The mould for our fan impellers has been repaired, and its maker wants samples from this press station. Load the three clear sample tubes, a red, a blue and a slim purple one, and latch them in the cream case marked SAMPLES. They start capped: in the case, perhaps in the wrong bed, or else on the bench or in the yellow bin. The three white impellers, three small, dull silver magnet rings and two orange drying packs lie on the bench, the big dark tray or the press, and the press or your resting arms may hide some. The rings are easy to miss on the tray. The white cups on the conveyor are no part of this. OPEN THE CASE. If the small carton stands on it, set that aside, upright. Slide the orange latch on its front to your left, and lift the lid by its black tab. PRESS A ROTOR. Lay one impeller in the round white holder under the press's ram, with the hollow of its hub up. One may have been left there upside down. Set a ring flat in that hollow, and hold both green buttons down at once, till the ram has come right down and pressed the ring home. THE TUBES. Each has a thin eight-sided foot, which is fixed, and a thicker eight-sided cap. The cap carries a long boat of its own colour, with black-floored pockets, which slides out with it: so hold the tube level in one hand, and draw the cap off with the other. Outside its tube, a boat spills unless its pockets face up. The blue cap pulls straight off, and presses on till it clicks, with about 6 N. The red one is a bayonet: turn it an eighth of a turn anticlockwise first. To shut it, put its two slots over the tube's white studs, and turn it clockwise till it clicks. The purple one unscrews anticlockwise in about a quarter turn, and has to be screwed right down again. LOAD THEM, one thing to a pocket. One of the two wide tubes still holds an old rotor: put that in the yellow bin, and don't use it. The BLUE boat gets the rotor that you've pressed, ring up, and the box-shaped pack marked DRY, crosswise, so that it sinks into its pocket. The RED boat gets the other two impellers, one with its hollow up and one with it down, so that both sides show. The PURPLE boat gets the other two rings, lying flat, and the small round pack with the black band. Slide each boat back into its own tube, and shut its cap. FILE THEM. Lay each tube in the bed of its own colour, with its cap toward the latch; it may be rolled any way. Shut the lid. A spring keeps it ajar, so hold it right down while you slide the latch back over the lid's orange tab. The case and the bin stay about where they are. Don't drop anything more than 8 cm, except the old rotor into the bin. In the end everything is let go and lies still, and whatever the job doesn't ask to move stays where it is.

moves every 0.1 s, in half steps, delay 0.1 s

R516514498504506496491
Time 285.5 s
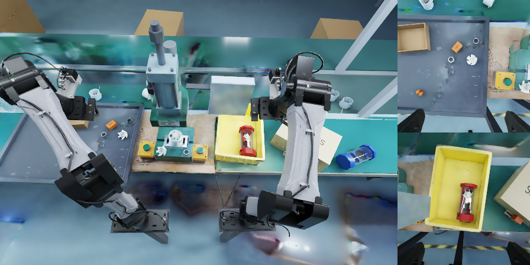C556 R557631359498588547600501502092 L407632359500588547600501498092

R535530496509514493491
R555544494515522488495
R567536495526528483500
R558516504528522481500
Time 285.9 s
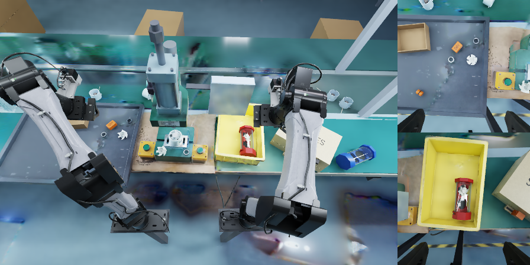C556 R561640357502589545600500496084 L407632359500588547600501498092

R563514509530524479500
R569518513531526477500
R563520509526526481500
R567518509528526479500
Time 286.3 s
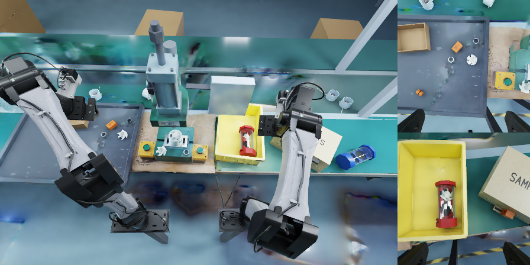C556 R569649355514585551598493484084 L407632359500588547600501498092

R573516512533528477500
R567512509530526479500
R569512509531528477500
R575510512533530475500
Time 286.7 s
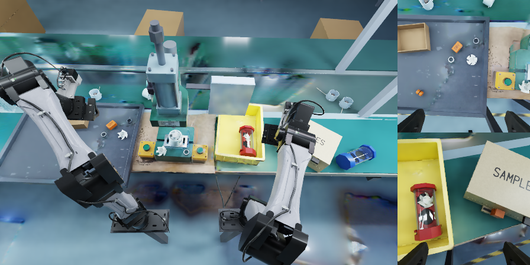C556 R578657354526579555595488472084 L407632359500588547600501498092

R567508509530528479500
R572508507531530477500
R577506510533530475500
R569502509531528475500
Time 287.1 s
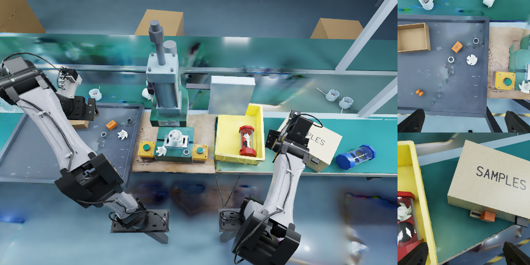C556 R585665353537574556591484461084 L407632359500588547600501498092

R574502508533530475500
R579500510535530471500
R574496508533528475500
R565510511529526477500
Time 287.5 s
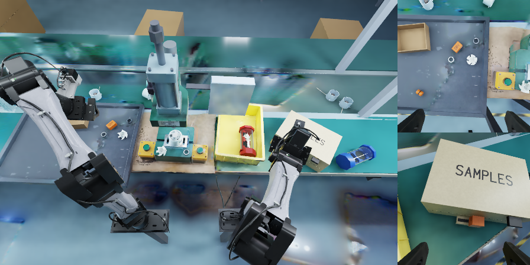C556 R594673352550566556583481448084 L407632359500588547600501498092

R559518516526522479500
R551524513524520480500
R541524514522516484500
R532510519522512484500
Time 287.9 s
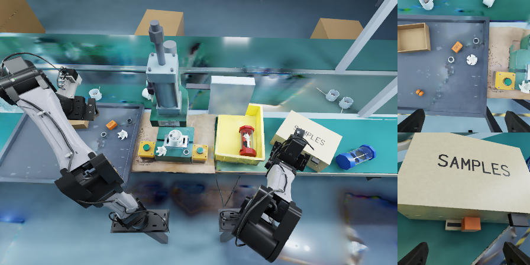C556 R600684351558561554577479440084 L407632359500588547600501498092

R526506521522508484500
R520502520520506486500
R518496518517506488500
R518488518517506490500
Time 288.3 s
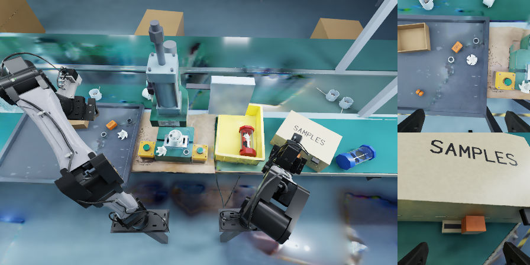C556 R601693352561558554575478437084 L407632359500588547600501498092

R516488516517506490500
R513492513513504491500
R511496511511504493500
R509494511511504493500
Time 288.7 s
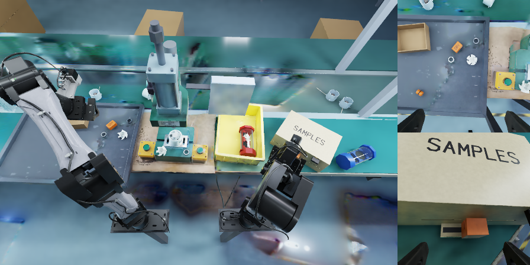C556 R602695353563556554574479436084 L407632359500588547600501498092

R509494511511504493500
R507496509511504495500
R509490509511504495500
R509484509511504495500
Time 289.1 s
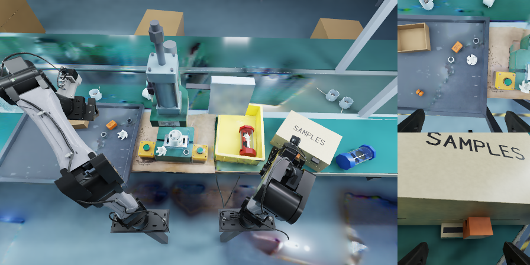C556 R603697353563555555574479436084 L407632359500588547600501498092

R507482509509504495500
R507484507509502495500
R506486505507502495500
R506486505506502497500
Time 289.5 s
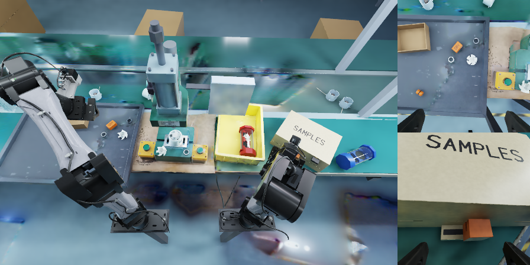C556 R603697354564554555574479436084 L407632359500588547600501498092

R506490505504502496500
R504494502
R504494502
hold
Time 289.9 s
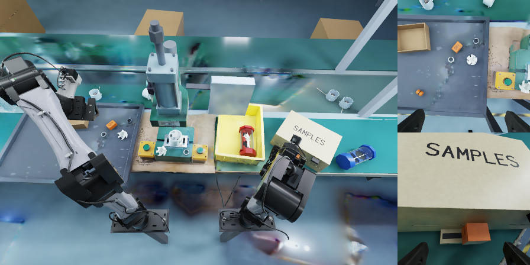C556 R604695354565551556573479435084 L407632359500588547600501498092

hold
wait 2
R502508502
R506514503
R508518505
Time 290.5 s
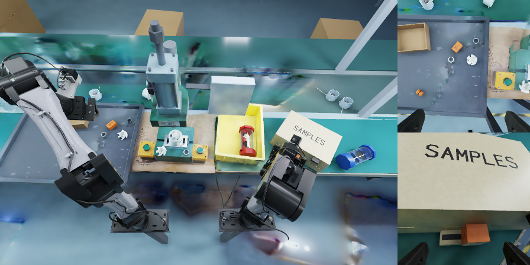C556 R604696354565551556573479434084 L407632359500588547600501498092

R510516505
R509512507
R509510509
R507510509
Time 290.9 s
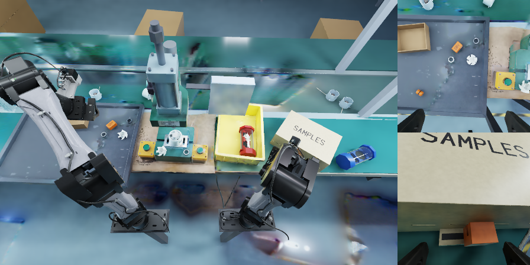C556 R604700355565553555573479435084 L407632359500588547600501498092

R507508507
R505508507
R506508505
R504510504
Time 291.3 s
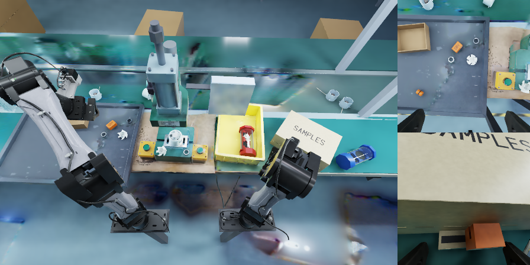C556 R605702356565552555573479434084 L407632359500588547600501498092

R504510502
R502506502
hold
hold
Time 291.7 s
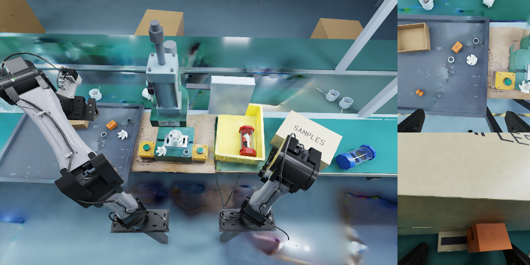C556 R605704356565552555572479434084 L407632359500588547600501498092

hold
hold
R498504498
R500504496
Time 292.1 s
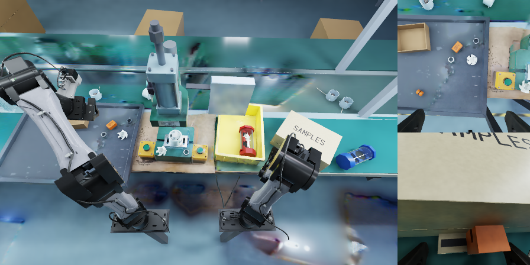C556 R606703356566551556572479434084 L407632359500588547600501498092

hold
hold
hold
hold
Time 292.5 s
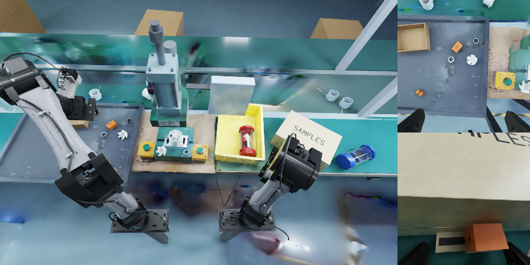C556 R606704356565551556572480434084 L407632359500588547600501498092

hold
R498504504496500498491
R495508508494500495491
R491506511493500491482
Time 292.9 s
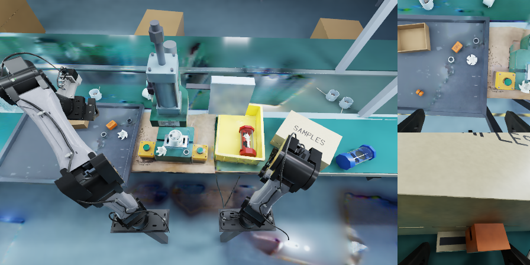C556 R606704356565551556573479435080 L407632359500588547600501498092

R489502513491500489482
R489502511493500491482
R489504511494498495482
R493504509494498497482
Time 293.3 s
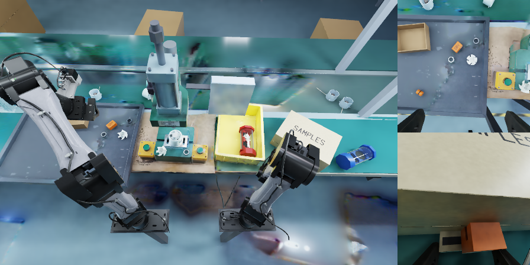C556 R605705356568550554571475434059 L407632359500588547600501498092

R495502508496498498482
R499502506496500498482
R504502502494502497482
R506500501494502497485
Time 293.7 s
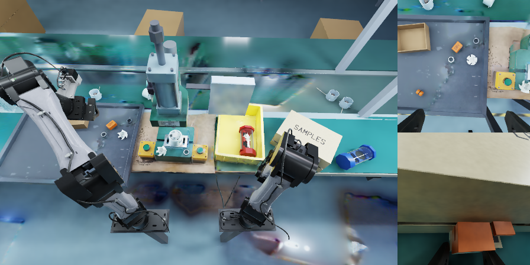C556 R603705358566550556573476436037 L407632359500588547600501498092

R506500499494502497491
R506500499494502497491
R506500499494502497491
R506500499494502497490
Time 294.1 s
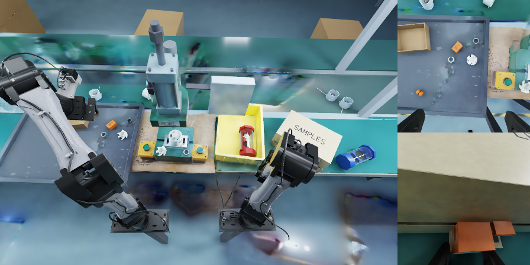C556 R603705358566550556573476436037 L407632359500588547600501498092

R506500499494502497490
R506500499494502497490
R506500499494502497490
R506500499494502497490
R506500499494502497517
R506500499494502497517
R504500498498502498512
R496504498
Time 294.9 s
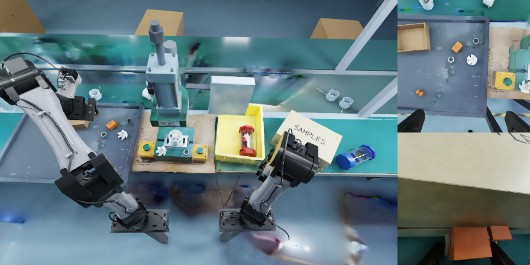C556 R605705358568550554571472436052 L407632359500588547600501498092

R494504499
R492504499
R486498495504500504500
R483492490504500504500
R475484485505500507500
R474478481505500507500
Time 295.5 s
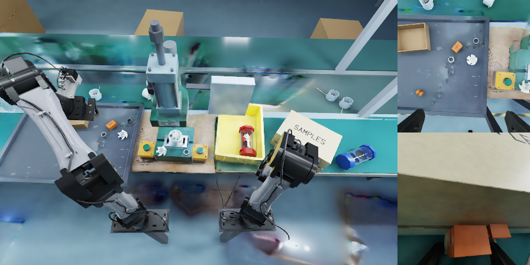C556 R604704357568550553571471436052 L407632359500588547600501498092

R478468478509500507500
R483466474509502507500
R510458461519498508500
R535452453527492511500
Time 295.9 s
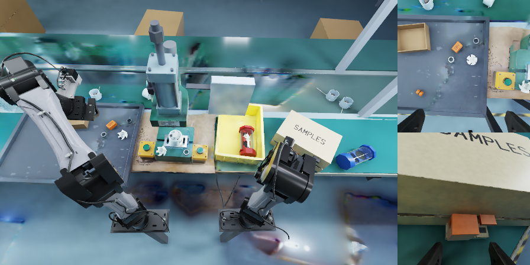C556 R601700355568549555572472436052 L407632359500588547600501498092

R560446444533488511500
R557438454535476510500
R550434467539464508500
R549426477542460506500
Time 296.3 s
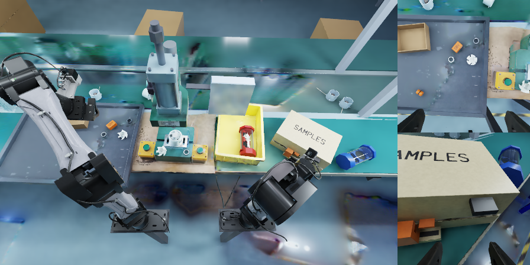C556 R615692340570544556567487427052 L407632359500588547600501498092

R526432505534460502500
R499452526522464498500
R476480536512470501500
R479490526508478501500
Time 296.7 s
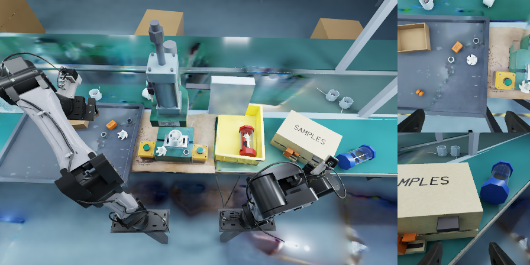C556 R622685335564536568573498432052 L407632359500588547600501498092

R488488519506486499500
R492488515504488498500
R497488512504492496500
R499488508502494496500
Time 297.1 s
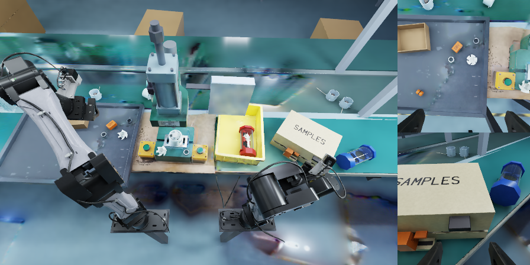C556 R620685337559536572577500437052 L407632359500588547600501498092

R502490504
R504490502
R504494500
R504496498
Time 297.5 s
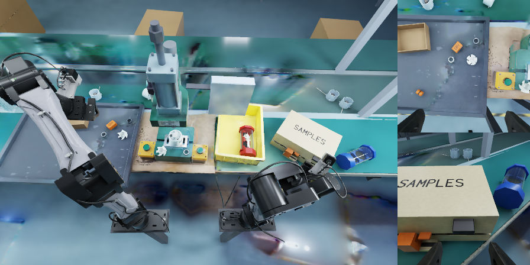C556 R619684338558535574579500438052 L407632359500588547600501498092

R502496498
R502496498
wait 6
R505504509
R508508517
R514514524
R518518522
R520514518502504500500
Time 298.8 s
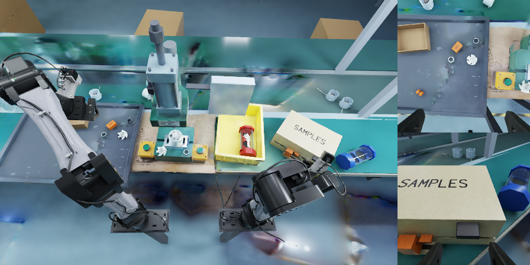C556 R620685341556535575580500440052 L407632359500588547600501498092

R517506510
R517502510504504498500
R517502510
R517508514
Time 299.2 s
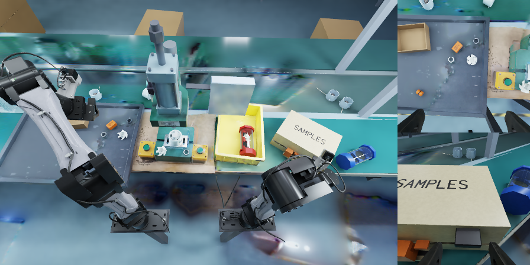C556 R622686343556534575581498441052 L407632359500588547600501498092

R517508514502506502500
R515510512502506504500
R512508505502506504500
R508508501504506504500
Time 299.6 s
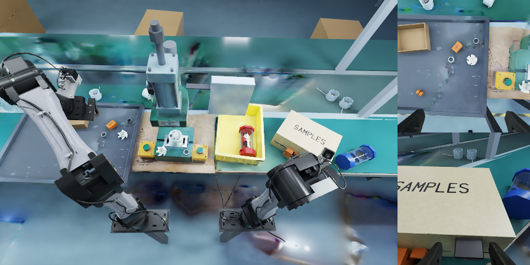C556 R623687345556534576581498441052 L407632359500588547600501498092

R504510498504506504500
R504510498502506504500
R502510498501506506500
R502510498501506506500
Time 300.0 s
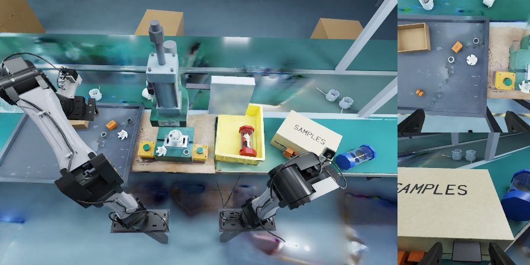C556 R624686346557533575580498441052 L407632359500588547600501498092

R500510500501504506500
R500508500
R500504500
hold
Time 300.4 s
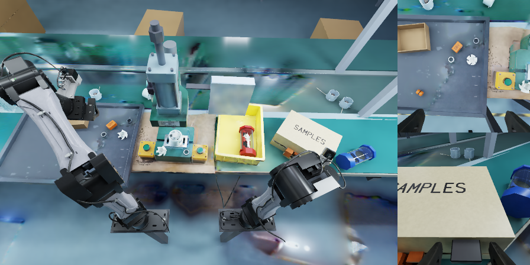C556 R624687346557534574579500439052 L407632359500588547600501498092

hold
R498502500500500500495
R498502500500500500495
R498502500500500500494
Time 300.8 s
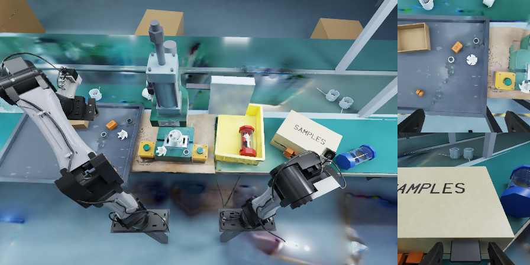C556 R624687346558534574579500439049 L407632359500588547600501498092

R498502500500500500494
R498502500500500500494
R498504498500500500494
R498504498500500500494
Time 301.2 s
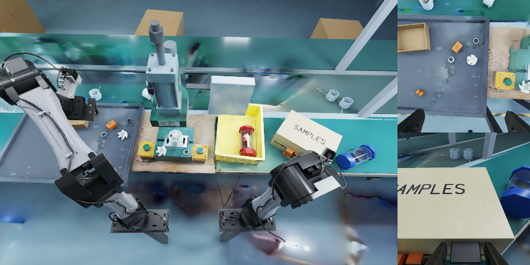C556 R625687346558534574579500439041 L407632359500588547600501498092

R498504498500500500494
R496502498500500502494
R496502498498500502494
R496504498498500502494
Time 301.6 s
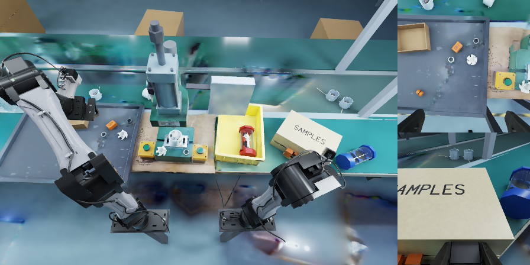C556 R625687346558533574579500439032 L407632359500588547600501498092

R496504498498500502494
R496504498498500502494
R498502498498500502495
R498502498498500502495
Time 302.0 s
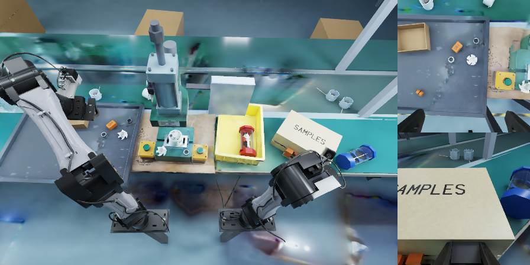C556 R625687346558533574579500439030 L407632359500588547600501498092

R500490500498500502507
R502478504
R507456511495498506500
R514436520493498505500
R521418528494498503500
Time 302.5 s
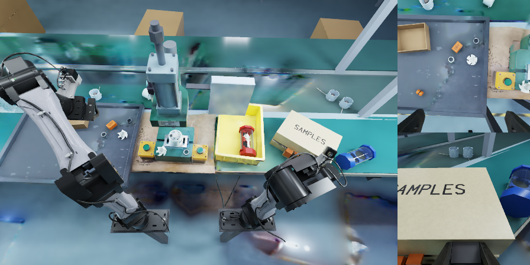C556 R624686346558536573578500438030 L407632359500588547600501498092

R527410535496498502500
R534404544496496502500
R539400550498496500500
R544400559498496498500
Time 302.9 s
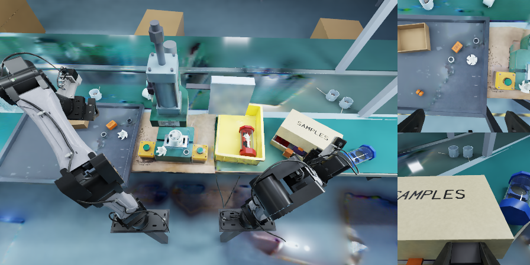C556 R627676349555544571578501438030 L407632359500588547600501498092

R544408559496498500500
R546418563
R550424565498498502500
R551432570498498502500
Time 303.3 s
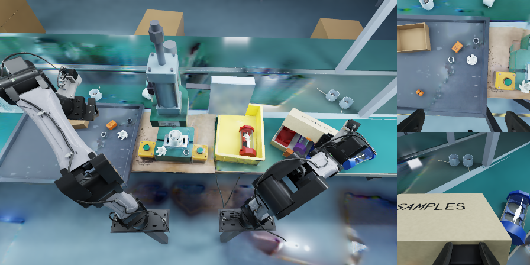C556 R633664357554548569579500438030 L407632359500588547600501498092

R553438572498498504500
R555448574498498504500
R555456574496500504500
R554464576496498502500
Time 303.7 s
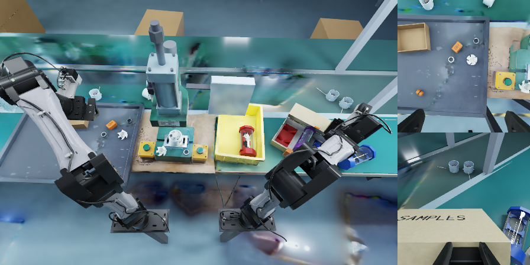C556 R641657367553552567579500438030 L407632359500588547600501498092

R556470576496498504500
R556480578496498504500
R556486578496500504500
R540492556
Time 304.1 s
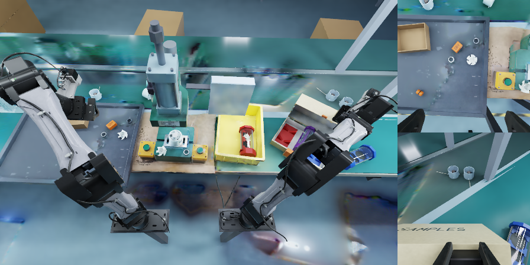C556 R649653378551556565579500439030 L407632359500588547600501498092

R535498552498500502500
R533502550
R539504554498498502500
R530504543
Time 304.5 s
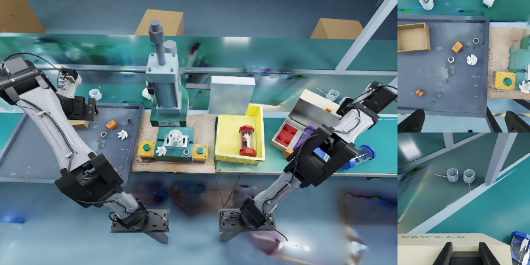C556 R654653384550558564579500438030 L407632359500588547600501498092

R524506539
R521506534500500502500
R524508537
R523508535
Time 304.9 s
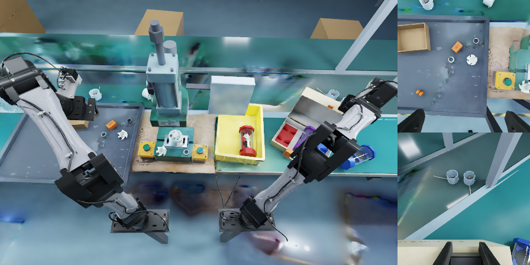C556 R657653387549560563579500438030 L407632359500588547600501498092

R521508532500500500500
R519510532
R521510532
R519510530500498500500
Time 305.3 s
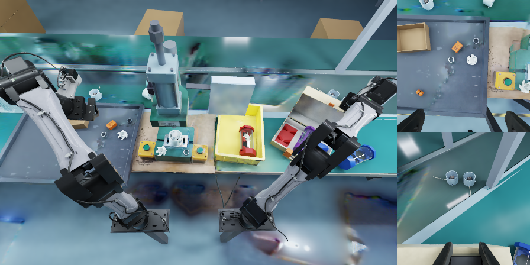C556 R659654390549561562579500438030 L407632359500588547600501498092

R515508528
R512508523
R510506519
R508506517
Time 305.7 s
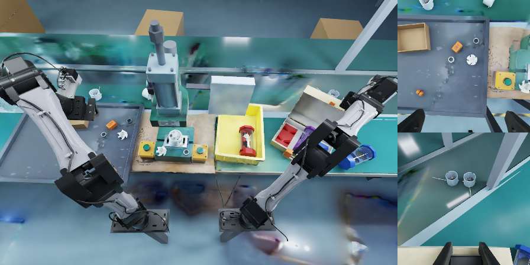C556 R660654391549561562579500438030 L407632359500588547600501498092

R508506519
R508506519
R508506517
R505504513
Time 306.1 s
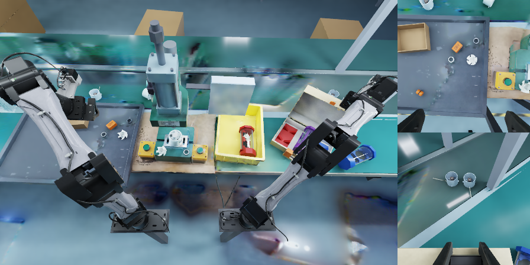C556 R661655392549561562579500438030 L407632359500588547600501498092

R501502508
R500502504
R500502504
R500502504
R500502504
hold
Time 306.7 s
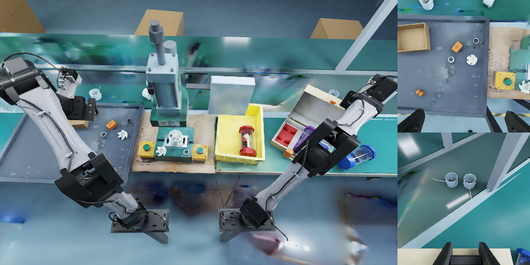C556 R662655393549561562579500438030 L407632359500588547600501498092

hold
hold
R498500502500500500520
R498500502500500500520
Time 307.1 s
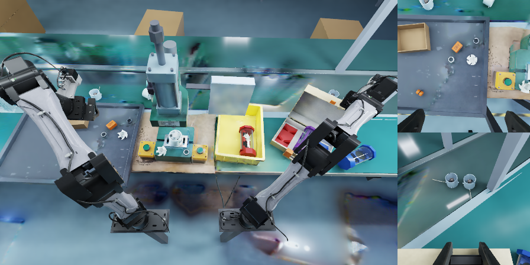C556 R662655394549561563579500439034 L407632359500588547600501498092

R498500498500500500512
R505498492
R507498489
R507498491
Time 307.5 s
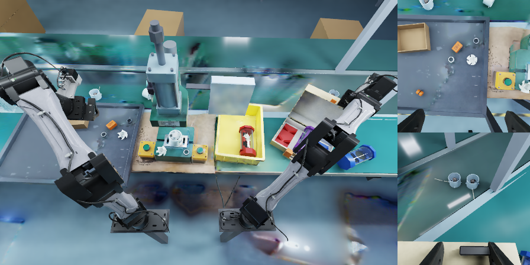C556 R660655395548561563580500440049 L407632359500588547600501498092

R496484479
R487470467
R471462447
R457442431
R442442416
R438444415
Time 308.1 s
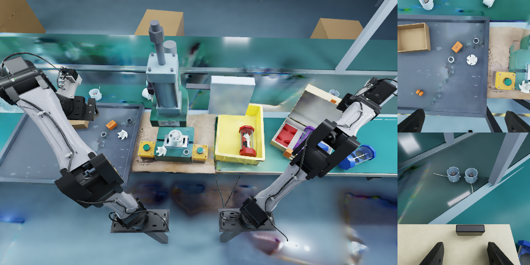C556 R658656391547563562579500439049 L407632359500588547600501498092

R447448434505498494500
R446456442503498494500
R439466445500496496500
R443474450498496498500
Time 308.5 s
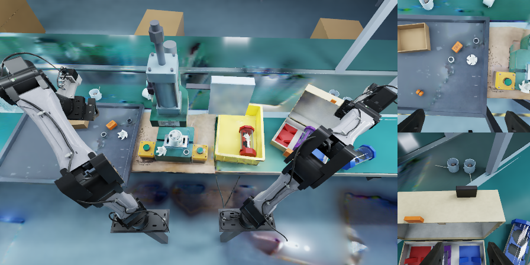C556 R649654378547565560578501438049 L407632359500588547600501498092

R436484453494496501500
R430496459489498505500
R428508460487498509500
R422518456483498512500
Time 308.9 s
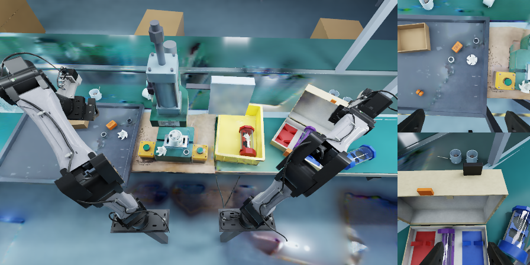C556 R641655373545567559579501438049 L407632359500588547600501498092

R416522455479500512500
R420522458479500512500
R418522453479500512500
R425522452479502512500
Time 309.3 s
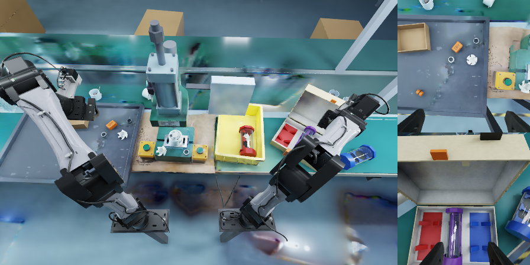C556 R631660369540574554580501440049 L407632359500588547600501498092

R425524450479504512500
R444512460485504510500
R450510463487504509500
R456508463489506509500
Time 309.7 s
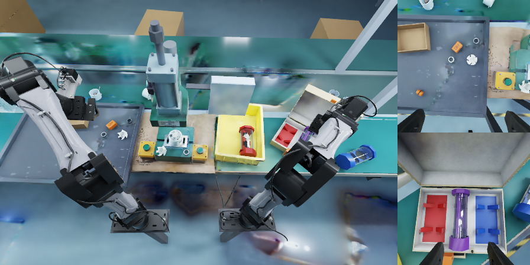C556 R623664366535580549580501441049 L407632359500588547600501498092

R452508463489504509500
R455504467489504507500
R461502470489504507500
R463500470491504505500
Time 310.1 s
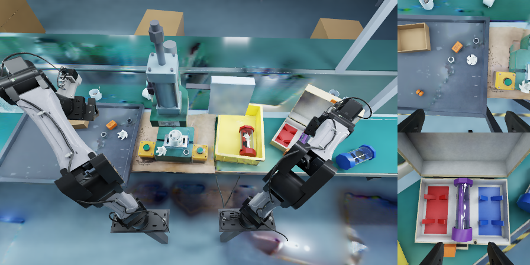C556 R619667364533583546580501441049 L407632359500588547600501498092

R465502470491504505500
R463502468491504505500
R465500470491504505500
R469498473493504505500
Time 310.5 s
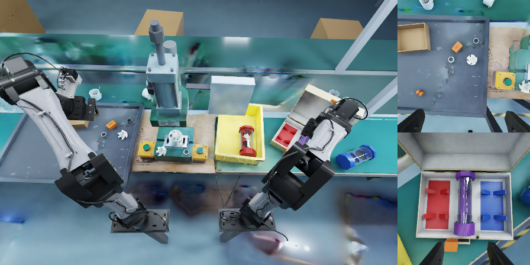C556 R616668362532584543580501441049 L407632359500588547600501498092

R474494475494504503500
R478494476496504504500
R478492478496504504500
R478492478496504504500
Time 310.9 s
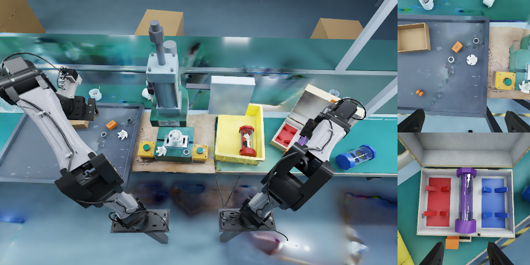C556 R615669362531585543580501441049 L407632359500588547600501498092

R480492478496504504500
R482492480
R489498487
R493504493
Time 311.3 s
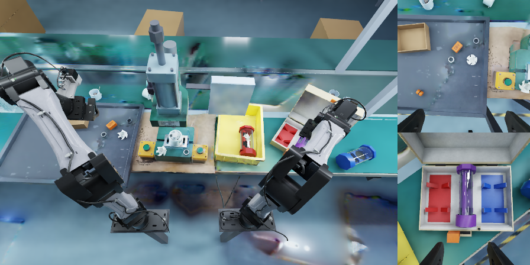C556 R613667360531586542580501439049 L407632359500588547600501498092

R496506498
hold
hold
hold
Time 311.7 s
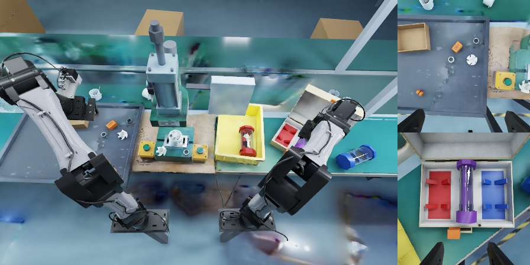C556 R612668359530586540579501439049 L407632359500588547600501498092

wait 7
R507508507498500502506 L517500492502504500488
R513518513494500503506 L534502481504506500488
R520530522489500507500 L555502470506510501493
R527536529487500509500 L570492463512514501500
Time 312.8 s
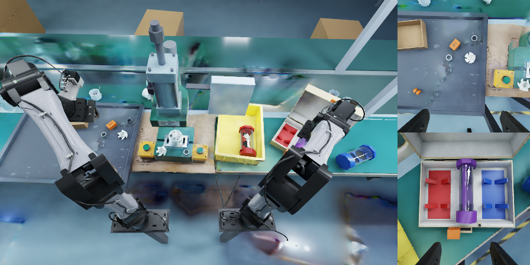C556 R613669359529587539579501439055 L409634358502589546600499497081

R529532531487502509500 L577488460518518504500
R527530527487502509500 L583492460518520502500
R522526522489502509500 L574496469516518500500
R522530520487502511500 L573500473516520498500
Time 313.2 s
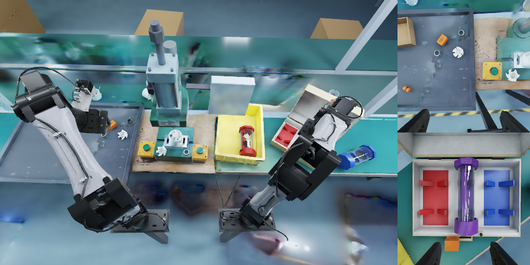C556 R616675364525591534579500439055 L421634349504587549600500491081

R522534520485502510500 L573506473516522498500
R522536522485502510500 L576508470514522497500
R518538522485502512500 L580508468516524498500
R516538520485502512500 L580510468518524498500
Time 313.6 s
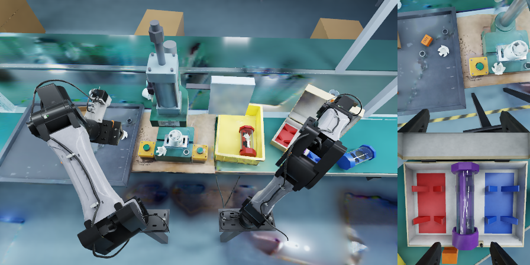C556 R620680368522593528579500439055 L432637343509585552598500482081

R516534518485502512500 L578516470517524496500
R509526509487502509500 L577520474515524493500
R504518500489502507500 L577524478515526493500
R498512496493502505500 L575526480513524491500
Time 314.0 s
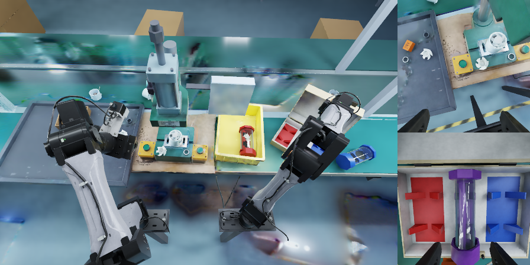C556 R622683371518595524579500438055 L444640337517582554595501468081

R500508498493500505500 L576528486513522491500
R502508498496500504500 L577530490515520490500
R502508498496500504500 L571530495515518492500
R500510498 L564530503515512492500
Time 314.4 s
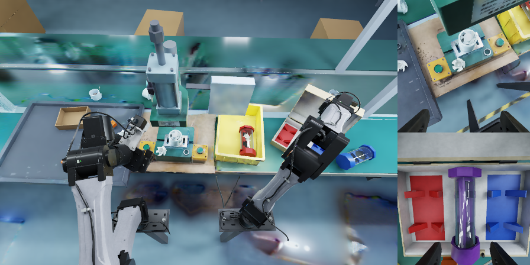C556 R622684371518596523579500438055 L458647331530579553587500451081

R500508498 L561528514515510493500
R500504498 L560526520515508493500
L562520527517504492500
L565516533519502490500
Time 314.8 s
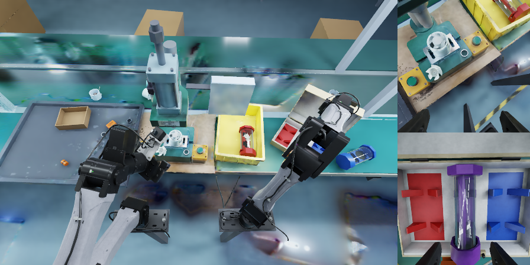C556 R622685370516596521579500438055 L469653329540578549578499438081

L567512535519500488500
L571508537520500486500
L576504540522500484500
L578502540520500484500
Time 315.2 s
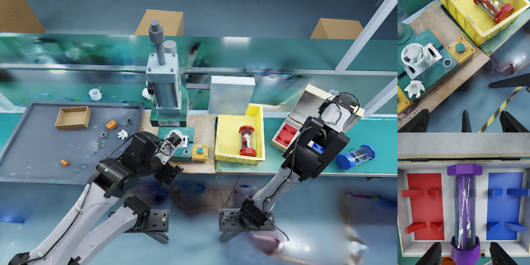C556 R622685370516596521579500438055 L481659329547575546571499429081

L584500541518502482500
L588496539518502480500
L589492537518504480500
L591490534520504478500
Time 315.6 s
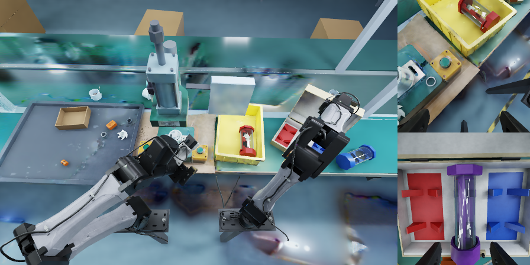C556 R622685370516596521579500438055 L495664331554571544564499423081

L595486534520504478500
L593484532518504478500
L597480532519506476500
L597478530519506474500
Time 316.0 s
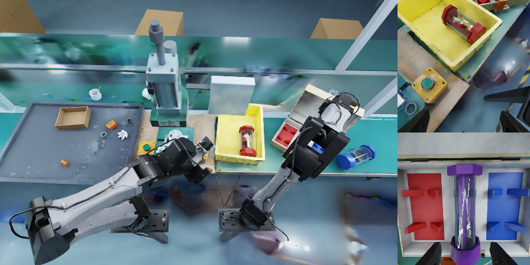C556 R622685370516596521579500438055 L509667332560568542558500418081

L596476526517506474500
L600472526517508472500
L602472529517508472500
L600466526517508472500
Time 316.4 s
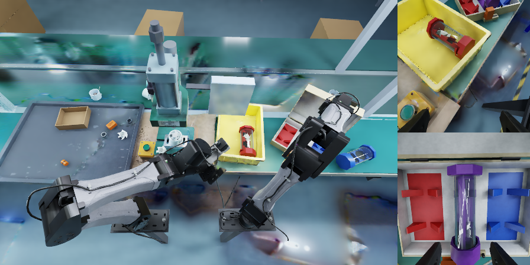C556 R622685370516596521579500438055 L522670334566564540552500414081

L606454527517510468500
L612442528520512466500
L614434528520512464500
L618430526518514464500
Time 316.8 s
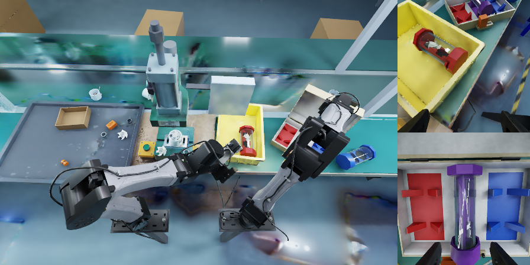C556 R622685370516596521579500438055 L534674337570560539548500412081

L614430524518516464500
L606434523518516466500
L585438517517514470500
L573440516515514471500
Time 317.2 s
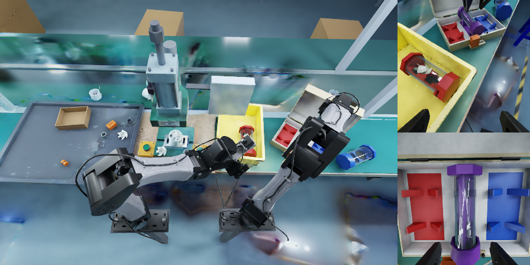C556 R622685370516596521579500438055 L546672340576553537544499410081

L565440515515512473500
L563442515513512475500
L555448514512510479500
L547452513512508481500
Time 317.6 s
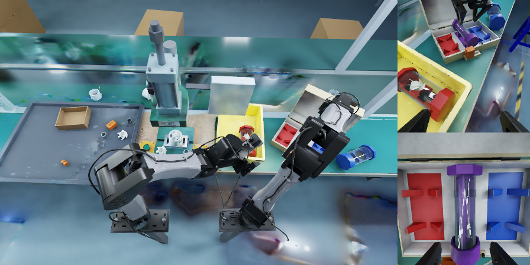C556 R622685370516596521579500438055 L554670341581548535540499408081

L543454513512508481500
L541456512510508481500
L541456512510508483500
L541454510510508483500
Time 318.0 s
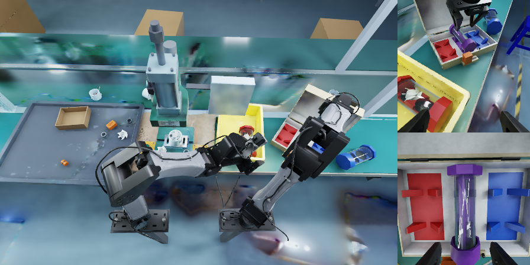C556 R622685370516596521579500438055 L558669342583545533538499407081

L535456510510506483500
L527458509510504485500
L523462506510504485500
L521462506509504487500
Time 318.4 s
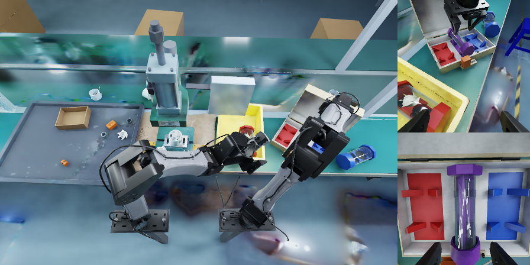C556 R622685370516596521579500438055 L560669343584543532537498407081

L521462506509504487500
L521464506509504487500
L517468506507504489500
L512476503505502490500
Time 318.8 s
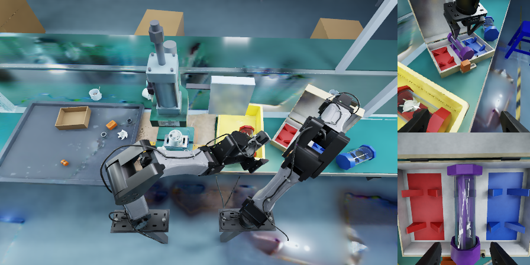C556 R622685370516596521579500438055 L562666343586540532536499407081

L506488503
L502496502
hold
hold
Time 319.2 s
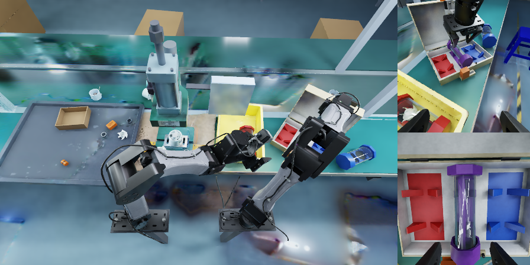C556 R622685370516596521579500438055 L563664343587536532535500406081

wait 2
R507516507
R512532515
R518546520
R520558522
R516548518
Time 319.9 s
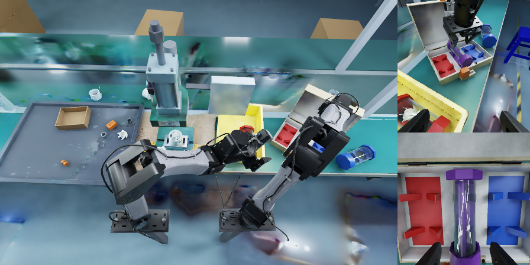C556 R623687372517596522579500438055 L563664343587536532535500406081

R514540518
R512534515
R512536515
R509534513
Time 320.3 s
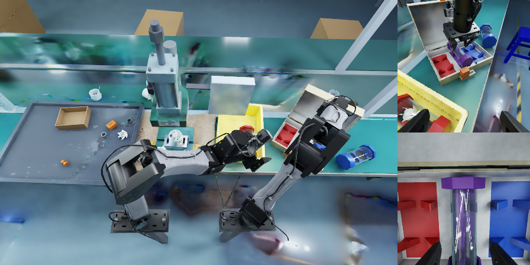C556 R625692373517596522579500438055 L563664343587536532535500406081

R507534511
R505532509
R505534511
R505536509
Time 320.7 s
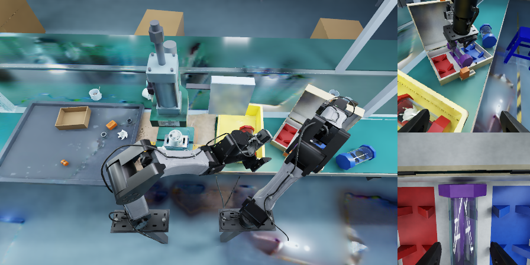C556 R626694375517596522579500438055 L563664343587536532535500406081

R505538509
R503532506
R501526506
R500522504
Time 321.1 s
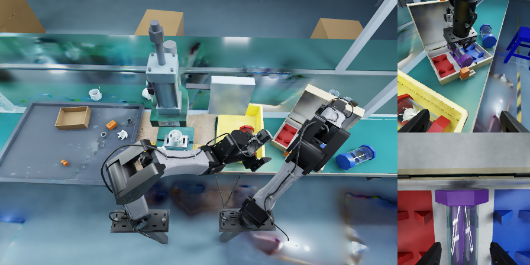C556 R627697375517596522579500438055 L563664343587536532535500406081

R500520504
R500520504
R498520502
R498518502
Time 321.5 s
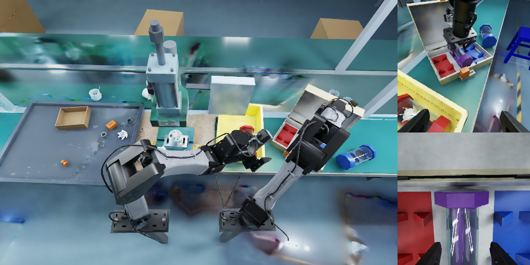C556 R627698376517596522578500438055 L563664343587536532535500406081

R498510502
R498504502
hold
hold
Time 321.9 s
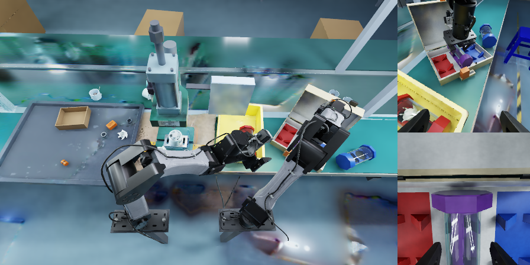C556 R627699376517596522579500438055 L563664343587536532535500406081

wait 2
R498502498500500502491
R498502498500500502491
R498502500500500502482
R498502498500500502482
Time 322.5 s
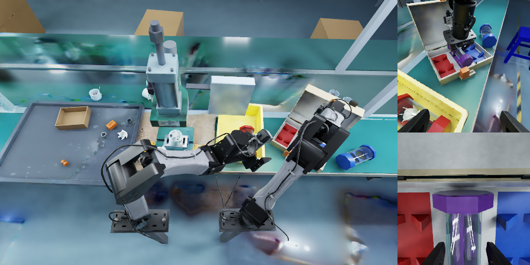C556 R627699376517596522579500438047 L563664343587536532535500406081

R500500498500500502482
R502500496498500500482
R500500498498500500491
R500500498498500500491
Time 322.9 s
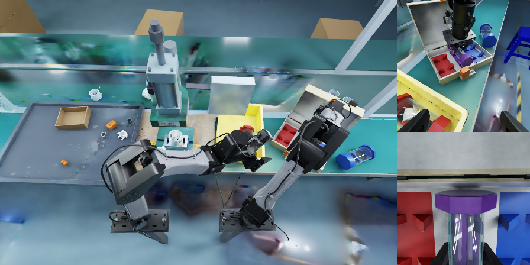C556 R627699376516596522579500439034 L563664343587537532535500406081

R499472494498500500491 L502500500516500506500
R497442492 L504500498531500511500
R492414485 L504500500545500517500
R486394480 L504500500550498519500
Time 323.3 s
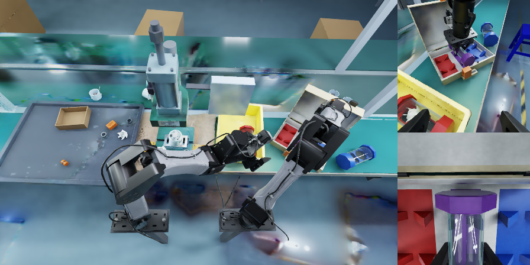C556 R626699376515597520579501439034 L563664344587537533534504406081

R486408480 L504498500541498514500
R475398469504502496490 L502496502539498512500
R468390460507504495490 L501496506539496512500
R461380452507504493490 L504494504541496510500
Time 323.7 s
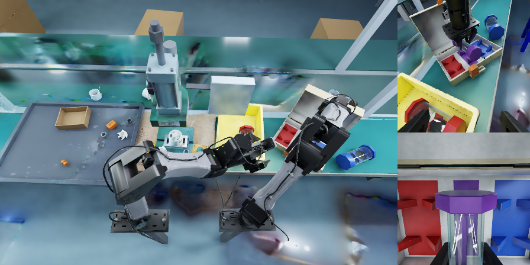C556 R624691373513597519579501439034 L563665344584538540532526409081

R443390446505516494490 L504492502545498511500
R430410442502530496490 L504490502549498511500
R435438449500532500490 L502490504541498508500
R432452457500540502490 L500494502545496511500
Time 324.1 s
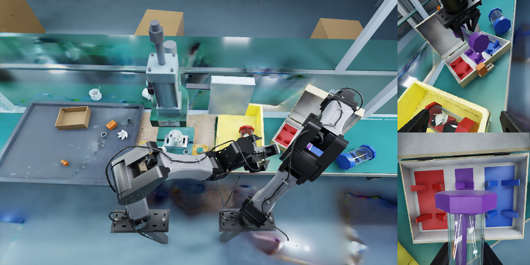C556 R618677367517596520575500433034 L564665344581535546529544415081

R434456461502546500490 L498498502549496513500
R428454458502554498490 L498500500555496516500
R424448456504558496490 L496502500556496518500
R424450454504556496490 L494500501556496518500
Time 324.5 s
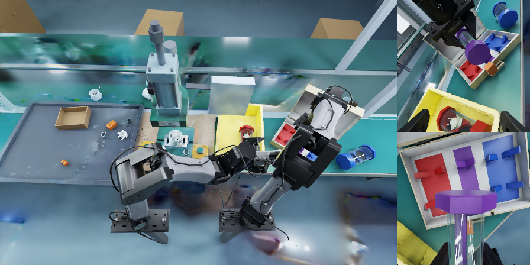C556 R608674364519597515561500420034 L565664344579530553525563426081

R429458452504552496490 L494496503551496515500
R436464453502546496490 L494492501545496511500
R458472459500534496490 L494492499532496505500
R466476462500522496490 L492496497528496505500
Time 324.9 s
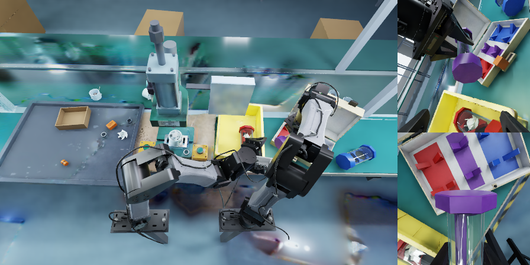C556 R598670361522597512545501411034 L565665345577525558519578441081

R469480465500516496490 L492498495526496505500
R466482464500510496490 L492500495524498504500
R467480468502508496490 L493502493522498504500
R473480469502506496490 L492500495518498504500
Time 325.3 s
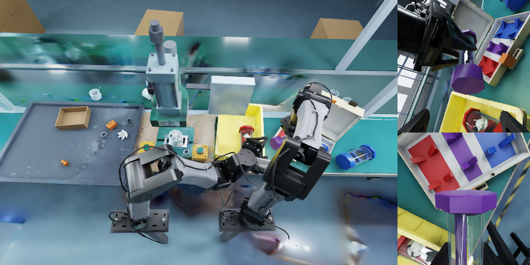C556 R593670359522597510538501407034 L566664346576521561516585451081

R475480471503506494490 L493500493516498502500
R475480471503504494490 L493502493516498502500
R477480473501504494490 L493504491514498501500
R485480474502504496490 L495506491525496507500
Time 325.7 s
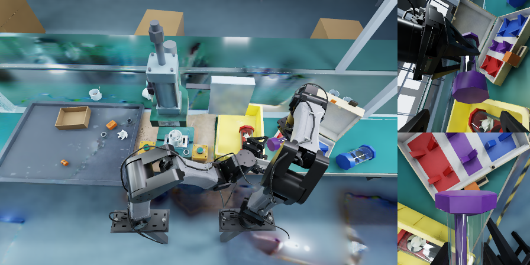C556 R590670357522597510537501407034 L566664346576518562515589456081

R490482477500504496490 L495504491537496512500
R492482477500504496490 L495504493547496515500
R494482477502504496490 L492500495553496516500
R494482477502504496490 L490492497557496516500
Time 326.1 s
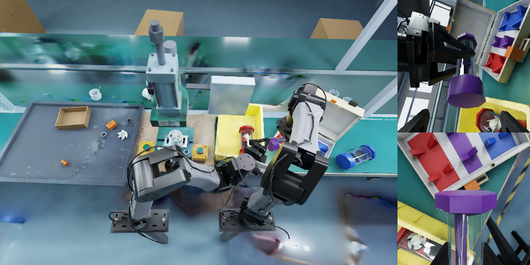C556 R590669357522597510537501407034 L567665346575514564508595470081

R494484481 L490488495559496514500
R497490488 L491484493543498509500
R499498494 L491484491528498503500
R500504498 L489484491516498498500
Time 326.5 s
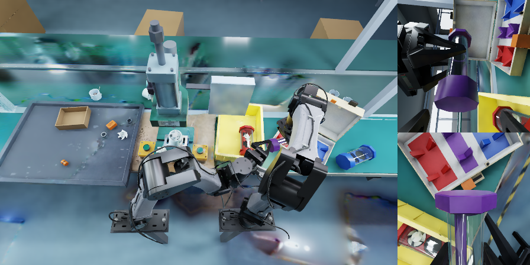C556 R589667355524596511535502406034 L567666346575505566500600493081

L489488491510498497500
L489494491506496497500
L489500491
L491500493
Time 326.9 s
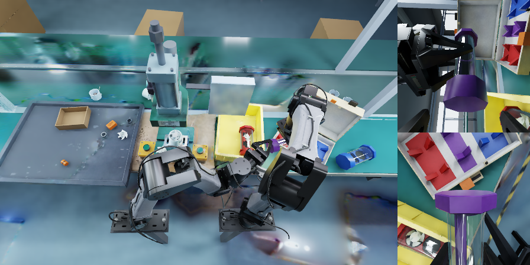C556 R589667354524597510535501406034 L567664346575502567500600498081

L494500495
hold
hold
L500504498
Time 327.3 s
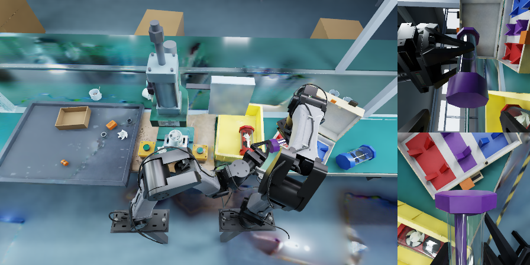C556 R589667354524597510535501406034 L566664345574500568502600499081

L500506500
L500506500
hold
hold
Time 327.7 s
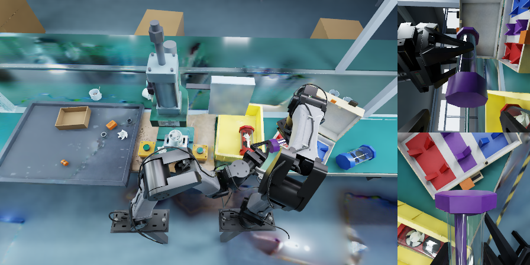C556 R589667354524597510535501406034 L566664345574500568501600499081

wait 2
L503500506502502502500
L505500513
L510500515
L519496514
L525490515
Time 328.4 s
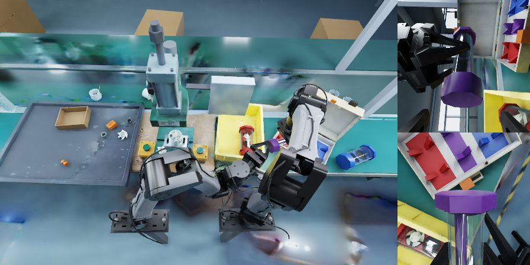C556 R589667354524597510535501406034 L566666345573501568500600499081

L529482515
L527480515
L527486515
L527492515
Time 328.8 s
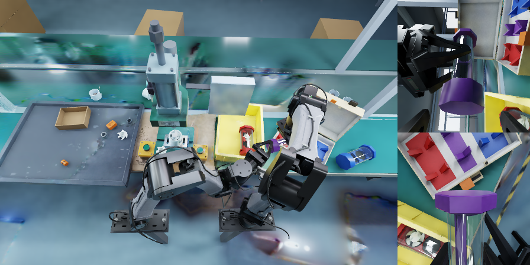C556 R589667354524597510535501406034 L568665346573500568501600499081

L529496515
L523496512
L517494512
L513492509
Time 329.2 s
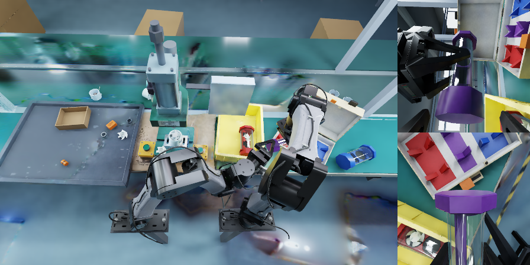C556 R589667354524597510535501406034 L570665347573500568501600499081

L513490509
L513490509
L513490509
L511492507
L508498503
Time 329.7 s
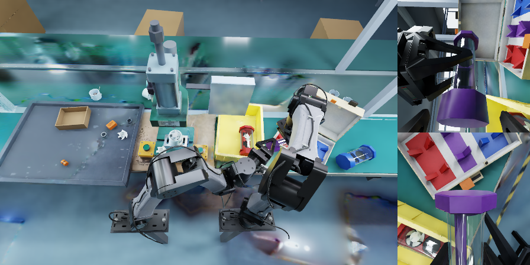C556 R589667354524597510535501406034 L571665348573499568501600499081

L504502498
hold
hold
hold
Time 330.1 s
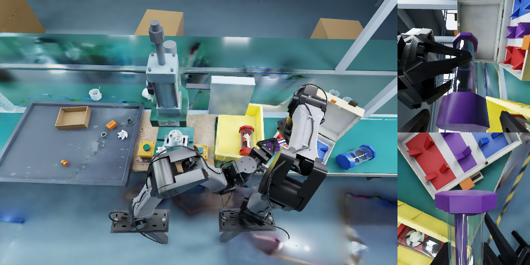C556 R589667354524597510535501406034 L572665348574500567500600499081

hold
L500498500502498498491
L500498500502498498491
L500496500502498498482
L498492500500498498482
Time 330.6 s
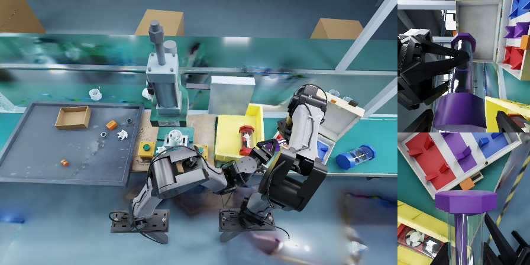C556 R589667354524597510535501406034 L572665348574501567499600500073

L498490500500498496482
L498490500500498496482
L498496500500498498482
L496502500500500500482
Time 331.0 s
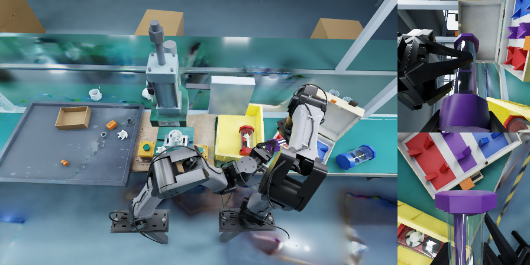C556 R589667354524597510535501406034 L572664349574500567500600500048

L498502500500500500491
L498502500500500500491
L496502500484500494491
L496502498469500489490
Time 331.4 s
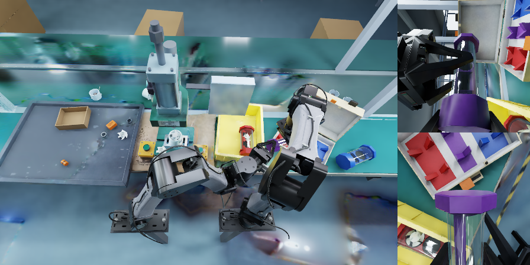C556 R589667354524597510535501406034 L572664349574500567500600500048

L496502498455502483490
L496504498448502482490
L496502500442502482490
L496502500440500480490
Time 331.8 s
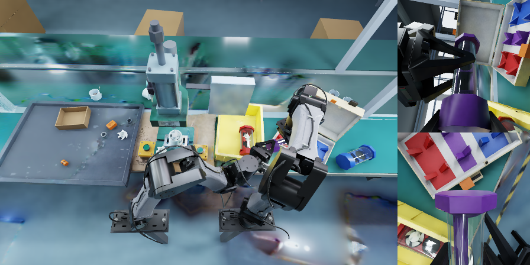C556 R589667354524597510535501406034 L572665348574504567506599487048

L496502500440502480490
L496502500440502480490
L496502500438504479490
L496502500438504479490
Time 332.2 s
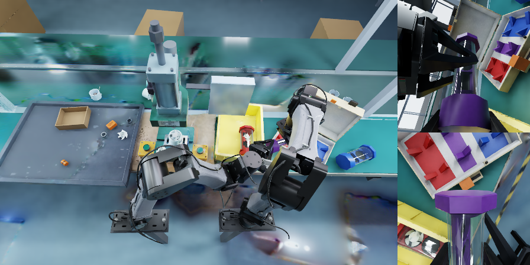C556 R589667354524597510535500406034 L572665348575514564516590461048

L494502499438504479490
L494500497438502479490
L494500497438502479490
L494500495438502479490
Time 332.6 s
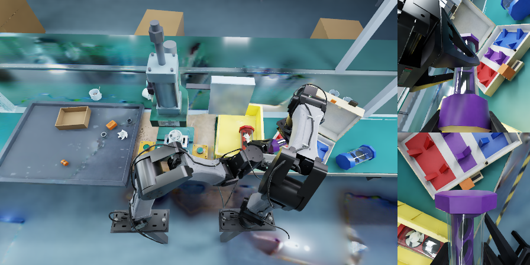C556 R589667354524597510535501406034 L572665348577523559524575439048

L494500495438504481490
L492500495438504481490
L493500493438504481490
L493500493438504481490
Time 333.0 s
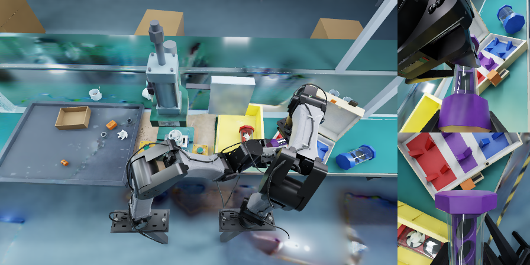C556 R589667355524596510535501406034 L572666349580529552530555422048

L493500491438504481490
L491498491438504481490
L491498491438504481490
L491498491438504481490
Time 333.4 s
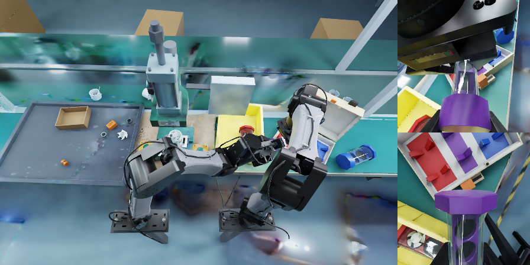C556 R589667355524596511535502406034 L572666349583533544534533412048

L489498489439504484490
L485498488441504484490
L483498488443502486490
L481496486443504486490
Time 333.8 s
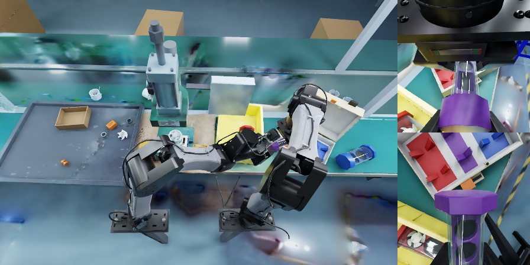C556 R589667355524596511535502406034 L572666348588534534535504406048

L479498486443504486490
L477498486445504486490
L477498486445504486490
L475498485447504484490
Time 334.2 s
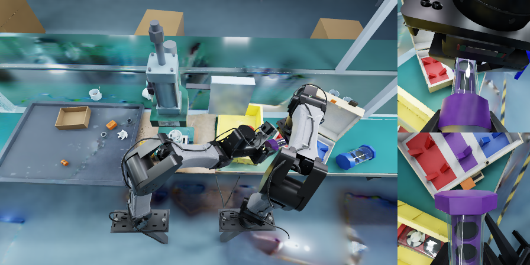C556 R589667354523597510535502406034 L571666348590534526534480408048

L474498483474502495490
R504496500 L472498481504502504490
R506496501 L470498483525502513490
R508496503 L469498485540502518490
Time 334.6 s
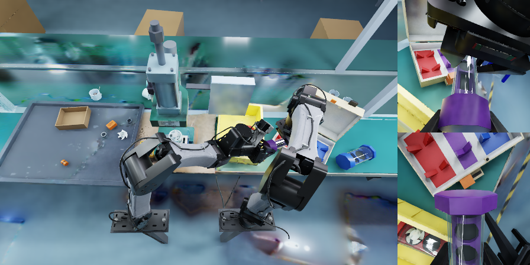C556 R587667354522597509535501406034 L570666347591534522533469411048

R508496505 L469500489550502523490
R509496507503500494490 L469500491554500524490
R510496505503500494490 L471500493540500520490
R507496507 L474500495525500515490
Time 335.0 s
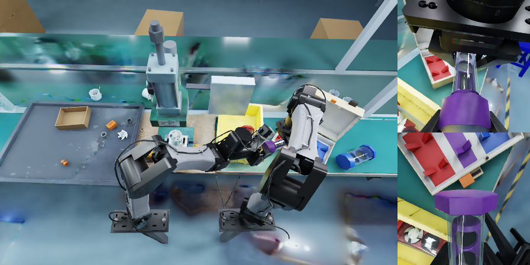C556 R587668353522597509536500407034 L568666346589535529535490407048

R507496507 L480500496513500509490
R507496507 L481500494507500507490
R505496507 L481498492505502507490
R506496505 L481500492505502507490
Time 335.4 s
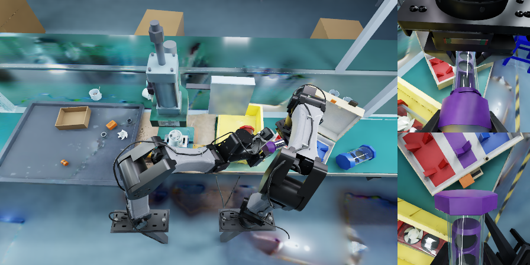C556 R588667354522597509536500407034 L567666346588535532535498406048

R506496505 L485500492503502506490
R504498504 L490500495
R504498504 L496502496
R504498504 L496502496
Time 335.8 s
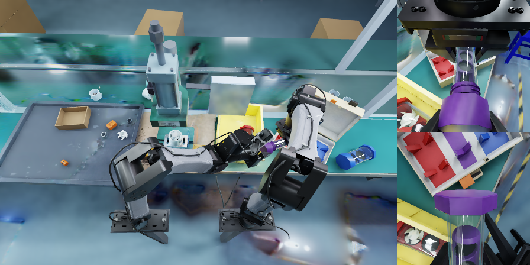C556 R588667354523597509536500407034 L566665345587536533535501406048

R506498503 L498502496
R506498505 L498502496
R506496505
R506496505
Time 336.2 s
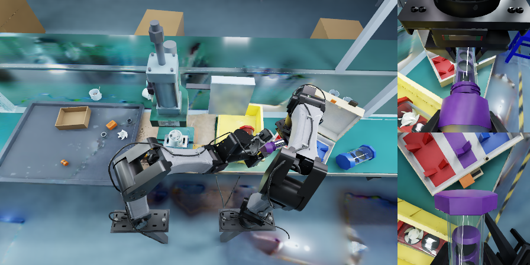C556 R587667354522597509536500407034 L565665345587537533535501406048

R506496505
R506498505 L481502492
R506498505 L463504488
R504498504 L444504480
L438504479
R494500499 L434504477
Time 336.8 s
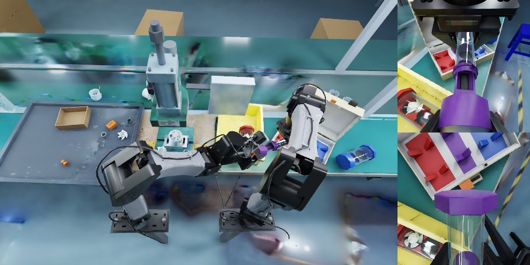C556 R589667354526596510536499407034 L558665342587538533535502406048

R490502497499502506490 L434502475
R485504490497502510490 L438500473
R483506488497502510490 L438500475
R483506488497502510490 L436498475
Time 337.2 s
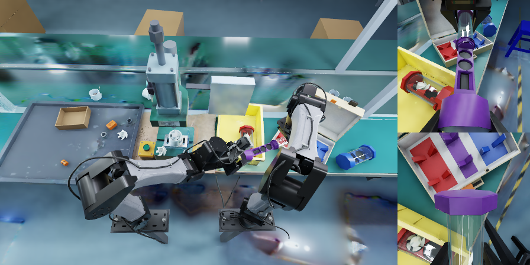C556 R590666356528595511536500407034 L545667338586539533535502406048

R485506488495502510490 L436492477499500494490
R485504488495502508490 L431484485496492496490
R489504489495502506490 L429482491496486500490
R491502491497502506490 L446486500494484501490
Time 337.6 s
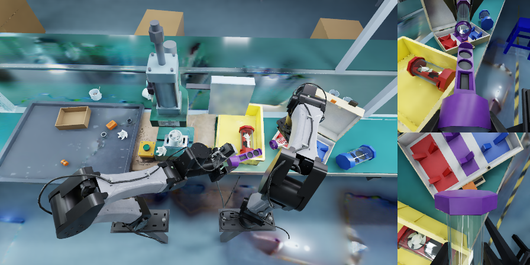C556 R589667356526596511536501407034 L532666332586539533535502406048

R495502493 L441496508491476507490
R498500496 L430504517486464515490
L438508520486464515490
L429502523484458514490
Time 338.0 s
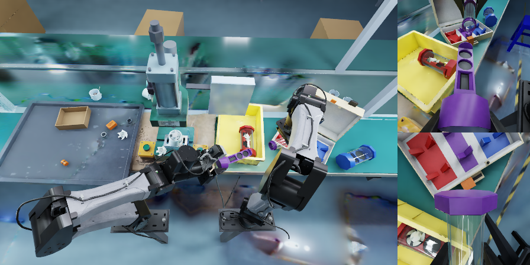C556 R588667355524597510536501407034 L523664330583542536539502408048

L423502522482454516490
L435492521487458511490
L431478521487454509490
L427470523487452509490
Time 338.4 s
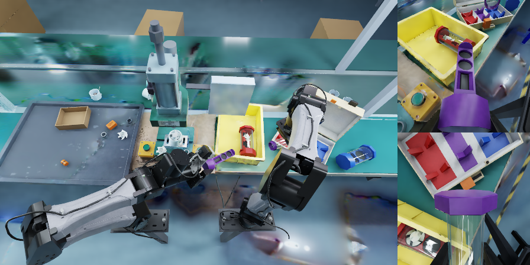C556 R588667354524597510535501406034 L509667329571554546554502416048

L441466522490456503490
L436466519490454503490
L426472516487450507490
L442470516490456503490
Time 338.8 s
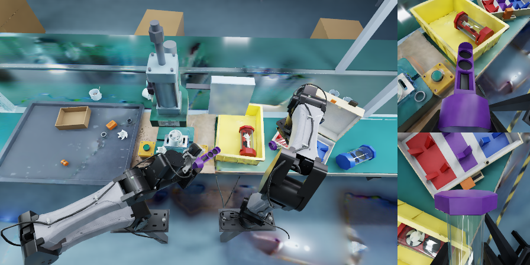C556 R588667354524597510535501406034 L499667330558561554567502425048

L434466515490452501490
L426468514488446503490
L442468516492454501490
L436468515492452499490
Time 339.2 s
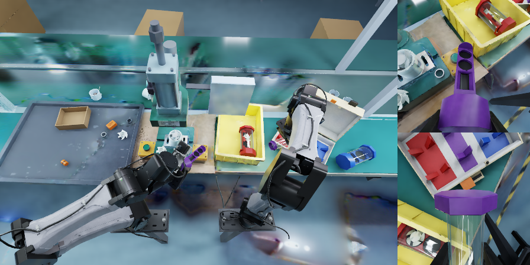C556 R588667354524597510535501406034 L489666329547566558577501436048

L428470515492446499490
L418466516492438499490
L412464517494434497490
L411470523496432498490
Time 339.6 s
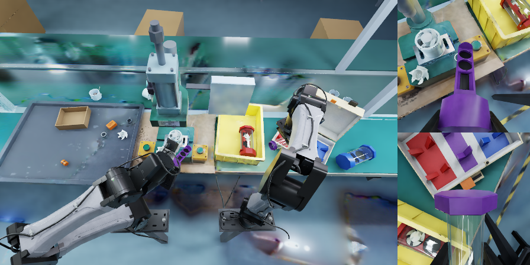C556 R588667354524597510535501406034 L478665328532573561589501453048

L411474525498432498490
L414476531502432496490
L420474538507434495490
L421474548513436495490
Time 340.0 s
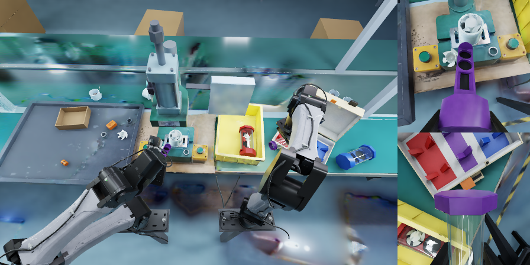C556 R588667354524597510535501406034 L464666329511576563598501481048

L422478556517438496490
L423482564520444498490
L428488573524450500490
L453486567524466500490
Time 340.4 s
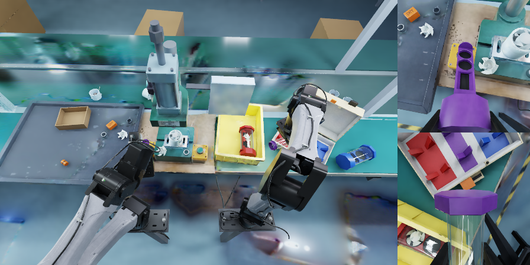C556 R588667354524597510535501406034 L452666333492576565599501511048

L457484570526472501490
L450486575526472501490
L444488573524470500490
L440488574526472503490
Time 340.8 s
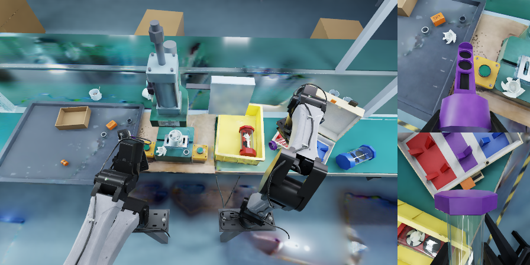C556 R588667354524597510535501406034 L440669339476571566595502532048

L438488578528472505490
L436486576528472505490
L428484575529472507490
L422482574531470509490
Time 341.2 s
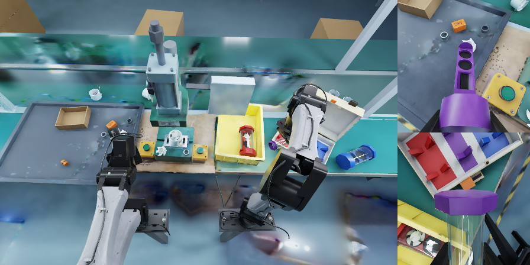C556 R588667354524597510535501406034 L430673345464567564588503547048

L418480570533470509490
L415478566533470511490
L409476563535468514490
L407476559533468515490
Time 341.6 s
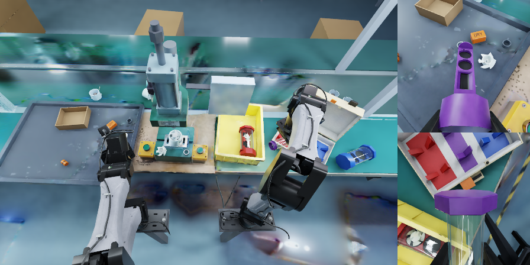C556 R588667354524597510535501406034 L420676349454563562582503558048

L402476554532466517490
L395474547532464519490
L395474541532464521490
L396480537532462523490
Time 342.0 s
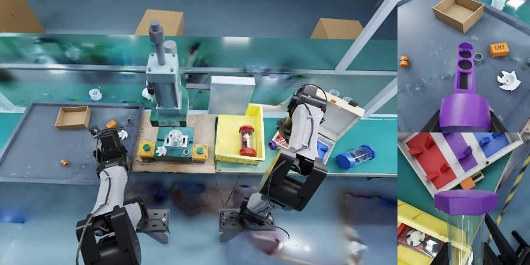C556 R588667354524597510535501406034 L407681354442559556571504570048

L398490534532462523490
L409492527528466521490
L431506523528474519490
L452510521528482517490
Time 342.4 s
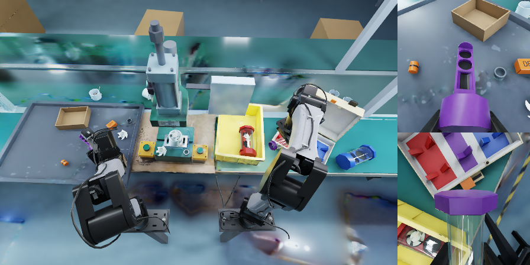C556 R588667354524597510535501406034 L396687356432554550562505579048

L464522518525486515490
L466504517523486514490
L468492521525486515490
L468488521525488515490
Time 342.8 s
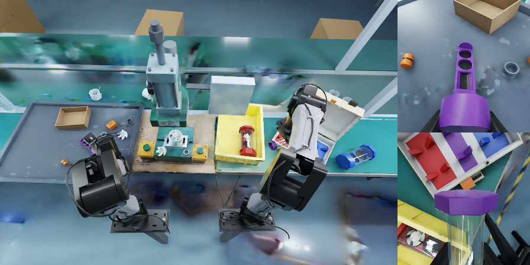C556 R588667354524597510535501406034 L394695356431552550560504580048

L472498515521488512490
L475498511517488510490
L475492511517488510490
L475494509515488510490
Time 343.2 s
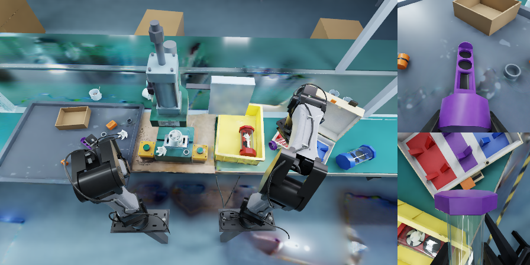C556 R588667354524597510535501406034 L394698357430550551560503580048

L477498506513488507490
L477502504513488507490
L480506502512488505490
L480506500510488505490
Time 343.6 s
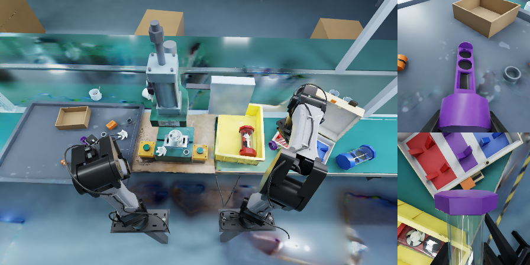C556 R588667354524597510535501406034 L393699359429547552560502580048

L482504498508490505490
L484504496508490503490
L484502498506490503490
L484502498506490503490
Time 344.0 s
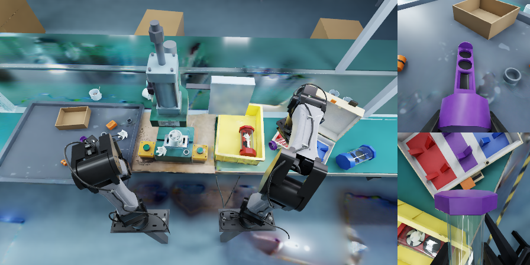C556 R588667354524597510535501406034 L393699359428545553559501580048

L484504496506490503490
L484502496504490502490
L488502497502492500490
L490502495500494500490
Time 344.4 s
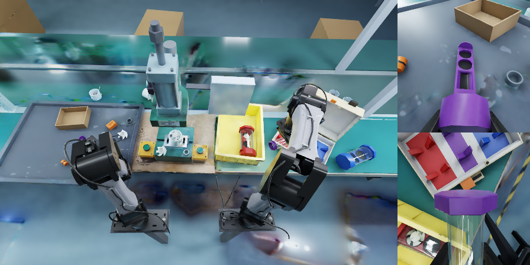C556 R588667354524597510535501406034 L392699359427543552558501581048

L492502497500494498490
L494502499
hold
hold
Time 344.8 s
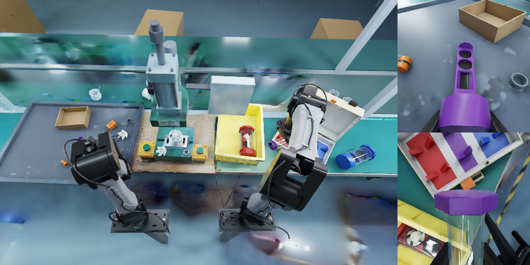C556 R588667354524597510535501406034 L391699358425543551556500583048

hold
hold
L504502502
L504502502
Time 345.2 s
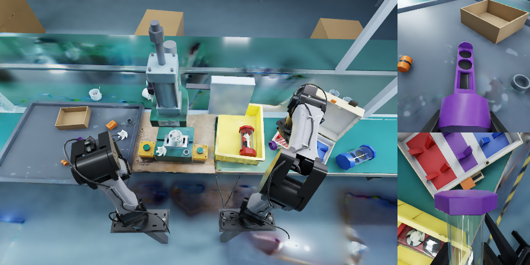C556 R588667354524597510535501406034 L390699358425543550555500583048

hold
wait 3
L504502502500502500521
L502502502500502500521
L502500502500502500515
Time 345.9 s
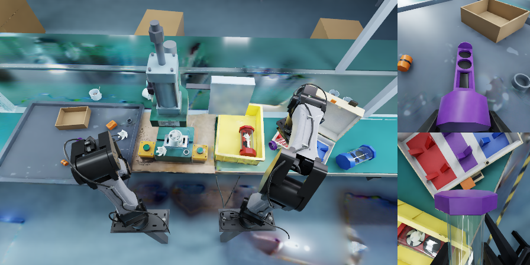C556 R588667354524597510535501406034 L390700358425544549555501584060

L501494506
L499492506
L499490506
L510484501506502503500
L520478498506502503500
L527468491
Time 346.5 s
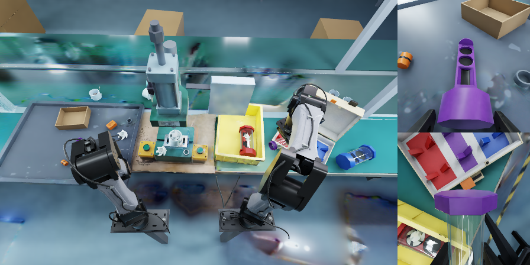C556 R588667354524597510535501406034 L390701358425545549555501583067

L530462481
L521454474
L515456469496494500500
L512452479491492493500
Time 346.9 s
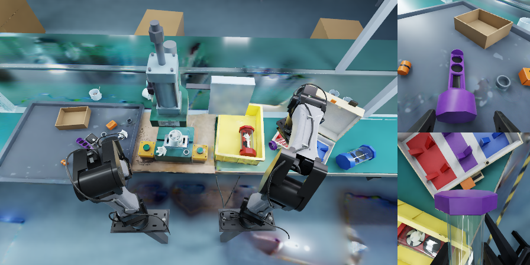C556 R588667354524597510535501406034 L394692359426541554558498581067

L511450491485492486500
L504468521478490476500
L500490538473490465500
L499520544466486458500
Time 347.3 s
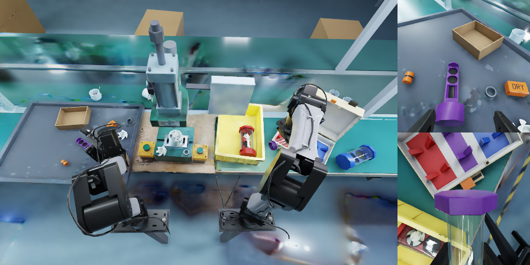C556 R588667354524597510535501406034 L395682361427543553557495582067

L506540543463486454500
L512542519470490463500
L515542514473490467500
L515538512477490469500
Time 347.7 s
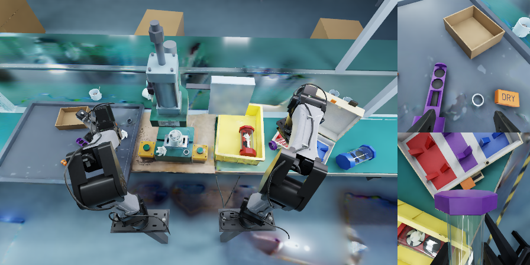C556 R588667354524597510535501406034 L393682373434563542551496586067

L512532523479490470500
L512522515484494476500
L513522507486494480500
L512524503486494484500
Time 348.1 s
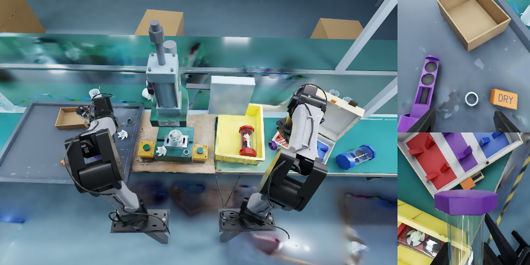C556 R588667354524597510535501406034 L393685377441573534547497588067

L509524507488494485500
L509520507489494487500
L509518507491496487500
L509516507491496489500
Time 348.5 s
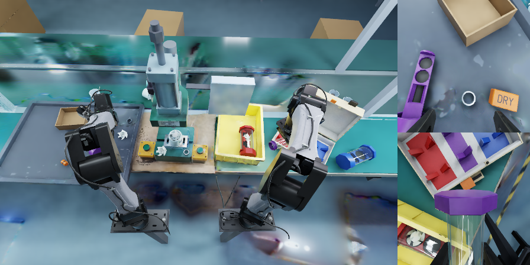C556 R588667354524597510535501406034 L393688379445578529544498590067

L509516507489496489500
L508514503491496491500
L508510499493498493500
L509508493494498495500
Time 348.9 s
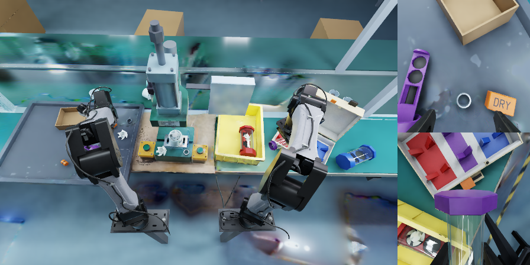C556 R588667354524597510535501406034 L393689382447580527543498590067

L509508493494498495500
L509506495494498495500
L509506495494500497500
L506504497
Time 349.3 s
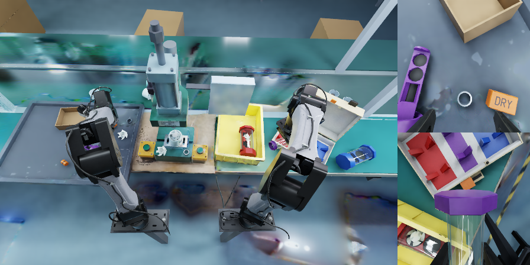C556 R588667354524597510535501406034 L394689381448581526542498591067

L504504496
hold
hold
hold
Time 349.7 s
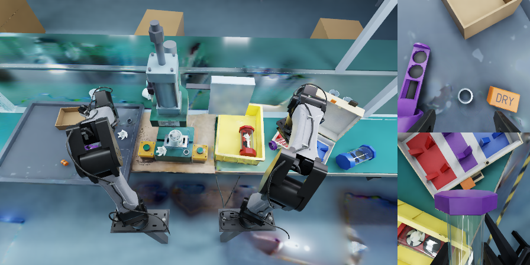C556 R588667354524597510535501406034 L395690381448582524542500591067

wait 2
L498516504502500500491
L497532506500500500491
L497532508502500500482
L493534507504500500482
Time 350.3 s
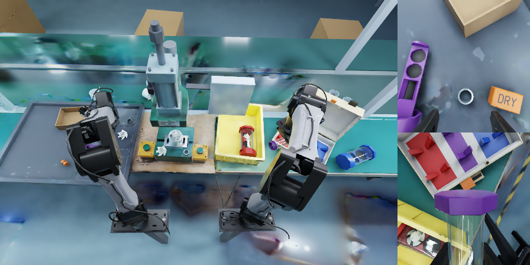C556 R588667354524597510535501406034 L395693381449583523542501591056

L489530507506500503486
L490532503504498502494
L494532499
L494530495
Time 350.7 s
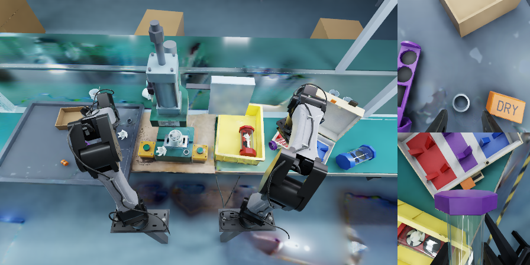C556 R588667354524597510535501406034 L394696383449582524543500590040

L492528495
L492528495
L490532495
L491532493
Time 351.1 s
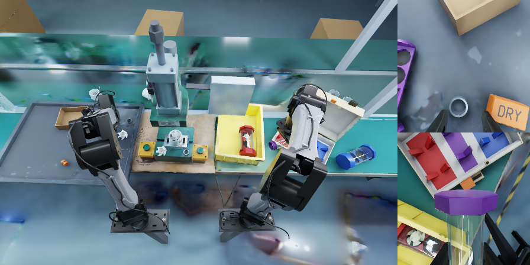C556 R588667354524597510535501406034 L394698384449582524543500590040

L491526491
L491520489
L491516489
L491514487
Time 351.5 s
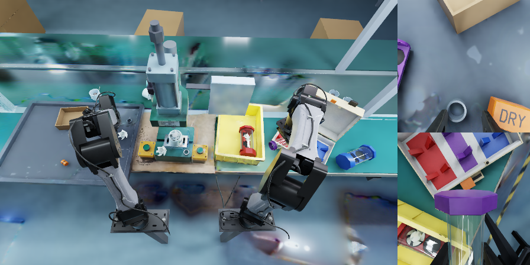C556 R588667354524597510535501406034 L393700384448582524543500591040

L495512489
L496506496
hold
hold
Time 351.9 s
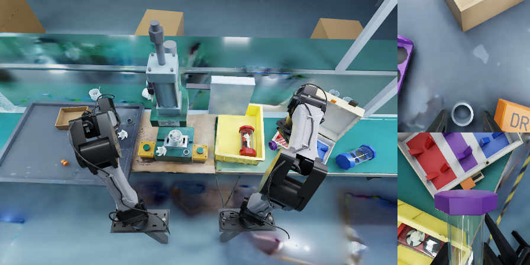C556 R588667354524597510535501406034 L392702383448582524541500591040

hold
L500502496
L500502496
hold
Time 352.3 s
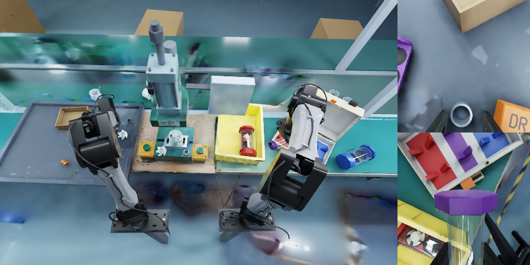C556 R588667354524597510535501406034 L392702383448582524542499591040

hold
hold
L500500500500502498495
L500500498500500498495
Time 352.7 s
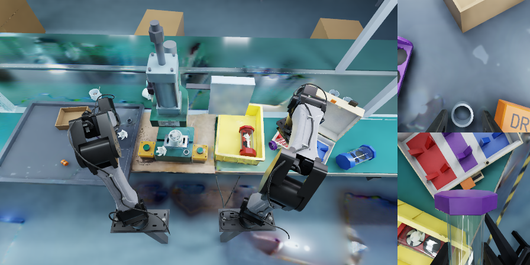C556 R589667354524597510535501406034 L392702383448582524542500591039

L502500500500500500494
L502500500500500500494
L504500500500500500494
L502500500500500500494
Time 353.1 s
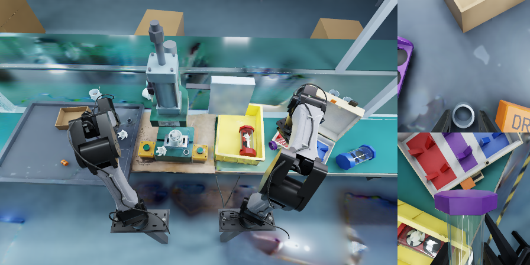C556 R589667354524597510535501406034 L392702382448582524542500591031

L502500500500500500494
L502498502500500500494
L502500500500500500494
L502500500500500500494
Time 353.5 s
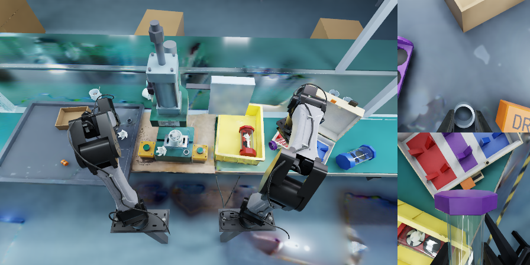C556 R589667354524597510535501406034 L392702382448582524542500591022

L502498500500500500494
L502498500500500500494
L500500500500500500495
L500500500500500500507
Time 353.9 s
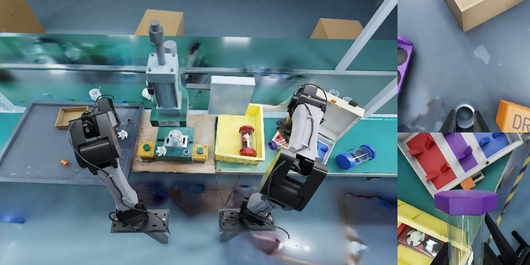C556 R589667354524597510535501406034 L392702382448582524542500591020

L504472498
L510444497
L491420489492504495500
L472398483487508491500
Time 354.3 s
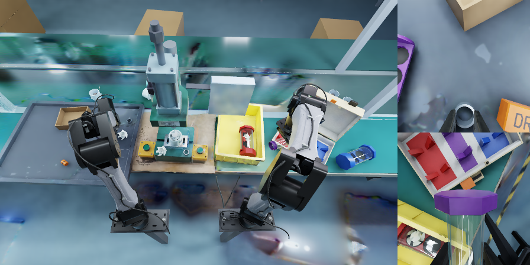C556 R589667354524597510535501406034 L393701381449583522542502591020

L447396484483512486500
L430410473478514482500
L432434461470518479500
L444460458464522474500
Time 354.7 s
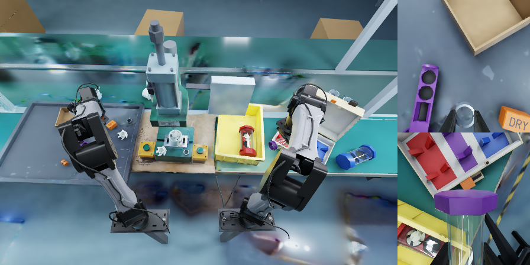C556 R589667354524597510535501406034 L383687380454587519544504590020

L471490465468522477500
L488520465472518479500
L493530467480516484500
L486528478485512486500
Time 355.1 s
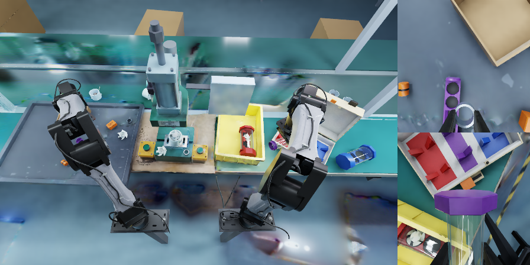C556 R589667354524597510535501406034 L375686376462592510551512585020

L483514488491508491500
L486510495496506496500
L490506499
L490508499
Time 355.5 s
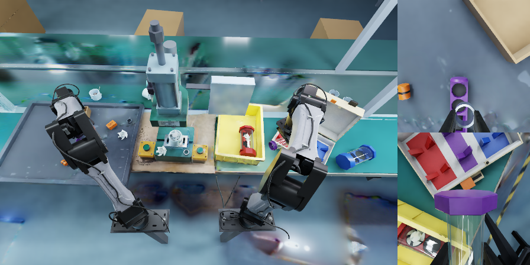C556 R589667354524597510535501406034 L374690373466594506554515583020

L488512499
L488518497
L488520497
L488524497
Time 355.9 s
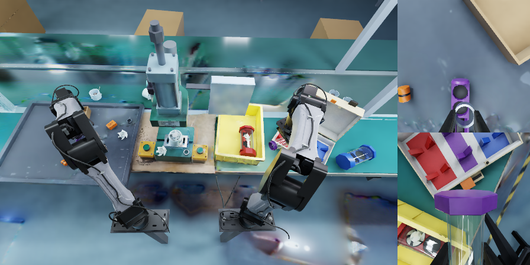C556 R589667354524597510535501406034 L373691372466594506555515583020

L490518499
L492514501
L494508503
L494506501
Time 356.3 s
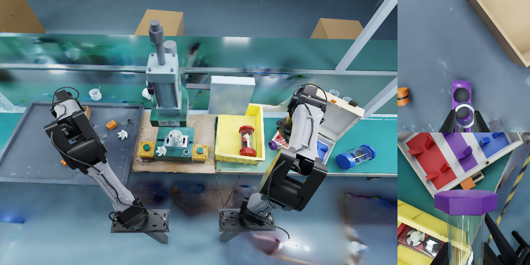C556 R589667354524597510535501406034 L372693372466594506555515583020

L496508502
L496508502
L496506500
L498504500
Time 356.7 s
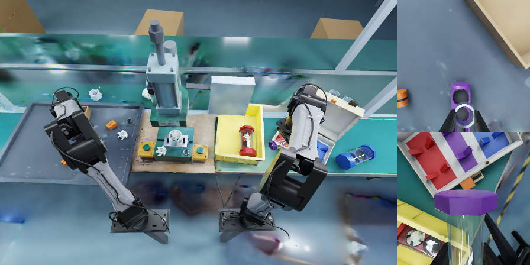C556 R589667354524597510535501406034 L372694372466594507555514582020

hold
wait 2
L496506498
L494510497
L492510497
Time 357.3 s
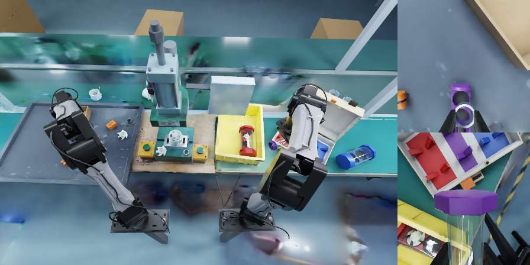C556 R589667354524597510535501406034 L372694372466594507555514582020

L492512497
L490512497
L492510497
L494506499
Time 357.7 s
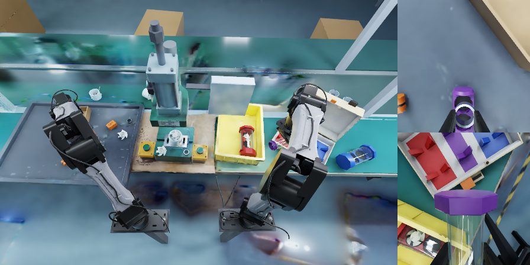C556 R589667354524597510535501406034 L370696372467594507555514582020

hold
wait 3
L500504500
L500510500
L498510500
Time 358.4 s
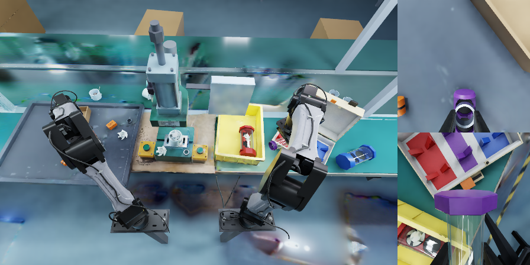C556 R589667354524597510535501406034 L370697372466594507555514582020

L498510500
L496506502
L496504502
L496502500
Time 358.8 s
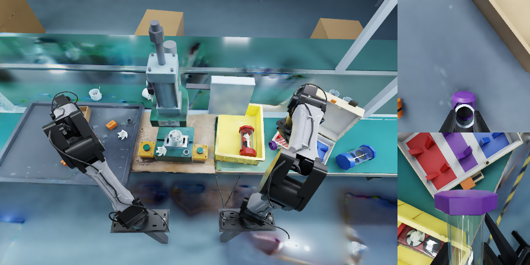C556 R589667354524597510535501406034 L370698372467594507555514582020

hold
hold
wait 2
L498498500500500500519
L498498500500500500519
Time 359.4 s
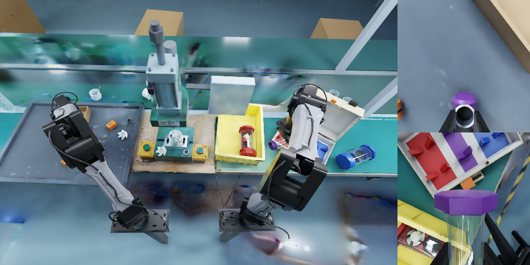C556 R589667354524597510535501406034 L369699372467594507555514582024

L500498502500500500511
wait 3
L501480506
L505460511
L497420508
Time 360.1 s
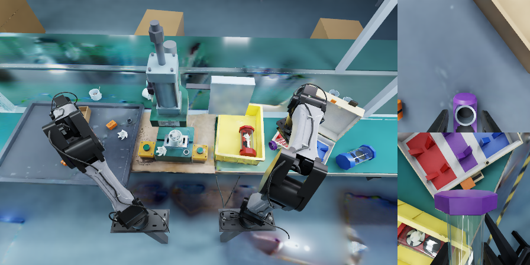C556 R589667354524597510535501406034 L369698372467594507555514582038

L494388501
L525402509504514500500
L559432514506528499500
L564458507504528496500
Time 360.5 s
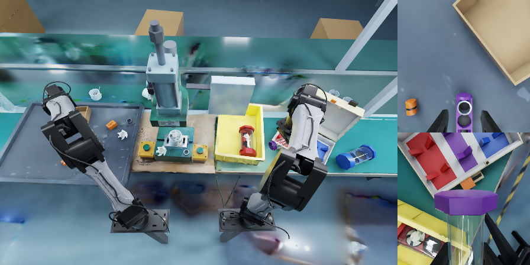C556 R589667354524597510535501406034 L366688375465593510556513582038

L576470520508534499500
L583476531514540501500
L570478527514532503500
L566472541521536506500
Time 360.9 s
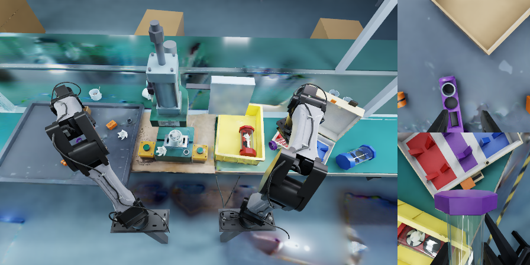C556 R589667354524597510535501406034 L378688376471594515569510571038

L565468553525538507500
L554468544523532506500
L561466551525536507500
L567468553527540507500
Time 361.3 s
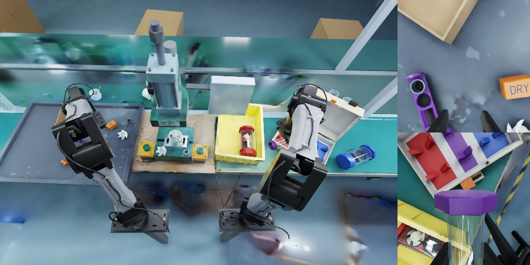C556 R589667354524597510535501406034 L388690381475594524580506559038

L558468544525534507500
L565468549527538507500
L569466555529540507500
L558466546527534507500
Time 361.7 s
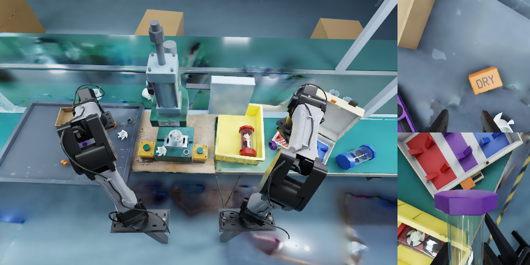C556 R589667354524597510535501406034 L397692385480592534589503545038

L563464551528536505500
L559462548528534505500
L560464544528532505500
L544462537524526504500
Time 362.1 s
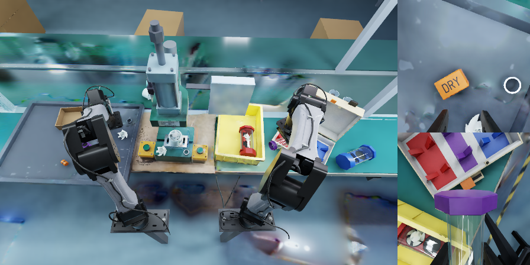C556 R589667354524597510535501406034 L405693390485590542595501532038

L539460534524522504500
L535458532522520504500
L535462528520520504500
L538462526520518504500
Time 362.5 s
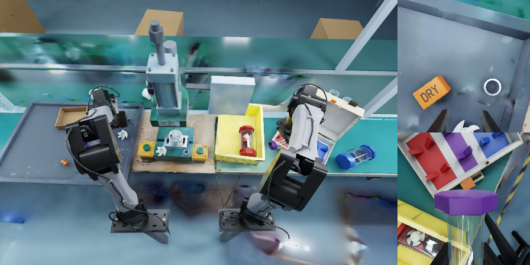C556 R589667354524597510535501406034 L411694394490587548598500521038

L532462523520516504500
L530462523518514502500
L528460523518514502500
L528460523518514502500
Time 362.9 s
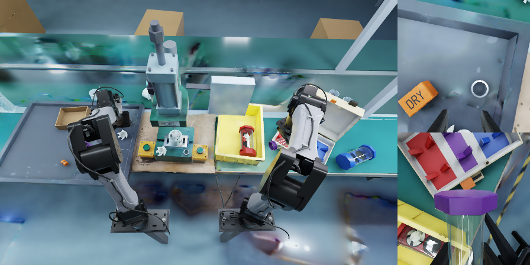C556 R589667354524597510535501406034 L414694395493586550599500515038

L526462521518514502500
L520464516516510502500
L517464514514508501500
L515464512514506503500
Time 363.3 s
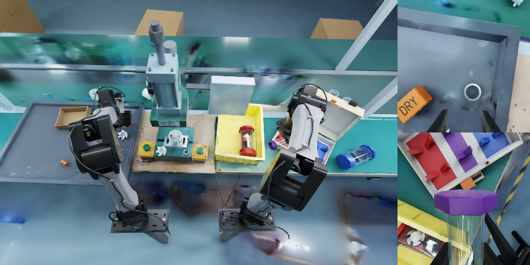C556 R589667354524597510535501406034 L416694397494585552599499512038

L515464512514506503500
L513464511514506501500
L509466511512504501500
L505474509510502501500
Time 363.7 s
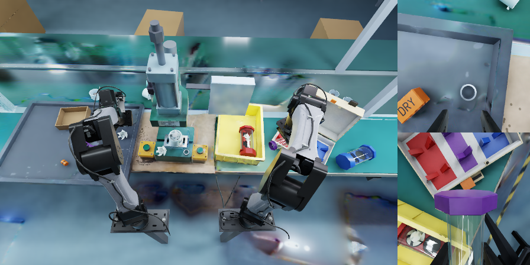C556 R589667354524597510535501406034 L418692397495584555600500510038

L504488504
hold
L500504498
L498504498
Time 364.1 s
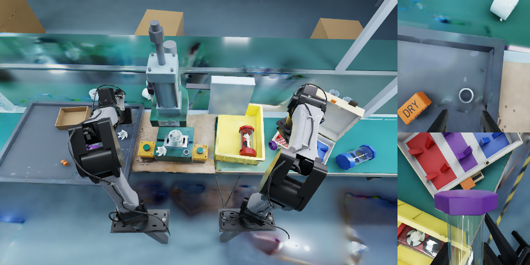C556 R589667354524597510535501406034 L418689398495581558600500509038

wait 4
L502520504
L505536509
L503536508
L503544510
L501550512
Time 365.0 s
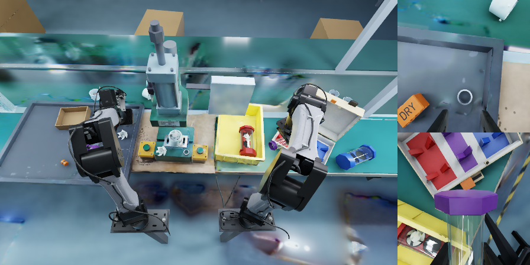C556 R589667354524597510535501406034 L419690399495580559600500508038

L501554510494498499500
L501548508494498499500
L499542506494498499500
L497540506
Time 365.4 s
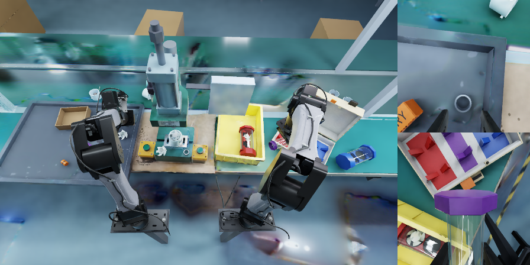C556 R589667354524597510535501406034 L419694400496581559600500507038

L497542506494496499500
L497546506494496499500
L497546506494496499500
L498540504494496499500
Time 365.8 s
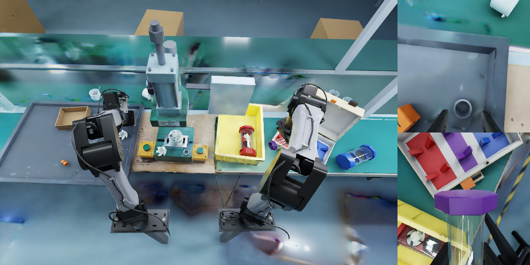C556 R589667354524597510535501406034 L419696402496580559600500507038

L498534500494496499500
L498530500494496499500
L498530498494496499500
L498530498494496499500
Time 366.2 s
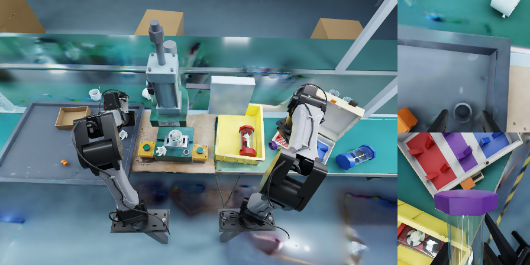C556 R589667354524597510535501406034 L419697402496580560600500507038

L498532496492496499500
L498528496494496499500
L496516496496496500500
L494506497
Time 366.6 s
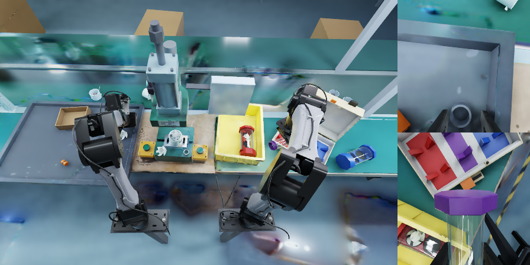C556 R589667354524597510535501406034 L419701402496582558600500507038

L494500501
L494500499
L496500500
hold
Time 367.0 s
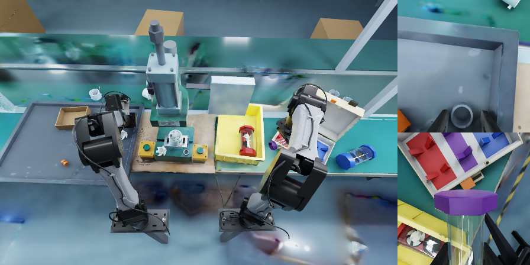C556 R589667354524597510535501406034 L419701402495582558600500508038

hold
L500500500500500500495
L500500500500500500495
L500500500500500500494
L500500500500500500494
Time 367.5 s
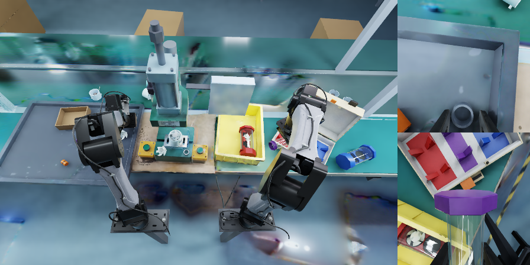C556 R589667354524597510535501406034 L419701402495582558600500508034

L500500500500500500494
L500500500500500500494
L500500500500500500494
L500500500500500500494
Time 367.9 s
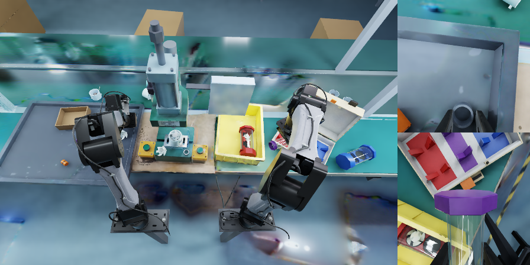C556 R589667354524597510535501406034 L419701402495582558600500508025

L500500500500500500494
L500500500500500500494
L500500500500500500494
L500500500500500500495
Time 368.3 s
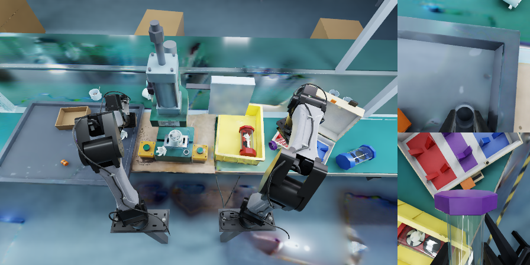C556 R589667354524597510535501406034 L419701402495582558600500508020

L500500500500500500495
L499472494500498500507
L497444490
L479426474494486499500
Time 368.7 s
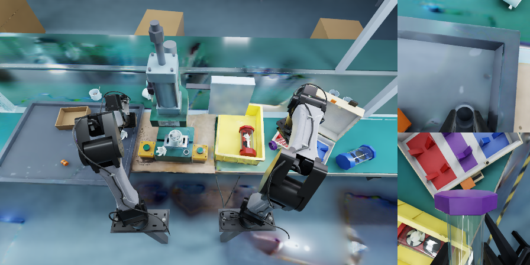C556 R589667354524597510535501406034 L419701402495582557600500509020

L464408460490476499500
L442408458490464501500
L429420452490456501500
L425442444486452501500
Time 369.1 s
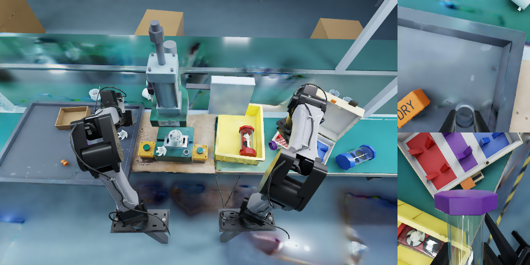C556 R589667354524597510535501406034 L415694398490585552598500519020

L428454438484450498500
L430452440484450500500
L427446444486448501500
L427446444486450503500
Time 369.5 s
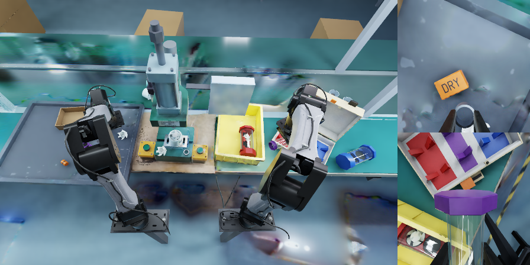C556 R589667354524597510535501406034 L404692390480589541591501541020

L430450440484450500500
L430458434480448500500
L433466433478448498500
L435476431476448498500
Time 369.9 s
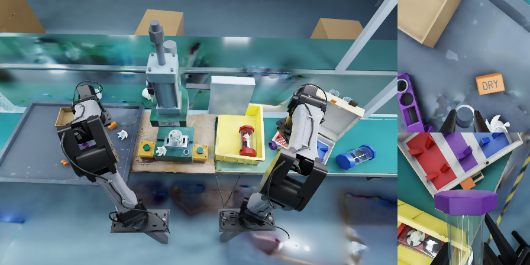C556 R589667354524597510535501406034 L394687385472591532580504560020

L437486425474450495500
L443502428476456496500
L452510435478464498500
L464516444482472498500
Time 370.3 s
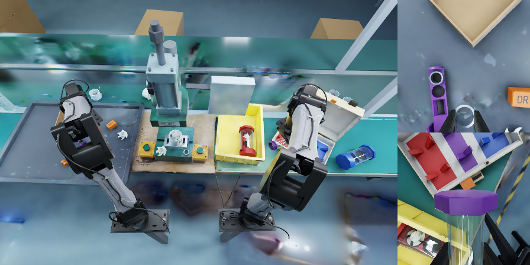C556 R589667354524597510535501406034 L384685378467593517564508577020

L478506460486482499500
L483504470490490501500
L486506476492494501500
L488510479494496501500
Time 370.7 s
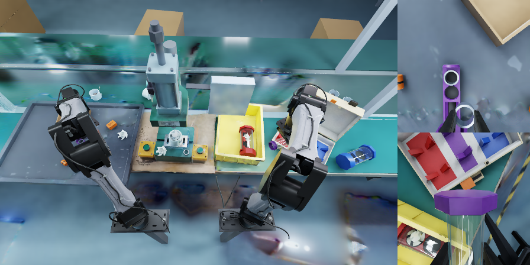C556 R589667354524597510535501406034 L380689373467594509556512582020

L488516479494496499500
L488518479494496501500
L490520479494498501500
L490520479494498501500
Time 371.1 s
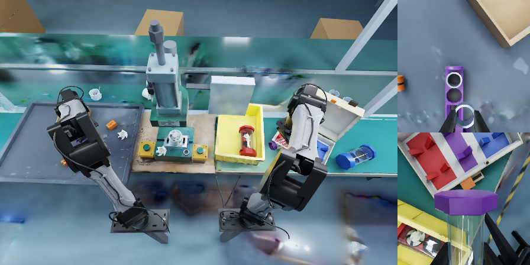C556 R589667354524597510535501406034 L378691372467594508554512583020

L490518481494498501500
L490512483494500501500
L492508483494500501500
L494504483494500499500
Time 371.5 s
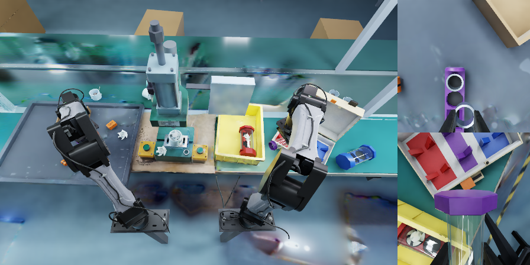C556 R589667354524597510535501406034 L378693371466594508554512583020

L494502483494500499500
L496502483492500499500
L496502483492500499500
L497502486494500499500
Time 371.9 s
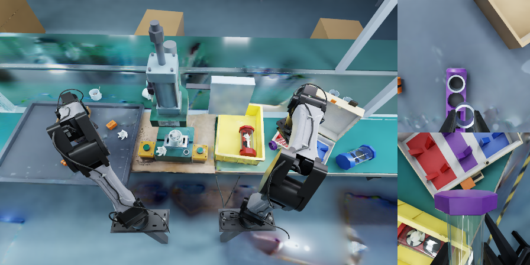C556 R589667354524597510535501406034 L377694371466594508553512584020

L499500488
L501498490
L503498492
L505498494
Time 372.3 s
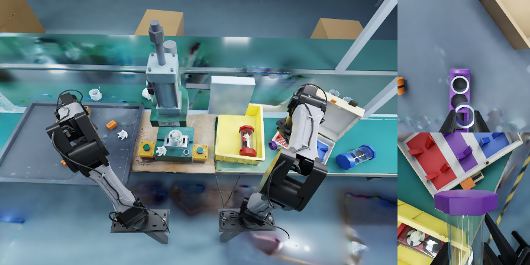C556 R589667354524597510535501406034 L377694370466594507553513584020

L502498496
hold
hold
hold
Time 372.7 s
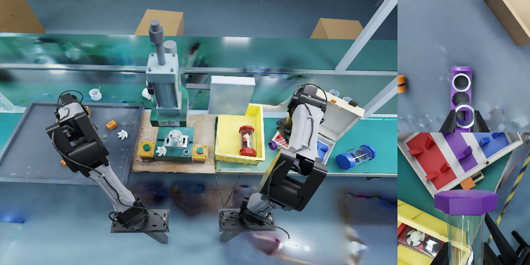C556 R589667354524597510535501406034 L377694369467594505554514583020

L500496502
L500496502
L500496502
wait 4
L496500500504500498500
L492504499508502497500
L490508497511502493500
L490512501515502492500
L497508510515504493500
L502502516515504495500
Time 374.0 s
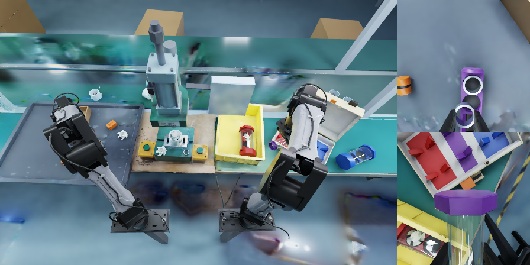C556 R589667354524597510535501406034 L375695366468595505552514584020

L504500521512506497500
L504498519512504497500
L504498519512504497500
L504498517512504497500
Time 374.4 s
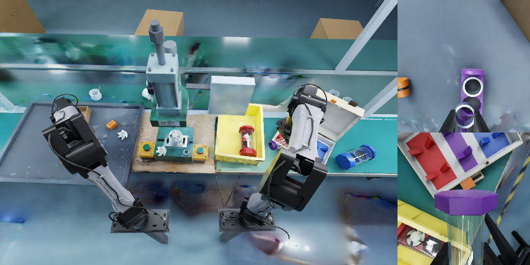C556 R589667354524597510535501406034 L375696366469595507553511584020

L503496514510502499500
L501494510506502501500
L497490508
L498490504
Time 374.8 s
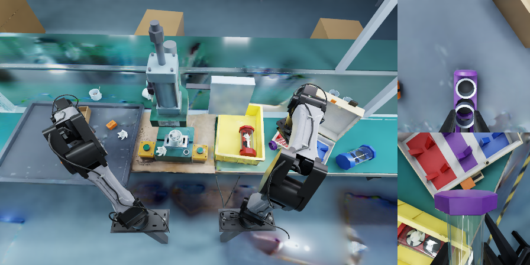C556 R589667354524597510535501406034 L375697368471595510554508584020

L498490502
L498492500
L498494500
hold
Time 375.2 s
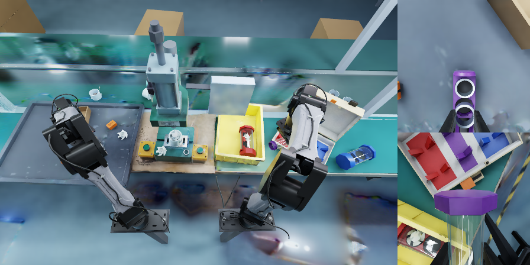C556 R589667354524597510535501406034 L375696368470595511555507583020

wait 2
L498506500
L496512500
L496514500
L496516500
L496516498
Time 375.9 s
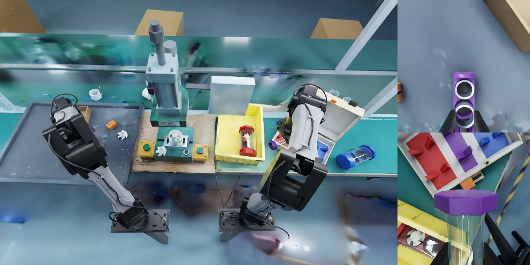C556 R589667354524597510535501406034 L375696368470595512555507583020

L498518498
L498518496
L500518498
L500518496
L500518496
L500518496
L502518496
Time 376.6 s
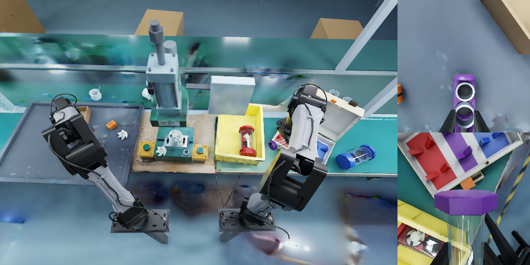C556 R589667354524597510535501406034 L374696369469594513555507584020

L502518496
L502518496
L504516496
L502510498
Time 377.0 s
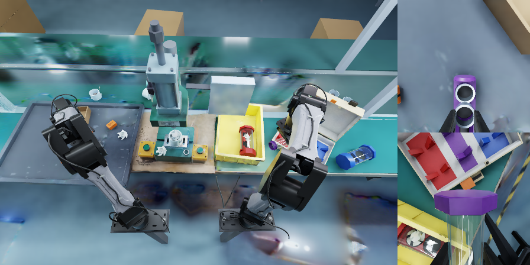C556 R589667354524597510535501406034 L374697369469594512555507584020

hold
hold
hold
L500498500502500500514
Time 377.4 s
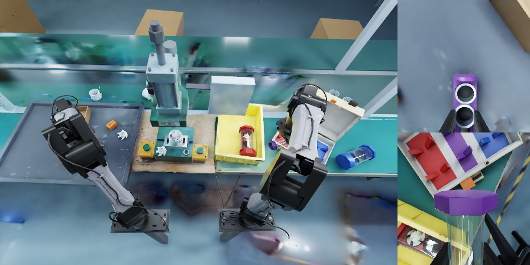C556 R589667354524597510535501406034 L374698368470595511555507583020

L500498502502500500512
L500500500500500500508
hold
hold
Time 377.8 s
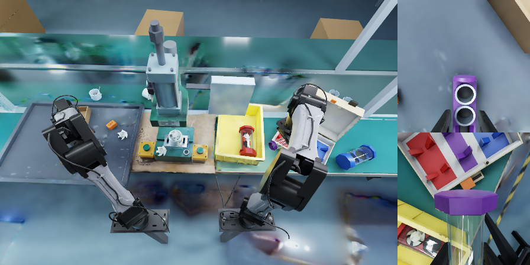C556 R589667354524597510535501406034 L374698369470595512555507583032

hold
L502482502
L504464504
L500432504
L493400505
L480404482504500498500
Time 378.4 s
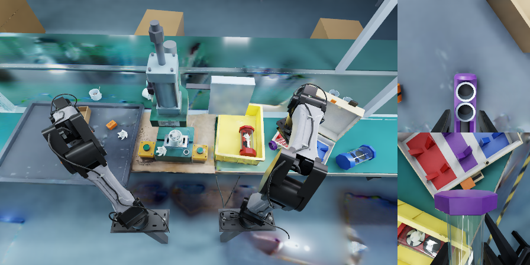C556 R589667354524597510535501406034 L374695369470595511555507583032

L471422449502498496500
L468460420501498492500
L470478422503500492500
L478488437507504495500
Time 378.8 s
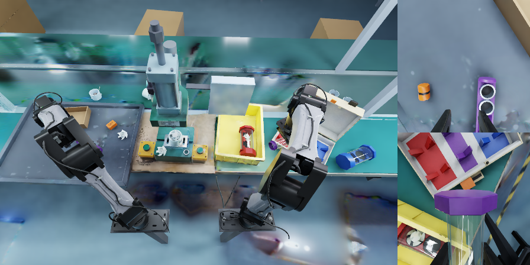C556 R589667354524597510535501406034 L368689363471595510552507585032

L496488463507508495500
L494484477510508499500
L489478487512508503500
L490480485512506503500
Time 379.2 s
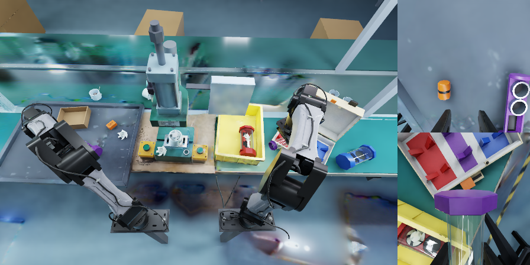C556 R589667354524597510535501406034 L364692353477597509552504585032

L488478485510504503500
L487474491510504505500
L490472495510504505500
L492474495510504505500
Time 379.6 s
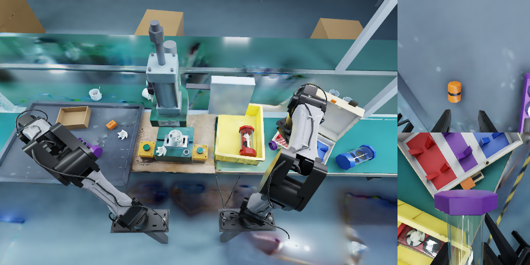C556 R589667354524597510535501406034 L362694349478597510552503585032

L494476495510504503500
L492478495510502505500
L494476497510502505500
L496474502508502505500
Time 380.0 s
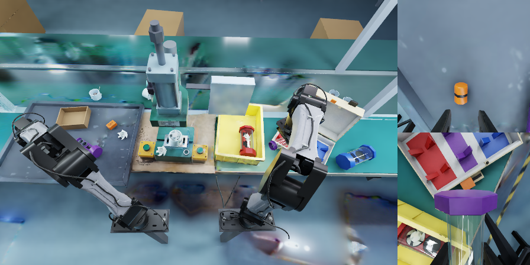C556 R589667354524597510535501406034 L361695347479597511552502585032

L497470506508504505500
L499470508508504505500
L499470510508502505500
L499468508508502505500
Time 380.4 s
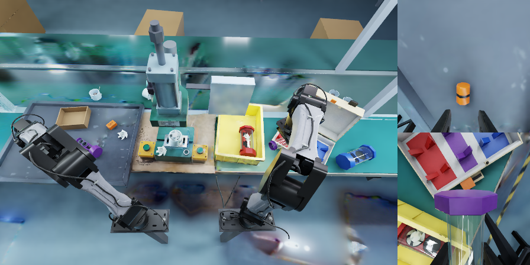C556 R589667354524597510535501406034 L361695346479597511553501585032

L497470508508502505500
L497470508508502505500
L497474506506500505500
L498484504
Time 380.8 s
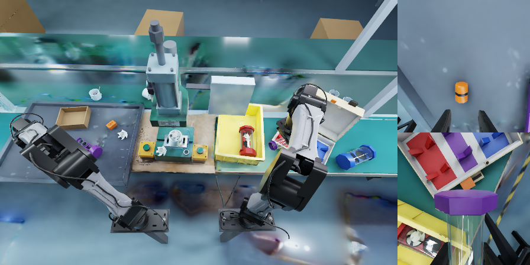C556 R589667354524597510535501406034 L360693347478597514553500585032

L500494502
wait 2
L498518498
L496532496
L496534496
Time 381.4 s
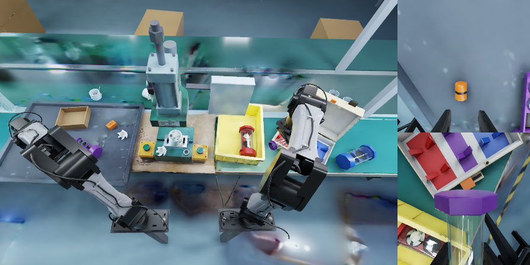C556 R589667354524597510535501406034 L360692347477596515553500585032

L499546494
L498550496
L498554498
L498550498
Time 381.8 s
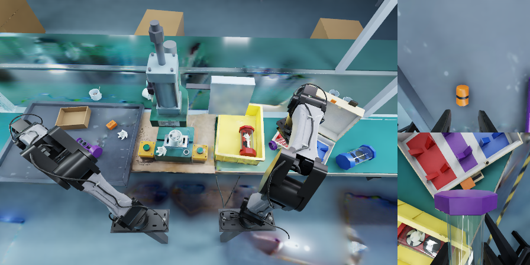C556 R589667354524597510535501406034 L359693347475596516553499585032

L500554496
L503558494495500493500
L505564494495500493500
L505564494495500493500
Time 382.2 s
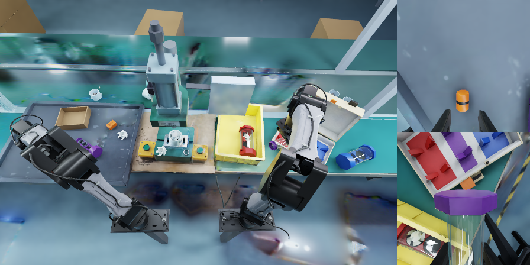C556 R589667354524597510535501406034 L358695348474595517553499585032

L505564494495500493500
L505556494495500493500
L505550494495500493500
L507546493495500493500
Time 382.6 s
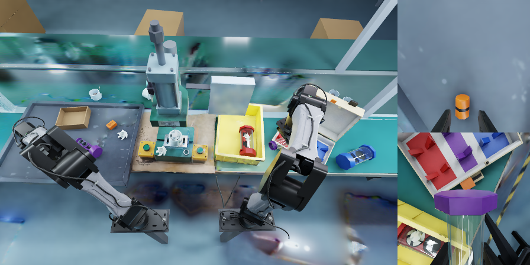C556 R589667354524597510535501406034 L358698348474595517553499585032

L509546493495500491500
L509546493493500491500
L509546491493500491500
L509540491495500493500
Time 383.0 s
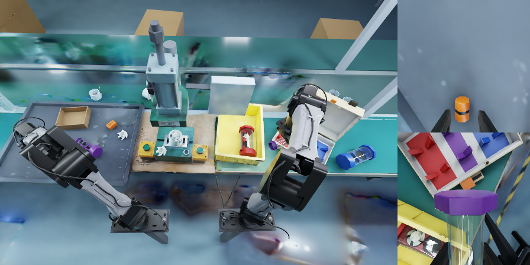C556 R589667354524597510535501406034 L358699348474595517553499585032

L507522495
L500506498
L496498502
hold
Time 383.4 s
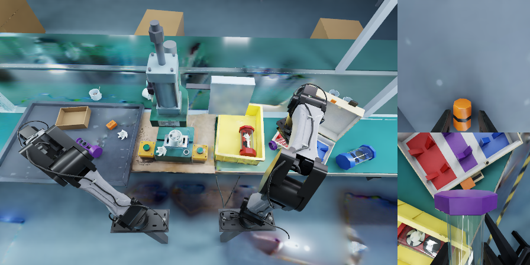C556 R589667354524597510535501406034 L359703347477596515553499585032

hold
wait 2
L500500498498500500495
L500500498498500500495
L500500498498500500494
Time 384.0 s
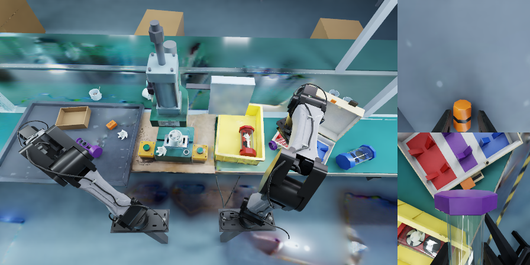C556 R589667354524597510535501406034 L359703347476596515553499585031

L500500498498500500494
L500500498498500500494
L500498498500500500494
L500500498500500500494
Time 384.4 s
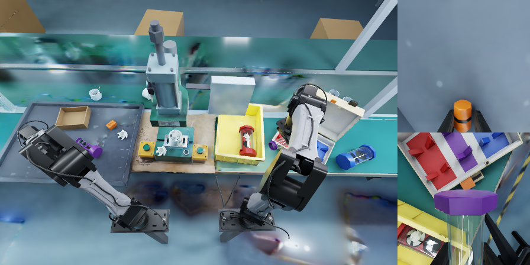C556 R589667354524597510535501406034 L359703347476596515553499585023

L500500498500498500494
L500500498498498500494
L500500498500498500495
L500500500500500498495
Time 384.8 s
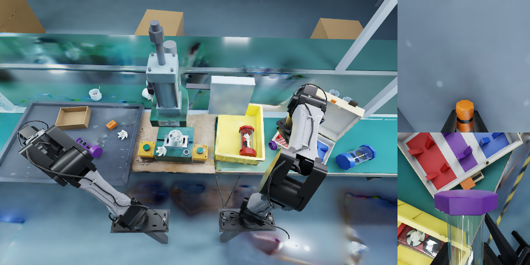C556 R589667354524597510535501406034 L359703347476596515553499585017

L504466500500500498507
L508434501
L524414521494500499500
L538398542492500501500
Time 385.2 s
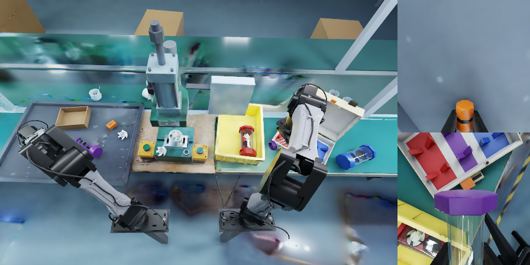C556 R589667354524597510535501406034 L360702347479597514553500585017

L552402558490500501500
L564412565490500501500
L554432542490496501500
L553442534486492499500
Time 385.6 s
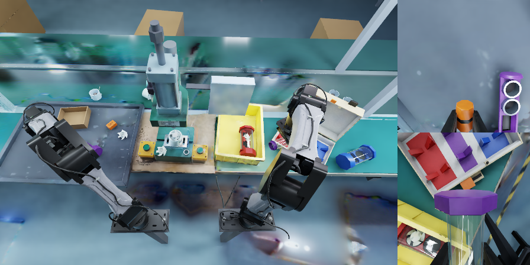C556 R589667354524597510535501406034 L366692357480597511557503582017

L553446536486490499500
L545450533488490501500
L546486523488492499500
L544518505486492497500
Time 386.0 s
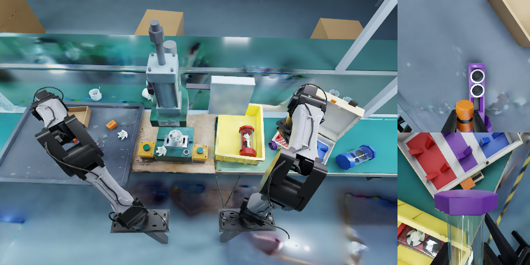C556 R589667354524597510535501406034 L373684365479597508558506582017

L538530498486492497500
L527524493488492497500
L521526488490492497500
L517526488492494499500
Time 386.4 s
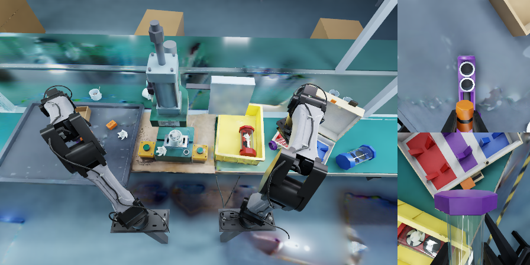C556 R589667354524597510535501406034 L378687366480598504557508582017

L517528488494494499500
L515524492496496500500
L510518499
L508516503
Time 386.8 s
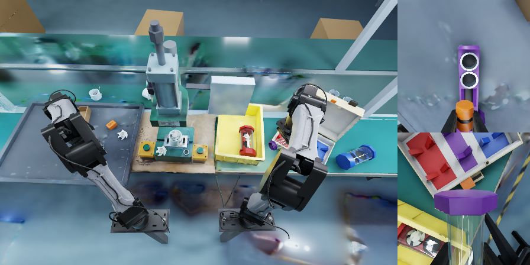C556 R589667354524597510535501406034 L380691364483599500556510582017

L510514505
L507508507502496504500
L505502507501496506500
L501498506501496506500
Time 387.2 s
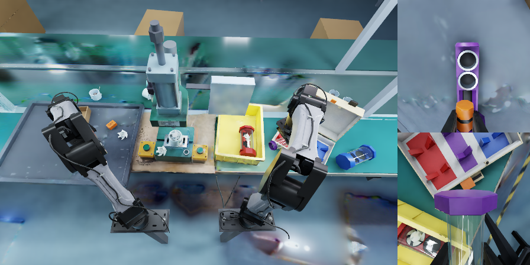C556 R589667354524597510535501406034 L381694364483599500556510582017

L502498502
L502496502
L502496502
L504496502
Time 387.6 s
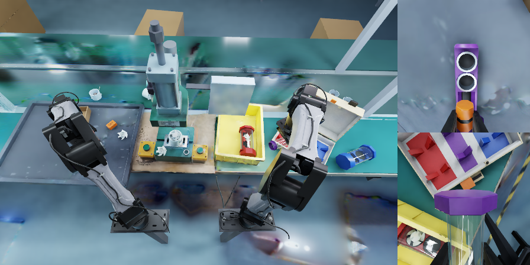C556 R589667354524597510535501406034 L381694364482598500555510583017

L502494502
L500494500
L498492500
L498492500
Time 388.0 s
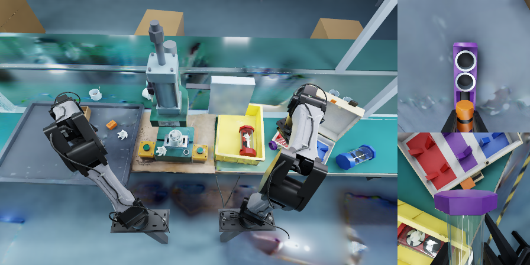C556 R589667354524597510535501406034 L382694364481598499554511583017

L498492500
L498492500
L498498500
L498504502
L498510502
L498512502
L498510502
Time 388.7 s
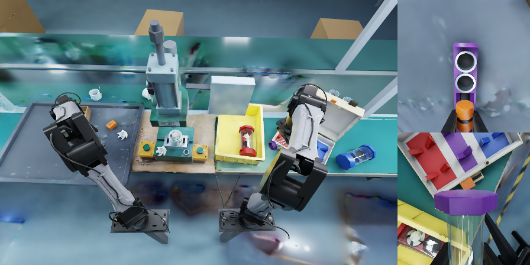C556 R589667354524597510535501406034 L381695364481598499554511583017

L498506502
L498504502
L498504500
L500504500
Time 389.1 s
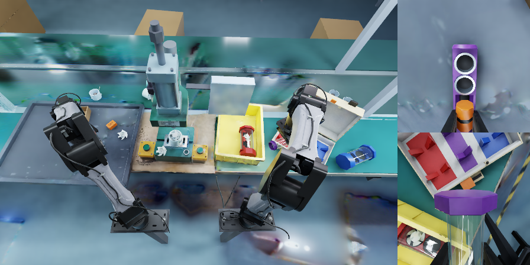C556 R589667354524597510535501406034 L381696364480598500554511583017

L502504500
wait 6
L498506498
L496510496
L496510496
L496510498
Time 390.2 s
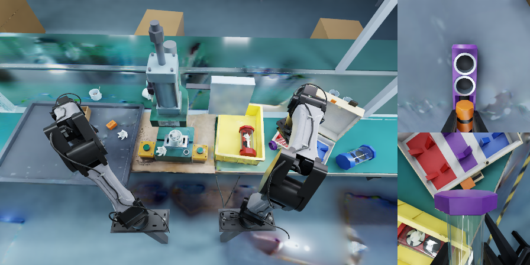C556 R589667354524597510535501406034 L381696364480598500554511583017

L496510498
L496512498
L498510498
L496508498
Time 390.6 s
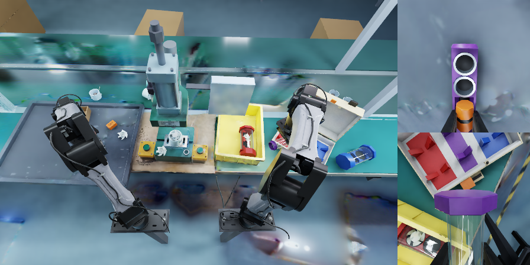C556 R589667354524597510535501406034 L381697364480598500554511583017

L496506500
L496506498
L498506498
L498506498
L498506498
L498506498
L498504498
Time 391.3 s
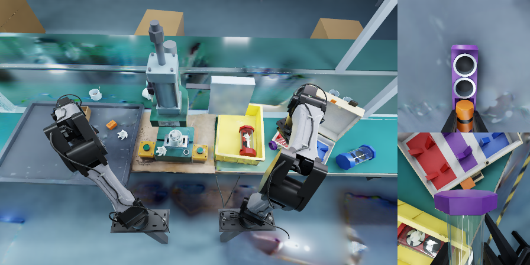C556 R589667354524597510535501406034 L381697364480598500554511583017

L500504498
L502504500
L502504500
hold
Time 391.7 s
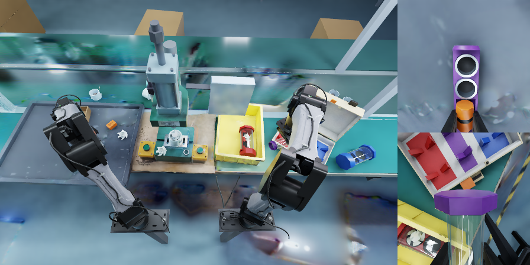C556 R589667354524597510535501406034 L381698364480598500554511583017

hold
hold
hold
L502500500500500498540
L500500500500500498540
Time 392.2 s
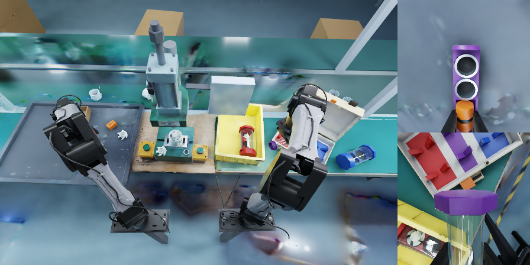C556 R589667354524597510535501406034 L381698364480598500555511583017

L500500500500500498534
L500498500500500498512
L500498502500500500506
hold
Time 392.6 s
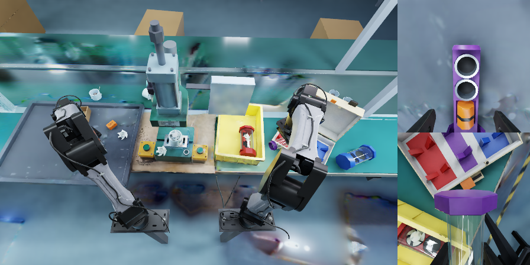C556 R589667354524597510535501406034 L381698364481598500555511583067

hold
L500498502
L501478508
L503460512
L499426508
L500402498
L514408485507500507500
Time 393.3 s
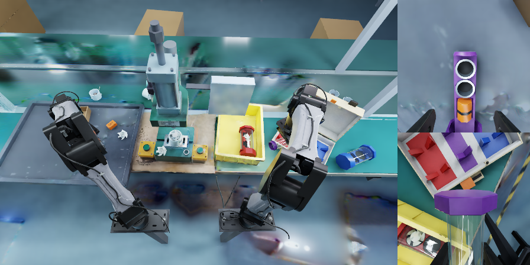C556 R589667354524597510535501406034 L379693366479598501554511583067

L527420475514502518500
L536444467521502526500
L533460477528502537500
L519472496535502546500
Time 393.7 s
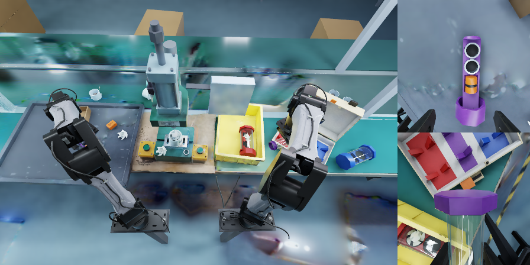C556 R589667354524597510535501406034 L384685360476597505554509583067

L512476505539502550500
L503472510545498553500
L499464514549496555500
L496460516551494556500
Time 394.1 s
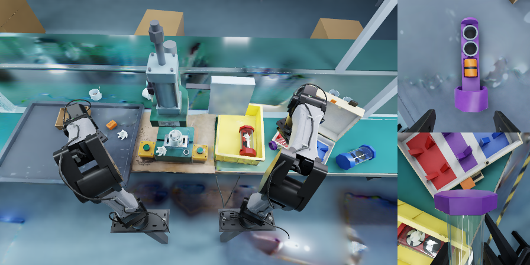C556 R589667354524597510535501406034 L390688356463592515557509582067

L496456516553494556500
L499454514553494556500
L499452512553494554500
L501452512555492554500
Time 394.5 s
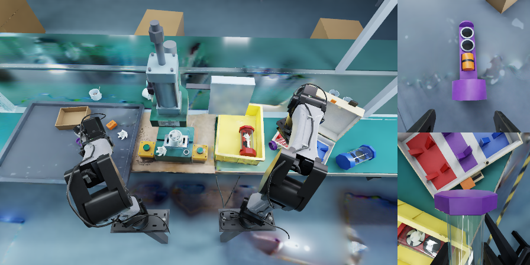C556 R589667354524597510535501406034 L395690354445577531558508581067

L501452512557492554500
L495464514551492548500
L486466517548490539500
L480466522543490533500
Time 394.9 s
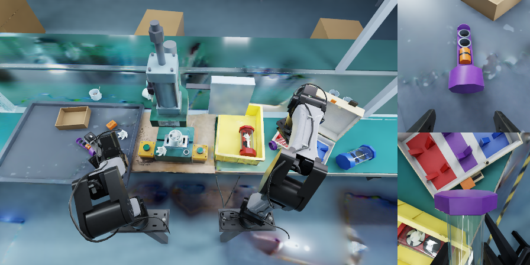C556 R589667354524597510535501406034 L399694352433561542558507581067

L484468522538492526500
L486470519532494521500
L486470515526496517500
L489474513523496514500
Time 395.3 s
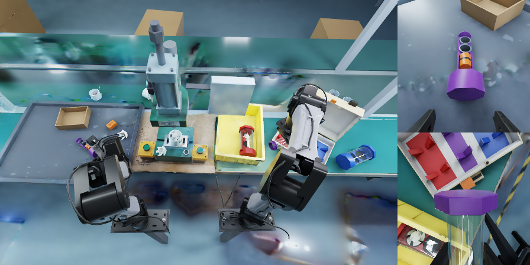C556 R589667354524597510535501406034 L397696353428552546556504583067

L489478509519496512500
L491484507517496512500
L492484503515496512500
L492480503513496509500
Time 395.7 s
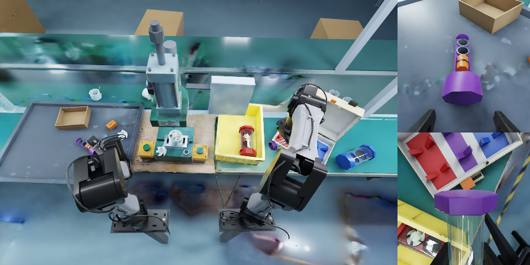C556 R589667354524597510535501406034 L397697355428550548556502583067

L492474501513496509500
L492472501513496509500
L494472501513496509500
L494474499513496509500
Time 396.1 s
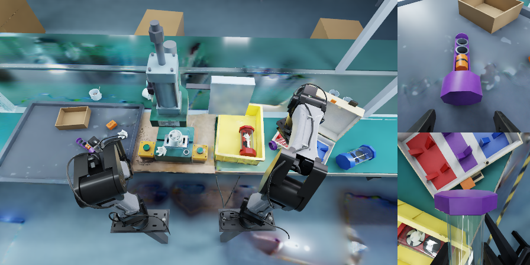C556 R589667354524597510535501406034 L397697355427549548556502583067

L494476499511494509500
L494478499509496507500
L496482502508496505500
L498488500506498503500
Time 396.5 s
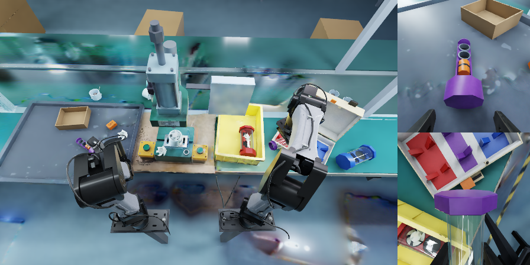C556 R589667354524597510535501406034 L396696355425545549555501584067

L500492500
L500494500
L502494502
L502496502
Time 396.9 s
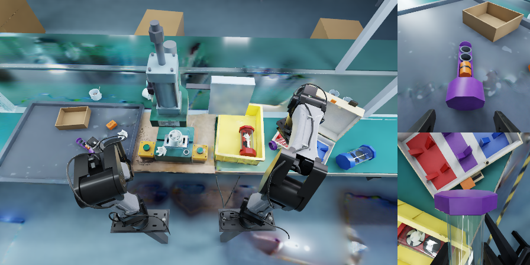C556 R589667354524597510535501406034 L396695354424544548554500584067

hold
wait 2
L496508504
L491512507
L487520513
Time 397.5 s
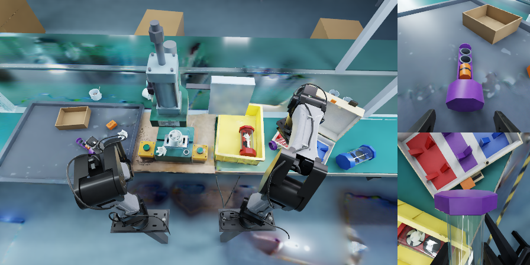C556 R589667354524597510535501406034 L395694355424543549554500584067

L484524516
L482520518
L486506523
L485500529504504502500
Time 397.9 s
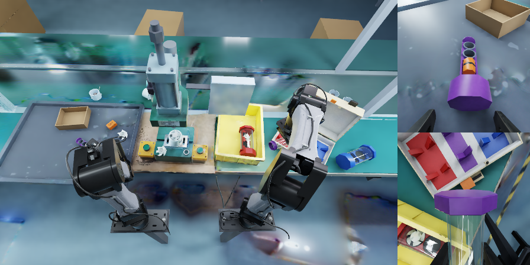C556 R589667354524597510535501406034 L394698354424545547553501585067

L485500531504504502500
L481504530
L481506528
L485502525
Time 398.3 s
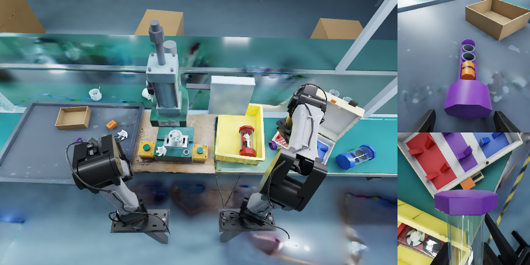C556 R589667354524597510535501406034 L392699356423543546552501586067

L492502523502506498500
L494502519502508498500
L494502519500506498500
L496502518500506498500
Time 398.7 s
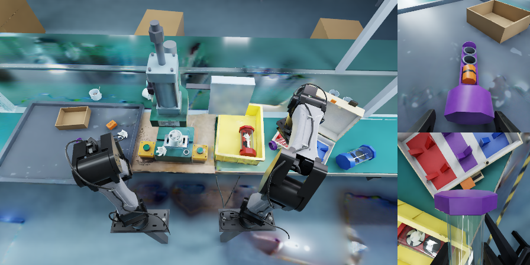C556 R589667354524597510535501406034 L391699356422543546551500586067

L498504518500506498500
L499506514498506498500
L499508508
L500502504
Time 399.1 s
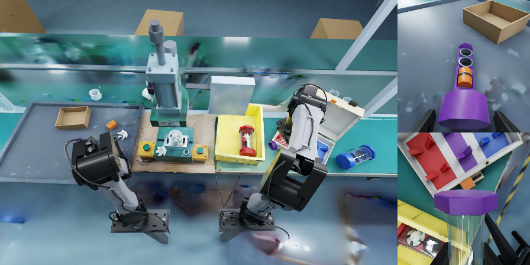C556 R589667354524597510535501406034 L391699358423543548553500585067

hold
hold
hold
hold
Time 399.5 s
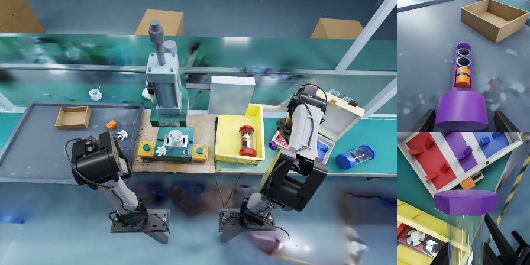C556 R589667354524597510535501406034 L391699359424543549554500584067

L498500500500500500491
L498500498500500500491
L500500500500500500482
L500500500500500500482
L500500500500500500482
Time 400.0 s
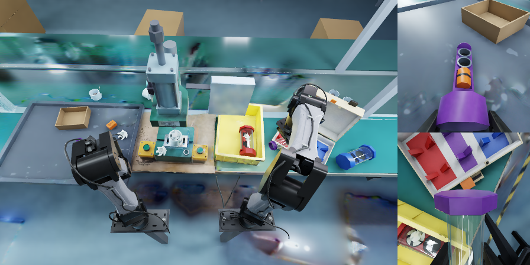C556 R589667354524597510535501406034 L391699358424543548554500584051

L502500500500500500482
L502500500500500500491
L500500500500500500491
R508504503498500502490 L500490500500500500491
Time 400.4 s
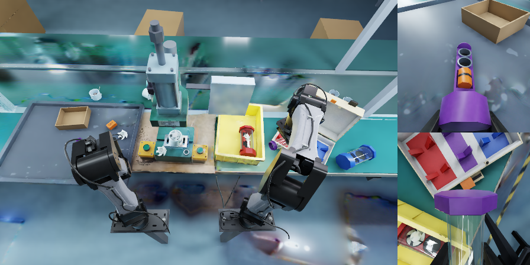C556 R589667354524597510535501406034 L391699358424543548554500584048

R517506506495500506490 L502478500
R527510511495500510490 L500464500
R531512515495498514490 L502452500
R526514517494496516490 L500438502
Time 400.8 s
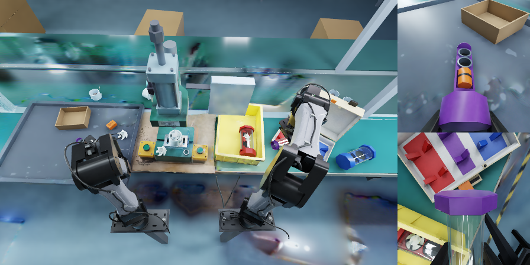C556 R592668355523597509533501406034 L391697358424544549554500584048

R520512516494494517490 L500434500
R519512514494494517490 L502426498
R517512514494494517490 L504420496
R509512509494494516490 L507440495494500497490
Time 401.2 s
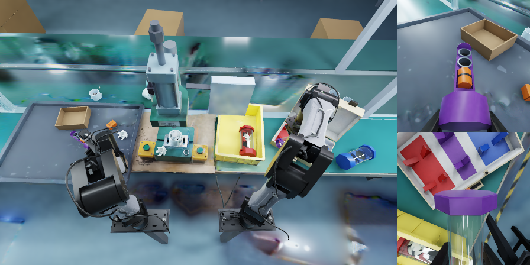C556 R597669357517598506533501406034 L390685359424541550554498584048

R501508506497494512490 L533456493491512493490
R494506501497496510490 L561472490487522491490
R494504501497496508490 L565476491487524491490
R496504502497496506490 L577472494489528489490
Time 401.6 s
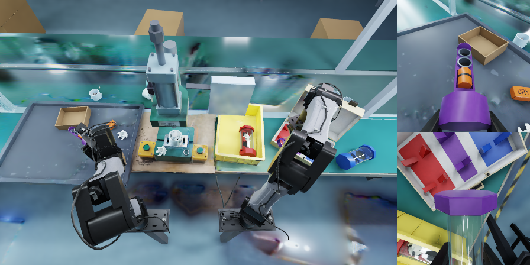C556 R598670358514599506534501406034 L393677359426543551556499583048

R498504504499496506490 L581480490487530489490
R498504502 L580484488487530489490
R498504500 L582482484487530487490
L584482481487532487490
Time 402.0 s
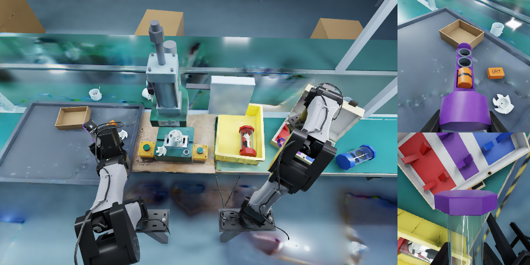C556 R598670358512599505535501406034 L406673358438549561570498572048

L583482478487530489490
L585482473487530489490
L586484467485530488490
L580484464487528487490
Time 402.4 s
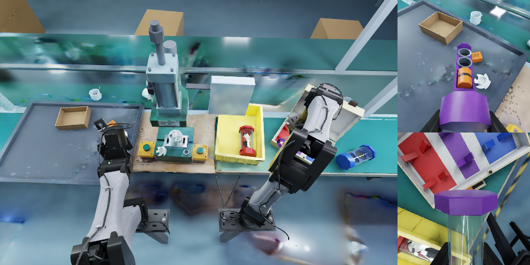C556 R597670358511599505536501407034 L419669356452555568581499559048

L579484458487526487490
L579486454485526486490
L575488454485524486490
L572486449485524488490
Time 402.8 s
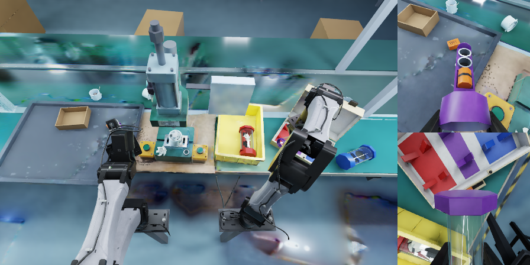C556 R597670358511599505536501407034 L431667352465560572589499545048

L572488443485524488490
L564488444485520488490
L560488442487520491490
L555486437487520493490
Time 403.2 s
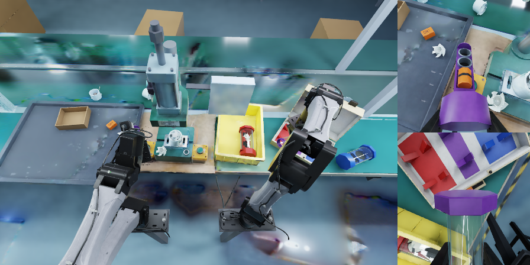C556 R597670358511599505536501407034 L446664346485567573597496525048

L542488444488516495490
L540488446490518495490
L540488446492520497490
L524490458496512498490
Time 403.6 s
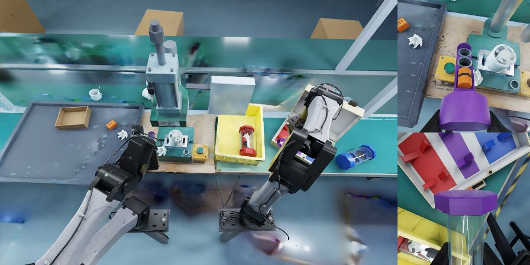C556 R597670358511599505536501407034 L458662338501572569600493506048

L528488465498516498490
L529488471500516498490
L549488475504528496490
L558488484506532497490
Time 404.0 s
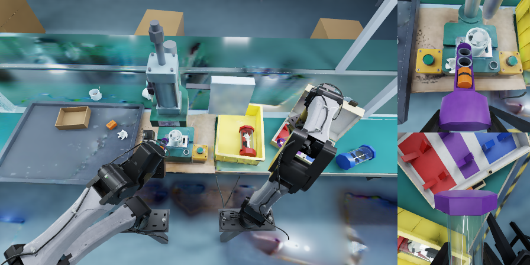C556 R597670358511599505536501407034 L466662333512574566599492491048

L561490498511532495490
L572492507515536492490
L587496513517542490490
L599504514517546490490
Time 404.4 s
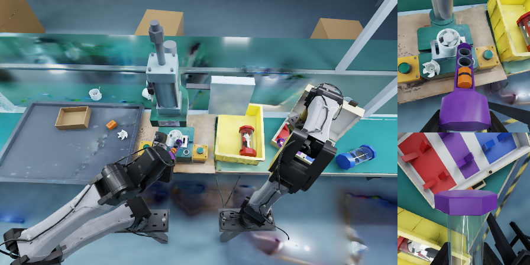C556 R597670358511599505536501407034 L477661331529571564595489470048

L575506510513534493490
L579502510515536490490
L587498511516538486490
L575498510514532485490
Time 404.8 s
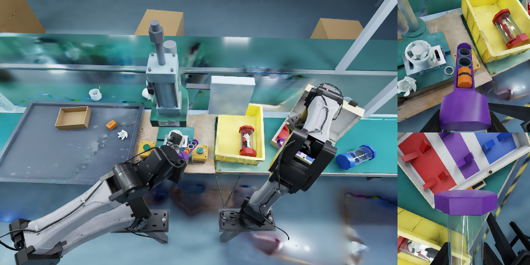C556 R597670358511599505536501407034 L488662332541567561587490453048

L586498509516534486490
L592494510518538482490
L582494506516534482490
L588492507516536480490
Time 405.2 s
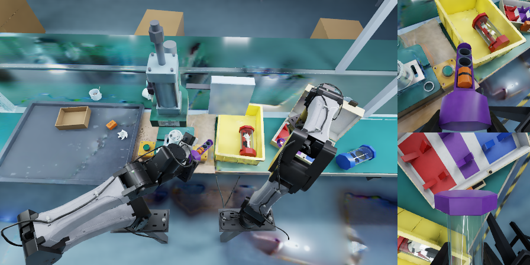C556 R597670358511599505536501407034 L499664334553563557579489439048

L596486506519538476490
L586484503516534478490
L592482502517536476490
L597484500517538474490
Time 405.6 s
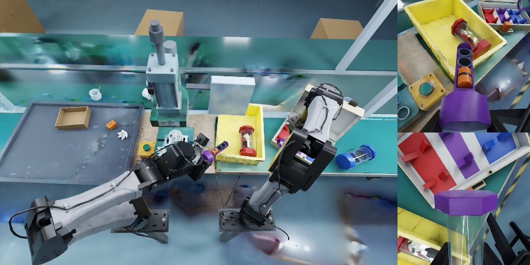C556 R597670358511599505536501407034 L510666335564559550568488427048

L587480499517534474490
L591482497517536472490
L595478496517538470490
L587478493515534471490
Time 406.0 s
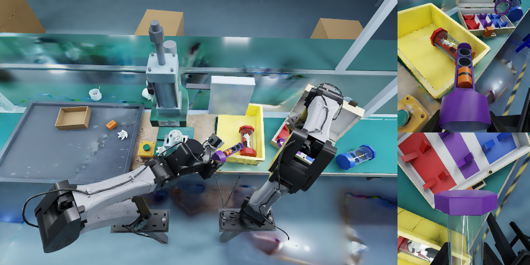C556 R597670358511599505536501407034 L522668336574553541555487418048

L585476493515532471490
L581466496515528471490
L579464496513526473490
L569458497513522475490
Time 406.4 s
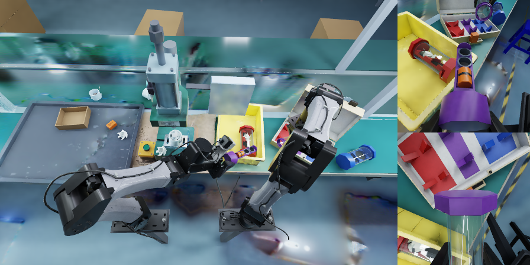C556 R597670358511599505536501407034 L533672337582548532544485411048

L562444500513516475490
L558438504512512477490
L552444503510510481490
L544454503510508485490
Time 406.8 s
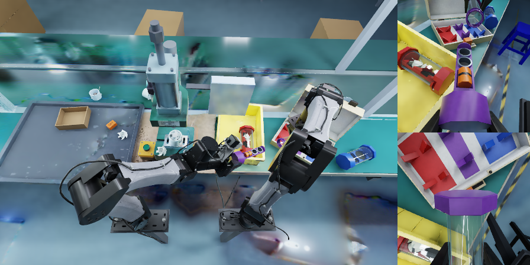C556 R597670358511599505536501407034 L540671338585544529538485409048

L538462502507506487490
L534466500507506487490
L534464502507506487490
L534462504507504487490
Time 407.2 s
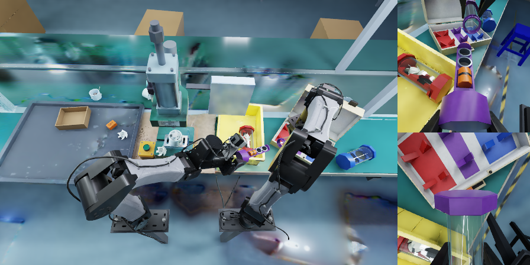C556 R597670358511599505536501407034 L543671338586543528537485408048

L530460503507504487490
L524462500507504487490
L520464498507504489490
L518466498505504488490
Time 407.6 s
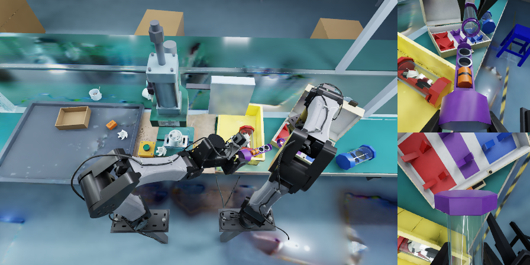C556 R597670358511599505536501407034 L545670339586542528537485408048

L518466498505504488490
L516468498505504488490
L514472497505504490490
L510480497503502492490
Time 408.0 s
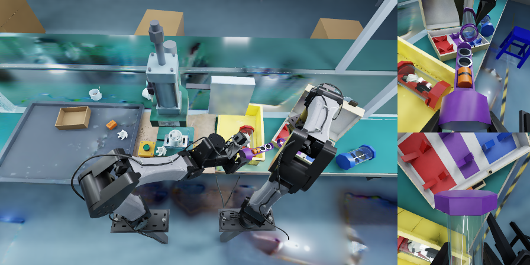C556 R597670358511599505536501407034 L546668339587541528536486408048

L506488499
L502496498
hold
hold
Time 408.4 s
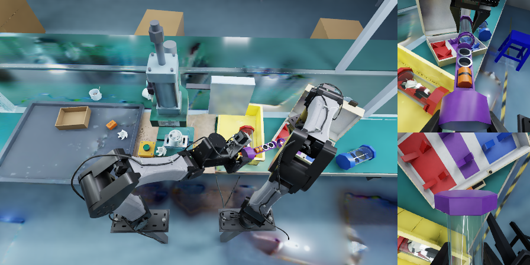C556 R597670358511599505536501407034 L547666339589537528535486407048

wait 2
R494504503498500502490
R489508505498498504490
R487510507497498506490
R484506502
R482502500
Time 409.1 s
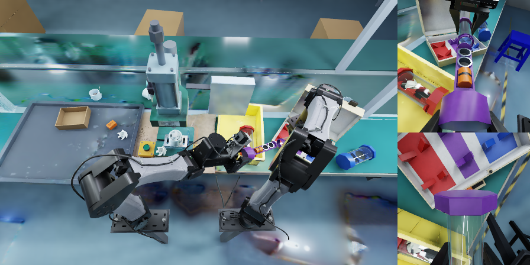C556 R597672358510599504536500407034 L547666339589537528534486407048

R476500498
R472498495
R474500495
R477498494
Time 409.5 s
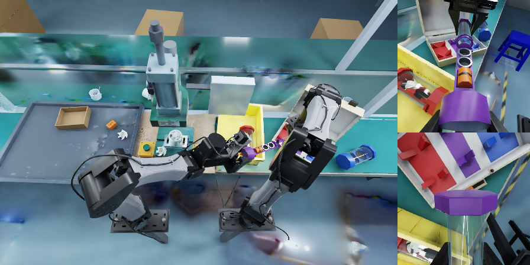C556 R597672358510599504536500407034 L547666339589537528534486407048

R481496494
R481496494
R481496494
R481496494
R483494494
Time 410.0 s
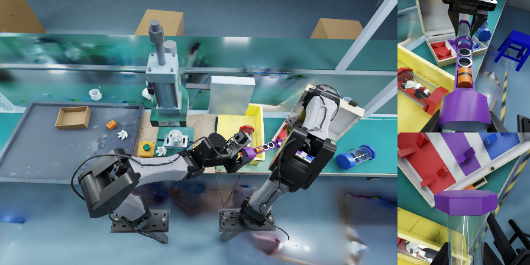C556 R596673358509600503536500407034 L547666339589537528535486407048

R488490497
R492490497
R494494497
R496500498
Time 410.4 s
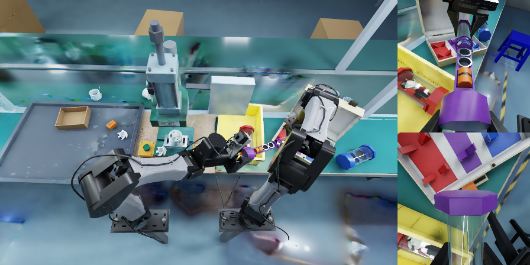C556 R594671358509599505536501407034 L547666339589537528535486407048

R496502498
hold
hold
hold
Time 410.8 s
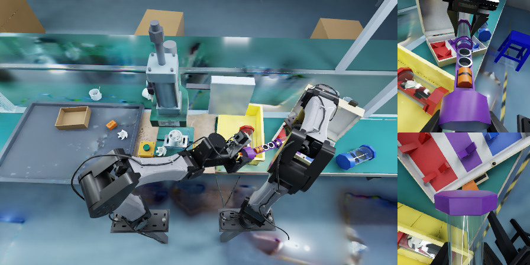C556 R594671358508600504536501407034 L547666339589537528535486407048

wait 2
R496500498
R490500497
R486498495
R484494494
R488490495502500496490
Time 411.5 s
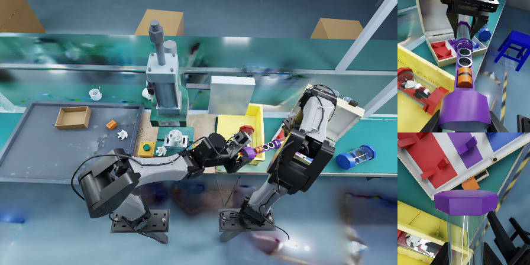C556 R592672357508600503536500407034 L547666339589537528535486407048

R492490495
R496490496
R498490498500502496490
R494492495501502492490
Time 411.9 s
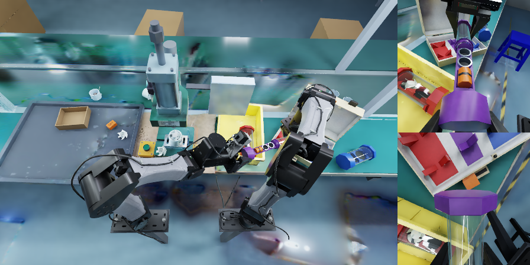C556 R591671357508600505537501407034 L547666339589537528535486407048

R492490495503502488490
R494492495505502488490
R504492500505502488490
R514494505503502490490
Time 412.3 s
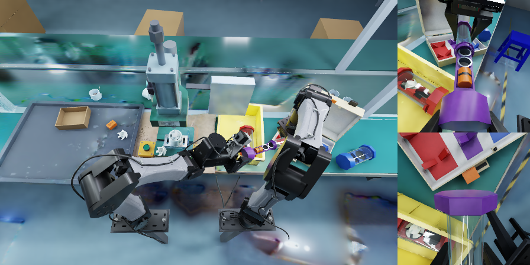C556 R588670355510599505537501407034 L547666339589537527535486407048

R515496508503502492490
R515496508503502492490
R515496508503502492490
R513496507503502492490
R512496505503500494490
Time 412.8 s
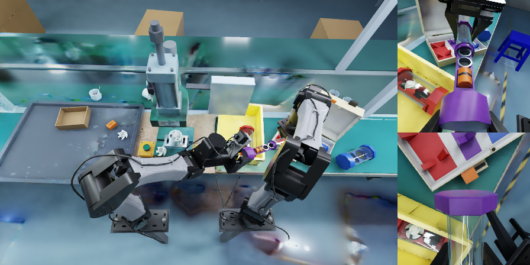C556 R588670355511599505536500407034 L547666339589537527534486407048

R510496505
R508498505
R504498502
hold
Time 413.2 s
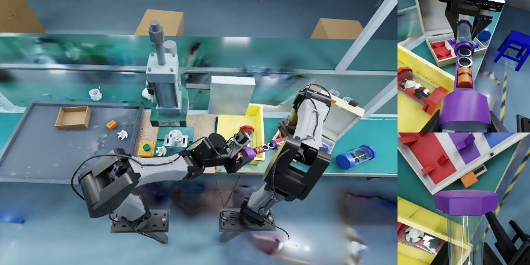C556 R589670355513599505536500407034 L547666339589537527534486407048

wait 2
L506500503
R500498502502500498490 L514500505
R500496502 L519500508
R500496500500500496490 L525498511
R496496498 L529498511
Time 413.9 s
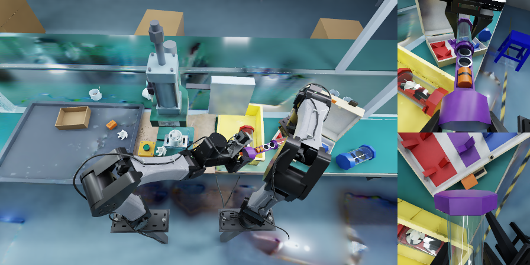C556 R590670356515599506536500407034 L548666339589537527535486407048

R496496498 L533498511
R494498497500500500490 L537498512
R492498497 L539498514
R492498497 L541498514
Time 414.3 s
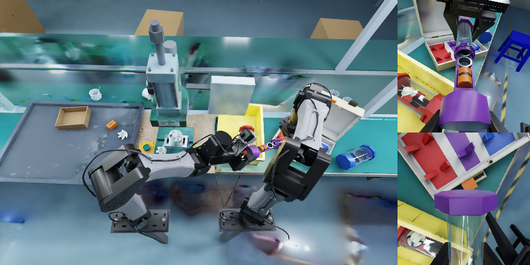C556 R591669356517598507536500407034 L553666341589537527534486407048

R492500497500500500490 L543498514
R492502497 L545498517
R492502497 L547500517
R492502497 L547500515
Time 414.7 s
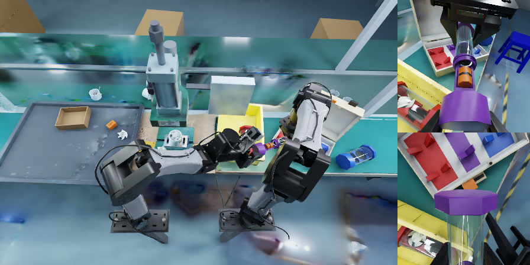C556 R591668356518598508536501407034 L558666343589537527534486407048

R494504495 L547500515
R483502490 L533500509
R473502487 L520500504
R467502485 L510496501500500500490
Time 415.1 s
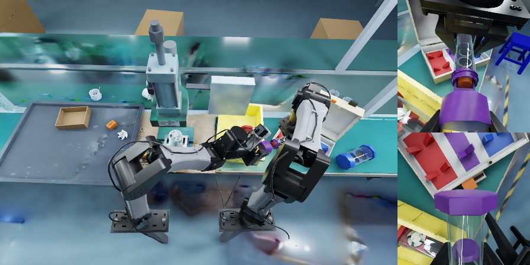C556 R590668356518598507536500407034 L564666346589537527534487407048

R470502483498500504490 L510492501
R479502486 L510492501
R487502489 L510492503490500495490
R491504491495500506490 L508492505483498490490
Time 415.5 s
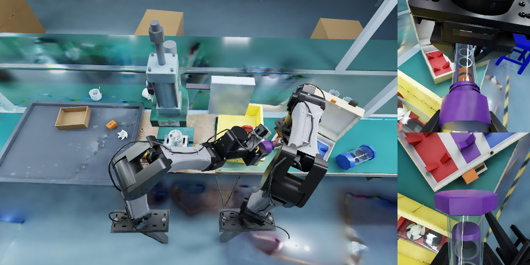C556 R586668355518598508536501407034 L565666346589537527534486407048

R493504491496500504490 L508492505475500487490
R493504491496500504490 L510492501469502485490
R493504493496500504490 L510492501468502483490
R493502493 L510492501466502482490
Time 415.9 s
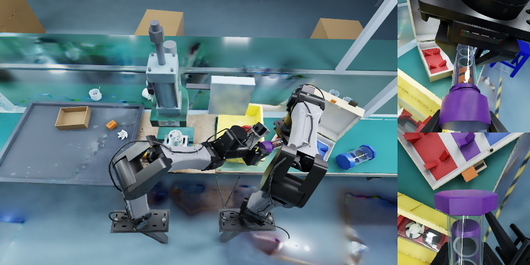C556 R585668354517598507536500407034 L565666346590537525535477409048

R489502491 L510492503475502485490
R485504488498500500490 L510490501485502488490
R481504486 L510490503493502491490
R479504486 L510490503497502494490
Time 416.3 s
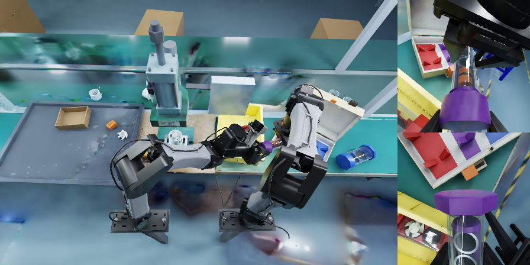C556 R584669354517598507536500407034 L565666345591535521534464413048

R485502490 L508490505499502494490
R495502493 L508490505499502494490
R494504495 L508490505
R494504495 L508490505
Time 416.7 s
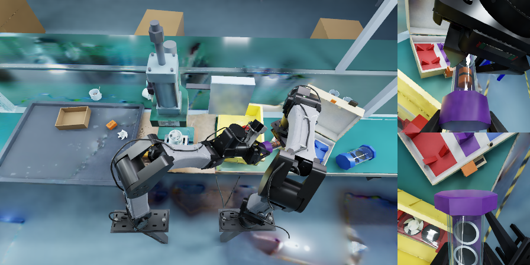C556 R582668353519598508536500407034 L565666345592535519533462414048

R492504495 L506490505
R492504495 L506490503
R491504493 L504490502
R491504493 L504490502
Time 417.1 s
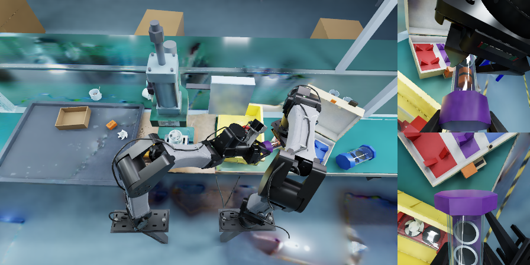C556 R583668353519598508536501407034 L565666346592534519532461414048

R491504493 L504490502
R491504493 L504490502
R491504493 L504492502
R491504493 L502492502
R491504493 L502492502
R491504493 L502492500
R491504493 L502492500
R491504493 L502492502
R491504493 L504492500518500504490
R491504493 L504492498533500509490
R491504493 L504492500545500515490
R491504493 L502492502554498518490
R491504491 L500492500558498520490
R487506491496498504490 L498490500560498522490
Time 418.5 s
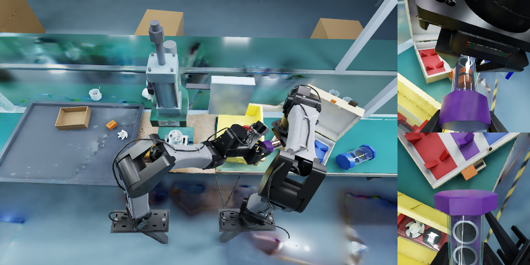C556 R584668353521597508535501406034 L566666346591535524533476409048

R487506491495498506490 L496490498560498524490
R485506490495498506490 L494490497560498524490
R483504490495498508490 L494488497562498525490
R481504490495498508490 L492488497562498525490
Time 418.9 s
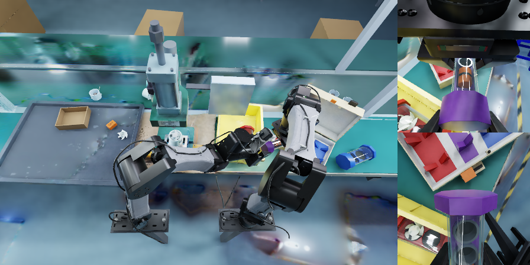C556 R584668353522597508535500406034 L567667347588536532534503406048

R481504490495498508490 L492488497560498524490
R481504490495498508490 L490488497560498524490
R481506488495498510490 L490488497560500524490
R481506488495498510490 L490488495560500524490
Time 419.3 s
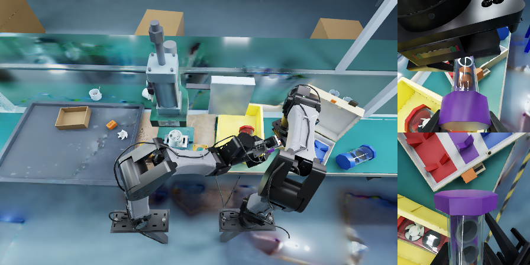C556 R584668354523597509536500407034 L567667347583536542532530410048

R481504488495498510490 L490488495560500522490
R481504488495498508490 L490488495562500521490
R483504488495498508490 L491488493562502521490
R483504486495498506490 L493488493562502519490
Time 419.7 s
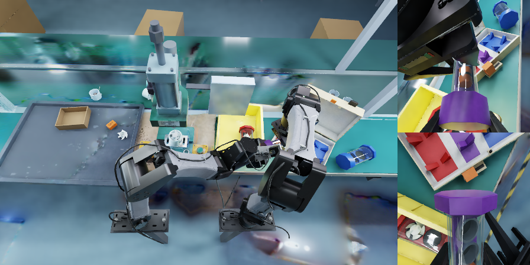C556 R584668354521597509536501407034 L566666348579534551527554420048

R487504487495500506490 L495490491562502519490
R489504487495500506490 L497490492562504519490
R489504489495498506490 L497490492562504519490
R489504489495498506490 L497490492562504519490
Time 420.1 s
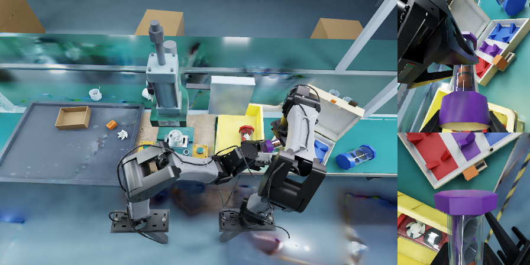C556 R583668354521597509536501407034 L566666348576528558520575437048

R489504487495498506490 L497490490562504521490
R487504487495498506490 L495492489562504521490
R487504487493498505490 L495492487560504520490
R488504485493498505490 L495492487560504520490
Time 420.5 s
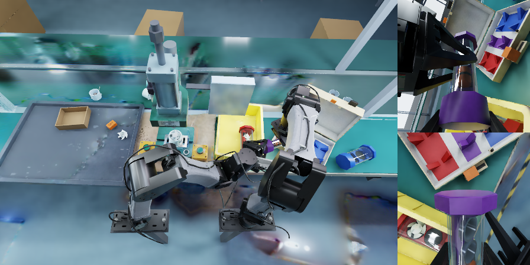C556 R583668354521597510536501407034 L566666348574520564512590458048

R488504485493498505490 L495492485560504520490
R488504485493498505490 L495494485560504522490
R488504485493498505490 L493494485560504522490
R488504485493498505490 L494494483558504522490
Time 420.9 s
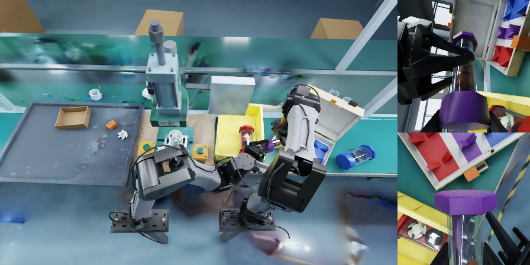C556 R583668354521597510535502407034 L566665348573510567503599483048

R486504482486498503490 L494494483550506521490
R488504483478498500490 L494496481544506519490
R493504485474500495490 L494496483531504513490
R499506486469502491490 L494500483521504512490
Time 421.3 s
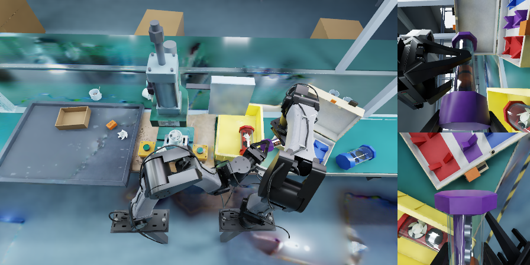C556 R583667355523597509537500407034 L566664349572501569495600504048

R502510484473504493490 L494506481513506511490
R508510485473506491490 L494508481509506509490
R513506487471506487490 L494506481507506509490
R513508487475506489490 L494508481507506507490
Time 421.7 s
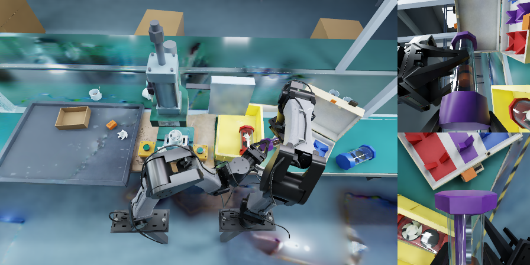C556 R583667355527596502537491408034 L565664349572499570494599508048

R513508489481506492490 L494508481507506509490
R513508489487506493490 L494508481507506509490
R513508489486506495490 L496508481507506509490
R511508489488506495490 L494508481507506509490
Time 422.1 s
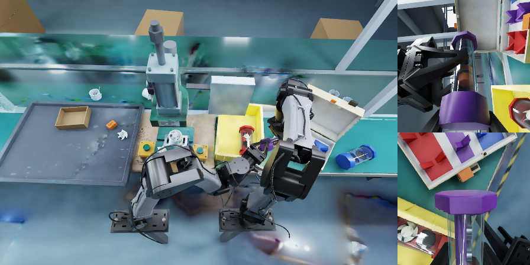C556 R583667355528596497537487408034 L565664349572499570494599508048

R513508491488506495490 L496506483505506507490
R513504495492506495490 L497504488503504506490
R514500497495504493490 L499502490504504504490
R514496501499502494490 L499500490504504504490
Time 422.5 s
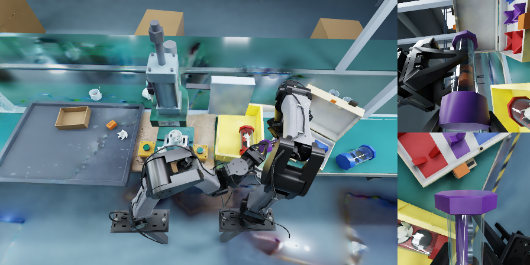C556 R582668354527596492536483408034 L565665348572499569492599509048

R516496502499502492490 L501498492504504504490
R516496504501500492490 L501498494
R516496506503500492490 L501498494
R514496505503498494490 L501498494
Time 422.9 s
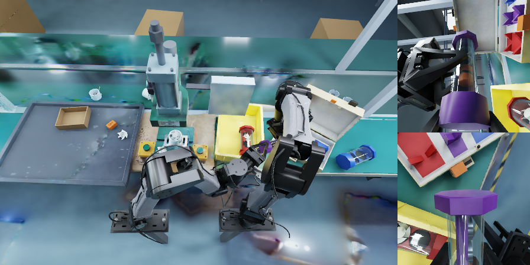C556 R582668353527596490535481408034 L565665348573499568492599510048

R513496507503498494490 L500498496
R513496507503498494490 L500498496
R513496507503498494490
R511498509503498494490
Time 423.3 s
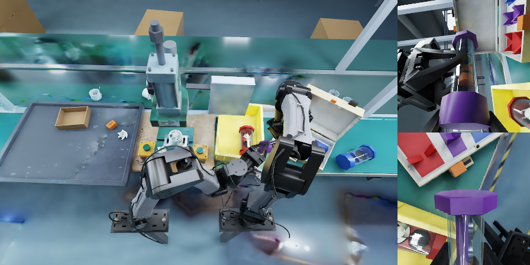C556 R582668353527596490535481408034 L565665348573499568492599510048

R511498509503498494490
R511498509503498494490
R511498509503498494490
R509498511505498494490
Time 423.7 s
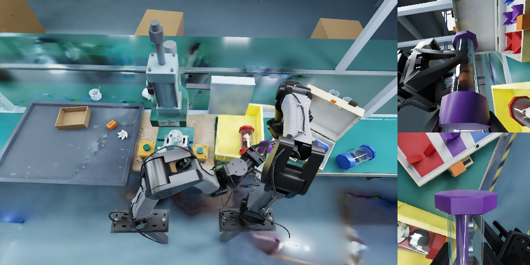C556 R582668353527596490535481408034 L565665347573499568491599511048

R509498511505498494490 L500502498500500500540
R509498511505498494490 L500502500500500500540
R501500510 L495504508494496495530
R485500507507502509490 L485514527487488493506
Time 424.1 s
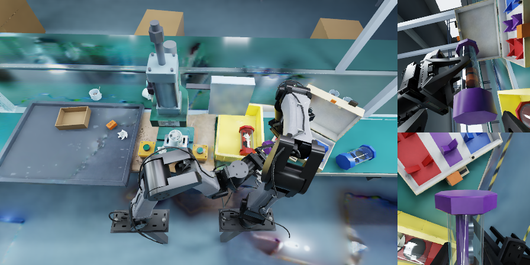C556 R585668353534594489535477409034 L567663343577498563488598518087

R481500504507502511490 L483518530487488493500
R480502502505502511490 L485518529487488493500
R482502502505502511490 L488518523487490493500
R484500500505502509490 L493518513488492495500
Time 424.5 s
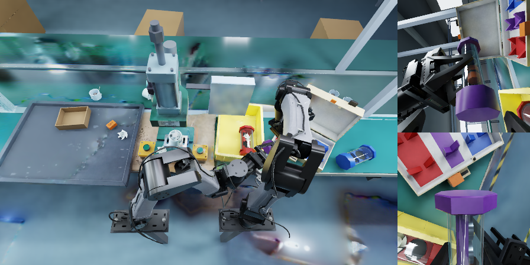C556 R585668354533594490535478409034 L566663345576497564490598517091

R510500505503502506490 L491518505477494492500
R533498511 L490518501465496488500
R562502523506488505490 L488518497455498487500
R581510533508474505490 L486512495451500489500
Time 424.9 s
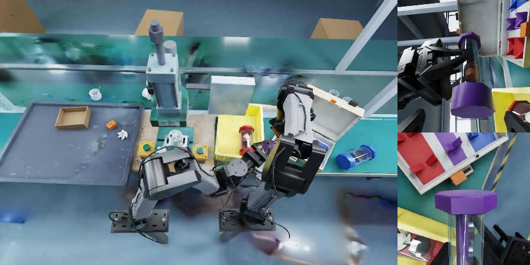C556 R585668354530595491535481408034 L565663346574498567495600508091

R563516529506472505490 L489500493463500490500
R563520535508462505490 L484498494463500490500
R566520541511454507490 L483508494459500492500
R580524546513448507490 L475514491453500491500
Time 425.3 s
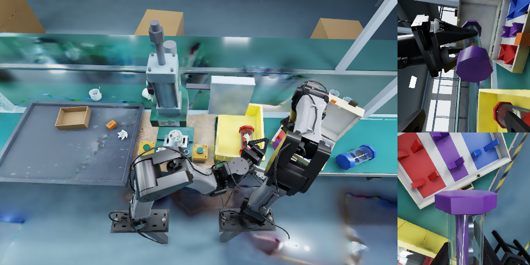C556 R597670356527596497544485412034 L563664346574506567504599486091

R591524550515446508490 L471508489449500487500
R591524556517442506490 L470508483447502486500
R588524561519440506490 L470512479447504486500
R563518551516452504490 L478514480459506492500
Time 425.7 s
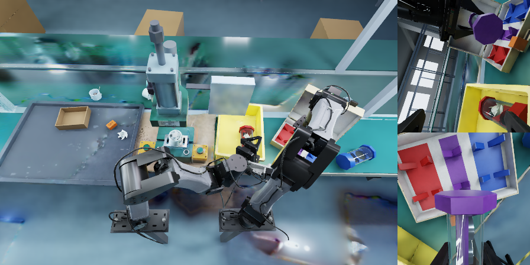C556 R608673359521598506560492420034 L559663346573514567512594468091

R553530554514460501490 L478516480458508494500
R548542557514466501490 L474518477456508493500
R541538552512474501490 L478514478464508494500
R543548555510484499490 L462510478462502494500
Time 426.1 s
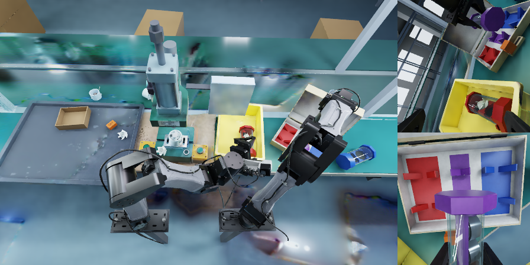C556 R617677364517598514574497433034 L555664344574521564519585450091

R540550556510490499490 L448512479460496494500
R533536550510492497490 L425516486464486500500
R522524538508494497490 L412514491470480503500
R513506526508494497490 L414520497475476507500
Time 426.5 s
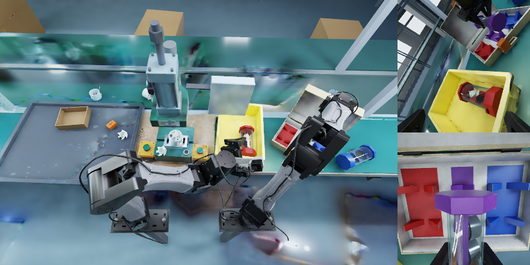C556 R622686369514598515577499437034 L546663343572528563528573437091

R512500523508496497490 L405524500479472512500
R510502521508496497490 L401526504480468514500
R510502521508496499490 L399524506480468514500
R508502517506496499490 L395522503480466514500
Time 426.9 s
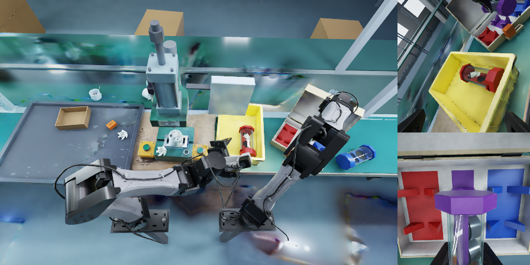C556 R622686371515597517578499437034 L533663342564534569536566434091

R507504511 L391522503480466516500
R503504506 L392524499480466516500
L390526499480466516500
L386526494478466516500
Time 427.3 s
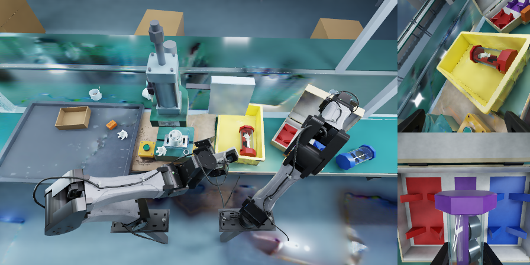C556 R623686372515597519579500438034 L521661343554539575545562436091

L386526492478466516500
L384524490478466516500
L385520488478466516500
L389514486478468514500
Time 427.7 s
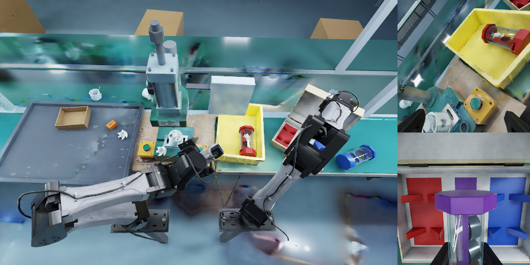C556 R623686373515597520579500439034 L505662343540546579556556439091

L391502485479468512500
L391492483479466508500
L399484482481468506500
L398482479481466504500
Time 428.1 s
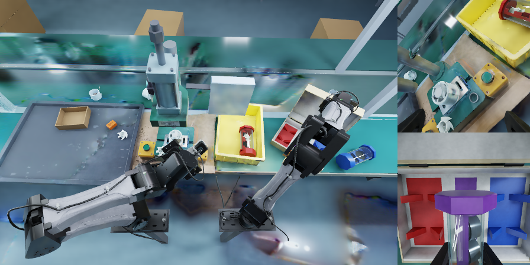C556 R623686373515597520579500439034 L491662342527554580565550444091

L394482477479466506500
L402484478481470506500
L402480474479468504500
L401480470478468502500
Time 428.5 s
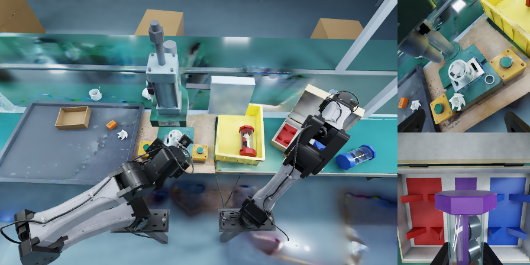C556 R623686373515597520579500439034 L479660341516559579575545452091

L419482469480474502500
L419482467478474498500
L417482465474474495500
L433484469478480496500
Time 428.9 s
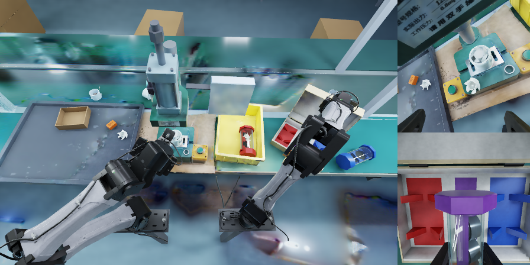C556 R623686373515597520579500439034 L467655340504563578584540464091

L437480467479482492500
L439480466475482491500
L425474470473474489500
L430470473475478487500
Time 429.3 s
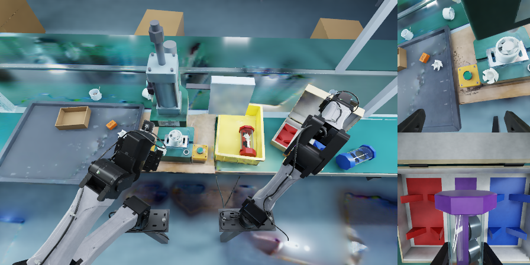C556 R623686373515597520579500439034 L451651339489568572594531485091

L442478478471484485500
L452484481472488483500
L455484487474488481500
L457484489476490477500
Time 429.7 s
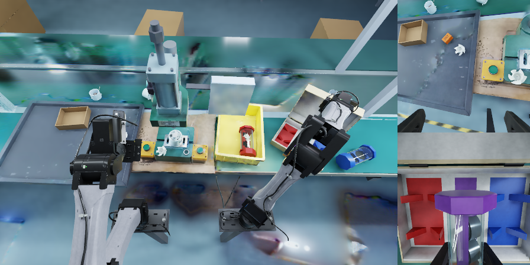C556 R623686373515597520579500439034 L435645338476575562597523509091

L453484491478488478500
L450482493480486476500
L481488492486498480500
L479490490488496481500
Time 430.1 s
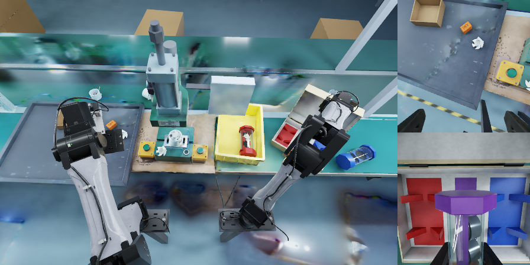C556 R623686373515597520579500439034 L423643338472581551595517525091

L471492489488492479500
L475486487490492481500
L471486489490492481500
L475494487490494479500
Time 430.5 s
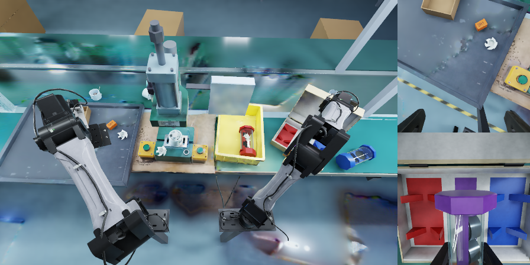C556 R623686373515597520579500439034 L412642339473586543592511538091

L471492485490490479500
L493492489494498483500
L503494490494502483500
L505494488494502483500
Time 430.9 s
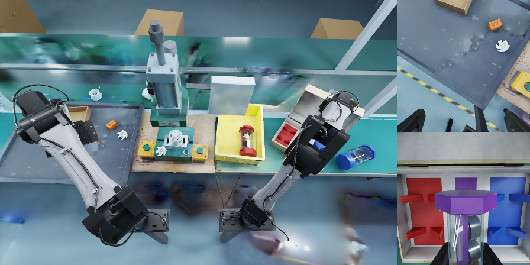C556 R623686373515597520579500439034 L403642338473589537588507547091

L501494488494500483500
L505496490496502483500
L511498491496504483500
L513494491495504485500
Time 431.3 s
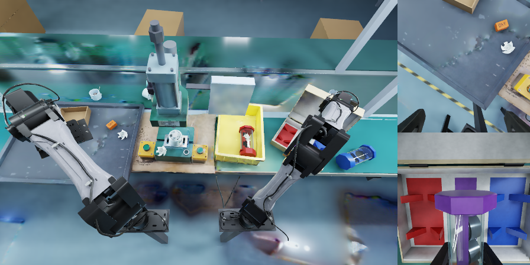C556 R623686373515597520579500439034 L399642337474590534586505552091

L513494493495504485500
L511496491495504485500
L513496491495504485500
L519496492497506486500
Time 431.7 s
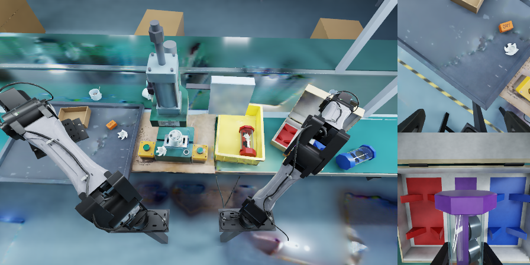C556 R623686373515597520579500439034 L396641337474591533584504554091

L527496495497508488500
L529496495499508488500
L529496495499510488500
L529496495499510488500
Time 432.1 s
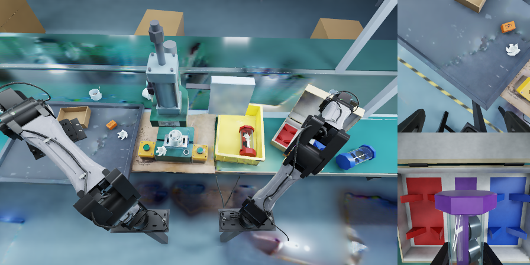C556 R623686373515597520579500439034 L395641337475591532583503556091

L527498495497508490500
L521502494497506492500
L515504495497504494500
L508504499
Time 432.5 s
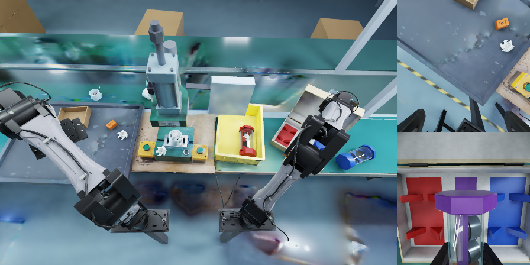C556 R623686373515597520579500439034 L398640336479592533584501554091

hold
hold
hold
hold
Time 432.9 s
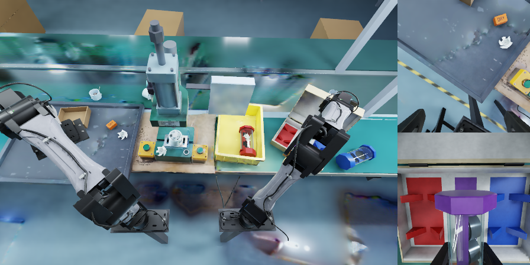C556 R623686373515597520579500439034 L399641336481593532585499553091

R504520504
R509536507502502498490
R509536507
R511542509
R509544509
R509540507
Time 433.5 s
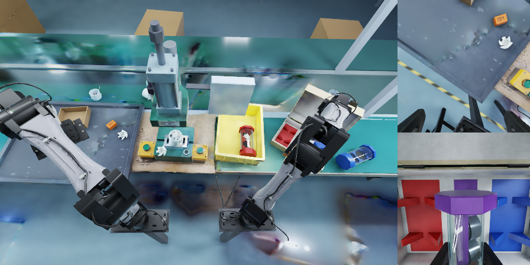C556 R624690374515597520579500439034 L399641336481593532585499553091

R508540505
R506536505
R506534505
R504530502
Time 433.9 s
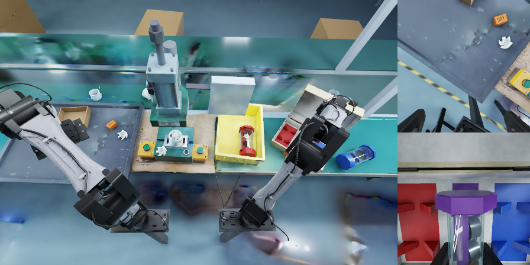C556 R625694374515597520579500438034 L399641336481593532585499553091

R502530502
R502530502
R502532502
R502532502
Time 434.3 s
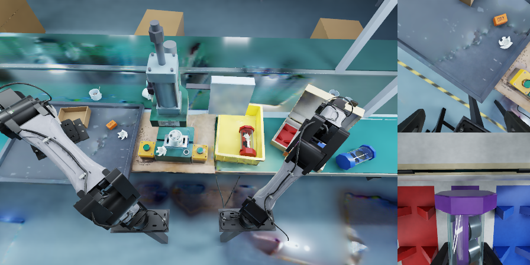C556 R626696375516597520579500438034 L399641336481593532585499553091

R500528500
R500522500
R498520498
R498520498
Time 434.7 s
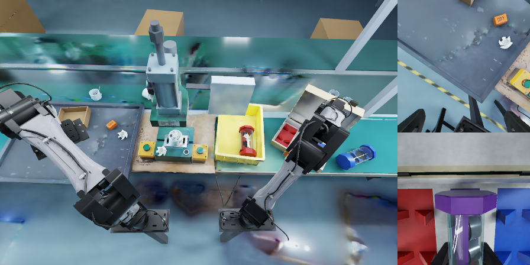C556 R626697375516597520579500438034 L399641336481593532585499553091

R498520498
R498518498
R496516498
R496510498
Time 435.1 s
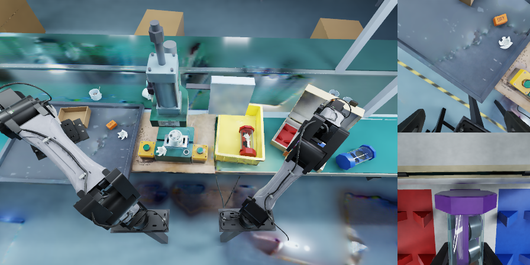C556 R626699376516596521579500438034 L399641336481593532585499553091

R496506498
R496504498
R496504496
R496504498
R496504498
R496504498
R496504498
R496504498
R496504496
R498504498
R496504498498500502530
R496504498498500502530
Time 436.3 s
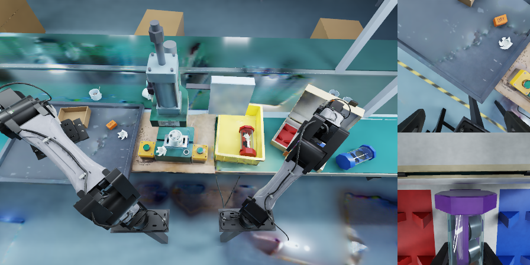C556 R626699376516596521579500438034 L399641336481593532585499553091

R498502498500500500520
hold
hold
R504492504
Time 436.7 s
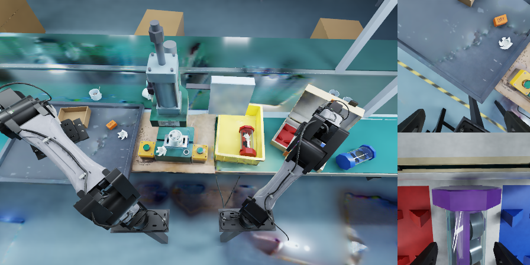C556 R625701375516597520579500438063 L399641336481593532585499553091

R496458496
R490424485
R471394469
R458362455505498494500
R440372456509490487500
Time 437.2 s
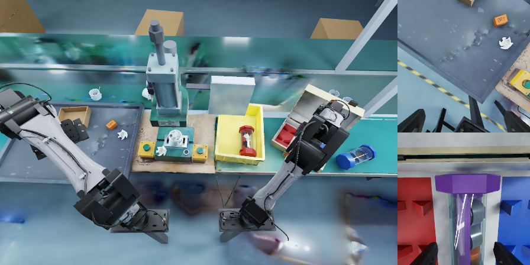C556 R623696372514597519579500438063 L399641336481593532585500553091

R420408454510484485500
R422456460505482488500
R422476472506478484500
R429472485512474477500
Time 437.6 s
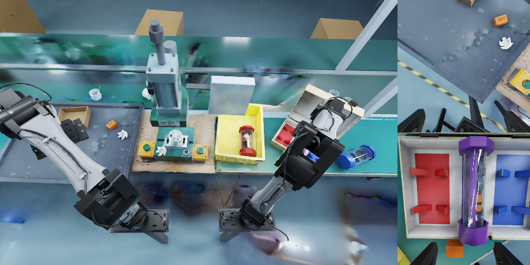C556 R614684365518596523580500440063 L399641336481593532585500553091

R429462487515474473500
R431452491519472470500
R434452493521472468500
R433460489521472470500
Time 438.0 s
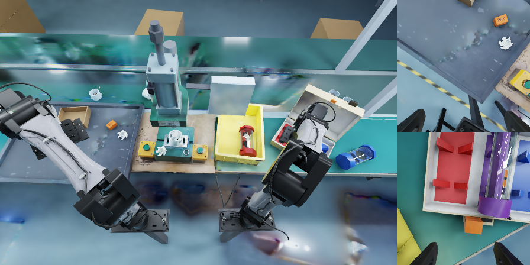C556 R598684360521593529587496451063 L399641336481593532585500553091

R431464489523474472500
R430464493523474472500
R430466493525474472500
R428466495527476475500
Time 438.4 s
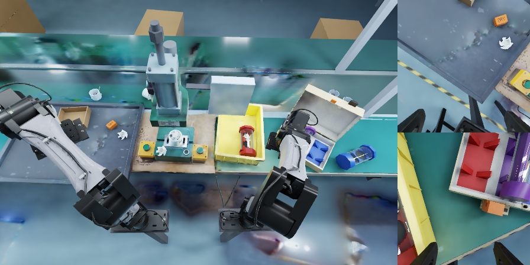C556 R584682356525588540592491462063 L399641336481593532585500553091

R428468493529478477500
R430468495528478479500
R430470495530482483500
R428470495532482485500
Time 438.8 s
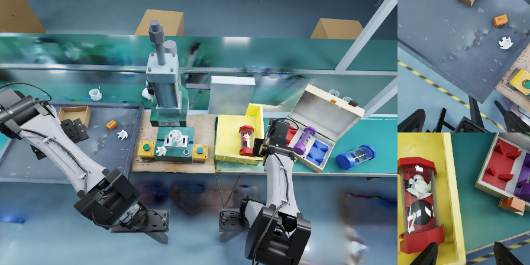C556 R570680354525581552596486476063 L399641336481593532585500553091

R432472495531486487500
R432474495535486490500
R432476497537488492500
R442476498535490494500
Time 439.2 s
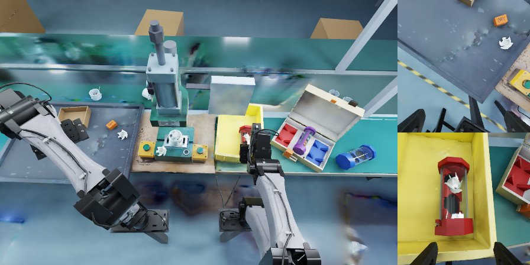C556 R556680351520573565598483489063 L399641336481593532585500553091

R442472500536492498500
R439470502538494500500
R439472504538494500500
R437472506538496504500
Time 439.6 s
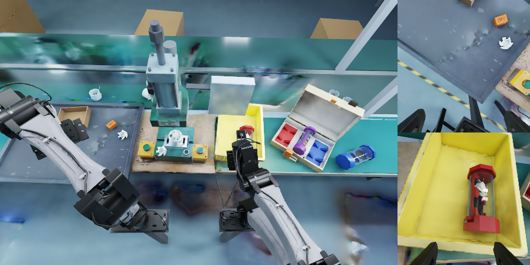C556 R545680349513566574598482499063 L399641336481593532585500553091

R437468508540498506500
R433466509539496510500
R432468511539496512500
R430468513537498516500
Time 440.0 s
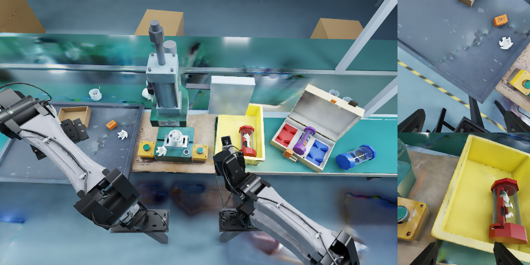C556 R530680348502555583598481510063 L399641336481593532585500553091

R426466514538496518500
R420462518538496522500
R418460520538494526500
R418454520535494530500
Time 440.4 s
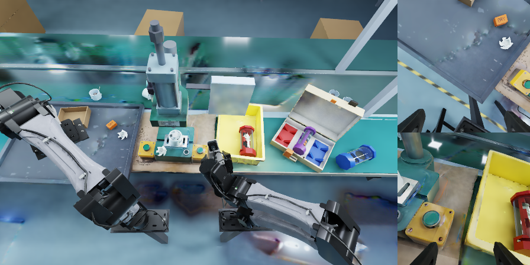C556 R517681348494546589597482517063 L399641336481593532585500553091

R414452519535492532500
R410450519533490534500
R424450516529492531500
R424448516529490531500
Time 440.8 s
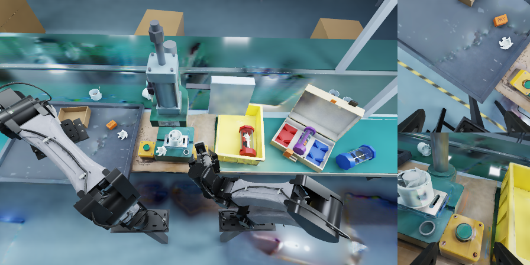C556 R503682349484538591597487522063 L399641336481593532585500553091

R416448515531488531500
R430452513527490527500
R432448519525490527500
R433436525525492529500
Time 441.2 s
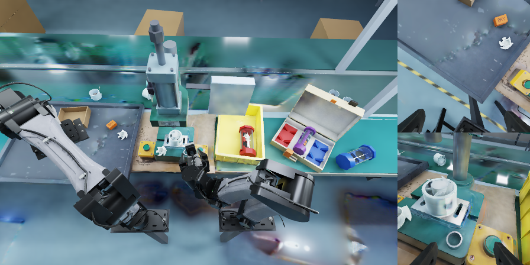C556 R493683351476530592596492527063 L399641336481593532585500553091

R431442527523490527500
R439444522520490524500
R453444523518492522500
R465448527514494518500
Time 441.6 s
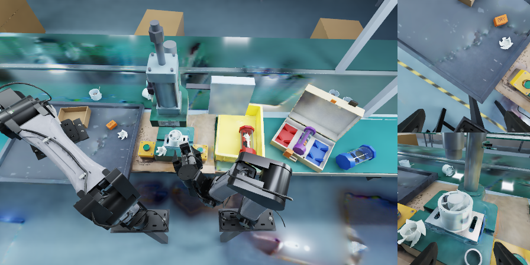C556 R486681354471523593595496530063 L399641336481593532585500553091

R471456529513496513500
R475462528511496509500
R475466524509496509500
R477468524509496507500
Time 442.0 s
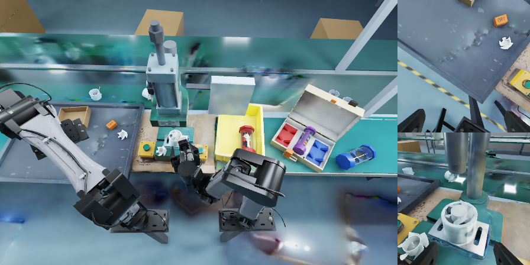C556 R484680357470520593595499531063 L399641336481593532585500553091

R477468524509496507500
R477470524509496507500
R480468518509496507500
R481466512509496507500
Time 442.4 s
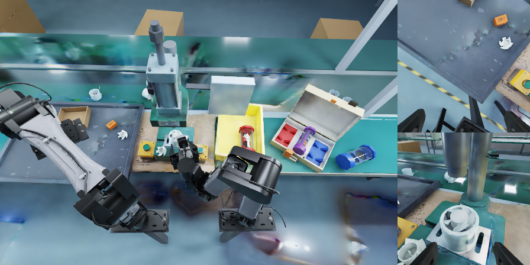C556 R483680360470520593595499531063 L399641336481593532585500553091

R483466508509496507500
R483466506509496507500
R485466507509496507500
R485466507509498507500
R487470507507498507500
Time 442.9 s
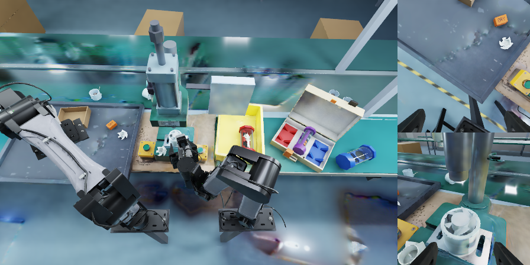C556 R482679360469518593595499531063 L399641336481593532585500553091

R493478505506498505500
R498488502
R500494500
R500496500
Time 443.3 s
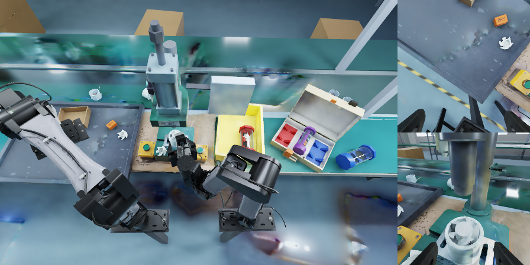C556 R481676361468515594595500532063 L399641336481593532585500553091

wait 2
R497498510500502502500
R494500521
R489500531500504502500
R487508533
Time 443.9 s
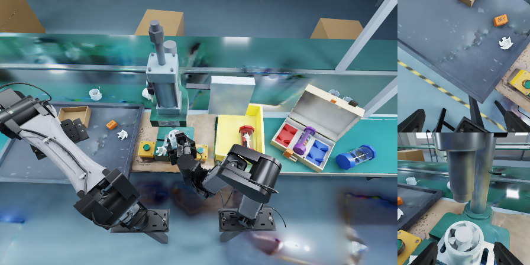C556 R481675362468514594595501532063 L399641336481593532585500553091

R485518531496504496500
R487522527496502496500
R490522521497502494500
R494526517495502493500
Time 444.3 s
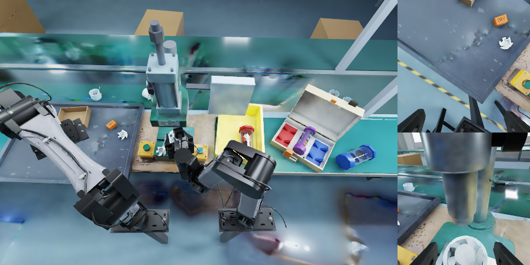C556 R479674368471512595596503529063 L399641336481593532585500553091

R494526516497500494500
R495528514497500494500
R495532512495500493500
R493528511
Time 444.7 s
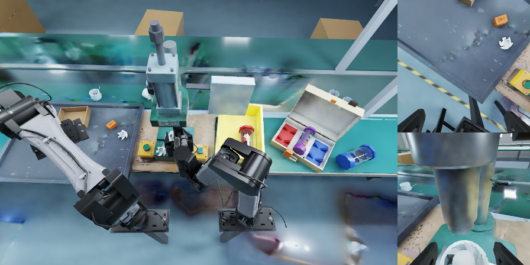C556 R478675370472513595596502528063 L399641336481593532585500553091

R493522509
R495522506
R498520502
R498518502
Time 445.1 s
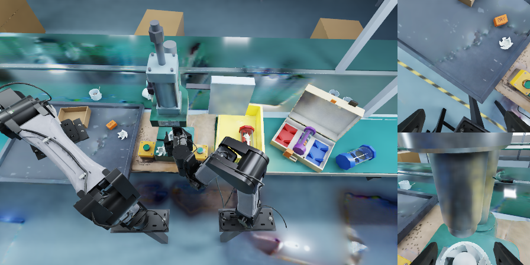C556 R477676372472514595596502529063 L399641336481593532585500553091

R498518502
R498518502
R500514502
R500508500
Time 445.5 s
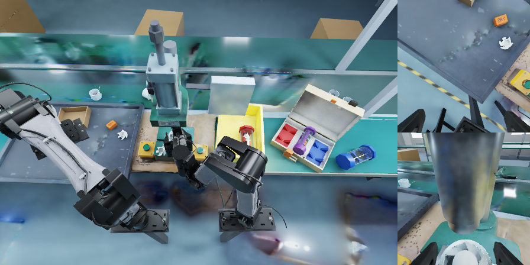C556 R477678372472515595596501529063 L399641336481593532585500553091

hold
hold
R500502500500500500494
R500502500500500500494
R500500500500500500489
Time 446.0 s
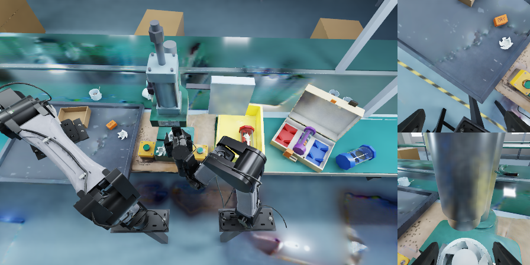C556 R477678372472515595596500529059 L399641336481593532585500553091

R500498500500500502489
R500498500500500502489
R500498500500500500494
R500498500502500500494
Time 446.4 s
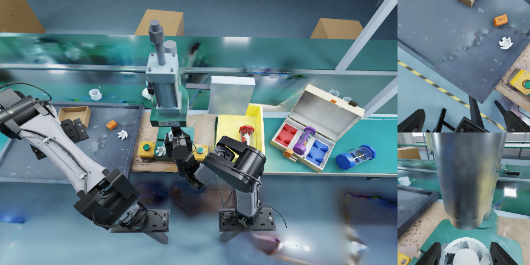C556 R477679372471515594596500529055 L399641336481593532585500553091

R502490500500500500494
R502480500500502500504
R502472500506502503500
R502464500510502503500
R500456498517500506500
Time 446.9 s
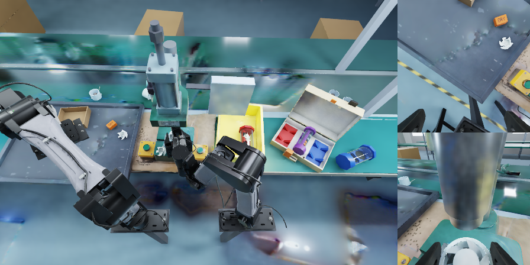C556 R477679372471516594596500529055 L399641336481593532585500553091

R500448498523500508500
R503450486521500510500
R509468473515500508504
R516492463506502501500
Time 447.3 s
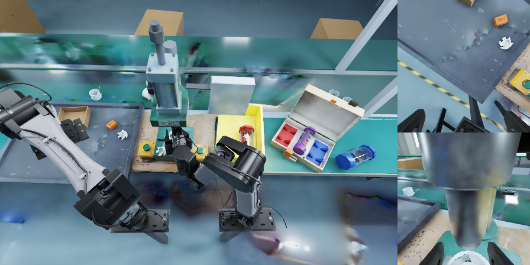C556 R476672372470506595595502530048 L399641336481593532585500553091

R520502458502502496504
R500500500500500500504
R500500500
R498496502500500500504
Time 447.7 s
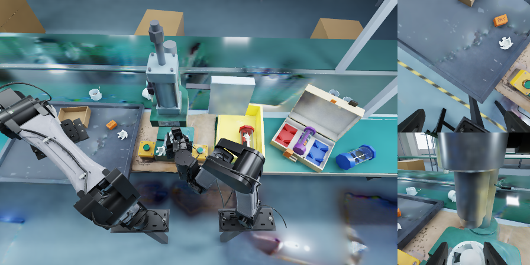C556 R476673369469505595595502531040 L399641336481593532585500553091

R500504496
R501506494498500498504
R501506494498500498504
R501506494
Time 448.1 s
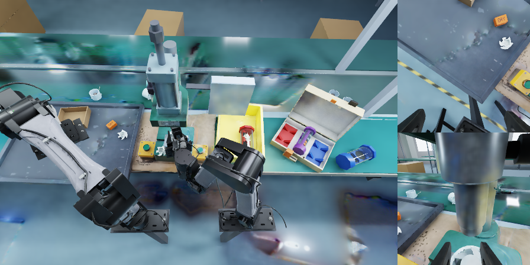C556 R476672369469504595595503531033 L399641336481593532585500553091

R500506496498500498504
R502506496
R502506496498500498504
R502506498498500498504
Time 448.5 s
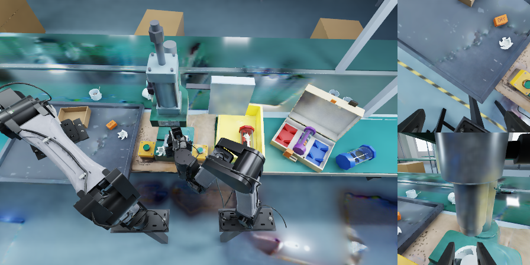C556 R476672369469504595595503531024 L399641336481593532585500553091

R502506498
R502506498498500498504
R502506498
R502506498498500498504
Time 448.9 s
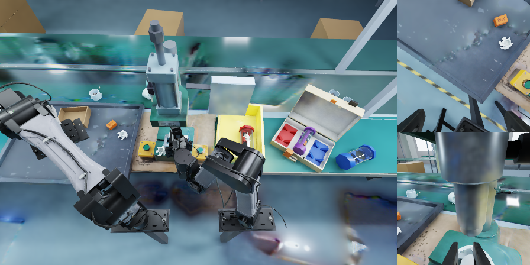C556 R476672369469505595595503531016 L399641336481593532585500553091

R502504498498500498504
R502504498
R502502498500500498504
hold
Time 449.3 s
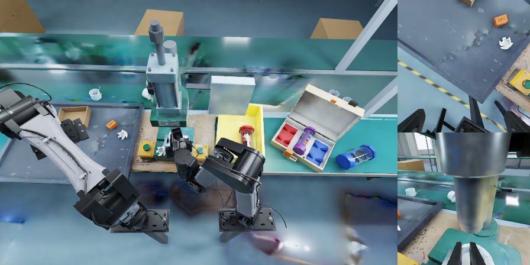C556 R476673369469506595595502531010 L399641336481593532585500553091

R502498500502500500504
R500496500502500502504
hold
R500496500502500502504
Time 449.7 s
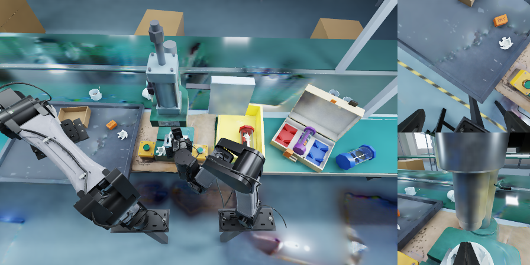C556 R477673369469506595595501531000 L399641336481593532585500553091

R500496500
R500496500
R500494502
R500492504
R499492506502500502500
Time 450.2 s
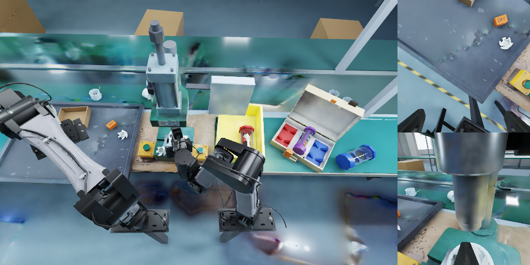C556 R477673369469506595595502531000 L399641336481593532585500553091

R498492504
R496492504
R496492502
R496492502
R496492502
R498492504
R498492504
R496494502
R498494502
R498494502
R498494502
R498494502
R498494502
R498494502
R498496502
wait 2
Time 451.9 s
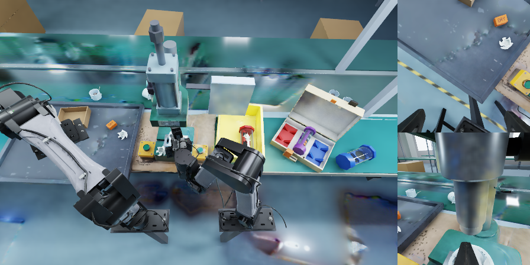C556 R476672369469505595595503531000 L399641336481593532585500553091

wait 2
R500504496496510500540
R501506492492518499540
R503512488486526499540
R510522485480532496521
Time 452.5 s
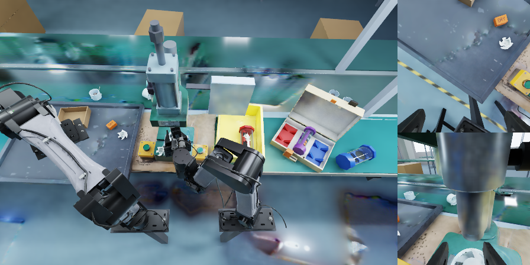C556 R475671369472505596596503527044 L399641336481593532585500553091

R518526484479536494512
R524528486479538494500
R526532485479538492500
R528534483477540492500
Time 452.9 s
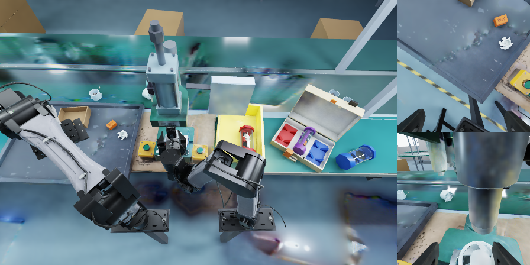C556 R474672367485512598599505515059 L399641336481593532585500553091

R528532481477540490500
R531530477479540490500
R534528479485532488500
R538526482489522487500
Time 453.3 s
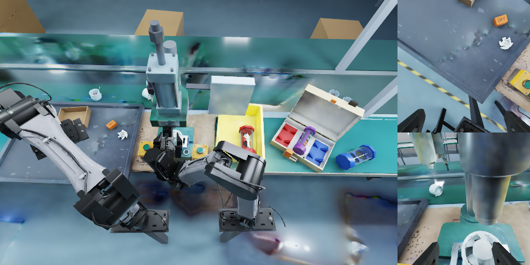C556 R473673366499521598600507499059 L399641336481593532585500553091

R538524486493516485500
R529516489497510488500
R523508490499510492500
R519506492499508492500
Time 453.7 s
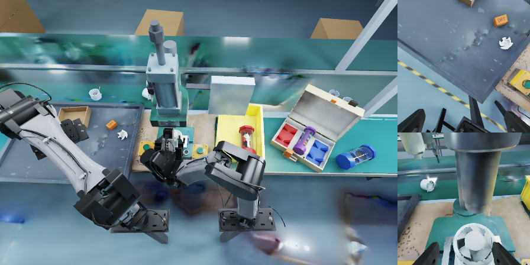C556 R475676365505524597600504494059 L399641336481593532585500553091

R517504492499506494500
R511502495501504494500
R506498497
hold
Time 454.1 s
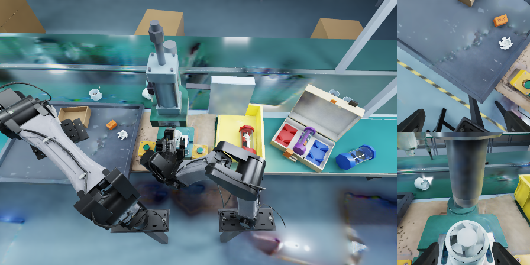C556 R477677364508524597600501491059 L399641336481593532585500553091

hold
hold
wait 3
R501502510500500500494
R502504518500500500494
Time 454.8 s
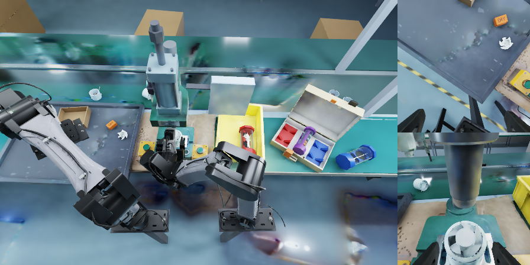C556 R478676364509524597600501490058 L399641336481593532585500553091

R504506523500500500495
R501508524
R499514526
R498518524
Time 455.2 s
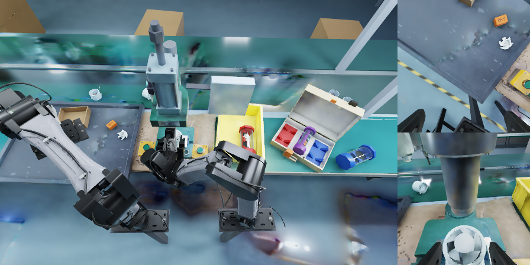C556 R478675366510523597599502489053 L399641336481593532585500553091

R496526520496496498500
R494534517496494498500
R495536514496494496500
R495536512494494495500
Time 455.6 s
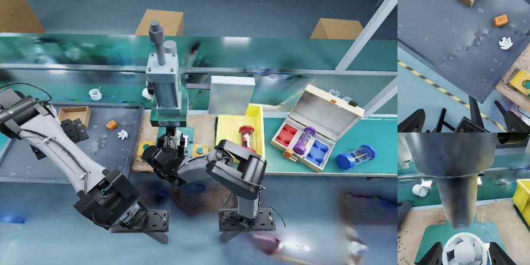C556 R478674368510522597599504489053 L399641336481593532585500553091

R497536508495496493500
R499536508495496493500
R499536506495496493500
R499536506495496493500
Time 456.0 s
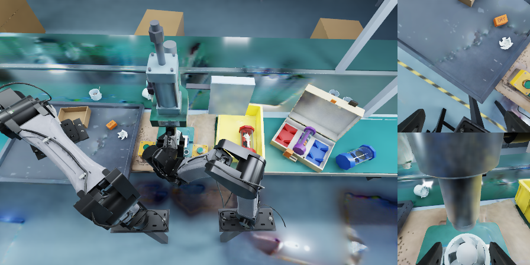C556 R478675368509522597599504490053 L399641336481593532585500553091

R502532504495496493500
R502520502496498496500
R500508502
hold
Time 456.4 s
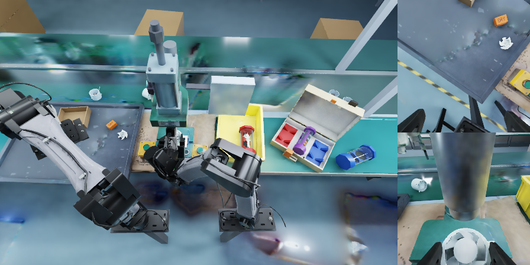C556 R478679369508524597600501491053 L399641336481593532585500553091

hold
hold
R500500500500500500494
R500500500500500500494
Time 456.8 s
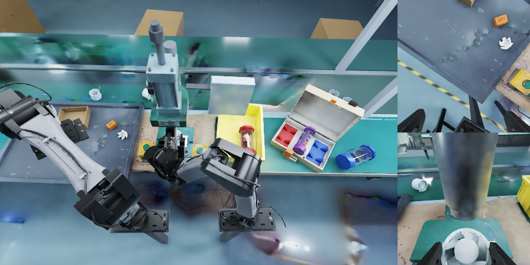C556 R478679369508524597600501491053 L399641336481593532585500553091

R498500500500500500489
R498502498498500500489
R498502498498500500489
R498502498498500500489
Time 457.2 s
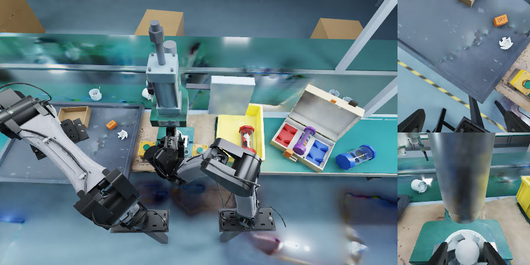C556 R478679369509523597600502491040 L399641336481593532585500553091

R498502498498498498494
R498502498498498498494
R498502498498500498494
R500502498498500500504
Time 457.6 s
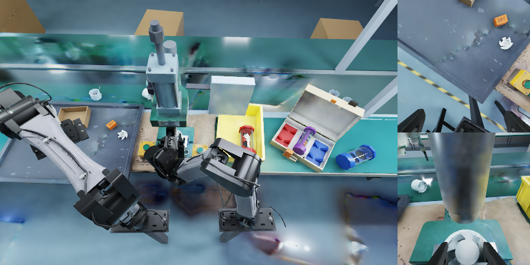C556 R478679369509523597600502491039 L399641336481593532585500553091

R500502500
hold
hold
R498496498
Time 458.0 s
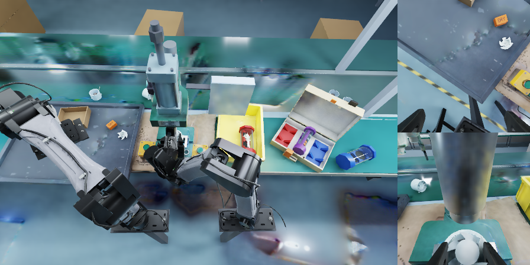C556 R478679369509524597600501490039 L399641336481593532585500553091

R498488500502498500500
R498480500
R498474500506496501500
R498470500512492499500
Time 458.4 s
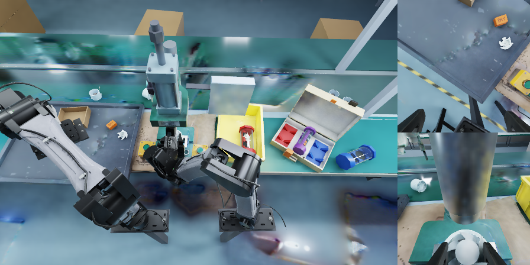C556 R478679369509524597600501490039 L399641336481593532585500553091

R498466498516486500500
R500460498522482502500
R500456500526482503500
R498452496526480505500
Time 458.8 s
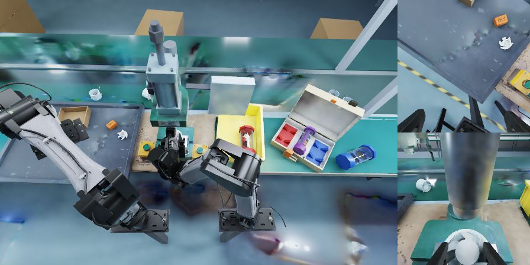C556 R478678369504521598600499496039 L399641336481593532585500553091

R501450492527482507500
R502450480523484508500
R501452470521482510500
R502454458519482510500
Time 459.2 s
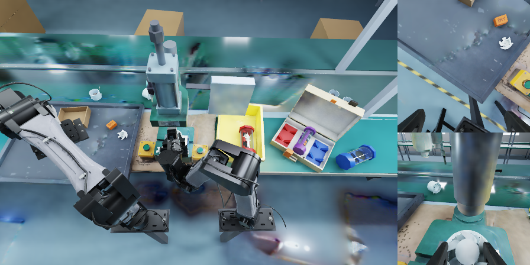C556 R477678368491515598600498509039 L399641336481593532585500553091

R501456448517480510500
R503458436513478507500
R502456426511476507500
R502458420509474507500
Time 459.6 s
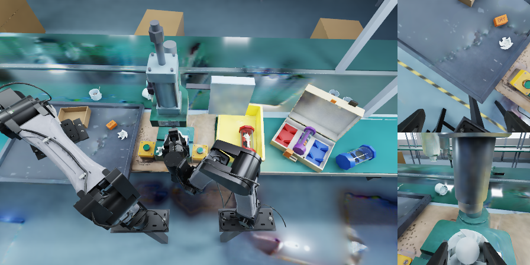C556 R477677367483513598599499517039 L399641336481593532585500553091

R502460422509480507500
R502464422510480505500
R499474434508482503500
R502476462506488503500
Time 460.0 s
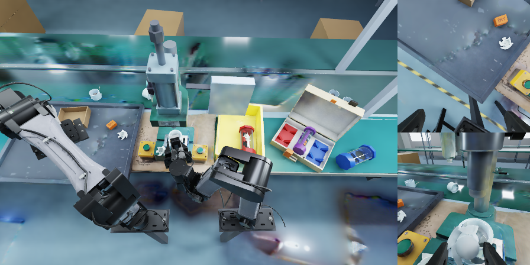C556 R477675359473512596596501527040 L399641336481593532585500553091

R508464483507494507500
R506460483507494509500
R508464481507492509500
R504466482507492509500
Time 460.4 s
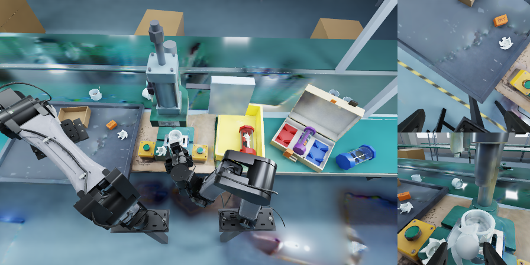C556 R477676354468514594595498532040 L399641336481593532585500553091

R503468488507494509500
R503466494507498509500
R503466494507498509500
R502464496507498511500
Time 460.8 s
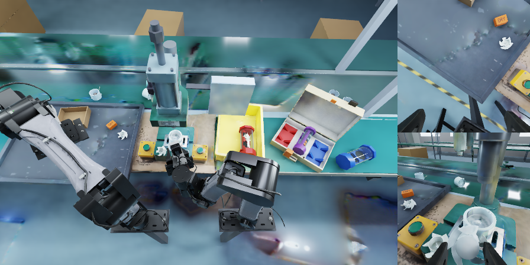C556 R477676352466515593594498535040 L399641336481593532585500553091

R502464496509498511500
R502468496507500509500
R502476498507500507500
R500480500505500507500
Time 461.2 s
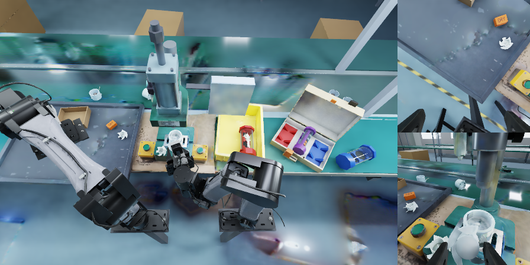C556 R477674352465513593593499535040 L399641336481593532585500553091

R500488502504500504500
R500492502
hold
hold
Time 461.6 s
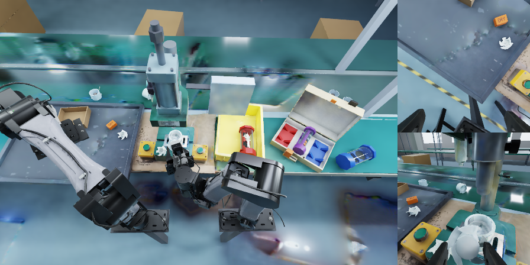C556 R477672352464510593593501536040 L399641336481593532585500553091

hold
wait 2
R495502493496496496500
R489502489493490489500
R482506480488482481500
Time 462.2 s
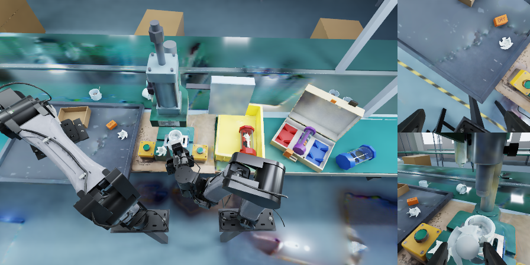C556 R477671352464510593593501536040 L399641336481593532585500553091

R473514473483476470500
R461522470478470462500
R449526471474466457500
R431530485472466457500
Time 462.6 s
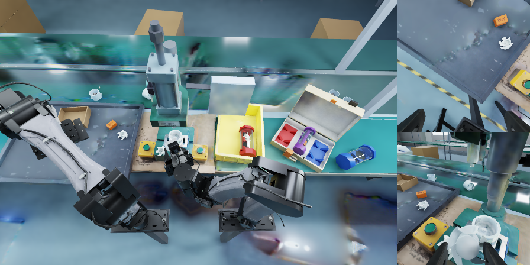C556 R474668348456517588589495546040 L399641336480593532585500553091

R418536496470466457500
R432538501474474463500
R433546509473478465500
R432552515474478463500
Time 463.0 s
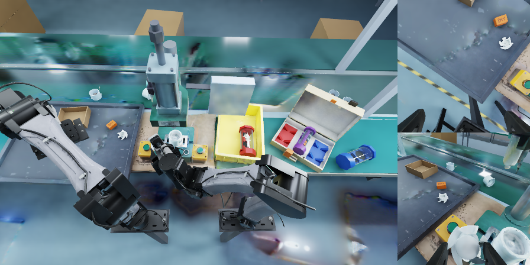C556 R462666348445531578580491560040 L399641336480593532585500553091

R419546522473478465500
R415538521473478469500
R416538519473478469500
R420544518473478469500
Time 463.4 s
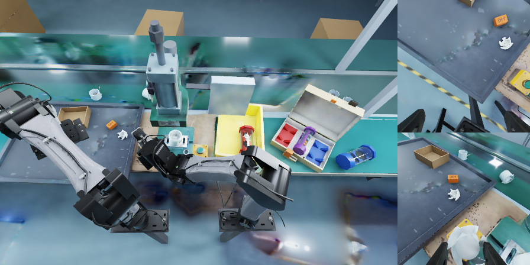C556 R450668351443543569573489567040 L399641336480593532585500553091

R422554518471478469500
R424562516469478469500
R426566514469478469500
R429574511469478469500
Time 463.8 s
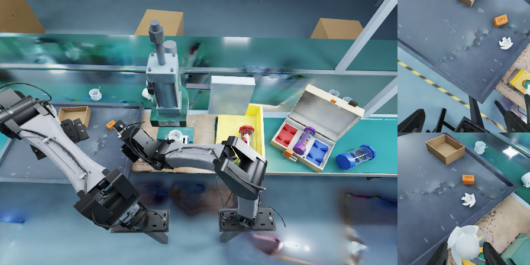C556 R436669355440555558565490576040 L399641336480593532585500553091

R431580509467478468500
R437586508467480468500
R441592506465482470500
R445596504465482470500
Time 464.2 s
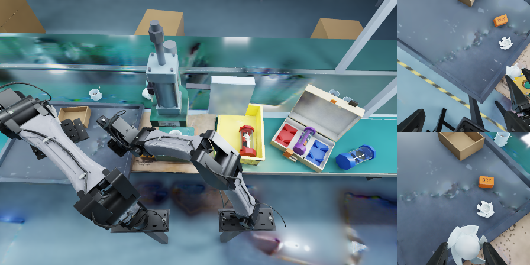C556 R421673359440566546556494583040 L399641336480593532585500553091

R456592501469484473500
R470598497473486473500
R484602494474490475500
R492596495478492478500
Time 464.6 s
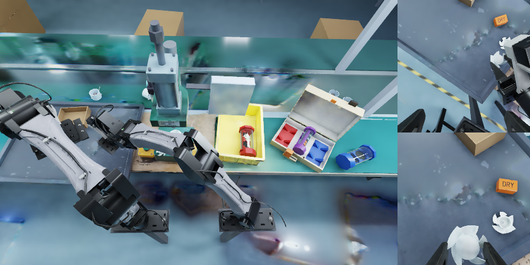C556 R410681361442575532549500587040 L399641336480593532585500553091

R500592496482494480500
R508584497486496484500
R510576497489498487500
R510566499491500489500
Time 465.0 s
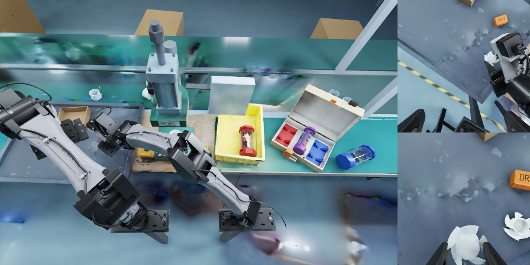C556 R408688361444579527546502589040 L399641336480593532585500553091

R510568501491500489500
R510576501491500489500
R510580501493500489500
R510584501493500489500
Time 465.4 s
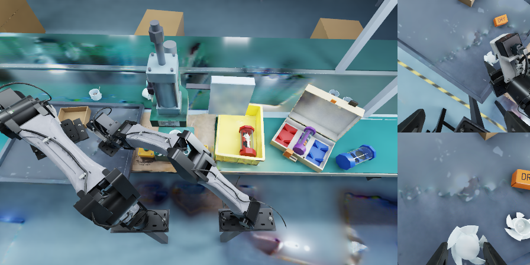C556 R408688360444579526546503589040 L399641336480593532585500553091

R510584501493500489500
R508576503493500489500
R508568503493500491500
R508562503493500491500
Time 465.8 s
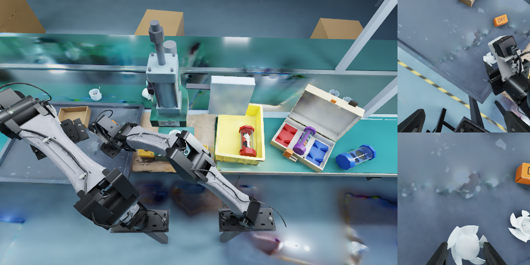C556 R408692360445580526546503589040 L399641336480593532585500553091

R508558503495500491500
R508558503495500491500
R510560503493502491500
R510554501493502491500
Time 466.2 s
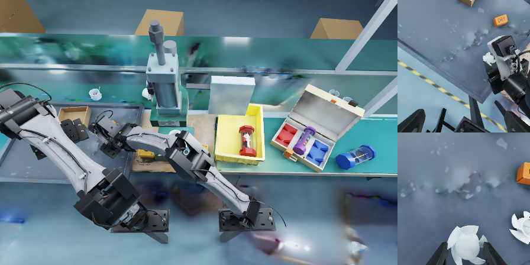C556 R408694360445580525546503589040 L399641336480593532585500553091

R508536499495500493500
R504514498
hold
R500496498
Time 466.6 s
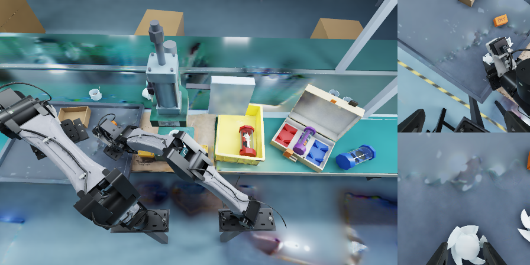C556 R409700361448582523546504589040 L399641336480593532585500553091

R500496498
R500496498
R502496498
R502496500
R502496498
R500496498
R502496500
R502496500
R500496498500500500518
R500496500500500500518
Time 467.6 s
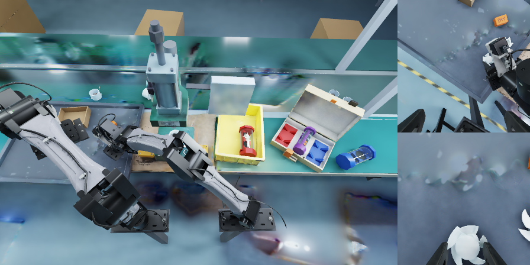C556 R409700361448582523546504589042 L399641336480593532585500553091

R502496500500500500512
hold
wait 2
R504458496502502500500
R505418494
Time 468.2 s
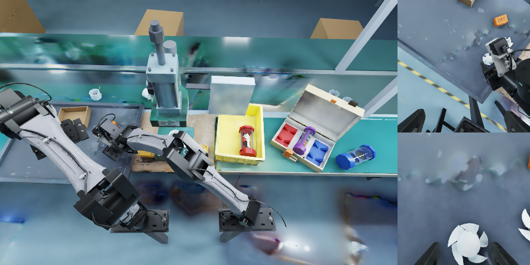C556 R409701361448582523546504589057 L399641336480593532585500553091

R519406494510510503500
R523388496521516510500
R538392498530526517500
R544406503538532520500
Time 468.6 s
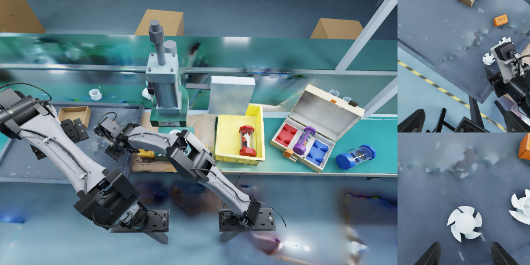C556 R414697359452585523547502588057 L399641336480593532585500553091

R544424505542538524500
R539430510545542527500
R539428516547544533500
R538422520548546537500
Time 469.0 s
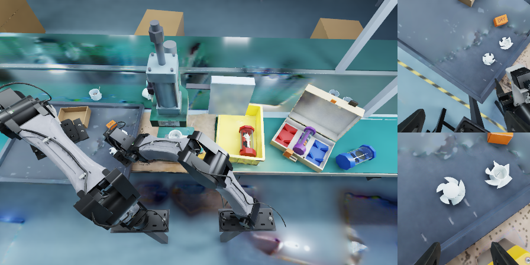C556 R427693355457579543558489580057 L399641336480593532585500553091

R540420522548546541500
R540420522546548543500
R540424518546548545500
R543426516543548547500
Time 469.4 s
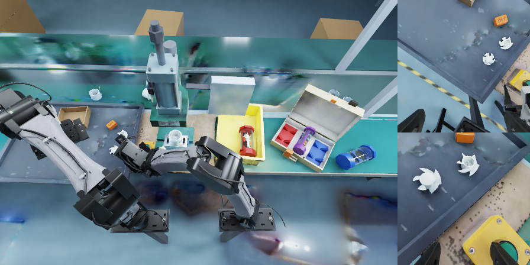C556 R438692354460567563572480567057 L399641336480593532585500553091

R547428513543548547500
R551428513543548549500
R553426512541550551500
R555428508541550551500
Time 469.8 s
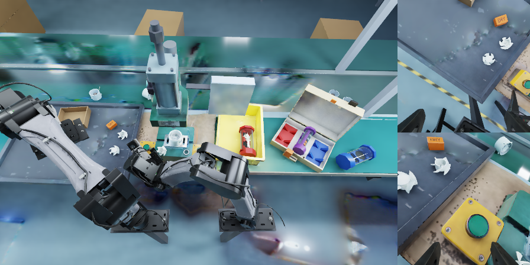C556 R446691353466554577582477552057 L399641336480593532585500553091

R535428510531538545500
R535432508530536543500
R535434508528534543500
R544442505526536539500
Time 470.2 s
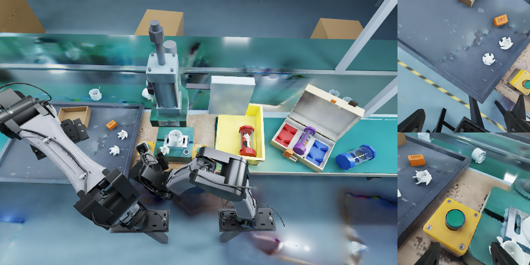C556 R453689353472539588591482537057 L399641336480593532585500553091

R536450506521530532500
R530452505519526532500
R524458500517522530500
R524464497515522528500
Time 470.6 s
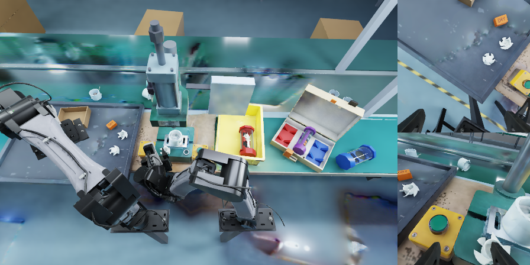C556 R458686353479529593596488526057 L399641336480593532585500553091

R523466496513520526500
R523470496513520526500
R524474497514518524500
R523476496512518521500
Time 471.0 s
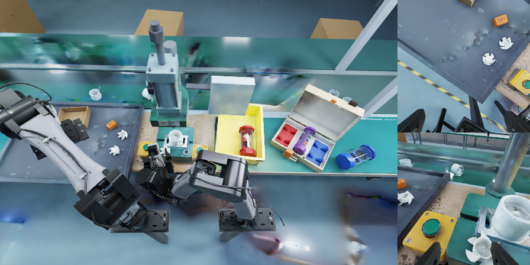C556 R462685353483523596598493519057 L399641336480593532585500553091

R517480496510514517500
R510482497508512515500
R508486497507510513500
R506488497505508511500
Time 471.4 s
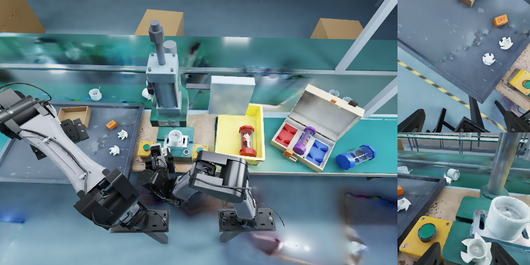C556 R463683353486520597599497515057 L399641336480593532585500553091

R505490494505508511500
R505490494505508511500
R504492496503506508500
R504496498502504504500
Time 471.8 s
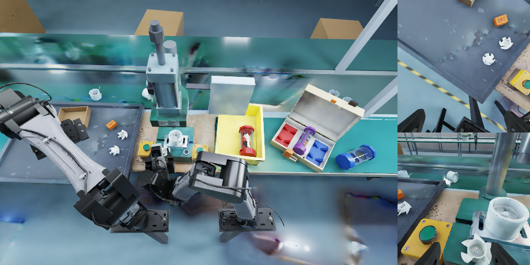C556 R464682353487518597599500513057 L399641336480593532585500553091

hold
hold
hold
hold
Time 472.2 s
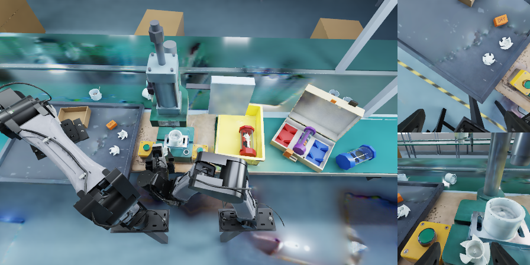C556 R464681353489517598599501511057 L399641336480593532585500553091

hold
R506502501500508500500
R512502501500516500500
R512502501500516498500
R512500501498518496500
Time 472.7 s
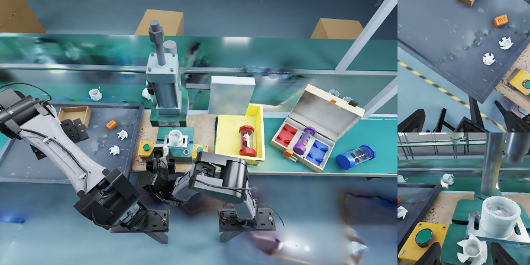C556 R465681352492517598600503508057 L399641336480593532585500553091

R514500501498522496500
R512500501499518494500
R510500501499512494500
R510504501499508492500
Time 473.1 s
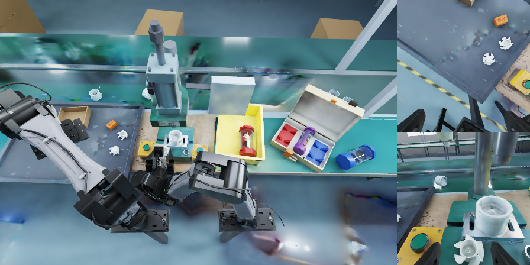C556 R467681352500517599600504499057 L399641336480593532585500553091

R504502502499504492500
R500498502501502494500
R498496502
R498496502
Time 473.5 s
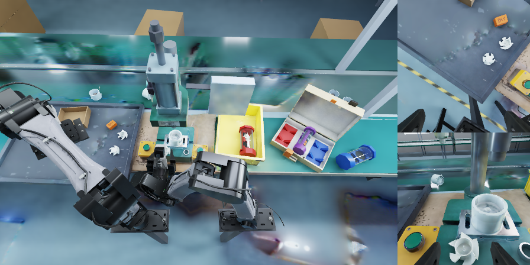C556 R468682352502518598600503498057 L399641336480593532585500553091

hold
hold
hold
hold
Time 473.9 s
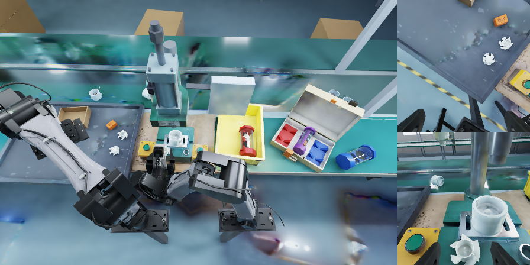C556 R467681352502517598600502497057 L399641336480593532585500553091

R501514510
R502524518
R500522516
R500522520
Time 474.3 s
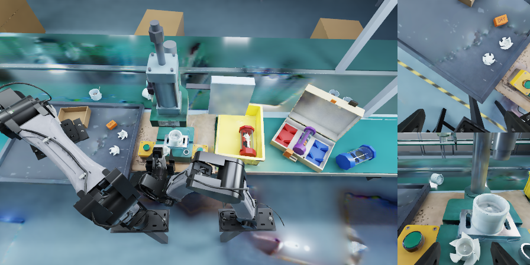C556 R467683353503517599600499497057 L399641336480593532585500553091

R500520520
R500524522
R500520516497496506500
R501518514497496506500
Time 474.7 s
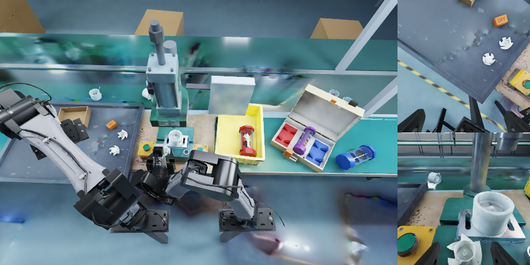C556 R467685355504516599600499496057 L399641336480593532585500553091

R501516514497496506500
R500522516498496504500
R500524516
R501520514498496504500
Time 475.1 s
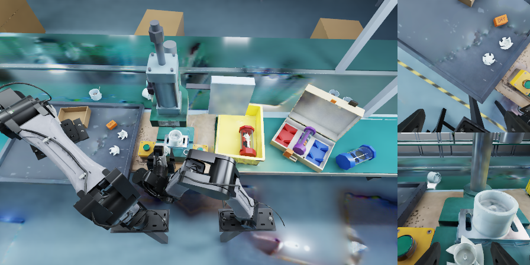C556 R467687357504516599600499496057 L399641336480593532585500553091

R499514510497494506500
R499508508499494506500
R499508506499496506500
R502510504
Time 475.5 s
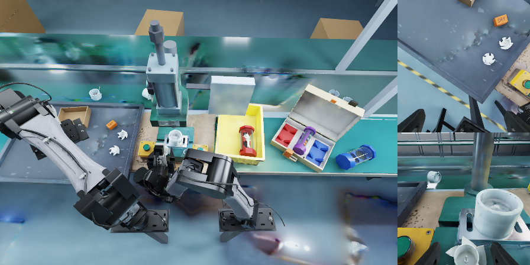C556 R467688358504516599600500496057 L399641336480593532585500553091

R504510504
R504510504
R504510502
R502508502
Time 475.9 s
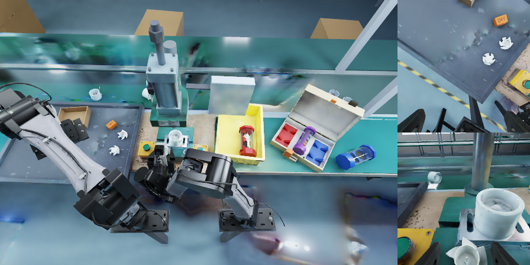C556 R467689358503516599600501496057 L399641336480593532585500553091

hold
hold
hold
hold
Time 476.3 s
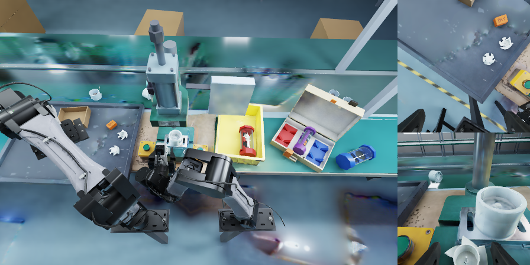C556 R467689359502517599600502498057 L399641336480593532585500553091

hold
R502500500500500498495
R502500500500500498495
R502500500500500498494
R500500500500500500494
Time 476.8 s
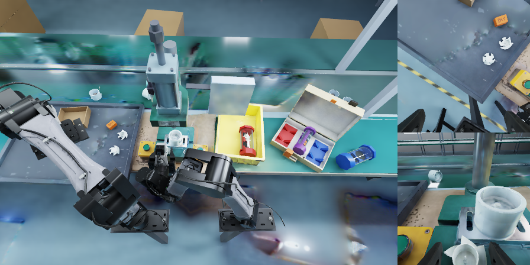C556 R467690359502517599600501498052 L399641336480593532585500553091

R500500500500500500494
R500500500500500500494
R500500500500500500494
R500500500500500500494
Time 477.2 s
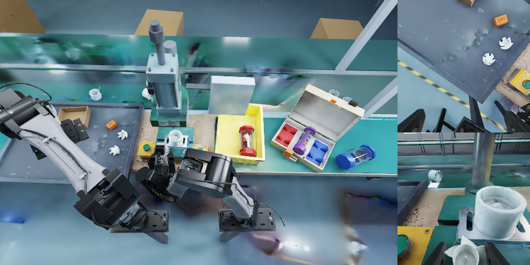C556 R467690359502517599600501498044 L399641336480593532585500553091

R500500500500500500494
R500500500500500500495
R500500500500500500495
R499480492500500500507
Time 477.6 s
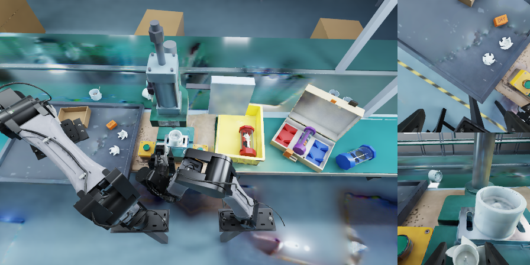C556 R467690359502517599600501498042 L399641336480593532585500553091

R498462484
R506442477500494500500
R519424474500490502500
R539422470502478504500
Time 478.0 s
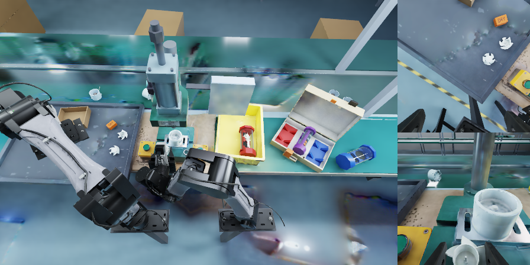C556 R469687358502517598600499498043 L399641336480593532585500553091

R551434469502468504500
R535456477502472502500
R520454482503470508500
R513450489503470512500
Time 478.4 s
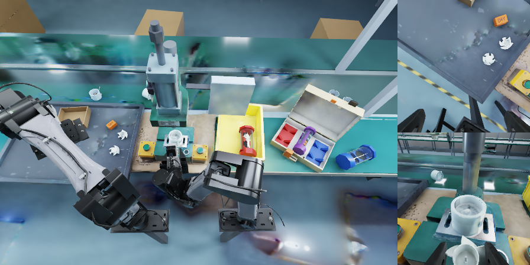C556 R478682353492519598600496509043 L399641336480593532585500553091

R525452489505470513500
R513452491505474515500
R494458503505480513500
R483462512505484513500
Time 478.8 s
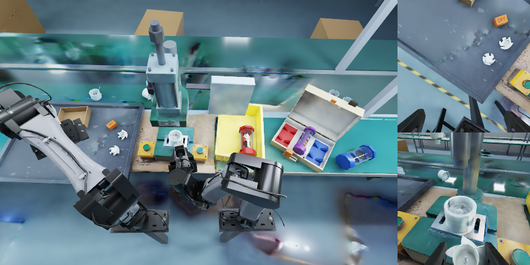C556 R484680351480520596598496521043 L399641336480593532585500553091

R482464518505488513500
R482464518505490513500
R482466516505490513500
R482466516505492513500
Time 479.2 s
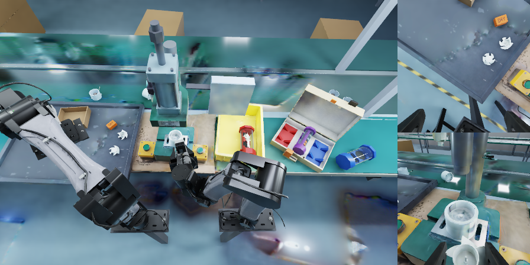C556 R483679354476520595597497525043 L399641336480593532585500553091

R482466516505492513500
R481466512505492513500
R481466508505494513500
R481466504505494513500
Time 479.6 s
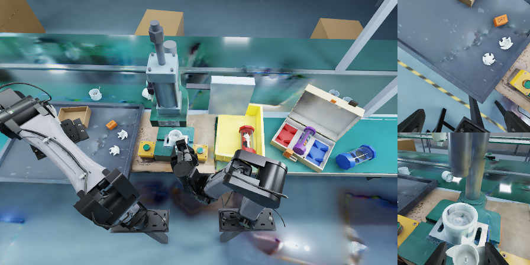C556 R483679356474520594596497527043 L399641336480593532585500553091

R481466504507496513500
R483466504507496513500
R483466504507498513500
R485470505505498513500
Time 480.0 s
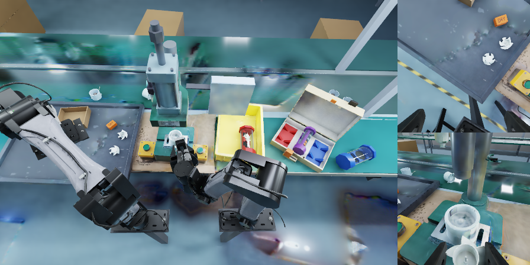C556 R483678356473520594596497528043 L399641336480593532585500553091

R490474503503498510500
R494482501503498506500
R498488500
R500490500
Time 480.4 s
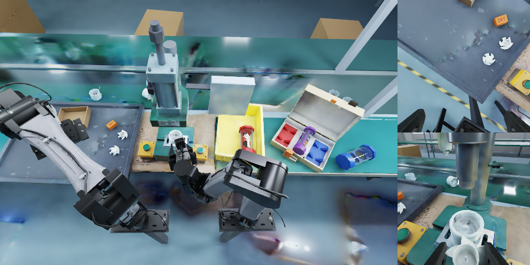C556 R481676357471517594596500530043 L399641336480593532585500553091

R500494500
hold
hold
hold
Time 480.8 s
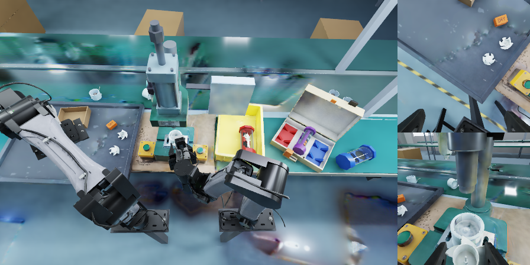C556 R481675357471516594596501530043 L399641336480593532585500553091

hold
R496502516
R493502531
R489502543
R486512541
R485524529497496494500
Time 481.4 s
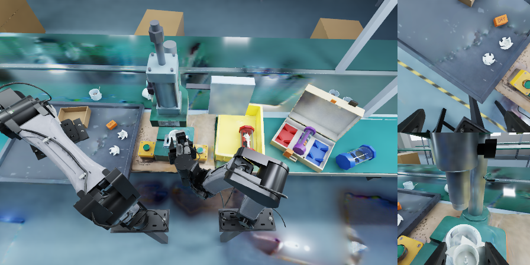C556 R481672361473514595596503527043 L399641336480593532585500553091

R486526523495496493500
R486524519497496494500
R488522519497498494500
R490528517495498493500
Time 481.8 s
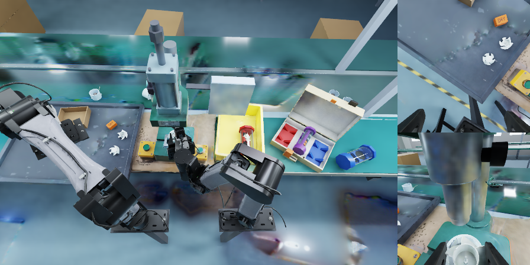C556 R480671366472514595596503528043 L399641336480593532585500553091

R491526511495498493500
R491528513495498493500
R490528515497498494500
R493528513497498494500
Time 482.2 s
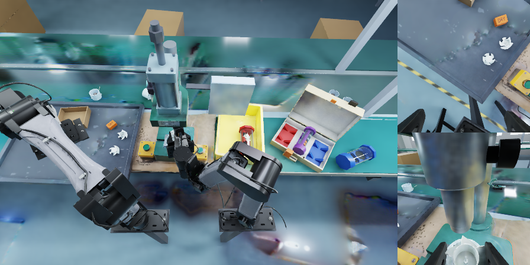C556 R479672368472514595596503528043 L399641336480593532585500553091

R493526507497498494500
R494524501496498496500
R496522502496498496500
R496522502496498496500
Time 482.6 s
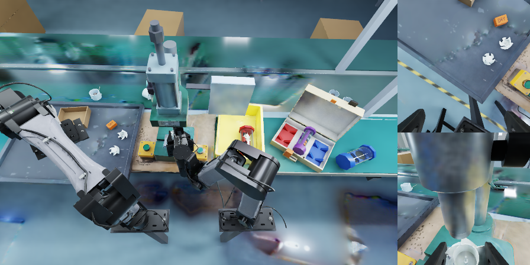C556 R479672370472514595596503528043 L399641336480593532585500553091

R496524502496500496500
R496520500
R498512500
hold
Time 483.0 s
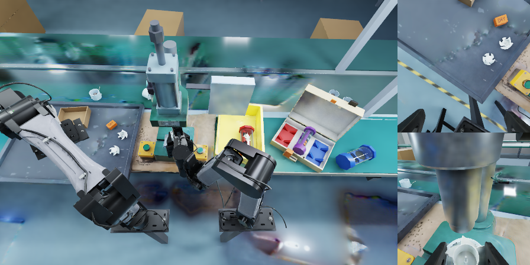C556 R478675370472516595596501529043 L399641336480593532585500553091

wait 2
R496502498
R492502495500498500500
R494502495
hold
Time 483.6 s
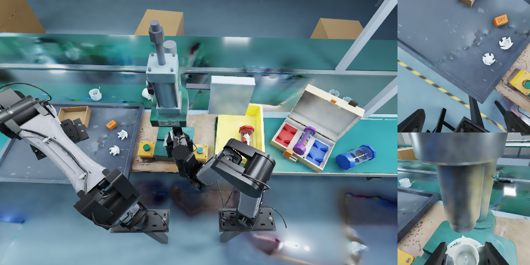C556 R478675370472516595596501529043 L399641336480593532585500553091

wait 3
R498502502
R499502506
R499504508
R499506508
R499508506
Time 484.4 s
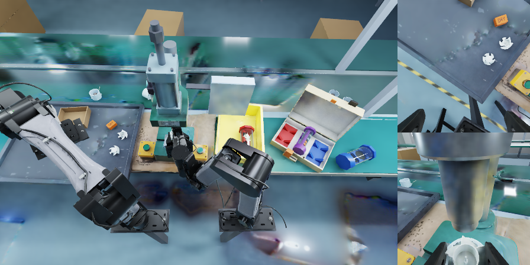C556 R477676370471516594596501529043 L399641336480593532585500553091

R499510506
R501510506
R502514504
R504514504
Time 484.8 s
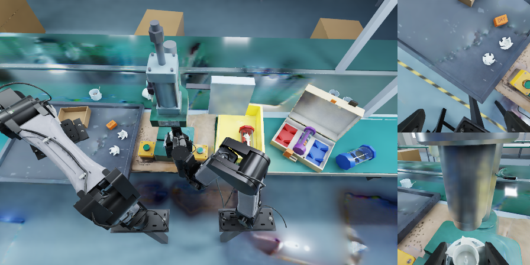C556 R477677370471515594596502529043 L399641336480593532585500553091

R504514502
R504514502496500496500
R506514503497502494500
R506514503497502494500
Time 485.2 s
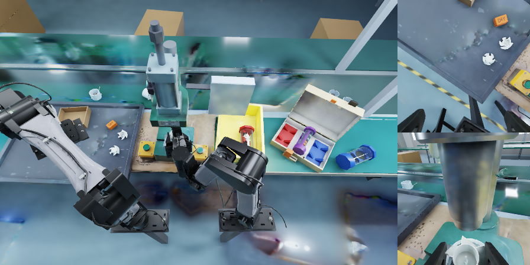C556 R477677371471514595596503529043 L399641336480593532585500553091

R506514503497500494500
R506512503497500494500
R506514503497500494500
R506512503496500496500
R506512501497502494500
R506512501496502496500
R506512501496502496500
R504512500496500496500
R504512500496502496500
R504512500496502496500
R504512500496502496500
R502510500
R502508500
R502508500
R502508500
R502508500
R502508500
R502508500
R502508500
R502508500
R502508500
R508506499
R512502499
R514502497
R514504497
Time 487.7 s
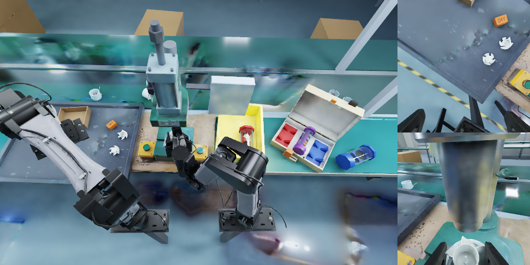C556 R476677371470514594595503530043 L399641336480593532585500553091

R514506497
R514510497
R514516497
R514516497
R514516497
R514516497
R514516497
R514516497
R514516497
R514516497
R514516497
R514516497
R514516497
R514516497
R514516497
R514516497
R519512496
R523510496
R521512496
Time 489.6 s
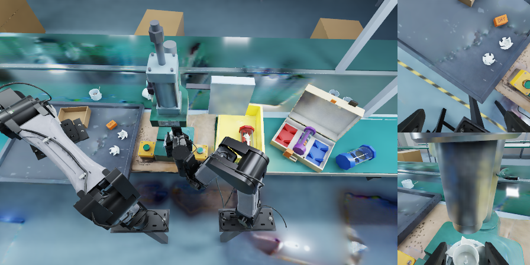C556 R477677371470515594595503530043 L399641336480593532585500553091

R521514496
R521518496
R521522496
R521522496
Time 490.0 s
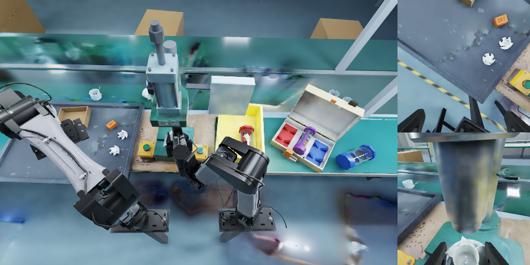C556 R477677371469514594595503531043 L399641336480593532585500553091

R521522496498504496500
R521520496498504496500
R521522496499504494500
R521522496497504494500
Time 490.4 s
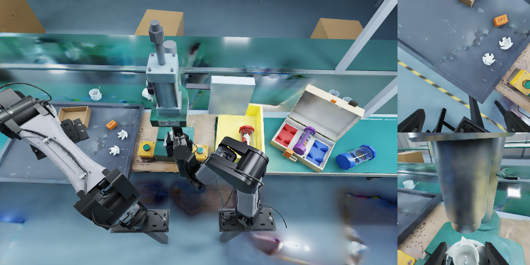C556 R477677371469514594595504531043 L399641336480593532585500553091

R521522496497504494500
R521520496497504494500
R519520496497504494500
R513510495498504496500
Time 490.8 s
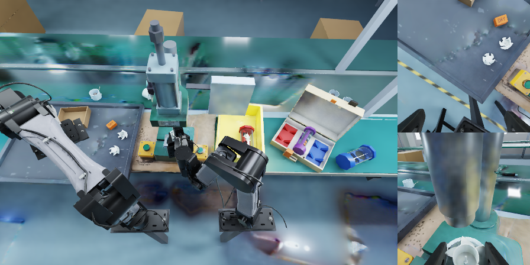C556 R478678371468514594595503531043 L399641336480593532585500553091

R513512495498504496500
R513512495498504496500
R513512495496504496500
R513512495496504496500
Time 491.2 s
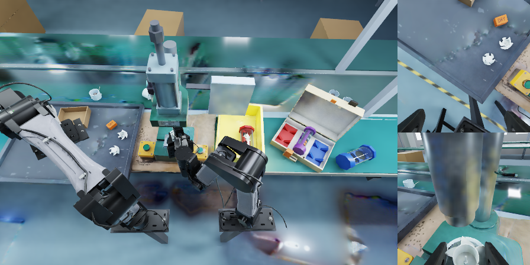C556 R478678371468514594595503532043 L399641336480593532585500553091

R513512495496506496500
R513510495496506496500
R512510497498506496500
R512510497496504496500
R512510497496504496500
R512510497496506496516
R511510495496504496516
R508508497498504498510
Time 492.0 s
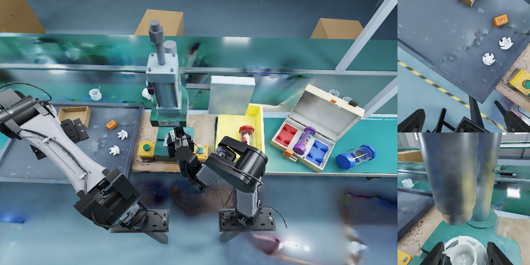C556 R479678371470514594595503530053 L399641336480593532585500553091

R500508496
R498508496
R498508496
R492500495
R486492497
R492486483
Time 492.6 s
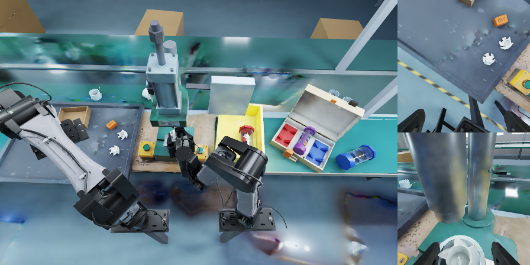C556 R479678371471514595596503529058 L399641336480593532585500553091

R495480469
R508478446
R513474429
R519478430497512506500
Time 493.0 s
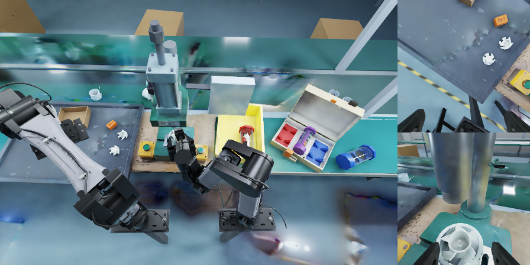C556 R481680365472519594596498529058 L399641336480593532585500553091

R518474442495522512500
R502444466501524526500
R500440478503530532500
R497446488502532534500
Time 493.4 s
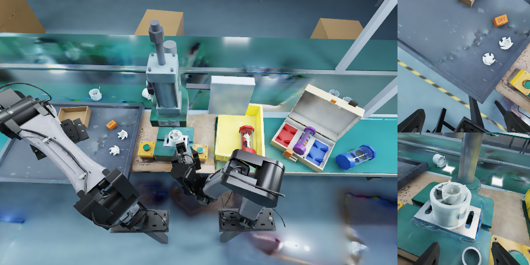C556 R488686355483529594597486521058 L399641336480593532585500553091

R487444491502530536500
R478438498506522541500
R476438498506520541500
R472440497506518541500
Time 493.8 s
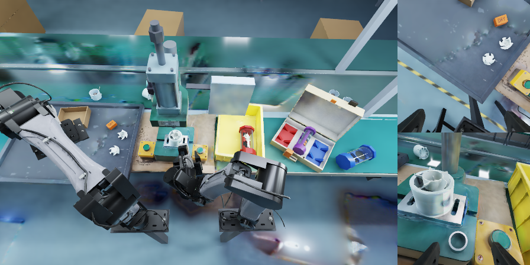C556 R492688352496533594598484509058 L399641336480593532585500553091

R466440494506518541500
R466442494506518541500
R470448495506518539500
R470452497506516537500
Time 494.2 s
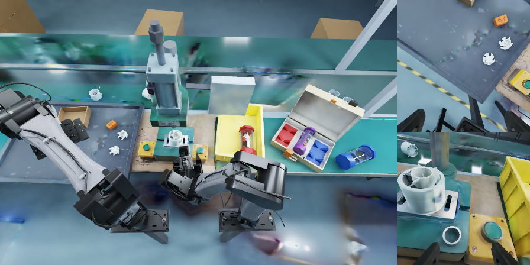C556 R493688350505535594599484501058 L399641336480593532585500553091

R466452500508510537500
R462454502508506535500
R457456504510502535500
R453454507510500535500
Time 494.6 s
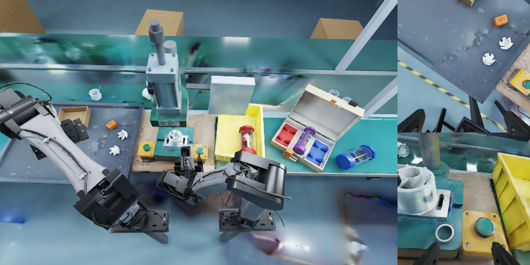C556 R496688349511536593599485494058 L399641336480593532585500553091

R449452507510500535500
R455456507509500533500
R465464506507500529500
R481478504506500519500
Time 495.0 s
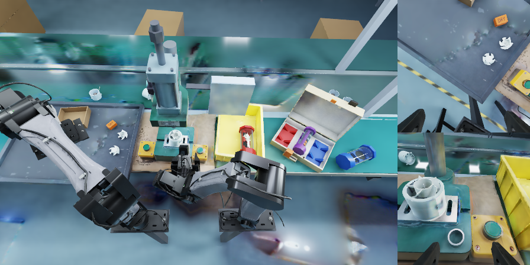C556 R492685350509535593599492494058 L399641336480593532585500553091

R488484503505500513500
R492490501503500508500
R496494502
R498496502
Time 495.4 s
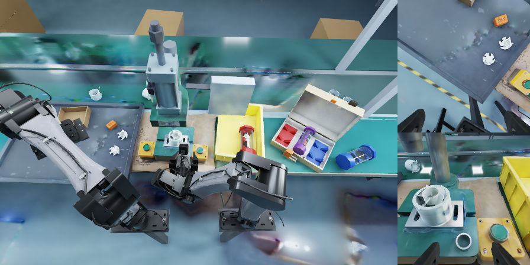C556 R490683350506533594600500493058 L399641336480593532585500553091

hold
hold
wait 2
R503516508498500498495
R502526516500500498495
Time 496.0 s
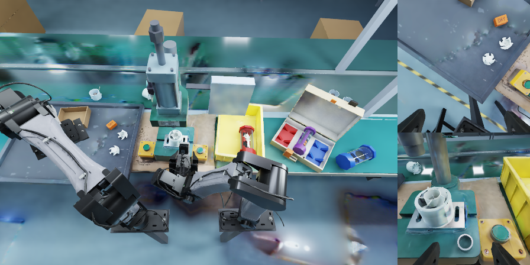C556 R489682350506532594600502493057 L399641336480593532585500553091

R502530516498500498494
R506544517497498492494
R511554513495498487494
R511556513493496487494
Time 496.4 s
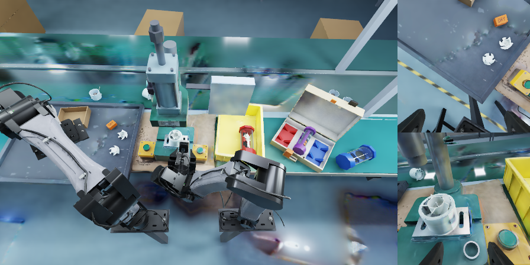C556 R488682353505530595599507492049 L399641336480593532585500553091

R509550509493496487494
R507546509493496489494
R507548507493494489495
R509552507491494487500
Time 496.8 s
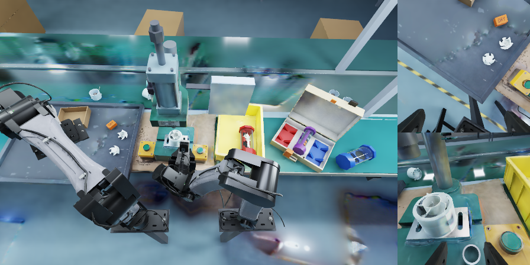C556 R488684355506529596599507492041 L399641336480593532585500553091

R511552507491494487500
R509548507491494487500
R510544503491494489500
R510540499491496489500
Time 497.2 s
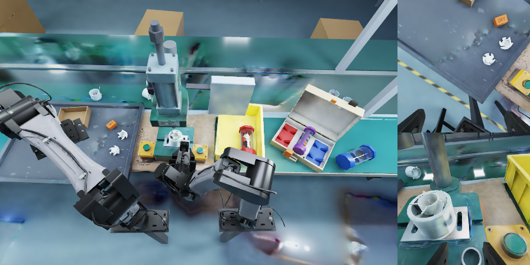C556 R488686356506529596599506492039 L399641336480593532585500553091

R508538497491496487500
R510540497491496487500
R510540497491496487500
R510532497491496489500
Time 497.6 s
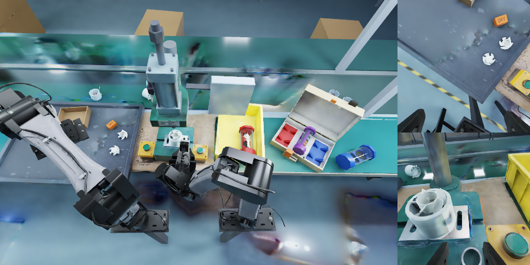C556 R489688356506530595600505492039 L399641336480593532585500553091

R506520499495496493500
R502508498
R502504498
R500502500
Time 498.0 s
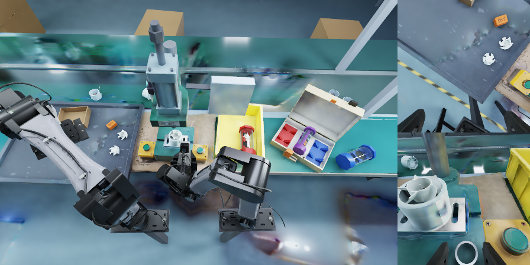C556 R490691356505532594600501494039 L399641336480593532585500553091

hold
hold
hold
hold
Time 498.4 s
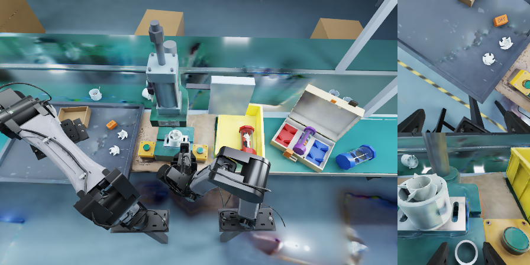C556 R490691356505533594600501494039 L399641336480593532585500553091

R500498500500502500495
R500498500500502500495
R500498500500502500494
R502498500500502500494
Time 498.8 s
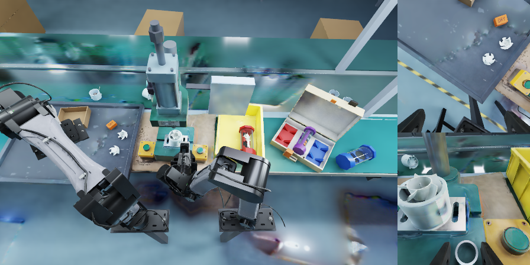C556 R489691356505532594600501494035 L399641336480593532585500553091

R502500500500502500494
R500498500500502500494
R500498500500502500494
R500498502500500500494
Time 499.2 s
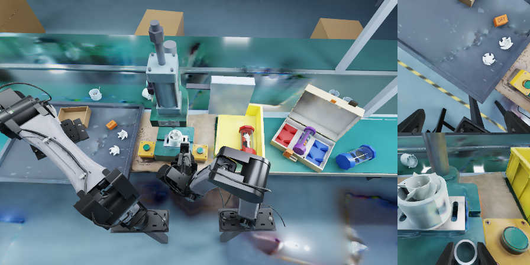C556 R490692356505533594600500494025 L399641336480593532585500553091

R498496502502500502494
R498494502502500502494
R498494502502500502494
R498494502502500502495
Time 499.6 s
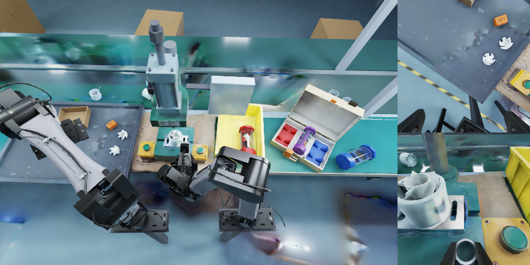C556 R490692356506533594600500494020 L399641336480593532585500553091

R496494502502500502495
R494478495502500502507
R495462489
R492438483504494502500
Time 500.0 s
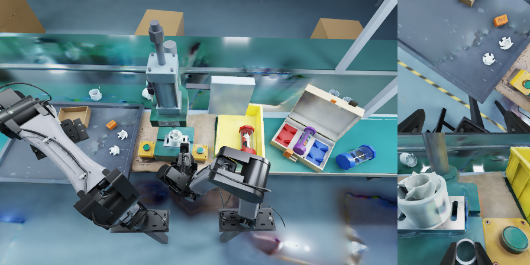C556 R490691356506533594600499494020 L399641336480593532585500553091

R492418479508488503500
R484422478514474501500
R482436480517464496500
R480456484521456494500
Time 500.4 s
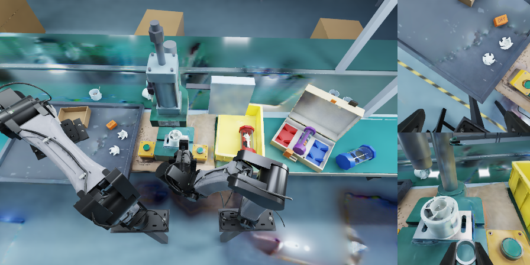C556 R488680354499529596600504500020 L399641336480593532585500553091

R467456491523448496500
R459454504520456504500
R458452514515466508500
R462458516513476509500
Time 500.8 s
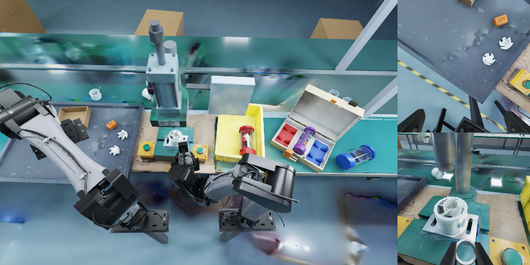C556 R487679353484524596599498517020 L399641336480593532585500553091

R469470513509480507500
R471478511508482505500
R473486511506484505500
R472486513504484504500
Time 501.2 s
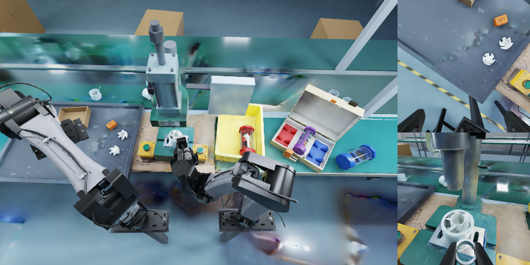C556 R484675356478519596597499523020 L399641336480593532585500553091

R473484511504486504500
R473482507505486507500
R476484501505488507500
R478486500504490504500
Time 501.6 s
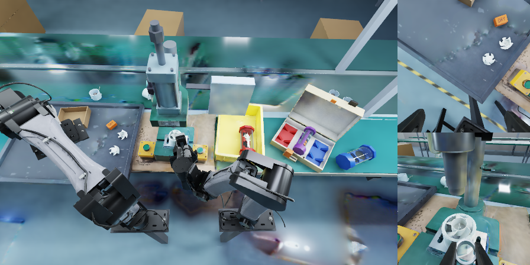C556 R483674358476519595597499525020 L399641336480593532585500553091

R482486498504490504500
R482486498504490504500
R486488499504492504500
R490490499502496504500
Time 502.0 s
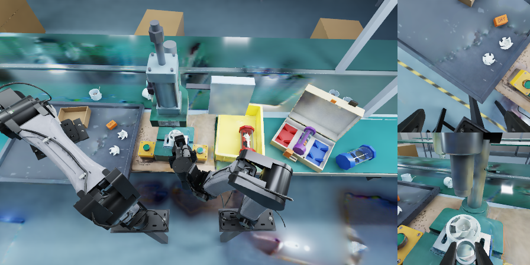C556 R482674358473518595596499527020 L399641336480593532585500553091

R494494499
hold
hold
hold
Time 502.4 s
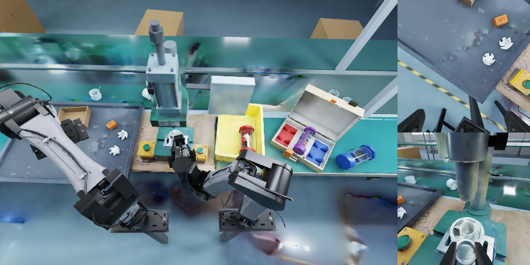C556 R480673358471517594596501529020 L399641336480593532585500553091

hold
R498500516
R495502532
R492504541
R490508537
R489506529
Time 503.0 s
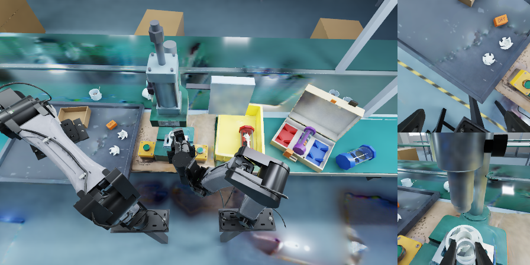C556 R480672363473517595596501527020 L399641336480593532585500553091

R492504517
R494504516
R495508514
R494508517
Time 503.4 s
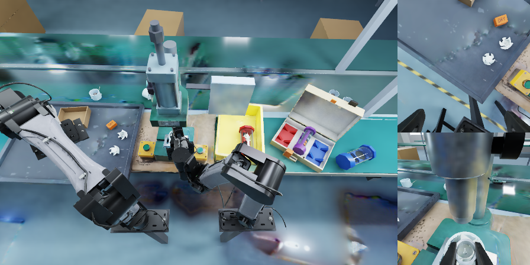C556 R479673366472517595596501528020 L399641336480593532585500553091

R494508516
R497508514
R497510510
R497510508
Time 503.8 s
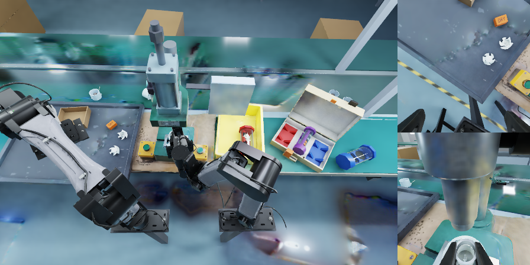C556 R478674369472517594596501528020 L399641336480593532585500553091

R498506504
hold
hold
hold
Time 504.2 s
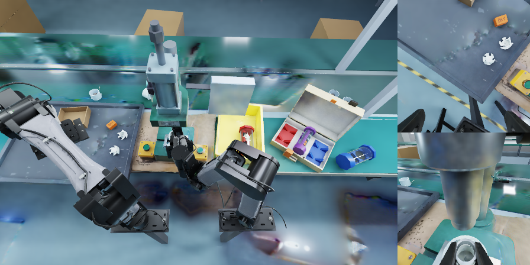C556 R478675369472518594596501528020 L399641336480593532585500553091

hold
hold
hold
hold
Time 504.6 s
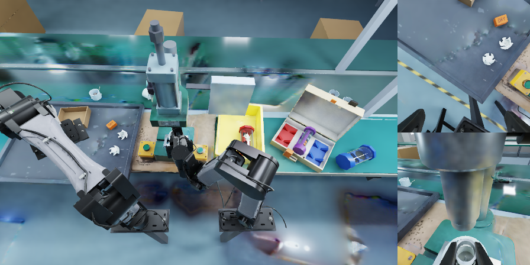C556 R478675369472517594596501528020 L399641336480593532585500553091

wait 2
R500504502
R500508502
R500508500
R500506498
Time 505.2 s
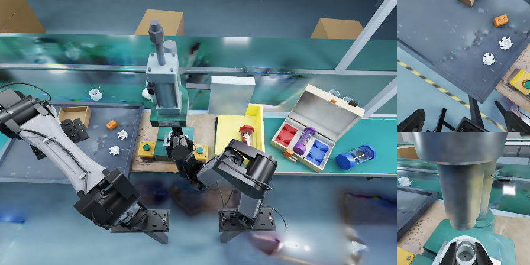C556 R478676369472517594596501528020 L399641336480593532585500553091

R500504498
R500506496
R500506496
R502506496
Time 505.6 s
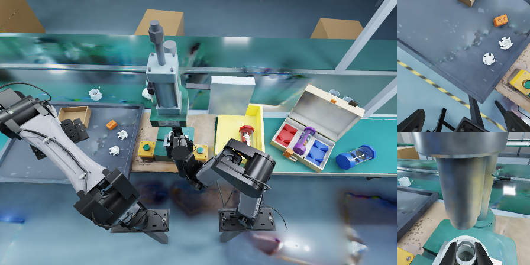C556 R478676370472517595596501528020 L399641336480593532585500553091

R502506496
R502506496
R502506496
R502506496
R502506496
R502506496
R502506496
R502506496
R502506496
R502506496
R502506498
R502506498
R502504498
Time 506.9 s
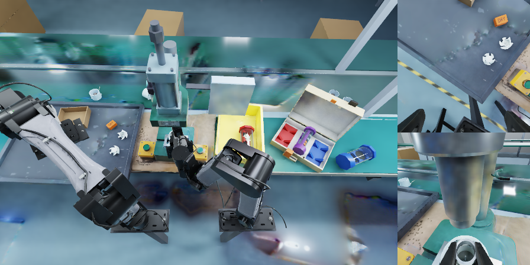C556 R478676369472516595596501528020 L399641336480593532585500553091

R500504498
R500504500
R502504500
R502504500500500498514 L500500500500500500491
R500504498500498498512 L500500500500500500491
R500506498500500498507 L500500500500500500482
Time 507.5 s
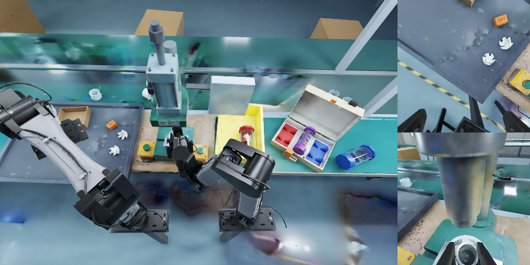C556 R478676369471516594596502529029 L399641336480593532585500553086

L500500500500500500482
R498496502 L500500500500500500482
R500494504 L500500500500500500482
R500494502 L500500500500500500482
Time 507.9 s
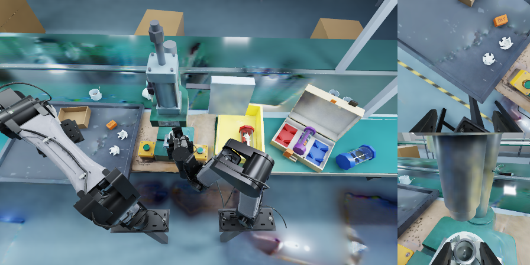C556 R478677369471517594596501529032 L399641336480593532585500553063

R498494502 L500500500500500500482
R498494502 L500500500500500500482
R500494502 L500500500500500500482
R500494502 L500500500500500500482
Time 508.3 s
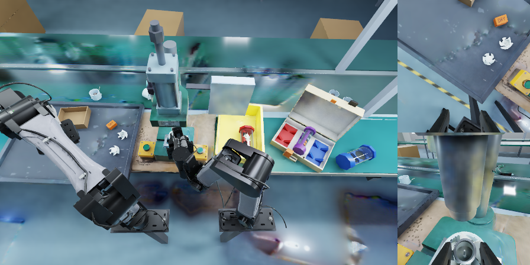C556 R478677369471517594596500529032 L399641336480593532585500553032

R500494502 L500500500500500500482
R500494502 L500500500500500500485
R500496502 L500500500500500500489
R498496502 L500500500500500500492
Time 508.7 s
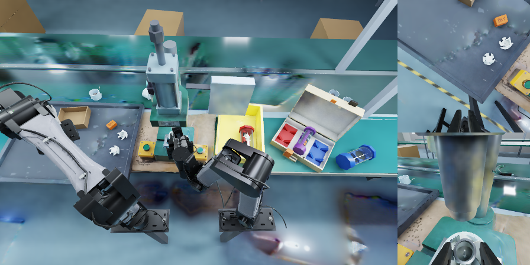C556 R478677369471517594596500529032 L399641336480593532585500553008

R498496502
R500496502
R500496502
R500496502
R501492492 L523518508498512498500
R502486482 L544536519496524496500
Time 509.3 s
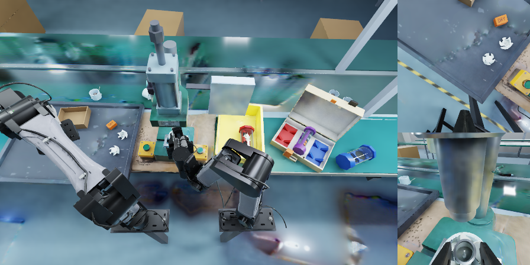C556 R478677369472517594596500529032 L399641336481593532585500553000

R504482476 L562550525494530495500
R510482459 L566550527496534498500
R520484446 L563546529498534500500
R528496441 L557544528498534500500
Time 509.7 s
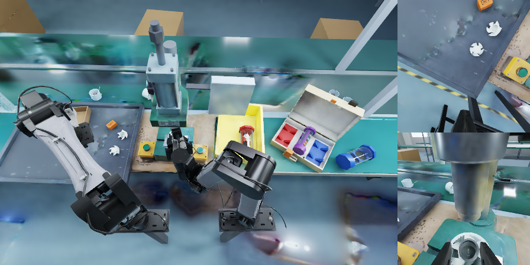C556 R477674366471515595596501529032 L409650339490595529592497540000

R540506444491500493500 L555546528498534500500
R548512449487500491500 L557550530498534500500
R551514451485500488500 L557548528498534500500
R553522455482498484500 L557548528498534500500
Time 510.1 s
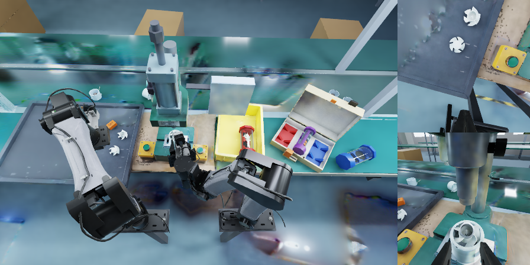C556 R480672359470515594595500530032 L418657343497596526597496525000

R558532460478498480500 L557548530498534500500
R562540464476496475500 L557548528498532498500
R562544464473494473500 L559552530498532498500
R560552464469492471500 L559556530496532496500
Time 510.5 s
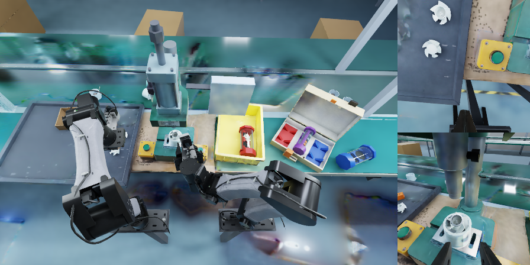C556 R487669353470521593595498531032 L430666347504597523600495504000

R558556464465490470500 L559560530494532495500
R560560466459490470500 L559562532494532495500
R558560468455490469500 L561562532494532495500
R545550473458490476500 L551552527496528496500
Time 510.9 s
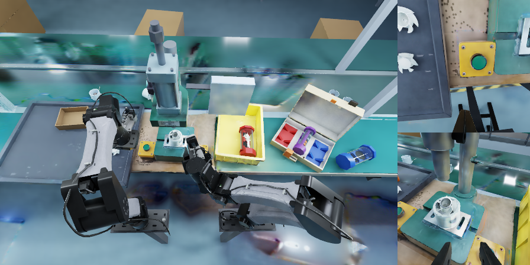C556 R495671350470535589594492534032 L439674351509598518599493488000

R541542474456490477500 L537548530496518496500
R541540474452490479500 L525546531498512496500
R540536478448490480500 L519548532500506496500
R536532480445490484500 L517548528500504496500
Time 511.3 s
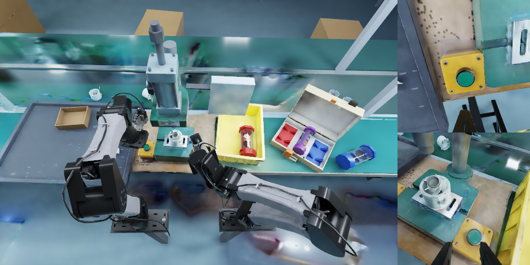C556 R501675350473553581592489538032 L445681356511598515597493478000

R530534485445488486500 L515546528
R521538488443488486500 L513546530
R513546493443486488500 L510534521
R506544499443486492500 L509524511
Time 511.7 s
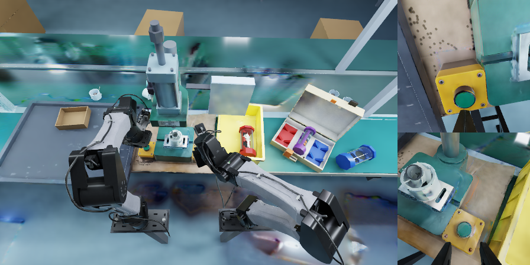C556 R506676353477570567592493539032 L446687360511598515597493476000

R500544498454488495500 L508514503
R492544495466488498500 L508512499
R492534483478488500500 L509512495494498495500
R493530487486492501500 L509512495494498495500
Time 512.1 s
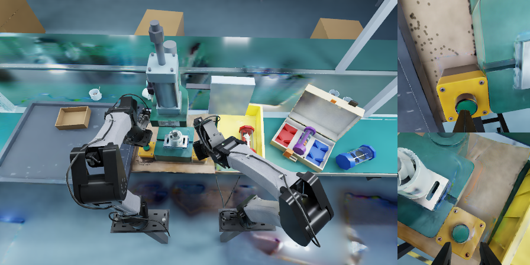C556 R506682357478582553591497542032 L446688361511598517597493476000

R493522493492494503500 L509512495494498495500
R494524499494496503500 L507510495
R496520498494496503500 L504504496
R496520496494498501500
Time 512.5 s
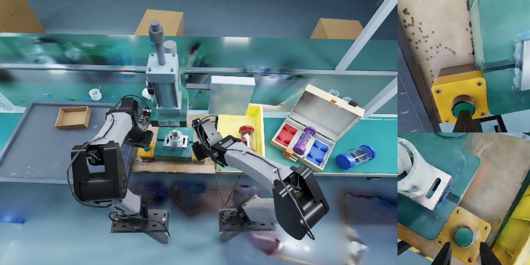C556 R505685357477583550590498544032 L447689361512598515597492477000

R496522496494498501500
R496524496494498501500
R496524496494498501500
R498522496494498501500
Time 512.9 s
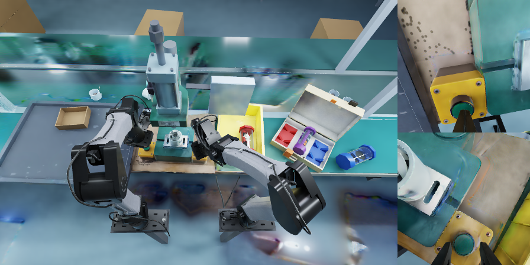C556 R504687359477583550590498544032 L447689361513598515597491477000

R501520492494498501500
R503516488494498501500
R503514486494498501500
R504514484494498501500
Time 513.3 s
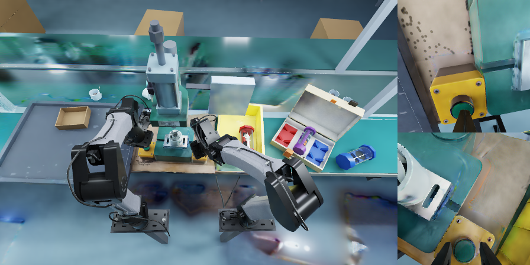C556 R503687360477583551590498544032 L447689361513598515597491477000

R506516484492498501500
R506516483492498501500
R506516484492498501500
R503512486494498499500
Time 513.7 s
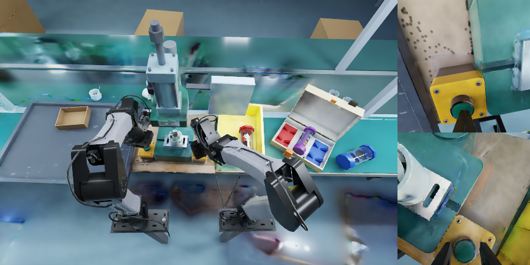C556 R503688360476583550590499544032 L447689361513598515597491477000

R503504490
R503502494
R503502494
R503502494
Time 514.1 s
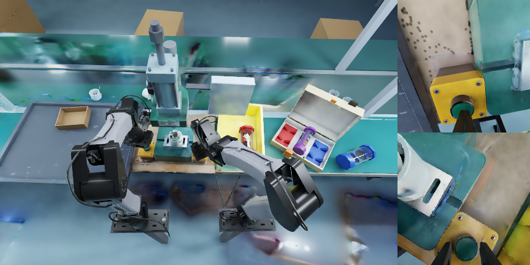C556 R503689359476584548589500545032 L447689361513598515597491477000

R502500496
R502500496
hold
hold
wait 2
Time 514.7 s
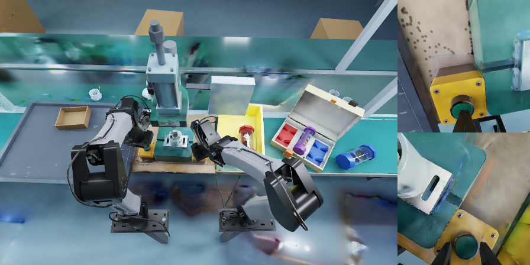C556 R504690358476585547589500545032 L447689361513598515597491477000

hold
R500496502
R500496502502500502495
R500496502502500502495
R500498502502500500494
R500500502500500500494
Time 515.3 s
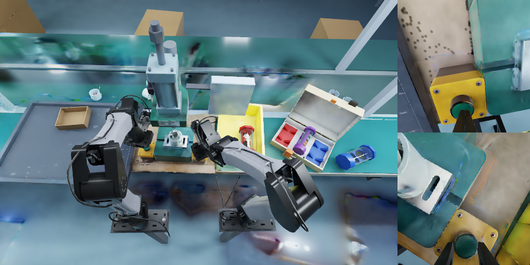C556 R504689358476585548589500545027 L447689361513598515597491477000

R500500500500500500494
R500500500500500500494
R500502500500500500494
R500500500500500500494
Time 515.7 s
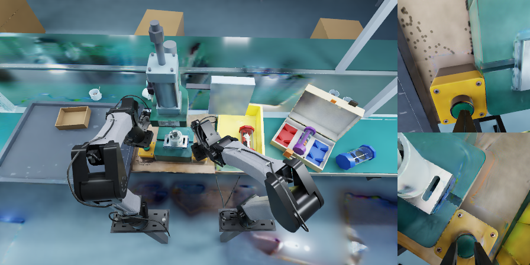C556 R504689358476585548589500545020 L447689361513598515597491477000

R500502500500500500494
R500500500500500500494
R500500500500500500495
R500500502500500500495
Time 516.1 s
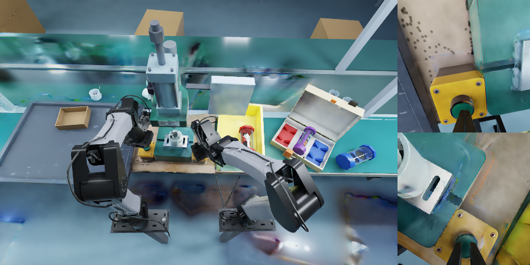C556 R504689358476585548589500545009 L447689361513598515597491477000

R500500500500500500495
hold
hold
hold
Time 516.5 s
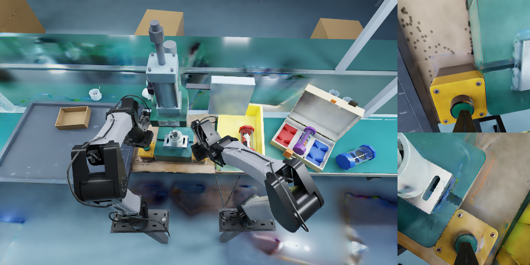C556 R504689358476585548589500545000 L447689361513598515597491477000

hold
R500508500 L498504500
R500514500 L498508500
R505534492494500497500 L498510500
R507546487490500495500 L498514500
R515558475485500490500 L498514500
R524576460475498485500 L498516500
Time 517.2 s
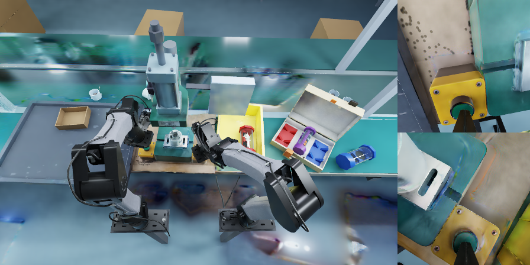C556 R504691357476585547589500545000 L447690361513598514597491477000

R529580453472498483500 L499524494
R532582445468498481500 L497534488496500502500
R532574447470500483500 L495548471488500503500
R532574445470500483500 L492558461481500504500
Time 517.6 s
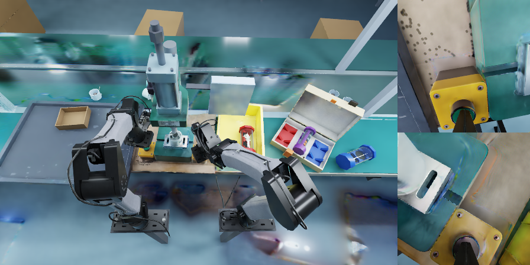C556 R504693358476584548589500545000 L447691361513598515597491477000

R532574445468500483500 L490572443471500507500
R534574443468500481500 L486588426463500508500
R534574443468500481500 L483600408455500511500
R534574443468500481500 L483610392448500513500
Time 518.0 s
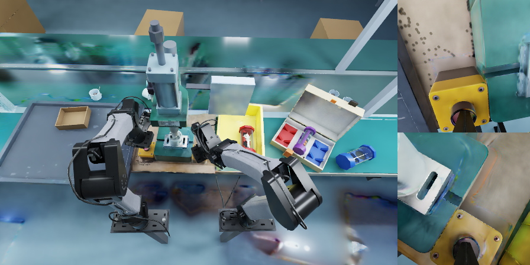C556 R504693358475584549589500545000 L447691361513598515597491477000

R534574443468500481500 L480614381444500514500
R534574443468500481500 L478624367438500516500
R534574443468500481500 L478624367438500516500
R534574443468500481500 L477624369438500516500
R534574443468500481500 L477622371438500516500
R534574443468500481500 L477622369438500516500
R534574443468500481500 L484596404455500511500
R534574443468500481500 L489572436471500507500
R527560457473500485500 L492550457481500504500
R519546470481500488500 L497530476490500503500
R512530481487500493500 L498522482494500501500
R505516494494500495500 L499518488496500502500
R507518493492500495500 L497520486
R507520491492500495500 L497520486
R507520491492500495500 L497520486
R507520491492502495500 L497520486
R507520491492502495500 L497520486
R507520491492500495500 L497520486
R505518490492500495500 L497520486
R505518490492500495500 L497520486
R507518493492502495500 L497520486
R507518491492500495500 L497520486
R507518491492500495500 L497520486
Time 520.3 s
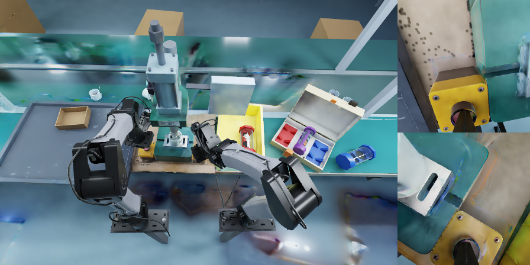C556 R503693359475584549589500545000 L447691361513598515597491477000

R507518489492500495500 L497520486
R507518489492500495500 L497520486
R516532480487500491500 L501534474486500501500
R523544468481500488500 L504548460478500500500
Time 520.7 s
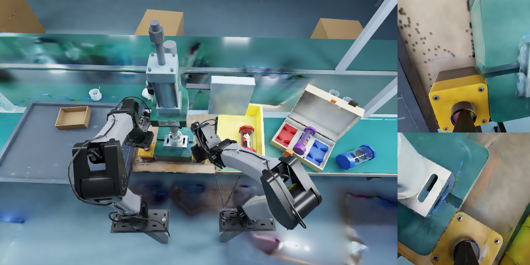C556 R503693359475583549589500545000 L447691361513598515597491477000

R528554459477500486500 L504572438466502500500
R538568448472500481500 L507594416454502501500
R538566448472500481500 L507606394446502500500
R536564447472500481500 L507618376438502502500
R535562449474500481500 L508628360432504501500
R535562449474500483500 L508640342423504502500
R535562449474500483500 L510640344424504500500
R536562447474500481500 L510640344424504500500
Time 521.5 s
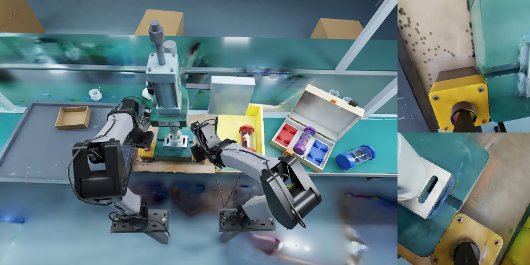C556 R503693359475583550589500545000 L447691361513598515597491477000

R536562447474500481500 L510640344426504500500
R536562447474500481500 L510640344428504501500
R536562447474500483500 L510640344428504501500
R536562447472500483500 L510640344428504501500
R536562447472500483500 L508610386446502500500
R536562447472500481500 L506580426466500498500
R528548459477500486500 L503552452480500500500
R521536468483500488500 L500526478492500499500
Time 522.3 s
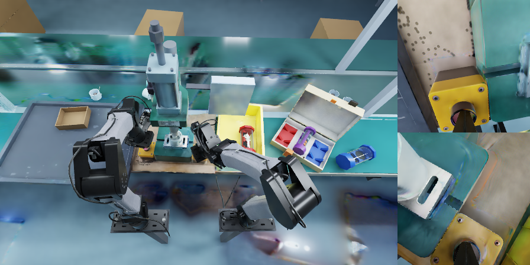C556 R503693359475583550589500545000 L447691361513598514597491477000

R514522477489500493500 L500516484494500499500
R509510489494500495500 L499512492496498500500
R509514487492500495500 L499516488
R509516487492500495500 L499516488
R509516487492500495500 L499516488
R509516487492500495500 L499516488
R509516487492500495500 L499516488
R509516487492500495500 L499516488
R509516487492500495500 L499516488
R509516487492500495500 L499516488
R509516487492500495500 L499516488
R509516487492500495500 L499516488
R509516487492500495500 L499516488
R509516487492500495500 L499516488
R509516487492500495500 L499516488
R514524479489500493500 L499504492498500500500
R519534474485500490500 L498492498502500500500
R521538472485500490500 L496486496
R521540470483500488500 L497480492
R526546464481500486500 L497482490
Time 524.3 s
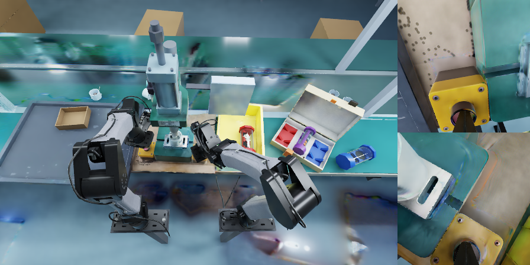C556 R503693359475583550589500545000 L447691361513598514597491477000

R528552459477500486500 L497480492
R533558453476500483500 L497486492
R538564448472500481500 L499490492
R538562448472500481500 L504562444476502500500
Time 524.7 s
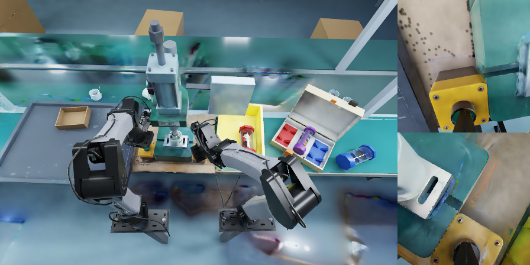C556 R503693359475583550589500545000 L447691362513598515597491477000

R535560449474500481500 L507632394448504501500
R535558449474500481500 L506638384444504500500
R535558449474500481500 L504632380441504502500
R536558447474500483500 L506632380441504502500
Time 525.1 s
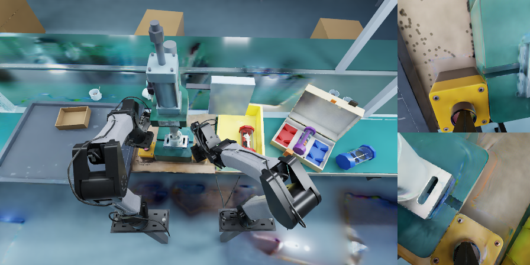C556 R503693359475583550589500545000 L447691362513598516597491477000

R536558447474500483500 L506632382441504502500
R535558449474500483500 L506632382444504500500
R536560447474500481500 L506632382444504500500
R536560447474500481500 L506632382444504500500
R535558449474500481500 L506632382444504500500
R535558449474500483500 L506632382443504502500
R536558447474500483500 L506632382443504502500
R536558447474500483500 L503602412458502502500
R535558449474500481500 L500572442472500499500
R531550457477500486500 L499548456480500500500
R526540464481500488500 L497526474488500499500
R517528476487500491500 L498516480492500499500
R510518485492500495500 L498514482492500499500
R512520485492500495500 L500516482492500499500
R512520485490500495500 L498518480492500499500
R512520483491500493500 L498518480492500499500
R512522483491500493500 L498518480492500499500
R512520485490500495500 L500518480492500499500
R512520483490500495500 L500518480492500499500
R512520485490500495500 L500518480492500499500
R512520485491500493500 L498518480492500499500
R512520485491500493500 L500518480492500499500
R512520485491500493500 L500518480492500499500
R512520483491500493500 L500518480492500499500
R512520483490500495500 L498518480492500499500
R512520483490500495500 L498518480492500499500
R509512489492500495500 L499512486494500499500
R507504493494500495500 L501506492
R504492496494500497500 L499490492496500500500
R502482500496502498500 L499474494
R507456487 L498474496
R509432473500504502500 L498476496
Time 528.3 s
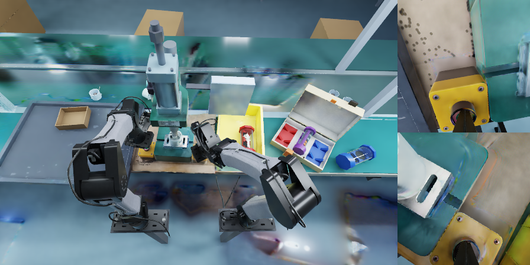C556 R503693359475584549589500545000 L447691361513598516597491477000

R506432477 L496480498
R498430482512516517500 L496482498
R489436489517528528500 L498482500
R485440488522538537500 L498482500
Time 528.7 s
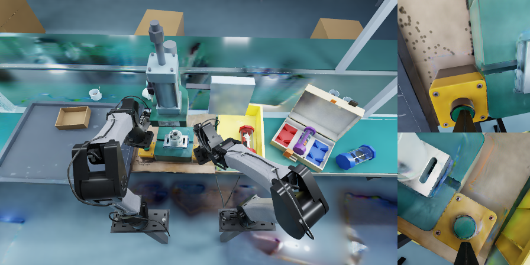C556 R506690354478587544590500544000 L447690361513598514597491477000

R491450489524546539500 L498486500
R488452497526550543500 L498490498
R483444508529552547500 L500494498
R480438516531552551500 L500494500
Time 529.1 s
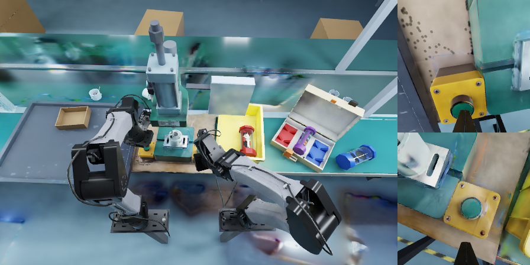C556 R506688347476582552596510528000 L447689361513598514597491477000

R478434522530552555500 L500496502
R473434525530550559500 L500496502
R471432527528548561500 L500496502
R469432529528546563500 L500496502
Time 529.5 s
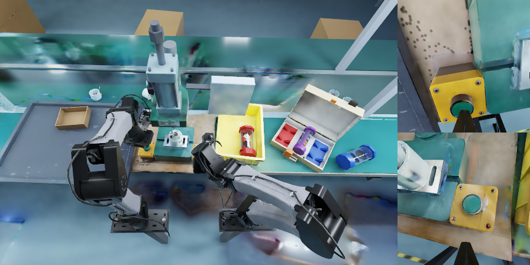C556 R504687345475575562597524509000 L447689361513598513597491477000

R467430531527546565500 L500496502
R465428531527544567500 L500496502
R465428531527544569500
R465428531527544569500
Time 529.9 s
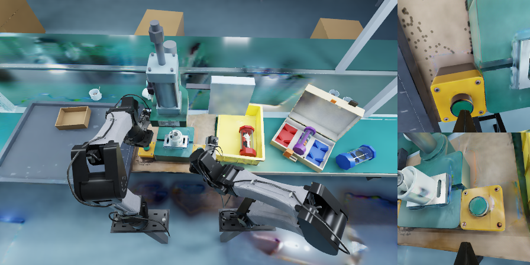C556 R501685346473566570590543495000 L447688361513598514597491477000

R465430531525542569500
R462432532523540571500
R462432534521540571500
R460432534521538573500
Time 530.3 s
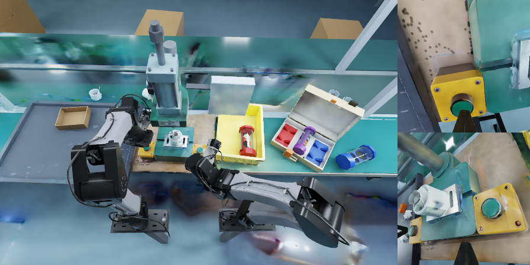C556 R497683347471556578577562484000 L447688361513598514597491477000

R456430534518536574500
R456430534518534576500
R454430535518532576500
R452428535518532578500
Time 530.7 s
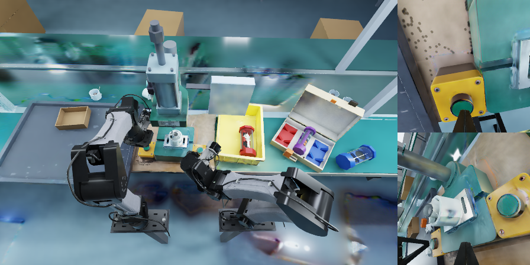C556 R493682350471548583560577476000 L447688361513598514597491477000

R452428535518530578500
R449424543518530580500
R446418551518530580500
R447416563519524568500
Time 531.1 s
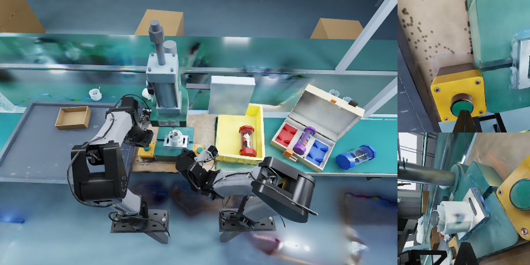C556 R488683354472540587537588471000 L447688361513598514597491477000

R453412569520518558500
R464416557519512546500
R471426551516508536500
R469432545515502530500
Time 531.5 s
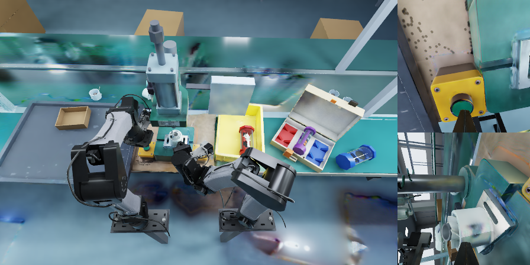C556 R483681361474533591518594471000 L447688361513598514597491477000

R467438545513502528500
R500500500500500500500
R500500500500500500500
R498490496
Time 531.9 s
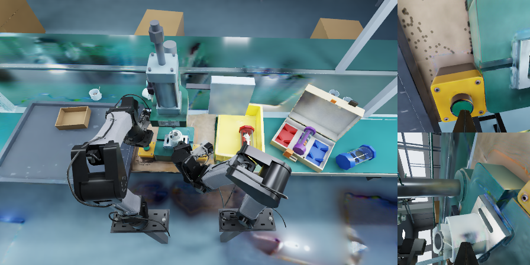C556 R484684363476535590520593469000 L447688361513598514597491477000

R498486500
R492478501505500507500
R490476501505500509500
R492476501505500509500
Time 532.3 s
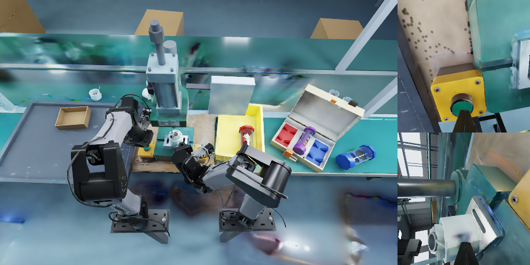C556 R485686362476537590522592468000 L447688361513598514597491477000

R494482503503500506500
R500492504502500502500
R500498502
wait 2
R496494502
R496492502
R496492502
R496492502
R496492502
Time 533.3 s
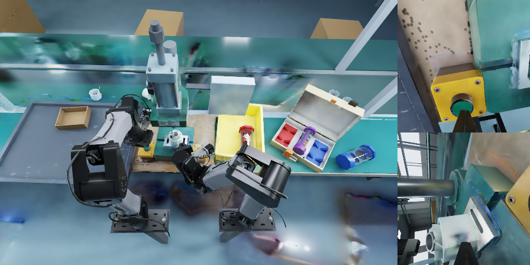C556 R485686362476537590522592468000 L447688361513598514597491477000

R498494502
hold
hold
hold
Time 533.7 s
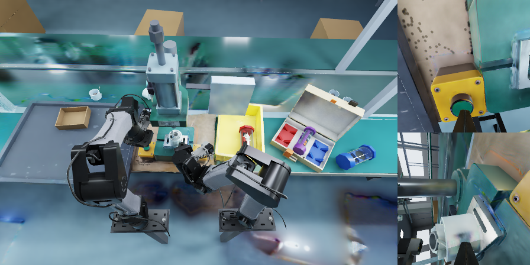C556 R484685362476536590521593469000 L447688361513598514597491477000

hold
R501496488
R502490476
R500472480503502506500
R495452485507504513500
R496436498510506521500
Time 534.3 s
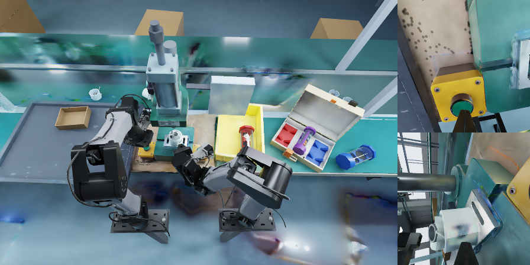C556 R483685360473536590522593470000 L447688361513598514597491477000

R494434501512508523500
R491432509511508525500
R488430517511508527500
R485436531511508525500
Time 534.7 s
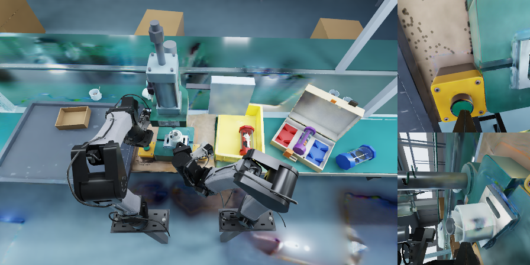C556 R482680359472531591517595473000 L447688361513598514597491477000

R482440540510508523500
R481452546508506519500
R483470547505504515500
R484482535503502510500
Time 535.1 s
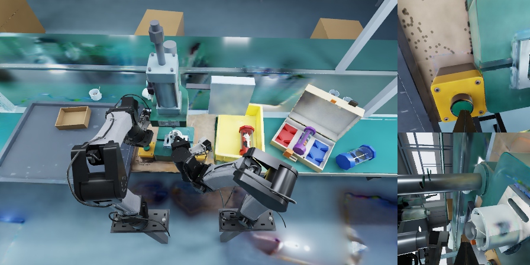C556 R481675364472526592510597476000 L447688361513598514597491477000

R483482528503500508500
R481478526503498508500
R481478528505500509500
R483480526505500507500
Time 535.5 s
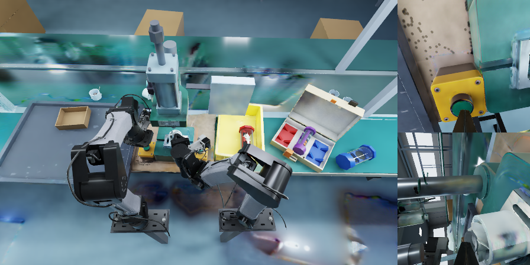C556 R480676367472526592509596475000 L447688361513598514597491477000

R483484524503500506500
R485484525503500506500
R485482525505500507500
R488484519503500506500
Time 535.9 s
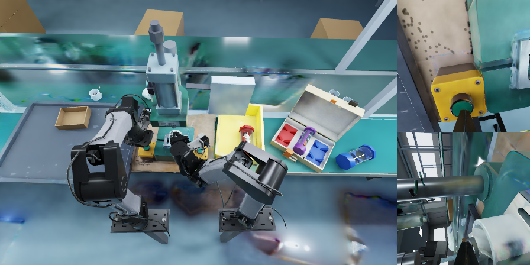C556 R479676369472526592508597475000 L447688361513598514597491477000

R488482515503500506500
R491482511
R491482511
R491482511
R491482511
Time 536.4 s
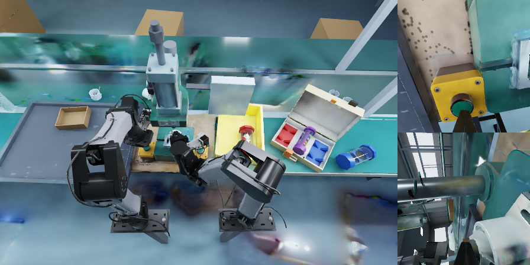C556 R479676370472526593508597476000 L447688361513598514597491477000

R493484509
R495492506
hold
hold
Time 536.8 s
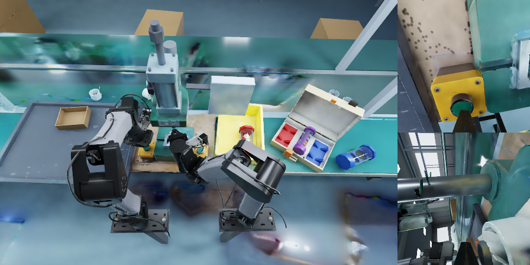C556 R477674371472524593506597477000 L447688361513598514597491477000

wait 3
R500504502
R500510500
R500514500
R500514500
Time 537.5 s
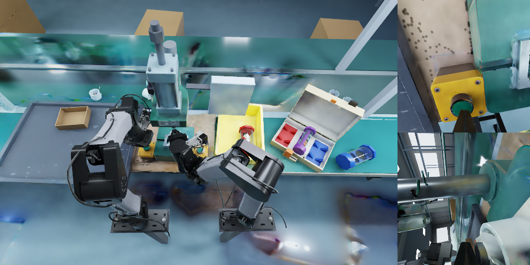C556 R477675372472524593506597477000 L447688361513598514597491477000

R502514498
R502518498
R509532493495498493500
R513550487490498485500
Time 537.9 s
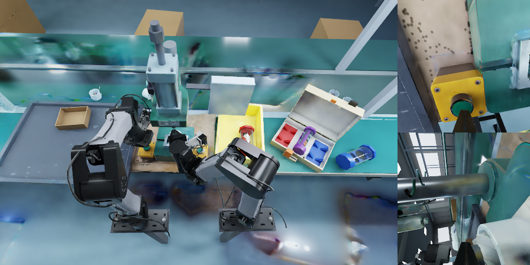C556 R477676372472523593505597477000 L447688361513598514597491477000

R520568480482496476500
R527588475479496470500
R533606469474496463500
R540624464468496456500
R547640459463496450500
R553654451459494446500
R560668446456494441500
R566680441450494435500
R569686439449492432500
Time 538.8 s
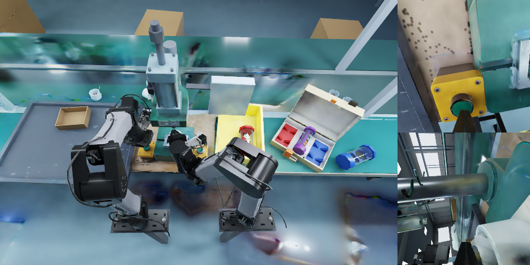C556 R477677372471524593505597477000 L447688361513598514597491477000

R571684437449494432500
R571684437449494432500
R571684437451494433500
R560656448458494443500
R547626459467496454500
R535598469475498465500
R526570479482498476500
R520540486490500485500
R511512493496500496500
R513516491497500494500
R511518491497500494500
R511518491497500494500
R511518491497500494500
R511518491495500493500
R511518491495500493500
R511518491495500493500
R511518491495500493500
R509518491495500493500
R509518493495500493500
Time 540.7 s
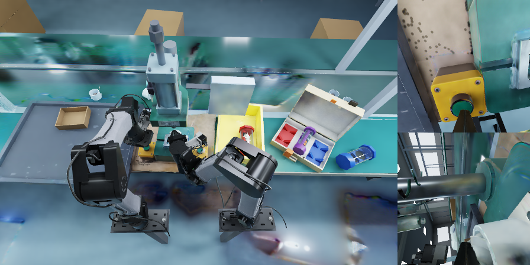C556 R477678372471524593505597477000 L447688361513598514597491477000

R509518493495500493500
R509518495495500493500
R507516495497500494500
R504514496497500494500
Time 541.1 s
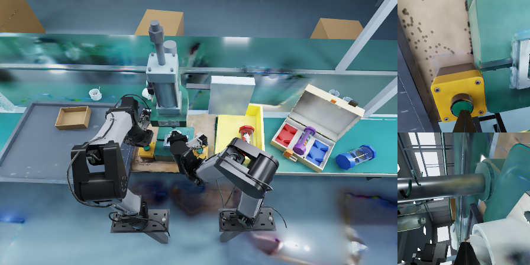C556 R477678372471524593506597477000 L447688361513598514597491477000

R504514498497500494500
R504514498497500494500
R504514498497500494500
R504512498497500494500
R504512498497500494500
R504512498496500496500
R504512498
R502512498
R502512498
R502512498
R502512498
R502512498
R502512498
R502496500500500498500
R500482502500500500500
R506472477
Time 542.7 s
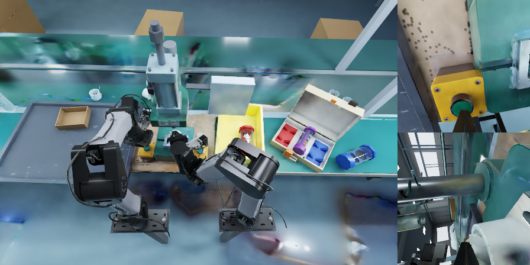C556 R477678371471524593506597476000 L447688361513598514597491477000

R509464451504500504500
R519464430506500505500
R522462424508500505500
R519460432507502507500
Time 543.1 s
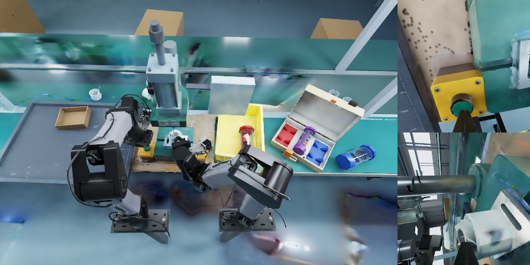C556 R482680362472531591516595473000 L447688361513598514597491477000

R525434452513500507500
R530420463516498504500
R533426475516492498500
R526436483515486488500
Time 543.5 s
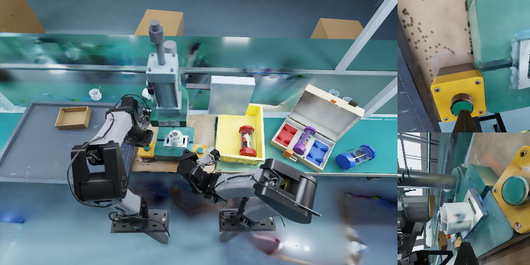C556 R491682351473538589530591471000 L447688361513598514597491477000

R513446493512480483500
R500446498510474483500
R492446503510470483500
R486446503510466483500
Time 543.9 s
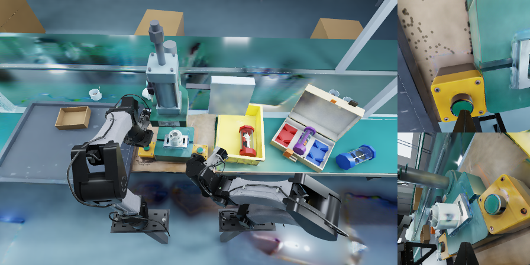C556 R498682348473544585550583473000 L447688361513598514597491477000

R481446504510464485500
R479440506510462485500
R477434510511462487500
R471428511513462489500
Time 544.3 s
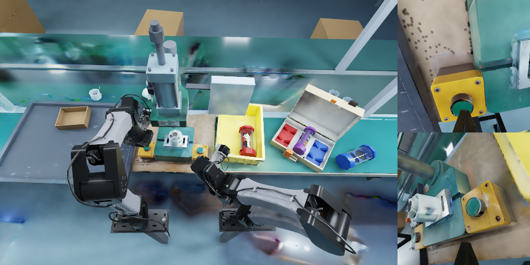C556 R503686345472556578570567477000 L447688361513598514597491477000

R466418517515462492500
R464410520517462492500
R465408523519462492500
R465410523519460492500
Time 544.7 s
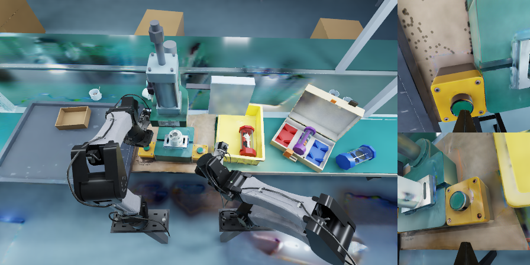C556 R507689343472566569584552484000 L447688361513598514597491477000

R467412525521460492500
R467414527521460492500
R465412531523462492500
R464412533523462492500
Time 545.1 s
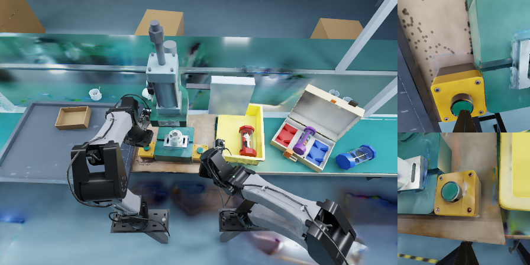C556 R511690340475577559595533498000 L447688361513598514597491477000

R466414535523462490500
R470420537521462488500
R470424539521464488500
R469426543523464490500
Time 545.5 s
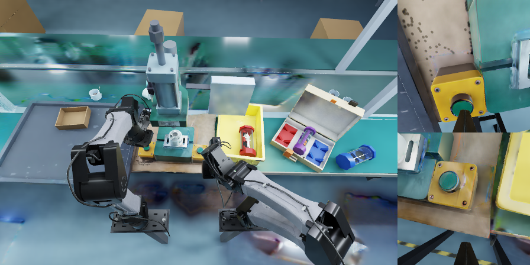C556 R513689339479583551598516514000 L447688361513598514597491477000

R462428552523464492500
R455428564523464494500
R441430586520462500500
R429432603520462504500
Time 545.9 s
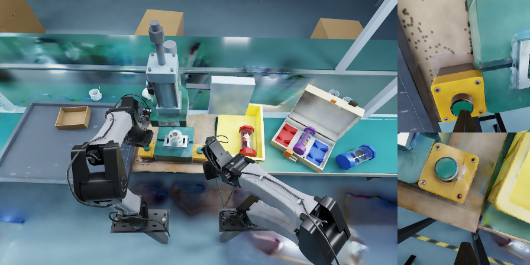C556 R516690338485588544596502528000 L447688361513598514597491477000

R430432597525470513500
R426438593528478519500
R426444591534486524500
R428442591533492528500
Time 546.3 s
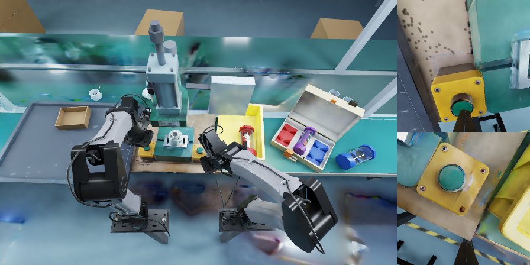C556 R515691342488593535591496542000 L447688361513598514597491477000

R425438599537494530500
R425436601541496532500
R425438603541498532500
R427432599541498532500
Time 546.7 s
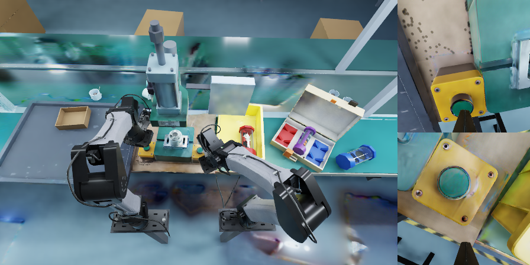C556 R514695344489594532589495545000 L447688361513598514597491477000

R430434595539500532500
R430434593539500532500
R430438595539500530500
R430438597539500530500
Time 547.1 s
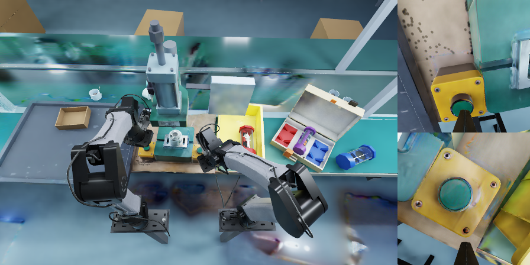C556 R512697346488594533589496545000 L447688361513598514597491477000

R432438595537500530500
R432432593539500530500
R434426594541500532500
R434424594541500532500
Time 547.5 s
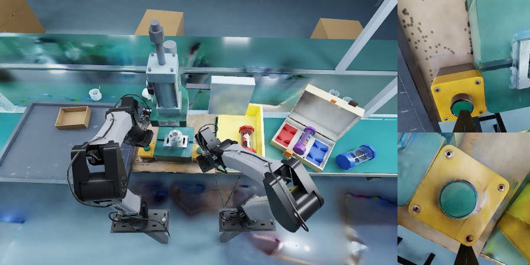C556 R512699346488594531589496546000 L447688361513598514597491477000

R434424594541502532500
R434424594543502531500
R438424594543502531500
R442428593543502529500
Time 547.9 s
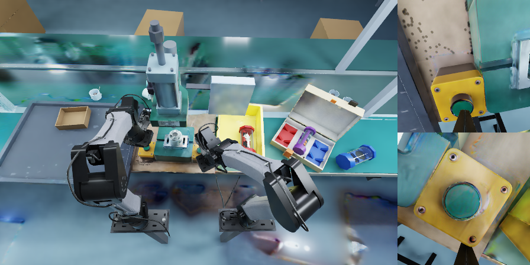C556 R511698346486594530589499546000 L447688361513598514597491477000

R446432591543504527500
R448434591544504525500
R452436590544504523500
R454438590544504523500
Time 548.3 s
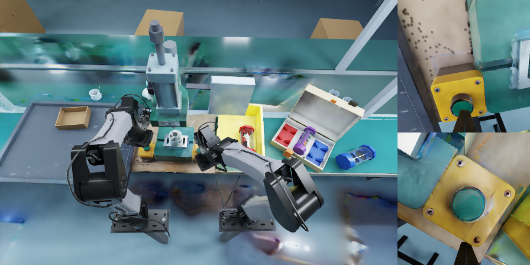C556 R509697347483594530588501547000 L447688361513598514597491477000

R454440590544506523500
R454440590544506523500
R454440590544506523500
R454440590544506523500
R454440590544506523500
R454440590544506523500
R454440590544506523500
R455440588544506523500
R454440590544506523500
R500500500500500500500
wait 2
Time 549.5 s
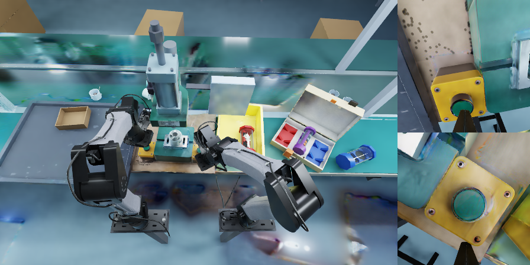C556 R509696347484594529588501547000 L447688361513598514597491477000

R498504504
R498504502
R498504502
R498504502
R500502500500500500500
R500500500
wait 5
R502482498
R503466494
R497446506506502503500
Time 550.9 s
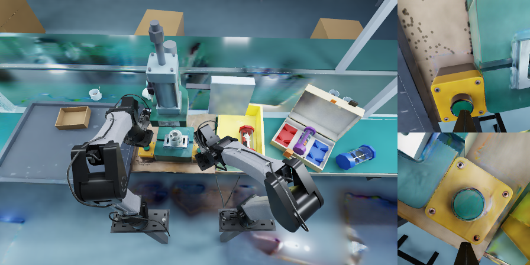C556 R509696347484594529588501547000 L447688361513598514597491477000

R490432517512502505500
R485446525515502510500
R485468527517502512500
R488486515513502509500
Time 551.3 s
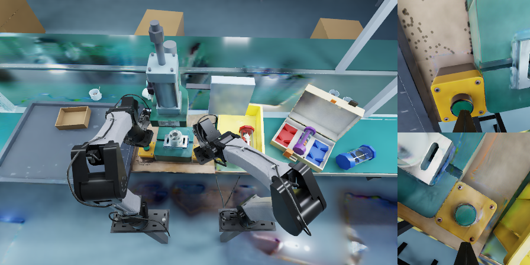C556 R507688351482592536589500546000 L447688361513598514597491477000

R486490521517502512500
R486496521517502512500
R486498519515502512500
R486496517513502509500
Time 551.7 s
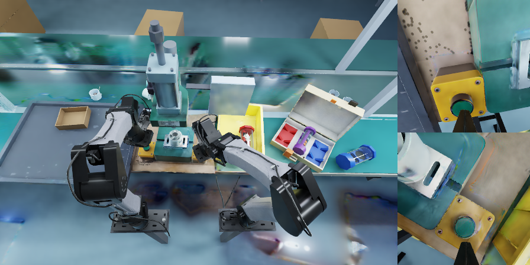C556 R506687355479588542589499546000 L447688361513598514597491477000

R489502513511500507500
R491510507505500507500
R494518503
R492522503
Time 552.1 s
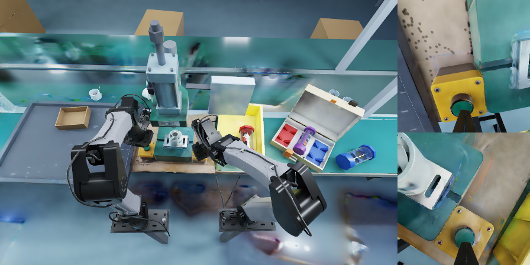C556 R504687357477585548589499545000 L447688361513598514597491477000

R494522499
R496520496
R499514494
R499514492
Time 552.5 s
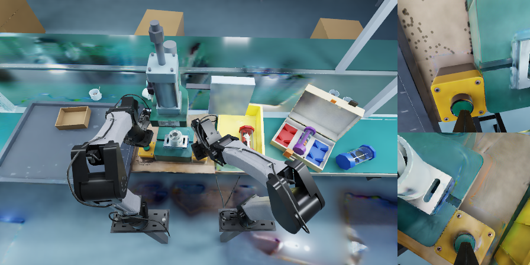C556 R504687359476584549590500545000 L447688361513598514597491477000

R499514492
R497516490
R497514490
R497510494
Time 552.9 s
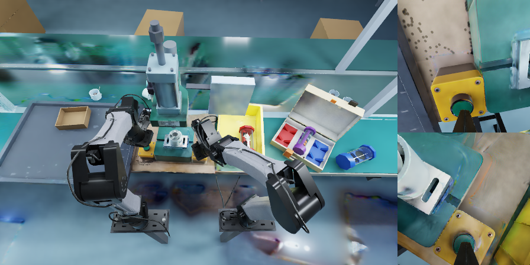C556 R504688359476584549590500544000 L447688361513598514597491477000

R496504496
R496500498
R496500498
hold
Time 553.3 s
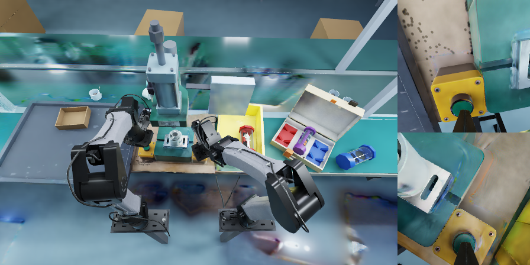C556 R504689358476585548589500545000 L447688361513598514597491477000

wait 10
R500506502 L500508500
R500514504 L498518500
R505532494496500496500 L498520500
R510548483491500493500 L498522498
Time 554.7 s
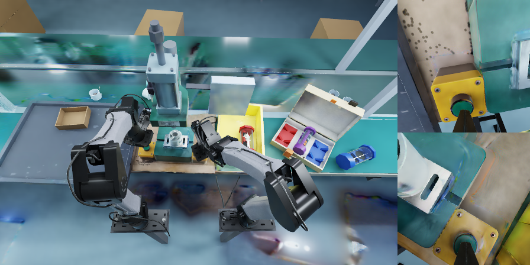C556 R504691358476585547589500545000 L447688361513598515597491477000

R517558470485498490500 L498524496
R531576451476498483500 L498524496
R536578441470498481500 L499532492
R539576436468498479500 L497542488494500501500
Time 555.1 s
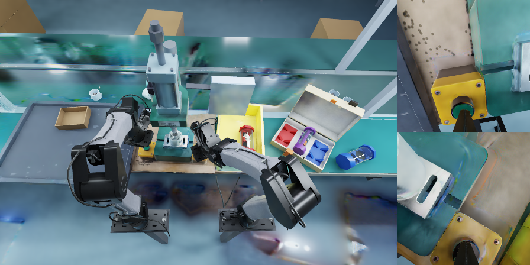C556 R503693359475584549589501545000 L447689361513598516597491477000

R541574436466498478500 L495554473486500503500
R541574436466498478500 L491560467479498504500
R541574434466498478500 L490562461477498506500
R541574432466498478500 L491566455475498505500
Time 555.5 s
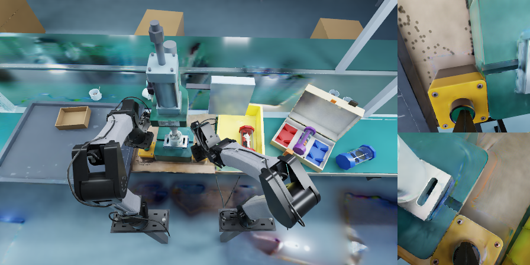C556 R503693360475583549589501545000 L447691361513598515597491477000

R541574432466498478500 L488574444469498507500
R543574432466498478500 L487580434465498508500
R543574432466498478500 L486588424459498510500
R543574432464498478500 L485596416455498509500
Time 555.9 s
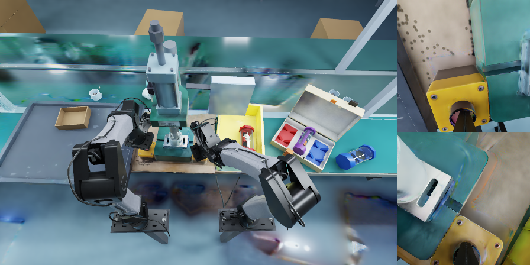C556 R503693360474583550589501545000 L447692361513598515597491477000

R543574432464498478500 L484590420457498510500
R541574430464498478500 L484586420459500510500
R541574430464498478500 L484586422459500510500
R541574430464498478500 L484586422459500510500
R543574430464498478500 L488566442469500507500
R541574430464498478500 L492546465481500504500
R534560443472498481500 L493536473485500505500
R527546457479498486500 L497536476486500503500
R521532470485500488500 L496526483490500501500
R514516481491500493500 L497514494496500502500
R514518479491500493500 L497516494
R516520480491500491500 L497516492
R516520480491500491500 L497516492
R516520480491500491500 L497516492
R516520480489500493500 L497516492
R516520480489500493500 L497516492
R516520480489500493500 L497516492
R514518481491500493500 L497516494
R512518481491500493500 L497516494
R512518481491500493500 L497514494
R512516481491500493500 L497514494
R514516483491500493500 L497514494
R512516483491500493500 L497514494
R512516483491500493500 L497514494
R512516483491500493500 L497514494
R512516483491500493500 L497514494
R512516483491500493500 L497514494
R512516483491500493500 L497514494
R510510485492500495500 L498506498498500500500
R509504489494500495500 L500498502
R507496491494500495500 L500480502
R505490494496500498500 L500462502
R502480496 L493436491502498500500
R502472498 L486412482502496500500
R500464500 L481398474504494500500
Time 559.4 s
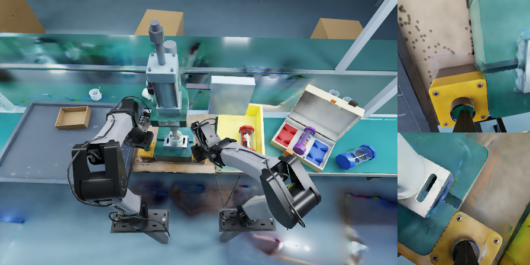C556 R503693359475584548589500545000 L447691361513598514597491477000

R503438488 L457388465508482503500
R506414477508500505500 L436388455512470505500
R509392469511500507500 L417394445509462507500
R504374476519500514500 L413396443511458509500
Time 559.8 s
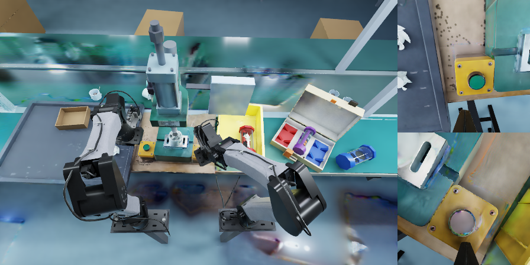C556 R508691351481590540589499545000 L438677356510598520599492490000

R492390499523502514500 L423404450509462509500
R486416519521502514500 L432410455509466509500
R479438530521502512500 L446420460507472507500
R476442540523504514500 L446422460509472507500
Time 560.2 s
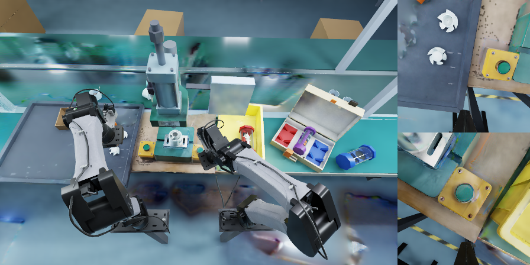C556 R511684344481590538589499546000 L424666350501597525599496512000

R471438545526504517500 L444420460509472509500
R469436549526504517500 L448420462511474509500
R469440545526502517500 L447416464511474509500
R476454540523502514500 L450418463511474509500
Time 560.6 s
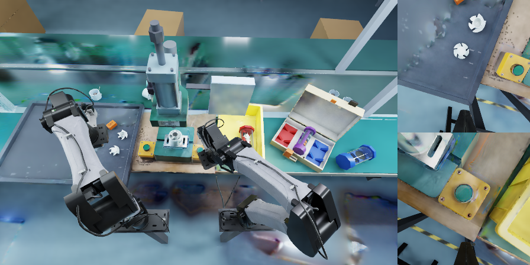C556 R511681345480590540589499545000 L414658345494596528596497529000

R481470528517500512500 L453422465511476509500
R486480521511500507500 L472442475507484507500
R490488515508500505500 L480450480506488505500
R493492509506500505500 L482454482506490505500
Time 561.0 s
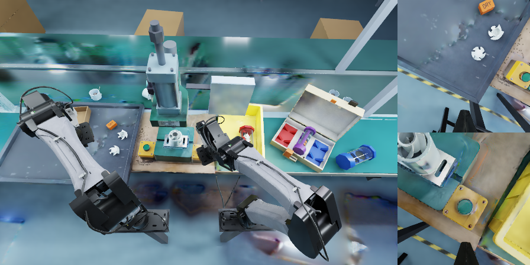C556 R509677348477586546589500545000 L406650340487595530591499542000

R498496504 L478452484506488505500
L481458486506490505500
L487462491506494505500
R502504496 L491466491506494505500
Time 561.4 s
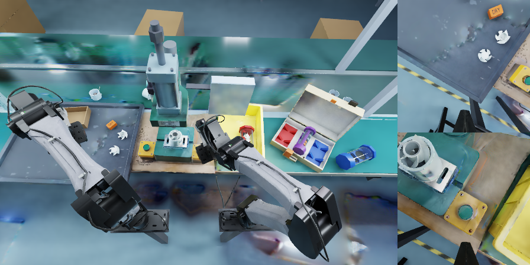C556 R508676350475584548589500545000 L402647338484594530588499548000

R502504496 L491464493506494505500
R500504496 L491464493506494503500
R500506496 L491464493506494503500
R500506496 L492466495506496503500
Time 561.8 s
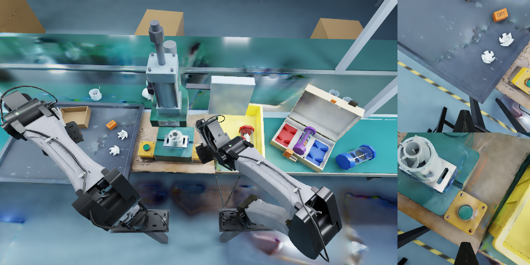C556 R508676350475584548589500545000 L399645337482594530586500551000

R502506496 L500470498506498503500
R500506496 L504472500
R500506496 L506474501
R500506496 L506474501
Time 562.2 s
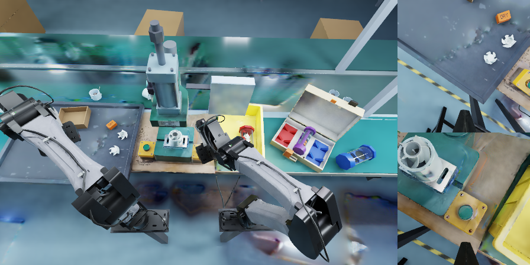C556 R508676350475584548589500545000 L398644336482594530585500552000

R502506498 L506474501
R502506498 L504478502
R500504496 L504486500
R500504496 L504494500
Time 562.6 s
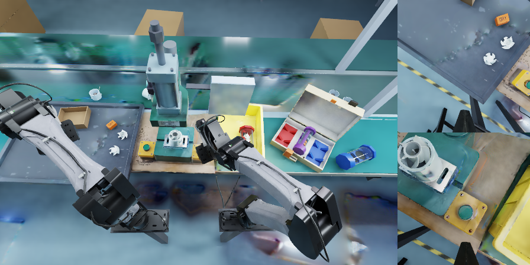C556 R508676350475584548589500545000 L398642336480593531585500552000

R500504498 L504496500
R502504498 L504498502
L502496502
hold
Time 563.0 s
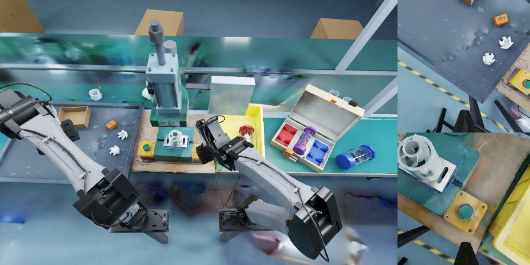C556 R508676350475584548589500545000 L398641336481593532585500552000

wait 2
R499500494506500501540
R497500488514500501540
R496496479526498505537
R494486483538502506515
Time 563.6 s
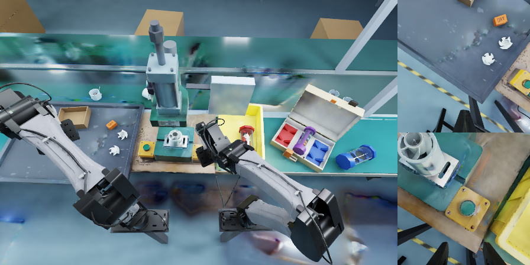C556 R508678347474583549588500547043 L398641336481593532585499552000

R491480491545506509508
R486476499549508511500
R483476510551512515500
R478472520552516520500
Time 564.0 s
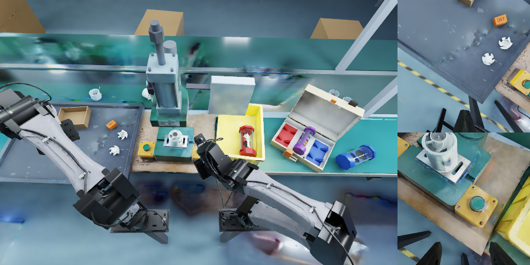C556 R506679341469573561586493551054 L398641336481593532585499552000

R471466529552518525500
R464460534553520530500
R457452542553520536500
R449452545552520538500
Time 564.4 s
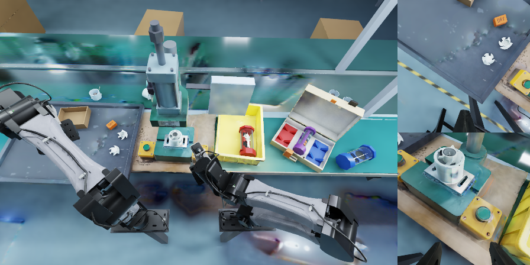C556 R502680340466559574586488549054 L399641336481593532585499552000

R445452549546520539500
R441448550542518539500
R438440552540516540500
R439434550540514542500
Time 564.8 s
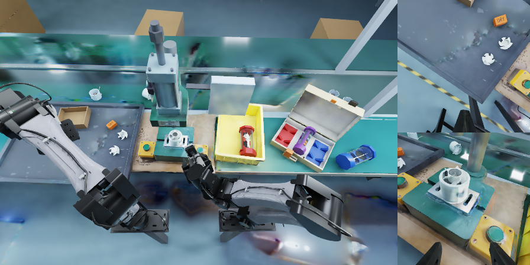C556 R494682345465542584590489543054 L399641336481593532585499552000

R446444551534512538500
R454448552531512533500
R463448548525510531500
R469446547521508526500
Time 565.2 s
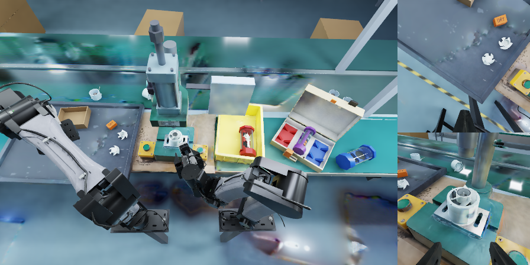C556 R486681351464527589592494539054 L399641336481593532585499552000

R475450546518508522500
R480462540512506515500
R481476532509502511500
R481482528507500507500
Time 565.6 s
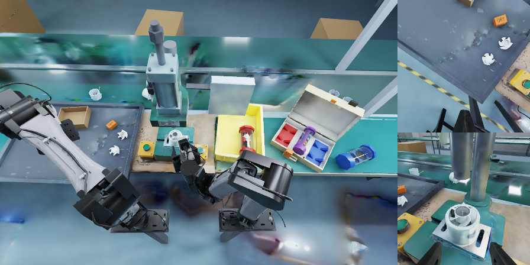C556 R484678356466519592594499535054 L399641336481593532585499552000

R481486528508500505500
R479486528508500505500
R479486524506500505500
R482484518506498505500
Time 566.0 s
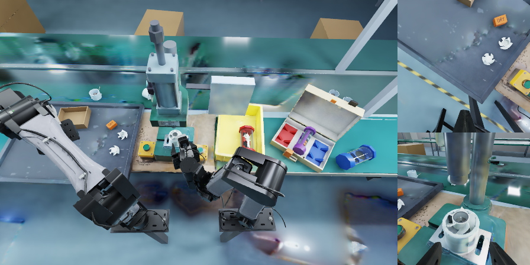C556 R483678359467518593594499534054 L399641336481593532585499552000

R484484514506498505500
R489486513506500505500
R489486513506500505500
R489488513506500505500
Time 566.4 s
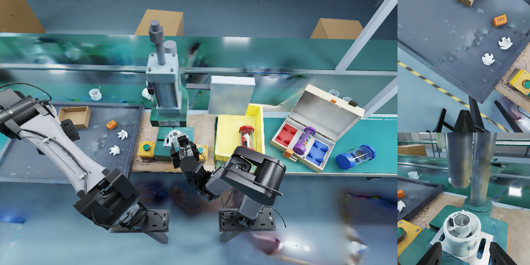C556 R482678360466517592594500535054 L399641336481593532585499552000

R491488511
R493490505
R496494502
hold
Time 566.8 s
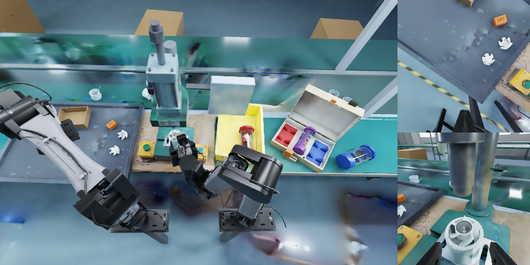C556 R481676361466515593594501535054 L399641336481593532585499552000

hold
hold
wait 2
R497502510
R492502521
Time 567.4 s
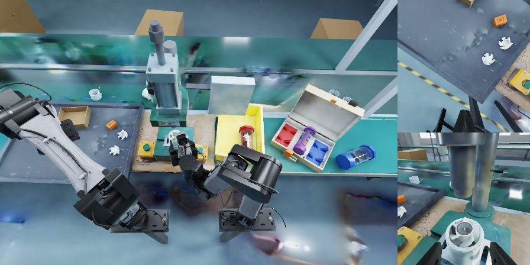C556 R481676362466514593594501535054 L399641336481593532585499552000

R489502529
R489502533
R489504529
R489506525
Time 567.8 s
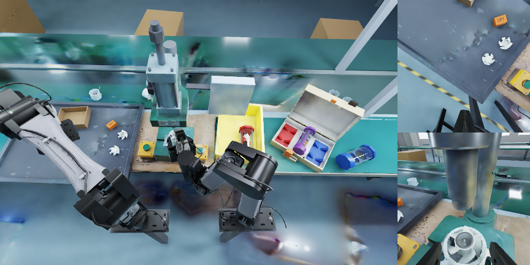C556 R479676366466514593594502534054 L399641336481593532585499552000

R490506519
R492508515
R495510514
R497510510
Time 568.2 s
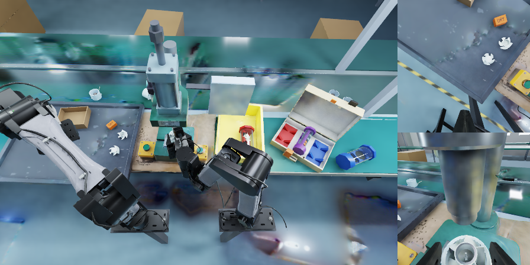C556 R478676369466514593594502534054 L399641336481593532585499552000

R497510510
R497508510
R497506508
R499502506
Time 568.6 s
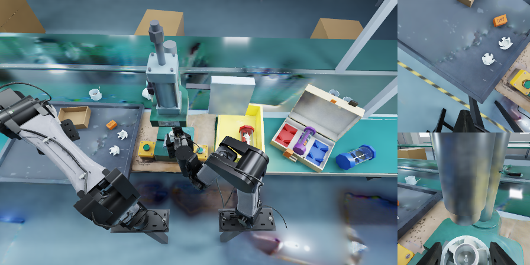C556 R477678371466515593594501534054 L399641336481593532585499552000

hold
hold
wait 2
R500500500500500500494
R500500500500500500494
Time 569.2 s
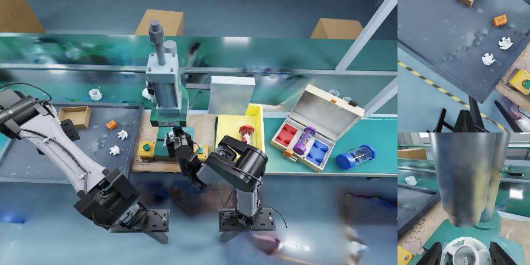C556 R477678371466515593594501535053 L399641336481593532585499552000

R500502500500500498489
R498504498498500498489
R500506498498500498489
R502508498498500498489
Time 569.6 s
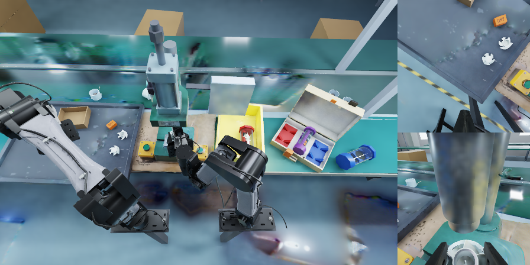C556 R477677372466513593594502535041 L399641336481593532585499552000

R500508498498500498494
R500508498498500498494
R502508498498500498494
R502508498498500498504
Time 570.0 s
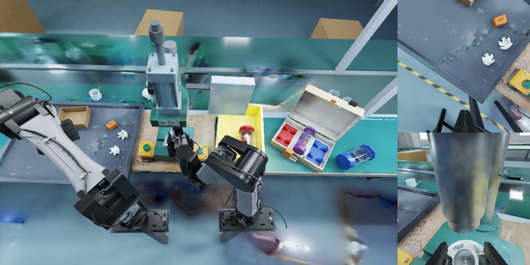C556 R477677372466513593594501535041 L399641336481593532585499552000

R500508498
R502508498
R502506498
R502506498
R502506498
R502506498
R502506498
R502506498
R502506498
R502506498
R502506498
R502496498
R502488498
R502478498500500500500
R502470498504500500500
R502462500512500503500
R502454500517500508500
R503452490519500508500
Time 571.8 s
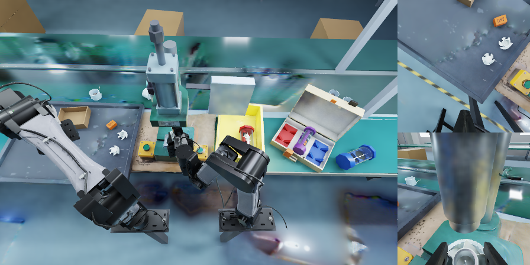C556 R477677372466515593594500535041 L399641336481593532585499552000

R504452480519500512500
R509452475519500514500
R513456467515502514500
R518462462513504511500
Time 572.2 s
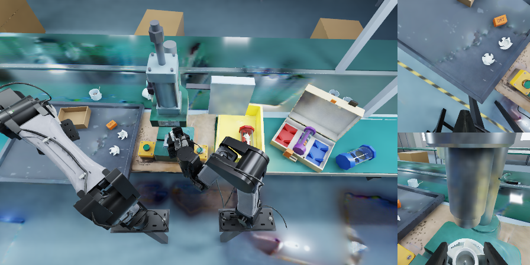C556 R477676370464510593593499536041 L399641336481593532585499552000

R519470452509504507500
R524478440504502504500
R527486434498502500500
R521496430492498495500
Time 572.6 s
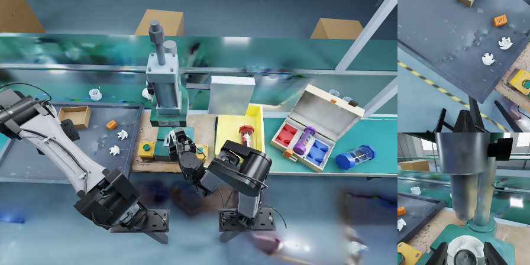C556 R479672364465505593594502535041 L399641336481593532585499552000

R517500433488498495500
R484490456490494499500
R454484475492490503500
R429488487490486501500
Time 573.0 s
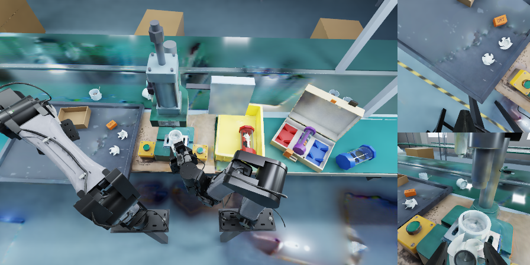C556 R479676353460515590591495541041 L399641336481593532585499552000

R410482491492482503500
R401486490490478503500
R401494488488476501500
R399494485488474501500
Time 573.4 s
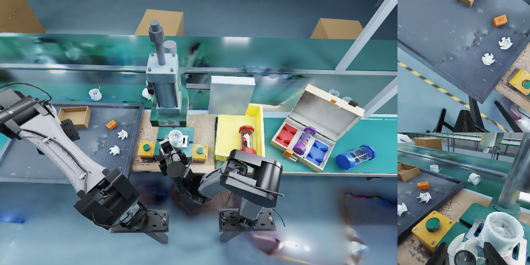C556 R469677352455521587588494547041 L399641336481593532585499552000

R397490483488472503500
R397490483488472503500
R395488481486472503500
R393486481486472501500
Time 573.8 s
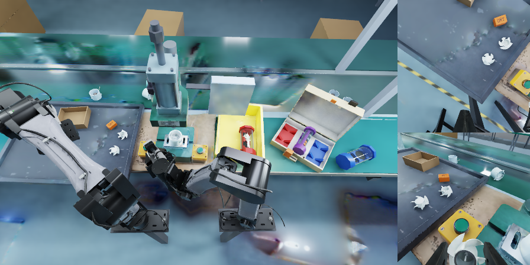C556 R453680350444531577579492560041 L399641336481593532585499552000

R393486481486472501500
R393488481488472501500
R396490479486472501500
R396488477486472501500
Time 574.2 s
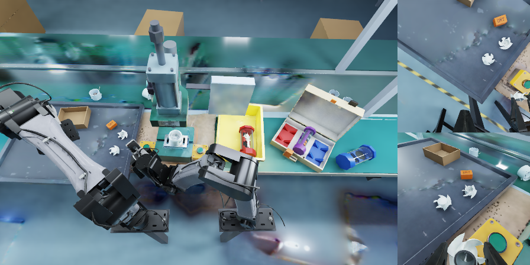C556 R440682348437538568572493569041 L399641336481593532585499552000

R396484477488470501500
R394484479488470501500
R396486479488470499500
R402498480490472499500
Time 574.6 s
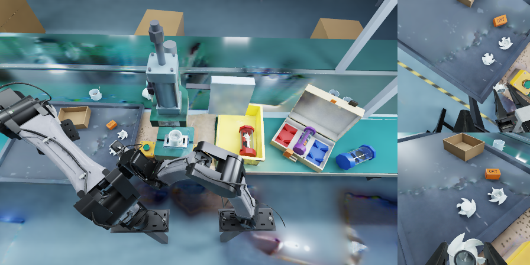C556 R424685346431547555561497579041 L399641336481593532585499552000

R410506479492474499500
R434504481496480502500
R451508487498486504500
R462502494501490508500
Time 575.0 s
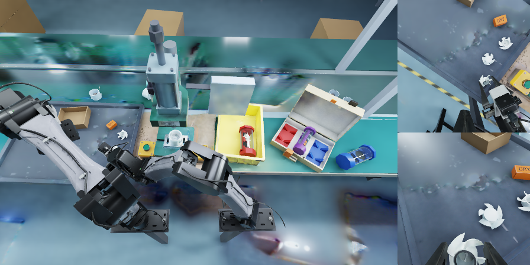C556 R414692344429554545553499585041 L399641336481593532585499552000

R464488498503492512500
R464482502505494515500
R463472506506496517500
R463480506506496517500
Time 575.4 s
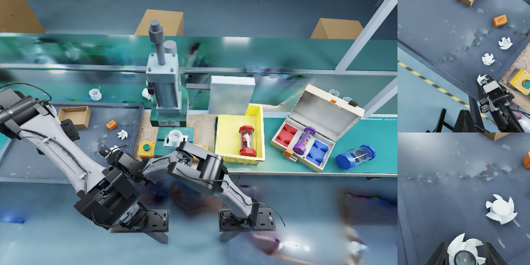C556 R413697343430557542551499586041 L399641336481593532585499552000

R465480504506496517500
R470484503505496515500
R470488503505496515500
R472494501503496512500
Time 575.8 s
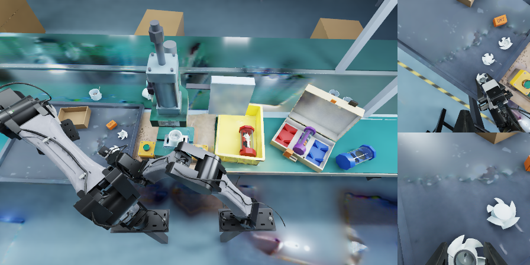C556 R412698344428555543551499586041 L399641336481593532585499552000

R472498501503496512500
R474502499503496510500
R476500500501496510500
R478498498501496508500
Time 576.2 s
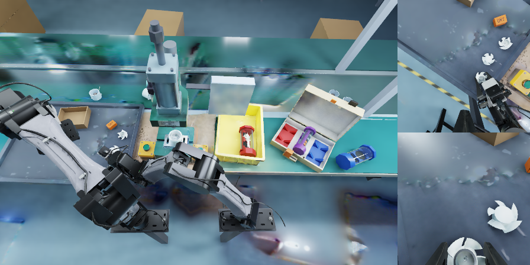C556 R411699345427553544551499586041 L399641336481593532585499552000

R480496496501496506500
R481496494501496506500
R481496494501496506500
R481496494501496506500
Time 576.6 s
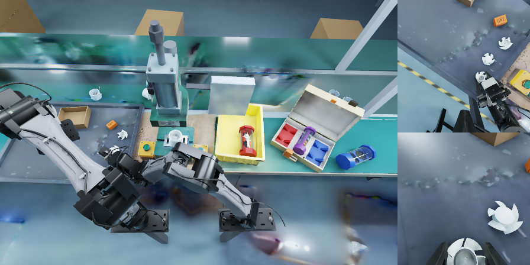C556 R410699345427552544551499586040 L399641336481593532585499552000

R483494494499496506500
R487490493499496506500
R491490493
R492490495
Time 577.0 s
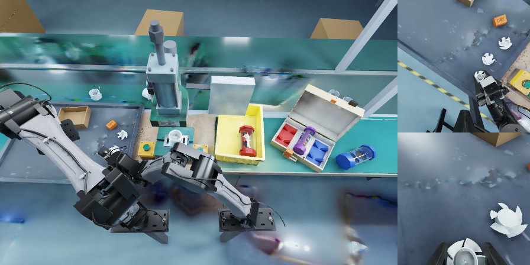C556 R409700345426552543550500586040 L399641336481593532585499552000

R492490495
R494490497
R496490500
R498490502
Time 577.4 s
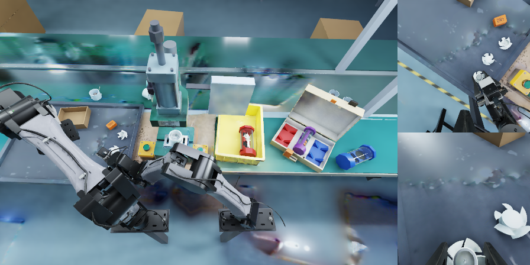C556 R408700344425551542549500587040 L399641336481593532585499552000

R499490506
R501490508
R501490510
R501490510
R501490510502504502520
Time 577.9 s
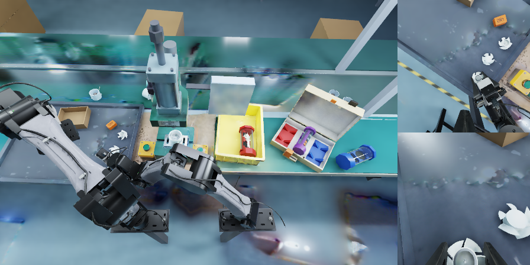C556 R408700343425551541548501588040 L399641336481593532585499552000

R501492508502502502520
R501492506502502502513
R499492506
R500492504
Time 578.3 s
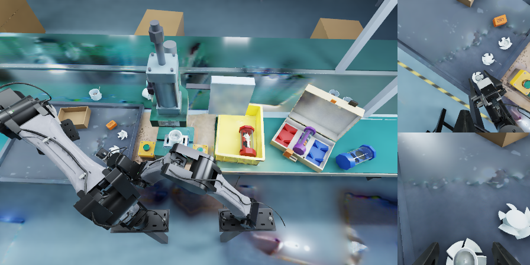C556 R408700343424551541548501588060 L399641336481593532585499552000

R500494502
R506470499
R513446495
R533424491500504498500
R552404487498506498500
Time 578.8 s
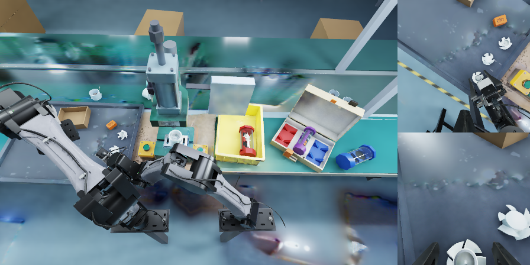C556 R408698343424551541548501588060 L399641336481593532585499552000

R580424486497510494500
R600462486493516489500
R612504486490518481500
R618524486488520479500
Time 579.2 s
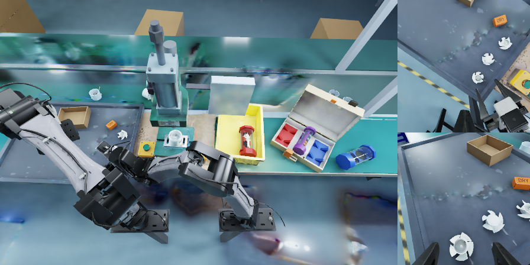C556 R416684342424549544551501586060 L399641336481593532585499552000

R618518490490520481500
R618504490492522485500
R614496490491522487500
R615498492492522485500
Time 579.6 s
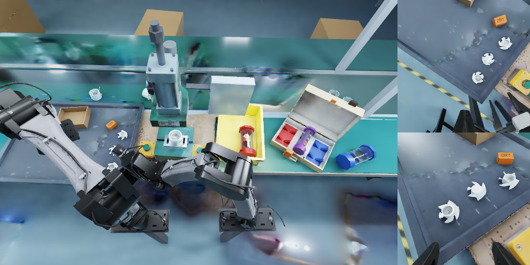C556 R431686339431556547557501582060 L399641336481593532585499552000

R617506492492522485500
R622512491490524483500
R626516491490524481500
R625514493490524481500
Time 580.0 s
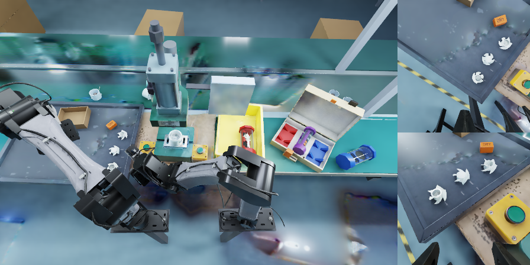C556 R445684337437559551563501577060 L399641336481593532585499552000

R625516493488526481500
R628518491488526481500
R630522489486526478500
R634524490484526478500
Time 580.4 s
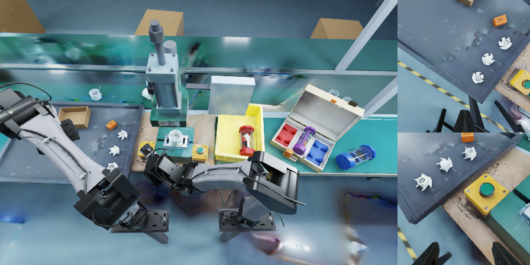C556 R459681336444563554570502571060 L399641336481593532585500552000

R634526488484528478500
R636528486484528478500
R636532484482528476500
R638532486480530476500
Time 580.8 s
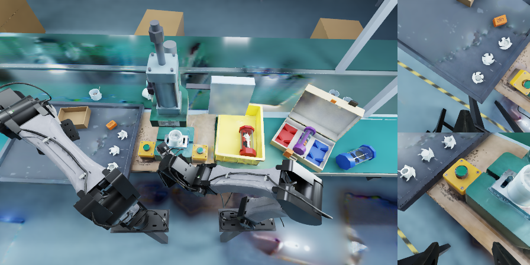C556 R471680335450566556576503565060 L399641336481593532585500552000

R638532484480530476500
R639534480479530474500
R641536478477530473500
R641536476477530473500
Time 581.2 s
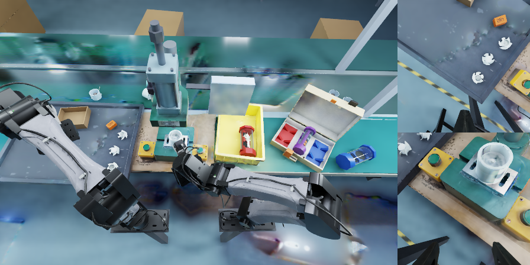C556 R487678334460572557585505553060 L399641336481593532585500552000

R641538476475528473500
R640538472472526475500
R638540470470526475500
R632540469468524477500
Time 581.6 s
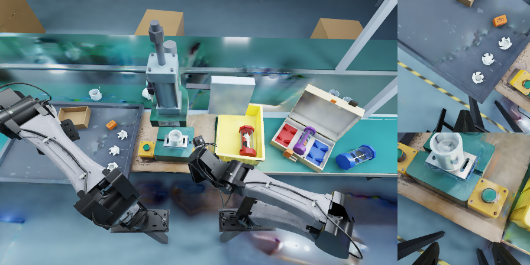C556 R504677336472576558592505539060 L399641336481593532585500552000

R625538473468522479500
R621534474466518480500
R611528477467514485500
R600520482467510489500
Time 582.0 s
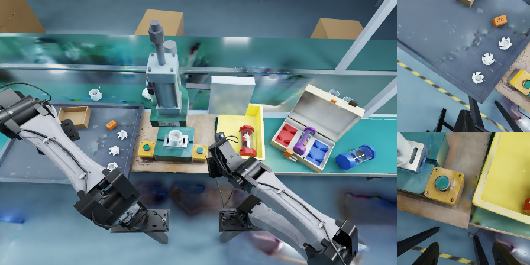C556 R520678338484582555598504522060 L399641336481593532585500552000

R590510487471508493500
R581504496472506497500
R572506499472504499500
R566508503470502501500
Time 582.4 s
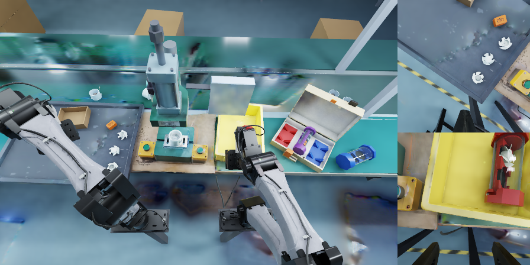C556 R540677342497587549600502502060 L399641336481593532585500552000

R535510492476494503500
R533506495479496506500
R540506502479502506500
R555502514477510508500
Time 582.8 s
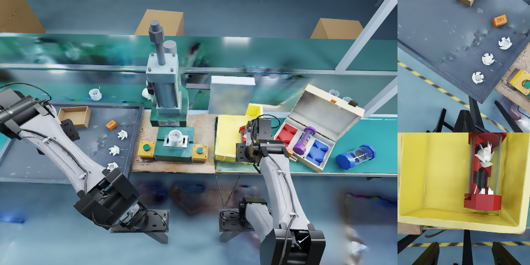C556 R549678346499591541600502497060 L399641336481593532585500552000

R545508531479508504500
R528520541479504504500
R512518535488500503500
R505518545492498501500
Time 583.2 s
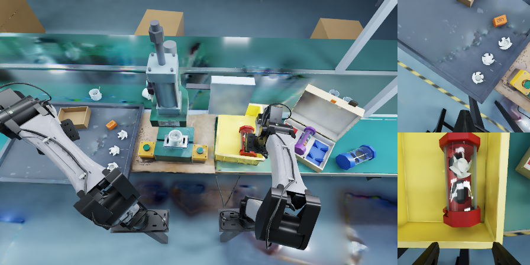C556 R558679354501595532599503488060 L399641336481593532585500552000

R499518546
R497518548496498498500
R495514530
R494512521
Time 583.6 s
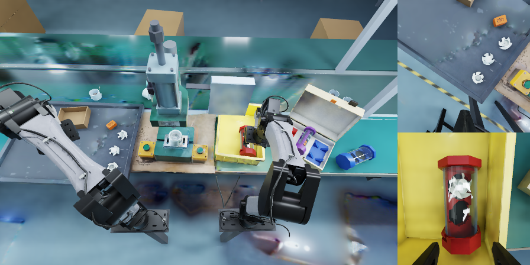C556 R559682364501595532599503490060 L399641336481593532585500552000

R498510518494502497500
R498512518494502497500
R497512512492504499500
R497512506492504499500
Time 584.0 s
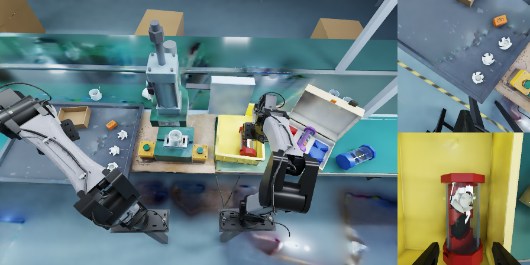C556 R559683369502594533600502491060 L399641336481593532585500552000

R500510504492504499500
R498512502492502499500
R498512502492502499500
R498512500492502499500
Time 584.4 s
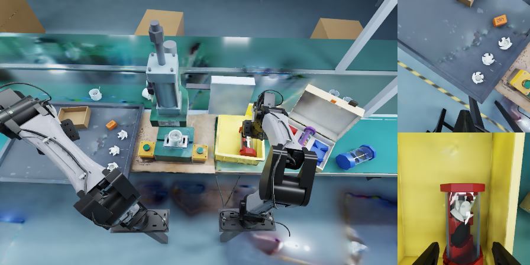C556 R559684372502594533600501490060 L399641336481593532585500552000

R497510494492504499500
R497508488492504499500
R497508486492504501500
R498508484492502501500
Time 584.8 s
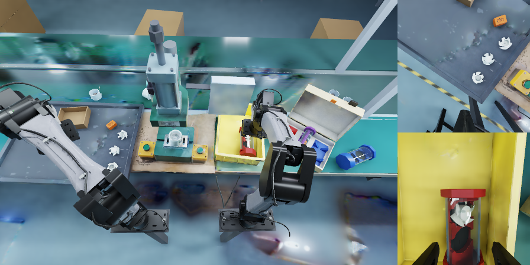C556 R559684374503594533600500490060 L399641336481593532585500552000

R498508484492502501500
R498508484492502501500
R498508484492502501500
R497506486492500501500
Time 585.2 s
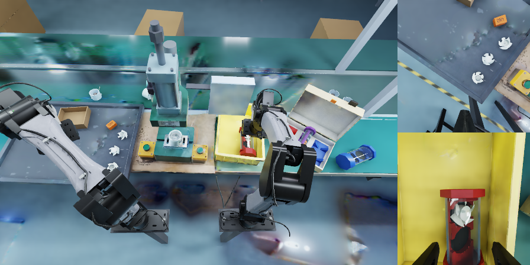C556 R559684374503594533599500489060 L399641336481593532585500552000

R497506488494500501500
R497504492
R498500496
hold
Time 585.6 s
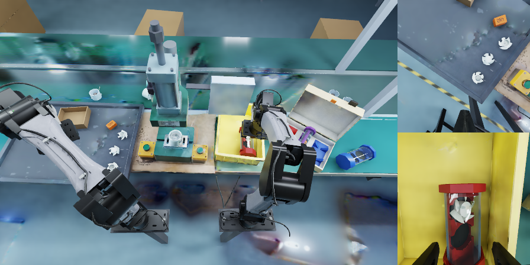C556 R559685372503595530599501489060 L399641336481593532585500552000

hold
hold
hold
R499512508500500498514
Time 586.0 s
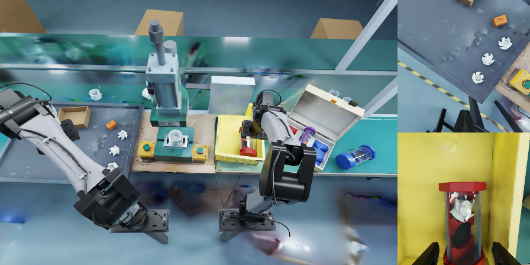C556 R559685372503596529599501489060 L399641336481593532585500552000

R497528514500498496514
R496540520501498494508
R499546526503500494500
R501548524503502492500
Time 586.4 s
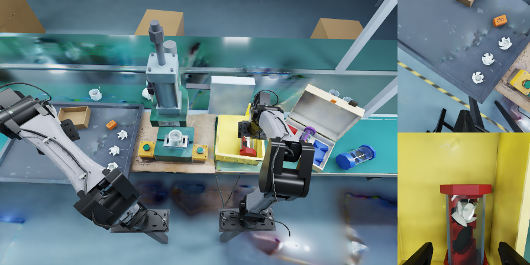C556 R558687373503596528600500490073 L399641336481593532585500552000

R504550521503502494500
R505538515503502494500
R507534513505502494500
R505530513504502496500
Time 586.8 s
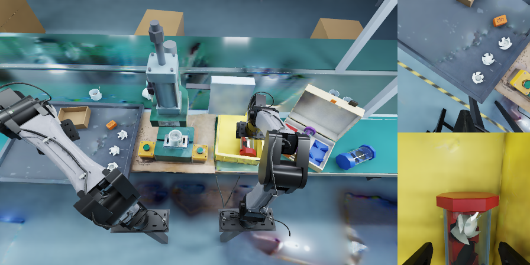C556 R558693376506596528599497490074 L399641336481593532585500552000

R503532510
R503530506
R504528504502500496500
R504528504
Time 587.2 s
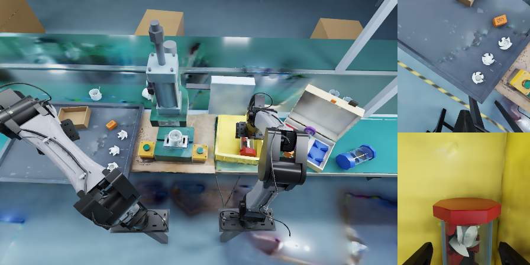C556 R558696378506596529599496490074 L399641336481593532585500552000

R504532504
R502534504
R502528502
R502520500
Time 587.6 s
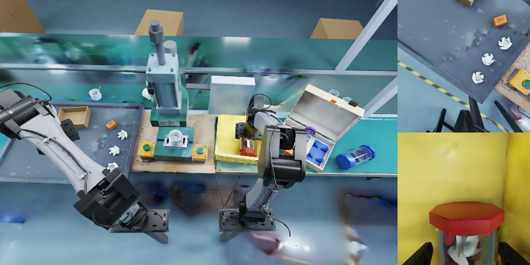C556 R558698379507595529599496490074 L399641336481593532585500552000

R502516498
R502516498
R502516496
R502516496
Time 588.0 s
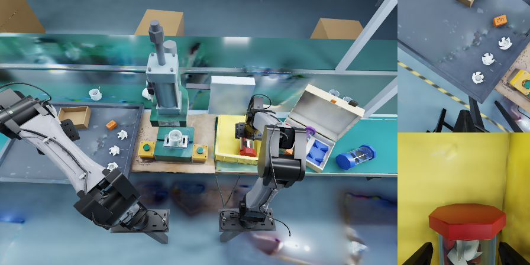C556 R558699379507595530599496490074 L399641336481593532585500552000

R502514496
R502508498
hold
hold
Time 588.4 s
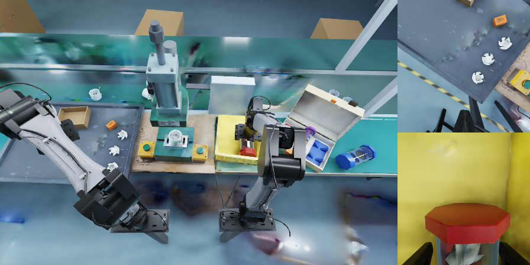C556 R558700379508595530599495490074 L399641336481593532585500552000

hold
hold
R500500498498500498491 L500502500500500500540
R500500498498500498491 L500500500500500500540
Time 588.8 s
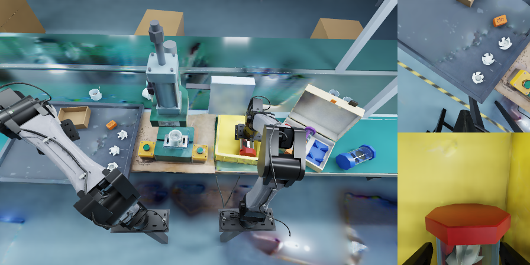C556 R558701379508595530599495490072 L399641336481593532585500552007

R500500498498500500482 L500502500500500500540
R498500500498500500482 L500502498500500500540
R498500500498500500482 L500502500500500500540
R498500500498500500482 L500500500500500500526
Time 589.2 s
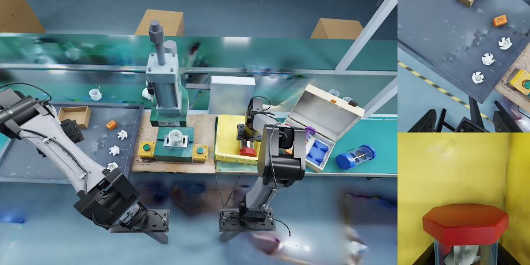C556 R559701379509595530599494490059 L399641336481593532585500552074

R498500500498500500491 L500502500500500500510
R498500500498500500491
R498500500498500500491
hold
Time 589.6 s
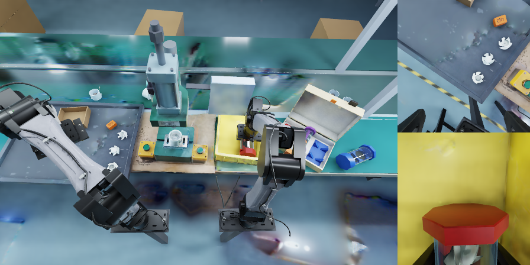C556 R559701379509595530599494490059 L399641336481593532585500552091

hold
R498476498499500506490 L520500500500508504500
R498452498501500510490 L542500502501516508500
R500422498502500516490 L566500499505524513500
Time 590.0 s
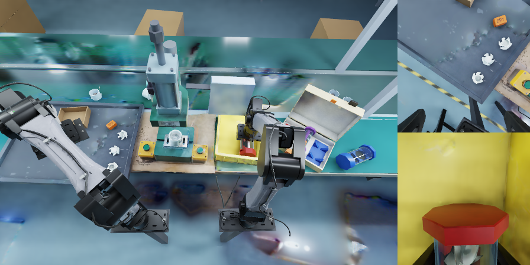C556 R559701378509596528599494490059 L400641336481592533586500551091

R500396500506500521490 L579498498506530517500
R506374503514500520490 L575500496506530519500
R508356503520500518490 L565504497504530519500
R506352497523496514490 L553508497502526518500
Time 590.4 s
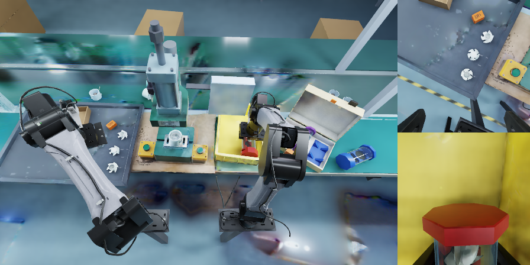C556 R559695375502598520599500488059 L414641336481589541593503537091

R518358486521510512490 L557512496504530521500
R531368475519524508490 L565514495506534521500
R524396478517522506490 L543508494504522517500
R529416477516530504490 L539508496504522517500
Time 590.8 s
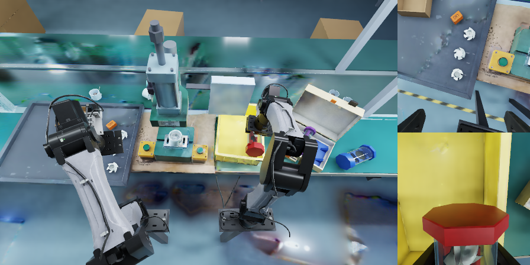C556 R563681373500597522598504482059 L427643335483586548598510517091

R533430475514540501490 L542514498506524519500
R548432479514550497490 L559528498506532521500
R556428484519556494490 L561528498508532521500
R562426484519558490490 L552522499512528521500
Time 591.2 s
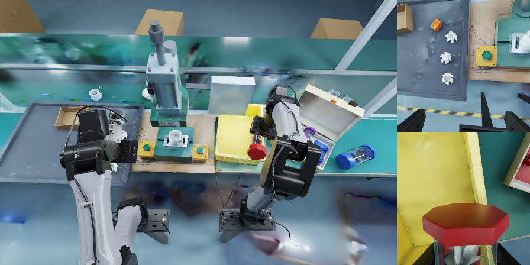C556 R566680368500598518595506468059 L437645334487584553599516498091

R571428479517562488490 L548522505514524520500
R575430476516564486490 L545526511516522520500
R569428479518562486490 L545528515518520518500
R564426483520560486490 L548524521522520518500
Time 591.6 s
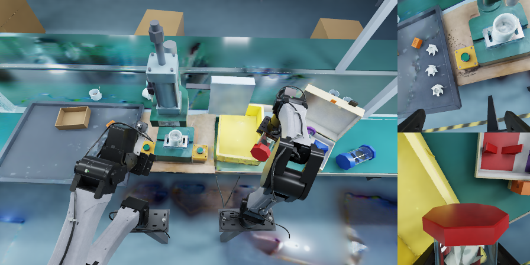C556 R574678364508599514583502444059 L450651332495580560593526473091

R564426483522560484490 L549522527524518517500
R564428481520560484490 L555520532527518515500
R565430479520558484490 L559518536529518511500
R550432485520544484490 L541506532523508506500
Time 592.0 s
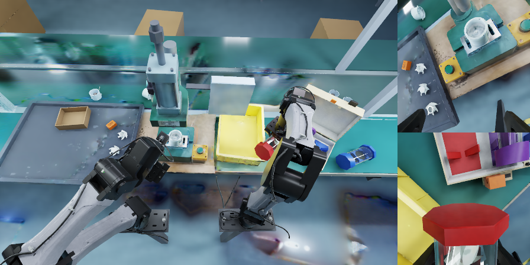C556 R583676360516598510562498421059 L462658333503576565580537453091

R548436485520542484490 L547504535524510504500
R548438485518544484490 L559504536524514504500
R546438487518540484490 L557510532521514506500
R539440492518530484490 L567510531521518508500
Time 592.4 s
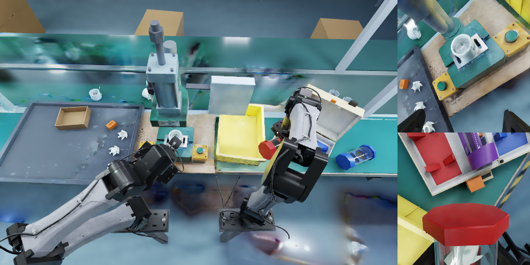C556 R589674357520598506545497411059 L471661335510570570574542447091

R528446499518518486490 L573506534525520507500
R520450500515510488490 L571504532525520507500
R518450502515508490490 L577502532526522505500
R518450502515508488490 L583498533526522503500
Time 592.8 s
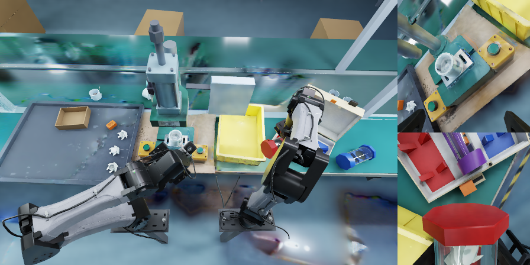C556 R590673356522597505538496408059 L482665338518566573565548441091

R518450502515506488490 L585496531526524501500
R518454504515506490490 L590496527526524501500
R512462503513504491490 L594492526528524499500
R506474503509502493490 L598490524528524497500
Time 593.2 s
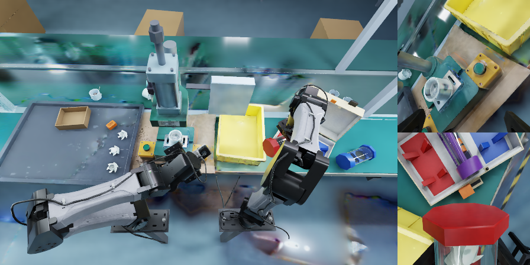C556 R592669356525596508536499407059 L495668340527560575555554436091

R502490500 L598486524529524495500
L598484522527524495500
R498504504 L599478518527526491500
R498504504 L603478515525526491500
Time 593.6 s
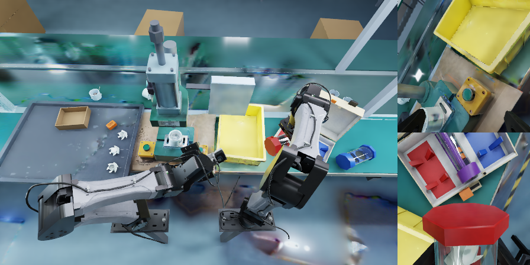C556 R593666355528596510535500406059 L509670342537554576546560435091

R500504502 L607480511523528488500
R500504502 L608480509523530488500
R500504502 L610474507522532486500
R500504502 L614466504522532484500
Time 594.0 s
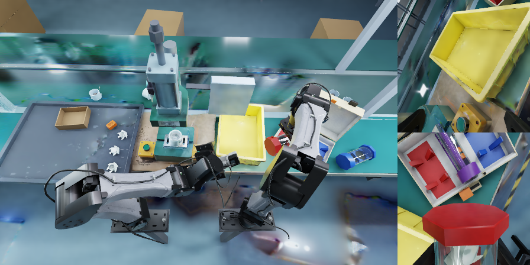C556 R593666355528596510535500406059 L520671343545548575539565435091

R500504502 L616460502522532482500
R500504502 L624450503522532480500
R500504502 L626442505522534478500
R502504500 L624442503522534478500
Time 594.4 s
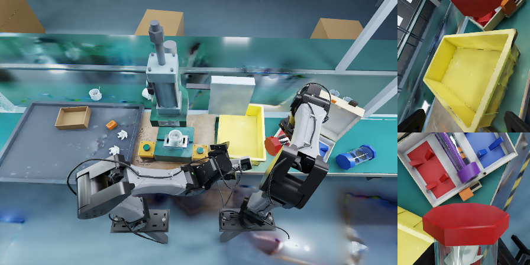C556 R593666355528596510535500406059 L534673344556543571530569434091

R502504500 L616446504520532478500
R500504502 L604450505518528480500
R500504502 L592454506518524482500
R500504502 L580456504516522484500
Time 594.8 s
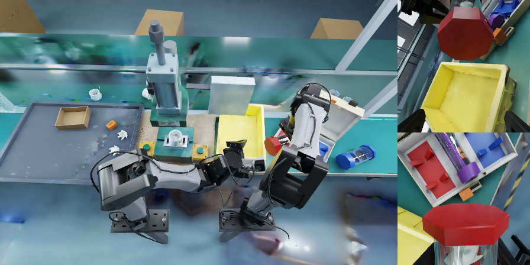C556 R593666355528596510535500406059 L550669344569534564524573435091

R502504500 L562462502512516485500
R500504500 L552470507509512489500
R500504500 L545476511507508489500
R500504500 L545480513507506491500
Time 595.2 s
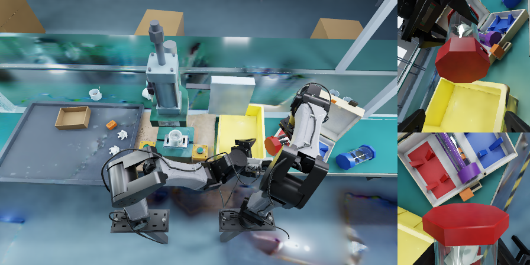C556 R593666356528595511535500406059 L557667344575529560522574436091

R500504500 L541484514505504492500
R498504500 L539484514505502492500
L537482516505502492500
L535486516505502492500
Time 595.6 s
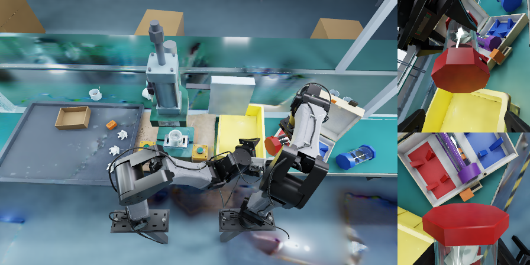C556 R593667356528595511535500406059 L561667344576528559521574437091

L529486513505502492500
L525486511505502492500
L521484510505502492500
L521482510505502492500
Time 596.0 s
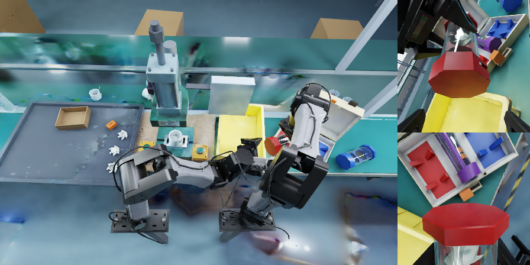C556 R593667356528595511535500406059 L562668345576528559521575437091

L521484510505502492500
L521484510503502492500
L515486510503500494500
L507490507
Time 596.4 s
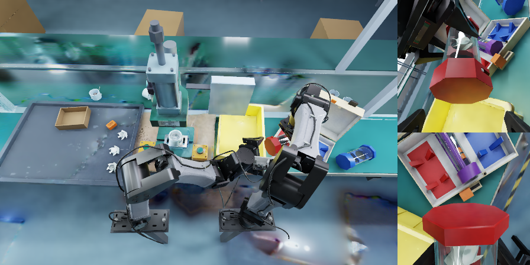C556 R593667356528595511535500406059 L564666346577526558522575437091

L504494504
hold
hold
hold
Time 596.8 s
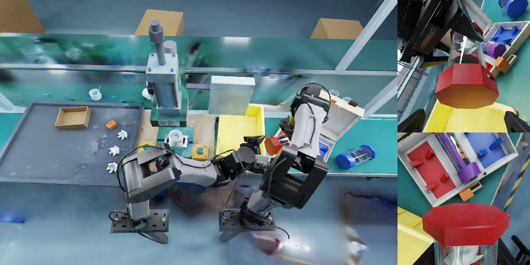C556 R593667356528595511535500406059 L565665346577525559523575438091

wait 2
L504500496502500500500
L511502493504502498500
L517500496
L518496498
L520492498
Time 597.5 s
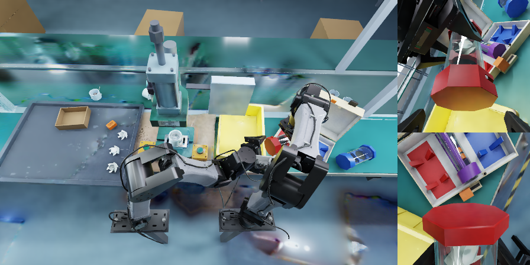C556 R593667356528596511535500406059 L566666347577524559523575439091

L520492498
L516498498
L514504497
L514506497
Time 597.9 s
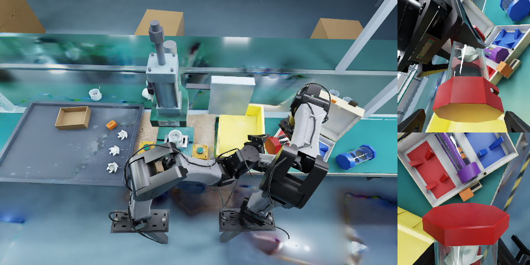C556 R593667356528596510535500406059 L569665348578523559524576439091

L516504498
L510504497
L507504495
L503504492
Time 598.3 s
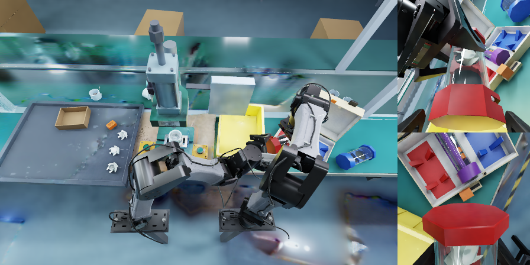C556 R593667356528596510535500406059 L571665348578522559524576439091

L503504492
L503504492
L503504492
L500504496
L500504498
L500504498
L500504498
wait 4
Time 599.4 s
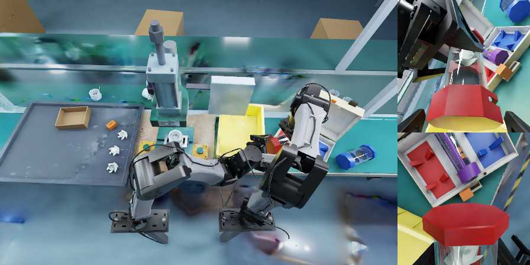C556 R593667356528596510535500406059 L571665348578523559524576439091

hold
L498502500500500502491
L500502500500500502491
L500502500500500502482
L500502500500500502482
L498502500500500502482
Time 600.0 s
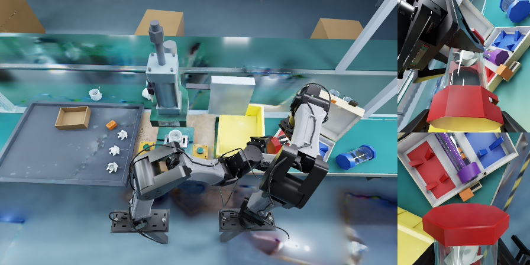C556 R593667356528596510535500406059 L571665348578523559524576439073

L498502500498500502482
L498502500500500500491
L498502500500500500491
L498502502486500497491
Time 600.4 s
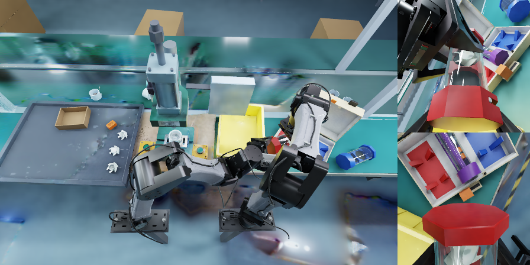C556 R593667356528596510535500406059 L571665348578523558524576439068

R498500502 L498502504471500491490
L496504504459500486490
R496498502 L498504498450502483490
R494498501 L496502498446504478490
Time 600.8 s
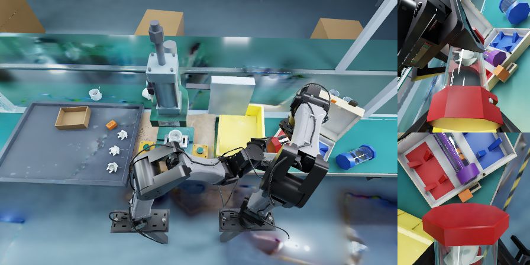C556 R594667356529595510534499406059 L572666348578525557526570434068

R492498501 L494500495442504480490
R490498499 L493500493442504480490
R490498499 L493500493440504480490
R490498499 L491500493440504480490
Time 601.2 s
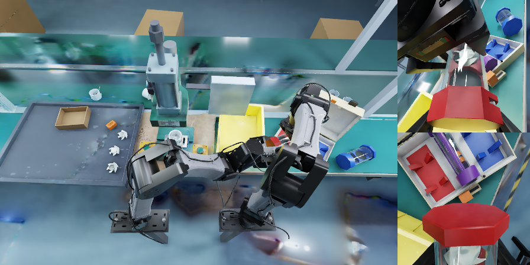C556 R594667356529595510534500406059 L573666348581530551531551420068

R490498499 L491500491440504480490
R490498497 L493498491442504482490
R492498497 L493498491442504482490
R494498499 L493498489442504482490
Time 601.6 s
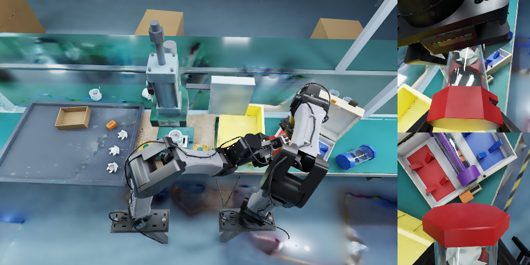C556 R594667356529595510534500406059 L572666348584534542534527410068

R494498497 L493498489440504480490
R494498497 L487496489457504486490
R496498498 L481496486473502493490
R496498498 L477496486486502499490
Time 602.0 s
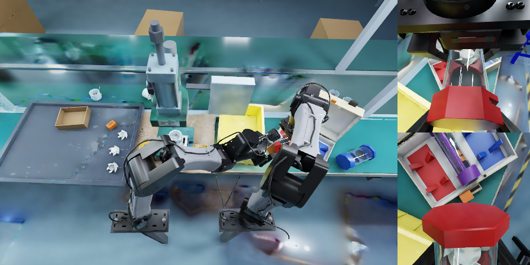C556 R594667356529595510534500406059 L572667348587535535535506407068

R498496498 L471498485492502499490
R500496500 L467498485496502500490
R502496500 L465498484498502500490
R506494505 L471498487
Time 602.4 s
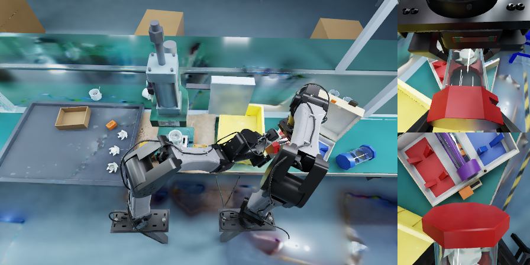C556 R592668355526596509535499406059 L570667347587536534535505407068

R510494505505500494490 L471498487
R513492507505500492490 L469498487494502497490
R515492508505500492490 L465498484492502497490
R513492507505502492490 L465498484490502495490
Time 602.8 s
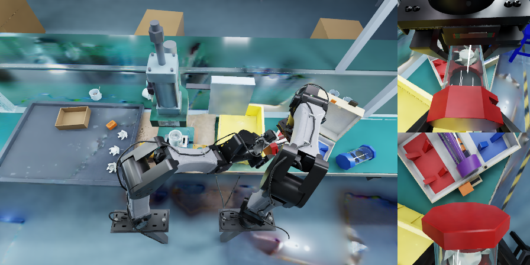C556 R591668355525597509535499406059 L568667346586537534535505407068

R513492507505500492490 L471496487490502495490
R511494507505500492490 L477496488492502495490
R511494507505500494490 L483496490492502495490
R510496505503500494490 L483496490494502497490
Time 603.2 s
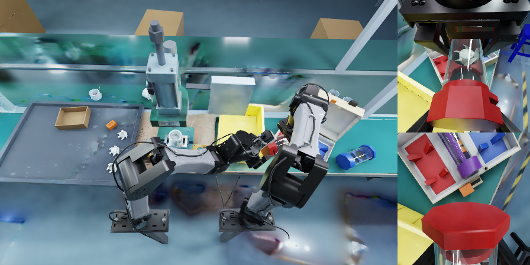C556 R591667355525596510535500406059 L567667346587536534536504407068

R508498505 L483498490494504497490
R506500505 L483498490494504497490
L487498491494504497490
L495494491496502498490
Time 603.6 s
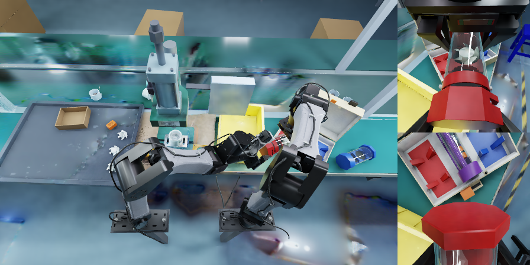C556 R592667356528595511535500406059 L565667346587537534536502407068

L499494494
R496504498 L501494494
R496504498 L502494496
R496504498 L502494496
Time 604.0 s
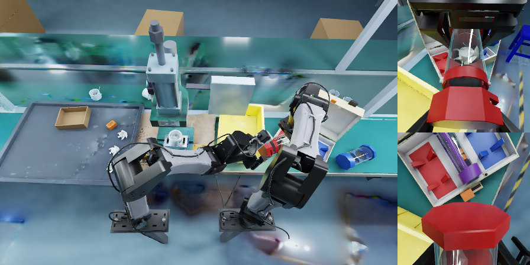C556 R593667356529595511535500406059 L564667345587537533536501407068

R496504498 L502496498
R496504498 L502496498
R496502498 L502494498
R496502498 L502494498
R496502498 L502496498
R496502498 L502496500
R498502498 L502496500
R498502498 L502496500
R496502498 L502496500
R496502498 L502496500
R496502498 L484496494
L467498487
L444498478
L434498475
L432498475
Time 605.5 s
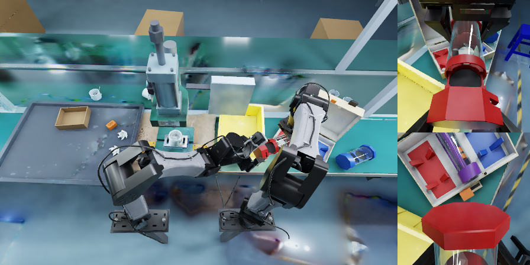C556 R593667356528595510535500406059 L559667343587538533535500406068

L432498475
L432496475
L432496475
L430494475
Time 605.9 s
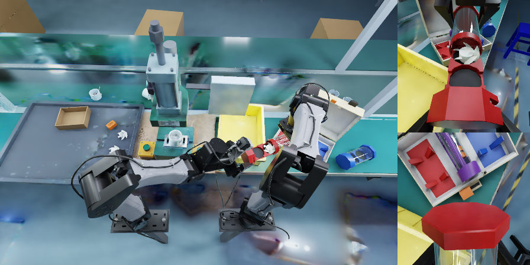C556 R592667355528596510536499407059 L547668338587538532536499407068

R502500504 L428494474
R516500506 L437492491507494507490
R529500507 L447496509508484515490
R539500512 L473498529509474527490
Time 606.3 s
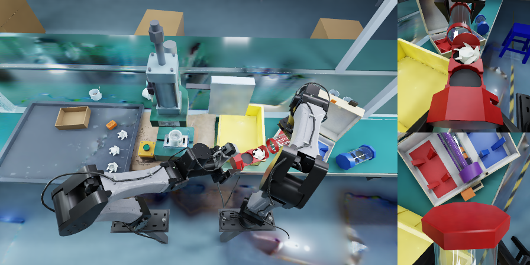C556 R592667356528595511536500407059 L535666332588537530533498406068

R548500517 L489502547510464537490
R550504523 L504494563512456541490
R548508525 L511482571516454542490
R548508525 L506490577515450546490
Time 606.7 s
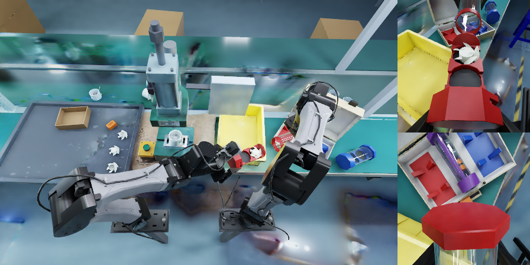C556 R599666357528595512534502406059 L534664333579548538541504409068

R548506525 L498498576515448548490
R536504520 L494502574515448550490
R523506512 L491500571515448548490
R511508509 L489500569519454550490
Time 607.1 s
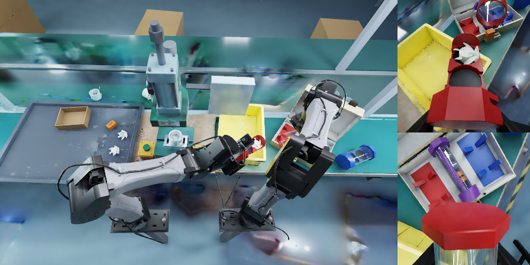C556 R604666360528595512534501406059 L538662339563560549551516415068

R509508507 L487502565523458553490
R509508507 L484508559526468555490
R509508507 L482512552530476557490
R508508505 L479514546532486558490
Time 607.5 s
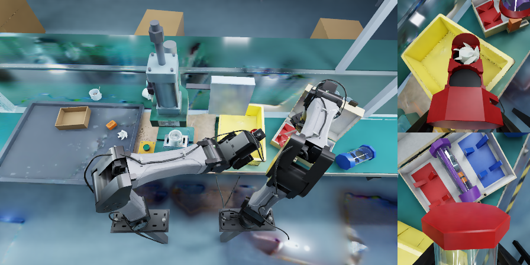C556 R605666360528595512535501406059 L541662346541569560556533424068

R506506503 L482514542536496558490
L482512538538504556490
L486512537538510556490
L490508537538512556490
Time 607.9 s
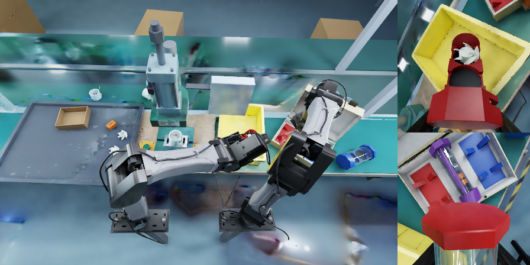C556 R605667361528595511536500407059 L540665348529570565547549426068

L492508537538512556490
L493500533534506544490
L493498531536508542490
L495494532538510544490
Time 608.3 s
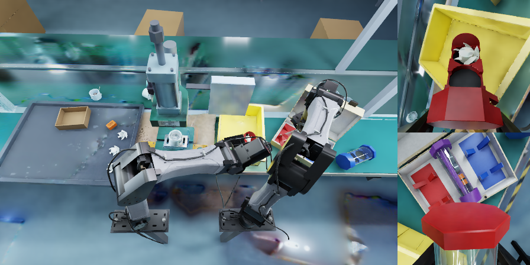C556 R606667361528595511536500407059 L540669349522569569527564428068

L495496530541514549490
L497500530543516549490
L495500530545516549490
L491506529545516551490
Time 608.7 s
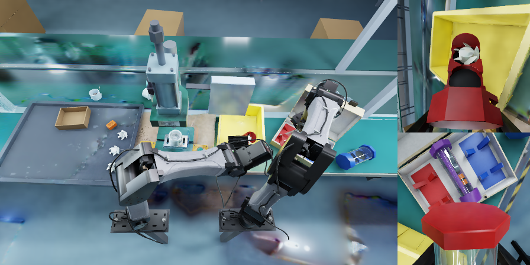C556 R606667361528595511536500407059 L540668350521564574505575434068

L489508527545516551490
L491506525545516551490
L491502525545516549490
L491496525545514549490
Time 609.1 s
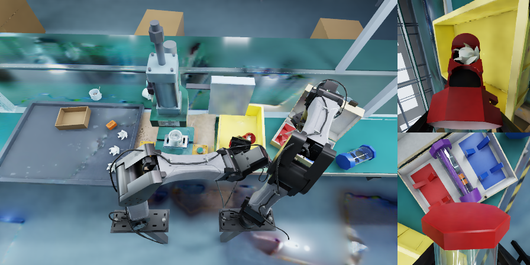C556 R606667361528595511536500407059 L540669351520558579484581444068

L491494525547514547490
L492490523548514545490
L490488521548514543490
L490482521548514543490
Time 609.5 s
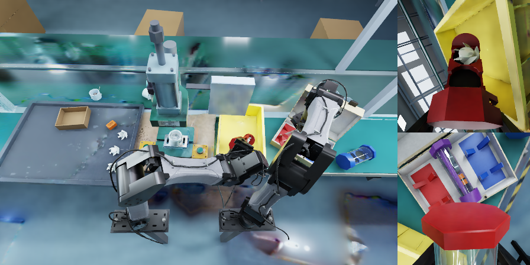C556 R606667361528595511536500407059 L541671351522551583460583460068

L492474519548514539490
L492468519546514537490
L492464519547514535490
L490460519547512535490
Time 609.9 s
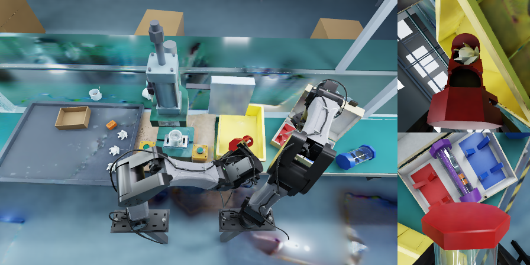C556 R606667361528595511536500407059 L541674352526544586439577480068

L488458519540504522490
L488456519531496511490
L486460519522490502490
L482464516518486500490
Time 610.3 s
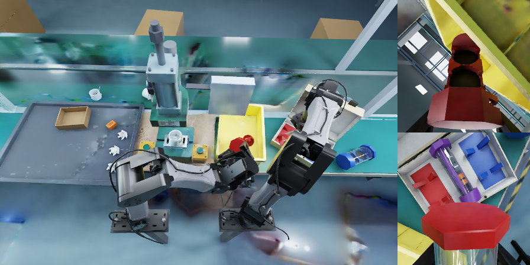C556 R606667361528595511536500407059 L542673352532536588427569498068

L480472514516484500490
L480476514514484499490
L478480514512484499490
L481486512510486499490
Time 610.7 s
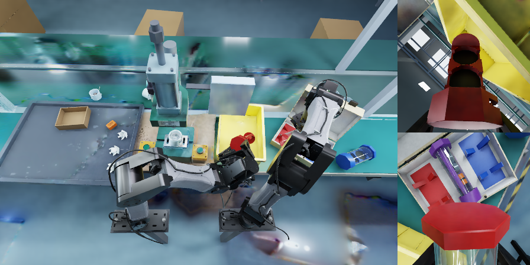C556 R606667361528595511536500407059 L542670353532533589428569500068

L483492508506488501490
L487496505504492500490
L492500503
hold
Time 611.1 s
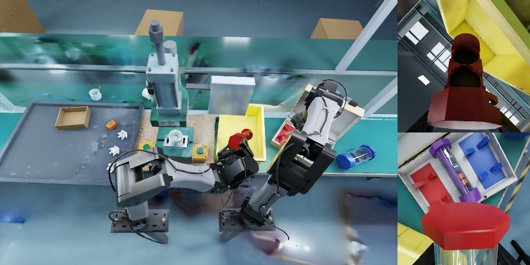C556 R606667361528595511536500407059 L540668354527529592428569499068

hold
hold
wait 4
L498500500489496489490
L494498501480490476490
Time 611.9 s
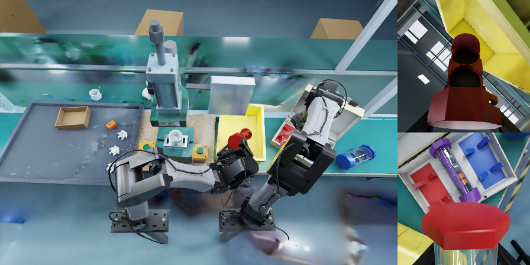C556 R606667361528595511536500407059 L539668354526529592428569499068

L492494501473486465490
L496488502468484458490
L498484504465482454490
L498484504463482452490
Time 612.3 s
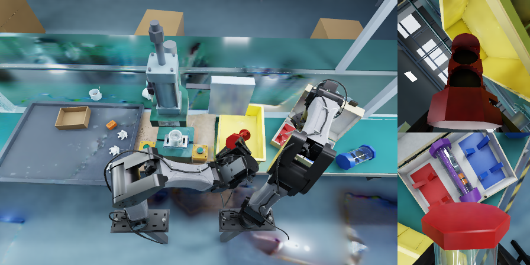C556 R606667361528595511536500407059 L537668354524534591438577487068

L492490501461482454490
L490492497460482456490
L486492495458482455490
L485488492456484455490
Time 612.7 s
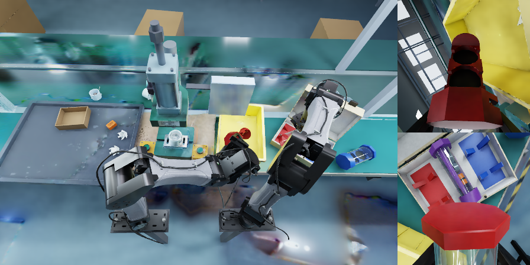C556 R606667361528595511536500407059 L536666354524542588455585472068

L483486490456484455490
L483484488454484457490
L470480475456484459490
L456476461456486463490
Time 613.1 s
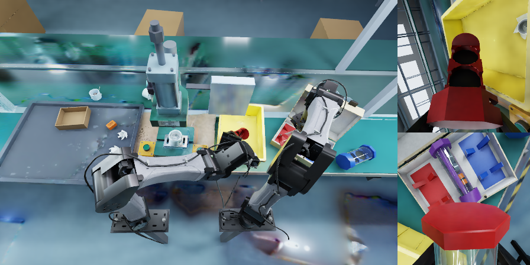C556 R606667361528595511536500407059 L531664353526553581478585452068

L441472448462490474490
L434478441469494485490
L426492438472498495490
L445514450477500504490
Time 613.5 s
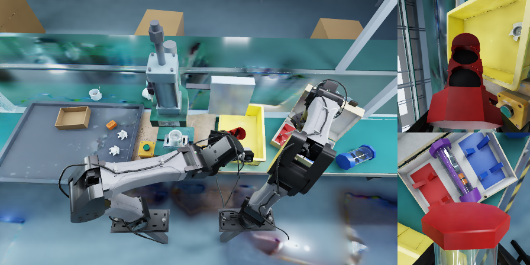C556 R606667361528595511536500407059 L522655348531558576494581441068

L441522452477500508490
L437520451477500508490
L423512448475500507490
L440510458479500506490
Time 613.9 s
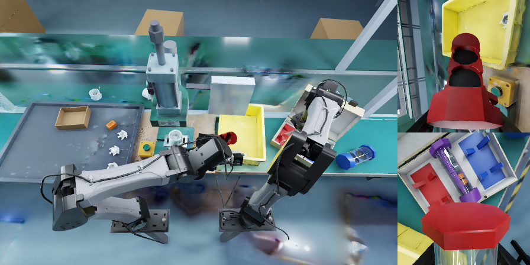C556 R606667361528595511536500407059 L513654342531562572495577437068

L438510461479496504490
L429516463477494506490
L414514459475492505490
L431516465477494506490
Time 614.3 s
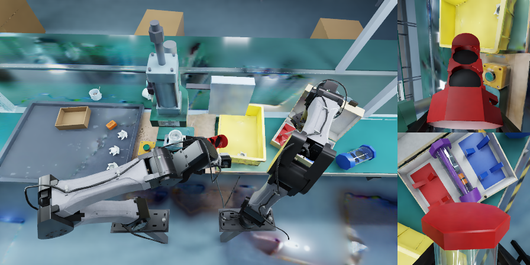C556 R606667361528595511536500407059 L503651338531564570497574433068

L427518470475492505490
L422522472473488505490
L411518469472486503490
L433516471476490501490
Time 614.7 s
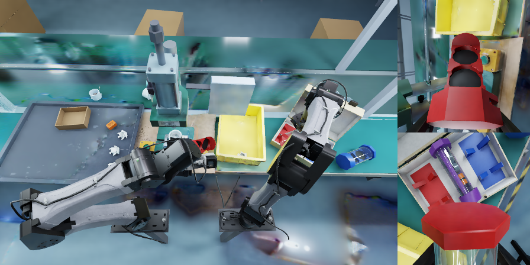C556 R606667361528595511536500407059 L492650335528568568501570429068

L432518473474488499490
L430520477472484497490
L420518478470480495490
L416520477471478491490
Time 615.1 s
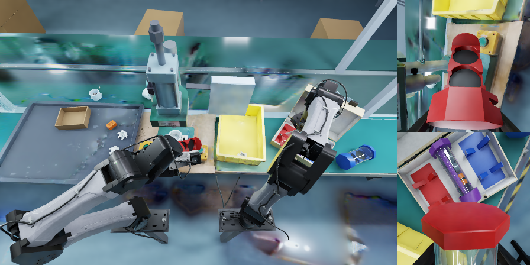C556 R606667361528595511536500407059 L479650334523571566512565425068

L418524477469478487490
L446524478473488489490
L455530483473490485490
L463534488474492479490
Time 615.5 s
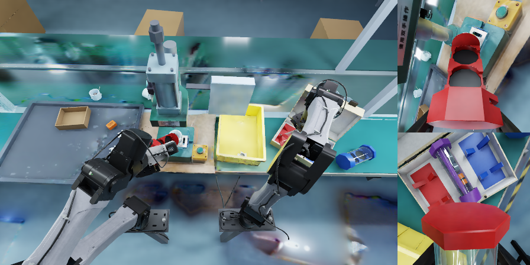C556 R606667361528595511536500407059 L463649334513573567534560428068

L448538497477484471490
L454536499481486468490
L467534505488492463490
L474532513494494459490
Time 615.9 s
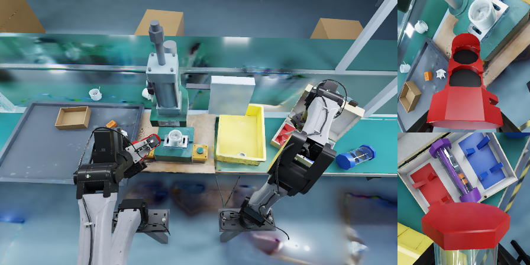C556 R606667361528595511536500407059 L446654335503578563556551435068

L498524516496504465490
L494522523502502466490
L483516530510498465490
L479512526509494469490
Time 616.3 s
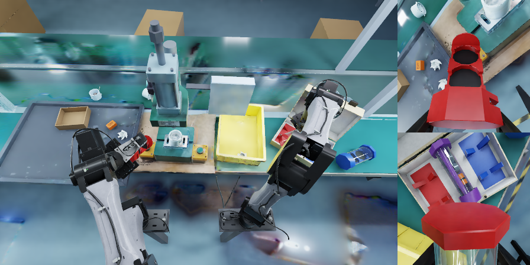C556 R606667361528595511536500407059 L439659335505579561569542441068

L473514529511492467490
L468512533515490467490
L473510529515490469490
L463512528517488468490
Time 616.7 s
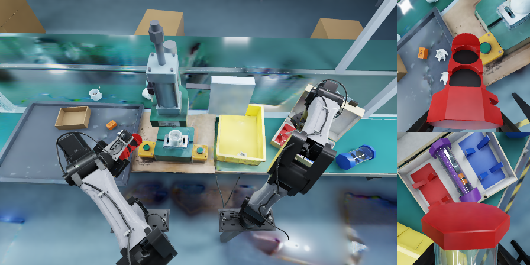C556 R606667361528595511536500407059 L429663337503578563580536452068

L459510530521486468490
L463508526521488470490
L459510528523488470490
L453508527527484469490
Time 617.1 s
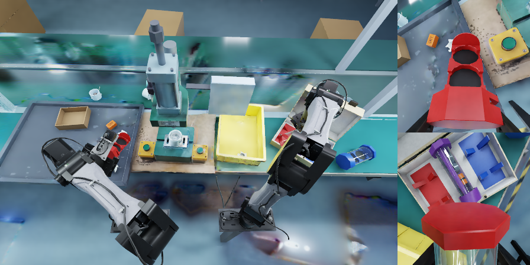C556 R606667361528595511536500407059 L419667339500575566589530465068

L459506526527486471490
L453506525529484469490
L449506525534482467490
L453504523531482469490
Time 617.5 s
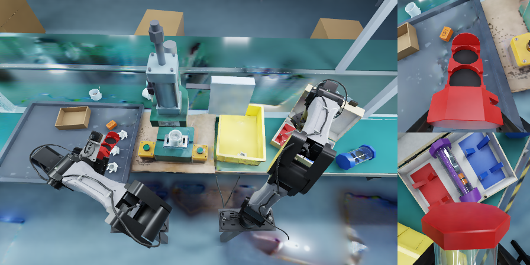C556 R606667361528595511536500407059 L408670340497571570594526478068

L449504523533480469490
L445502524537480470490
L451502523535482471490
L445504522537482472490
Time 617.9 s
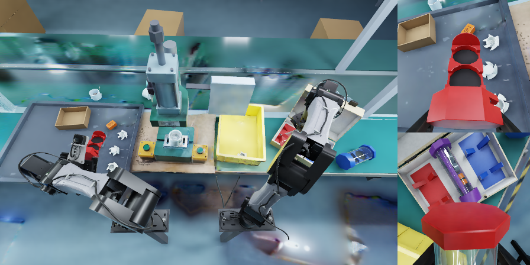C556 R606667361528595511536500407059 L398673340491565575597522492068

L441500526543480472490
L449498523539484474490
L447502527543484474490
L440500532547482477490
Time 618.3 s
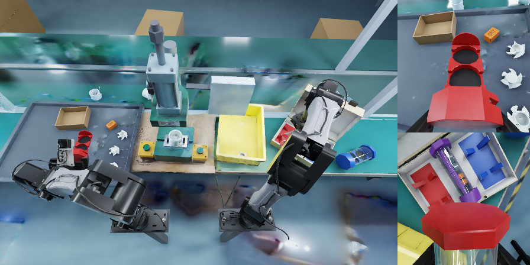C556 R606667361528595511536500407059 L386676341483557580598514511068

L455500529542488478490
L475522526532496483490
L492536521527504489490
L502554518521506488490
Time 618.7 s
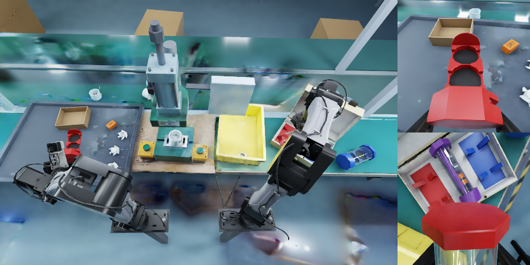C556 R606667361528595511536500407059 L378680343477549584597507522068

L508552515519508488490
L507536515517510492490
L507524515517510496490
L511524513515510495490
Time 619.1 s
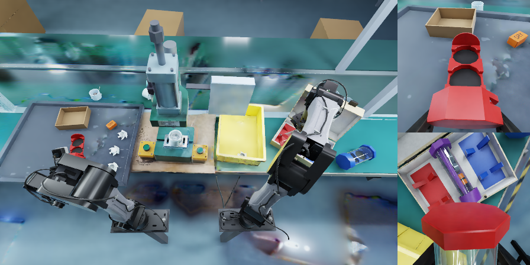C556 R606667361528595511536500407059 L377690343476547585597505524068

L517524512515510492490
L517522510513512489490
L517518510513512489490
L519518510513512489490
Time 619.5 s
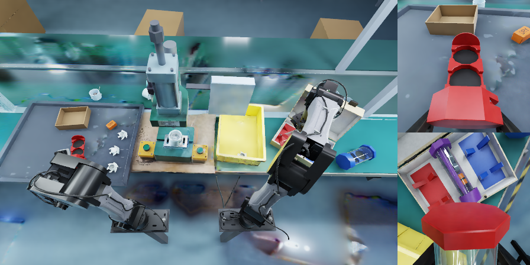C556 R605667361528595511536500407059 L376694344475545586597506524068

L519518510513512489490
L521520508513512487490
L523516508511512487490
L523512508511512487490
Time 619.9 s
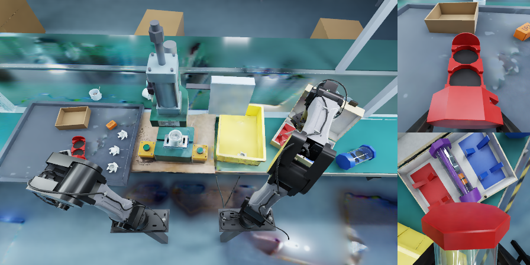C556 R605667361528595511536500407059 L376696344475545586597507524068

L523508508511510487490
L523508508511510487490
L525508507512510485490
L525510507512512485490
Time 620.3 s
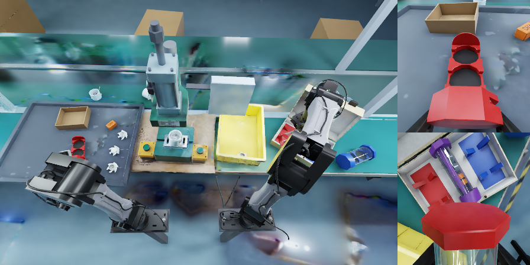C556 R605667361528595511536500407059 L375696344475544586597508524068

L523506506509510487490
L521504506507508489490
L518504504505506490490
L514504503503504492490
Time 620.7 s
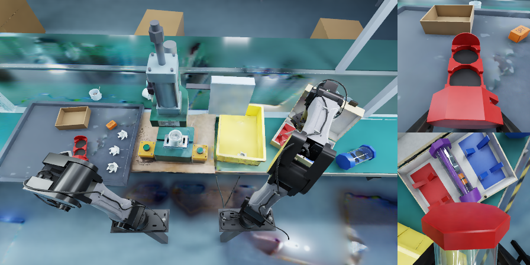C556 R605667361528595511536500407059 L377697345479542589598504521068

L510504501501502494490
L506504501
L504504500
hold
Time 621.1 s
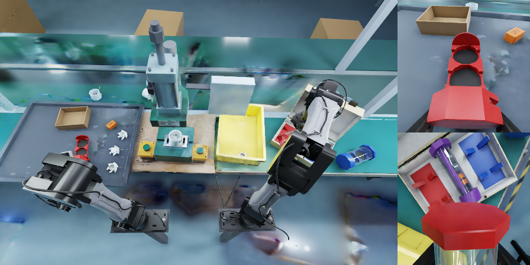C556 R605667361528595511536500407059 L378697345481541589598501520068

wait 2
L502502500498500498521
L500502498498500498521
L500502498500500500515
hold
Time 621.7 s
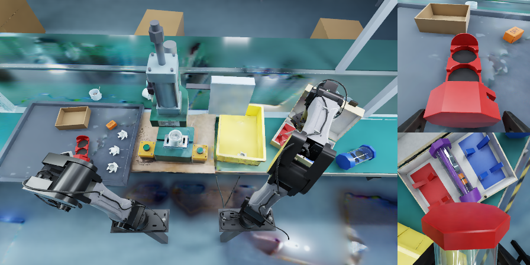C556 R605667361528595511536500407059 L379698345482541589598499520087

L496498502
L496498502
L499486488
L503474474
L506452466
L505428468
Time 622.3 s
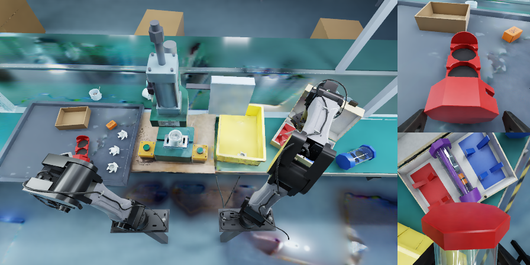C556 R605667361528595511536500407059 L379697343482542589598498521087

L518410486492506501500
L528402501486508497500
L544414519473510489500
L563442529462512482500
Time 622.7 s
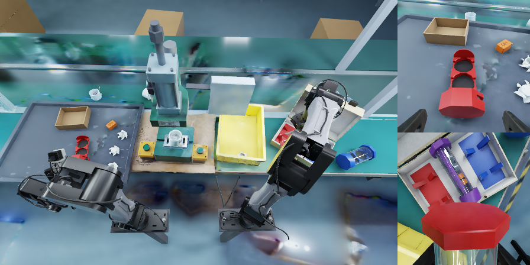C556 R605667361528595511536500407059 L381682341482542589598501519087

L575480532448510477500
L574502526442506478500
L568514519437504485500
L563516517439502492500
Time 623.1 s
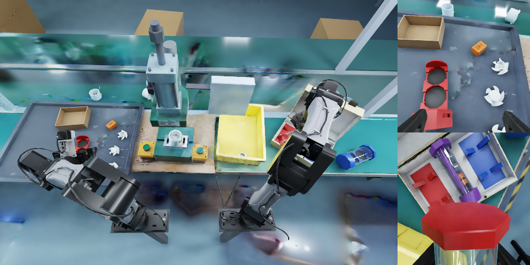C556 R605667361528595511536500407059 L391676349495557582599495509087

L553528514440500500500
L541538508445496504500
L524538500455494507500
L506540499463492508500
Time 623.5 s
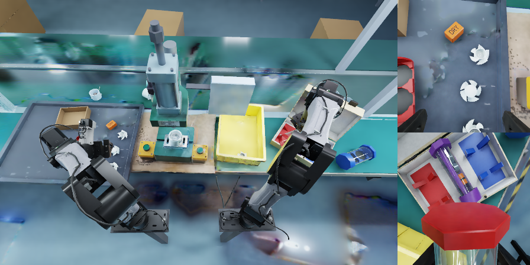C556 R605667361528595511536500407059 L405681356505578563600493500087

L496534500469492511500
L494528503475492511500
L492520503481494512500
L489514505485494512500
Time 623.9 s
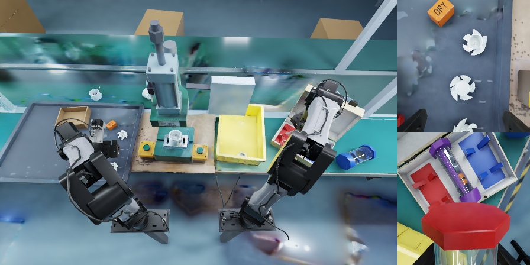C556 R605667361528595511536500407059 L409687356505585552600494500087

L485512505487494513500
L485512505489494511500
L485510507491496511500
L485510507491496511500
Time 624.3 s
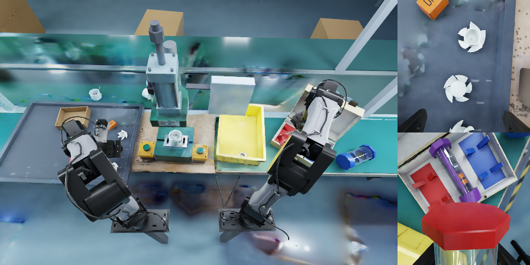C556 R606667361528595511536500407059 L411690357505589546600494500087

L485508508493496513500
L481502508495496512500
L477498508497494512500
L477496506499494512500
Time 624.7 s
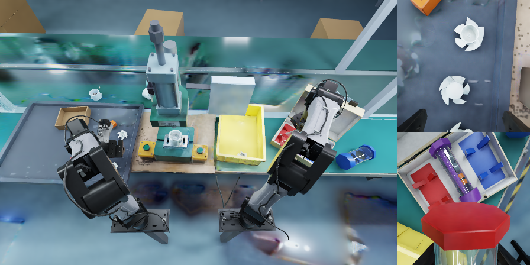C556 R606667361528595511536500407059 L412692357505590543600495499087

L477494506499494512500
L477494506499496512500
L479494506499496510500
L481492506501496510500
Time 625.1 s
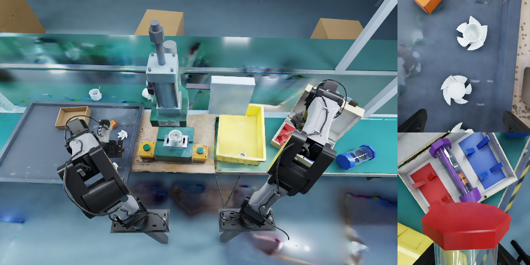C556 R606667361528595511536500407059 L411693357503591542600496500087

L485492507501498506500
L489492507
L493492505
L498496504
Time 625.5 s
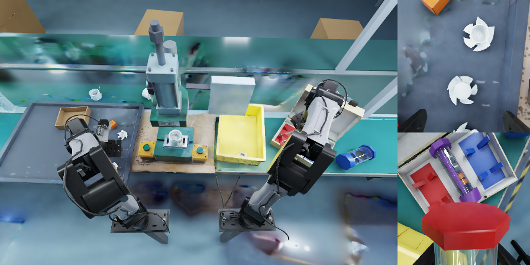C556 R606667361528595511536500407059 L409692357500591542600499502087

hold
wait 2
L499512506500504500491
L499524510500506500491
L501534514500508500482
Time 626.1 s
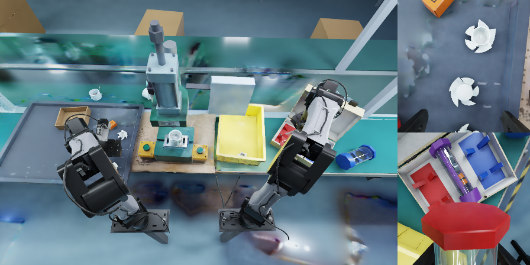C556 R606667361528595511536500407059 L409693358500591542600500502082

L502536516502510500482
L505526511502510502484
L507526507502508500493
L510526501500508500500
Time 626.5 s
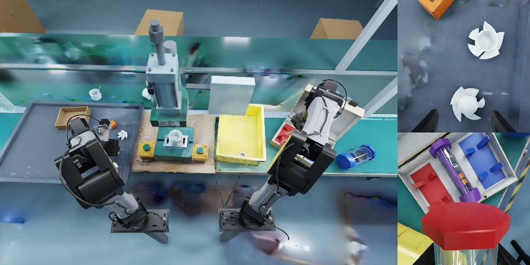C556 R606667361528595511536500407059 L407696361500590543600500501059

L512532499498508498500
L515530493498506498500
L515532492498506498500
L515532490498506498500
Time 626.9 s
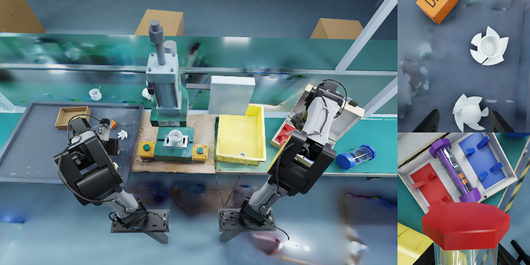C556 R606667361528595511536500407059 L407698363499590544600501500058

L517536492496506498500
L517536490496506498500
L517530490496506498500
L516524486496504498500
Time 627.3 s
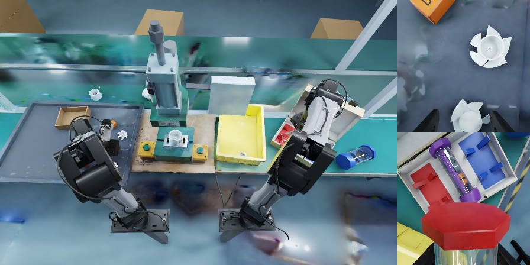C556 R606667361528595511536500407059 L407701364499590544600501499058

L514520485496504498500
L516520484494504495500
L516520484494504495500
L516520484494504495500
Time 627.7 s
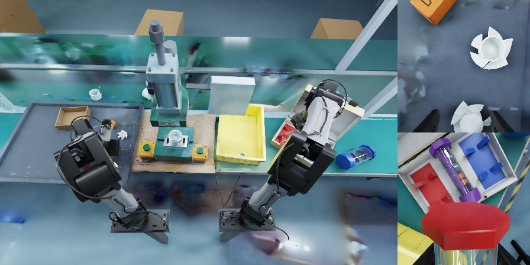C556 R606667361528595511536500407059 L407701364499589545600502499058

L516518486496504496500
L511512489
L506504497
hold
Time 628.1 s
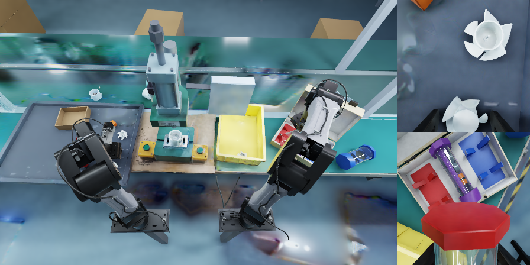C556 R606667361528595511536500407059 L408703362501591542600500498058

hold
hold
hold
L502498500500500500495
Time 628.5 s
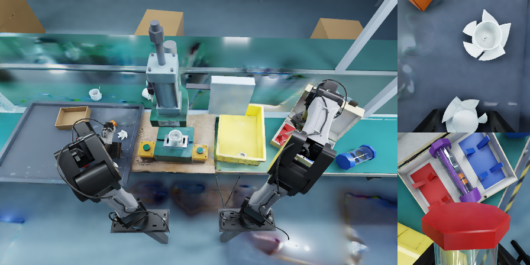C556 R606667361528595511536500407059 L408703362501591542600500497058

L502498500500500500495
L502500500500500500494
L502498500500500500494
L502498500500500500494
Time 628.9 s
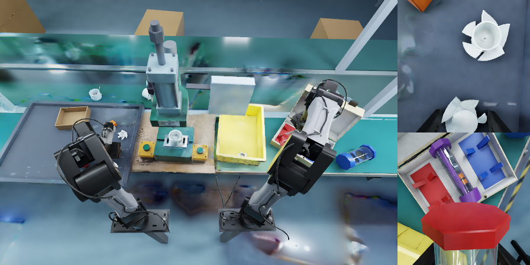C556 R606667361528595511536500407059 L409703362501591542600500497052

L502500500500500500494
L500498500500500500494
L500500500500500500494
L500498500500500500494
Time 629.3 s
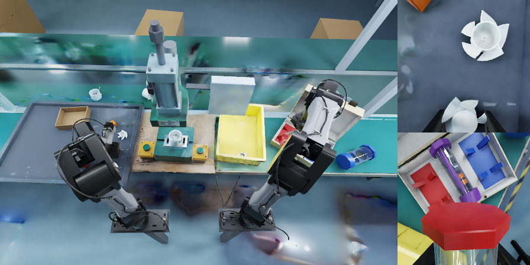C556 R606667361528595511536500407059 L409703362501591542600500497044

L500498500500500500494
L500500500500500500495
L500500500500500500495
L498472496500498500507
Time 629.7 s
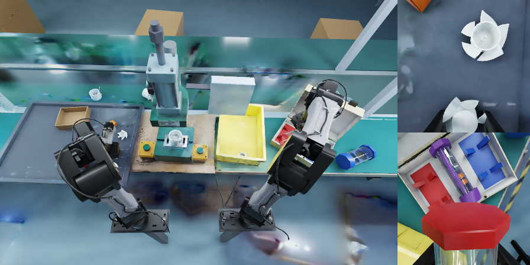C556 R606667361528595511536500407059 L409703362501591542600500497042

L497446492
L470420497496494500500
L443400506494490501500
L416410515490484501500
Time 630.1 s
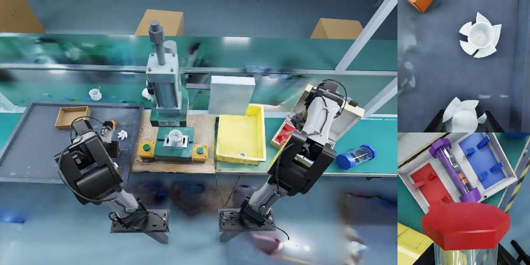C556 R606667361528595511536500407059 L408698362502591541600499498042

L415442505482482498500
L428480493475482493500
L429494485469482493500
L421486486470480495500
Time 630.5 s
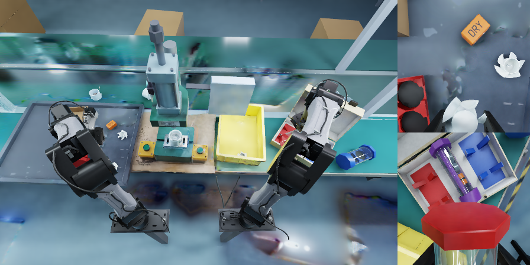C556 R606667361528595511536500407059 L395687368499592540600499505042

L416478491474480499500
L421492486476480500500
L434506481476482498500
L444516476476482498500
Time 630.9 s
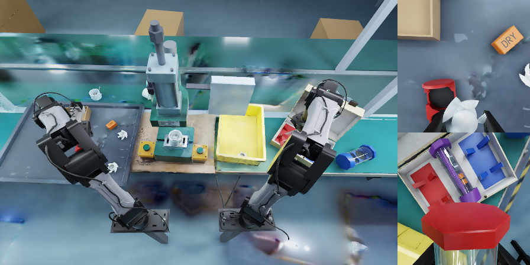C556 R606667361528595511536500407059 L382684371496594534599500512042

L458514476478486498500
L470516475484488498500
L476520477488490501500
L478524478490490501500
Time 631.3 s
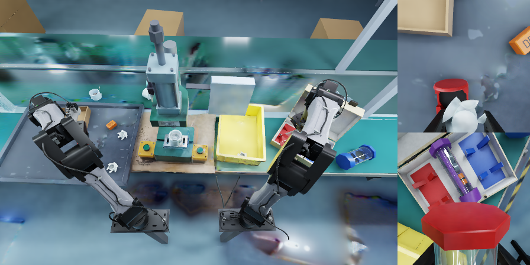C556 R606667361528595511536500407059 L378687370497596528599499514042

L480526478490492501500
L482530478490492501500
L482534478490492501500
L480536478490492501500
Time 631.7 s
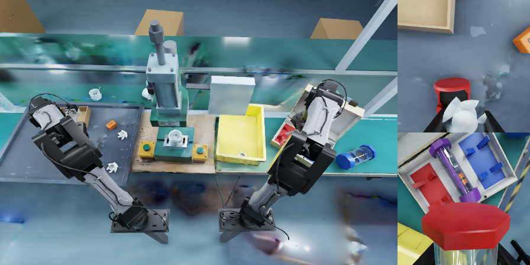C556 R606667361528595511536500407059 L377688369497596527599498515042

L480534480492492503500
L480526482492492503500
L480520482492494503500
L480516484494494503500
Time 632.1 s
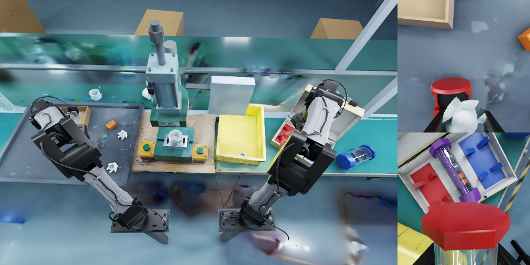C556 R606667361528595511536500407059 L377691369498596526599498516042

L480514484494494503500
L481514486492494503500
L485514486492494501500
L491508491494496501500
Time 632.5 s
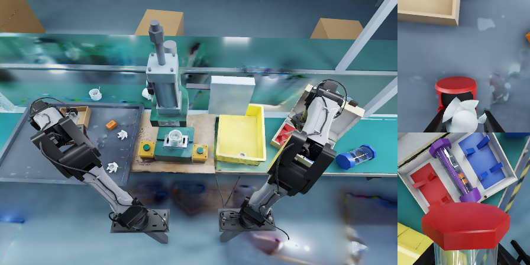C556 R606667361528595511536500407059 L376692368497597525599499517042

L494500495
L496492500
L498492502
L500492502
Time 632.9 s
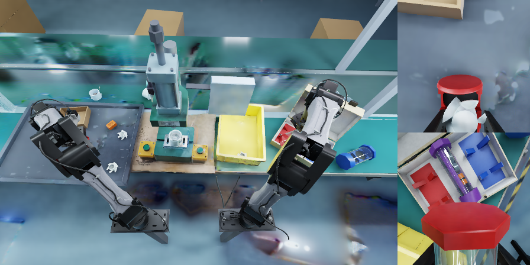C556 R606667361528595511536500407059 L375694366496597522598500518042

L500492502
L500492502
L500492502
L500494502
L500496502
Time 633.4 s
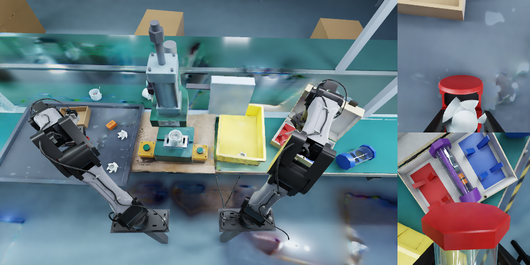C556 R606667361528595511536500407059 L375693367496597523598500518042

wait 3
L500500502
L498504504
L495508506
L493512505
L496514504
L498516502
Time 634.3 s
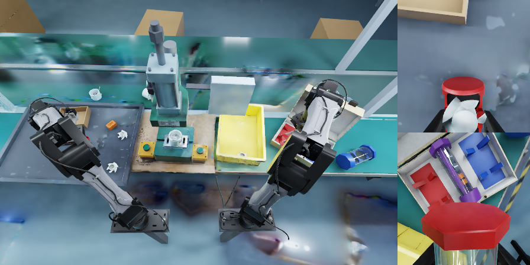C556 R606667361528595511536500407059 L374692367495597523598501519042

L500516500
L500514500
L500514500
L500514500
L500512500
L498508500
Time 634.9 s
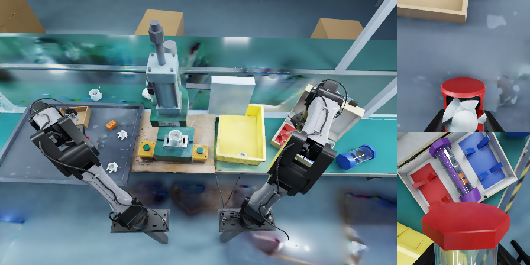C556 R606667361528595511536500407059 L374694367496597523598500519042

L498502502
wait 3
L498500504
L497500506
L497500506
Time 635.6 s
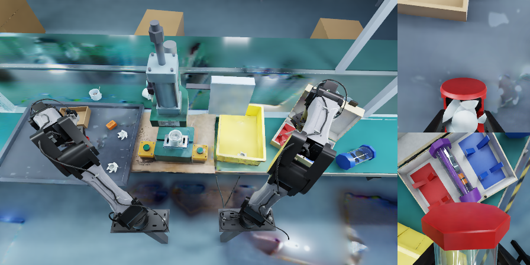C556 R606667361528595511536500407059 L374695367496597522598500519043

L498500504
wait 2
L500504502
L498508504
L500512504
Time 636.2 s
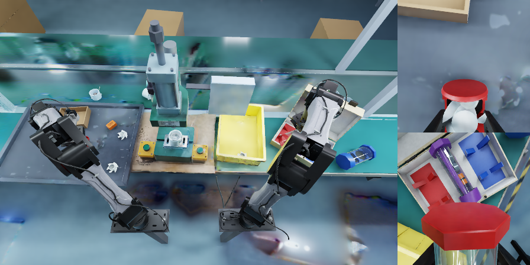C556 R606667361528595511536500407059 L373695368496597522598500519043

L500512504
L502512502
L502512502
L504510502
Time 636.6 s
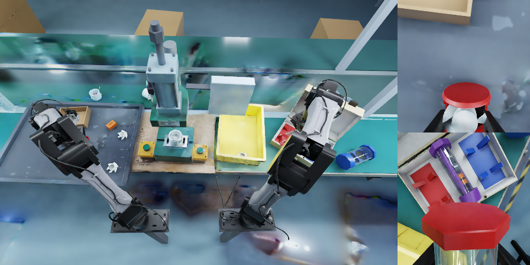C556 R606667361528595511536500407059 L373696368496597523598500519042

L504510502
L504510500
L504508500
L504508500
L504508500
L504508500
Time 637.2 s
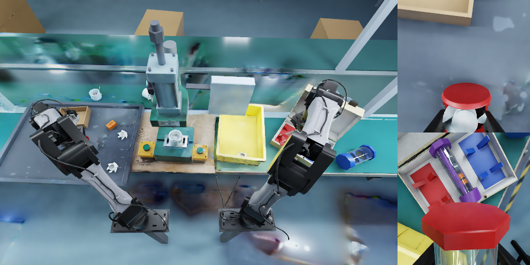C556 R606667361528595511536500407059 L372696368495597523598500519042

L506508499
L506506499
L506506497
L506506497
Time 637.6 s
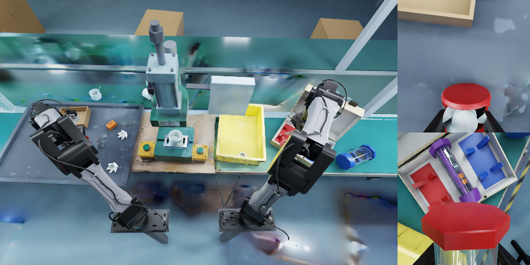C556 R606667361528595511536500407059 L372696369495597523598501519042

L506506497
L506504497
L504502496
hold
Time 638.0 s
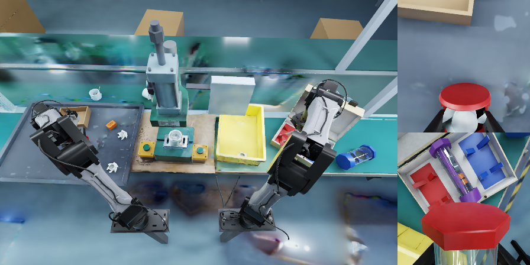C556 R606667361528595511536500407059 L373697368495597523598500519042

hold
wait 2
L502498498500500500515
L502498498500500500515
L502498500500500500510
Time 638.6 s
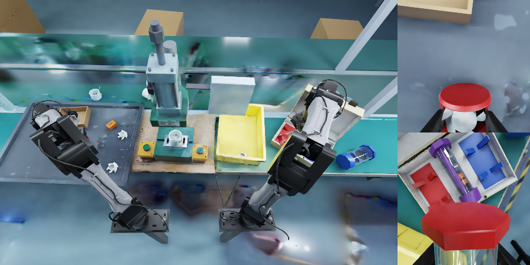C556 R606667361528595511536500407059 L373698368496597523598500519052

L500496502
L498494502
L498496500
L500476502
L500458504
L499420506
L495382510
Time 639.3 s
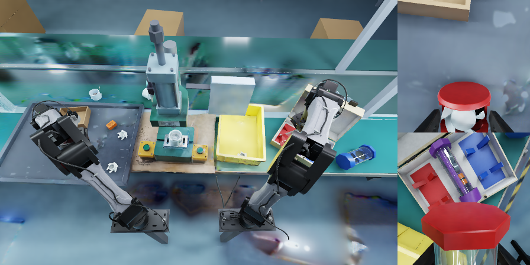C556 R606667361528595511536500407059 L373698368496597522598499519056

L524396517504504502500
L562428519504510500500
L583460513500512498500
L591480513502514498500
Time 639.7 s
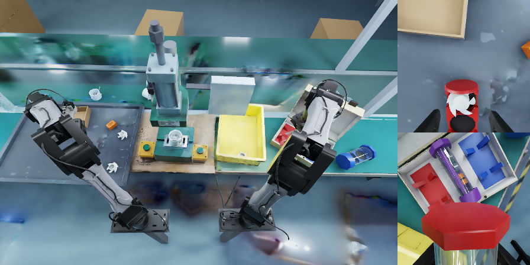C556 R606667361528595511536500407059 L376686372496597524599501516056

L587492513504512500500
L583496515506512501500
L578494528512512505500
L571490535515512508500
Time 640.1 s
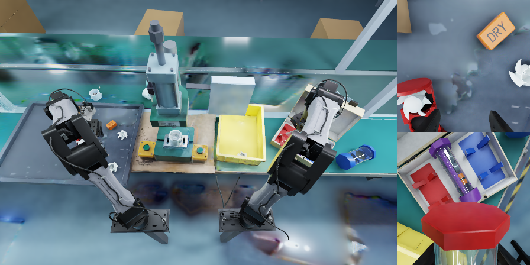C556 R606667361528595511536500407059 L390689372501598520600497509057

L565490535515510508500
L541482530515506508500
L531480529515504508500
L525480527515504508500
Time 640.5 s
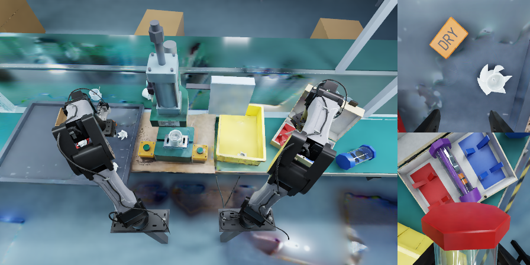C556 R606667361528595511536500407059 L403692375503598521600496501057

L528482523513504507500
L526480523513504507500
L520478520513504507500
L512476517511502507500
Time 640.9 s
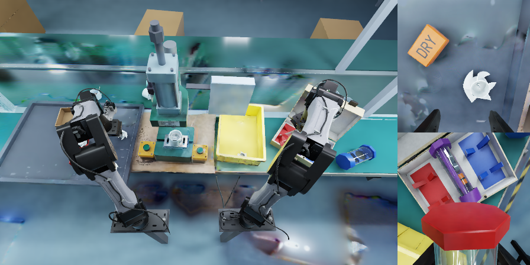C556 R606667361528595511536500407059 L409693377504597522600497498057

L508476517511502507500
L510478517511502507500
L510478515511502507500
L511478513511502507500
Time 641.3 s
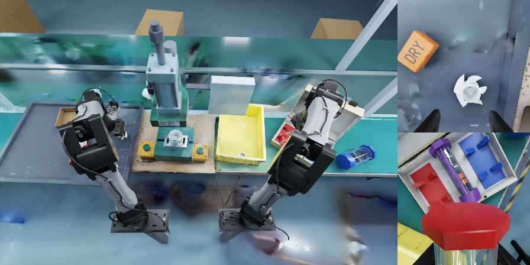C556 R606667361528595511536500407059 L412694378504597523600497497057

L503474514511500507500
L497474512511500507500
L493472511511500507500
L493474511509500507500
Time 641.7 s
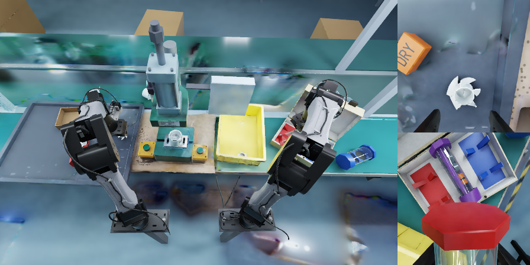C556 R606667361528595511536500407059 L414695379504597523600497496057

L493472509509500507500
L493472509509500507500
L493476509509500507500
L495484508506500505500
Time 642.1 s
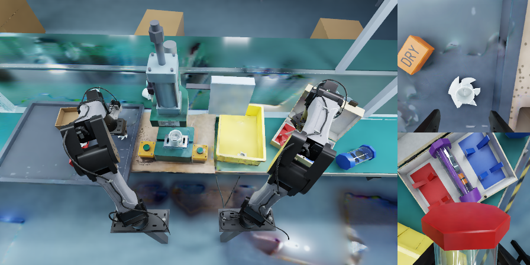C556 R606667361528595511536500407059 L413693379503597526600498496057

L496496504
L498504500
L498504500
L500504500
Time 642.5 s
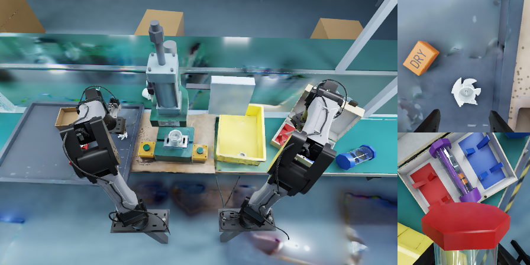C556 R606667361528595511536500407059 L413691380502596528600500496057

hold
hold
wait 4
L502520502
L506534505500502500500
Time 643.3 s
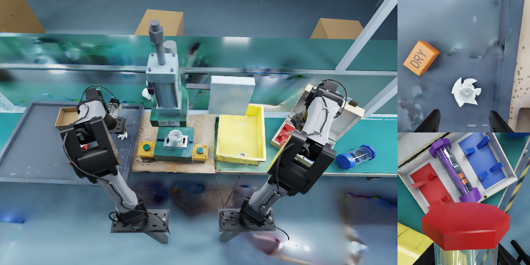C556 R606667361528595511536500407059 L413691380501596528600500496057

L506536505
L506544503
L502544504
L502544504
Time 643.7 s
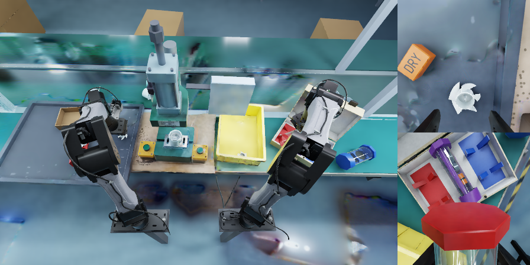C556 R606667361528595511536500407059 L414694381501596529600501495057

L502538502
L502532502
L502532500
L502534500
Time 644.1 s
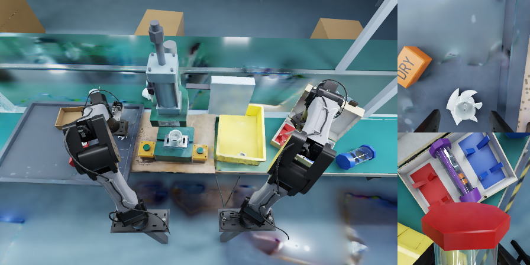C556 R606667361528595511536500407059 L414697382501596530600501495057

L502538498
L502538498
L502530496
L502524496
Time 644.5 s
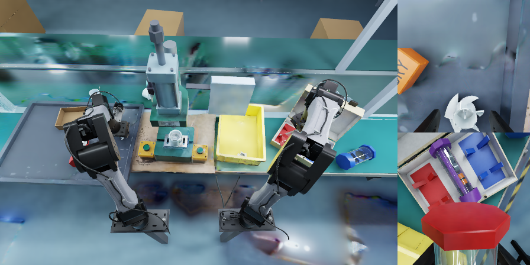C556 R606667361528595511536500407059 L414700382501596530600501495057

L502520496
L502520496
L503520494
L503520492494500497500
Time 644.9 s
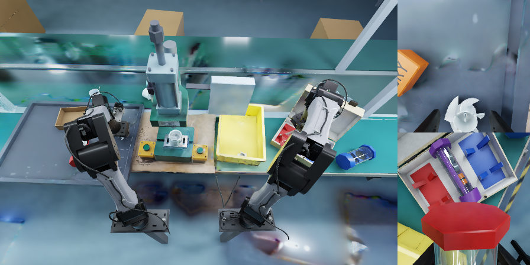C556 R606667361528595511536500407059 L414700383501595530600501495057

L503516492
L503510494
L500504498
hold
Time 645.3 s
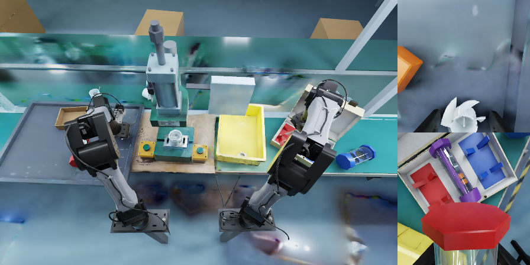C556 R606667361528595511536500407059 L414703382501596528600500495057

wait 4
L500500500500500500495
L500500500500500500495
L500500500500500500494
L500500500500500500494
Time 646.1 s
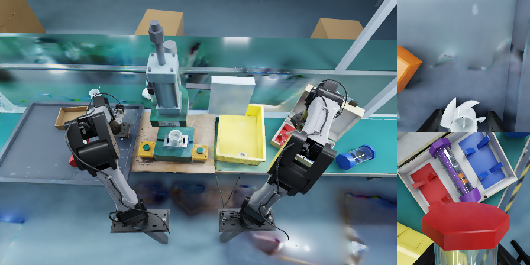C556 R606667361528595511536500407059 L414703382502596528600500495053

L500500500500500500494
L500500500500500500494
L500500500500500500494
L500500500500500500494
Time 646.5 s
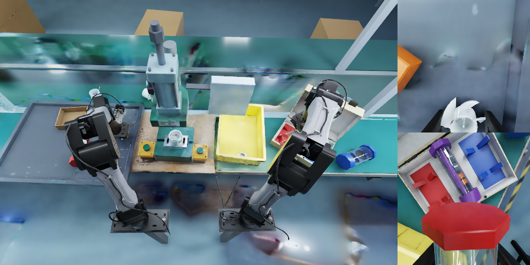C556 R606667361528595511536500407059 L414703382502596528600500495045

L500500500500502500494
L500500500500502500495
L500500500500502500495
L496464496500500500507
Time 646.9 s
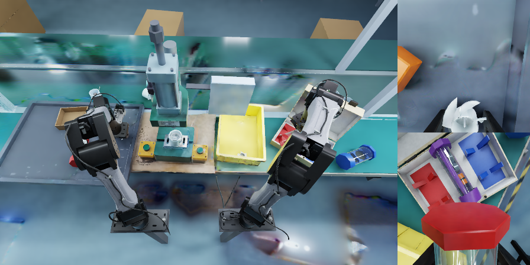C556 R606667361528595511536500407059 L414703382502596528600500495042

L495432491
L472418481496496500500
L451406473496492502500
L443414470498490504500
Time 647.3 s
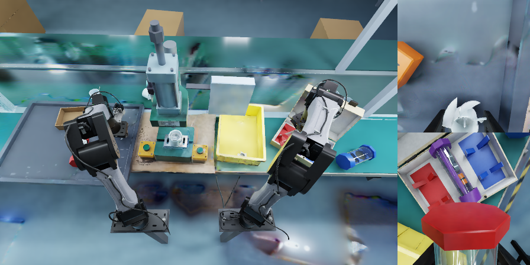C556 R606667361528595511536500407059 L414701381503597525600498495042

L436426457494490503500
L435436453490490503500
L436442455490492503500
L428448454489490505500
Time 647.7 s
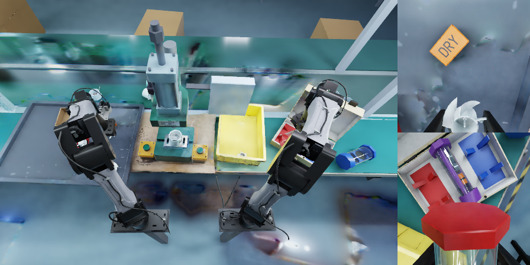C556 R606667361528595511536500407059 L404693377501598522600499504042

L431458449486490503500
L437468451484492500500
L433472449482490500500
L433474447482490498500
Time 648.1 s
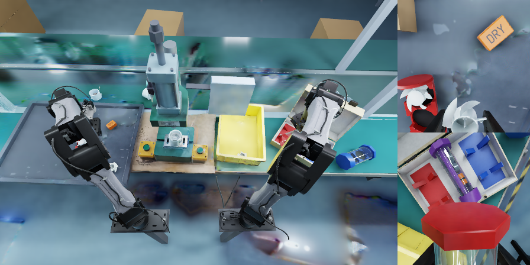C556 R606667361528595511536500407059 L390686371496598518599501513042

L441474450482492498500
L449488448484494498500
L465504450486498499500
L475514451488500499500
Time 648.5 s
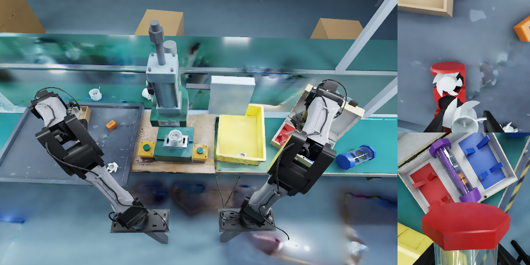C556 R606667361528595511536500407059 L380685366495599512598503520042

L484510464490500499500
L491516469492502497500
L499522472494504497500
L501526474494504497500
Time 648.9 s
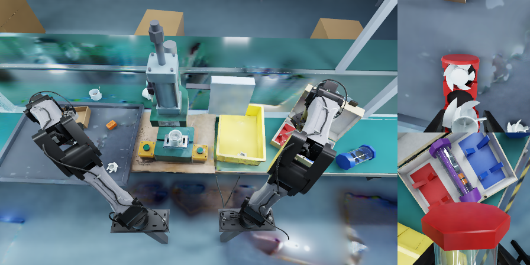C556 R606667361528595511536500407059 L377686362494599510598503522042

L496522477
L492514485
L490514485
L492516483
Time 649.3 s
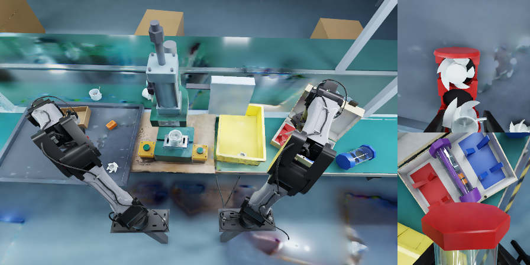C556 R606667361528595511536500407059 L378690359497600507598502521042

L492512485
L491504489
L493500491
L493498491
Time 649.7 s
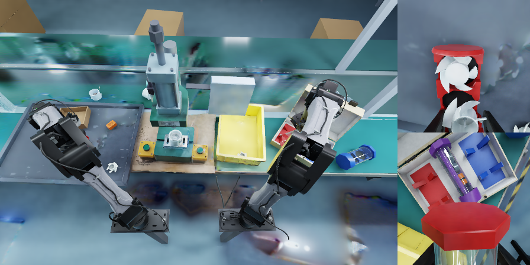C556 R606667361528595511536500407059 L377692358497600507598502521042

L495498491
L495498491
L495496489
L497496492
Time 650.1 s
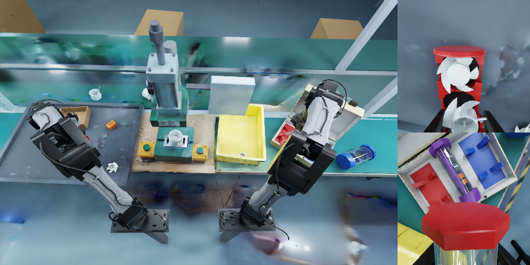C556 R606667361528595511536500407059 L377692358496600507598502521042

L499496494
L500496498
L500496500
L500496500
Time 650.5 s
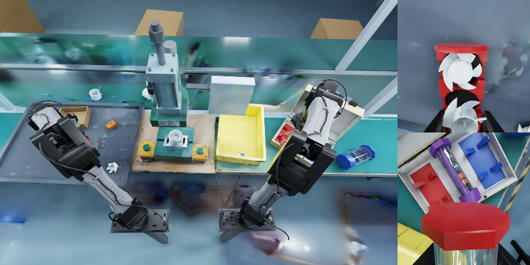C556 R606667361528595511536500407059 L376693357496600507598502520042

L500496500
L500496500
L500496500
L500496500
L500496500
L500496500
L500496500
L498500500
L496502498
L494506497
L492508497
L494504499
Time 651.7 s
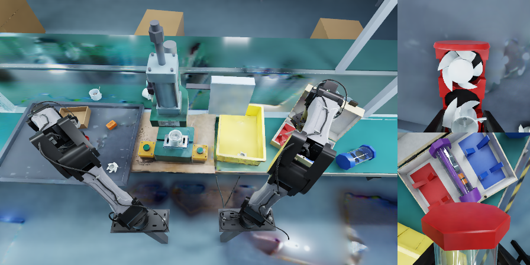C556 R606667361528595511536500407059 L376693357497600506598502520042

L496502502
L498502502
hold
hold
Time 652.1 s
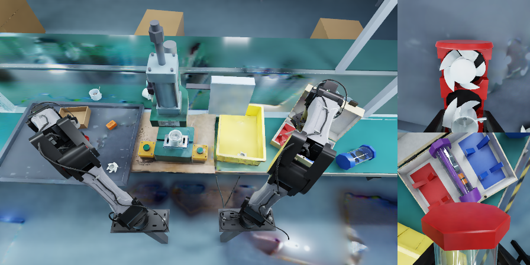C556 R606667361528595511536500407059 L376694356496600507598502520042

hold
hold
hold
hold
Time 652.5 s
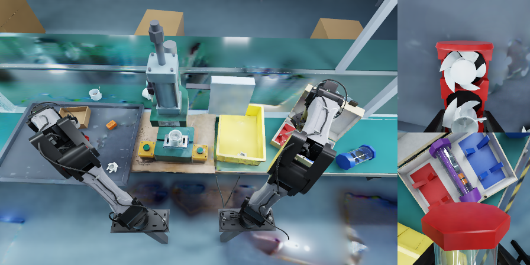C556 R606667361528595511536500407059 L376694357496600507598503520042

L498504500
L498510500
L498512502
L498514504
L500514504
L500518504
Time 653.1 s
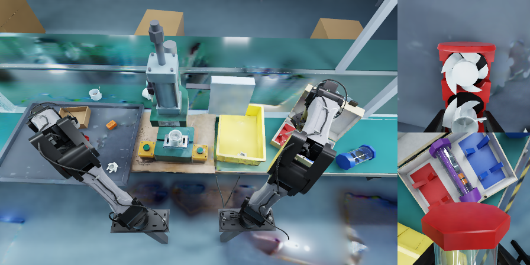C556 R606667361528595511536500407059 L375694357495600507598503520042

L502518502
L502516502
L502514502
L502514502
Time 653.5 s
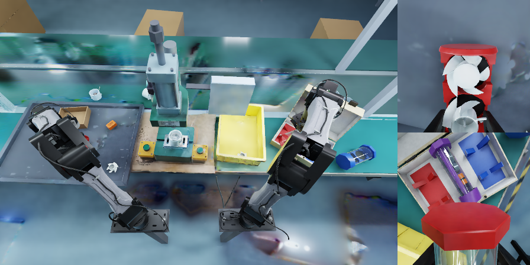C556 R606667361528595511536500407059 L375695357495600508598504520042

L504514500
L504514500
L502514500
L504514500
L502512502
L502508502
L502504502
hold
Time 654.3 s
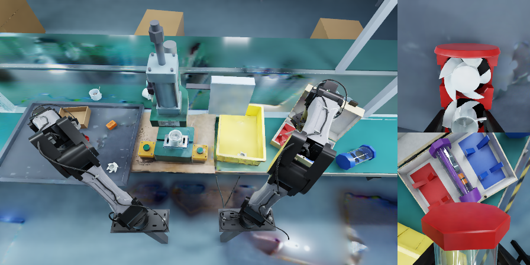C556 R606667361528595511536500407059 L375697357496600507598503520042

hold
hold
L500498500500498500540
L500498500500498500540
L500498500500500500529
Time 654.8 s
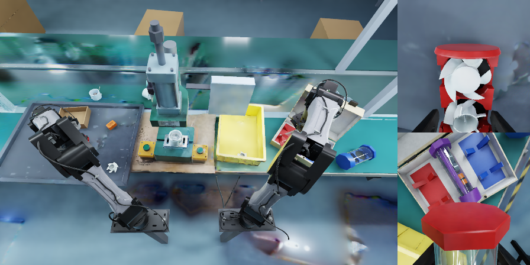C556 R606667361528595511536500407059 L375697357496600507598503520059

L500498500500500500507
hold
hold
hold
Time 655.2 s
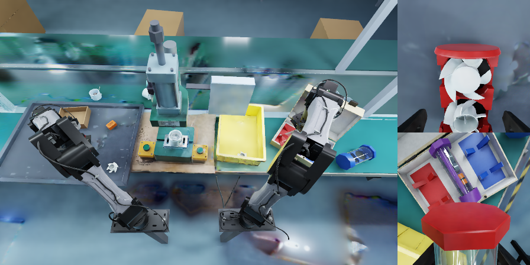C556 R606667361528595511536500407059 L375697357496600507598503520087

hold
L500482502
L500464502
L500434504
L500406502
L505402490510500501500
L512408477518500500500
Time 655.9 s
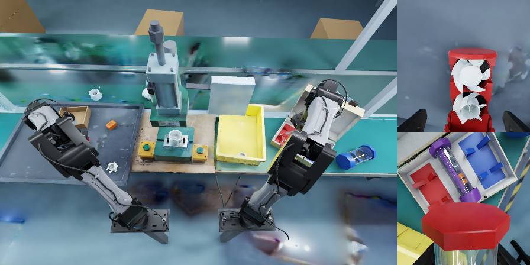C556 R606667361528595511536500407059 L373690359494599509598504520087

L523434468530502501500
L522452464540502502500
L519472470548506505500
L507478489553508510500
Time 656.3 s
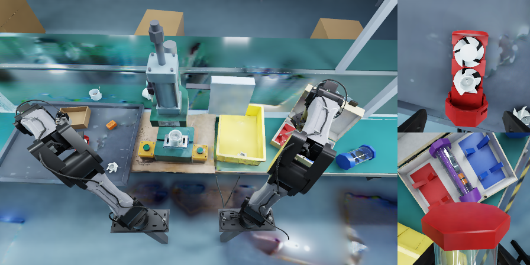C556 R606667361528595511536500407059 L376683352494598517597501523087

L500476500559510516500
L497470506560510518500
L495466508562510521500
L493462507564512521500
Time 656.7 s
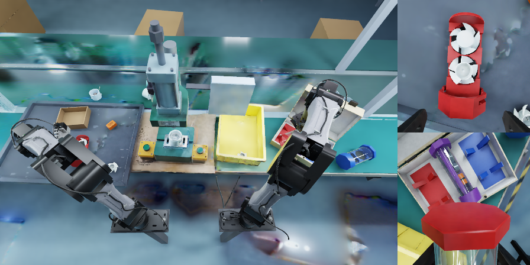C556 R606667361528595511536500407059 L378685346493593537597498524087

L493462507564512523500
L493462505564512523500
L495460506564512525500
L498456504564514527500
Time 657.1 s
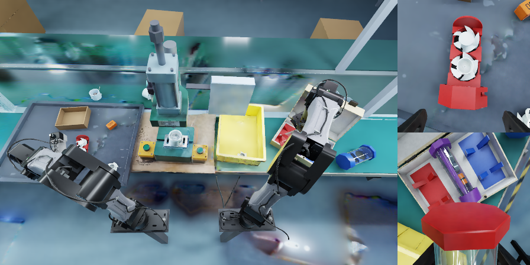C556 R606667361528595511536500407059 L379686343489583555597496525087

L498454502562514527500
L498452502561514528500
L500462502561514528500
L502472502561514528500
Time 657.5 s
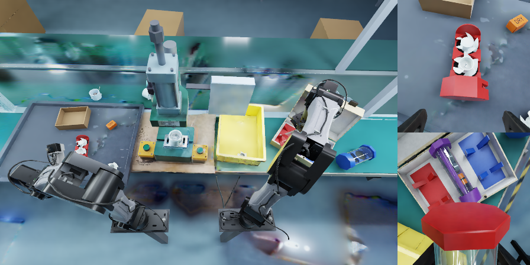C556 R606667361528595511536500407059 L379688339485565575597493525087

L499480510549514527500
L496486518536514524500
L496488522526512521500
L496490518520510516500
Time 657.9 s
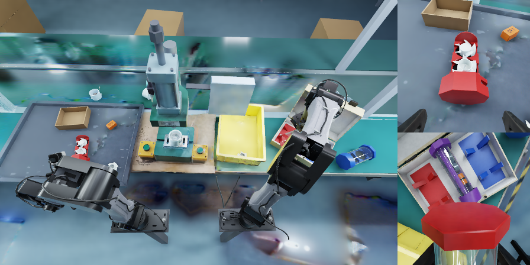C556 R606667361528595511536500407059 L379690338483550585597496522087

L501492514517508512500
L503494512513508507500
L505496511514508505500
L507500511512506505500
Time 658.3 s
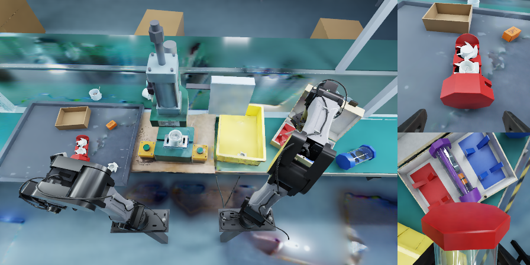C556 R606667361528595511536500407059 L378692339482546587598500521087

L509500511512506503500
L511492511512506503500
L507486509512506503500
L507484509510506503500
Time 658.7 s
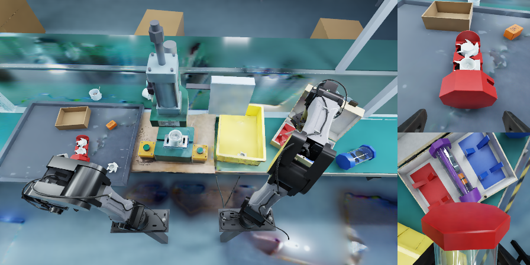C556 R606667361528595511536500407059 L378694339481545587598500521087

L509486507510506503500
L511486509510506501500
L509488507508506501500
L506490505506504501500
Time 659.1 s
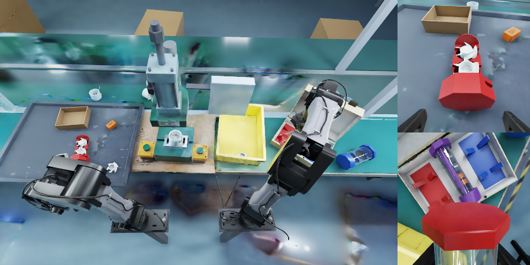C556 R606667361528595511536500407059 L378693340482543588598501520087

L504494502
hold
hold
hold
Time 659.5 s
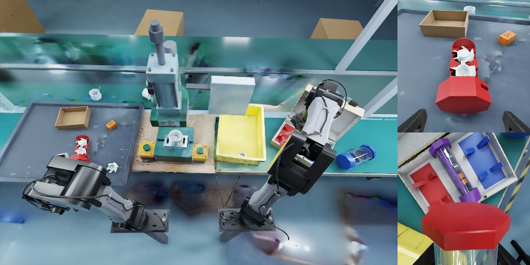C556 R606667361528595511536500407059 L379692340483541590598500518087

hold
L497510506
L497518512
L497518512
L495522514498496500500
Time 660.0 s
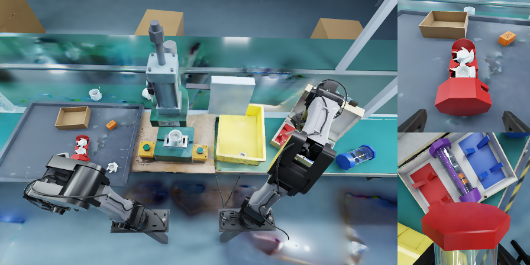C556 R606667361528595511536500407059 L379693341484540590598500518087

L491518511
L489520513496494502500
L487518507496494502500
L485518508496492502500
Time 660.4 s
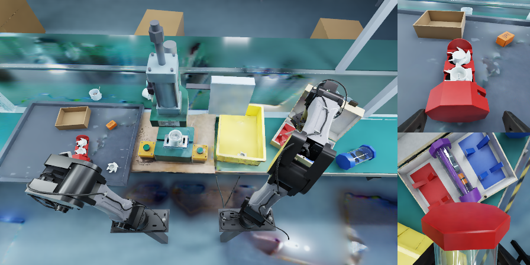C556 R606667361528595511536500407059 L380694344485539591599499517087

L485518508494492501500
L485520510494492501500
L485516507494492501500
L484514500494492501500
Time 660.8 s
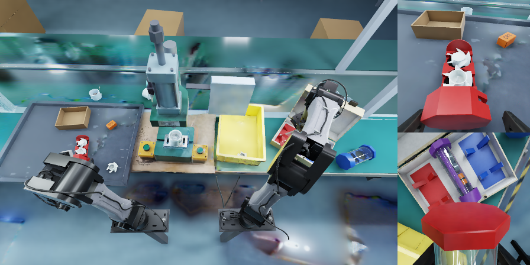C556 R606667361528595511536500407059 L380695346485539591599499517087

L486512497494492501500
L486512497494494501500
L488514497494494501500
L488514497494494501500
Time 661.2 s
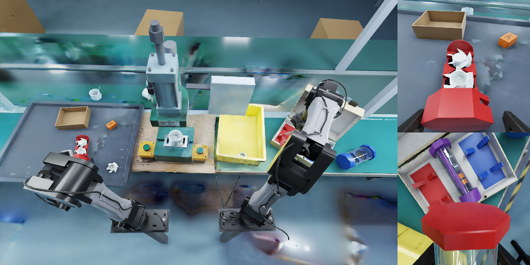C556 R606667361528595511536500407059 L379695346484539591598499517087

L490510497494494501500
L492504499
L494502499
hold
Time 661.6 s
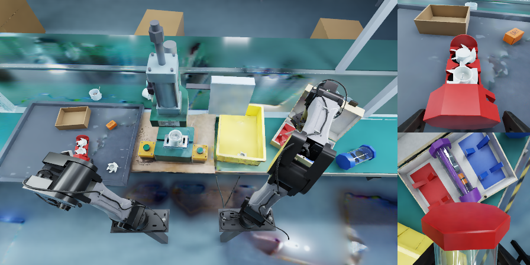C556 R606667361528595511536500407059 L378697346482541589598500520087

hold
hold
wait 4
L500498502502502500491
L500498500502502500491
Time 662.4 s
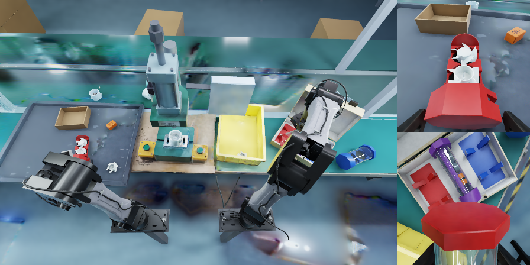C556 R606667361528595511536500407059 L378697346481542589598500521087

L500498500502502500482
L500496502502502500482
L500496502502502500482
L500496502502502500482
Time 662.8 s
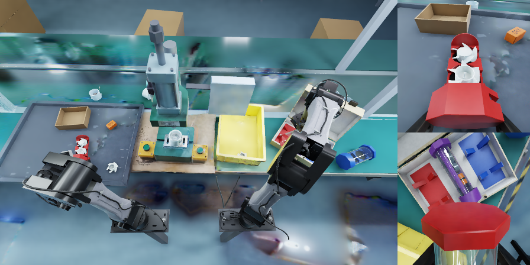C556 R606667361528595511536500407059 L378697346481542589598500521068

L500496502502502502491
L500496502502502500491
R490508497497500510490 L500480502500502500491
R483516494494500519490 L500464502
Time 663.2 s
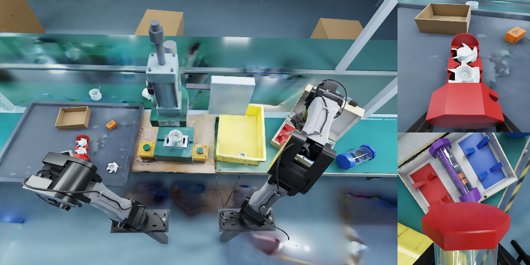C556 R605667361528596511536500407059 L378697346481542589598500520068

R475524489489500529490 L502440502
R471528489486500535490 L502418500
R475520491489498527490 L502400500
R479512492494498519490 L504396500
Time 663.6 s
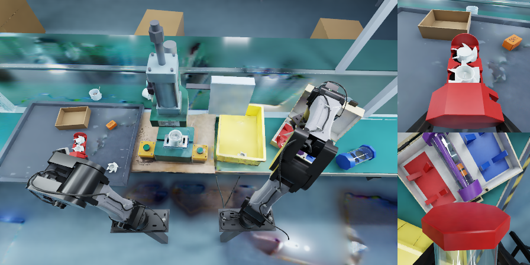C556 R604670360520598507535500406059 L378692346482542589598499520068

R483502494497498514490 L510412499
R486500495497500510490 L542432498492508495490
R490500495497500510490 L570448499486514495490
R490500495497500508490 L584458501484518494490
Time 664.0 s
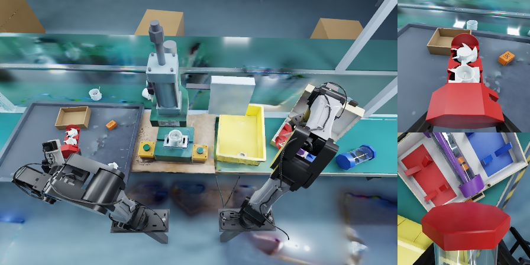C556 R603671360515599506535501406059 L377678346481541589598501521068

R492502497497500508490 L593466500480522498490
R494504497497498506490 L593476494478522498490
R496504498 L597484492476522500490
L600486486476522501490
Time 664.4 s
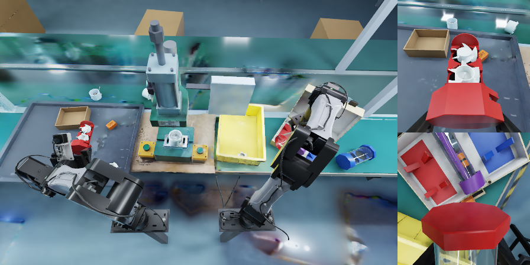C556 R602671360512599506535501406059 L389672347492547588600499510068

L600484484478522502490
L598484482478520502490
L599482480479522504490
L599484476479522504490
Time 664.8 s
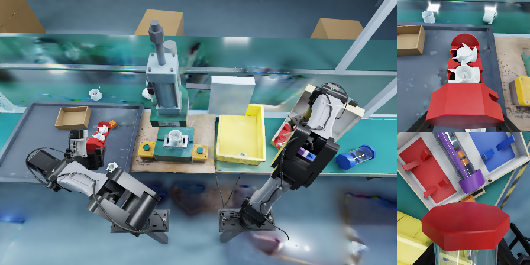C556 R601671359511599505536501407059 L406670347504556583600498496068

L595484472479522504490
L596484468479522504490
L596484464481524504490
L596486462481524504490
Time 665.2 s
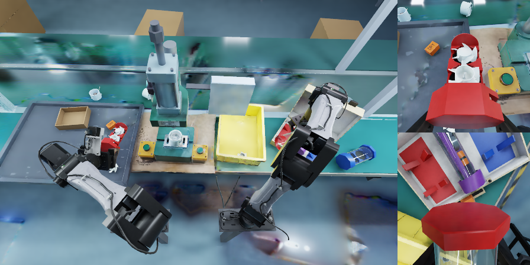C556 R601671359511599505536501407059 L418668346512562578599499486068

L595488458481526504490
L595488454481526506490
L592488451483526506490
L592488449485528507490
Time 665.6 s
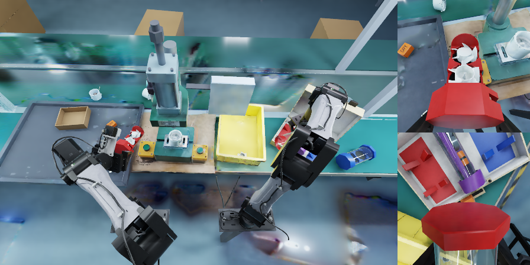C556 R601671359511599505536501407059 L434665342523567570595499470068

L590488447485530505490
L584490446486528503490
L584490448488528503490
L584490448490530503490
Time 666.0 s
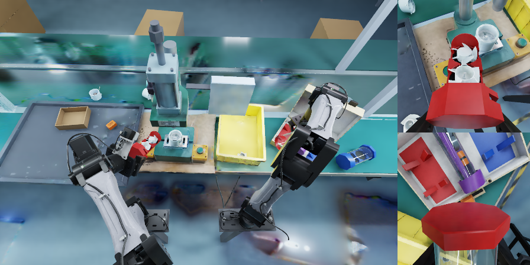C556 R601671359511599505536501407059 L449663337534571562588500453068

L571492455492524501490
L568492463496522500490
L571492471498522498490
L561494478500518498490
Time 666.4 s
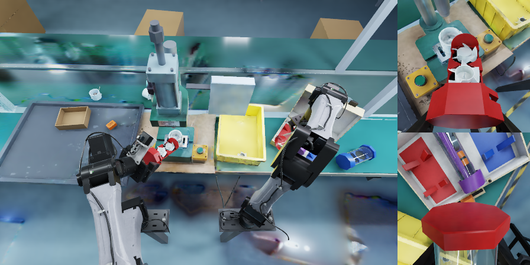C556 R601671359511599505536501407059 L463661331546572553576499435068

L559494494506512497490
L557498510509508495490
L561500516511508495490
L562500525513504491490
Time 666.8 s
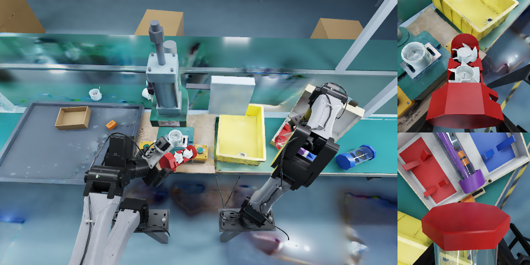C556 R601671359511599505536501407059 L476660326558570542561497421068

L565496535517500490490
L558494538517498488490
L566492541518498486490
L572490546520498484490
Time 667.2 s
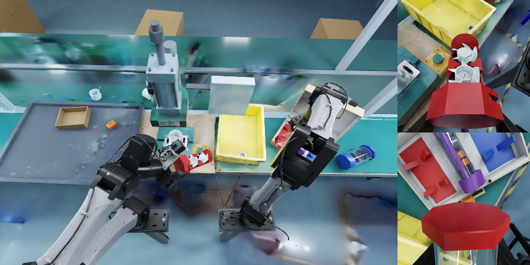C556 R601671359511599505536501407059 L488661326565567536552495415068

L564490543520496484490
L570484541522498480490
L576480542524498478490
L566476539522496480490
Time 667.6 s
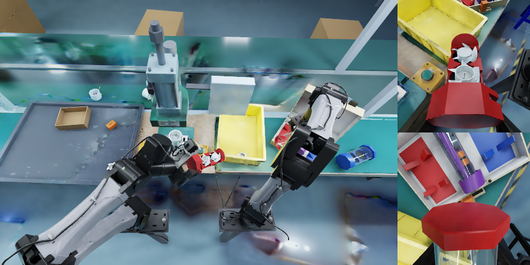C556 R601671359511599505536501407059 L499663328570563533546494412068

L573476536522498478490
L576474538523496474490
L563474537523494476490
L571470534523496474490
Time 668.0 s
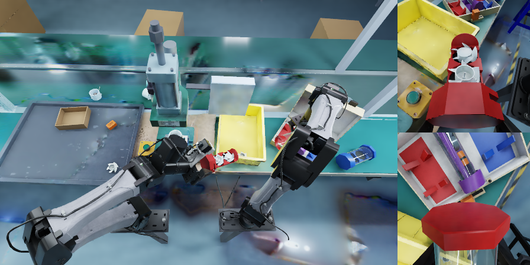C556 R601671359511599505536501407059 L509665329574560530542494409068

L577464534523496470490
L567466531523496474490
L569468529521498472490
L575464530521496470490
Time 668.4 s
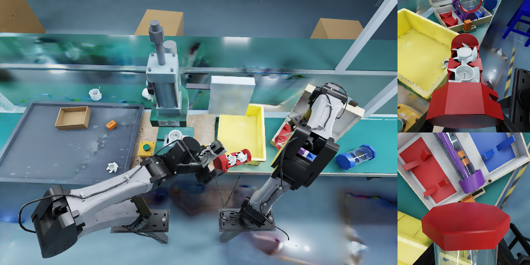C556 R601671359511599505536501407059 L522666330579554528537495407068

L564464527521496472490
L566464527519494474490
L563458533519494472490
L555460532519492474490
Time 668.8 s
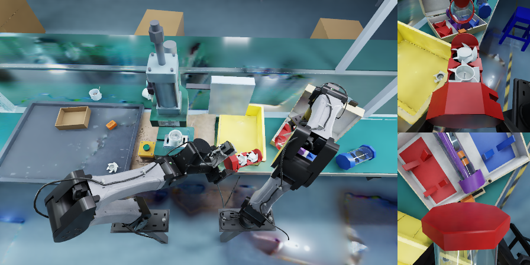C556 R601671359511599505536501407059 L532669331583549526533495406068

L551456533517492476490
L549444535519490476490
L548444537519490476490
L541440534516490478490
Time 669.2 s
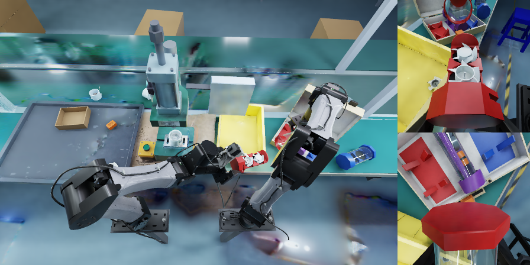C556 R601671359511599505536501407059 L538673332584548525531495405068

L535438534516490478490
L533438534516488478490
L533442532516490480490
L531446531514490481490
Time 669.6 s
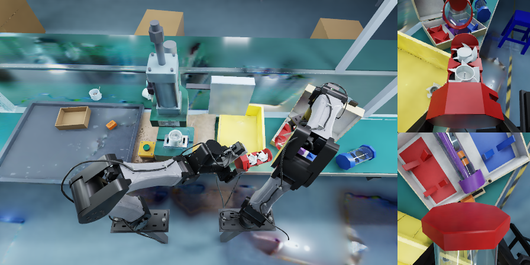C556 R601671359511599505536501407059 L542673333585547526531495405068

L531446531514490481490
L531446531514490481490
L527444529514490481490
L521444526514490481490
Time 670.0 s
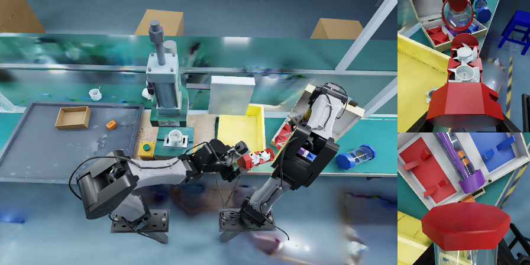C556 R601671359511599505536501407059 L544674335585547525531495405068

L517442526514488481490
L516442524514490481490
L516444524514490481490
L514444524514490481490
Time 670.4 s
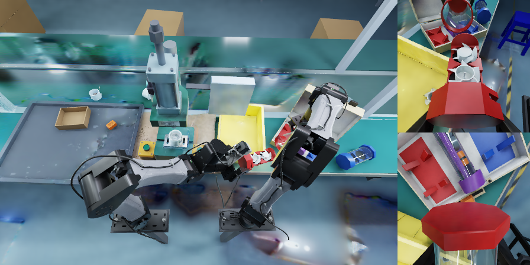C556 R601671359511599505536501407059 L545673335585546526531495405068

L512450521514490483490
L508460515509494487490
L505474509507496493490
L502484504
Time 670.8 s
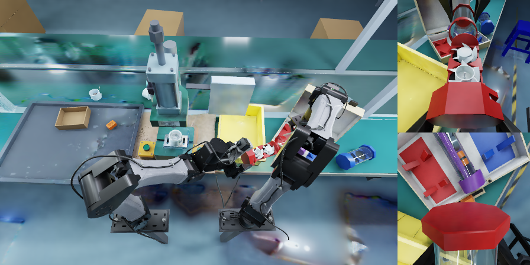C556 R601671359511599505536501407059 L547669337586540531534498406068

L498492500
L498496498
L498496498
L498496496
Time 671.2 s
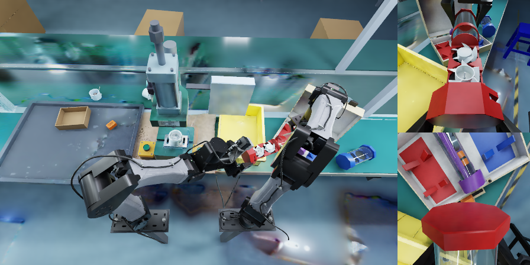C556 R601671359511599505536501407059 L547667338587538532536499407068

L498496498
L498498498
hold
hold
hold
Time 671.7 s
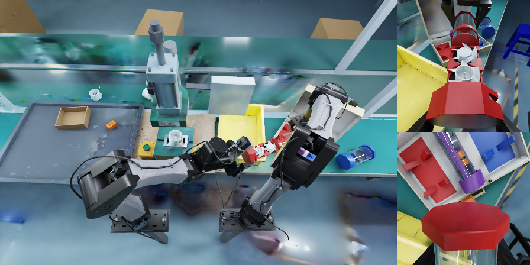C556 R601671359511599505536501407059 L547666338587538532535499407068

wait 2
R494500499
R486500499
R482500496
R479500492
R475498489
R471498487
R467496485
R467494485
R469494485
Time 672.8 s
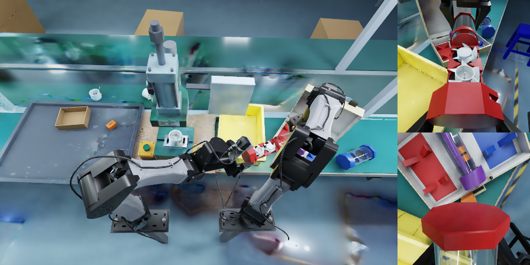C556 R600671359511599505536501407059 L547666338587538532535499407068

R471494485
R477494486500500498490
R479492486
R481490486500500496490
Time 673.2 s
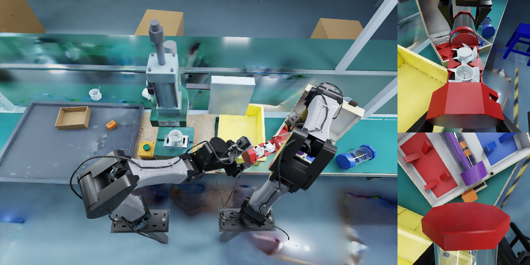C556 R598670359511599506536501407059 L547667338587538532535499407068

R483490486
R478490484501502492490
R474492481501502490490
R476494481501502490490
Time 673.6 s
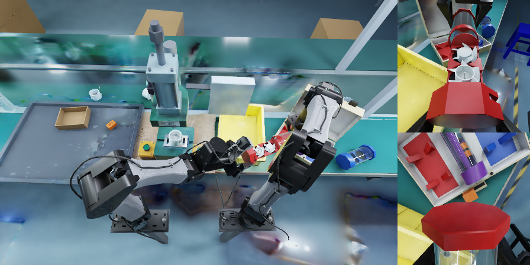C556 R597669359512599507537502407059 L547667338587538532535499407068

R478496484
R480502484
R478504484
R477504486
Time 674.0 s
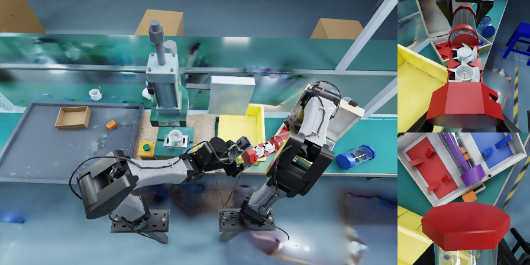C556 R597668358518598508536501407059 L547667338586538532535499407068

R479502486
R481502486495498506490
R481504486495498508490
R483504486495498508490
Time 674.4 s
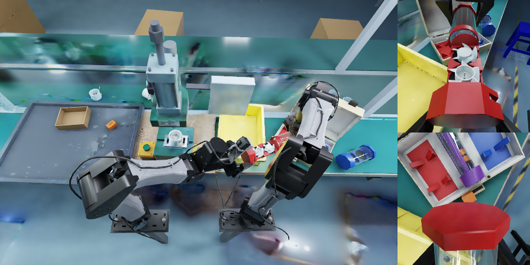C556 R597668358520598509536501407059 L547667338586539532536498407068

R483504486495498508490
R483504486495500508490
R485504486493500507490
R485506486493498507490
R485504486495500508490
R485506486493500507490
R485504486493500507490
R485504486495500508490
R485504488495500508490
R485504488495500508490
R495502489496500504490
R505500492498500500490
R513498495498500498490
R520498498
R526504501496500502490
R530510505495500506490
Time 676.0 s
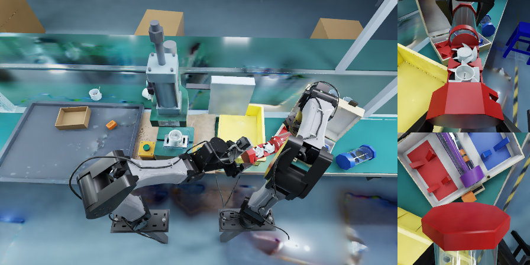C556 R597668358521597509535501406059 L547667337586539532535498406068

R527510509495498506490
R525518515495496510490
R527524515493494513490
R526524517493494511490
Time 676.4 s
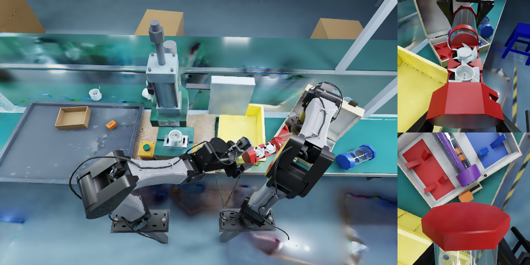C556 R598668357517598507534501406059 L547666337587538531534498406068

R518520516495494508490
R513514513498494504490
R511510511
R511510511
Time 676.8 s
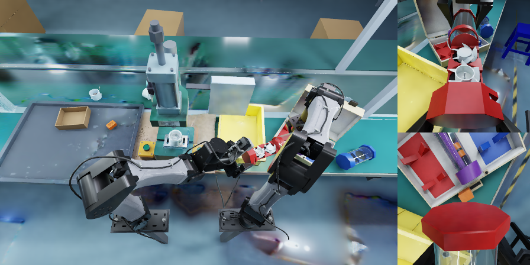C556 R598669357513599505534501406059 L547666337587538531534498406068

R511510511
R511510511
R511510511
R511510511
R511510511
R511510509
R511506507
R511500507
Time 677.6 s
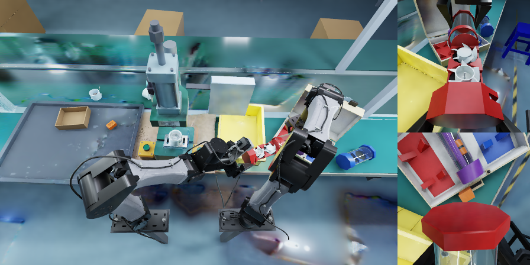C556 R598670357511599504536500407059 L547667337587538531534498406068

R517496510505502492490
R521496514507502491490 L496506498
R521496514507502491490 L496506498
R518496516507502491490 L496506498
R513494511507502491490 L496506498
R510494505507502491490 L496506498
R506492499507502493490 L496506498
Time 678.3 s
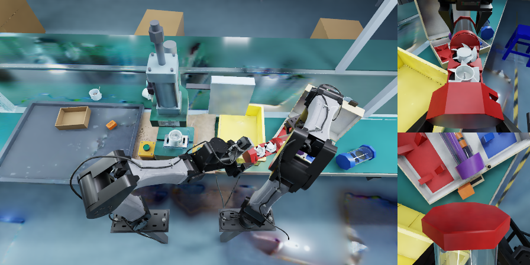C556 R596671357508600502537499407059 L548666337587537532535499406068

R503492494505504492490 L496506498
R501488492505502492490 L498506498
R499486492505502490490 L498506498
R501482492505504490490 L498506498
R501480492507504489490 L498506498
R497478490508504485490 L498504498
R491476489510504483490 L498504498
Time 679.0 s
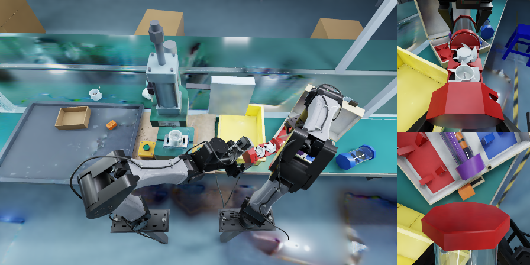C556 R596671357508600503537500407059 L547666337587537532535499406068

R491480491510504483490
R497482492507504487490
R503486492507506489490
R505486492505506490490
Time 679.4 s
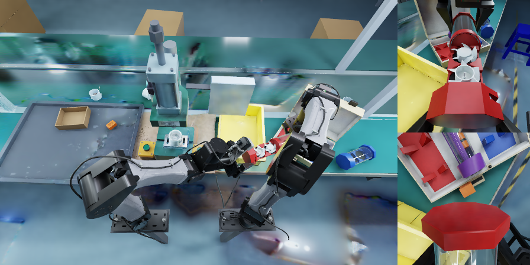C556 R595670356512599505538500408059 L547666337587538532535499406068

R505488492505506490490
R503486492505506490490
R505488492505506490490
R504490496503504492490
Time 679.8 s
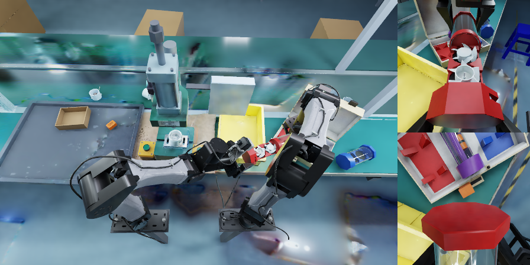C556 R595669356514599506537501407059 L547666337587538532535499406068

R502494498
hold
hold
L498504500
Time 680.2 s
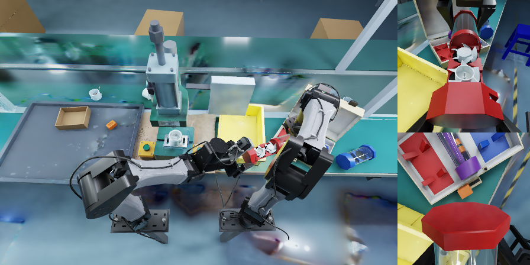C556 R595668355516598507536500407059 L548666337587537532534499406068

hold
L498504502
L506504503
L512504505
L517502508
R500500500500500498490 L525502511
L533502513
L537502516
R496498502502500498490 L541500516
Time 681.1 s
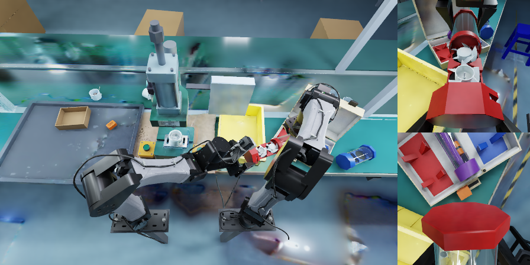C556 R595668355518598507535500406059 L550666338587538531534499406068

R496498502 L542500518
R496498502 L546498519
L548498521
R498498500 L550498521
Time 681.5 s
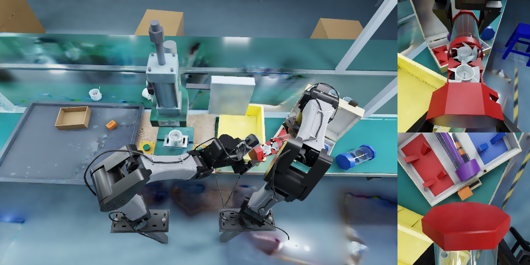C556 R595668356519598507535500406059 L554666340587538531534499406068

R496498500502500498490 L552498521
R496498500 L554498522
R496498500 L554498522
R496498500 L540498518512498501490
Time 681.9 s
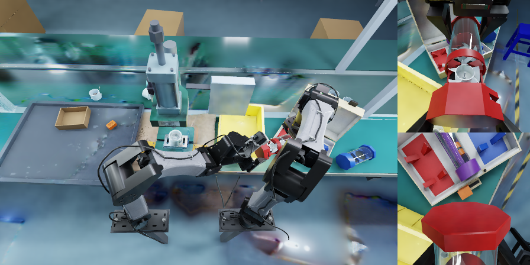C556 R595667355519598508535501406059 L561666343587539531534499406068

R494500497 L525498513523498506490
R492500497 L515498510533498509490
R490500497 L513498509541498512490
R490500497 L513496511545498513490
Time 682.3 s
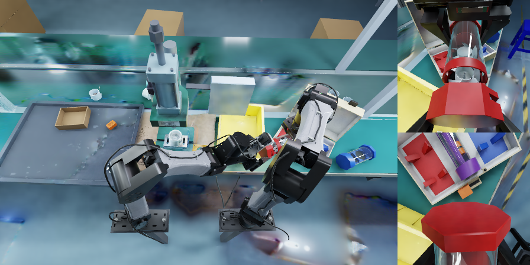C556 R594667355519598508535501406059 L563667344585539535534508406068

R490500497 L513496511547498515490
R490500495 L513496509547498515490
R490500495 L513496509547498513490
R485500492498502502490 L513494509535500508490
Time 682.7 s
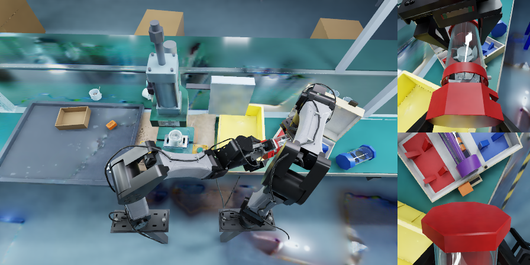C556 R592667355519598508536501407059 L563666344582538542533529410068

R479502490498502504490 L515492510526500501490
R483504490 L515494508516502498490
R487504491 L515494508501500492490
R491504491 L513494507487500487490
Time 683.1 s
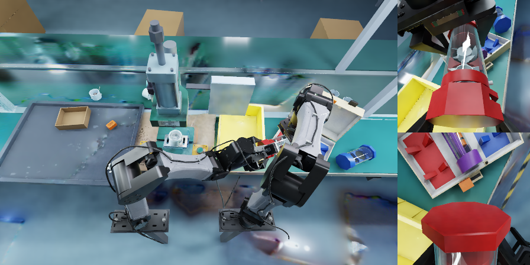C556 R590667354519598509536501407059 L563666344581537546531538413068

R491506493 L516494506478500482490
R493506493 L516494504470500479490
R493506493496500504490 L516494504466502478490
R495504493 L516494504462502478490
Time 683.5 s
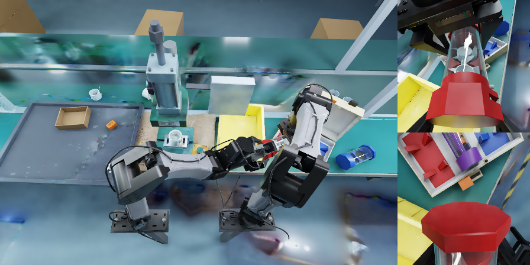C556 R590667354519598508536501407059 L564666344582537544533532411068

R493504493 L516492504462502478490
R493504493 L516492506460502478490
R489504491 L516492506472500483490
R485506490498500500490 L518490504485500488490
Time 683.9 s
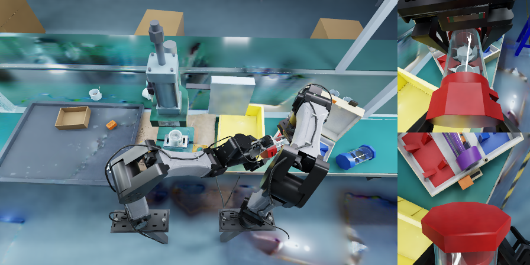C556 R589667354519598508536501407059 L564666344585538537535512407068

R483504488 L518490504493500491490
R479502488 L517488506499500492490
R475500487 L517486506501500492490
R481502488 L517486506503500492490
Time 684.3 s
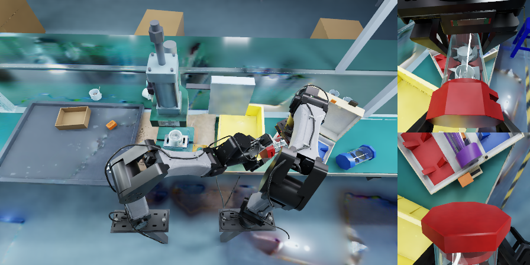C556 R587667353520598508537500407059 L564667343585539535535508407068

R487502491 L517486506501500492490
R493502493 L517486506501500492490
R497502494 L517486506501500494490
R496502496 L514486505503500494490
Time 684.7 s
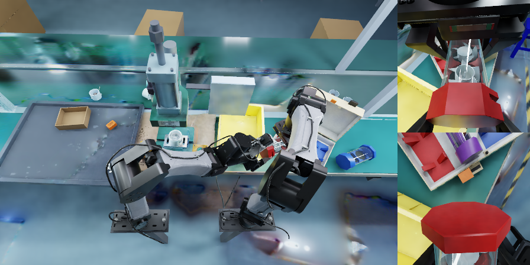C556 R586667352520598508536501407059 L564667344585539535535508407068

R494502495 L512486503503500494490
R493502493 L510486503503500494490
R493502493 L508486503503502494490
R493504493 L508486503503502494490
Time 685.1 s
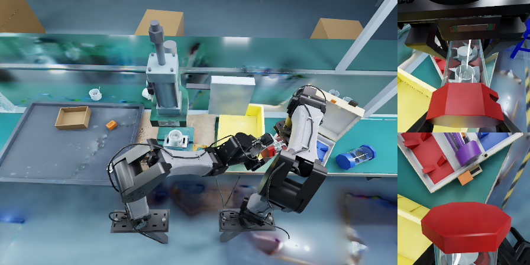C556 R587667352521597509536500407059 L565667344585539535535508407068

R491504493 L506486503
R491504493 L506486501
R491504491 L504488500
R493504491 L504488500
R493504491 L504488500
R493504493 L504488500
R491502493 L504488500
R491502493 L504488500
R493504493 L504488500
R493502493 L504488500
R493502493 L504488500
R493502493 L504488500516500502490
R493502493 L504488502531500507490
R493502493 L502488502543500513490
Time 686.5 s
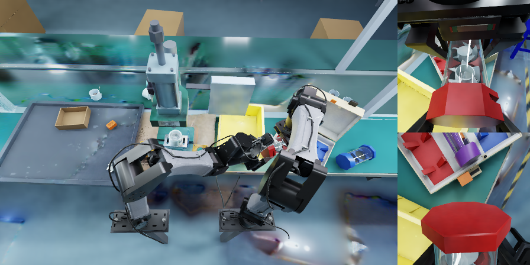C556 R587667352522597509536500407059 L565667344586538535535508407068

R491502493 L502488504553498516490
R491502493 L502488504558498518490
R490502495 L500488504560496518490
R488504495 L500488504562498519490
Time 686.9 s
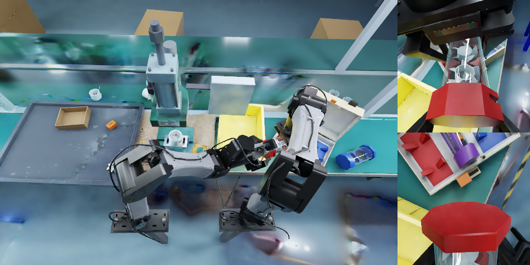C556 R587667352522597509534500406059 L565667344583537542532529410068

R488504495496496504490 L498490504562498519490
R487504493496496504490 L496490502562498519490
R485504492495496506490 L494490501562498519490
R485504490495496506490 L494492499562498519490
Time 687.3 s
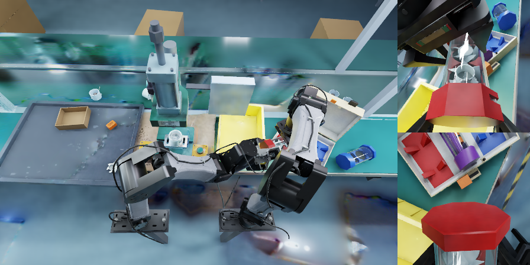C556 R588667353523597509534501406059 L566666345579533551529554421068

R485504490495496506490 L494492499562498519490
R483504490495496506490 L494492497560500518490
R483506490493496505490 L492492497560500520490
R489504493496496504490 L490494497545500517490
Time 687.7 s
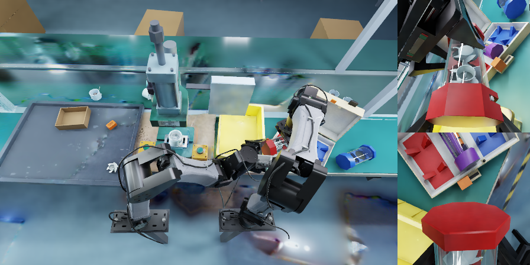C556 R588667353524597510534501406059 L566666346577527558524572435068

R492502495498496502490 L488498497531498511490
R497504494 L489500493525500513490
R501506494494498499490 L487506493523500514490
R506506497494500497490 L485510490521500514490
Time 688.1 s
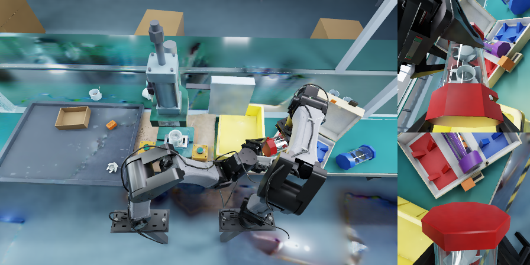C556 R588666354524596513534504406059 L566665347576522562523579443068

R510506497494500495490 L485512490518500516490
R510506497494502495490 L485512490518500516490
R510506497494500495490 L485512490518500516490
R510506497494500495490 L485512490518500516490
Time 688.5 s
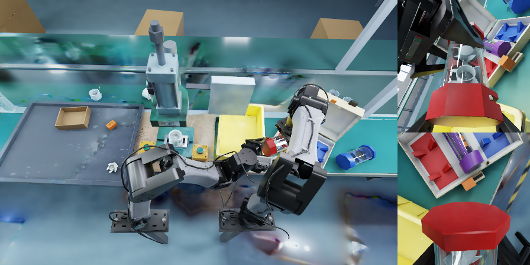C556 R588666354524596513535504406059 L566665347575522562523579444068

R510506497494500495490 L485512490518500516490
R510506497494500495490 L485512490518500516490
R511506495494502495490 L487512491516502516490
R515504495495502493490 L491510491514502516490
R516504498495502491490 L493508493512502515490
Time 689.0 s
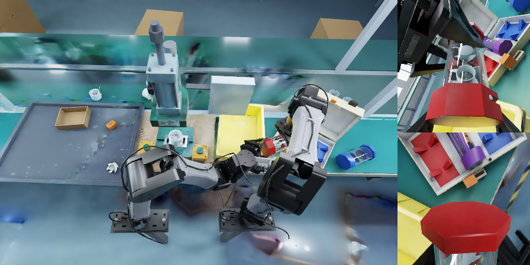C556 R587666354521597513535505407059 L565665347575520563524581446068

R518502500495502491490 L494508495510502515490
R518502500497502492490 L496508496509504513490
R518502502497502492490 L496508498507504511490
R518502502497502492490 L496508498505504509490
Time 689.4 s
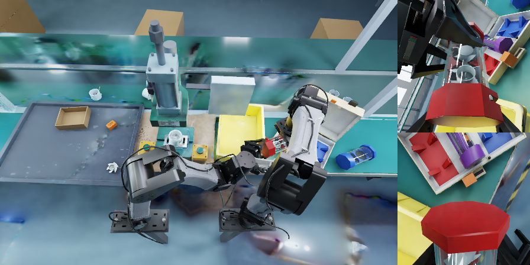C556 R587666353521597513535505406059 L565665346574520564522583449068

R518502502497502492490 L496508498503502508490
R518502502497502492490 L496508498501502506490
R518500504499502490490 L498506498
R517498506501500490490 L498504500
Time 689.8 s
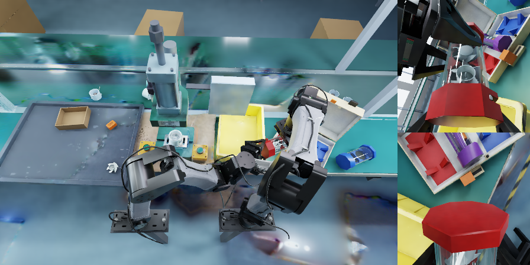C556 R587667353521597511534503406059 L565666346574520564519585451068

R517496508503500490490
R515496508503500492490 L498504500
R513496509503498492490 L498504502
R511496509503498494490 L496502502
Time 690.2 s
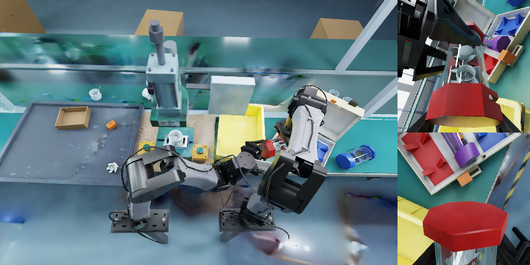C556 R587667352522597509533501406059 L565666345575520563518585451068

R511496509505498494490 L496502504
R511496509505498494490 L496502504
R509496511504498496490 L496502502
R509496511504498496490 L496502504
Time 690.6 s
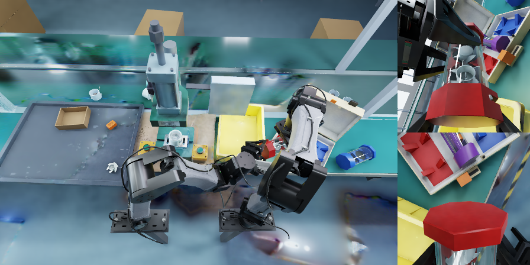C556 R587667352522597508534500406059 L565666345575521563518585451068

R509496511504498496490 L496502504
R509496511504498496490 L496502504
R509496511504498496490 L496502502
R509496511504498496490 L496502504
R509496511504498496490 L496502504
R509496511504498496490 L496502502498498500525
R509496511504498496490 L496502504498498500525
R501494512508500501490 L495502506494496497517
R474496513512500515490 L498512504488496495500
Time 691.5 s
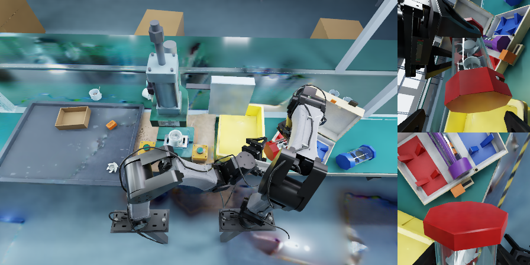C556 R592667352532595505535493407059 L565664345575519563514588455091

R463498510514500520490 L500522502486496495500
R463498510512500521490 L500522502486496497500
R482498518512500521490 L486522499477496492500
R501498524512498519490 L471522493467496489500
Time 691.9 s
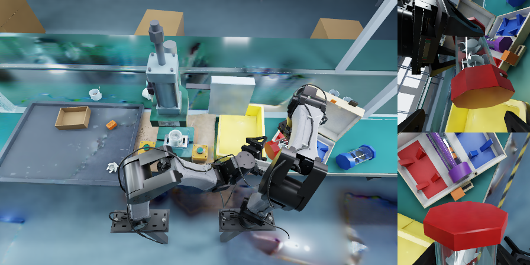C556 R593667353532595506535494407059 L564664345575519563516587454091

R519504546508484517490 L448520482461498486500
R529510569507468515490 L434502477459500484500
R525518589507454515490 L442488478458502478500
R520520597508446515490 L458488478454504477500
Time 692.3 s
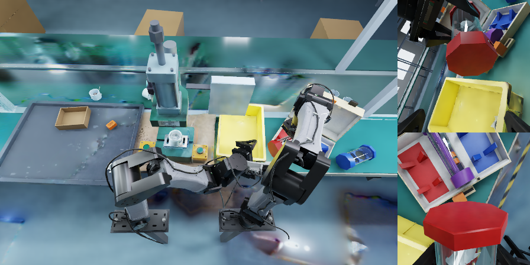C556 R597669356528596506539494408059 L555667343574526562521579442091

R516516598509442513490 L480500480452506477500
R516514600509442513490 L494510483450506481500
R520518603511442513490 L503512486448506480500
R520524603511442513490 L507508489448508480500
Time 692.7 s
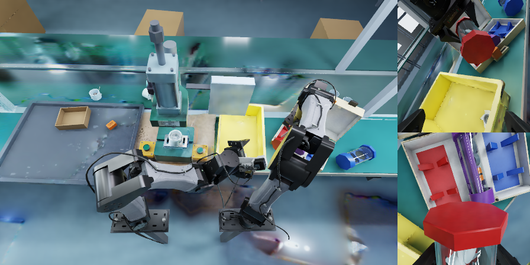C556 R602673367523597509560493420059 L551665341576530558529564429091

R510518577511456513490 L511496489462508482500
R505524567511466511490 L515482490464508480500
R502526559513476511490 L519474490466508478500
R504526559513480511490 L521470494468506479500
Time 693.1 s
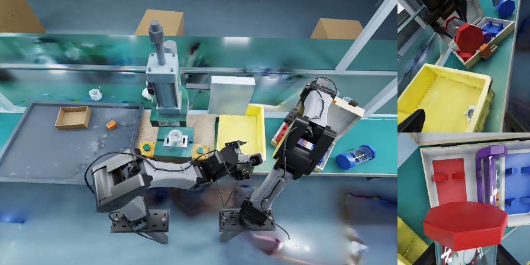C556 R606678375520597511574493433059 L550670341578537551531548418091

R506526559515486512490 L523464496472506479500
R504522555515490512490 L523464494474506479500
R501514550517492512490 L521466494476506481500
R499510546515494512490 L519466496480506484500
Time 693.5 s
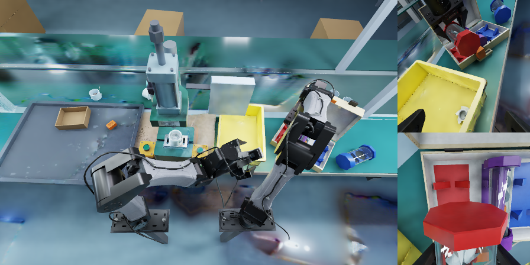C556 R609683378519598511577493436059 L551669341579539547534536413091

R497508544515494512490 L518466498482506484500
R498508542515494512490 L518464498484506484500
R494506540515494512490 L518466498488506485500
R492502535515494512490 L521464496480506482500
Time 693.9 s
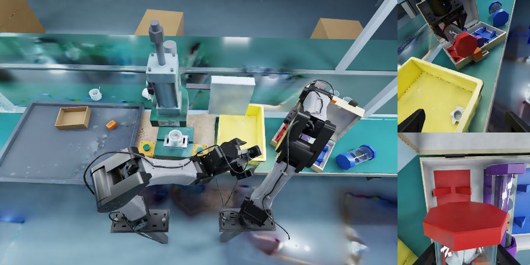C556 R610686380519597512577493437059 L551669341580540544535528411091

R491498533515494512490 L522464498470506479500
R489496533515494512490 L524462499460506474500
R489498531513494511490 L524464497457506473500
R489498531513494511490 L523470494466508478500
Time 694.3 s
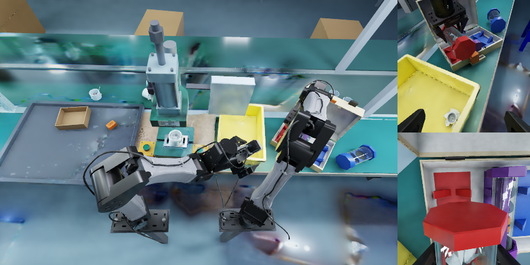C556 R610686381519597513577493437059 L552668341583539540537515408091

R489498527513496511490 L521476492477508486500
R490498521511496509490 L519478492485508488500
R491498513507498507490 L517480494491506491500
R493498507504498504490 L517480496493506491500
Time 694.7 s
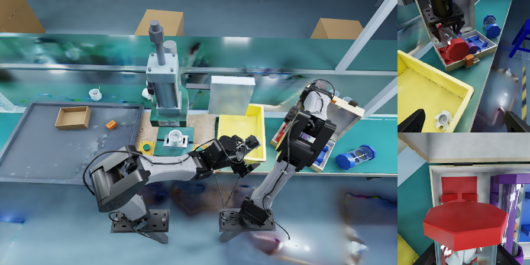C556 R610686383516597517578498438059 L553667341585539536537504407091

R495498506 L516480498495506493500
L514482499497504494500
L508490501
hold
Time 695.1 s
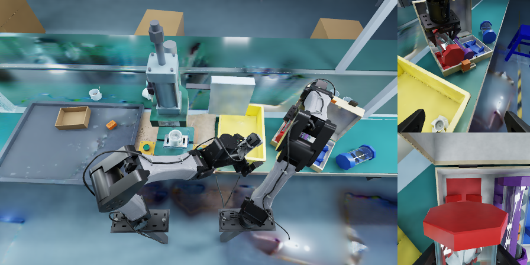C556 R609685384515597519579500438059 L554664340587536533535501406091

L500508500
L500506502
L500506502
L500506502
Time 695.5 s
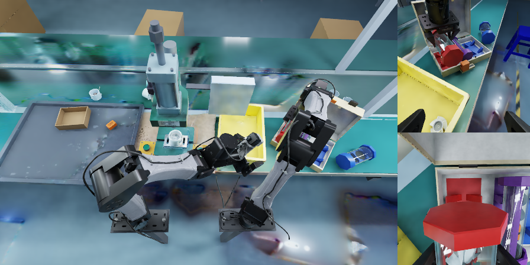C556 R609686384514597519579500438059 L555664340587536533535500406091

hold
hold
hold
hold
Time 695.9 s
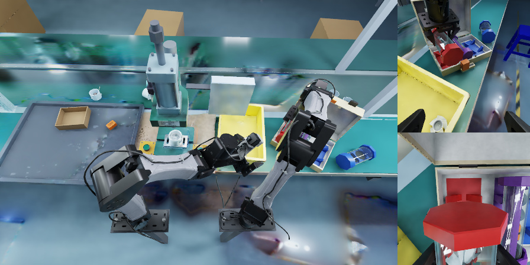C556 R609686384514597519579500438059 L555664340587537532535500406091

R505510507
R510518515
R516524524
R517526528
R515524526
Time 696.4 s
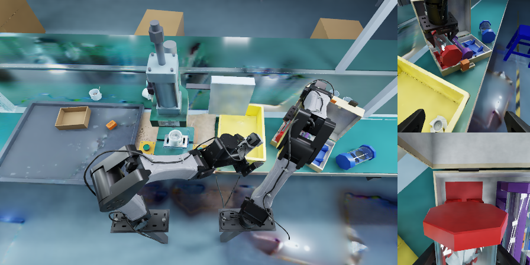C556 R610688386514598517579500438059 L555664340587537532535500406091

R514520522
R510520517
R509520513
R507514511504498496490
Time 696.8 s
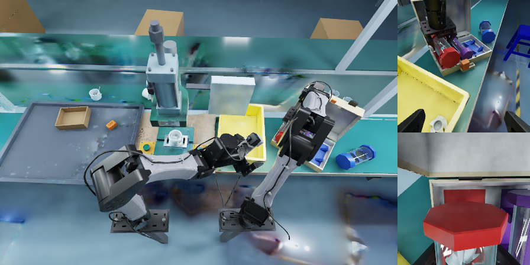C556 R612693388513598516579500438059 L555664340587537532535500406091

R509520513504498496490
R509526513
R510530515504500496490
R510536515506500497490
R510542517
R510546517
R507544513
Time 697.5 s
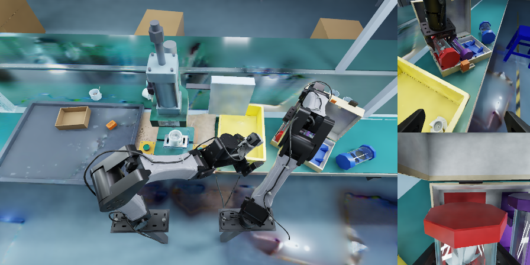C556 R613694389514597518579500438059 L555664340587536533535500406091

R503540506
R504536504
R502534504
R502534504
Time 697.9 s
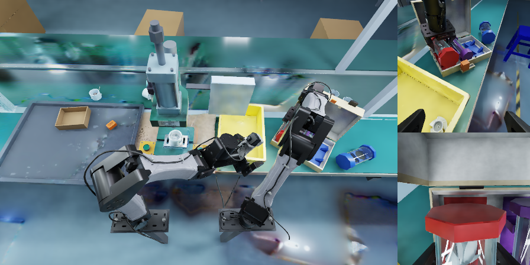C556 R613695390515597519579500438059 L555664340587536533535500406091

R500530502
R500522500
R500514498
R497512494
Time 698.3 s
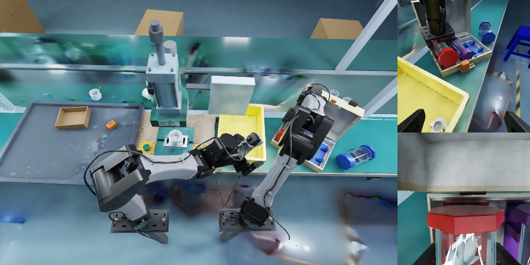C556 R614697392516596521579500438059 L555664340587536533535500406091

R493512491494498503490
R493510489494498503490
R493510489494500503490
R493510489494500503490
R493510489494500503490
R495510489494500503490
R493510489493500505490
R493510491496500504490
R493510491496500504490
R495508491496500504490
R495508491496500504490
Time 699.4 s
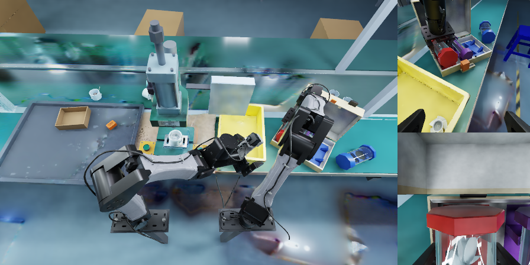C556 R614698392516596521579500438059 L555664340587537532535500406091

R495508493
R496506496
R496506496
R496506496
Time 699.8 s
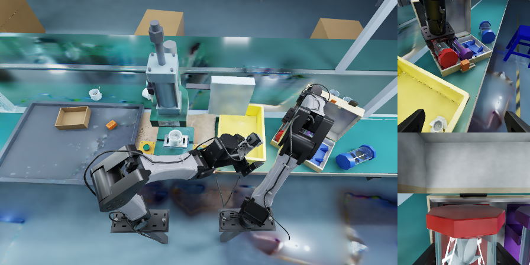C556 R614698392516596521579500438059 L555664340587537532535500406091

R496506496
R498504496
R498504496
R498504496
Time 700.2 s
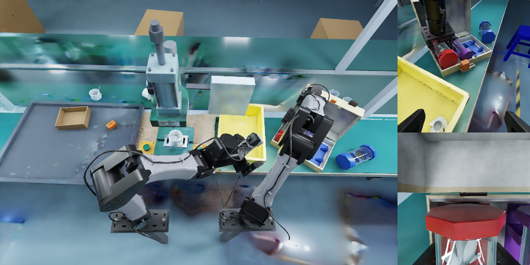C556 R614698392516597521579500439059 L555664340587537532535500406091

R498504498
R498504498
R498496498502502498490
R496488498506502497490
R496482496513504495490
R497476494515504493490
R496472498517504494490
R496468500519504494490
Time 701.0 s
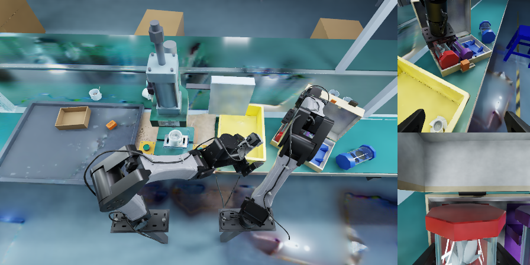C556 R614698391518596523579500438059 L555664340587537532535500406091

R496474500515504495490
R496480502512504497490
R498482502510504499490
R496488500508504501490
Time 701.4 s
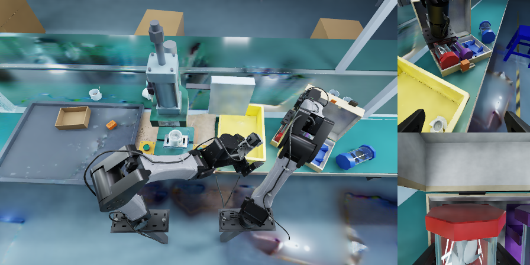C556 R614699391520594527579501438059 L555664340587537532535500406091

R496494502508504501490
R496496502508504501490
R496496502508504501490
R496496502508504501490
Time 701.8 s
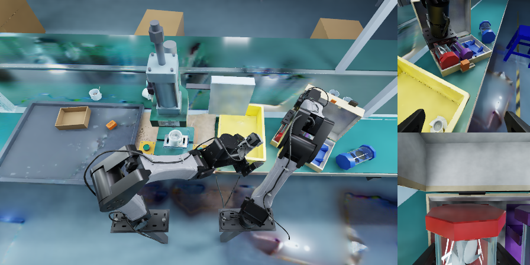C556 R614699391520594527579501438059 L555664340587537532535500406091

R496496502508504501490
R498496502508504501490
R498496502506504501490
R496496502506504501490
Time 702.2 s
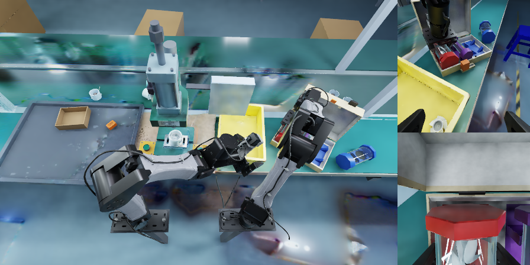C556 R614699391521594527579501438059 L555664340587537533535500406091

R496496502506504501490
R498496500506504501490
R498496502506504501490
R496496502506504501490
R496496502506504501490
R496496502506504501490
R498496500506504501490
R498496500506504501522
R496496502506504501522
R498492504508504501515
R503478514512504499500
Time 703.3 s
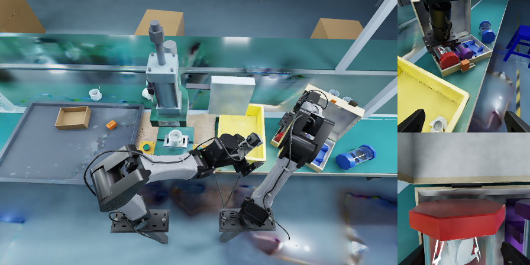C556 R614701389520595525578500437079 L555664340587537533535500406091

R506470521514502497500
R506470521512502497500
R499446512512500497500
R492424501510500497500
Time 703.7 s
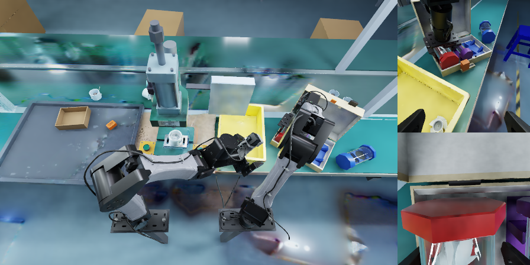C556 R613702388519595525577501436080 L555664340587537533535500406091

R480398482511500495500
R468378458509500495500
R481390434509504489500
R501416418512510485500
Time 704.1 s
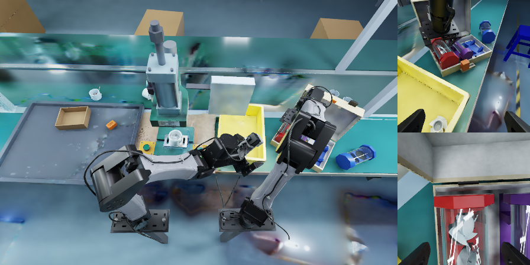C556 R611690387521592532577505436080 L555664340587537533535500406091

R510452427507510489500
R539464434512514483500
R560460442519516476500
R558458450521514476500
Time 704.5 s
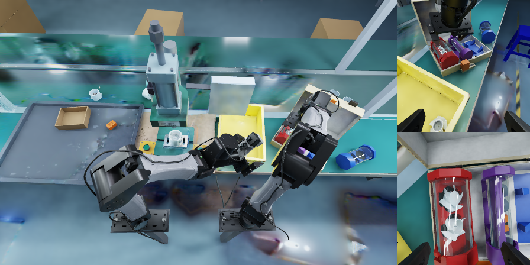C556 R611684376526590535573505432080 L555664340587537533535500406091

R571450457519516474500
R582448466519514474500
R582456464515514475500
R587464461508516479500
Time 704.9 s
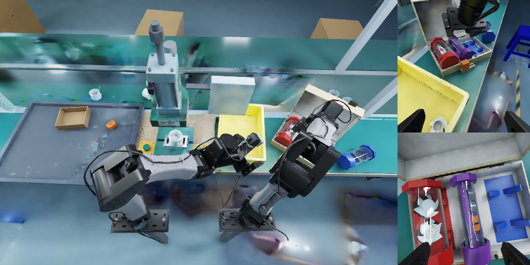C556 R619681370534585539567507426080 L555664340587537533535500406091

R590466463504514480500
R590468469502514482500
R597472472502514484500
R603476477499514486500
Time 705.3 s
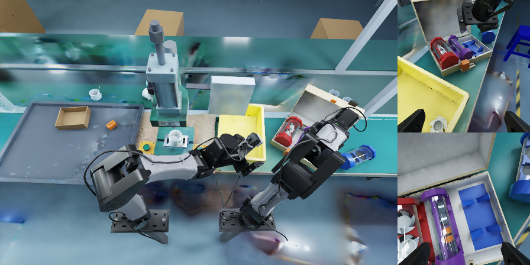C556 R630680362542582538559507419080 L555664340587537533535500406091

R599482476497514488500
R601488476495514489500
R601492476493514493500
R597496476490514495500
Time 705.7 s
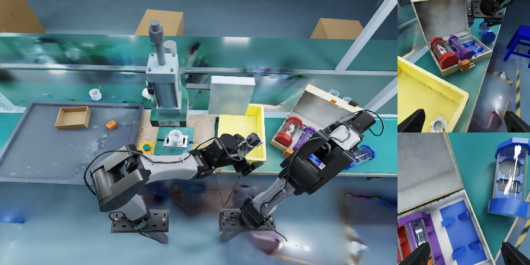C556 R643679359547581535551507414080 L555664340587537533535500406091

R593506473486514501500
R587516471483514508500
R582522470481514510500
R572528467480512514500
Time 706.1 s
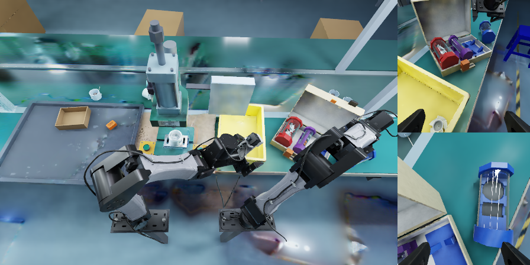C556 R660679359550581531544507411080 L555664340587537533535500406091

R558528466480512516500
R547526469480510516500
R538524468480508514500
R525524468481508512500
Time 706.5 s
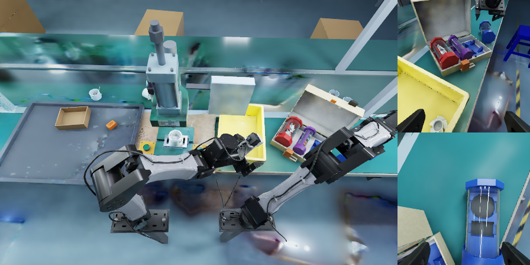C556 R670682358547584527541506409080 L555664340587537533535500406091

R519522468483508510500
R517520468483508510500
R519518468483508508500
R521518468485508507500
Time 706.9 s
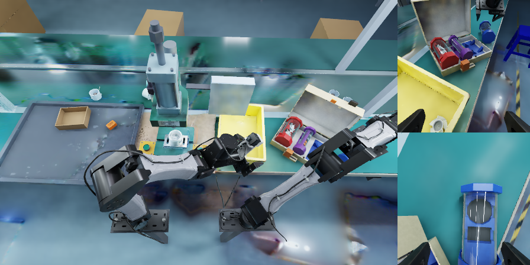C556 R674683358543587524539506408080 L555664340587537533535500406091

R520520466485508507500
R520520466485508508500
R517516468485508507500
R509514469485506505500
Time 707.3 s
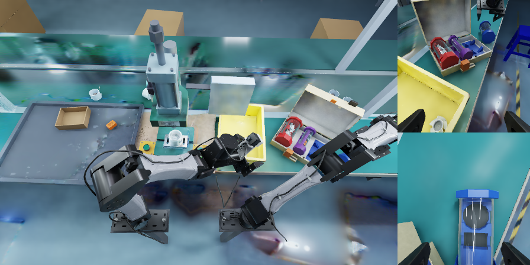C556 R677685357542588522538506408080 L555664340587537533535500406091

R501514470485506505500
R501512472485506505500
R503512472488506503500
R505510474488506503500
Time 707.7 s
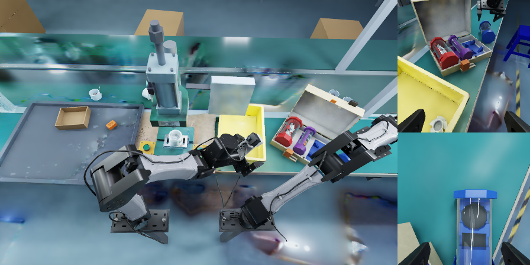C556 R677685357541589521537505407080 L555664340587537533535500406091

R504512476490504501500
R504508482492504501500
R501504488
R500502496
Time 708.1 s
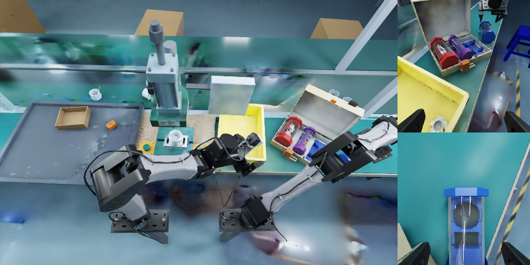C556 R678686354540590516535501406080 L555664340587537533535500406091

hold
R502498502
R502498504
R502498504
hold
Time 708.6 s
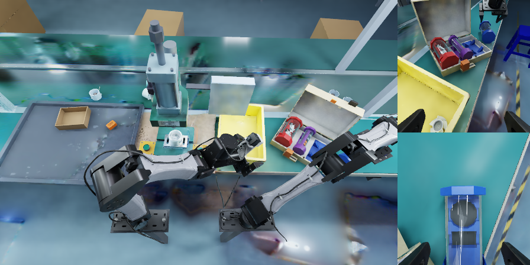C556 R678686353540590515534500406080 L555664340587537533535500406091

hold
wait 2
R509522507
R517540510
R517540510
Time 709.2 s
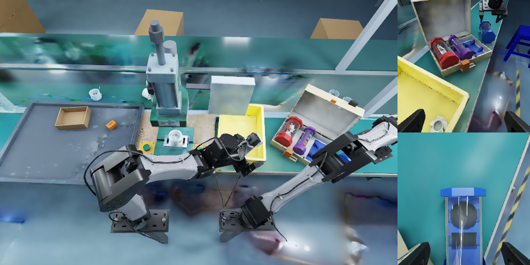C556 R678687353540590515534500406080 L555664340587537533535500406091

R521538510
R525524513505498494500
R529516513505498492500
R525510513505498492500
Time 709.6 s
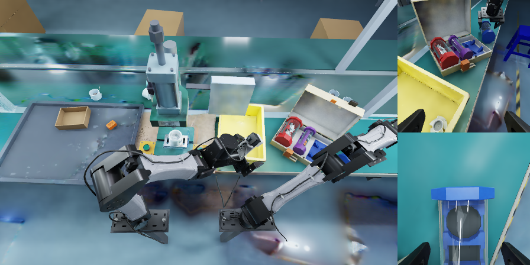C556 R679695354537592513534500406080 L555664340587537533535500406091

R523510510505498492500
R521508508505498492500
R521508508505498492500
R521510508505498494500
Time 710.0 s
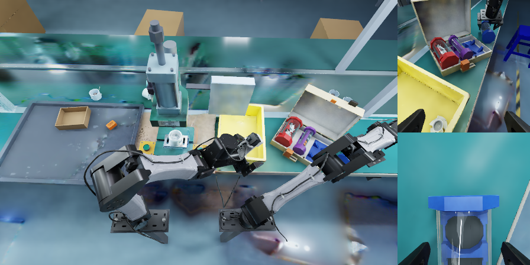C556 R681698355538592513534500406080 L555664340587537533535500406091

R521512508505498494500
R521512508505498494500
R517506508505498494500
R515500508505498494500
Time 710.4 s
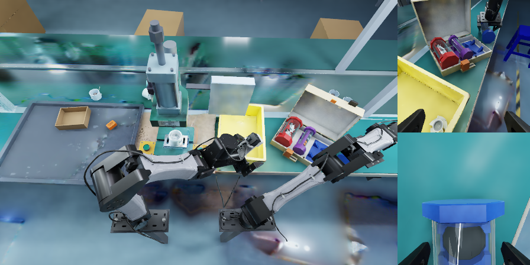C556 R682701355538592513534500406080 L555664340587537533535500406091

R515494508505498492500
R515492508505498492500
R514492505505498494500
R512494505505498494500
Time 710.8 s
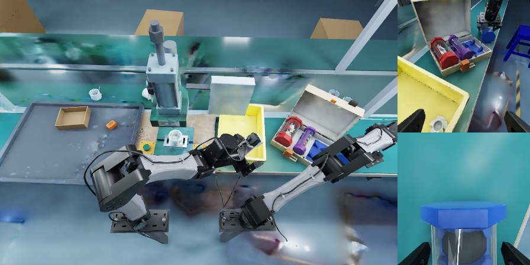C556 R683702355539591514534500406080 L555664340587537533535500406091

R510494505
R508496503
hold
hold
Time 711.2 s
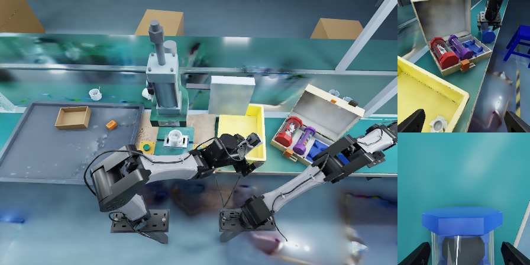C556 R684701356541590515534500406080 L555664340587537533535500406091

R496502500
R494502499
R494502499
R494502497
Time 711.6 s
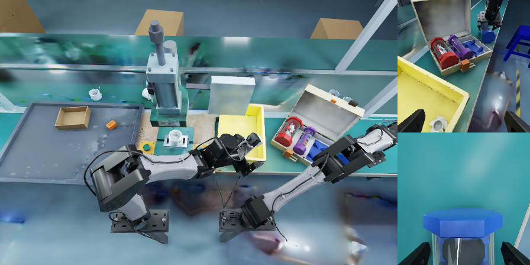C556 R685701356541590515535500406080 L555664340587537533535500406091

R496500498
hold
R500494500
R500492500
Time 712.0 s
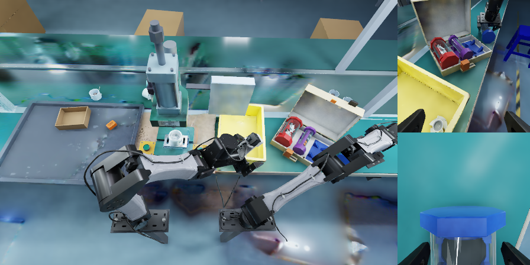C556 R684702356540590515535500406080 L555664340587537533535500406091

R500492500
R500492500500500500491
R500492500500500500491
R500492500500500500482
R500492500500500500482
R500492500500500500482
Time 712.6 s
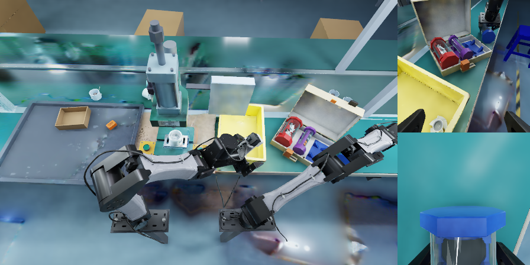C556 R684702356540590515535500406062 L555664340587537533535500406091

R502492500498500500482
R502494498498500500491
R502494500498500498491
R504468502500500496491 L512502503
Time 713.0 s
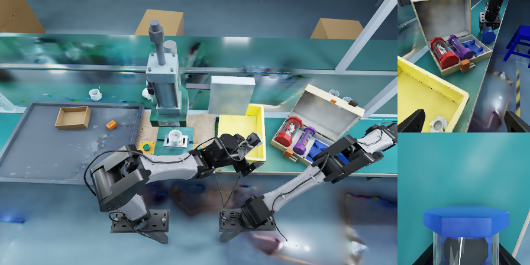C556 R683702356539591515535501406059 L555664340587537533535500406091

R502442502 L525502507
R494418499 L541504512
R492400499503500494490 L554490518
R475392493503500492490 L558474520505502492500
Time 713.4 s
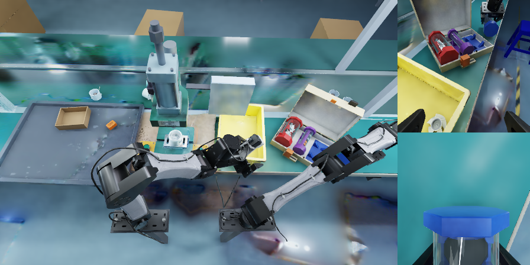C556 R682699355537592514535500406059 L557669341586540532535500406091

R461378492503500490490 L556470520505502492500
R460374494505500488490 L549472515505502492500
R450372495508500485490 L535474510503502492500
R442384496508500485490 L522478502503500494500
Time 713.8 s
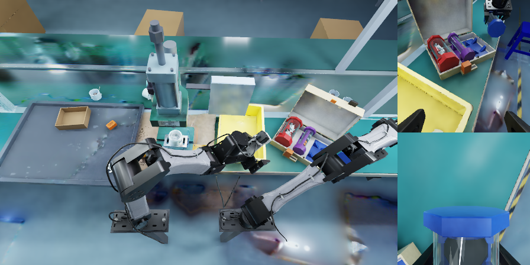C556 R676690352534593513535500406059 L563669345586540532535500406091

R436404497505502488490 L516476500503500494500
R436418513508500485490 L516474500503502494500
R429430521508502485490 L516474500503502494500
R427440521508504485490 L516474500503502494500
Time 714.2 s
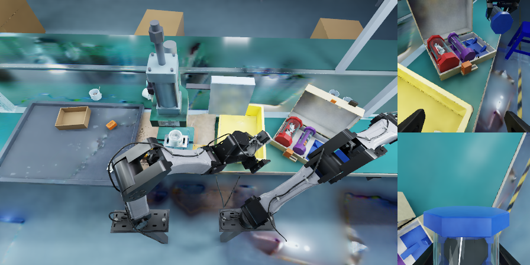C556 R665682350533594513537500407059 L564669345586540532535500406091

R433438523508506483490 L514480499
R437436524510508479490 L510490497
R444438520510508479490 L504500496
R438440518510508481490 L502502498
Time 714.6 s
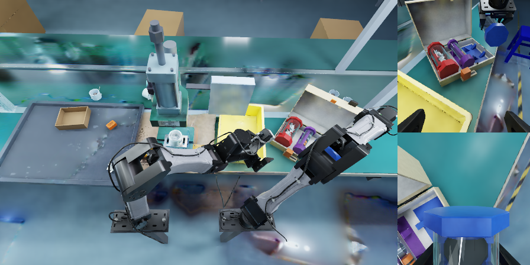C556 R650680352531594512539499408059 L565666345587537532535500406091

R436442519510510481490
R438446518510510483490
R434448517510510483490
R432452515512510483490
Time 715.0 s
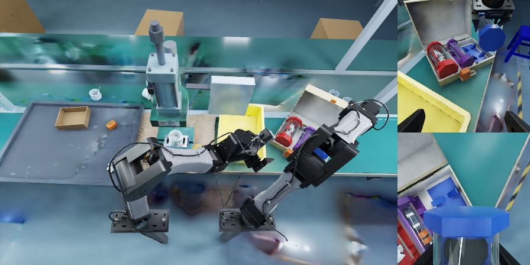C556 R637676355532594513539499408059 L566666345587537532534500406091

R434456511510510485490
R432456511510510485490
R430456513510510485490
R429462507507510487490
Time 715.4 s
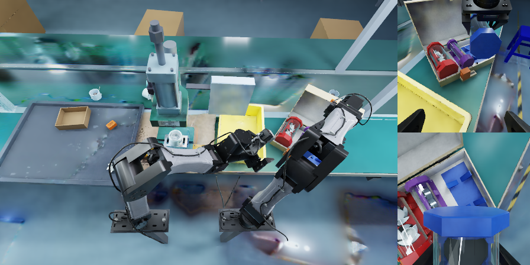C556 R626674357534593514540500408059 L566666345587537532534500406091

R425464504507512489490
R424468500507512491490
R426472496505512492490
R429476491503512492490
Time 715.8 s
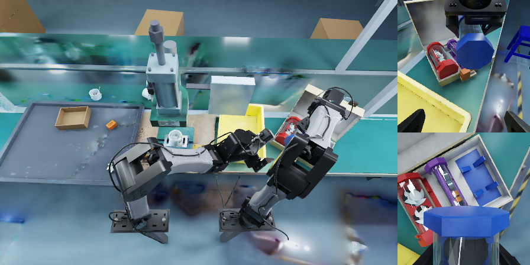C556 R612670360535592516540501408059 L566666345587537532534500406091

R437478485503514492490
R446482480503514492490
R460482478503512492490
R470484477503512492490
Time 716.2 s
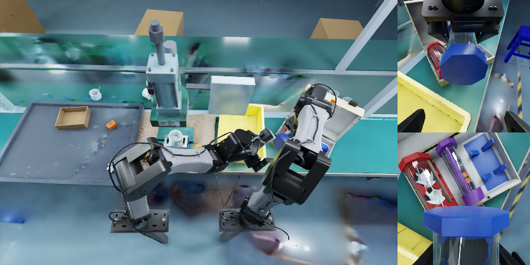C556 R601669360535592516540501408059 L566666345587537532534500406091

R476486477503512492490
R478488478503510492490
R480490478503508492490
R482490480503508490490
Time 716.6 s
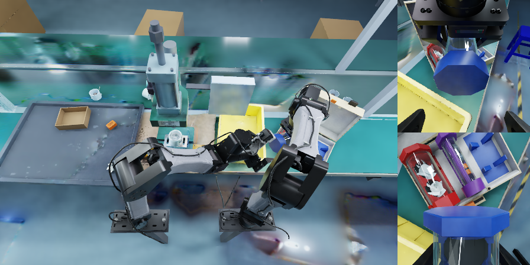C556 R597668359535592516539501408059 L566666345587537532534500406091

R484490480503508490490
R484488482503508490490
R488488483503508492490
R494490483503508492490
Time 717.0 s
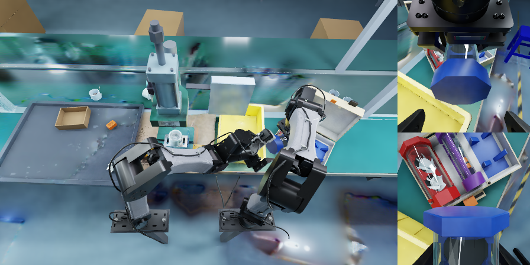C556 R594668358535592516539501408059 L566666345587537532534500406091

R499490486503508492490
R501492486501508492490
R501490488501508492490
R501490488503506492490
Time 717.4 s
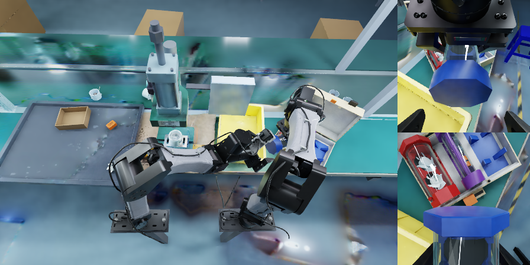C556 R593668357536592515538501407059 L566666345587537532534500406091

R501492490503506492490
R503494492503504494490
R504496498
hold
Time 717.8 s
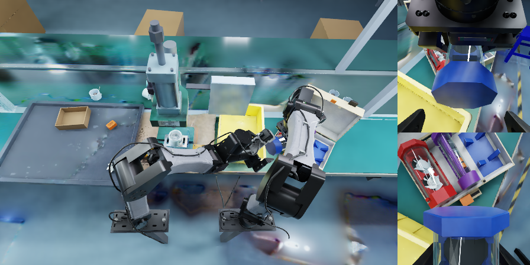C556 R593667355539591515535501406059 L566666345587537532534500406091

hold
R502500504
R502500504
R502500504
R502500504
R502500504
R502500504
R500500504
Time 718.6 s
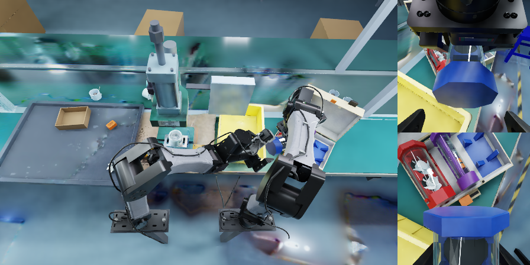C556 R593667355539591515535500406059 L566666345587537532534500406091

hold
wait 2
L504496500502500498500
L506494503
L512490503
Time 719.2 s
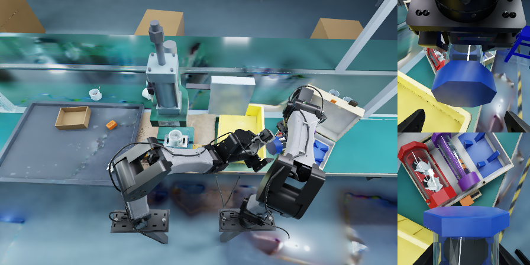C556 R593667356539591515535501406059 L566666345587537532534500406091

L517488506
L519490506
L519496506
L520502504
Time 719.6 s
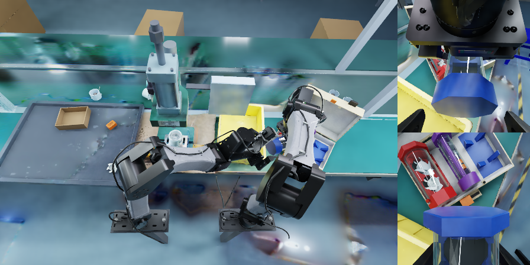C556 R593667356539591515535501406059 L568664346588536532534500406091

L518504504
L516504502
L516504502
L516504502
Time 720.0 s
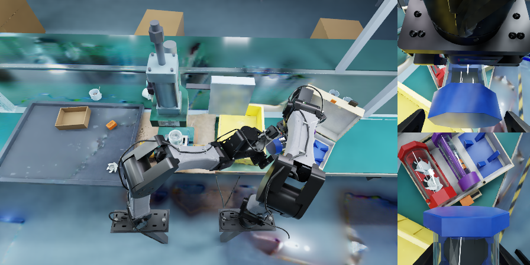C556 R593667356539591515535501406059 L571664347588536532534500406091

L516504504
L510504501
L506502501
hold
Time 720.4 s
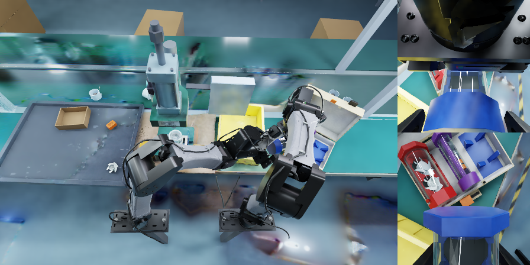C556 R593667356539591515535501406059 L573665348588536532534500406091

hold
hold
hold
hold
hold
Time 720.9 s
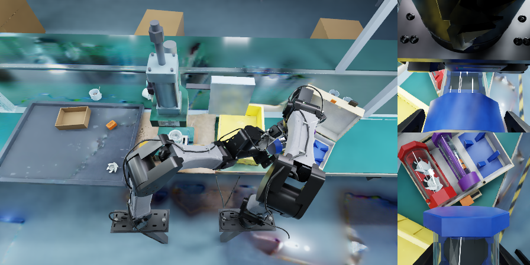C556 R593667356539591515535501406059 L574665348588536532534500406091

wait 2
L500500500502500500491
L500500500502500500491
L500500500502500500482
L500500500502500500482
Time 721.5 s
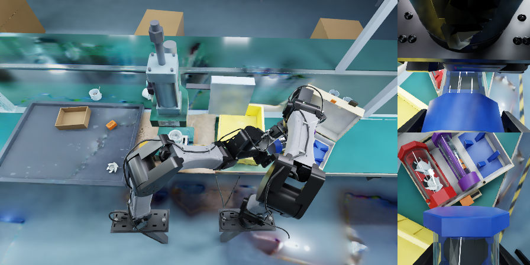C556 R593667356539591515535501406059 L574665348587536532534501406081

L500500500502500500482
L500500498502500500482
L500500498500502498482
L500500496500502498491
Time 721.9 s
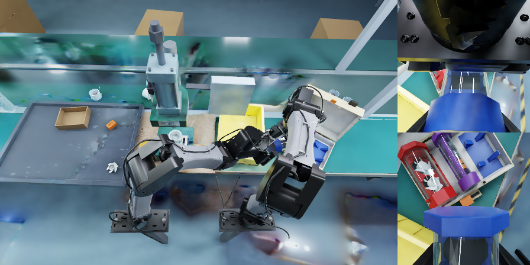C556 R593667356539591515535501406059 L574665348587536533535501406068

L500500498500502498491
R512494505502502496490 L496508500486500497491
R523488508507506491490 L492514499470500495490
R538476518512508483490 L486526497458500496490
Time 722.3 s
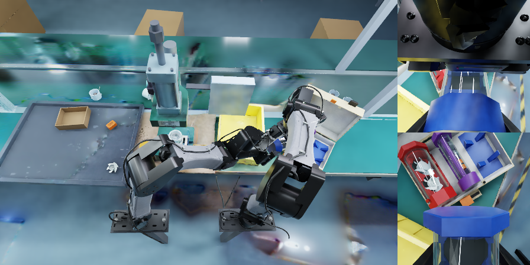C556 R593667356539591515535501406059 L574665348587536533535500407068

R551466527517510476490 L483538488448502497490
R566450539523514468490 L477554486467502511490
R584436547530518459490 L472568481486504523490
R599420553537522452490 L464582482500502536490
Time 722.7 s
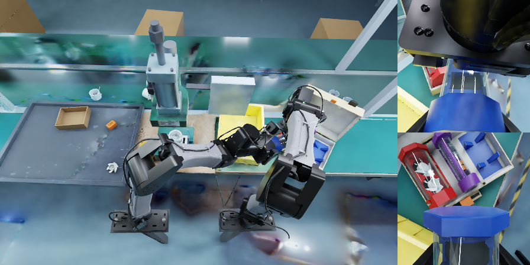C556 R594666356541590516535501406059 L573665348589536529535487407068

R611406558542526446490 L453598483507502545490
R595418550539524456490 L453594489519500548490
R574430542532520465490 L455588489525498549490
R547454531524514478490 L459572488526498541490
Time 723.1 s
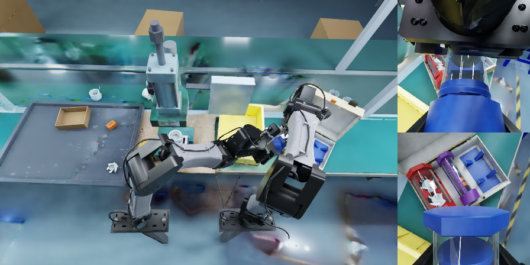C556 R598664358548585519534501406059 L573664349588536532535497406068

R526472521515510490490 L463558488525498535490
R507488513508506499490 L461544486508500521490
R488502501501502508490 L459530484491500509490
R471512491496498516490 L458516482478502498490
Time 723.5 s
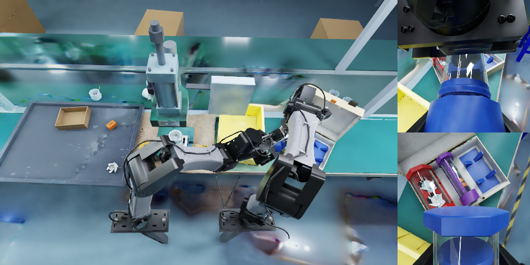C556 R598664358548586518534501406059 L573665349586535538536514408068

R462522480490498521490 L460500482471502491490
R469516485492498517490 L470498481475504491490
R477512490495500514490 L477496486481504492490
R483508492497500510490 L483494488486504495490
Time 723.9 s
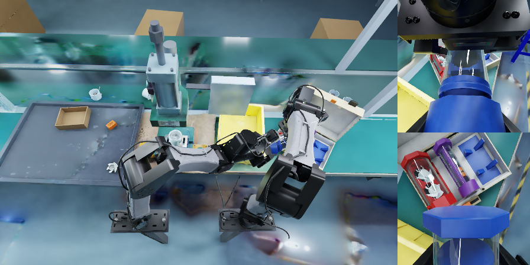C556 R595666357544588516535500406059 L570666347586536536536507407068

R485508492497500510490 L483494490488502495490
R485508492497500510490 L483492490490502495490
R485508492497500510490 L483492490490502495490
R488506495497500506490 L487490493492502497490
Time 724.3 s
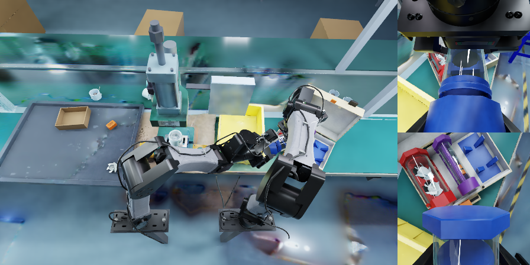C556 R594666356542590516535500406059 L569666346586537534536503407068

R494502499 L494488497
L498488498
L500488498
L500488498
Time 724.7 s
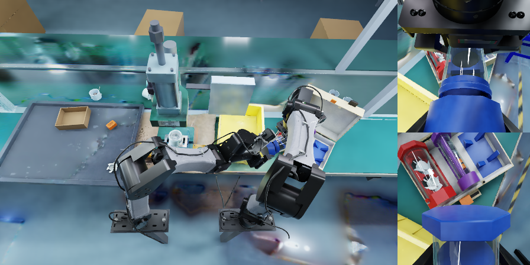C556 R593667356540591515535500406059 L568667346587538533535500406068

L502488500
R504498502 L502488500
R504498502 L502490500
R504498502 L502490500
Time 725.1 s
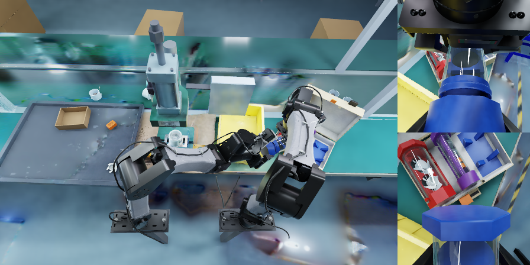C556 R593667355539591515535500406059 L567667346587538532535499406068

R504498502 L504490500
R504498502 L504490500
R504498502 L502490500
R504498502 L502490500
R514498503500500504490 L490492497
R522498504497502510490 L477492492
R527496511497500510490 L463492486
R531496513499500506490 L457494486
R531498515 L452498483
R531496515 L446502482
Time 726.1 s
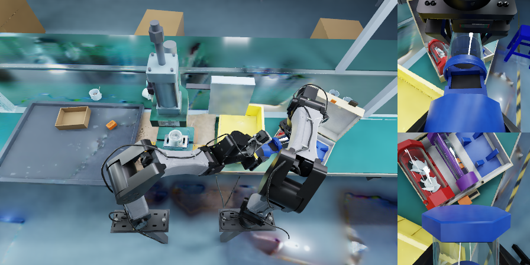C556 R595667356536592512535499406059 L562665343587538532535499406068

R532496519 L442502482
R532494519 L442502482
R530496519 L436504479
R528496517502494500490 L430506475
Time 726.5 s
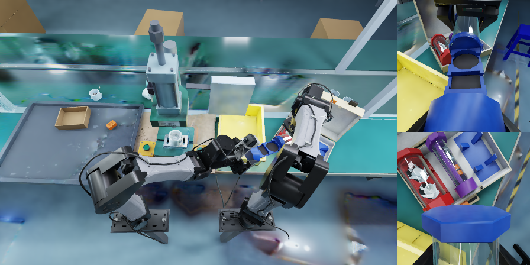C556 R599667357536593512533499405059 L551665339587537533536499407068

R522498516502494500490 L446506482
R517498512502494500490 L441508490501498506490
R511498509500494500490 L432514493501496512490
R509498507500494500490 L425524490498496518490
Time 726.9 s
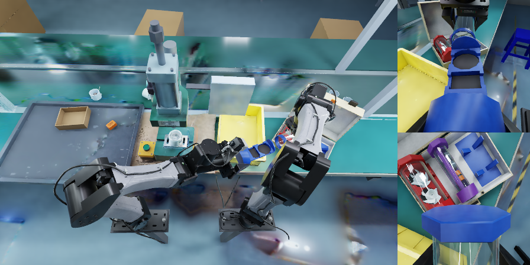C556 R601667358536592512533500405059 L542662335588534532535498406068

R509498507 L417532489493494525490
R509498507 L413542489489492531490
R508498505 L411550489486492535490
R506498505 L405558488484492537490
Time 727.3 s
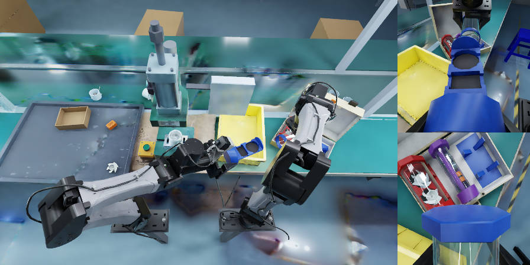C556 R602667359536592513534500406059 L529657334586535536539500408068

L403562488484490539490
L405564486482492538490
L405560484482490538490
L403558484480490538490
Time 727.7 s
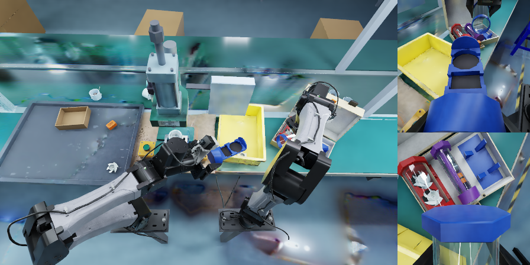C556 R602666359536592513535500406059 L515657333581542541545500411068

L407550482480490536490
L405538484480490534490
L407526482481490532490
L411516483481490528490
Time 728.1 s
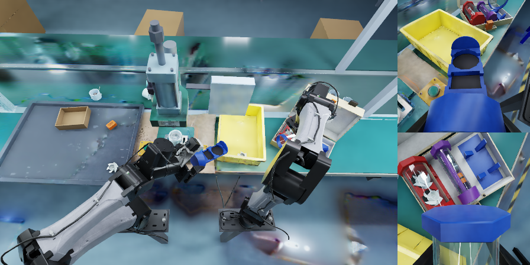C556 R602666359536592513535500406059 L500661332572554544553500415068

L412516479481490526490
L410518477479490526490
L414518473479490524490
L415512471480490520490
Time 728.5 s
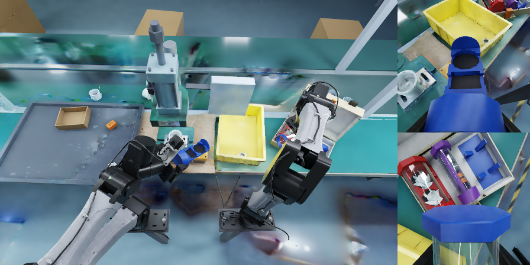C556 R602666359536592513535500406059 L485660332561561551563502422068

L417514471478488518490
L421512470478488516490
L427510470479488512490
L430510475479488508490
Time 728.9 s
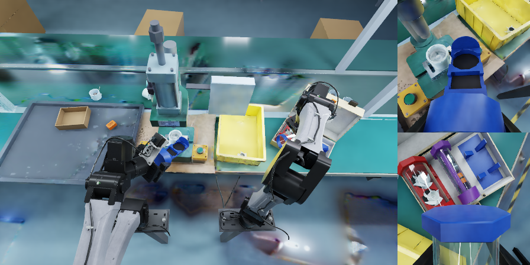C556 R602666359536592513535500406059 L469659332546567558576505435068

L440512478479490504490
L443514486480490498490
L446514492485488492490
L454508497489490491490
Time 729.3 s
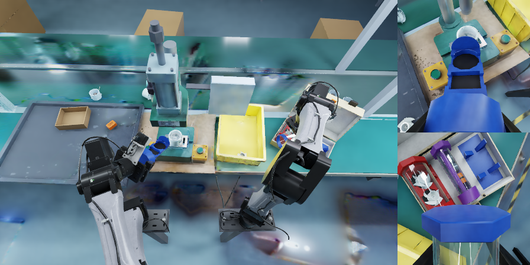C556 R602666359536592513535500406059 L454660333531571563586507450068

L453506505493490487490
L451504511497488486490
L448506517500484484490
L444506520504484484490
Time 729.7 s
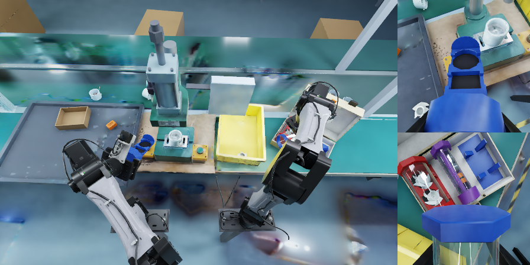C556 R602666359536592513535500406059 L442662334522572566593506463068

L437506528507484487490
L435508527509484487490
L431512527510484485490
L429516525512484485490
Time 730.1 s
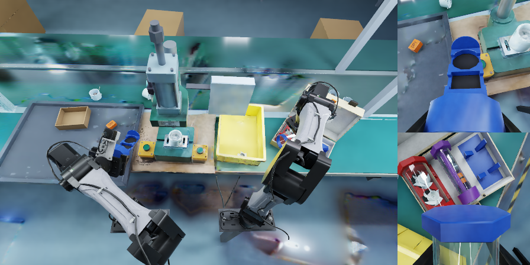C556 R602666359536592513535500406059 L430662338513568572597507476068

L431520523512484485490
L429526521514484485490
L428528519514484483490
L428528517514482481490
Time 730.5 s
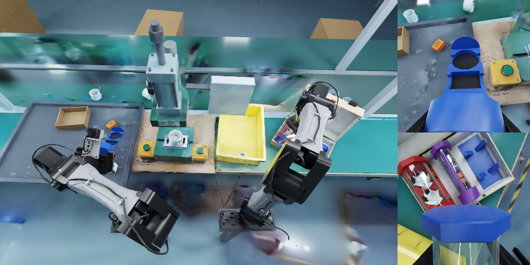C556 R602666359536592513535500406059 L416664341505564577599508487068

L428528517516482482490
L426530516518482484490
L428532515518482482490
L426534514520482484490
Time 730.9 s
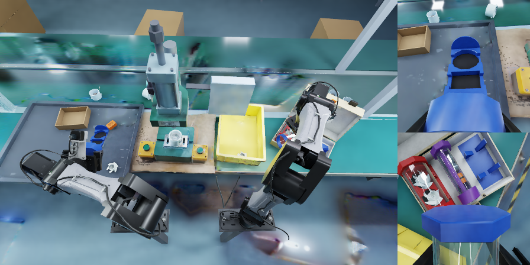C556 R602666359536592513535500406059 L404666342497559581600508497068

L424536514520482484490
L426536514520484484490
L424542516522484486490
L424546518523484488490
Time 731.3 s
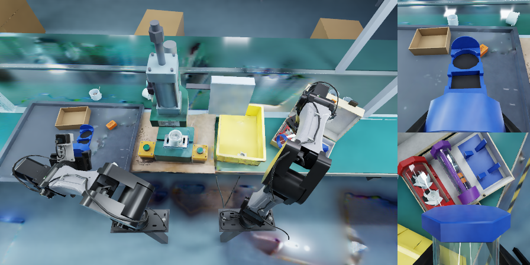C556 R602666359536592513535500406059 L390670344488551585599507510068

L425550520523482488490
L446566517519488490490
L467578511513494491490
L485586505509498491490
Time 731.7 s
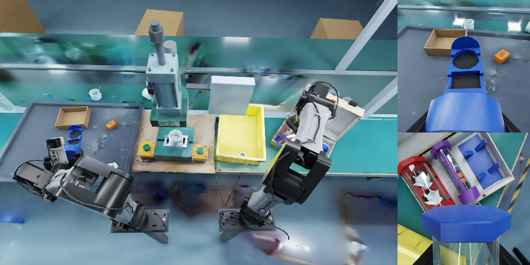C556 R602666359536592513535500406059 L380676346481544588598506518068

L494576501507498491490
L500568502505500490490
L502558500503500490490
L504558500503502490490
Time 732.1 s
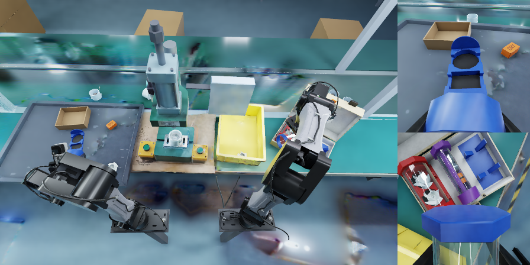C556 R602666359536592513535500406059 L378686347479541589598505520068

L508556499501502488490
L510556497501502486490
L512552497500502484490
L515552495500502484490
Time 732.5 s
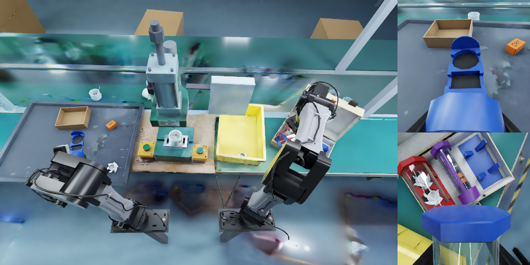C556 R602666359536592513535500406059 L376690347478540589598508520068

L517554496500502482490
L519556494500502482490
L519552494498502482490
L519546494498500482490
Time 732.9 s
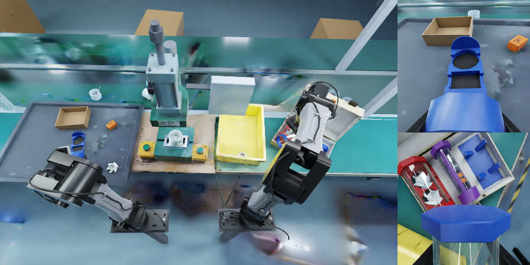C556 R602666359536592513535500406059 L376692348478539589598508520068

L519540494500500482490
L519540494498500482490
L519542494498502480490
L519542494498502480490
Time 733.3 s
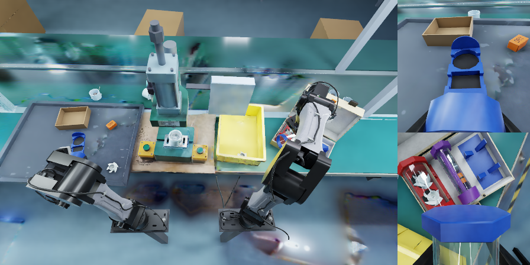C556 R602666359536592513535500406059 L376693348478539590598508520068

L517536494498502482490
L513522495499500488490
L510510499499500492490
L508508499499500494490
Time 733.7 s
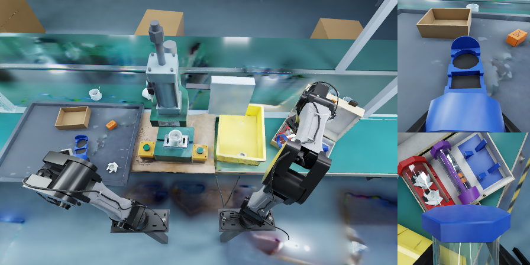C556 R602666359536592513535500406059 L377697347481541589598503520068

L506506501
L504506500
L504506500
L504504500
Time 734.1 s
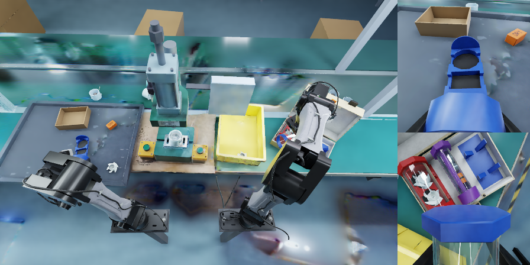C556 R602666359536592513535500406059 L378697347481541589598501520068

hold
hold
L502502500500500498525
L502502500500500498525
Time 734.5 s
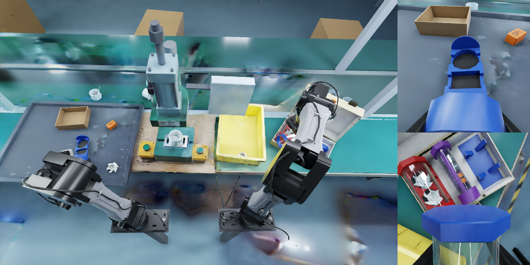C556 R602666359536592513535500406059 L378697347481541589598501520071

L502502500500500500517
hold
hold
hold
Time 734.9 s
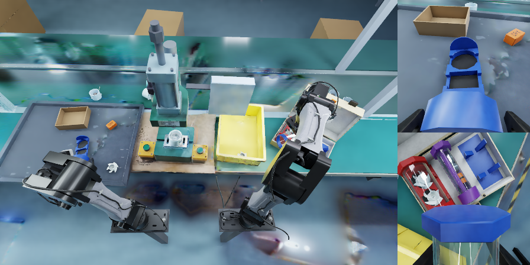C556 R602666359536592513535500406059 L378697347482541589598500520091

L499494486
L503486474
L506474462
L508456459
L509432467499504508500
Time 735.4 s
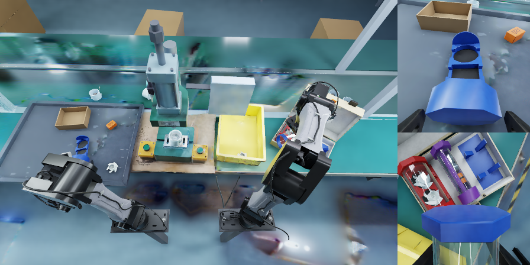C556 R602666359536592513535500406059 L378697343481542589598497522091

L512418477499506506500
L531430487490508501500
L547444491480508496500
L567478491469506493500
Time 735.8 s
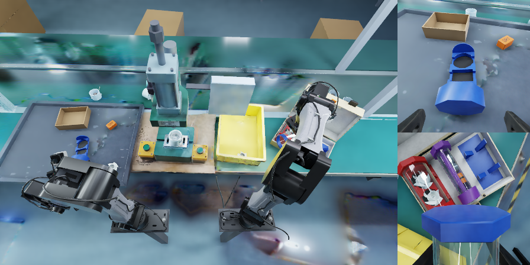C556 R602666359536592513535500406059 L380688340481542589598498521091

L577506490459504490500
L580524488453504491500
L578534482451502491500
L554532480460498494500
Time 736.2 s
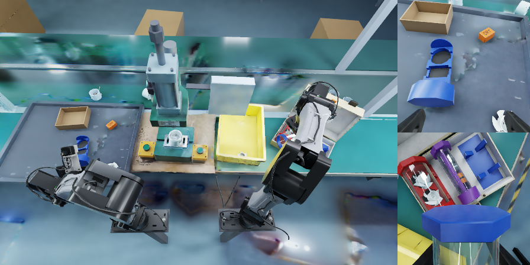C556 R602666359536592513535500406059 L393685341488556582599496517091

L551534475462498496500
L547532477464498498500
L546526479466498500500
L530516481474496501500
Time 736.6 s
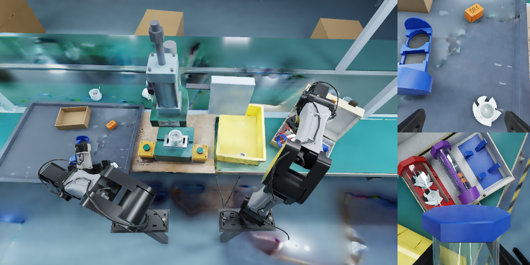C556 R602666359536592513535500406059 L402689340492568573599496514091

L520514478476494501500
L518514480478494502500
L520512484480496502500
L518510484481496504500
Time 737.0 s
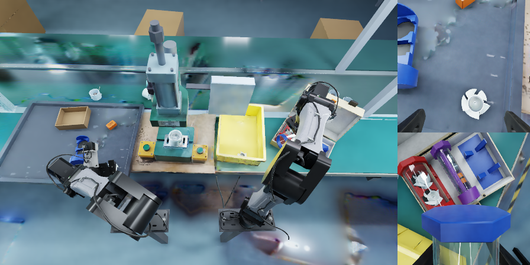C556 R602666359536592513535500406059 L406691339493574567599497514091

L516508484481496504500
L514508483481496504500
L514506485483496504500
L510506485485494505500
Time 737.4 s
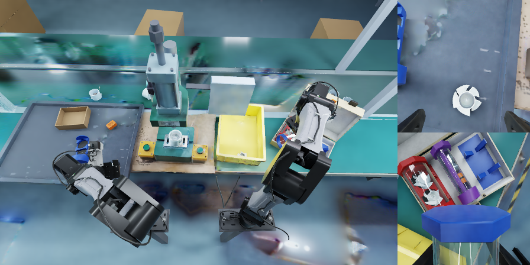C556 R602666359536592513535500406059 L410692339494578562599497512091

L504504484489494505500
L497502486491494505500
L495500487491494505500
L495498487493496505500
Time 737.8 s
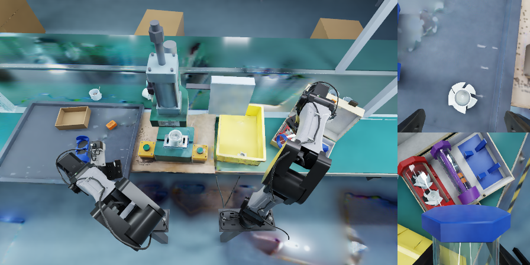C556 R602666359536592513535500406059 L412693338494580559599497513091

L495498489493496505500
L495498491495498506500
L496498496
hold
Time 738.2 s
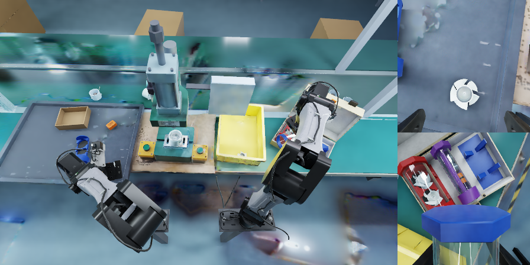C556 R602666359536592513535500406059 L411693337492582557599499515091

hold
hold
hold
hold
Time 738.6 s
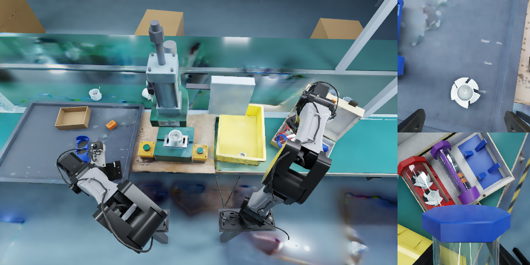C556 R602666359536592513535500406059 L411693337491582556599500515091

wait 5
L499508508502502500491
L499520514502504500491
L498532520502506500482
L496540522502506500482
L494532517502504500482
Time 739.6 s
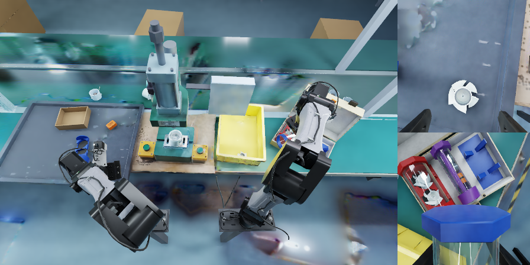C556 R602666359536592513535500406059 L412694338493582557599500513077

L490524517504502502489
L490522517504500502494
L493526513
L495522510
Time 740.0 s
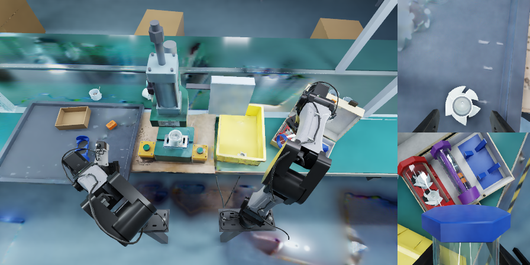C556 R602666359536592513535500406059 L412699340495582557600500510058

L493520509
L493520509
L495526508
L495528508
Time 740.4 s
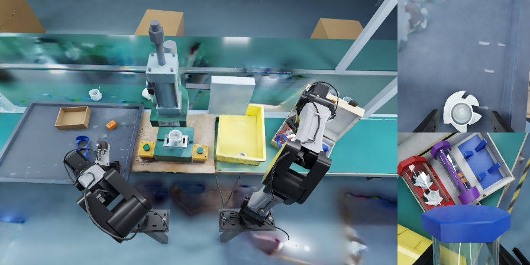C556 R602666359536592513535500406059 L411701341495582557600500509058

L493522505
L494514503
L494510501
L494510499
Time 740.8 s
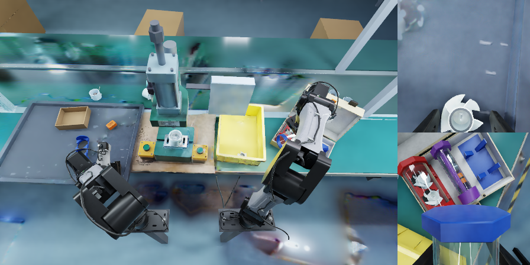C556 R602666359536592513535500406059 L411703342495582557600499509058

L496510500
L496510500
L498510500
L498506500
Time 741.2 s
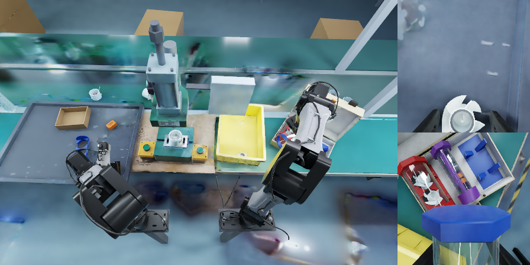C556 R602666359536592513535500406059 L411703342494582557599500510058

hold
hold
hold
hold
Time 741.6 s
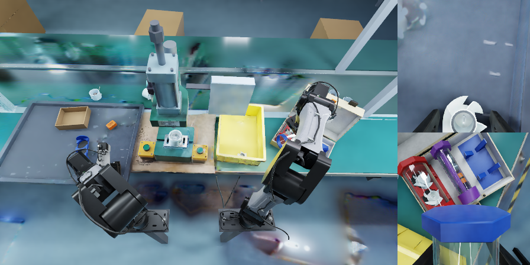C556 R602666359536592513535500406059 L411704342494582557599500511058

hold
L500502498500500500495
L500500498500500500495
L502500498500500500494
L500500500500500500494
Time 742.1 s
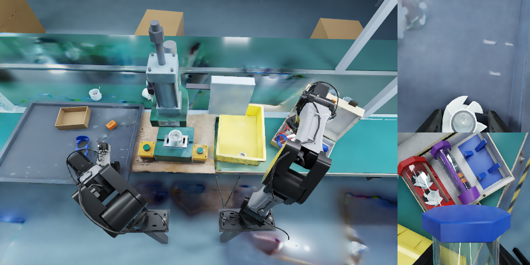C556 R602666359536592513535500406059 L411704342494582557599500511053

L500500500500500500494
L500500500500500500494
L500500500500500500494
L500500500500500500494
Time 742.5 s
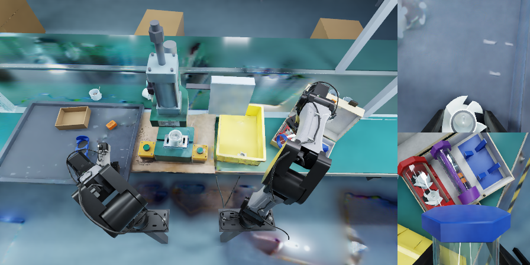C556 R602666359536592513535500406059 L411704342494582557599500511045

L500500500500500500494
L500500500500500500494
L500500500500500500495
L502500500500500500495
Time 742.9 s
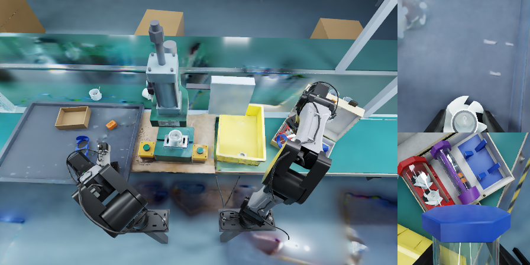C556 R602666359536592513535500406059 L411704342494582557599500511042

L500482496500500500507
L501462492
L492430495
L479400504498500500500
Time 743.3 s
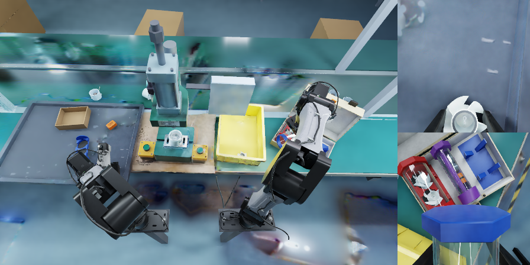C556 R602666359536592513535500406059 L411703342494582557599499511042

L453390527496498498500
L444402540491500493500
L441436542485498488500
L444464538483496486500
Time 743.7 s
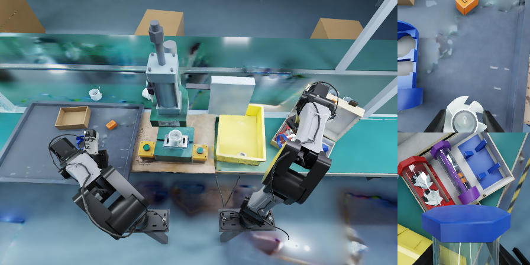C556 R602666359536592513535500406059 L402686348492582557599500512042

L457478530483496486500
L451482531485496488500
L444484538487494489500
L444488538489494491500
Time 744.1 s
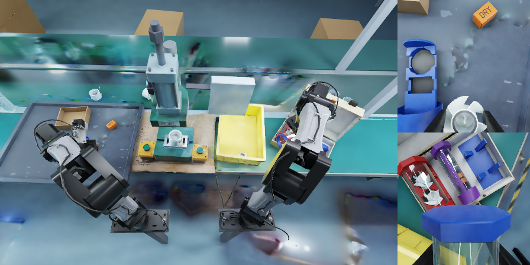C556 R602666359536592513535500406059 L393684355496586551599496514042

L444490540487494491500
L441490542487494491500
L444490540487494491500
L453504531487496491500
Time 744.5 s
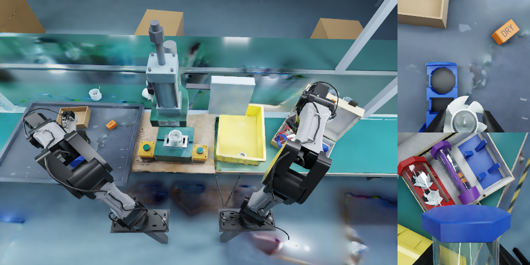C556 R602666359536592513535500406059 L382683363497588547598494517042

L466514521487496491500
L472520513489496491500
L481516508491496493500
L488514503494498495500
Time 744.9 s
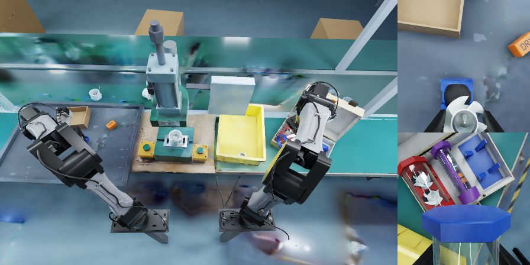C556 R602666359536592513535500406059 L376686367499590544598492519042

L492514499
L494514497
L496518500
L496522500
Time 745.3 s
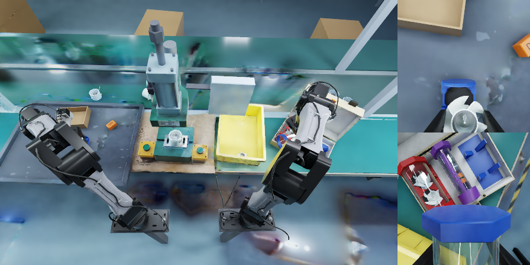C556 R602666359536592513535500406059 L375688367500591542598491520042

L496526498
L496530496
L496526496
L496520498
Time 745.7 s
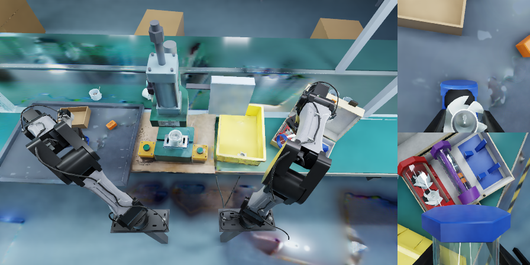C556 R602666359536592513535500406059 L375690367500591542598491520042

L496514498
L496512498
L496512496
L496512496
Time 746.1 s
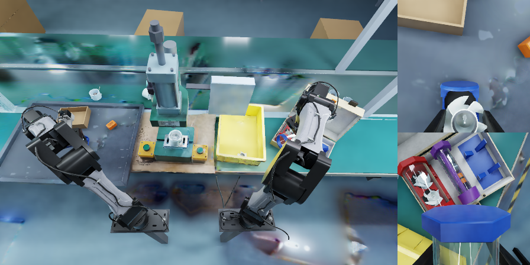C556 R602666359536592513535500406059 L374691368500591542598491520042

L498510496
L498506496
L496500496
hold
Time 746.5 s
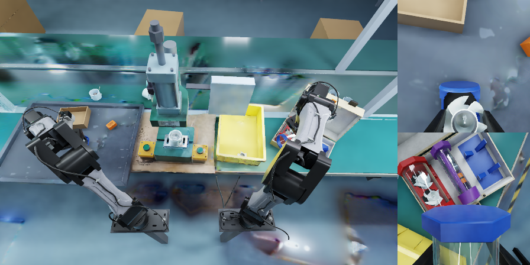C556 R602666359536592513535500406059 L374692367501591542598490520042

hold
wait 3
L500502502
L498506502
L496510504
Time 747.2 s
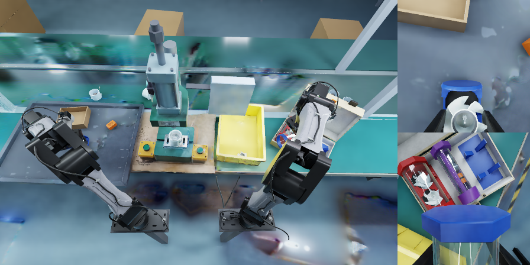C556 R602666359536592513535500406059 L374693367501591541597490520042

L493510505
L493506505
L491500505
L491496505
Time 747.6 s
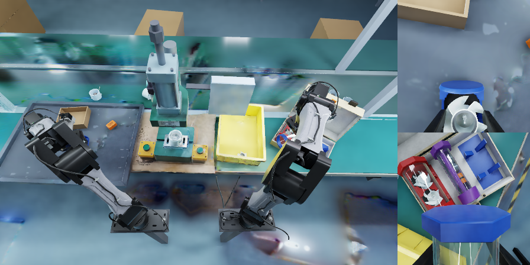C556 R602666359536592513535500406059 L374695367502591540597489520042

L493496505
L493496505
L493496505
L494496503
L496496504
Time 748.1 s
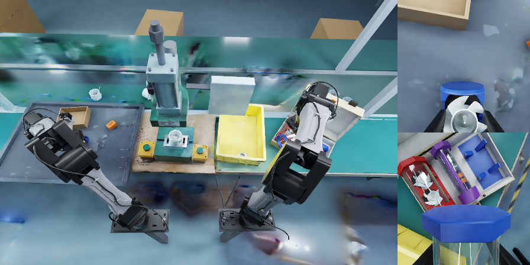C556 R602666359536592513535500406059 L374695367501591541597490520042

L496496502
L498496502
L498496502
L498496502
L498496502
L498498502
L498496502
hold
L498496502
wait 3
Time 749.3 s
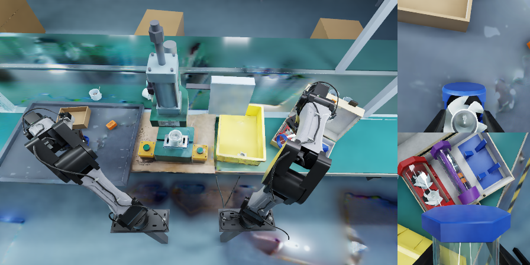C556 R602666359536592513535500406059 L373694367501591541598490520042

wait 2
L500506500
L500510500
L500514502
L502516504
L504516504
L506516505
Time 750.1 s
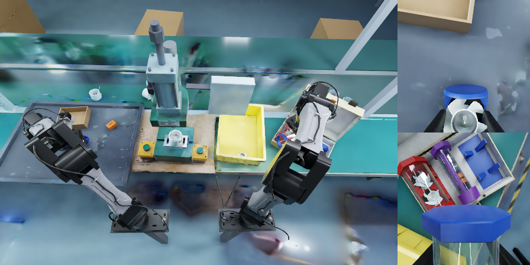C556 R602666359536592513535500406059 L372695368500591542598491520042

L508514503
L510514503
L510512501
L510512501
L510512501
L510512501
L508512499
L506512499
L506512497
L506512497
L506512499
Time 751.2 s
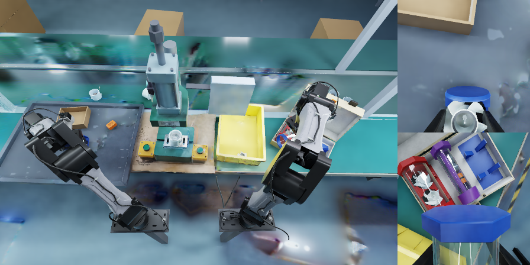C556 R602666359536592513535500406059 L372696368500591542598491520042

L504508498
L504504500
L506504501
L506504501
L504504500
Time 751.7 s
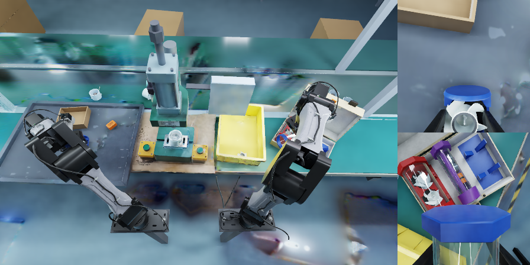C556 R602666359536592513535500406059 L372696368500591542598491520042

L504504498
L504502498
L504502500
L504502500
L504502500
L504502500
L504500500
L504500500
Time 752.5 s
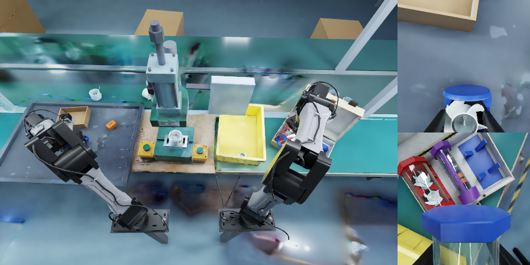C556 R602666359536592513535500406059 L372697368500591541597491521042

L504500500
L504494500
L502488500
L502482500
L500476500
L500476502
L498476502
L496476500
L494476499
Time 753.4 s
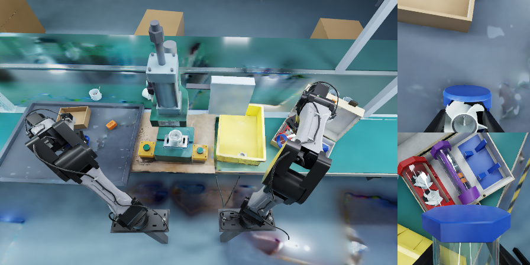C556 R602666359536592513535500406059 L373697368500591541598491520042

L494476499
L494476499
L492478499
L492480501
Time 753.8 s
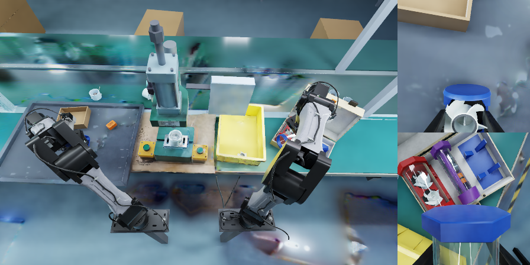C556 R602666359536592513535500406059 L373696368501592540597490520042

L490484503
L492486503
L494488503
L496490504
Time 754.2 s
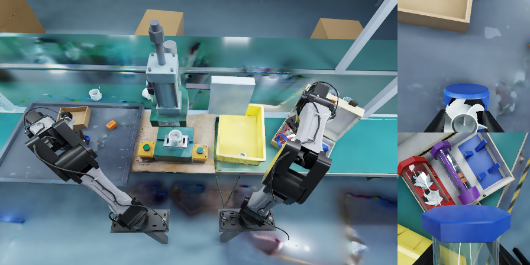C556 R602666359536592513535500406059 L373695368502592540597490520042

L496490502
L496490502
L498492502
L498492502
L496492500
L496492500
L496492500
L496492500
L498492500
L498494502
L498494502
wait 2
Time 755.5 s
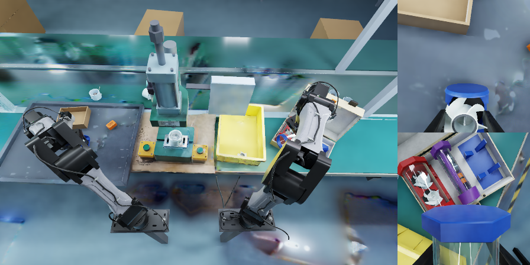C556 R602666359536592513535500406059 L373694368501591541597490520042

hold
L500500498501500490500
L501500494504500480500
L501502494504500482500
L509520493500502484500
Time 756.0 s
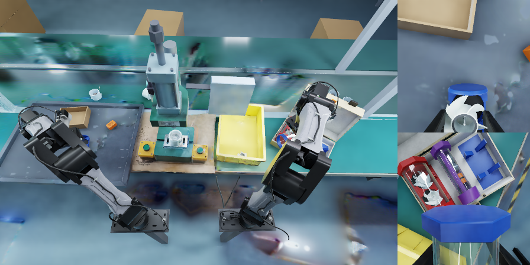C556 R602666359536592513535500406059 L371691369502590544597488521042

L521534494493504485500
L521538494493506487500
L519538496493504487500
L517536496493504489500
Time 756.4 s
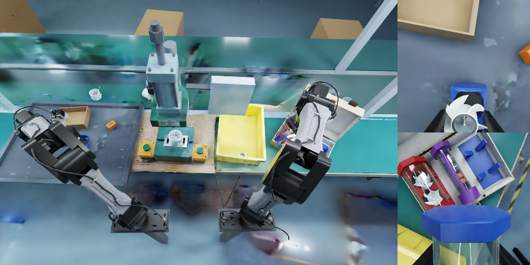C556 R602666359536592513535500406059 L371689368503589546597486521042

L515534495493504491500
L510526497495502493500
L506514499
L504506498
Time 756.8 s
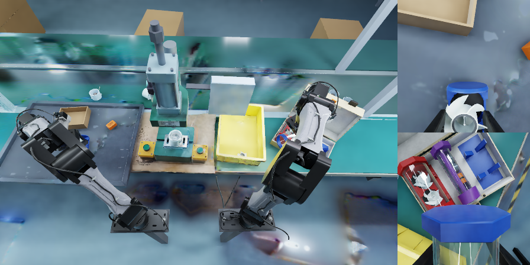C556 R602666359536592513535500406059 L372693368507590544596483520042

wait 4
L506504503
L509506507
L508506505
L508506503
L506506501
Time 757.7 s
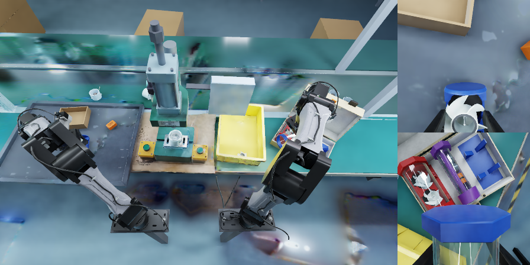C556 R602666359536592513535500406059 L372694368508590544597482519042

L504506498
L504506498
L504506498
L504506498
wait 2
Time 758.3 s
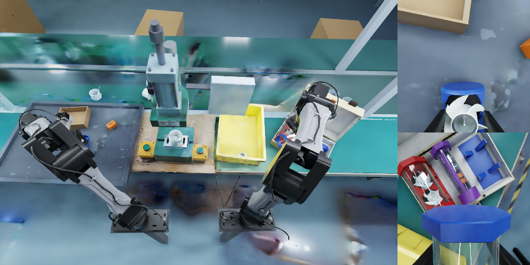C556 R602666359536592513535500406059 L373694368509590543596482519042

L496498504
L496496504
L496496504
L496496502
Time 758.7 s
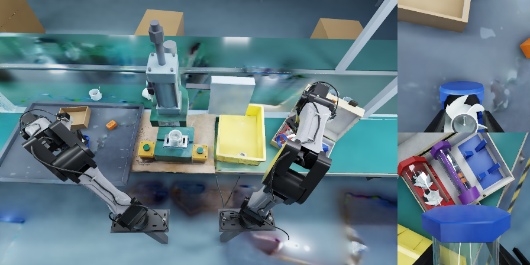C556 R602666359536592513535500406059 L374695368509590543596481520042

L496498502
L496498502
hold
hold
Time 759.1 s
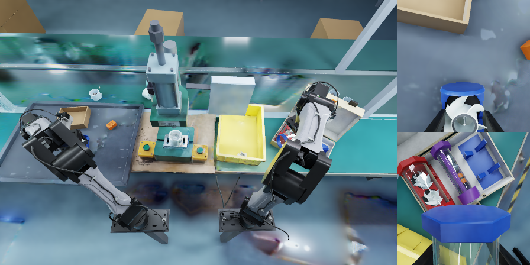C556 R602666359536592513535500406059 L374695368508590543596481520042

hold
L498502500
L498508500
L498510502
L498512502
L500516502
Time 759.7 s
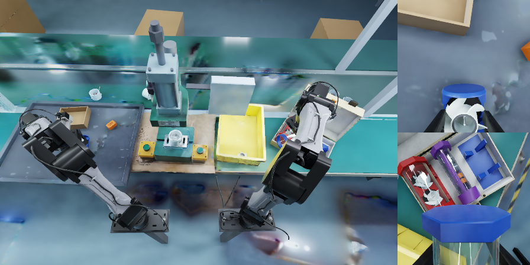C556 R602666359536592513535500406059 L373695369508590544596482520042

L502518502
L504518500
L504518500
L504518500
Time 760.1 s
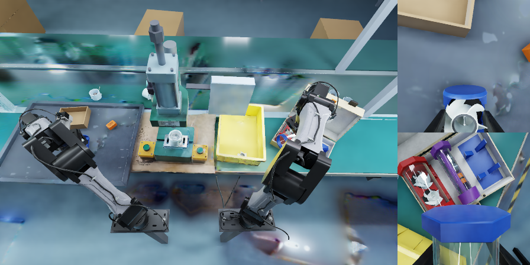C556 R602666359536592513535500406059 L373695369507589544596483520042

L502518500
L504518500
L502516500
L502510500
L500504498
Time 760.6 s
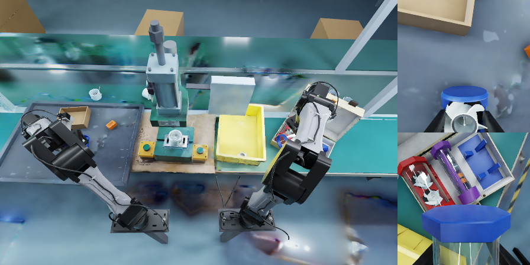C556 R602666359536592513535500406059 L373696369508590544596482520042

L500504498
L500504498
L500504498
L500504498
L500504498
L500504498
L500504498
L500504498
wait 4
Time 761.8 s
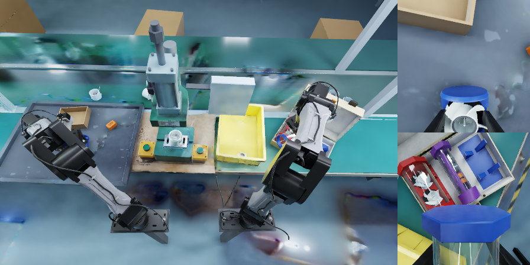C556 R602666359536592513535500406059 L373697369508590543596482520042

hold
L502500500500502498514
L502500500500502498514
L502496500500502500509
L500486500
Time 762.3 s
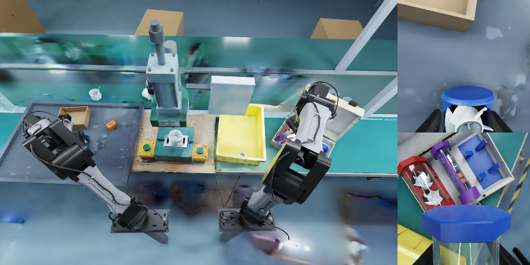C556 R602666359536592513535500406059 L373699369509590542596481520054

L500486500
L500486500
L494468499
L490448499
L495408508
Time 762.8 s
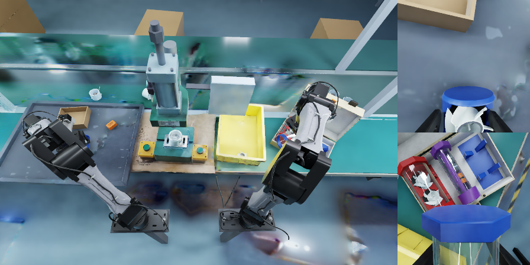C556 R602666359536592513535500406059 L373698369509590542596481520055

L502374516
L525390533501486508500
L550416543499472510500
L567456551497458512500
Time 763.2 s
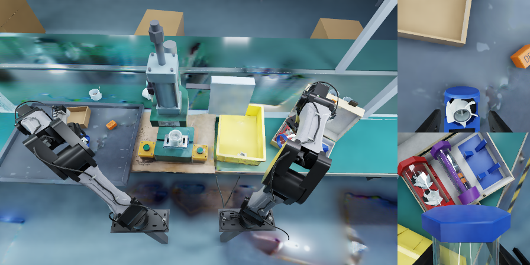C556 R602666359536592513535500406059 L372688372508590543596482520055

L563490549495448512500
L521498532499452512500
L504496537502448518500
L503488547506442523500
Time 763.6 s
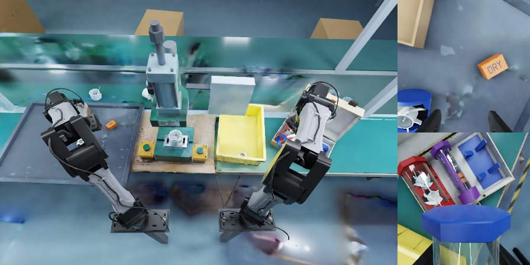C556 R602666359536592513535500406059 L389688380501593537592485535055

L515488554505440525500
L522482559507446525500
L507478549510450523500
L485478529510458519500
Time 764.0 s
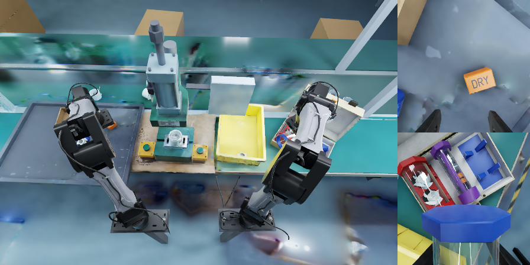C556 R602666359536592513535500406059 L397691386490594533586491551055

L478482520508462517500
L482486520506466517500
L490490523507470515500
L495490528507476515500
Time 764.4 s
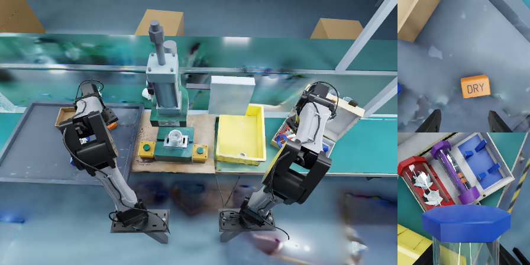C556 R602666359536592513535500406059 L398690389480593531577495564055

L489492525505478513500
L485494525505478513500
L485494527505478513500
L487490529507480513500
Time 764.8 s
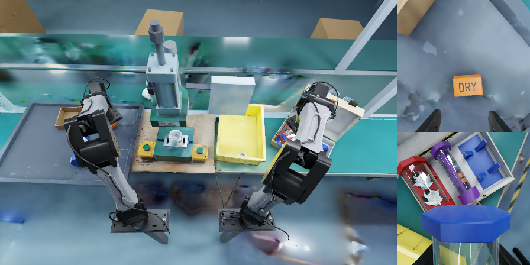C556 R602666359536592513535500406059 L401691390476593528572498569055

L483486526507482513500
L480484522507486511500
L476484520507488511500
L476484518507490511500
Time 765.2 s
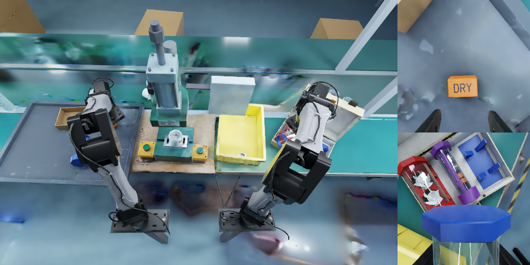C556 R602666359536592513535500406059 L403692392474593527569498572055

L476484518505492511500
L478484518505492509500
L480486516505494509500
L487492507504496504500
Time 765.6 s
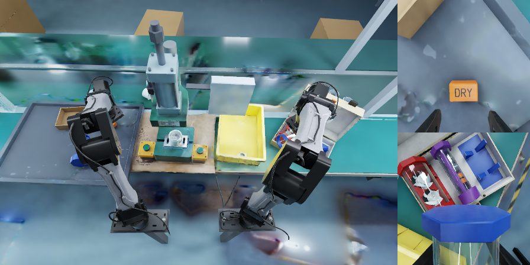C556 R602666359536592513535500406059 L401691393471592527568499574055

L492498503
L496498504
L498500504
L500500504
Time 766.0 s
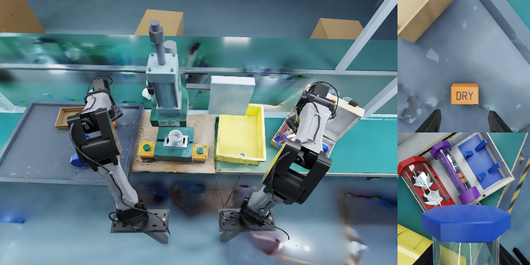C556 R602666359536592513535500406059 L400690393469591528566500575055

hold
hold
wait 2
L500516502
L497530506
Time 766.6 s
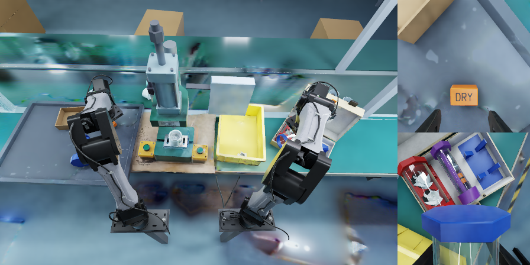C556 R602666359536592513535500406059 L400690394469591528566499575055

L498532504
L498538500498498500500
L496538496
L497540492
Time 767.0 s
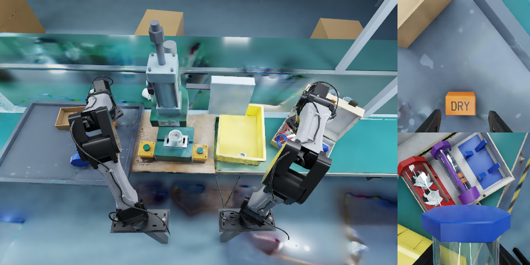C556 R602666359536592513535500406059 L399693396468590529566499575055

L497536486
L498536484
L498534484
L498538484
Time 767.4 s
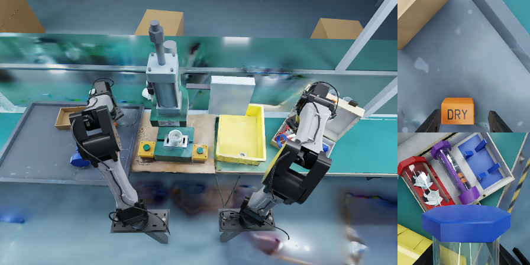C556 R602666359536592513535500406059 L399695397468590530566498575055

L498540482494498497500
L496540481494498497500
L498534480494498497500
L500534478492500497500
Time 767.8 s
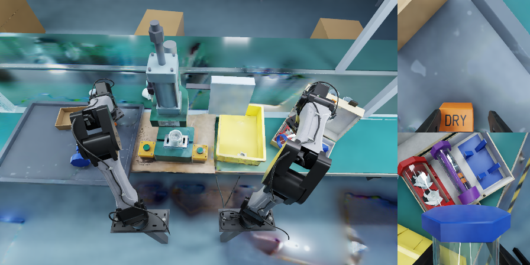C556 R602666359536592513535500406059 L398697399467589531566498575055

L503536474490500495500
L505536472490500495500
L505536472490500495500
L505536472490500495500
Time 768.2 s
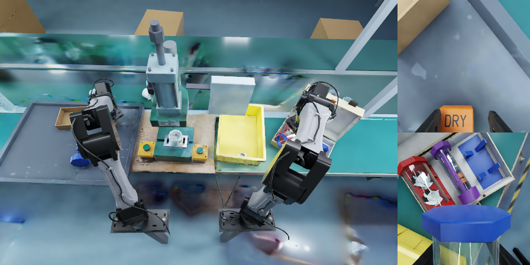C556 R602666359536592513535500406059 L397697399466588532566498575055

L507536471489500493500
L511536467487500493500
L515534467485502490500
L519532468483502490500
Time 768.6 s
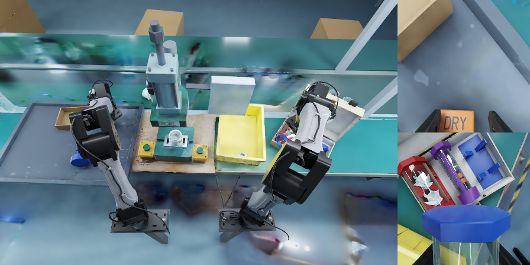C556 R602666359536592513535500406059 L395697400464587535565497576055

L523530470483504490500
L527528475485504490500
L524526478487504491500
L519510496495504493500
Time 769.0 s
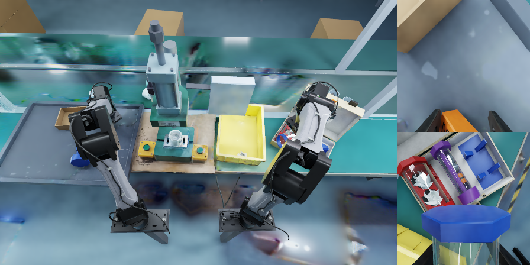C556 R602666359536592513535500406059 L395701395465590528564501577055

L507490515
L507490515
L507490515
L507490513
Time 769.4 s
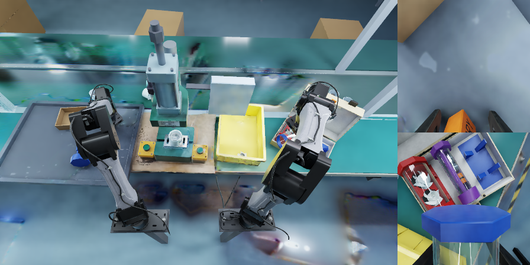C556 R602666359536592513535500406059 L396702394467591526564501577055

L507490515
L507490513
L507490513
L507490515
L507490513
L507490513
L509484509504488498511
L512480505504474498511
L510474499504460498507
L506470497504454502500
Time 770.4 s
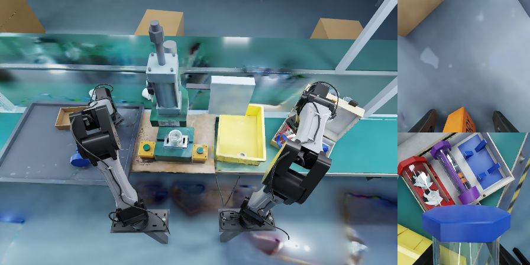C556 R602666359536592513535500406059 L397702393467591524559499581065

L498464496504448504500
L488460495503442508500
L483454494505440511500
L479450492505440513500
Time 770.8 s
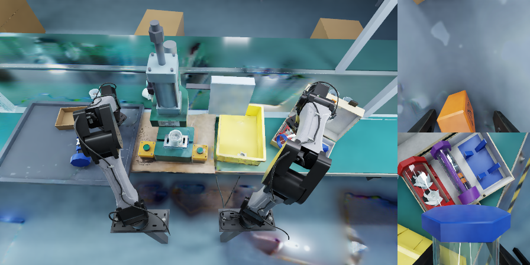C556 R602666359536592513535500406059 L401702391467593516543499590065

L475448489507444515500
L471444493508448517500
L468444495510462519500
L464444498512476519500
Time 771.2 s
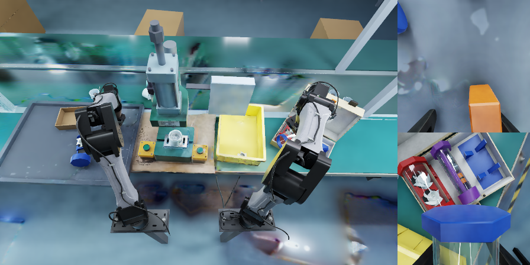C556 R602666359536592513535500406059 L402702385467594502517504598065

L464442500514486520500
L466438498514490520500
L467436493514492520500
L467434491516494520500
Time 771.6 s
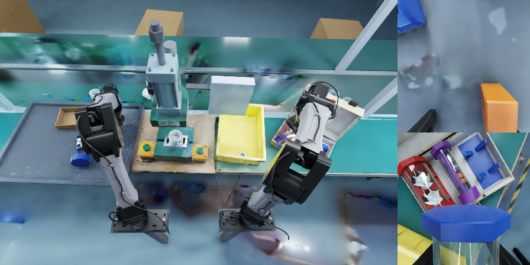C556 R602666359536592513535500406059 L402702383466594499512505599065

L463432488516494520500
L461432492518494520500
L469426511520496520500
L479418530522498520500
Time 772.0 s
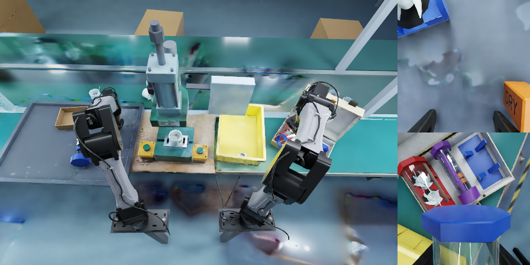C556 R602666359536592513535500406059 L402702377467594496510508599066

L482416542522498520500
L481414544522498520500
L483410548524498521500
L480410554524496523500
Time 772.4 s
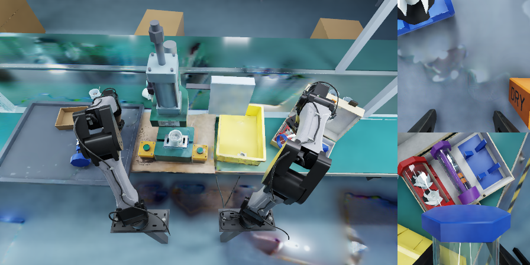C556 R602666359536592513535500406059 L404701376467594495511509599066

L480410554524496523500
L475414552524496523500
L471424543522494520500
L468428537522494520500
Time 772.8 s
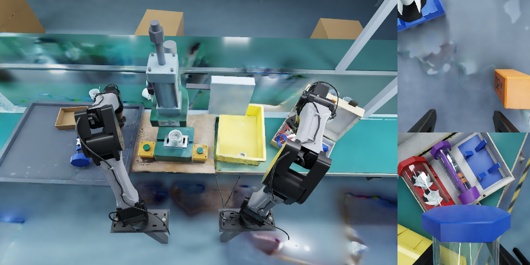C556 R602666359536592513535500406059 L405699379467594497512508599066

L468430537522494520500
L468430539522496520500
L468430539522496520500
L470436533520496520500
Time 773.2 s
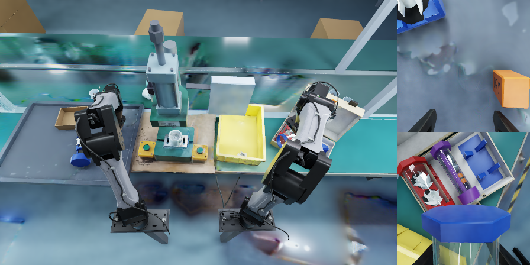C556 R602666359536592513535500406059 L405698379466594497511507599066

L477448524516496516500
L486462515513498511500
L493480513510500505500
L497494510
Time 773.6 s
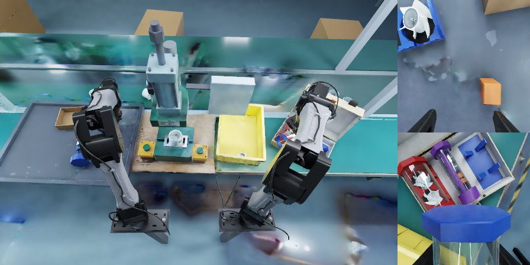C556 R602666359536592513535500406059 L402690382459591502509501600066

L499502508
L499504506
L502504504
L502504502
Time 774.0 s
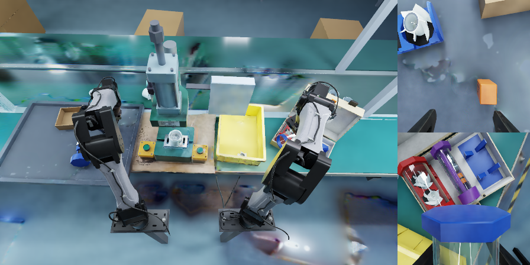C556 R602666359536592513535500406059 L401690383458591504509500600066

L502504500
L502504498
L502504498
L502504498
L504504498
L504504498
L502504498
L491504509
L480502522498498500500
L475508532
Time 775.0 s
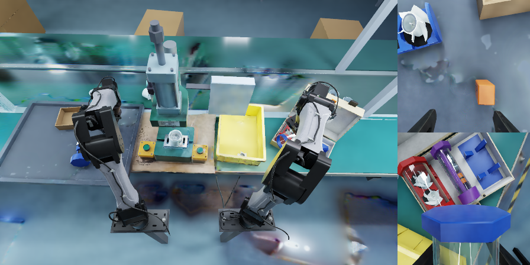C556 R602666359536592513535500406059 L401689384458591505509498600066

L471522531
L479550508488500497500
L486564495486500495500
L493562487488502497500
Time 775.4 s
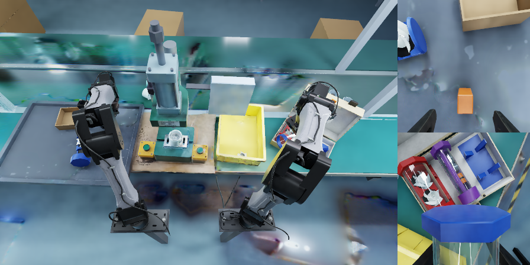C556 R602666359536592513535500406059 L398688390457590508508495600066

L496562483490502497500
L497556474490502497500
L495546467490500497500
L494532465492500497500
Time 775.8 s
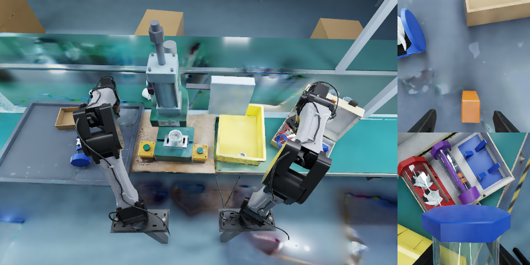C556 R602666359536592513535500406059 L398692389457590507508497600066

L492518465
L493506467
L493494471
L494490477
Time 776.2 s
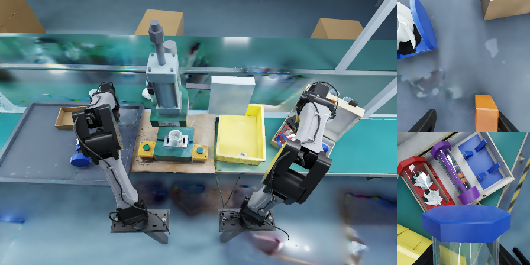C556 R602666359536592513535500406059 L397697384458591503508501600066

L495492475
L497498474
L497500472
L498500478
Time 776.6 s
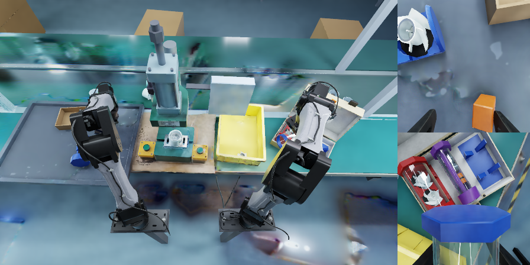C556 R602666359536592513535500406059 L397695382458590504508499600066

L498500484
L499502490
L499504490
L499504490
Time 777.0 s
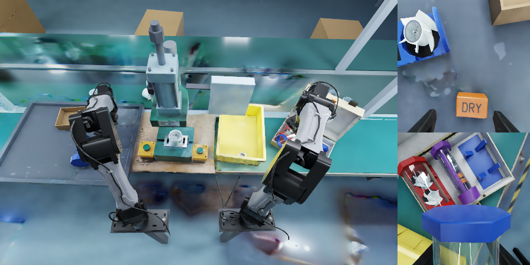C556 R602666359536592513535500406059 L396694380457590504508499600066

L499504488
L499502490
L498500496
hold
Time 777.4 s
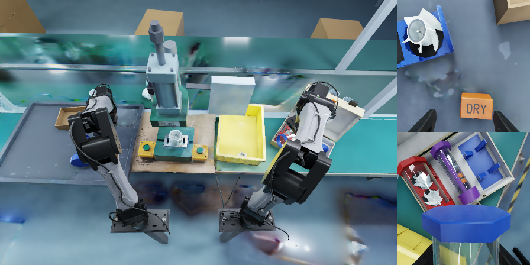C556 R602666359536592513535500406059 L396695379458591503508500600066

hold
hold
L503502514500504500500
L503502526500510500500
L503502526500508500500
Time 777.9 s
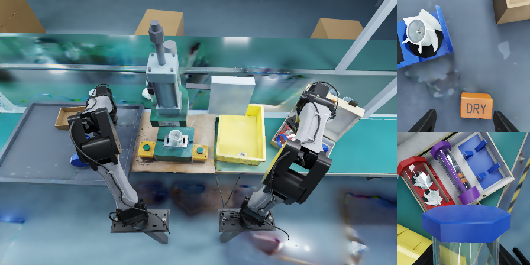C556 R602666359536592513535500406059 L396695379459591504509500600066

L501510530500508500500
L501518530500506500500
L501528526
L502536522
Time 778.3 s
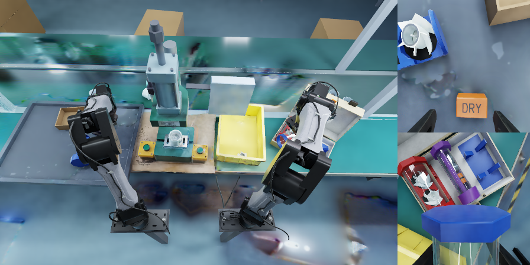C556 R602666359536592513535500406059 L396694380458591506512499599066

L502540518
L505542515
L505544513
L505548509
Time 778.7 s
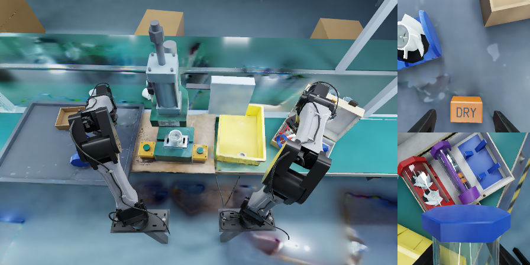C556 R602666359536592513535500406059 L395695382458590508512497599066

L506548505494502497500
L508544501492502497500
L510540499492502497500
L508538499492502497500
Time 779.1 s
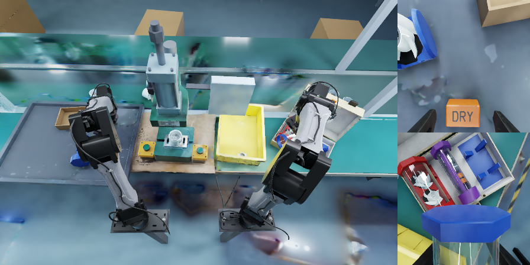C556 R602666359536592513535500406059 L395697383457590509512496599066

L508538499490502497500
L508538497490502497500
L508532497492502497500
L506518501
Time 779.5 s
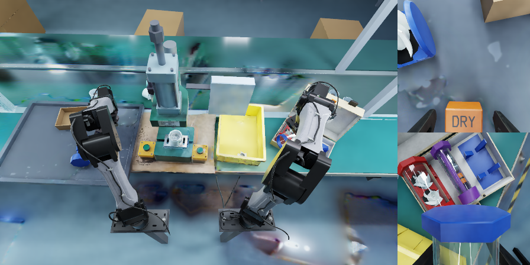C556 R602666359536592513535500406059 L395700383458591506512499599066

L504506502
hold
hold
hold
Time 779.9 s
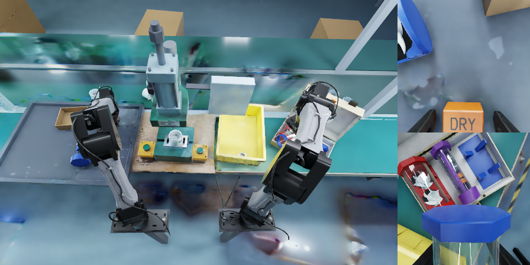C556 R602666359536592513535500406059 L396701383459591506513499599066

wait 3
L500500500500500500495
L500500500500500500495
L500500500500500500494
L500500500500500500494
L500500500500500500494
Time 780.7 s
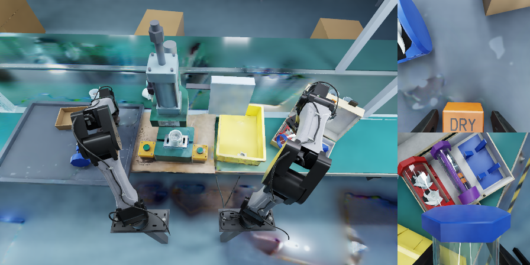C556 R602666359536592513535500406059 L396701383459591506513499599061

L500500500500500500494
L500500500500500500494
L500500500500500500494
L500500500500500500494
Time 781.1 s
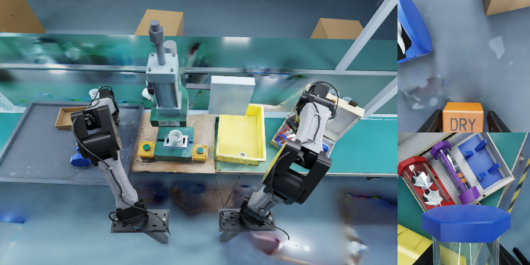C556 R602666359536592513535500406059 L396701383459591506513499599052

L500500500500500500494
L500500500500500500494
L500500500500500500494
L500500500500500500494
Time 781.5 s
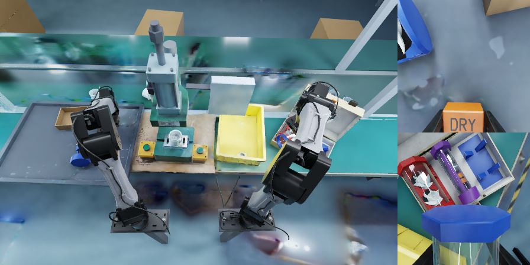C556 R602666359536592513535500406059 L396701383459591506513499599043

L500500500500500500494
L500500500500500500494
L500500500500500500495
L500500500500500500495
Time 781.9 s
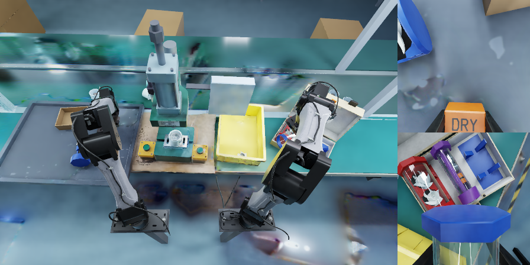C556 R602666359536592513535500406059 L396701383459591506513499599040

L504460498500500500507
L506420497
L499402492498514498500
L488386485500526498500
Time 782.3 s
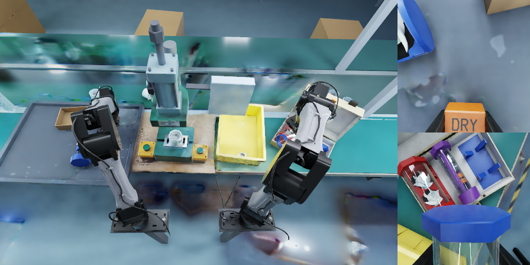C556 R602666359536592513535500406059 L396701382459591505513501599040

L480398476500538498500
L473416471498544496500
L469438471496546496500
L473456467495550493500
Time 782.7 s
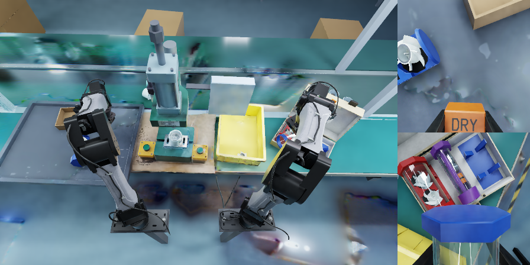C556 R602666359536592513535500406059 L394690381462592511531501595040

L479462468495552493500
L481462468497554494500
L481458472499554494500
L481456472501554494500
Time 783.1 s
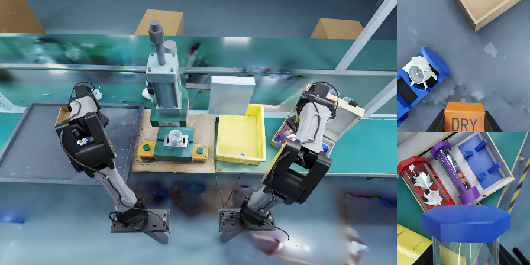C556 R602666359536592513535500406059 L390689377469594513549504587040

L481458472501554494500
L483456472501556494500
L483454472501556494500
L482450476500556496500
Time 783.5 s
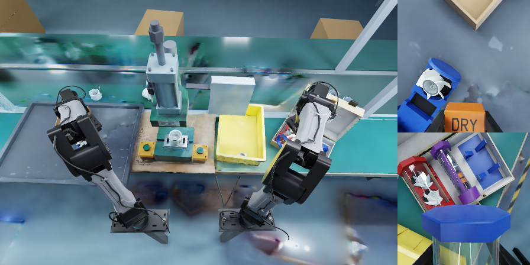C556 R602666359536592513535500406059 L385689372478596517571504570040

L480446480502556496500
L478444484504556496500
L478450482503554494500
L480460478501554492500
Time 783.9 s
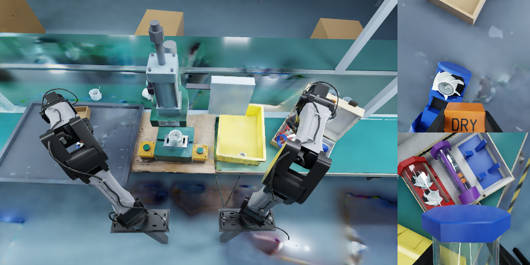C556 R602666359536592513535500406059 L380686368485597520587503550040

L485484472499550492500
L489506469497546490500
L497510472497536490500
L500512478501524492500
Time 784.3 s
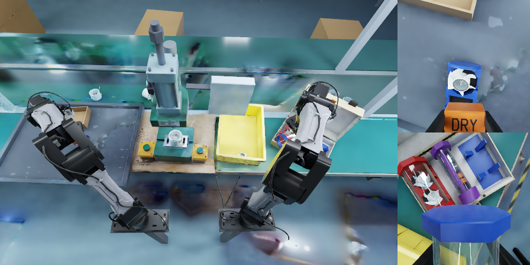C556 R602666359536592513535500406059 L376685364491597521596502529040

L504508484503514494500
L505510486505508494500
L505512486505504494500
L501508490506500497500
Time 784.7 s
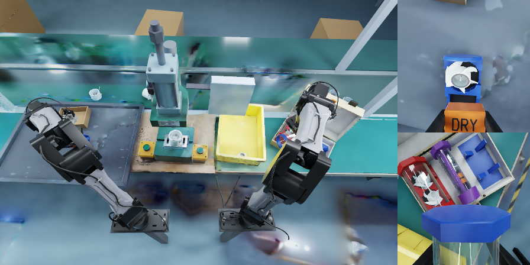C556 R602666359536592513535500406059 L376688361495598519598501522040

L496504496508500499500
L494502495508500501500
L494500497508500501500
L494494499508498501500
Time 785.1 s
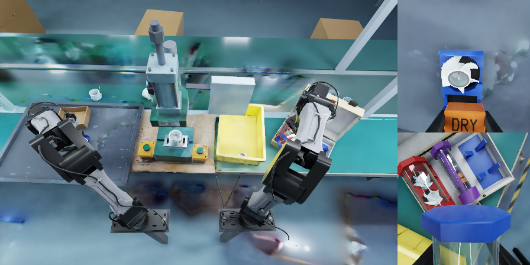C556 R602666359536592513535500406059 L377692359497598518598500521040

L496488502508498501500
L496486502508498501500
L496486502506498499500
L498486500506498499500
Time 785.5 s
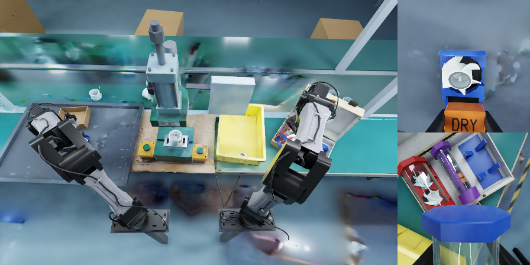C556 R602666359536592513535500406059 L377693359496598519598500520040

L498486502506498499500
L498486502506498499500
L498486502
L500486502
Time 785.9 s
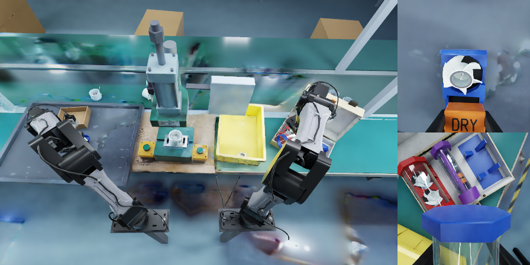C556 R602666359536592513535500406059 L376692359497598520598499521040

L500488502
L500488502
L498488502
L498488502
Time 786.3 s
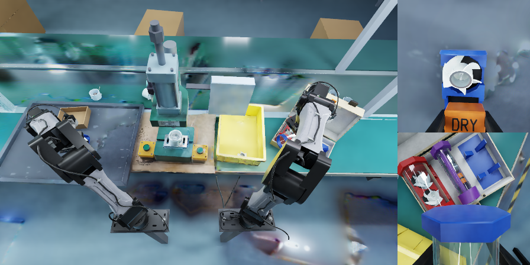C556 R602666359536592513535500406059 L376692359498598521598498521040

L498490502
L498492502
L498494502
hold
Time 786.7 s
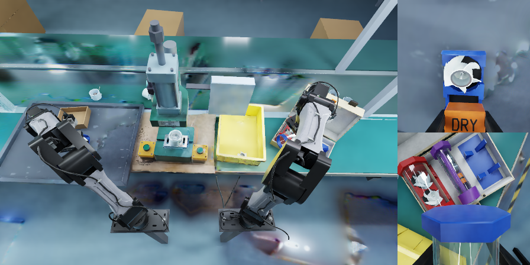C556 R602666359536592513535500406059 L376691359497598521598498521040

hold
hold
hold
hold
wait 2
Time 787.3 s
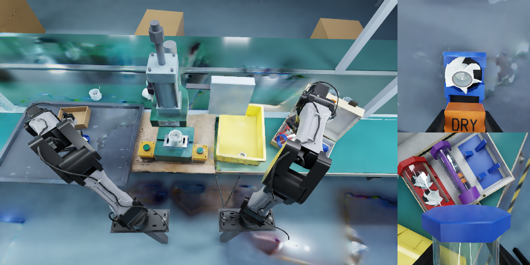C556 R602666359536592513535500406059 L376691360496598522598499521040

hold
L500506498500500496500
L500510496501502492500
L501514494501502490500
L501520492501502486500
L507524491499502486500
L511526493497502488500
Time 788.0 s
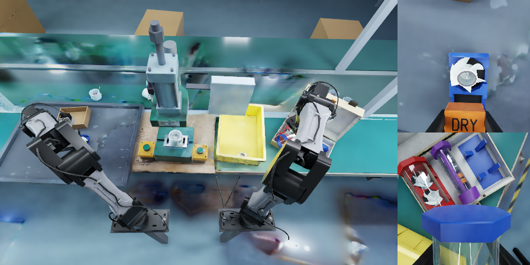C556 R602666359536592513535500406059 L375690359497597524598498522040

L513528495495504487500
L513528495495504489500
L511528495495502489500
L511530495495502489500
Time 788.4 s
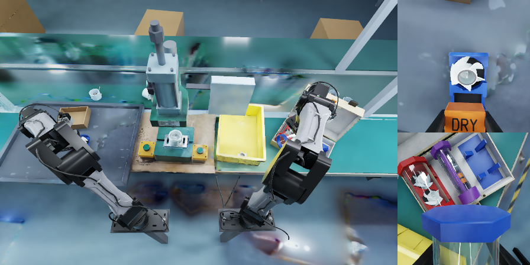C556 R602666359536592513535500406059 L374689359498597526598496521040

L509530495495502491500
L507522495495502493500
L505512494
L502504496
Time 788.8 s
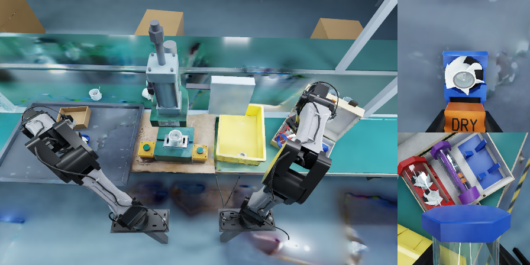C556 R602666359536592513535500406059 L376692359502597524598493520040

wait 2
L500506498
L500512498
L500514500
L500516502
L500520504
L501522506
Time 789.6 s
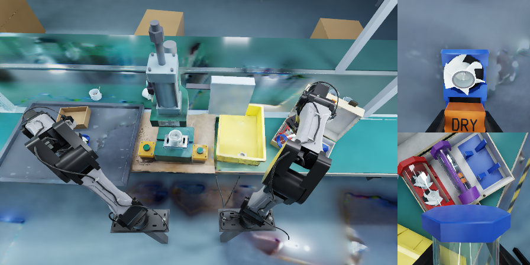C556 R602666359536592513535500406059 L376693359503597523598492520040

L501518506
L502514504
L502514504
L502514504
L502514504
L502514504
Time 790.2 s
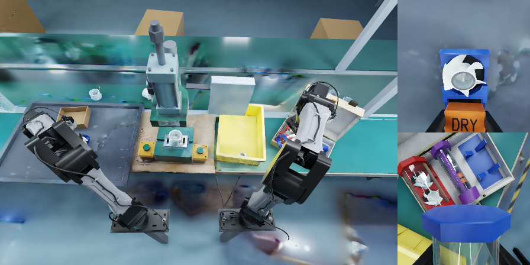C556 R602666359536592513535500406059 L376694359503597522598492520040

L502510504
L500508504
L500506504
L500506502
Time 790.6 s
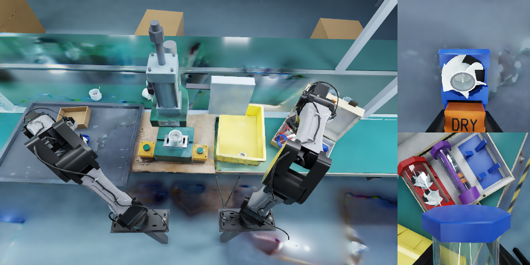C556 R602666359536592513535500406059 L376695359503597523598492520040

L498506502
L498506500
L498504498
L498502498
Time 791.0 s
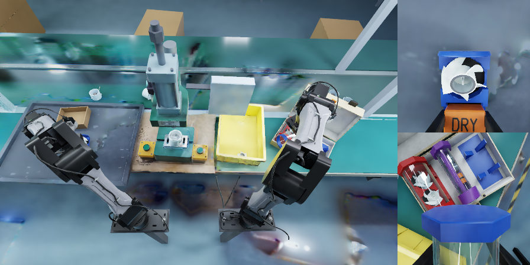C556 R602666359536592513535500406059 L376695359503597524598492520040

hold
L498502496
L500502496
L500502496
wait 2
L500502496
L500502496498500500540
L500502496498500500540
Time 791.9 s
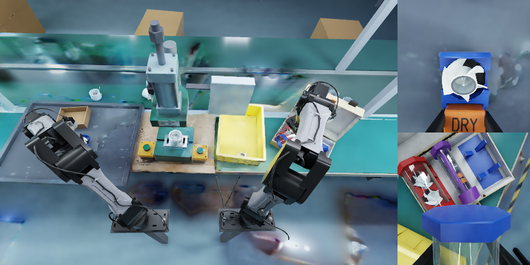C556 R602666359536592513535500406059 L376696359503597524598492520048

L500498498500500500531
L498490504502500500510
L498488504502500500505
L498488504
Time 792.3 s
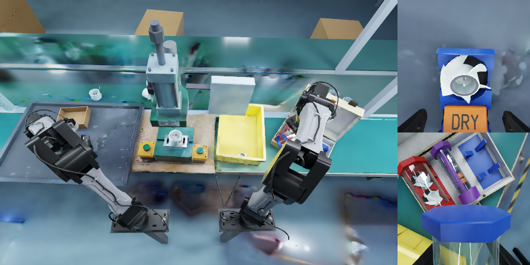C556 R602666359536592513535500406059 L376697358503597522598492521087

L498488504
L498488504
L494472503
L490456503
L494428503
L504412502
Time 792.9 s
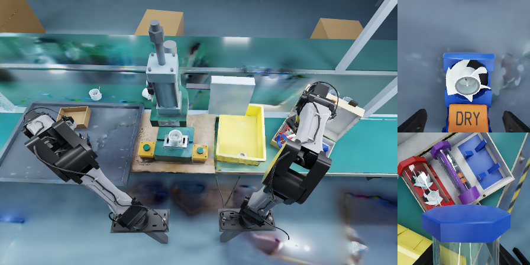C556 R602666359536592513535500406059 L375695359502597523598493521087

L515412492508500499500
L524416480516500502500
L529438469528500505500
L528458461540500506500
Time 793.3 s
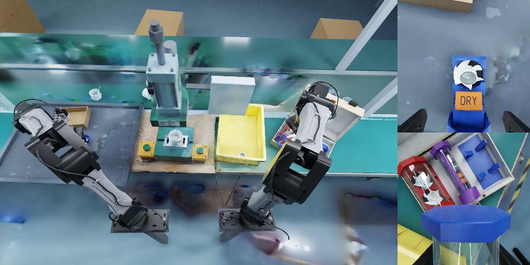C556 R602666359536592513535500406059 L374683360499596527598495521087

L520480464545502509500
L504486478551504515500
L497484492556508522500
L494476495558508524500
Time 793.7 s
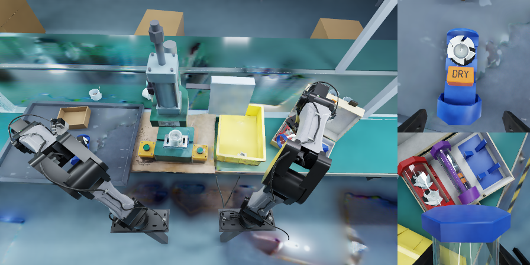C556 R602666359536592513535500406059 L379683350498591541596491525087

L494472495560510526500
L492468495559510528500
L497468494559510530500
L497468494559510530500
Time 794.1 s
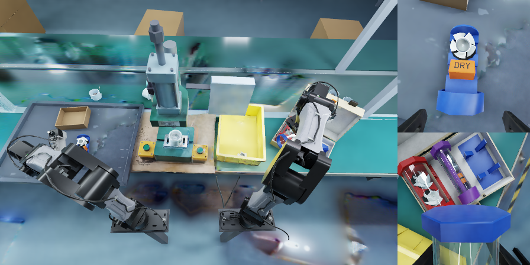C556 R602666359536592513535500406059 L380685345492580559596491525087

L497466494559510532500
L497464492559512532500
L499474492559512534500
L501482492559512536500
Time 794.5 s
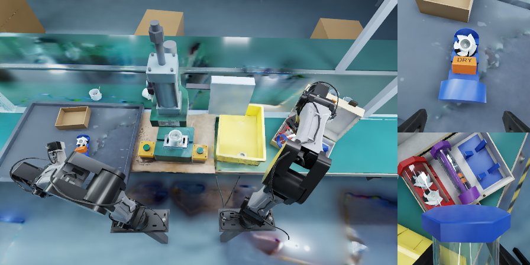C556 R602666359536592513535500406059 L380687340485564575596491526087

L500478502545512533500
L497480512533512528500
L492486517524512523500
L499502514516510516500
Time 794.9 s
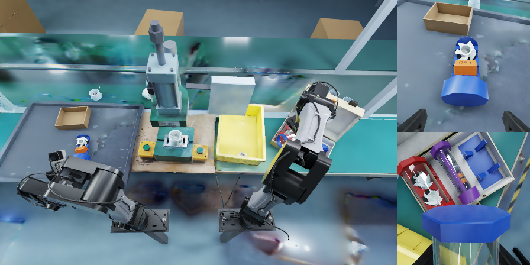C556 R602666359536592513535500406059 L380688339481549585597496524087

L505510511513508509500
L507506509511506507500
L507506509511506507500
L509506509510506505500
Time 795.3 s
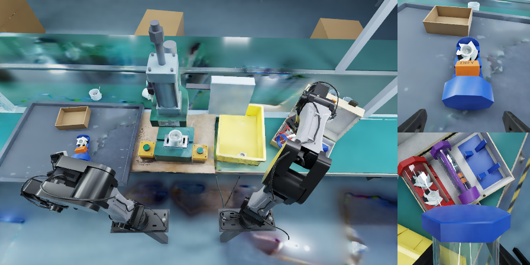C556 R602666359536592513535500406059 L379690340480546587597500522087

L509508509510506505500
L511504507510506503500
L511500507510506503500
L512496505508506503500
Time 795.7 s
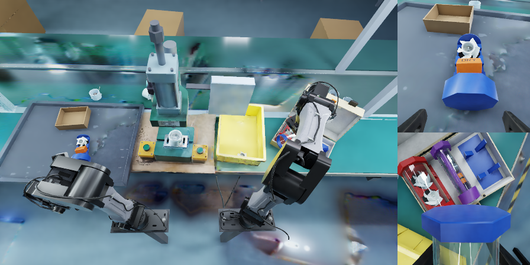C556 R602666359536592513535500406059 L379692340480545587597500523087

L514494505508506503500
L514494505508506503500
L514494505508506503500
L512494505506504501500
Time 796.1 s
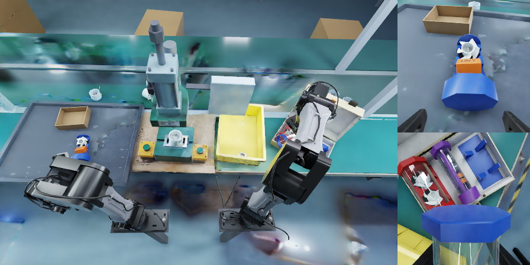C556 R602666359536592513535500406059 L379693340480544588598501522087

L506494503506504501500
L504496502
hold
hold
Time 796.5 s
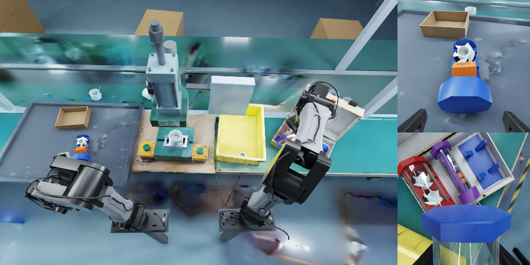C556 R602666359536592513535500406059 L380691341481541589598501520087

hold
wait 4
L499508506504498500500
L497514512510498501500
L494518517514498503500
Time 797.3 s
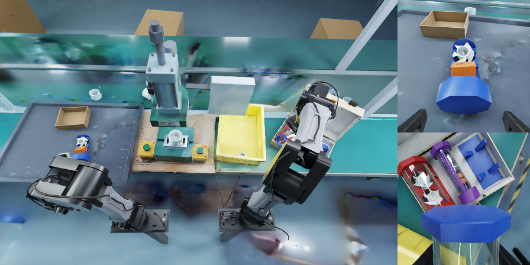C556 R602666359536592513535500406059 L380693341482540590598500520087

L490508523517500508500
L486492523517500514500
L484484520515500514500
L484482520511500513500
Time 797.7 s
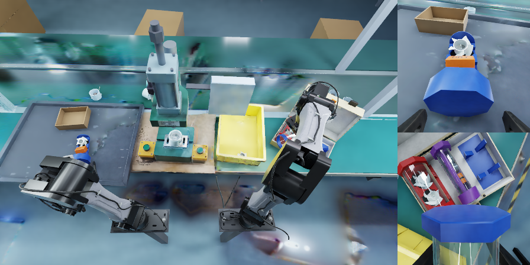C556 R602666359536592513535500406059 L381698343482535592598496521087

L486488521507500511500
L488494521505500509500
L488498519503500506500
L487496513503498506500
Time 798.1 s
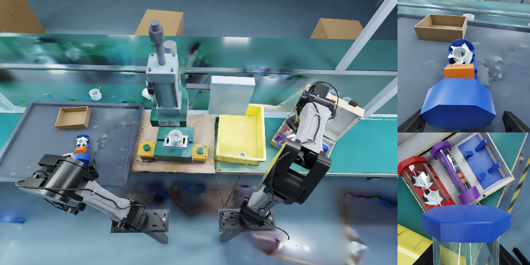C556 R602666359536592513535500406059 L380697346482532593598498520087

L485494507501496508500
L484492502501496508500
L486494503499496506500
L488496501499496506500
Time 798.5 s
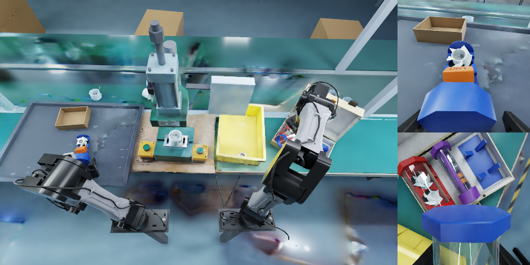C556 R602666359536592513535500406059 L380697347482530594598498519087

L488496501499496506500
L488498501
L490500501
L492500501
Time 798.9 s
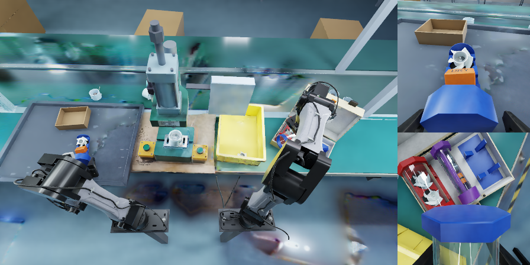C556 R602666359536592513535500406059 L380697347482529594598500519087

L494500499
L494500499
L496498500
hold
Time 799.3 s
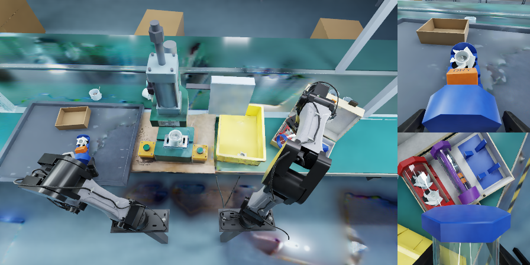C556 R602666359536592513535500406059 L379697347480530593598501521087

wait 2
L499488494
L499478490
L499464486
L502450482498502500500
L503444486492502499500
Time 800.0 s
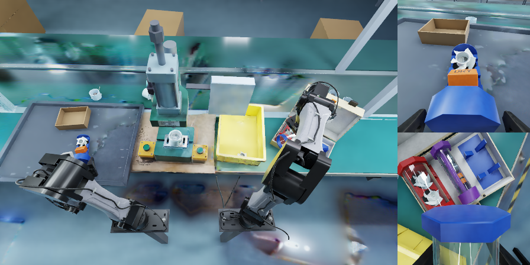C556 R602666359536592513535500406059 L379695347479530593598500522087

L507446495484504496500
L510452505473504491500
L511464511461502486500
L512480517454502481500
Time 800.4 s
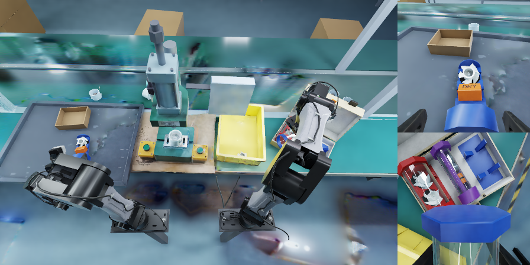C556 R602666359536592513535500406059 L376684347478535591597504522087

L514496518450500479500
L514516520448498477500
L514524524446496478500
L509526527446496482500
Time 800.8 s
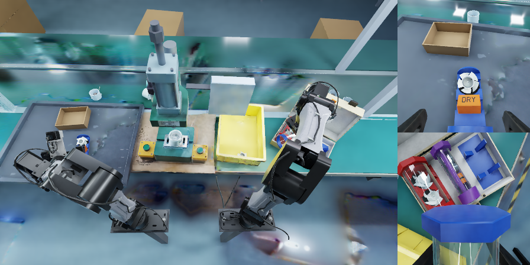C556 R602666359536592513535500406059 L376679354482553583598503520087

L503534528446496482500
L501544524450496481500
L502544516456494481500
L503540508464494482500
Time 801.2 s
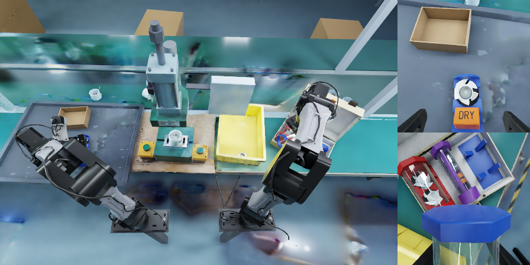C556 R602666359536592513535500406059 L375681362485569571598503519087

L506530501473494485500
L504522498479496488500
L504518498483496488500
L504516502487498489500
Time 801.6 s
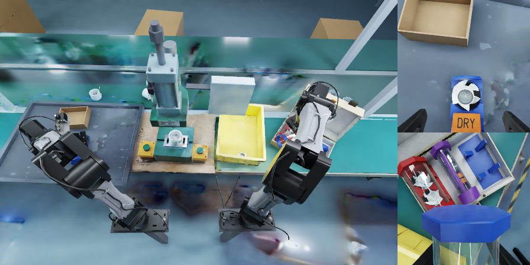C556 R602666359536592513535500406059 L374686365487579560598501520087

L506516505489498489500
L506516505489498491500
L505514507489498491500
L506510503491500491500
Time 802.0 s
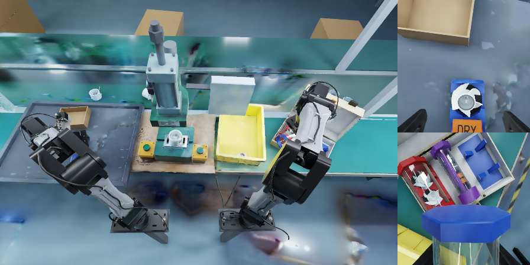C556 R602666359536592513535500406059 L373688367489582557598499521087

L506506499493500493500
L507504495493500493500
L509502493495500493500
L509502495495500493500
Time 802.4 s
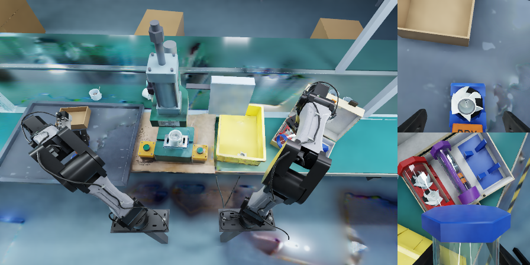C556 R602666359536592513535500406059 L373689368490583555598499521087

L509502495495500493500
L507502495496500496500
L506502497
L504504496
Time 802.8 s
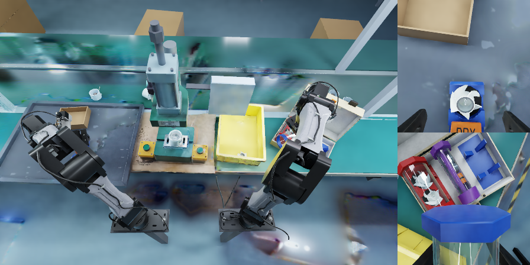C556 R602666359536592513535500406059 L373688367491584554598497521087

hold
hold
hold
L500512504498500500495
L499520508498500498495
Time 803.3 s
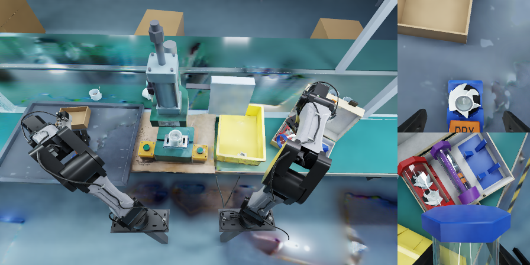C556 R602666359536592513535500406059 L374689367492584554598497521087

L499522510498500498494
L495520510498500500494
L493512511502500502494
L491510511502500504494
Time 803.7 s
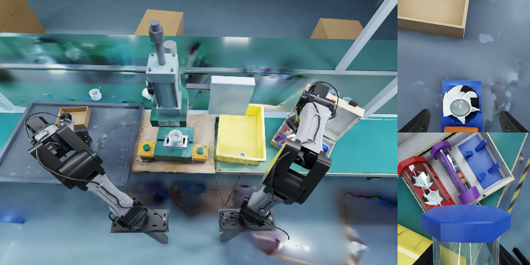C556 R602666359536592513535500406059 L375693367494586551598494521079

L489512513504500504494
L486514515503500506494
L487512513505500507494
L489506511505500507494
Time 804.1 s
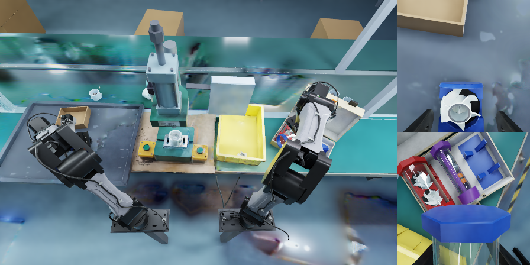C556 R602666359536592513535500406059 L375695368495586550598494521071

L491504509505500507494
L493504507504500504494
L493506505504500504495
L496506504
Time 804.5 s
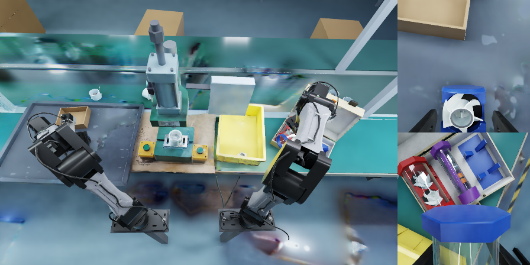C556 R602666359536592513535500406059 L374695369494586551598495520063

L496506504
L498508502
L500508498
L500506498
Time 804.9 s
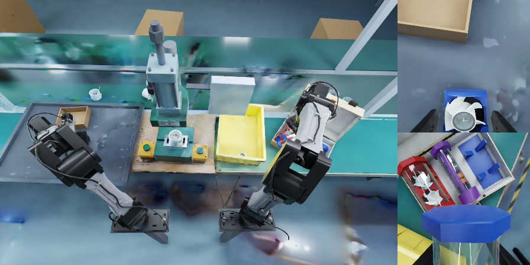C556 R602666359536592513535500406059 L373695369492585553598496520061

hold
hold
hold
hold
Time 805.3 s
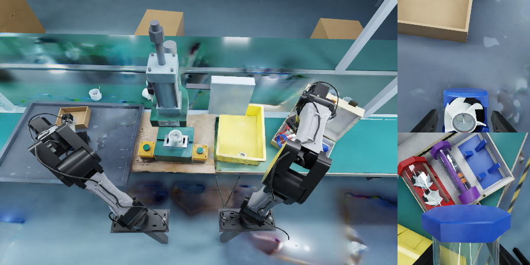C556 R602666359536592513535500406059 L373696369492585553598496520061

L502500498498500498495
L502500498498500498495
L502500498498500498494
L500500498498500498494
L500498498500500500494
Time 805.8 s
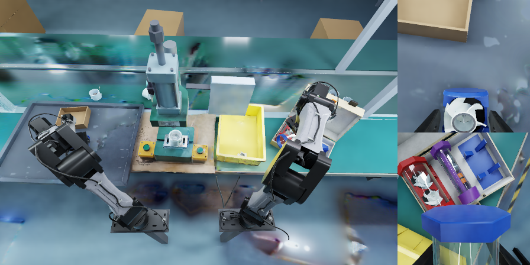C556 R602666359536592513535500406059 L373696369492585553598496520055

L502498498500500500494
L502498500500500500494
L502498500500500500494
L500498498500500500494
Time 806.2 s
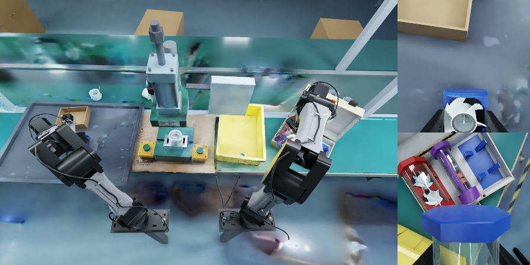C556 R602666359536592513535500406059 L373696369492585553598496520046

L500498498500500500494
L502498500500500500494
L502498500500500500494
L502498500500500500495
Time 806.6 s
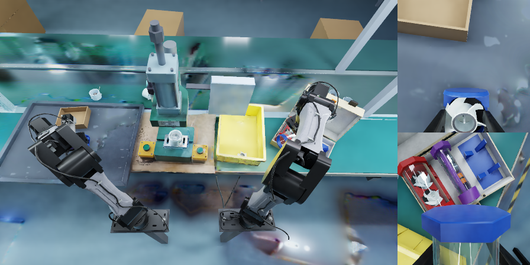C556 R602666359536592513535500406059 L373696369492585552598496520042

L500498500500500500507
L501498492493500493500
L501496486487500489500
L501494488487500489500
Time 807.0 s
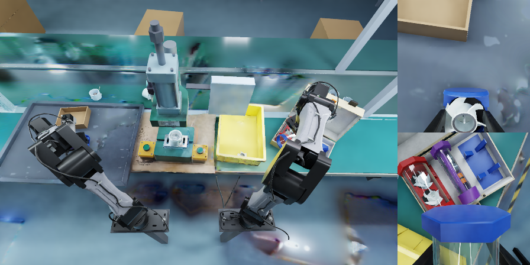C556 R602666359536592513535500406059 L373696369492585552598496520042

L502500496477502486500
L502504498470504481500
L500508500462506478500
L508510497456508477500
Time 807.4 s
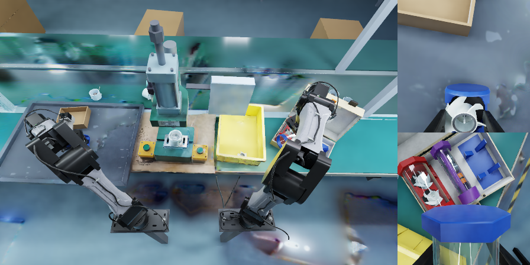C556 R602666359536592513535500406059 L373695369499590544597491522042

L517512490466508482500
L520512486475506487500
L518512482485506492500
L516512486489504493500
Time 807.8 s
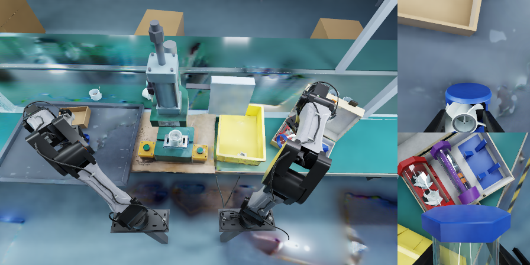C556 R602666359536592513535500406059 L372695370505595531597487522042

L513510489491504493500
L513510489493504493500
L511510491492504495500
L511510491494504495500
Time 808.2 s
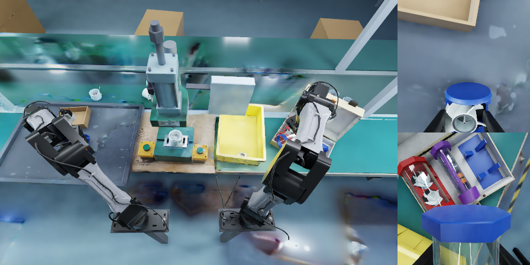C556 R602666359536592513535500406059 L372695369506595529597487522042

L509510493494504495500
L509508493
L509508495
L509506495
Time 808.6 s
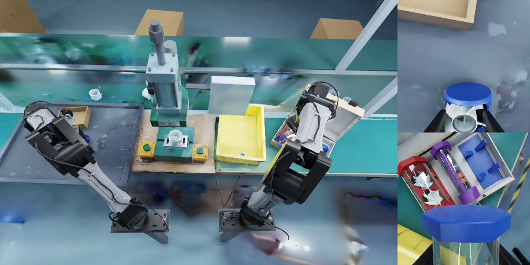C556 R602666359536592513535500406059 L373696369507596527597487521042

L506506497
L504504498
L504502500
L504504500
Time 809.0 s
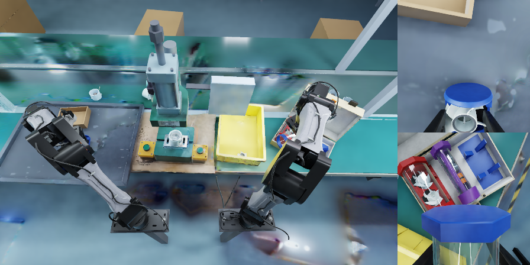C556 R602666359536592513535500406059 L373696369508596527597486520042

L502504500
L504502500
L502502500
L502502500
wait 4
L502498500
L502494500
L506494497
L511494495
L511494495
L506494497
L504494496
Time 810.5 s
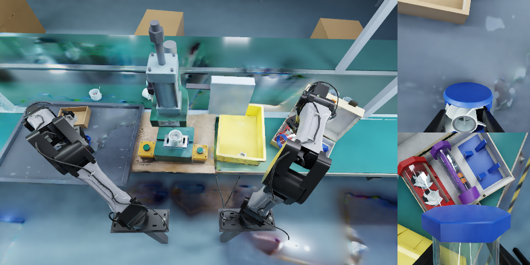C556 R602666359536592513535500406059 L374696368509596526597485520042

L504494496
L504494496
L504494496
L504492498
L502490500
L502490498
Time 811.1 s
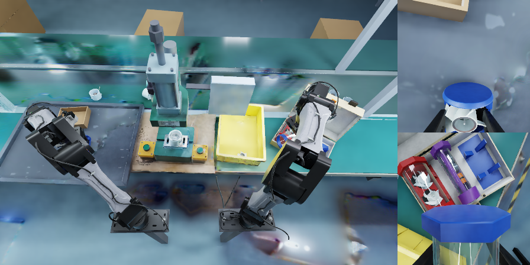C556 R602666359536592513535500406059 L374697368510596525597485520042

L502490500
L500490500
L496490502
L496492504
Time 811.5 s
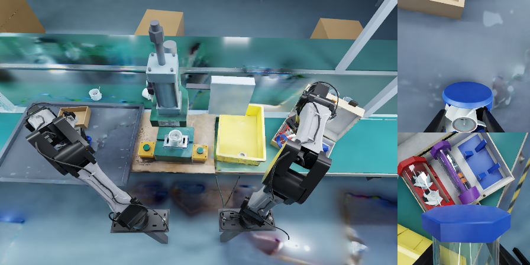C556 R602666359536592513535500406059 L375697367510596525597485520042

L496492504
L496492504
L496492504504500502540
L496492504504500502540
L491488507506500505531
L484484514507500507509
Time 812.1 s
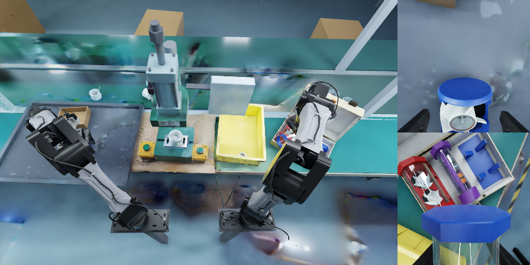C556 R602666359536592513535500406059 L377698366512597523596483521083

L482484514507498509505
L482484514507500509500
L482486514507500507500
L485488512507500507500
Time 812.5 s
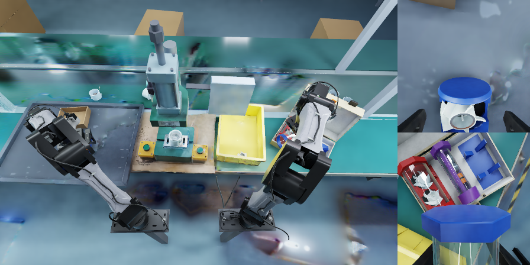C556 R602666359536592513535500406059 L377697366512597523596483521089

L489488509514510501500
L493486505522520498500
L502488502529530495500
L504490496533534493500
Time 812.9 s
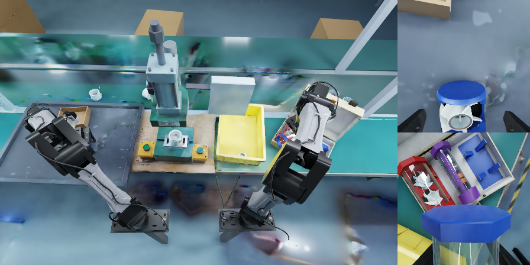C556 R602666359536592513535500406059 L377696367513595529597482515089

L511500493533538491500
L521512492533540487500
L525520491532542485500
L527524491532542485500
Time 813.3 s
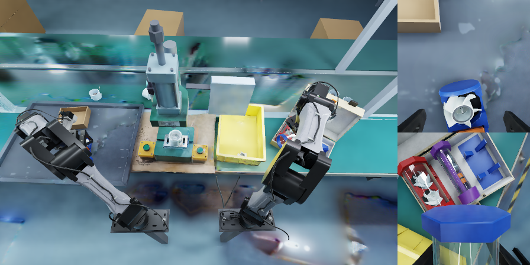C556 R602666359536592513535500406059 L376693367520589540598479500089

L525530491522532486500
L527536489510522485500
L527542489502514484500
L526546487496508481500
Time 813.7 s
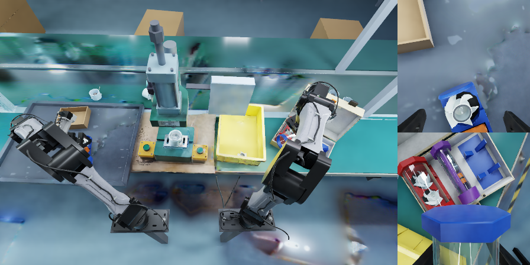C556 R602666359536592513535500406059 L376690368525583550597482481089

L524548484494506481500
L524548482492504481500
L520540482492502485500
L516524486495500489500
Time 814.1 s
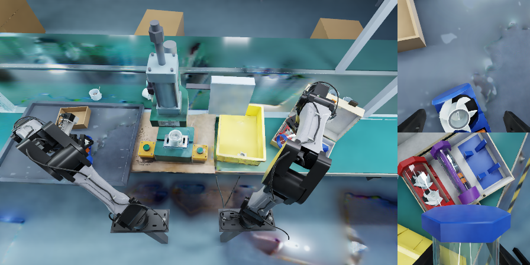C556 R602666359536592513535500406059 L378694368530582549595478478089

L509508491497500494500
L504504496
hold
hold
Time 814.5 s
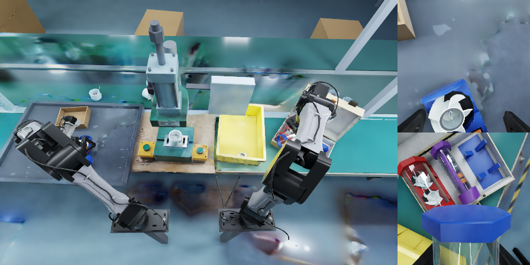C556 R602666359536592513535500406059 L379696366533581547594474478089

hold
hold
L498498502500500500495
L498498502500500500495
L498498502500500502495
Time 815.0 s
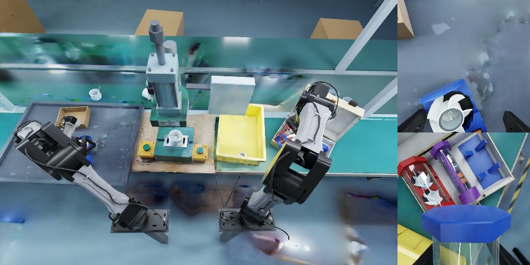C556 R602666359536592513535500406059 L380696366534581547594474478087

L498496502502500502495
L496496502502500502495
L498496502502500502495
L498496502502500502495
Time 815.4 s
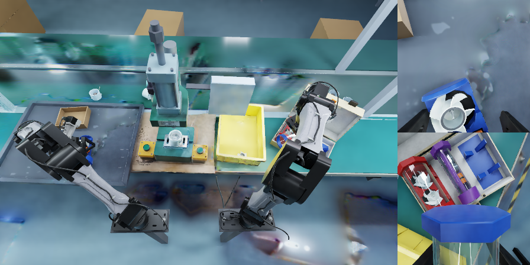C556 R602666359536592513535500406059 L380696366534581547594473478080

L498496502502500502495
L498496502502500502495
L498496502502500502495
L498496502500500502495
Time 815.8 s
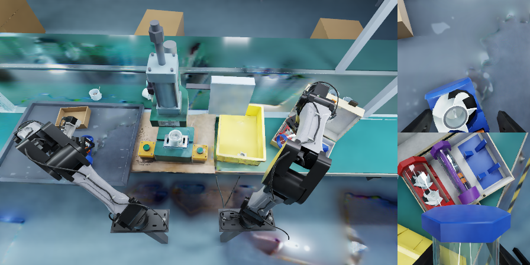C556 R602666359536592513535500406059 L380696366534581547594473478074

L498498502500500502495
L498498502502500502495
L498496502500500502495
L498498502500500502495
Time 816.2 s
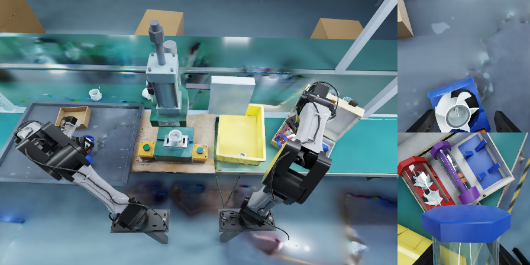C556 R602666359536592513535500406059 L380696366534581547594473478067

L498498502500500502495
L498498502500500502495
hold
hold
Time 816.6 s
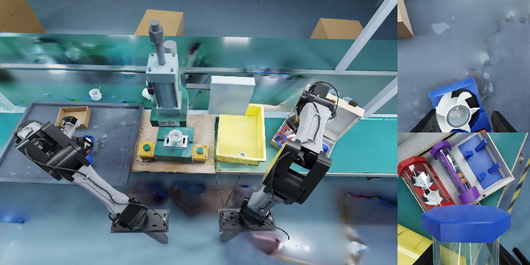C556 R602666359536592513535500406059 L380696366534581547594473478061

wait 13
L498498500500500500507
L498498500500500500507
L498498500500500500505
hold
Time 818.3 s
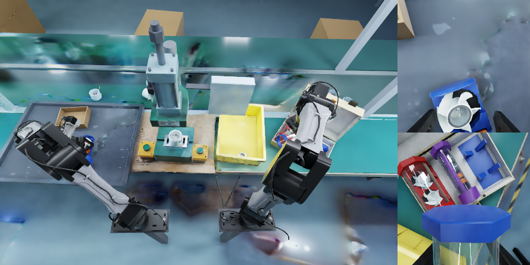C556 R602666359536592513535500406059 L379696366534581547594474478067

hold
hold
L502498500502492502500
L504496504503486506500
L504494504505476513500
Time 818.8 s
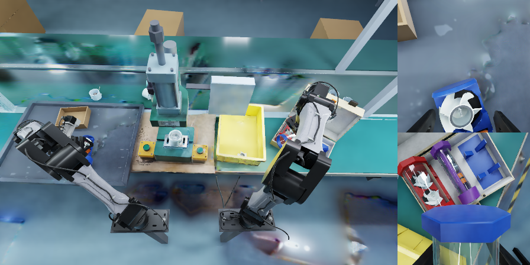C556 R602666359536592513535500406059 L379696367532581548595475479067

L499492506506470517500
L495496512510464519500
L488502515512462521500
L482510516512458523500
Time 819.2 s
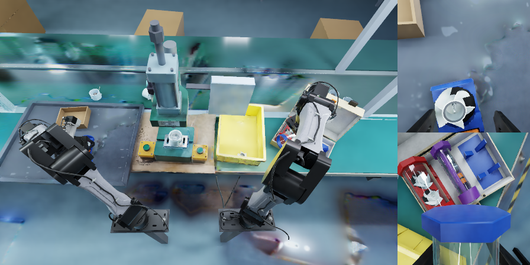C556 R602666359536592513535500406059 L380695366522582552598481489067

L478512518512458523500
L478508516510468519500
L476502514508478515500
L479498510507486511500
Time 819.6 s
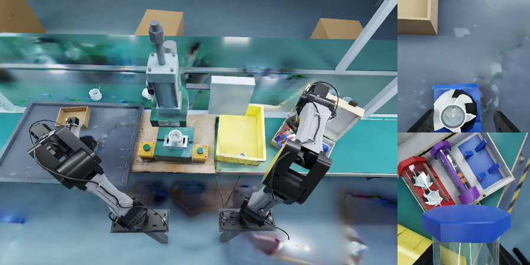C556 R602666359536592513535500406059 L380697367504582558599490507067

L487498505505492507500
L496502502504496504500
hold
hold
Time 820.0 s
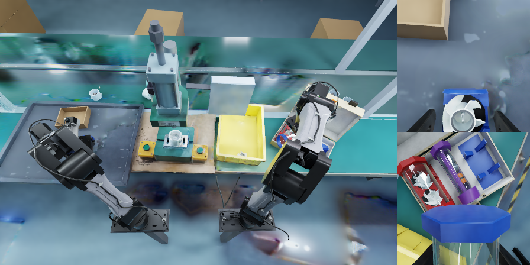C556 R602666359536592513535500406059 L378696368500581559599492510067

hold
hold
hold
hold
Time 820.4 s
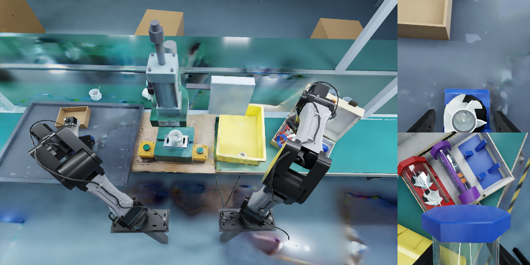C556 R602666359536592513535500406059 L378696368499580560599493511067

hold
hold
L502500500498500500494
L502500498498500500494
L500500498498500498489
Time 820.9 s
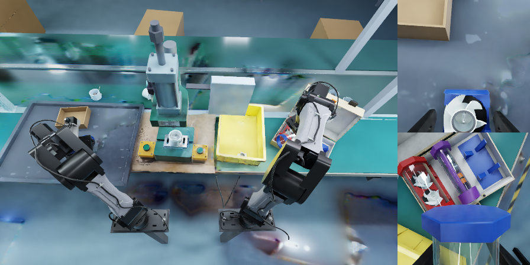C556 R602666359536592513535500406059 L378696368498580560599494511066

L500500498500500498489
L500500498500500498489
L500500498500500498489
L502500500500500498489
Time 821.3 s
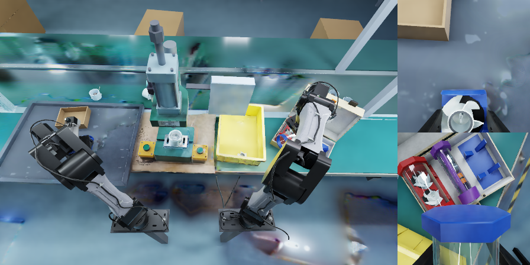C556 R602666359536592513535500406059 L378696368498580560599494511049

L502500500500500498489
L502500500500500500489
L500500500500500500489
L500500500500500500494
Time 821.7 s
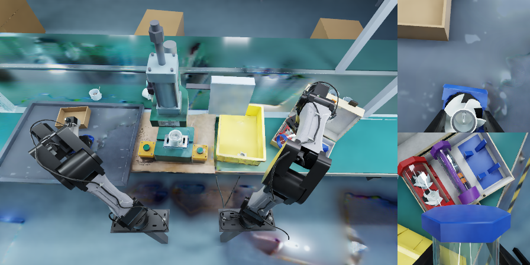C556 R602666359536592513535500406059 L378696368499580560599494511042

L500500500500500500494
L498490498500500500494
L494480495500500500504
L496474496494500495500
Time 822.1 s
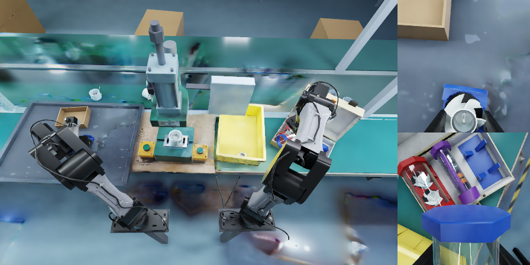C556 R602666359536592513535500406059 L378696368499580560599494511042

L496468496489502493500
L496470498479504488500
L496480500471506485500
L505500494462506478500
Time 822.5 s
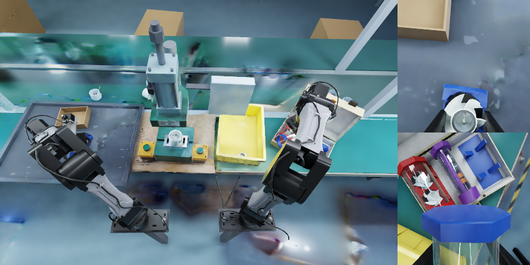C556 R602666359536592513535500406059 L378691368502583556599490512042

L516524484455508471500
L527534475449508467500
L527530473449510467500
L523524474460508476500
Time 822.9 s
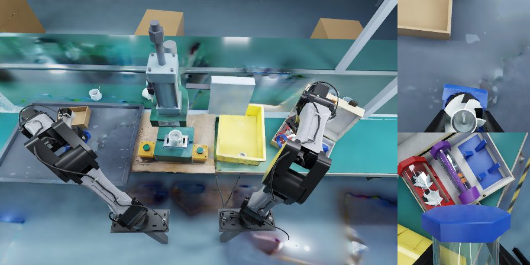C556 R602666359536592513535500406059 L376690369511590541598482513042

L523522474472508483500
L523522474481506488500
L516520482487506491500
L509518491491506493500
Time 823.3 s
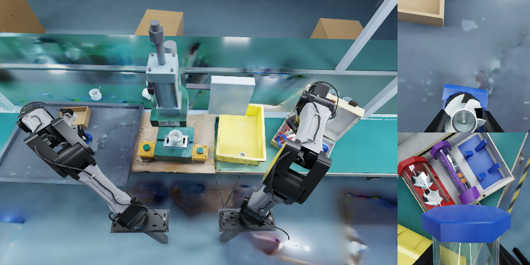C556 R602666359536592513535500406059 L378690367517593532596477514042

L507518493492506495500
L505516494492506495500
L502510496496504498500
hold
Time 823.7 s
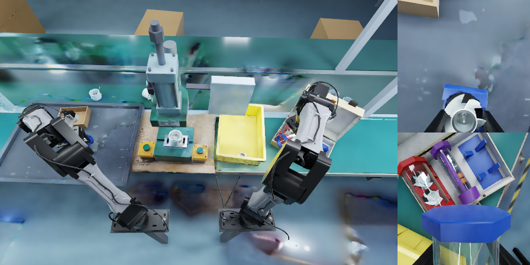C556 R602666359536592513535500406059 L379692366520594528596475513042

hold
hold
hold
L500498498513496509500
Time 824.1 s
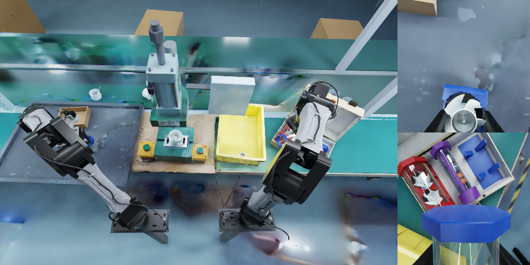C556 R602666359536592513535500406059 L379693366521594527596475512042

L500500496524492519500
L500500496536490526500
L493486507547488533500
L486486515551486533500
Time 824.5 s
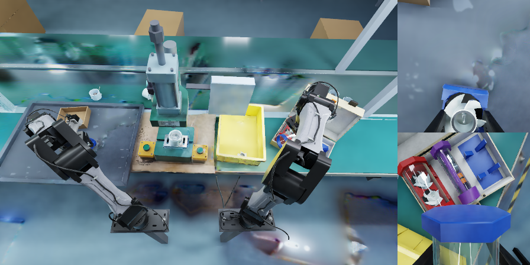C556 R602666359536592513535500406059 L382695364516594531597479511042

L482488520555484534500
L480490522551486531500
L479492524545486527500
L477494526538490522500
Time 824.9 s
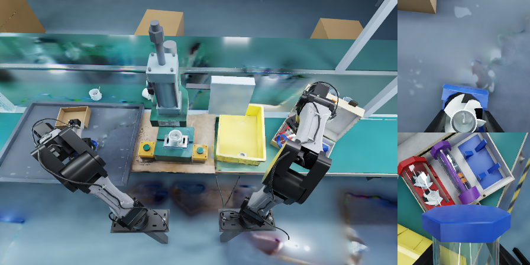C556 R602666359536592513535500406059 L383696362501587550599491513042

L477496526532492519500
L480494522525492515500
L482494518519494510500
L484496514515494508500
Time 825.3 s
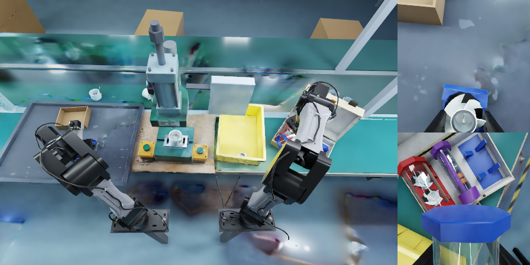C556 R602666359536592513535500406059 L382697364495582557599496515042

L487496511513496507500
L489496511512496505500
L489496509512496505500
L489496509512496505500
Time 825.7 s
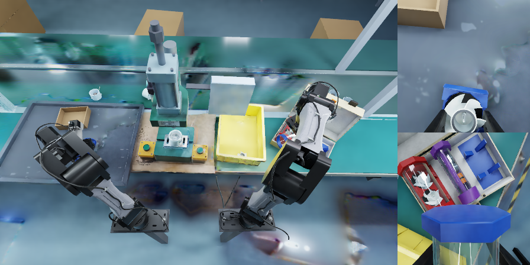C556 R602666359536592513535500406059 L382697364494581559599497515042

L491496507510496505500
L491496505508498505500
L491496505506498505500
L491496505506498503500
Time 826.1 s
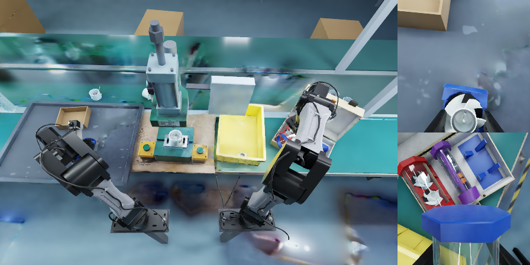C556 R602666359536592513535500406059 L382697365493579561599497516042

L493496505506498503500
L494496503
L496498504
L496498504
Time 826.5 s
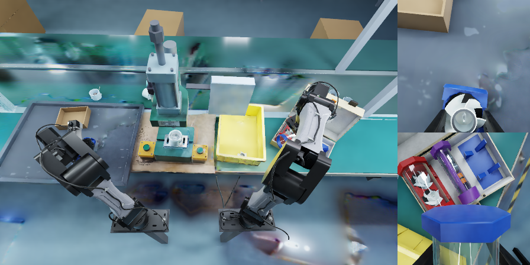C556 R602666359536592513535500406059 L381696365492578561598497517042

L496498502
hold
hold
hold
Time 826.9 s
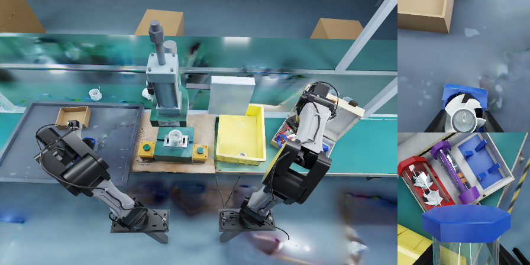C556 R602666359536592513535500406059 L381696365491578562598497517042

hold
L498498502500502502527
L498498502500502502527
L500500500500502500517
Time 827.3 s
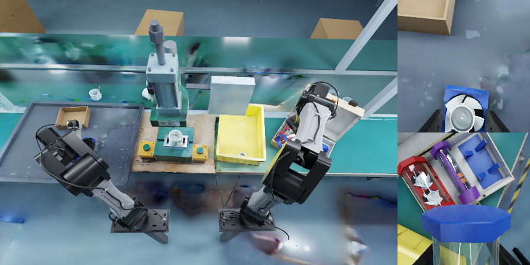C556 R602666359536592513535500406059 L380696365491577563598498517059

L502502498
L504502496
L504502496
L504490498
L504478498
L505472492488504497500
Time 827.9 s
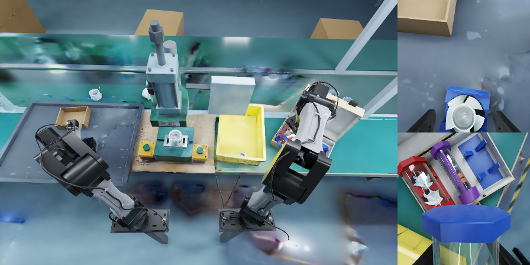C556 R602666359536592513535500406059 L380696366490577563598498517067

L505464490478506496500
L499462488468508497500
L500472478458510496500
L506492464448510493500
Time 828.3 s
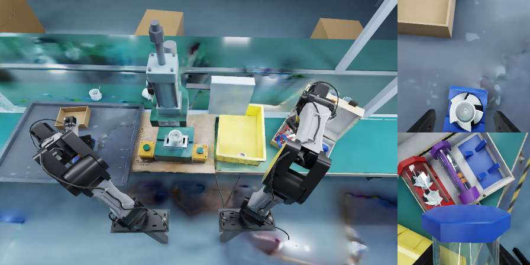C556 R602666359536592513535500406059 L380692365493580559599497515067

L516510457441510488500
L521514452439510488500
L521508450439512488500
L517502450441512490500
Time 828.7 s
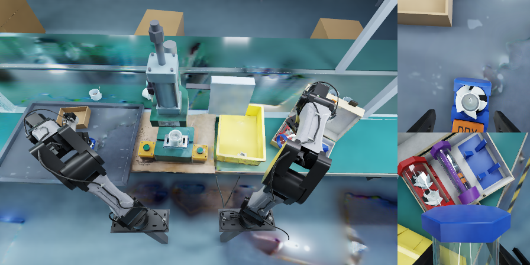C556 R602666359536592513535500406059 L378690363499592540599497511067

L517498450443512490500
L519500452451510491500
L521498450451508491500
L519496450449510491500
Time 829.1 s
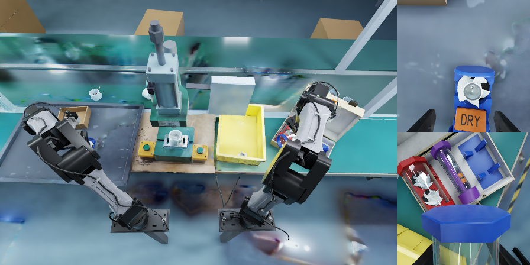C556 R602666359536592513535500406059 L378690360503598522600496507067

L516494457454510493500
L516494463464508494500
L520494464472506495500
L515494469478504496500
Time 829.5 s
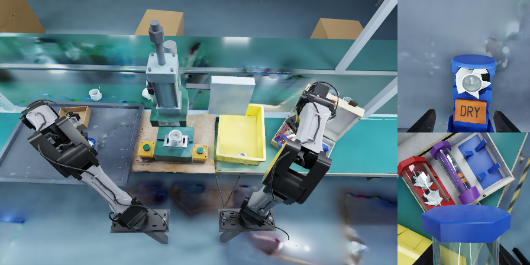C556 R602666359536592513535500406059 L378690358506599508600494505067

L512494477482504498500
L510492481484504498500
L510494485488502499500
L509496487490502497500
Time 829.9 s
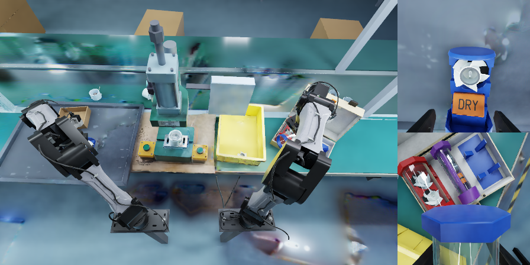C556 R602666359536592513535500406059 L379690356506600503600494504067

L507500489494500497500
L505500494
hold
hold
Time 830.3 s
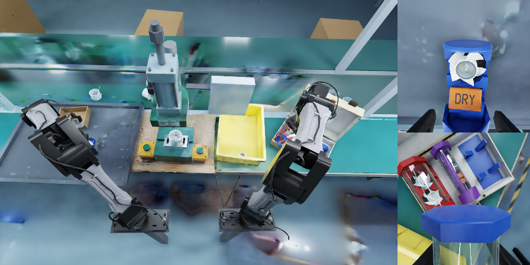C556 R602666359536592513535500406059 L380689354507600500600493504067

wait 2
L502508502500500498500
L504516502
L504516502
L504522502498500496500
L504526500
L504528500497498494500
L504528500
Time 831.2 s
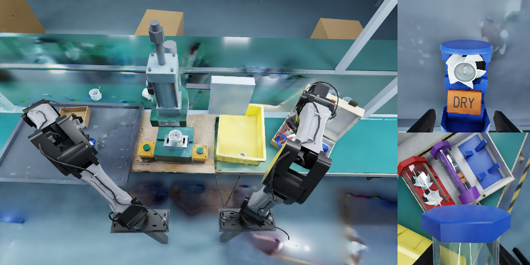C556 R602666359536592513535500406059 L380691354508600498600492504067

L506528503499498494500
L506526503
L504522502
L504516502
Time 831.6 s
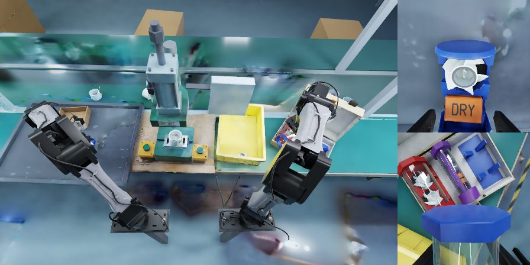C556 R602666359536592513535500406059 L380693354510599496599490504067

L504516504
L504514504
L504514504
L504516504
L504514504
L502510504
L502504504
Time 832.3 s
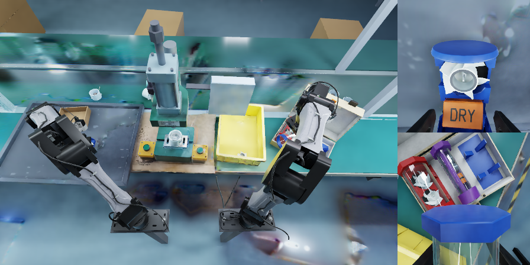C556 R602666359536592513535500406059 L381695354511599496599489504067

L502500504
hold
hold
hold
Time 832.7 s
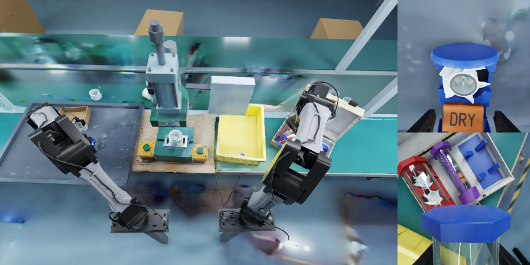C556 R602666359536592513535500406059 L381696354511599497599489504067

hold
hold
L500498500500500500495
L500498500500500500495
L500498500500500500494
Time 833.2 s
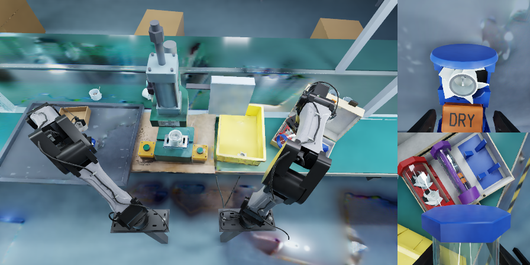C556 R602666359536592513535500406059 L381696355511599497599489504065

L500498500500500500494
L500498500500500500494
L500498500500500500494
L500498500500500500494
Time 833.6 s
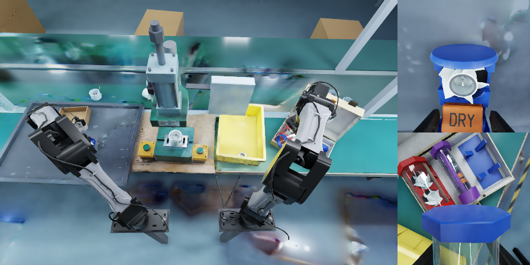C556 R602666359536592513535500406059 L381696355511599497599489504057

L500498500500500500494
L500498500500500500494
L500498500500500500494
L500498500500500500494
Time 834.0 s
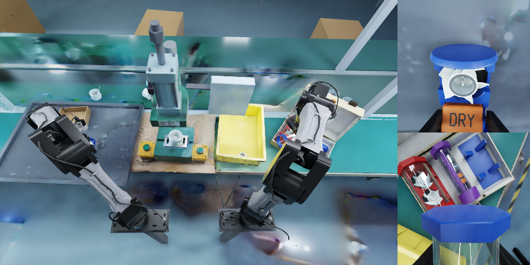C556 R602666359536592513535500406059 L381696355511599497599489504049

L500498500500500500494
L500498500500500500494
L500498500500500500494
L500498500500500500494
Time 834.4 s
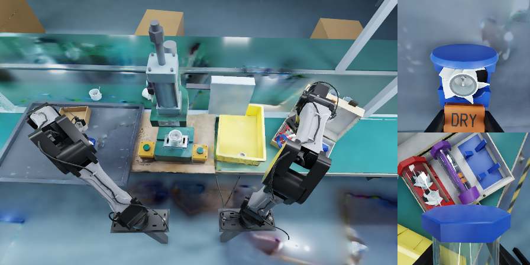C556 R602666359536592513535500406059 L381696355511599497599489504041

L500498498500500500494
L500498500500500500495
L500498500500500500495
L500488500498500500507
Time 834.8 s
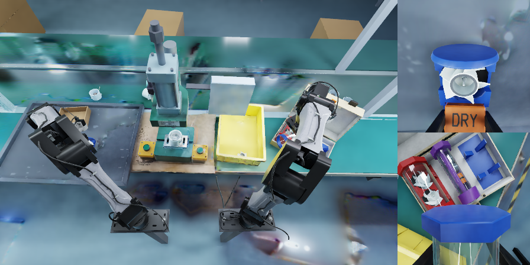C556 R602666359536592513535500406059 L381696355511599497599489504039

L498478498
L496472498504500500500
L494468495508498501500
L496476496518498502500
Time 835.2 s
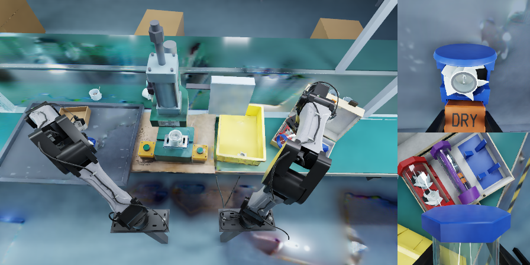C556 R602666359536592513535500406059 L381695355511599498599489504039

L498478496530498503500
L498480496538498504500
L492478503545500509500
L487482511547502511500
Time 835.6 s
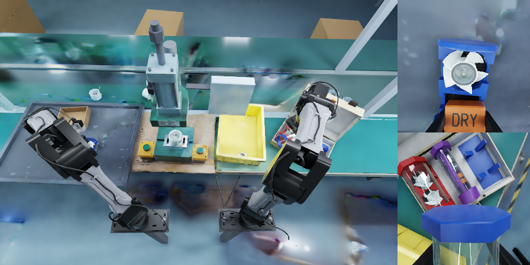C556 R602666359536592513535500406059 L382694353514599505599486507039

L484486514549502511500
L484486514537504510500
L486486517525506511500
L486486515517506510500
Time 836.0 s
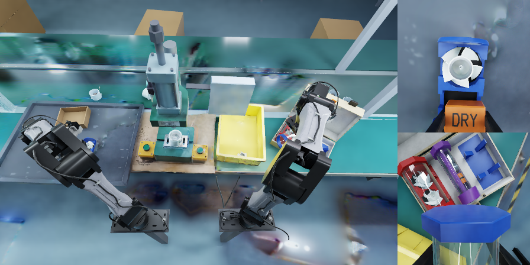C556 R602666359536592513535500406059 L382694352513596524599485507039

L487484513513506511500
L489484509511506511500
L489484507511506511500
L489484507509504509500
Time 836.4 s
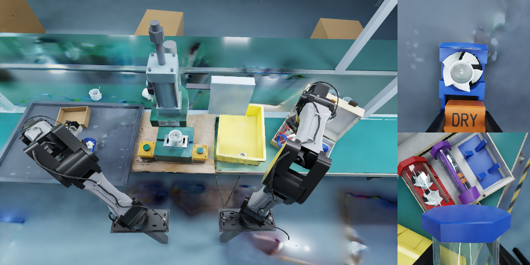C556 R602666359536592513535500406059 L382694353512596527599486506039

L491486505505502507500
L492494503
L496498500
hold
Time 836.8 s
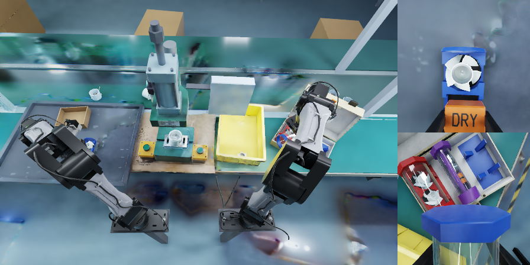C556 R602666359536592513535500406059 L381692354510595530599488504039

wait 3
L498504500
L496508502
L498512504
L499516506
L501518506
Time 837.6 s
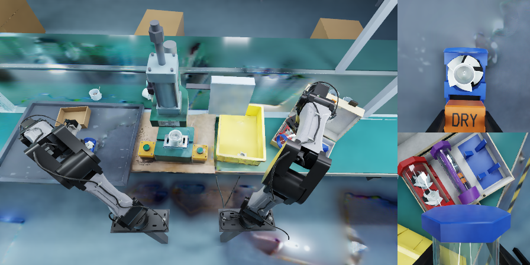C556 R602666359536592513535500406059 L381692354509595530599489504039

L505520507
L508526505
L510530503
L510528501496500496500
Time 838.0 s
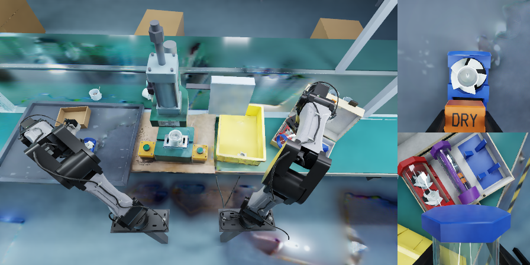C556 R602666359536592513535500406059 L380693355508595531599491504039

L508524501496500496500
L508522501496500496500
L508522501496500496500
L510522501497500494500
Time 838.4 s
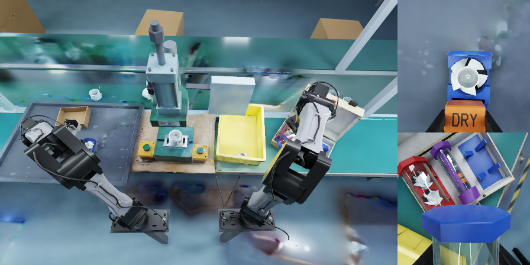C556 R602666359536592513535500406059 L380693355507595531600491504039

L508520501497500494500
L506518501496500496500
L506514501
L506512501
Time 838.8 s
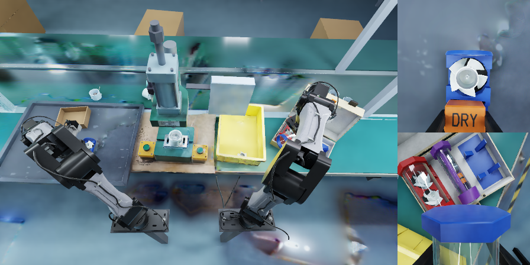C556 R602666359536592513535500406059 L380694355508595531599491504039

L506512501
L506510501
L506508501
L506506499
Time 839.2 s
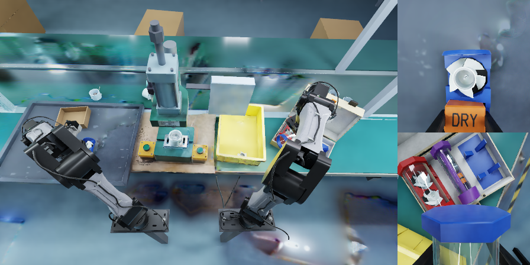C556 R602666359536592513535500406059 L380695355508595531599490504039

L506504499
L506504499
L504504500
L504502500
L504502500
L504502500
L504502498
L504502500
L504502500
L504502500
L504502498
L504502500
L502496500
L500488500
L504486498499500508500
L506484499498500518500
L506484499498500518500
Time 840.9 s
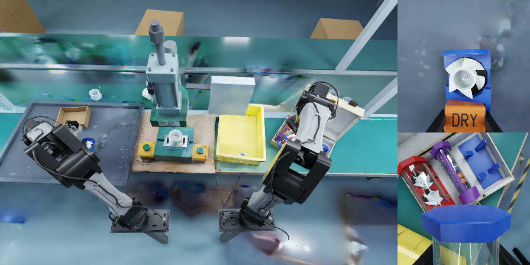C556 R602666359536592513535500406059 L380695355508595531599490504039

L504486498501500514500
L498486496501500506500
L496486496
L496486496
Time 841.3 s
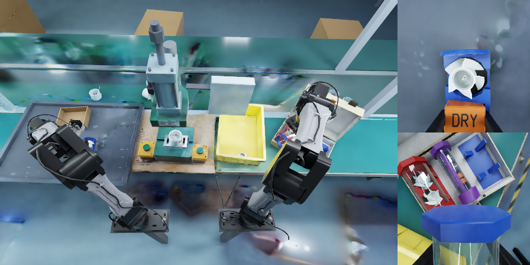C556 R602666359536592513535500406059 L381695355503596529600496503039

L496486496
L498486496
L498486496
L496486496
L496488496
L496488496
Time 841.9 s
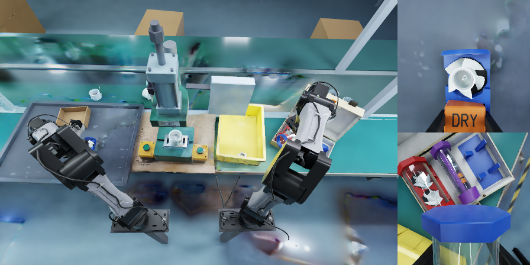C556 R602666359536592513535500406059 L381695355502595530600497503039

L496488496
L496488498
L496492498
L496494500
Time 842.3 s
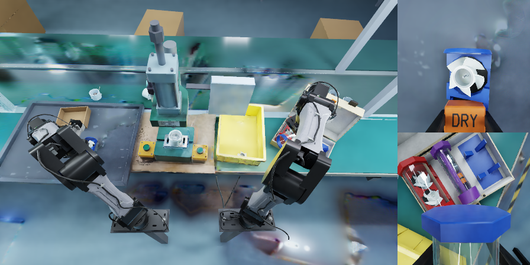C556 R602666359536592513535500406059 L382694355502595530600497503039

L496496500
L498496502
L498496502
L496496502
L496496502
L496498502
L496498502
L496498502
L496498502
L496498502
L498500502501502490500
L500502500502502480500
L502506502503502470500
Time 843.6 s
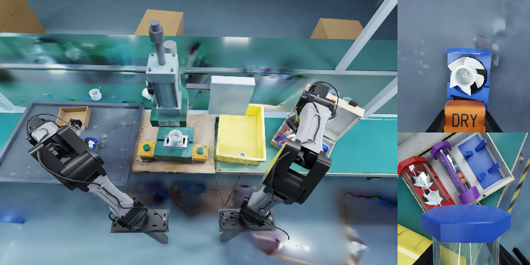C556 R602666359536592513535500406059 L382693355503595530600496503039

L508524503504502460500
L518538500505502456500
L522538498507500456500
L522530500507500469500
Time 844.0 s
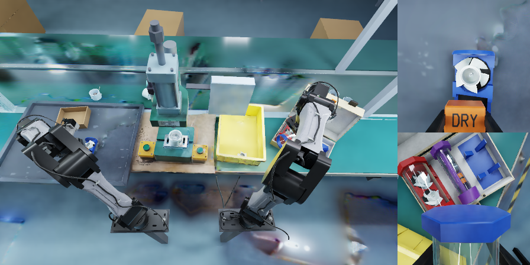C556 R602666359536592513535500406059 L380692355514594532599484503039

L518522504506500479500
L516518506504502484500
L512520505501502486500
L510520505501500486500
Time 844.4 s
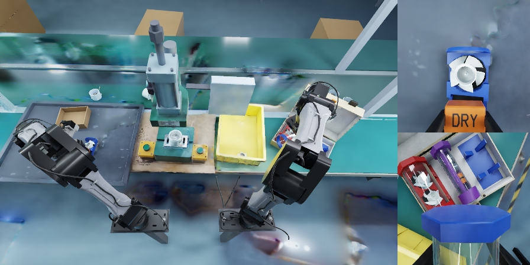C556 R602666359536592513535500406059 L381693355520592534598478503039

L508522505501500488500
L508520503501500490500
L506512501501500494500
L502504500
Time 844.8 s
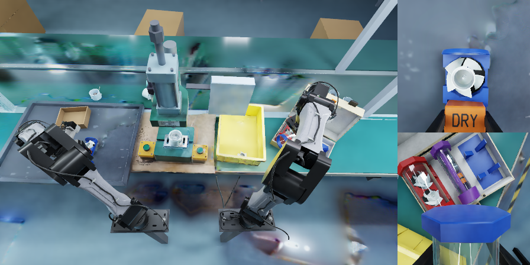C556 R602666359536592513535500406059 L382695355524591534596474502039

hold
hold
hold
hold
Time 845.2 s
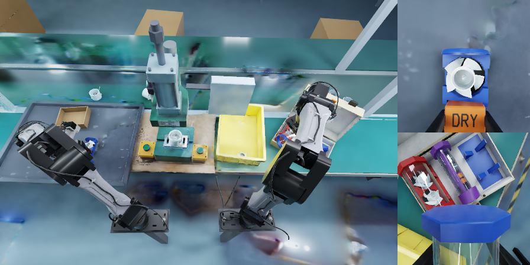C556 R602666359536592513535500406059 L382695355525591534596473502039

L502502500500500500540
L502502500500500500540
L500502500500500500531
L500502498500500500510
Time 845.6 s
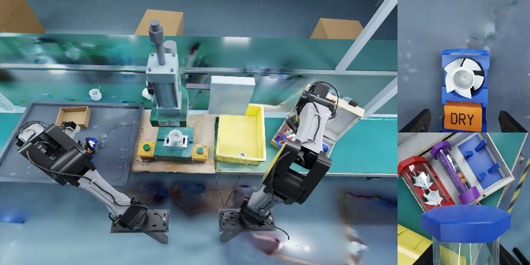C556 R602666359536592513535500406059 L382695355525590534596473502080

L500502500500500500506
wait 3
L494486499
L488468501
L495438506
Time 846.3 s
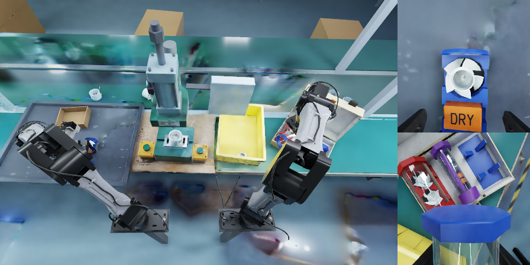C556 R602666359536592513535500406059 L382695355525590534596472502087

L503414508
L516410498508500503500
L526410487516498506500
L523426474529496511500
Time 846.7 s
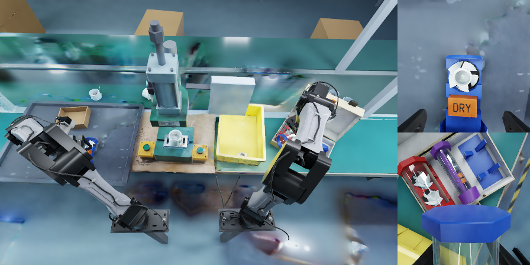C556 R602666359536592513535500406059 L380688356525590535596472502087

L516448463539496514500
L504472460544496519500
L491484471548496523500
L486482480551498529500
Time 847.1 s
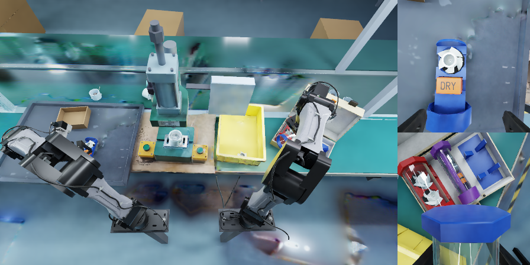C556 R602666359536592513535500406059 L385682349523585547596473503087

L482474484555500534500
L479470486557500536500
L480470484556500538500
L482472482554500538500
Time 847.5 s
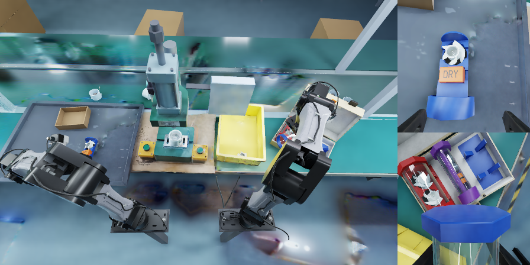C556 R602666359536592513535500406059 L385685342514573567598478502087

L484470482554500538500
L484476482554500538500
L484482480554502538500
L487494493541502534500
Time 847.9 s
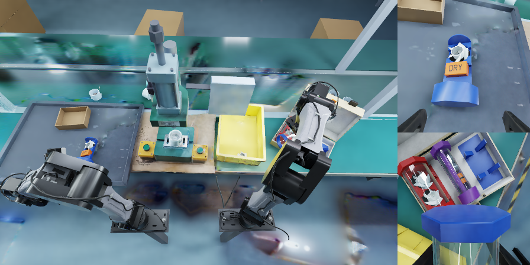C556 R602666359536592513535500406059 L385686337507559581599485503087

L487502505529504529500
L491512511518506522500
L491512511514504516500
L493510509511502513500
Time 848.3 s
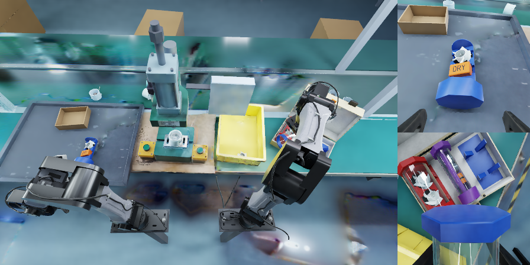C556 R602666359536592513535500406059 L384688335501546589600494502087

L495510508509502511500
L495510506507502511500
L495510506507500509500
L498510504507500507500
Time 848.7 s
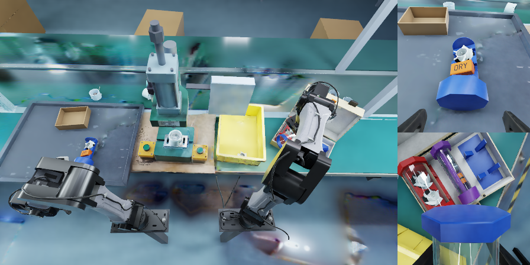C556 R602666359536592513535500406059 L383691336500544590600497501087

L498506504505500507500
L498500504506500505500
L498496504506500505500
L500494504
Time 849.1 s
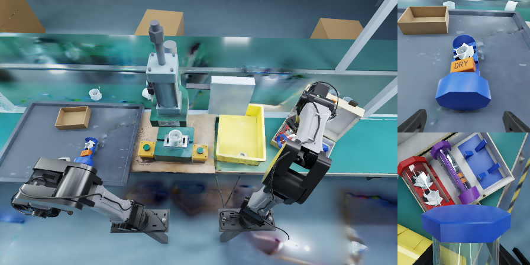C556 R602666359536592513535500406059 L383693336500543590600499501087

L502496502
L502496502
L502496502
L500496502
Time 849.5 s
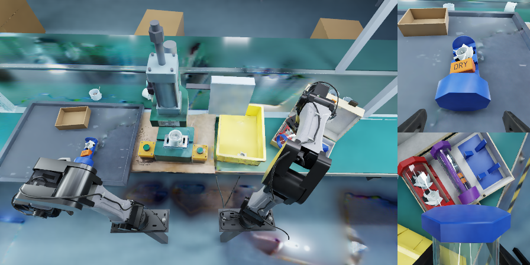C556 R602666359536592513535500406059 L383693336500542591600500500087

L498496502
hold
hold
hold
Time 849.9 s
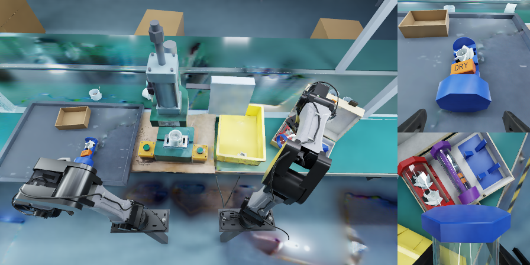C556 R602666359536592513535500406059 L383692336499541591600500500087

hold
L501504510506500501500
L502512518512502501500
L501518524516502502500
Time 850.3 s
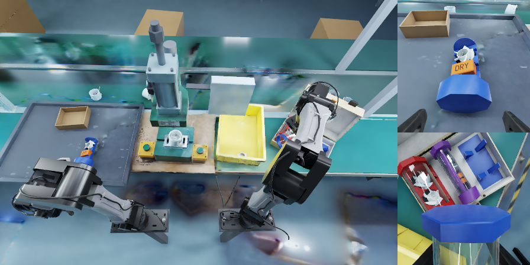C556 R602666359536592513535500406059 L383692337499540592600500501087

L497518526516502502500
L493514525516502504500
L490506521512502505500
L490504519508502505500
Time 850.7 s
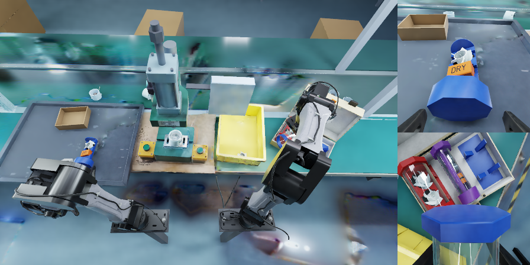C556 R602666359536592513535500406059 L384695339500534594600499501087

L494504519506502505500
L498508522
L500512520
L497510514
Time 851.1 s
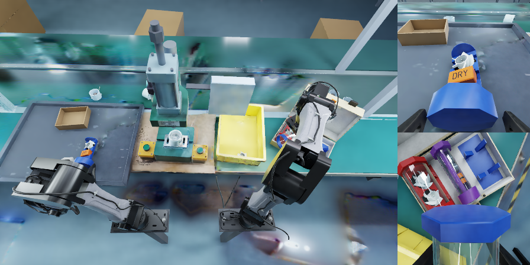C556 R602666359536592513535500406059 L383696342500530595600500500087

L495508508
L496508504
L498508504
L500510502
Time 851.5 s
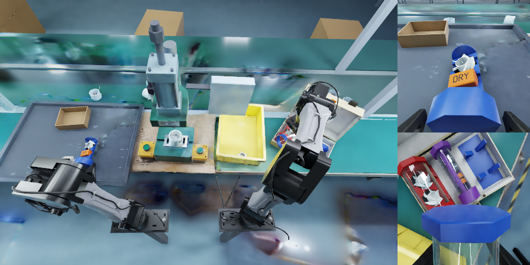C556 R602666359536592513535500406059 L383696343500529596600501500087

L500510502
L500508502
L500504502
hold
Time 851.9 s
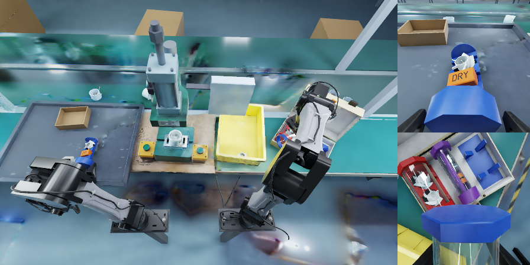C556 R602666359536592513535500406059 L383697343500529596600500500087

hold
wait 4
L498502500498498500491
L498502500498498500491
L498502500498498500482
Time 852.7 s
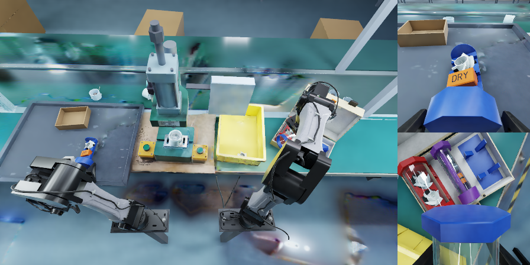C556 R602666359536592513535500406059 L383697344500529596600501500082

L500502500500498500482
L500502500500500500482
L500500500500500498482
L500500500500500498491
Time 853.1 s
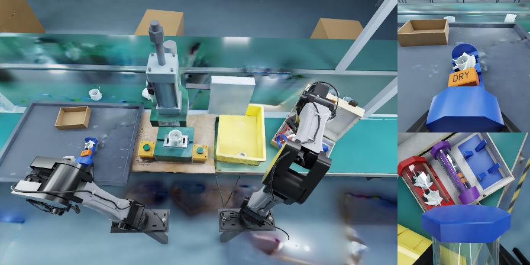C556 R602666359536592513535500406059 L383697344499530596600501500068

L500500500500500498491
R498512500497500508490 L502484500500500498491
R494522499494500516490 L500466500
R492534499492500523490 L502442500
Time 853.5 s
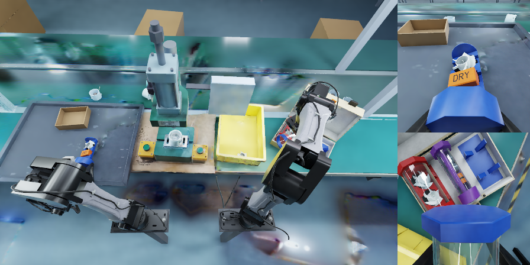C556 R602667359535593513535500406059 L383697344499530595600501501068

R490540499489500529490 L500416500
R492528501492498523490 L498394502
R490512501496498516490 L496382504504504504490
R490502499499498510490 L498390504504504504490
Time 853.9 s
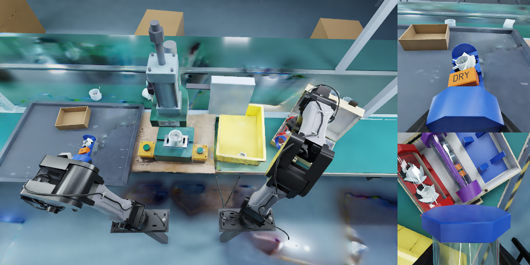C556 R602672359526596509534500406059 L383688343499532595600499502068

R492500499499498508490 L532410505498510504490
R494500499497498506490 L561428508491516505490
R494500497497498506490 L575440510489520507490
R496500498497498506490 L582444506489524513490
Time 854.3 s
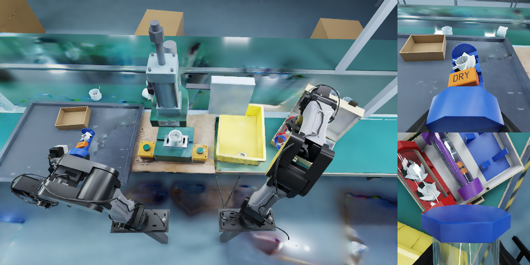C556 R602672359525596510534500406059 L386679344501534594600498500068

R496504498 L584450503488524515490
R498506498 L588452501486524515490
R498504500 L591452497488526517490
L593454494488528517490
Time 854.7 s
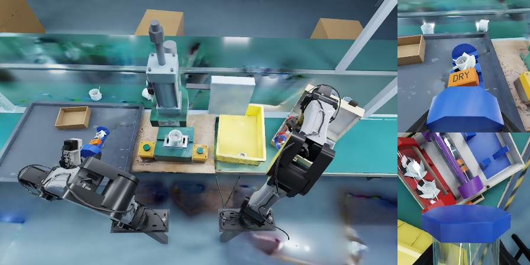C556 R601672359523597509535500406059 L401674345511543589599502487068

L589456491488528515490
L592454487490528515490
L592452485492530517490
L592452483492530517490
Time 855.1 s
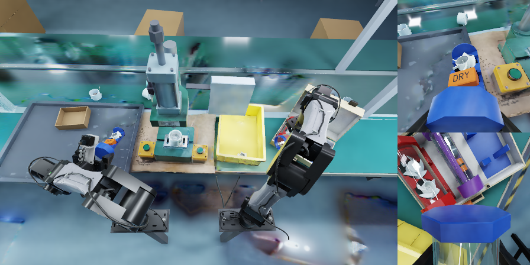C556 R601672359522597509535500406059 L413671344519551584597505475068

L593450479494532517490
L591452475494532516490
L587454473497530514490
L589454471497532514490
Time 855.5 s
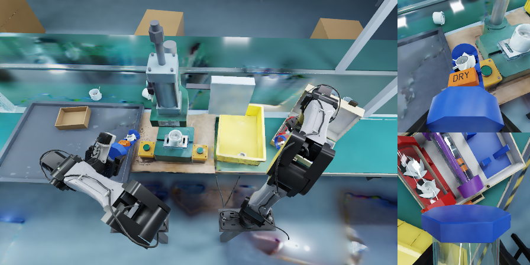C556 R601672359522597509535500406059 L428667342529558576590510459068

L594454470498534516490
L583456470501532514490
L584458468503534512490
L586460469503534512490
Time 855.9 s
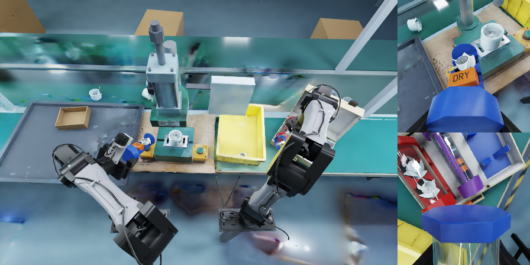C556 R601672359522597509535500406059 L440664338536562569582514445068

L575462474503532510490
L577460476507532509490
L579460478510530505490
L568464483510524503490
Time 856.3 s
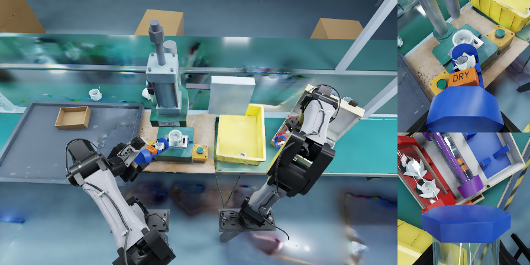C556 R601672359522597509535500406059 L454661334546565560567519428068

L571466491512522501490
L572468499514520497490
L571470509516520498490
L569476517519514492490
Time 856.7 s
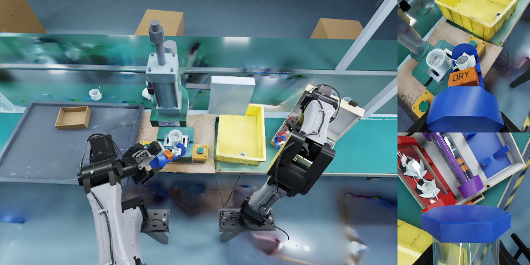C556 R601672359522597509535500406059 L468659330557565551551521416068

L570478527521508490490
L565474533523504490490
L568466539526502487490
L569460547530498481490
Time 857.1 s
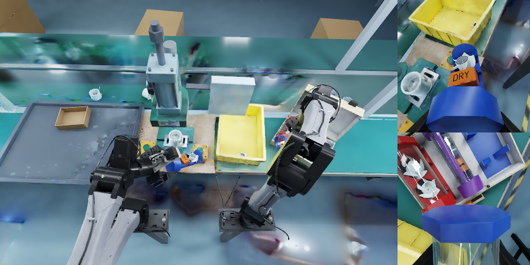C556 R601672359522597509535500406059 L481661328565564541537521410068

L564460547530496481490
L572456546531498477490
L579450548533498475490
L571450548531496475490
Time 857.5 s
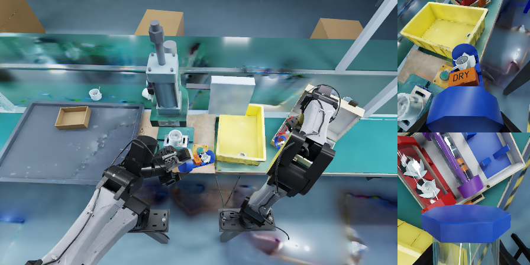C556 R601672359522597509535500406059 L491663329570560540533523408068

L578448542531498473490
L582442543534496467490
L572438542533496469490
L581436537532496465490
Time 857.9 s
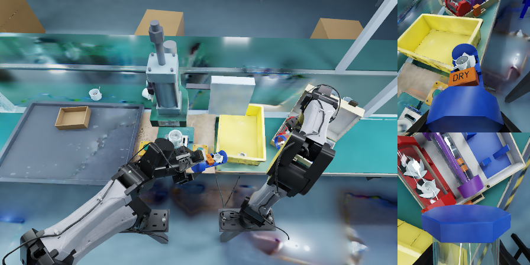C556 R601672359522597509535500406059 L503666330574556538528525407068

L587428537534496463490
L575428534532496463490
L581426531530498461490
L585426531530496459490
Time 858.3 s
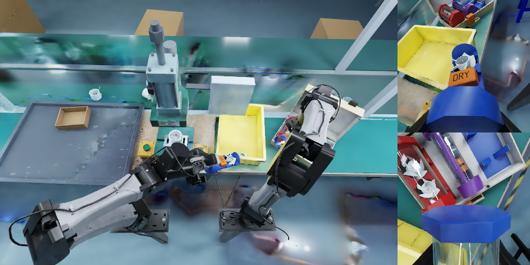C556 R601672359522597509535500406059 L514669331577552536525527407068

L575420530530496459490
L582420525529498457490
L586416523529496455490
L574416524526494459490
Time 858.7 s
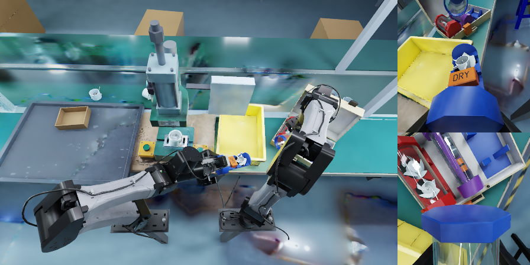C556 R601672359522597509535500406059 L524671331581547536524530408068

L576418522524496458490
L575412530525494456490
L567412531522494458490
L565406535522494460490
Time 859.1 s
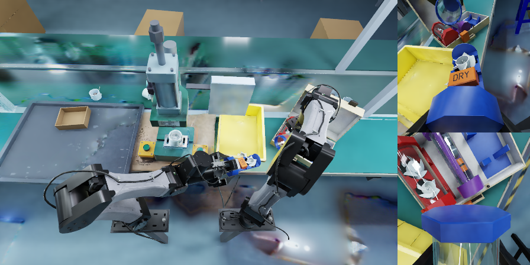C556 R601672359522597509535500406059 L533675331583543536523531408068

L562392539522494458490
L564392543522494458490
L553392536520494462490
L549396533520494464490
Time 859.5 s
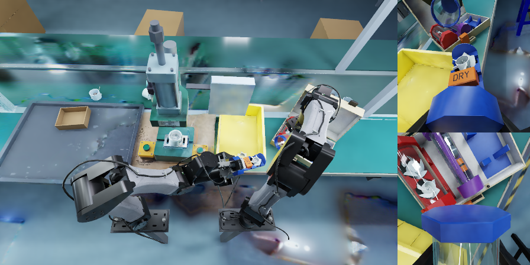C556 R601672359522597509535500406059 L539677333584541536524532408068

L545400533518494466490
L545404533518494466490
L543406531517494468490
L543408531517494468490
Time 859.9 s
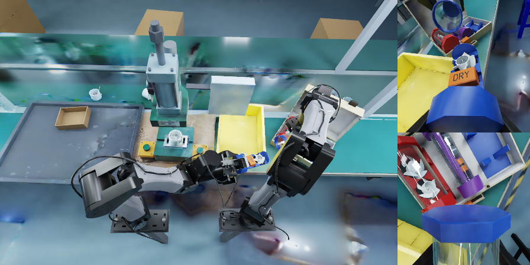C556 R601672359522597509535500406059 L542676334584539537525532409068

L543410533515494469490
L539410530515494469490
L531410527515494469490
L528410525515494469490
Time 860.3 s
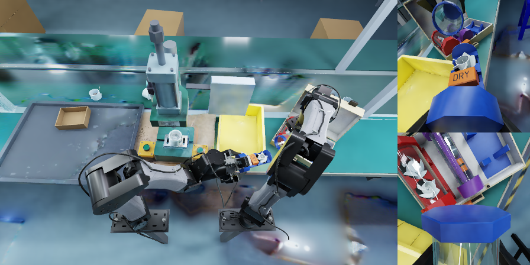C556 R601672359522597509535500406059 L544677335585538537525533409068

L526410523515494469490
L526410523515494469490
L526410523515494471490
L524416521515496473490
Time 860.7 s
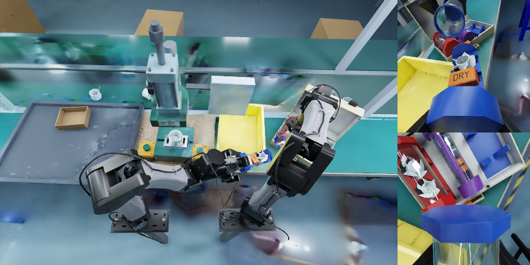C556 R601672359522597509535500406059 L545675336585536538526533409068

L516430516512498477490
L509452509510498483490
L504472504505498488490
L500482502505500494490
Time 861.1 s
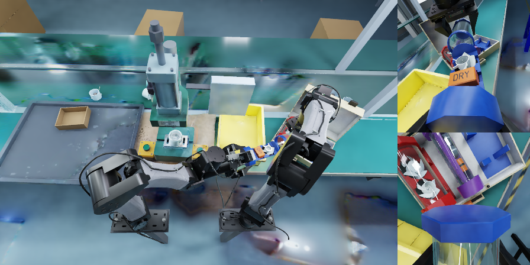C556 R601672359522597509535500406059 L548667338588527540531535411068

L498490502
L498496500
L498496496
L498496496
L498496498
L498498498
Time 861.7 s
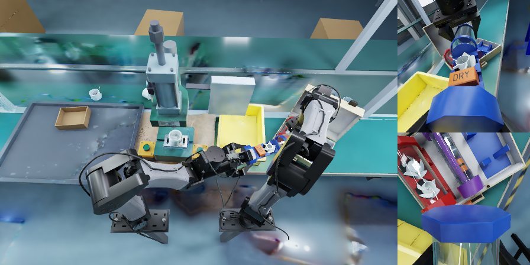C556 R601672359522597509535500406059 L548666339588524541532535412068

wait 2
L500504500
L500504500
L500504500
R498498496502502496490 L500504500
R497494492503502494490 L500504500
R493494489503502494490 L500504498
R489494487
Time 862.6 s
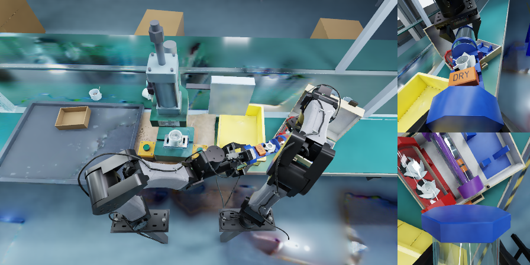C556 R601672359523597509535500406059 L548665339588524541532535412068

R486494484 L498504500
R482490484 L498504502
R483488486504502496490 L498504500
R487488489504502496490
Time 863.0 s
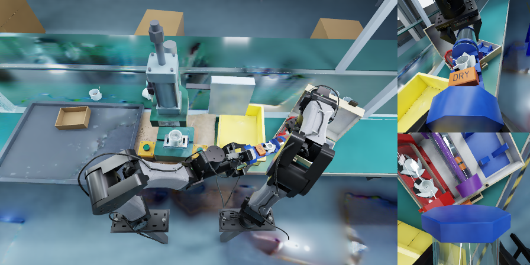C556 R601673359523597508535499406059 L548665339588524541532535412068

R489490489
R491492489
R491492489
R491492489
R493492491
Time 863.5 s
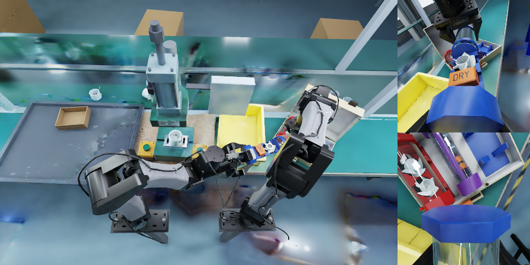C556 R600672358523597508535500406059 L548665339588524541532535412068

R494494495
hold
hold
hold
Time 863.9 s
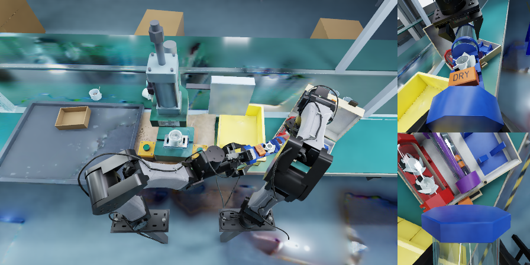C556 R599671357525596510534501406059 L548665338588524541532535412068

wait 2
R496502500
R492502497
R486500495
R486498495
R488494495
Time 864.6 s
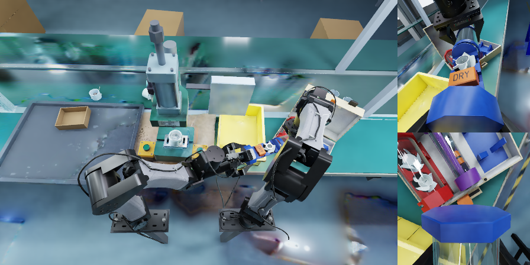C556 R598672357524597509534500406059 L548665338588524541532535412068

R490494497
R492492497
R494492497500500498490
R494490495
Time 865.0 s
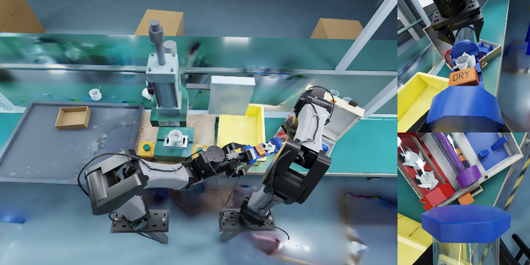C556 R596671356525596510534501406059 L548665338588524541532535412068

R494490495
R491490493501502494490
R487492491501502492490
R487494491503500494490
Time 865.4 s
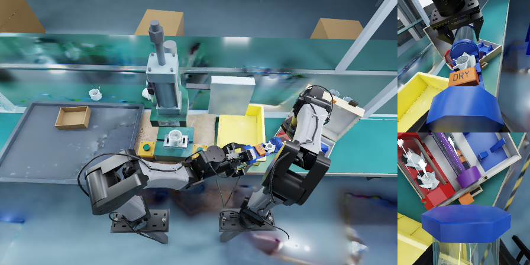C556 R596670356526596510534501406059 L548665339588524541532535412068

R496494496
R504496498
R504498500
R504498500
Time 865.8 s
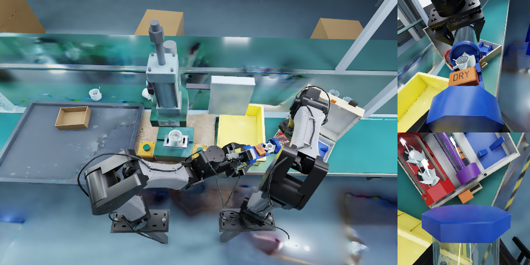C556 R594669355528595511535501406059 L548665339588524541532535412068

R504498500
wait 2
L508502503
R502498500500502498490 L514502505
L519500508
R502498500500500496490 L527500511
R500496500 L535500514
R498496500500500496490 L540498518
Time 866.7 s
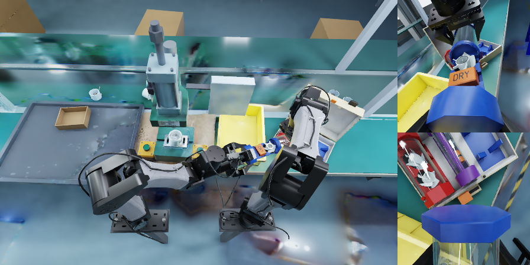C556 R595669356530595511534501406059 L549665339588524541532535412068

R496498500 L544498519
R496498500 L546498519
R498500498500500498490 L550498517
L552498518
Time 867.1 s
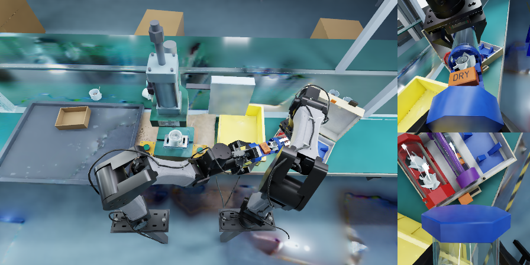C556 R595668356532594512534500406059 L554665341588524541531535412068

L554500520
R498498502 L554498522
L554498522
L554498522
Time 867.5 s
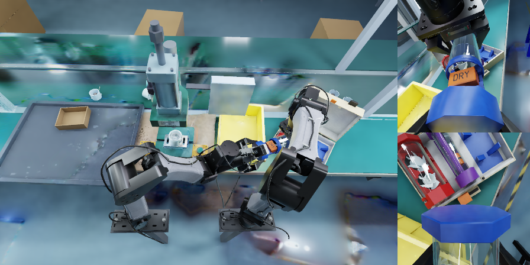C556 R594668355532594512534500406059 L559665343588524540531535412068

R490498497 L543498516
R479498492500500498490 L529500511
R471502487500500500490 L519498508500498498490
R470504483498500504490 L519496506
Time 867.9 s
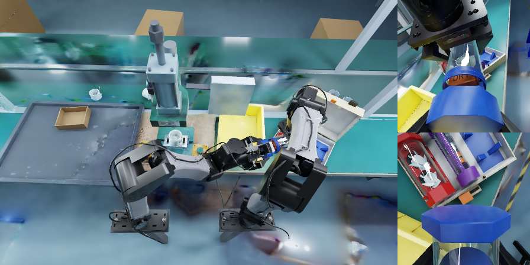C556 R593668355533594512534500406059 L564665345588524540531535412068

R481504486 L519496506
R487506489496500504490 L519496508491500493490
R489508489496500504490 L517496508481500490490
R489506487493500505490 L517496508473500487490
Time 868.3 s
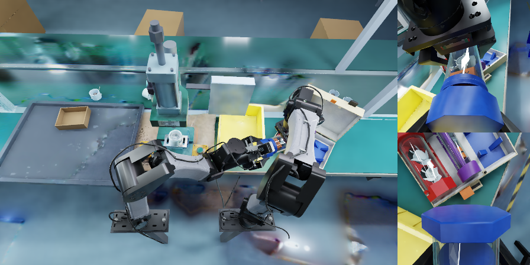C556 R590668355533593513534501406059 L564665345588524541531535412068

R491506489493500505490 L520496504467502485490
R491506489493500505490 L519494506464502482490
R491506489495500506490 L519494506462504482490
R485506488496500504490 L519494506469502485490
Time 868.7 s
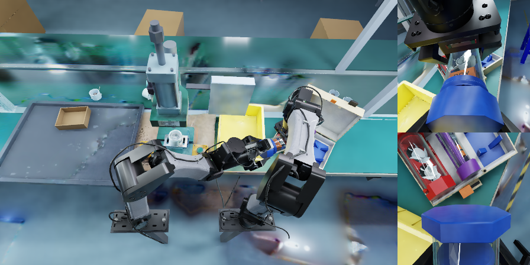C556 R590668354533594513534501406059 L564665344589525539533524409068

R481506488496498502490 L519492506479502488490
R477506486498498500490 L519492508487502491490
R480506484 L519492508491504493490
R487504487 L519490508495504493490
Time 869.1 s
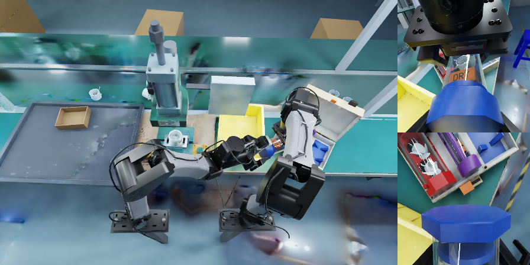C556 R587668353533594513535501407059 L564665344589526537534513407068

R495504491 L519490508495502493490
R497506494 L516492506497502494490
R495508493 L510492505
R493508493 L508492505
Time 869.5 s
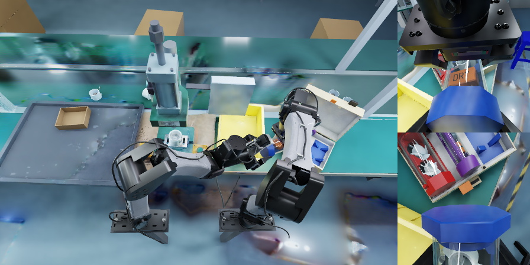C556 R587668353535593514535501406059 L566665345590525535533511406068

R491510493496500504490 L506492503
R489510491495498506490 L504492500
R489510493495498506490 L504492500
R489508493495498506490 L504492500
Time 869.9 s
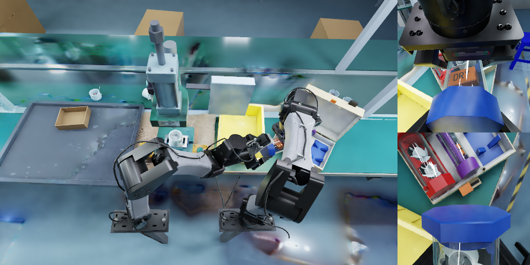C556 R588668353535593514534501406059 L566665345590525534533509406068

R489506493495498506490 L502490500
R491506493496498504490 L502490500
R496504496 L500490500
R496504496 L500490500
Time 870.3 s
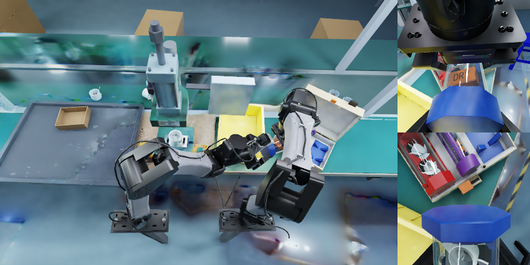C556 R587668353534593513534501406059 L566665345590525534533509406068

R496504496 L500490500
R496504496 L500490500
R496502496 L500490500
R496502496 L500490500
R496502496 L500490500
R496504496 L500492500
R496502496 L500492500
R496502496 L500492500
R483508486493498507490 L504484498510500497490
R468514477489496513490 L508476497518500498490
R457518467484494518490 L510468499524500497490
R444524458481492524490 L512460499529500495490
R444524458479492524490 L512458501509500489490
R442526456479492524490 L510458503492500481490
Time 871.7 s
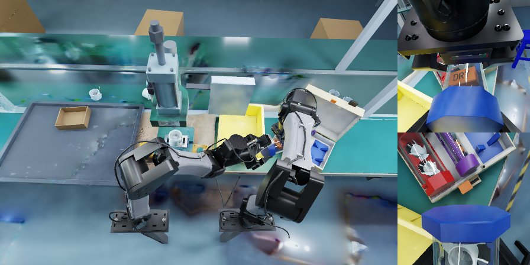C556 R587668353535593513534501406059 L566665345590525535533513406068

R455520465484494518490 L508466503490500483490
R469514473489496513490 L504474504489500487490
R469514473488496515490 L506474501491500487490
R478510482493498509490 L504482500491500491490
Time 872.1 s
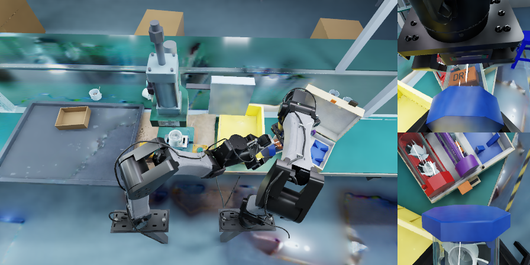C556 R587668353536593513534500406059 L566665345590525535533512406068

R485506486495498508490 L502488500491500493490
R491504491498500504490 L500492500492500495490
R491504491 L500492500492500495490
R496500496500500502490 L498496500492500497490
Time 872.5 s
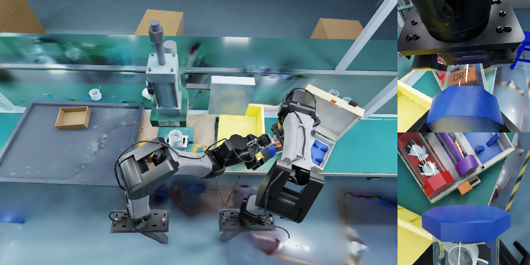C556 R587668353536593513534500406059 L566665345590525535533510406068

R500498498502502500490 L498498500492500497490
R506496503502502496490 L496502500492500499490
R510492505505502494490 L494504499490500499490
R513490507507504493490 L494508499490500501490
R513490509507502493490 L494508499490500501490
R513490509507502493490 L494508499490500501490
R513490509507502493490 L494508499490500501490
R513490509507502493490 L494508499492500501490
R513490509507502493490 L494508499492500501490
R513490509507502495490 L494508501492500501490
R513490509507502495490 L494508501492498501490
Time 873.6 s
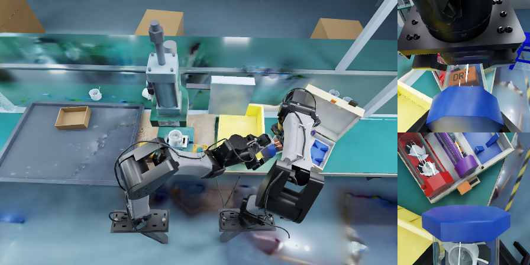C556 R587668353536592513534500406059 L567665345590525534533509406068

R511492511507502495490 L494508501494498501490
R511492509507502495490 L494508501
R511492507505502494490 L494508501
R511492507504502496490 L494508501
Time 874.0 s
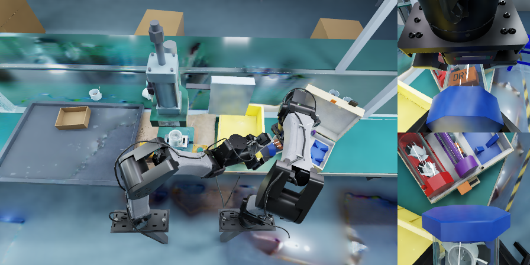C556 R587668353536592513534500406059 L567665345591525534533506406068

R509494507504502496490 L494508501
R509494509504502496490 L494508501
R507494509 L494508501
R507494509 L494508501
R507494509 L494508499
R507494509 L494508499
R507494509 L494508499
R507494507 L494508499
R505494507 L494508499
R505494507 L496508500
R505494507 L496508500
R507494507 L498508498
R507494507 L498506498
R505494507 L498508498
R505494507 L498508498
R505496507 L498506498
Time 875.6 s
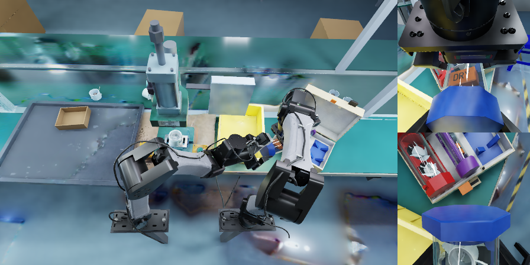C556 R587668353536592514534501406059 L566665345591525534533506406068

R506496505 L500506498
R506496505 L500506498
R506496505 L500506498
R504496504 L500506498
R504496502 L500506498
R504496502 L500506498
R504496504 L500506498
R504496502 L500506498
R504496502 L500506498
L500506498
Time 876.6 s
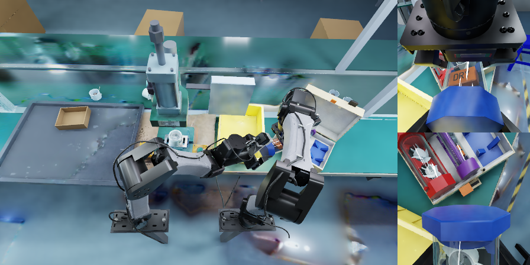C556 R587667353537592514534501406059 L566665345591525534534506406068

L502508498
R496504498 L502508498
R496502498 L502508498
R496502498 L502508498
R490506495498498504490 L502504498
R485510492495498506490 L504498498500502500490
R481512490493496507490 L506494501
R475516485491496511490 L508490501500502496490
R466520478488494515490 L510484499508502497490
R457524471486492519490 L515478495514502497490
R447528466484492522490 L517472496521502496490
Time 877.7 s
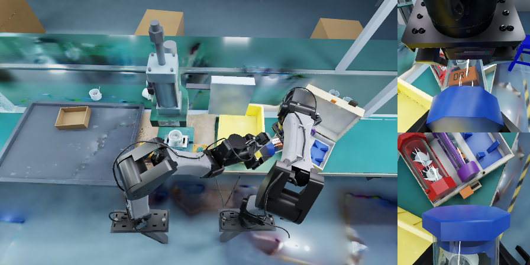C556 R588667354538591515534501406059 L566665345590525535534506406068

R440532458479492526490 L516466500526502497490
R435536451477492530490 L518462500523502492490
R427538446474490534490 L520456498519502490490
R444532456479492526490 L516464498513502491490
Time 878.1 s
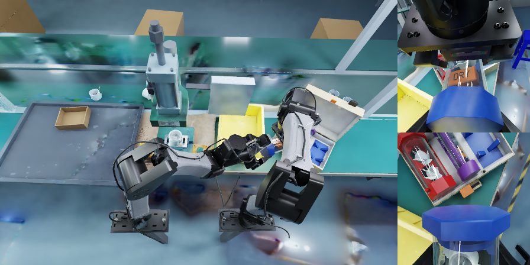C556 R588667354538591515534501406059 L566665346590525536534513407068

R456528463484494520490 L514472497511502493490
R459526466484496518490 L514474499509502493490
R467522468486496517490 L512478497507502493490
R473520473489498513490 L510482497507502495490
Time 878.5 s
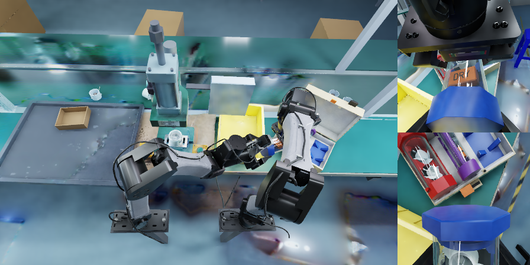C556 R588667354537591515534502406059 L566665346590525537534515407068

R476518477489498511490 L508486497506502497490
R478516482491498509490 L508488497506502497490
R482514482493498507490 L508490497
R484512484493498505490 L506492499504502498490
R485510486493498505490 L506494499
R489510489496498504490 L504496496
R491508491 L504498498
R491508491 L504498498
R489508489496498504490 L504498498
R489508489496498504490 L504500498
R489508489496498504490 L504498498
R489510489496498504490 L504498498
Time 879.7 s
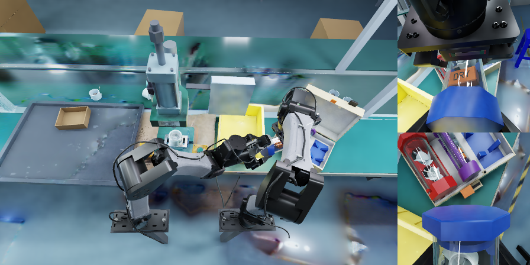C556 R588667354538591515534502406059 L566665346589525537534515407068

R489510489496498504490 L504498498
R489510489496498504490 L504500498
R489508489496498504490 L504498498
R489508489 L504498498
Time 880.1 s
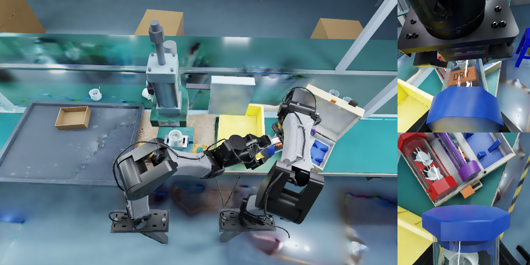C556 R588667354538591515534502406059 L566665346589525537534516407068

R489508489496500504490 L504498498
R491510489496500504490 L504500498
R491510487496500504490
R493510487494500503490
R493506489496500504490 L504498498
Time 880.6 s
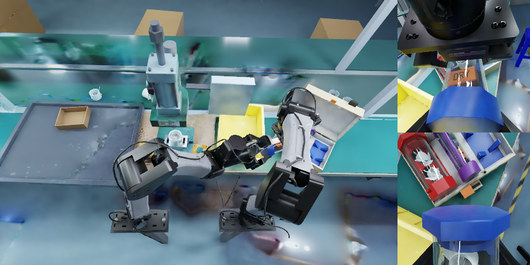C556 R588667354538591516534502406059 L566665346589525537534517407068

R493506489496500504490 L504496500
R493506491496500504490 L502496500
R491506491495500506490 L502496500
R493504493496500504490 L502494502
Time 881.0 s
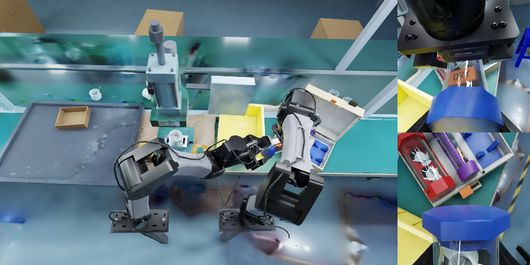C556 R588667353539591515533501406059 L566666345590525537533517407068

R493504493 L502494502
R494504495 L502494502
R494502495 L500494502
R494502495 L500496502
R494502495 L500496502
R494502497 L502496502
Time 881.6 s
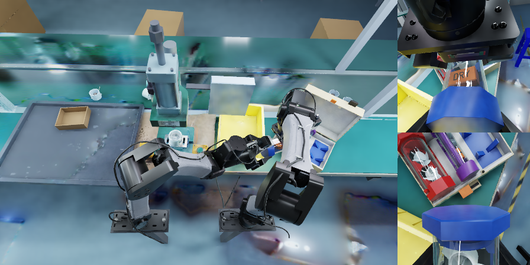C556 R588668353539591515533501406059 L566666345590525537533517407068

R496502498 L500496502
R496502500 L500496502
L500494502
L500494504
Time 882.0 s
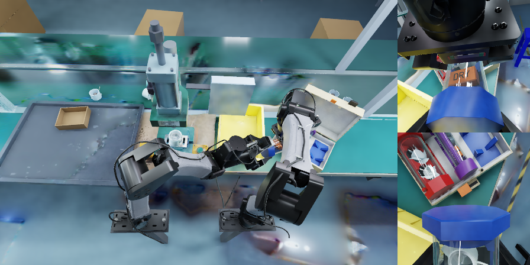C556 R588668353538591514533501405059 L566666345590525536533517407068

R502498504 L500494504
R504498504 L500494502
R504498504 L500494500
R504498504 L500494502500498500525
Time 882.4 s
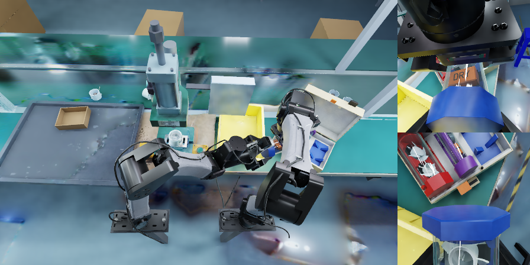C556 R587668352537592513533500406059 L566666345590525536533517407068

R504498504 L500494502500498500525
R503498506 L500500500500500502517
R509494511 L498510500497500506500
R509494513504500496490 L496512500497500508500
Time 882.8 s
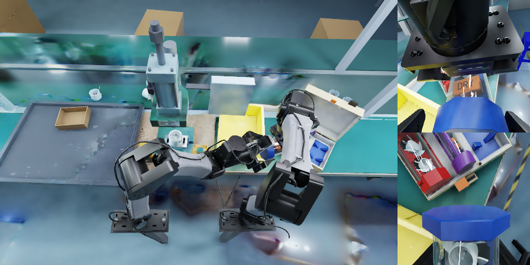C556 R586669351535593511533499406059 L567663345591522536533517407091

R509494513504500496490 L498512498495500508500
R528494519504500496490 L481514494495500508500
R550494525504498496490 L463516490495500508500
R573498530504488496490 L451514485495498508500
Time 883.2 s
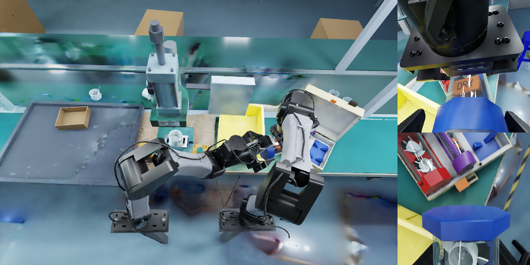C556 R587669351535593511533499406059 L567663345590522536533517407091

R592502528504478496490 L444516480491498507500
R586502525506472497490 L447520484491498507500
R586504527506462497490 L455524487483498510500
R585504531506456497490 L461528490477498512500
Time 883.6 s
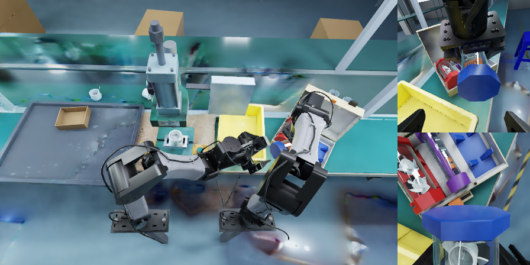C556 R599671352534593512537498407059 L561661343590522537533517407091

R589504535506454497490 L465528488472498513500
R593502536509454495490 L467528485470498513500
R593502536509452495490 L470530483468500515500
R591500534509452495490 L474526483467500513500
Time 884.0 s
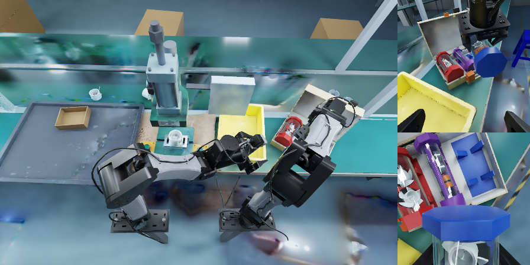C556 R613674352530594516552498415059 L558661342589528537535511407091

R593502534509452495490 L479522488473500509500
R593504536511452495490 L485514490481502506500
R589504533511454495490 L491506493488502503500
R576514540511460495490 L493500493490502501500
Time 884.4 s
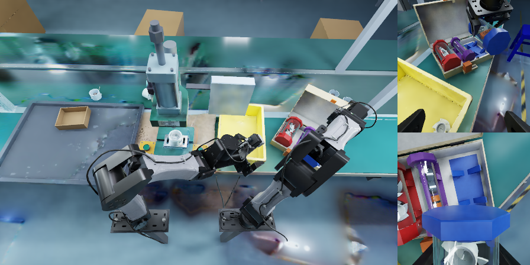C556 R627677353527594521566498425059 L555664341587536535536504407091

R562520543511468495490 L494496495492502499500
R548522545511474495490 L494494495492502499500
R534514540512480497490 L496494496494502497500
R531510535513486495490 L498496496
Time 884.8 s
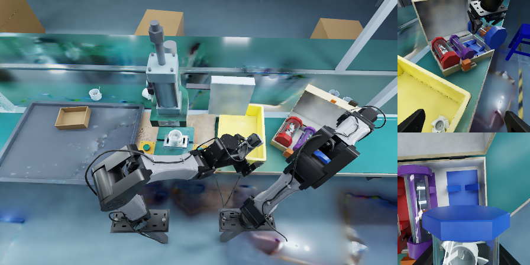C556 R635682357523594524576498434059 L555664341587537534535502407091

R529506535513490495490
R527506535513494495490
R525506535513494495490
R523504533513494495490
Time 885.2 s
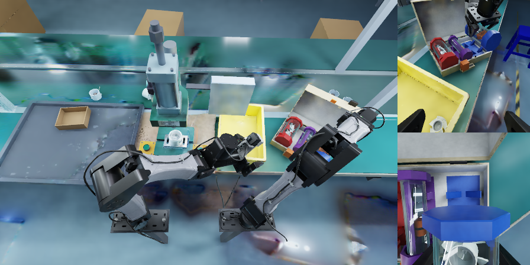C556 R637685358523594524577498437059 L555664340587537532535500406091

R521504532513494495490
R521504534513494495490
R519504534512494497490
R517500532512496497490
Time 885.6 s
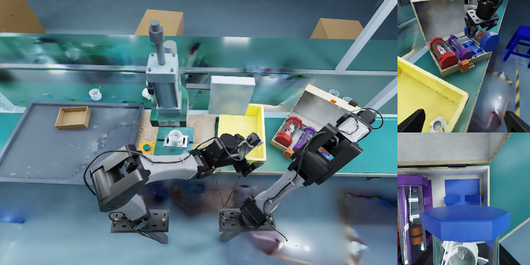C556 R639687359523594525577498437059 L555664340587537532535500406091

R515494528512496497490
R513490526513496495490
R513488526512496497490
R514490524510496497490
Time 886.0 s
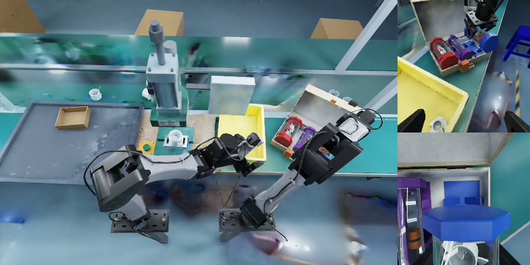C556 R639688360523594525577498437059 L555664340587537532535500406091

R512490523510496497490
R510492519510496497490
R507496513506496499490
R503498508
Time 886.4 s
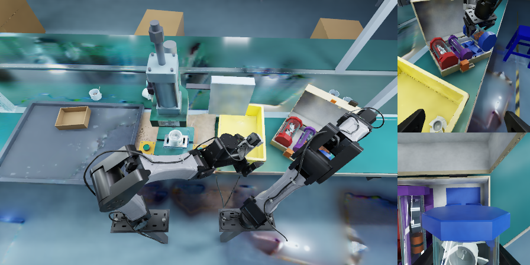C556 R640687362524593529578499437059 L555664340587537532535500406091

R501500506
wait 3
R506512505
R509524511
R511534513
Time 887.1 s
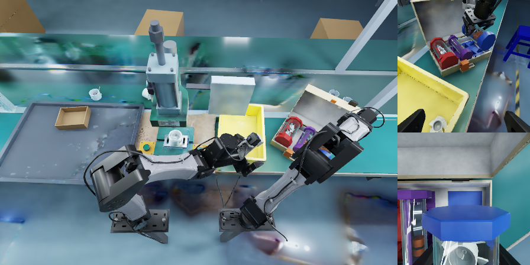C556 R641687363524592530579500438059 L555664340587537532535500406091

R508538515
R507534513
R505530513
R501520508
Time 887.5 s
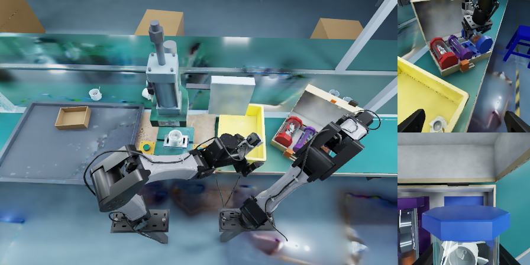C556 R643693365523593529579500438059 L555664340587537532535500406091

R497522506
R496526504
R497532506
R497536506
R497542506
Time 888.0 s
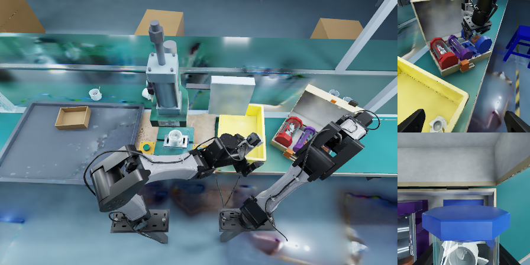C556 R644694366524592530579500438059 L555664340587537532535500406091

R499546508
R497544506
R497540506
R496536504
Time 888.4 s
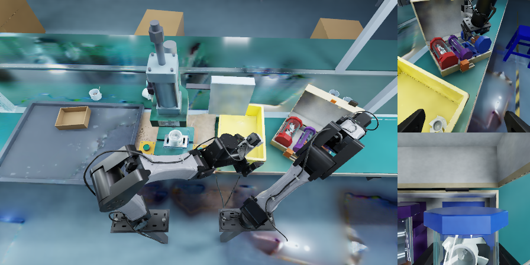C556 R644696366524592530579500439059 L555664340587537532535500406091

R494534501
R484530494
R483524492498502504490
R485518492498502504490
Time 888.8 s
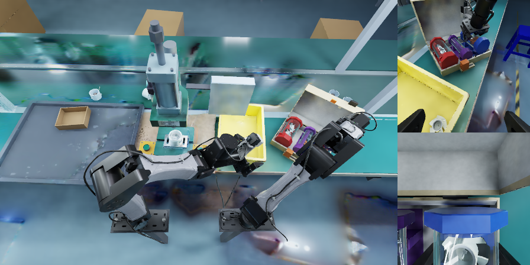C556 R646698368525592531579499439059 L555664340587537532535500406091

R490510495
R493506491
R493506491496504504490
R493506491496504504490
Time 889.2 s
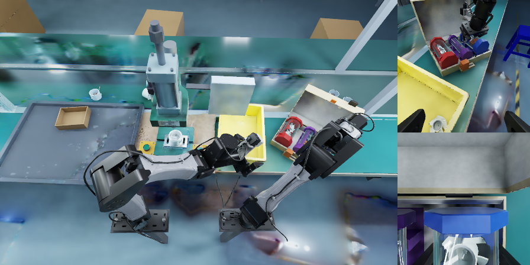C556 R645700368525592532579499439059 L555664340587537532535500406091

R493506491
R491506491
R491506491
R491506491
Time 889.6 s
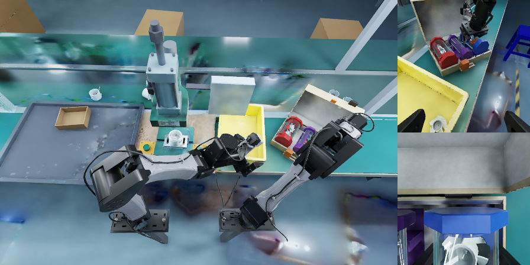C556 R645700368525591532579500438059 L555664340587537532535500406091

R491506493
R491506493
R491506493
R493496491500500502490
R493488489504500498490
R495478489509500495490
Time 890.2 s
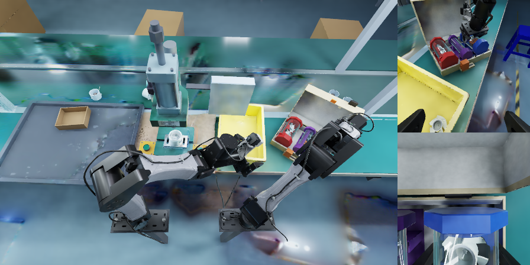C556 R644700368526591532578500438059 L555664340587537532535500406091

R495470489511500495490
R499476494508498497490
R498484496506498499490
R498488498
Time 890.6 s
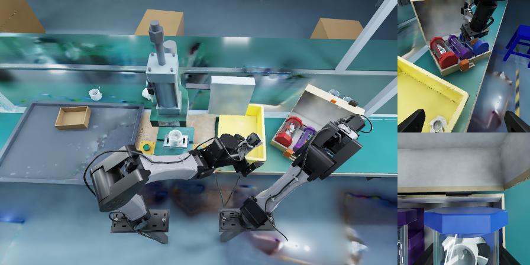C556 R644700367529589534578498438059 L555664340587537532535500406091

R498494498
R498500500
R498506498
R496506498
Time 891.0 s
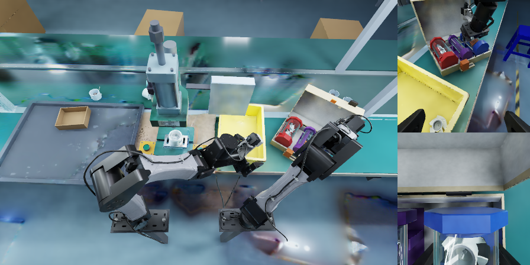C556 R644700367530589535578498437059 L555664340587537532535500406091

R496504498
R496504498
R496504498
R496504498
R496504498
R494504499
R494504499
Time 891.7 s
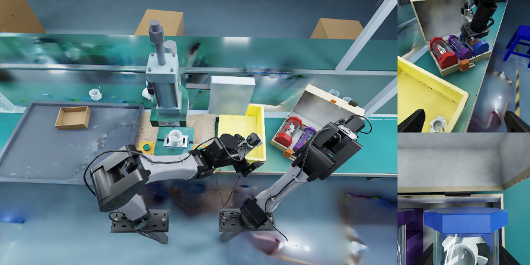C556 R644700367530589535578498437059 L555664340587537532535500406091

R496504500
R496504500
R496502500
hold
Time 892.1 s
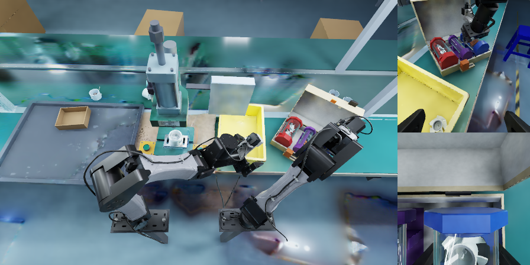C556 R644700367529588536578499438059 L555664340587537532535500406091

hold
R498502502500500500514
R498502502500500500514
R500500502500500500511
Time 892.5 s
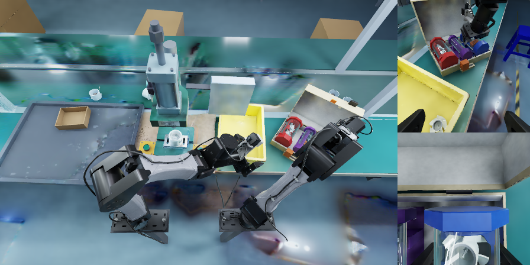C556 R643701367527589536579500438066 L555664340587537532535500406091

R515488508503500494500
R519484510503500492500
R519484510503500492500
R512462503503500492500
R507440495503500492500
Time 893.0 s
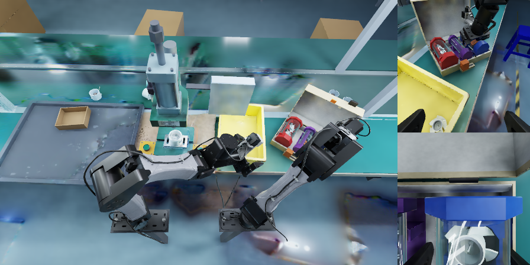C556 R641702366525590535579502438072 L555664340587537532535500406091

R490416477503500492500
R478390462503500492500
R483368468509500487500
R486372476516500486500
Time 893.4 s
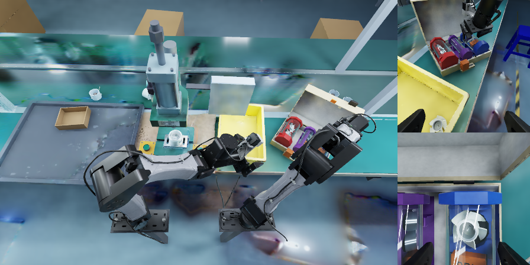C556 R641691364529588537578500438072 L555664340587537532535500406091

R496386504520498484500
R505392525526496481500
R518386540531498477500
R529366551537498472500
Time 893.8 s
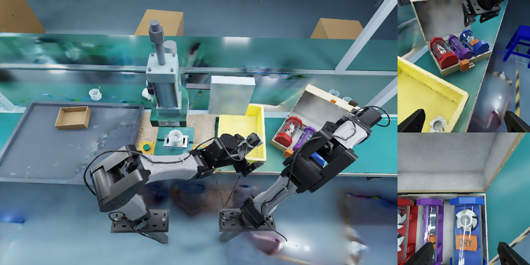C556 R640676364535583544579500438072 L555664340587537532535500406091

R544350565542500466500
R553344574542500466500
R554368580535500471500
R552398578526500479500
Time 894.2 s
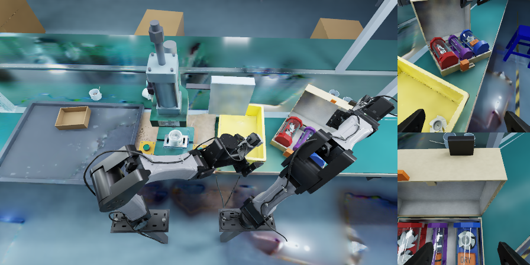C556 R645661370542573554579500438072 L555664340587537532535500406091

R547446569515500488500
R539486554508502497500
R532500544
R529498535
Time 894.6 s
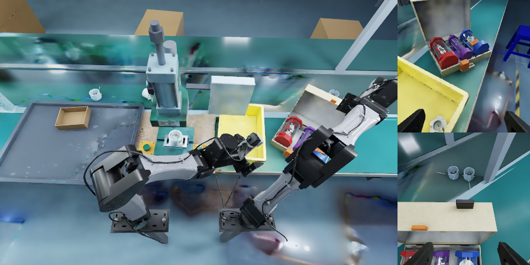C556 R652647381548562562579499439072 L555664340587537532535500406091

R525494531
R520498524
R518504522
R518506520
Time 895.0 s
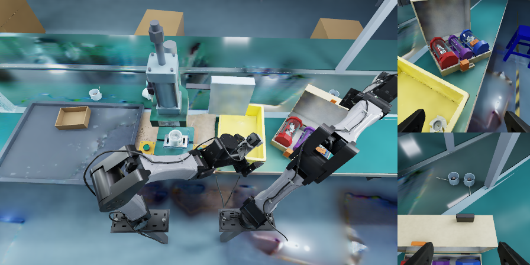C556 R655645385549560563579500439072 L555664340587537532535500406091

R518506522
R518508520
R514508516
R513510511
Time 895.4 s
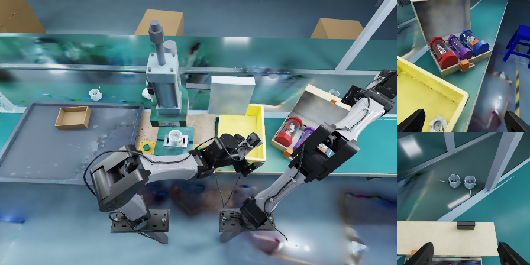C556 R657644387548561563580500439072 L555664340587537532535500406091

R509512507
R509512507
R509512507
R511512507
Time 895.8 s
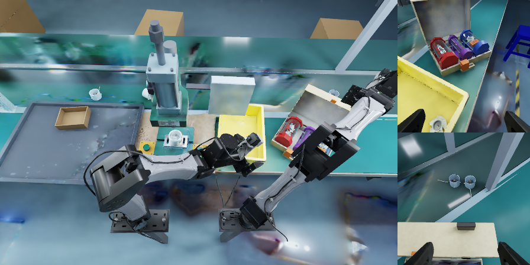C556 R657644387548561563580500439072 L555664340587537532535500406091

R509510507
R508504505
R506496503
R506492503
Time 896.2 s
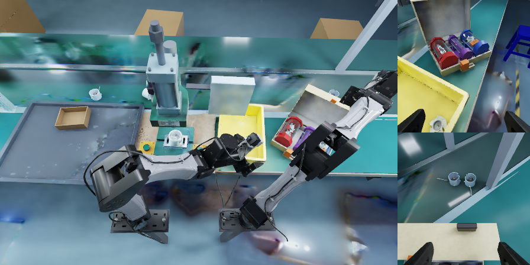C556 R657646388548562562579501439072 L555664340587537532535500406091

R504492502
R502496502
hold
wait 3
R509514509500500498491
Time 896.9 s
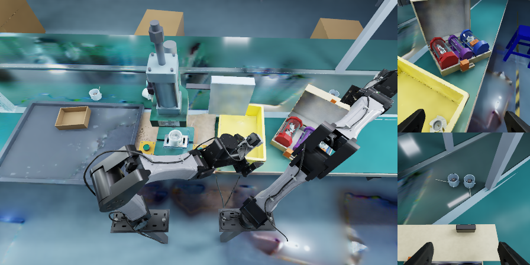C556 R658645388548562562579500438072 L555664340587537532535500406091

R512528515500500500491
R512530515500500500482
R513534513500500502482
R511526511500500500489
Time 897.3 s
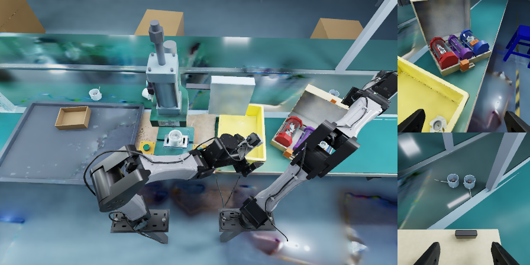C556 R659648390548561562579500438058 L555664340587537532535500406091

R511522511
R509522509
R507522509
R507520509
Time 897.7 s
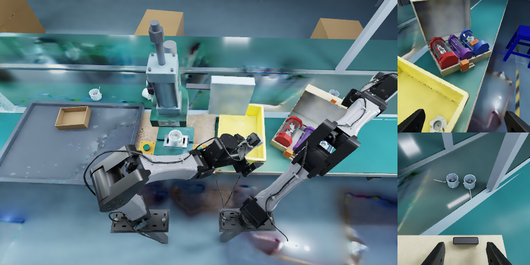C556 R661652392548561562579500439047 L555664340587537532535500406091

R507518509
R507520509
R505516507
R504506502
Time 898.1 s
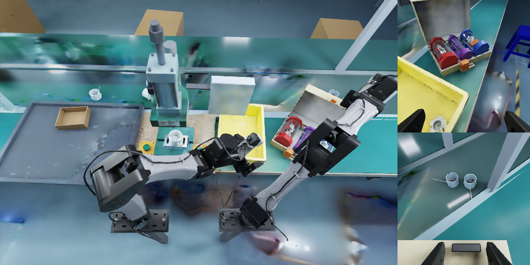C556 R662655394548562562579500439047 L555664340587537532535500406091

hold
hold
hold
R500500500500502500495
R500500500500502500495
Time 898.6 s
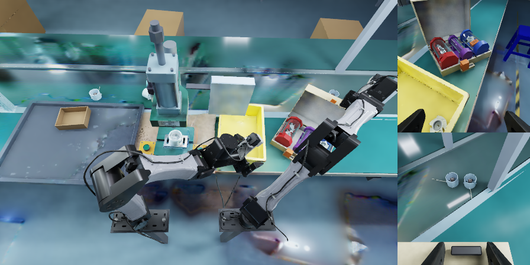C556 R662655394548561562579500439046 L555664340587537532535500406091

R500500500500500500495
R500500500500500500495
R500500500500500500495
R500500498500500500495
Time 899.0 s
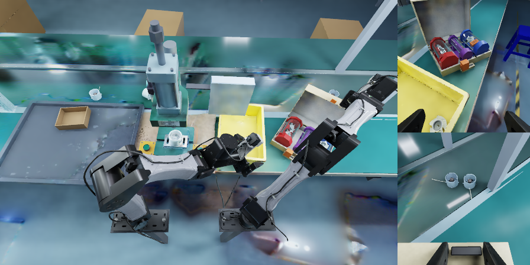C556 R662655394549561562579500438038 L555664340587537532535500406091

R500500498500500500495
R500500500500500500495
R500502500500500500495
R500500500500500500495
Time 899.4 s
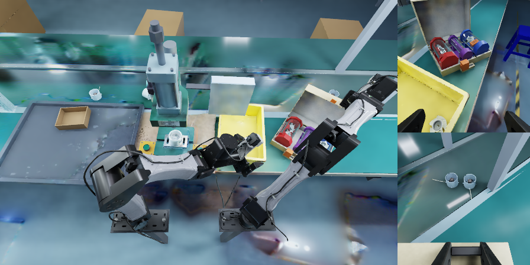C556 R662655394549561562579500438032 L555664340587537532535500406091

R500502500500500500495
R500502500500500500495
R500502498500500500495
R492496485502500498509
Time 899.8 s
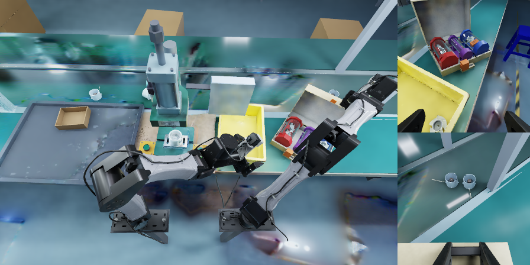C556 R662655394549561562578500438030 L555664340587537532535500406091

R485492472
R471488455504500496500
R454482441502500498500
R439482425502498498500
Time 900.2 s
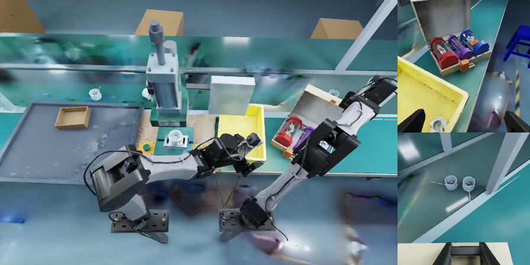C556 R661655392551557564578499438030 L555664340587537532535500406091

R436484419502498500500
R434490419504496498500
R436496421504496496500
R436502421507496495500
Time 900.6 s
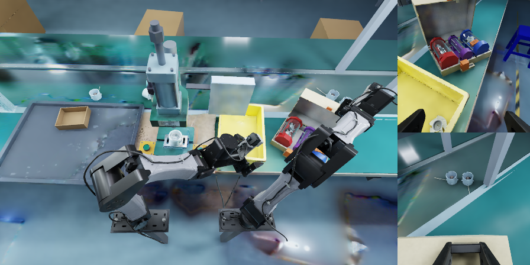C556 R652653381553555565577500437030 L555664340587537532535500406091

R438508423505496494500
R439516425505496494500
R441520428505496494500
R443526430505494492500
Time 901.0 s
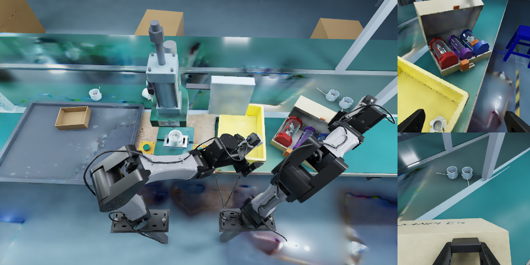C556 R644655370555551567577501436030 L555664340587537532535500406091

R445532432505494492500
R446538436505494490500
R450542439507496491500
R452548443507496491500
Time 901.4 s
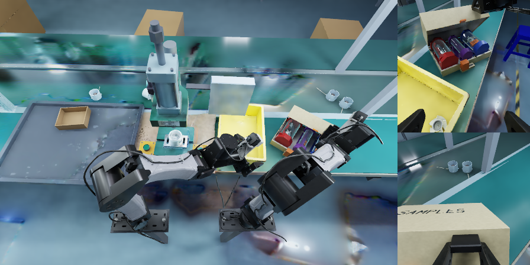C556 R636661360556547569577502436030 L555664340587537532535500406091

R455552447505496490500
R459556451505496488500
R462560456505496488500
R475540469503494490500
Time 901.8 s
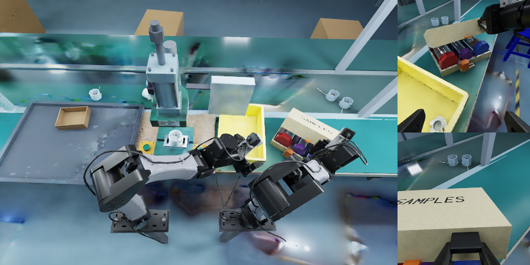C556 R629671352557543570577502436030 L555664340587537532535500406091

R480534476503494490500
R484526484505494486500
R484532482505494486500
R487522487503496488500
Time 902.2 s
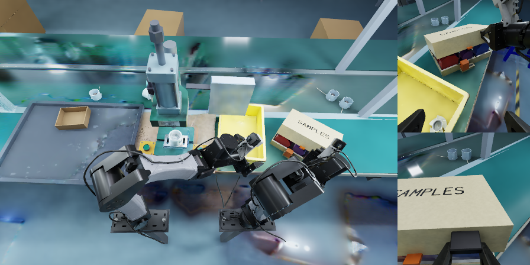C556 R626679347557541571577503436030 L555664340587537532535500406091

R491514491503494488500
R493510493503494488500
R493512493503494490500
R492512495503496490500
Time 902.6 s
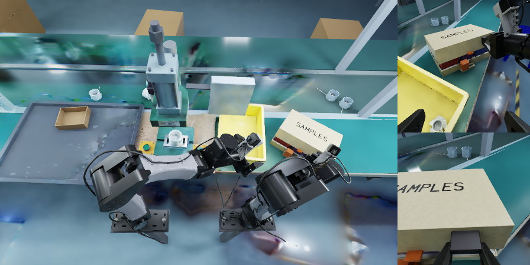C556 R625683346558539572577503437030 L555664340587537532535500406091

R492510495503496490500
R492510495503496490500
R492508495503496492500
R494504495501496492500
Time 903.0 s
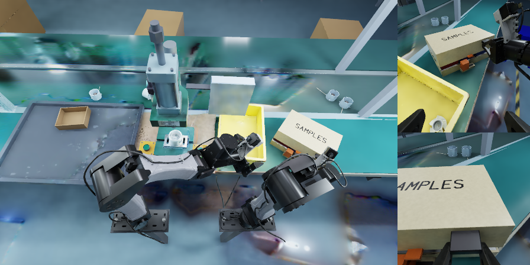C556 R624686345558537572577502437030 L555664340587537532535500406091

R494500497501496492500
R496496498501496492500
R496494500501496494500
R496492500501496494500
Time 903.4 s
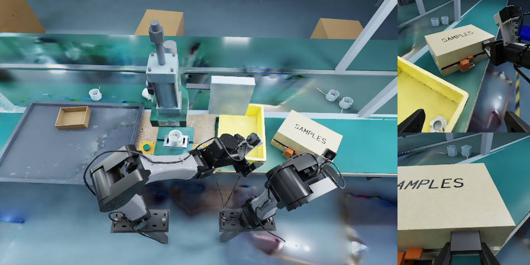C556 R624688345559536572577502437030 L555664340587537532535500406091

R496492500501496494500
R496492500501496494500
R496492500501496494500
R496494500501496494500
R494496497
R494500497
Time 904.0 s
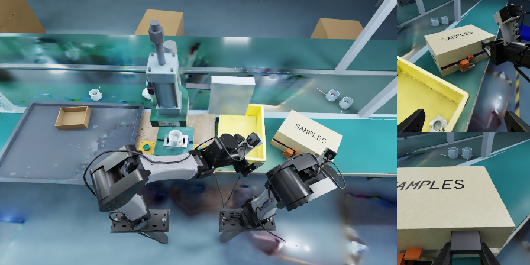C556 R624687345559535573578500437030 L555664340587537532535500406091

R494502497
R496502500
R496502500
R496502500
R496502500
R496502500
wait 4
R498502500500500502540 L500500500500500502495
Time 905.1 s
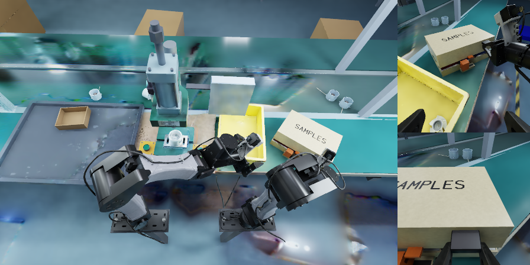C556 R624687344559534574578500438030 L555664340587537532535500406091

R498500502500500502540 L500500502500500500495
R502498502500500502534 L500500500500500500492
R504496500500502500514 L500500500500500500492
R504496500500502500507 L500500502500500500492
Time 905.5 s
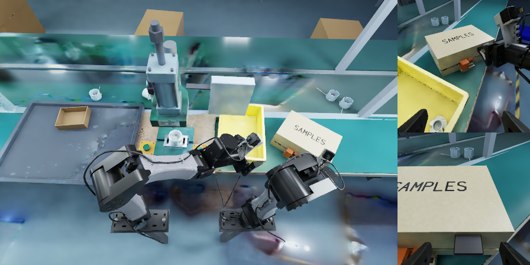C556 R623687344558534574579500439079 L555664340587537532535500406083

R504498500 L500500500500500500492
R504498500 L500500500500500500492
R504500500 L500500502500500500492
R504500500 L500500500500500500492
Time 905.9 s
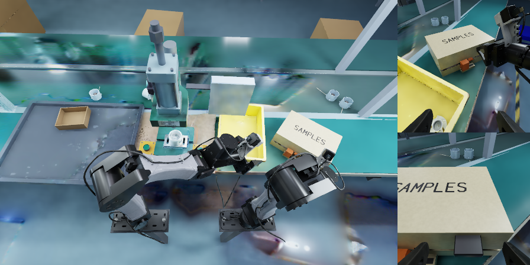C556 R623687344558534574579500439082 L555664340587537532535500406072

R504500500 L500500500500500500492
R504500498 L500500502500500500492
R506500499 L500500502500500500492
R506498499 L500500500500500500492
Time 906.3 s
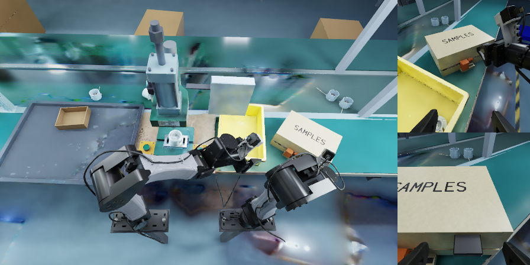C556 R623687344558534574579500438082 L555664340587537532535500406062

R504498500 L500500500500500500492
L500500500500500500492
L500500500500500500492
L500500500500500500492
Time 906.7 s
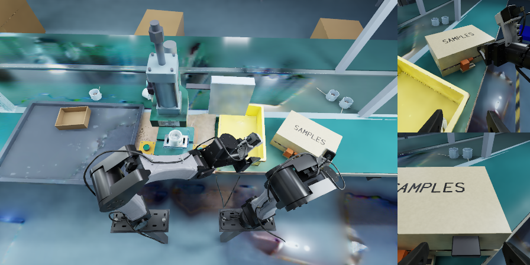C556 R623687344559534573578500438082 L555664340587537532535500406049

L500500500500500500492
L500500500500500500492
L500500500500500500492
L500500500500500500492
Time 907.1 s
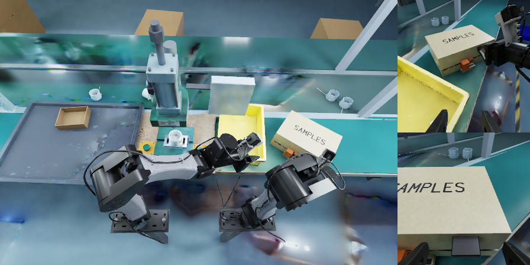C556 R623687344559534573578500438082 L555664340587537532535500406038

L500500500500500500492
L500500500500500500492
L500500500500500500492
L500500500500500500492
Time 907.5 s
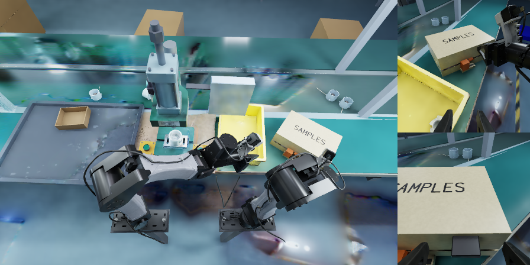C556 R623687344559534573578500438082 L555664340587537532535500406027

L500500500500500500492
L500500500500500500492
L500500500500500500492
L500500500500500500493
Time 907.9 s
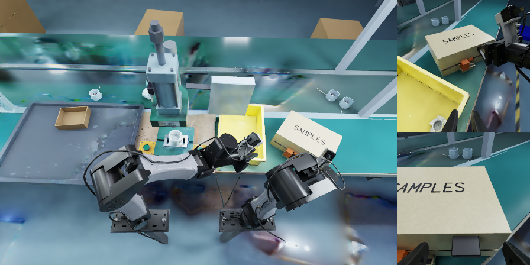C556 R623687344559534573578500438082 L555664340587537532535500406015

L500500500500500500494
L500500500500500500495
L500500500500500500495
hold
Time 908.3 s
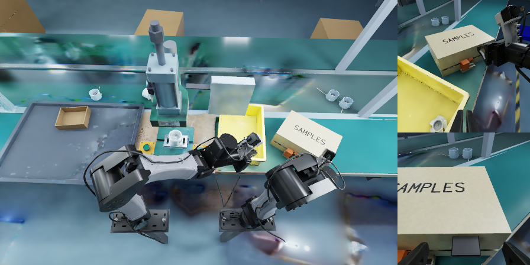C556 R623687344559534573578500438082 L555664340587537532535500406002

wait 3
R493496491 L515504514498498504500
R486490482 L529506529497494508500
R472486475498498504500 L551510548495490514500
R461492470497496508500 L562518561490488519500
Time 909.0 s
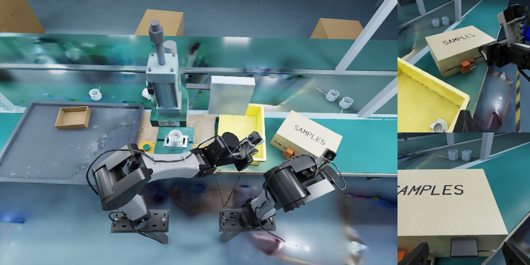C556 R624684343560533573578499437082 L557663342587537533535500406000

R458512478495494514500 L540524544490490517500
R451536491491492525500 L535534546488488521500
R446546500488490535500 L539540548487486525500
R447542505488490535500 L549534553488486523500
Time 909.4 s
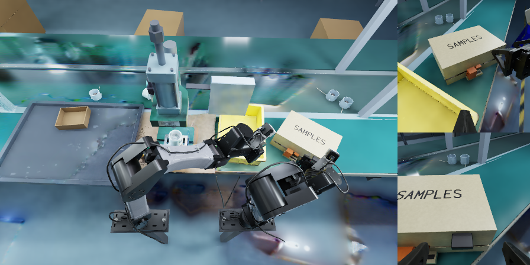C556 R622680340560532573577500436082 L565663349584541535538500408000

R449534509490492537500 L548538557486484523500
R452530515490492539500 L544544559483482526500
R456524514492492537500 L542544557483482526500
R456530518490496537500 L542548557483482526500
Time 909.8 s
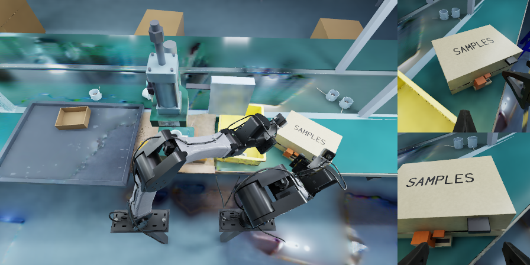C556 R616684341553544573578508438082 L575664358579548538543500410000

R452536521490496539500 L541552554481482528500
R453536523490496537500 L537554552483484528500
R463540528493500527500 L528560541483486524500
R468542533494502519500 L515564528486488523500
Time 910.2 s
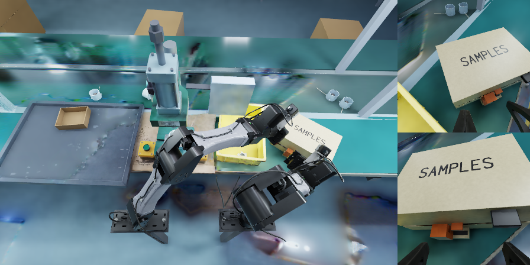C556 R610686345542553573579519441082 L586665367573555541549500413000

R472546533494502516500 L510562521486490521500
R483538528497504510500 L508556517488492517500
R492530519498506504500 L505548515490492515500
R497522508 L505546513491494513500
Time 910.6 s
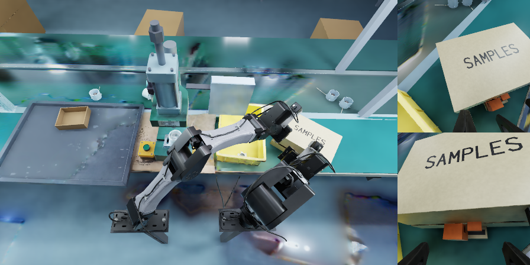C556 R605692352536559573578524442082 L590669371568560541551500414000

R498516500 L505546513493494511500
R497516494 L507546511493494509500
R493518493 L505550511493494509500
R490520495 L507546511493496509500
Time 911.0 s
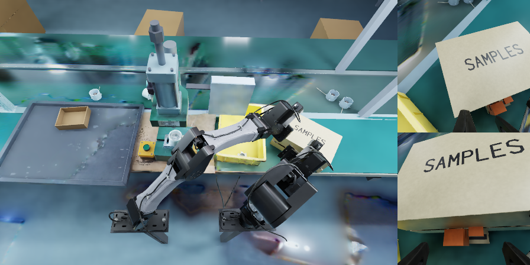C556 R606692353538558572577524440082 L592671373567562541552500415000

R490520495 L507544511493496507500
R490518495 L505540509495496508500
R494512495 L499538506495496508500
R496506498 L498536504493496507500
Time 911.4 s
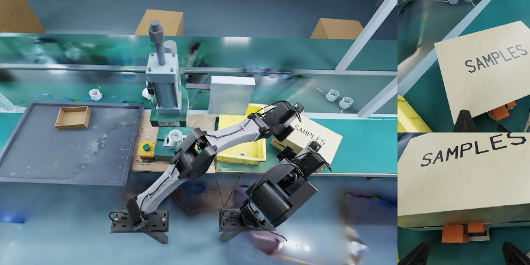C556 R605693353538559571576524440082 L593672374567562541552500415000

R500502500 L498534504493496507500
L498532504495496508500
L498534504495496508500
L496534502495496508500
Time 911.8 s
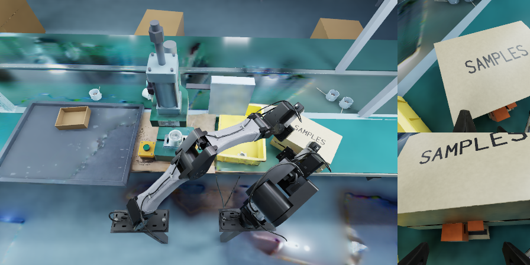C556 R605694352538559571576524440082 L594673374567562541552500415000

L496524500495496506500
L498508500
L500494500
L502490500
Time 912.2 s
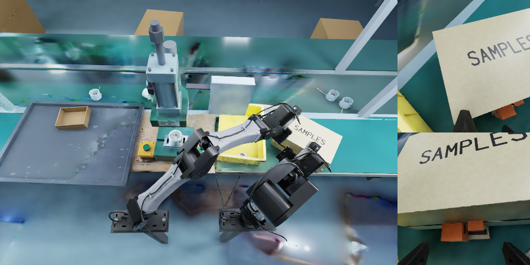C556 R605694352538559571576524440082 L593678374563566541554500416000

L502492500
L502494500
L502494500
L502494498
L500496498
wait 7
R502506504 L500506498
R503514508 L500516498
R507520511 L500526498500502500500
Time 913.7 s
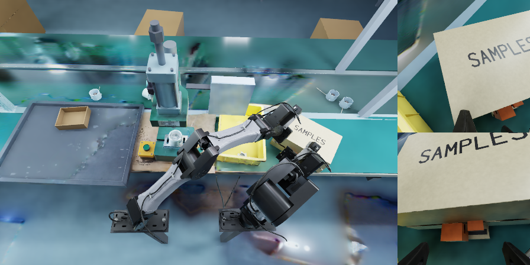C556 R605695353537560571576524440082 L593678375563566541554500416000

R509518513 L500528498
R511516513 L502524498500502500500
R512514515505500494500 L504526498
R511512511 L504526498
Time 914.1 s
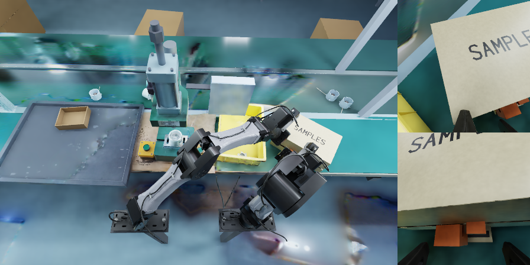C556 R605699354536561571576525440082 L592682374563567540554500416000

R509510509 L502536498
R505504507 L502532498
R504506504 L502528498500502502500
R502508502 L498536496
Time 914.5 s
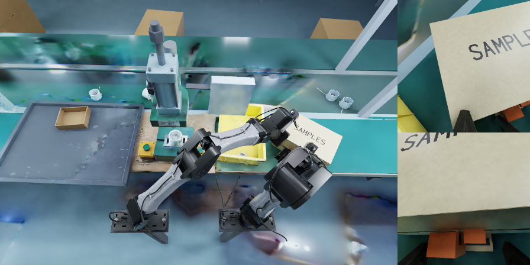C556 R606701355536560571577524441082 L593683375563566541554500416000

R500512500 L498542496
R496510498 L498542496
R496514498 L497540494497502506500
R498516500 L495542493495502508500
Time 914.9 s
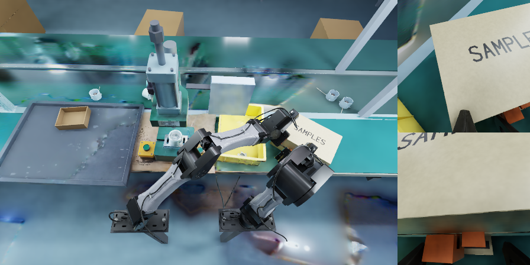C556 R607702356537559572577524441082 L593683375564565541554500416000

R498516500 L495542493495502508500
R496510500 L495540493495502508500
R498502498 L495542493495502508500
R496504498 L495540493495502508500
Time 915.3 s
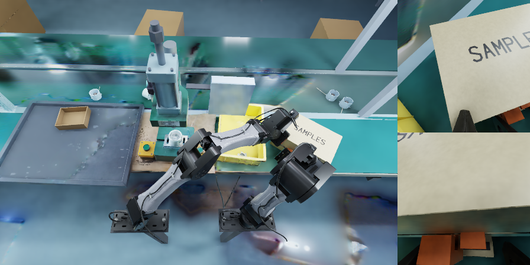C556 R607704356537559572577524441082 L593683375564564541554500416000

R496504496 L495540493495502508500
R496506496 L495538493495502508500
R496506496 L493538493495500508500
L493536493495500510500
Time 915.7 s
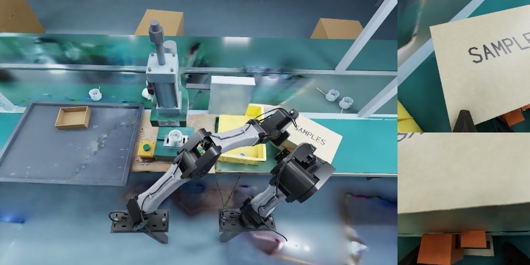C556 R607704356537559572577524441082 L594684375565564542554500416000

L491534493495500510500
L491530493495500510500
L490526495497500508500
L490524495497500508500
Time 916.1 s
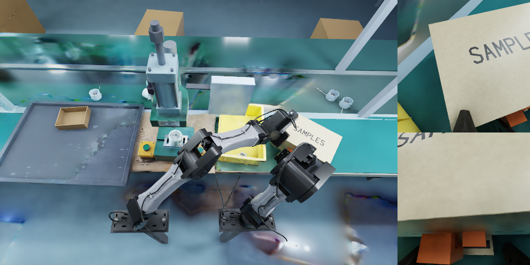C556 R607704356538558572577524440082 L594685375565564542554500416000

L490522495497500508500
L490522495495500508500
L492522495495500508500
L492522495495500508500
L492520495497500506500
L492520495497500506500
L492522495497500508500
L490522495495500508500
L490522495495500508500
R502504496501500506491 L490522495495500508500
R507506493505500511491 L492522495497500508500
R509508491508500515482 L492520495497500506500
R511508489508500515482 L492520495497500506500
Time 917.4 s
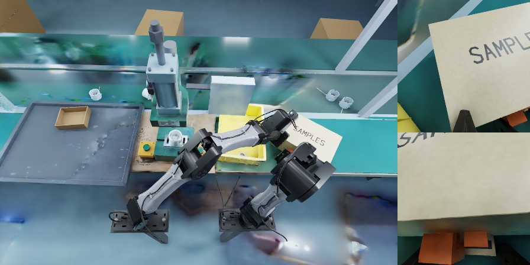C556 R606704356536558574577526442072 L594685375565564542554500416000

R516510486505504513482 L490522495495500508500
R513512487501502510482 L490522495495500508500
R511512491499502510482 L490522495495500508500
R507512493497502510482 L492522495497500508500
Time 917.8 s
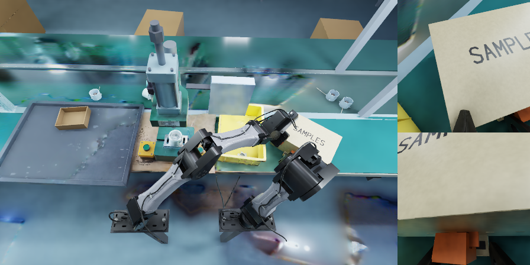C556 R608704355535555576577530443050 L594685375565564542554500416000

R502512496497502510482 L492520495497500506500
R498512498497500510482 L492520495497500506500
R498512498497500510482 L490522495495500508500
R498512498497500510491 L492522495495500508500
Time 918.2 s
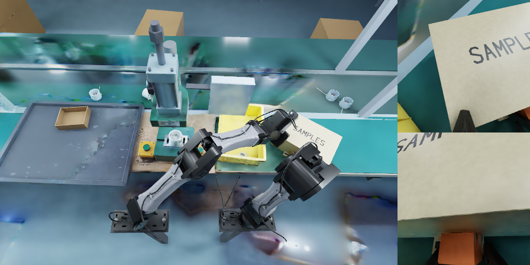C556 R609704355536555575576529442041 L594685375565564542554500416000

R498512498499500512491 L492522495495500508500
R498512498499502512491 L492520495497500506500
R498512498499502512490 L492520495497500506500
R498512498499502512490 L492520495497500508500
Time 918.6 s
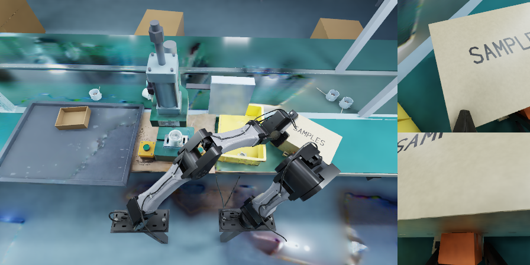C556 R609704355536555575577529443041 L594685375565564542554500416000

R498512498499502512490 L490522495497500508500
R498512498499502512490 L490522495495500508500
R498512498499502512490 L490522495495500506500
R498512498499502512490 L492522495495500506500
R498512498499502512490 L493522493497500508500
R498512498499502512517 L492496495497500506540
R498512498499502512517 L492470497497500506540
R495504493497500510512 L494444499498500504533
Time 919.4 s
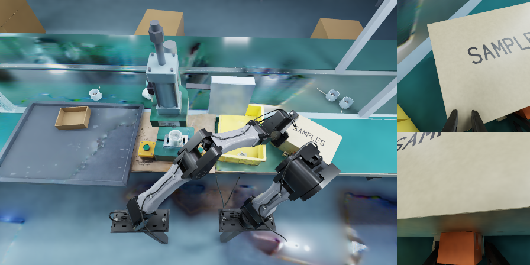C556 R609704355535555575576530443050 L594685374565564541554499416028

R492496485493502505500 L491420505500498502511
R486486476492500501500 L489394505502498496506
R483478470492500499500 L495356508507498487500
R488480477494500495500 L508340515512498477500
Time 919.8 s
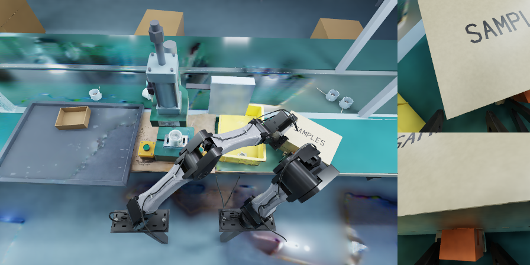C556 R608704354534557575575532442056 L591689371557573536553500416049

R495482485497498492500 L518338520517498472500
R499488494497498492500 L522348522517498470500
R502486496499498490500 L522354522517498470500
R506482497499498488500 L526350525519500468500
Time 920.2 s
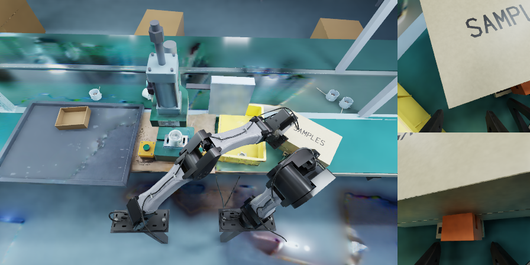C556 R606704351532560573573533440056 L589687370554577535554500416049

R506478499501496486500 L528350525520500466500
R506480499501496488500 L524360523519498468500
R501474492499498488500 L501356508517498470500
R494470483497498492500 L483350494517500472500
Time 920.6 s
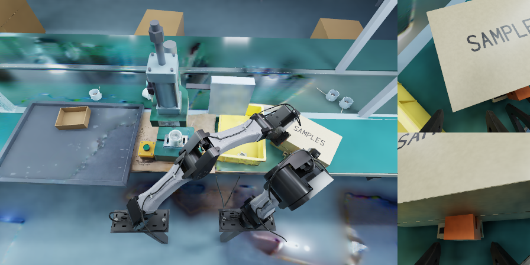C556 R606702351534559573575530441056 L590682372557574536554500416049

R492474483497500494500 L477374488514500477500
R491466475 L464414478515500475500
R485464466494500503500 L455460473515500475500
R482450458494500503500 L447492468512500477500
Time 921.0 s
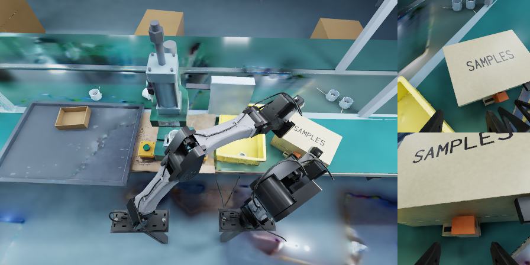C556 R606695348538557573576525440056 L585660370566562542554499416049

R480444462495496506500 L462476476517500472500
R479448472497494508500 L480456484519500468500
R482454480497492508500 L495450491517500472500
R479462486499492508500 L504456496512500479500
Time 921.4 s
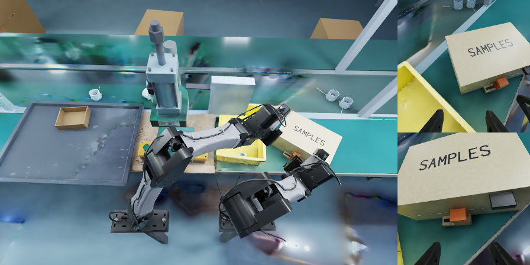C556 R605686341541558570575522438056 L577662365570556544554499416049

R483468490499492508500 L508468499508500485500
R486468495501492506500 L502486496505500492500
R492466499504492504500 L500492496503500494500
R494466501504494502500 L499494494
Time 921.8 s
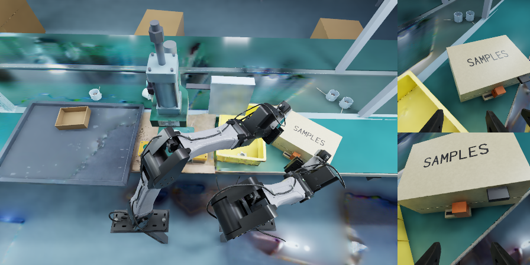C556 R603684338539560569575523438056 L578658366573550546554499416049

R496464502504494500500 L499494494
R496462502504494498500 L498494496
R500460502506494499500 L500494498
R500466504506494499500
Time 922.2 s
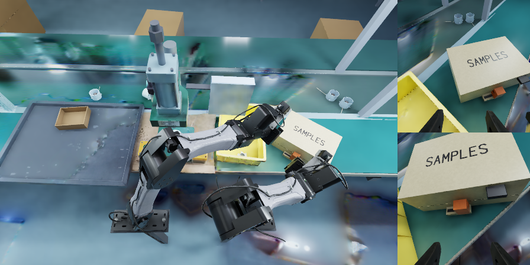C556 R602682336538561569575523438056 L577658365574549547554499416049

R501470508506494499500
R501474510506494499500 L498504500
R503474512506496499500 L498504500
R503472512506496497500
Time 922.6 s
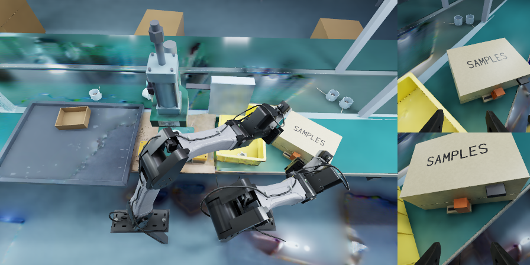C556 R602681335538562569575523438056 L577657365574548547554499416049

R505472513506496497500
R503476510506496497500
R501486508
R498494504
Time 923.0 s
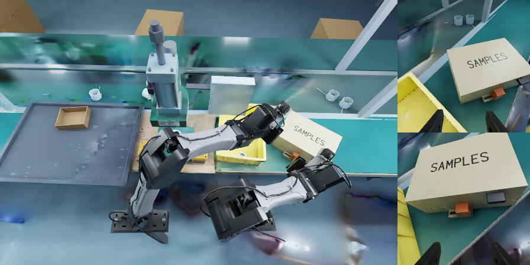C556 R603678336538560570576523439056 L577657366574548547554499416049

hold
hold
hold
hold
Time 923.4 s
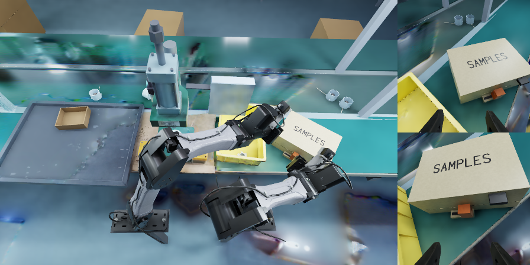C556 R602677337537559571577524440056 L577657366574548547554498416049

hold
hold
hold
hold
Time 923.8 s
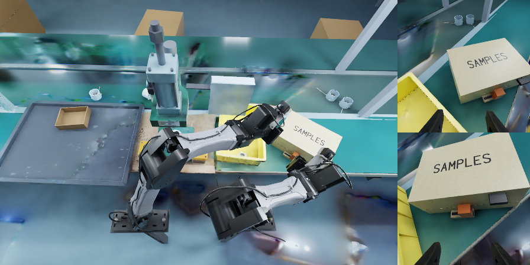C556 R602677337537559571577524440056 L577657366574548547554498416049

hold
hold
hold
hold
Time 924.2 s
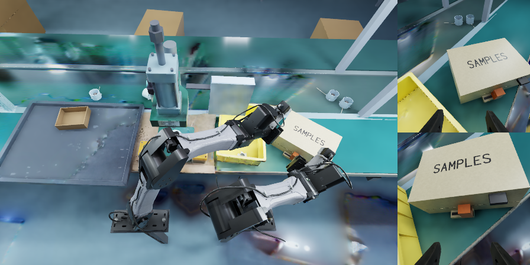C556 R602677337537559572577524440056 L577657366574548547554498416049

hold
hold
hold
hold
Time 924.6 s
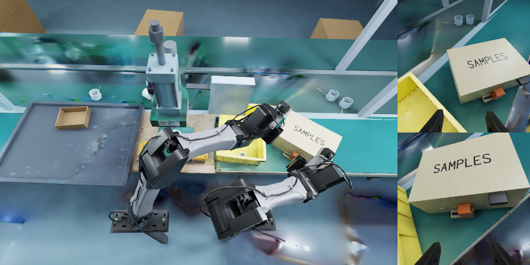C556 R602677337537559572577524440056 L577657366574548547554498416049

done
